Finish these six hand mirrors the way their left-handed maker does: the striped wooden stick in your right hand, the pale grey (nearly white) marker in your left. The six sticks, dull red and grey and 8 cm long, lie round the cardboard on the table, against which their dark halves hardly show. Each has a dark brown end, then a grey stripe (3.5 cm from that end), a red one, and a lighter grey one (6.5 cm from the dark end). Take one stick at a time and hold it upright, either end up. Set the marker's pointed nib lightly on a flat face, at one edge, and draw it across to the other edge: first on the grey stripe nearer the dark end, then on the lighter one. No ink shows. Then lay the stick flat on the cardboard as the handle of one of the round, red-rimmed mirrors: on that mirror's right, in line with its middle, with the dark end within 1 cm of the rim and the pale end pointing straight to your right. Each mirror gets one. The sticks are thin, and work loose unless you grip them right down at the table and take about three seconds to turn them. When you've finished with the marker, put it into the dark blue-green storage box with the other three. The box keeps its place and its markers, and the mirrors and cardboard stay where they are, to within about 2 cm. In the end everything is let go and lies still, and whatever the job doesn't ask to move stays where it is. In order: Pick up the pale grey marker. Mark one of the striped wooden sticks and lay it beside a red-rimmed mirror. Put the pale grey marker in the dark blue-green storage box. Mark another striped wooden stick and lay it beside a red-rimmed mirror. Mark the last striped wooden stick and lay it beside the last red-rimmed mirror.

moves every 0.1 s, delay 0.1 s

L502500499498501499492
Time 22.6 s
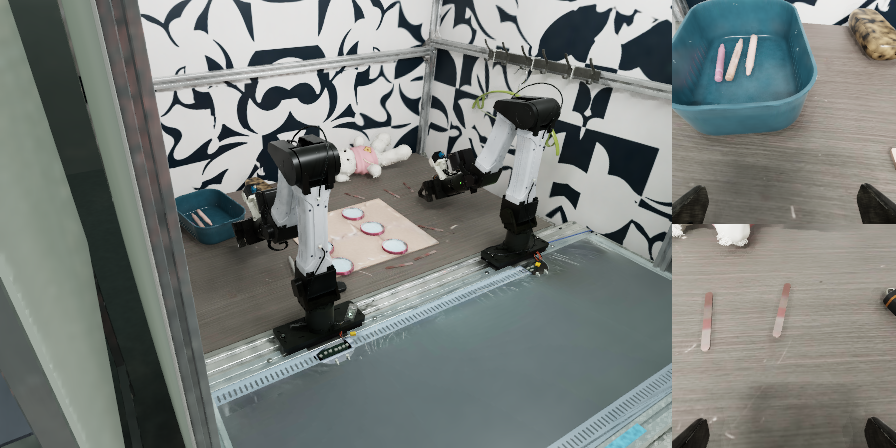C531 R579670596458553574587500549093 L442662522450544575582497557093

L503500497495501498492
L508498494490503495487
L511494492486504494491
L516493489482505492487
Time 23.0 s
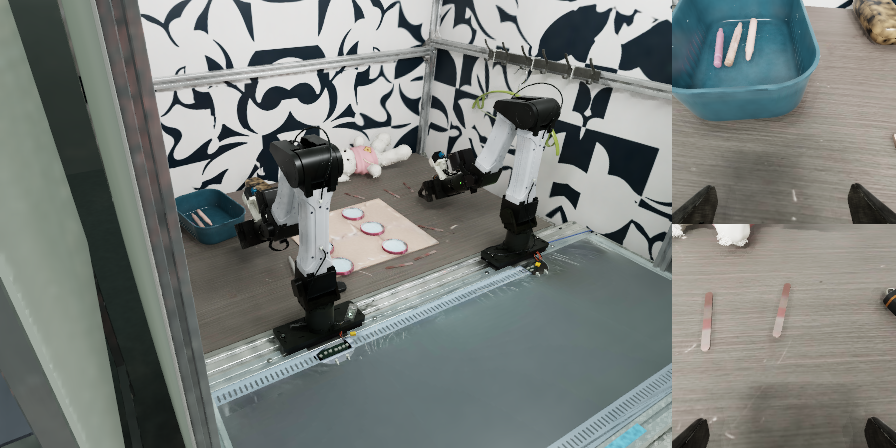C531 R579670596458553574587500549093 L443663520452550572582498557080

L522499484477506490492
L529508478473507488487
L532513473471508487491
L533514470471508486487
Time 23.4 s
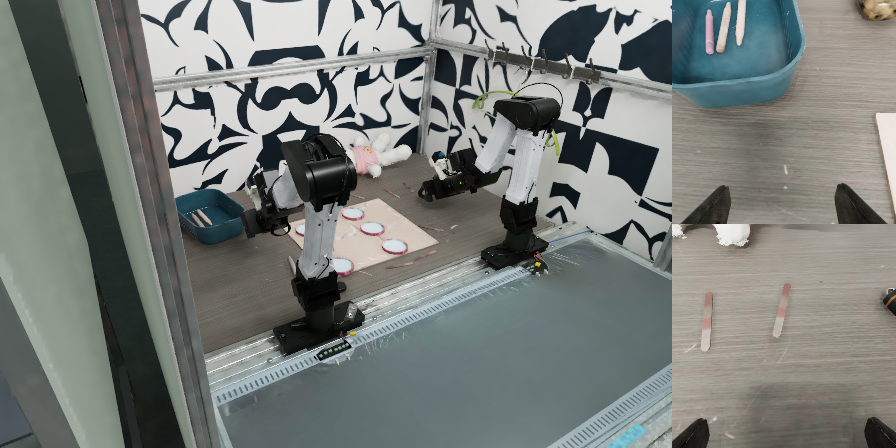C531 R579670596458553574587500549093 L448659518459565564585500553064

L533512469472507486491
L533509470472507487487
L533507470473507487491
L532506470473507488487
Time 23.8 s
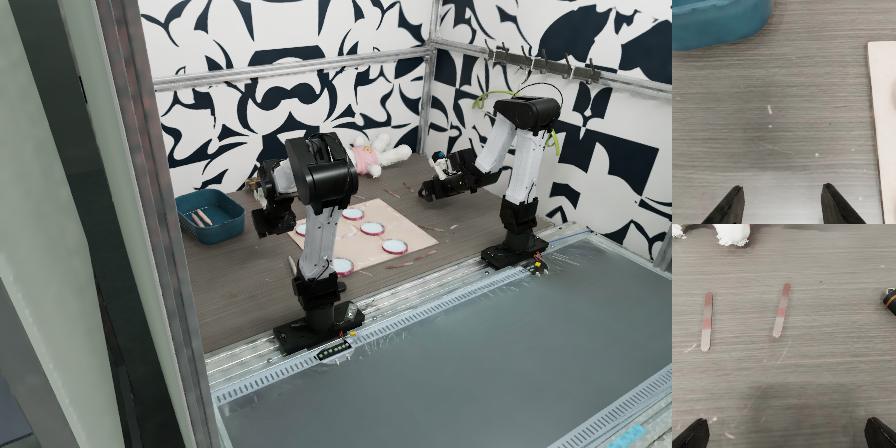C531 R579670596458553574587500549093 L457662511472584547588502547047

L531509468473507487491
L531512468473507487495
L528511470475506488500
L524508475479505490500
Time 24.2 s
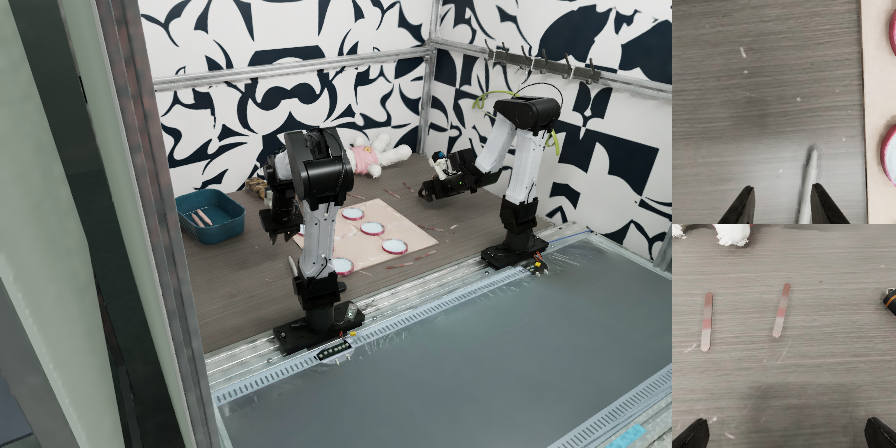C531 R579670596458553574587500549093 L465664505484595528591503541037

L520506479483504491500
L516504482486503493500
L514503485488503493500
L513502488489503494500
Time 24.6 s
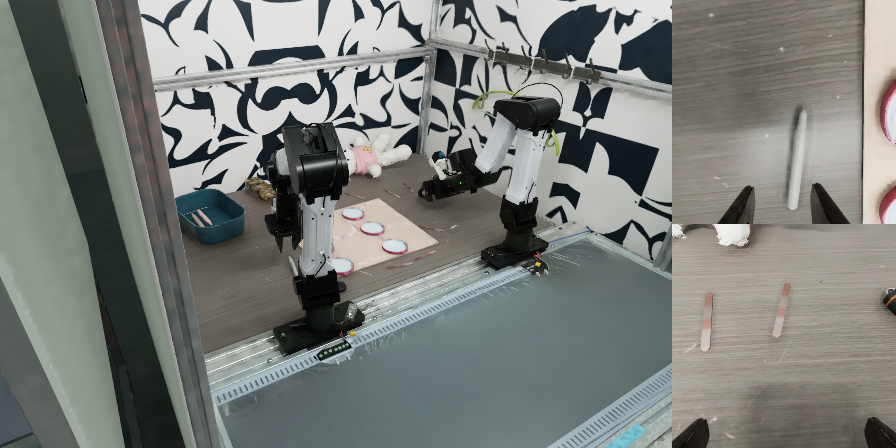C531 R579670596458553574587500549093 L470667500492599513593502538037

L512502490490503495500
L510501492492502496500
L508502492492502496500
L507503492492502495500
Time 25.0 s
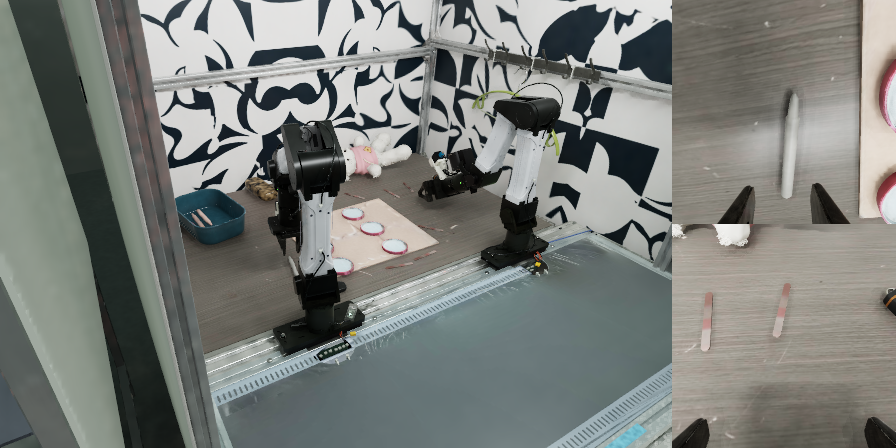C531 R579670596458553574587500549093 L472668498496600506593502536037

L506503494493502496500
L506501495495501496500
L505498496496501497500
L504497497497501498500
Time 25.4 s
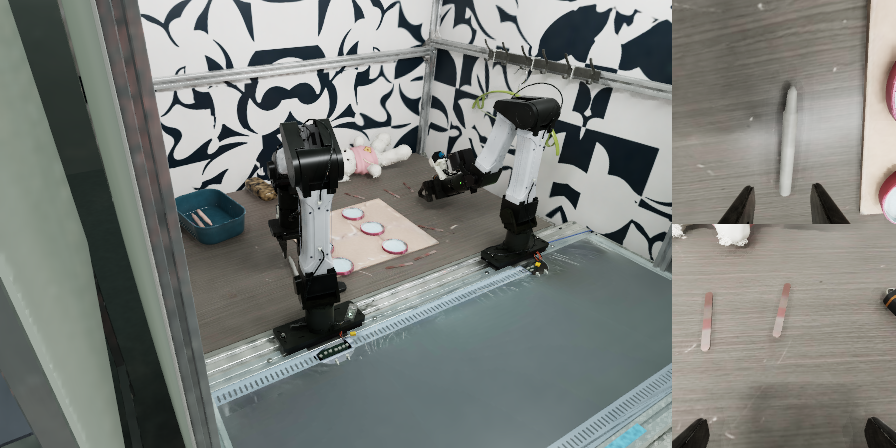C531 R579670596458553574587500549093 L473670497498600502594501535037

L504497497497501498500
L504498497497501498500
L503499497498501498500
L502500497
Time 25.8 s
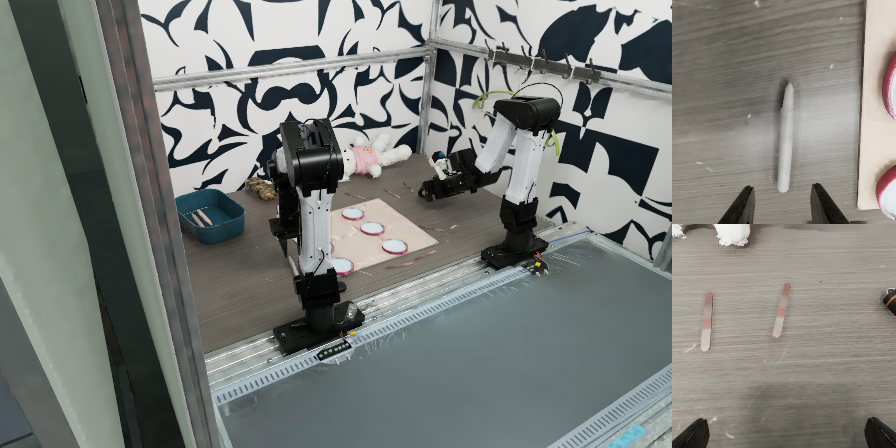C531 R579670596458553574587500549093 L473669497499600501594501535037

L502500498
hold
hold
hold
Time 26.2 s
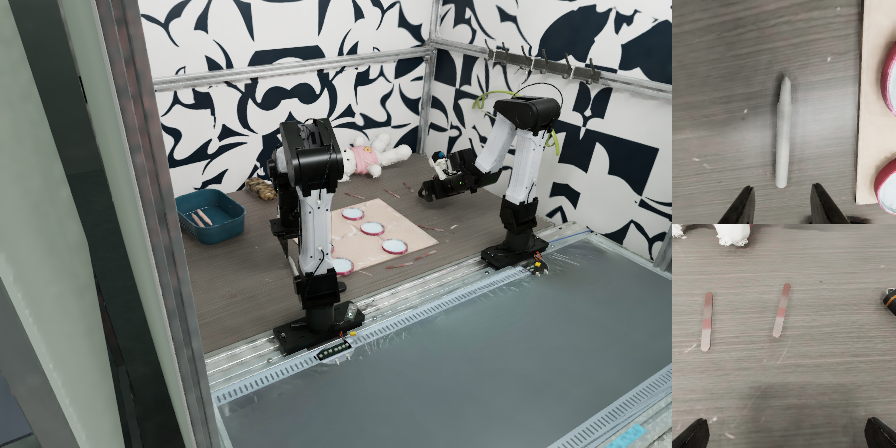C531 R579670596458553574587500549093 L474669496500600500594500535037

hold
L500503500
L500506500500501500500
L500507500
L500510499500502500500
L500512499
L501513498
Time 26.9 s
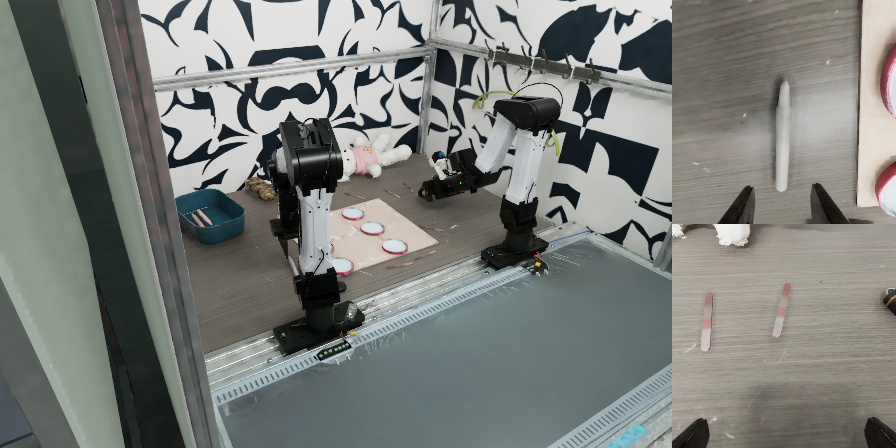C531 R579670596458553574587500549093 L474670497500600500594500533037

L501514497500502500500
L501514497
L501512497
L501513498500502500500
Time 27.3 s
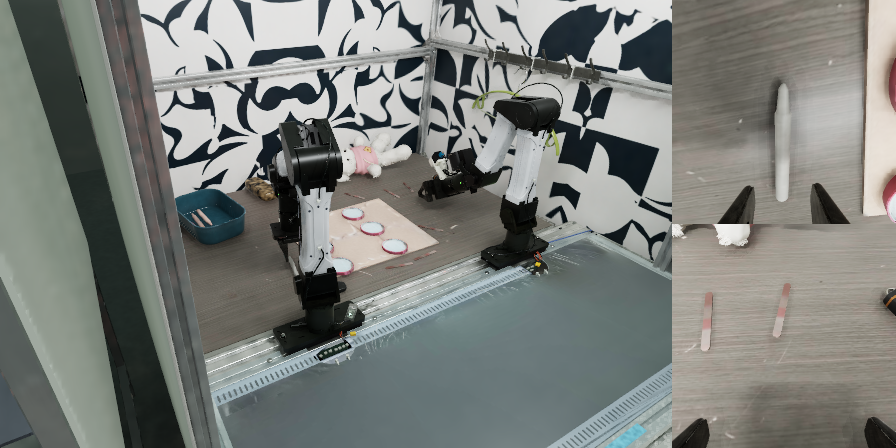C531 R579670596458553574587500549093 L474672497500600500595500532037

L501513498
L501513497
L501513497
L501513498
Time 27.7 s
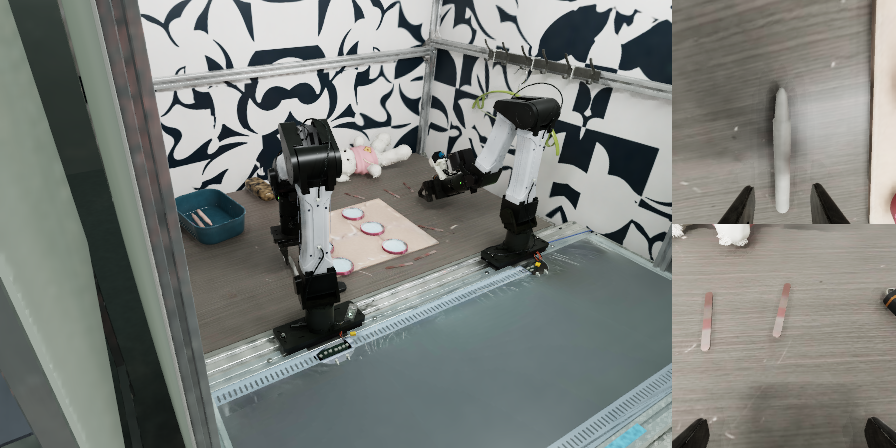C531 R579670596458553574587500549093 L474675496500600500595500530037

L501513498
L501512498
L501512498
L501511498
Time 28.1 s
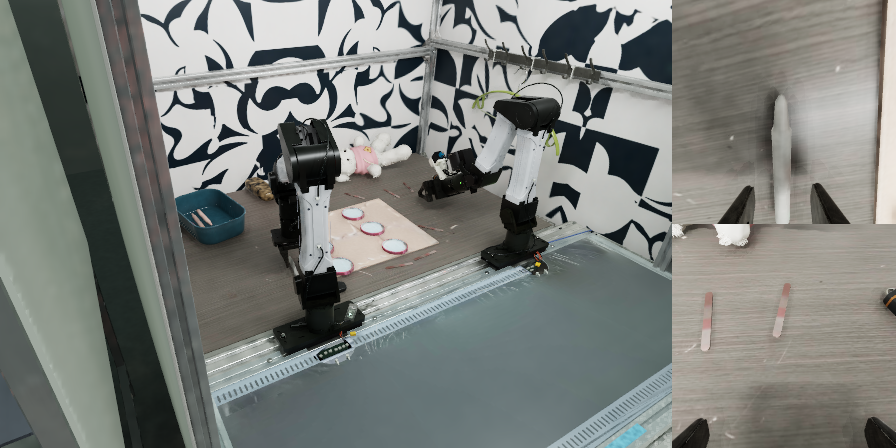C531 R579670596458553574587500549093 L474677497500600500595500530037

L501511497
L501511497
L501511497
L501511496
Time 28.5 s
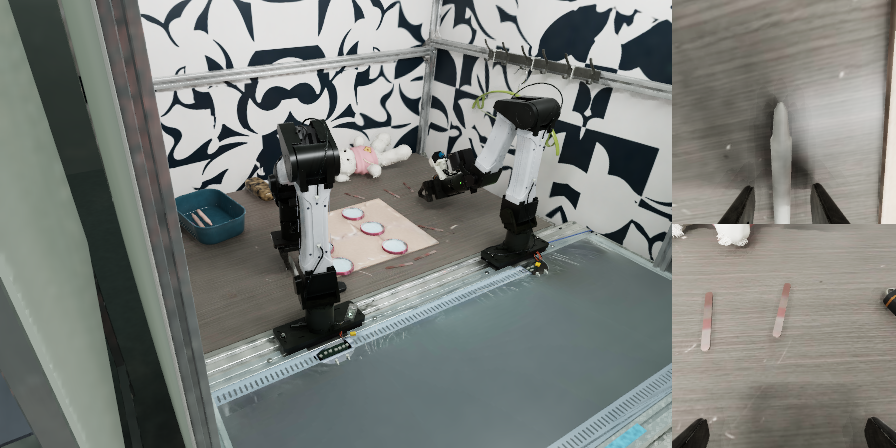C531 R579670596458553574587500549093 L474679497500600500595500530037

L501511496
L501511496
L501511497
L500500500500500500500
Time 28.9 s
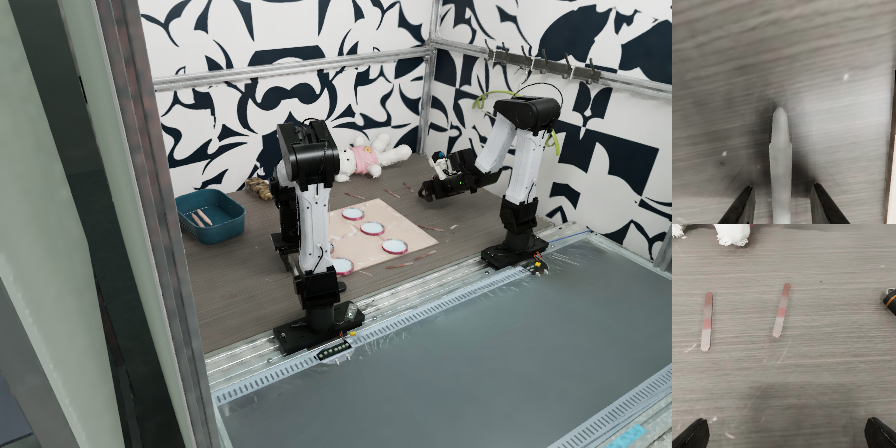C531 R579670596458553574587500549093 L474680497500600500595500530037

hold
L500499500
hold
L500501500
L500502499
L500502499500500500484
L500502499500500500484
L500502499500500500491
L500502499
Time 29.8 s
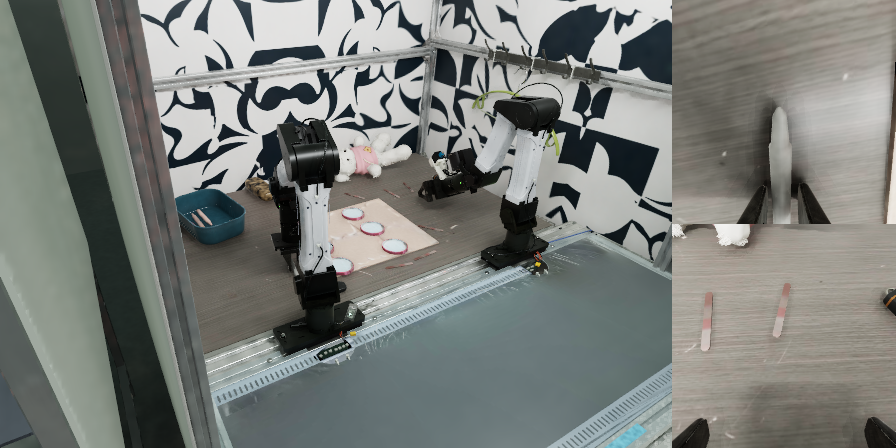C531 R579670596458553574587500549093 L474680497500600500595500530021

L500502499
L500502499
L500502499500500500479
L500502498500500500479
L500502498500500500492
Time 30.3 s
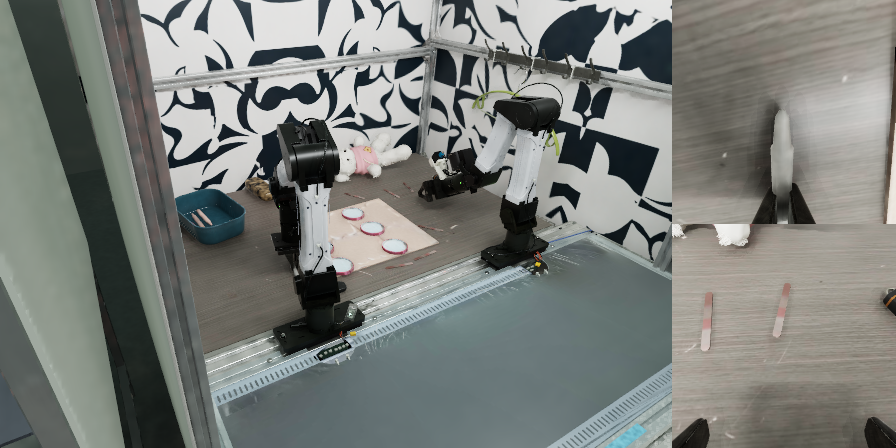C531 R579670596458553574587500549093 L474680497500600501595500530009

L501502498500500500492
L501502497500500500492
L501497498
L500493499
L497490498499506500492
L493486497500512500492
L489485497500519500492
L485484498502523501492
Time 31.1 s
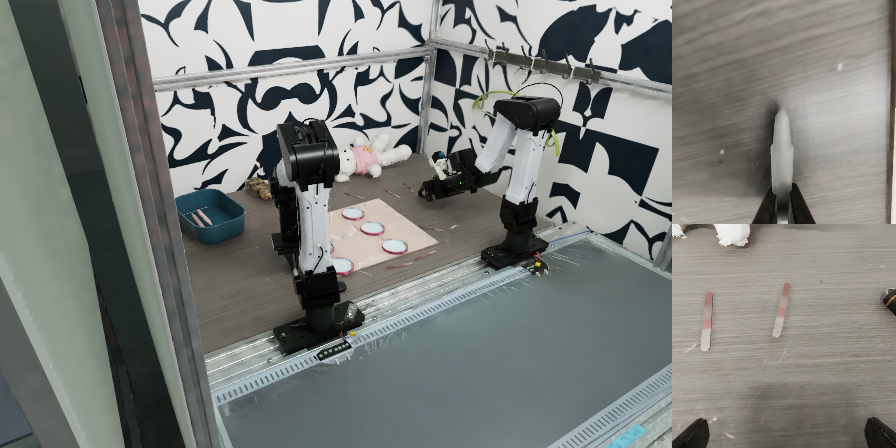C531 R579670596458553574587500549093 L474680496501600499597499523009

L488485501502519501492
L493487503503528501492
L496489504503537501492
L496489505503550501492
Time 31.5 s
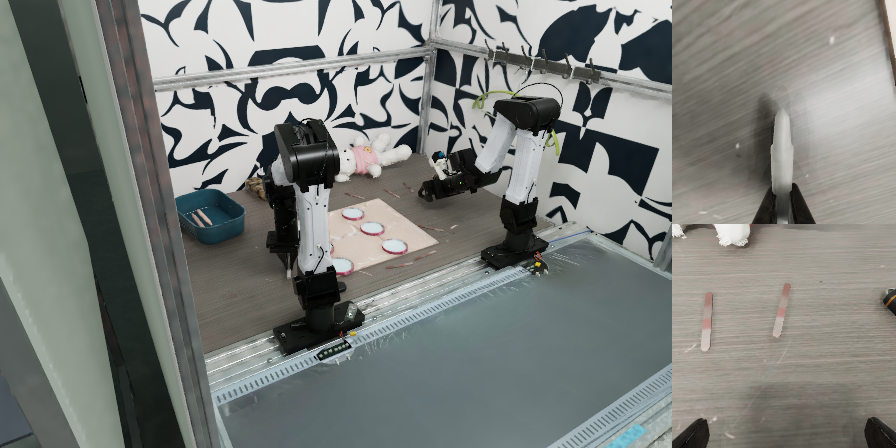C531 R579670596458553574587500549093 L472679494501600498600499501009

L496489505503558501492
L497490505503564500492
L497490505503566500492
L496490505503563500492
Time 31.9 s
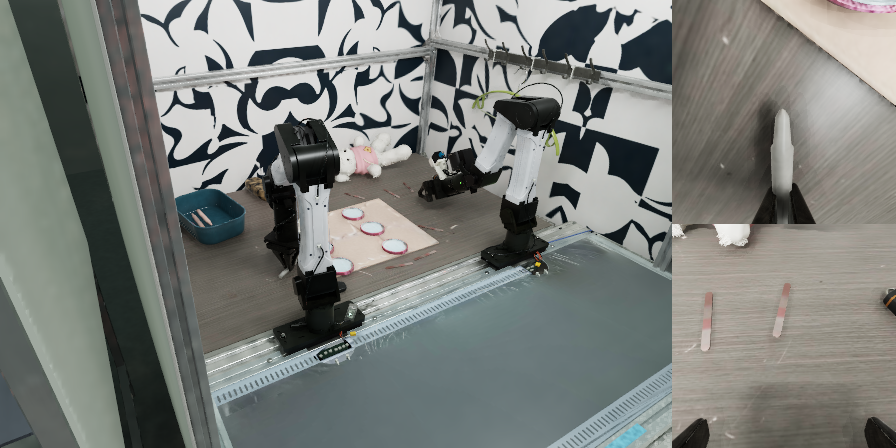C531 R579670596458553574587500549093 L472678493502600498586497449009

L497490505503559500492
L495492504503550500492
L493495504502541500492
L494495503502528500492
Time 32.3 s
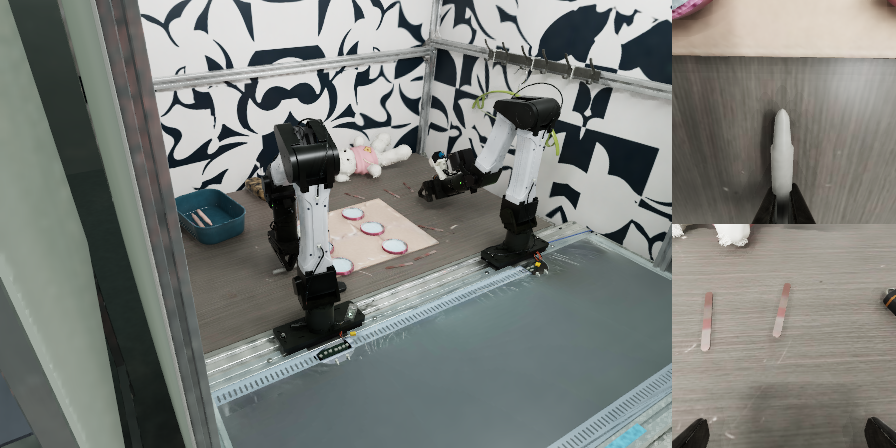C531 R579670596458553574587500549093 L471678492502600498547497412009

L494498504502522500492
L495500504502519500492
L495502504502513500492
L497503503501508500492
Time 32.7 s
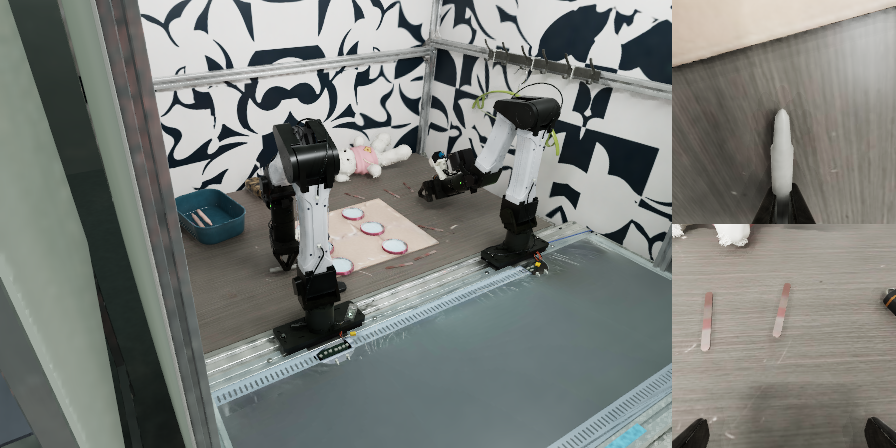C531 R579670596458553574587500549093 L470678492501600499526498403009

L498503501501504500492
L499503500
L500503498
L500501499
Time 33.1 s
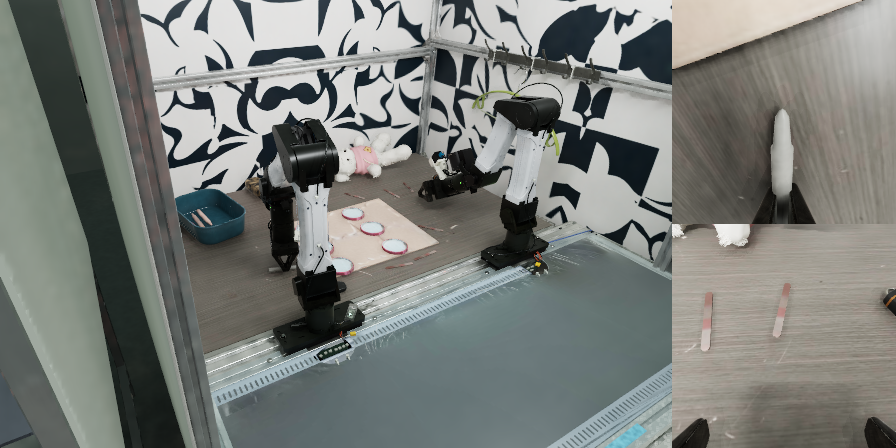C531 R579670596458553574587500549093 L469679493501600500520500402009

hold
hold
L500500498
hold
hold
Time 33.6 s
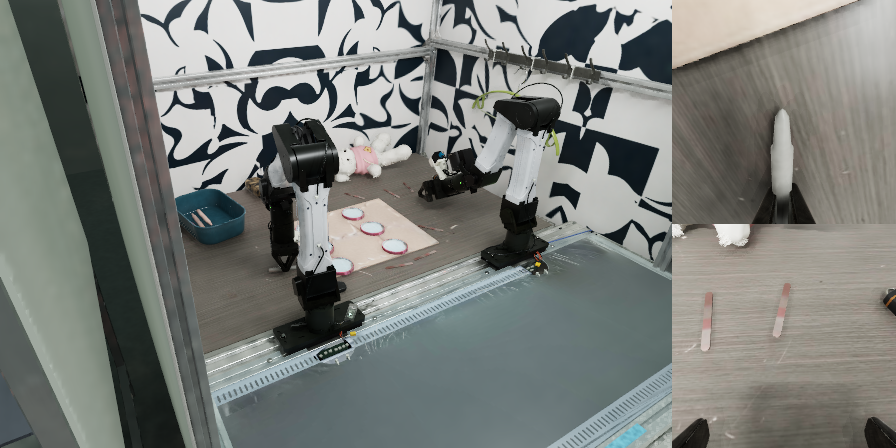C531 R579670596458553574587500549093 L469680493501600500520500402009

hold
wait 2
R500500501499500500494 L501500499499500499514
R499500501498500499494 L501500499499500499506
R498500503495501498490 L501499500500500499512
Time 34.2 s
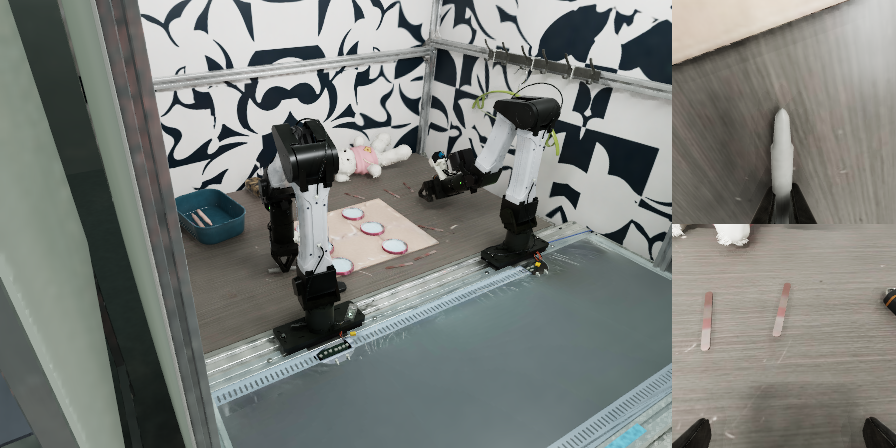C531 R579670596459554573587500549089 L469680492501600499521499402014

R496497506493501497493 L500498501
R494494510490502496490 L500492502501498500512
R494494509488502496493 L499487504501496501508
R495497508485503494490 L495480504502487501511
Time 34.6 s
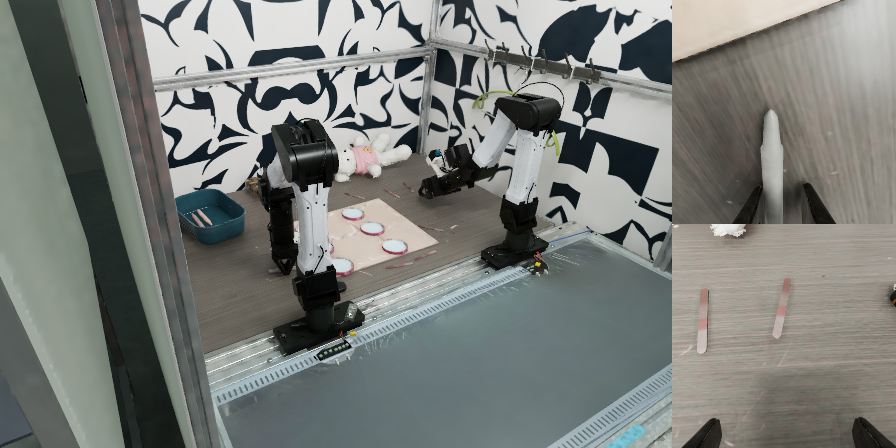C531 R578669599461560570588501548077 L470680491502600497521497402027

R496502506483503493493 L491474503502480501507
R496504506482503492490 L488471501502474501500
R497508505481503492493 L488472499501471501500
R498513503479503491490 L493480499501463501500
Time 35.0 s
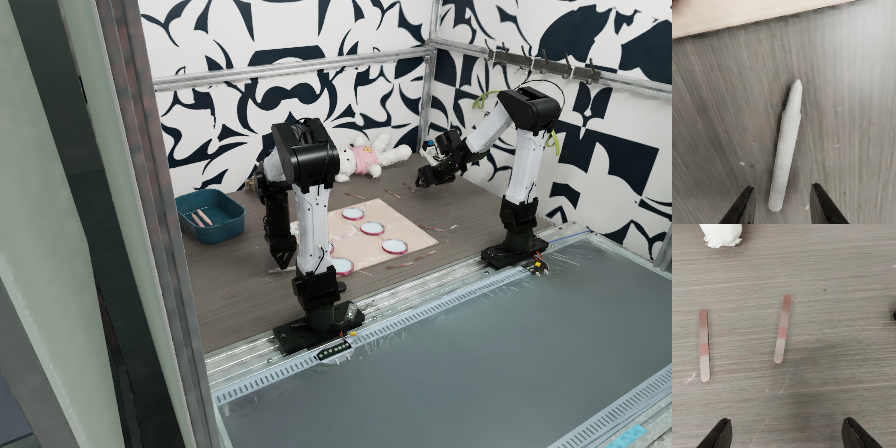C531 R574666604464569563589503546064 L467674492502600499537498407036

R499513502479504490493 L497487499500456500500
R498511502479504491490 L499492499500443500500
R498510502480503491493 L498493501501432501500
R499510502480503490490 L498493503502423502500
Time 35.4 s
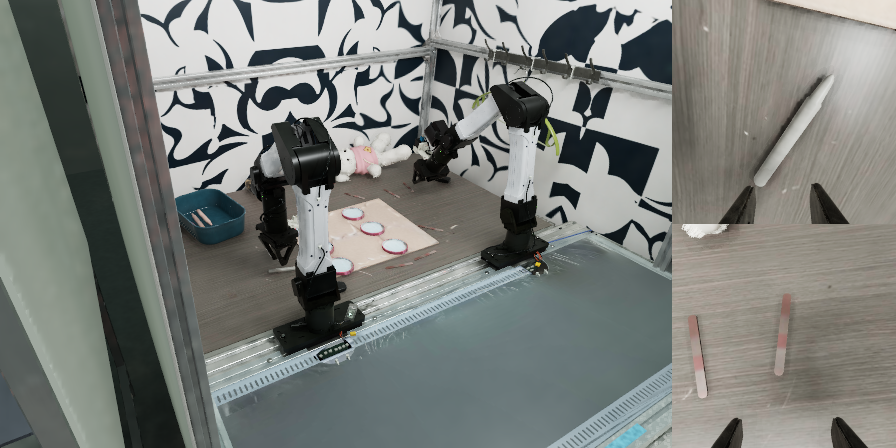C531 R572667609471580552590505543052 L466672492503600498571496430036

R499510501480503490493 L498493504502418503500
R499510501480503490490 L497493504502416503500
R499509500480503491494 L498494504502415503500
R499509499479503491492 L497494504502414503500
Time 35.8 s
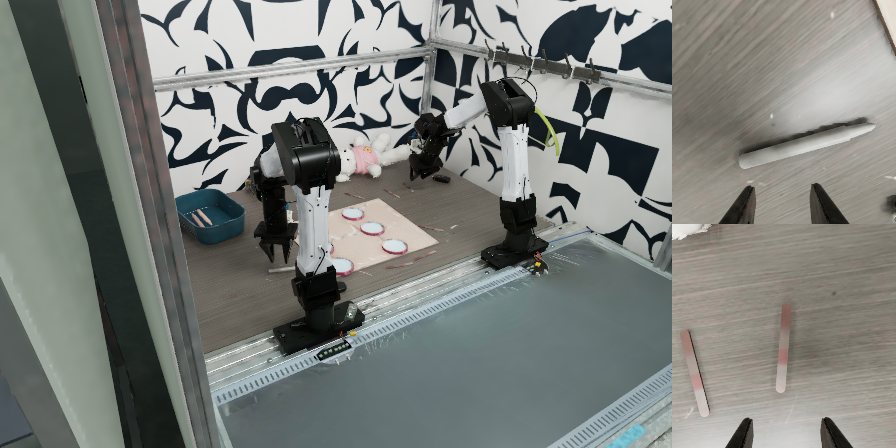C531 R569667614478589540591505540040 L466671493503600498600497497036

R500509498479503491494 L497494504502414503500
R500510498478503490500 L497494504502415503500
R501511496478503490500 L497494504502417503500
R504511492482503492500 L497494504502439503500
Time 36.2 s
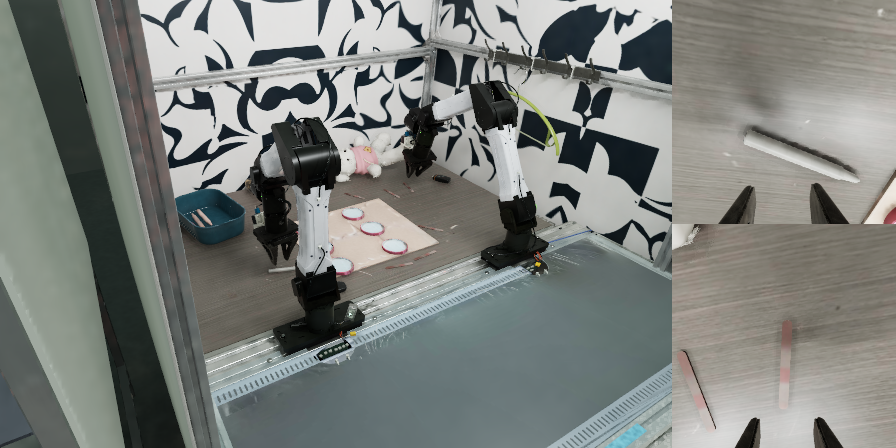C531 R566667619485595527593504537033 L465672493502600498572500569036

R505511488483502492500 L497494504502448503500
R506510488483502493500 L496494504501455504500
R502508494485502494500 L496494504501458504500
R503509492487502495500 L495494503501469504500
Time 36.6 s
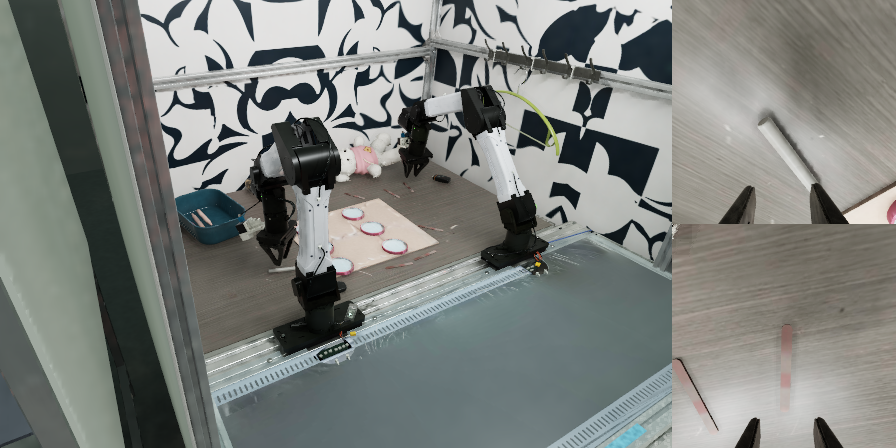C531 R565668621490598517594503535033 L464672493503600498529501596036

R504510489486501494500 L494493503501473504500
R504511489486502494500 L493491503502475504500
R503511492487502495500 L493491503502478504500
R505512489488501495500 L493491503502477504500
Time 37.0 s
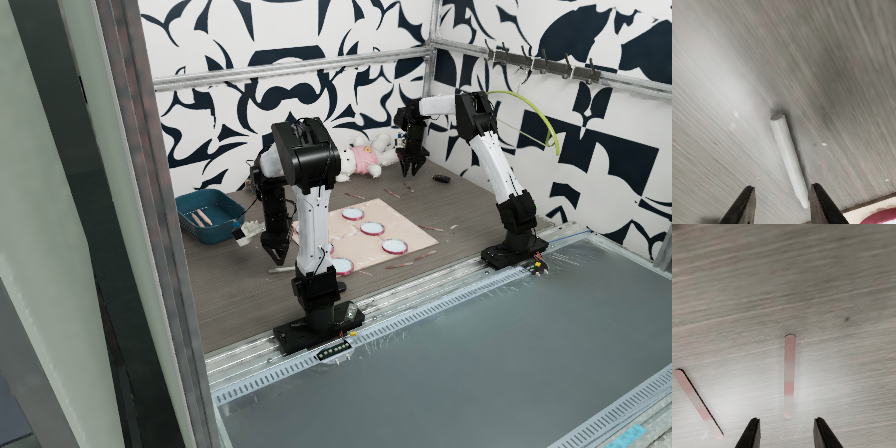C531 R564669623493599510594503533033 L464671493503600498504502600036

R507511486488501495500 L492490503501475504500
R506509487490501496500 L492490503502480504500
R505507488492501497500 L493491503502486504500
R505507489493501497500 L494493502501492504500
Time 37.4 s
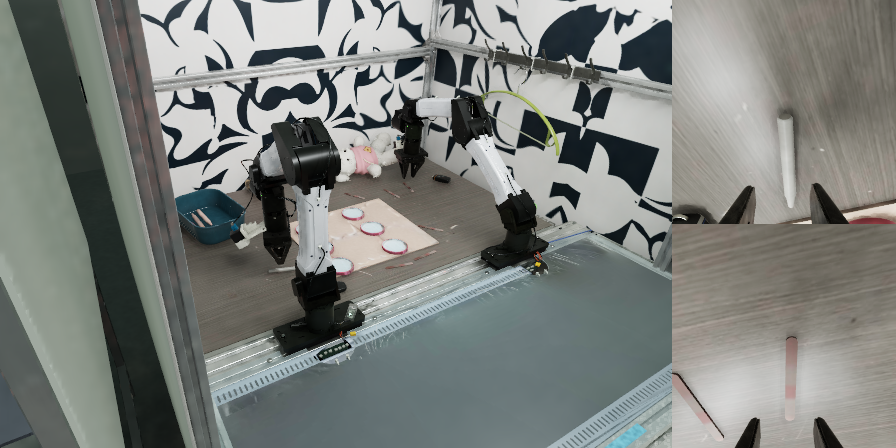C531 R564671622495600505594503533033 L464671493503600498485502599036

R504506490494500498500 L494493502501495504500
R504506491495500498500 L494493502501496504500
R503506492496500498500 L494493502502497504500
R502505495497500498500 L494493502501498504500
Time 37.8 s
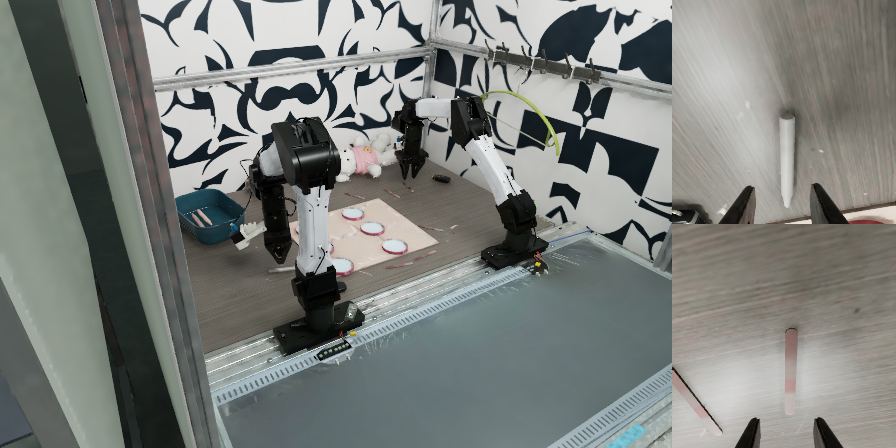C531 R565671621497600502595503532033 L463670493503600499481502598036

R502504496 L495495501501499504500
R501502499 L496498500
L498500499
R499498501
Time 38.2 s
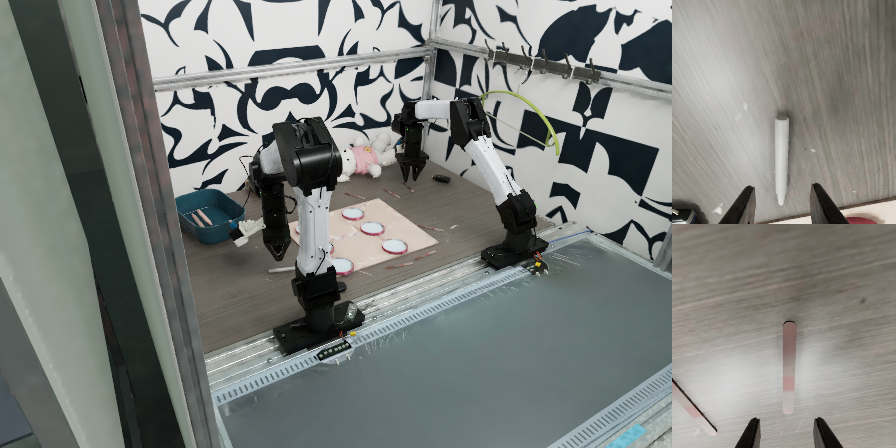C531 R565673619498600499595502532033 L462669494500600500479500598036

R499498502
R500499501
R500499502
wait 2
L502504500
L503507500
L503507500
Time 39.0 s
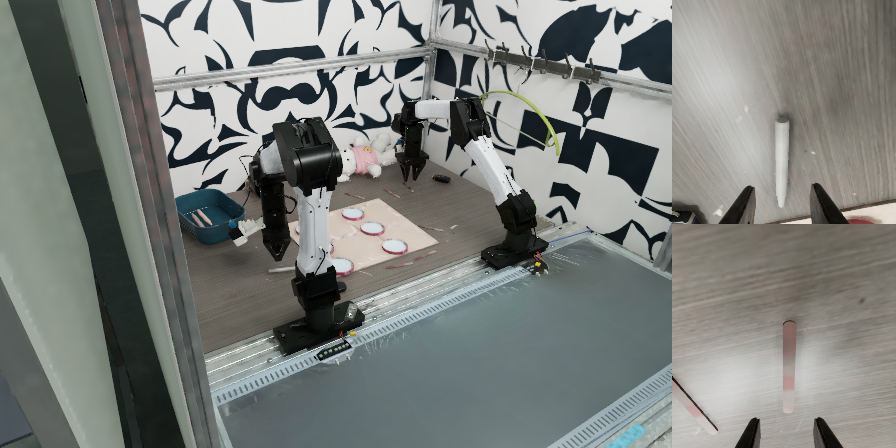C531 R565673620498600499595502532033 L462669494499600500479500598036

L504509499
L504510500
L504510500499501499500
R500502500 L505511500
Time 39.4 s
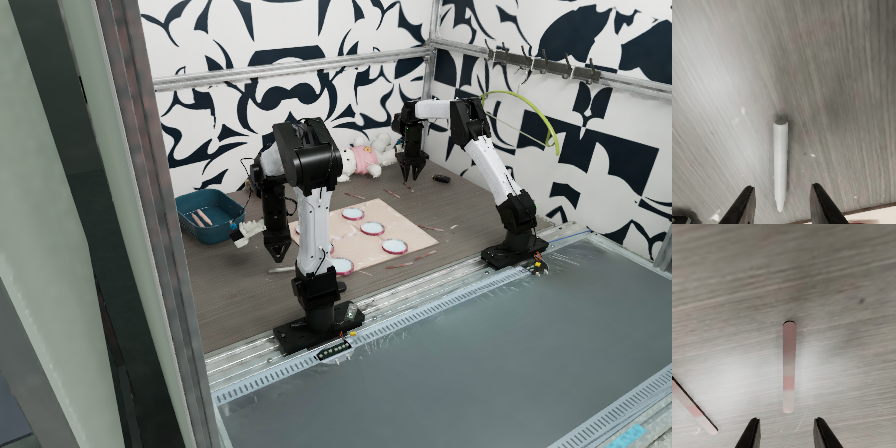C531 R565673620498600499595502532033 L462670494498600501479499598036

R500505500 L505513500
R501506499 L505513499
R502509498499501500500 L506515498497500499500
R503511496 L506516499497501499500
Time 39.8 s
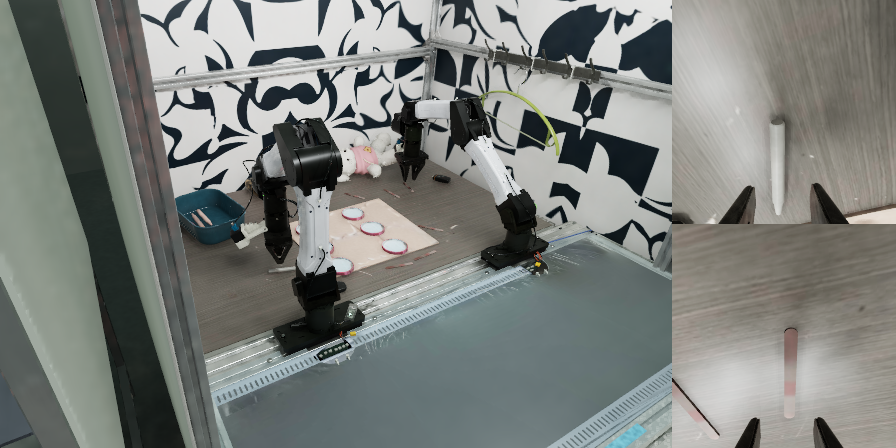C531 R565673620498600500595502532033 L463671494498600502480498598036

R502509496 L506515498497501499500
R503510496 L504515497497500498500
R503510497 L503515497
R503508497 L503514497
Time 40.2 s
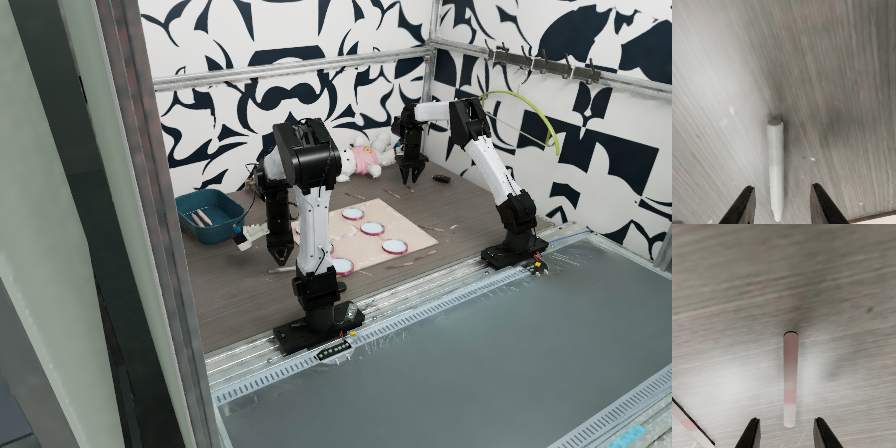C531 R565676620498600500595502532033 L464673495498600501481498598036

R503509497 L503515497
R503510497 L503516497
R503509497 L503515497
R503508497 L503513496
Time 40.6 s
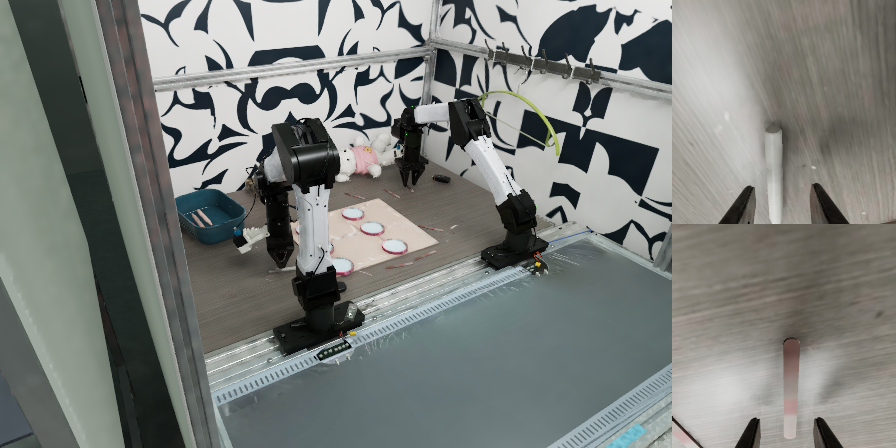C531 R565678620498600500595502532033 L464676495498600501480499598036

R503508498 L503510497
R503508497 L503508497
R503508497 L503508496
R504509496 L503508496
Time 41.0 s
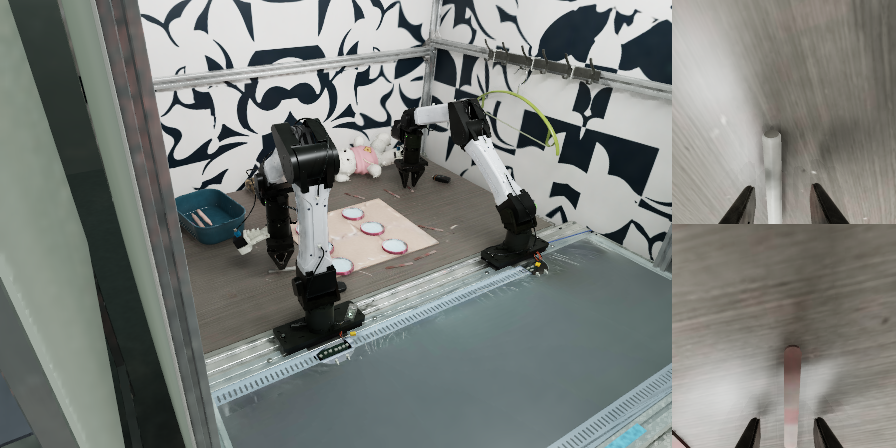C531 R565679620497600500595502532033 L463676495498600501480499598036

R504509495 L503507496
R505510494 L502505497
R505510494 L501502499
R500500500500500500500 L500500500
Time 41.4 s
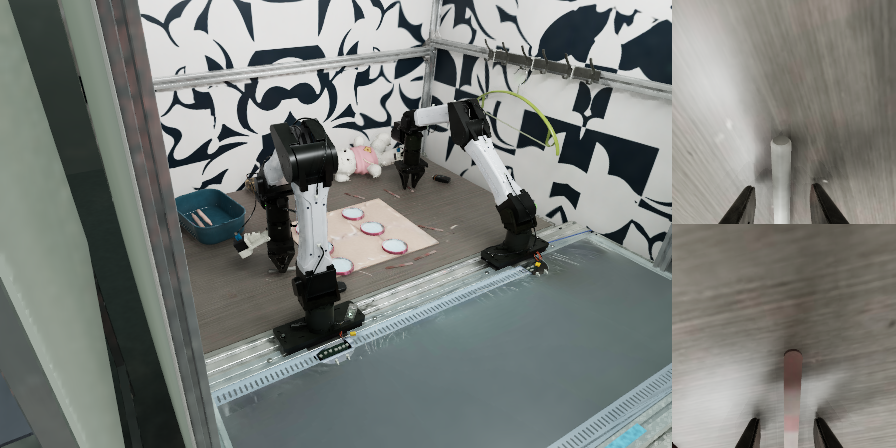C531 R565680620497600501595502532033 L464678494499600499480501598036

hold
hold
R501501498
R502503497
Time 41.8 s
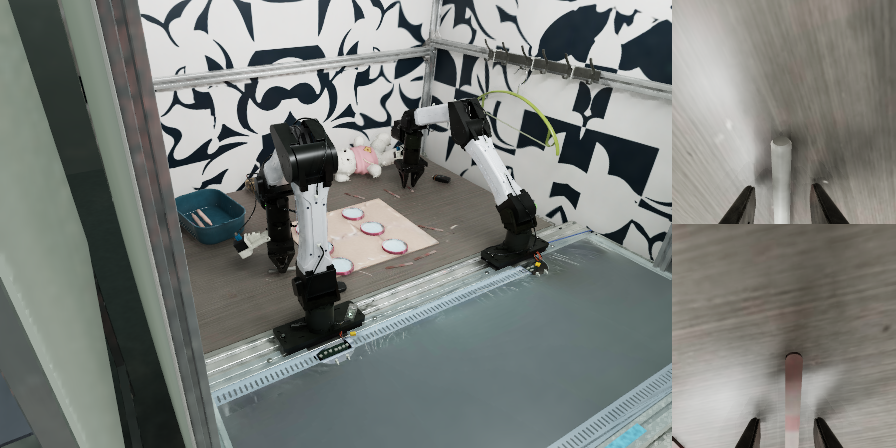C531 R564679621496600502595503532033 L464678494499600499480501598036

R502503497
R502506496 L500502500
R503508495 L500505500
R502507496499500500488 L500505500500500500484
R502506496499500500488 L500504500500500500484
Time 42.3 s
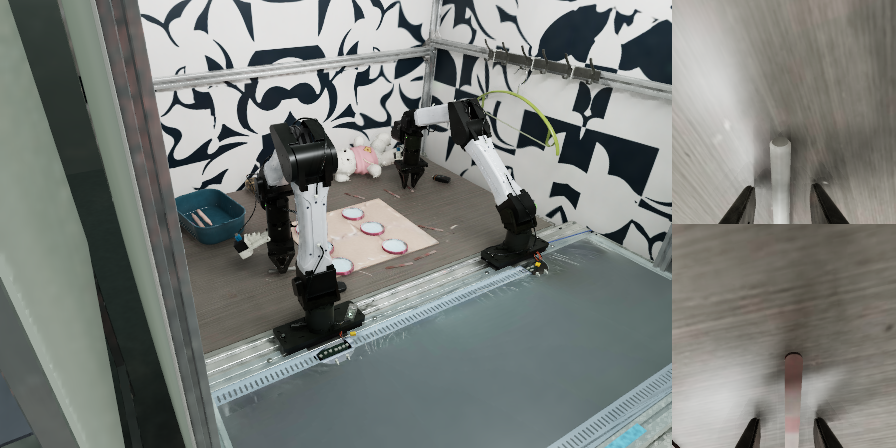C531 R565680621497600501595503532030 L464679494500600499480501598033

R502505497500500500493 L500502500500500501491
R502505497
R502505497
R502505497
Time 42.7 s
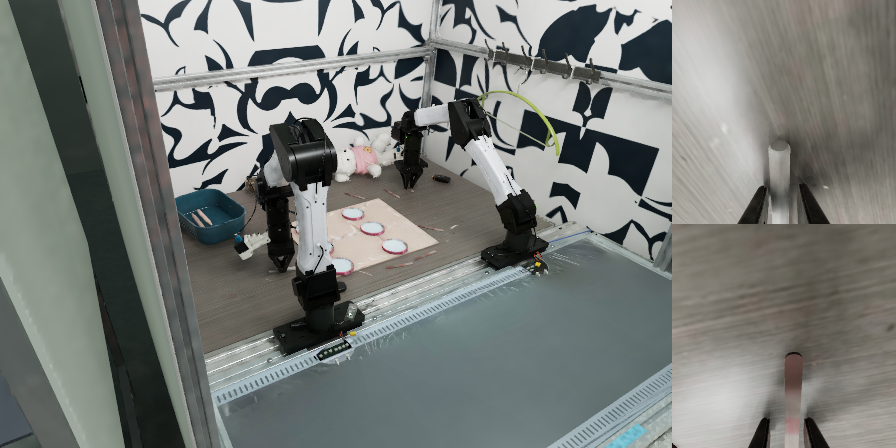C531 R565680620497600502595503532021 L464679494500600499480501598021

R502505496499500500479 L500500499500500500480
R502505496499500499479 L499500499500500500480
R502505496499500500493 L499500500500500500492
R502505496499500499494 L500500500500500500492
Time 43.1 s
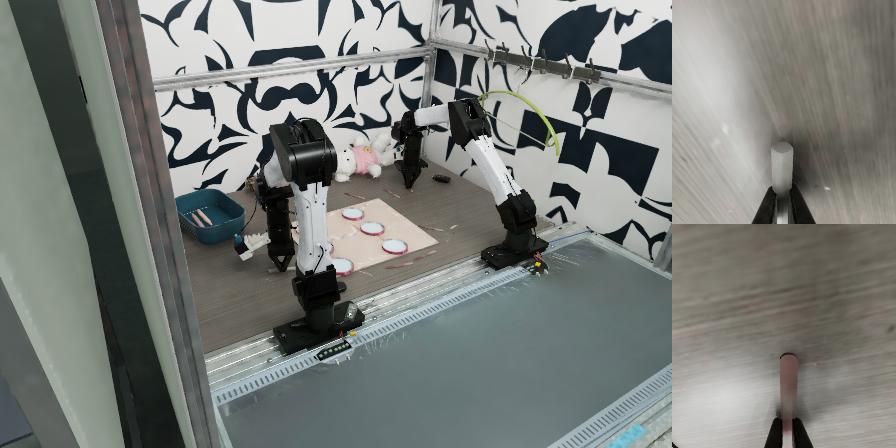C531 R565680621496600502595503532007 L464680494500600499480501598010

R502505496499500499494 L500500500500501500492
R502503496 L500498500
R502500496 L500497500
R501494493 L500492500
R499488491 L500487500
R496481484501499502494 L500480502500502500492
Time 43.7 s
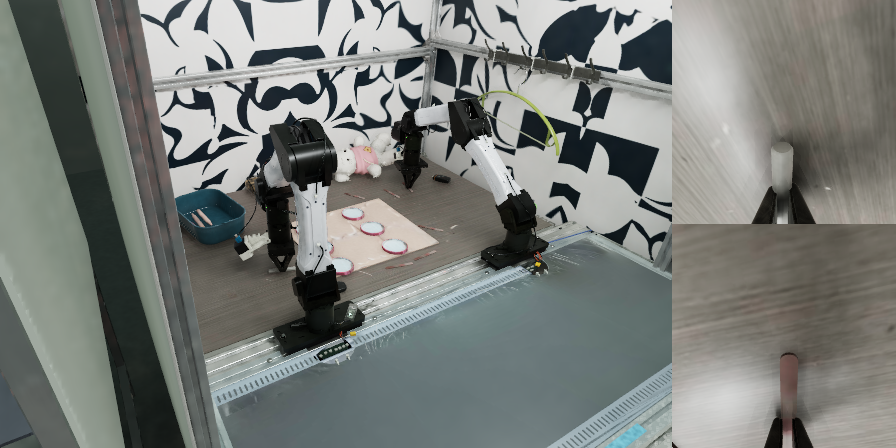C531 R565680621496600502595503532007 L464680494500600498480502598009

R493473477503498503494 L499472505501503501492
R486467468507495507494 L497465510502508501492
R477461469513493511494 L498461511502514501492
R476463483514494512494 L500469507501513501492
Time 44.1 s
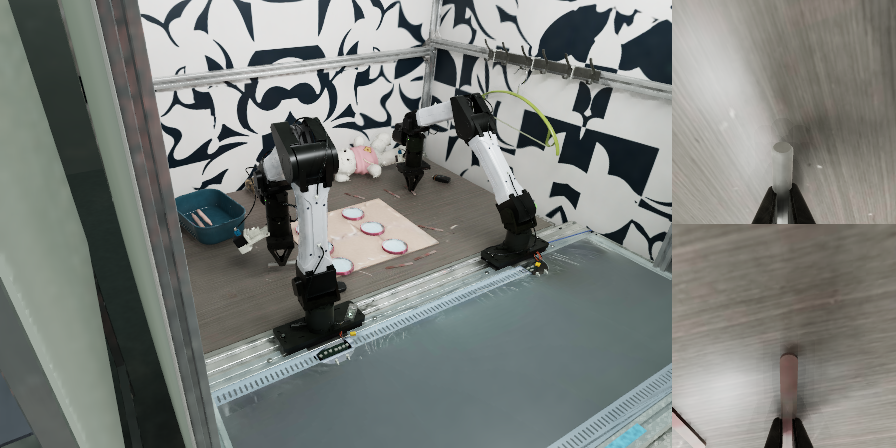C531 R565679611497600500594503534007 L464674495500600498482502598009

R472463488517495515494 L502472507500516500492
R470467488519495516494 L502472508500518500492
R474473482517495515494 L501472511500519500492
R469470478518493516494 L501472514501520501492
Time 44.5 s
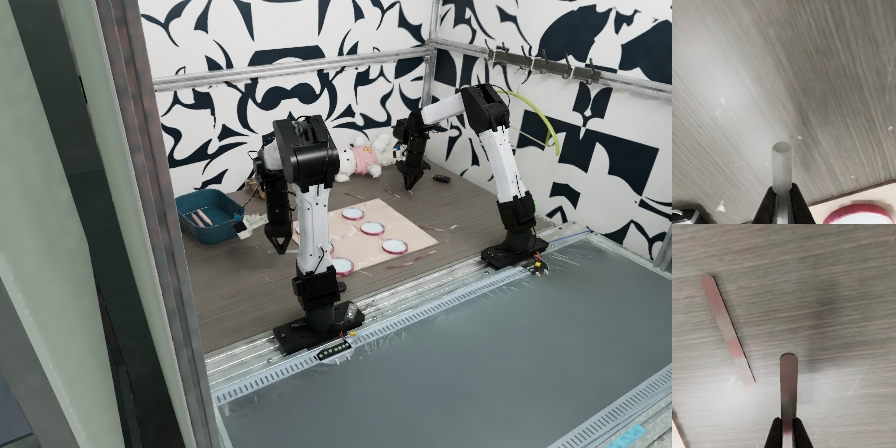C531 R561673601488599509591507540007 L464667498500600499496501600009

R465467481520493519494 L502475514499521500492
R468469483519494518494 L503479513498520500492
R467469481519494518494 L502480516498521500492
R465470481520494519494 L503481517498521500492
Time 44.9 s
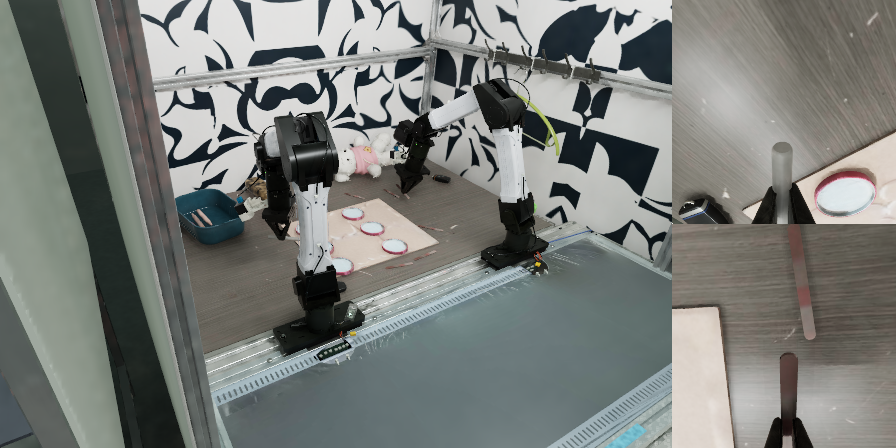C531 R555669590476595518587512548007 L464660504499600500514500599009

R468472482518495518494 L503482517499520500492
R467471480519494518494 L504483519499521500492
R465469482520495519494 L505485519499521500492
R468470483519496518494 L504486519499520500492
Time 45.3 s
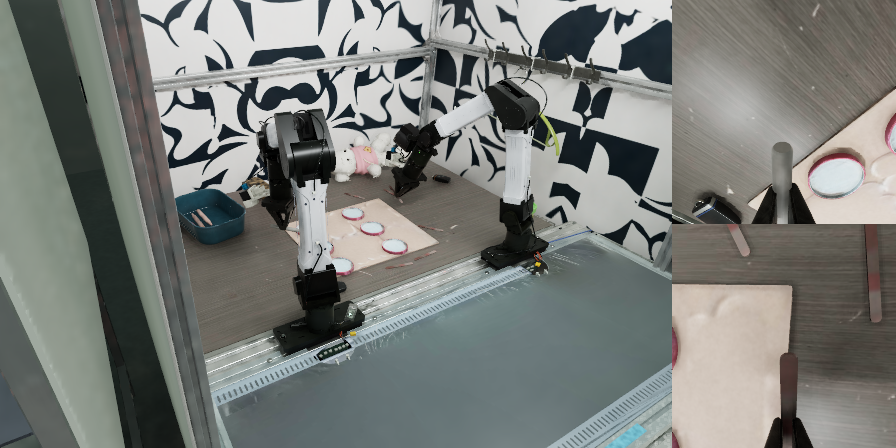C531 R548667579463589526580517557007 L465656510499600500532500595009

R467469482520496519494 L505487521499521500492
R467467482520496520494 L506487522499521500492
R469468483519497519494 L507488521500520500492
R468467482519497520494 L509490521500520500492
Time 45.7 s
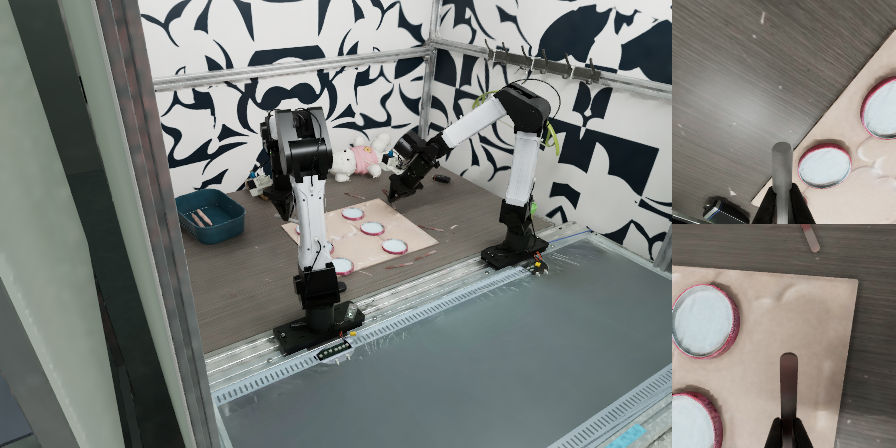C531 R541665567451581532573518566007 L467653518500600500549500587009

R466466482520497521494 L510490520499521500492
R469467482519498521494 L510491520499520500492
R468465481519497522494 L512492521500521500492
R467463481519498523494 L513493519500521500492
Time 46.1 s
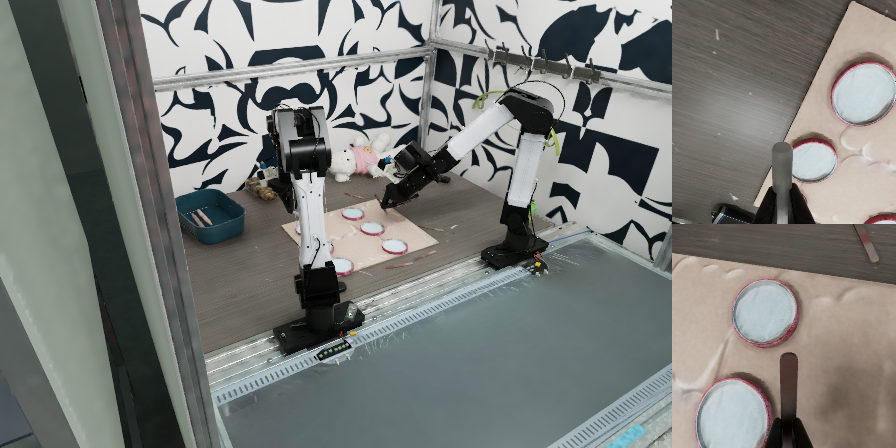C531 R534664557441572536565517574007 L470652525500600500564500577009

R468462482518498523494 L513493518500519500492
R466462480518498523494 L514494516500520500492
R466464479517498523494 L515494514500521500492
R470470480516498521494 L514495512500519500492
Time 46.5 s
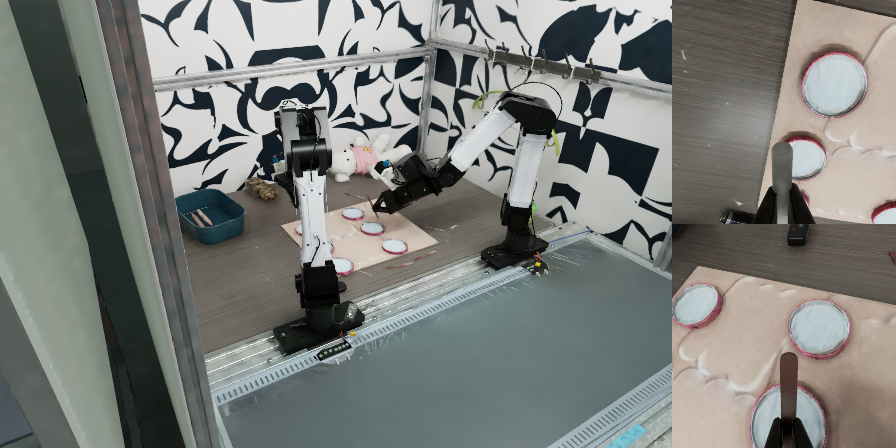C531 R526660547428558540557515581007 L475651530500600500577500564009

R470472478516498521494 L514495511500518500492
R470470477517498522494 L513495510500516500492
R470468479516498522494 L512495508500514500492
R470467477516497522494 L511496507501510500492
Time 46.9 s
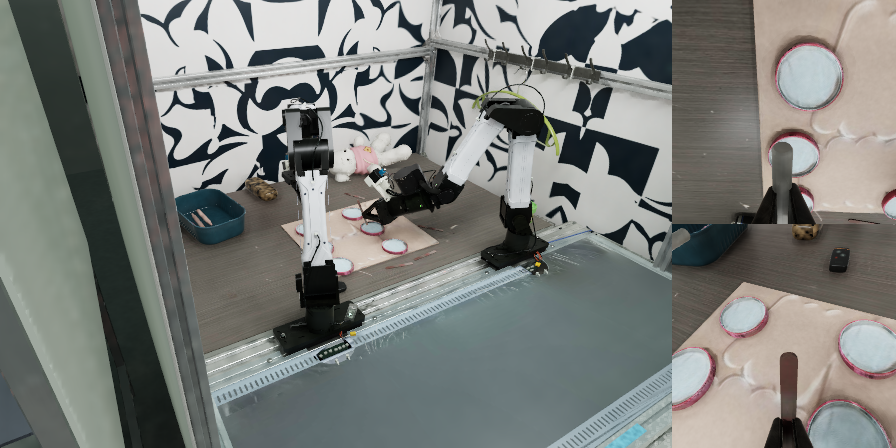C531 R518660536420544540549511586007 L479651533500600499586500551009

R469465478516497523494 L510496505501507500492
R470465479514497522494 L508496505501504500492
R469462481513497523494 L506496505501503500492
R470458485512498524494 L504496505
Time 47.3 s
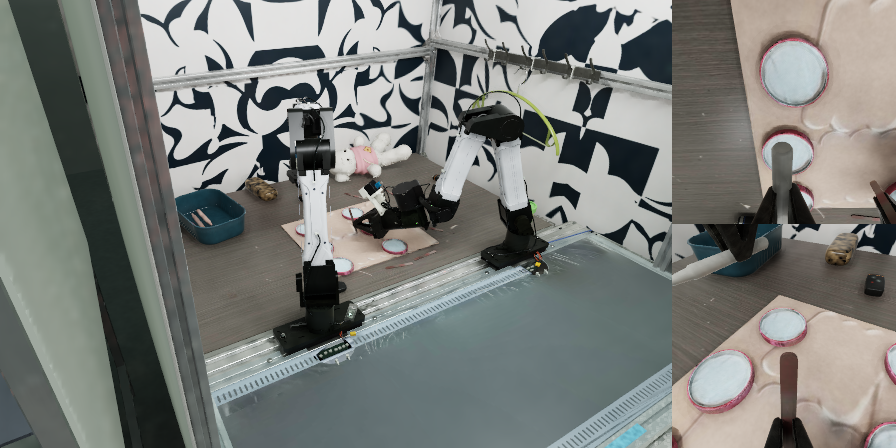C531 R511661527413532538541504591007 L482651533500600499589500545009

R472458487511498523494 L503496505
R479462490509499520494 L503496505
R482464493507499518494 L503496504
R483466495506500516494 L502496504
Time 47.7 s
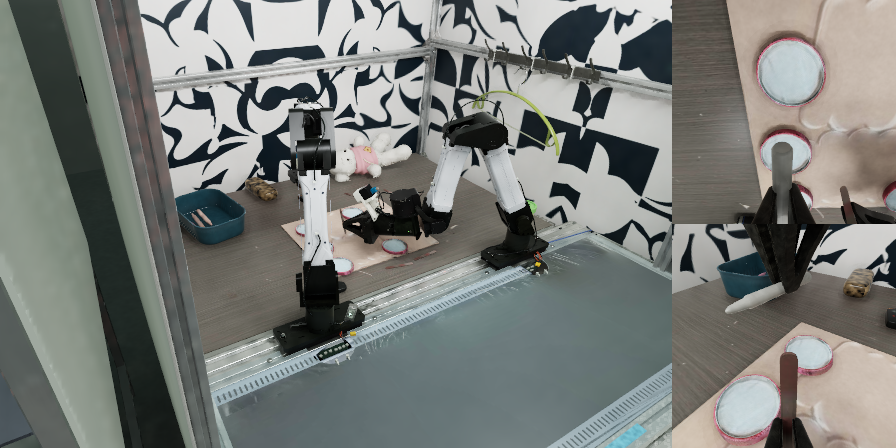C531 R505658522408518536536500593007 L483651534500600499589500545009

R485470496505500514494 L502496504
R486473496504500513494 L502496504
R488474496504499512494 L501497503
R488476497503499511494 L501498502
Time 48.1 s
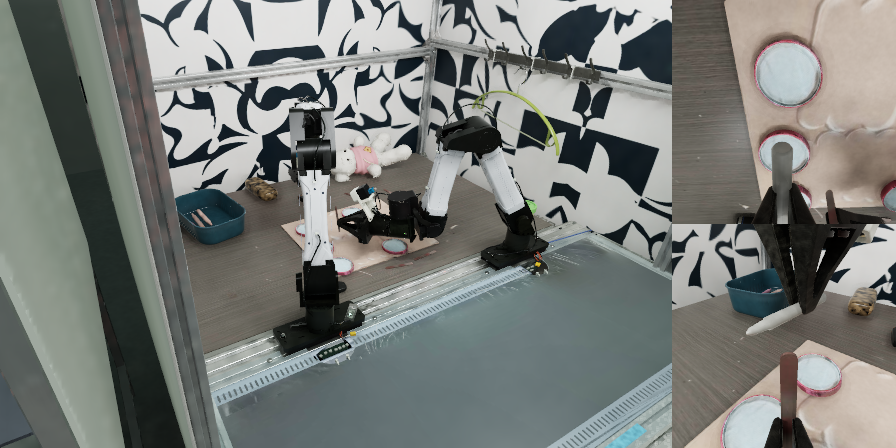C531 R501656521407511535535498594007 L483650534500600500590500544009

R488476497502499511494
R490477498502499510494
R492478498501500509494
R495479499501500509494
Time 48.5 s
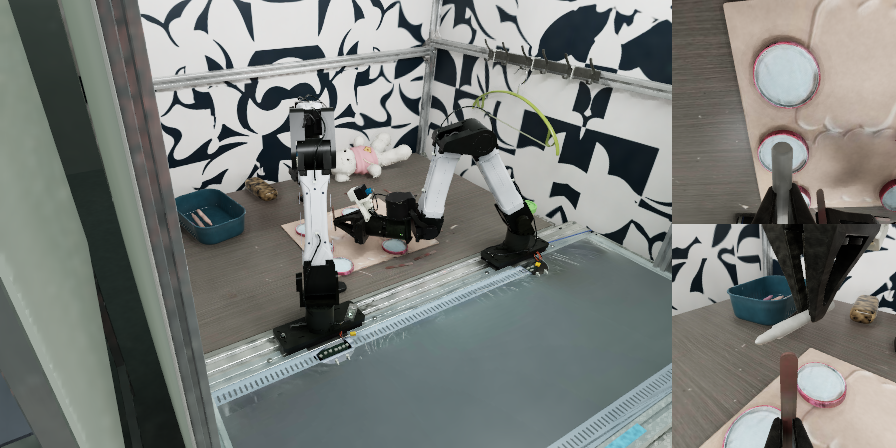C531 R499655521407508535535497594007 L483650535500600500590500544009

R495479499501500509494
R496479499501500508494
R496479499500500508494
R496481499500500507494
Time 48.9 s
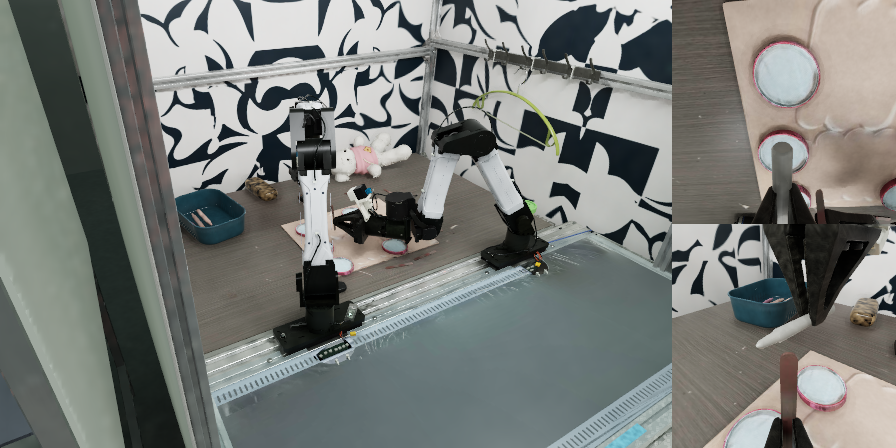C531 R498654521407507535535497594007 L484650535500600500590500544009

R498485499500500506494
R499489499500500504494
R500494499
R500497499
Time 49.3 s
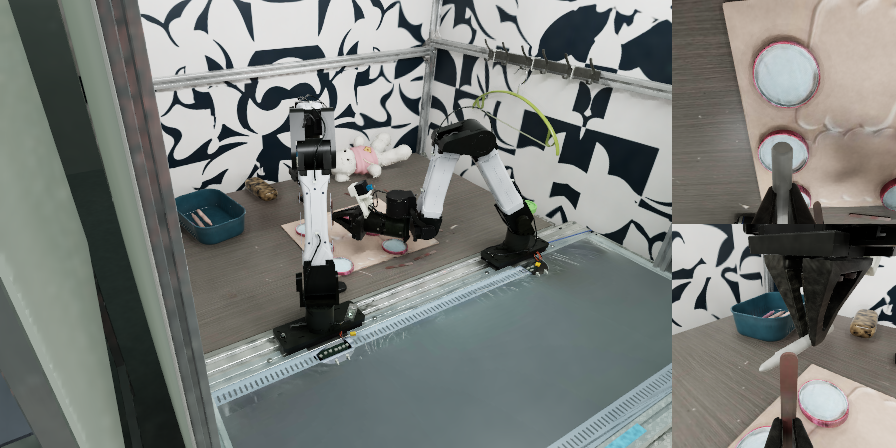C531 R498651521406502535535499594007 L484650535500600500590500544009

R500498499
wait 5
L503500501
L505499501
L507499502
L508499502
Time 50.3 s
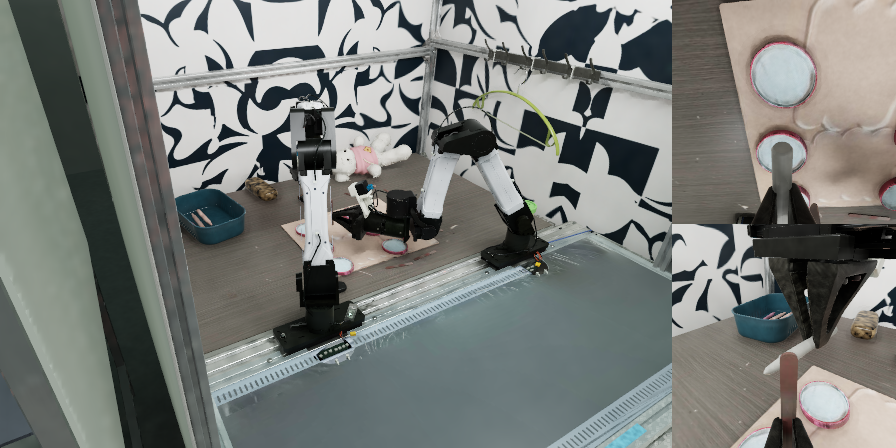C531 R498650520406501535535499594007 L485650535500600500590500543009

L505499500
L502500499
hold
hold
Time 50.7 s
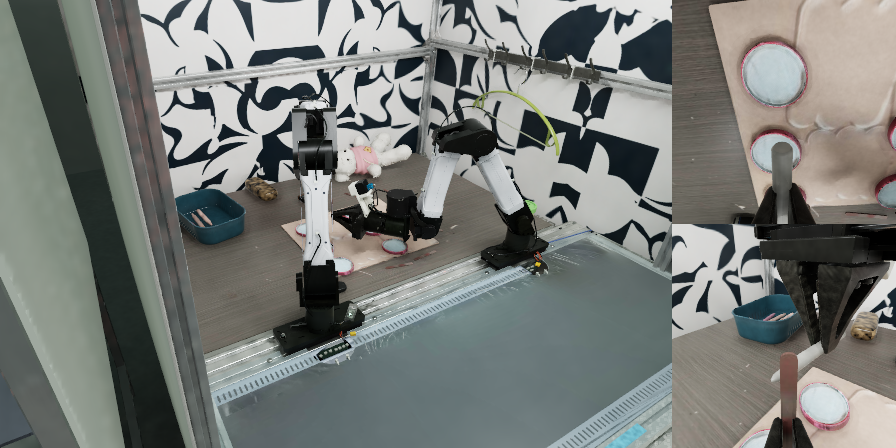C531 R498650520406501535535499594007 L486649536500600500591500542009

hold
hold
hold
L501500499499500500492
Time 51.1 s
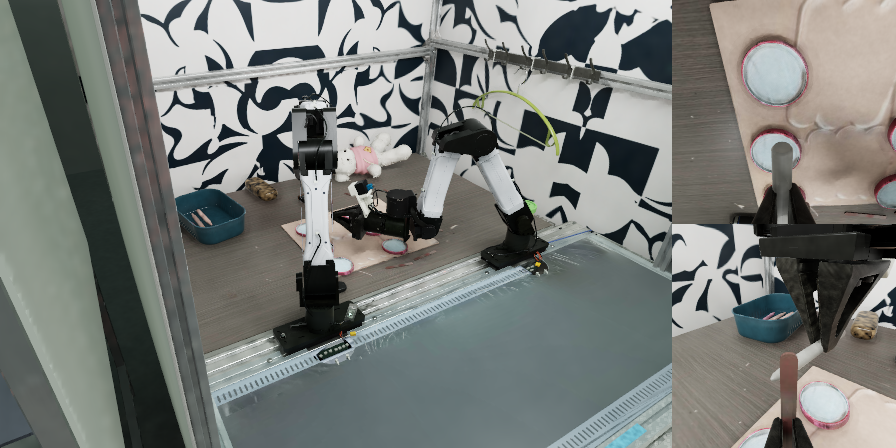C531 R498650520406501535535499594007 L486649536500600500590500543009

L503500500
L506500500500502500492
L509500500500503500492
L510500500500504500492
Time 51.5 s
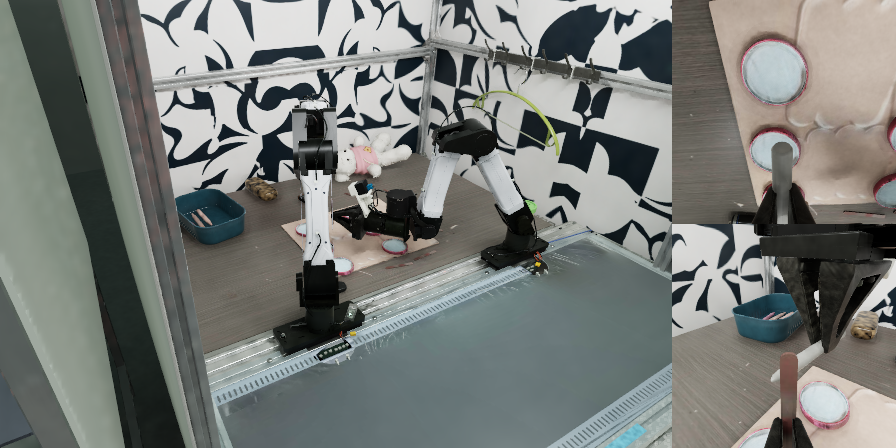C531 R498650520406501535535499594007 L487649536500600500591500543009

L509500500500504500492
L508500500500503500492
L508500500500503500492
L508500500500504500492
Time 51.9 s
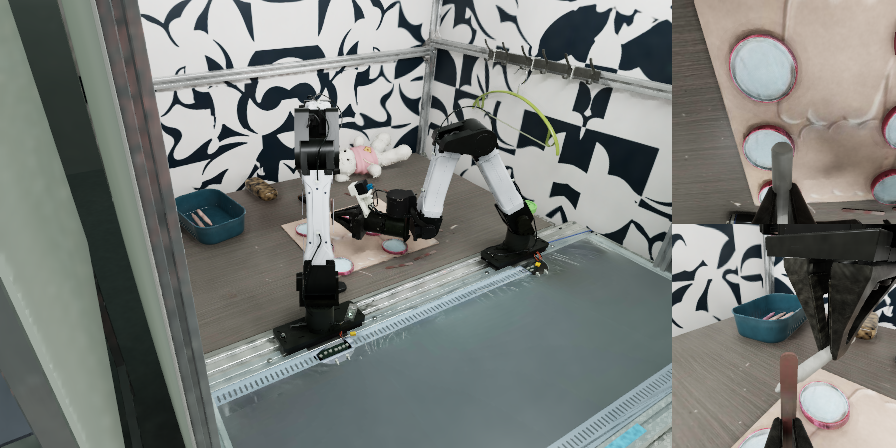C531 R498650520406501535535499594007 L490649536500600500592500540009

L508500500500504500492
L509500500500506500492
L509500500500507500492
L507500500500507500492
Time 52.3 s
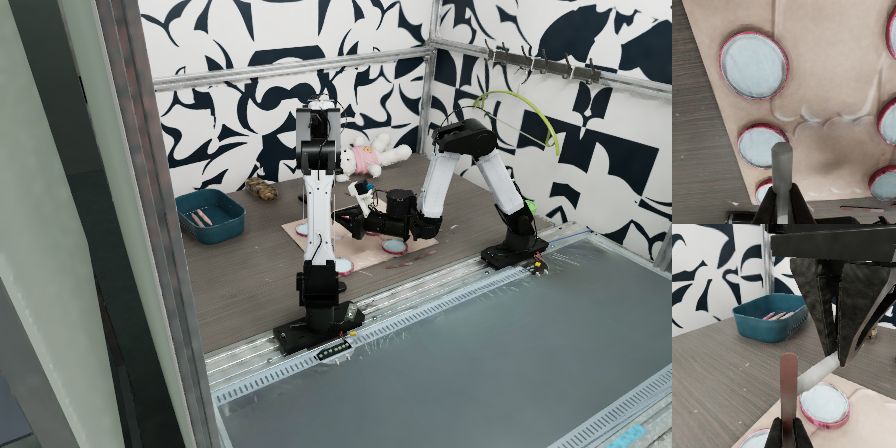C531 R498650520406501535535499594007 L492649536500600500593500537009

L508500499500508500492
L510500499500509500492
L509500499500508499492
L511500499500508499492
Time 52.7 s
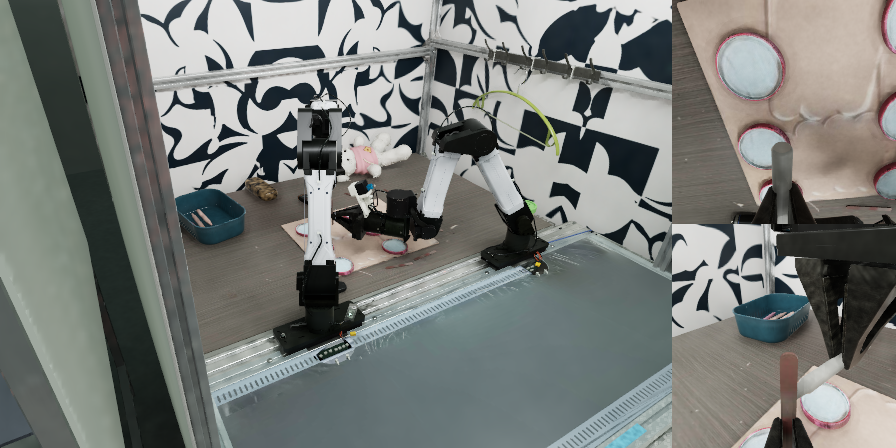C531 R498650520406501535535499594007 L493649536498600500595502532009

L500500500500500500492
L500500500500500500492
hold
hold
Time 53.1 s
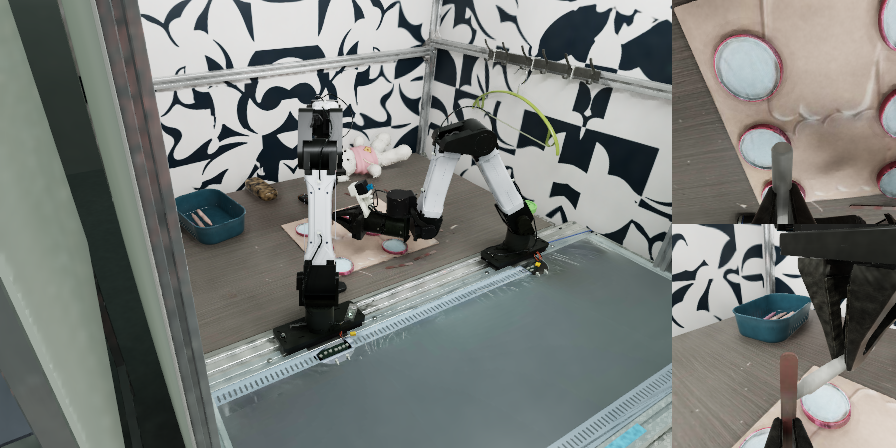C531 R498650520406501535535499594007 L493649536498600500595502530009

L498500500500493499492
L495500500500486499492
L493500500500481499492
L494500500501478499492
L494500500501477499492
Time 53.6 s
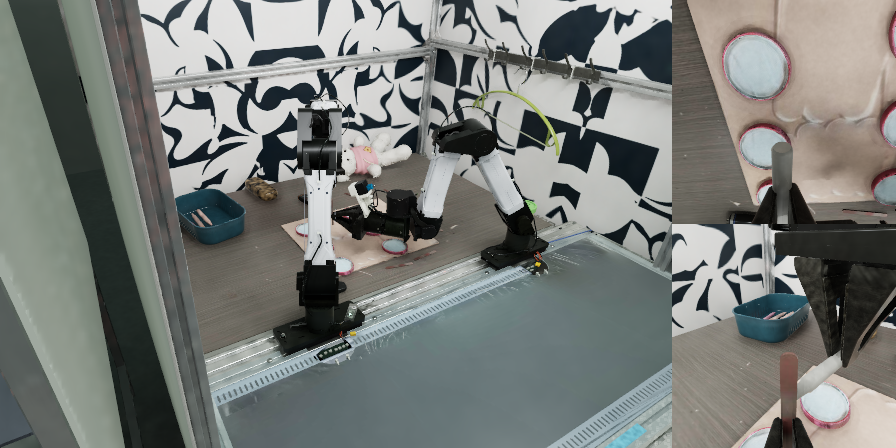C531 R498650520406501535535499594007 L492649536497600499591503540009

L495500500501477499492
L495500500501478499492
L496500500501479499492
L494500500501480498492
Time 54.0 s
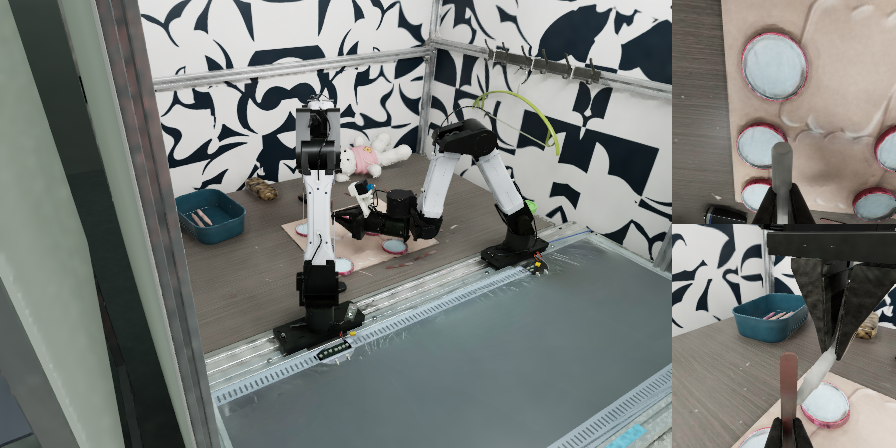C531 R498650520406501535535499594007 L489649536496600499581503559009

L490500500501482498492
L486500500501486499492
L483500499501489500492
L487505498500496498492
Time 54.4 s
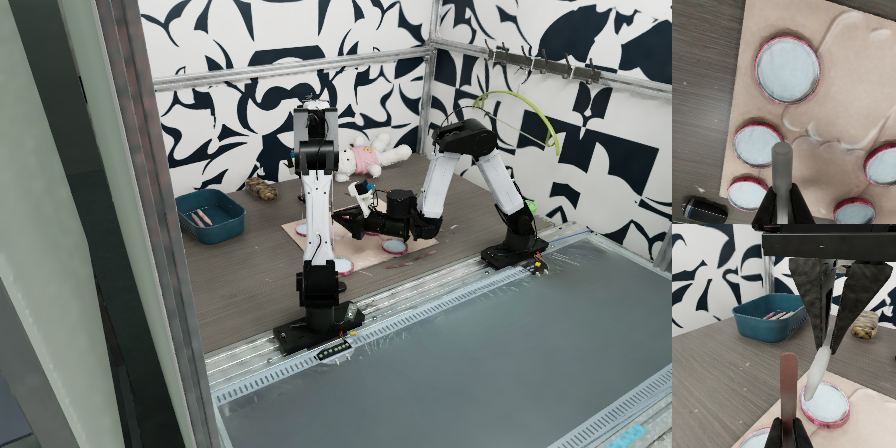C531 R498650520406501535535499594007 L486649536498600499570502572009

L490511497500502497492
L495514498500509497492
L500515498500514498492
L504512500501517499492
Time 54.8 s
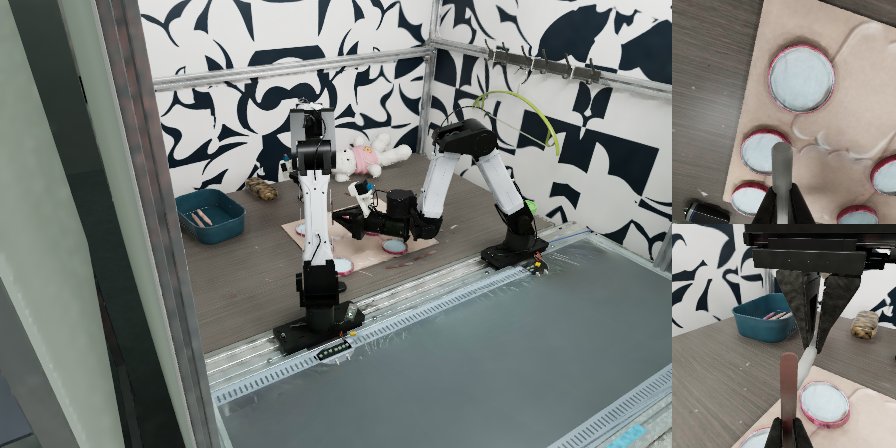C531 R498650520406501535535499594007 L483652535499600498569502572009

L505511501502519499492
L506510501502519499492
L508507501502520499492
L508504501502515500492
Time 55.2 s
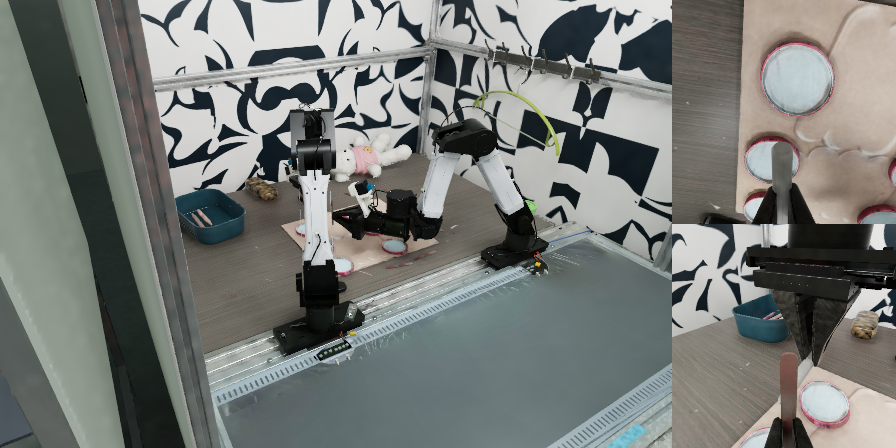C531 R498650520406501535535499594007 L484655535500600498579502562009

L509503501502515500492
L509504500501515499492
L508503500501513499492
L508503499501511499492
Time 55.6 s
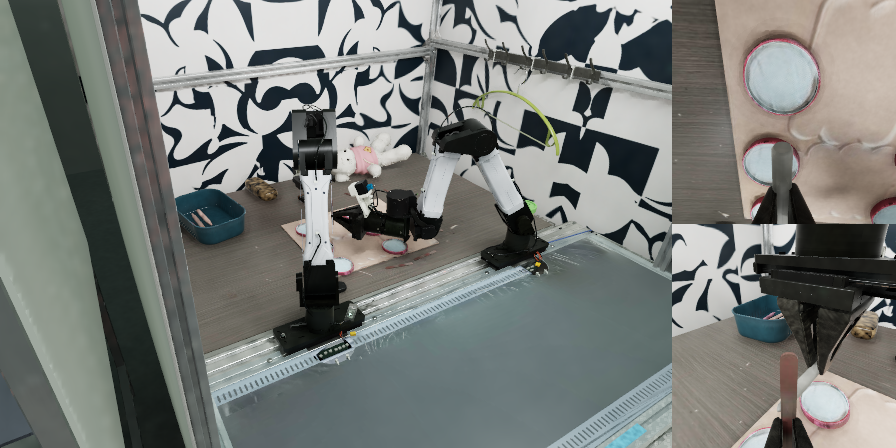C531 R498650520406501535535499594007 L486656535500600499586501551009

L510503499501509500492
L508503499501506500492
L506502499501505500492
L502502499501503499492
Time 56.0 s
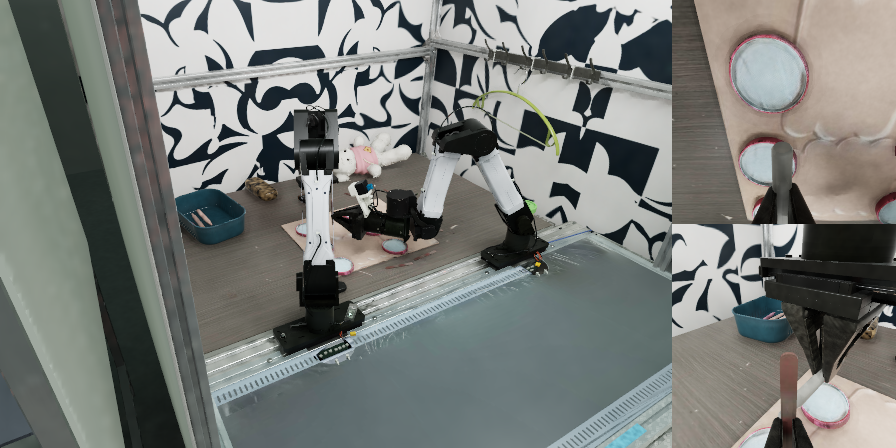C531 R498650520406501535535499594007 L488656535500600499589501546009

L501502498500503499492
L501502498
L501502498
L501501498
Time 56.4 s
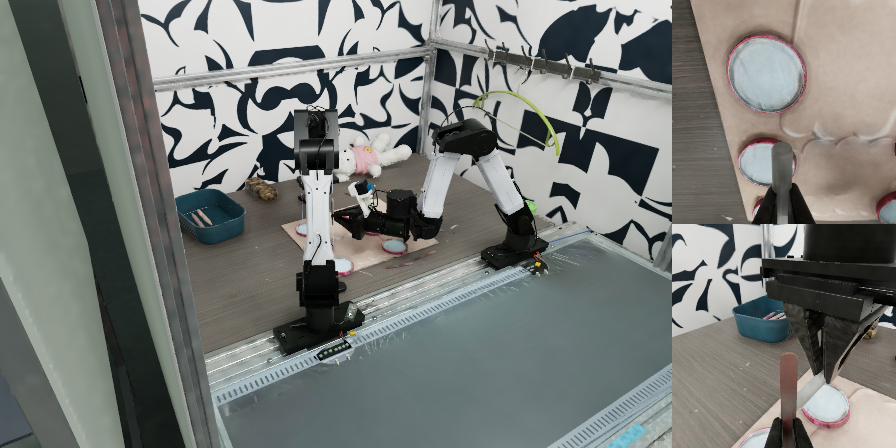C531 R498650520406501535535499594007 L489657535500600499589501545009

hold
hold
L500498501
L500498500
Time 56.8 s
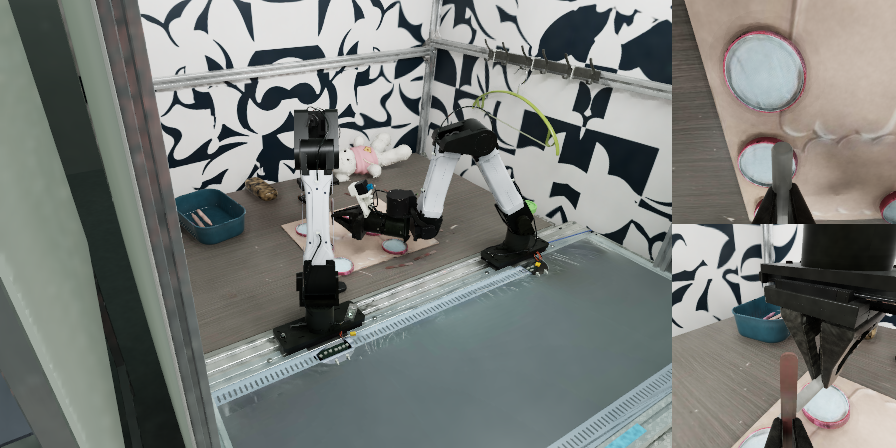C531 R498650520406501535535499594007 L489657535500600498590500543009

L500498500
L500498500
L500497500
L500497500
L500497500
L500497500
L500497500
L500498500
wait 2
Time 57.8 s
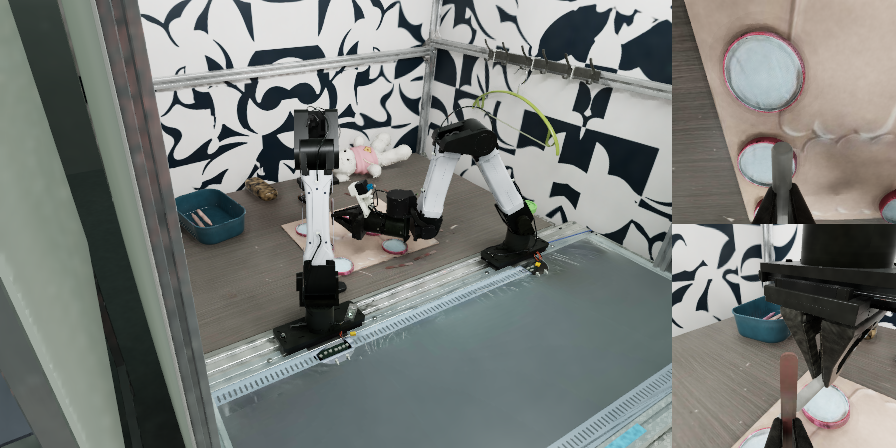C531 R498650520406501535535499594007 L489657535500600499590500543009

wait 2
L500500500500497500492
L501500500500494500492
L503500500500495500492
L505500500500497500492
L507500500
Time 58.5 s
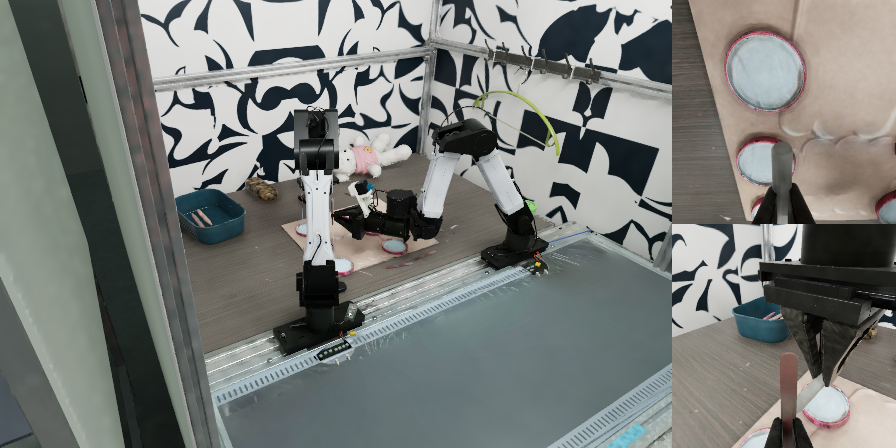C531 R498650520406501535535499594007 L489657535500600499589500546009

L509500500500501500492
L509500500500503500492
L510500500500504500492
L510500500500506500492
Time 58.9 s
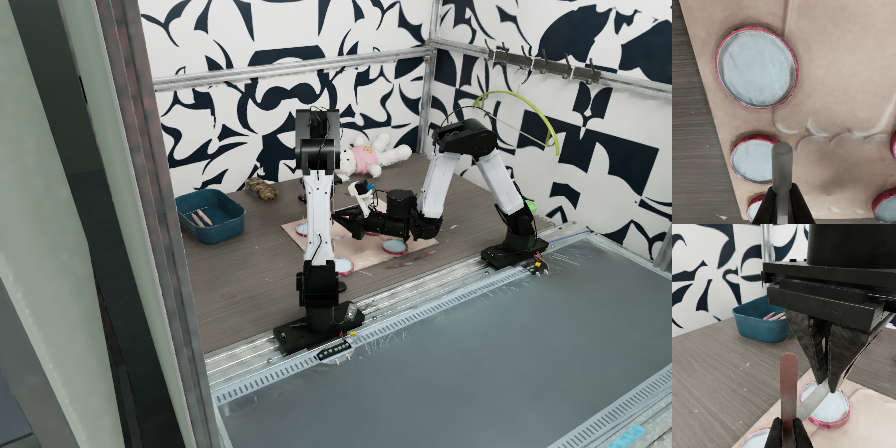C531 R498650520406501535535499594007 L491657535500600499589500545009

L510500500500506500492
L512500499500507500492
L500500500500500500492
L500500500500500500492
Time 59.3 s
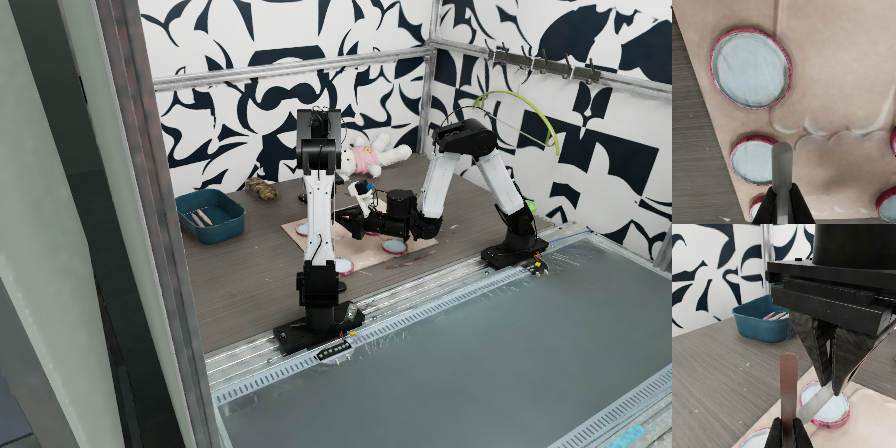C531 R498650520406501535535499594007 L492657535499600500591501541009

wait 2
L499500500500494499492
L497500500500489499492
L496500500500483499492
L496500500500480499492
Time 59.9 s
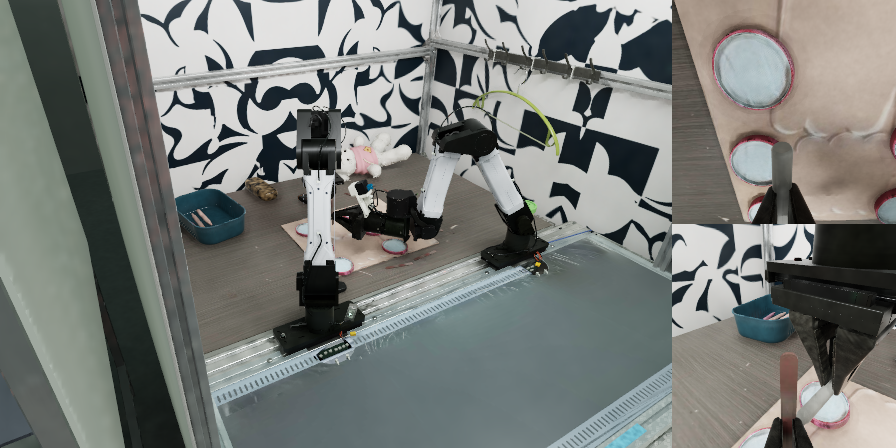C531 R498650520406501535535499594007 L491657535498600500590502544009

L496500500500479499492
L496500500500478499492
L497500500500479499492
L497500500500479499492
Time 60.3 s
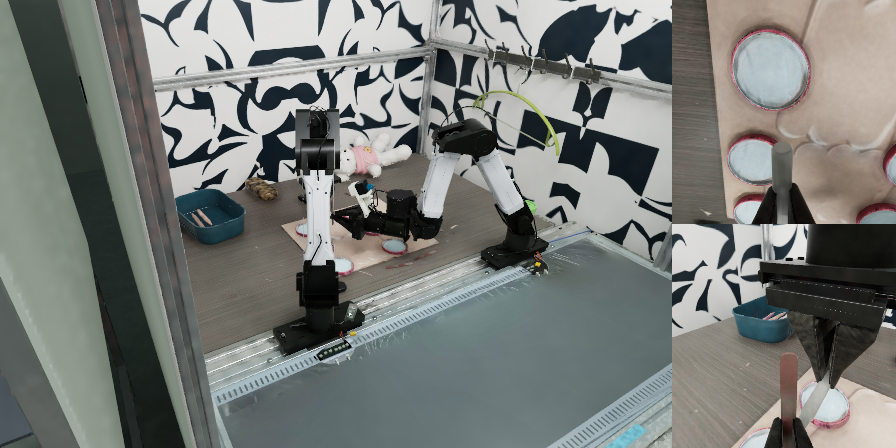C531 R498650520406501535535499594007 L489657535498600500580502560009

L494500500500481499492
L489500499500482500492
L485500499500485500492
L483500499500488500492
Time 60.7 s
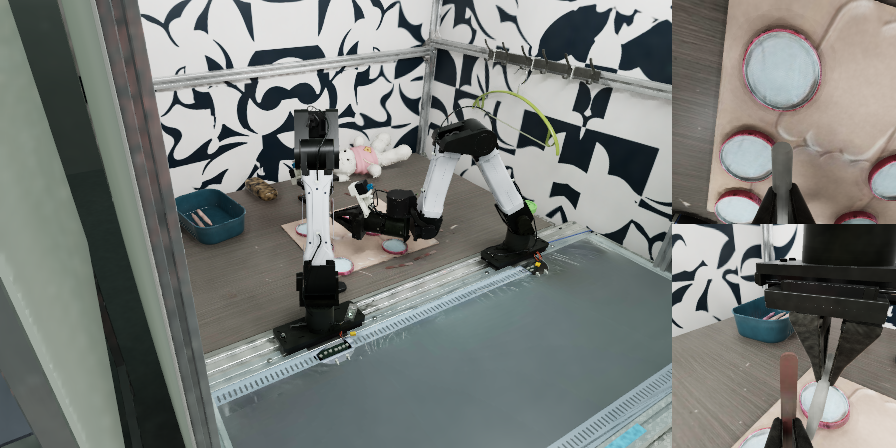C531 R498650520406501535535499594007 L488657535500600500569500573009

R501500500500499498494 L482497499500496500492
R502500500500498497494 L481494499500503500492
R505500501500496492494 L478490499500509500492
R508501503501494487494 L476485499500513500492
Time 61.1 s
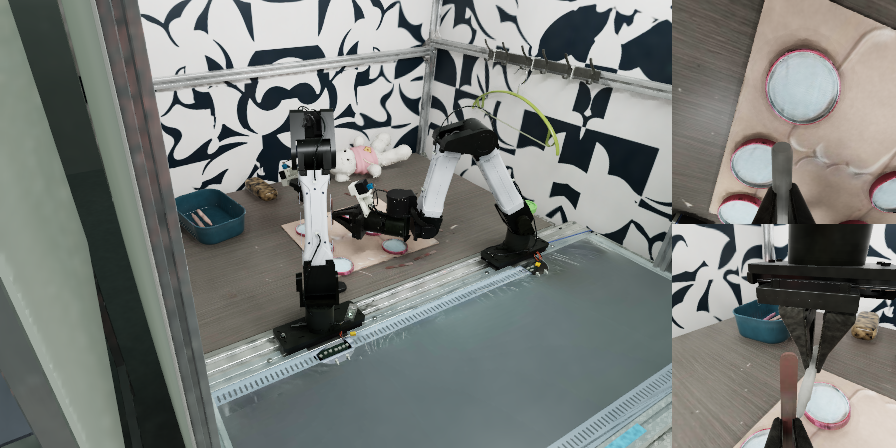C531 R498649520406501534534499594007 L482657535500600499564500576009

R512506508501493481494 L475483500500516500492
R514512511502491476494 L475484498499517500492
R517521513502489471494 L479488497498516500492
R519528514502487467494 L482492496498515500492
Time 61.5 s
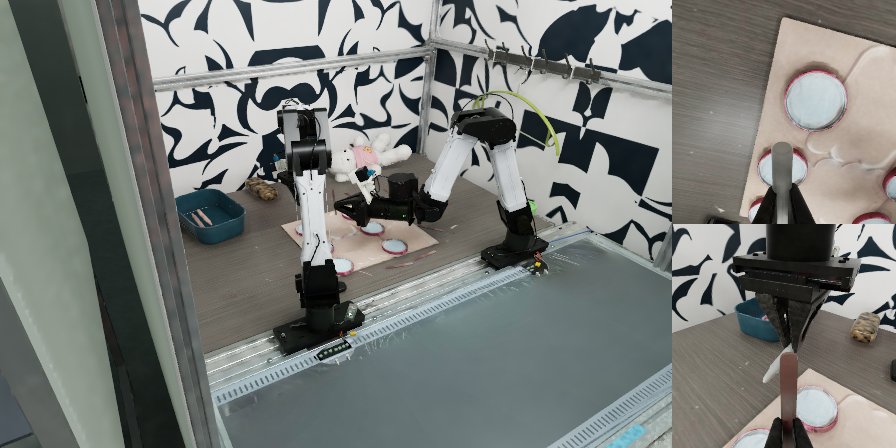C531 R499643524405510529529496596007 L474651535500600502573499569009

R522533516502486466494 L487497496497512500492
R524536517502486465494 L491500497497509500492
R525534518501485465494 L494501499498506500492
R524529519501485467494 L496502501498504500492
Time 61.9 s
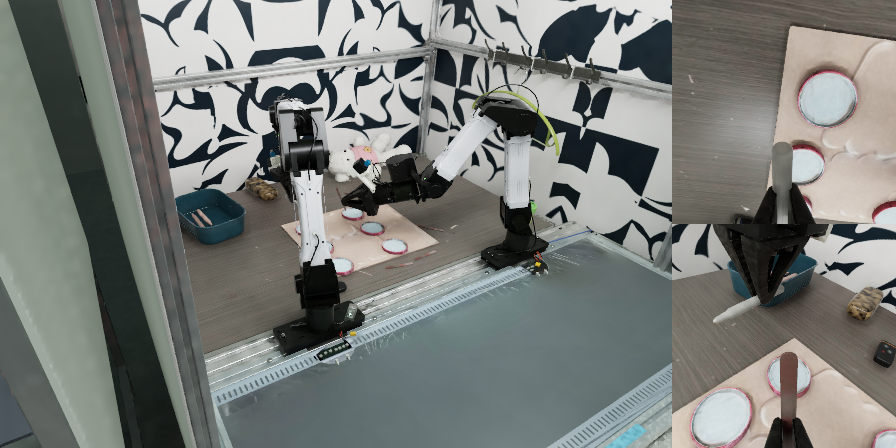C531 R504647532408534522518487597007 L471649534500600501579499561009

R524524519501484468494 L497503501498503500492
R526524518500484468494 L497503501
R527525517500483468494 L497504502
R529525517499483468494 L497504502
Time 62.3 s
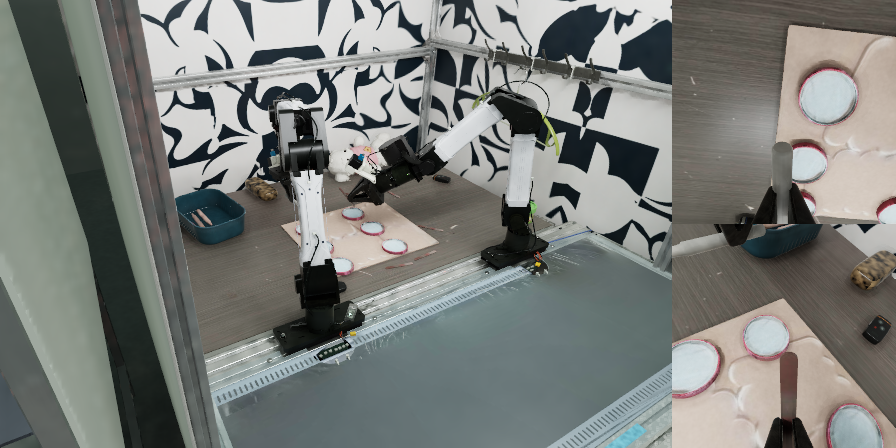C531 R509650543418556514505482598007 L471648533500600501581499559009

R530526517499484468494 L497505502
R531530517498484467494 L498506500
R533537516497484466494 L499506499
R536540515496484465494 L500504500
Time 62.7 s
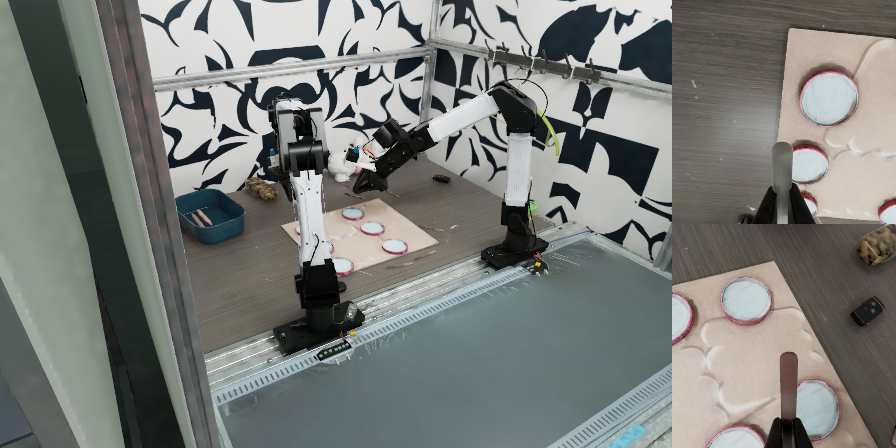C531 R513650553431572509490479597007 L470649534501600500581500559009

R537538515496484465494
R536534515496485466494
R536533515496485466494
R538533515496486466494
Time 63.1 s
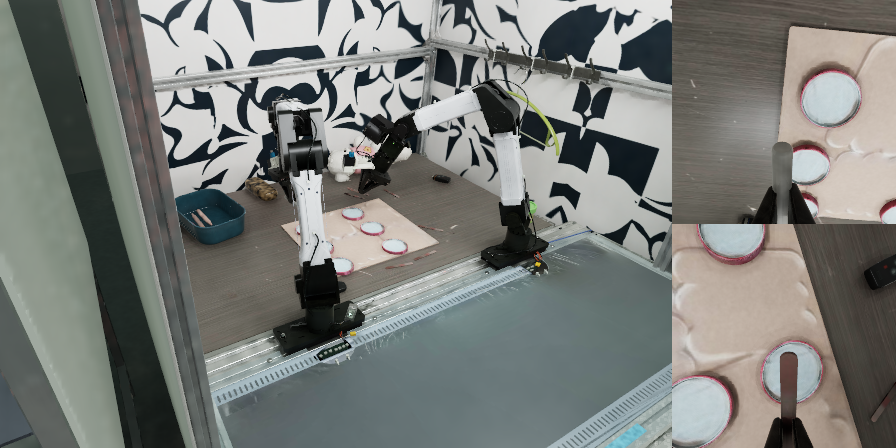C531 R517656562451587504474482595007 L470649534501600499581500558009

R540535516496486465494
R541535516496487465494
R536529507496490471494
R535528503495491474494
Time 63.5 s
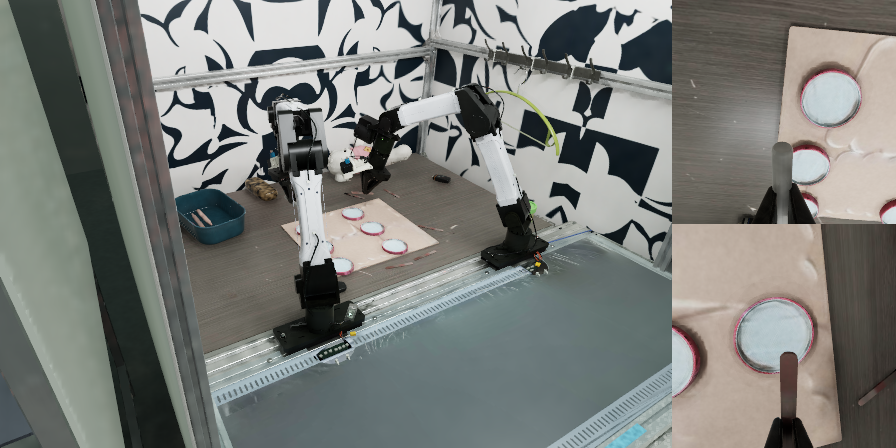C531 R521662571473596502461487591007 L470649534501600499581500558009

R533526501495492477494
R529525503495493479494
R527524502496495482494
R526523498495496484494
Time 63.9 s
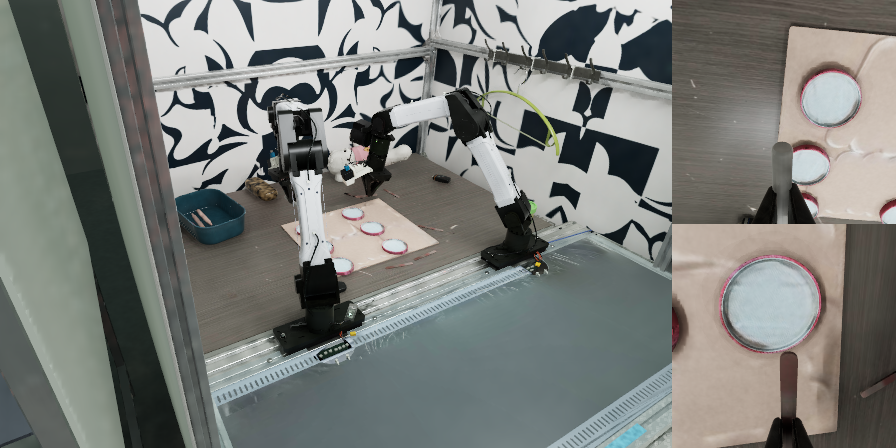C531 R525666575485599501454492588007 L470649534501600499581500558009

R523521496495496485494
R520521496495497487494
R519522497495497487494
R520521496495498488494
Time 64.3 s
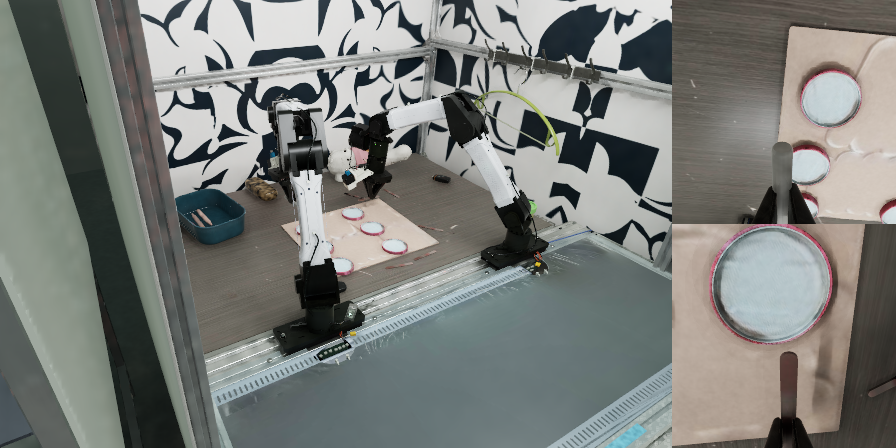C531 R527669576491600501451494587007 L470649534501600499581500558009

R519520495495498489494
R518519494495499490494
R517518493495499490494
R517518493495499490494
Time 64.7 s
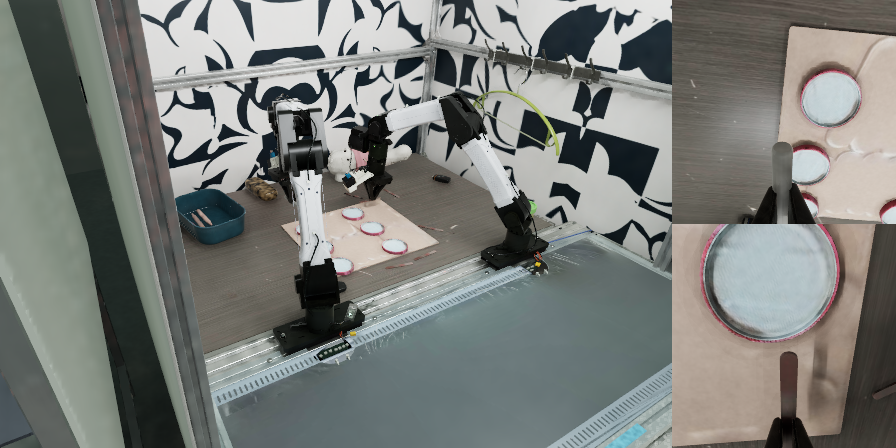C531 R528670577493600502450495587007 L470649534501600499581500558009

R516517493495499491494
R516516492495499491494
R516516492495499491494
R516516492495499491494
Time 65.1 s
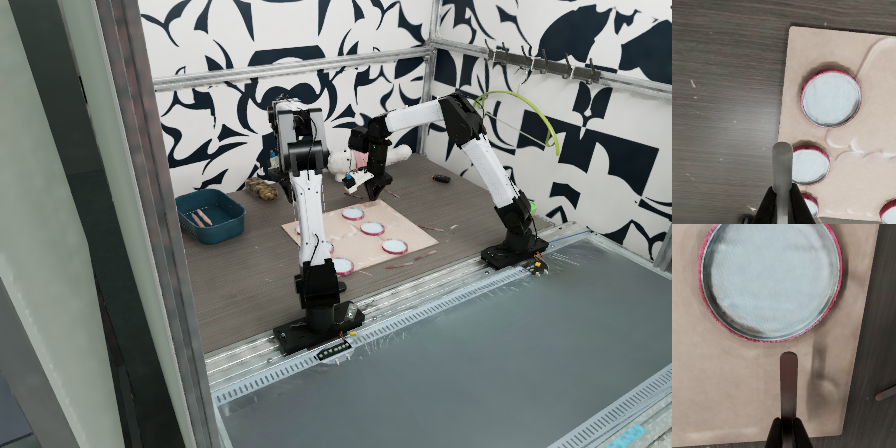C531 R528671577494600502450495586007 L470649534501600499581500558009

R515514492495499492494
R513509493495500493494
R509504495497500496494
R505500497
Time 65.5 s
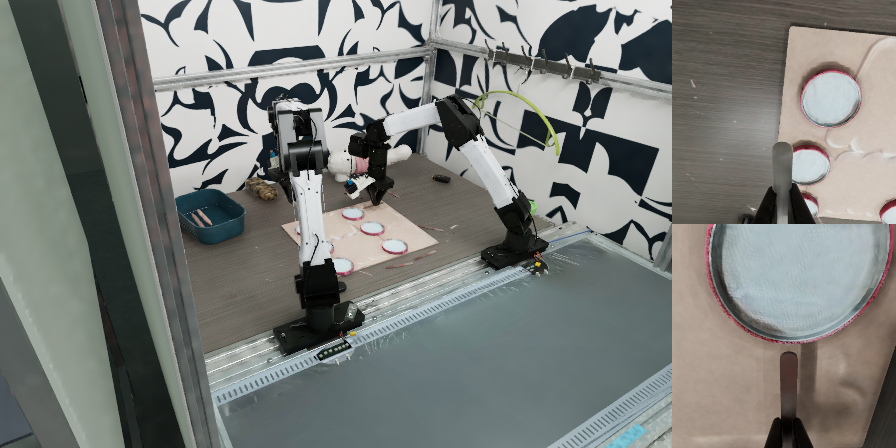C531 R531675576500600498449502586007 L470649534501600499581500558009

hold
hold
hold
hold
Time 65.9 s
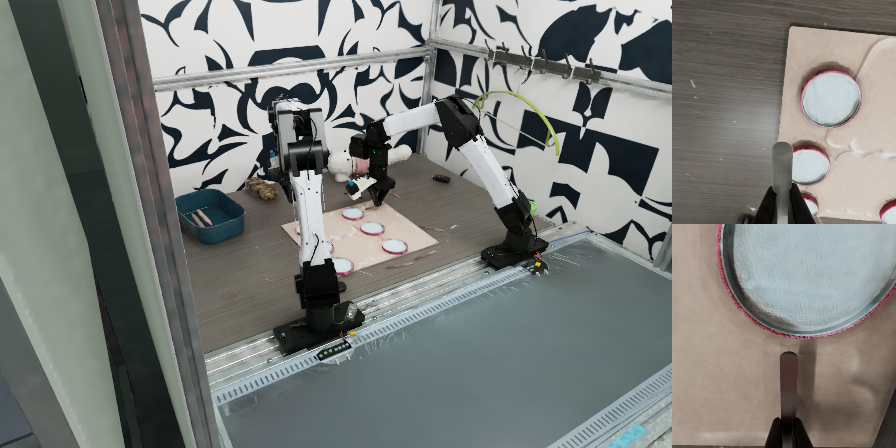C531 R532675575502600497449504586007 L470649534501600499581500558009

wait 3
R499502502
R499504504
R499504504
R499507504
R498510504
R498511504
R499513503
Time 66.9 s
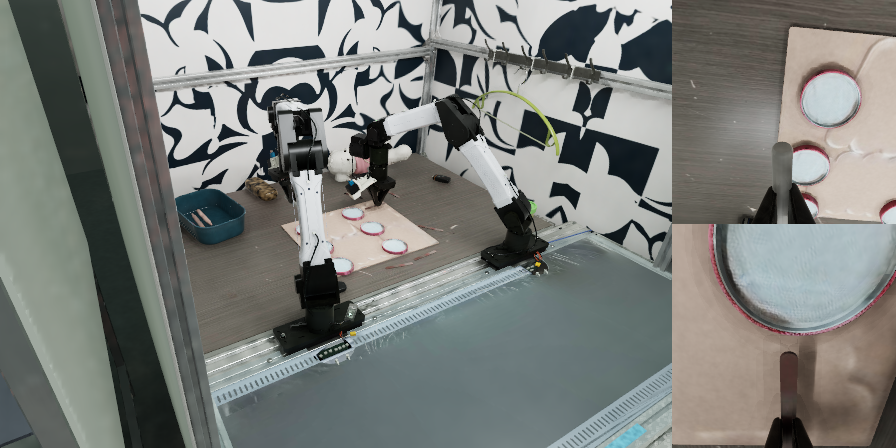C531 R532675576501600497449503586007 L470649534501600499581500558009

R499514502
R500513501
R499510501
R500509501
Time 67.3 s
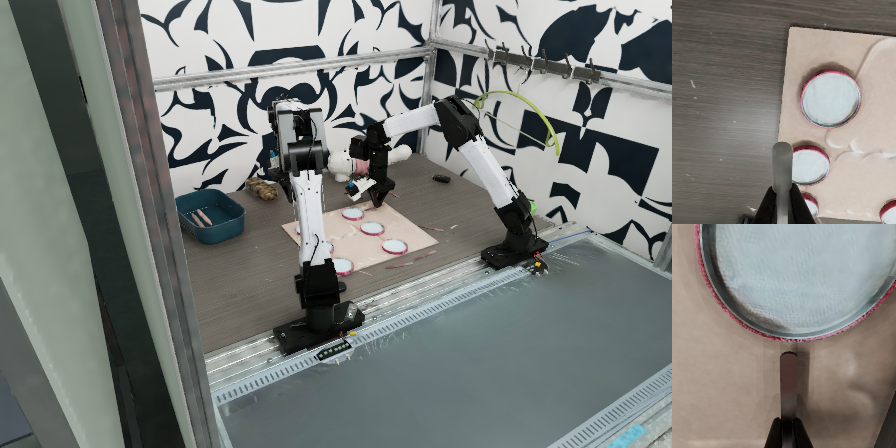C531 R532677576501600498449503586007 L470649534501600499581500558009

R499508501
R499508501
R500508501
R500507501
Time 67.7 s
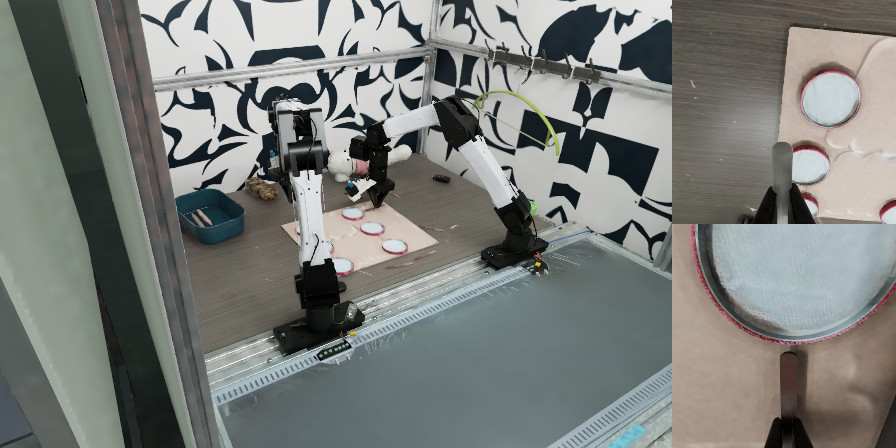C531 R532678577501600498449503586007 L470649534501600499581500558009

R500504500
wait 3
R499501502
R498500504
R498500504
R498501504
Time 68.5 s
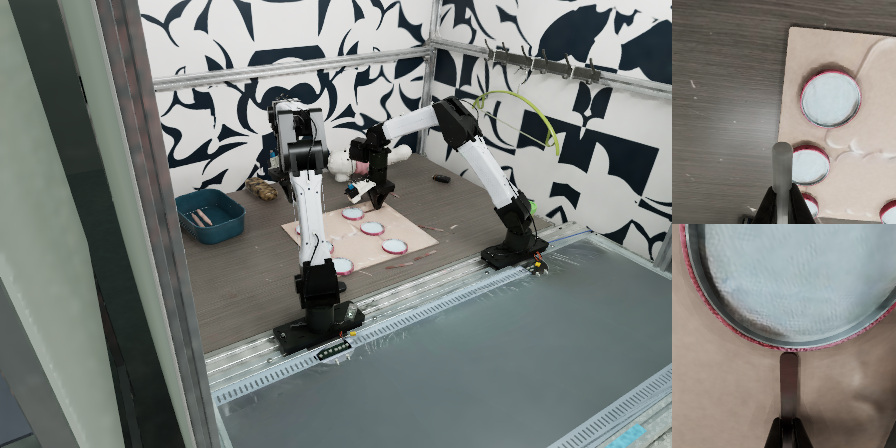C531 R532679577501600497449503586007 L470649534501600499581500558009

R498501504500500500514
R498501503501500500505
R498500503501501500511
R497499504
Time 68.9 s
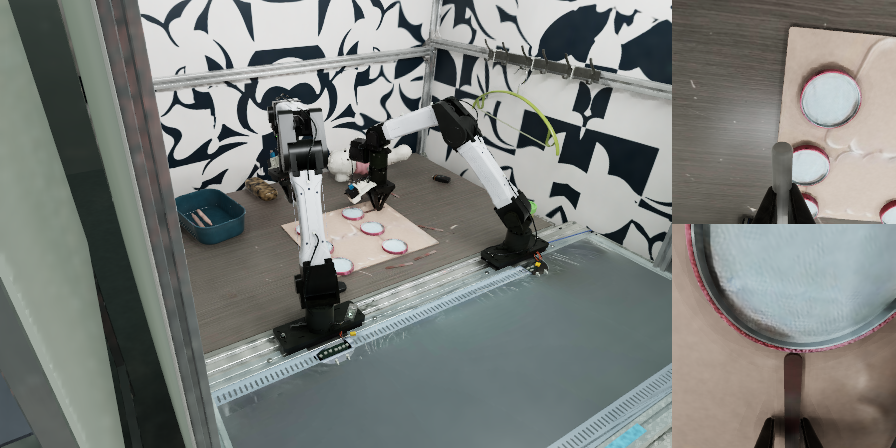C531 R532679576502600496449505586015 L470649534501600499581500558009

R497498504501501501507
R497497504
R497496504
R497494504
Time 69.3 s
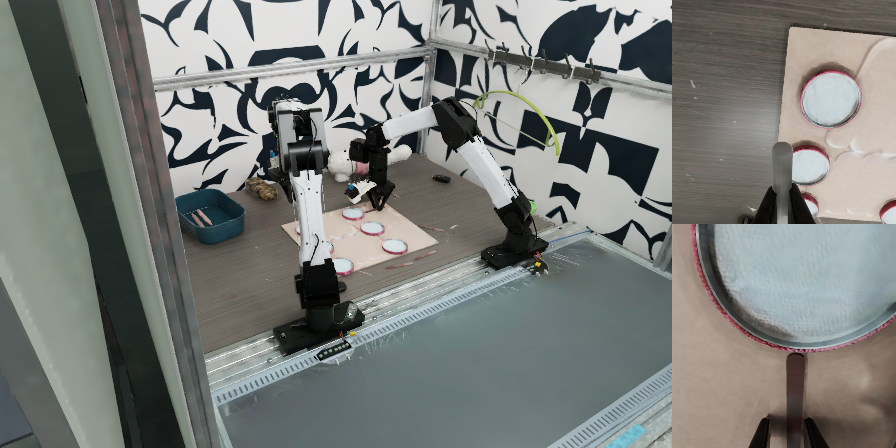C531 R532679576503600495449506586021 L470649534501600499581500558009

R497491505
R497487504502503501500
R499481504501508501500
R501477503500513500500
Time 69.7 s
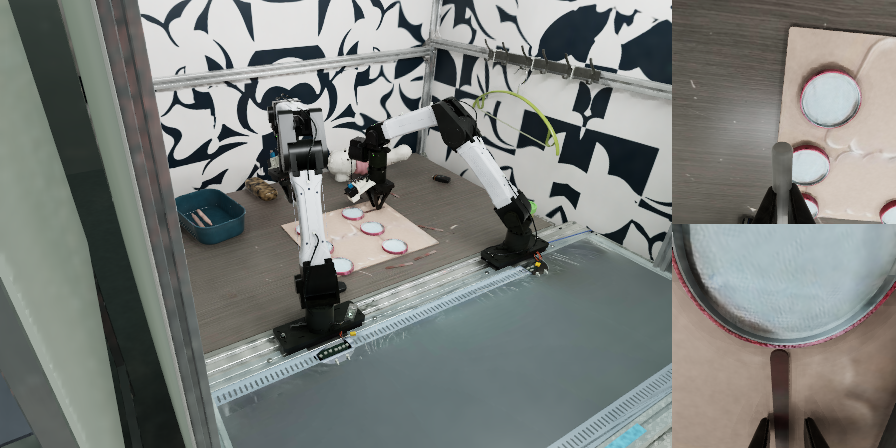C531 R531678578501600497450503586021 L470649534501600499581500558009

R507474504499520499505
R511473504499525499505
R516476506498528498500
R517476508498529498500
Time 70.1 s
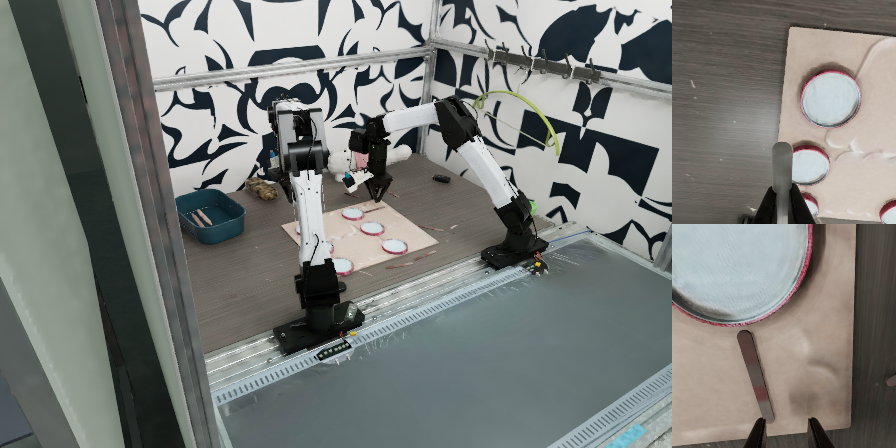C531 R531673582499600498465501594026 L470649534501600499581500558009

R517477511499530499500
R517480513499530499500
R519486512498530498500
R518488513498530499500
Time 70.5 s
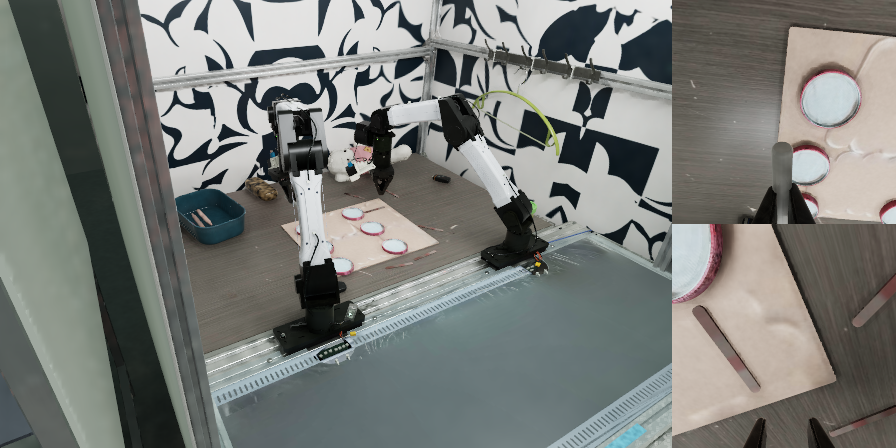C531 R535669588499600499493501600026 L470649534501600499581500558009

R518492513498530499505
R518495513498530499505
R516496513498530499500
R515497514498529499500
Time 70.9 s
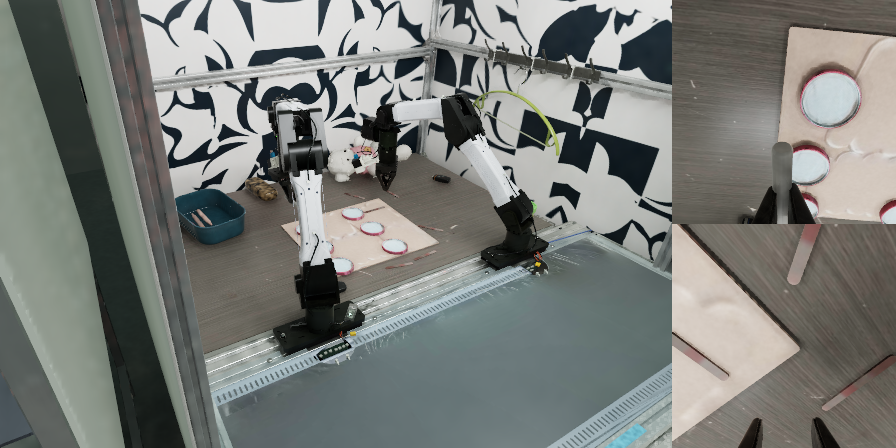C531 R541668595499600499522502598030 L470649534501600499581500558009

R514499514499529500500
R514500513499529500500
R510498506499522500500
R507500506499520500500
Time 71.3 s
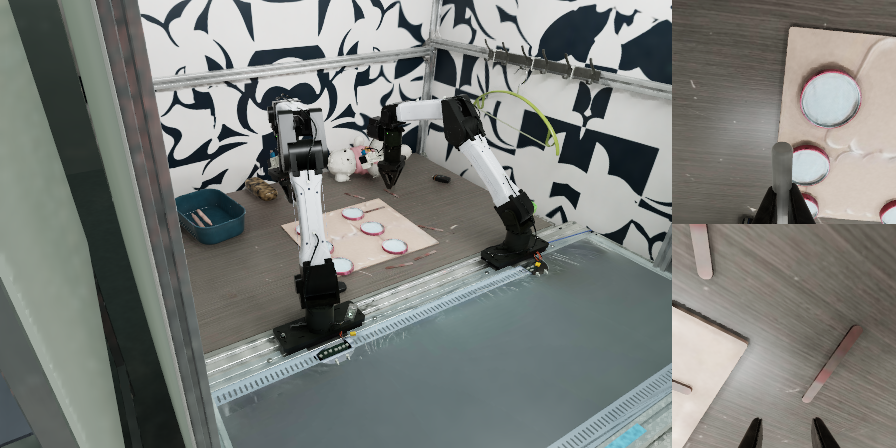C531 R546670601500600498548502588030 L470649534501600499581500558009

R505500506500519501500
R504500507500518501500
R503498505500514501500
R502499504500513501500
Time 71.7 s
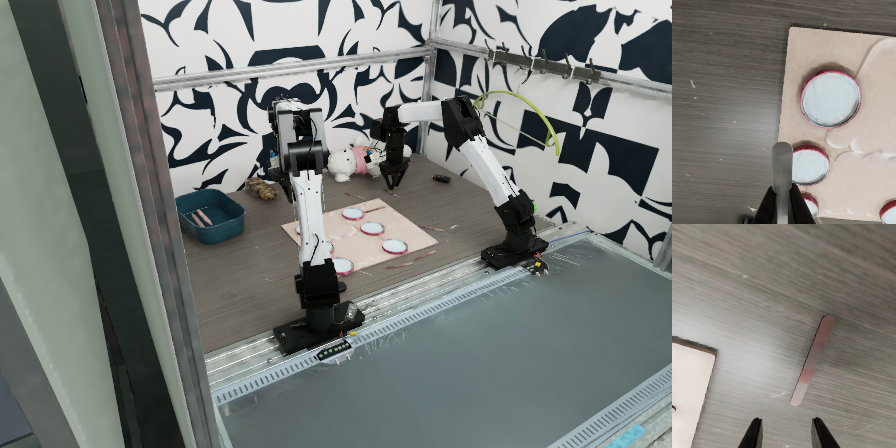C531 R549672604500600498562502578030 L470649534501600499581500558009

R500499503500512501500
R499499503501512502500
R500500504501513502500
R499498503501510502500
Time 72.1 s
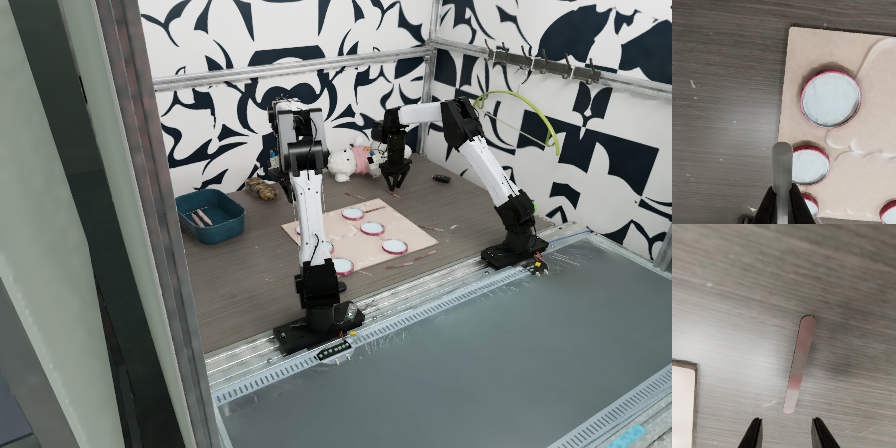C531 R550674605500600498570501571030 L470649534501600499581500558009

R500500501500509501500
R499501498499508501500
R499501497499506501500
R499499497499505501500
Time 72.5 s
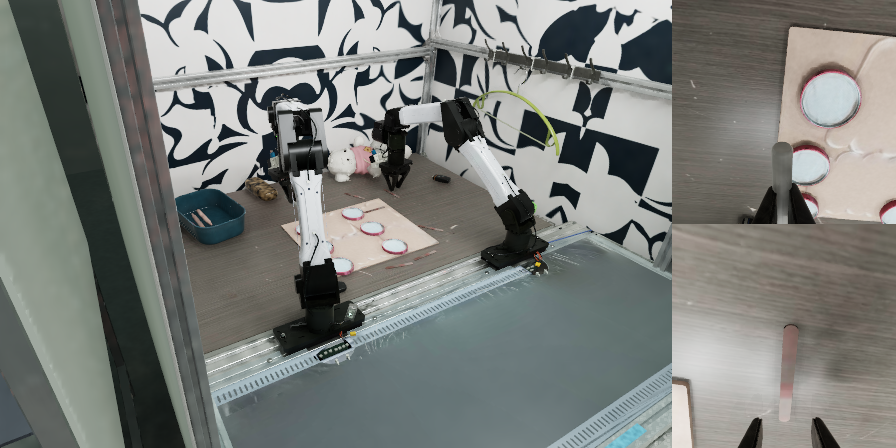C531 R550675607500600499575501566030 L470649534501600499581500558009

R499497497499503501500
R500497496
R500497496
R499497496
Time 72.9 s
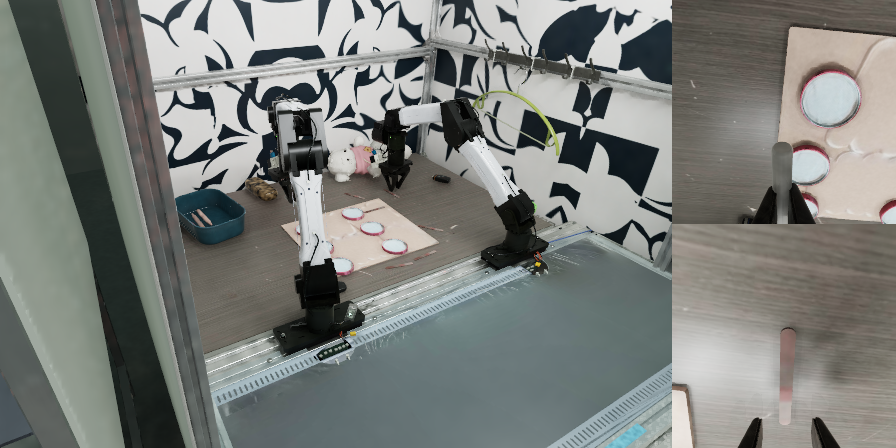C531 R550675607500600499577501564030 L470649534501600499581500558009

R499497496
R500497496
R500497497
R501497497
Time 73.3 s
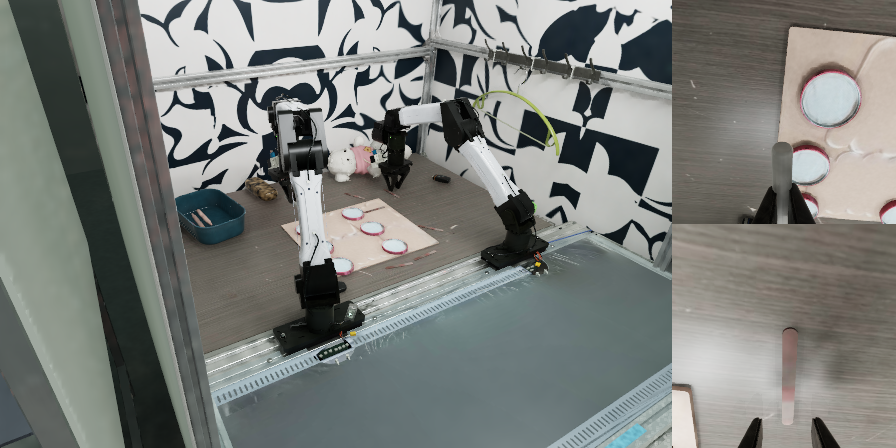C531 R550675607499600498578502563030 L470649534501600499581500558009

R501497498
R501497498
R500497499
R500497499
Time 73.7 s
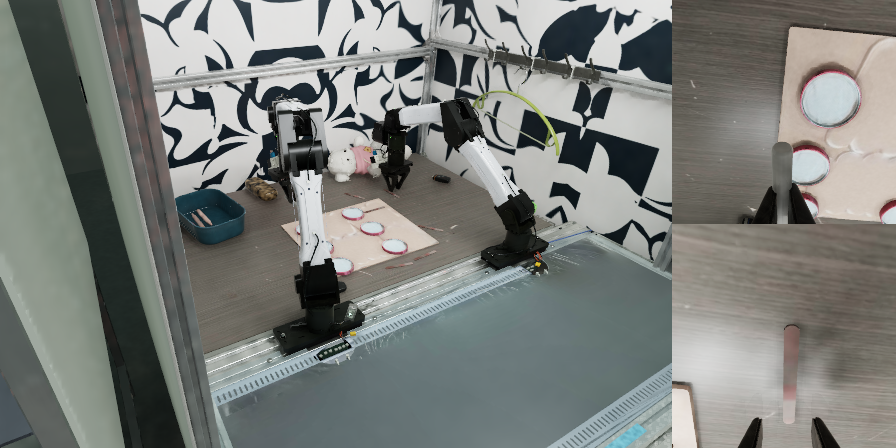C531 R550676606499600497578502563030 L470649534501600499581500558009

R500496500
R499496500
R499496501
R499496501
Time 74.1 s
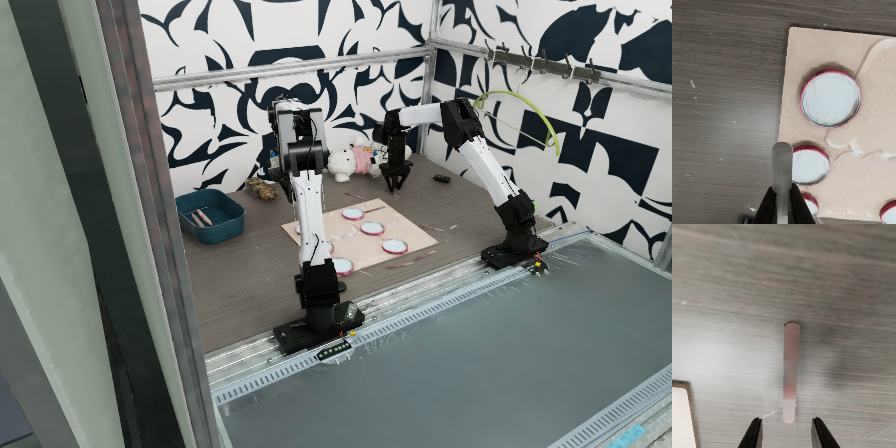C531 R550676606500600497578502563030 L470649534501600499581500558009

R499496502
R499496501
R499496501
R499496501
R499496501
R499498501
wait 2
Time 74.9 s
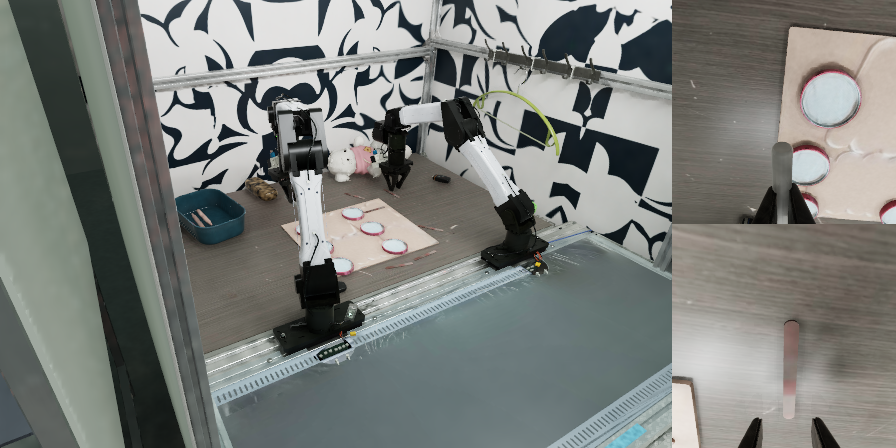C531 R550675606499600497578502563030 L470649534501600499581500558009

hold
R501503501
R501506500501501500500
R501506500
R500508501501502500500
R499507503
R499509503
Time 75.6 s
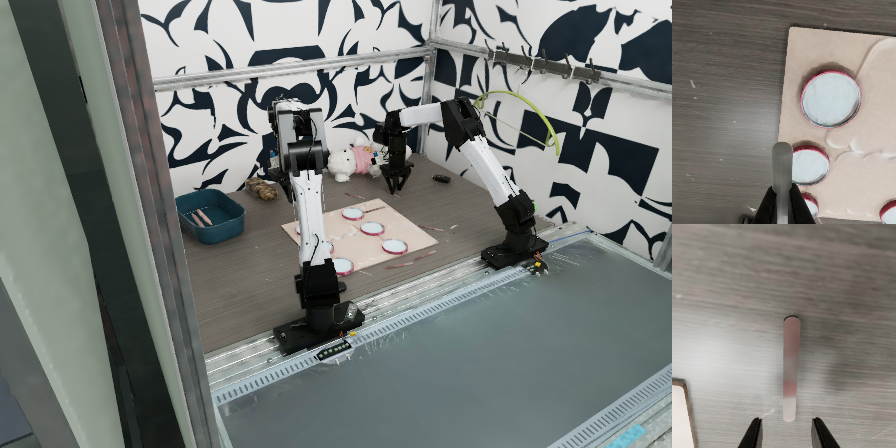C531 R551676605500600497578502562030 L470649534501600499581500558009

R500511502
R499510503
R498508504
R498508503
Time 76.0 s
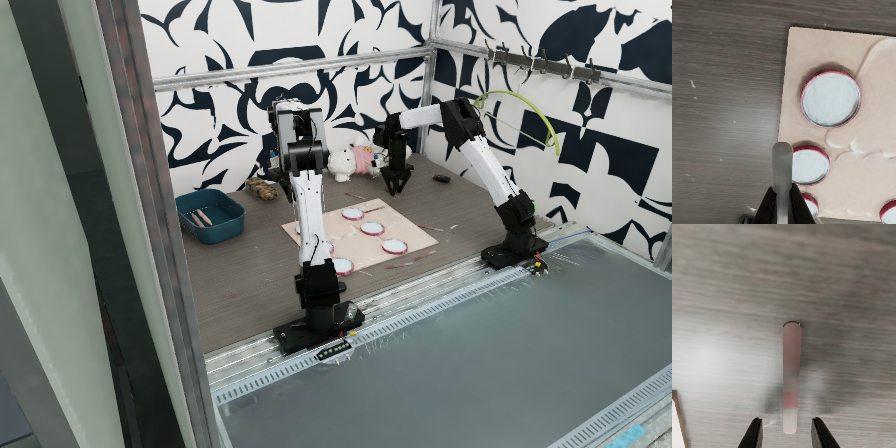C531 R551679605499600497578502562030 L470649534501600499581500558009

R499509503
R500510501
R500510501
R501510500
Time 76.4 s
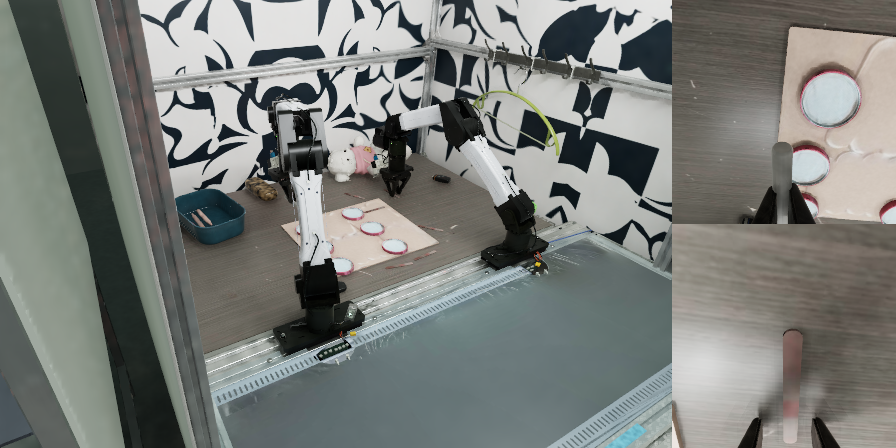C531 R551680605499600498578502562030 L470649534501600499581500558009

R501510500
R501512499
R502513499
R502513499
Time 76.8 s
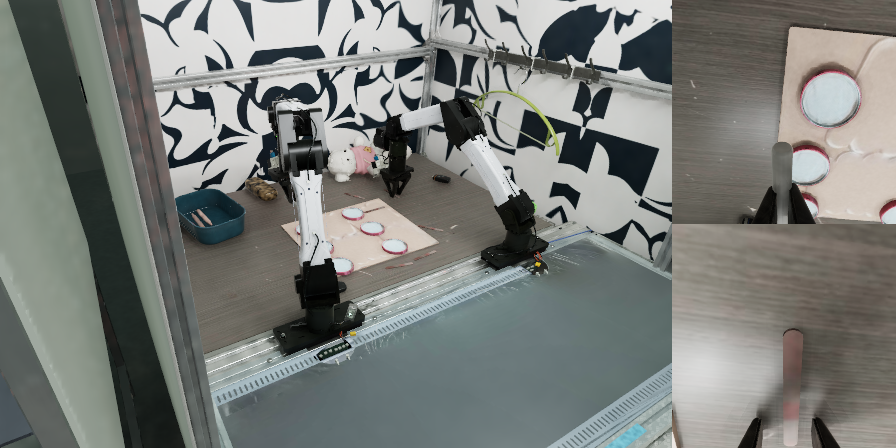C531 R551680605498600499578502562030 L470649534501600499581500558009

R502513499
R502513499
R500500500500500500500
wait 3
R499500502
R498499504
R497499505
R496500505
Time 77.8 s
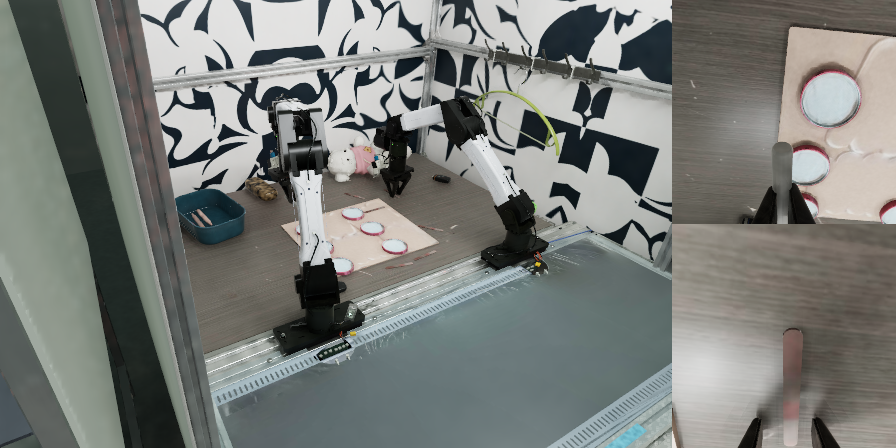C531 R551680605498600499578502562030 L470649534501600499581500558009

R498505503
R501511499
R502512499498500499490
R501512498498500499490
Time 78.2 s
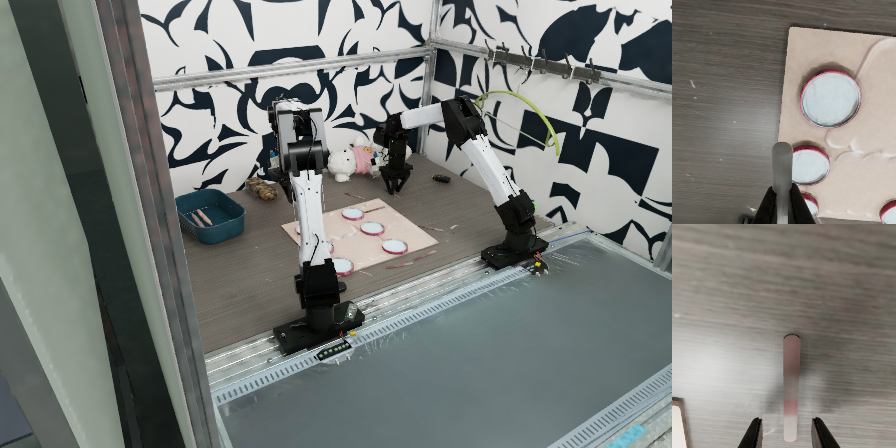C531 R550678606497600501578502562028 L470649534501600499581500558009

R501511499499500499494
R501511500
R501510500
R500508500
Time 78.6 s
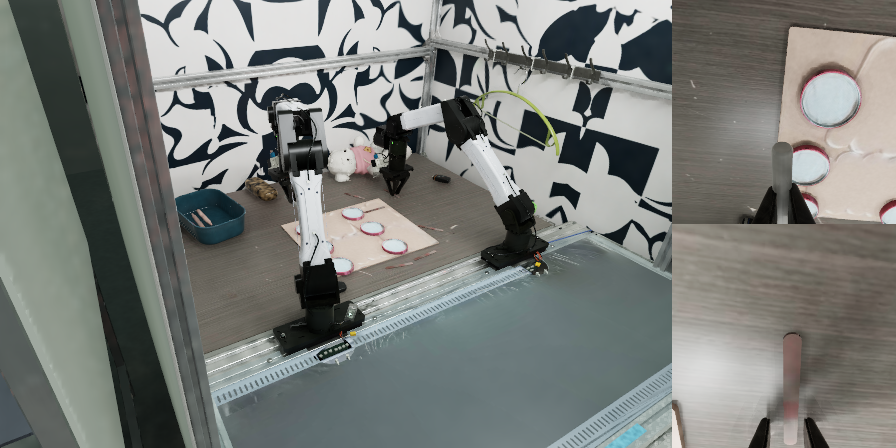C531 R550679606497600500578502562021 L470649534501600499581500558009

R500508500499500499480
R501508500499500499480
R501508499498500499493
R501507499
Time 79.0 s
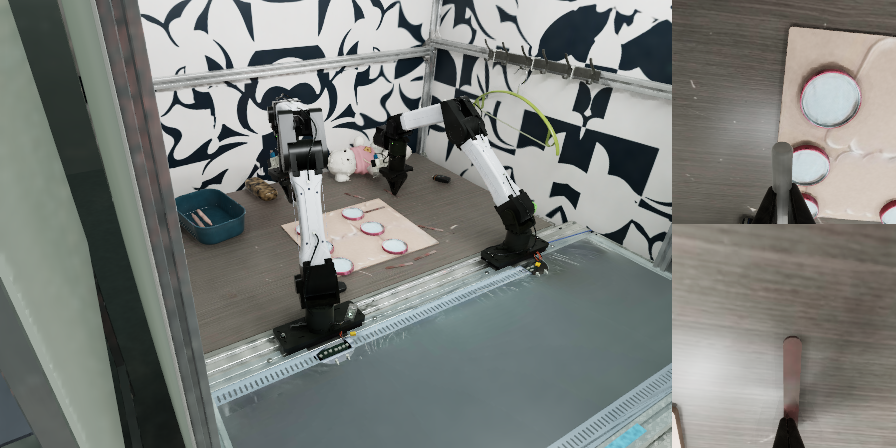C531 R550680606497600500578502562000 L470649534501600499581500558009

R501506499
R501506500
R501504499
R501502499
R500496498
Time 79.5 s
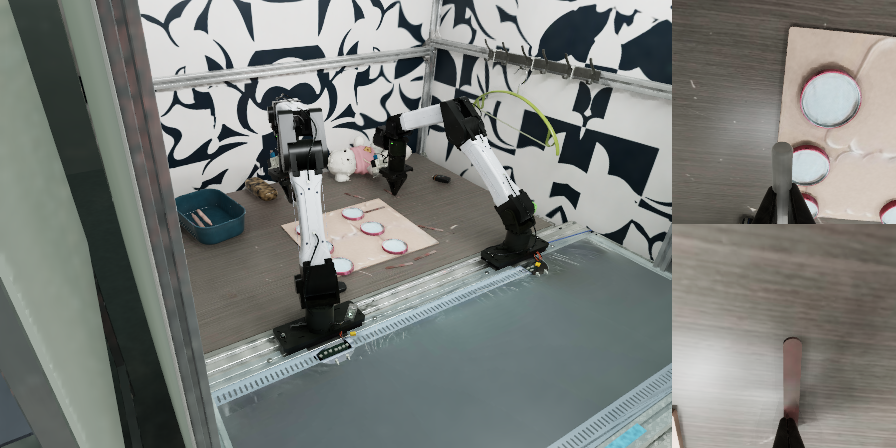C531 R550680606497600500578502562000 L470649534501600499581500558009

R499490496
R497483491501499501500
R495476485503499504500
R491469477507498508500
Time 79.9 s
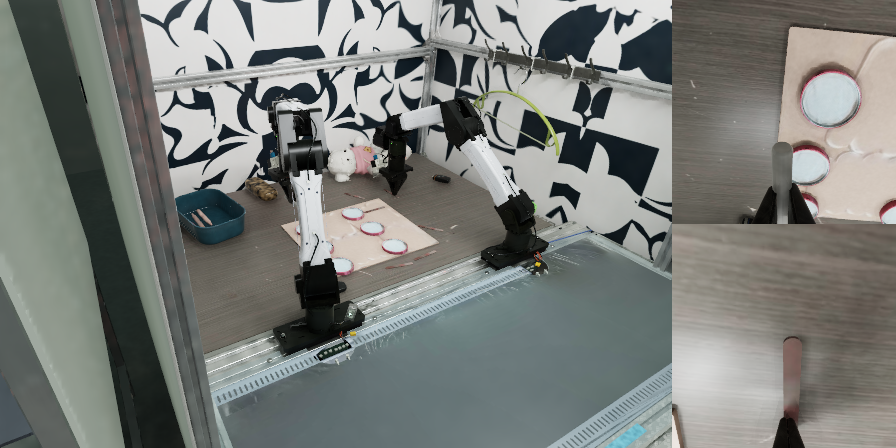C531 R550680606497600500578502562000 L470649534501600499581500558009

R486462468510496513500
R476456467514495518500
R467451472518494523500
R469456485517496521500
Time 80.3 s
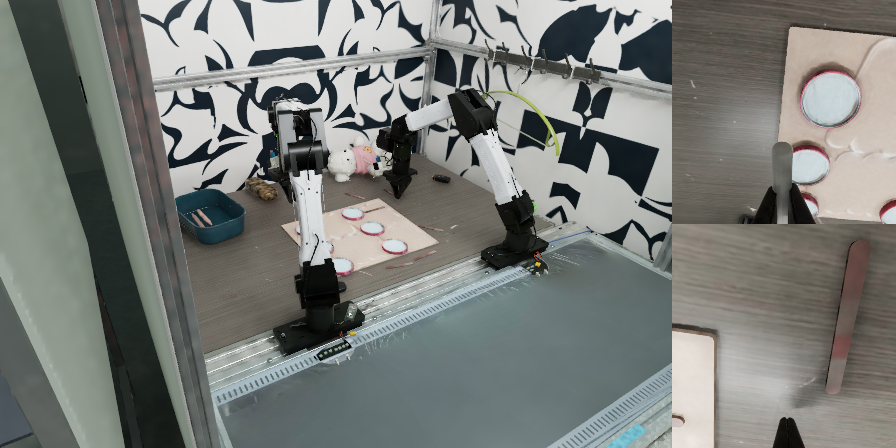C531 R550676593493600502576504565000 L470649534501600499581500558009

R468461485517497522500
R469466481517497522500
R475470481514497519500
R470465479515496521500
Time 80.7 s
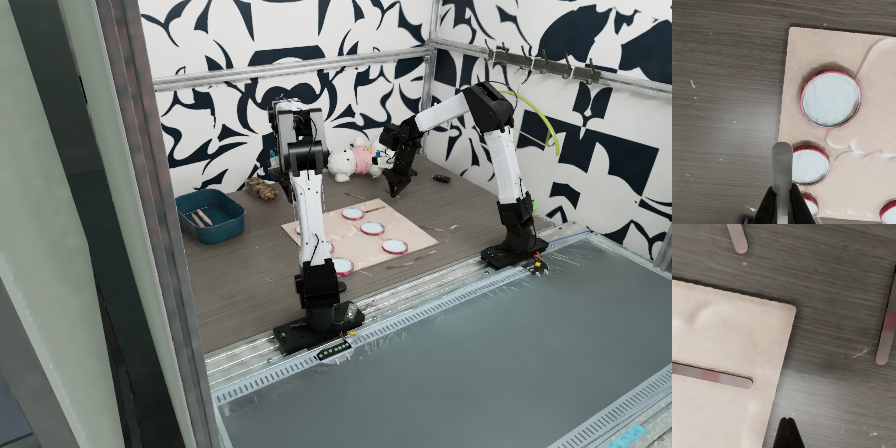C531 R545671584478597512572507569000 L470649534501600499581500558009

R466462480517497524500
R472466483515497521500
R470465479516497522500
R467463480517497524500
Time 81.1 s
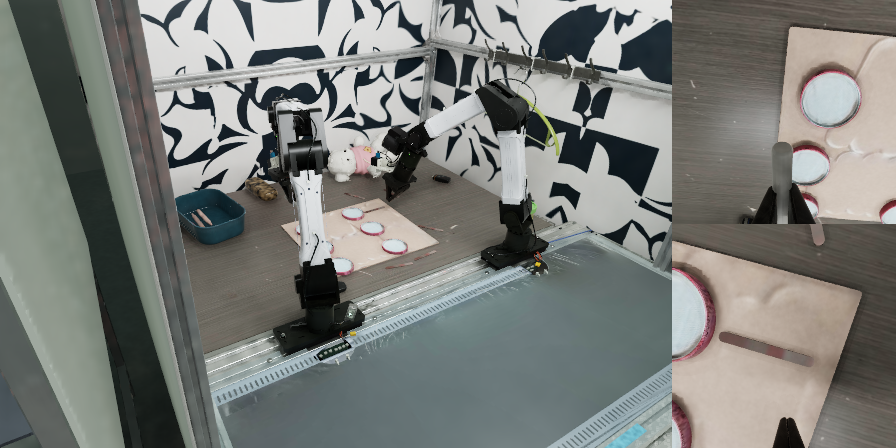C531 R540668574465592519566510574000 L470649534501600499581500558009

R473466483515498521500
R470464480516498522500
R468462481518499524500
R473465484516499522500
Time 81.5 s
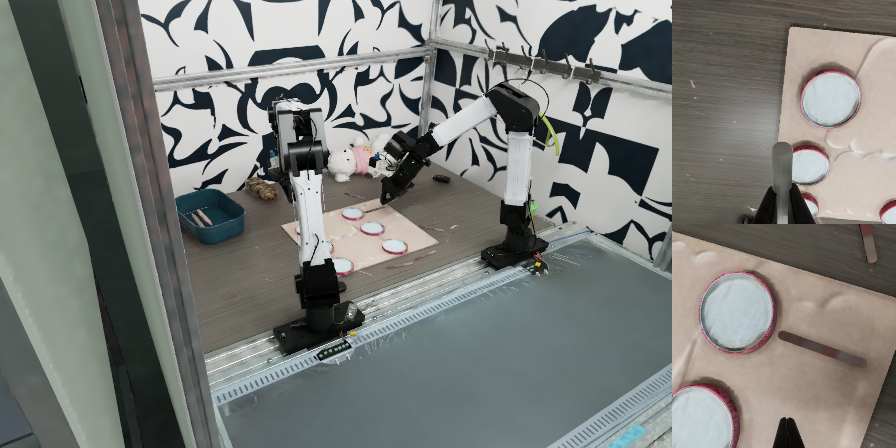C531 R534666565452584525561512578000 L470649534501600499581500558009

R471463481516499523500
R469459482517499525500
R474461486515500523500
R471460481516499525500 L502500500
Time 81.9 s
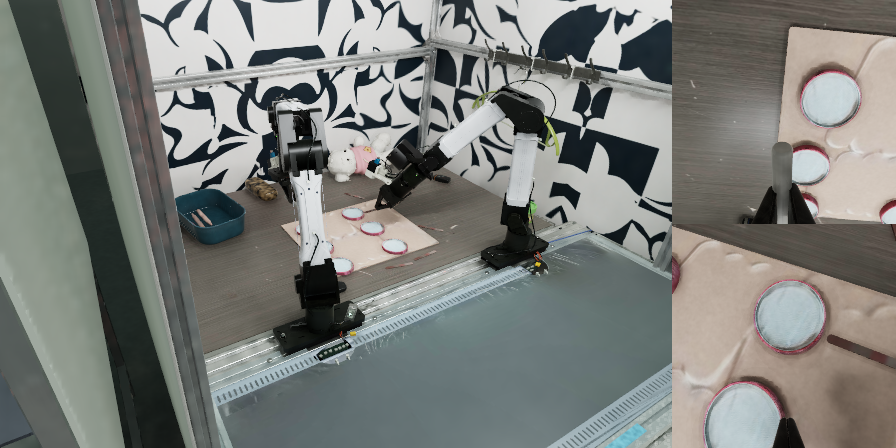C531 R529665555441575530555511583000 L470649534501600499581500558009

R469458480516500527500 L504499500500501500492
R473460484514501525500 L504499500
R471459480514500526500 L509499501500503500492
R469459480515500527500 L515498502500504500492
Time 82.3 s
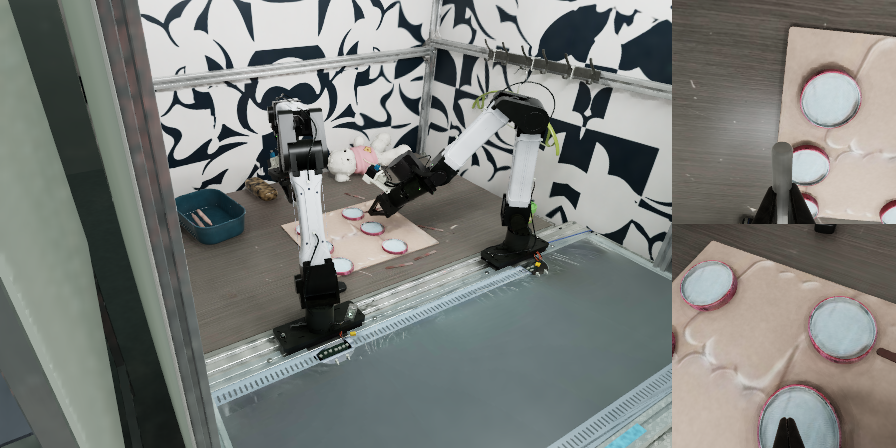C531 R523662545429563533548509587000 L470649534501600499581500558009

R475465484513501524500 L515498502500505500492
R474468478513500524500 L518498502500505500492
R472465479514500525500 L519497501500506500492
R475464483512500524500 L516497501500505500492
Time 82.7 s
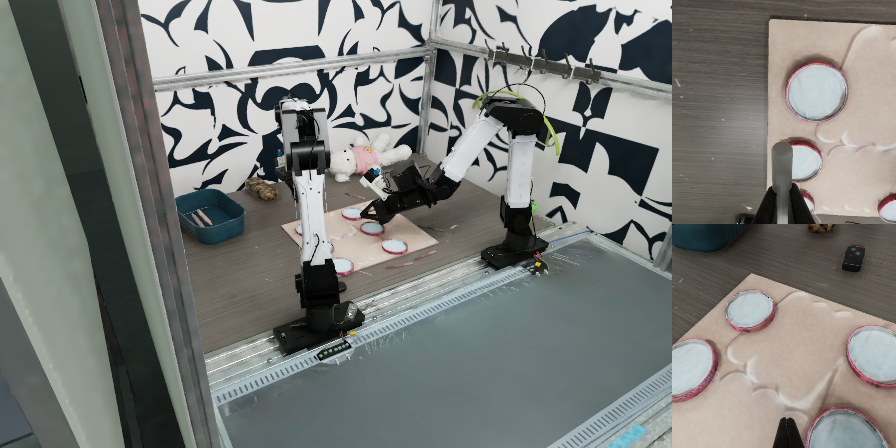C531 R517660537420548535544507590000 L475649535501600499584500554009

R474464479513499525500 L519496500500506500492
R474461481513500526500 L518496500500505500492
R477463482511500524500 L516496499500505500492
R477461483510499524500 L514495499500504500492
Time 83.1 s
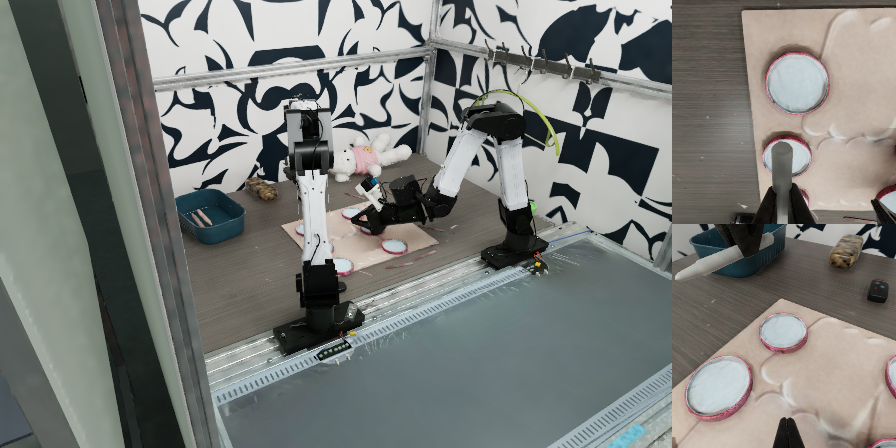C531 R510661528413534535538502592000 L481649536501600499587500549009

R476455489509500525500 L511495498500503500492
R475454490509500525500 L510495498500503500492
R480458491507500522500 L509495499
R484460493506500519500 L507495499
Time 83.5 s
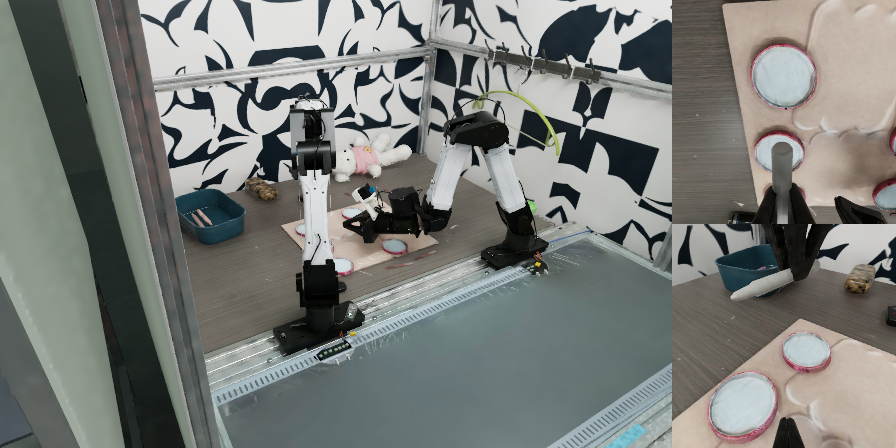C531 R504659523408521535535499594000 L484649536501600499589500546009

R486461496505501517500 L505495499
R486464497504501516500 L504495499
R487468496503500515500 L504495499501501500492
R490471496503500513500 L504495499
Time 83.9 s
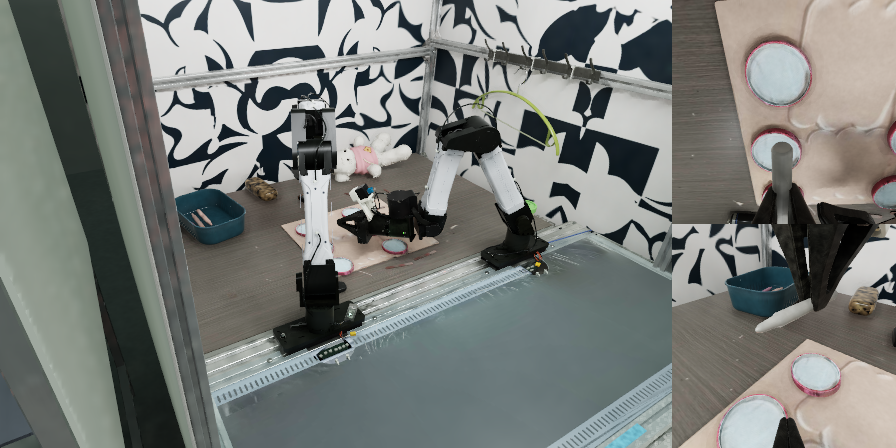C531 R501657522407512534534498594000 L485649536501600499589500545009

R490471497502500512500 L503495499
R490471498502500512500 L502495499
R491471498501500511500 L502495499
R494473498501500510500 L502495499
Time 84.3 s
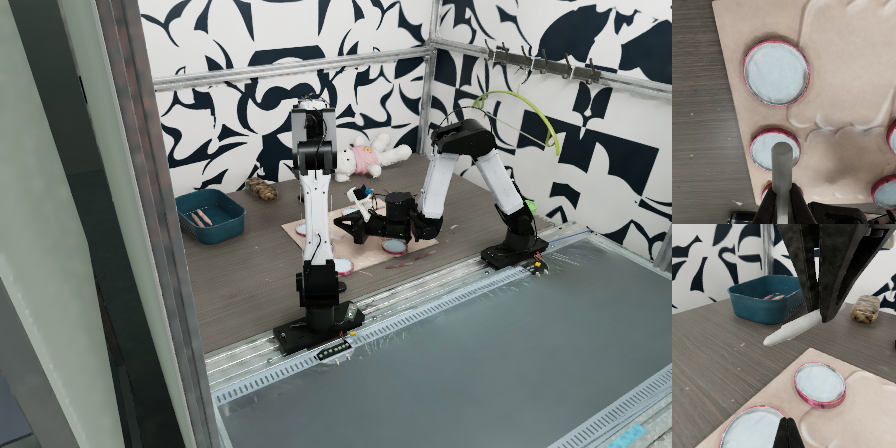C531 R498656522406508534534497594000 L486649536501600499590500545009

R496474498500500509500 L501495499
R497474498500500509500 L500495499
R497474498500500509500 L500495499
R497474498500500509500 L500495500
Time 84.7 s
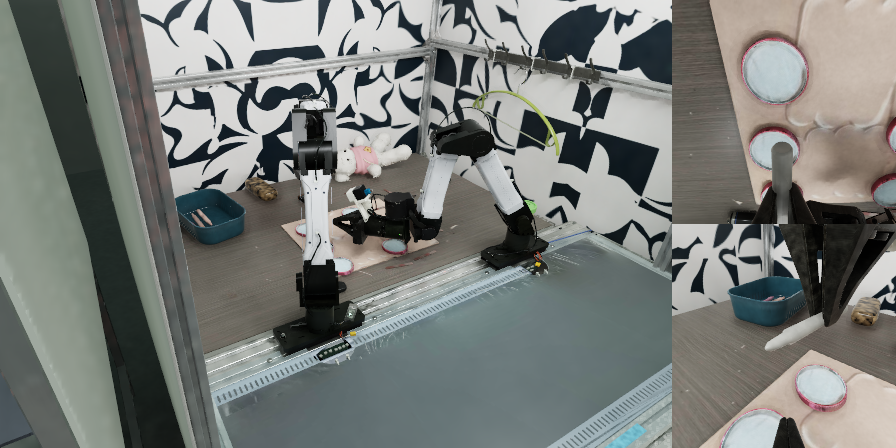C531 R498656522406507534534497594000 L486649536501600498590500544009

R497476498500500509500 L500496500
R498480499500500507500 L500497500
R499485499500500505500
R500490499
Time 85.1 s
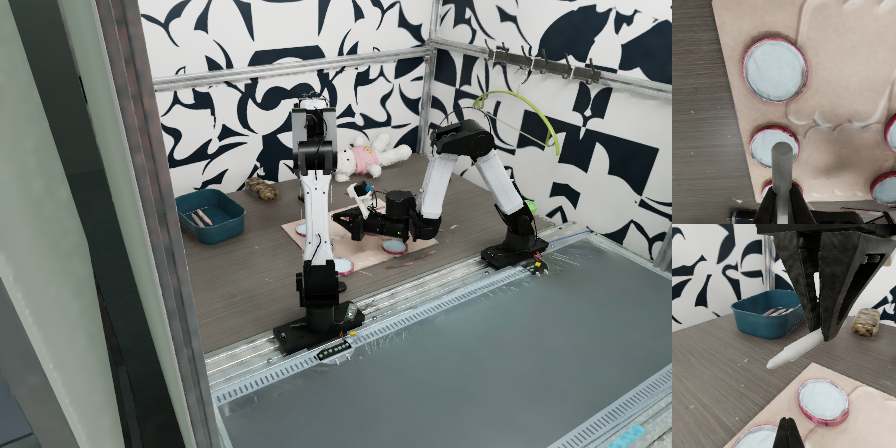C531 R497652521406502534534499594000 L486648536501600499590500544009

R500492500
R500494500
R500497501
hold
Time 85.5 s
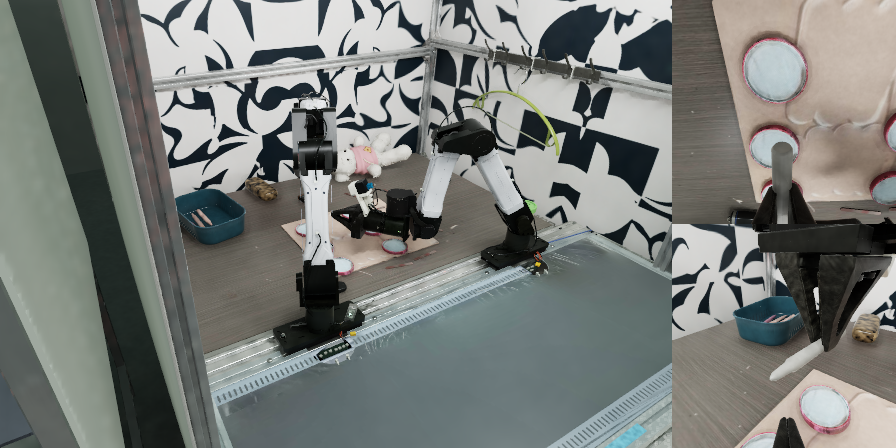C531 R497649521406500534534499594000 L486648536501600499590500544009

hold
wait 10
R501502503499501498514
R503502505498501496507
R507502511494503492506
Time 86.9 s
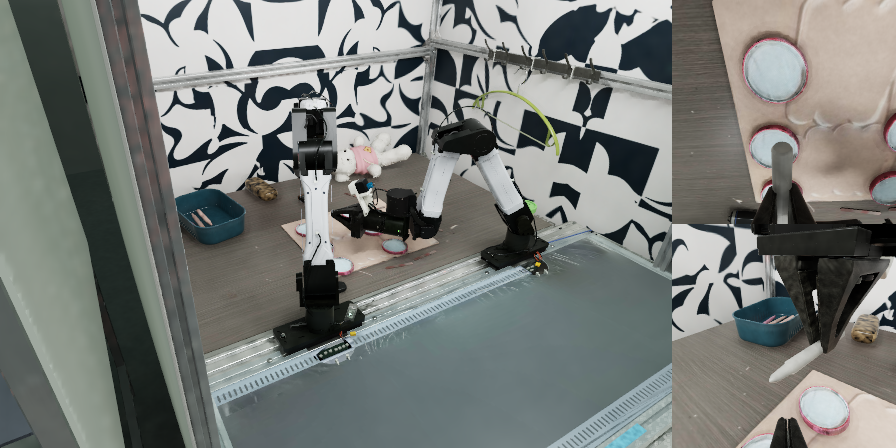C531 R497649521406500534534499594006 L486648536501600499590500544009

R511501517491504489500
R518504526488505484500
R524514534485506479500
R529524537484506476507
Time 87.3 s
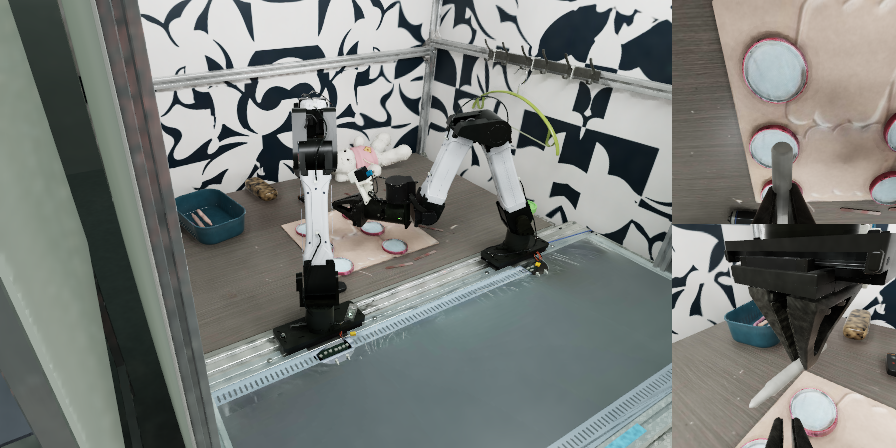C531 R499643526408508538538504592007 L486648536501600499590500544009

R531532536483504474507
R527537526485502476500
R528538524485501476500
R527535524485501477500
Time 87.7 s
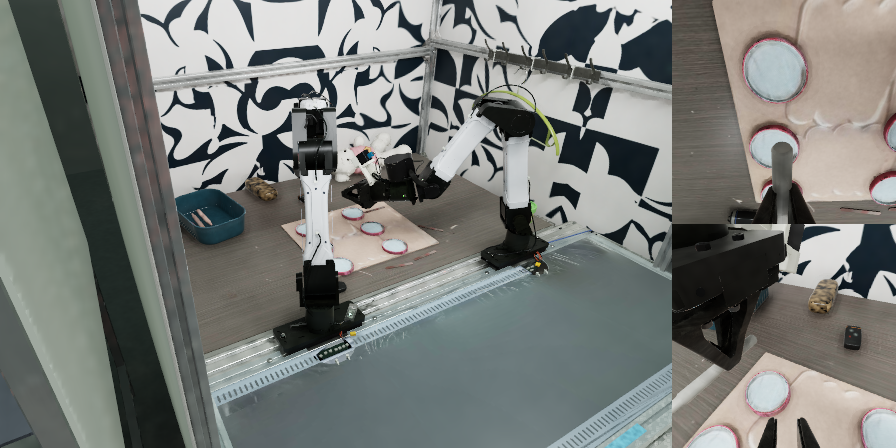C531 R506644540414528543547508588013 L486648536501600499590500544009

R524526522486501481500
R523518526485502483507
R524516526485501483507
R522516521486501484500
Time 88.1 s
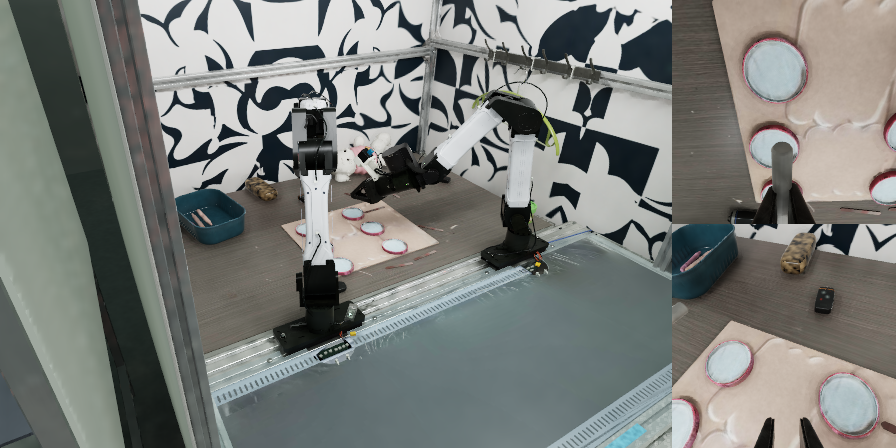C531 R513649550423547543552509585018 L486648536501600499590500544009

R524518522485501483500
R525520522484501483500
R523518519485501484500
R526519523485502483507
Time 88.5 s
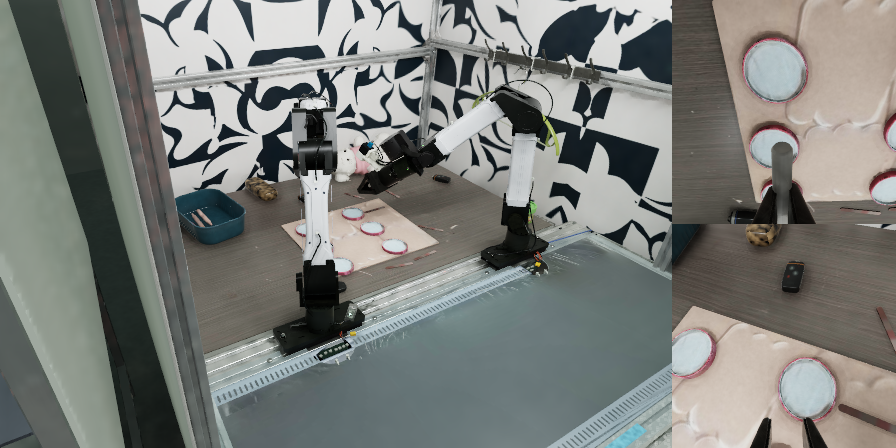C531 R519651561432561540558511581020 L486648536501600499590500544009

R527523522484501482507
R524525518484500483500
R527531520483501481500
R529535519482500479500
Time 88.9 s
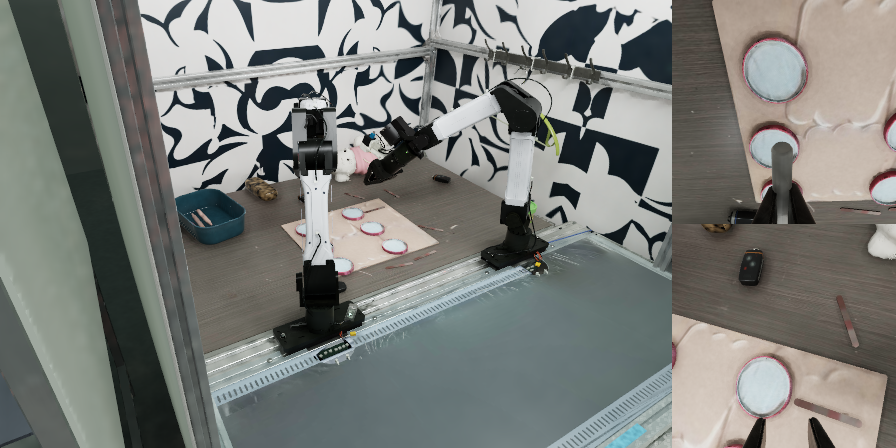C531 R525651573442572538564512576026 L486648536501600499590500544009

R526532516483500481500
R528531518483501481506
R530532518482501480506
R527530514483500482500
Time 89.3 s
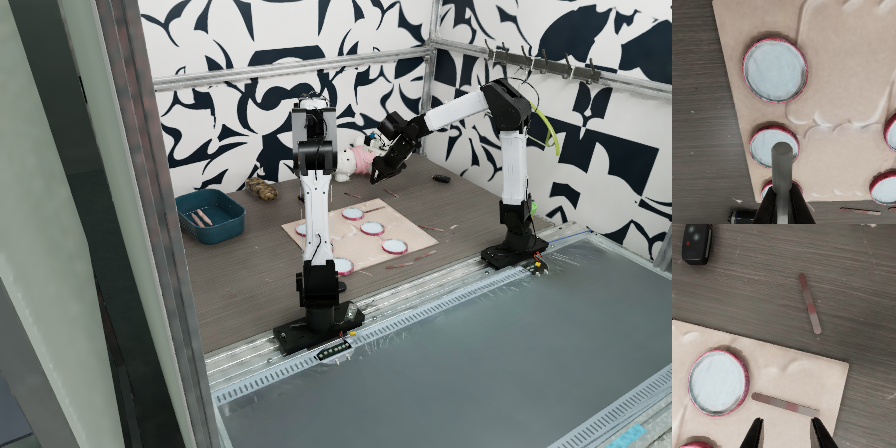C531 R531655583455583532569510572030 L486648536501600499590500544009

R529532516482501482500
R532533515481501481500
R528530513482501483500
R530531514482502482500
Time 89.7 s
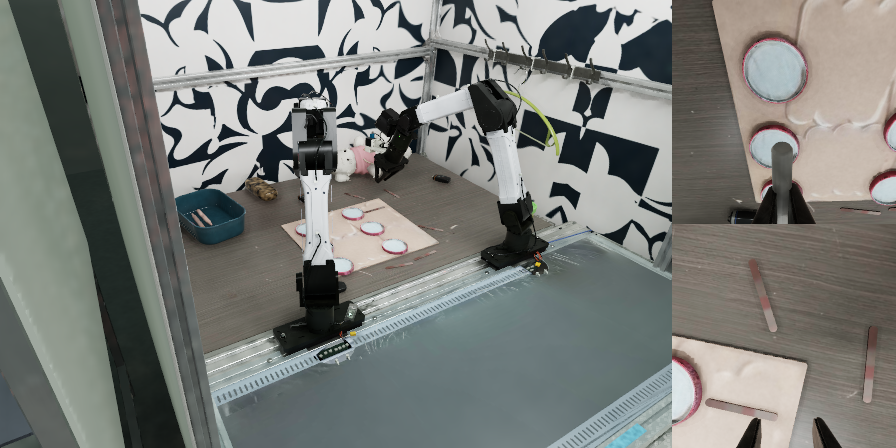C531 R536660594468591524573508567031 L486648536501600499590500544009

R530532509481502482500
R528531509481501483500
R525528500484501486500
R524526496485500487500
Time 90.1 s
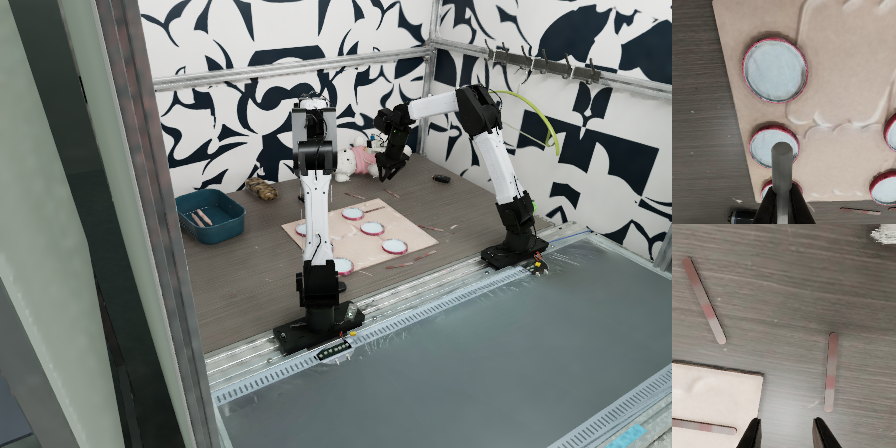C531 R541664603480597516577505564031 L486648536501600499590500544009

R522524493486500488500
R518523497487500489500
R518524497487501489500
R519523496488501490500
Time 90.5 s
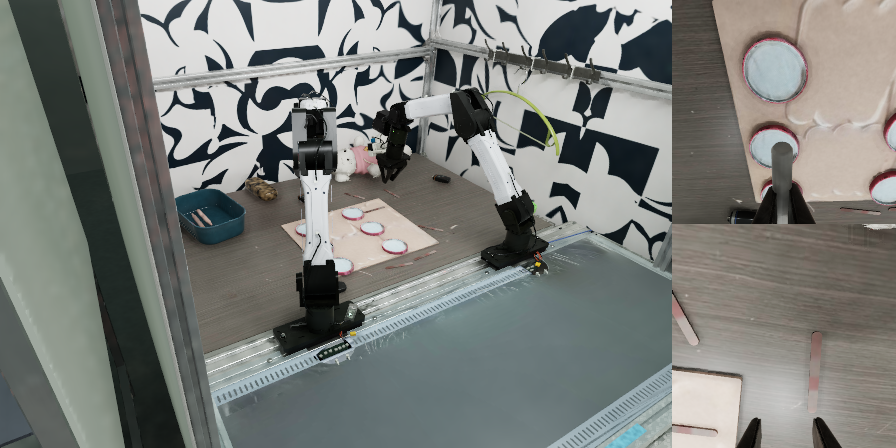C531 R544667606486598510578505563031 L486648536501600499590500544009

R519522494489501490500
R518522493489501490500
R516522493490501491500
R516523494490501491500
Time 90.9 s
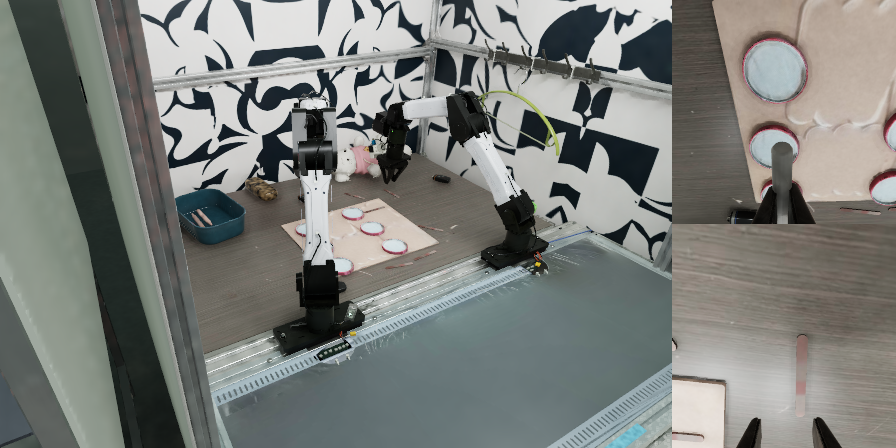C531 R545669608490599507579504562031 L486648536501600499590500544009

R516522491490501492500
R514519491491500493500
R513517489492500494500
R511516490492500494500
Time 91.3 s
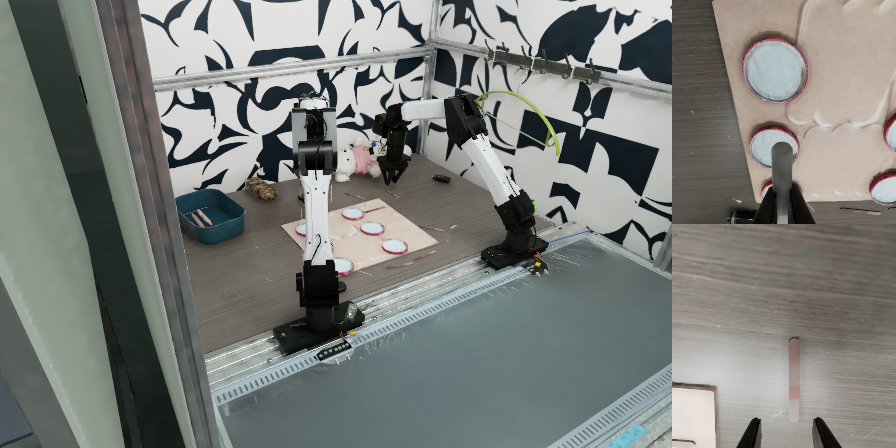C531 R547670609492600505579503561031 L486648536501600499590500544009

R511516490493500494500
R511516490493500494500
R510516490493500495500
R508511493495500496500
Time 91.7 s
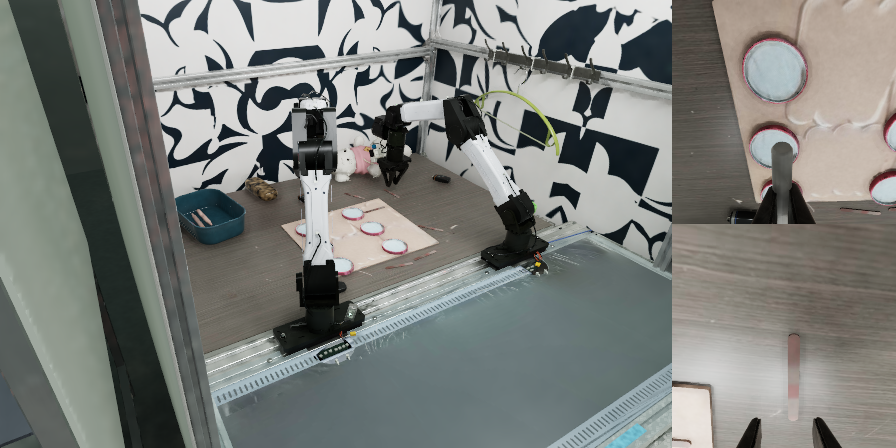C531 R548672608495600502579503561031 L486648536501600499590500544009

R505506496497500498500
R502501498
hold
hold
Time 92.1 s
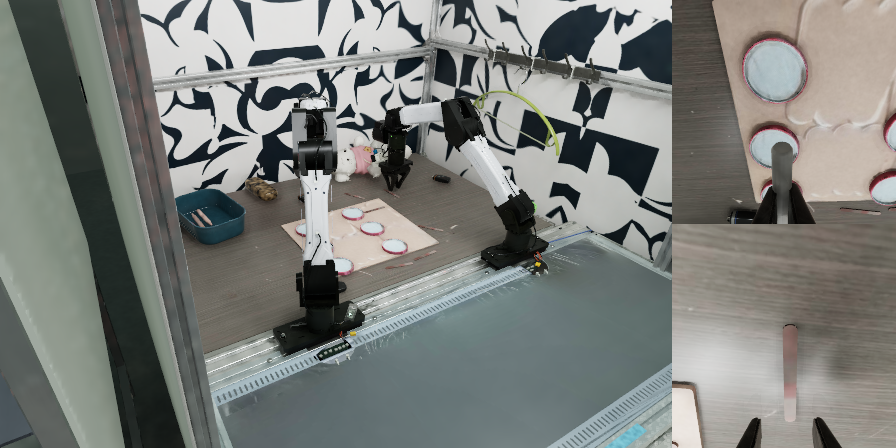C531 R550675606498600499579503561031 L486648536501600499590500544009

hold
R500502500
R501505500
R501505500
R500506502
R499505505
R499507505
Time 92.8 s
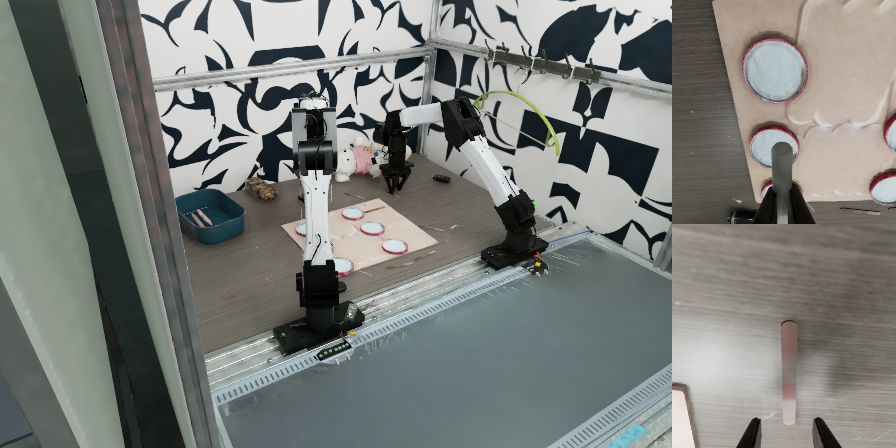C531 R550676606499600497579503561032 L486648536501600499590500544009

R499509504
R499510503
R498509503
R497508503
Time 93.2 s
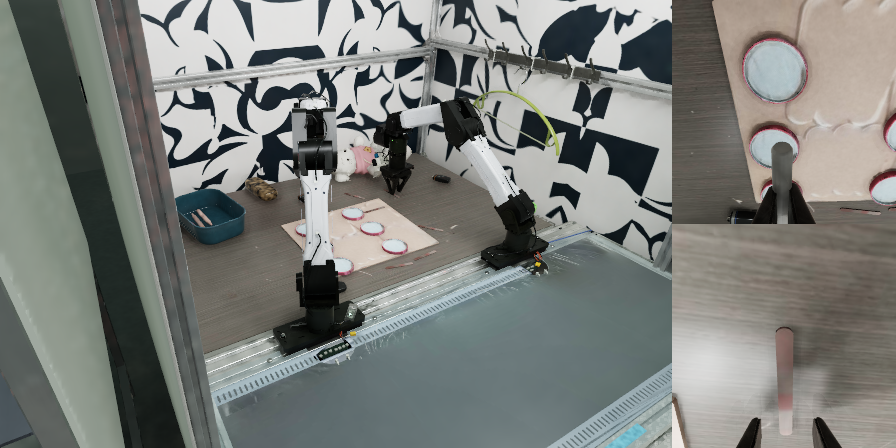C531 R551678606499600498579503561032 L486648536501600499590500544009

R498509502
R499509501
R499510500
R499508501
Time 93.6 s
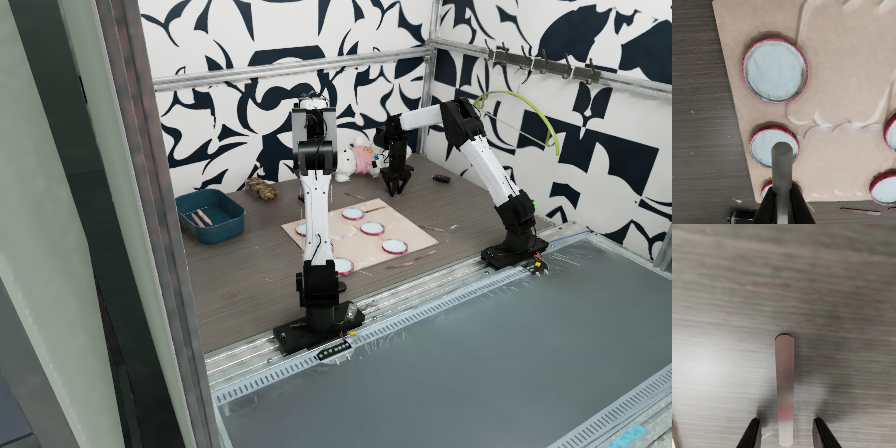C531 R551680606498600498579503561032 L486648536501600499590500544009

R500500500500500500500
R500500500
R499499500
hold
R500501500 L499500500
R500503499
R500503500500500500489 L498500500
R500503500500500500489 L497500500
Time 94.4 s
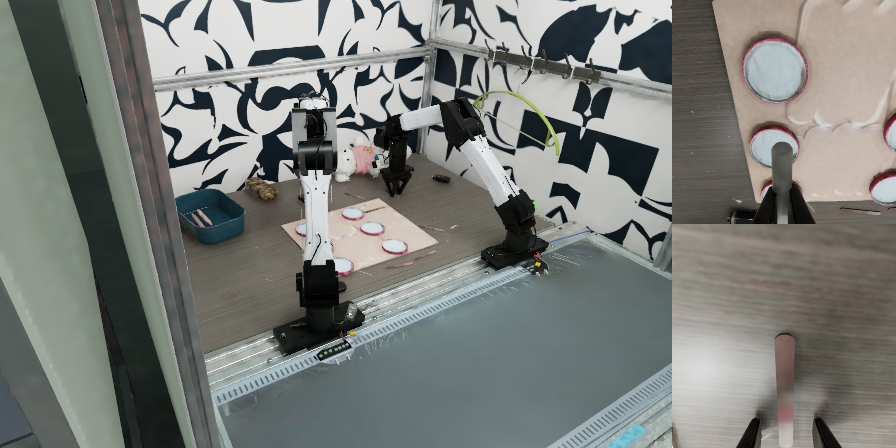C531 R551680606499600498579503561030 L486648536501600499590500544009

R500503499500500500473 L495500499
R500503499500500500479 L494500499
R500501499500500501493 L493500499
R500499499500500501494 L491500498
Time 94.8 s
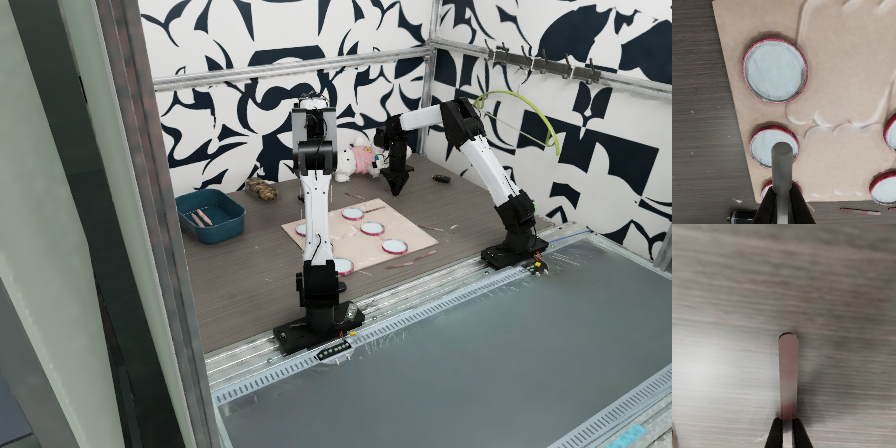C531 R551680606499600498579502561007 L486648536501600499590500544009

R499493497500500501494 L488500498
R498488496 L487499497
R496481490502499503494 L486499497
R493473485504499505494 L487499496
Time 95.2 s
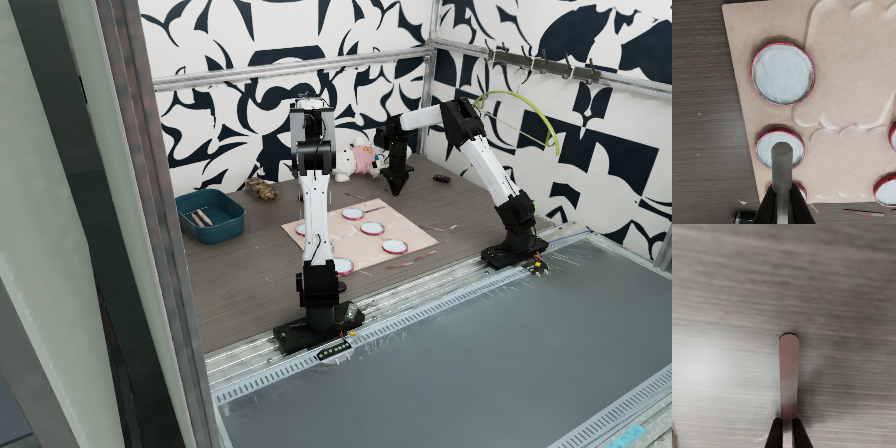C531 R551680606499600498579502561007 L484648535501600500589500545009

R488466477507498509494 L487499496
R479459475512496515494 L487499496
R470457473516495520494 L487498496
R464457474518495524494 L487498496
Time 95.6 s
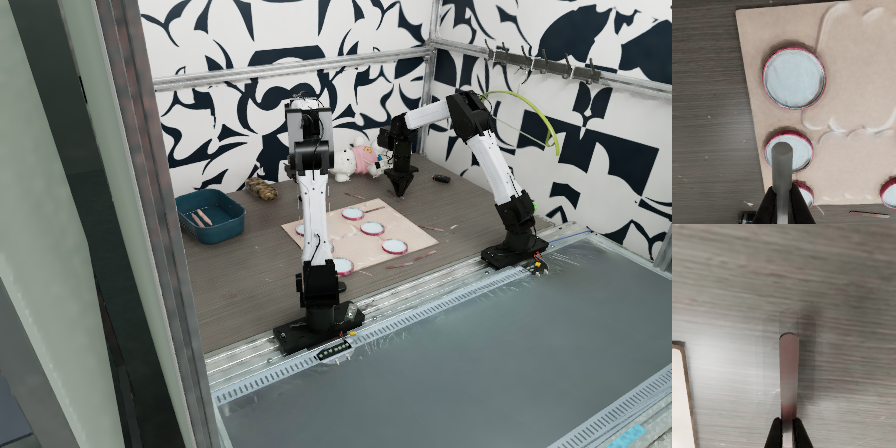C531 R553676596497600500577503564007 L480648535501600500589500545009

R466465485516497521494 L490498496
R465470485516497522494 L490498496
R464472483516498523494 L490498495
R470475483513498520494 L491497496
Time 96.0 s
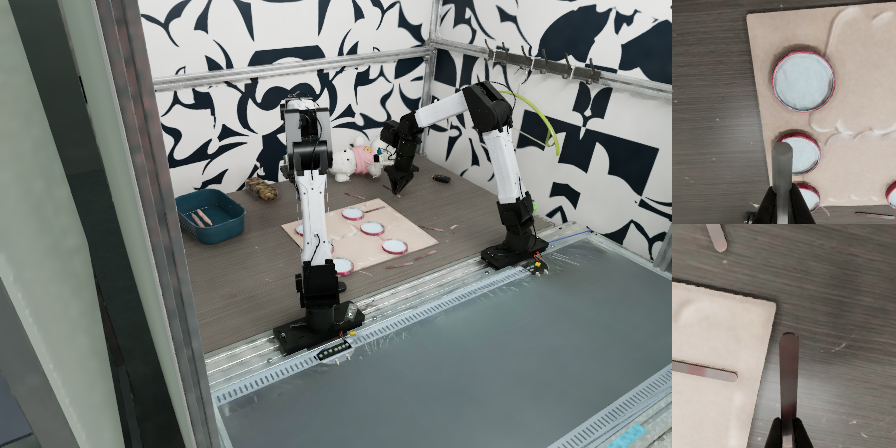C531 R548670587482598511573506569007 L478648535501600500589499545009

R465469481514497522494 L494497496
R461466481516497524494 L499497497
R467471483514498521494 L500497497
R465469480515497522494 L503496498
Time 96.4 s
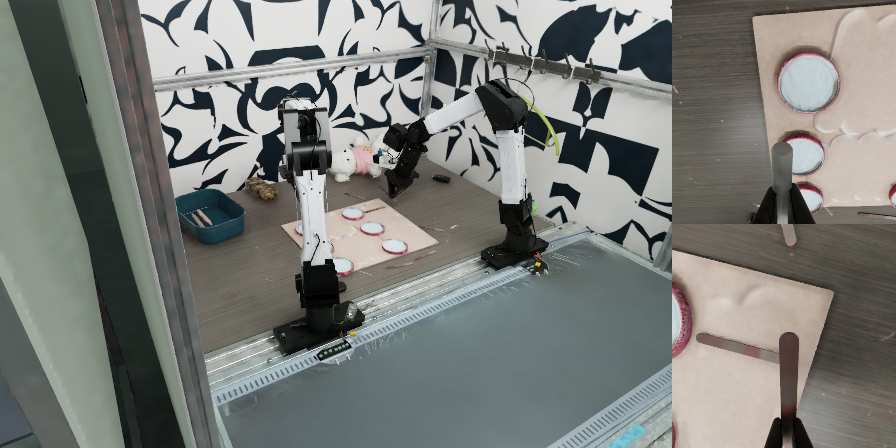C531 R543667576469593518568509573007 L476648534501600500589499545009

R462468481516498525494 L505496498
R468471484514499522494 L505496498
R466468481515498523494 L507496498
R463465482516499525494 L508496499
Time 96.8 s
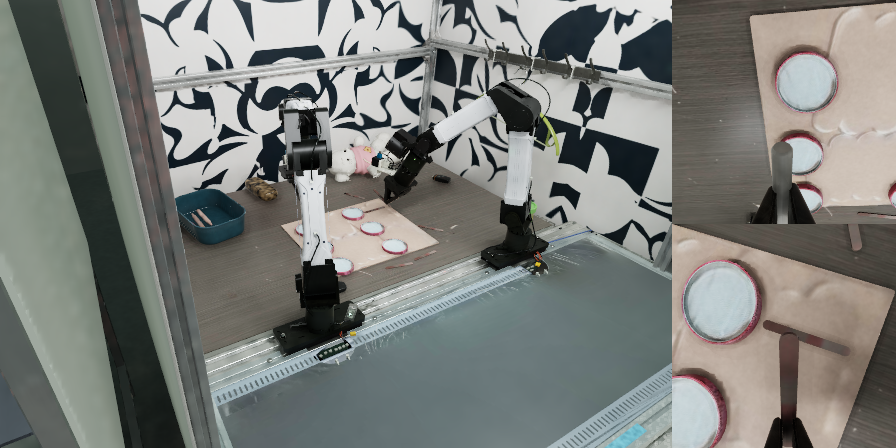C531 R538666566456587523562511578007 L477648535501600500590499544009

R468467485515500523494 L507496499
R466466481515499524494 L507496499
R464463481516499526494 L508496499
R468465484514500524494 L506496499
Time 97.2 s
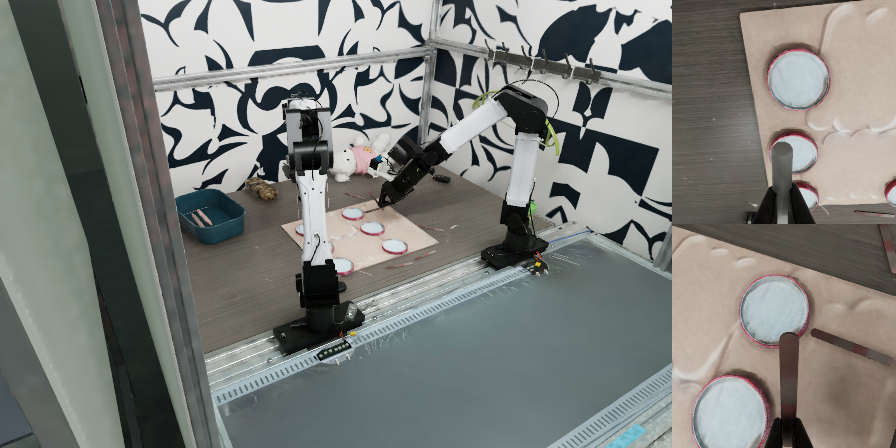C531 R532664557444577529557510582007 L480648535501600500590499543009

R466463481514499525494 L507496499
R463460481515500528494 L507496499
R468462483513500526494 L506496499
R466462479513499527494 L507496499
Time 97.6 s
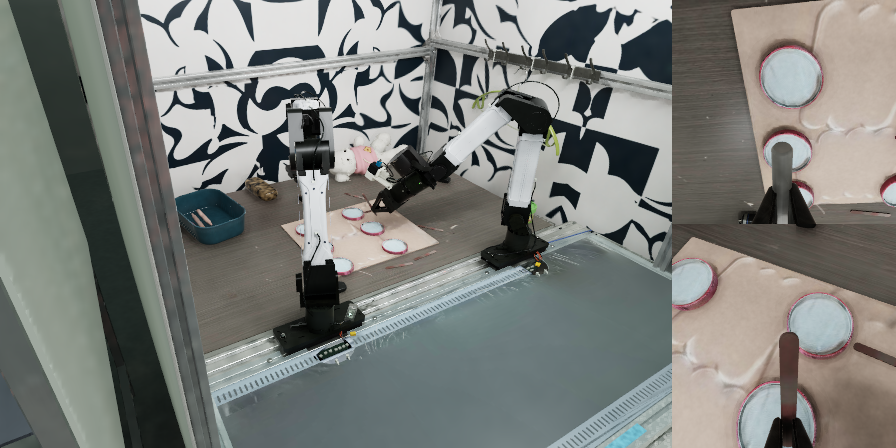C531 R526662548432566533550508586007 L482648535501600500590500543009

R465462479513500527494 L506496499
R469467482511501524494 L505496499
R468470477511499524494 L505496499
R468468477512500526494 L505496500
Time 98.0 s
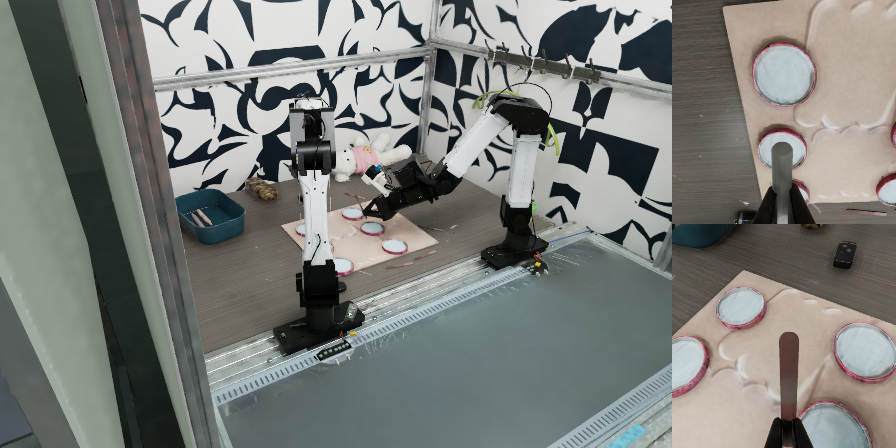C531 R519659539422551536545507589007 L484648535501600500590500543009

R472469480511500524494 L504496500
R470467476512498525494 L504496500
R469464479512499527494 L504497499
R471465481510499525494 L503497499
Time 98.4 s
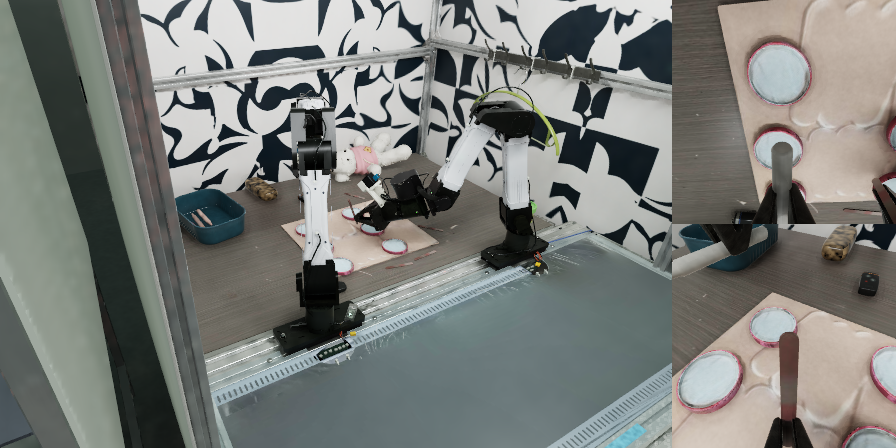C531 R512659531415537537540503591007 L485648536501600500590499544009

R472464482509498525494 L503497499
R472457486508499526494 L502497499
R471456487507499526494 L502497499
R476460488506499523494 L502497499
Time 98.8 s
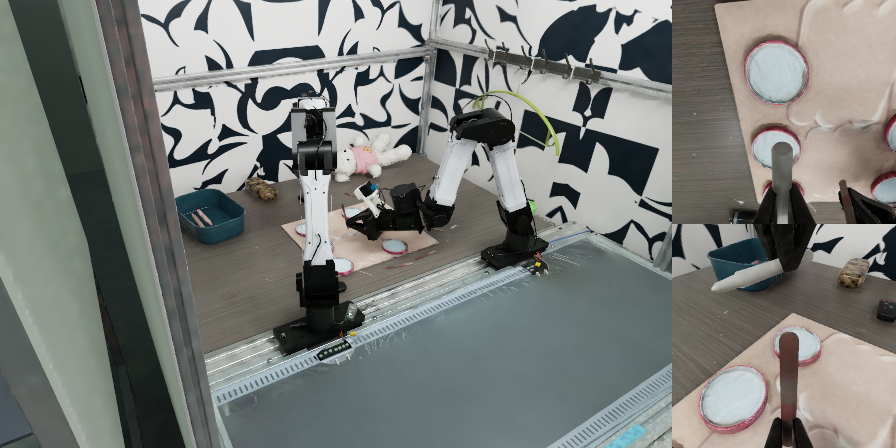C531 R506659525410524536537498593007 L486648536501600500590499544009

R480463491505499520494 L501497499
R483466494504500518494 L501497499
R484468495503500517494 L501497499
R484471494502499515494 L501498499
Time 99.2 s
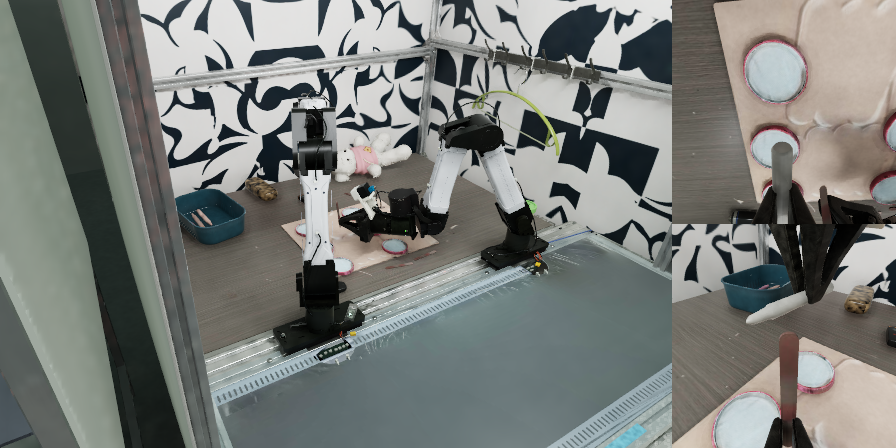C531 R502656523407513535535497594007 L486647536501600500590499544009

R486473494501499514494
R487474495501499513494
R487475495500499512494
R490477496500499511494
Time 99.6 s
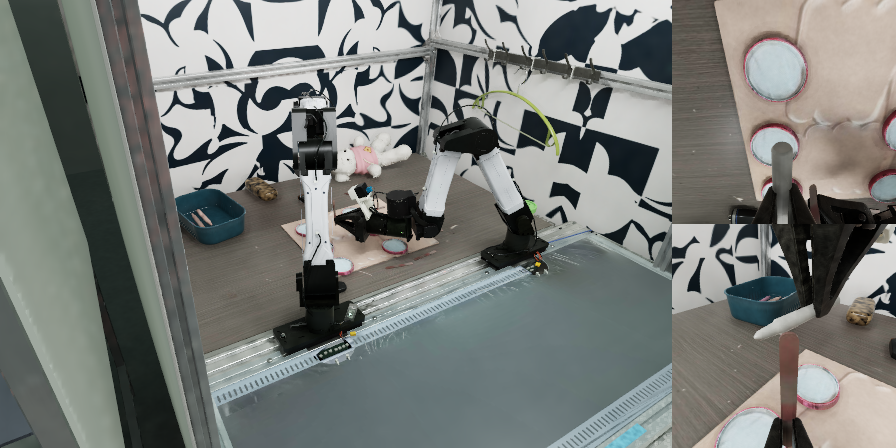C531 R499655522407508535535496594007 L486647535501600499590500544009

R492478496500499510494
R493479496499499510494
R494479496499499510494
R494479496499499510494
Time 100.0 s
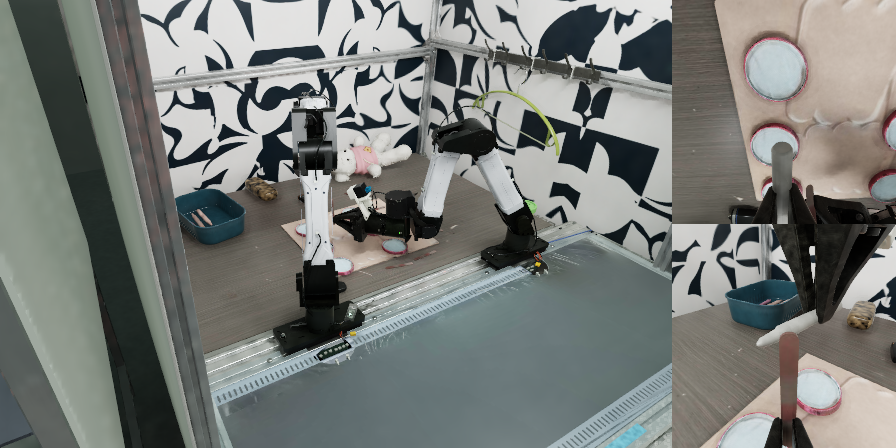C531 R498654522407507535535495594007 L486647535501600499590500544009

R494479496499499509494
R495481496499499508494
R497487496499499506494
R498492496499499504494
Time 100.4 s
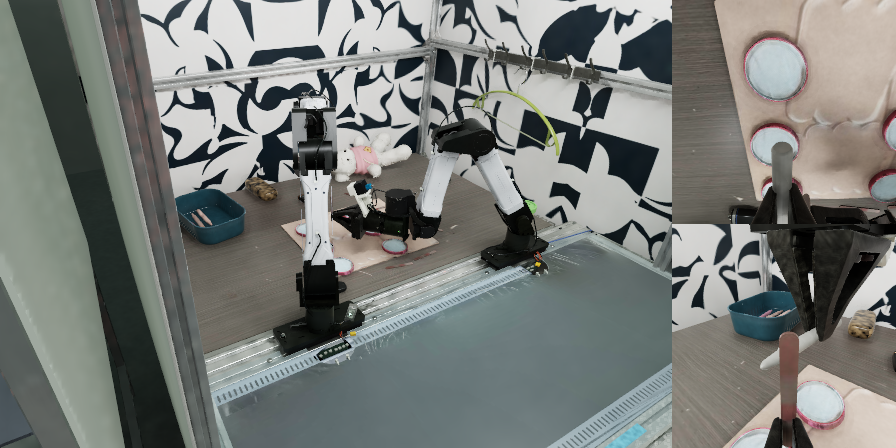C531 R497650522406502535535498594007 L486647535501600499590500544009

R499496498
hold
hold
R500502500
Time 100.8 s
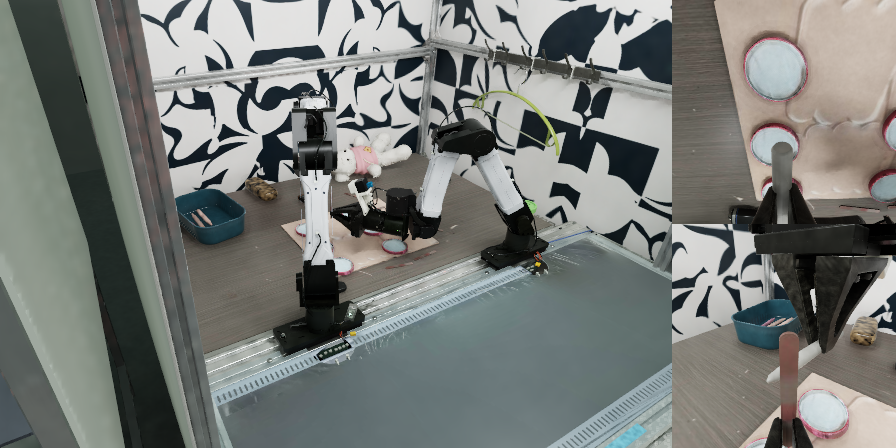C531 R497648521406499535535500594007 L486647535501600499590500544009

R500502500
R500502500
R500502500
R500502500
R500502500
hold
R500502500
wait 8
L500500501
L500499502
L500498502
L501499501
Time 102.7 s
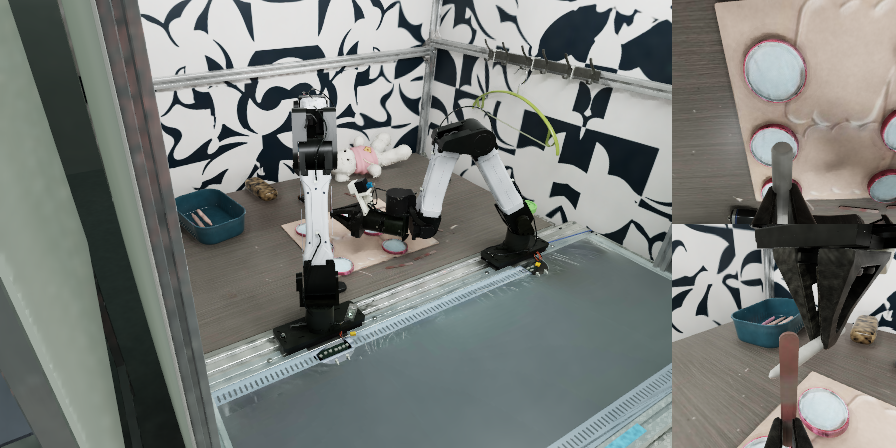C531 R497649521406499535535500594007 L486646536501600501590499544009

hold
L501503497
L500504497497500500492
L500504497497500500492
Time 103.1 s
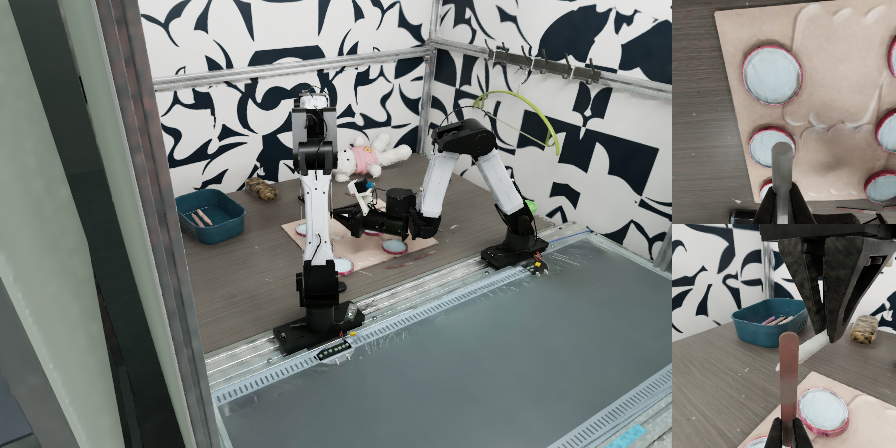C531 R497649521406499535535500594007 L487645537501600502590499544009

L500504497
L500503497
L500502498
hold
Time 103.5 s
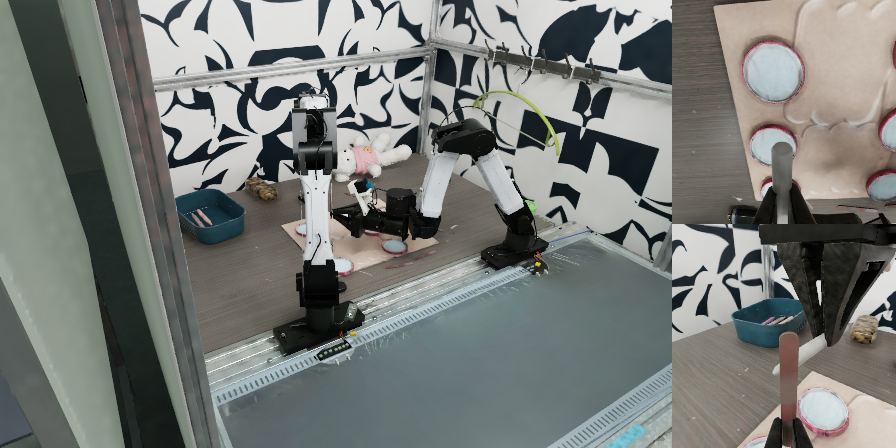C531 R497649521406499535535500594007 L487646536501600500590499544009

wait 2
L502501500
L503501500
L506501500500501500492
L508501500500502500492
L509500500
L509500500500502500492
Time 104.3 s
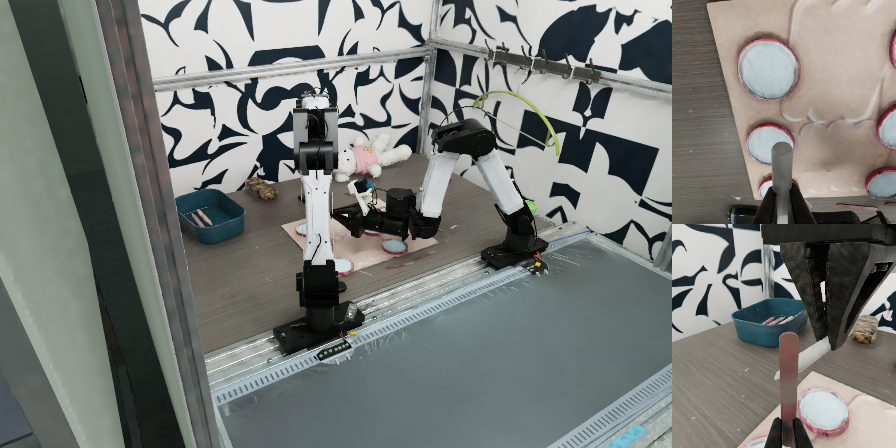C531 R497649521406499535535500594007 L488646536501600500590499543009

L508500500500502500492
L507500500
L507501500500503500492
L508500500500505500492
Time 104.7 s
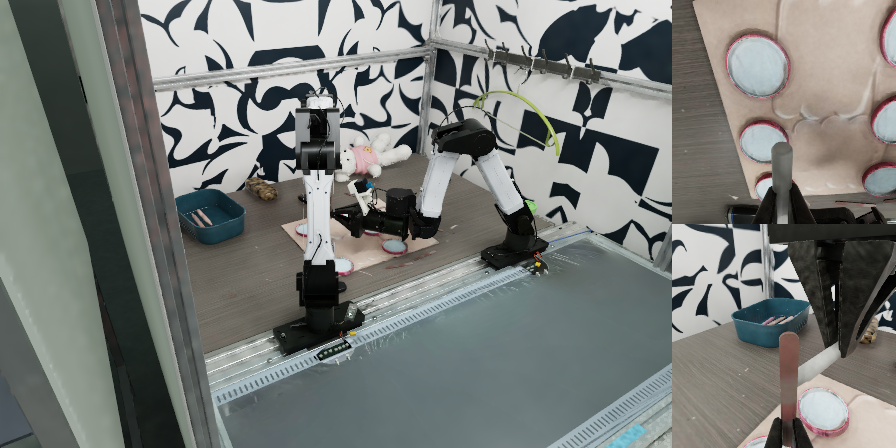C531 R497649521406499535535499594007 L491646536501600500592500540009

L500500500500500500492
hold
hold
hold
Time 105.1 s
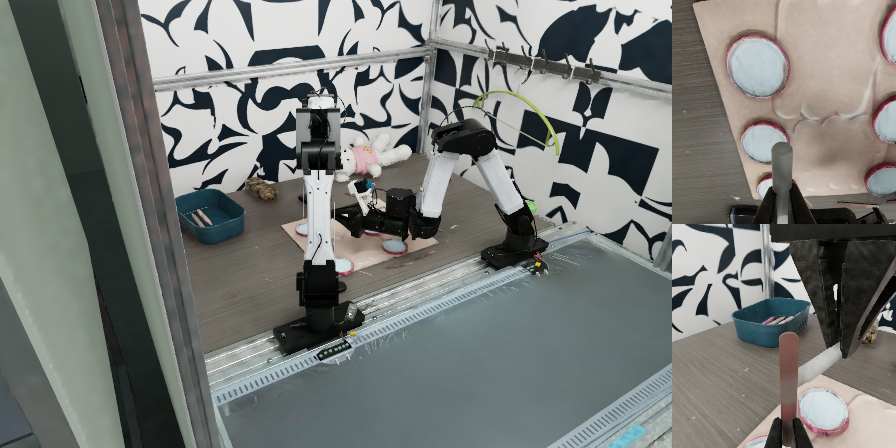C531 R497649521406499535535499594007 L491646536499600500592501539009

L498500500500494500492
L496500500500489500492
L495500500500484499492
L495500500500481499492
L496500500500480499492
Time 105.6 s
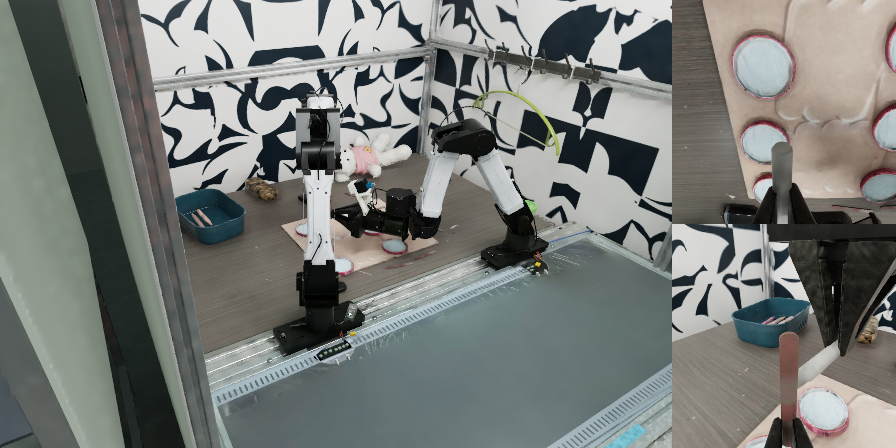C531 R497649521406499535535499594007 L490646537499600500588501547009

L496500500500479499492
L496500500500480499492
L497500500500480499492
L494500500500481499492
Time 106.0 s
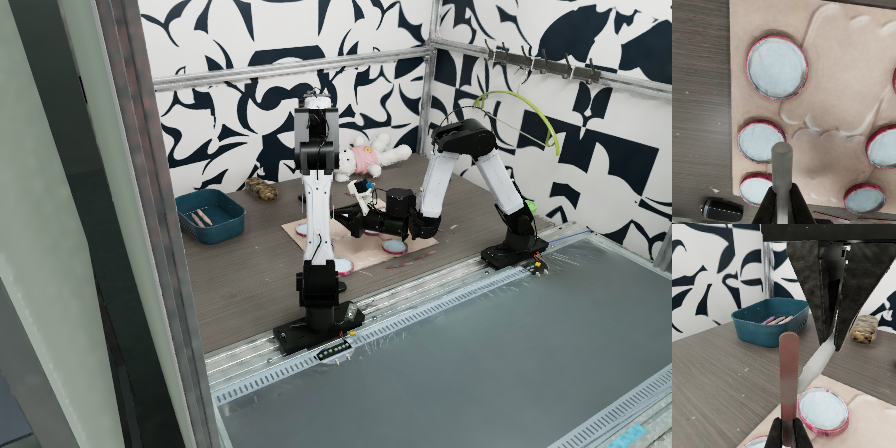C531 R497649521406499535535499594007 L488646536498600500578501562009

L490500500500482499492
L485500499500486499492
L482500499500489500492
L486505499500497500492
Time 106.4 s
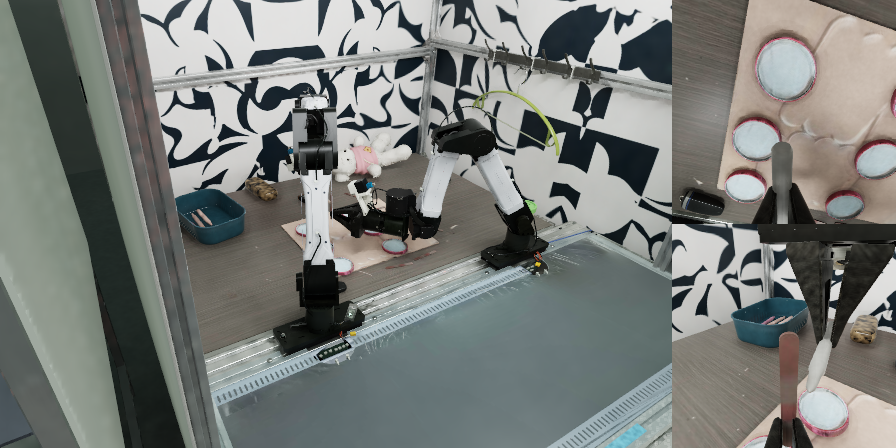C531 R497649521406499535535499594007 L486646536500600499567500574009

L490510498500505500492
L496513499500512500492
L499514499500516500492
L500511502502518500492
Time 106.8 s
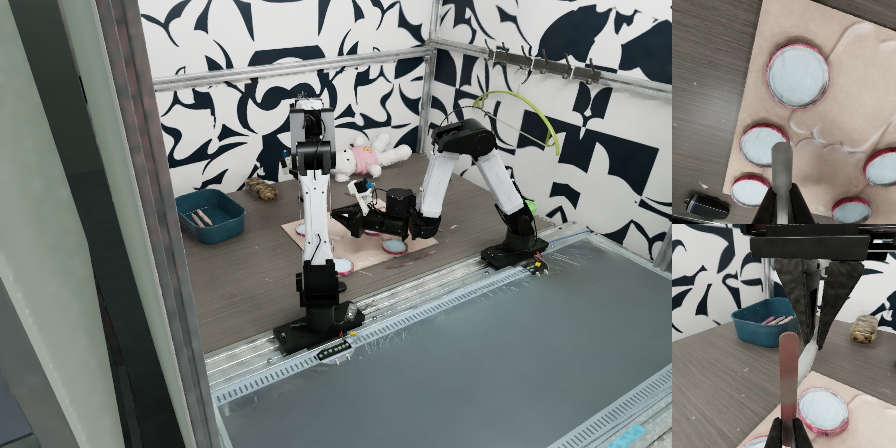C531 R497649521406499535535499594007 L483649535501600498569501572009

L501510503502519500492
L504508503502519501492
L506506503502519501492
L505505502502514501492
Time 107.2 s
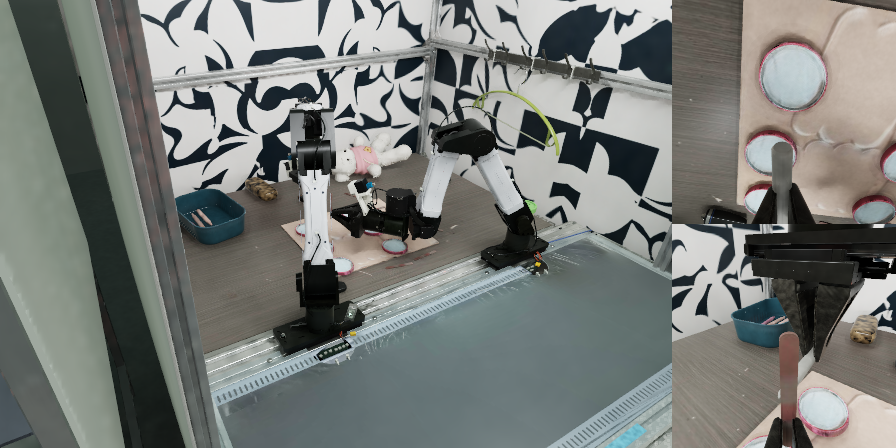C531 R497649521406499535535499594007 L484652535501600498579501561009

L507505502502514500492
L507505501502514500492
L506503502502513500492
L507502501502511501492
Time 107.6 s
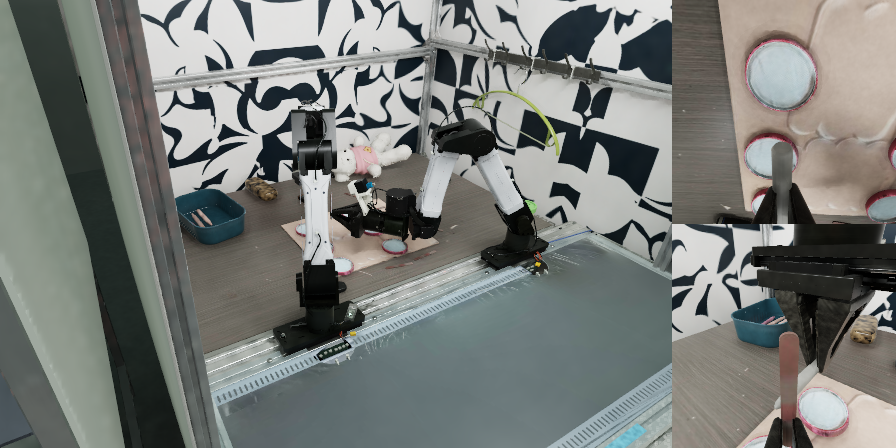C531 R497649521406499535535499594007 L486653536501600498586501551009

L508501502502509501492
L506501501502506501492
L503500501502504501492
L500500500501503500492
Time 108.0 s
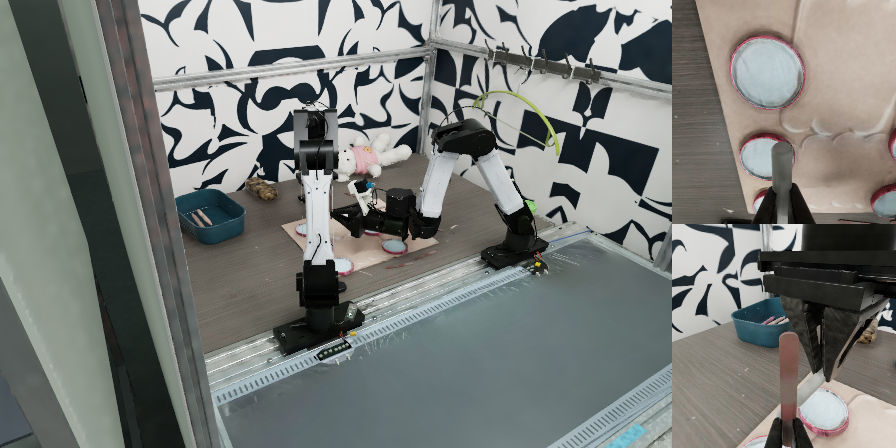C531 R497649521406499535535499594007 L488654536501600498589500546009

hold
hold
L500499500501499501492
L500499500501496501492
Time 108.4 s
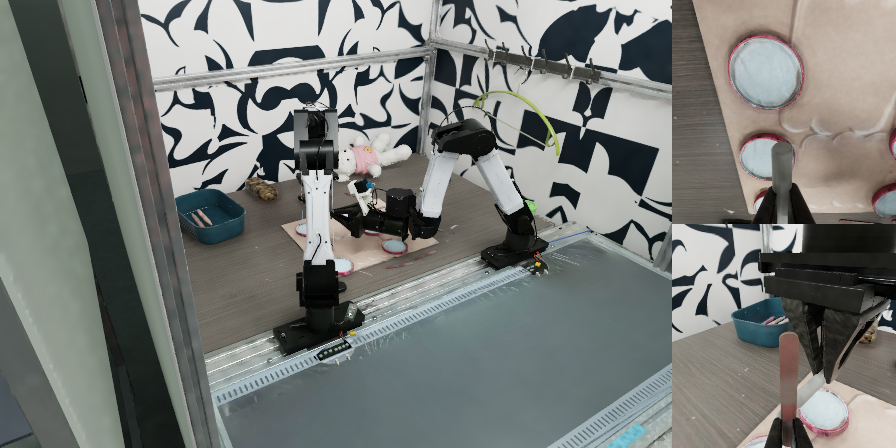C531 R497649521406499535535499594007 L489654536501600498589500545009

L502499500501496501492
L505499501501498500492
L507498500
L508498500501501500492
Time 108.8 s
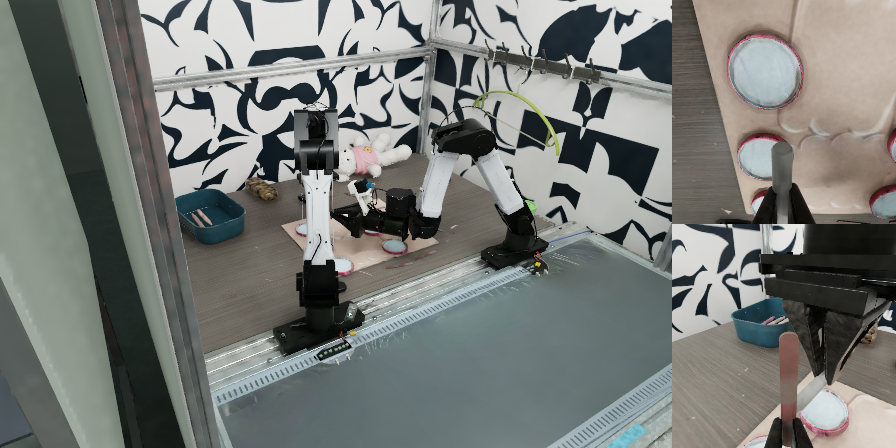C531 R497649521406499535535499594007 L489654536501600498589500546009

L509498500501503500492
L509498500501504500492
L510498500501505500492
L512498500501507500492
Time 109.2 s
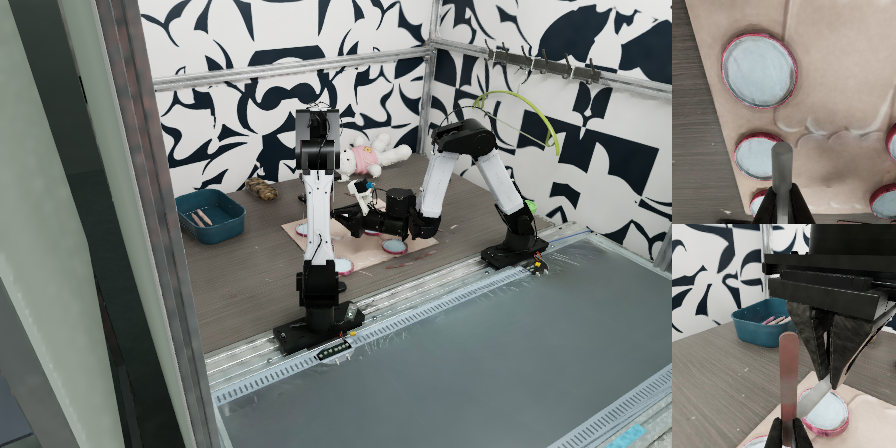C531 R497649521406499535535499594007 L490654536499600498590501544009

L500500500500500500492
L500500500500500500492
hold
hold
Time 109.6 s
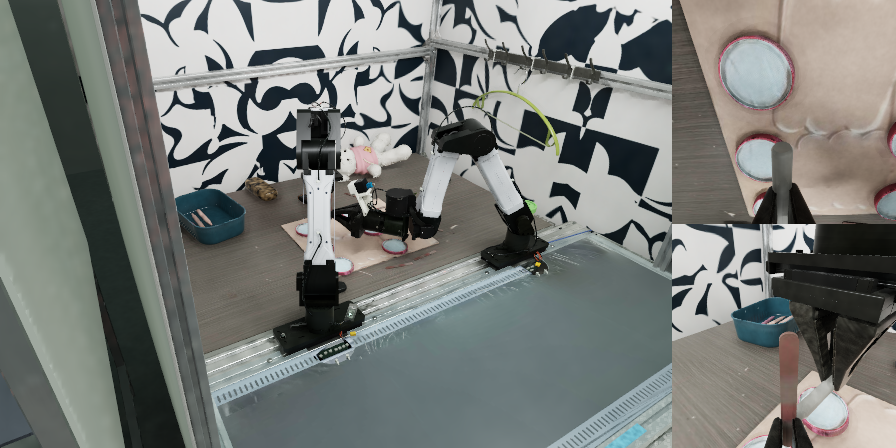C531 R497649521406500535535499594007 L491654536498600499591502541009

L498500500500494499492
L496500500500488499492
L496500500500483500492
L495500500500479500492
L495500500500478499492
L496500500500478499492
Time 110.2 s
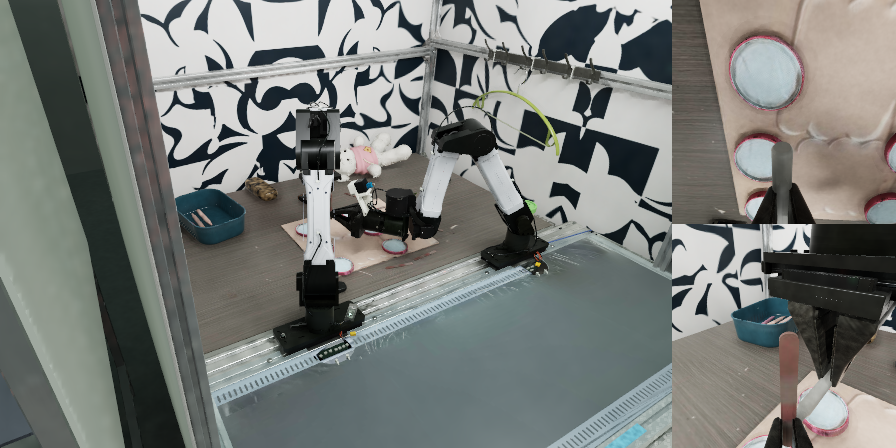C531 R497649521406500535535499594007 L489654536497600499585503552009

L497500500501478499492
L497500500500479499492
L494500499500480499492
L490500499500482499492
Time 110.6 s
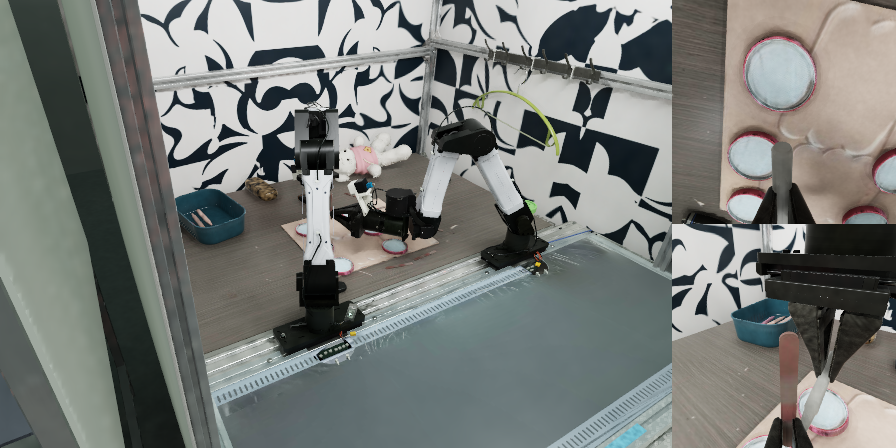C531 R497649521406500535535499594007 L488654536498600499574502568009

L485500499500485500492
L483500499500488500492
R501499500500499498494 L483496498500495500492
R502499500501499497494 L482493498500502500492
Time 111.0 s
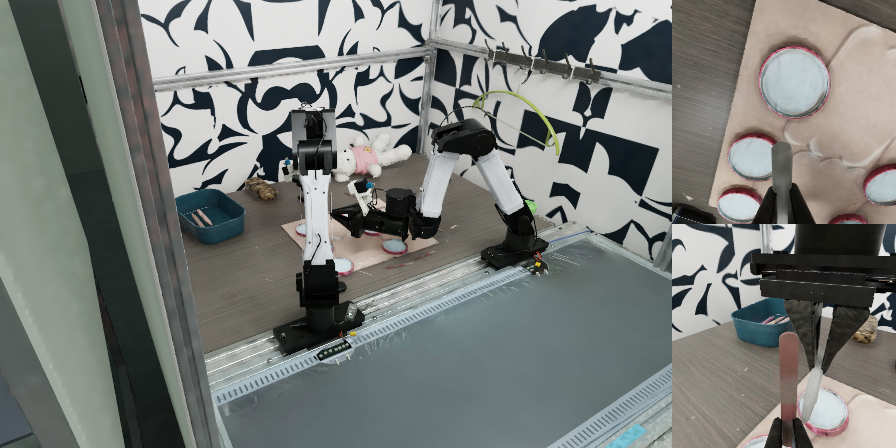C531 R497649521406500535535499594007 L484654536499600499564502577009

R506499501501497492494 L479488498500508500492
R509498501501494488494 L477483498501513500492
R513497502501492483494 L476481498501516499492
R515499505501490479494 L477482495500517499492
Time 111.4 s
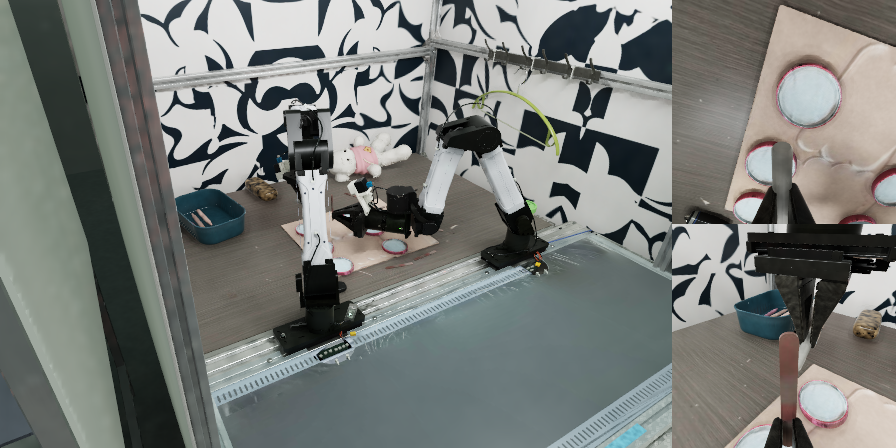C531 R498649521405505532532497595007 L478652536499600499568501574009

R520508508502489474494 L480484495500516499492
R524517508502488471494 L483486495499515500492
R528524509502487468494 L489490496499512500492
R532528509502486467494 L493492497499509500492
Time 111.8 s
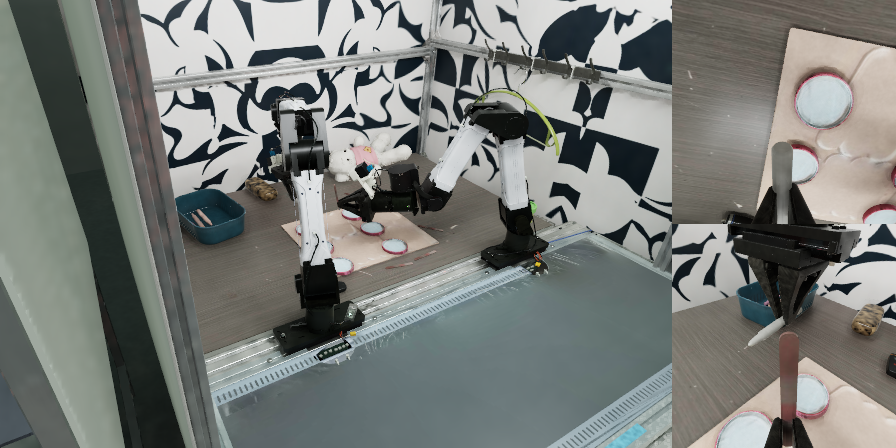C531 R502644525405520525523492597007 L471647535500600500577500564009

R535529510502486467494 L496496497499506499492
R537527510502485467494 L497497498499504499492
R536524510501485468494 L497498500
R535519510501485469494 L497498501
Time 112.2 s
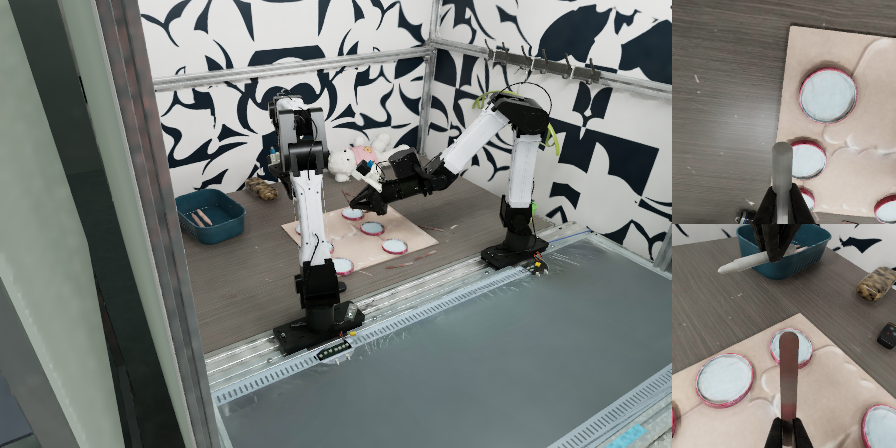C531 R510649532412545516510485598007 L470646534500600499580500560009

R535515510501485471494 L498498501
R536515509501484471494 L498499501
R538516509500484471494 L498499501
R539515510500484471494
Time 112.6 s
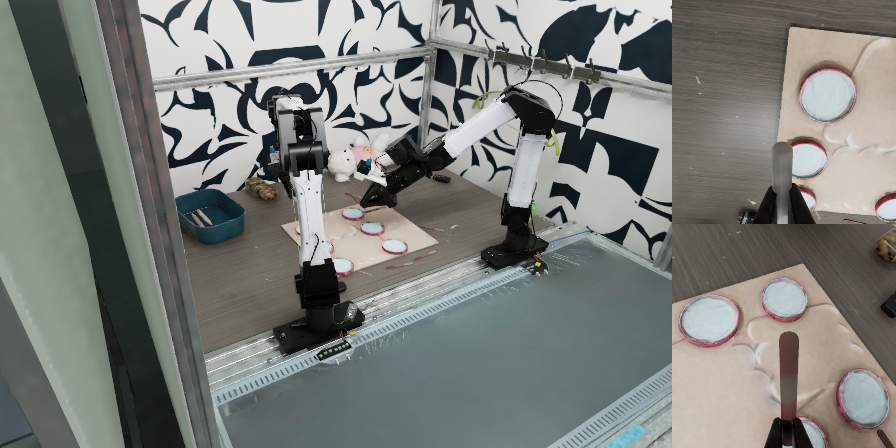C531 R518653538426566509496482598007 L470646534500600499581500559009

R540516509500484471494
R541518509499484470494
R541523508498484469494
R543526508498484468494
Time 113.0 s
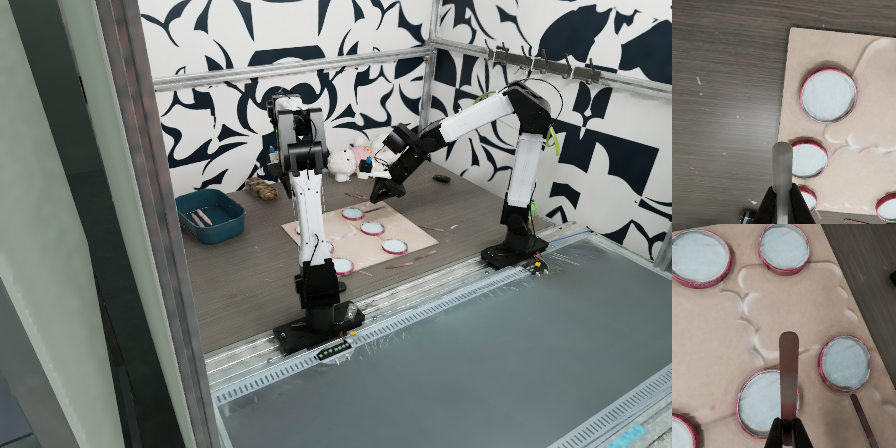C531 R525654545441581504482481597007 L470646534501600499581500559009

R544526507497485468494
R544524507497485469494
R543524509498485469494
R543523510499486469494
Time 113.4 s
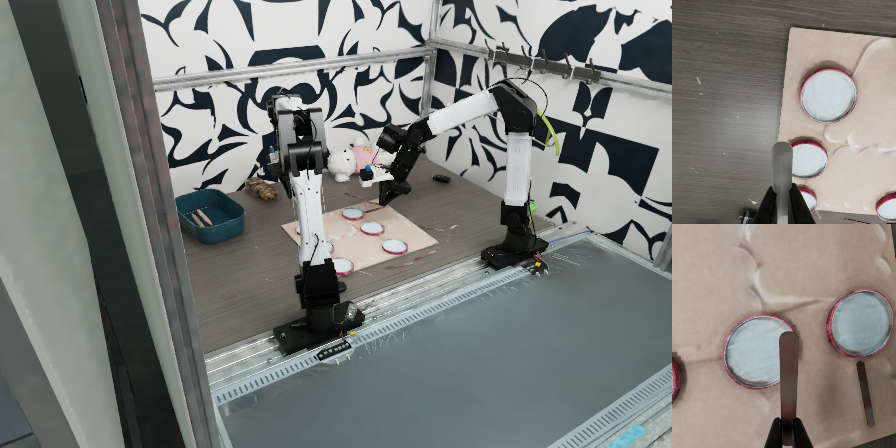C531 R533661551464593499466488593007 L470646534501600499581500559009

R536518504499489476494
R534517502498491479494
R531515501498492481494
R528515504498493482494
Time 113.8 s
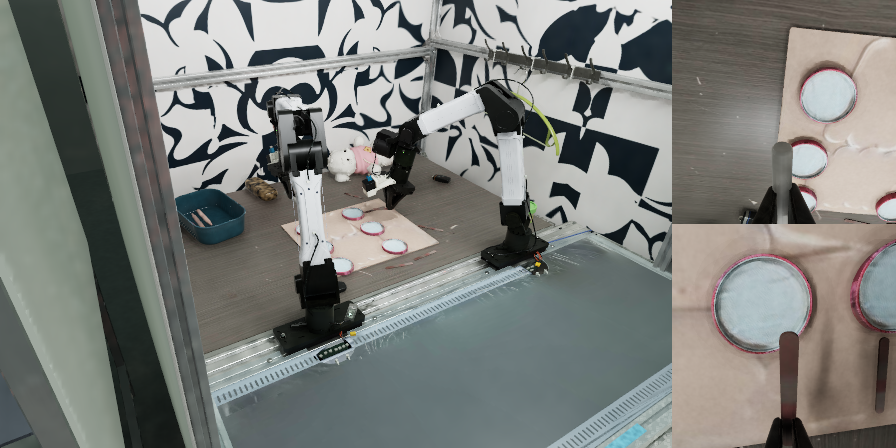C531 R540666554481598498456494590007 L470646534501600499581500559009

R524513503498495485494
R522511500498496487494
R519509498498496489494
R517509498498496490494
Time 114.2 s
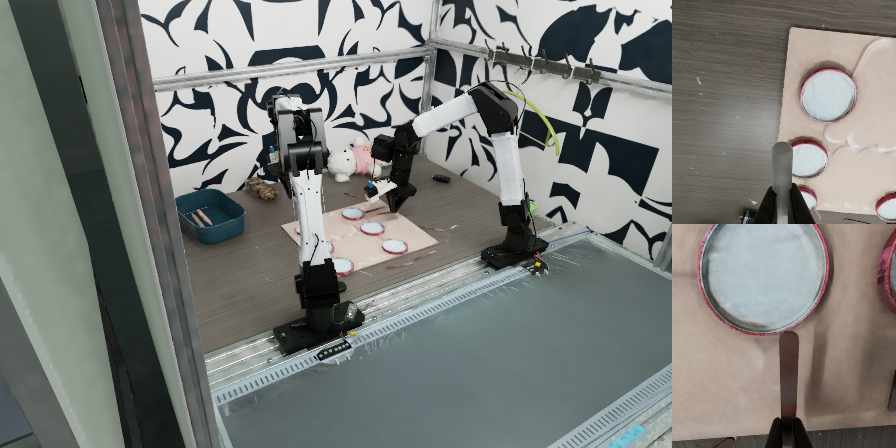C531 R543670556490599498452497588007 L470646534501600499581500559009

R517510498498497490494
R516509498497498490494
R515509497497498491494
R515509497497498492494
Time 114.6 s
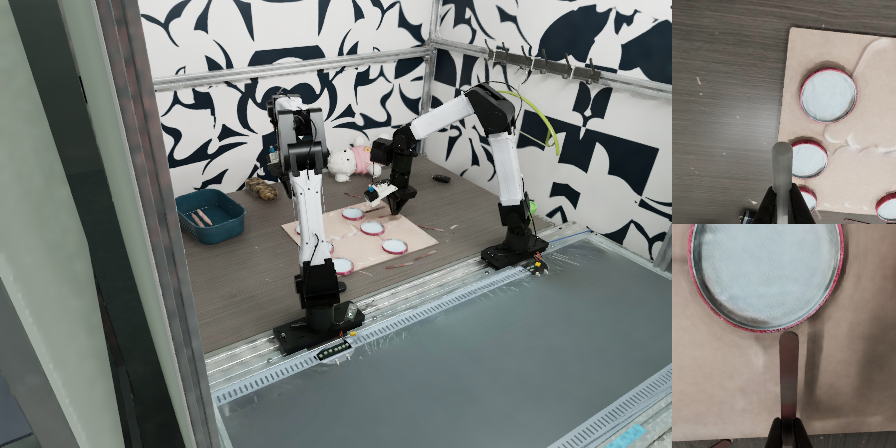C531 R544673557494600498450498587007 L470646534501600499581500559009

R514506496497499493494
R514504496498499494494
R514504496497499494494
R514504496497499494494
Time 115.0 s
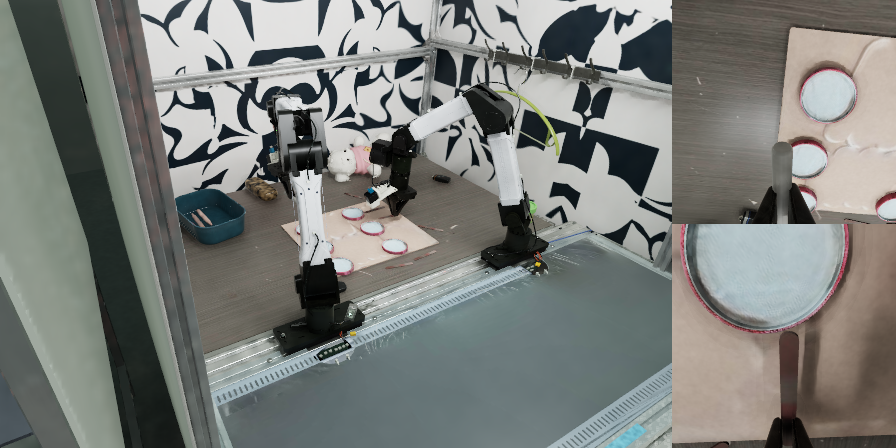C531 R544673557494600499450498587007 L470646534501600499581500559009

R514504495497499493494
R514504495497499493494
R513504494497499494494
R511503495498499495494
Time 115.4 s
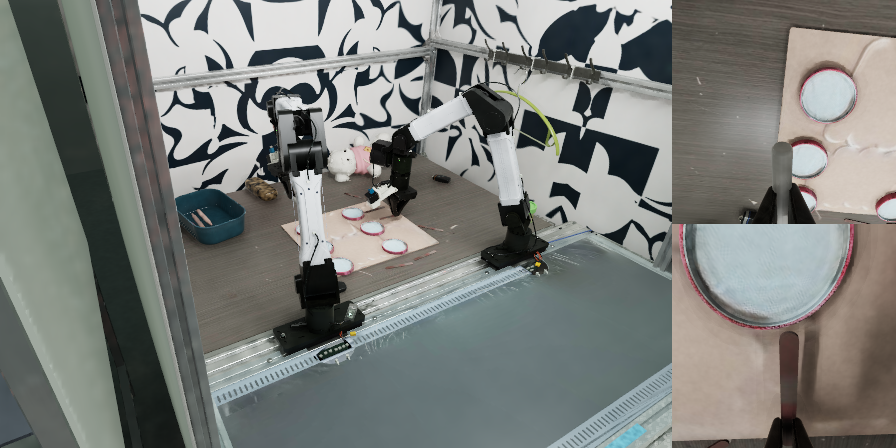C531 R545674557496600498450500586007 L470646534501600499581500559009

R508502497498500497494
R505502498
R503501498
R501501499
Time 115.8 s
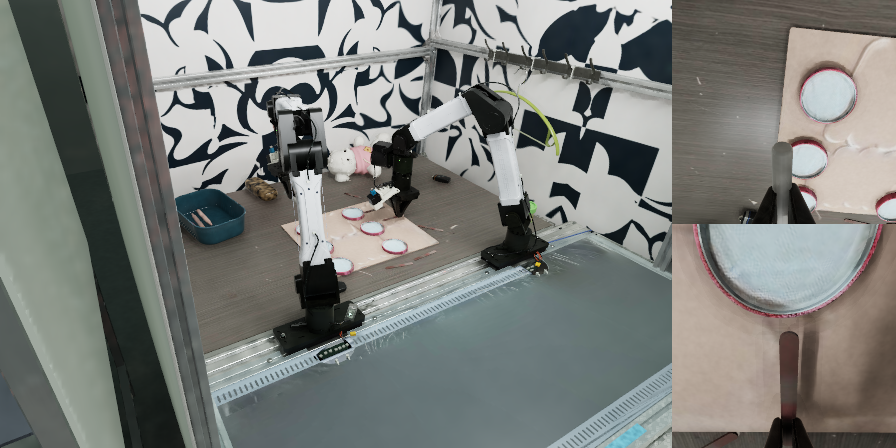C531 R547674556499600496449503586007 L470646534501600499581500559009

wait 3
R500504500
R501506501
R501509501
R499510503
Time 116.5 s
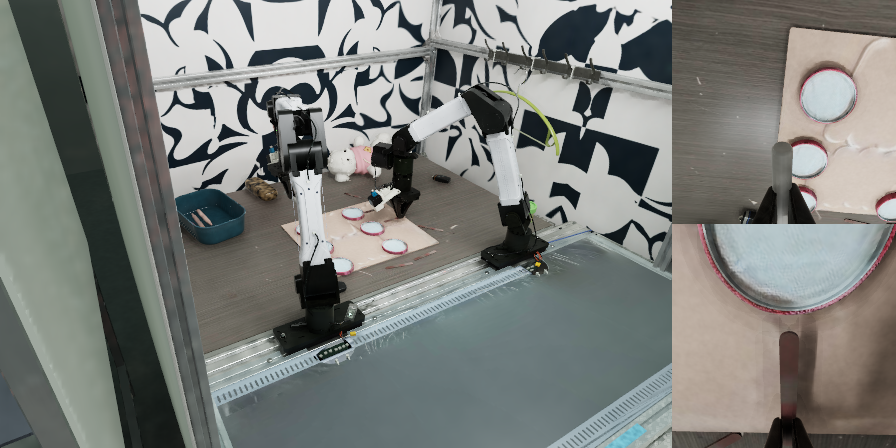C531 R548675556501600496450504586007 L470646534501600499581500559009

R497507503
R495506504
R495505503
R495504503
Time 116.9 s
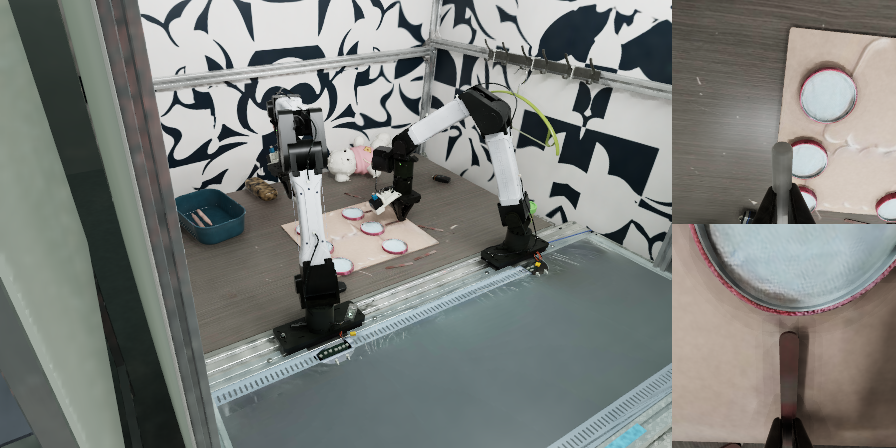C531 R549678556502600495450505586007 L470646534501600499581500559009

R496503503
R496501503
R496500503
R497500502
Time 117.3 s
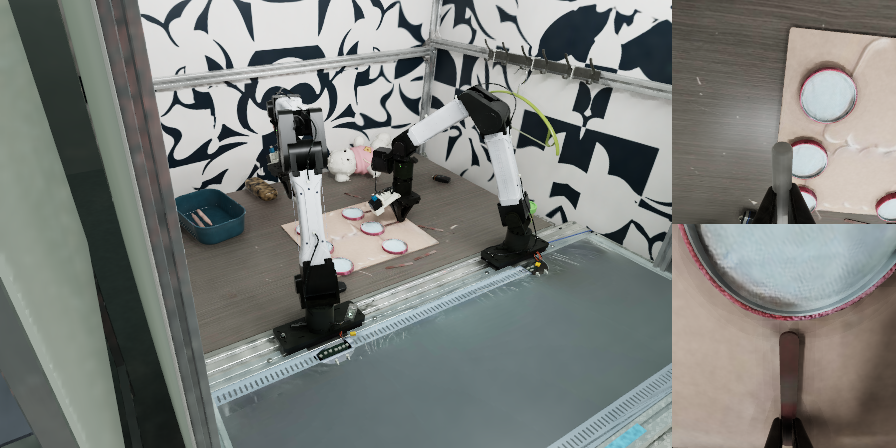C531 R549679556501600495450505586007 L470646534501600499581500559009

R497500502
R497500502
R498500501
R498500501
hold
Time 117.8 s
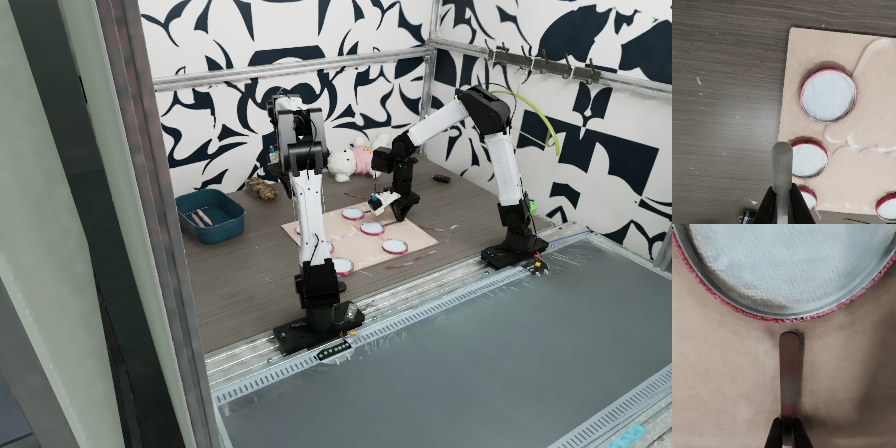C531 R548679557500600496450503586007 L470646534501600499581500559009

hold
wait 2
R500500499500500500514
R500501499500500500505
R500500499500500500511
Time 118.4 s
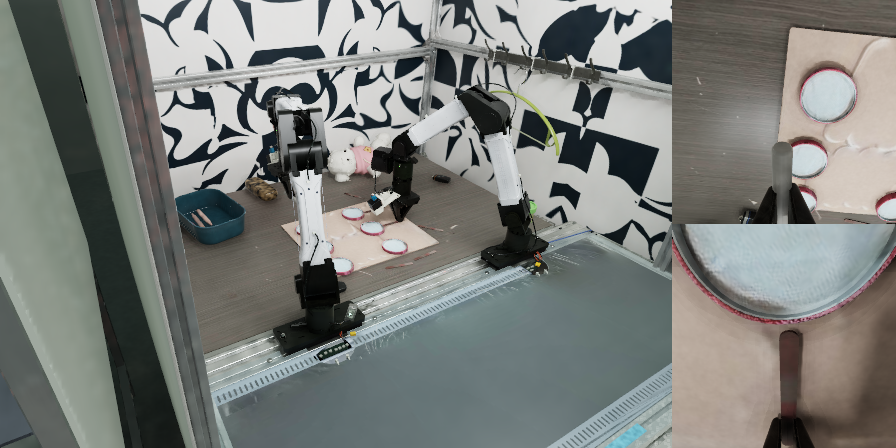C531 R548679557500600496450503586012 L470646534501600499581500559009

hold
R500498499500500500507
R500496499
R500493500
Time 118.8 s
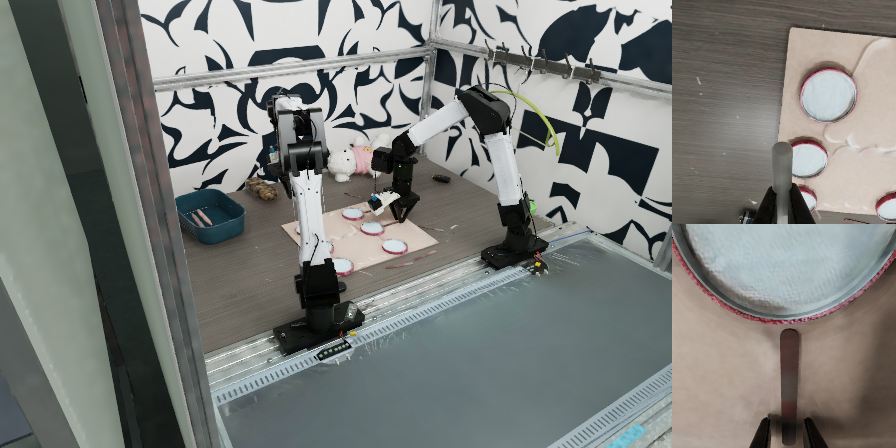C531 R548679557500600496450503586021 L470646534501600499581500559009

R500491500
R497482503500503500500
R495474506500506501500
R487466516501513504505
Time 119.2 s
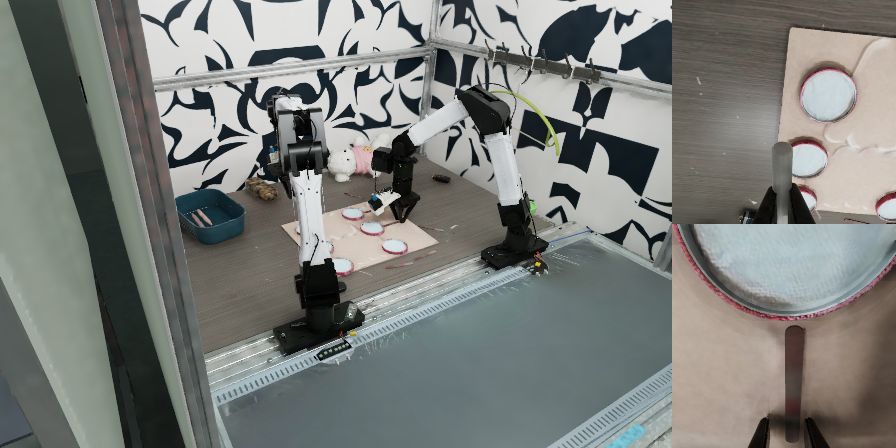C531 R548678557501600496450504586021 L470646534501600499581500559009

R483464524501519506505
R479468530500524506500
R477476533499527506500
R484489521498520503500
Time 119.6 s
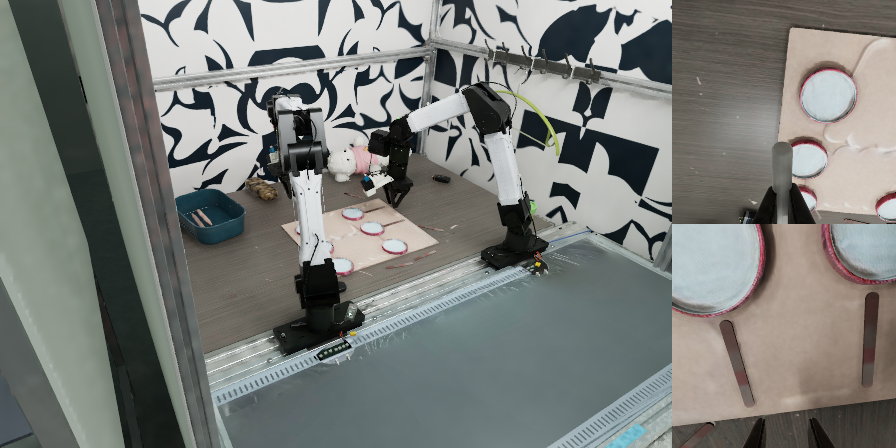C531 R541668566493600499465498594026 L470646534501600499581500559009

R485495520497521502500
R483495523497522503500
R483493521498518503500
R481494527499520505505
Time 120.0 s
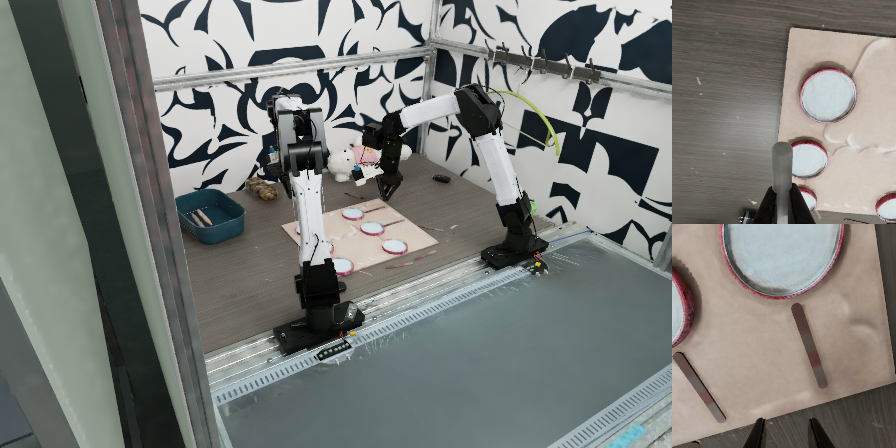C531 R536667574490599499483499599026 L470646534501600499581500559009

R480496528499522505505
R482497523499518504500
R480499526499520505500
R479500528499523505500
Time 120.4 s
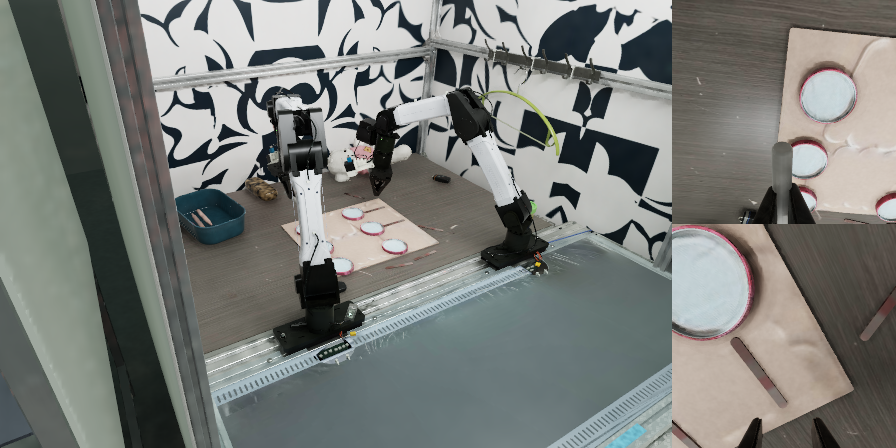C531 R530667582486599501501499600030 L470646534501600499581500559009

R481499523499519505500
R481501526499520505500
R483503524499520505500
R481502525500519505500
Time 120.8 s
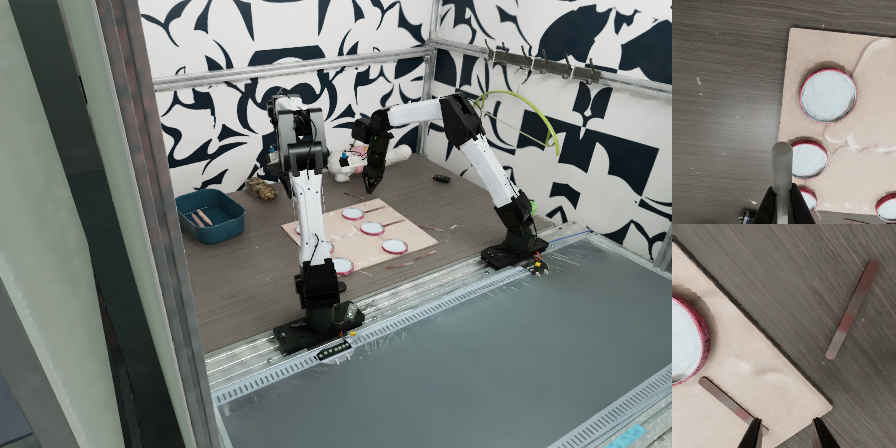C531 R525668590483598503519500598030 L470646534501600499581500559009

R483504522500518505500
R486504519500516504500
R487503517500514504500
R489502515500512503500
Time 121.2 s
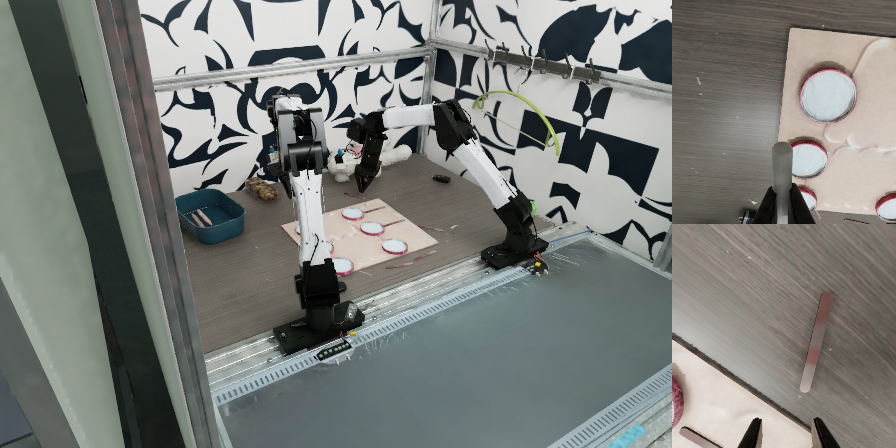C531 R520670596480598506534501594030 L470646534501600499581500559009

R491501513501510503500
R493500511501509503500
R494501510501509503500
R493503511501509503500
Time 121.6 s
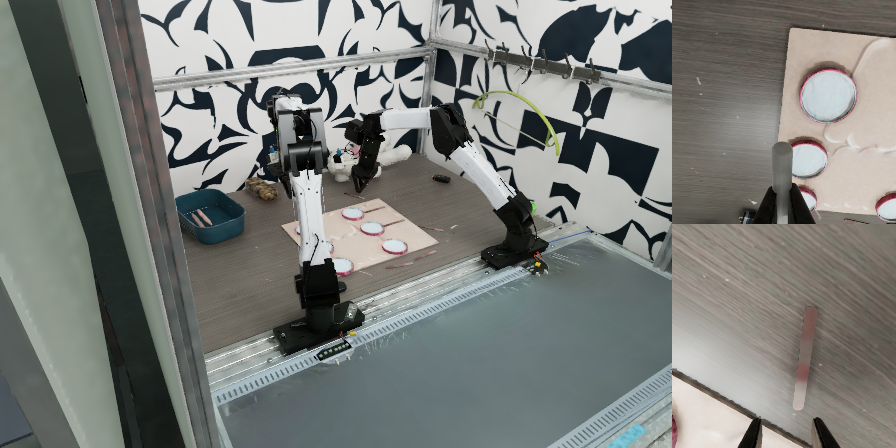C531 R519672598479598507541503591030 L470646534501600499581500559009

R492504512502509503500
R492503511502507503500
R492500510503505503500
R493496510503504503500
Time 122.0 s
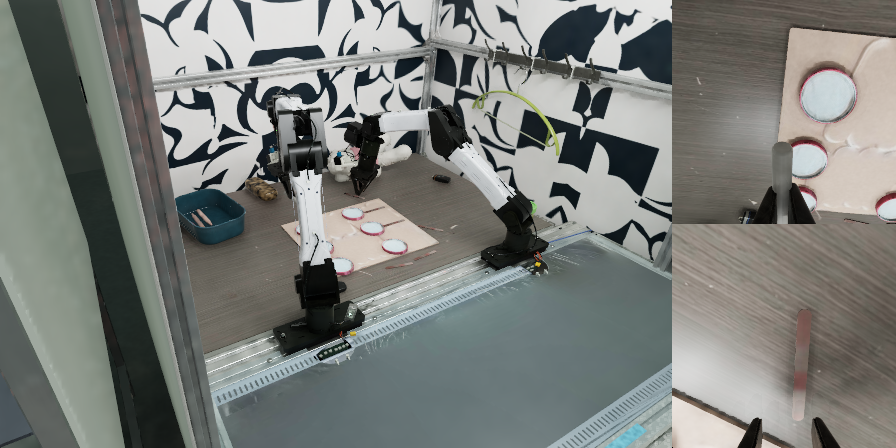C531 R519675599480598506547504588030 L470646534501600499581500559009

R493495510504503503500
R493495509504503503500
R494496509503502503500
R495496508503502502500
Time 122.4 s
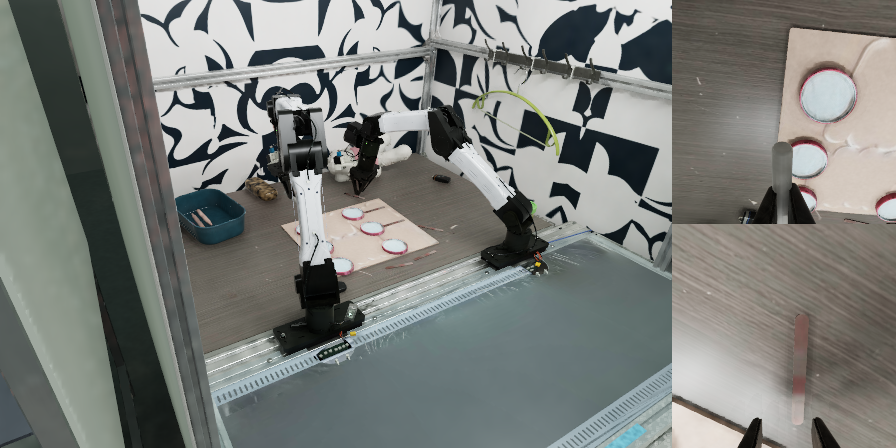C531 R518674600479597507548504588030 L470646534501600499581500559009

R497497506
R499499503
hold
hold
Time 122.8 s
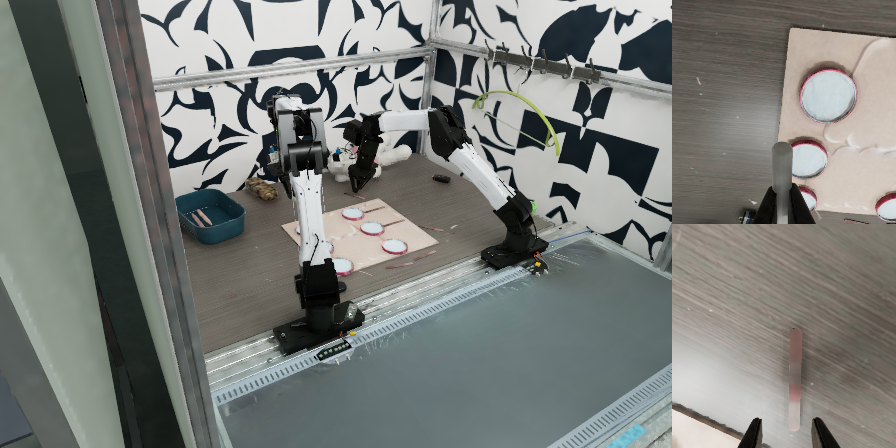C531 R516673601477597509549503587030 L470646534501600499581500559009

hold
hold
hold
hold
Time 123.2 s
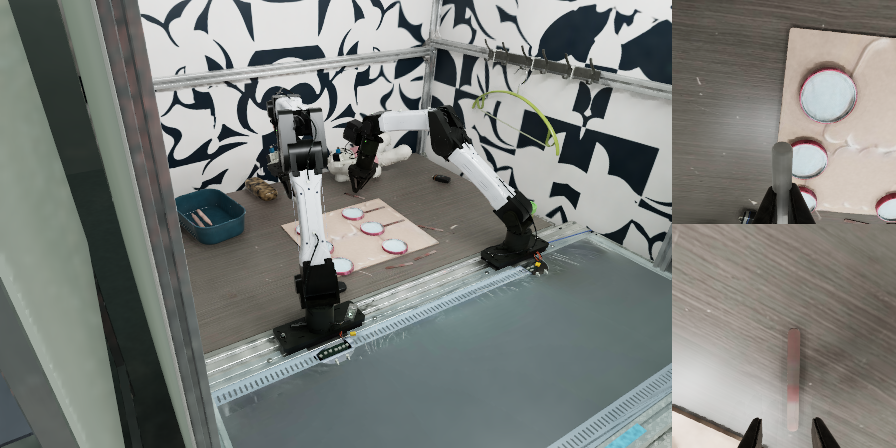C531 R517673601477597510549503587030 L470646534501600499581500559009

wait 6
R501504500
R502507501
R502507501
R502509502499501500500
R502509503
R502508503
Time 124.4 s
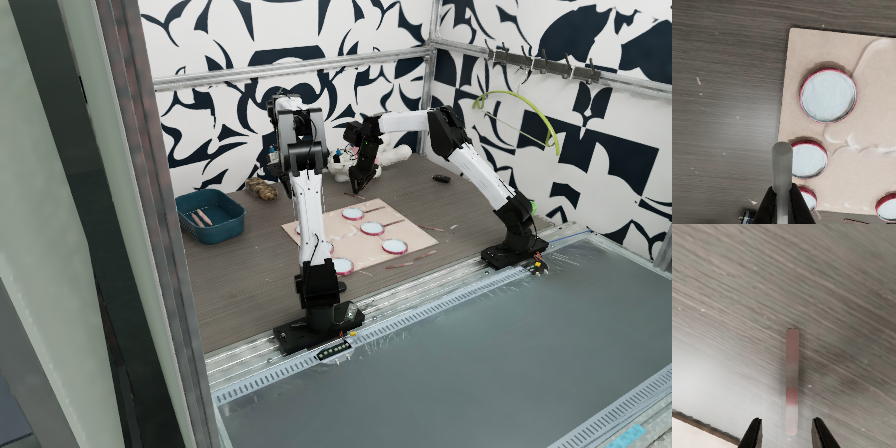C531 R517674602477597510550503587030 L470646534501600499581500559009

R501510502
R500510501
R500510500
R500510499
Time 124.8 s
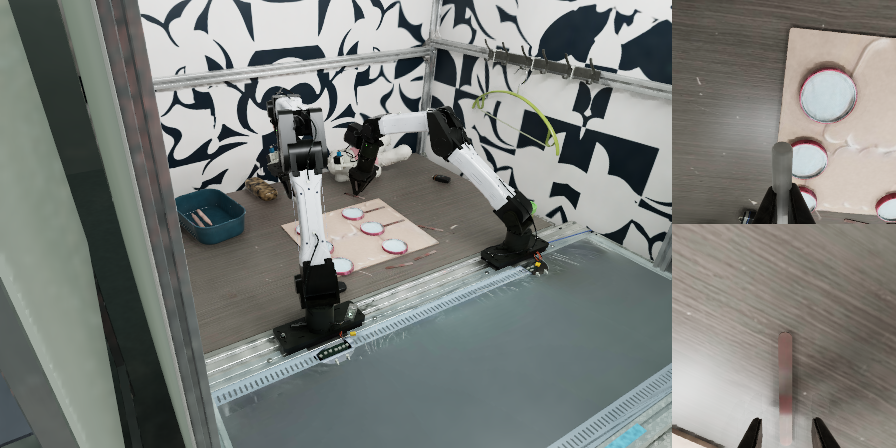C531 R517677603477597510550503586030 L470646534501600499581500559009

R500509499
R500508500
R501508499
R501508499
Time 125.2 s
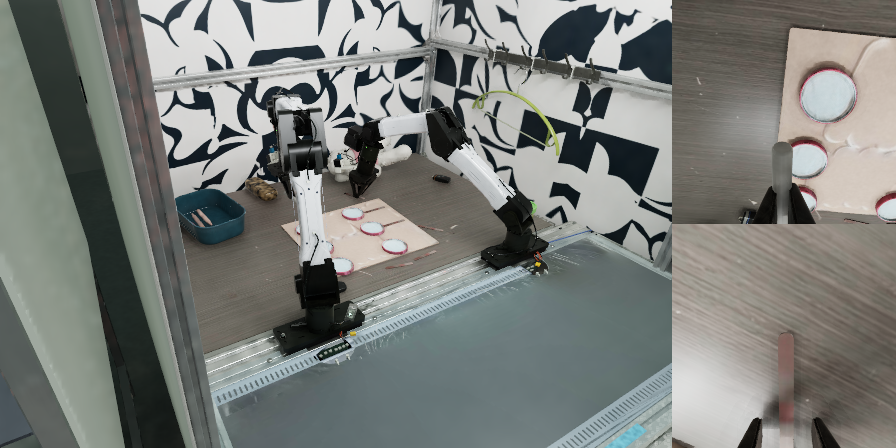C531 R517679602478597510550503586030 L470646534501600499581500559009

R501507499
R500500500
R500500500
hold
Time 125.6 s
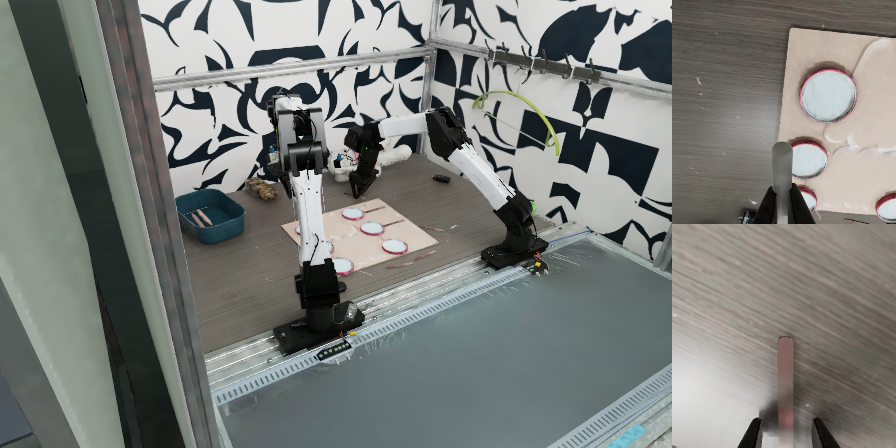C531 R517679603477597510550503586030 L470646534501600499581500559009

hold
R501503499
R502506499
R503509498
R503509498
R503509498500500500492
R503509497500500499492
R504509497499500499495
R505509496
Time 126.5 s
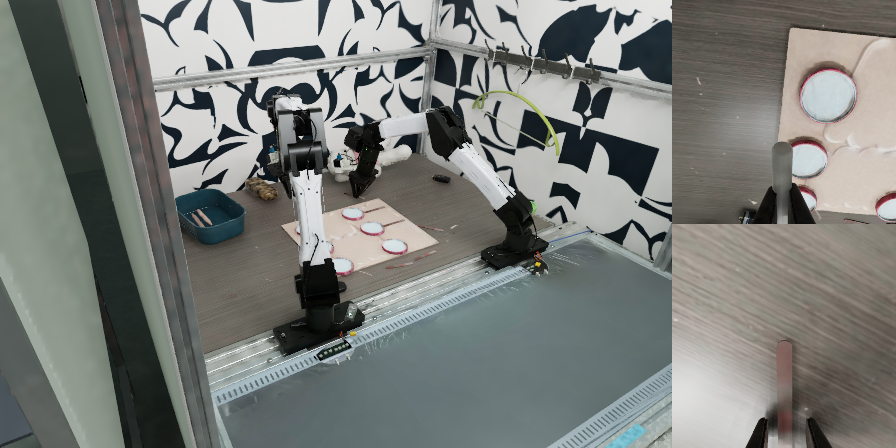C531 R517679603476596511550503586023 L470646534501600499581500559009

R505509496
R505509496
R505509496
R505509496
R505509496
R505509496
R505509496
R505509496
R505509496
R505509496
R505509496499500498477
R505509496498500498477
R506509495498500498492
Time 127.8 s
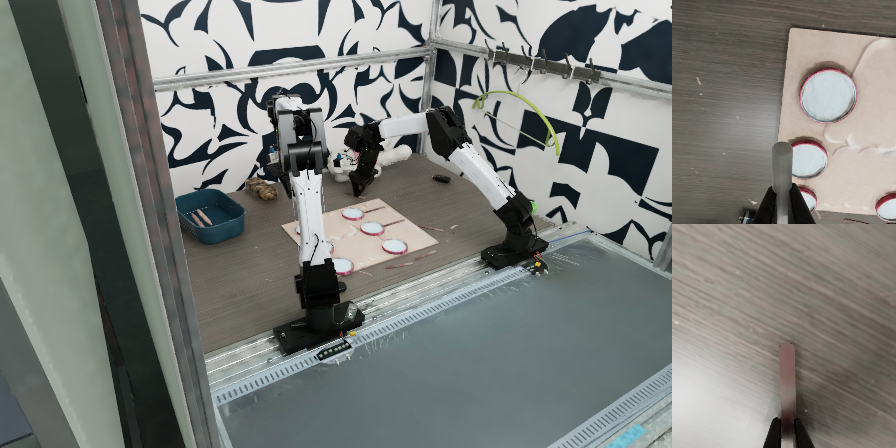C531 R516679603475596512550502587008 L470646534501600499581500559009

R506509495498500498494
R506509495498500498494
R506509495498500498494
R506507495498500498494
R506506495498500498494
R506501494498500498494
R506496493498500498494
R505489488499500500494
R504482484500500502494
R503474475502499506494
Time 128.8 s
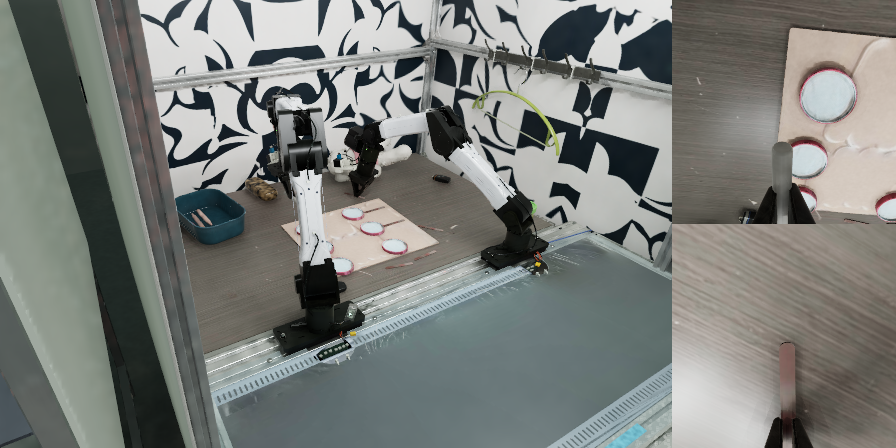C531 R517679603475596512550502586007 L470646534501600499581500559009

R500466472505499511494
R493460466508498516494
R482453466512497522494
R477452462513497525494
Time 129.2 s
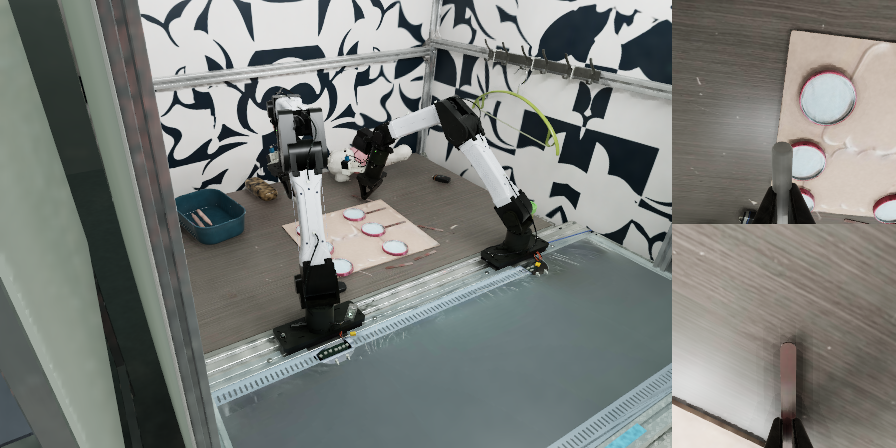C531 R523677594473595513550503586007 L470646534501600499581500559009

R472452464514497528494
R471453466514498530494
R471454467514498530494
R472455466514498530494
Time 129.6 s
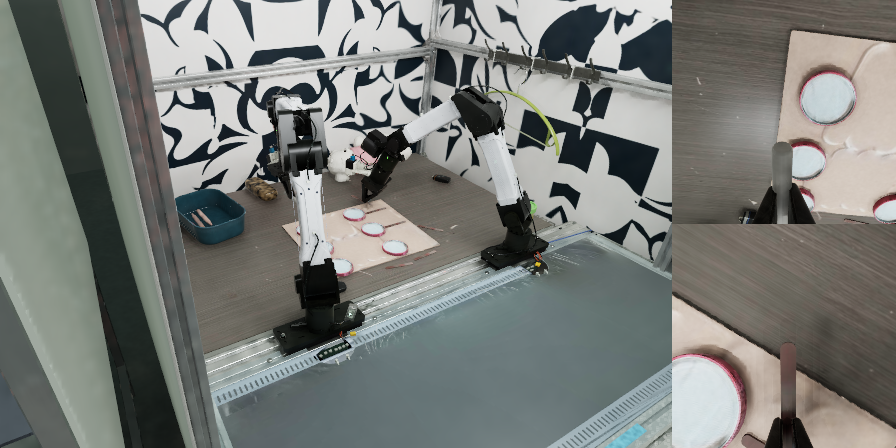C531 R521672579457588520547503588007 L470646534501600499581500559009

R472454466515498531494
R473455466515499531494
R473454467515500531494
R473453467515500531494
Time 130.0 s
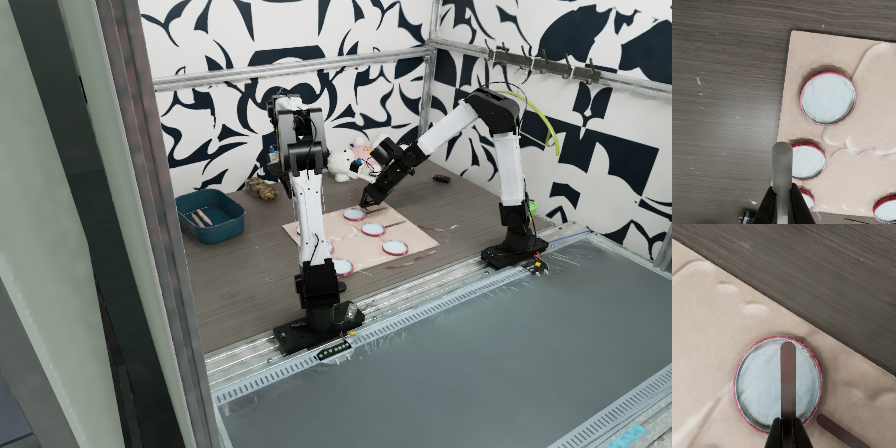C531 R519668564440576524542504591007 L470646534501600499581500559009

R474453467515501532494
R476452467514501532494 L502501500
R477452467514501532494 L505501500500501500492
R477451467513502533494 L511502502500504500492
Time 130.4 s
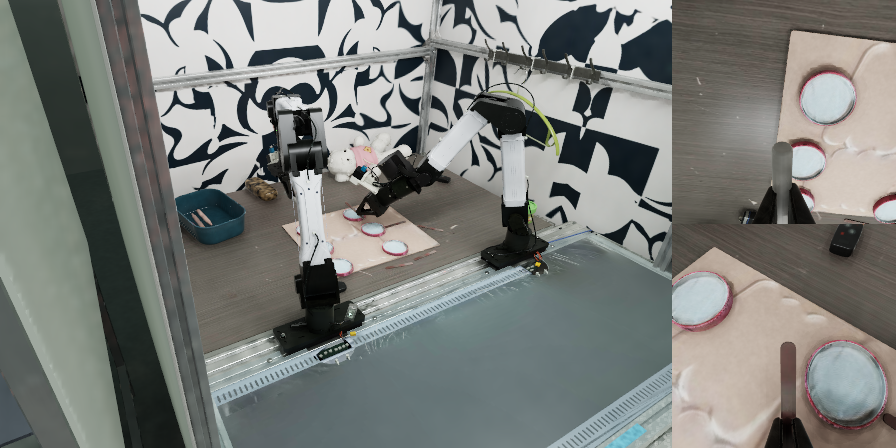C531 R515666550426561529538502593007 L470646534501600499581500559009

R477450466513502534494 L517503502500505500492
R477452465512502534494 L523504502500507500492
R479459466511502532494 L527506502500508500492
R481464467510502530494 L527505501500508500492
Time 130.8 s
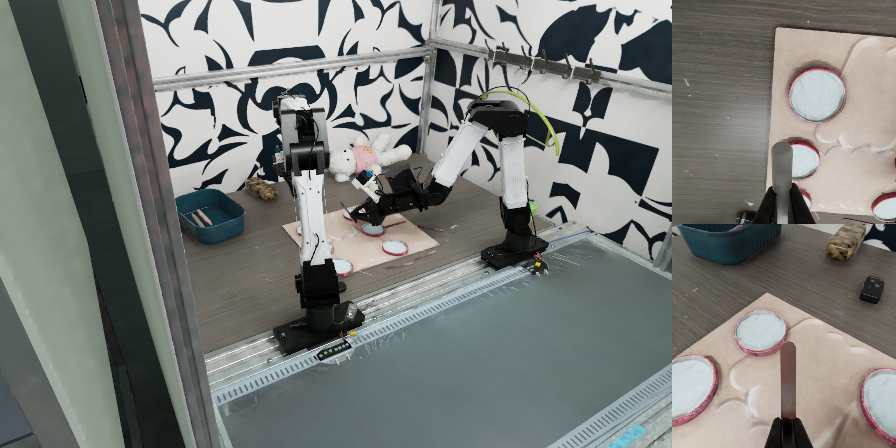C531 R510660537414540531534500594007 L474647535501600499583500555009

R483464471510503529494 L524503501500508500492
R487463479508503526494 L518501500500506500492
R488463485507503524494 L514501499500505500492
R488462489506503523494 L511501498500504500492
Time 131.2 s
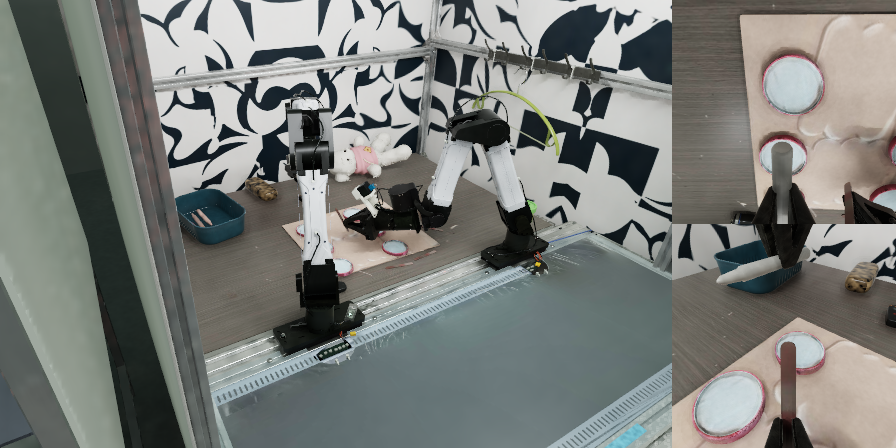C531 R505659526408523532533498594007 L481648536501600499587500549009

R487465488506502521494 L511501497500504500492
R489467488505501519494 L510501497500503500492
R490468491504501517494 L508500497
R490470494503501515494 L506499498500502500492
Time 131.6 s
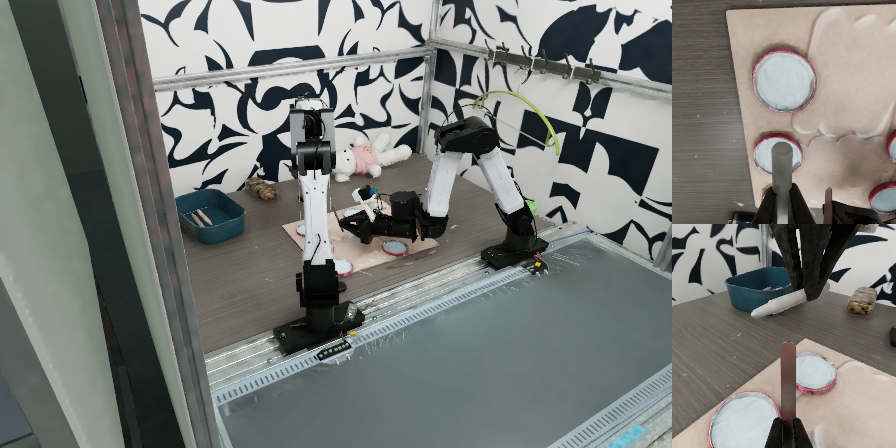C531 R502657522406510534534497594007 L484649537501600499588500547009

R489473495503501514494 L505498497
R490475495502500513494 L505498497500502500492
R493478495502500511494 L505498497
R494479496501500510494 L504498497
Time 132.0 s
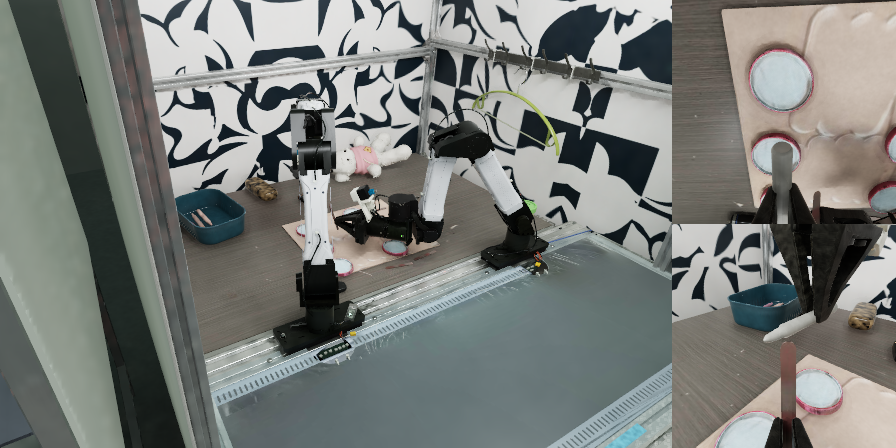C531 R499655522406503534534497594007 L485649537501600499589500546009

R494479497501500509494 L504498497
R495480496501500508494 L504498497
R497481497501500508494 L503498497
R498482497501500507494 L502498498
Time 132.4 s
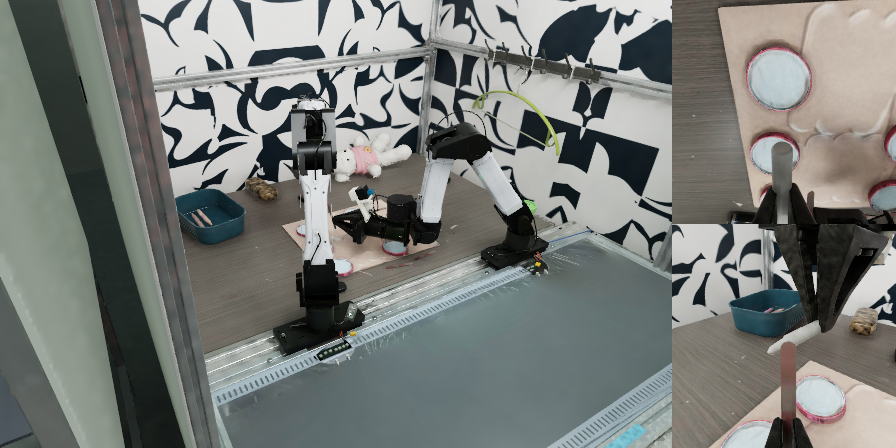C531 R498654522406501534534497594007 L485649536501600499589500545009

R498483497500500507494 L500497499
R498483497500500507494 L500496499
R498483497500500507494 L500496499
R499485497500499506494 L500497499
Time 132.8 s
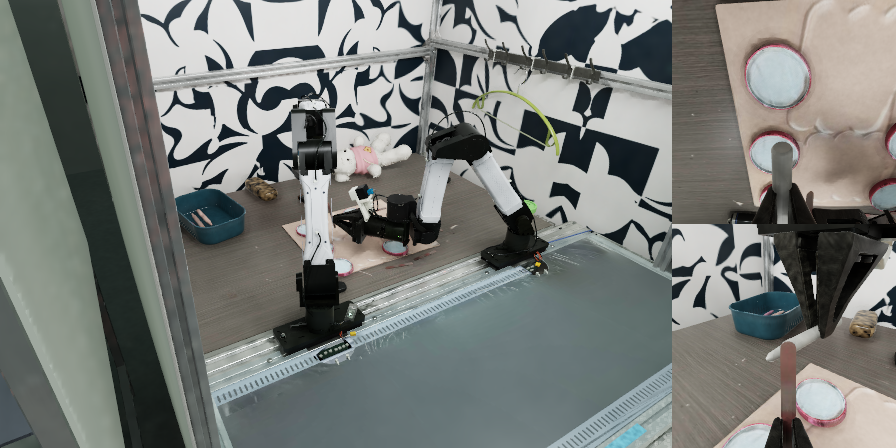C531 R498653522406499535535498594007 L486649536501600498589500545009

R500489497500499504494
R500493498
R500496499
R500497499
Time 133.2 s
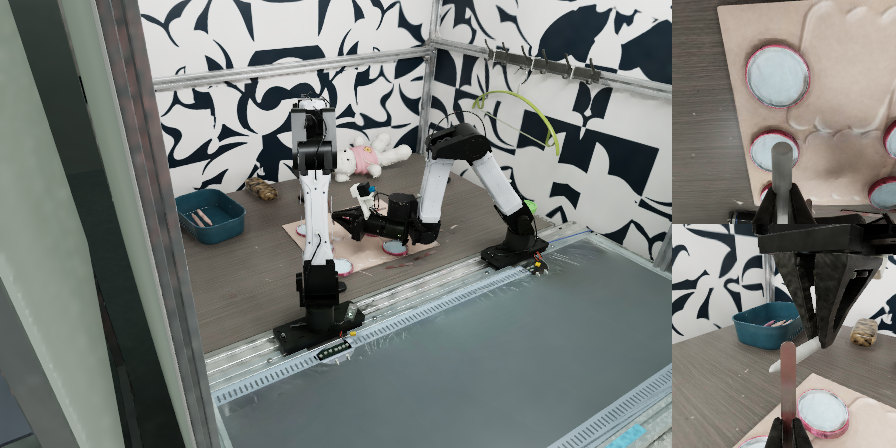C531 R498650521406495534534499594007 L486648536501600499589500545009

R500497500
R500498500
R500498500
R500498500
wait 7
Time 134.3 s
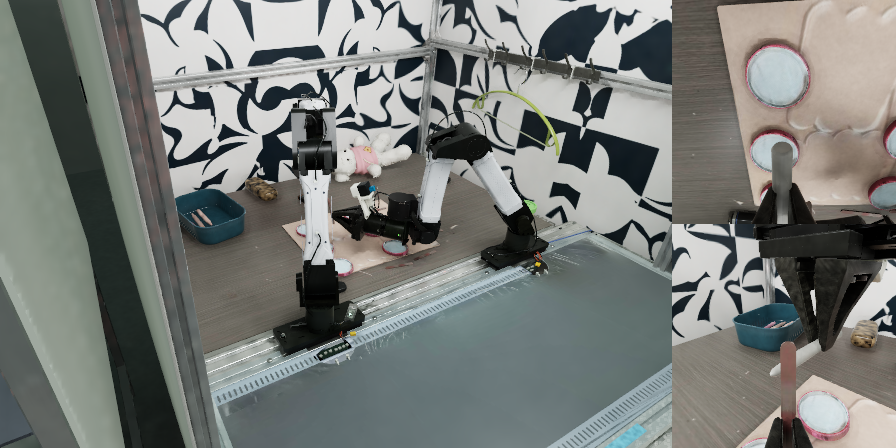C531 R498650521406495534534500594007 L486648536501600499589500545009

hold
R500502500
R500502500
R500502500 L501501500
R500502500 L503501500500499500492
L506501500500500500492
L508501501500501500492
L509500502501502500492
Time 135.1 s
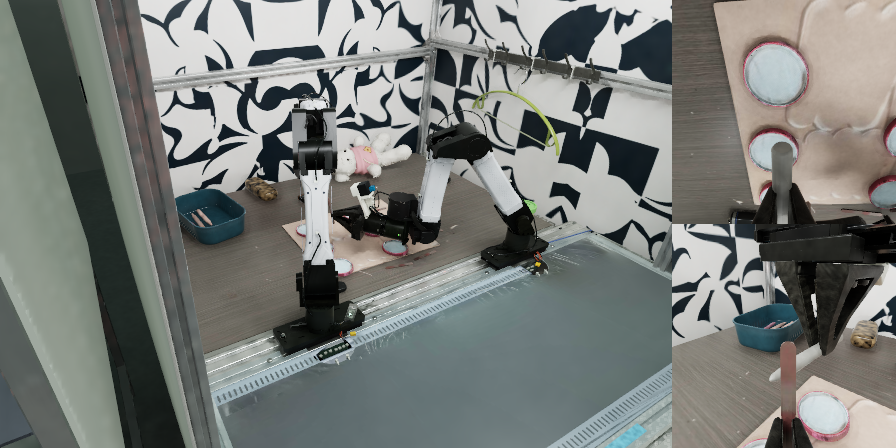C531 R498650521406495534534499594007 L487649536501600499590500544009

L509499502
L508499502501501500492
L507499502
L506499502501502500492
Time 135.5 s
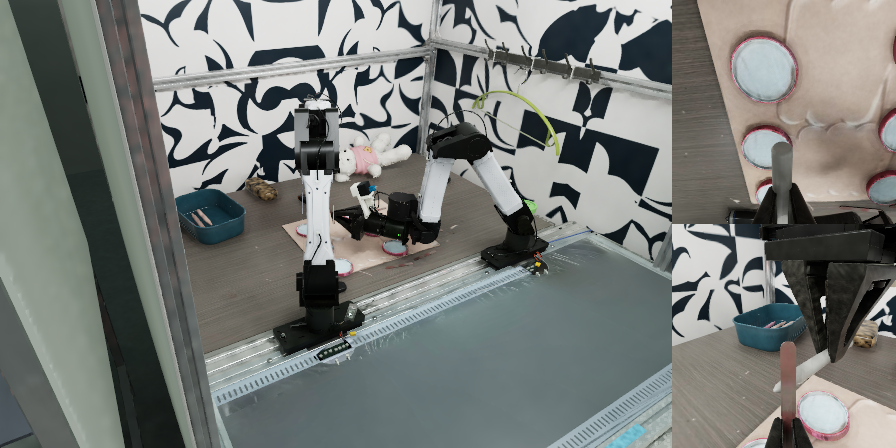C531 R498650521406495534534499594007 L490649536501600498591500541009

L507499502501503500492
L509499502501505500492
L512499502501507500492
L500500500500500500492
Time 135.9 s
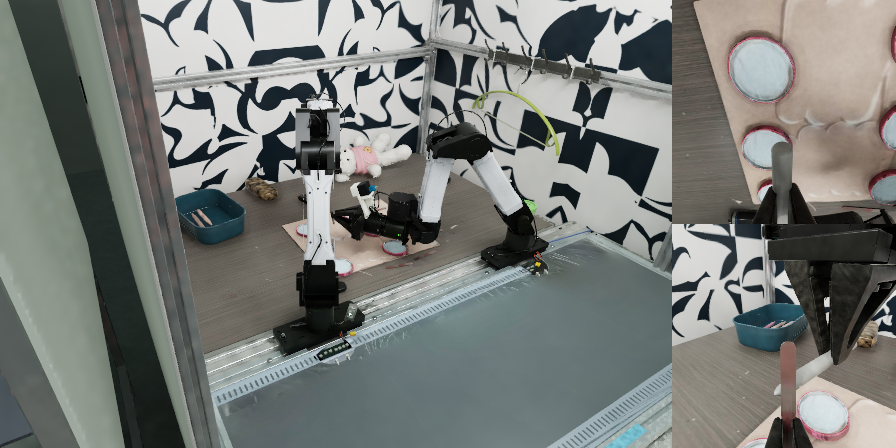C531 R498650521406495534534499594007 L491649536499600499593502538009

L500500500500500500492
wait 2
L495500500500494499492
L489500500500490499492
L485501499500487499492
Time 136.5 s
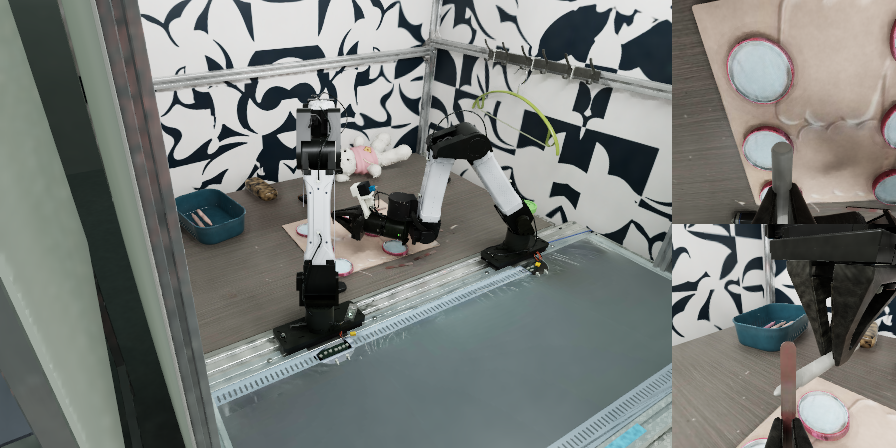C531 R498650521406495534534499594007 L491649536498600499593502537009

L483501499500487500492
L484502499500489500492
L487501500501491500492
L488501501501492500492
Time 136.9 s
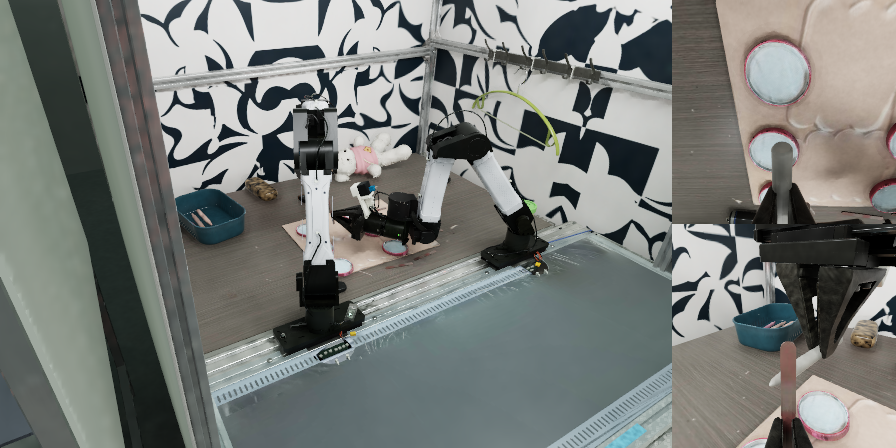C531 R498650521406495534534499594007 L486649535499600498589502546009

L491500502501493500492
L497498504502496500492
L502498504502499500492
L505498504
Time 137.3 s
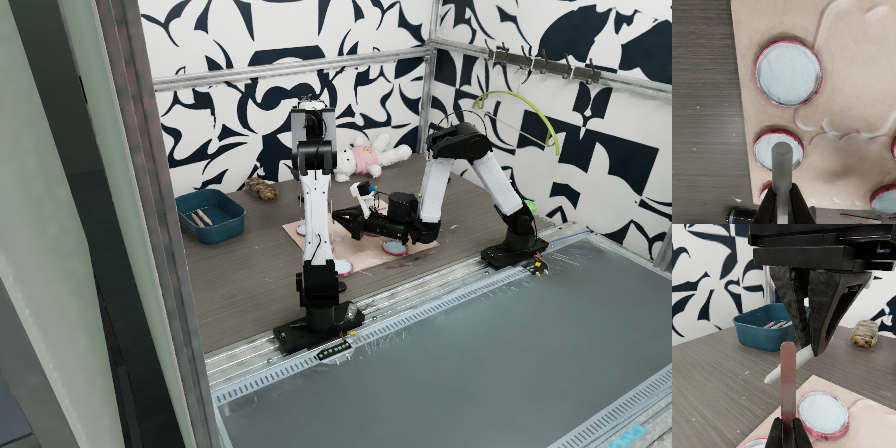C531 R498650521406495534534499594007 L485650535499600497587503550009

L503498504
L502498504
L501498504
L501498504
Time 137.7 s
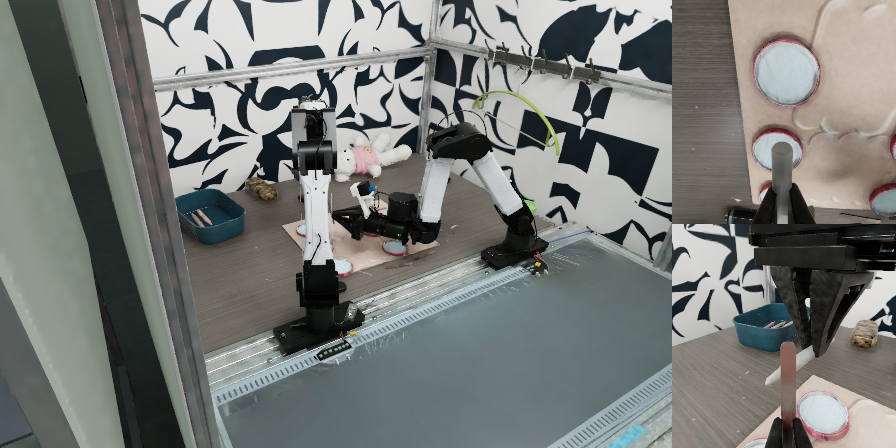C531 R498650521406495534534499594007 L485650535499600497587503549009

L501498504
L501498504
L500498503
L500498503
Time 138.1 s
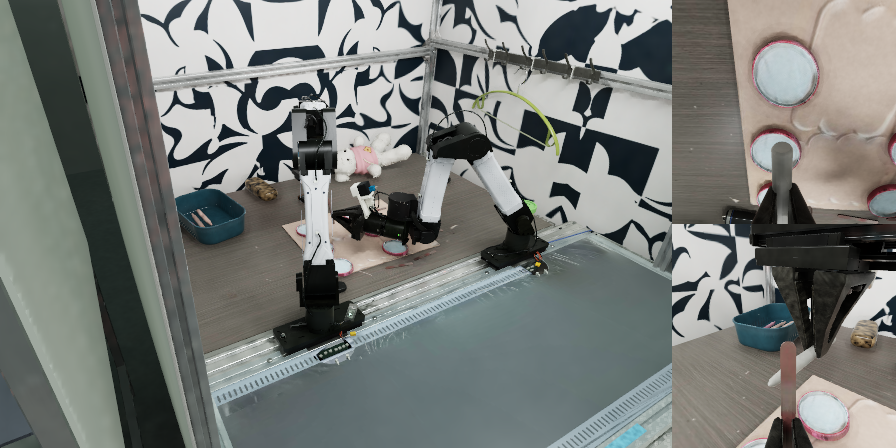C531 R498650521406495534534499594007 L485650535499600497586502550009

L500498502
L500498502
L500499501
L500498501
L500499501
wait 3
L502499500500501500492
L503499500
L506499501500502500492
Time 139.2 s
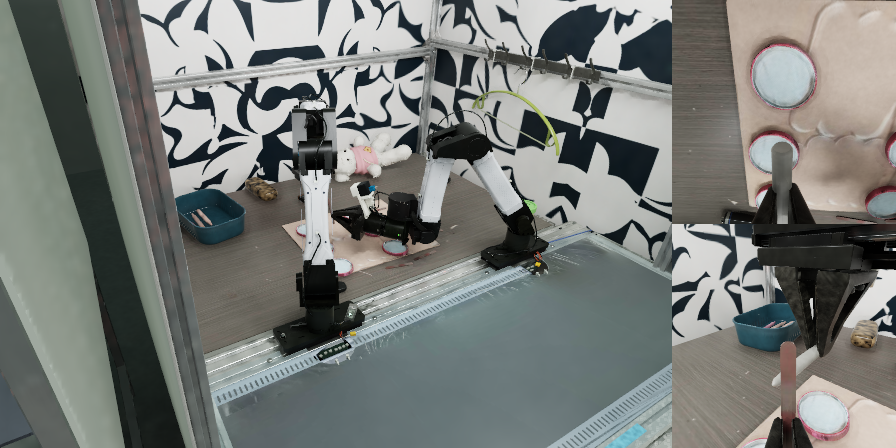C531 R498650521406495534534499594007 L485650536499600498586502550009

L507500500500503500492
L508500500
L507501499499503500492
L506501499
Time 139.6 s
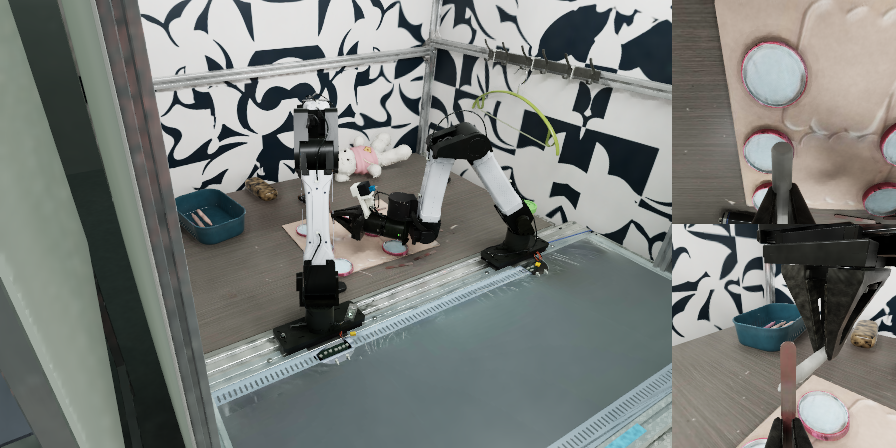C531 R498650521406495534534499594007 L488649536499600499588502548009

L506501499
L506501499499504500492
L507501498499505500492
L509501498499507500492
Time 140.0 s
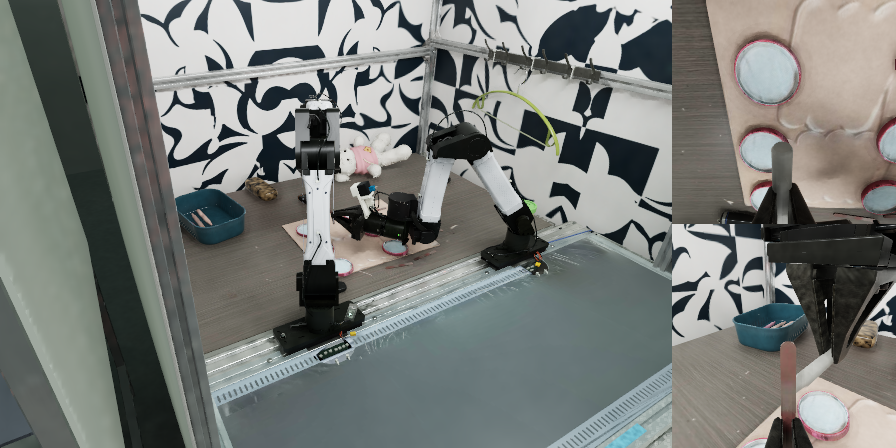C531 R498650521406495534534499594007 L489649536498600499589502546009

L500500500500500500492
L500500500500500500492
hold
hold
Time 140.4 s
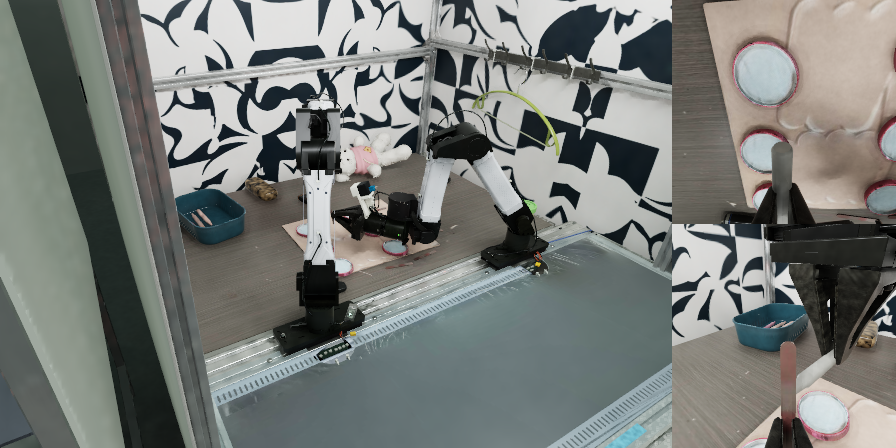C531 R498650521406495534534499594007 L490649537497600500590503544009

L498500500500495499492
L497500500500491499492
L496500499500486499492
L496500499500484499492
L496500499500482499492
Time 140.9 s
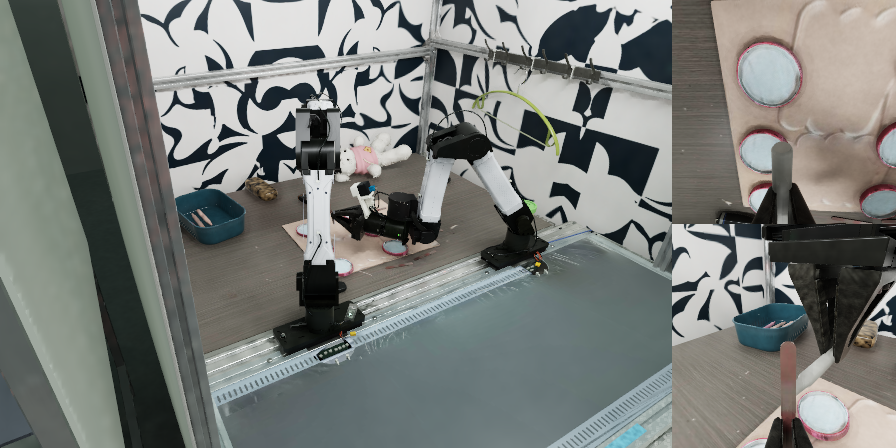C531 R498650521406495534534499594007 L489649537497600500587503550009

L497500499500482499492
L497500499500482499492
L497500499500482498492
L494500499500483498492
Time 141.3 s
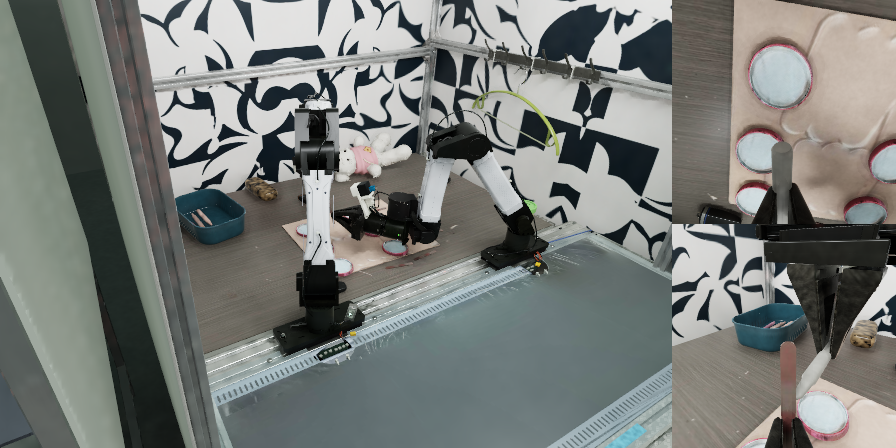C531 R498650521406495534535499594007 L488649537496600500577503563009

L489500499500484499492
L484501498500487500492
L481501498500489500492
L486507497499499499492
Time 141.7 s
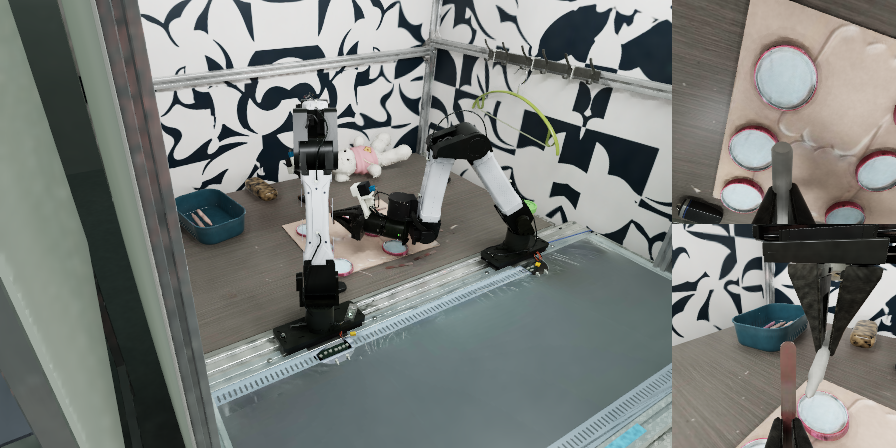C531 R498650521406495534535499594007 L486649537498600500568501574009

L492514496499507498492
L499516496499514498492
L503517495498519499492
L505514497499521500492
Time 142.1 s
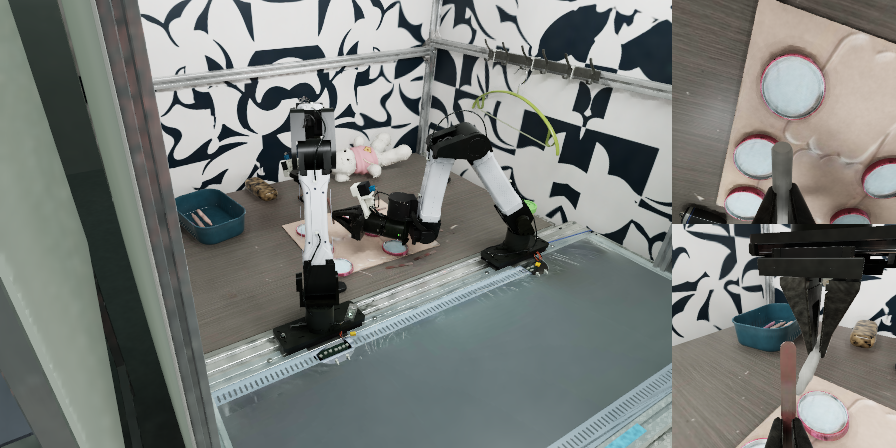C531 R498650521406495534535499594007 L483652537500600500570500571009

L505513498499523500492
L508512497499523500492
L510510497499523500492
L508509496498518500492
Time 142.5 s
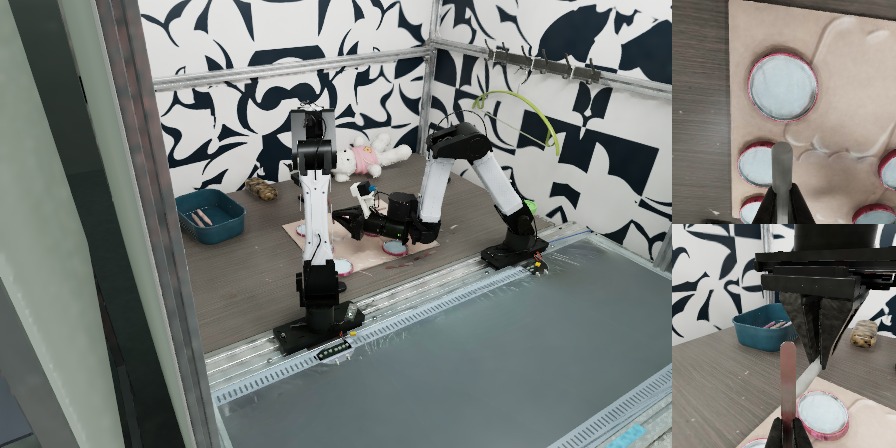C531 R498650521406495534535499594007 L485654537500600501582499557009

L507508495498516500492
L506508495498515501492
L507509495498515501492
L509509495498513501492
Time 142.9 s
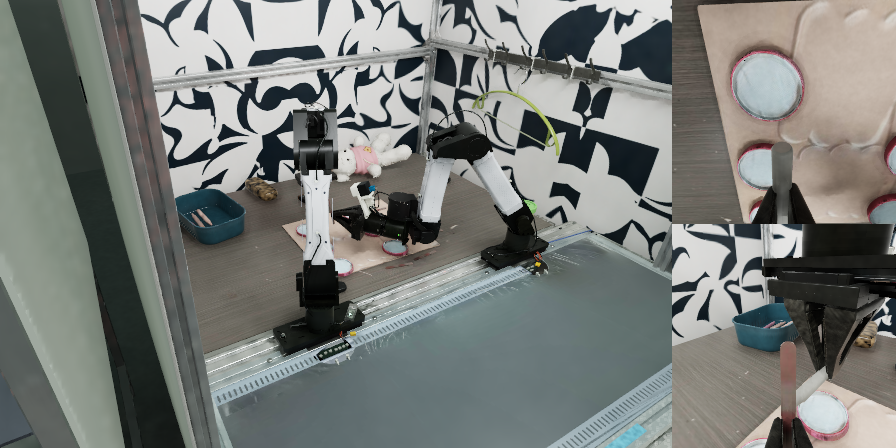C531 R498650521406495534535499594007 L488655537500600501589499545009

L508508495498510500492
L505507494498507500492
L502506494498504501492
L500506494497503501492
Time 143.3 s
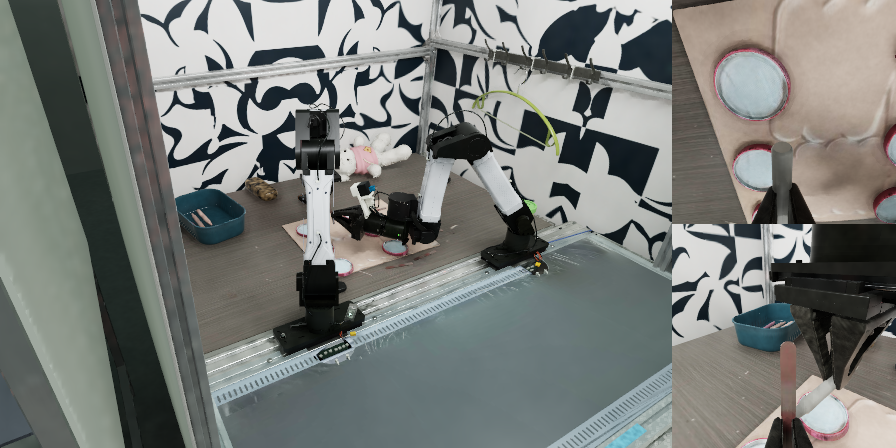C531 R498650521406495534535499594007 L491656538501600501593499537009

L500505494498503501492
L499505494498502500492
L499505495498502500492
L499504495
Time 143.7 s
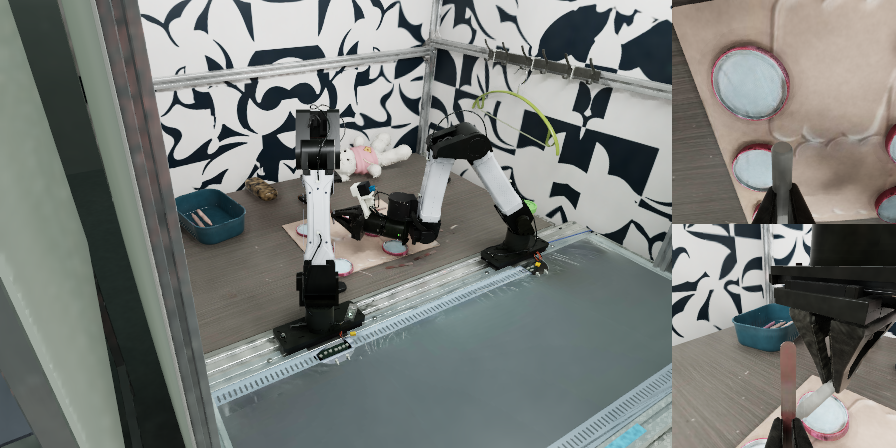C531 R498650521406495534535499594007 L491656537501600500593499536009

L499502497
L499501498
hold
hold
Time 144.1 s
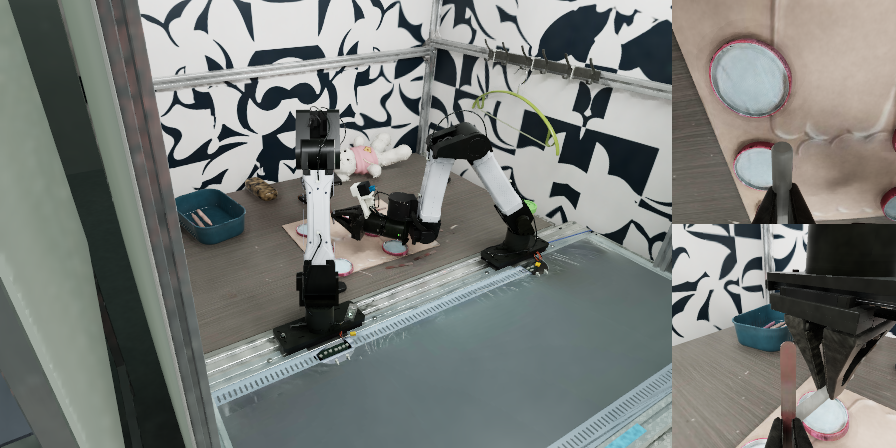C531 R498650521406495534535499594007 L491657536501600499594500535009

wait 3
L500500500500497500492
L500500500500493500492
L502500500500494500492
L504500500500495500492
L506500500500498500492
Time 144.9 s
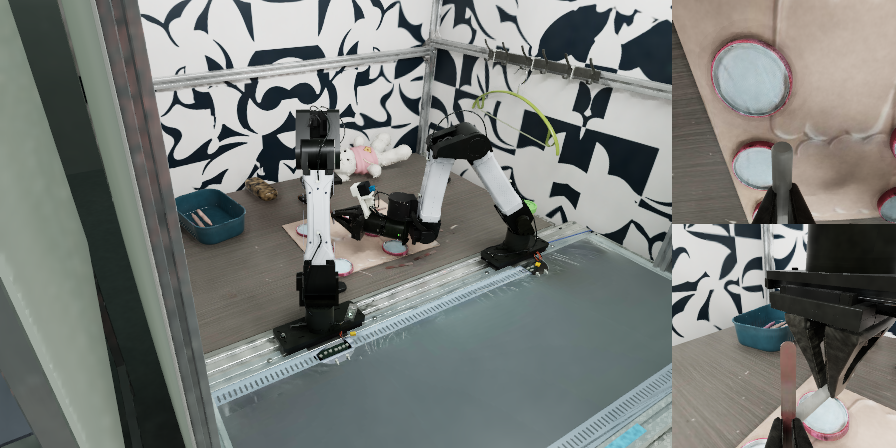C531 R498650521406495534534499594007 L491657536501600499593500538009

L508500500500500500492
L510500500500503500492
L511500500499504500492
L510500500500505500492
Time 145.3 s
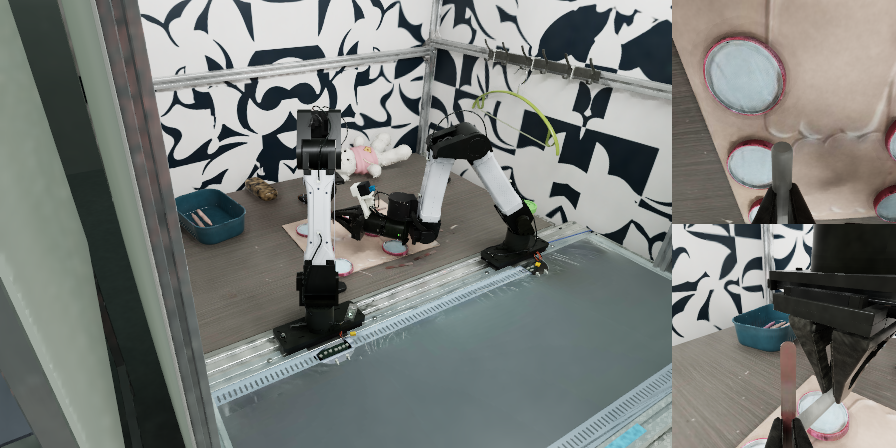C531 R498650521406495534534499594007 L493657536500600500593500537009

L512500499499506500492
L500500500500500500492
L500500500500500500492
hold
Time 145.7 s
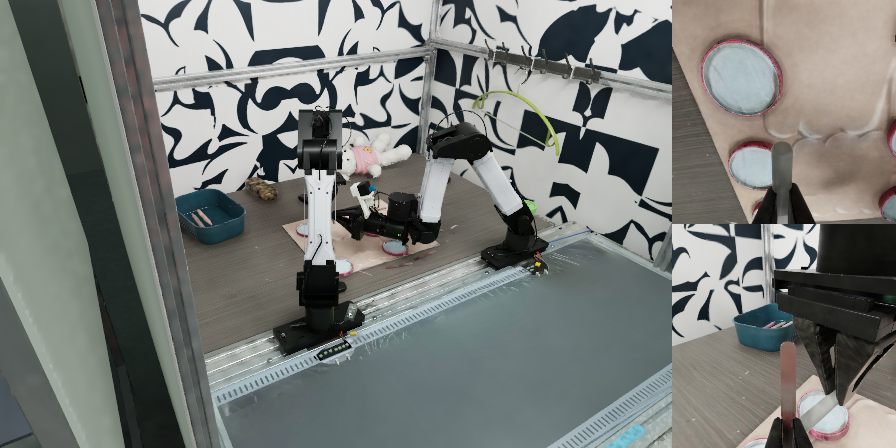C531 R498650521406495534534499594007 L493657536498600500594502533009

hold
L498500500500493499492
L496500500500486499492
L494500500500480499492
L494500500500477499492
L494500500500476499492
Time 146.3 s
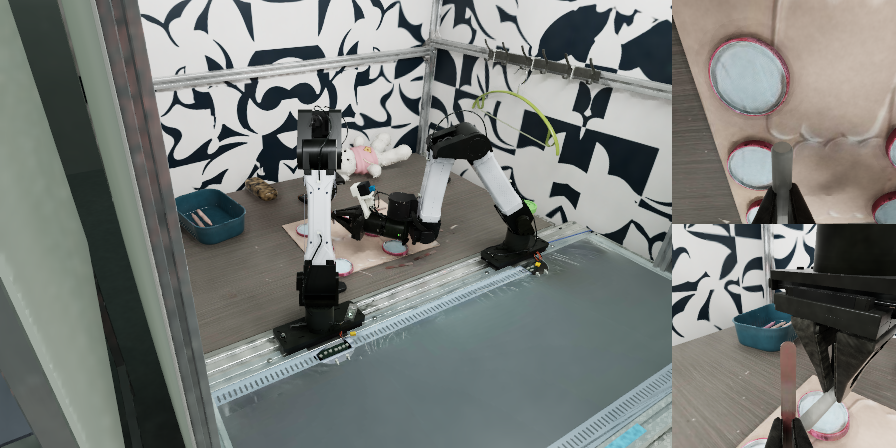C531 R498650521406495534534499594007 L492657536498600500590502543009

L494500500500476499492
L495500500500476499492
L496500500500477499492
L493500500500479499492
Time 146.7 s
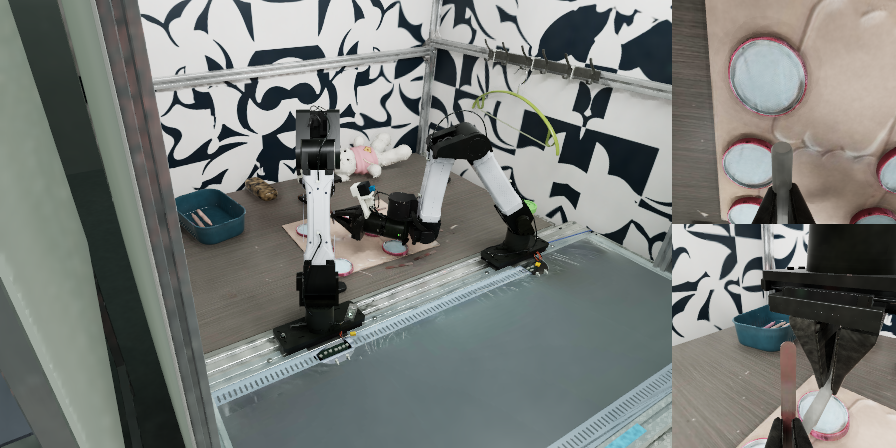C531 R498650521406495534534499594007 L490657536498600500579501561009

L489500499500481499492
L485500499500485500492
L484500499500488500492
R502500500500500499494 L483497499500496500492
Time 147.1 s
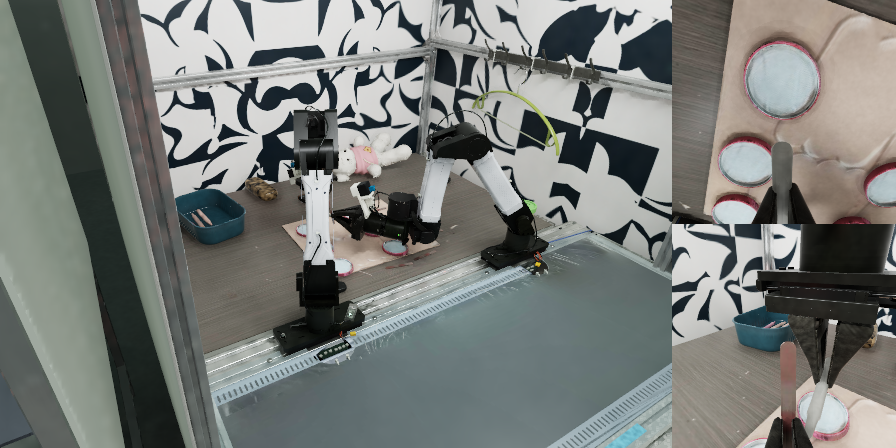C531 R498650521406495534534499594007 L487657536499600500569500573009

R503500500500499497494 L481494498500501500492
R506499500501497493494 L477489498500507500492
R510498500501495489494 L475485497500511500492
R514494500501492486494 L474481497500514499492
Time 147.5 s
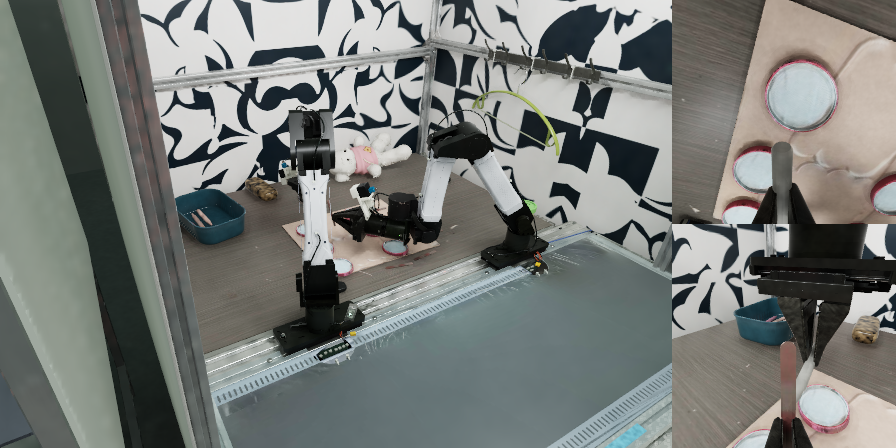C531 R498651520405499532532497595007 L481656536500600500568500573009

R516494500501490483494 L475481497499515499492
R520501502501489480494 L479483496499514499492
R524510501501489477494 L482487495498513500492
R529517501502488474494 L489494494497511499492
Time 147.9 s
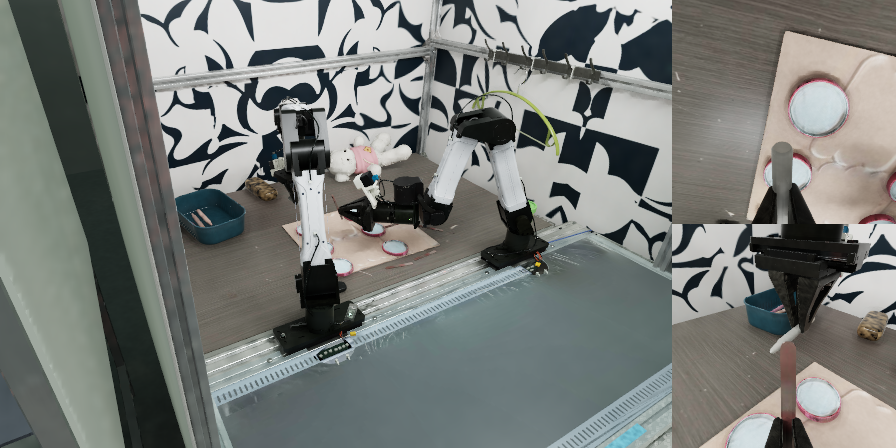C531 R503646521404511524524494597007 L472651535499600502576499565009

R534520501502487473494 L492496495497508499492
R538521502502487473494 L496498498498505499492
R540521501502487473494 L498499499498503499492
R541523500502486472494
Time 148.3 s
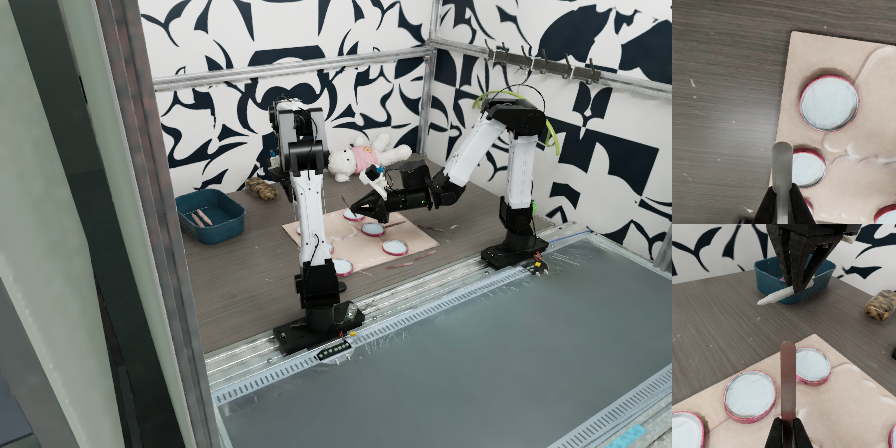C531 R511647523406530515512488599007 L470649534500600500580500560009

R543525500502486472494
R545527500501486472494 L498500501
R545526500501486472494 L498501501
R544524499501485472494 L498502501
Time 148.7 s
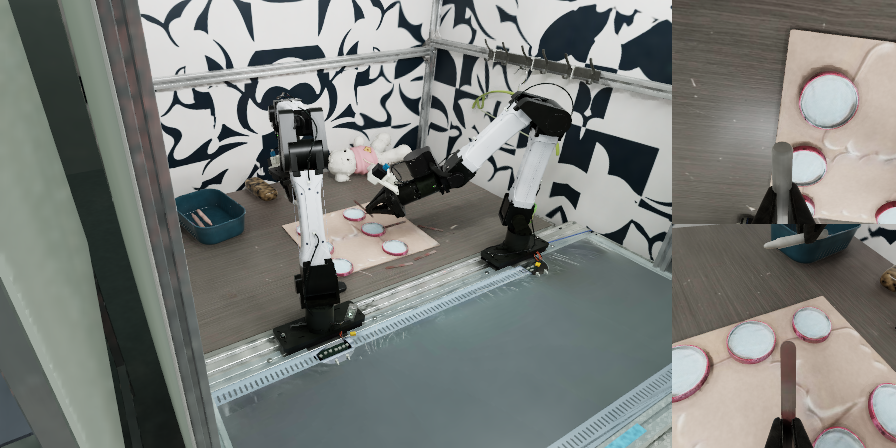C531 R522650525414550506498485599007 L470648534500600501581500559009

R543519499501485473494 L499505500
R541514500501485475494 L500506500
R542512500501485476494 L500506500
R543514500501485476494 L500504500
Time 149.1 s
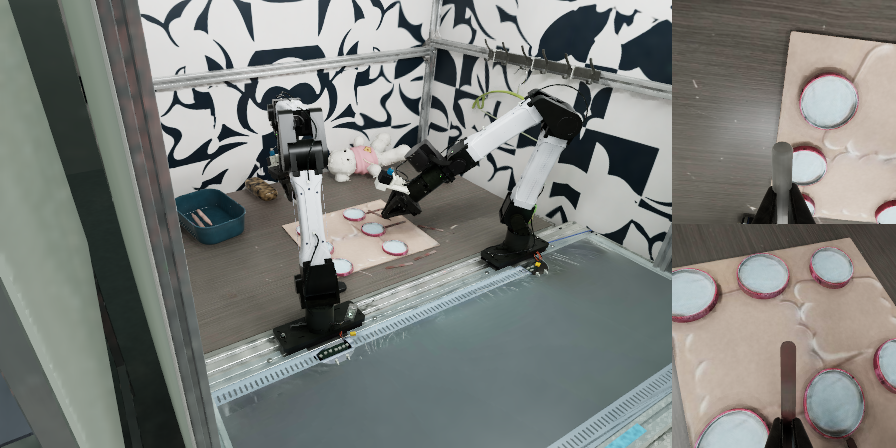C531 R533656527428570498483486598007 L470648534501600500581500559009

R543514499500484476494
R543514499500484476494
R543514499500485477494
R543518498499485476494
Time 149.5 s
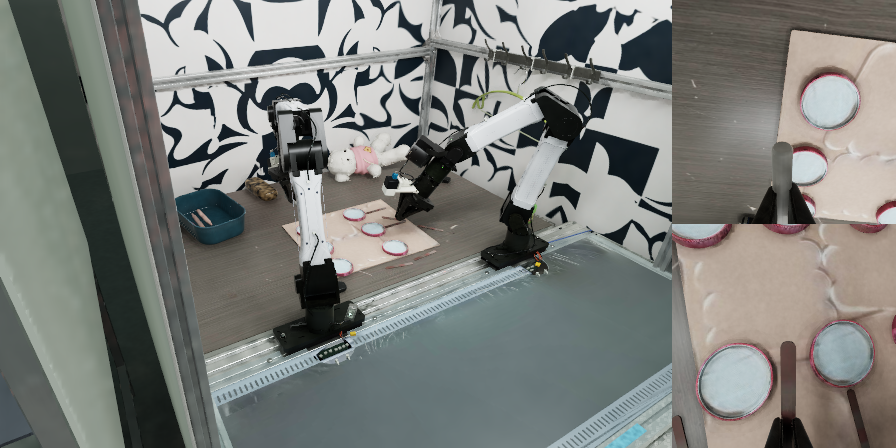C531 R543660529445583492469489595007 L470649534501600499581500559009

R543522498499485475494
R533517497498488481494
R528515498499490484494
R524513499499492487494
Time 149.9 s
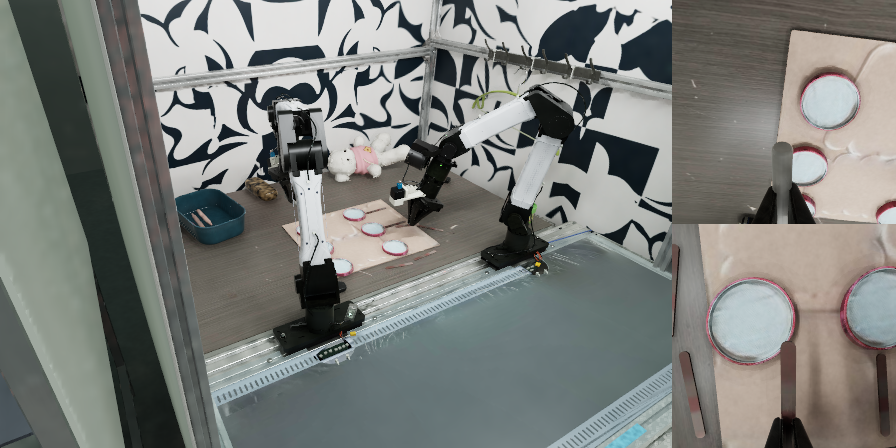C531 R553666530464592487457496590007 L470649534501600499581500559009

R522513500499493488494
R519510501500495490494
R515509501500496491494
R513509501500497492494
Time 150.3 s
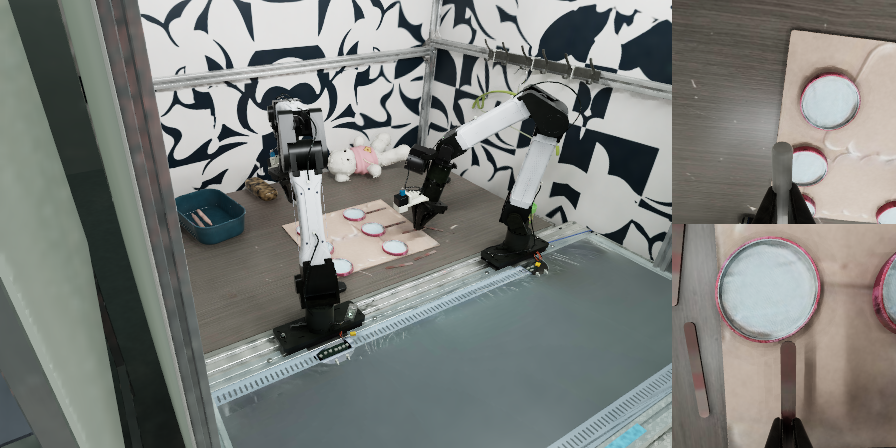C531 R557669530472595485452500588007 L470649534501600499581500559009

R513510501500497492494
R512509501500498493494
R512508501500498494494
R511509501500499494494
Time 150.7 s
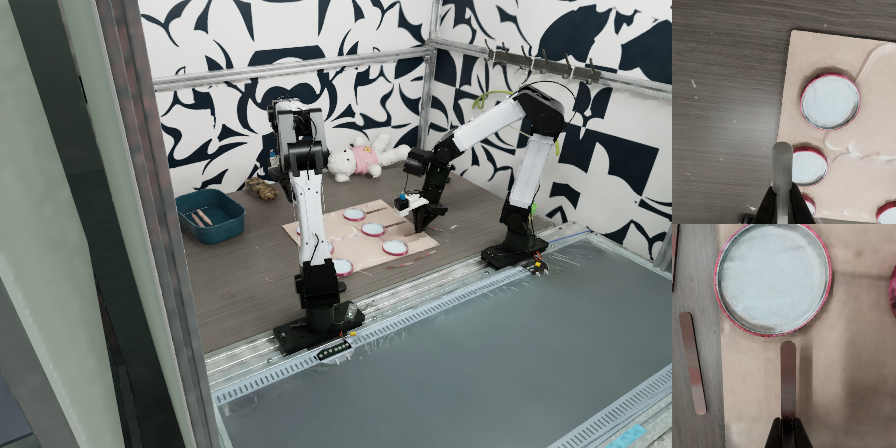C531 R558672530476596484450501586007 L470649534501600499581500559009

R511510500500499495494
R511509500500499495494
R511507500500499496494
R511506499499499495494
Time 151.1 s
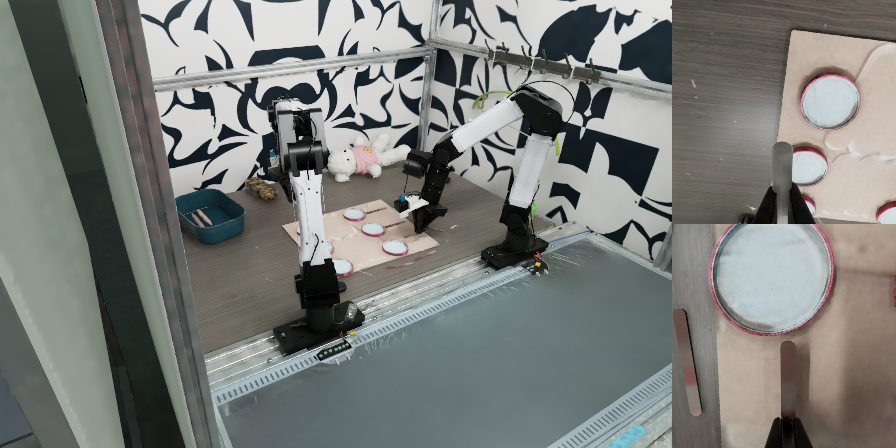C531 R558673530476596485449501586007 L470649534501600499581500559009

R512506499499500495494
R512506498499500495494
R512506498499500495494
R511506498499500495494
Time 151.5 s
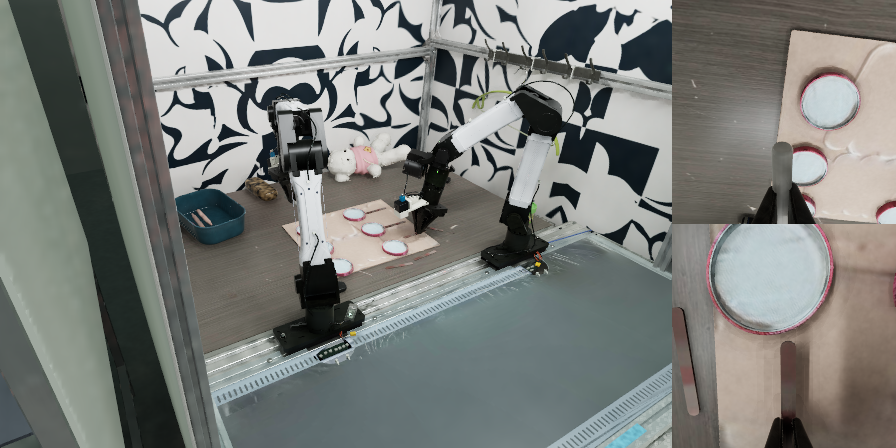C531 R558673530477596485449501586007 L470649534501600499581500559009

R508504498499500496494
R506503498
R504501499
R503500499
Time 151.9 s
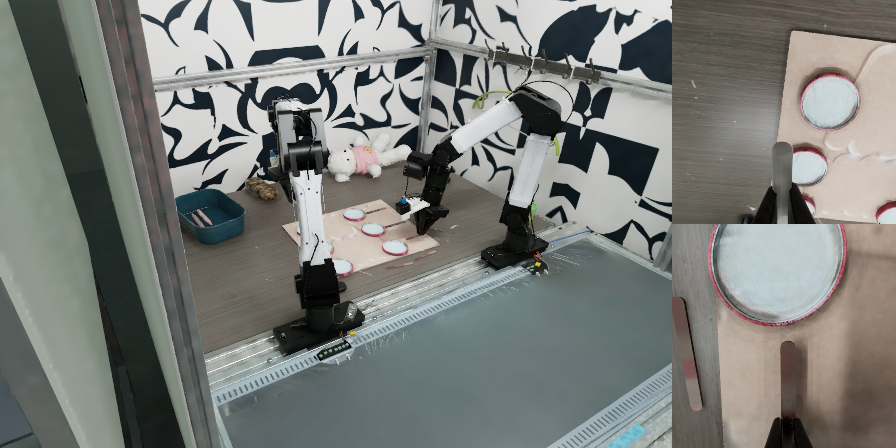C531 R560674530479597485449503586007 L470649534501600499581500559009

hold
hold
hold
hold
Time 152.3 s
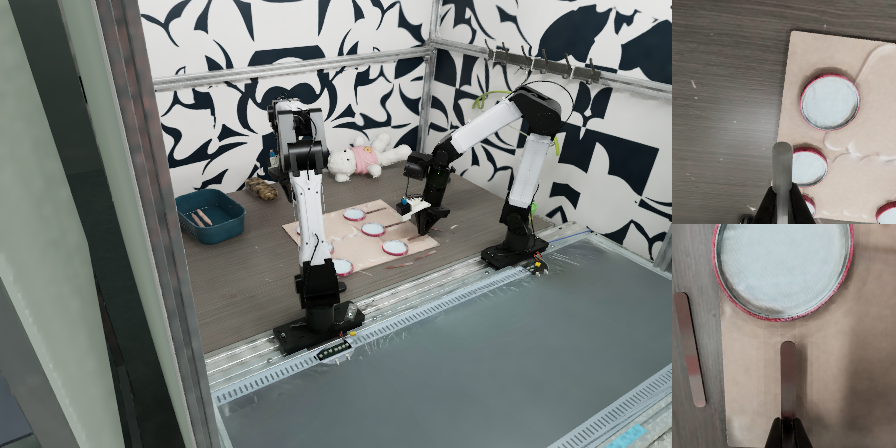C531 R561674530481597484449504586007 L470649534501600499581500559009

R499502499
R499505497
R499504497
R497506498
R495506500
R494506500
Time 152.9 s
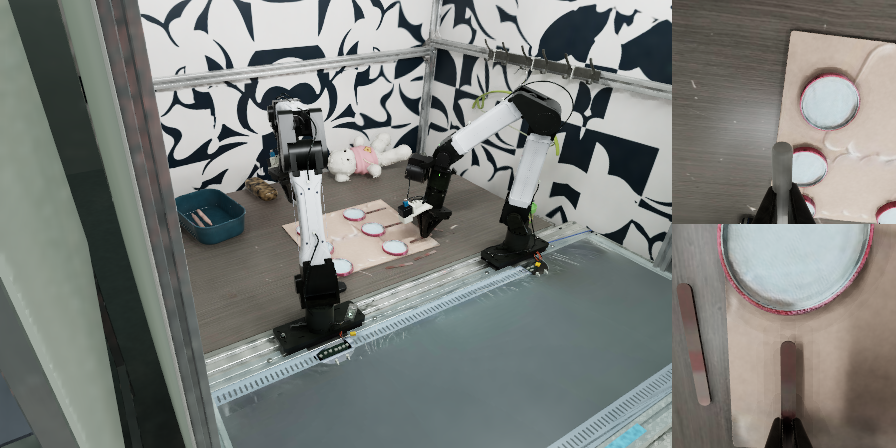C531 R562676529482597484449505586007 L470649534501600499581500559009

R495506500
R494506500
R494504500
R494502500
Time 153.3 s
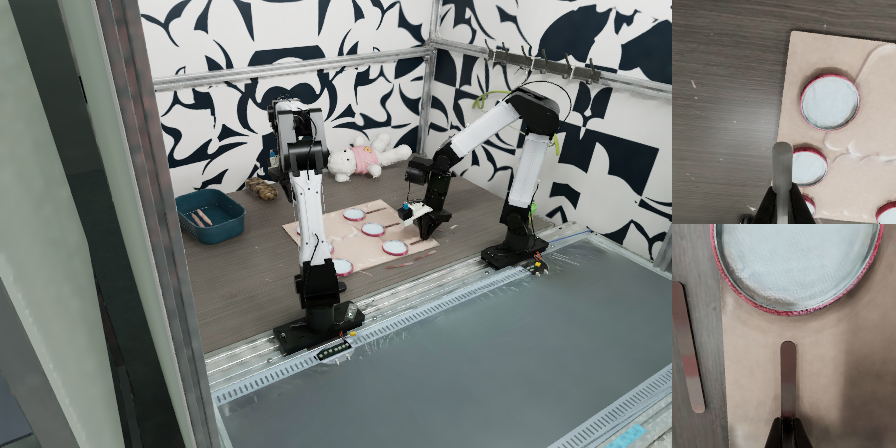C531 R562678529482597484449505586007 L470649534501600499581500559009

R494501500
R494502500
R494501500
R494501500
R494501500
R494501500
R492500500
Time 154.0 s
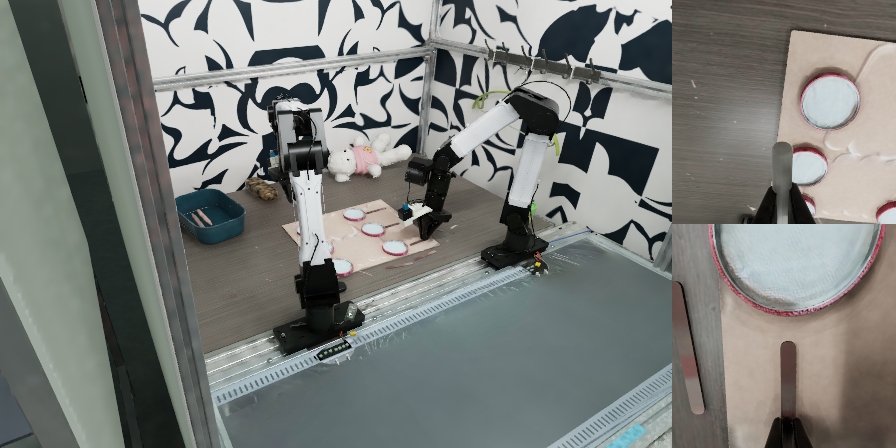C531 R562678529482597484449505586007 L470649534501600499581500559009

R490498499
R488498499
R486499499
R487499499500499503494
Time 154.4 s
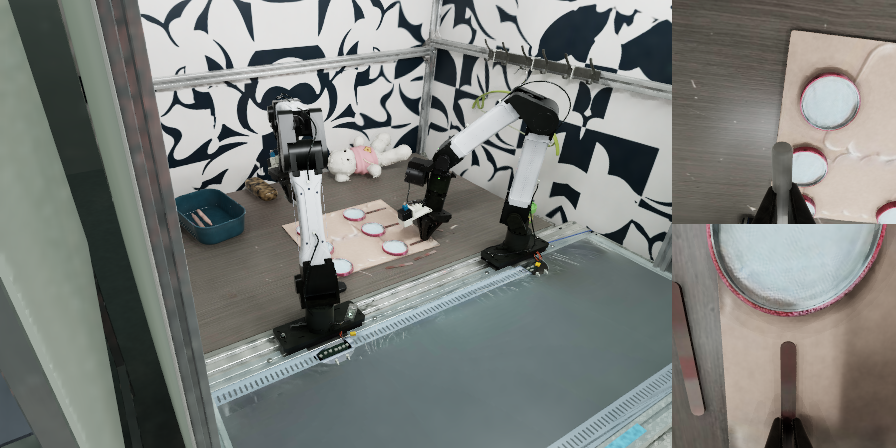C531 R562678529483597485450505586007 L470649534501600499581500559009

R487499499500499504494
R487498499500499504494
R487498499500499504494
R487498499500499504494
R487498499500499504494
R487498499499499504494
R487498499499499505494
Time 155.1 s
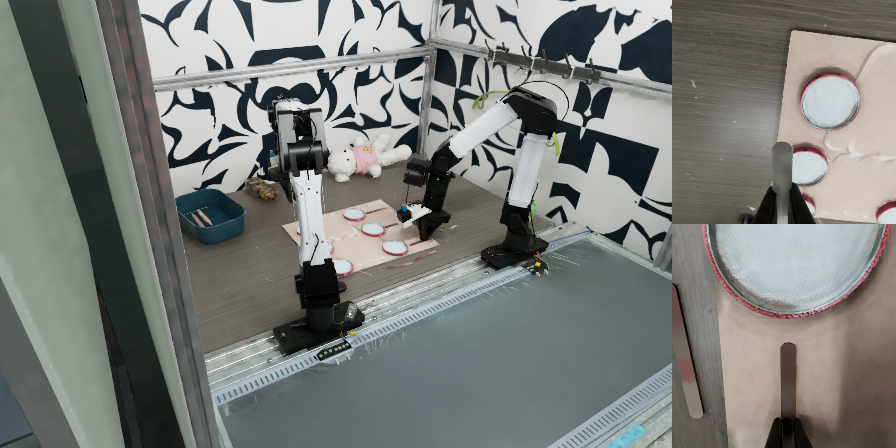C531 R562679529484598485450505586007 L470649534501600499581500559009

R487498499499499505494
R487498499499499505494
R485496499499499505494
R484495499499499505494
R482495498499499505494
R480495498499499505494
R481496498500499505494
R482496498499499505494
R482496499499499506494
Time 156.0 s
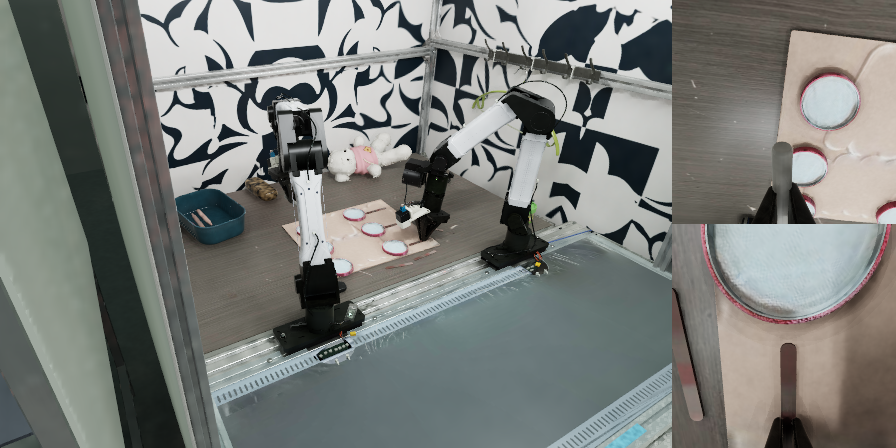C531 R562679529485598485450505586007 L470649534501600499581500559009

R483496499499499506494
R483496499499499506494
R483496499499499506494
R483496499499499506494
R483496499499499506494
R483496499499499506494
R483496499499499506494
R482495499499499506494
R481493499499499506494
R479493499499499506494
R479494499499499506494
R480494499499499506494
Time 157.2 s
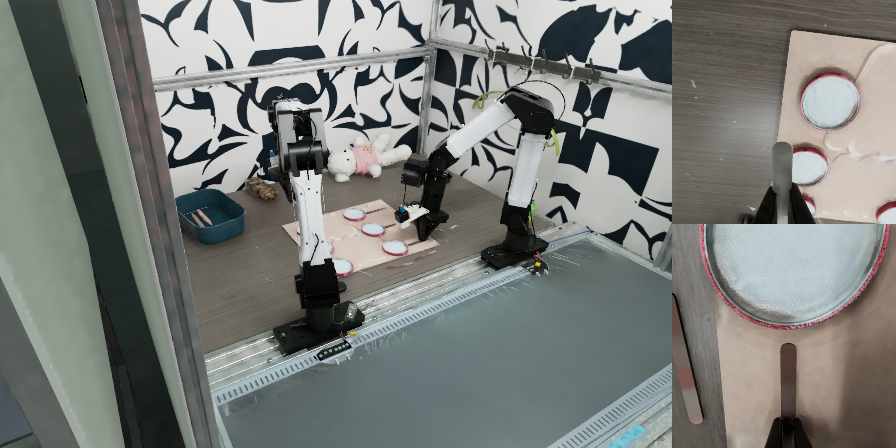C531 R561679529486598485450506586007 L470649534501600499581500559009

R482495499499499506494
R482495499499499507494
R482495499499499507494
R482495499499499507494
R482495499499499507494
R482495499499499507494
R482495499499499507494
R482495499499499507494
R482495499499499507494
R485496499499499506494
R488497499500500505494
R491498499500500504494
R493499499500500503494
R496499499500500502494
R497499499
R497500499
R497499499
R497499499
R497499499
R497499499
R497499499
R497499499
R497499499
R497499499
R497499499
R497498499
R496497500
R497497500
R496497499
R496497500
R496497500
R496497500
R496497499
R496497500
R496497500
R496497500
R497497500500500502514
R496496500500500502505
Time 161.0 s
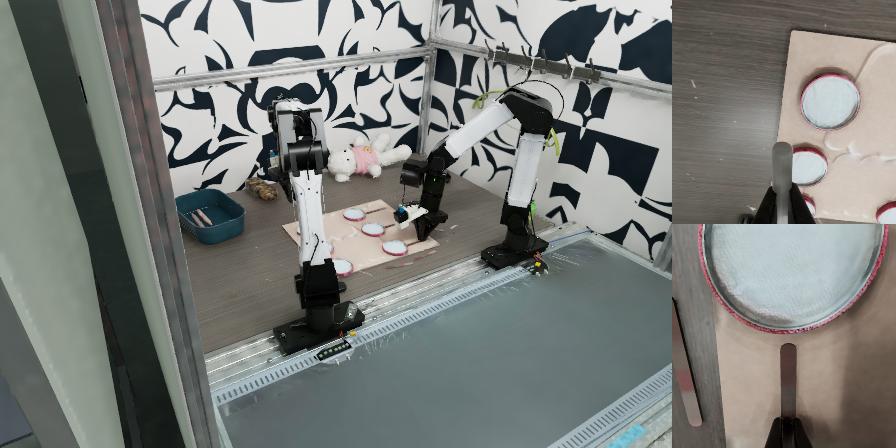C531 R561679529486598485450506586008 L470649534501600499581500559009

R496495500500500502509
R499493499
R499490498499500500508
R499486499499500501506
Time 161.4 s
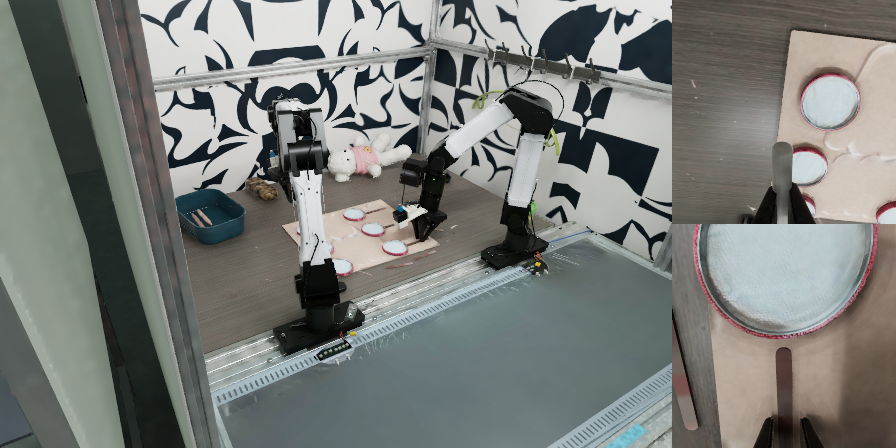C531 R560678529485598486450505586018 L470649534501600499581500559009

R499484499499500501505
R498482500
R498478502500504501500
R499474503500507500500
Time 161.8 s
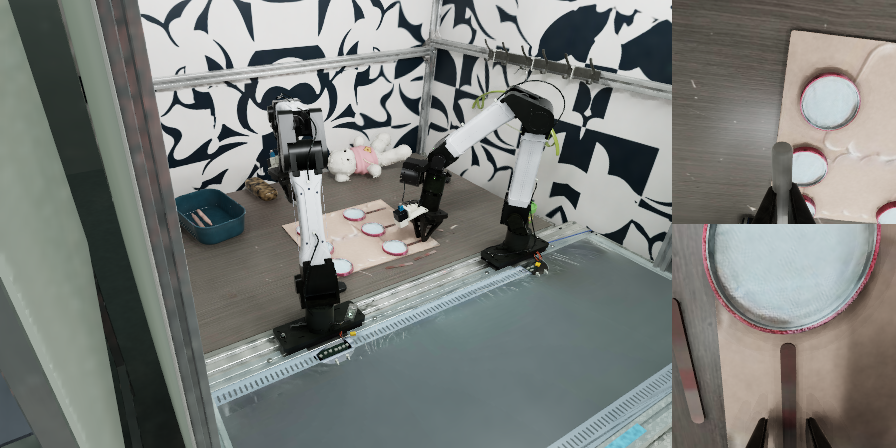C531 R560677529486598486450506587023 L470649534501600499581500559009

R503472508500515498500
R507471512501521496500
R514475517501525495505
R518479521501528494505
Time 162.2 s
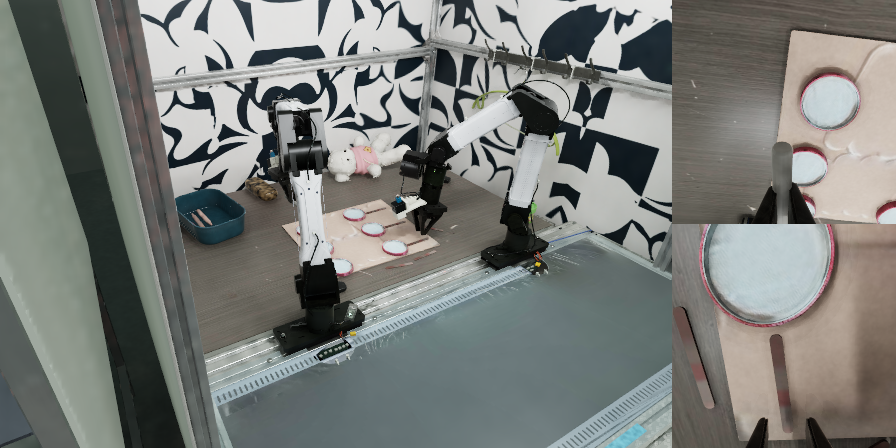C531 R560672530485598487461506592024 L470649534501600499581500559009

R521484523501529494505
R520487524501528494500
R519490524502528494500
R517492524502528494500
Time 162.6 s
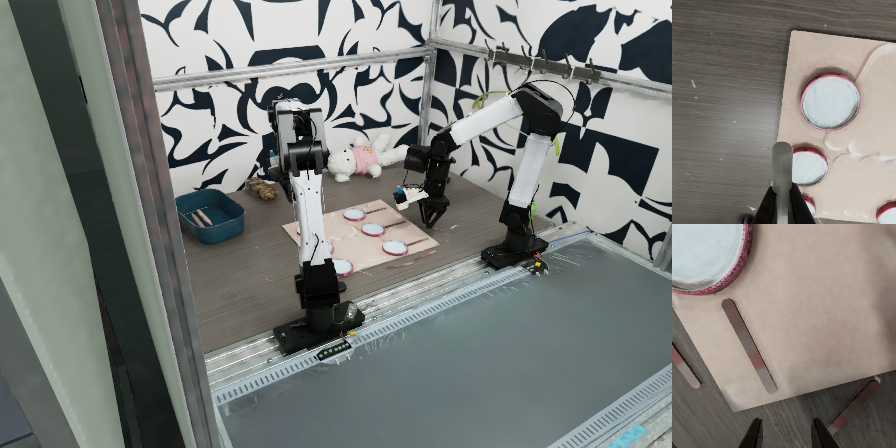C531 R566670537489599491488508599030 L470649534501600499581500559009

R516495523502527494500
R514498521502525495500
R512499517501520495500
R510501513501517496500
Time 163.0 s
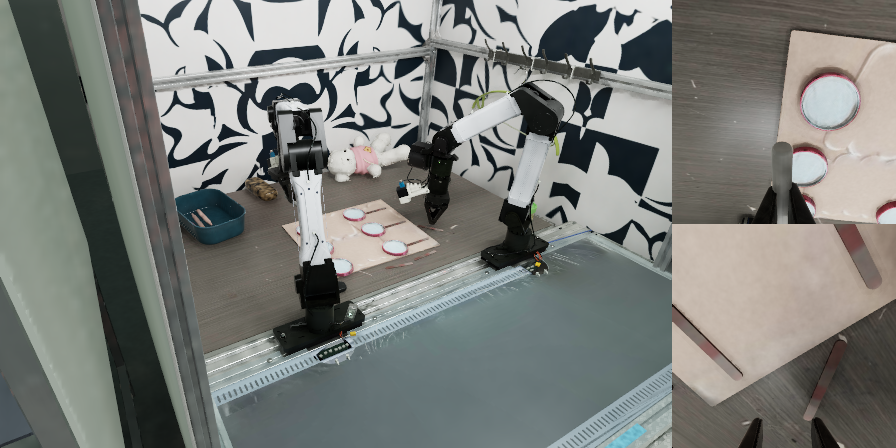C531 R570671544492600494514507599030 L470649534501600499581500559009

R508502511501515496500
R507502510501514497500
R506504510501513497500
R506503509501511497500
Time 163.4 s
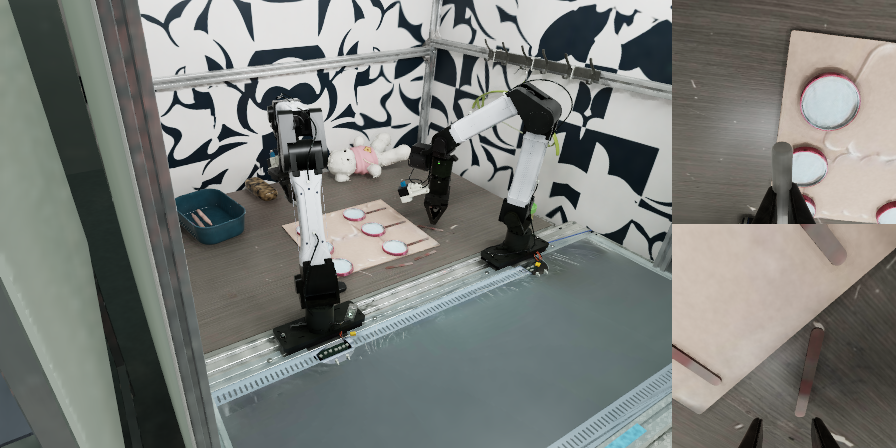C531 R572672546495600495528506596030 L470649534501600499581500559009

R506505507501511497500
R505506506501511497500
R505504505501509497500
R505503504501506497500
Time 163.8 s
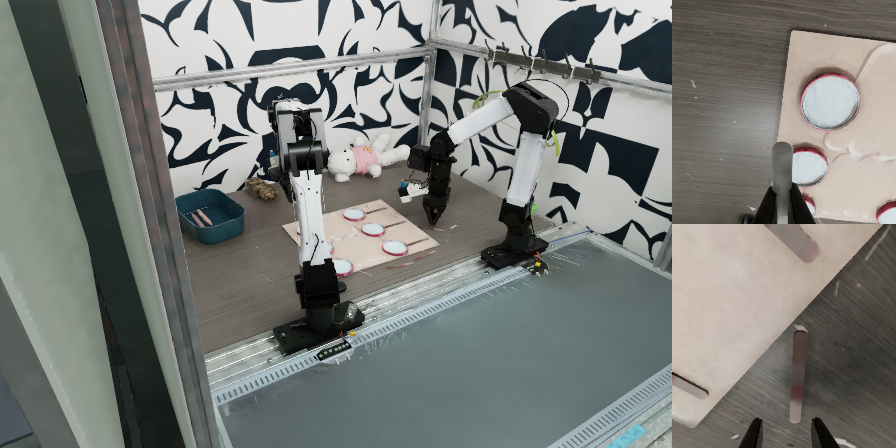C531 R572674548496600496537505593030 L470649534501600499581500559009

R505500503501504498500
R505500502501503498500
R505499502
R505499502
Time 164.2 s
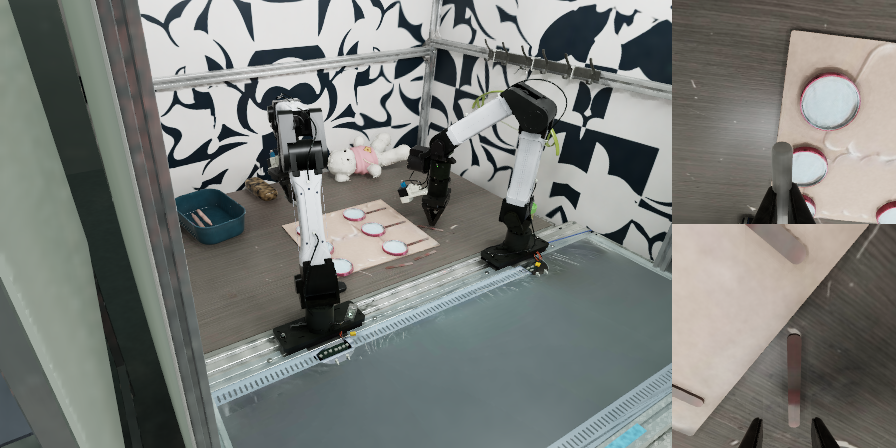C531 R572675549497600497540504592030 L470649534501600499581500559009

R505499501
R504499501
R503499500
R503499499
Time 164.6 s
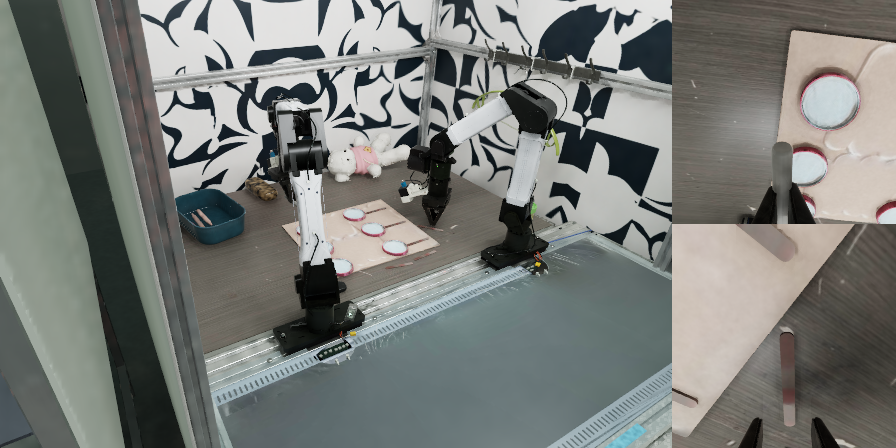C531 R573675549498600498541503591030 L470649534501600499581500559009

R502499499
hold
hold
hold
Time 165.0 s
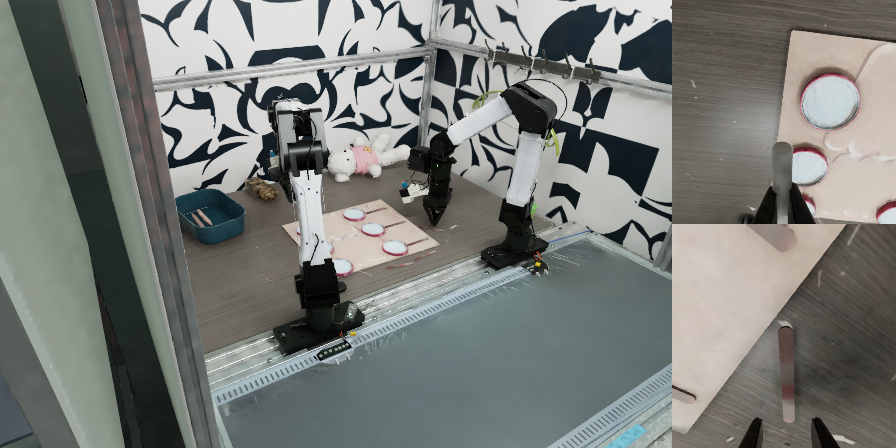C531 R574675549499600497541503591030 L470649534501600499581500559009

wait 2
R499502500
R500505500500498501500
R500508501
R500510501
R498510502501497502500
R497511502501497502500
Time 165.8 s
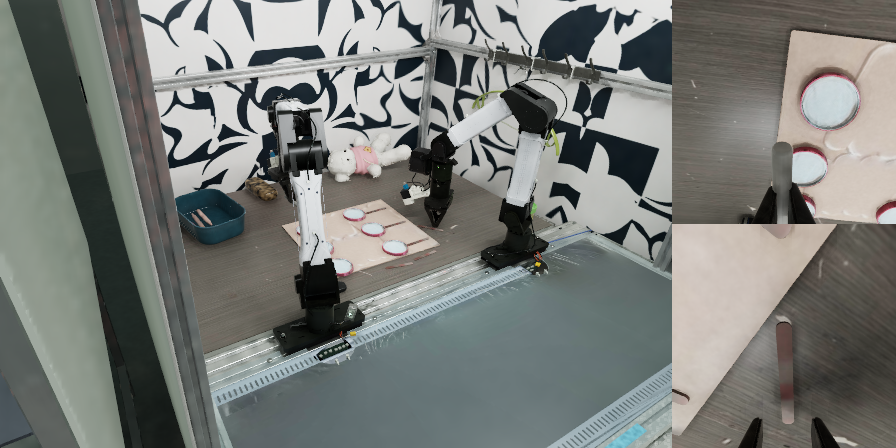C531 R575676549499600497541503591030 L470649534501600499581500559009

R497511502
R496511502
R496510502
R497510501
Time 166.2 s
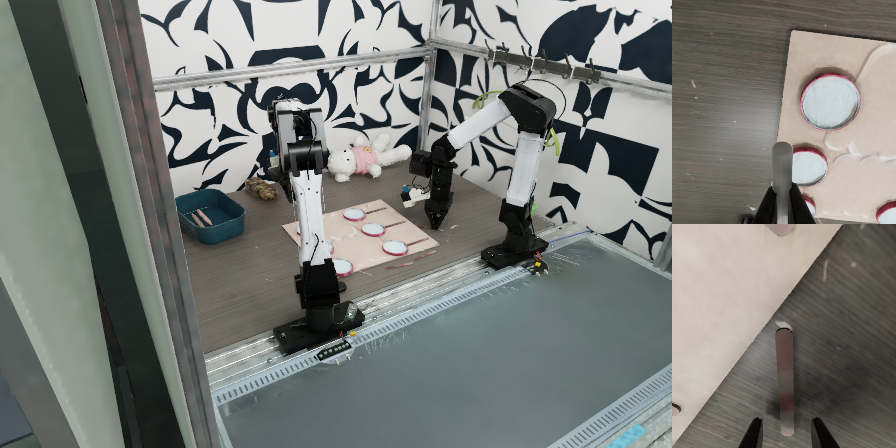C531 R575678549498600498541503591030 L470649534501600499581500559009

R499510500
R500510499
R501510498
R500509498
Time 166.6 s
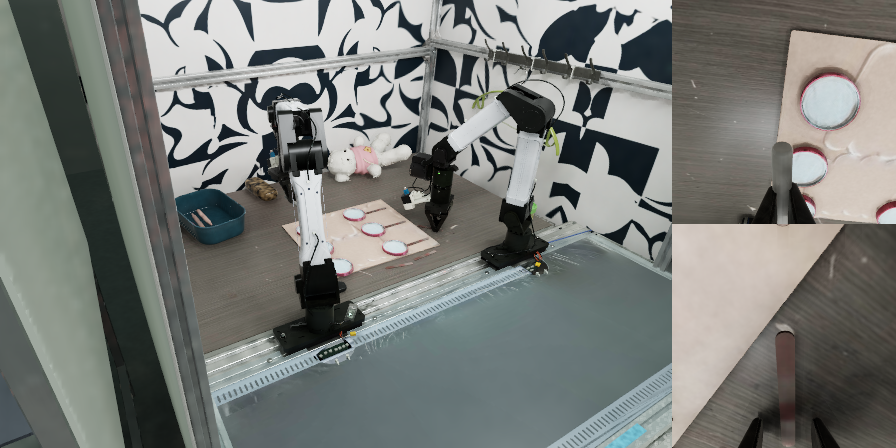C531 R576680548498600498541503591030 L470649534501600499581500559009

R500500500500500500500
R500500500
R499499500
R499498500
R499498500
R497498501
R495498502
R494498502
R493499503
R494501503
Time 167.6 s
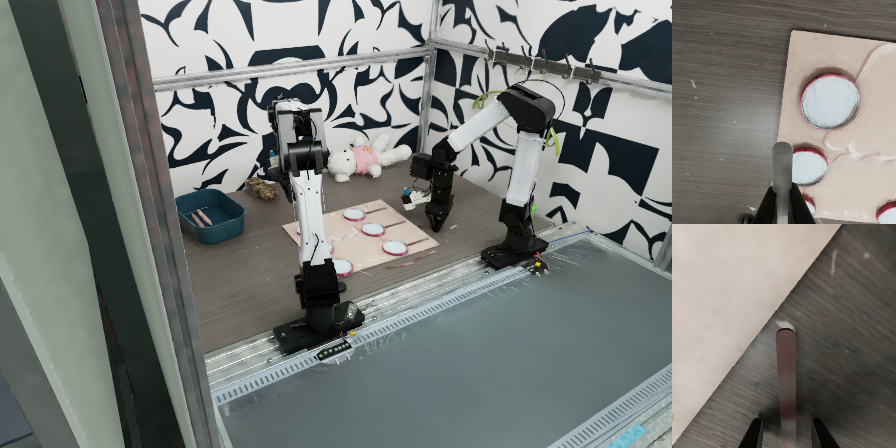C531 R576680548498600497541503591030 L470649534501600499581500559009

R497503501
R497502501501500501492
R496502501501500501492
R496502501501500501495
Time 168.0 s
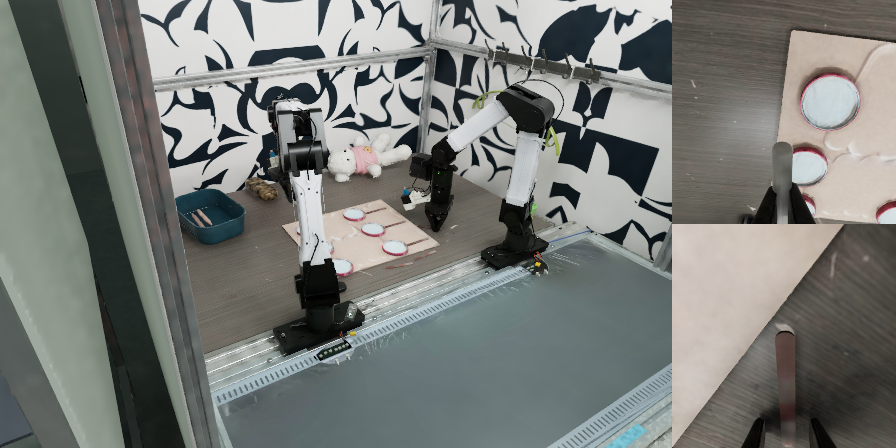C531 R576680548499600497541503591025 L470649534501600499581500559009

R497502501
R497502501
R497502501
R498502501
R499502500
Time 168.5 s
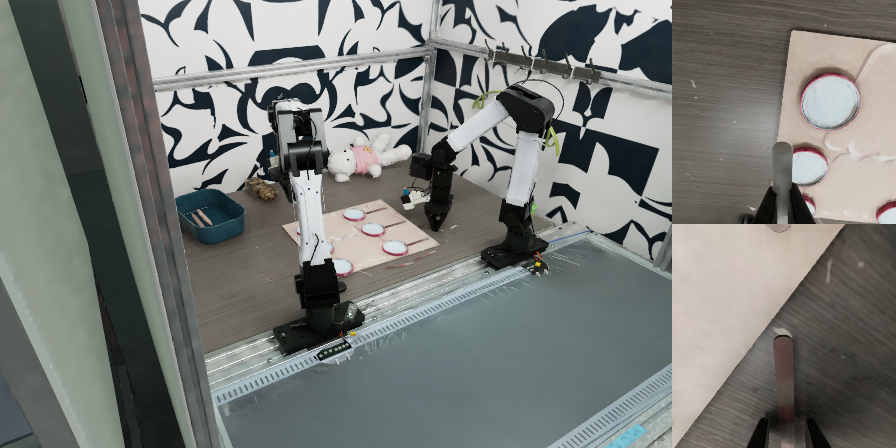C531 R575680549498600498541503591023 L470649534501600499581500559009

hold
hold
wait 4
R501501499499499500478
R501501499499500500478
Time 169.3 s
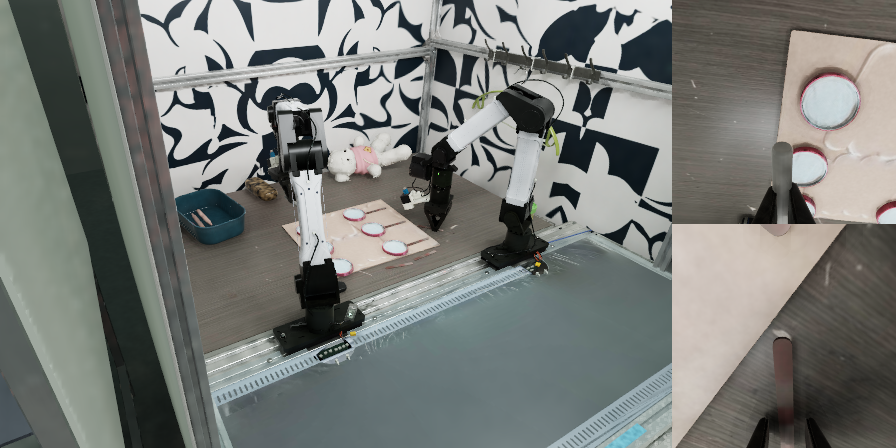C531 R575680549498600498541502591016 L470649534501600499581500559009

R501502499499500500492
R501501499499500499494
R501501499499500499494
R501501499499500499494
R500496500
R499491500
R499485500
R499478501
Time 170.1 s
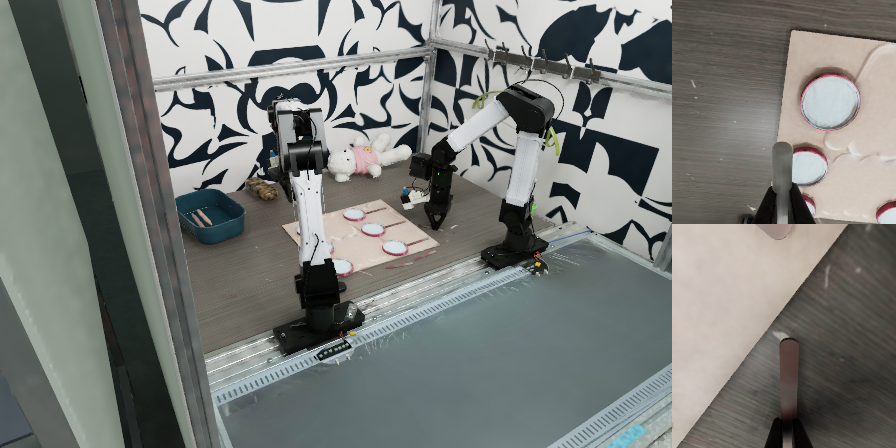C531 R575680549498600498541503591007 L470649534501600499581500559009

R493468499501499502494
R486459498502499504494
R478457493504500509494
R473459490505500511494
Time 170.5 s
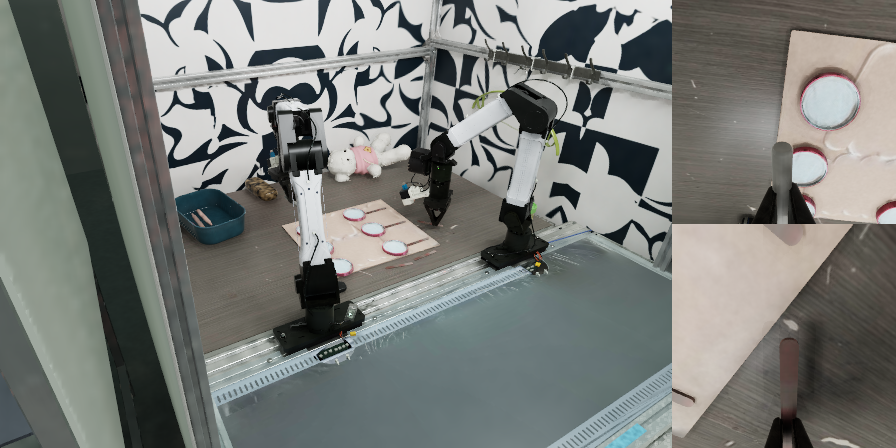C531 R573674548497600499540502592007 L470649534501600499581500559009

R470466486506501515494
R467469485507501518494
R462471487508502522494
R460474488508502524494
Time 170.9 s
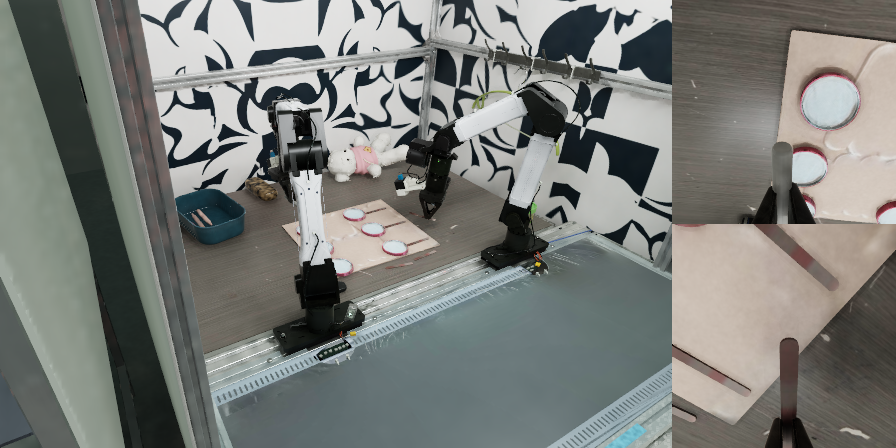C531 R565666543486599504537502593007 L470649534501600499581500559009

R459478488508503524494
R457478489509503525494
R454477491510503527494
R452475493511503528494
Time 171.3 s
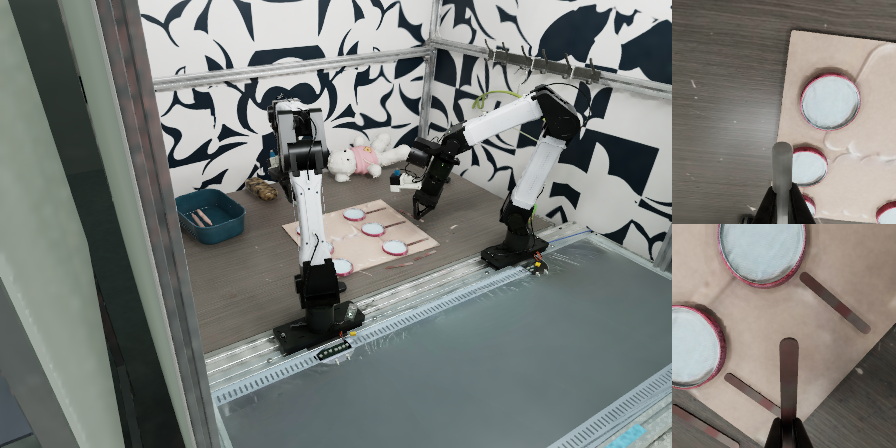C531 R556663536468594510536502593007 L470649534501600499581500559009

R450473494511504529494
R448472494511504530494
R448471495511504530494
R447470496511504531494
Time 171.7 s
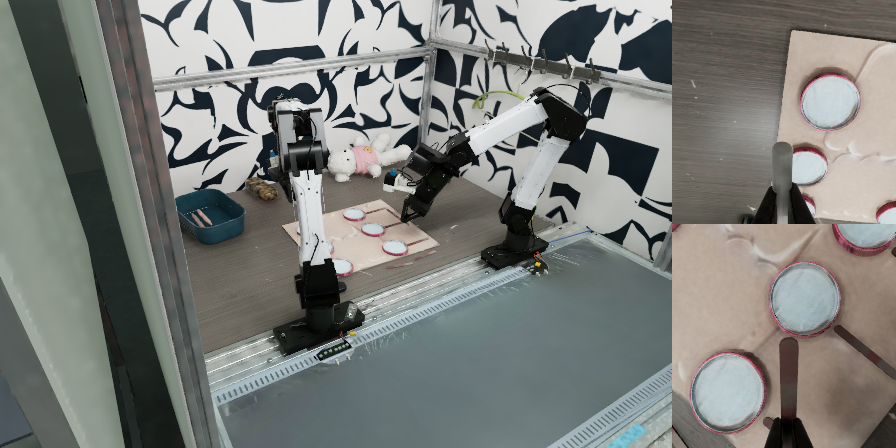C531 R545662531450585517534501594007 L470649534501600499581500559009

R446470496511504531494
R446472495511504531494
R447470495511503531494 L503499500500501500492
R446468495510503532494 L505499501
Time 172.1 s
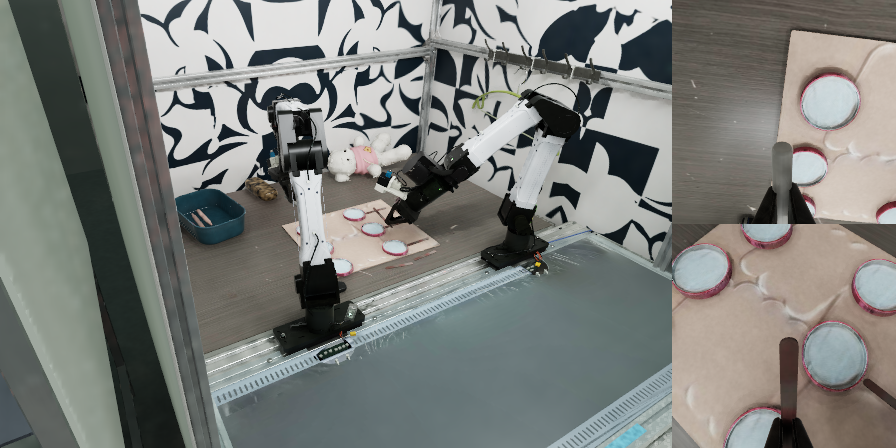C531 R533660527433571524533499594007 L470649534501600499581500559009

R446465496510503533494 L512498502500504500492
R446463495510503534494 L517497503500505500492
R446462495511502534494 L524497503500508500492
R447460495511502534494 L528496503500509500492
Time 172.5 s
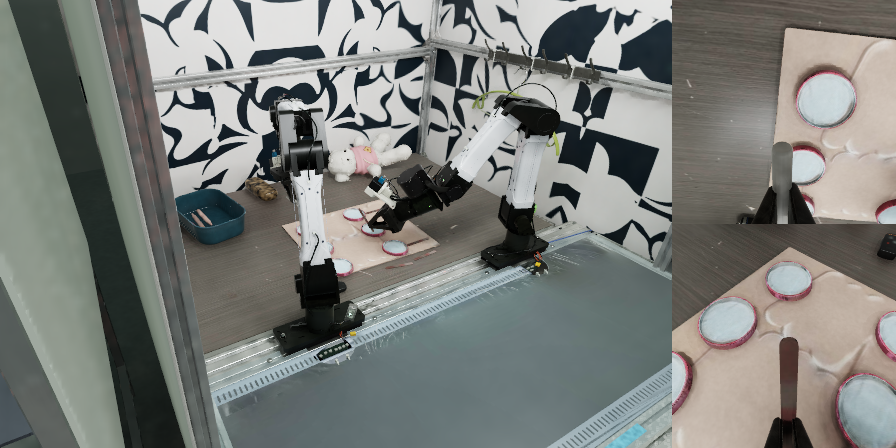C531 R521660523421553529533498594007 L472649535501600499582500557009

R460460499508502528494 L520496502500506500492
R461456499507502529494 L519495501500506500492
R460451500507502530494 L518494500500505500492
R462456498506501528494 L517494500501505500492
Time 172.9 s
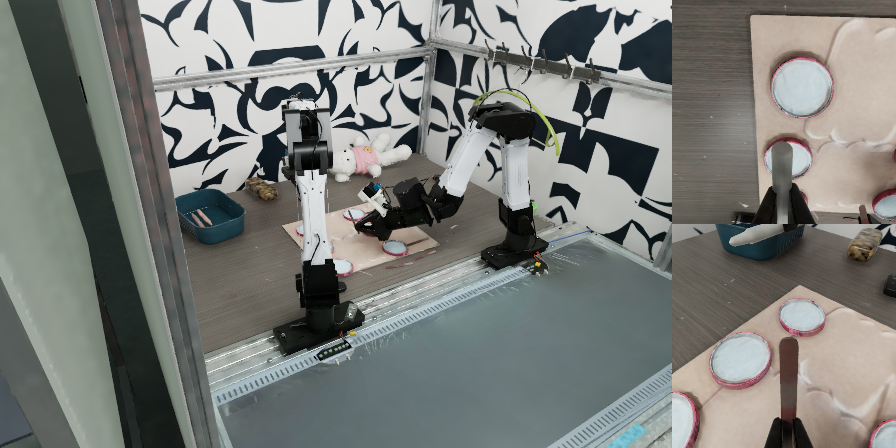C531 R512660521413537532534497594007 L479649536501600499586500551009

R467461499506501526494 L517494501501505500492
R471460500506501525494 L514493500501504500492
R473460500505501524494 L511493500501504500492
R477462500505500521494 L509493500501503500492
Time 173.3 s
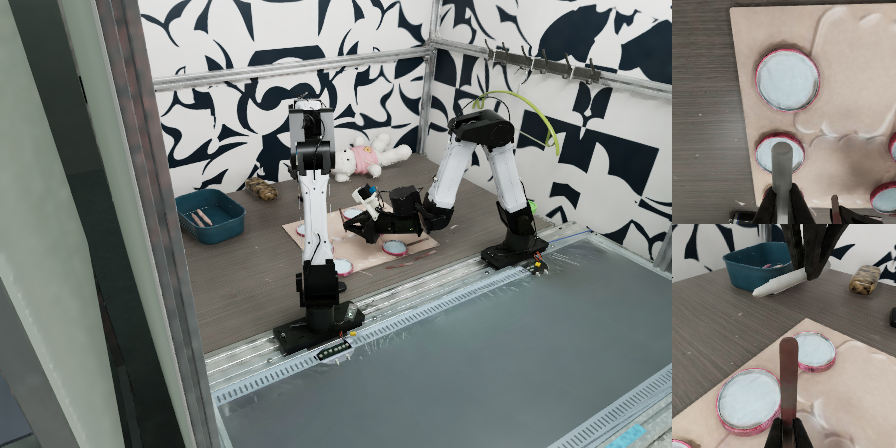C531 R505658521408522534534497594007 L483649536501600498588500547009

R481464500504500519494 L508493500
R482466501504500518494 L507493500
R482470502503500517494 L507493500501502501492
R485472502502501514494 L506493500
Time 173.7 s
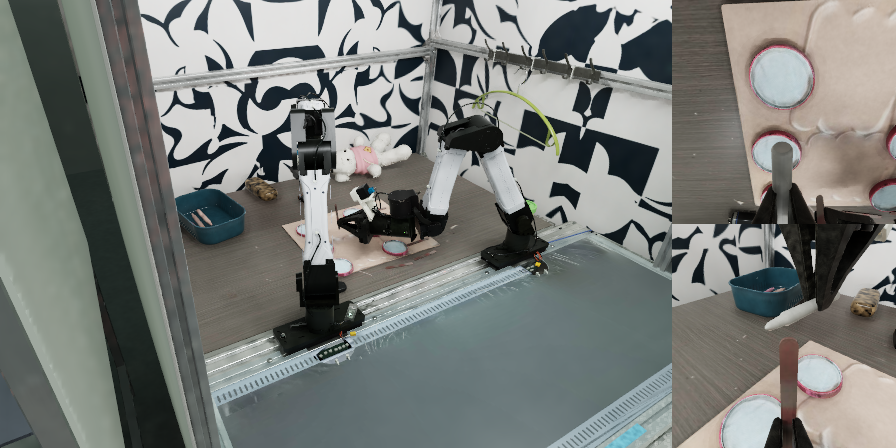C531 R501656520407512534534497594007 L485649536501600498589500546009

R487473502502501512494 L505493500
R488473503501500511494 L504493500
R489475504501501510494 L503493500
R490478503501501509494 L502493500
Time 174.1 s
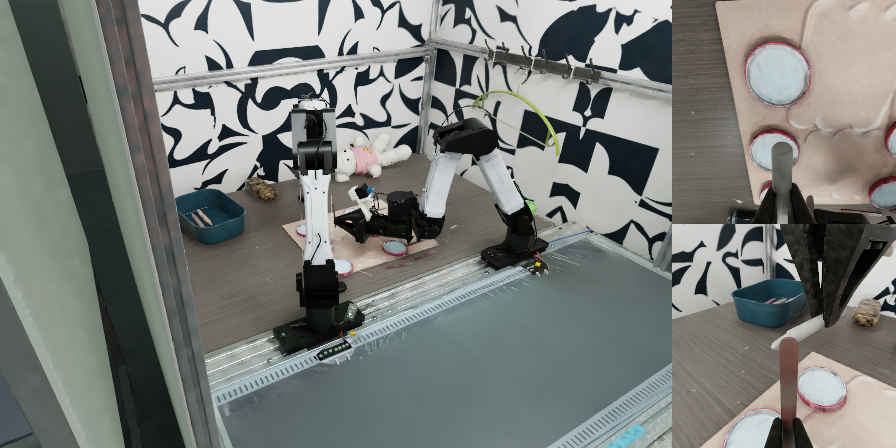C531 R499654520406507534534497594007 L486649536501600498589500545009

R491480501501500508494 L501493501
R492480502501500508494 L500494501
R493480502501500508494 L500495501
R493480502501500508494 L500496500
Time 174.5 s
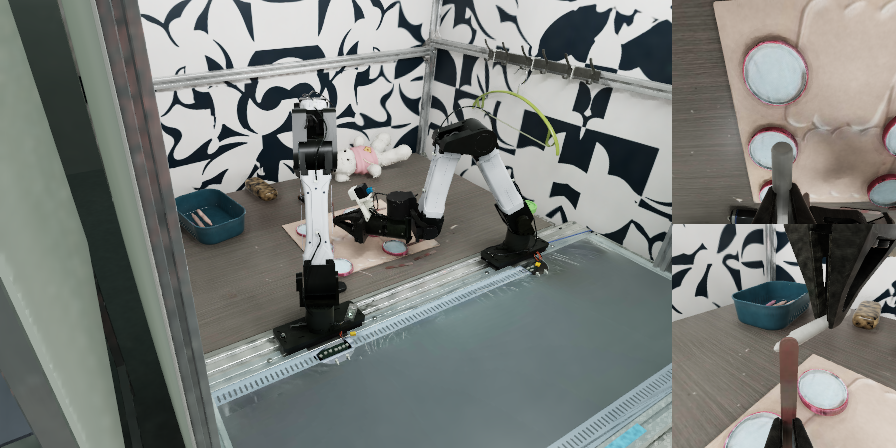C531 R499653520406506534534497594007 L487648536501600498590500544009

R494482501500500507494 L500496500
R496488501500500504494 L500497500
R498495501 L499497500
R499498501 L499498500
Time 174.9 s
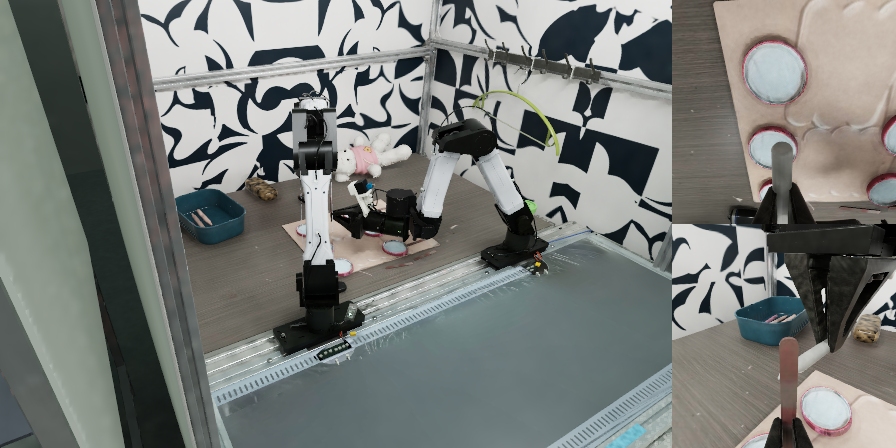C531 R497649520406500534534499594007 L487648536501600498590500544009

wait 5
L499501499
L499501498
L498500497
L499501497
L499501497
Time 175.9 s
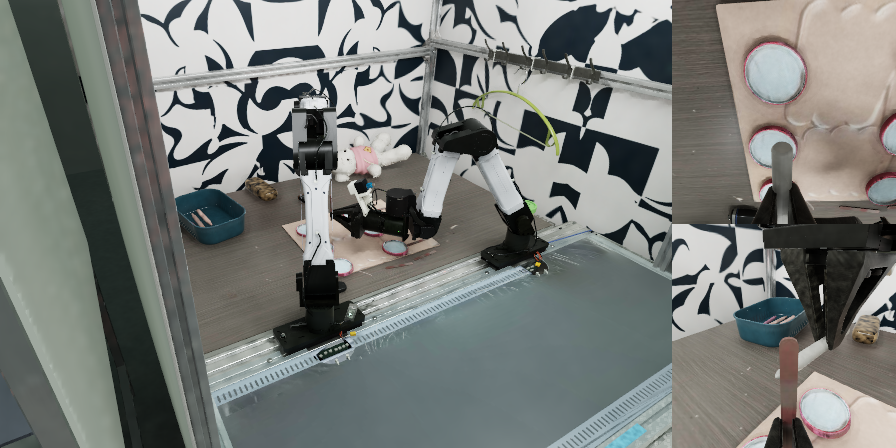C531 R497649520406500534534499594007 L487647536500600500590500544009

L499503497
L499504497
L499504497
L500503498
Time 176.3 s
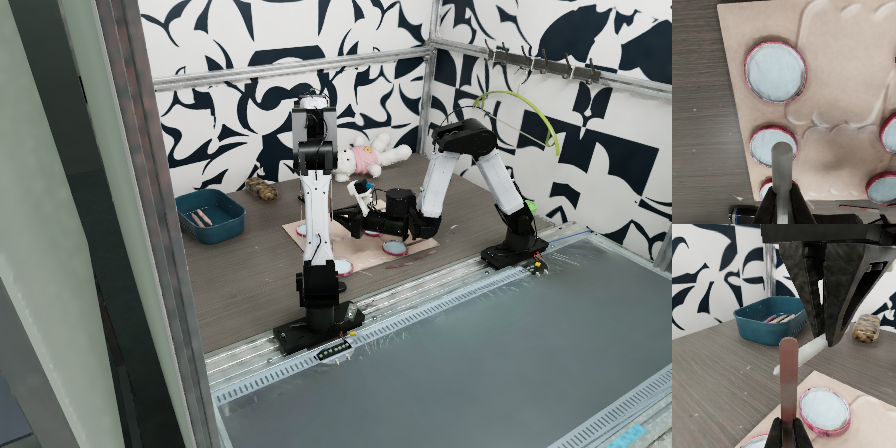C531 R497649520406500534534499594007 L487647535500600499590500544009

hold
hold
R500498500
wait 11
L502500500500501499492
L504500501500502500492
L507500501500503500492
L508500501500504500492
L510500501500504500492
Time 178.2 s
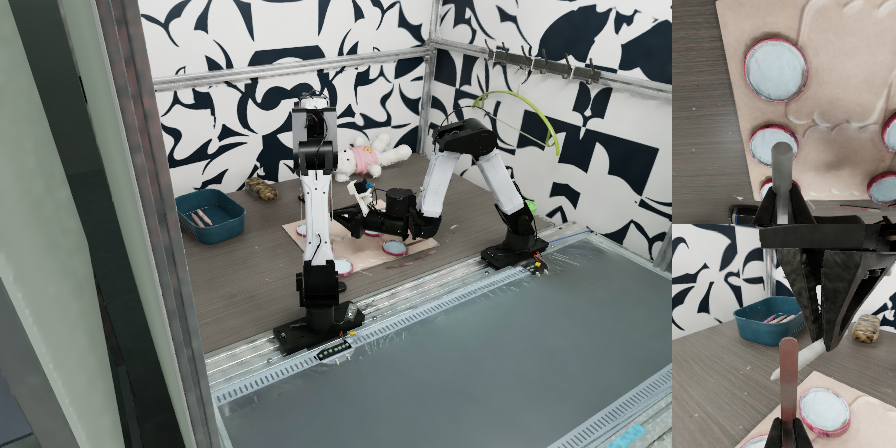C531 R497649520406500534534499594007 L487647535500600499590500544009

L511500501500505500492
L510500500500504500492
L509500500500504500492
L509500500500505499492
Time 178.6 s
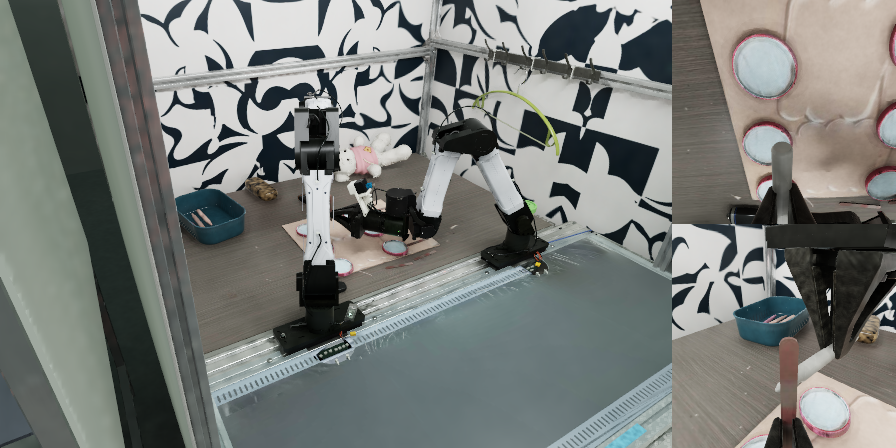C531 R497649520406500534534499594007 L490647535500600499591500541009

L510500501500507500492
L511500500500508500492
L513500500500509499492
L500500500500500500492
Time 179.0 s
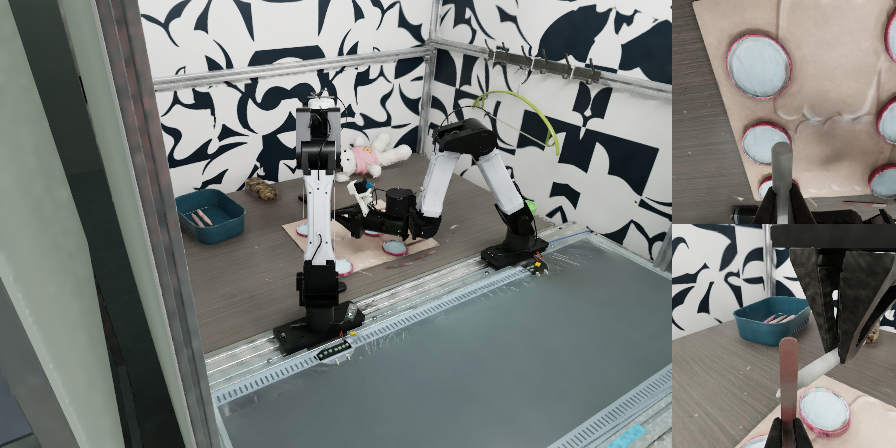C531 R497649520406500534534499594007 L492647535499600499593501536009

L500500500500500500492
hold
L503500500
L499500500500493499492
L496500500500486499492
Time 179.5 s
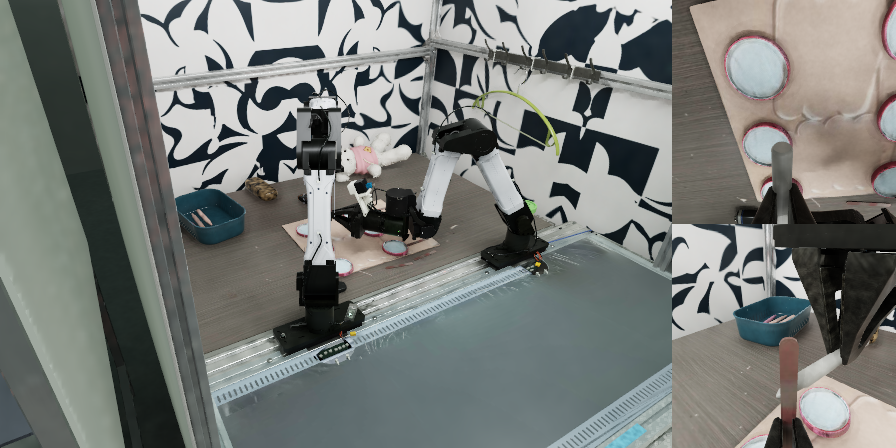C531 R497649520406500534534499594007 L492647535498600499594502534009

L494500500500480499492
L494500500500477499492
L494500500501476498492
L495500500501476498492
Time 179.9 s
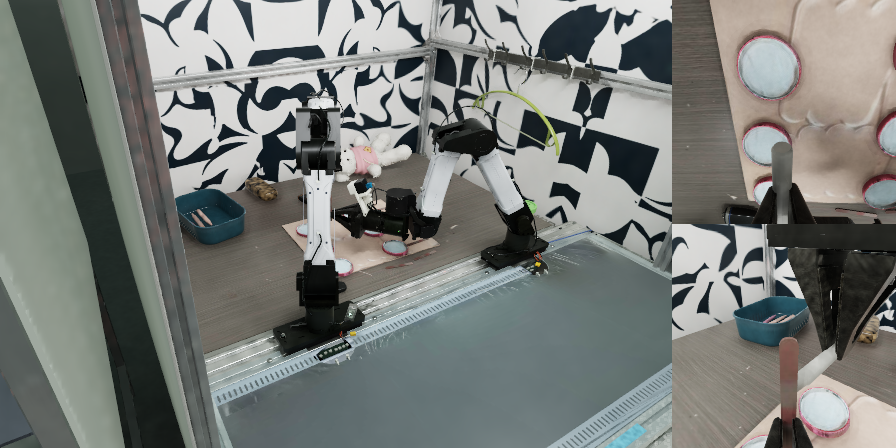C531 R497649521406500534534499594007 L490647535497600499588503548009

L496500500501476498492
L496500500501477498492
L494500500500479498492
L491500499500481498492
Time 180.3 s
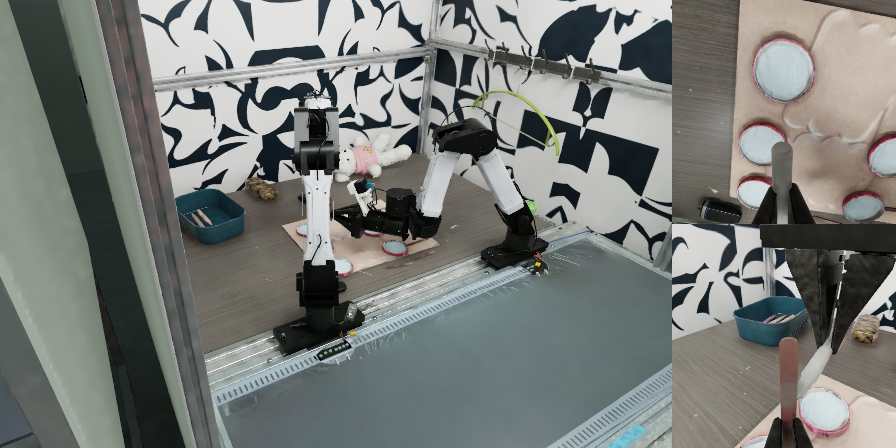C531 R497649521406500534534499594007 L487647535497600500576503565009

L488500499500484498492
L486500499500487498492
L489505499500496497492
L493509498500504496492
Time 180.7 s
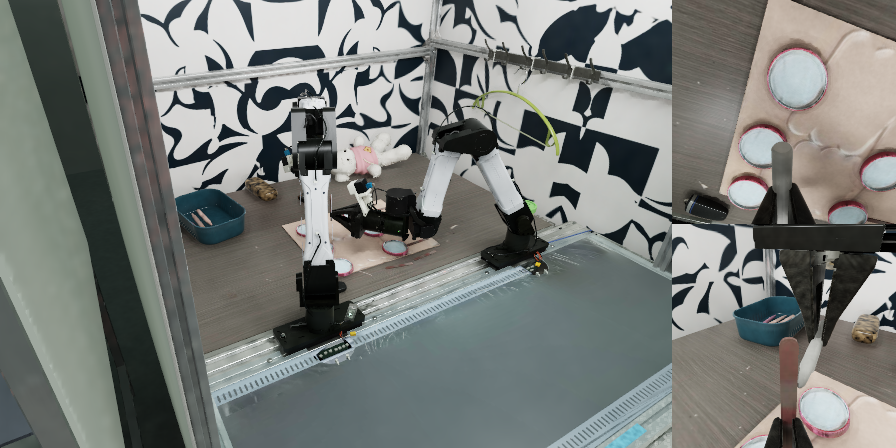C531 R497649521406500534534499594007 L483647535498600500566502575009

L499512499500510497492
L503511501500514497492
L505509504501516498492
L506508504501518498492
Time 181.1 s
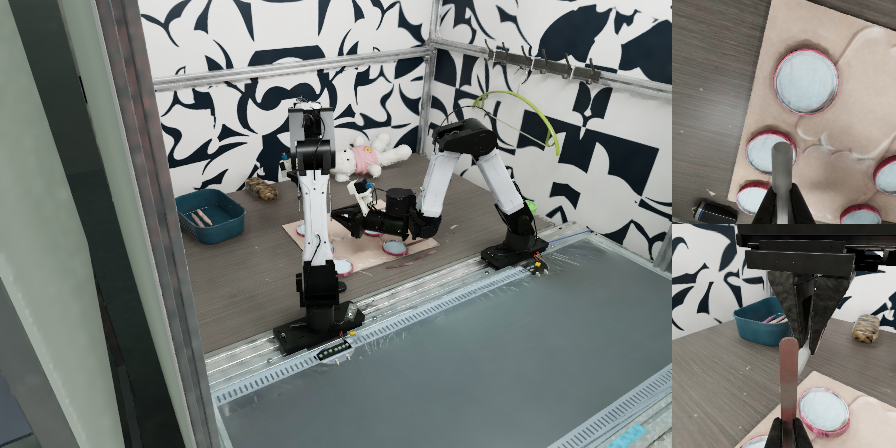C531 R497649521406500534534499594007 L482651534499600498571502570009

L508508503501518498492
L510507502500518498492
L509505502501513498492
L511504503501513498492
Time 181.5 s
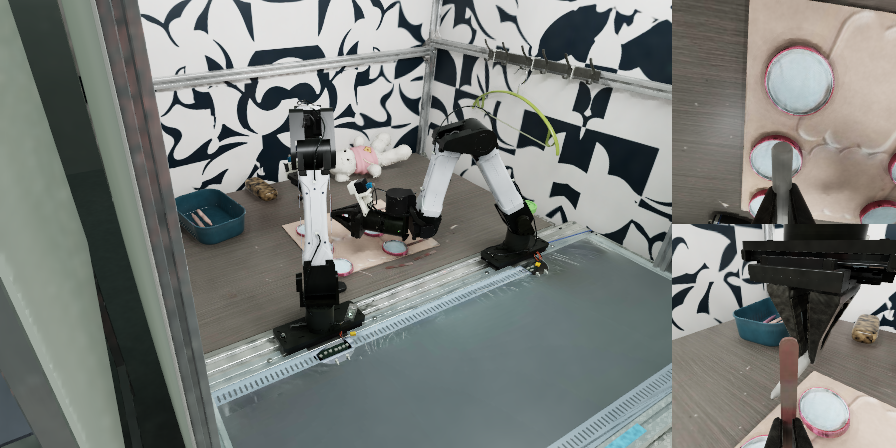C531 R497649521406500534534499594007 L483653534499600499581501559009

L511504502500513498492
L510503503500512499492
L511503502500510499492
L511503502500507499492
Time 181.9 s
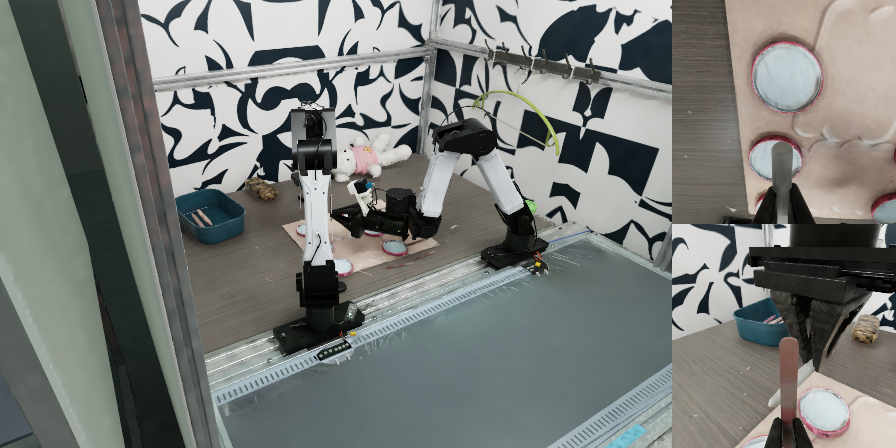C531 R497649521406500534534499594007 L485653534499600499587501550009

L509503502500505498492
L506503501500503498492
L504503501
L504503501
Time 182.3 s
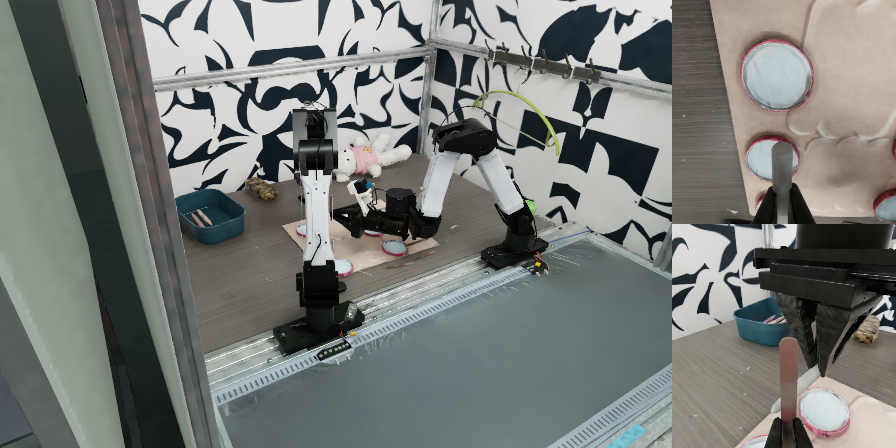C531 R497649521406500534534499594007 L487654535499600499589501546009

L504502501
L503502501
L503501501
L503501500
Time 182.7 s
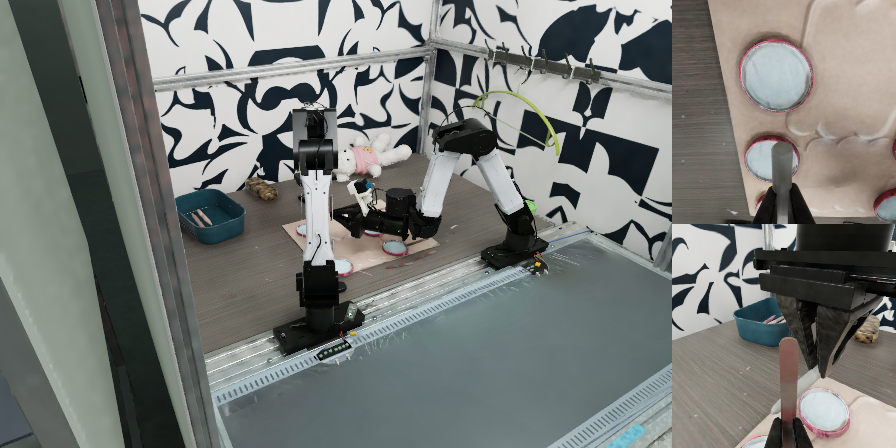C531 R497649521406500534534499594007 L487654535500600500589501546009

L502501500
L501502500
L501501500
hold
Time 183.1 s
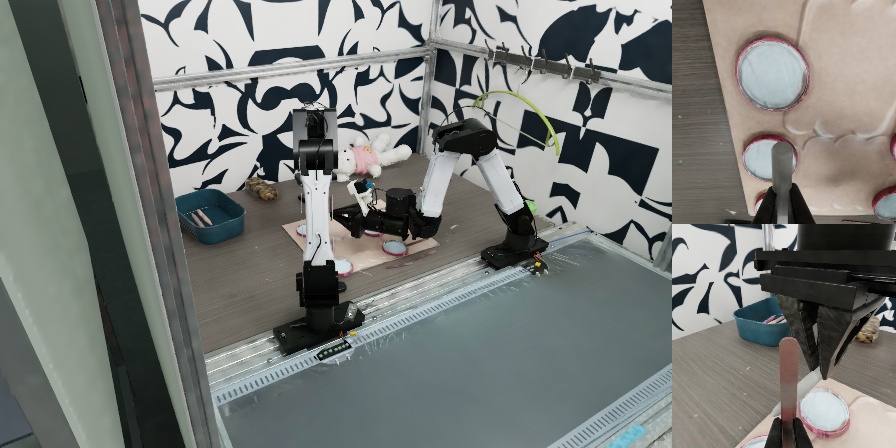C531 R497649521406500534534499594007 L488654535501600500589500545009

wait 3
L500501500500497500492
L500501500500494500492
L503501500500495500492
L505501500500497500492
L507501500499499500492
L507501500499501500492
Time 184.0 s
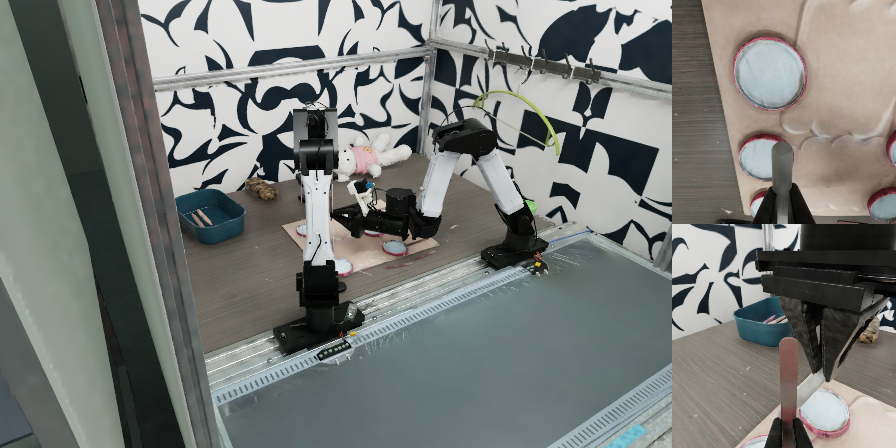C531 R497649521406500534534499594007 L489654535501600500588500547009

L507501500499502500492
L507501500499504500492
L508501500499505500492
L511501500499506500492
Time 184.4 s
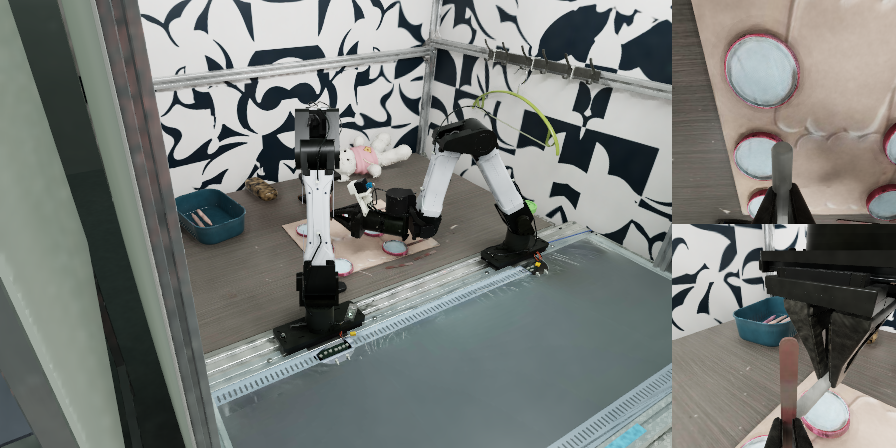C531 R497649521406500534534499594007 L490654535500600500589500545009

L500500500500500500492
L500500500500500500492
hold
hold
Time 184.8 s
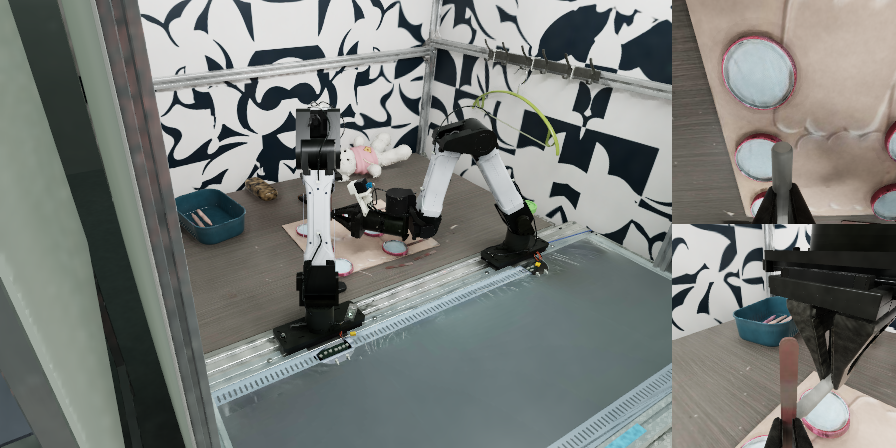C531 R497649521406500534534499594007 L491654535499600500591501542009

L498500500500494499492
L496500500500489499492
L495500500500484499492
L496500500500481499492
L496500500500479499492
L496500500500479499492
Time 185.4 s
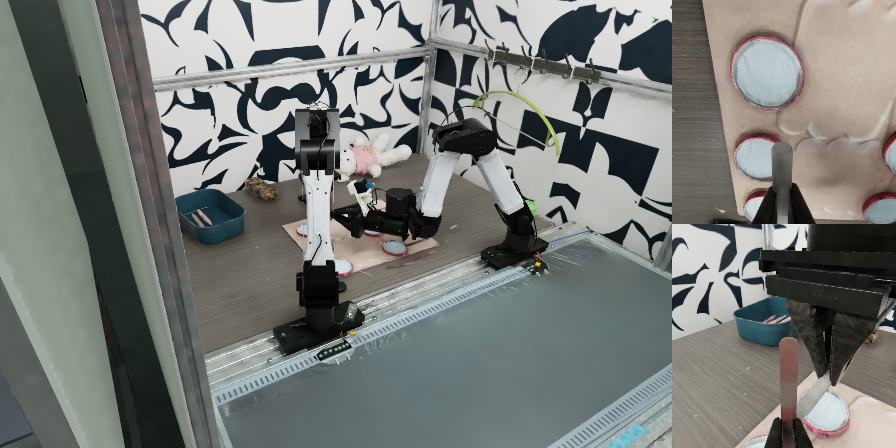C531 R497649521406500534534499594007 L489654535498600500586501552009

L496500500500479499492
L497500500500479498492
L494500499500480498492
L491500499500482498492
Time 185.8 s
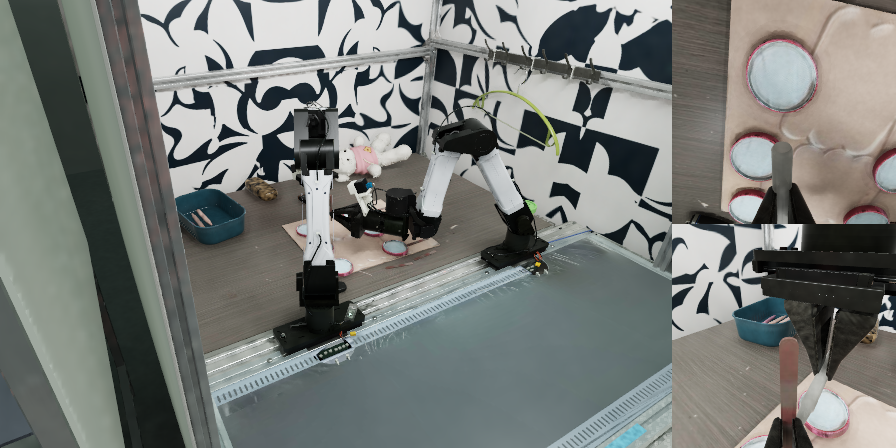C531 R497649521406500534534499594007 L488654535498600500575501566009

L486500499500485499492
L483500499500488500492
R501500499500499499494 L480497498500495500492
R501500499500499497494 L480494498500501500492
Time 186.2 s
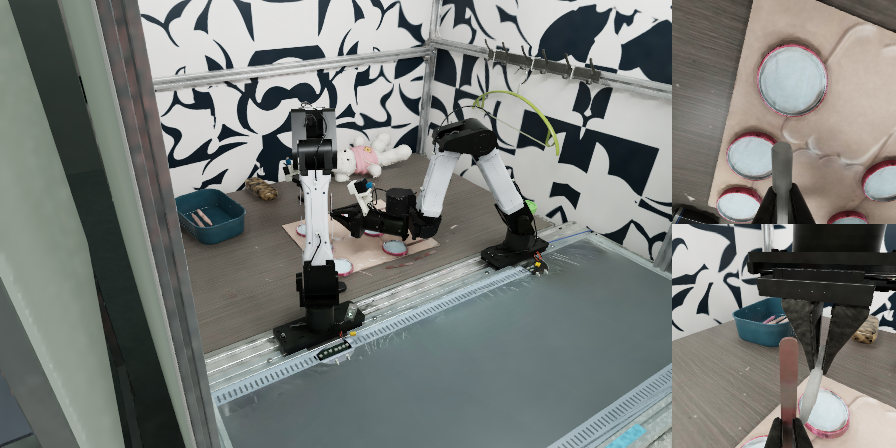C531 R497649521406500534534499594007 L485654535500600500566500575009

R503500498501496492494 L477490497500507500492
R505502497501495487494 L475486497500511500492
R508508496501492481494 L474483497500514501492
R509514496502491475494 L474483496499515501492
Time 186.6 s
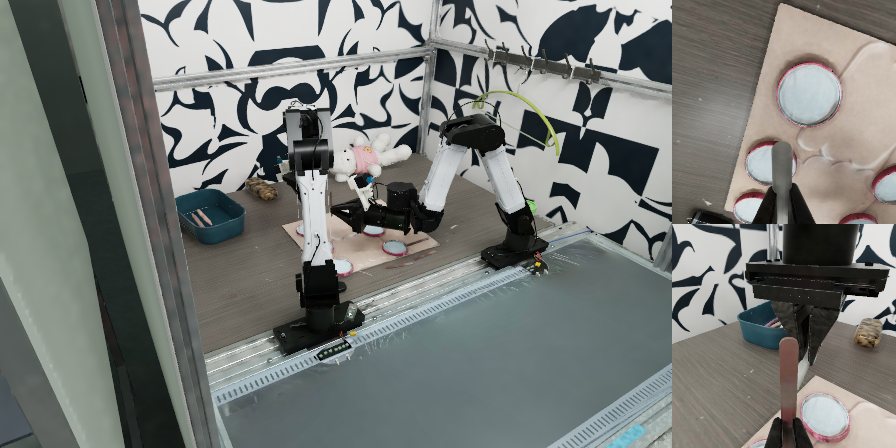C531 R497644520405502531531498595007 L478652535500600501569499572009

R512523494502489471494 L477486495498515500492
R515529492502489468494 L480489494498514500492
R518534490503488466494 L485495494497511500492
R520536489503488465494 L490499495496508500492
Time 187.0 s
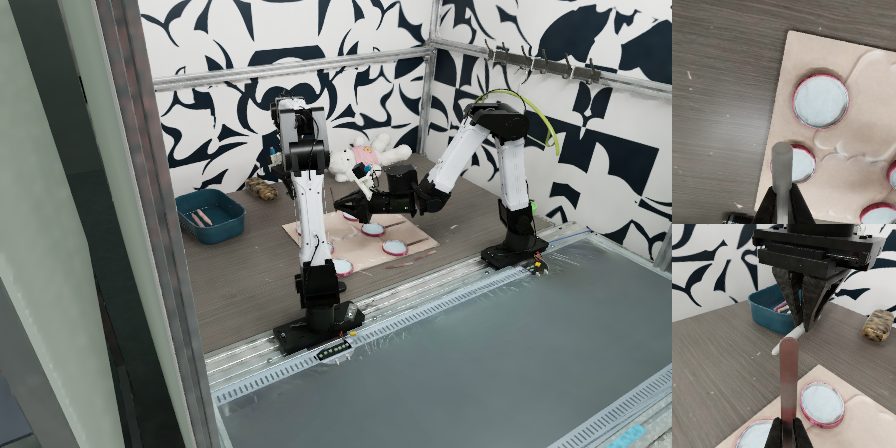C531 R500642519405519523522492597007 L471647534500600502577498564009

R520533489503488466494 L494500497497505500492
R521528489503488467494 L495501499498503500492
R522526489503488468494 L495502498
R524527490502488468494 L495501499
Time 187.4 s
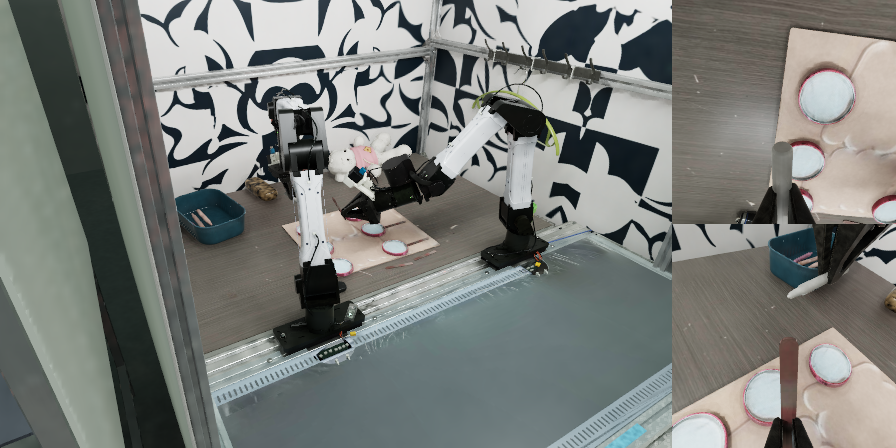C531 R504647515411544514508485599007 L470646533501600501581499559009

R525528490502488468494 L496501499
R526528491502488468494 L496502499
R527527490502488468494 L497502500
R527526491502488469494 L497501500
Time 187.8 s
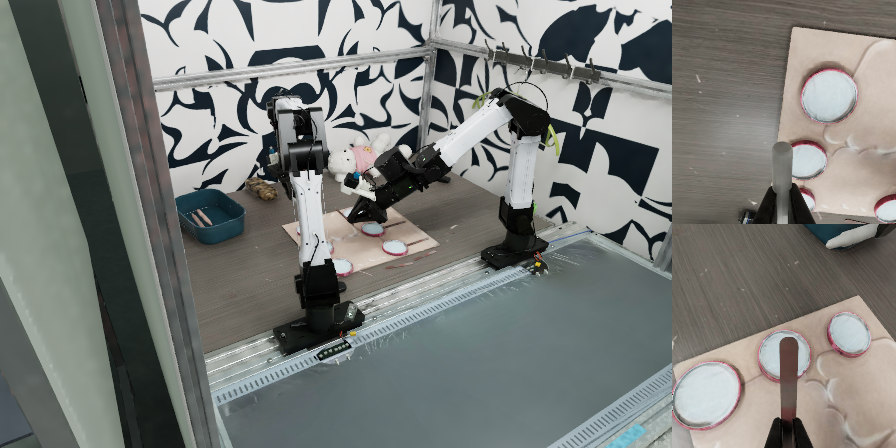C531 R508651512424565506493483598007 L470646533501600500581499559009

R527528491502488468494
R528533492502487467494
R529539492503487465494
R531540493503487465494
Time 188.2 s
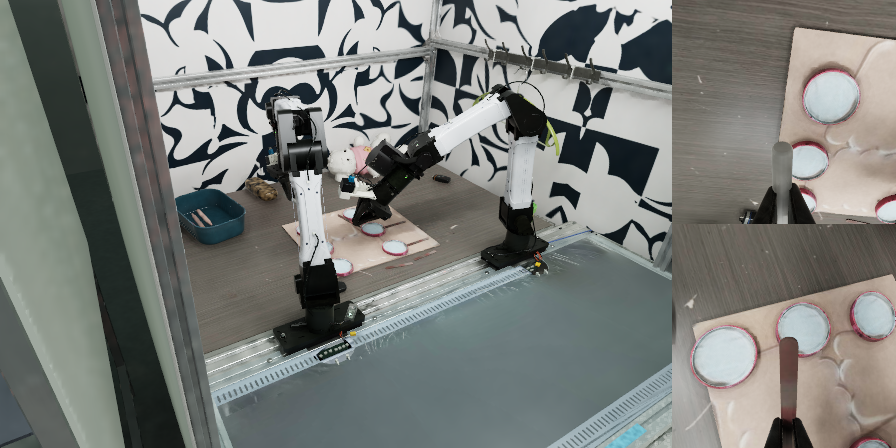C531 R511653510439579500479484596007 L469647533501600499581500559009

R531539494502488465494
R531536493502488466494
R530535493502488466494
R530535494502488466494
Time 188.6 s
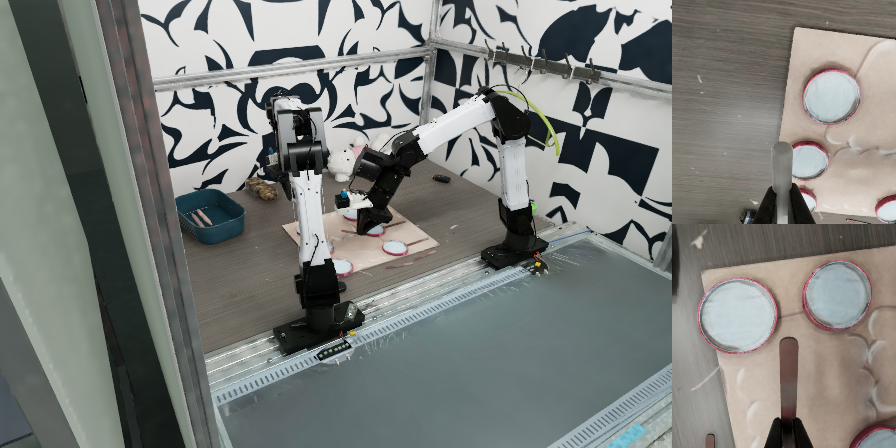C531 R515660508461592498465488593007 L469647533501600499581500559009

R527529496501490472494
R527527497500492475494
R526524497500493478494
R522522497500493479494
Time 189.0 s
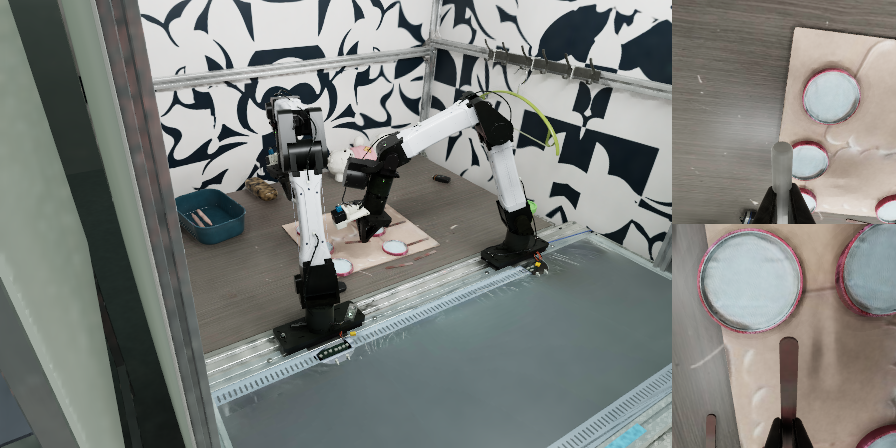C531 R518666507480598497457494590007 L469647533501600499581500559009

R520521498500494482494
R520521497500495483494
R520521497500495484494
R518520497500496485494
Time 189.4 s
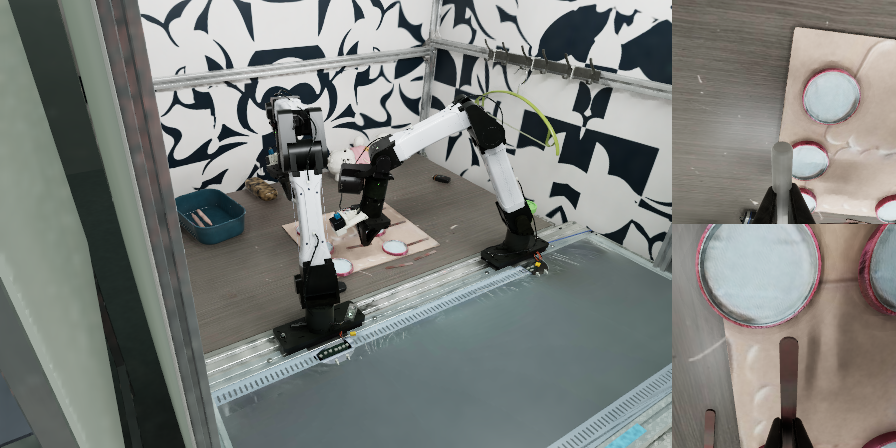C531 R519669507488599497453497588007 L469647533501600499581500559009

R517519497500497487494
R517517497500497488494
R516514497500497489494
R515514497499498490494
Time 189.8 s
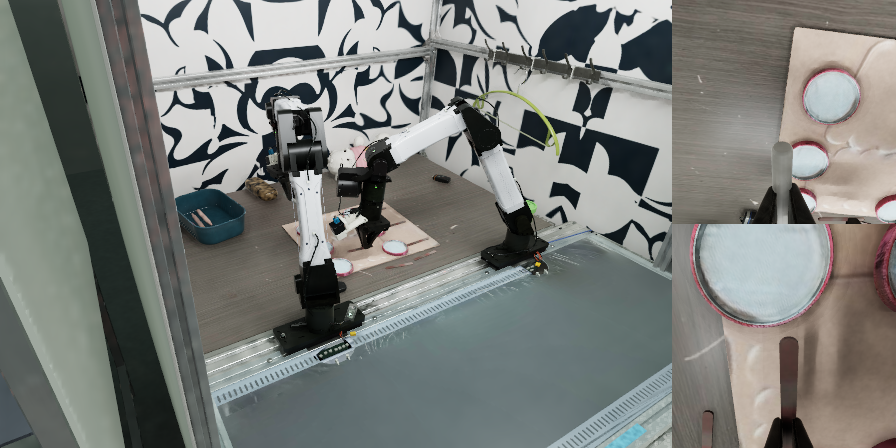C531 R519671507491600497451498587007 L469647533501600499581500559009

R515513497500498490494
R515513497499498490494
R515513497500498490494
R514512497500498491494
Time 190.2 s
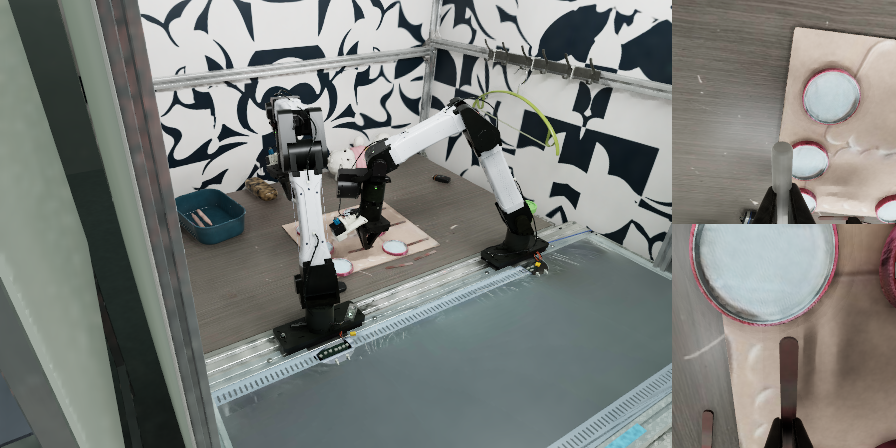C531 R520672507494600497451499587007 L469647533501600499581500559009

R511507498500499493494
R506501498499499497494
R502498500
R500499500
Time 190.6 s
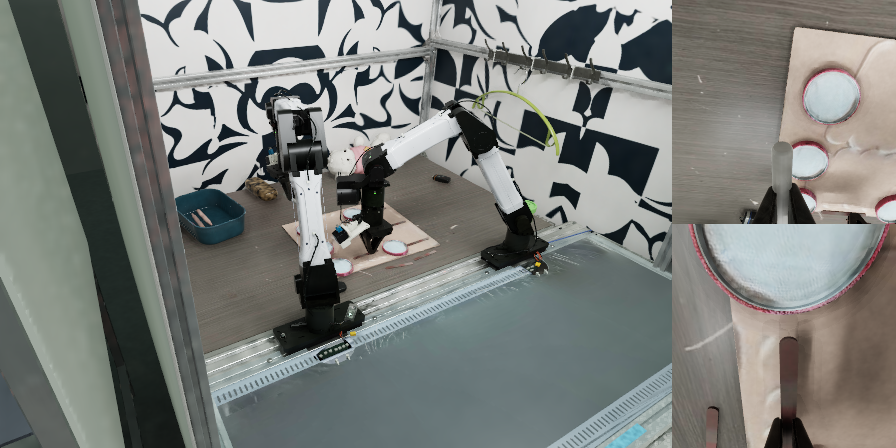C531 R523675507501600497450503586007 L469647533501600499581500559009

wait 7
R498501500
R498504500
R497507500
R498510500
R499510500
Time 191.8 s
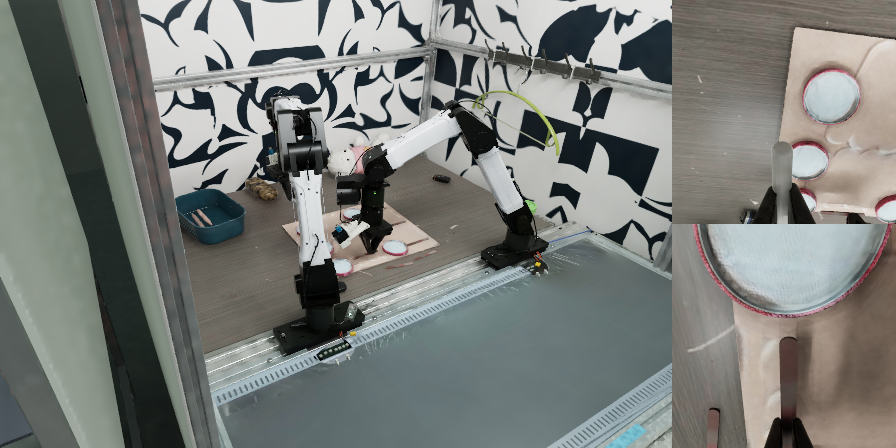C531 R522675506500600497449503586007 L469647533501600499581500559009

R501511500
R502513500
R503513500
R504512501
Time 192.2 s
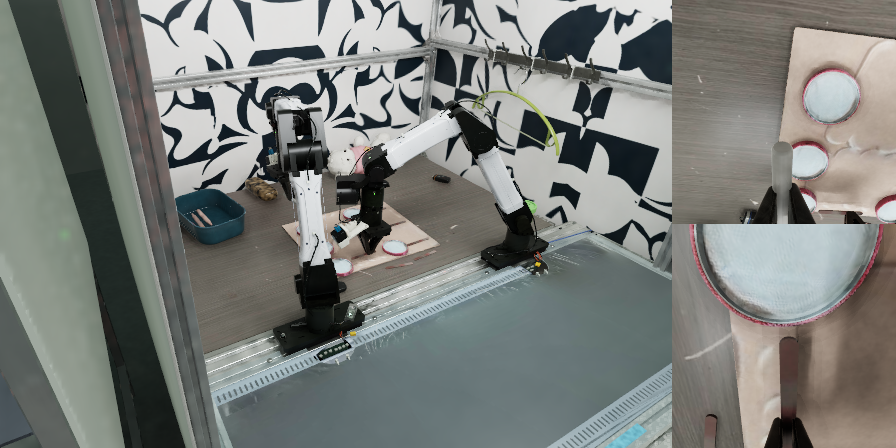C531 R521675506498600496449502586007 L469647533501600499581500559009

R504512501501500497494
R504511500501500497494
R504511500501500497494
R504511501501500497494
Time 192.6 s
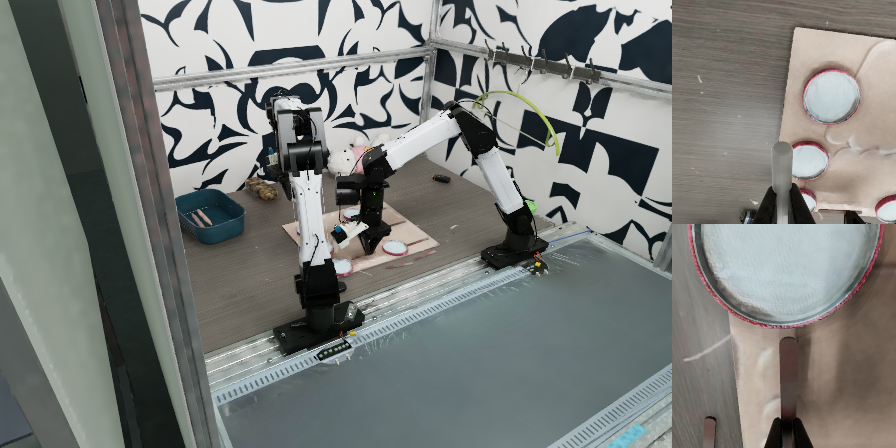C531 R521675506498600496449502586007 L469647533501600499581500559009

R504509501
R503506501
R501502501
hold
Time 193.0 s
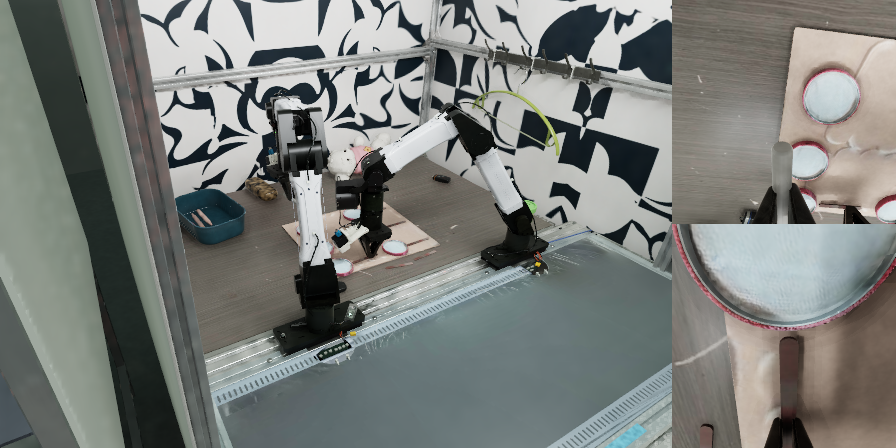C531 R523678506501600497449503586007 L469647533501600499581500559009

hold
R499502500500500500514
R500504500500500500505
R500503500500500500511
hold
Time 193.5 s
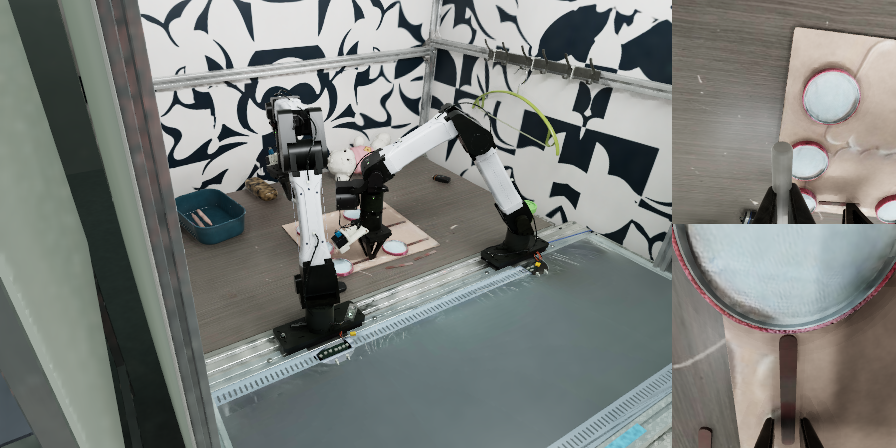C531 R522678506500600497449503586016 L469647533501600499581500559009

R500498500500500500507
R500495500
R501488500
R502481500
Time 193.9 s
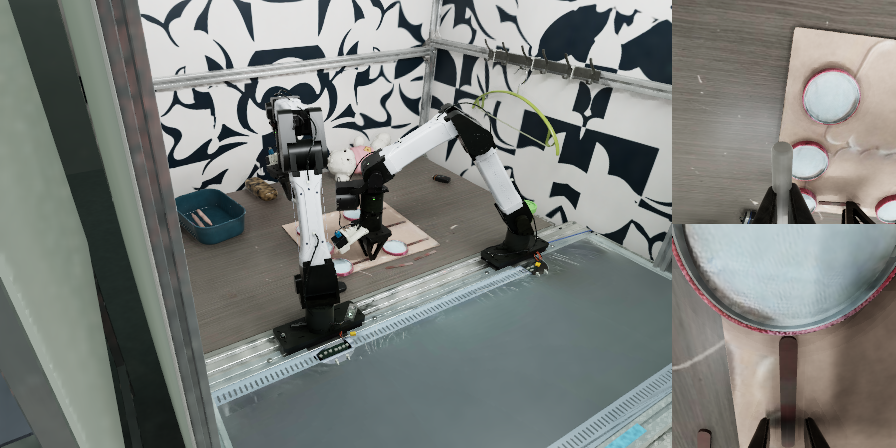C531 R522679506500600497449503586021 L469647533501600499581500559009

R514468502
R523455503
R535454504500499502500
R543460506500499503500
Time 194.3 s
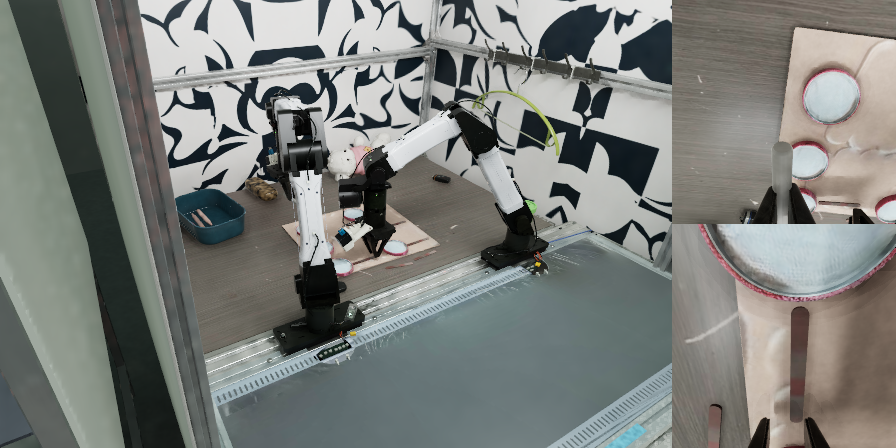C531 R527674507502600497449504586021 L469647533501600499581500559009

R544472506
R544486506500498500505
R542492506500498501505
R538494507500498502500
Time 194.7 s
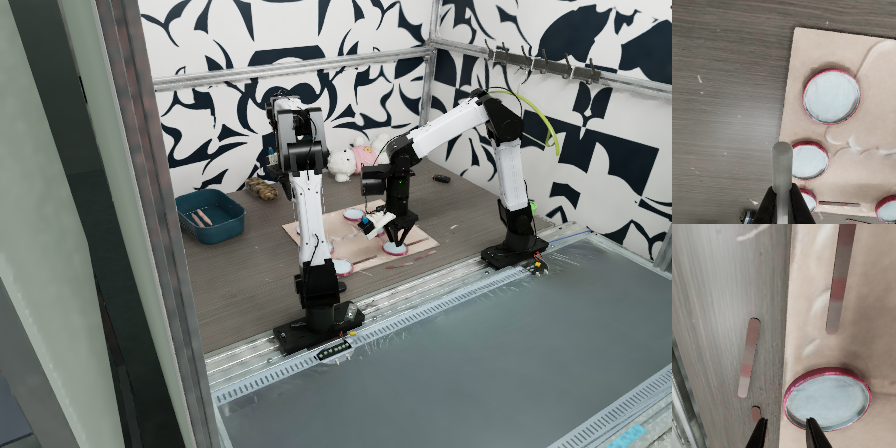C531 R541668508504600497448505585025 L469647533501600499581500559009

R533496506500498505500
R525497506499499506500
R521499505499499506500
R515499505500499505500
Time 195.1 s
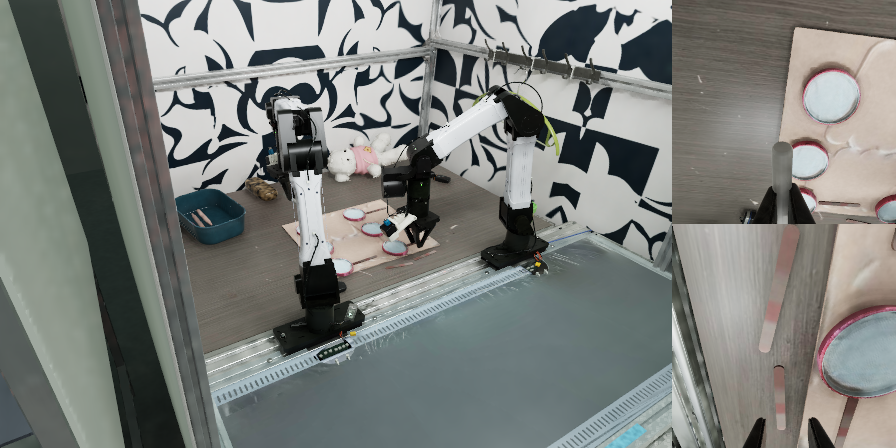C531 R555670509505600497447505584026 L469647533501600499581500559009

R509498503500499505500
R506499502500499505500
R504499502500499505500
R503499503500500505500
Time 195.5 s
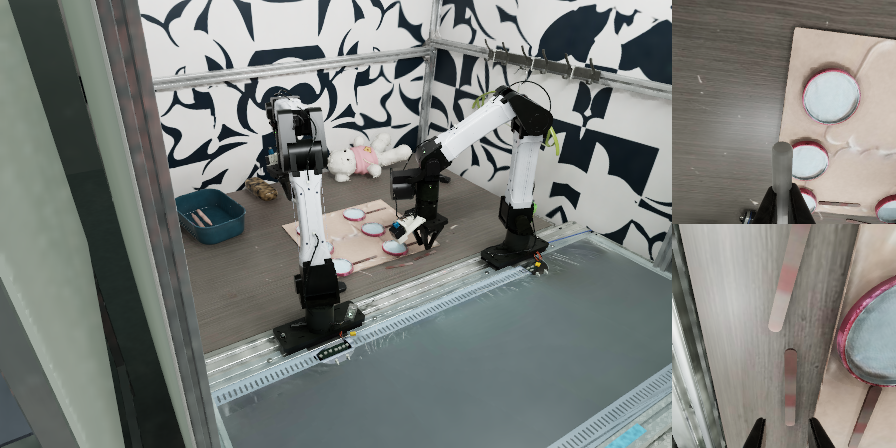C531 R560673510505600497446505584026 L469647533501600499581500559009

R501499503500500505500
R500499503500500505500
R501499502500500505500
R501498502500499504500
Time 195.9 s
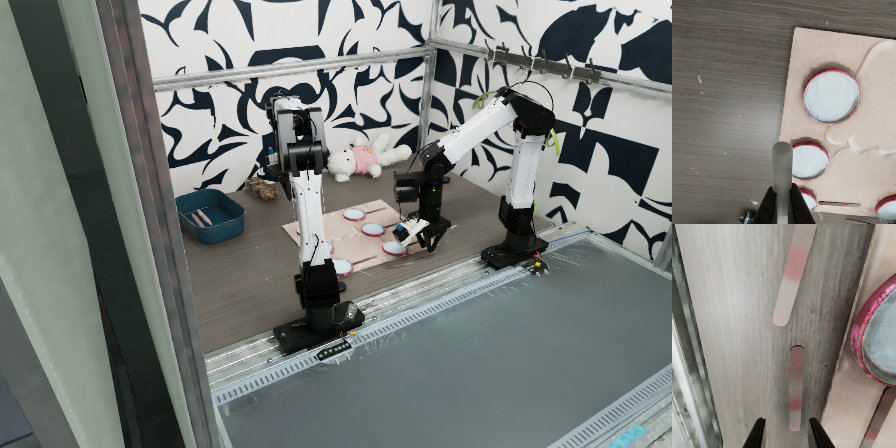C531 R562675511504600497446505584026 L469647533501600499581500559009

R499495502500500504500
R496493502500500504500
R496493502500500504500
R497493502500500504500
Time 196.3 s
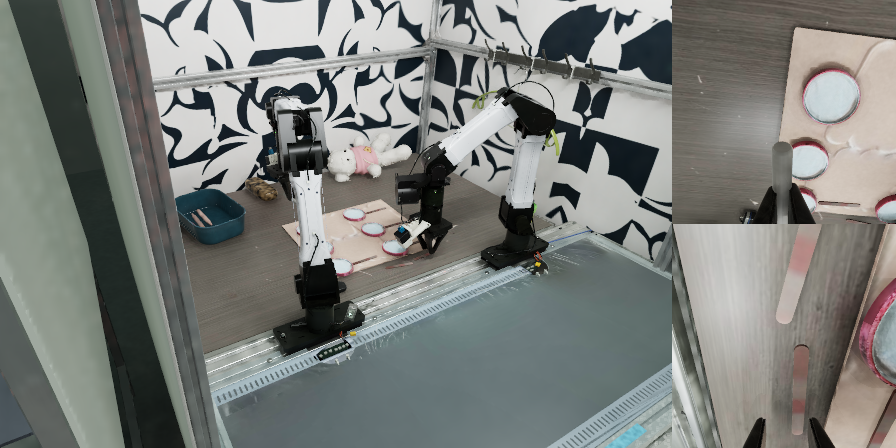C531 R563676511504600497445505584026 L469647533501600499581500559009

R497493502500500504500
R498494501500500503500
R499496501
hold
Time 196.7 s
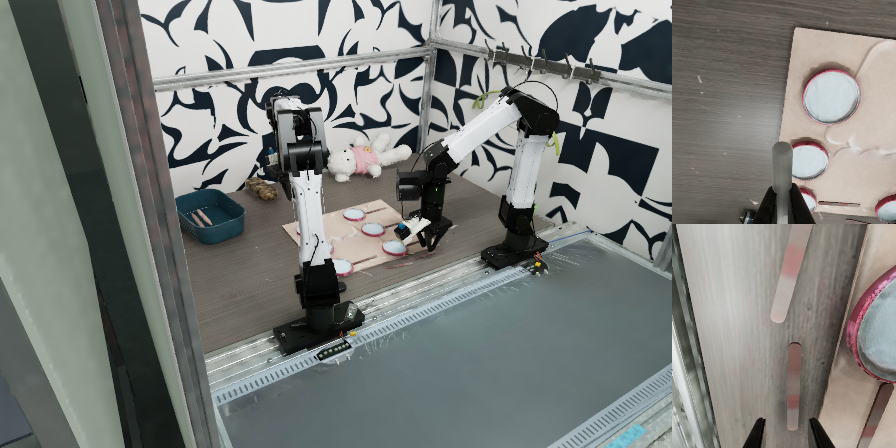C531 R562674511501600497445503584026 L469647533501600499581500559009

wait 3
R502502501
R503504502
R504505503
R503506503
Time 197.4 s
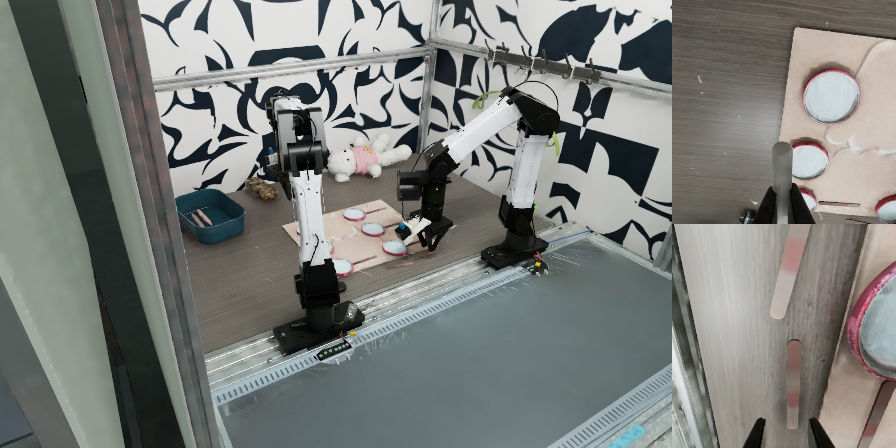C531 R563675511501600497445503584026 L469647533501600499581500559009

R501506504
R500505503
R499506502
R499507501
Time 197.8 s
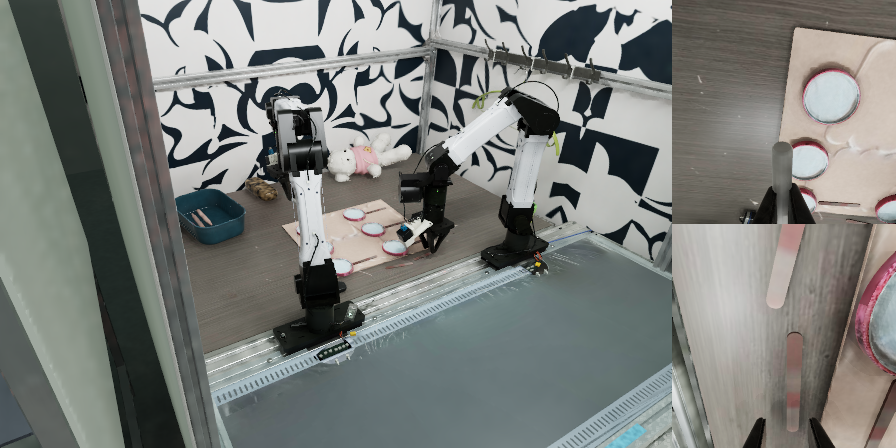C531 R564677513502600497446504584026 L469647533501600499581500559009

R498508501
R498508501
R498508500
R499509500
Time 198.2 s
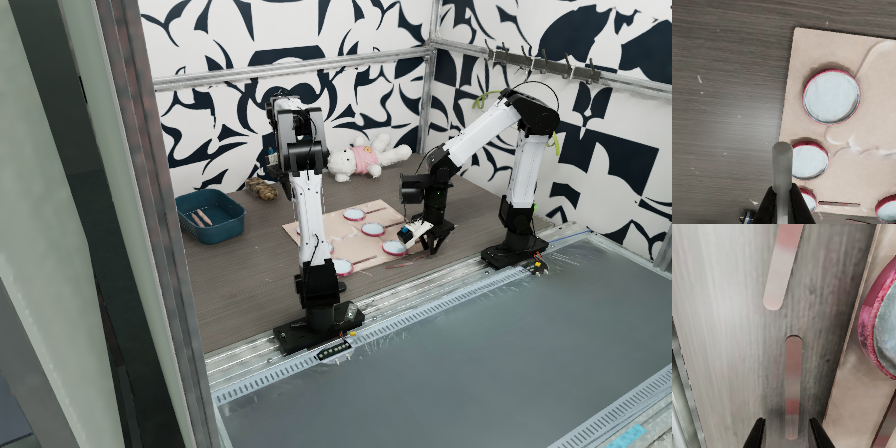C531 R564678513500600497445503584026 L469647533501600499581500559009

R501509500
R502510500
R504510500
R505510500
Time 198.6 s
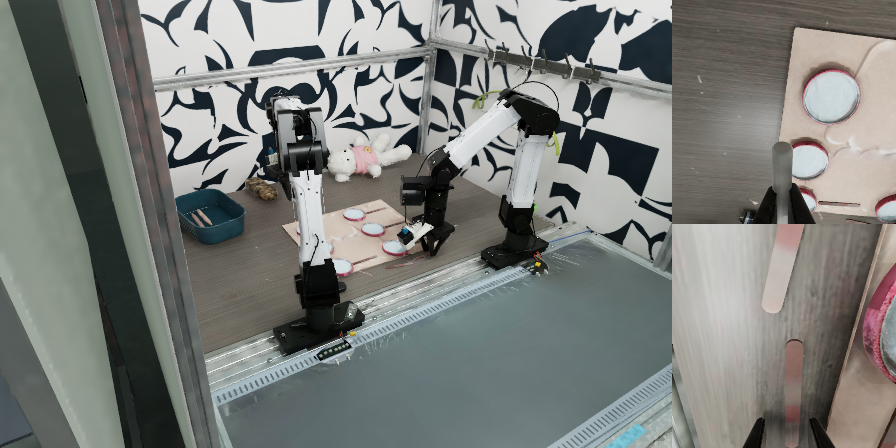C531 R564679513500600497445502584026 L469647533501600499581500559009

R500500500500500500500
hold
hold
hold
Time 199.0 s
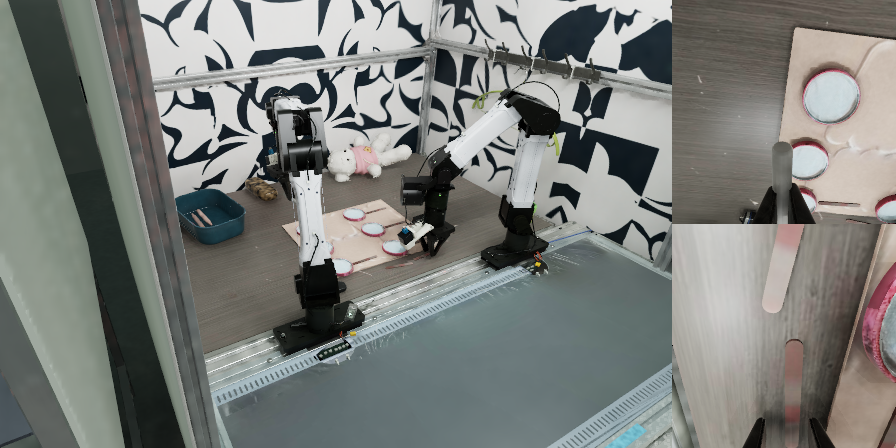C531 R564679513499600497445502584026 L469647533501600499581500559009

R499494500
R499487500
R499481500
R498476500
R498481500
R500489500
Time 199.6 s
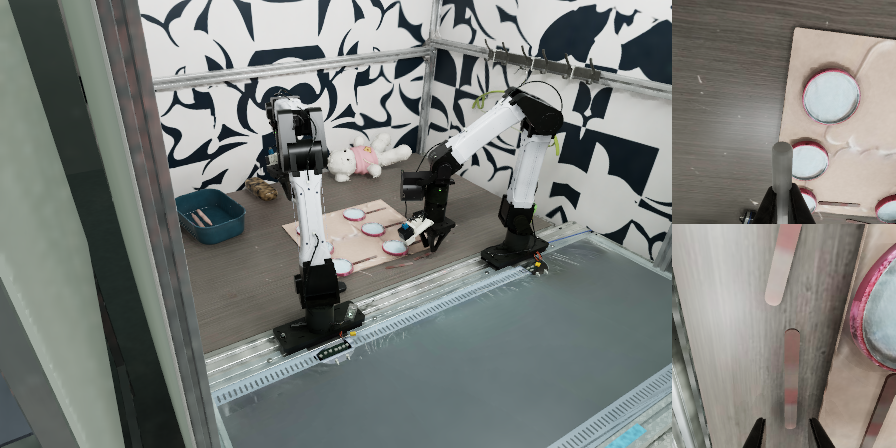C531 R564675513499600497445502584026 L469647533501600499581500559009

R501495500
R500496500
R498496500
R498496500
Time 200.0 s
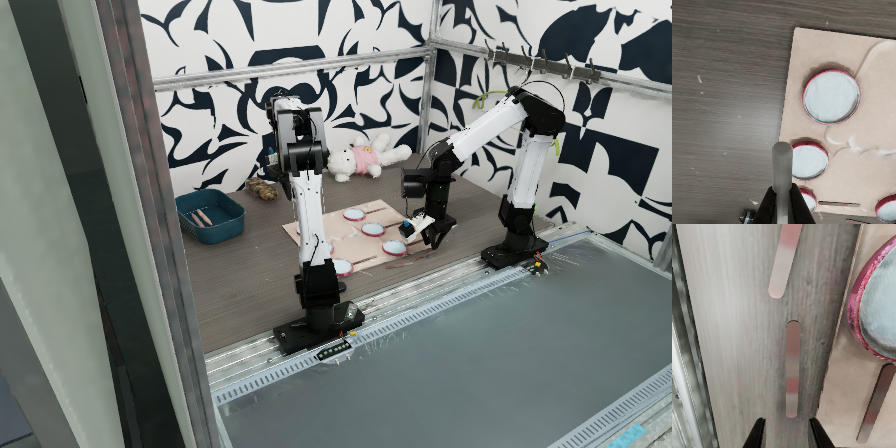C531 R565674513500600497445503584026 L469647533501600499581500559009

R497497500
R497498500
R498498500
hold
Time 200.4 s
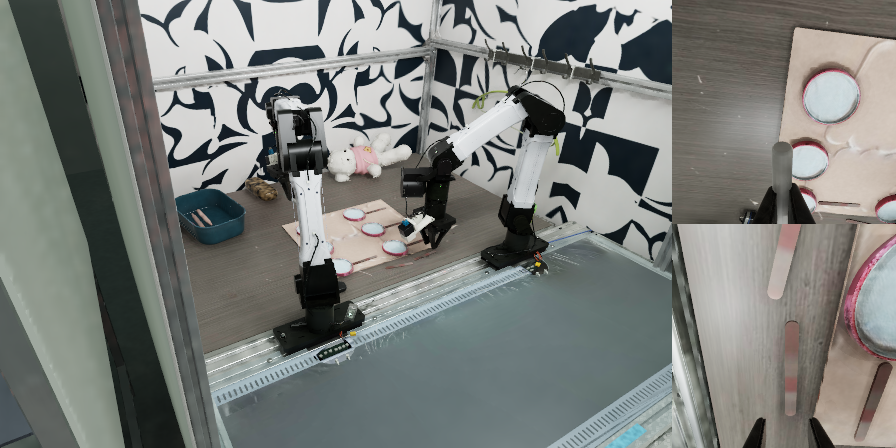C531 R564673513500600497445503584026 L469647533501600499581500559009

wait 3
R500503500
R500506499
R500509499
R501512498500501499500
R502515498
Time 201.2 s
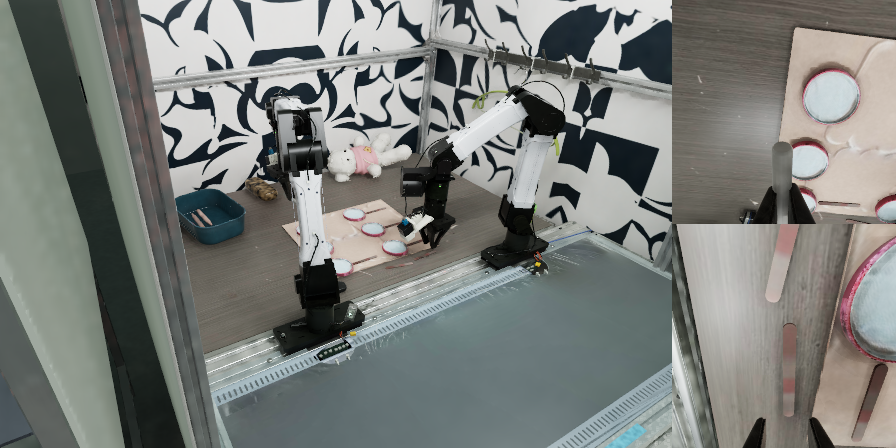C531 R563673513499600497445502584026 L469647533501600499581500559009

R504518498500501497500
R506517499500502496500
R506517499500502497500
R505517499
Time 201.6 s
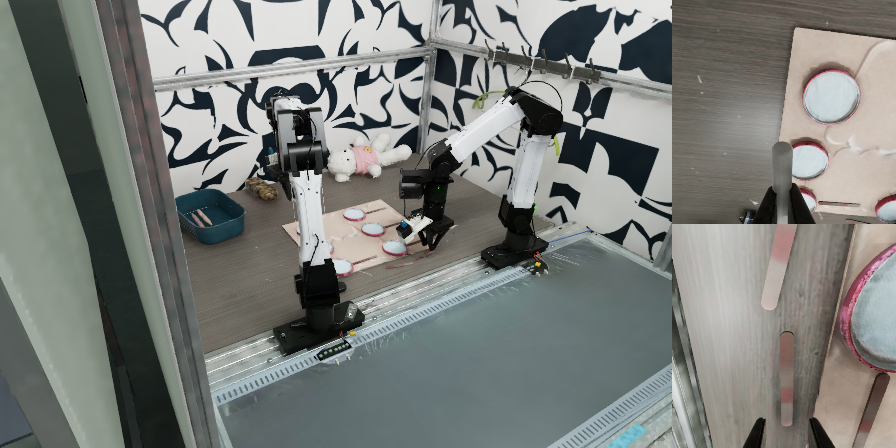C531 R563675513499600497445502584026 L469647533501600499581500559009

R505518499
R505518499
R505517499
R506516499
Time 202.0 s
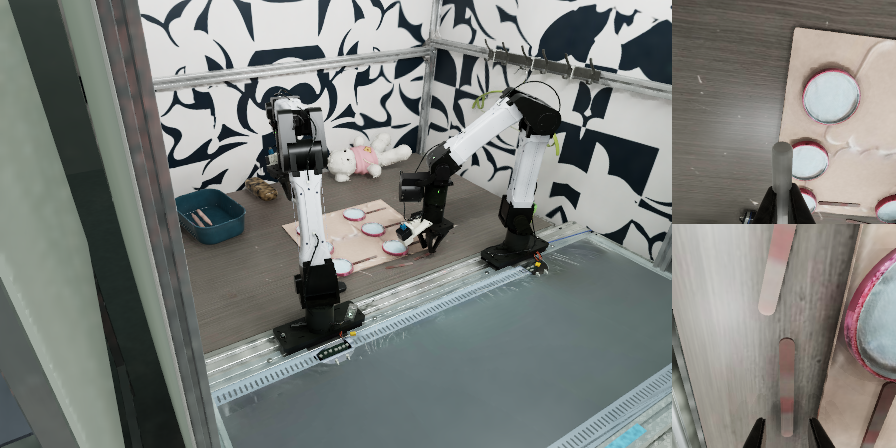C531 R563677513498600497446502584026 L469647533501600499581500559009

R508516499
R509516499
R510516498500501497500
R510516499
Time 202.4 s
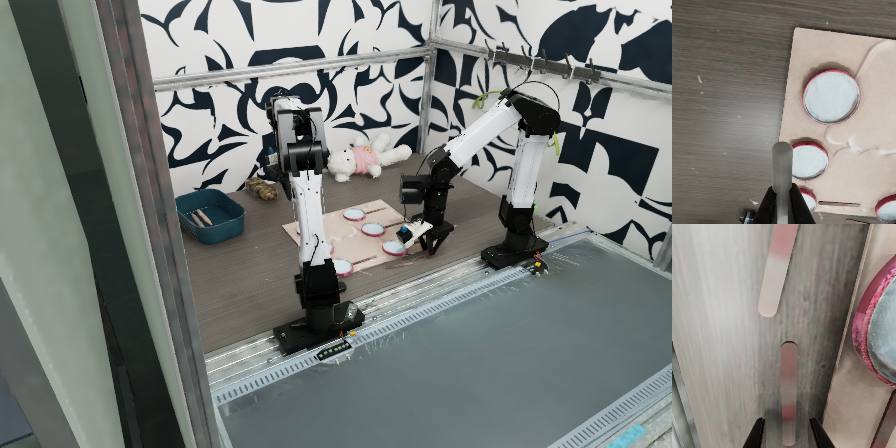C531 R563679513498600497446502584026 L469647533501600499581500559009

R511516499
R511516499
R500500500500500500500
hold
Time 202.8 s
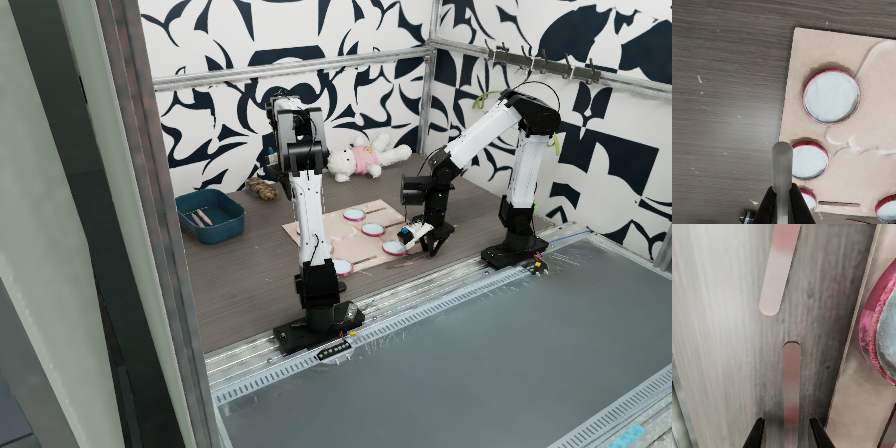C531 R564679513498600497446502584026 L469647533501600499581500559009

R500499500
R499500499
hold
hold
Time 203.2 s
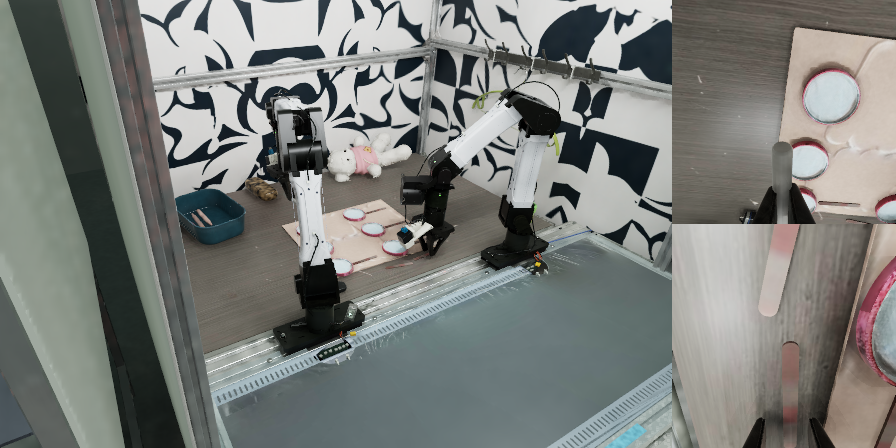C531 R563679513498600497446502584026 L469647533501600499581500559009

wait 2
R502504500
R503507500
R504509500
R504509499
R505509499
R505508500
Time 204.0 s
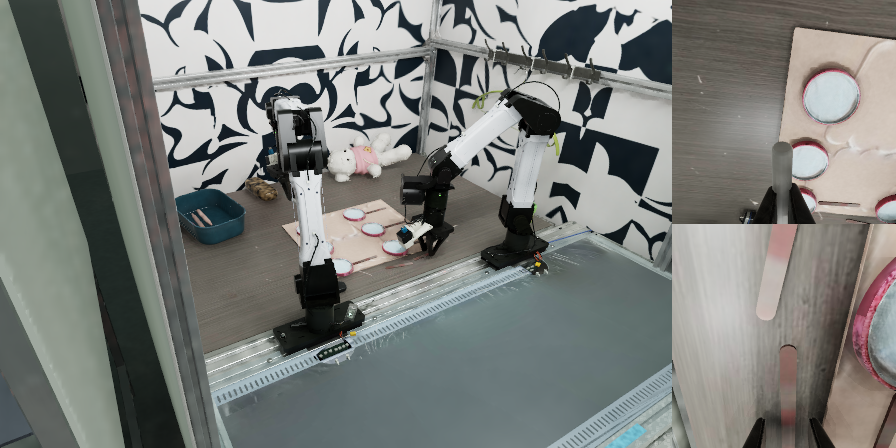C531 R563679513497600497446501584026 L469647533501600499581500559009

R505508500
R506508500
R506507500
R506507500
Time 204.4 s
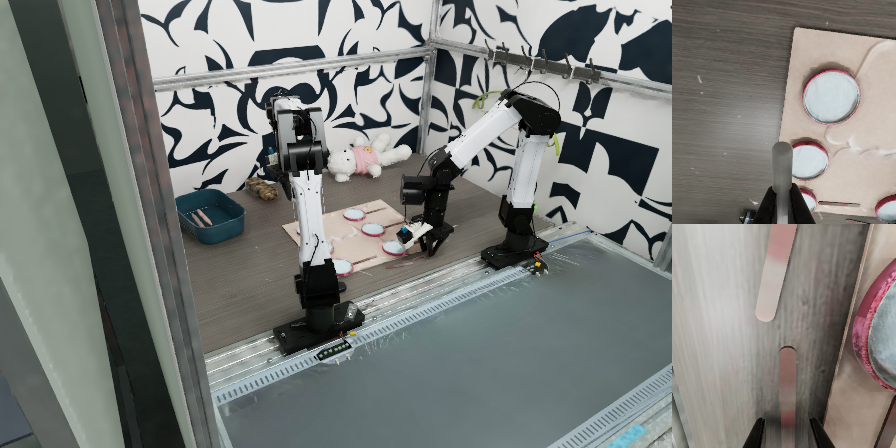C531 R563679513496600497446501584026 L469647533501600499581500559009

R507507500
R507507499
R507507500
R507507500
R507507500
R507507500
R506501500500500497500
R504495499500501495500
R503495499500501495491
R503495499500501496491
R502499499500500497495
R502502499
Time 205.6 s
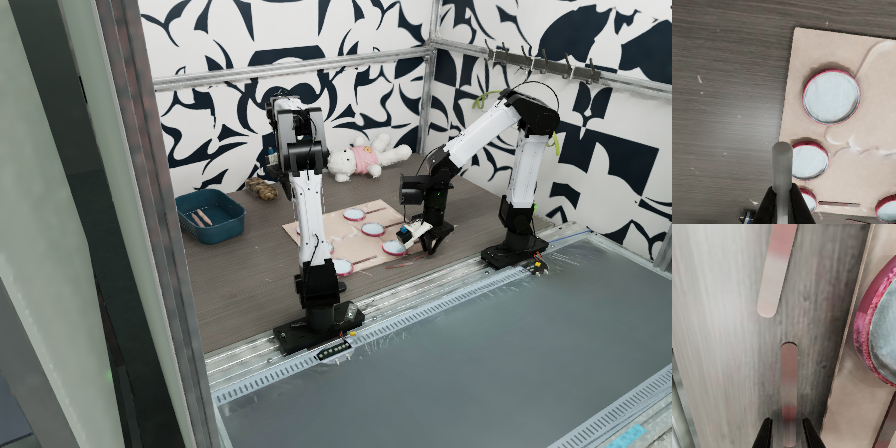C531 R563679513499600497446502584018 L469647533501600499581500559009

R501504499
R500505499
R501506499
R502507499
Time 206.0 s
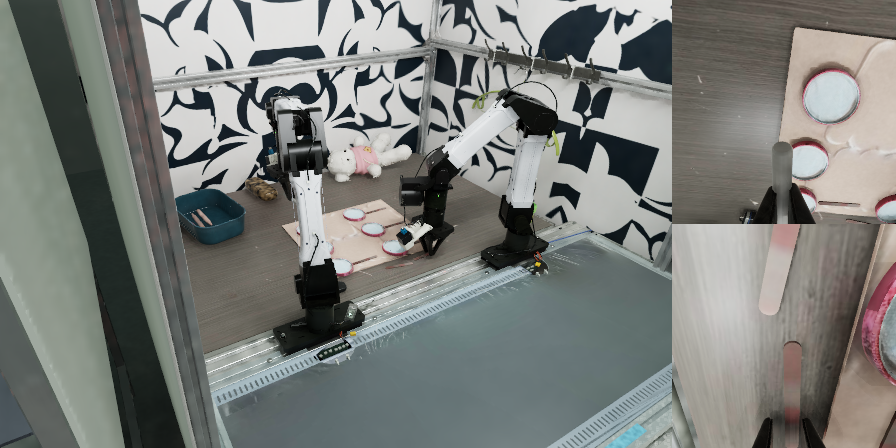C531 R564680513500600497446503584018 L469647533501600499581500559009

R503506499
R503505499
R503504499
R503504499
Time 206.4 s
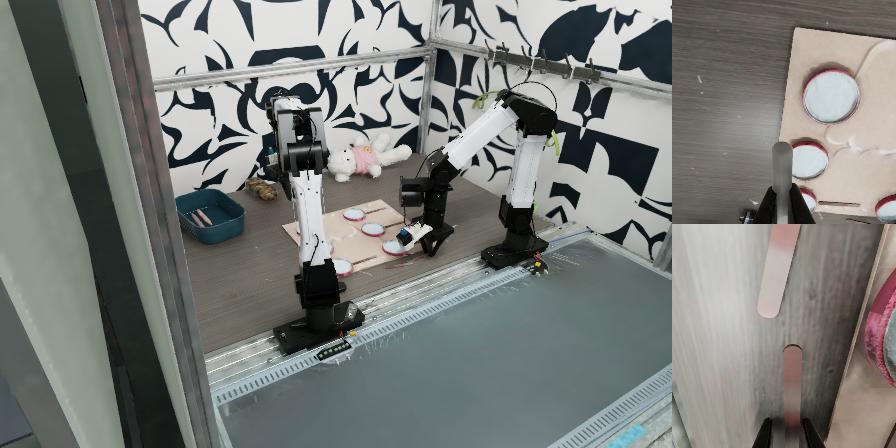C531 R564680513500600497446503584018 L469647533501600499581500559009

R503504499
R502504499
R503504499
R503504499
R503504499500500500483
R502504499500500500483
R504504498500500499494
R504504499500500499494
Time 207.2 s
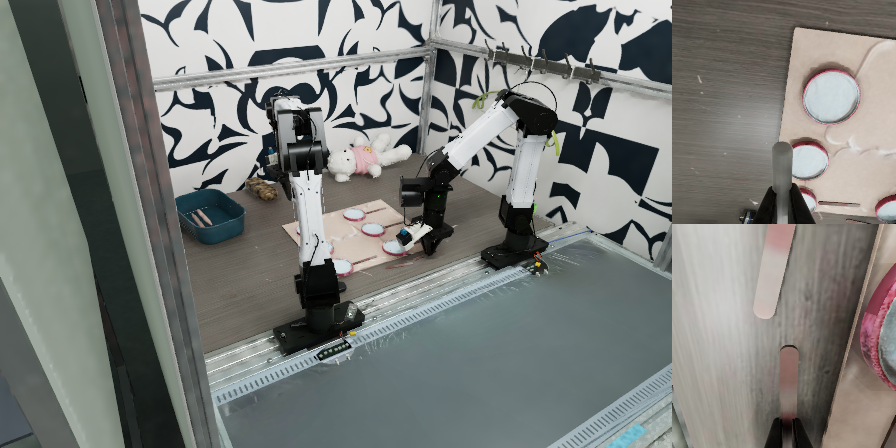C531 R564680513500600497446502584007 L469647533501600499581500559009

R504504499500500499494
R503498498
R501493499
R501487499
R501480499
R497471499500501501494
R491463499499501504494
R484462499499503509494
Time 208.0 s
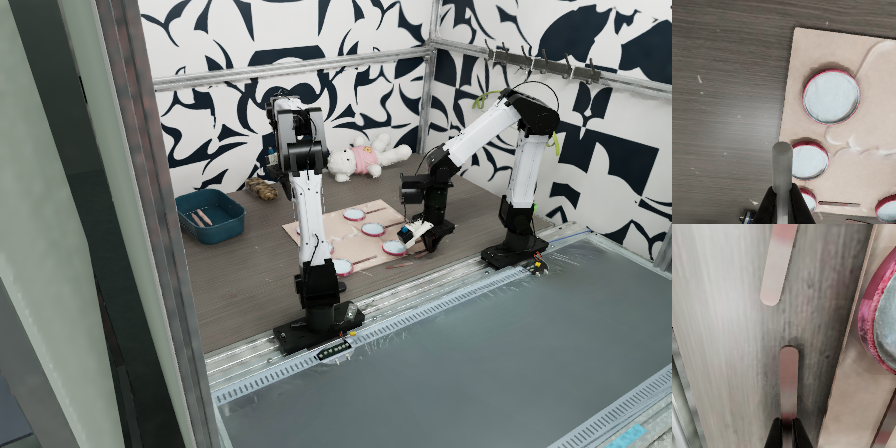C531 R564677513501600497447503585007 L469647533501600499581500559009

R481465499499505511494
R477470499498508515494
R472472499498510519494
R466474500497511523494
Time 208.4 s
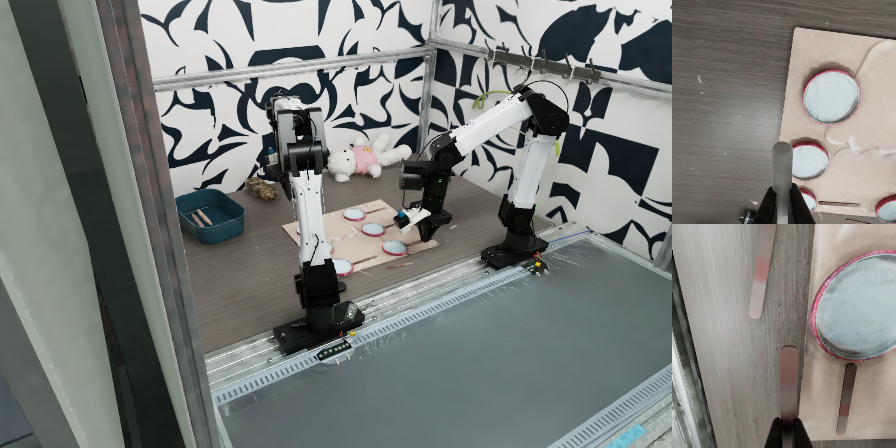C531 R559668513491600498450498587007 L469647533501600499581500559009

R461474500497511526494
R459478500497511527494
R459481500497512527494
R457481501497512528494
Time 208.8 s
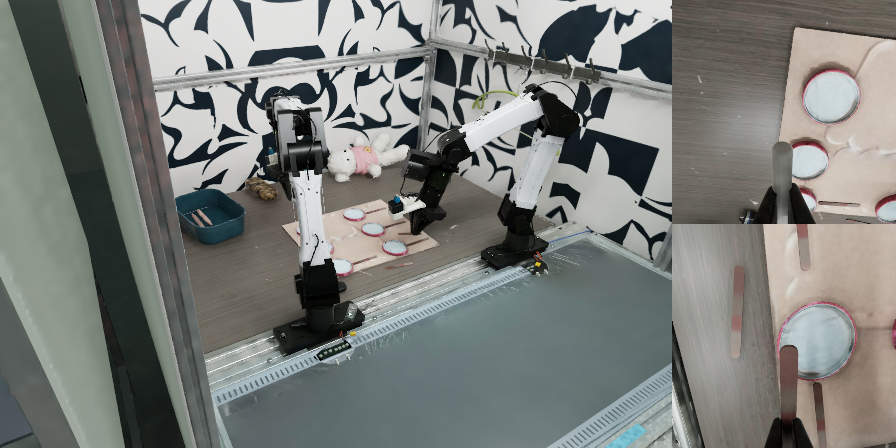C531 R551663514470595498461490591007 L469647533501600499581500559009

R454479502497512529494
R452477502497512531494
R450475503498512532494
R450474503498512532494
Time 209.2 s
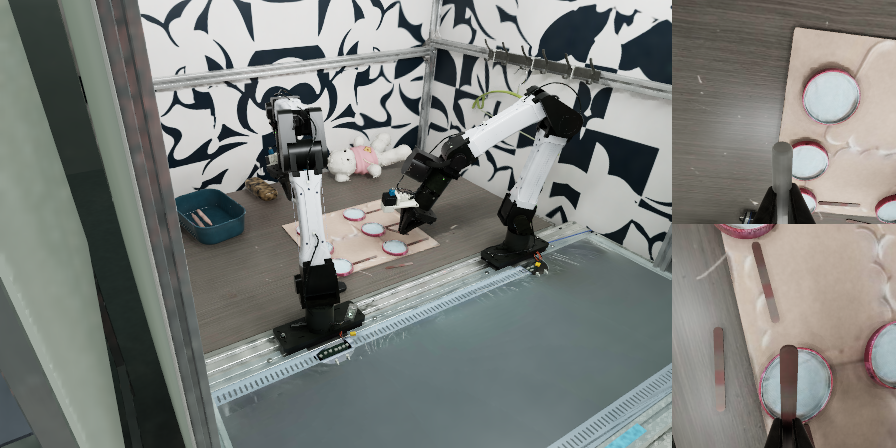C531 R542662514451587499473486595007 L469647533501600499581500559009

R449472503498513533494
R448472504498513534494
R449475505498513533494
R449475506498513533494 L503500500
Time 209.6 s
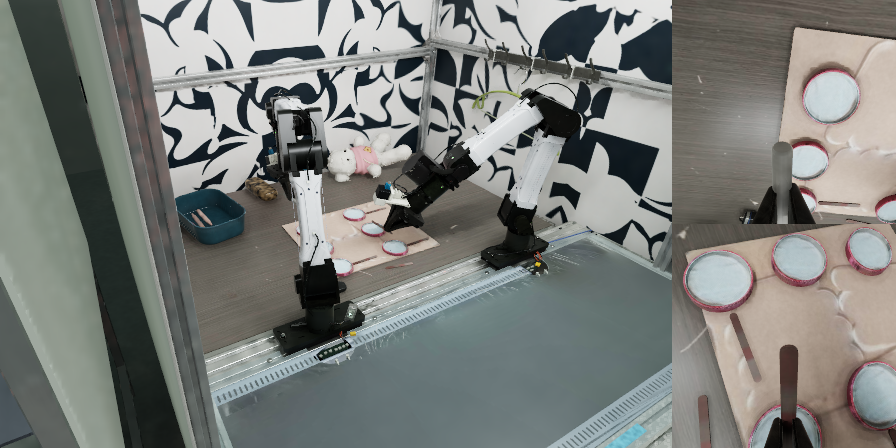C531 R531659514432573504487483598007 L469647533501600499581500559009

R449472507498514534494 L505500501500502500492
R449468507498514535494 L512501502500504500492
R450467507498514536494 L517501503500505500492
R452465508497514536494 L524502503500507500492
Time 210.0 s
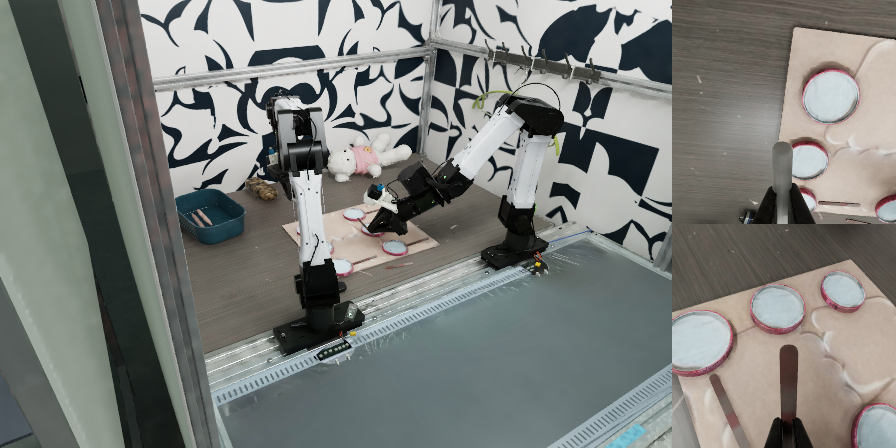C531 R520660515419557512502482598007 L470647533501600499581500558009

R454464509497514537494 L528502503500508500492
R465464508498511530494 L519502502500506500492
R467462507498510531494 L518502501500506500492
R467458507498510531494 L517501500500505500492
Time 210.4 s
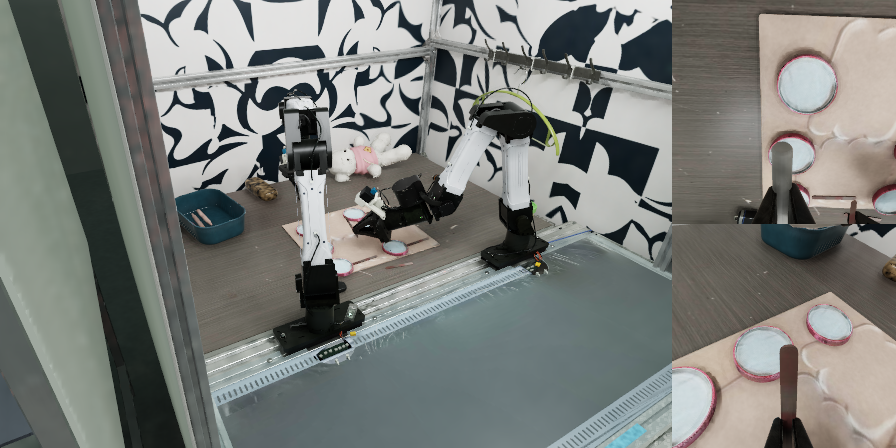C531 R511660517411540520515484598007 L478647535501600499586500552009

R469461506497509529494 L516501500500505500492
R473464505497509527494 L516501499500505500492
R477464505497508527494 L514501499500504500492
R478466505498508525494 L512501499500504500492
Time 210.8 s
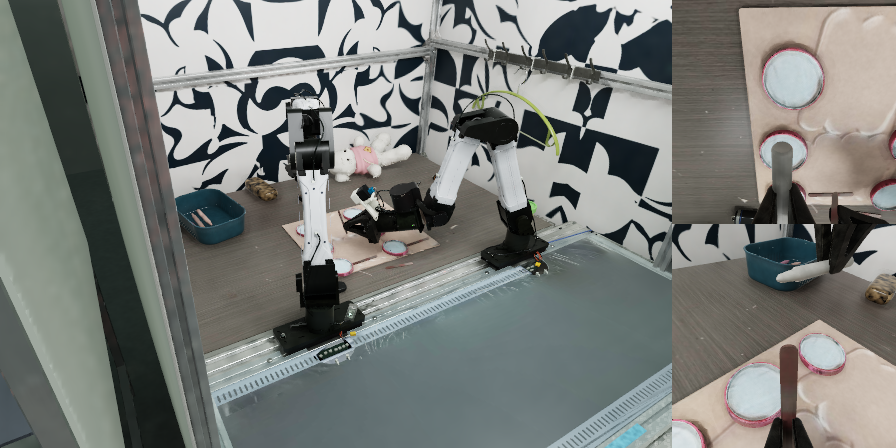C531 R504658519407525526524489596007 L482647535501600499588500548009

R483470504498506522494 L510500499500503500492
R485470504498506520494 L508500499
R485471504498505519494 L507500498
R486474503498505518494 L506500498500502500492
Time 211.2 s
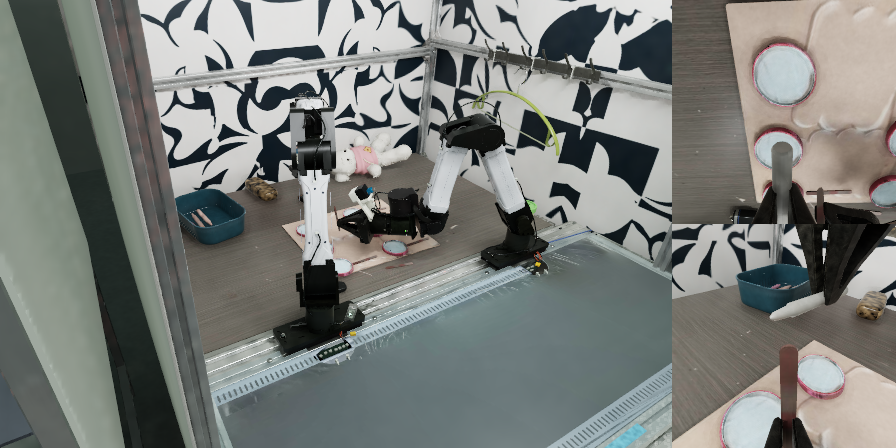C531 R501655520406513531530492595007 L484648535501600499589500546009

R489477503498504515494 L505500498
R491479502498503513494 L504500498
R493479501498502511494 L504500498
R493480501498502510494 L504500498
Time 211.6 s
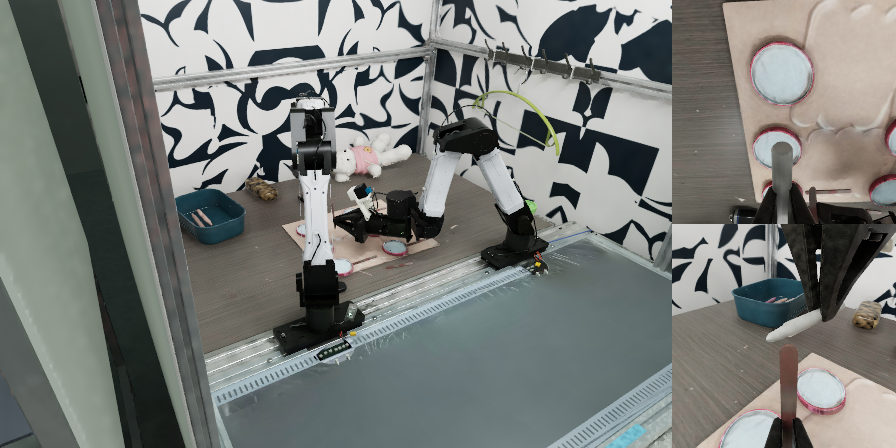C531 R499654521406507533533495594007 L485648535501600499589500545009

R495483501498502509494 L503499499
R495484501499502508494 L501497500
R495484500499502508494 L500497500
R495485500499501508494 L500497500
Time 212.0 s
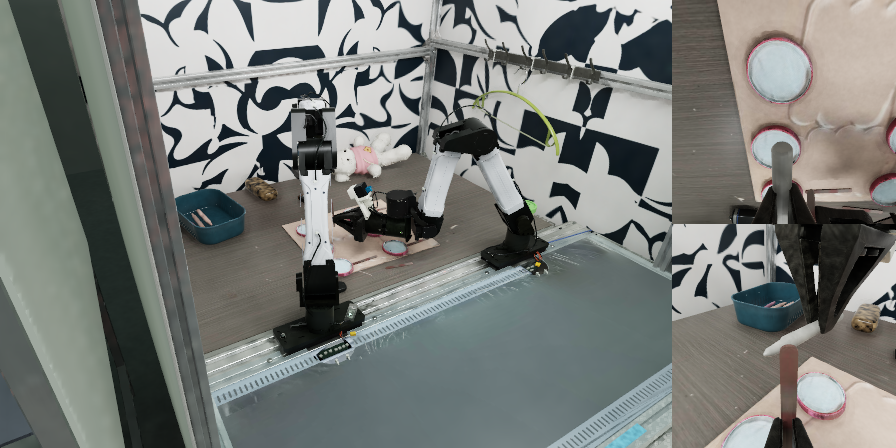C531 R498653521406506534533496594007 L486648535501600498589500545009

R496487500499501507494 L500497500
R498491500499500505494
R499495499
hold
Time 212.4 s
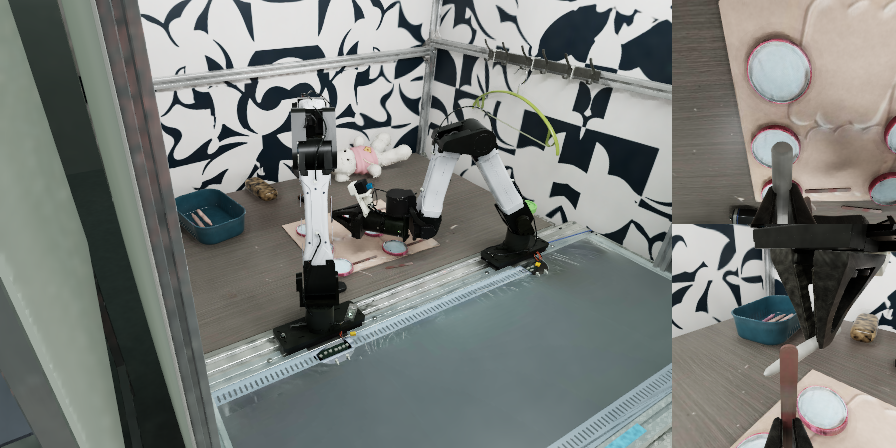C531 R497649521406500534534499594007 L486648535501600499589500545009

hold
hold
R500502500
R500502500
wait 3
L500500500500496500492
L500500500500492500492
L503500500500494500492
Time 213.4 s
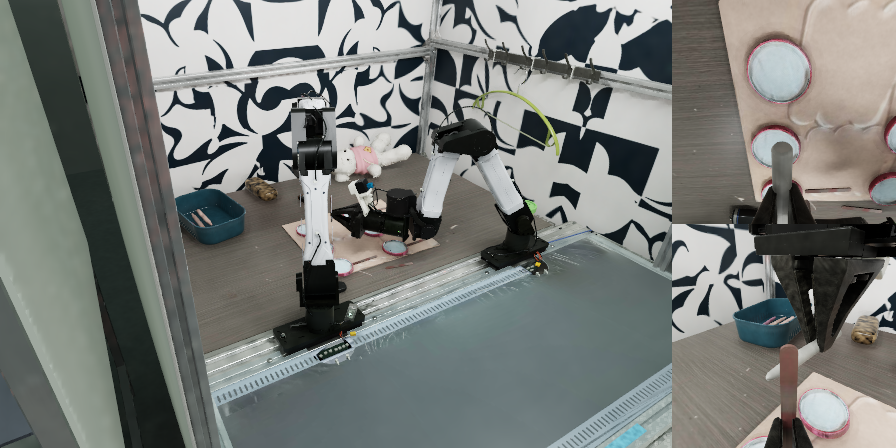C531 R497649521406499534534499594007 L486648535501600499589500545009

L506500500500496500492
L508500500500499500492
L509500500
L508500500500500500492
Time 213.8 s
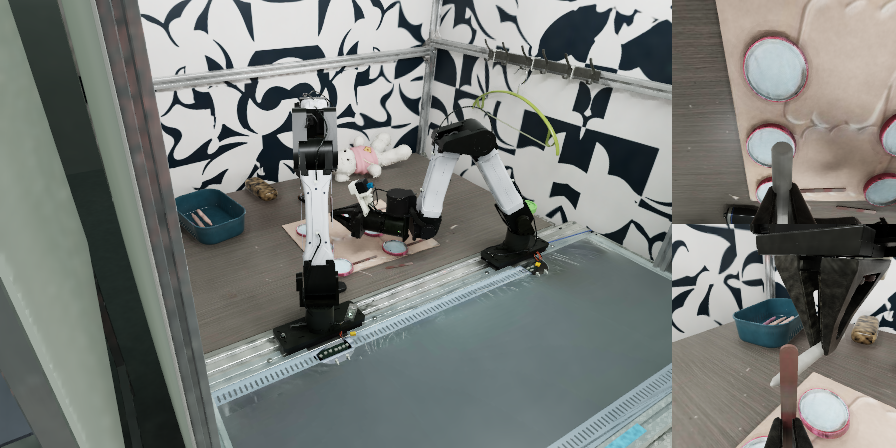C531 R497649521406499534534499594007 L487648535501600499589500546009

L507500500
L507500500500501500492
L507500500
L508500500500503500492
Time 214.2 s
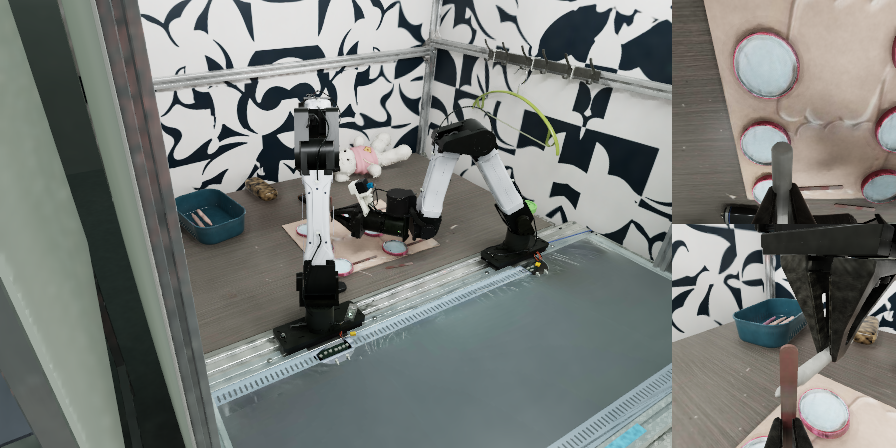C531 R497649521406499534534499594007 L490648535501600499590500544009

L508500500500504500492
L509500500500505500492
L500500500500500500492
L500500500500500500492
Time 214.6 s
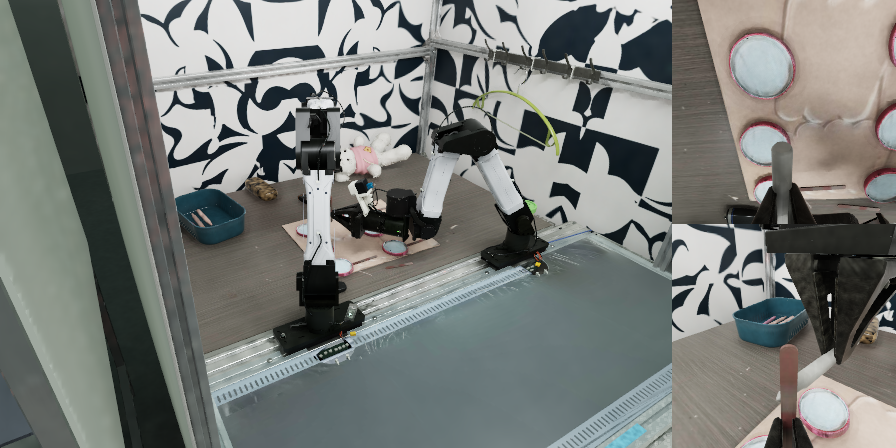C531 R497649521406499534534499594007 L491648535499600499591501541009

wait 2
L498500500500493499492
L496500500500488500492
L495500500500482499492
L495500500500479499492
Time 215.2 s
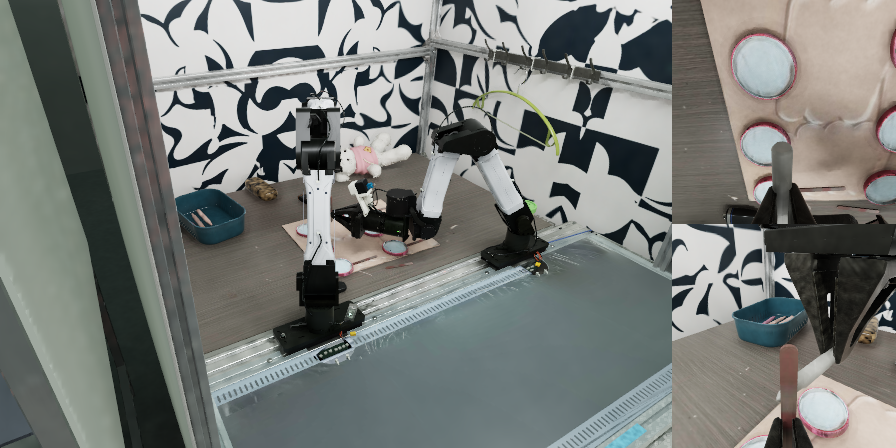C531 R497649521406500535535499594007 L490648535498600499590502544009

L495500500500477499492
L496500500500477499492
L496500500500477499492
L497500500501477498492
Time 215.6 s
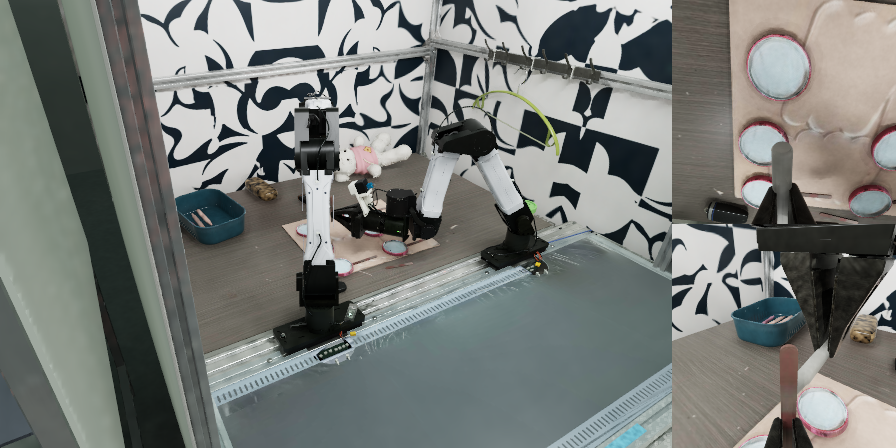C531 R497649521406500535535499594007 L488648535498600499580502560009

L494500500501479498492
L491500500501481498492
L488500499500484498492
L485501499500487499492
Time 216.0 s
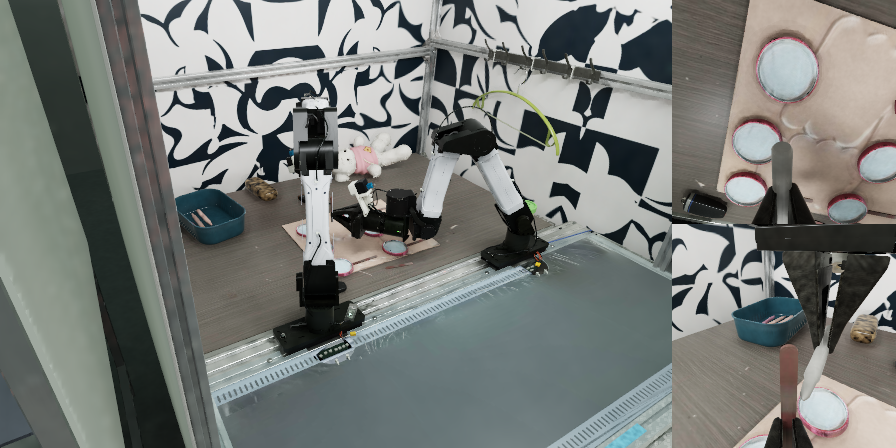C531 R497649521406500535535499594007 L486647535499600499568501573009

L487506499500497499492
L491512500500507499492
L497514500500513500492
L500513501500516500492
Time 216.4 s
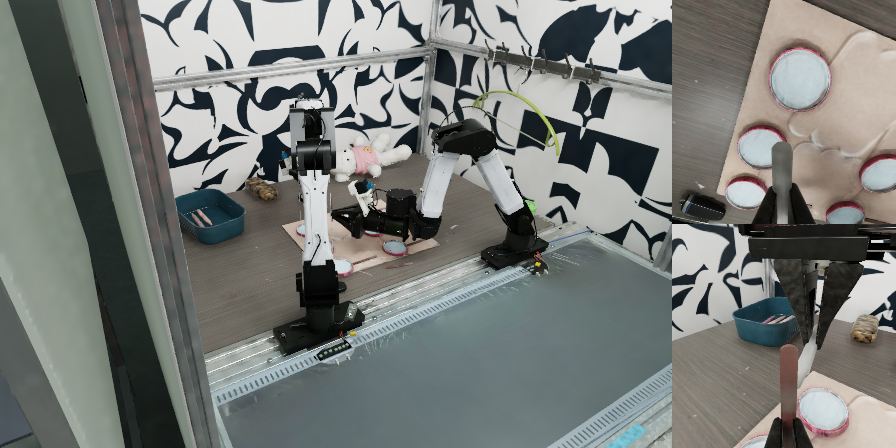C531 R497649521406500535535499594007 L483649535500600499566501575009

L501511503501517500492
L502510503501518500492
L504509502501518500492
L507508502501518500492
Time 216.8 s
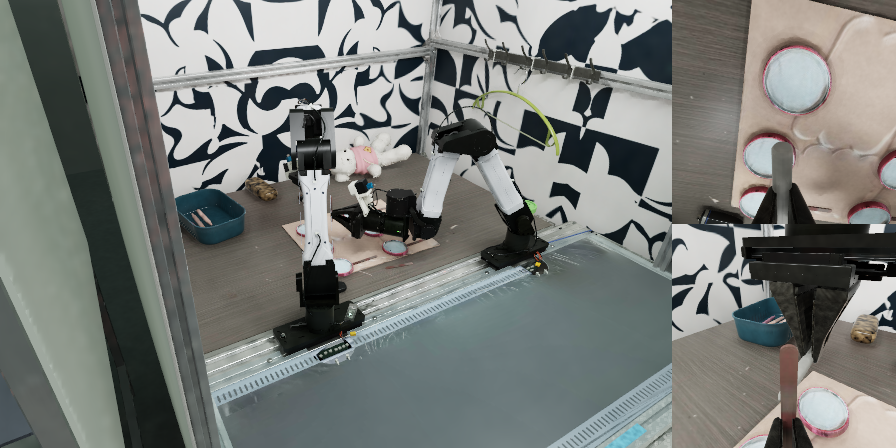C531 R497649521406500535535499594007 L483652535500600499577501564009

L507505502501514500492
L507504502501513500492
L507504502501513500492
L505504501500511500492
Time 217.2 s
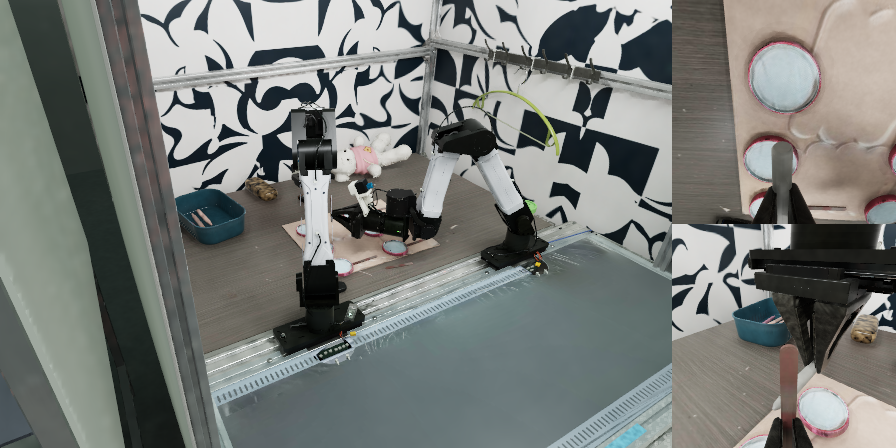C531 R497649521406500535535499594007 L485654535500600499585500552009

L507503501500509500492
L508503501500506500492
L506503501500504500492
L504503501
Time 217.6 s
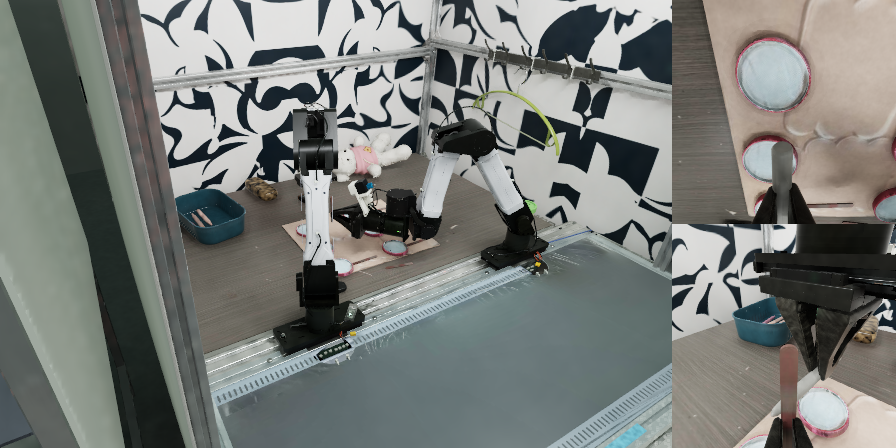C531 R497649521406500535535499594007 L488654535500600499589500545009

L501503501
L500503500
L500503500
L500503500
L500502500
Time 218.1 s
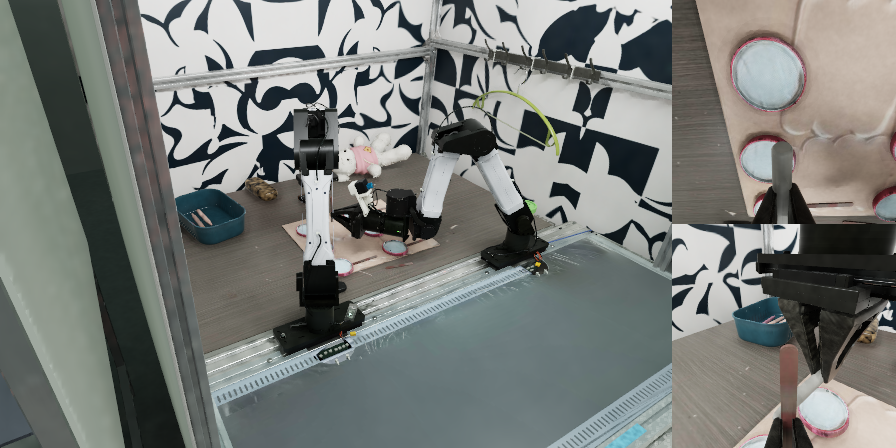C531 R497649521406500535535499594007 L488654535500600499590500544009

L500502500
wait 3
L500501500500497500492
L501501500500494500492
L503501500500495500492
L505500500500497500492
L507500501
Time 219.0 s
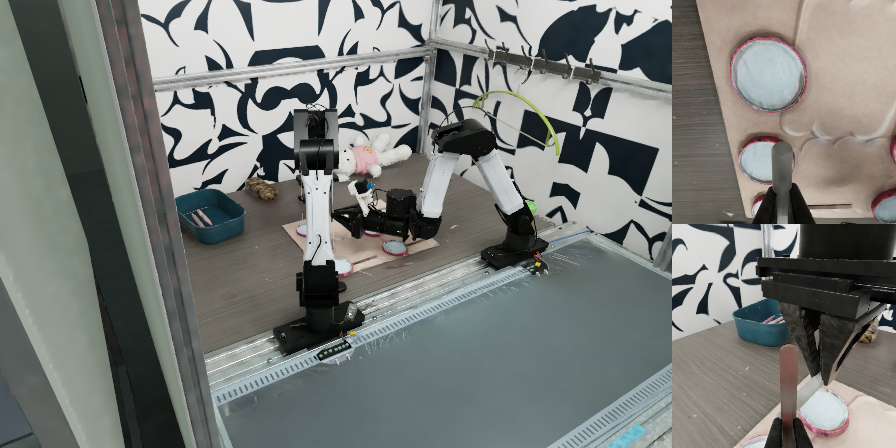C531 R497649521406500535535499594007 L489655535500600499589500545009

L508500500500500500492
L508500500500501500492
L508500500500503500492
L509500500500504500492
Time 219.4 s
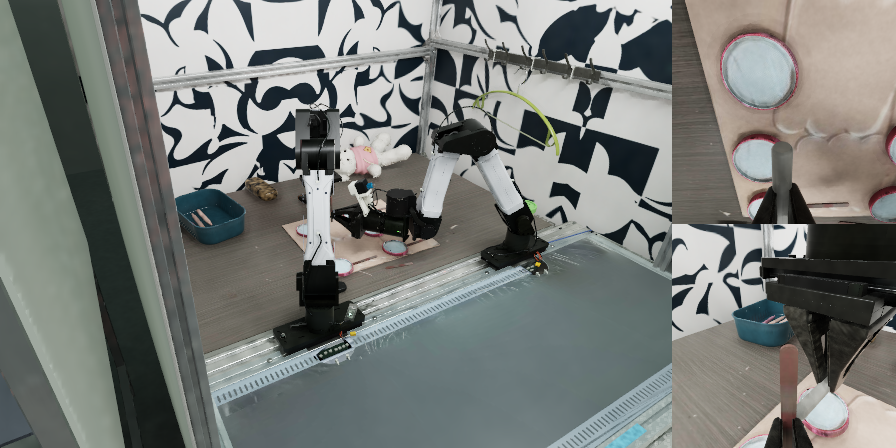C531 R497649521406500535535499594007 L491655535500600499590501544009

L511500500500506500492
L500500500500500500492
L500500500500500500492
hold
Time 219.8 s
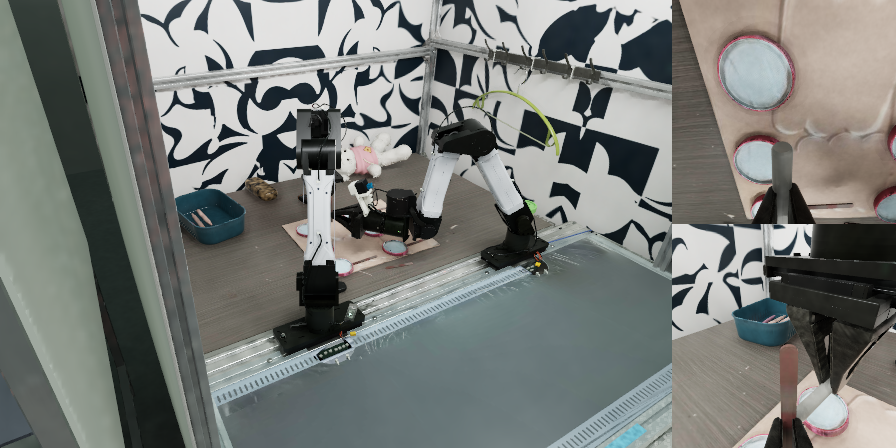C531 R497649521406500535535499594007 L491655535498600500592502540009

hold
L498500500500493499492
L496500500500487499492
L494500500500482499492
L495500500500478499492
L495500500500477499492
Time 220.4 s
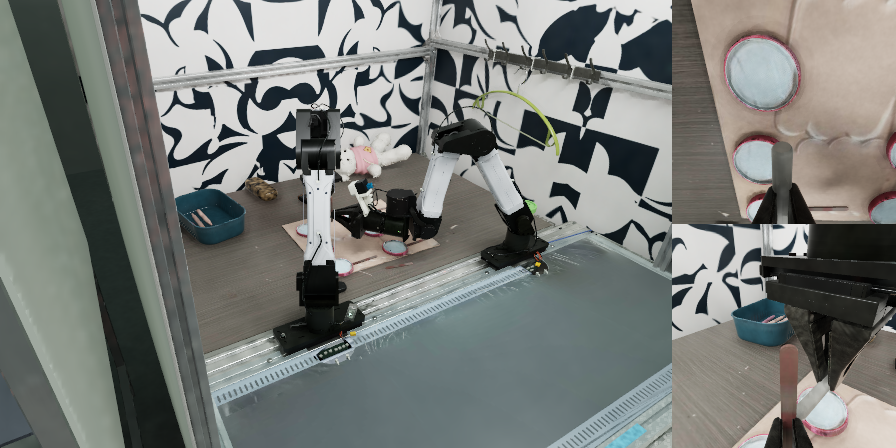C531 R497649521406500535535499594007 L490655535498600500588502548009

L496500500500477499492
L496500500500477499492
L497500500500477499492
L494500499500479499492
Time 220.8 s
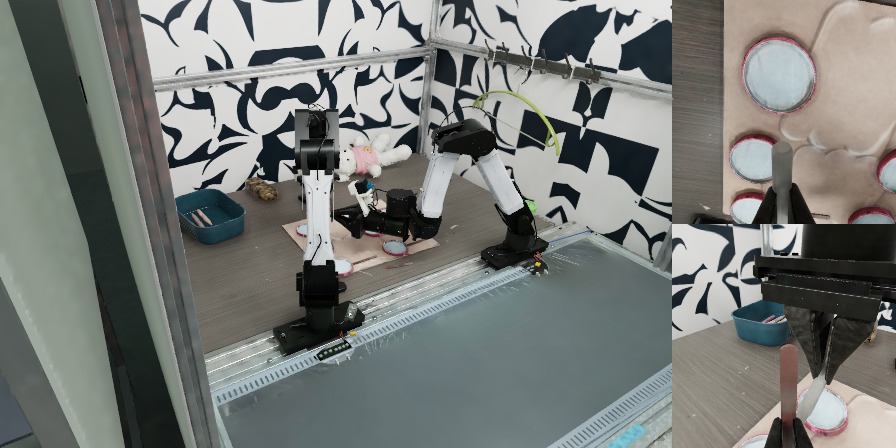C531 R497649521406500535535499594007 L488655535497600499577503564009

L491500499500481499492
L487500499500485499492
L483500499500487500492
R500499500500500498494 L481497499500495500492
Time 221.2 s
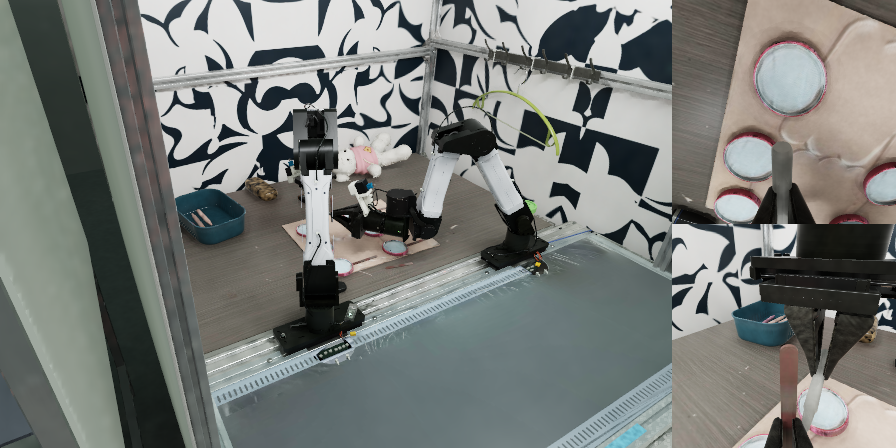C531 R497649521406500535535499594007 L486655535499600499566501575009

R501499500500499497494 L481493499500501500492
R502499499500497492494 L479489499500508499492
R503497499501495489494 L476485499500513499492
R506494498501493484494 L475483499500515499492
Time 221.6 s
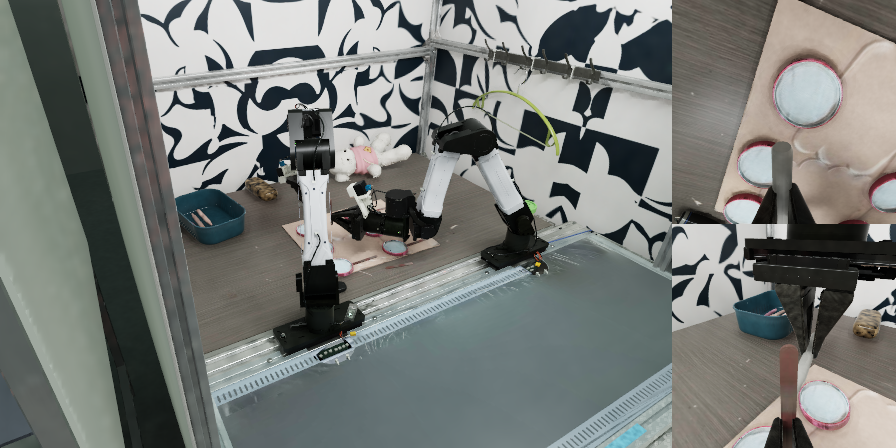C531 R497651520406504533533497594007 L480654535499600500566501575009

R508494500501491480494 L475484497499517500492
R511501501501490476494 L479487496498516500492
R513509501502489473494 L482489496498514499492
R515517501502488471494 L487493496498511499492
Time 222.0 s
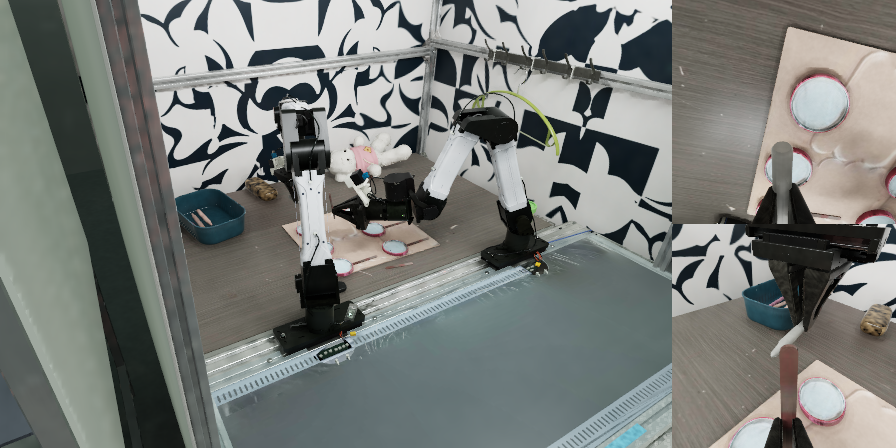C531 R498647521405518526525493597007 L473649535499600501575499566009

R515520501502488470494 L491497497497508499492
R513516502502487471494 L495500498497506499492
R513512502502487472494 L497501500498503500492
R513511502502487473494 L497503500
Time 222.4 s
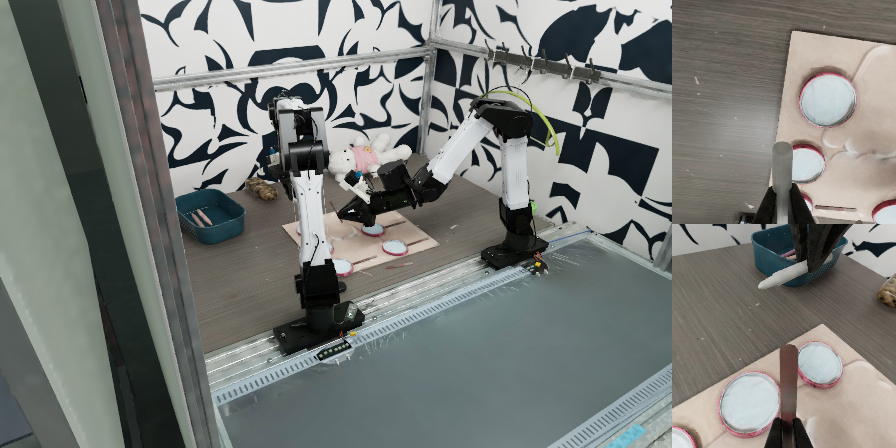C531 R501652522411543517512486598007 L470647534500600501580500560009

R515512502502487473494 L497504500
R516513501502487473494 L497504500
R516512502502486473494 L497503500
R516513501502486473494 L498502501
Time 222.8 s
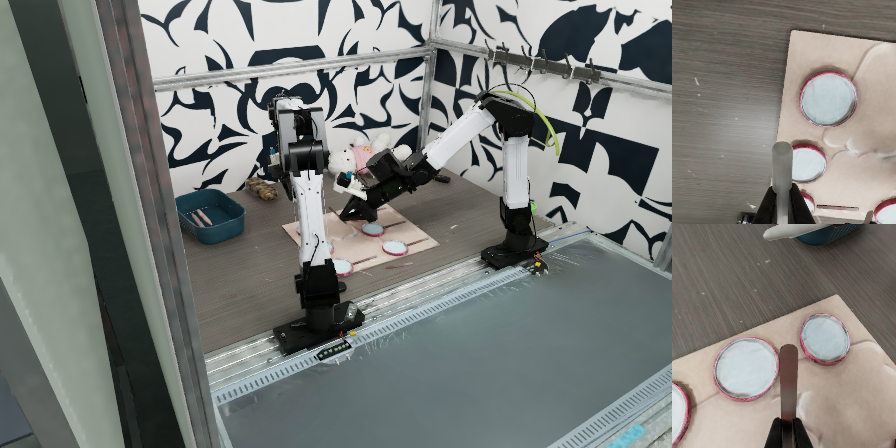C531 R503656524423563509498483599007 L470647534500600500581500559009

R516517502502486472494
R518525501502487470494
R521529500501487468494
R522527500501487468494
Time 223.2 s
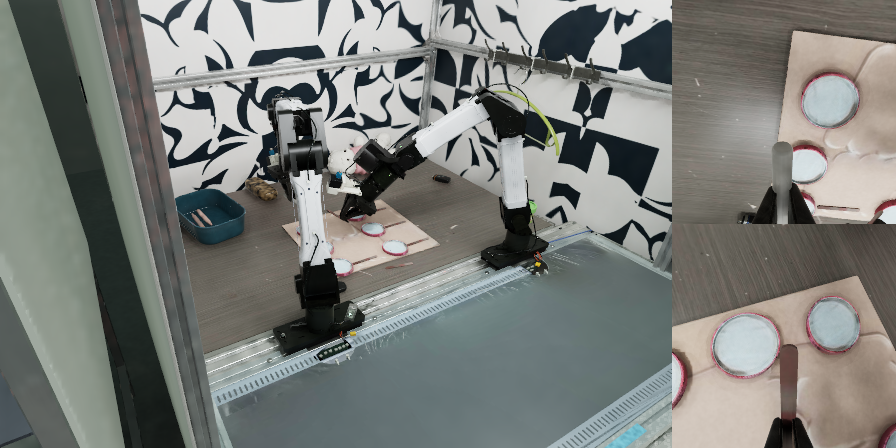C531 R503658526437578503483483597007 L470648534500600499581500559009

R522524501501487469494
R522522501501487469494
R523522500501487469494
R524522499501487469494
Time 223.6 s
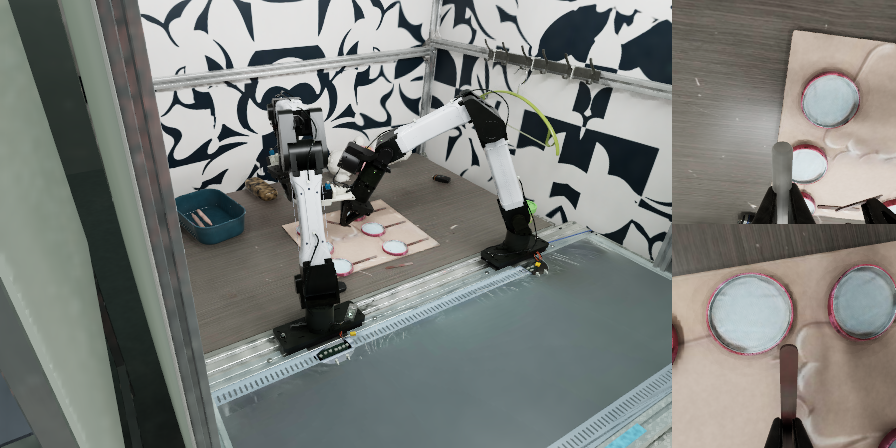C531 R503664527459591499469487594007 L470648534500600499581500559009

R525521499500487469494
R525515499500490475494
R525512499500492478494
R526510500501493480494
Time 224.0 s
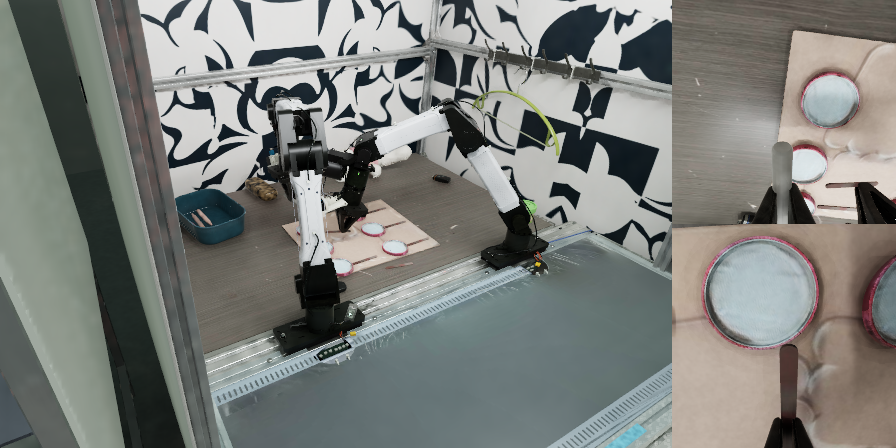C531 R504670526479598496457494590007 L470648534500600499581500559009

R521509500501493481494
R519511501501493483494
R519511501501494483494
R520509501501496486494
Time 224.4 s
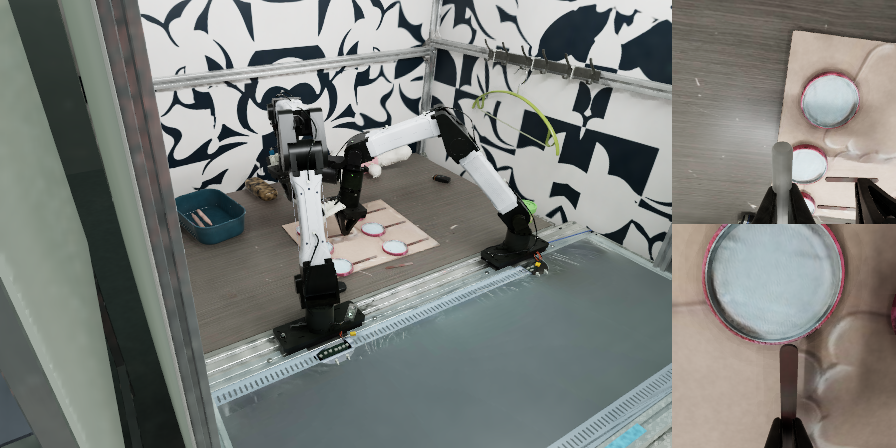C531 R505673526490599495452499588007 L470648534500600499581500559009

R517506501501497489494
R517503501501498491494
R515501501501498493494
R514501501501498493494
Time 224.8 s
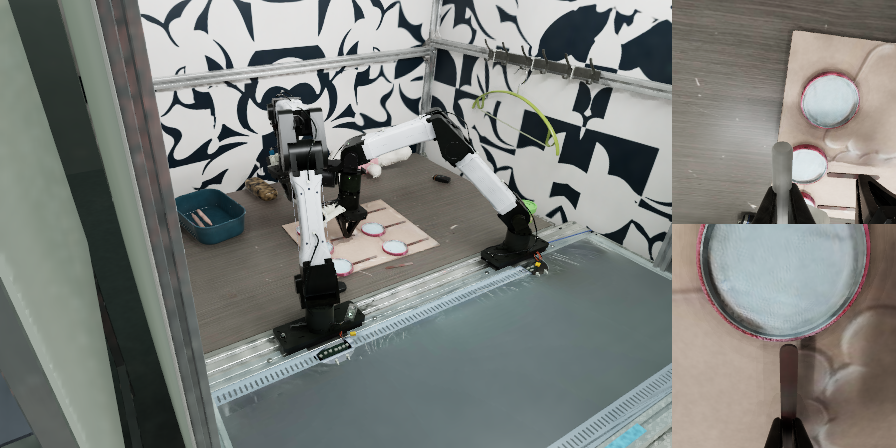C531 R507675527495600495451502587007 L470648534500600499581500559009

R513501501501498494494
R513501500501498494494
R511501500501499494494
R509501500501499496494
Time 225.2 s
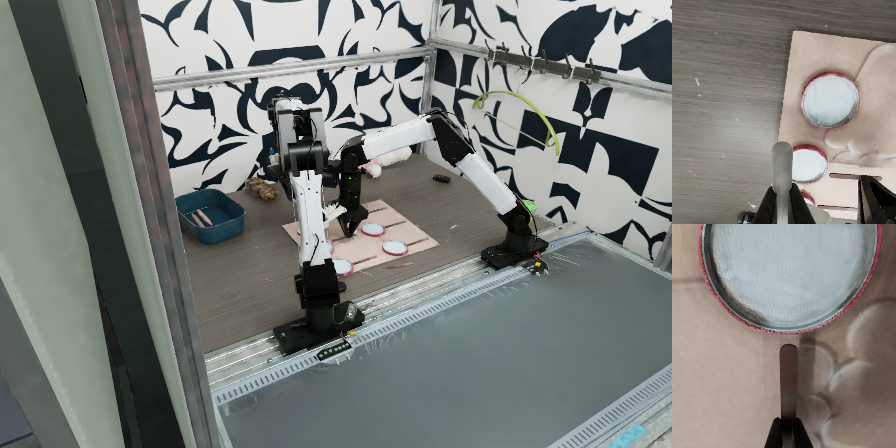C531 R508675527497600496450502587007 L470648534500600499581500559009

R505501500
R502500500
hold
hold
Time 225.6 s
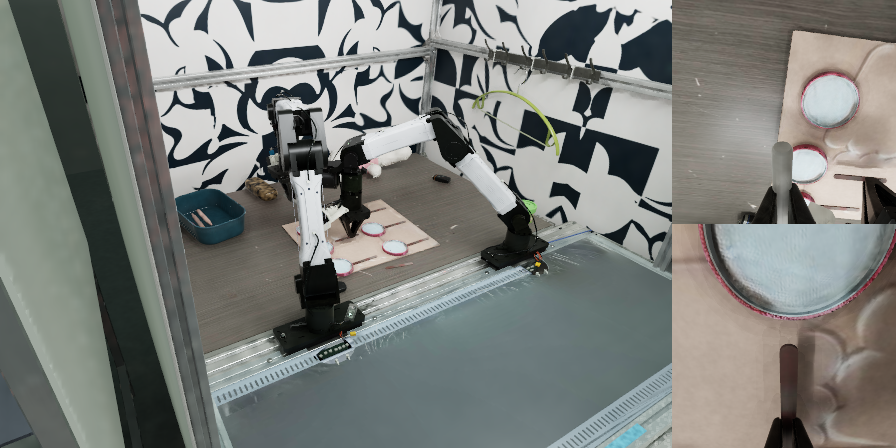C531 R510675527500600497450503586007 L470648534500600499581500559009

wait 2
R498503500
R497505500
R496508500
R496510500
R495509500
R495508500
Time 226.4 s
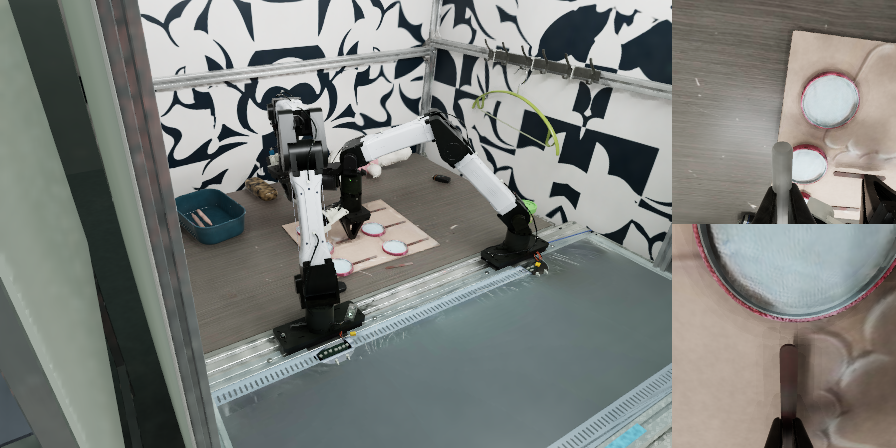C531 R510676527502600497450504586007 L470648534500600499581500559009

R495507500
R496506500
R497506500
R498506500
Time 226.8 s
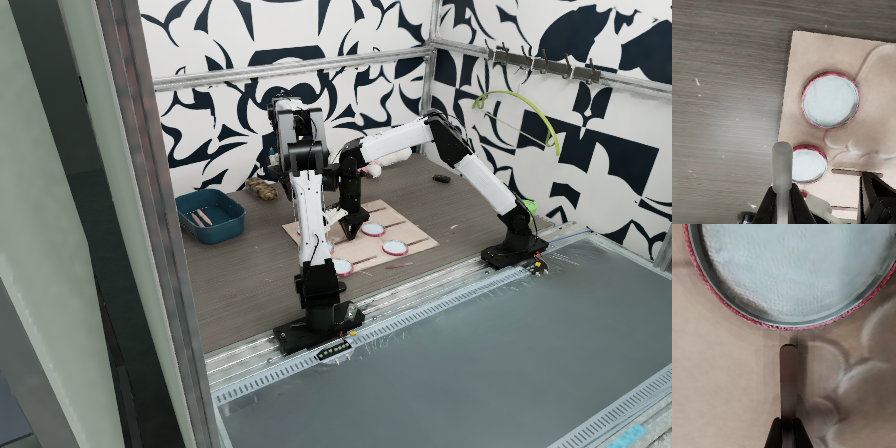C531 R509677527501600497450503586007 L470648534500600499581500559009

R498506500
R498506500
R499505499
R500503499
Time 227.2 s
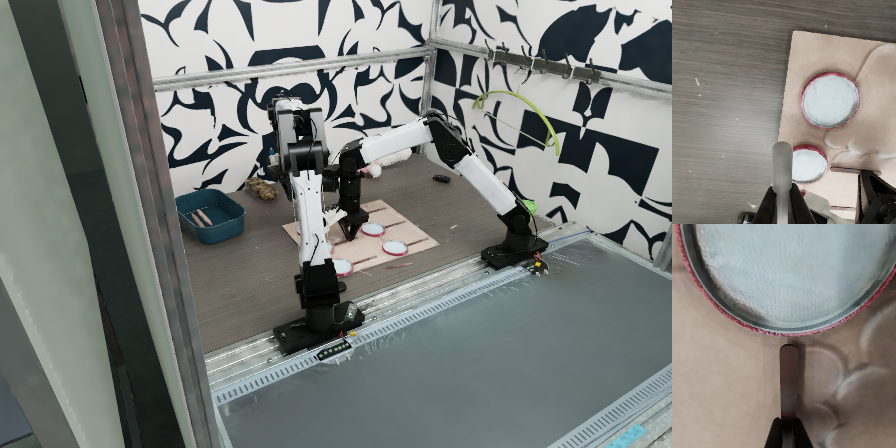C531 R509678527500600497450503586007 L470648534500600499581500559009

hold
hold
hold
hold
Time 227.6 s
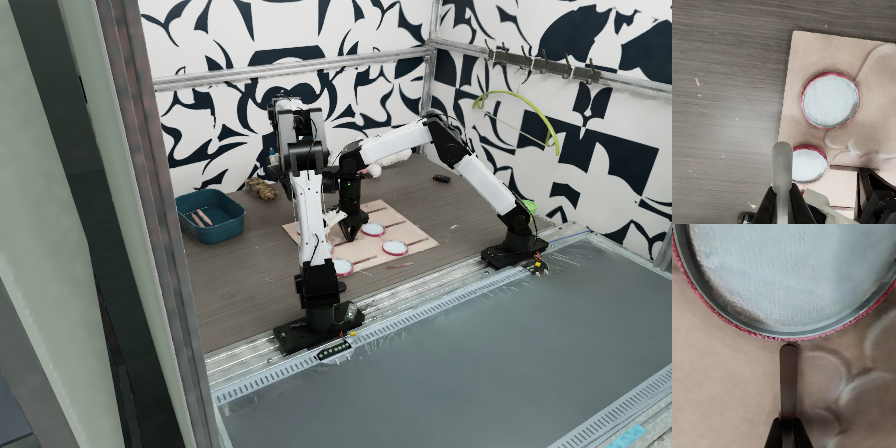C531 R509679527500600497450503586007 L470648534500600499581500559009

R500500499500500500514
R500500500500500500505
R500500500500500500511
hold
R500498500500500499507
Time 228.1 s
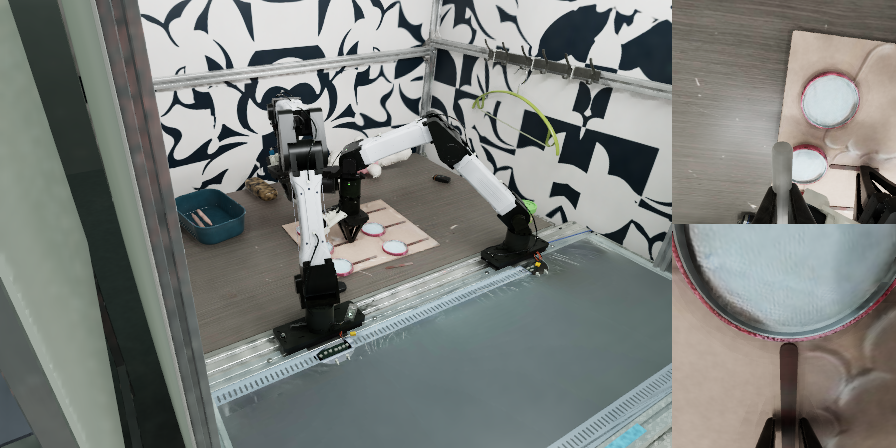C531 R509679527500600497450503586017 L470648534500600499581500559009

R500496500
R501489499
R502482498
R512469490500503500500
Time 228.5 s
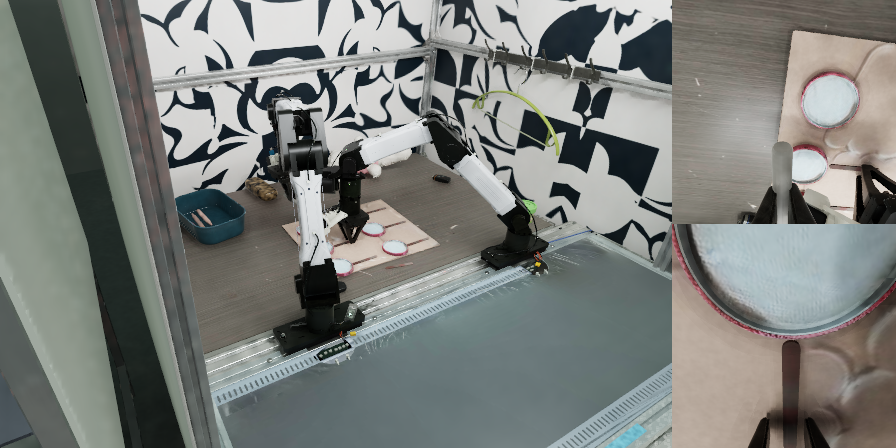C531 R509678527501600497450503586021 L470648534500600499581500559009

R522458481500505501500
R532458474500506502500
R535458471500507503500
R533466473500508504500
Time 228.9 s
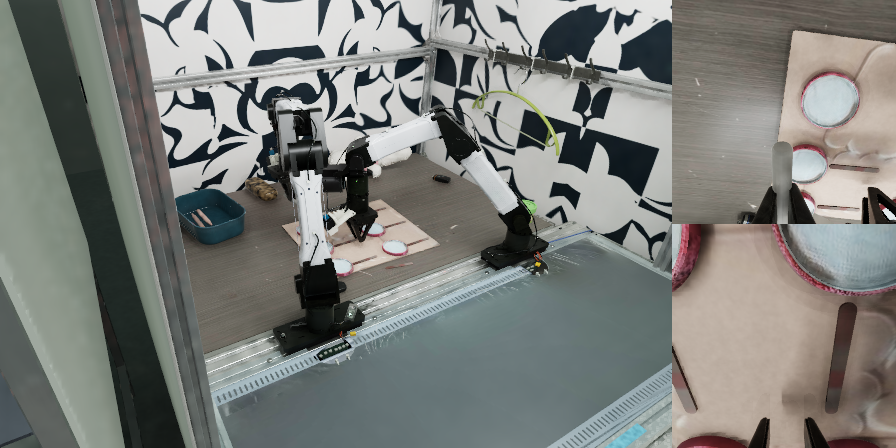C531 R517673521505600497451505587021 L470648534500600499581500559009

R531480475500509505500
R530489475500509505500
R528491475500509505500
R523493475500509507500
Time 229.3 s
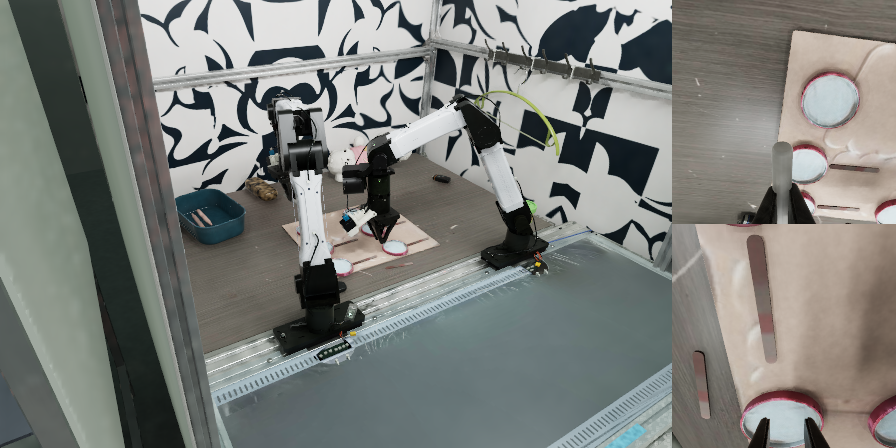C531 R531670513507600497456506589021 L470648534500600499581500559009

R518494478500509508500
R515495482500508507500
R509495485500508507500
R504494489500507507500
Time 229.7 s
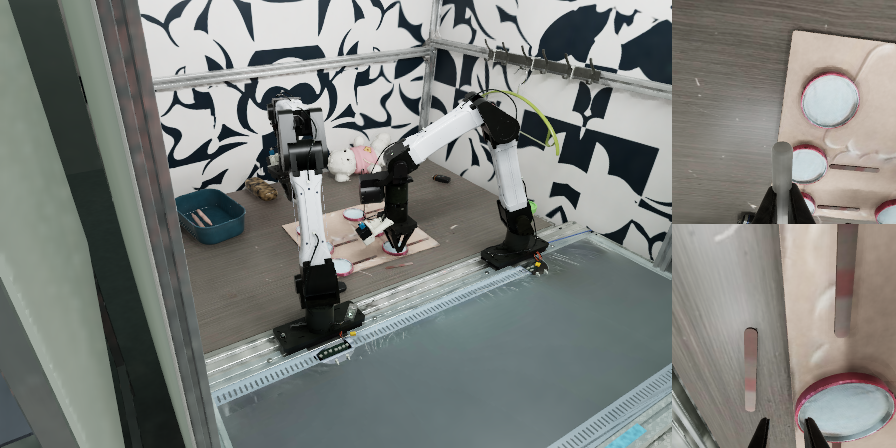C531 R541672506506600498460505592021 L470648534500600499581500559009

R502495491500506507500
R499495493499505506500
R498495494499504506500
R498495495499504506500
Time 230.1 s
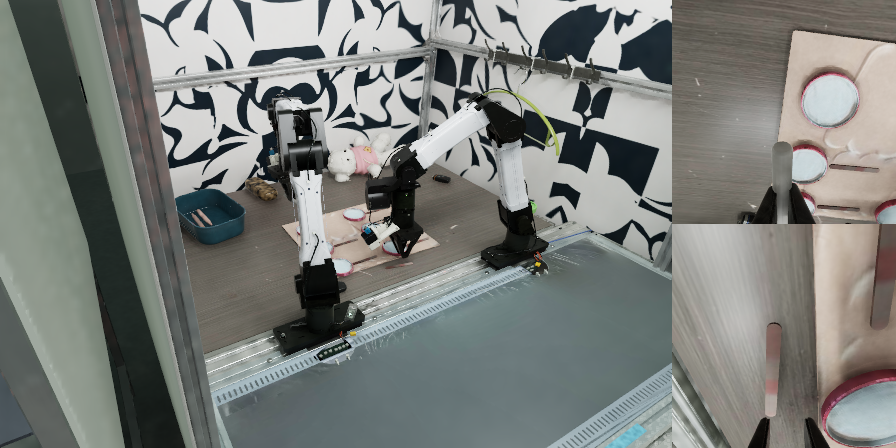C531 R544674503505600498463504593021 L470648534500600499581500559009

R499495495499504505500
R499495495499503505500
R498494495499503506500
R497493496499503506500
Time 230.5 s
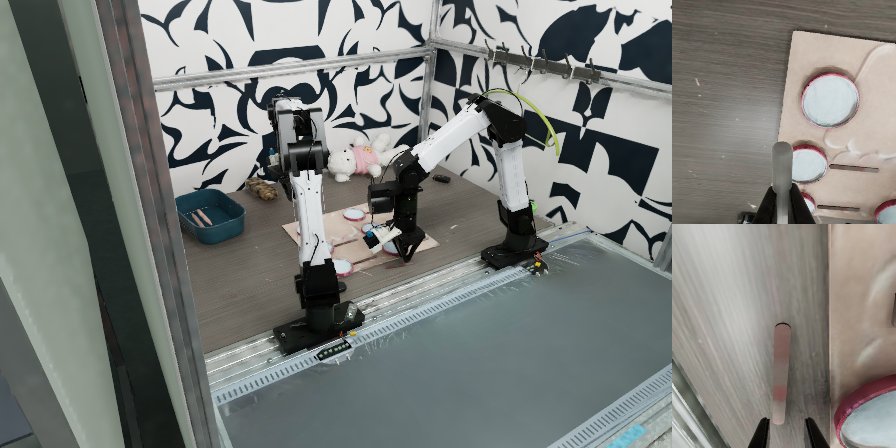C531 R546677502505600498465504594021 L470648534500600499581500559009

R495490497499502506500
R493488498499502506500
R493488498499502505500
R494488499499502505500
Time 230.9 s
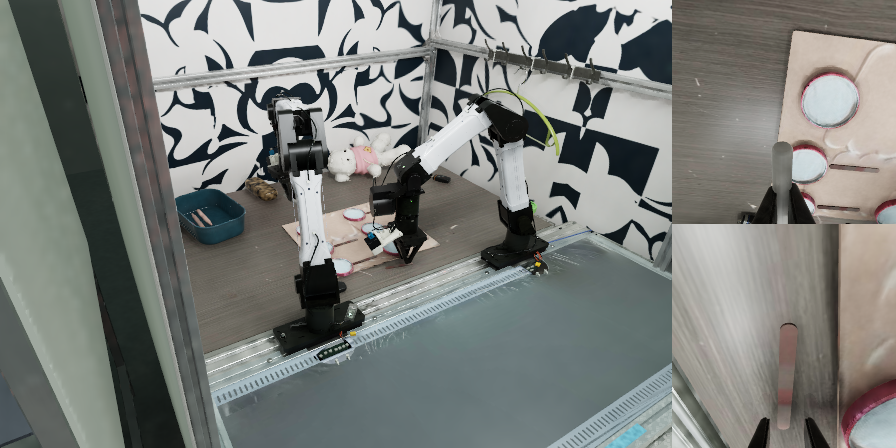C531 R546678502504600498466504594021 L470648534500600499581500559009

R495488499499501504500
R495490499499501504500
R497494499
R498497499
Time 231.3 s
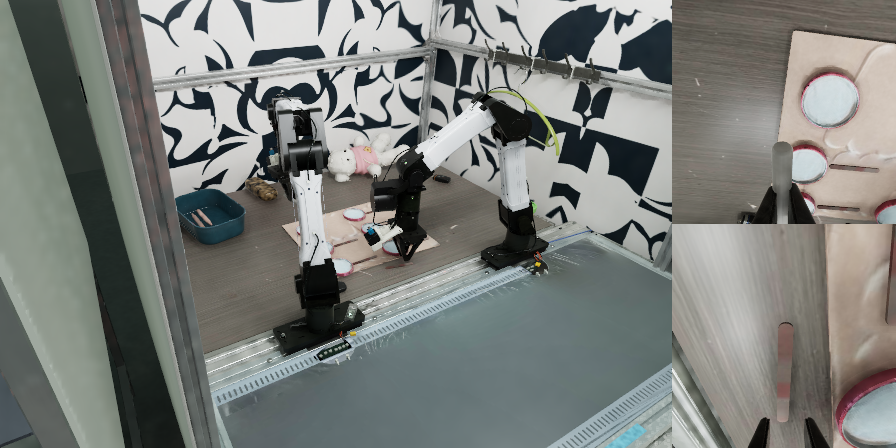C531 R545675501501600497467503594022 L470648534500600499581500559009

hold
hold
R499502499500501500500
R499505498
R498508497500503500500
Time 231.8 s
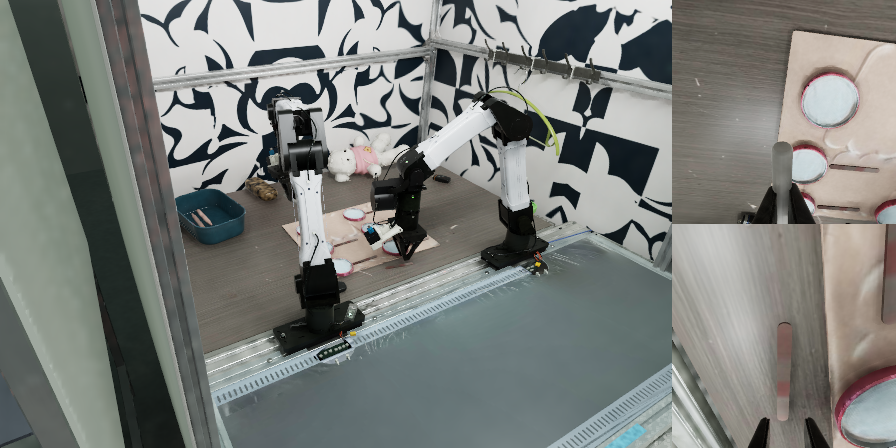C531 R545675501500600497467503595022 L470648534500600499581500559009

R499511497500503500500
R500513498
R502516499
R504518500501501497500
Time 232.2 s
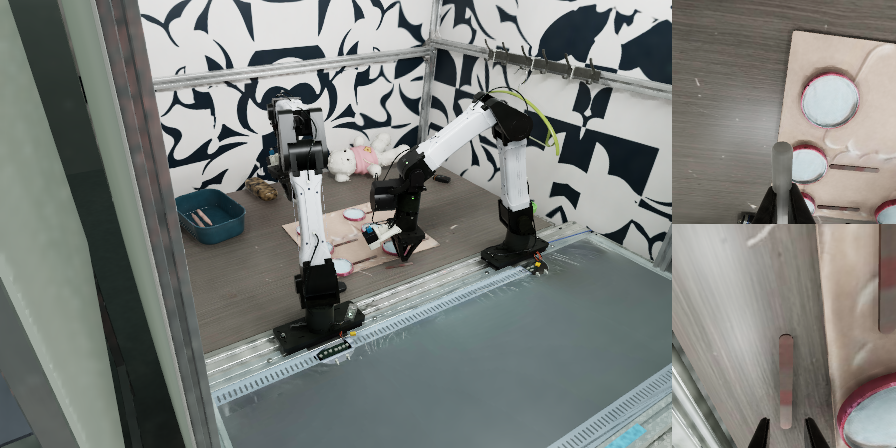C531 R543675500497600497470502595022 L470648534500600499581500559009

R505519500501501497500
R506519500501500496500
R506519501501500496500
R507518501501500496500
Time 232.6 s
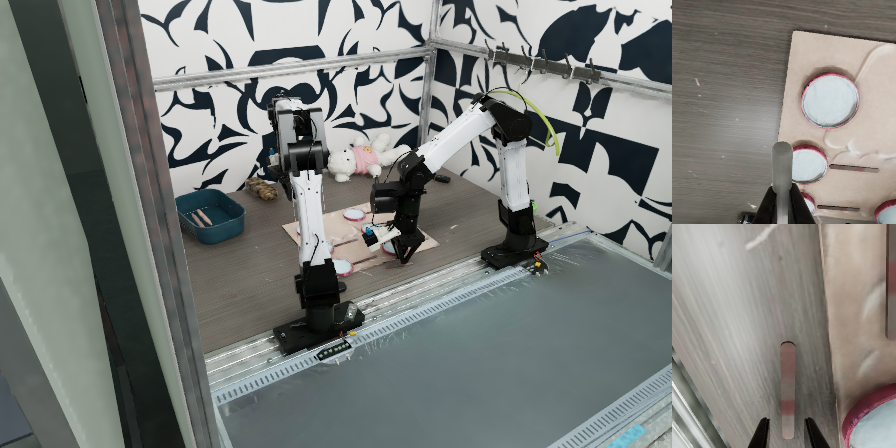C531 R543677500497600497470502595022 L470648534500600499581500559009

R508518501501500496500
R510518501500500496500
R510518501500500496500
R510518501500500496500
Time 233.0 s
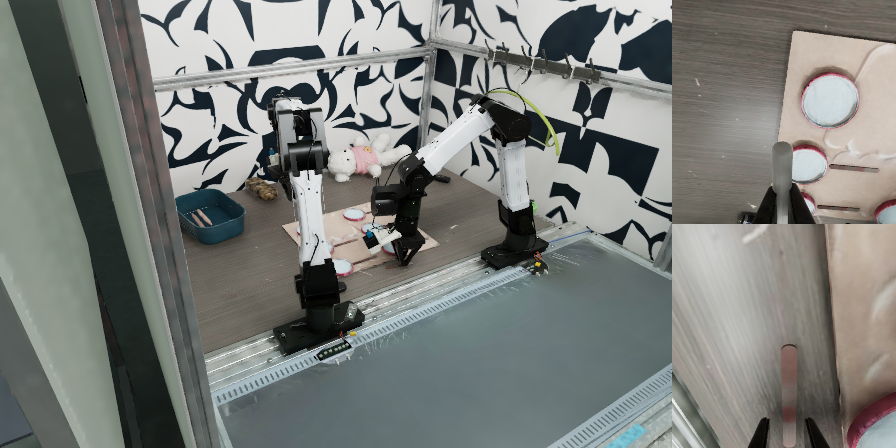C531 R544679500497600497470502596022 L470648534500600499581500559009

R509517502501500497500
R507515502501500497500
R506513502501500497500
R500500500500500500500
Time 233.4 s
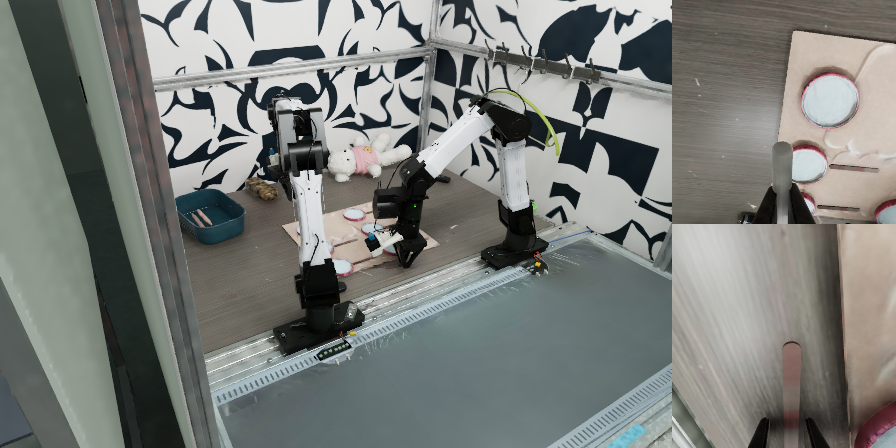C531 R545680500497600497471502596022 L470648534500600499581500559009

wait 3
R501502500
R502504500
R502504500
R502504501
R503504501
R503504501
R503504501
R503504501500500500479
R503504501500500500479
R504505501500500499492
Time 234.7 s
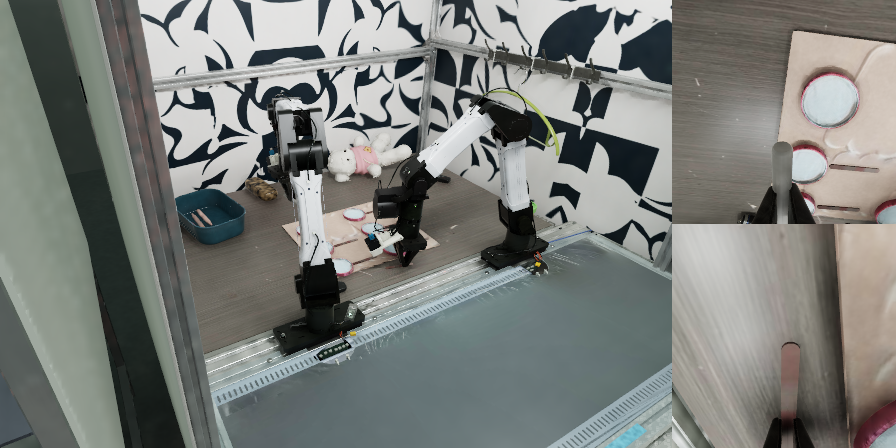C531 R545680500496600497471502596008 L470648534500600499581500559009

R503504501500500498494
R504504501500500498494
R504504501501500498494
R502499501
R501493500
R500487500
R500480500
R497472500500500501494
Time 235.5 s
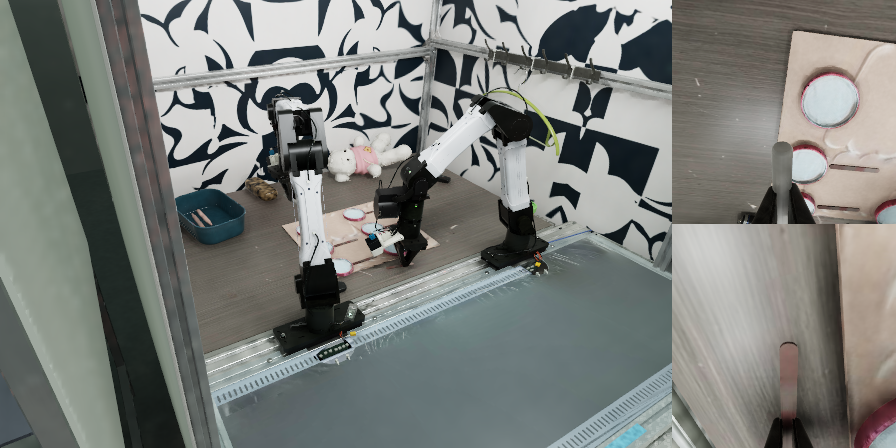C531 R546680500497600497471502596007 L470648534500600499581500559009

R492465500500501504494
R487462501500502509494
R483461503500504513494
R480464506501506517494
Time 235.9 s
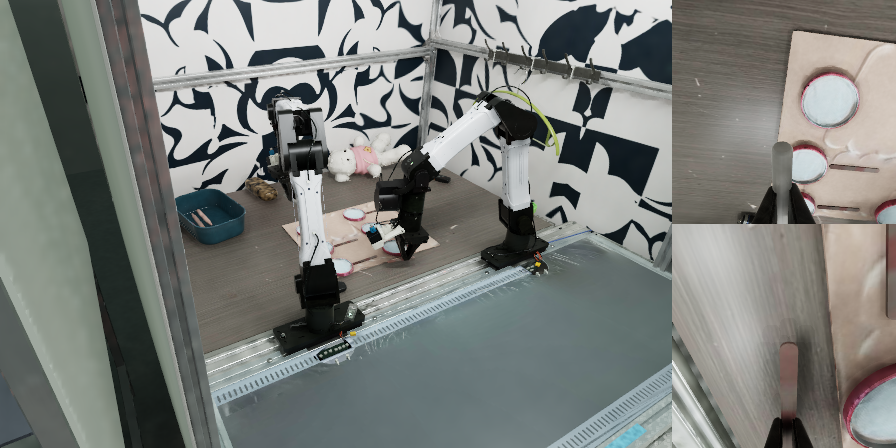C531 R545674500495600497471502596007 L470648534500600499581500559009

R477466508501507521494
R474470510502508524494
R472474511502509525494
R467475513502510526494
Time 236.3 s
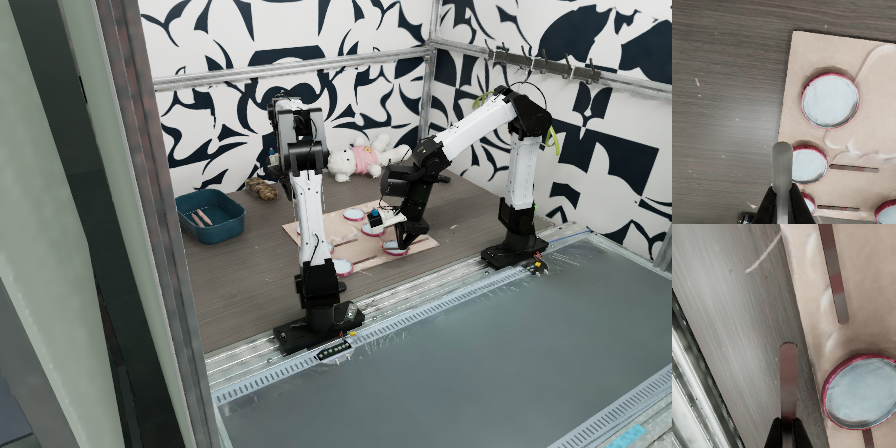C531 R542666501479598497475497597007 L470648534500600499581500559009

R463475513502510528494
R461474514502510529494
R459473514502510530494
R457471514502511531494
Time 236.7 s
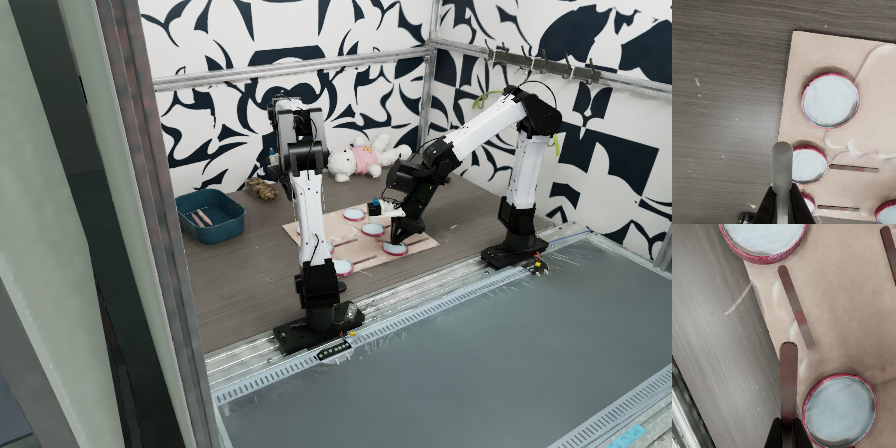C531 R536664504460592501484492598007 L470648534500600499581500559009

R456470515501511532494
R456469515501511533494
R455467516501511533494
R454465515501511534494
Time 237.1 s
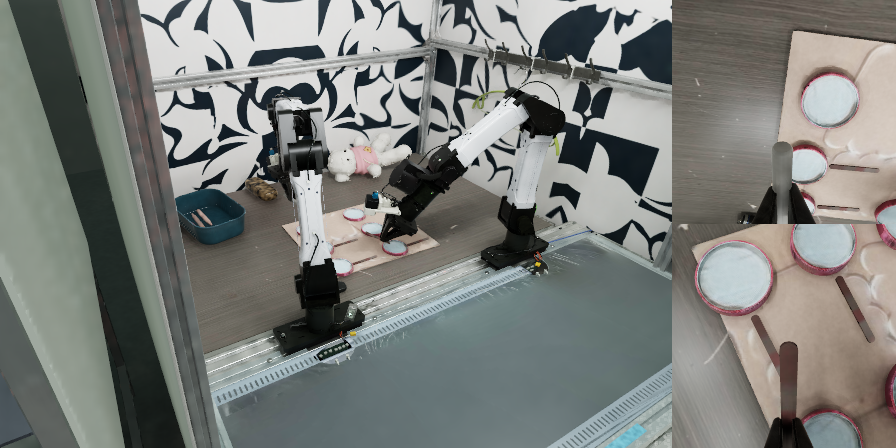C531 R529663508442581506493488599007 L470648534500600499581500559009

R454464515501511535494
R455467516501511534494 L502500500500501500492
R456470517501511533494 L505500500500502500492
R457471517501512533494 L511500501500504500492
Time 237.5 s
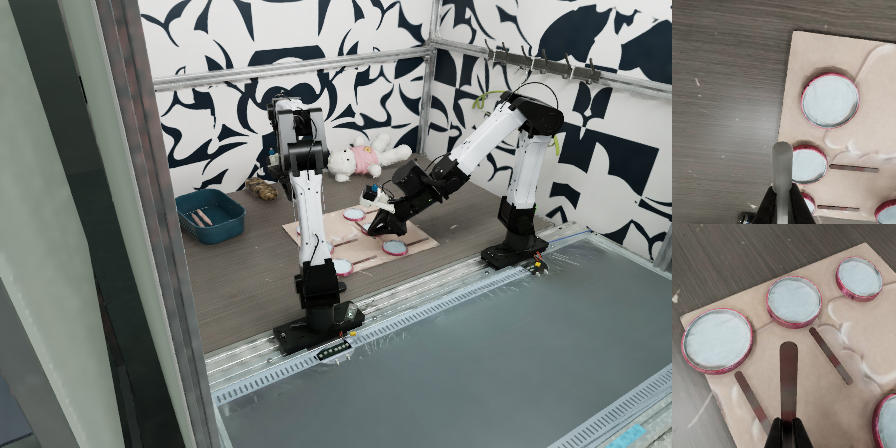C531 R520659510424565511504487599007 L470648534500600499581500559009

R457469517501512534494 L517500502500505500492
R458466517501512535494 L524500503500507500492
R459464517501511536494 L527500503500508500492
R463463517500511535494 L525500501500508500492
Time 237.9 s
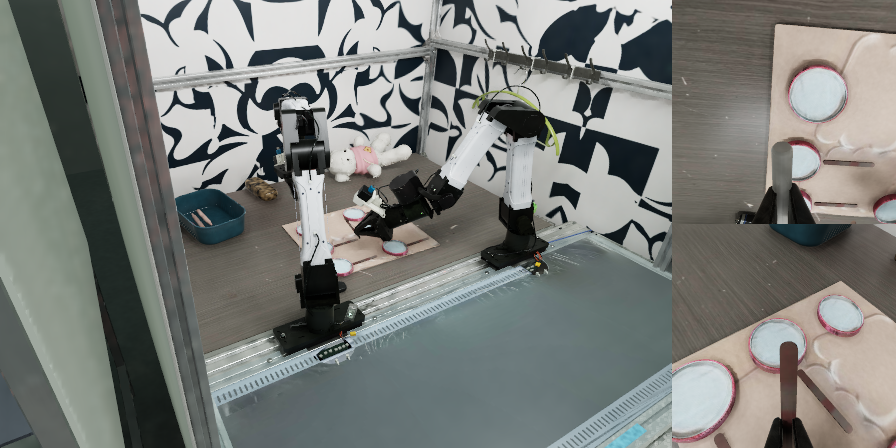C531 R511659514414547519514487598007 L475648535500600500584500555009

R468464516500510533494 L521500500499507500492
R474464514500509530494 L517500499499505500492
R477463513501508528494 L514499498499504500492
R478463512501508526494 L512499498499504500492
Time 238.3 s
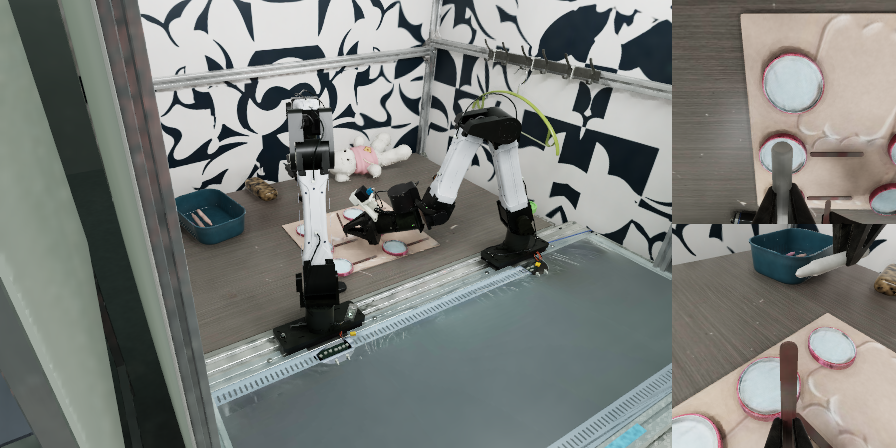C531 R505659516407529525523491597007 L482648536500600500587500549009

R479464511501508525494 L511499497499504500492
R482466510500507522494 L508499497
R484468509500506521494 L507499497
R484470509500506520494 L506499497499502500492
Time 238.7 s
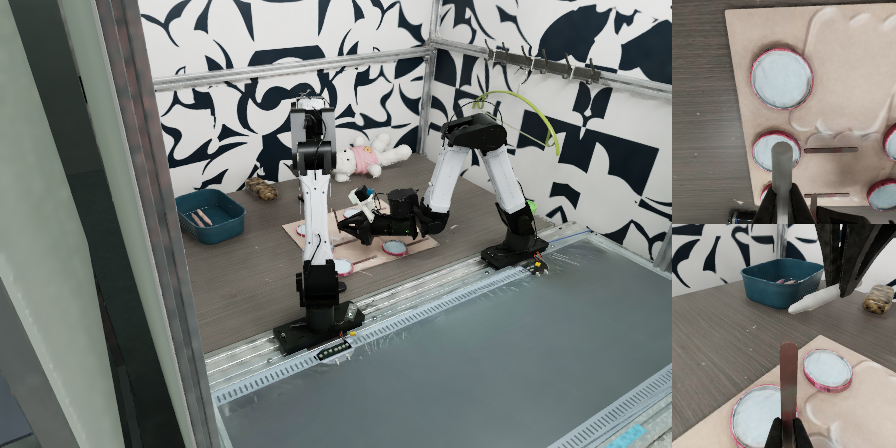C531 R501656518406516529528494596007 L485647536500600500589500546009

R485473508500505517494 L505499497
R488475507500504514494 L504499497
R491476507500504512494 L502499496
R491478506501503511494 L502499496
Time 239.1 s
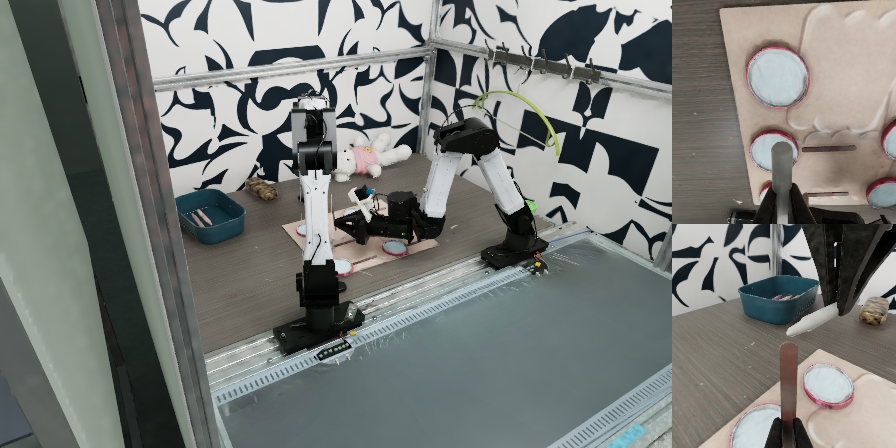C531 R499654519405508531531497595007 L486647536500600500589500545009

R492481506501503509494 L502499497
R493483506501503508494 L502499497
R493483506500503508494 L501499496
R493483506500503508494 L501499497
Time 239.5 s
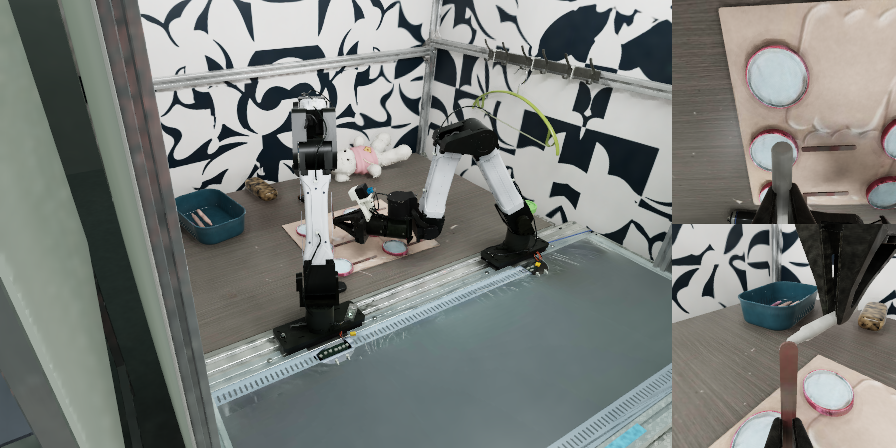C531 R498653519405506531531497595007 L486647536500600499589500545009

R494485505500502506494 L500499497
R497491503500502504494 L500499498
R499496501
hold
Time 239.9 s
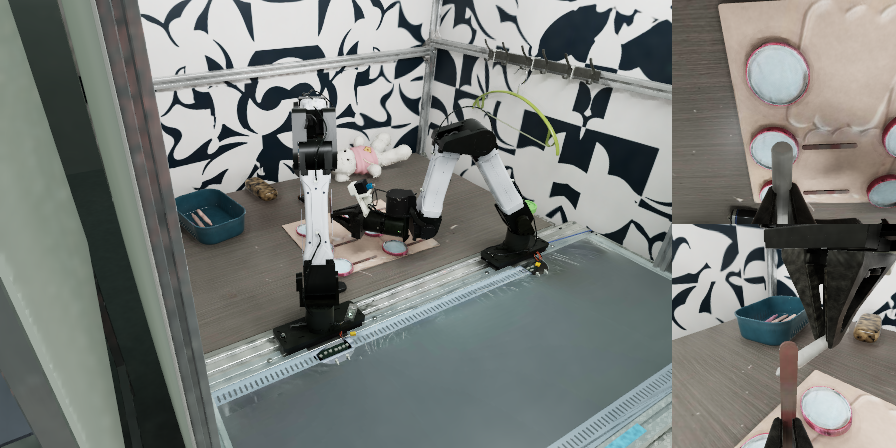C531 R497649520406500534534499594007 L486647536500600499589500545009

hold
R500502498
R500502498
R500502499
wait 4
L503499500501503500492
L506499500501507500492
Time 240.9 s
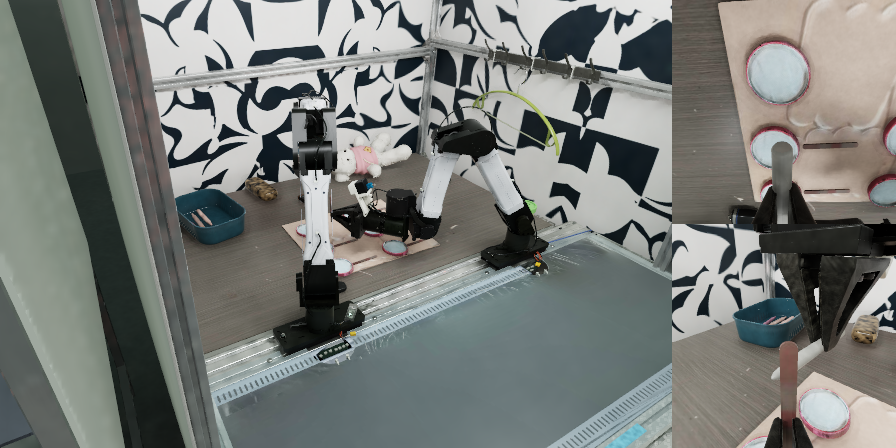C531 R497649521406499534534500594007 L486648536500600498589500545009

L506500501501507500492
L507500503501506500492
L507500503501504500492
L508500503501504500492
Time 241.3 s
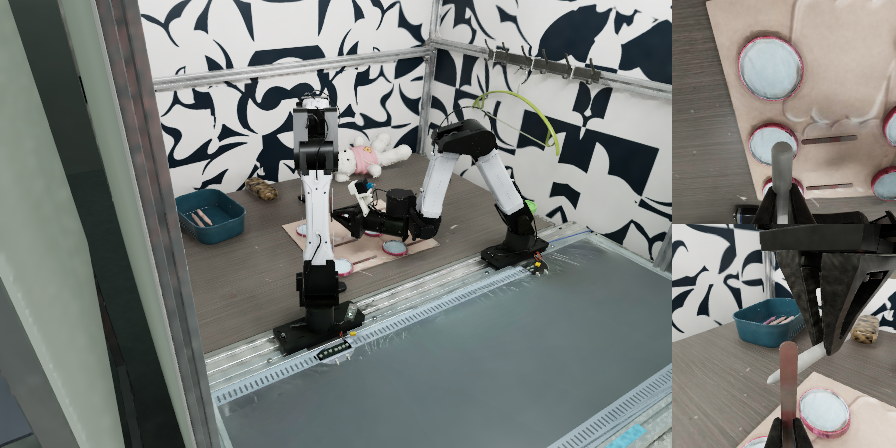C531 R497649521406499534534500594007 L488647535500600498592500539009

L509501503501504500492
L508501503501503500492
L507501503
L507500503501503500492
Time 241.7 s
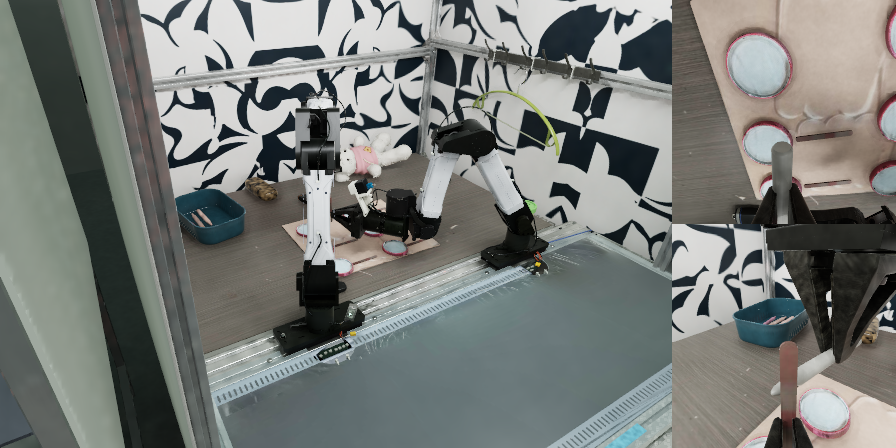C531 R497649521406499534534500594007 L491647535500600498594500535009

L507500503501505500492
L509501502501507499492
L511501502501508499492
L510501502501506499492
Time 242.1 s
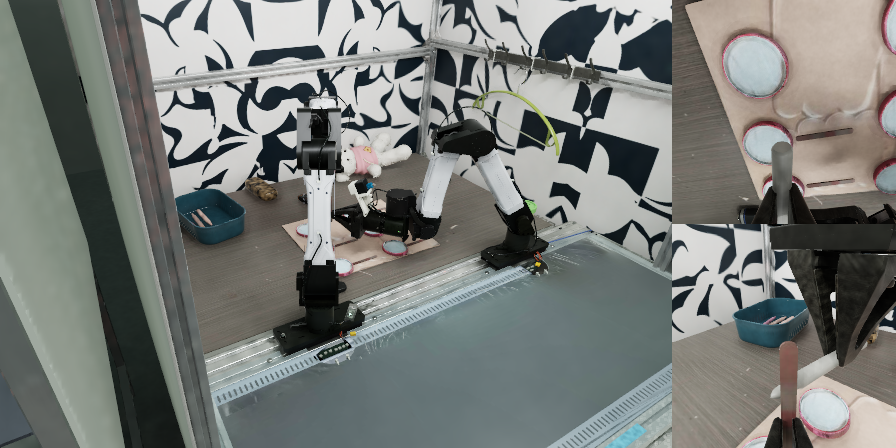C531 R497649521406499534534500594007 L492647535499600498595502531009

L500500500500500500492
L500500500500500500492
hold
hold
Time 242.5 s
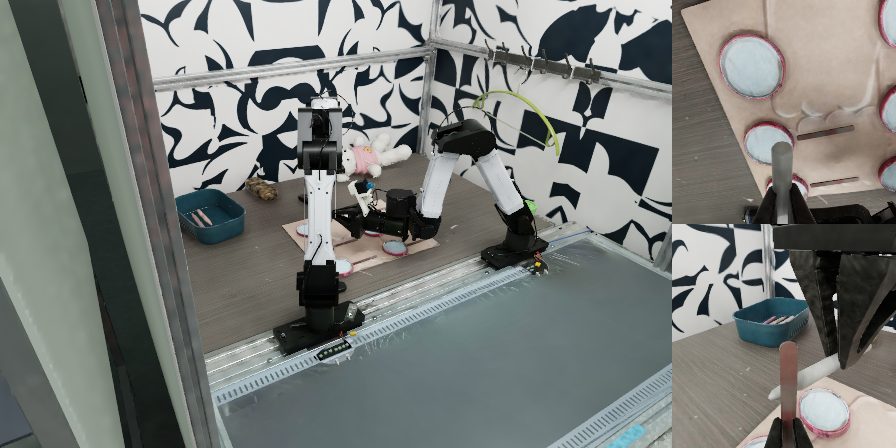C531 R497649521406499534534500594007 L493647535498600498596503527009

L496500500500494500492
L492500500500489499492
L488500500500485500492
L486500500501482499492
L483500500501482499492
L482500500500484499492
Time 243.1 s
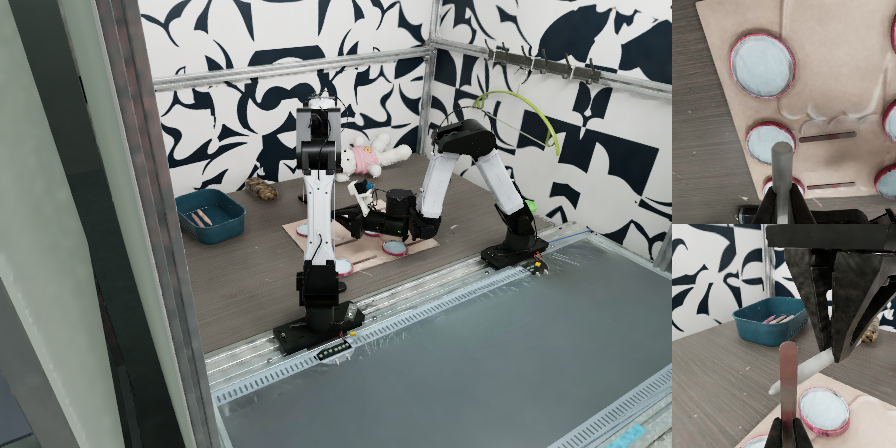C531 R497649521406500534534499594007 L490647535497600498593503537009

L484500501501487500492
L487500502501489500492
L489500502501491500492
L492500502501493499492
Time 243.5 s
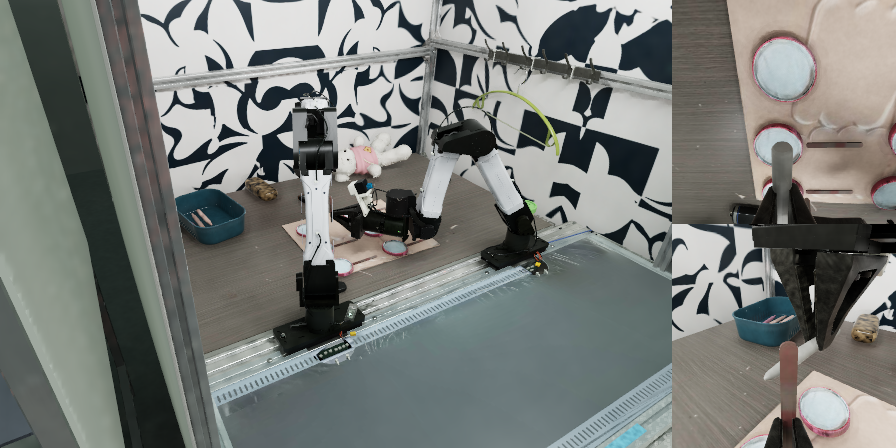C531 R497649521406500534534499594007 L486647534498600498588503547009

L497500502501496499492
L502500502501499499492
L505500503
L504500503
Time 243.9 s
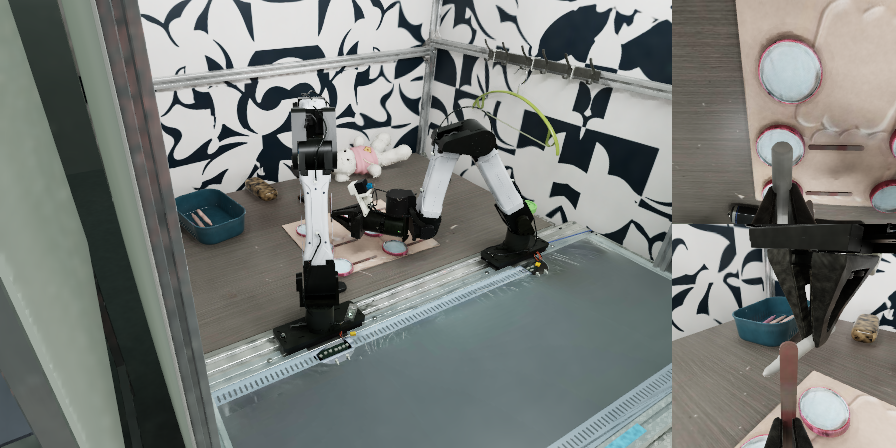C531 R497649521406500534534499594007 L485647534498600498587503549009

L503500503
L502500502
L502500502
L501500502
L501500502
L501500502
L500500502
L500500502
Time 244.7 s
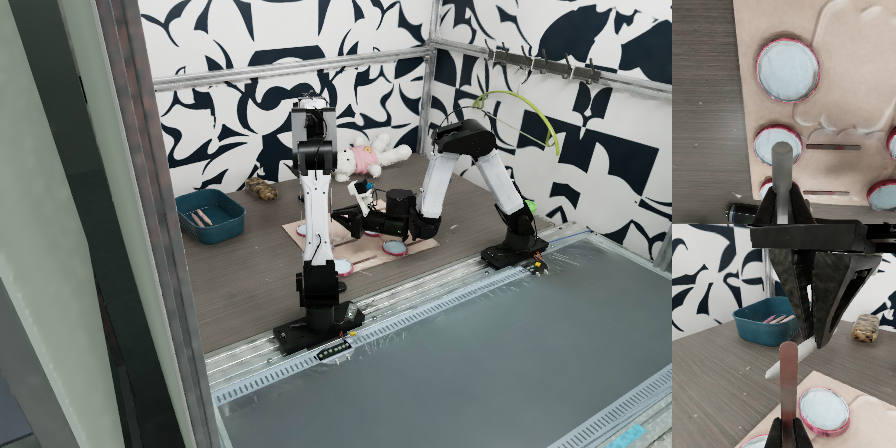C531 R497649521406500534534499594007 L485647534498600498587503550009

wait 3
L501500501
L503500501
L506500501
L508500501500502501492
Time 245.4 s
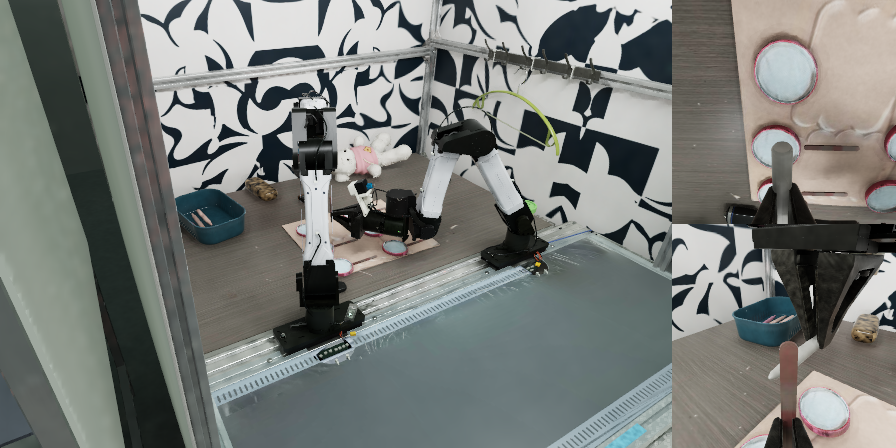C531 R497649521406500534534499594007 L486647535498600498586502550009

L508500501
L507500501500502500492
L506500501500502500492
L505500501
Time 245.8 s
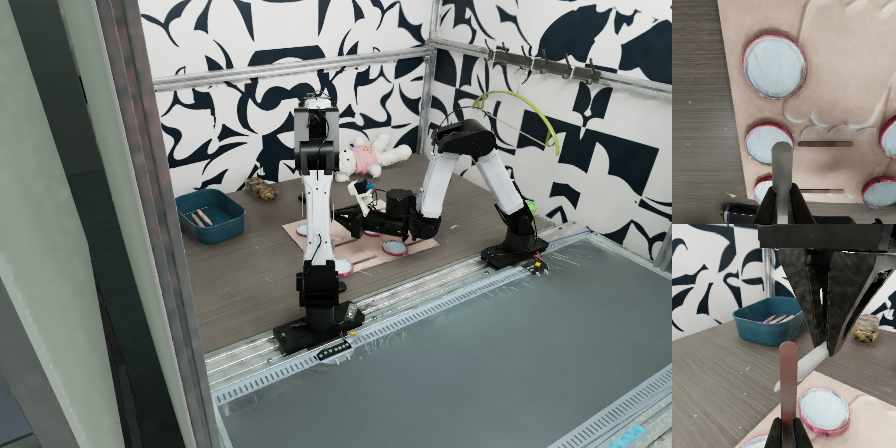C531 R497649521406500534534499594007 L489647535498600499588502548009

L506500500500503500492
L507500500500505500492
L508500500500506500492
L511500500500508500492
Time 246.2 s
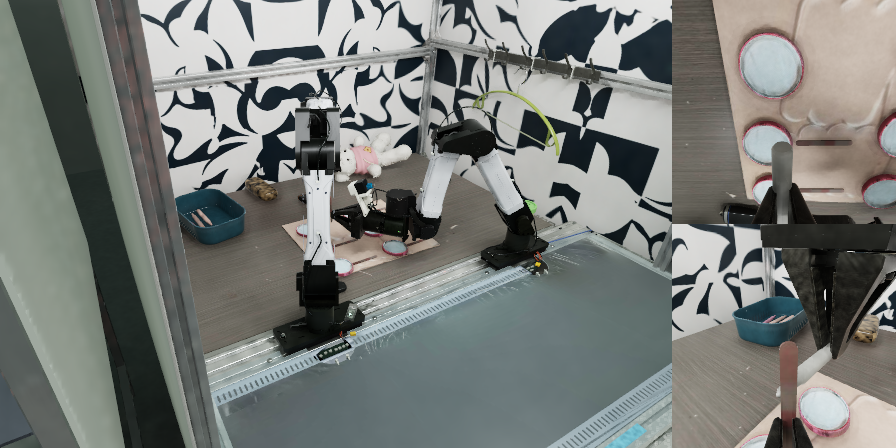C531 R497649521406500534534499594007 L490647535498600499589503546009

L500500500500500500492
L500500500500500500492
hold
hold
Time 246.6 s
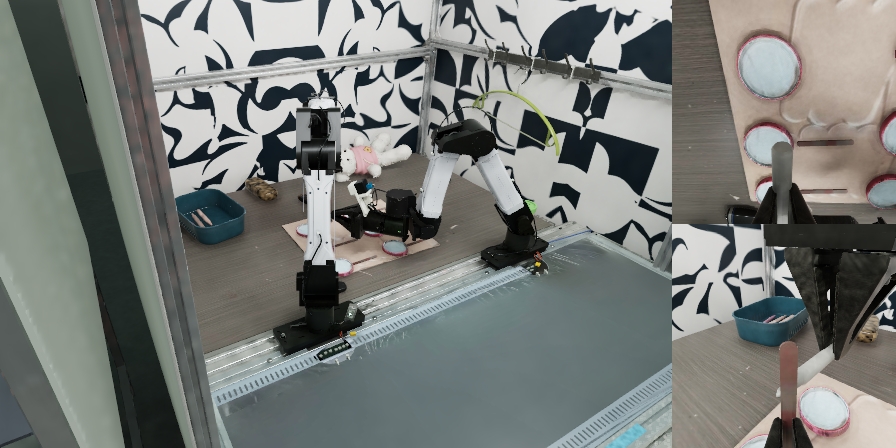C531 R497649521406500534534499594007 L490647535496600499590504544009

L498500500500494499492
L497500500500489499492
L495500500500484499492
L496500500501481499492
L495500500501480499492
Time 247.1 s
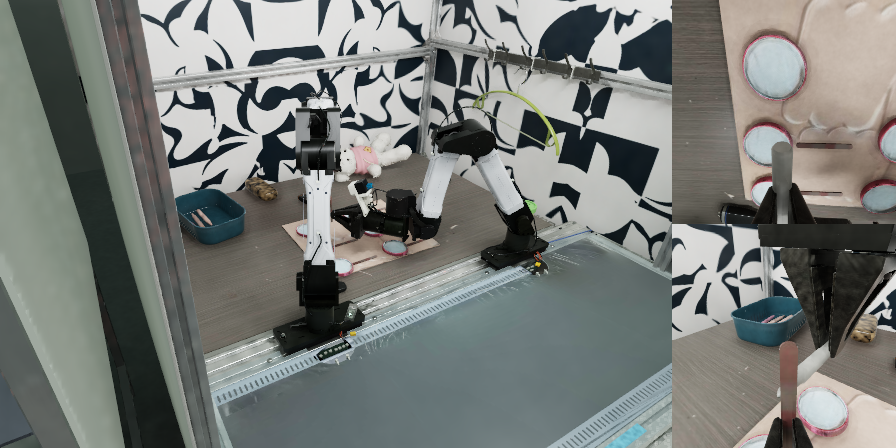C531 R497649521406500535535499594007 L489647535496600499586504551009

L496500500501480499492
L496500499500480499492
L497500498500480499492
L494500498500482499492
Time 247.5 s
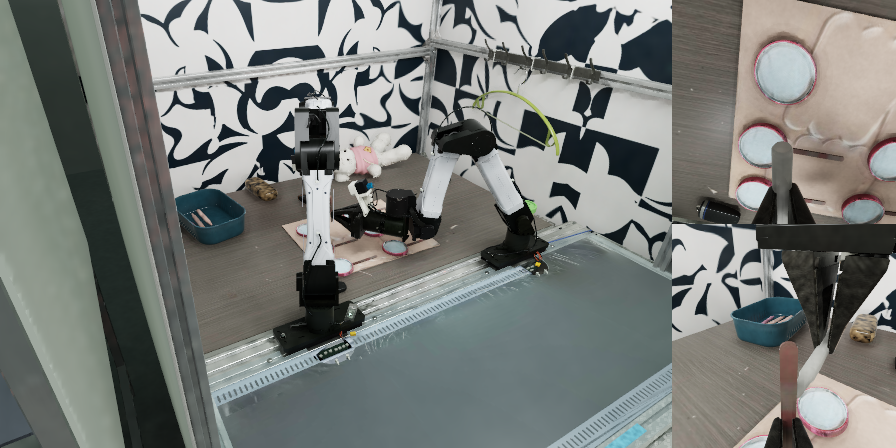C531 R497649521406500535535499594007 L487647536495600499575504566009

L491500498500483499492
L486500497500486500492
L482500497500489500492
L486506498500500498492
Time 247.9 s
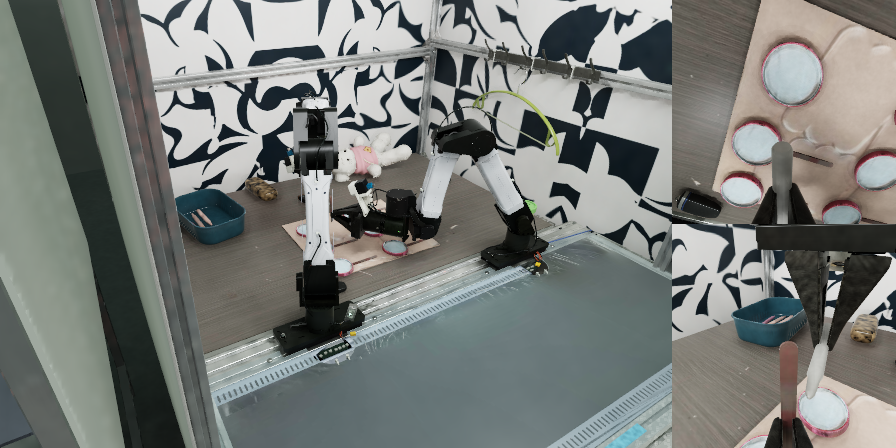C531 R497649521406500535535499594007 L485647535497600499564502577009

L491512499500510496492
L496515499499517497492
L500514500500520498492
L502511501500520499492
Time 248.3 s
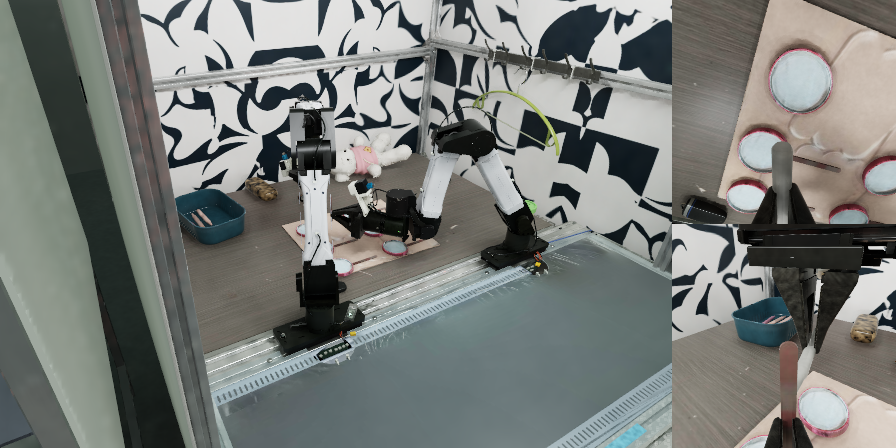C531 R497649521406500535535499594007 L483650535500600499568501574009

L502511501500520500492
L504509501500520500492
L505509501500520501492
L505506501500515501492
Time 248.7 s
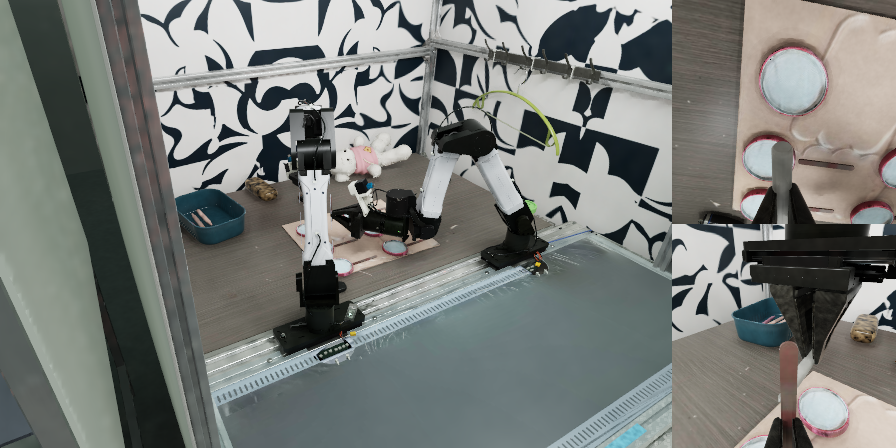C531 R497649521406500535535499594007 L484653535501600499579500562009

L506505501500515501492
L506505500500515500492
L505505499499513500492
L506505499499511501492
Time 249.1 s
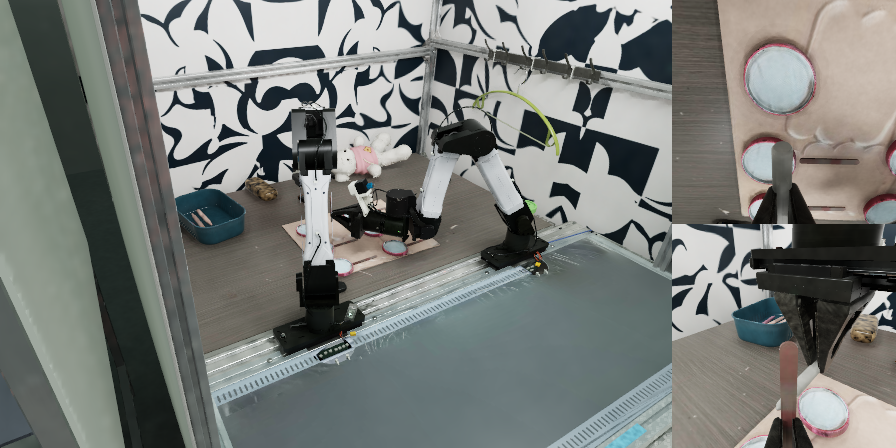C531 R497649521406500535535499594007 L486654535501600500586499551009

L507504500499509501492
L505504499499506501492
L503504499499504501492
L500504499499503500492
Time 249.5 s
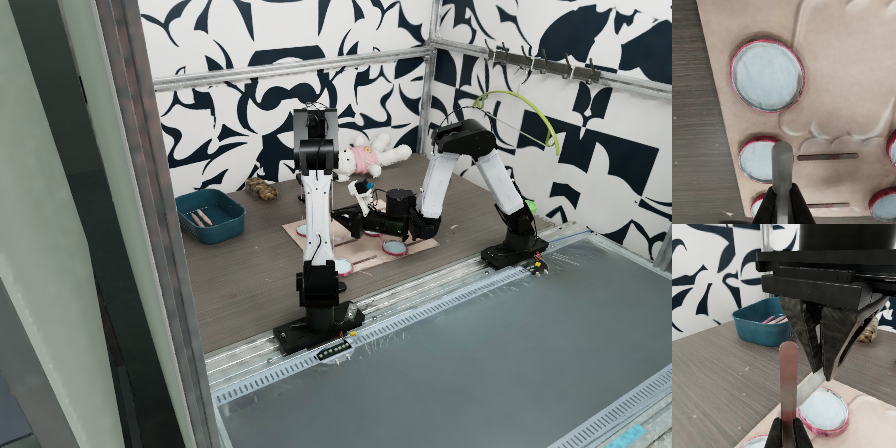C531 R497649521406500535535499594007 L488654536501600500589499545009

L499504498
L499504498
L499504498
L499502499
L499502500
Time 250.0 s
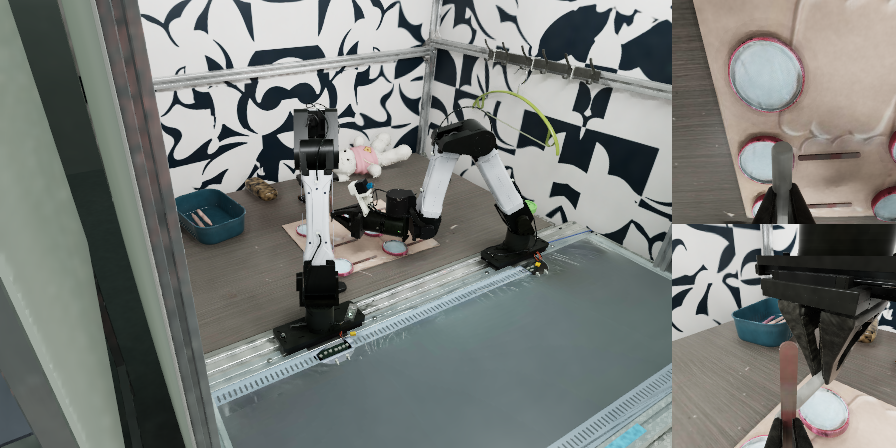C531 R497649521406500535535499594007 L489655535501600500590500544009

L499502500
L499502500
hold
hold
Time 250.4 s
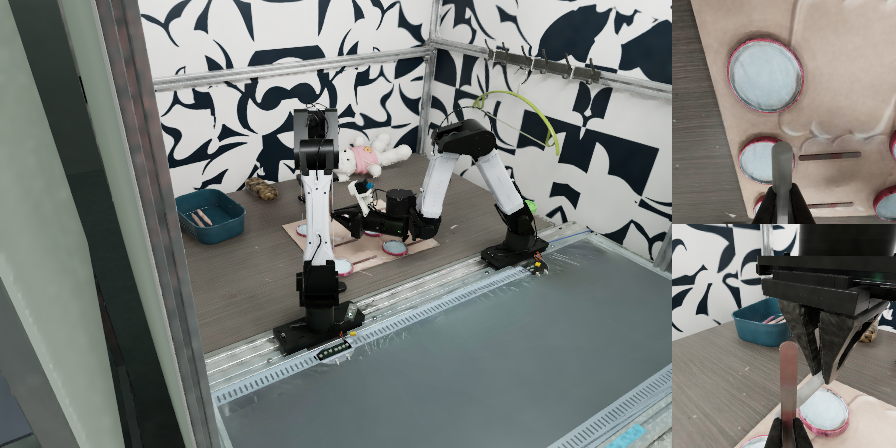C531 R497649521406500535535499594007 L489655535501600500590499543009

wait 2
L500501500500497500492
L501501500500494500492
L503501500500495500492
L505500500500496500492
L506500500500499500492
L508500500
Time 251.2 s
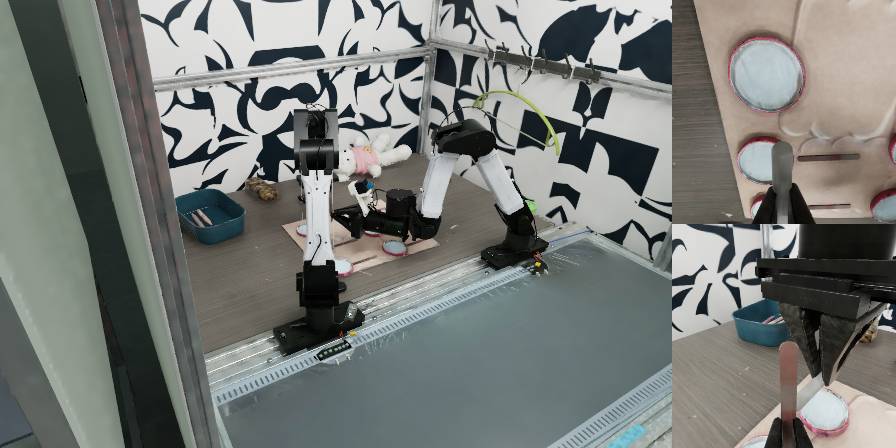C531 R497649521406500535535499594007 L489655535501600499589500545009

L510500500500503500492
L510500500500504500492
L510500500500505500492
L511500500500506500492
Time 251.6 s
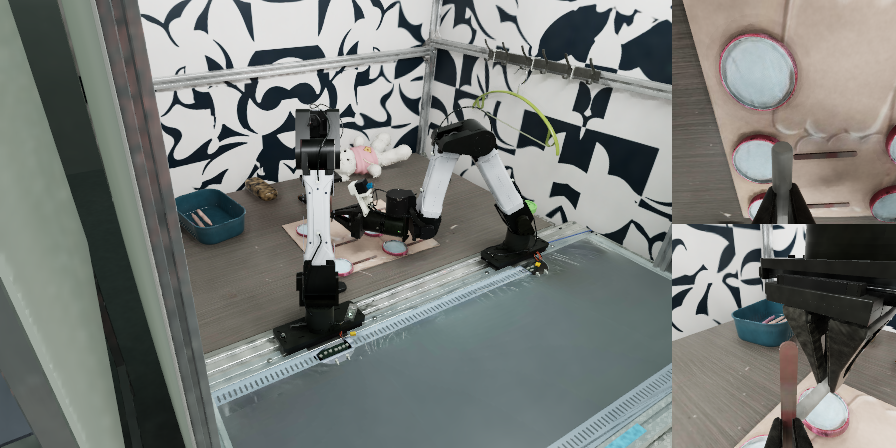C531 R497649521406500535535499594007 L491655535500600500590500543009

L513500499500507500492
L500500500500500500492
L500500500500500500492
hold
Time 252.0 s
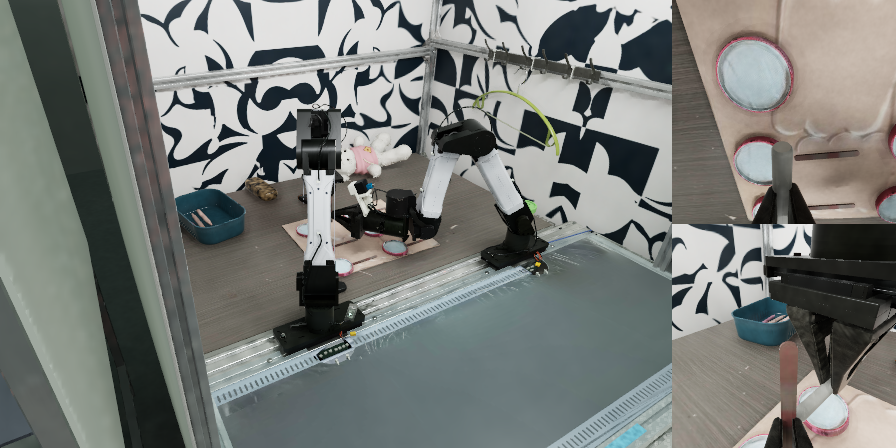C531 R497649521406500535535499594007 L491655536498600500592502539009

L502500500
L499500500500493499492
L496500500500487499492
L495500500500481499492
L495500500500478499492
L495500500500477499492
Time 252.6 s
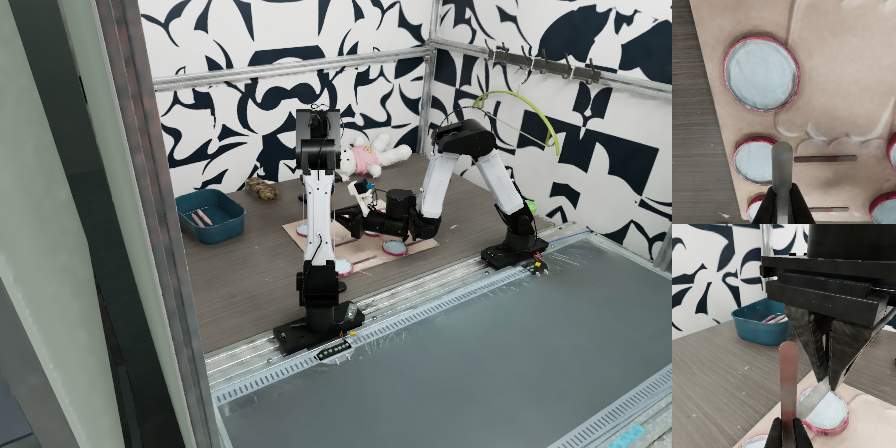C531 R497649521406500535535499594007 L490655536498600500588502547009

L496500500500477499492
L496500500500477499492
L497500500500478499492
L494500499500479499492
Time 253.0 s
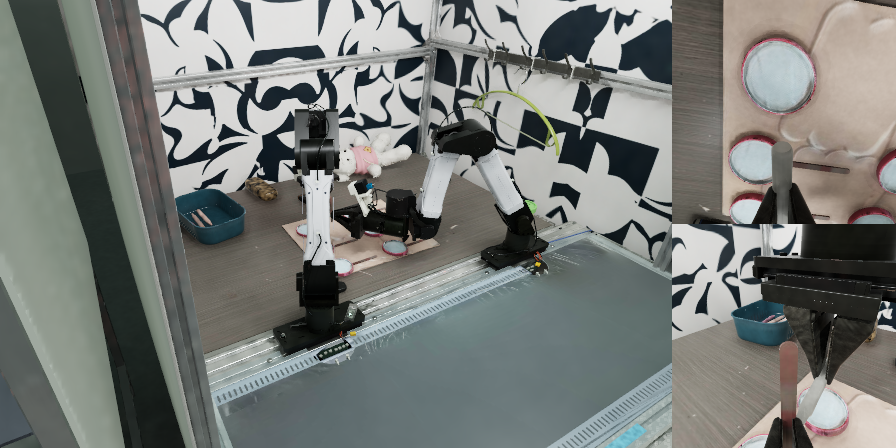C531 R497649521406500535535499594007 L488655536497600500577502564009

L492500499500481499492
L487500499500484499492
L484500499500488500492
R500499499500499499494 L485499498500492500492
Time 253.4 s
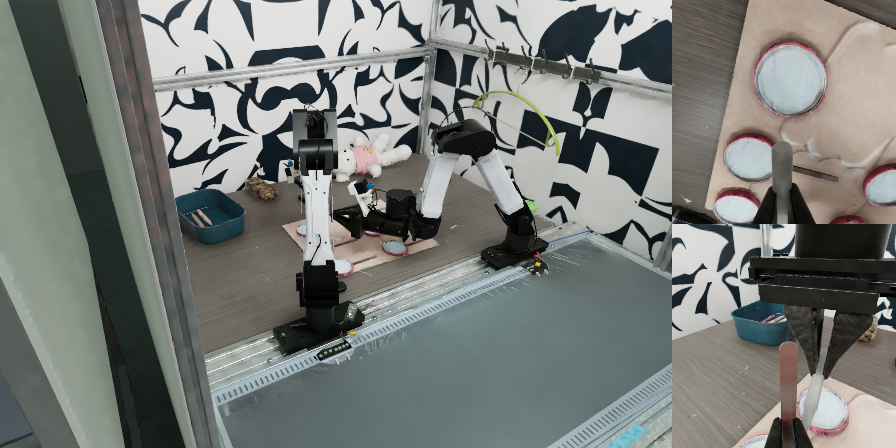C531 R497649521406500535535499594007 L485655535499600500565501576009

R501499499500498497494 L487499498500495500492
R503499500501496493494 L483498497
R505499501501495488494 L477496496
R505497505502493483494 L469495495501500501492
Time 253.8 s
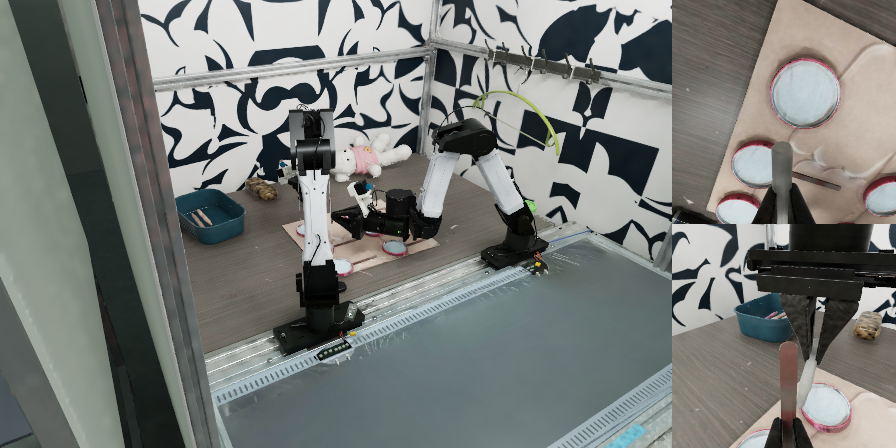C531 R497650520406503533533498594007 L481655535499600500561501579009

R505498508502492480494 L464493496
R505506510503490476494 L463492497503503503492
R506515510503489472494 L462491500505505504492
R505520510503488470494 L462489504506506505492
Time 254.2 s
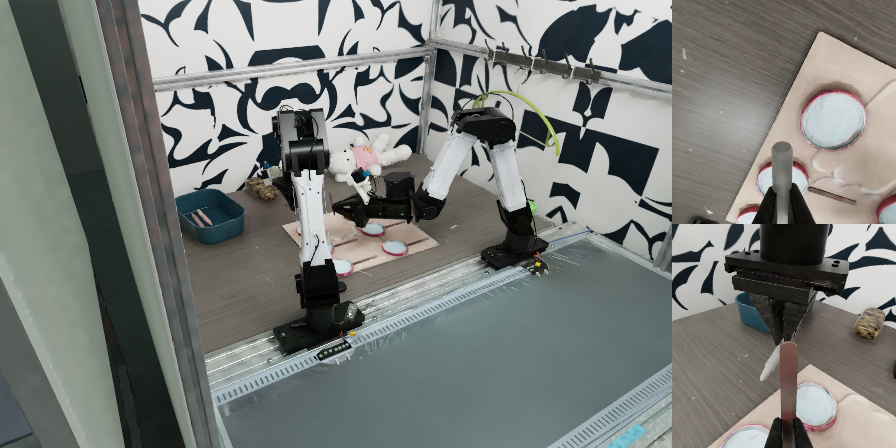C531 R498646524405516527526492596007 L470655533499600500560501580009

R503517511503487471494 L460488506507507506492
R503514512503487472494 L459487508507507507492
R504513513503487472494 L458486511508507507492
R506514512502486472494 L457486515509506508492
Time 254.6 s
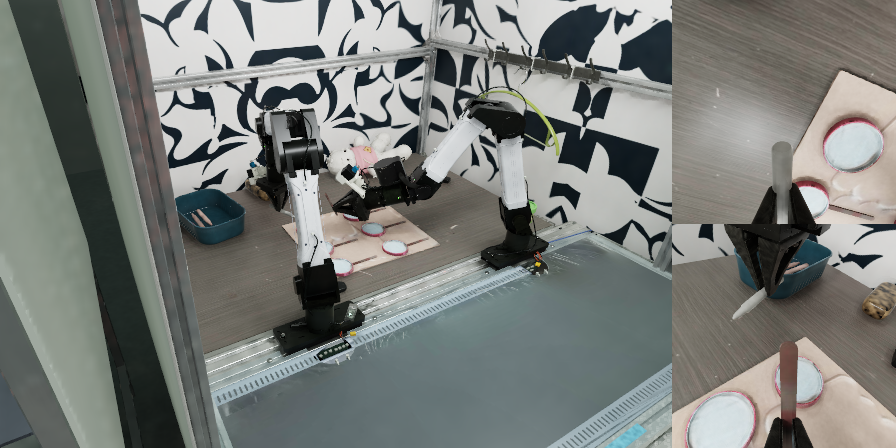C531 R497651530410538519514485598007 L459655533497600504563499578009

R507514511502486472494 L457489516508506508492
R509514511502486472494 L457492517507506507492
R509515511502486472494 L458496518506506507492
R510520511502486471494 L458499518505506507492
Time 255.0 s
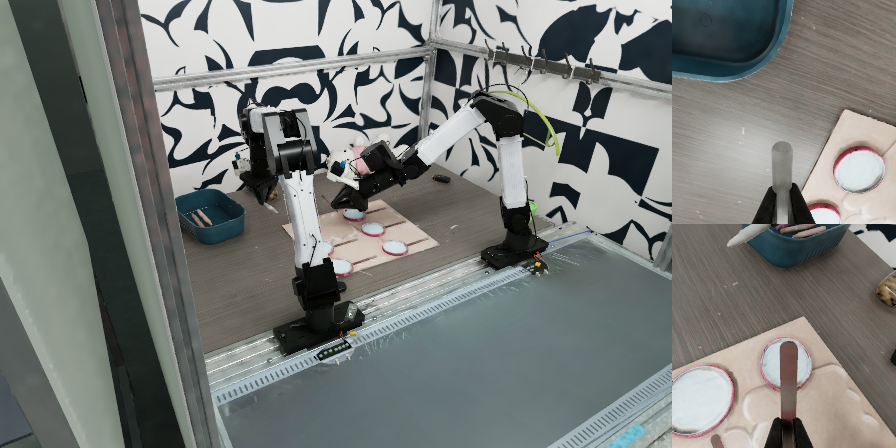C531 R496651536418557512500480598007 L447651536492599512566496575009

R512528511501487469494 L459500519505506506492
R515534511501487468494 L459500521506506507492
R517533510500487468494 L459499522506506507492
R517530510500487468494 L461500522506506506492
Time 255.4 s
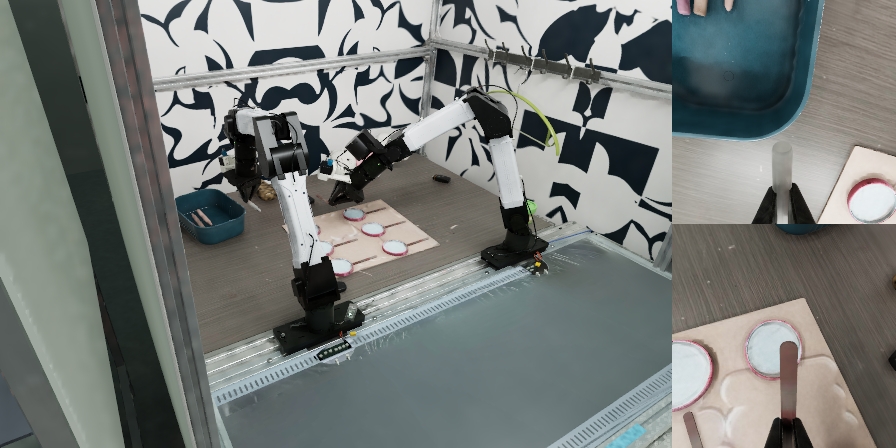C531 R494654542432573507486478597007 L435651540489598516569496573009

R517527510500487469494 L461501524507506506492
R519527509500487469494 L464503523507506506492
R522529507500487468494 L466504522507506506492
R523530506500487467494 L471504523507506506492
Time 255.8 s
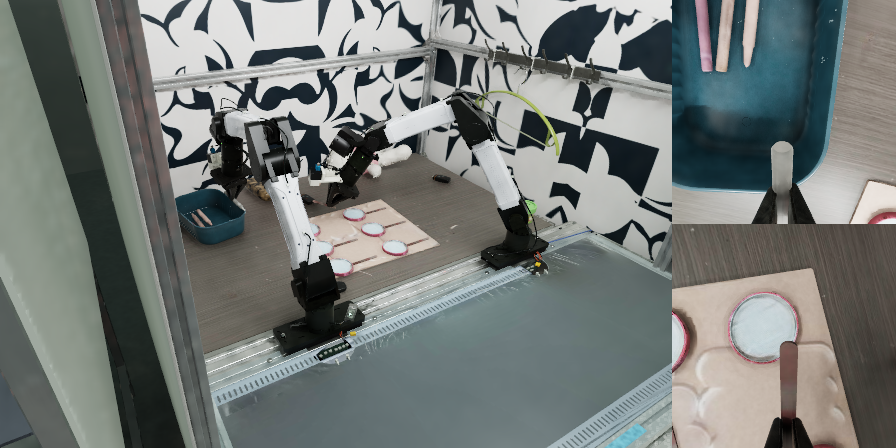C531 R493659547450586503471480594007 L425652544484596521572496570009

R524530506500488468494 L474503523507506505492
R526525503500491473494 L481502519506505504492
R529523502500493475494 L484501517505504504492
R528520502500494478494 L486502515505503503492
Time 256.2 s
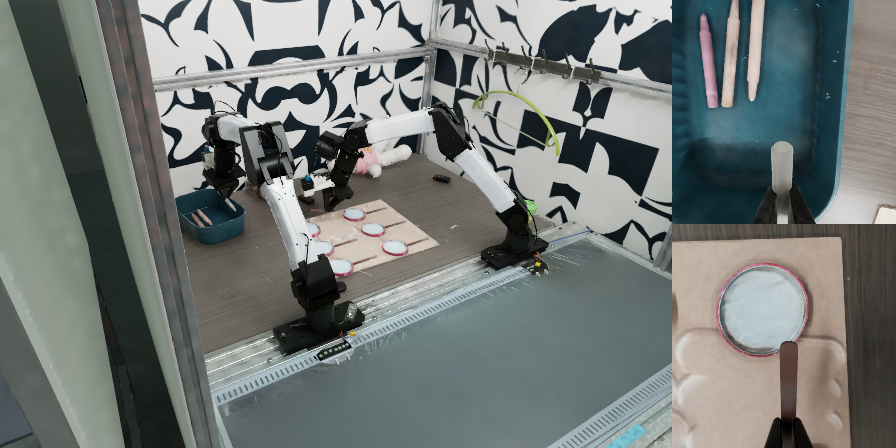C531 R492666549468595500458486590007 L419654548482595525575496566009

R523517503500495480494 L486501515505502503492
R522516502499496483494 L487502513504501503492
R522516501499496484494 L488502512504501502492
R522516500499497485494 L489502512503501502492
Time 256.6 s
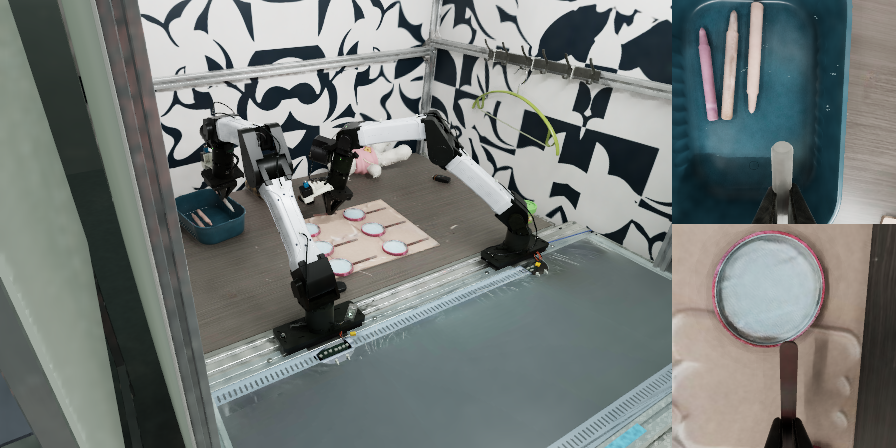C531 R494669551478598500453489588007 L417655550482595527576496565009

R519515500500497486494 L488502512503501502492
R519514500500498488494 L489502511503501502492
R518513499499498490494 L491503508
R518510498499499491494 L492502507
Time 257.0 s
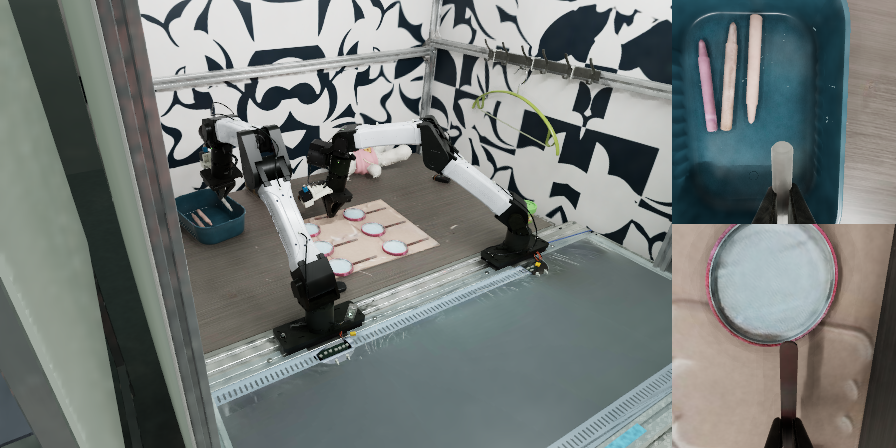C531 R494672551483599500451491587007 L416655552481594528576496565009

R517510498499499491494 L493501507
R517510498499499491494 L493501507
R517510498499499491494 L494501506
R517509498499499491494 L494500507
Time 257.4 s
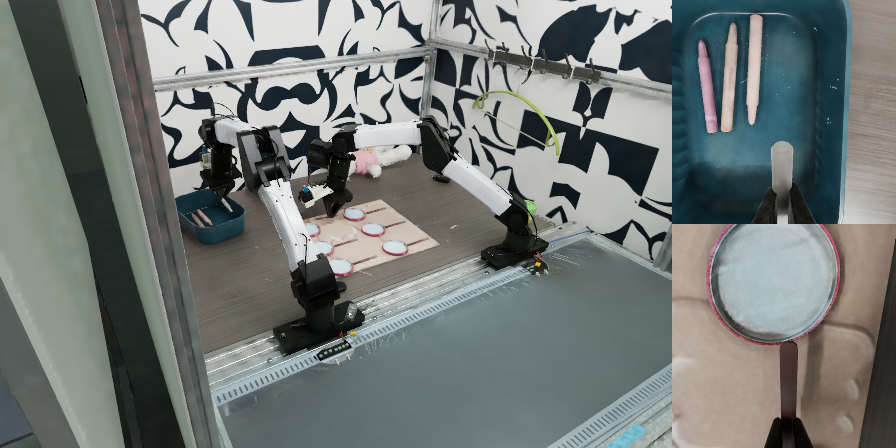C531 R494672551483599500451491587007 L415656552481594528576496565009

R517510498499499491494 L494500506
R515509498499499492494 L495500505
R510505498499500495494 L497499502
R506501499 L499499501
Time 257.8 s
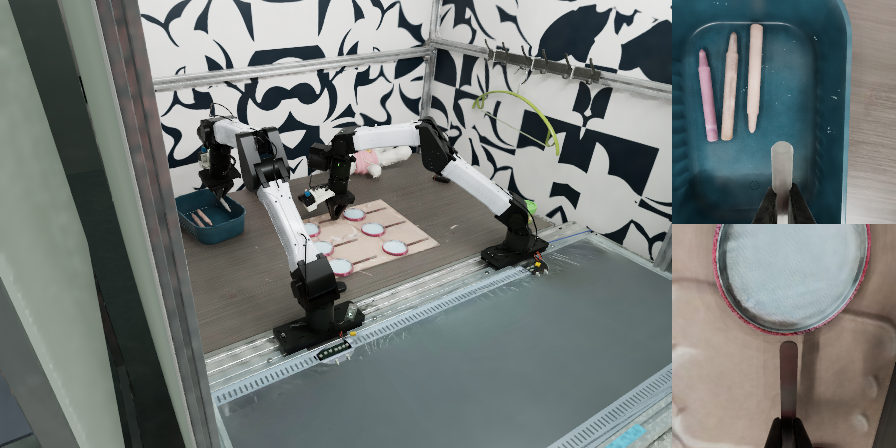C531 R498674551489599500449495586007 L414656553480593530577496564009

R502499500
hold
hold
hold
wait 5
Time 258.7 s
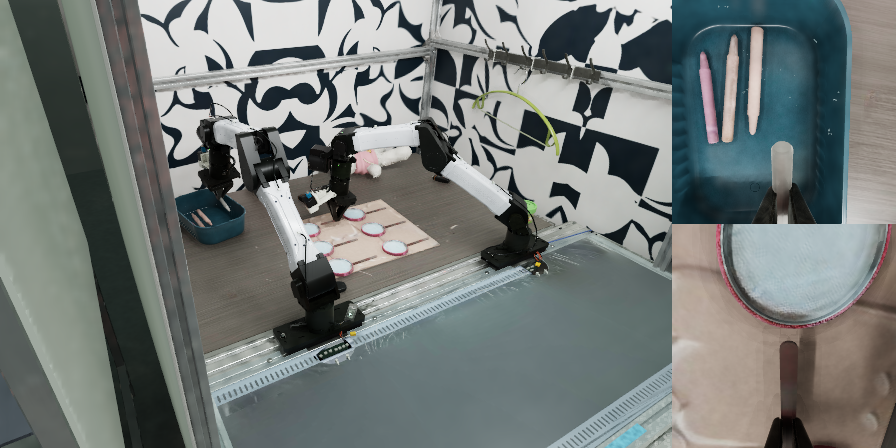C531 R499675551491600499449496586007 L414656553480593530577496564009

R499497500
R499497500
R498497500
R498496500
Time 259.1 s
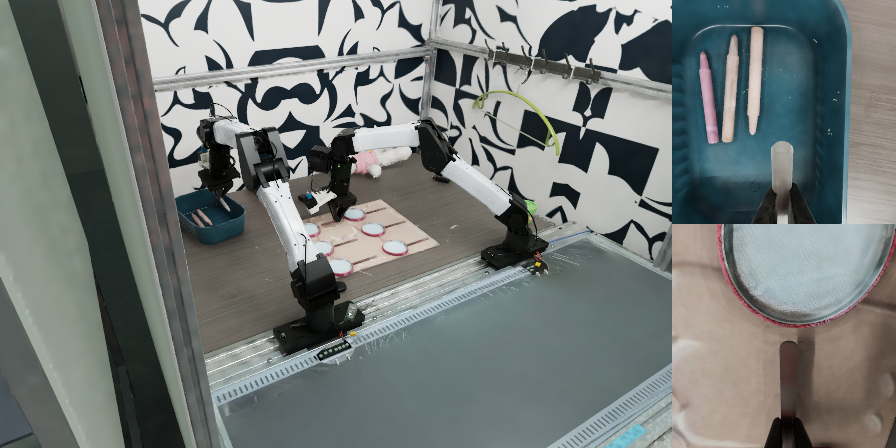C531 R499675550492600499449497586007 L414656553480593530577496564009

R497495501
R498495501
R498495501
R498497503 L500503500
R498499506 L500506500499500499492
R498502507 L500513501
R498505508501500502494 L500520500497500498492
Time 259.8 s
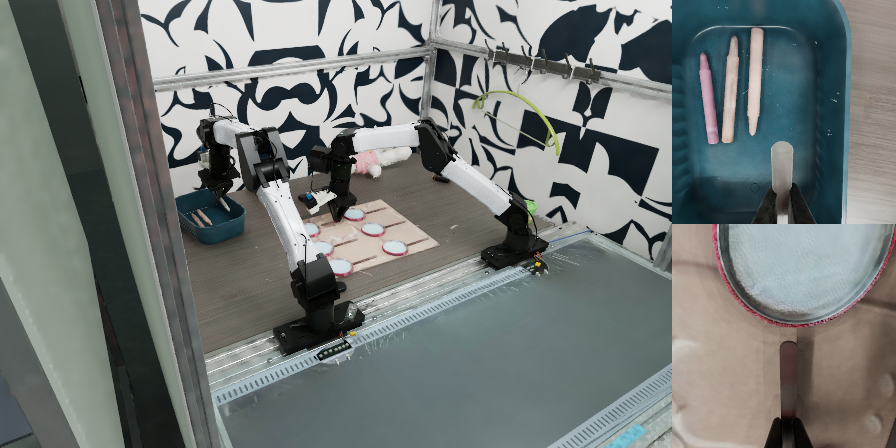C531 R499676551491600499450496586007 L413656553480593530577496564009

R498507505 L501527500496500498492
R499510502 L501532499496500497492
R499505501 L501532499496500497492
R498501500 L501531498496499497492
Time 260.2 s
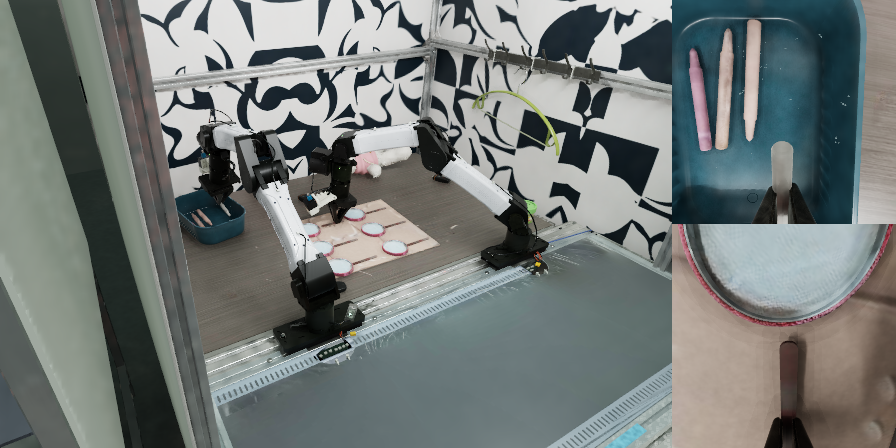C531 R499678553491600499451496587007 L413661554481594529577496564009

L502526498496500498492
L503525497496500497492
L503523496496500497492
L503522496496499497492
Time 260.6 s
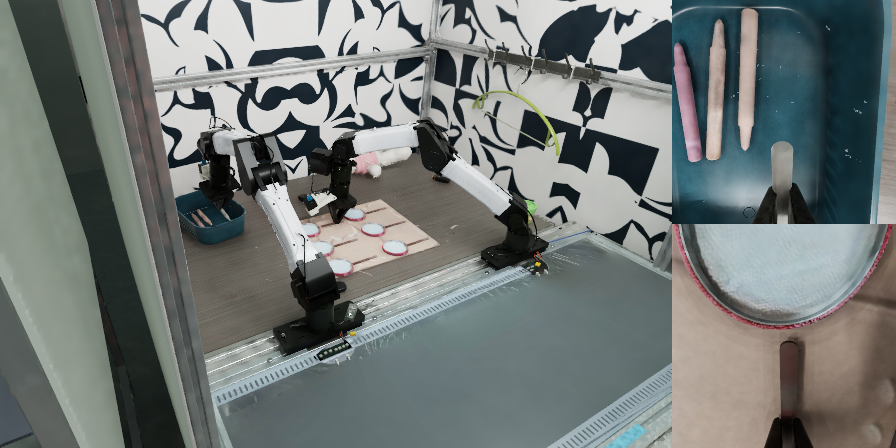C531 R499678553490600500451495587007 L413666555482595527577496564009

L503522497496500497492
L503520497496500497492
L502517498496500498492
L502514498496500498492
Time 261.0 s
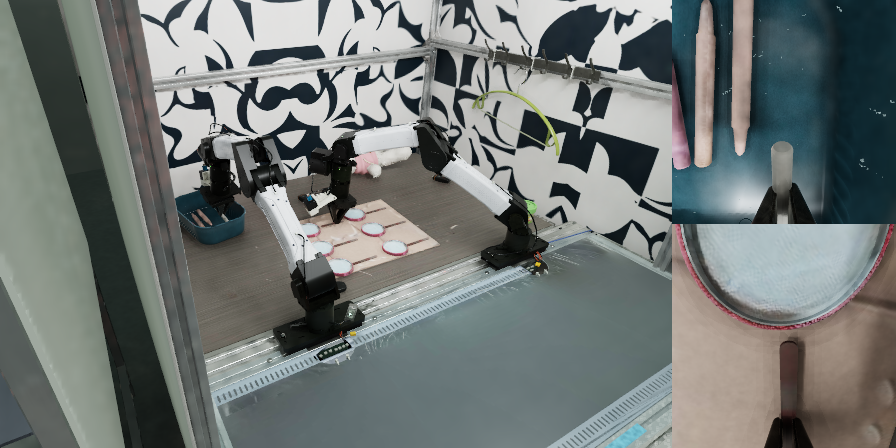C531 R499678553490600500450495586007 L413671554484596524576496564009

L502512497496500498492
L503511496496499497492
L503511494495499497492
L504509494496499497492
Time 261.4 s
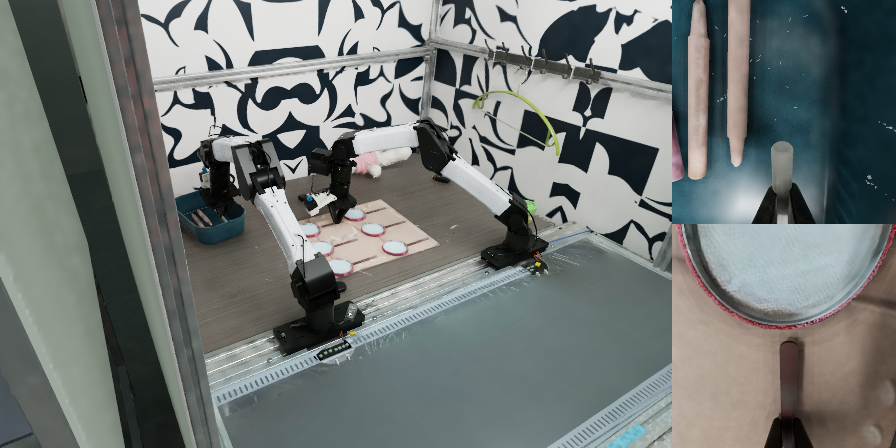C531 R499678553490600500450495586007 L412673555485596524576496564009

L504508494496500498492
L505507494496500498492
L504507494497500498492
L503506495497499498492
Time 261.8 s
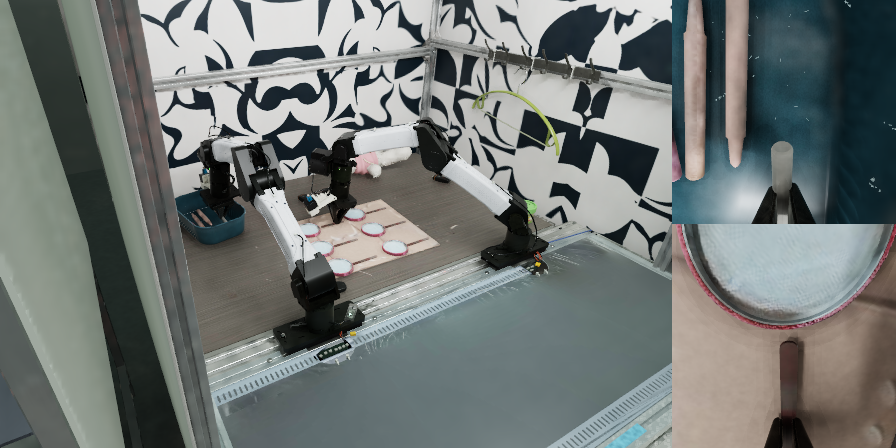C531 R499678553490600500450496586007 L413674555486596522576496564009

L502505496
L502504497
L500502499
hold
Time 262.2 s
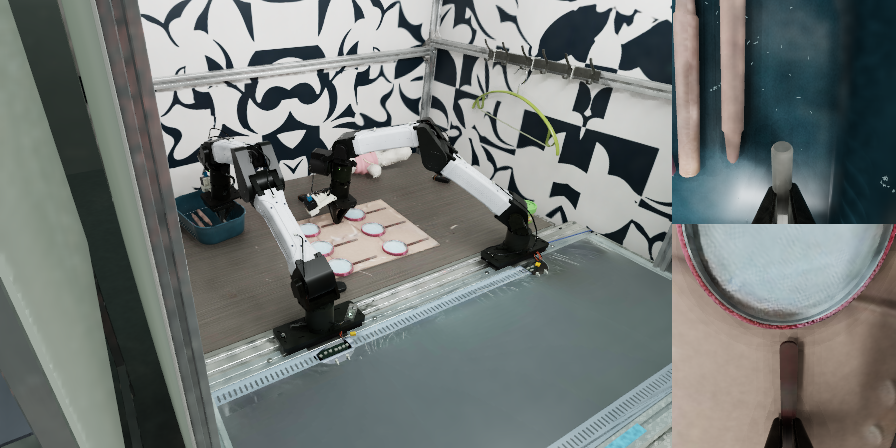C531 R499678553490600500450495586007 L414675553487597520576497564009

hold
hold
hold
hold
hold
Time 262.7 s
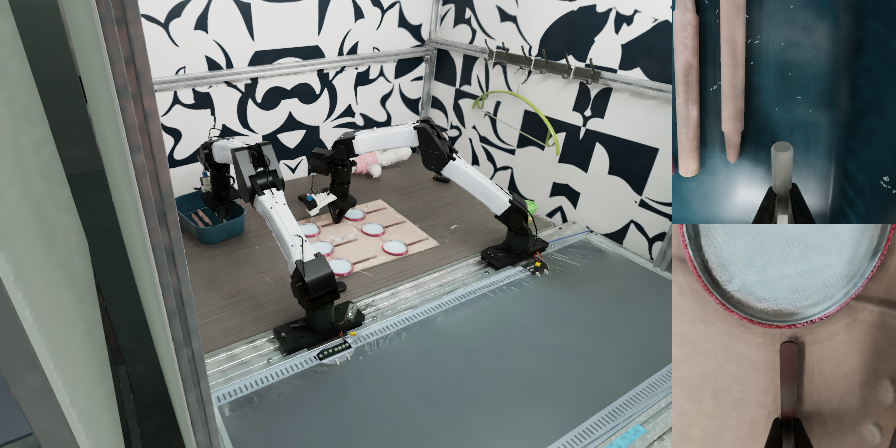C531 R499678553490600500450495586007 L413675554487597520576497565009

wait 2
R500501501500500501514 L500502500
R500502501500500501505 L500503500
R500501500500500501511 L500503500500500500514
R498500501 L500504500500501500507
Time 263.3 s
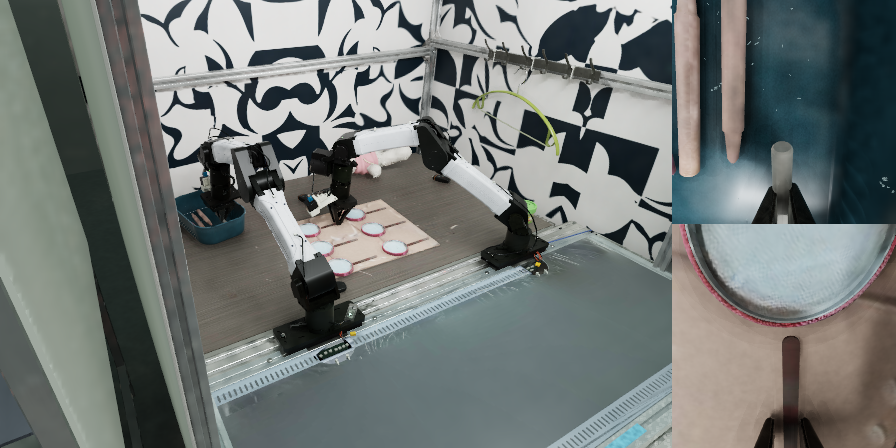C531 R499679553490600500450495586016 L413675554487597520576497565010

R498497501500500501507 L500503500500500500513
R499496501 L500502500500500500505
R499494501 L500500500501501501500
R498492501 L500497500
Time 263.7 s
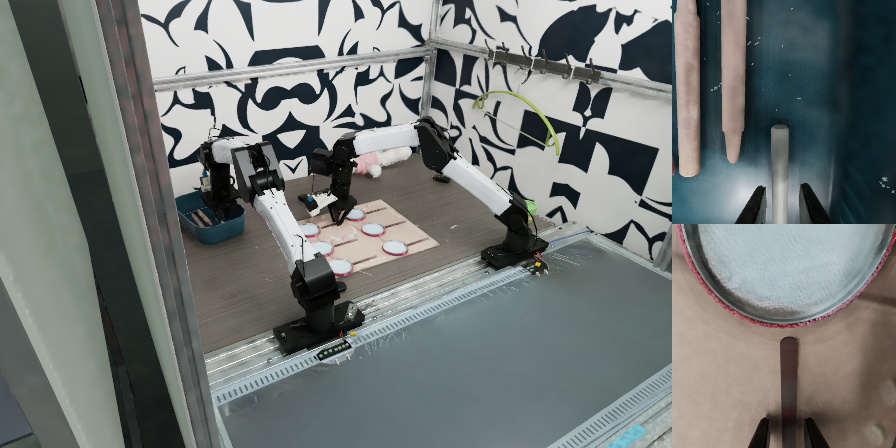C531 R499679553490599500450495586021 L413675554487597520576497565023

R498487501 L500490499
R499482501500502501500 L500481499502500502500
R500474501500508501500 L501470498503500502500
R503471501499513501500 L502459498504501503500
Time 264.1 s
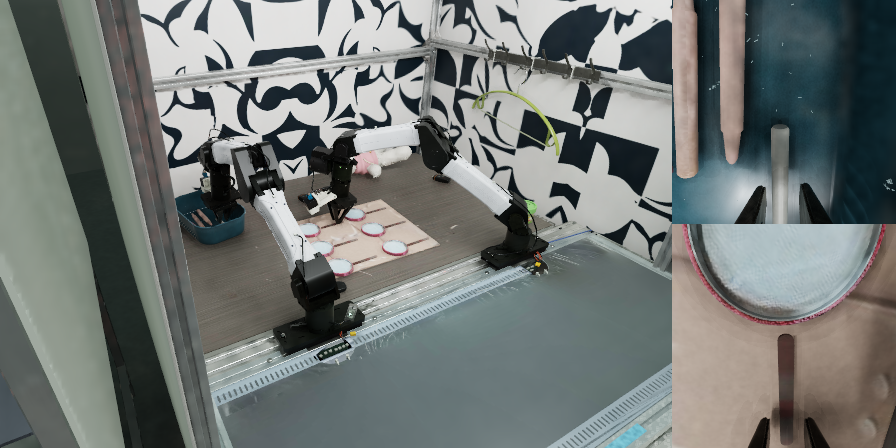C531 R499676553489599500450494587021 L414676553487597520576497565023

R507466501499520501500 L503448496505500504500
R511463501498525501500 L504439495506500504500
R516462501498528501506 L505436492507500505500
R518462502498530501506 L507440488506500504500
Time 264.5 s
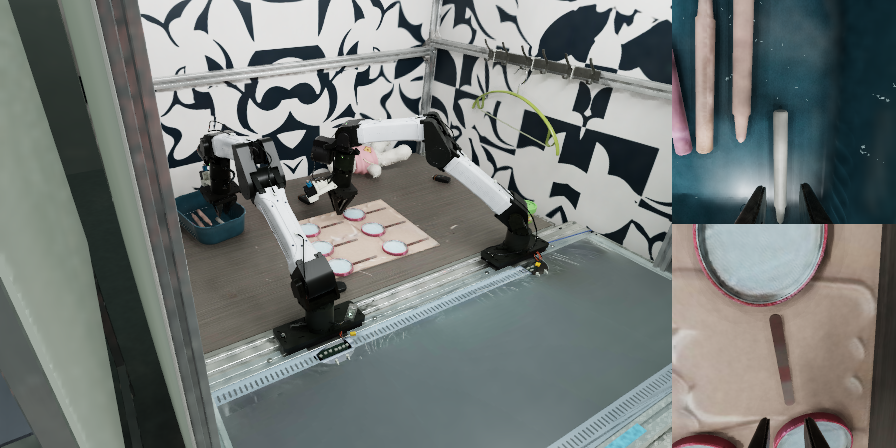C531 R500667553488599501465495594023 L414668552486597522576496565023

R522466503498531501506 L511449483504500503500
R526472503497531500500 L513455480503501502500
R529479503497532498500 L514464479
R529481503497532499500 L513468480
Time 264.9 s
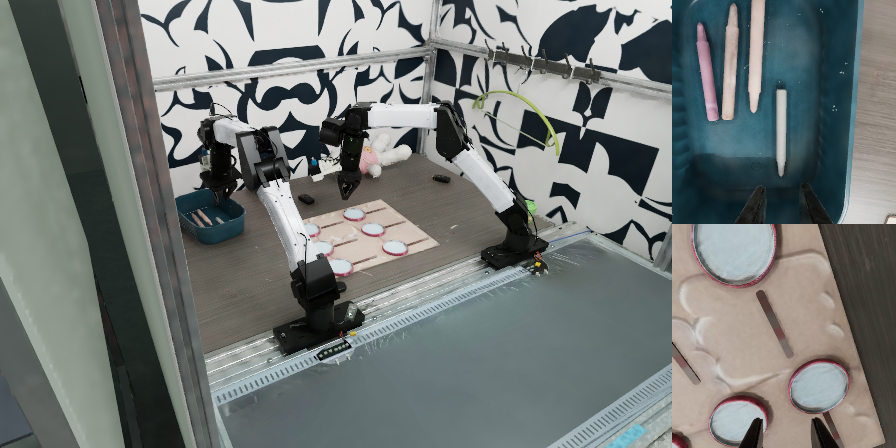C531 R505655554485599503492495600029 L417655549484596525576496565023

R529482503497532499505 L510473485
R531482503497531499505 L508477488
R530481504498531500505 L505482492
R531482505498532500500 L504485494
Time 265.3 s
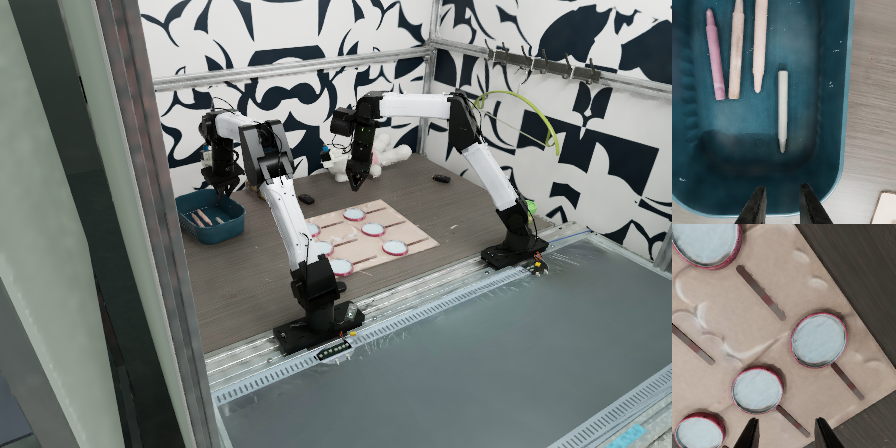C531 R514648555486599505520498598034 L419651545484596524576496565023

R530485504498531500500 L503485496
R527488504498529500500 L502484496
R521494504498523499500 L502484496
R517497503499522499500 L502484496
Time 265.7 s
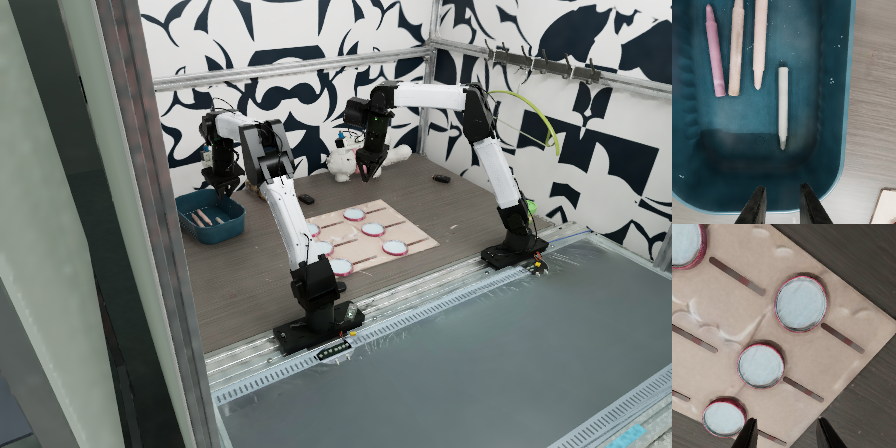C531 R523641556485599507546501589036 L420651544485596524576496565023

R515499503499520498500 L502485498
R514499503499519498500 L501489499
R511498504499516499500 L500496500
R511499504499516499500 L500502501
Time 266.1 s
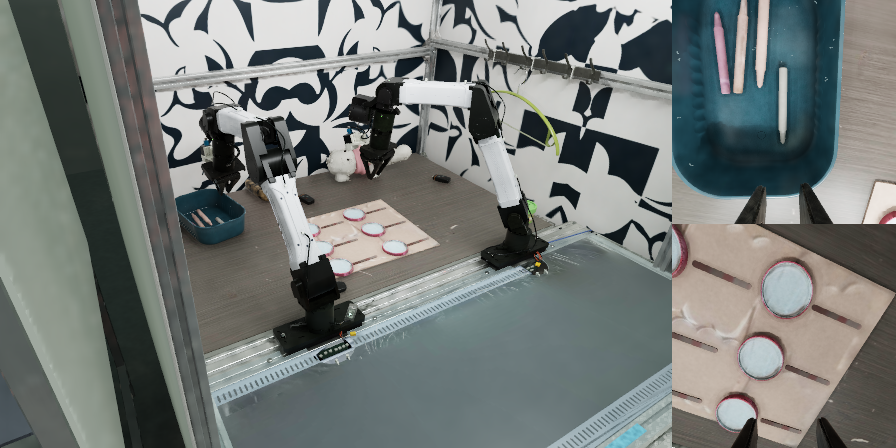C531 R527639556486599508561502580036 L420647544483595526576496565023

R512500503499517498500 L499504501
R512500503499517498500 L499504501
R510500503500516498500 L499504501
R510500504500514498500 L500503501
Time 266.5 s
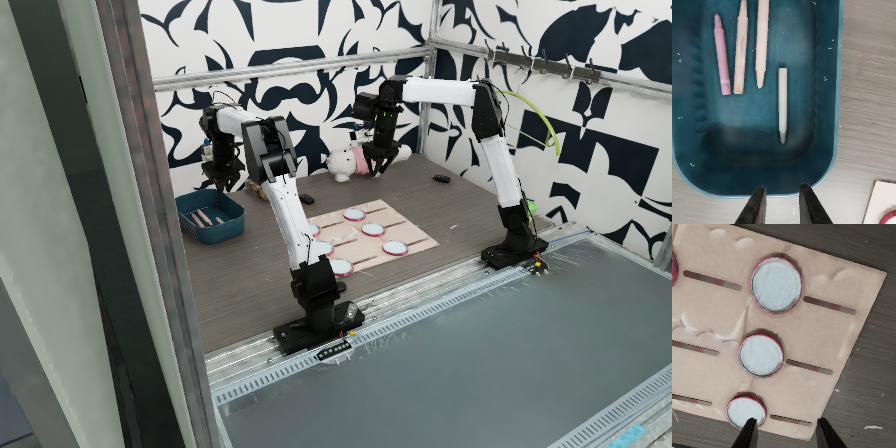C531 R529638557487599508571503570036 L420647544483595527576496564023

R507501504500510498500 L500503501
R506502503500507498500 L500503500
R505503503500504498500 L500503500
R504503503501503498500 L500503500
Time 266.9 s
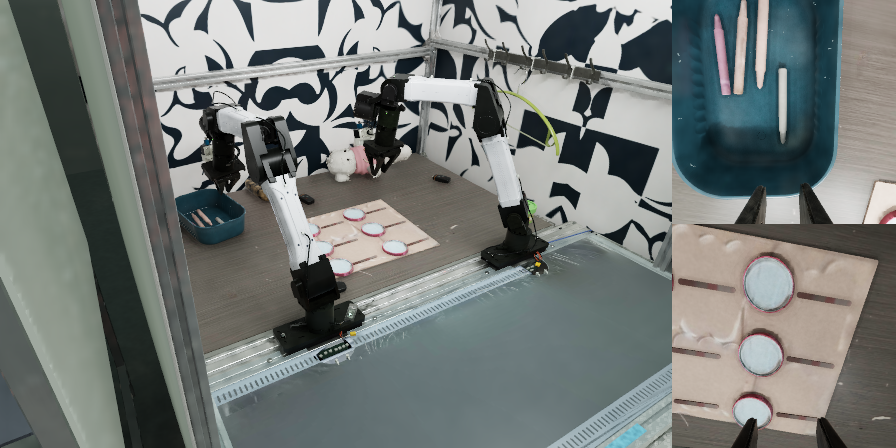C531 R531637557487599509576504564036 L420647544483595527576496564023

R504503503501502498500 L500503500
R503503504501502498500 L500503500
R502503503 L500503500
R502502503 L500503500
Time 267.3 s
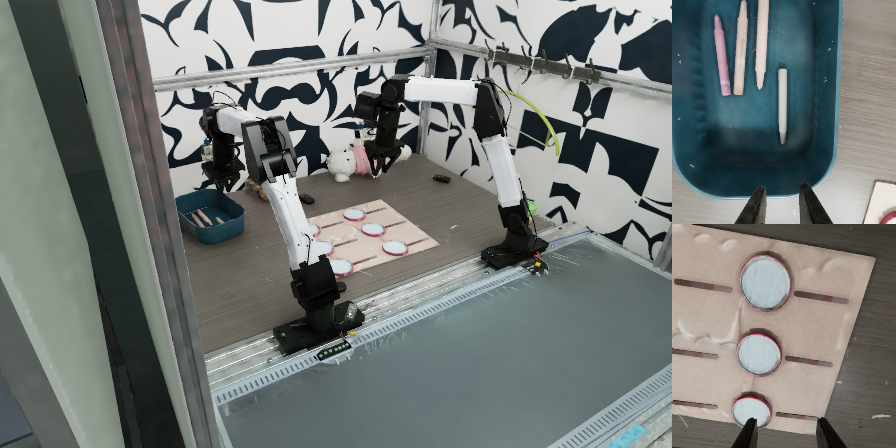C531 R531638557488599510577503563036 L420647544483595527576496564023

R501502501 L500503500
R501502500 L500503500
R500502500 L500503500
R499502500 L500503500
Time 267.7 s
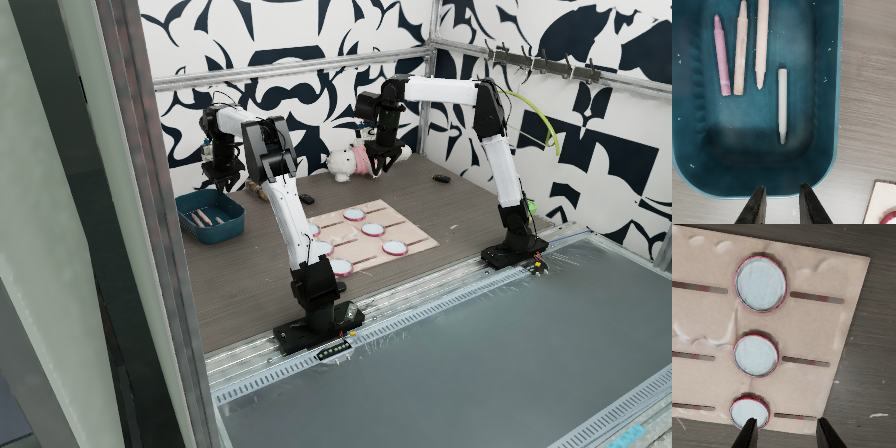C531 R532638558489599510578502563036 L420647544483595527576496564023

R499502500 L500503500
R499502500 L500502500
hold
R499502500
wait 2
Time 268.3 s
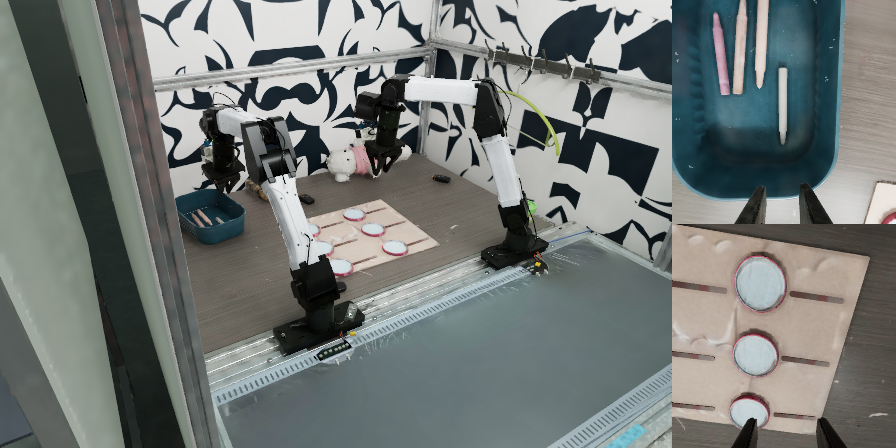C531 R532638558489599510578502563036 L420647544483595526576496564023

hold
hold
hold
hold
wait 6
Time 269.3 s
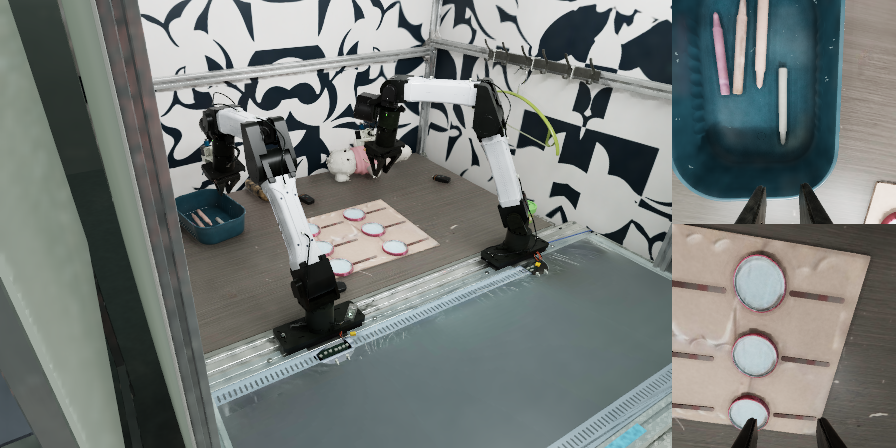C531 R532638558489599510578502563036 L420647544483595526576496564023

hold
hold
hold
hold
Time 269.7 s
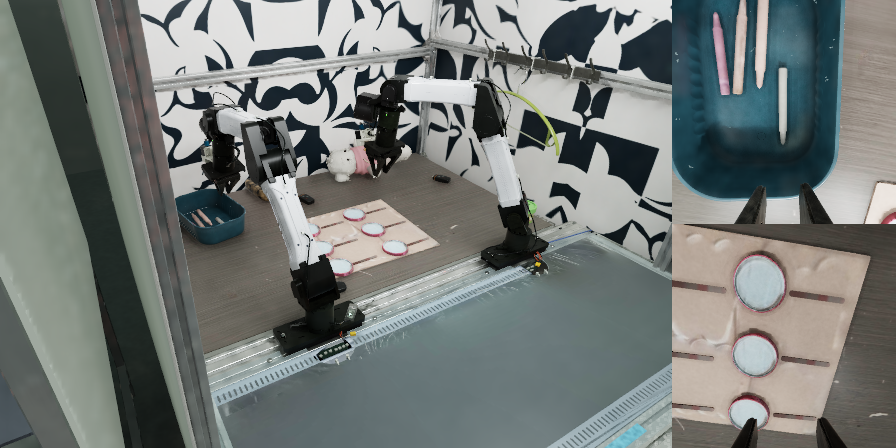C531 R532638558489599510578502563036 L420647544483595526576496564023

hold
hold
hold
hold
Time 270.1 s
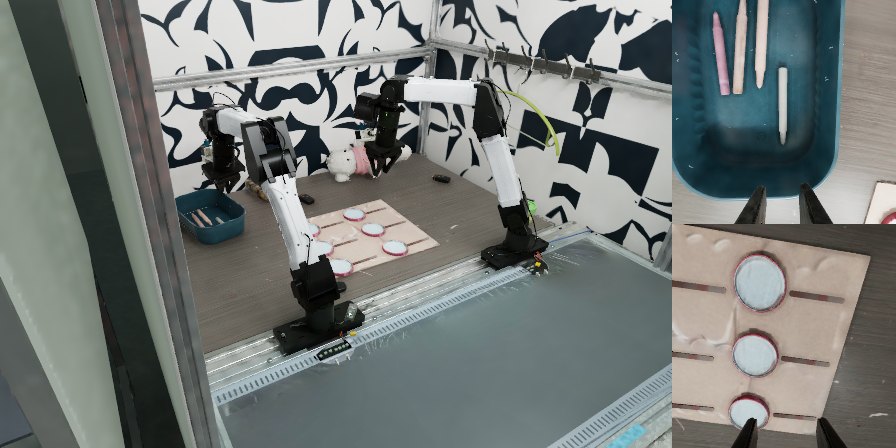C531 R532638558489599510578502563036 L420647544483595526576496564023

hold
hold
hold
hold
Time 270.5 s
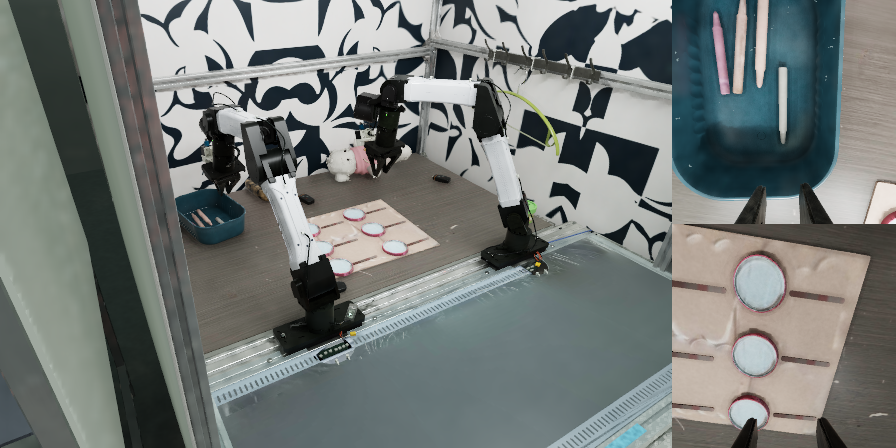C531 R532638558489599510578502563036 L420647544483595526576496564023

done
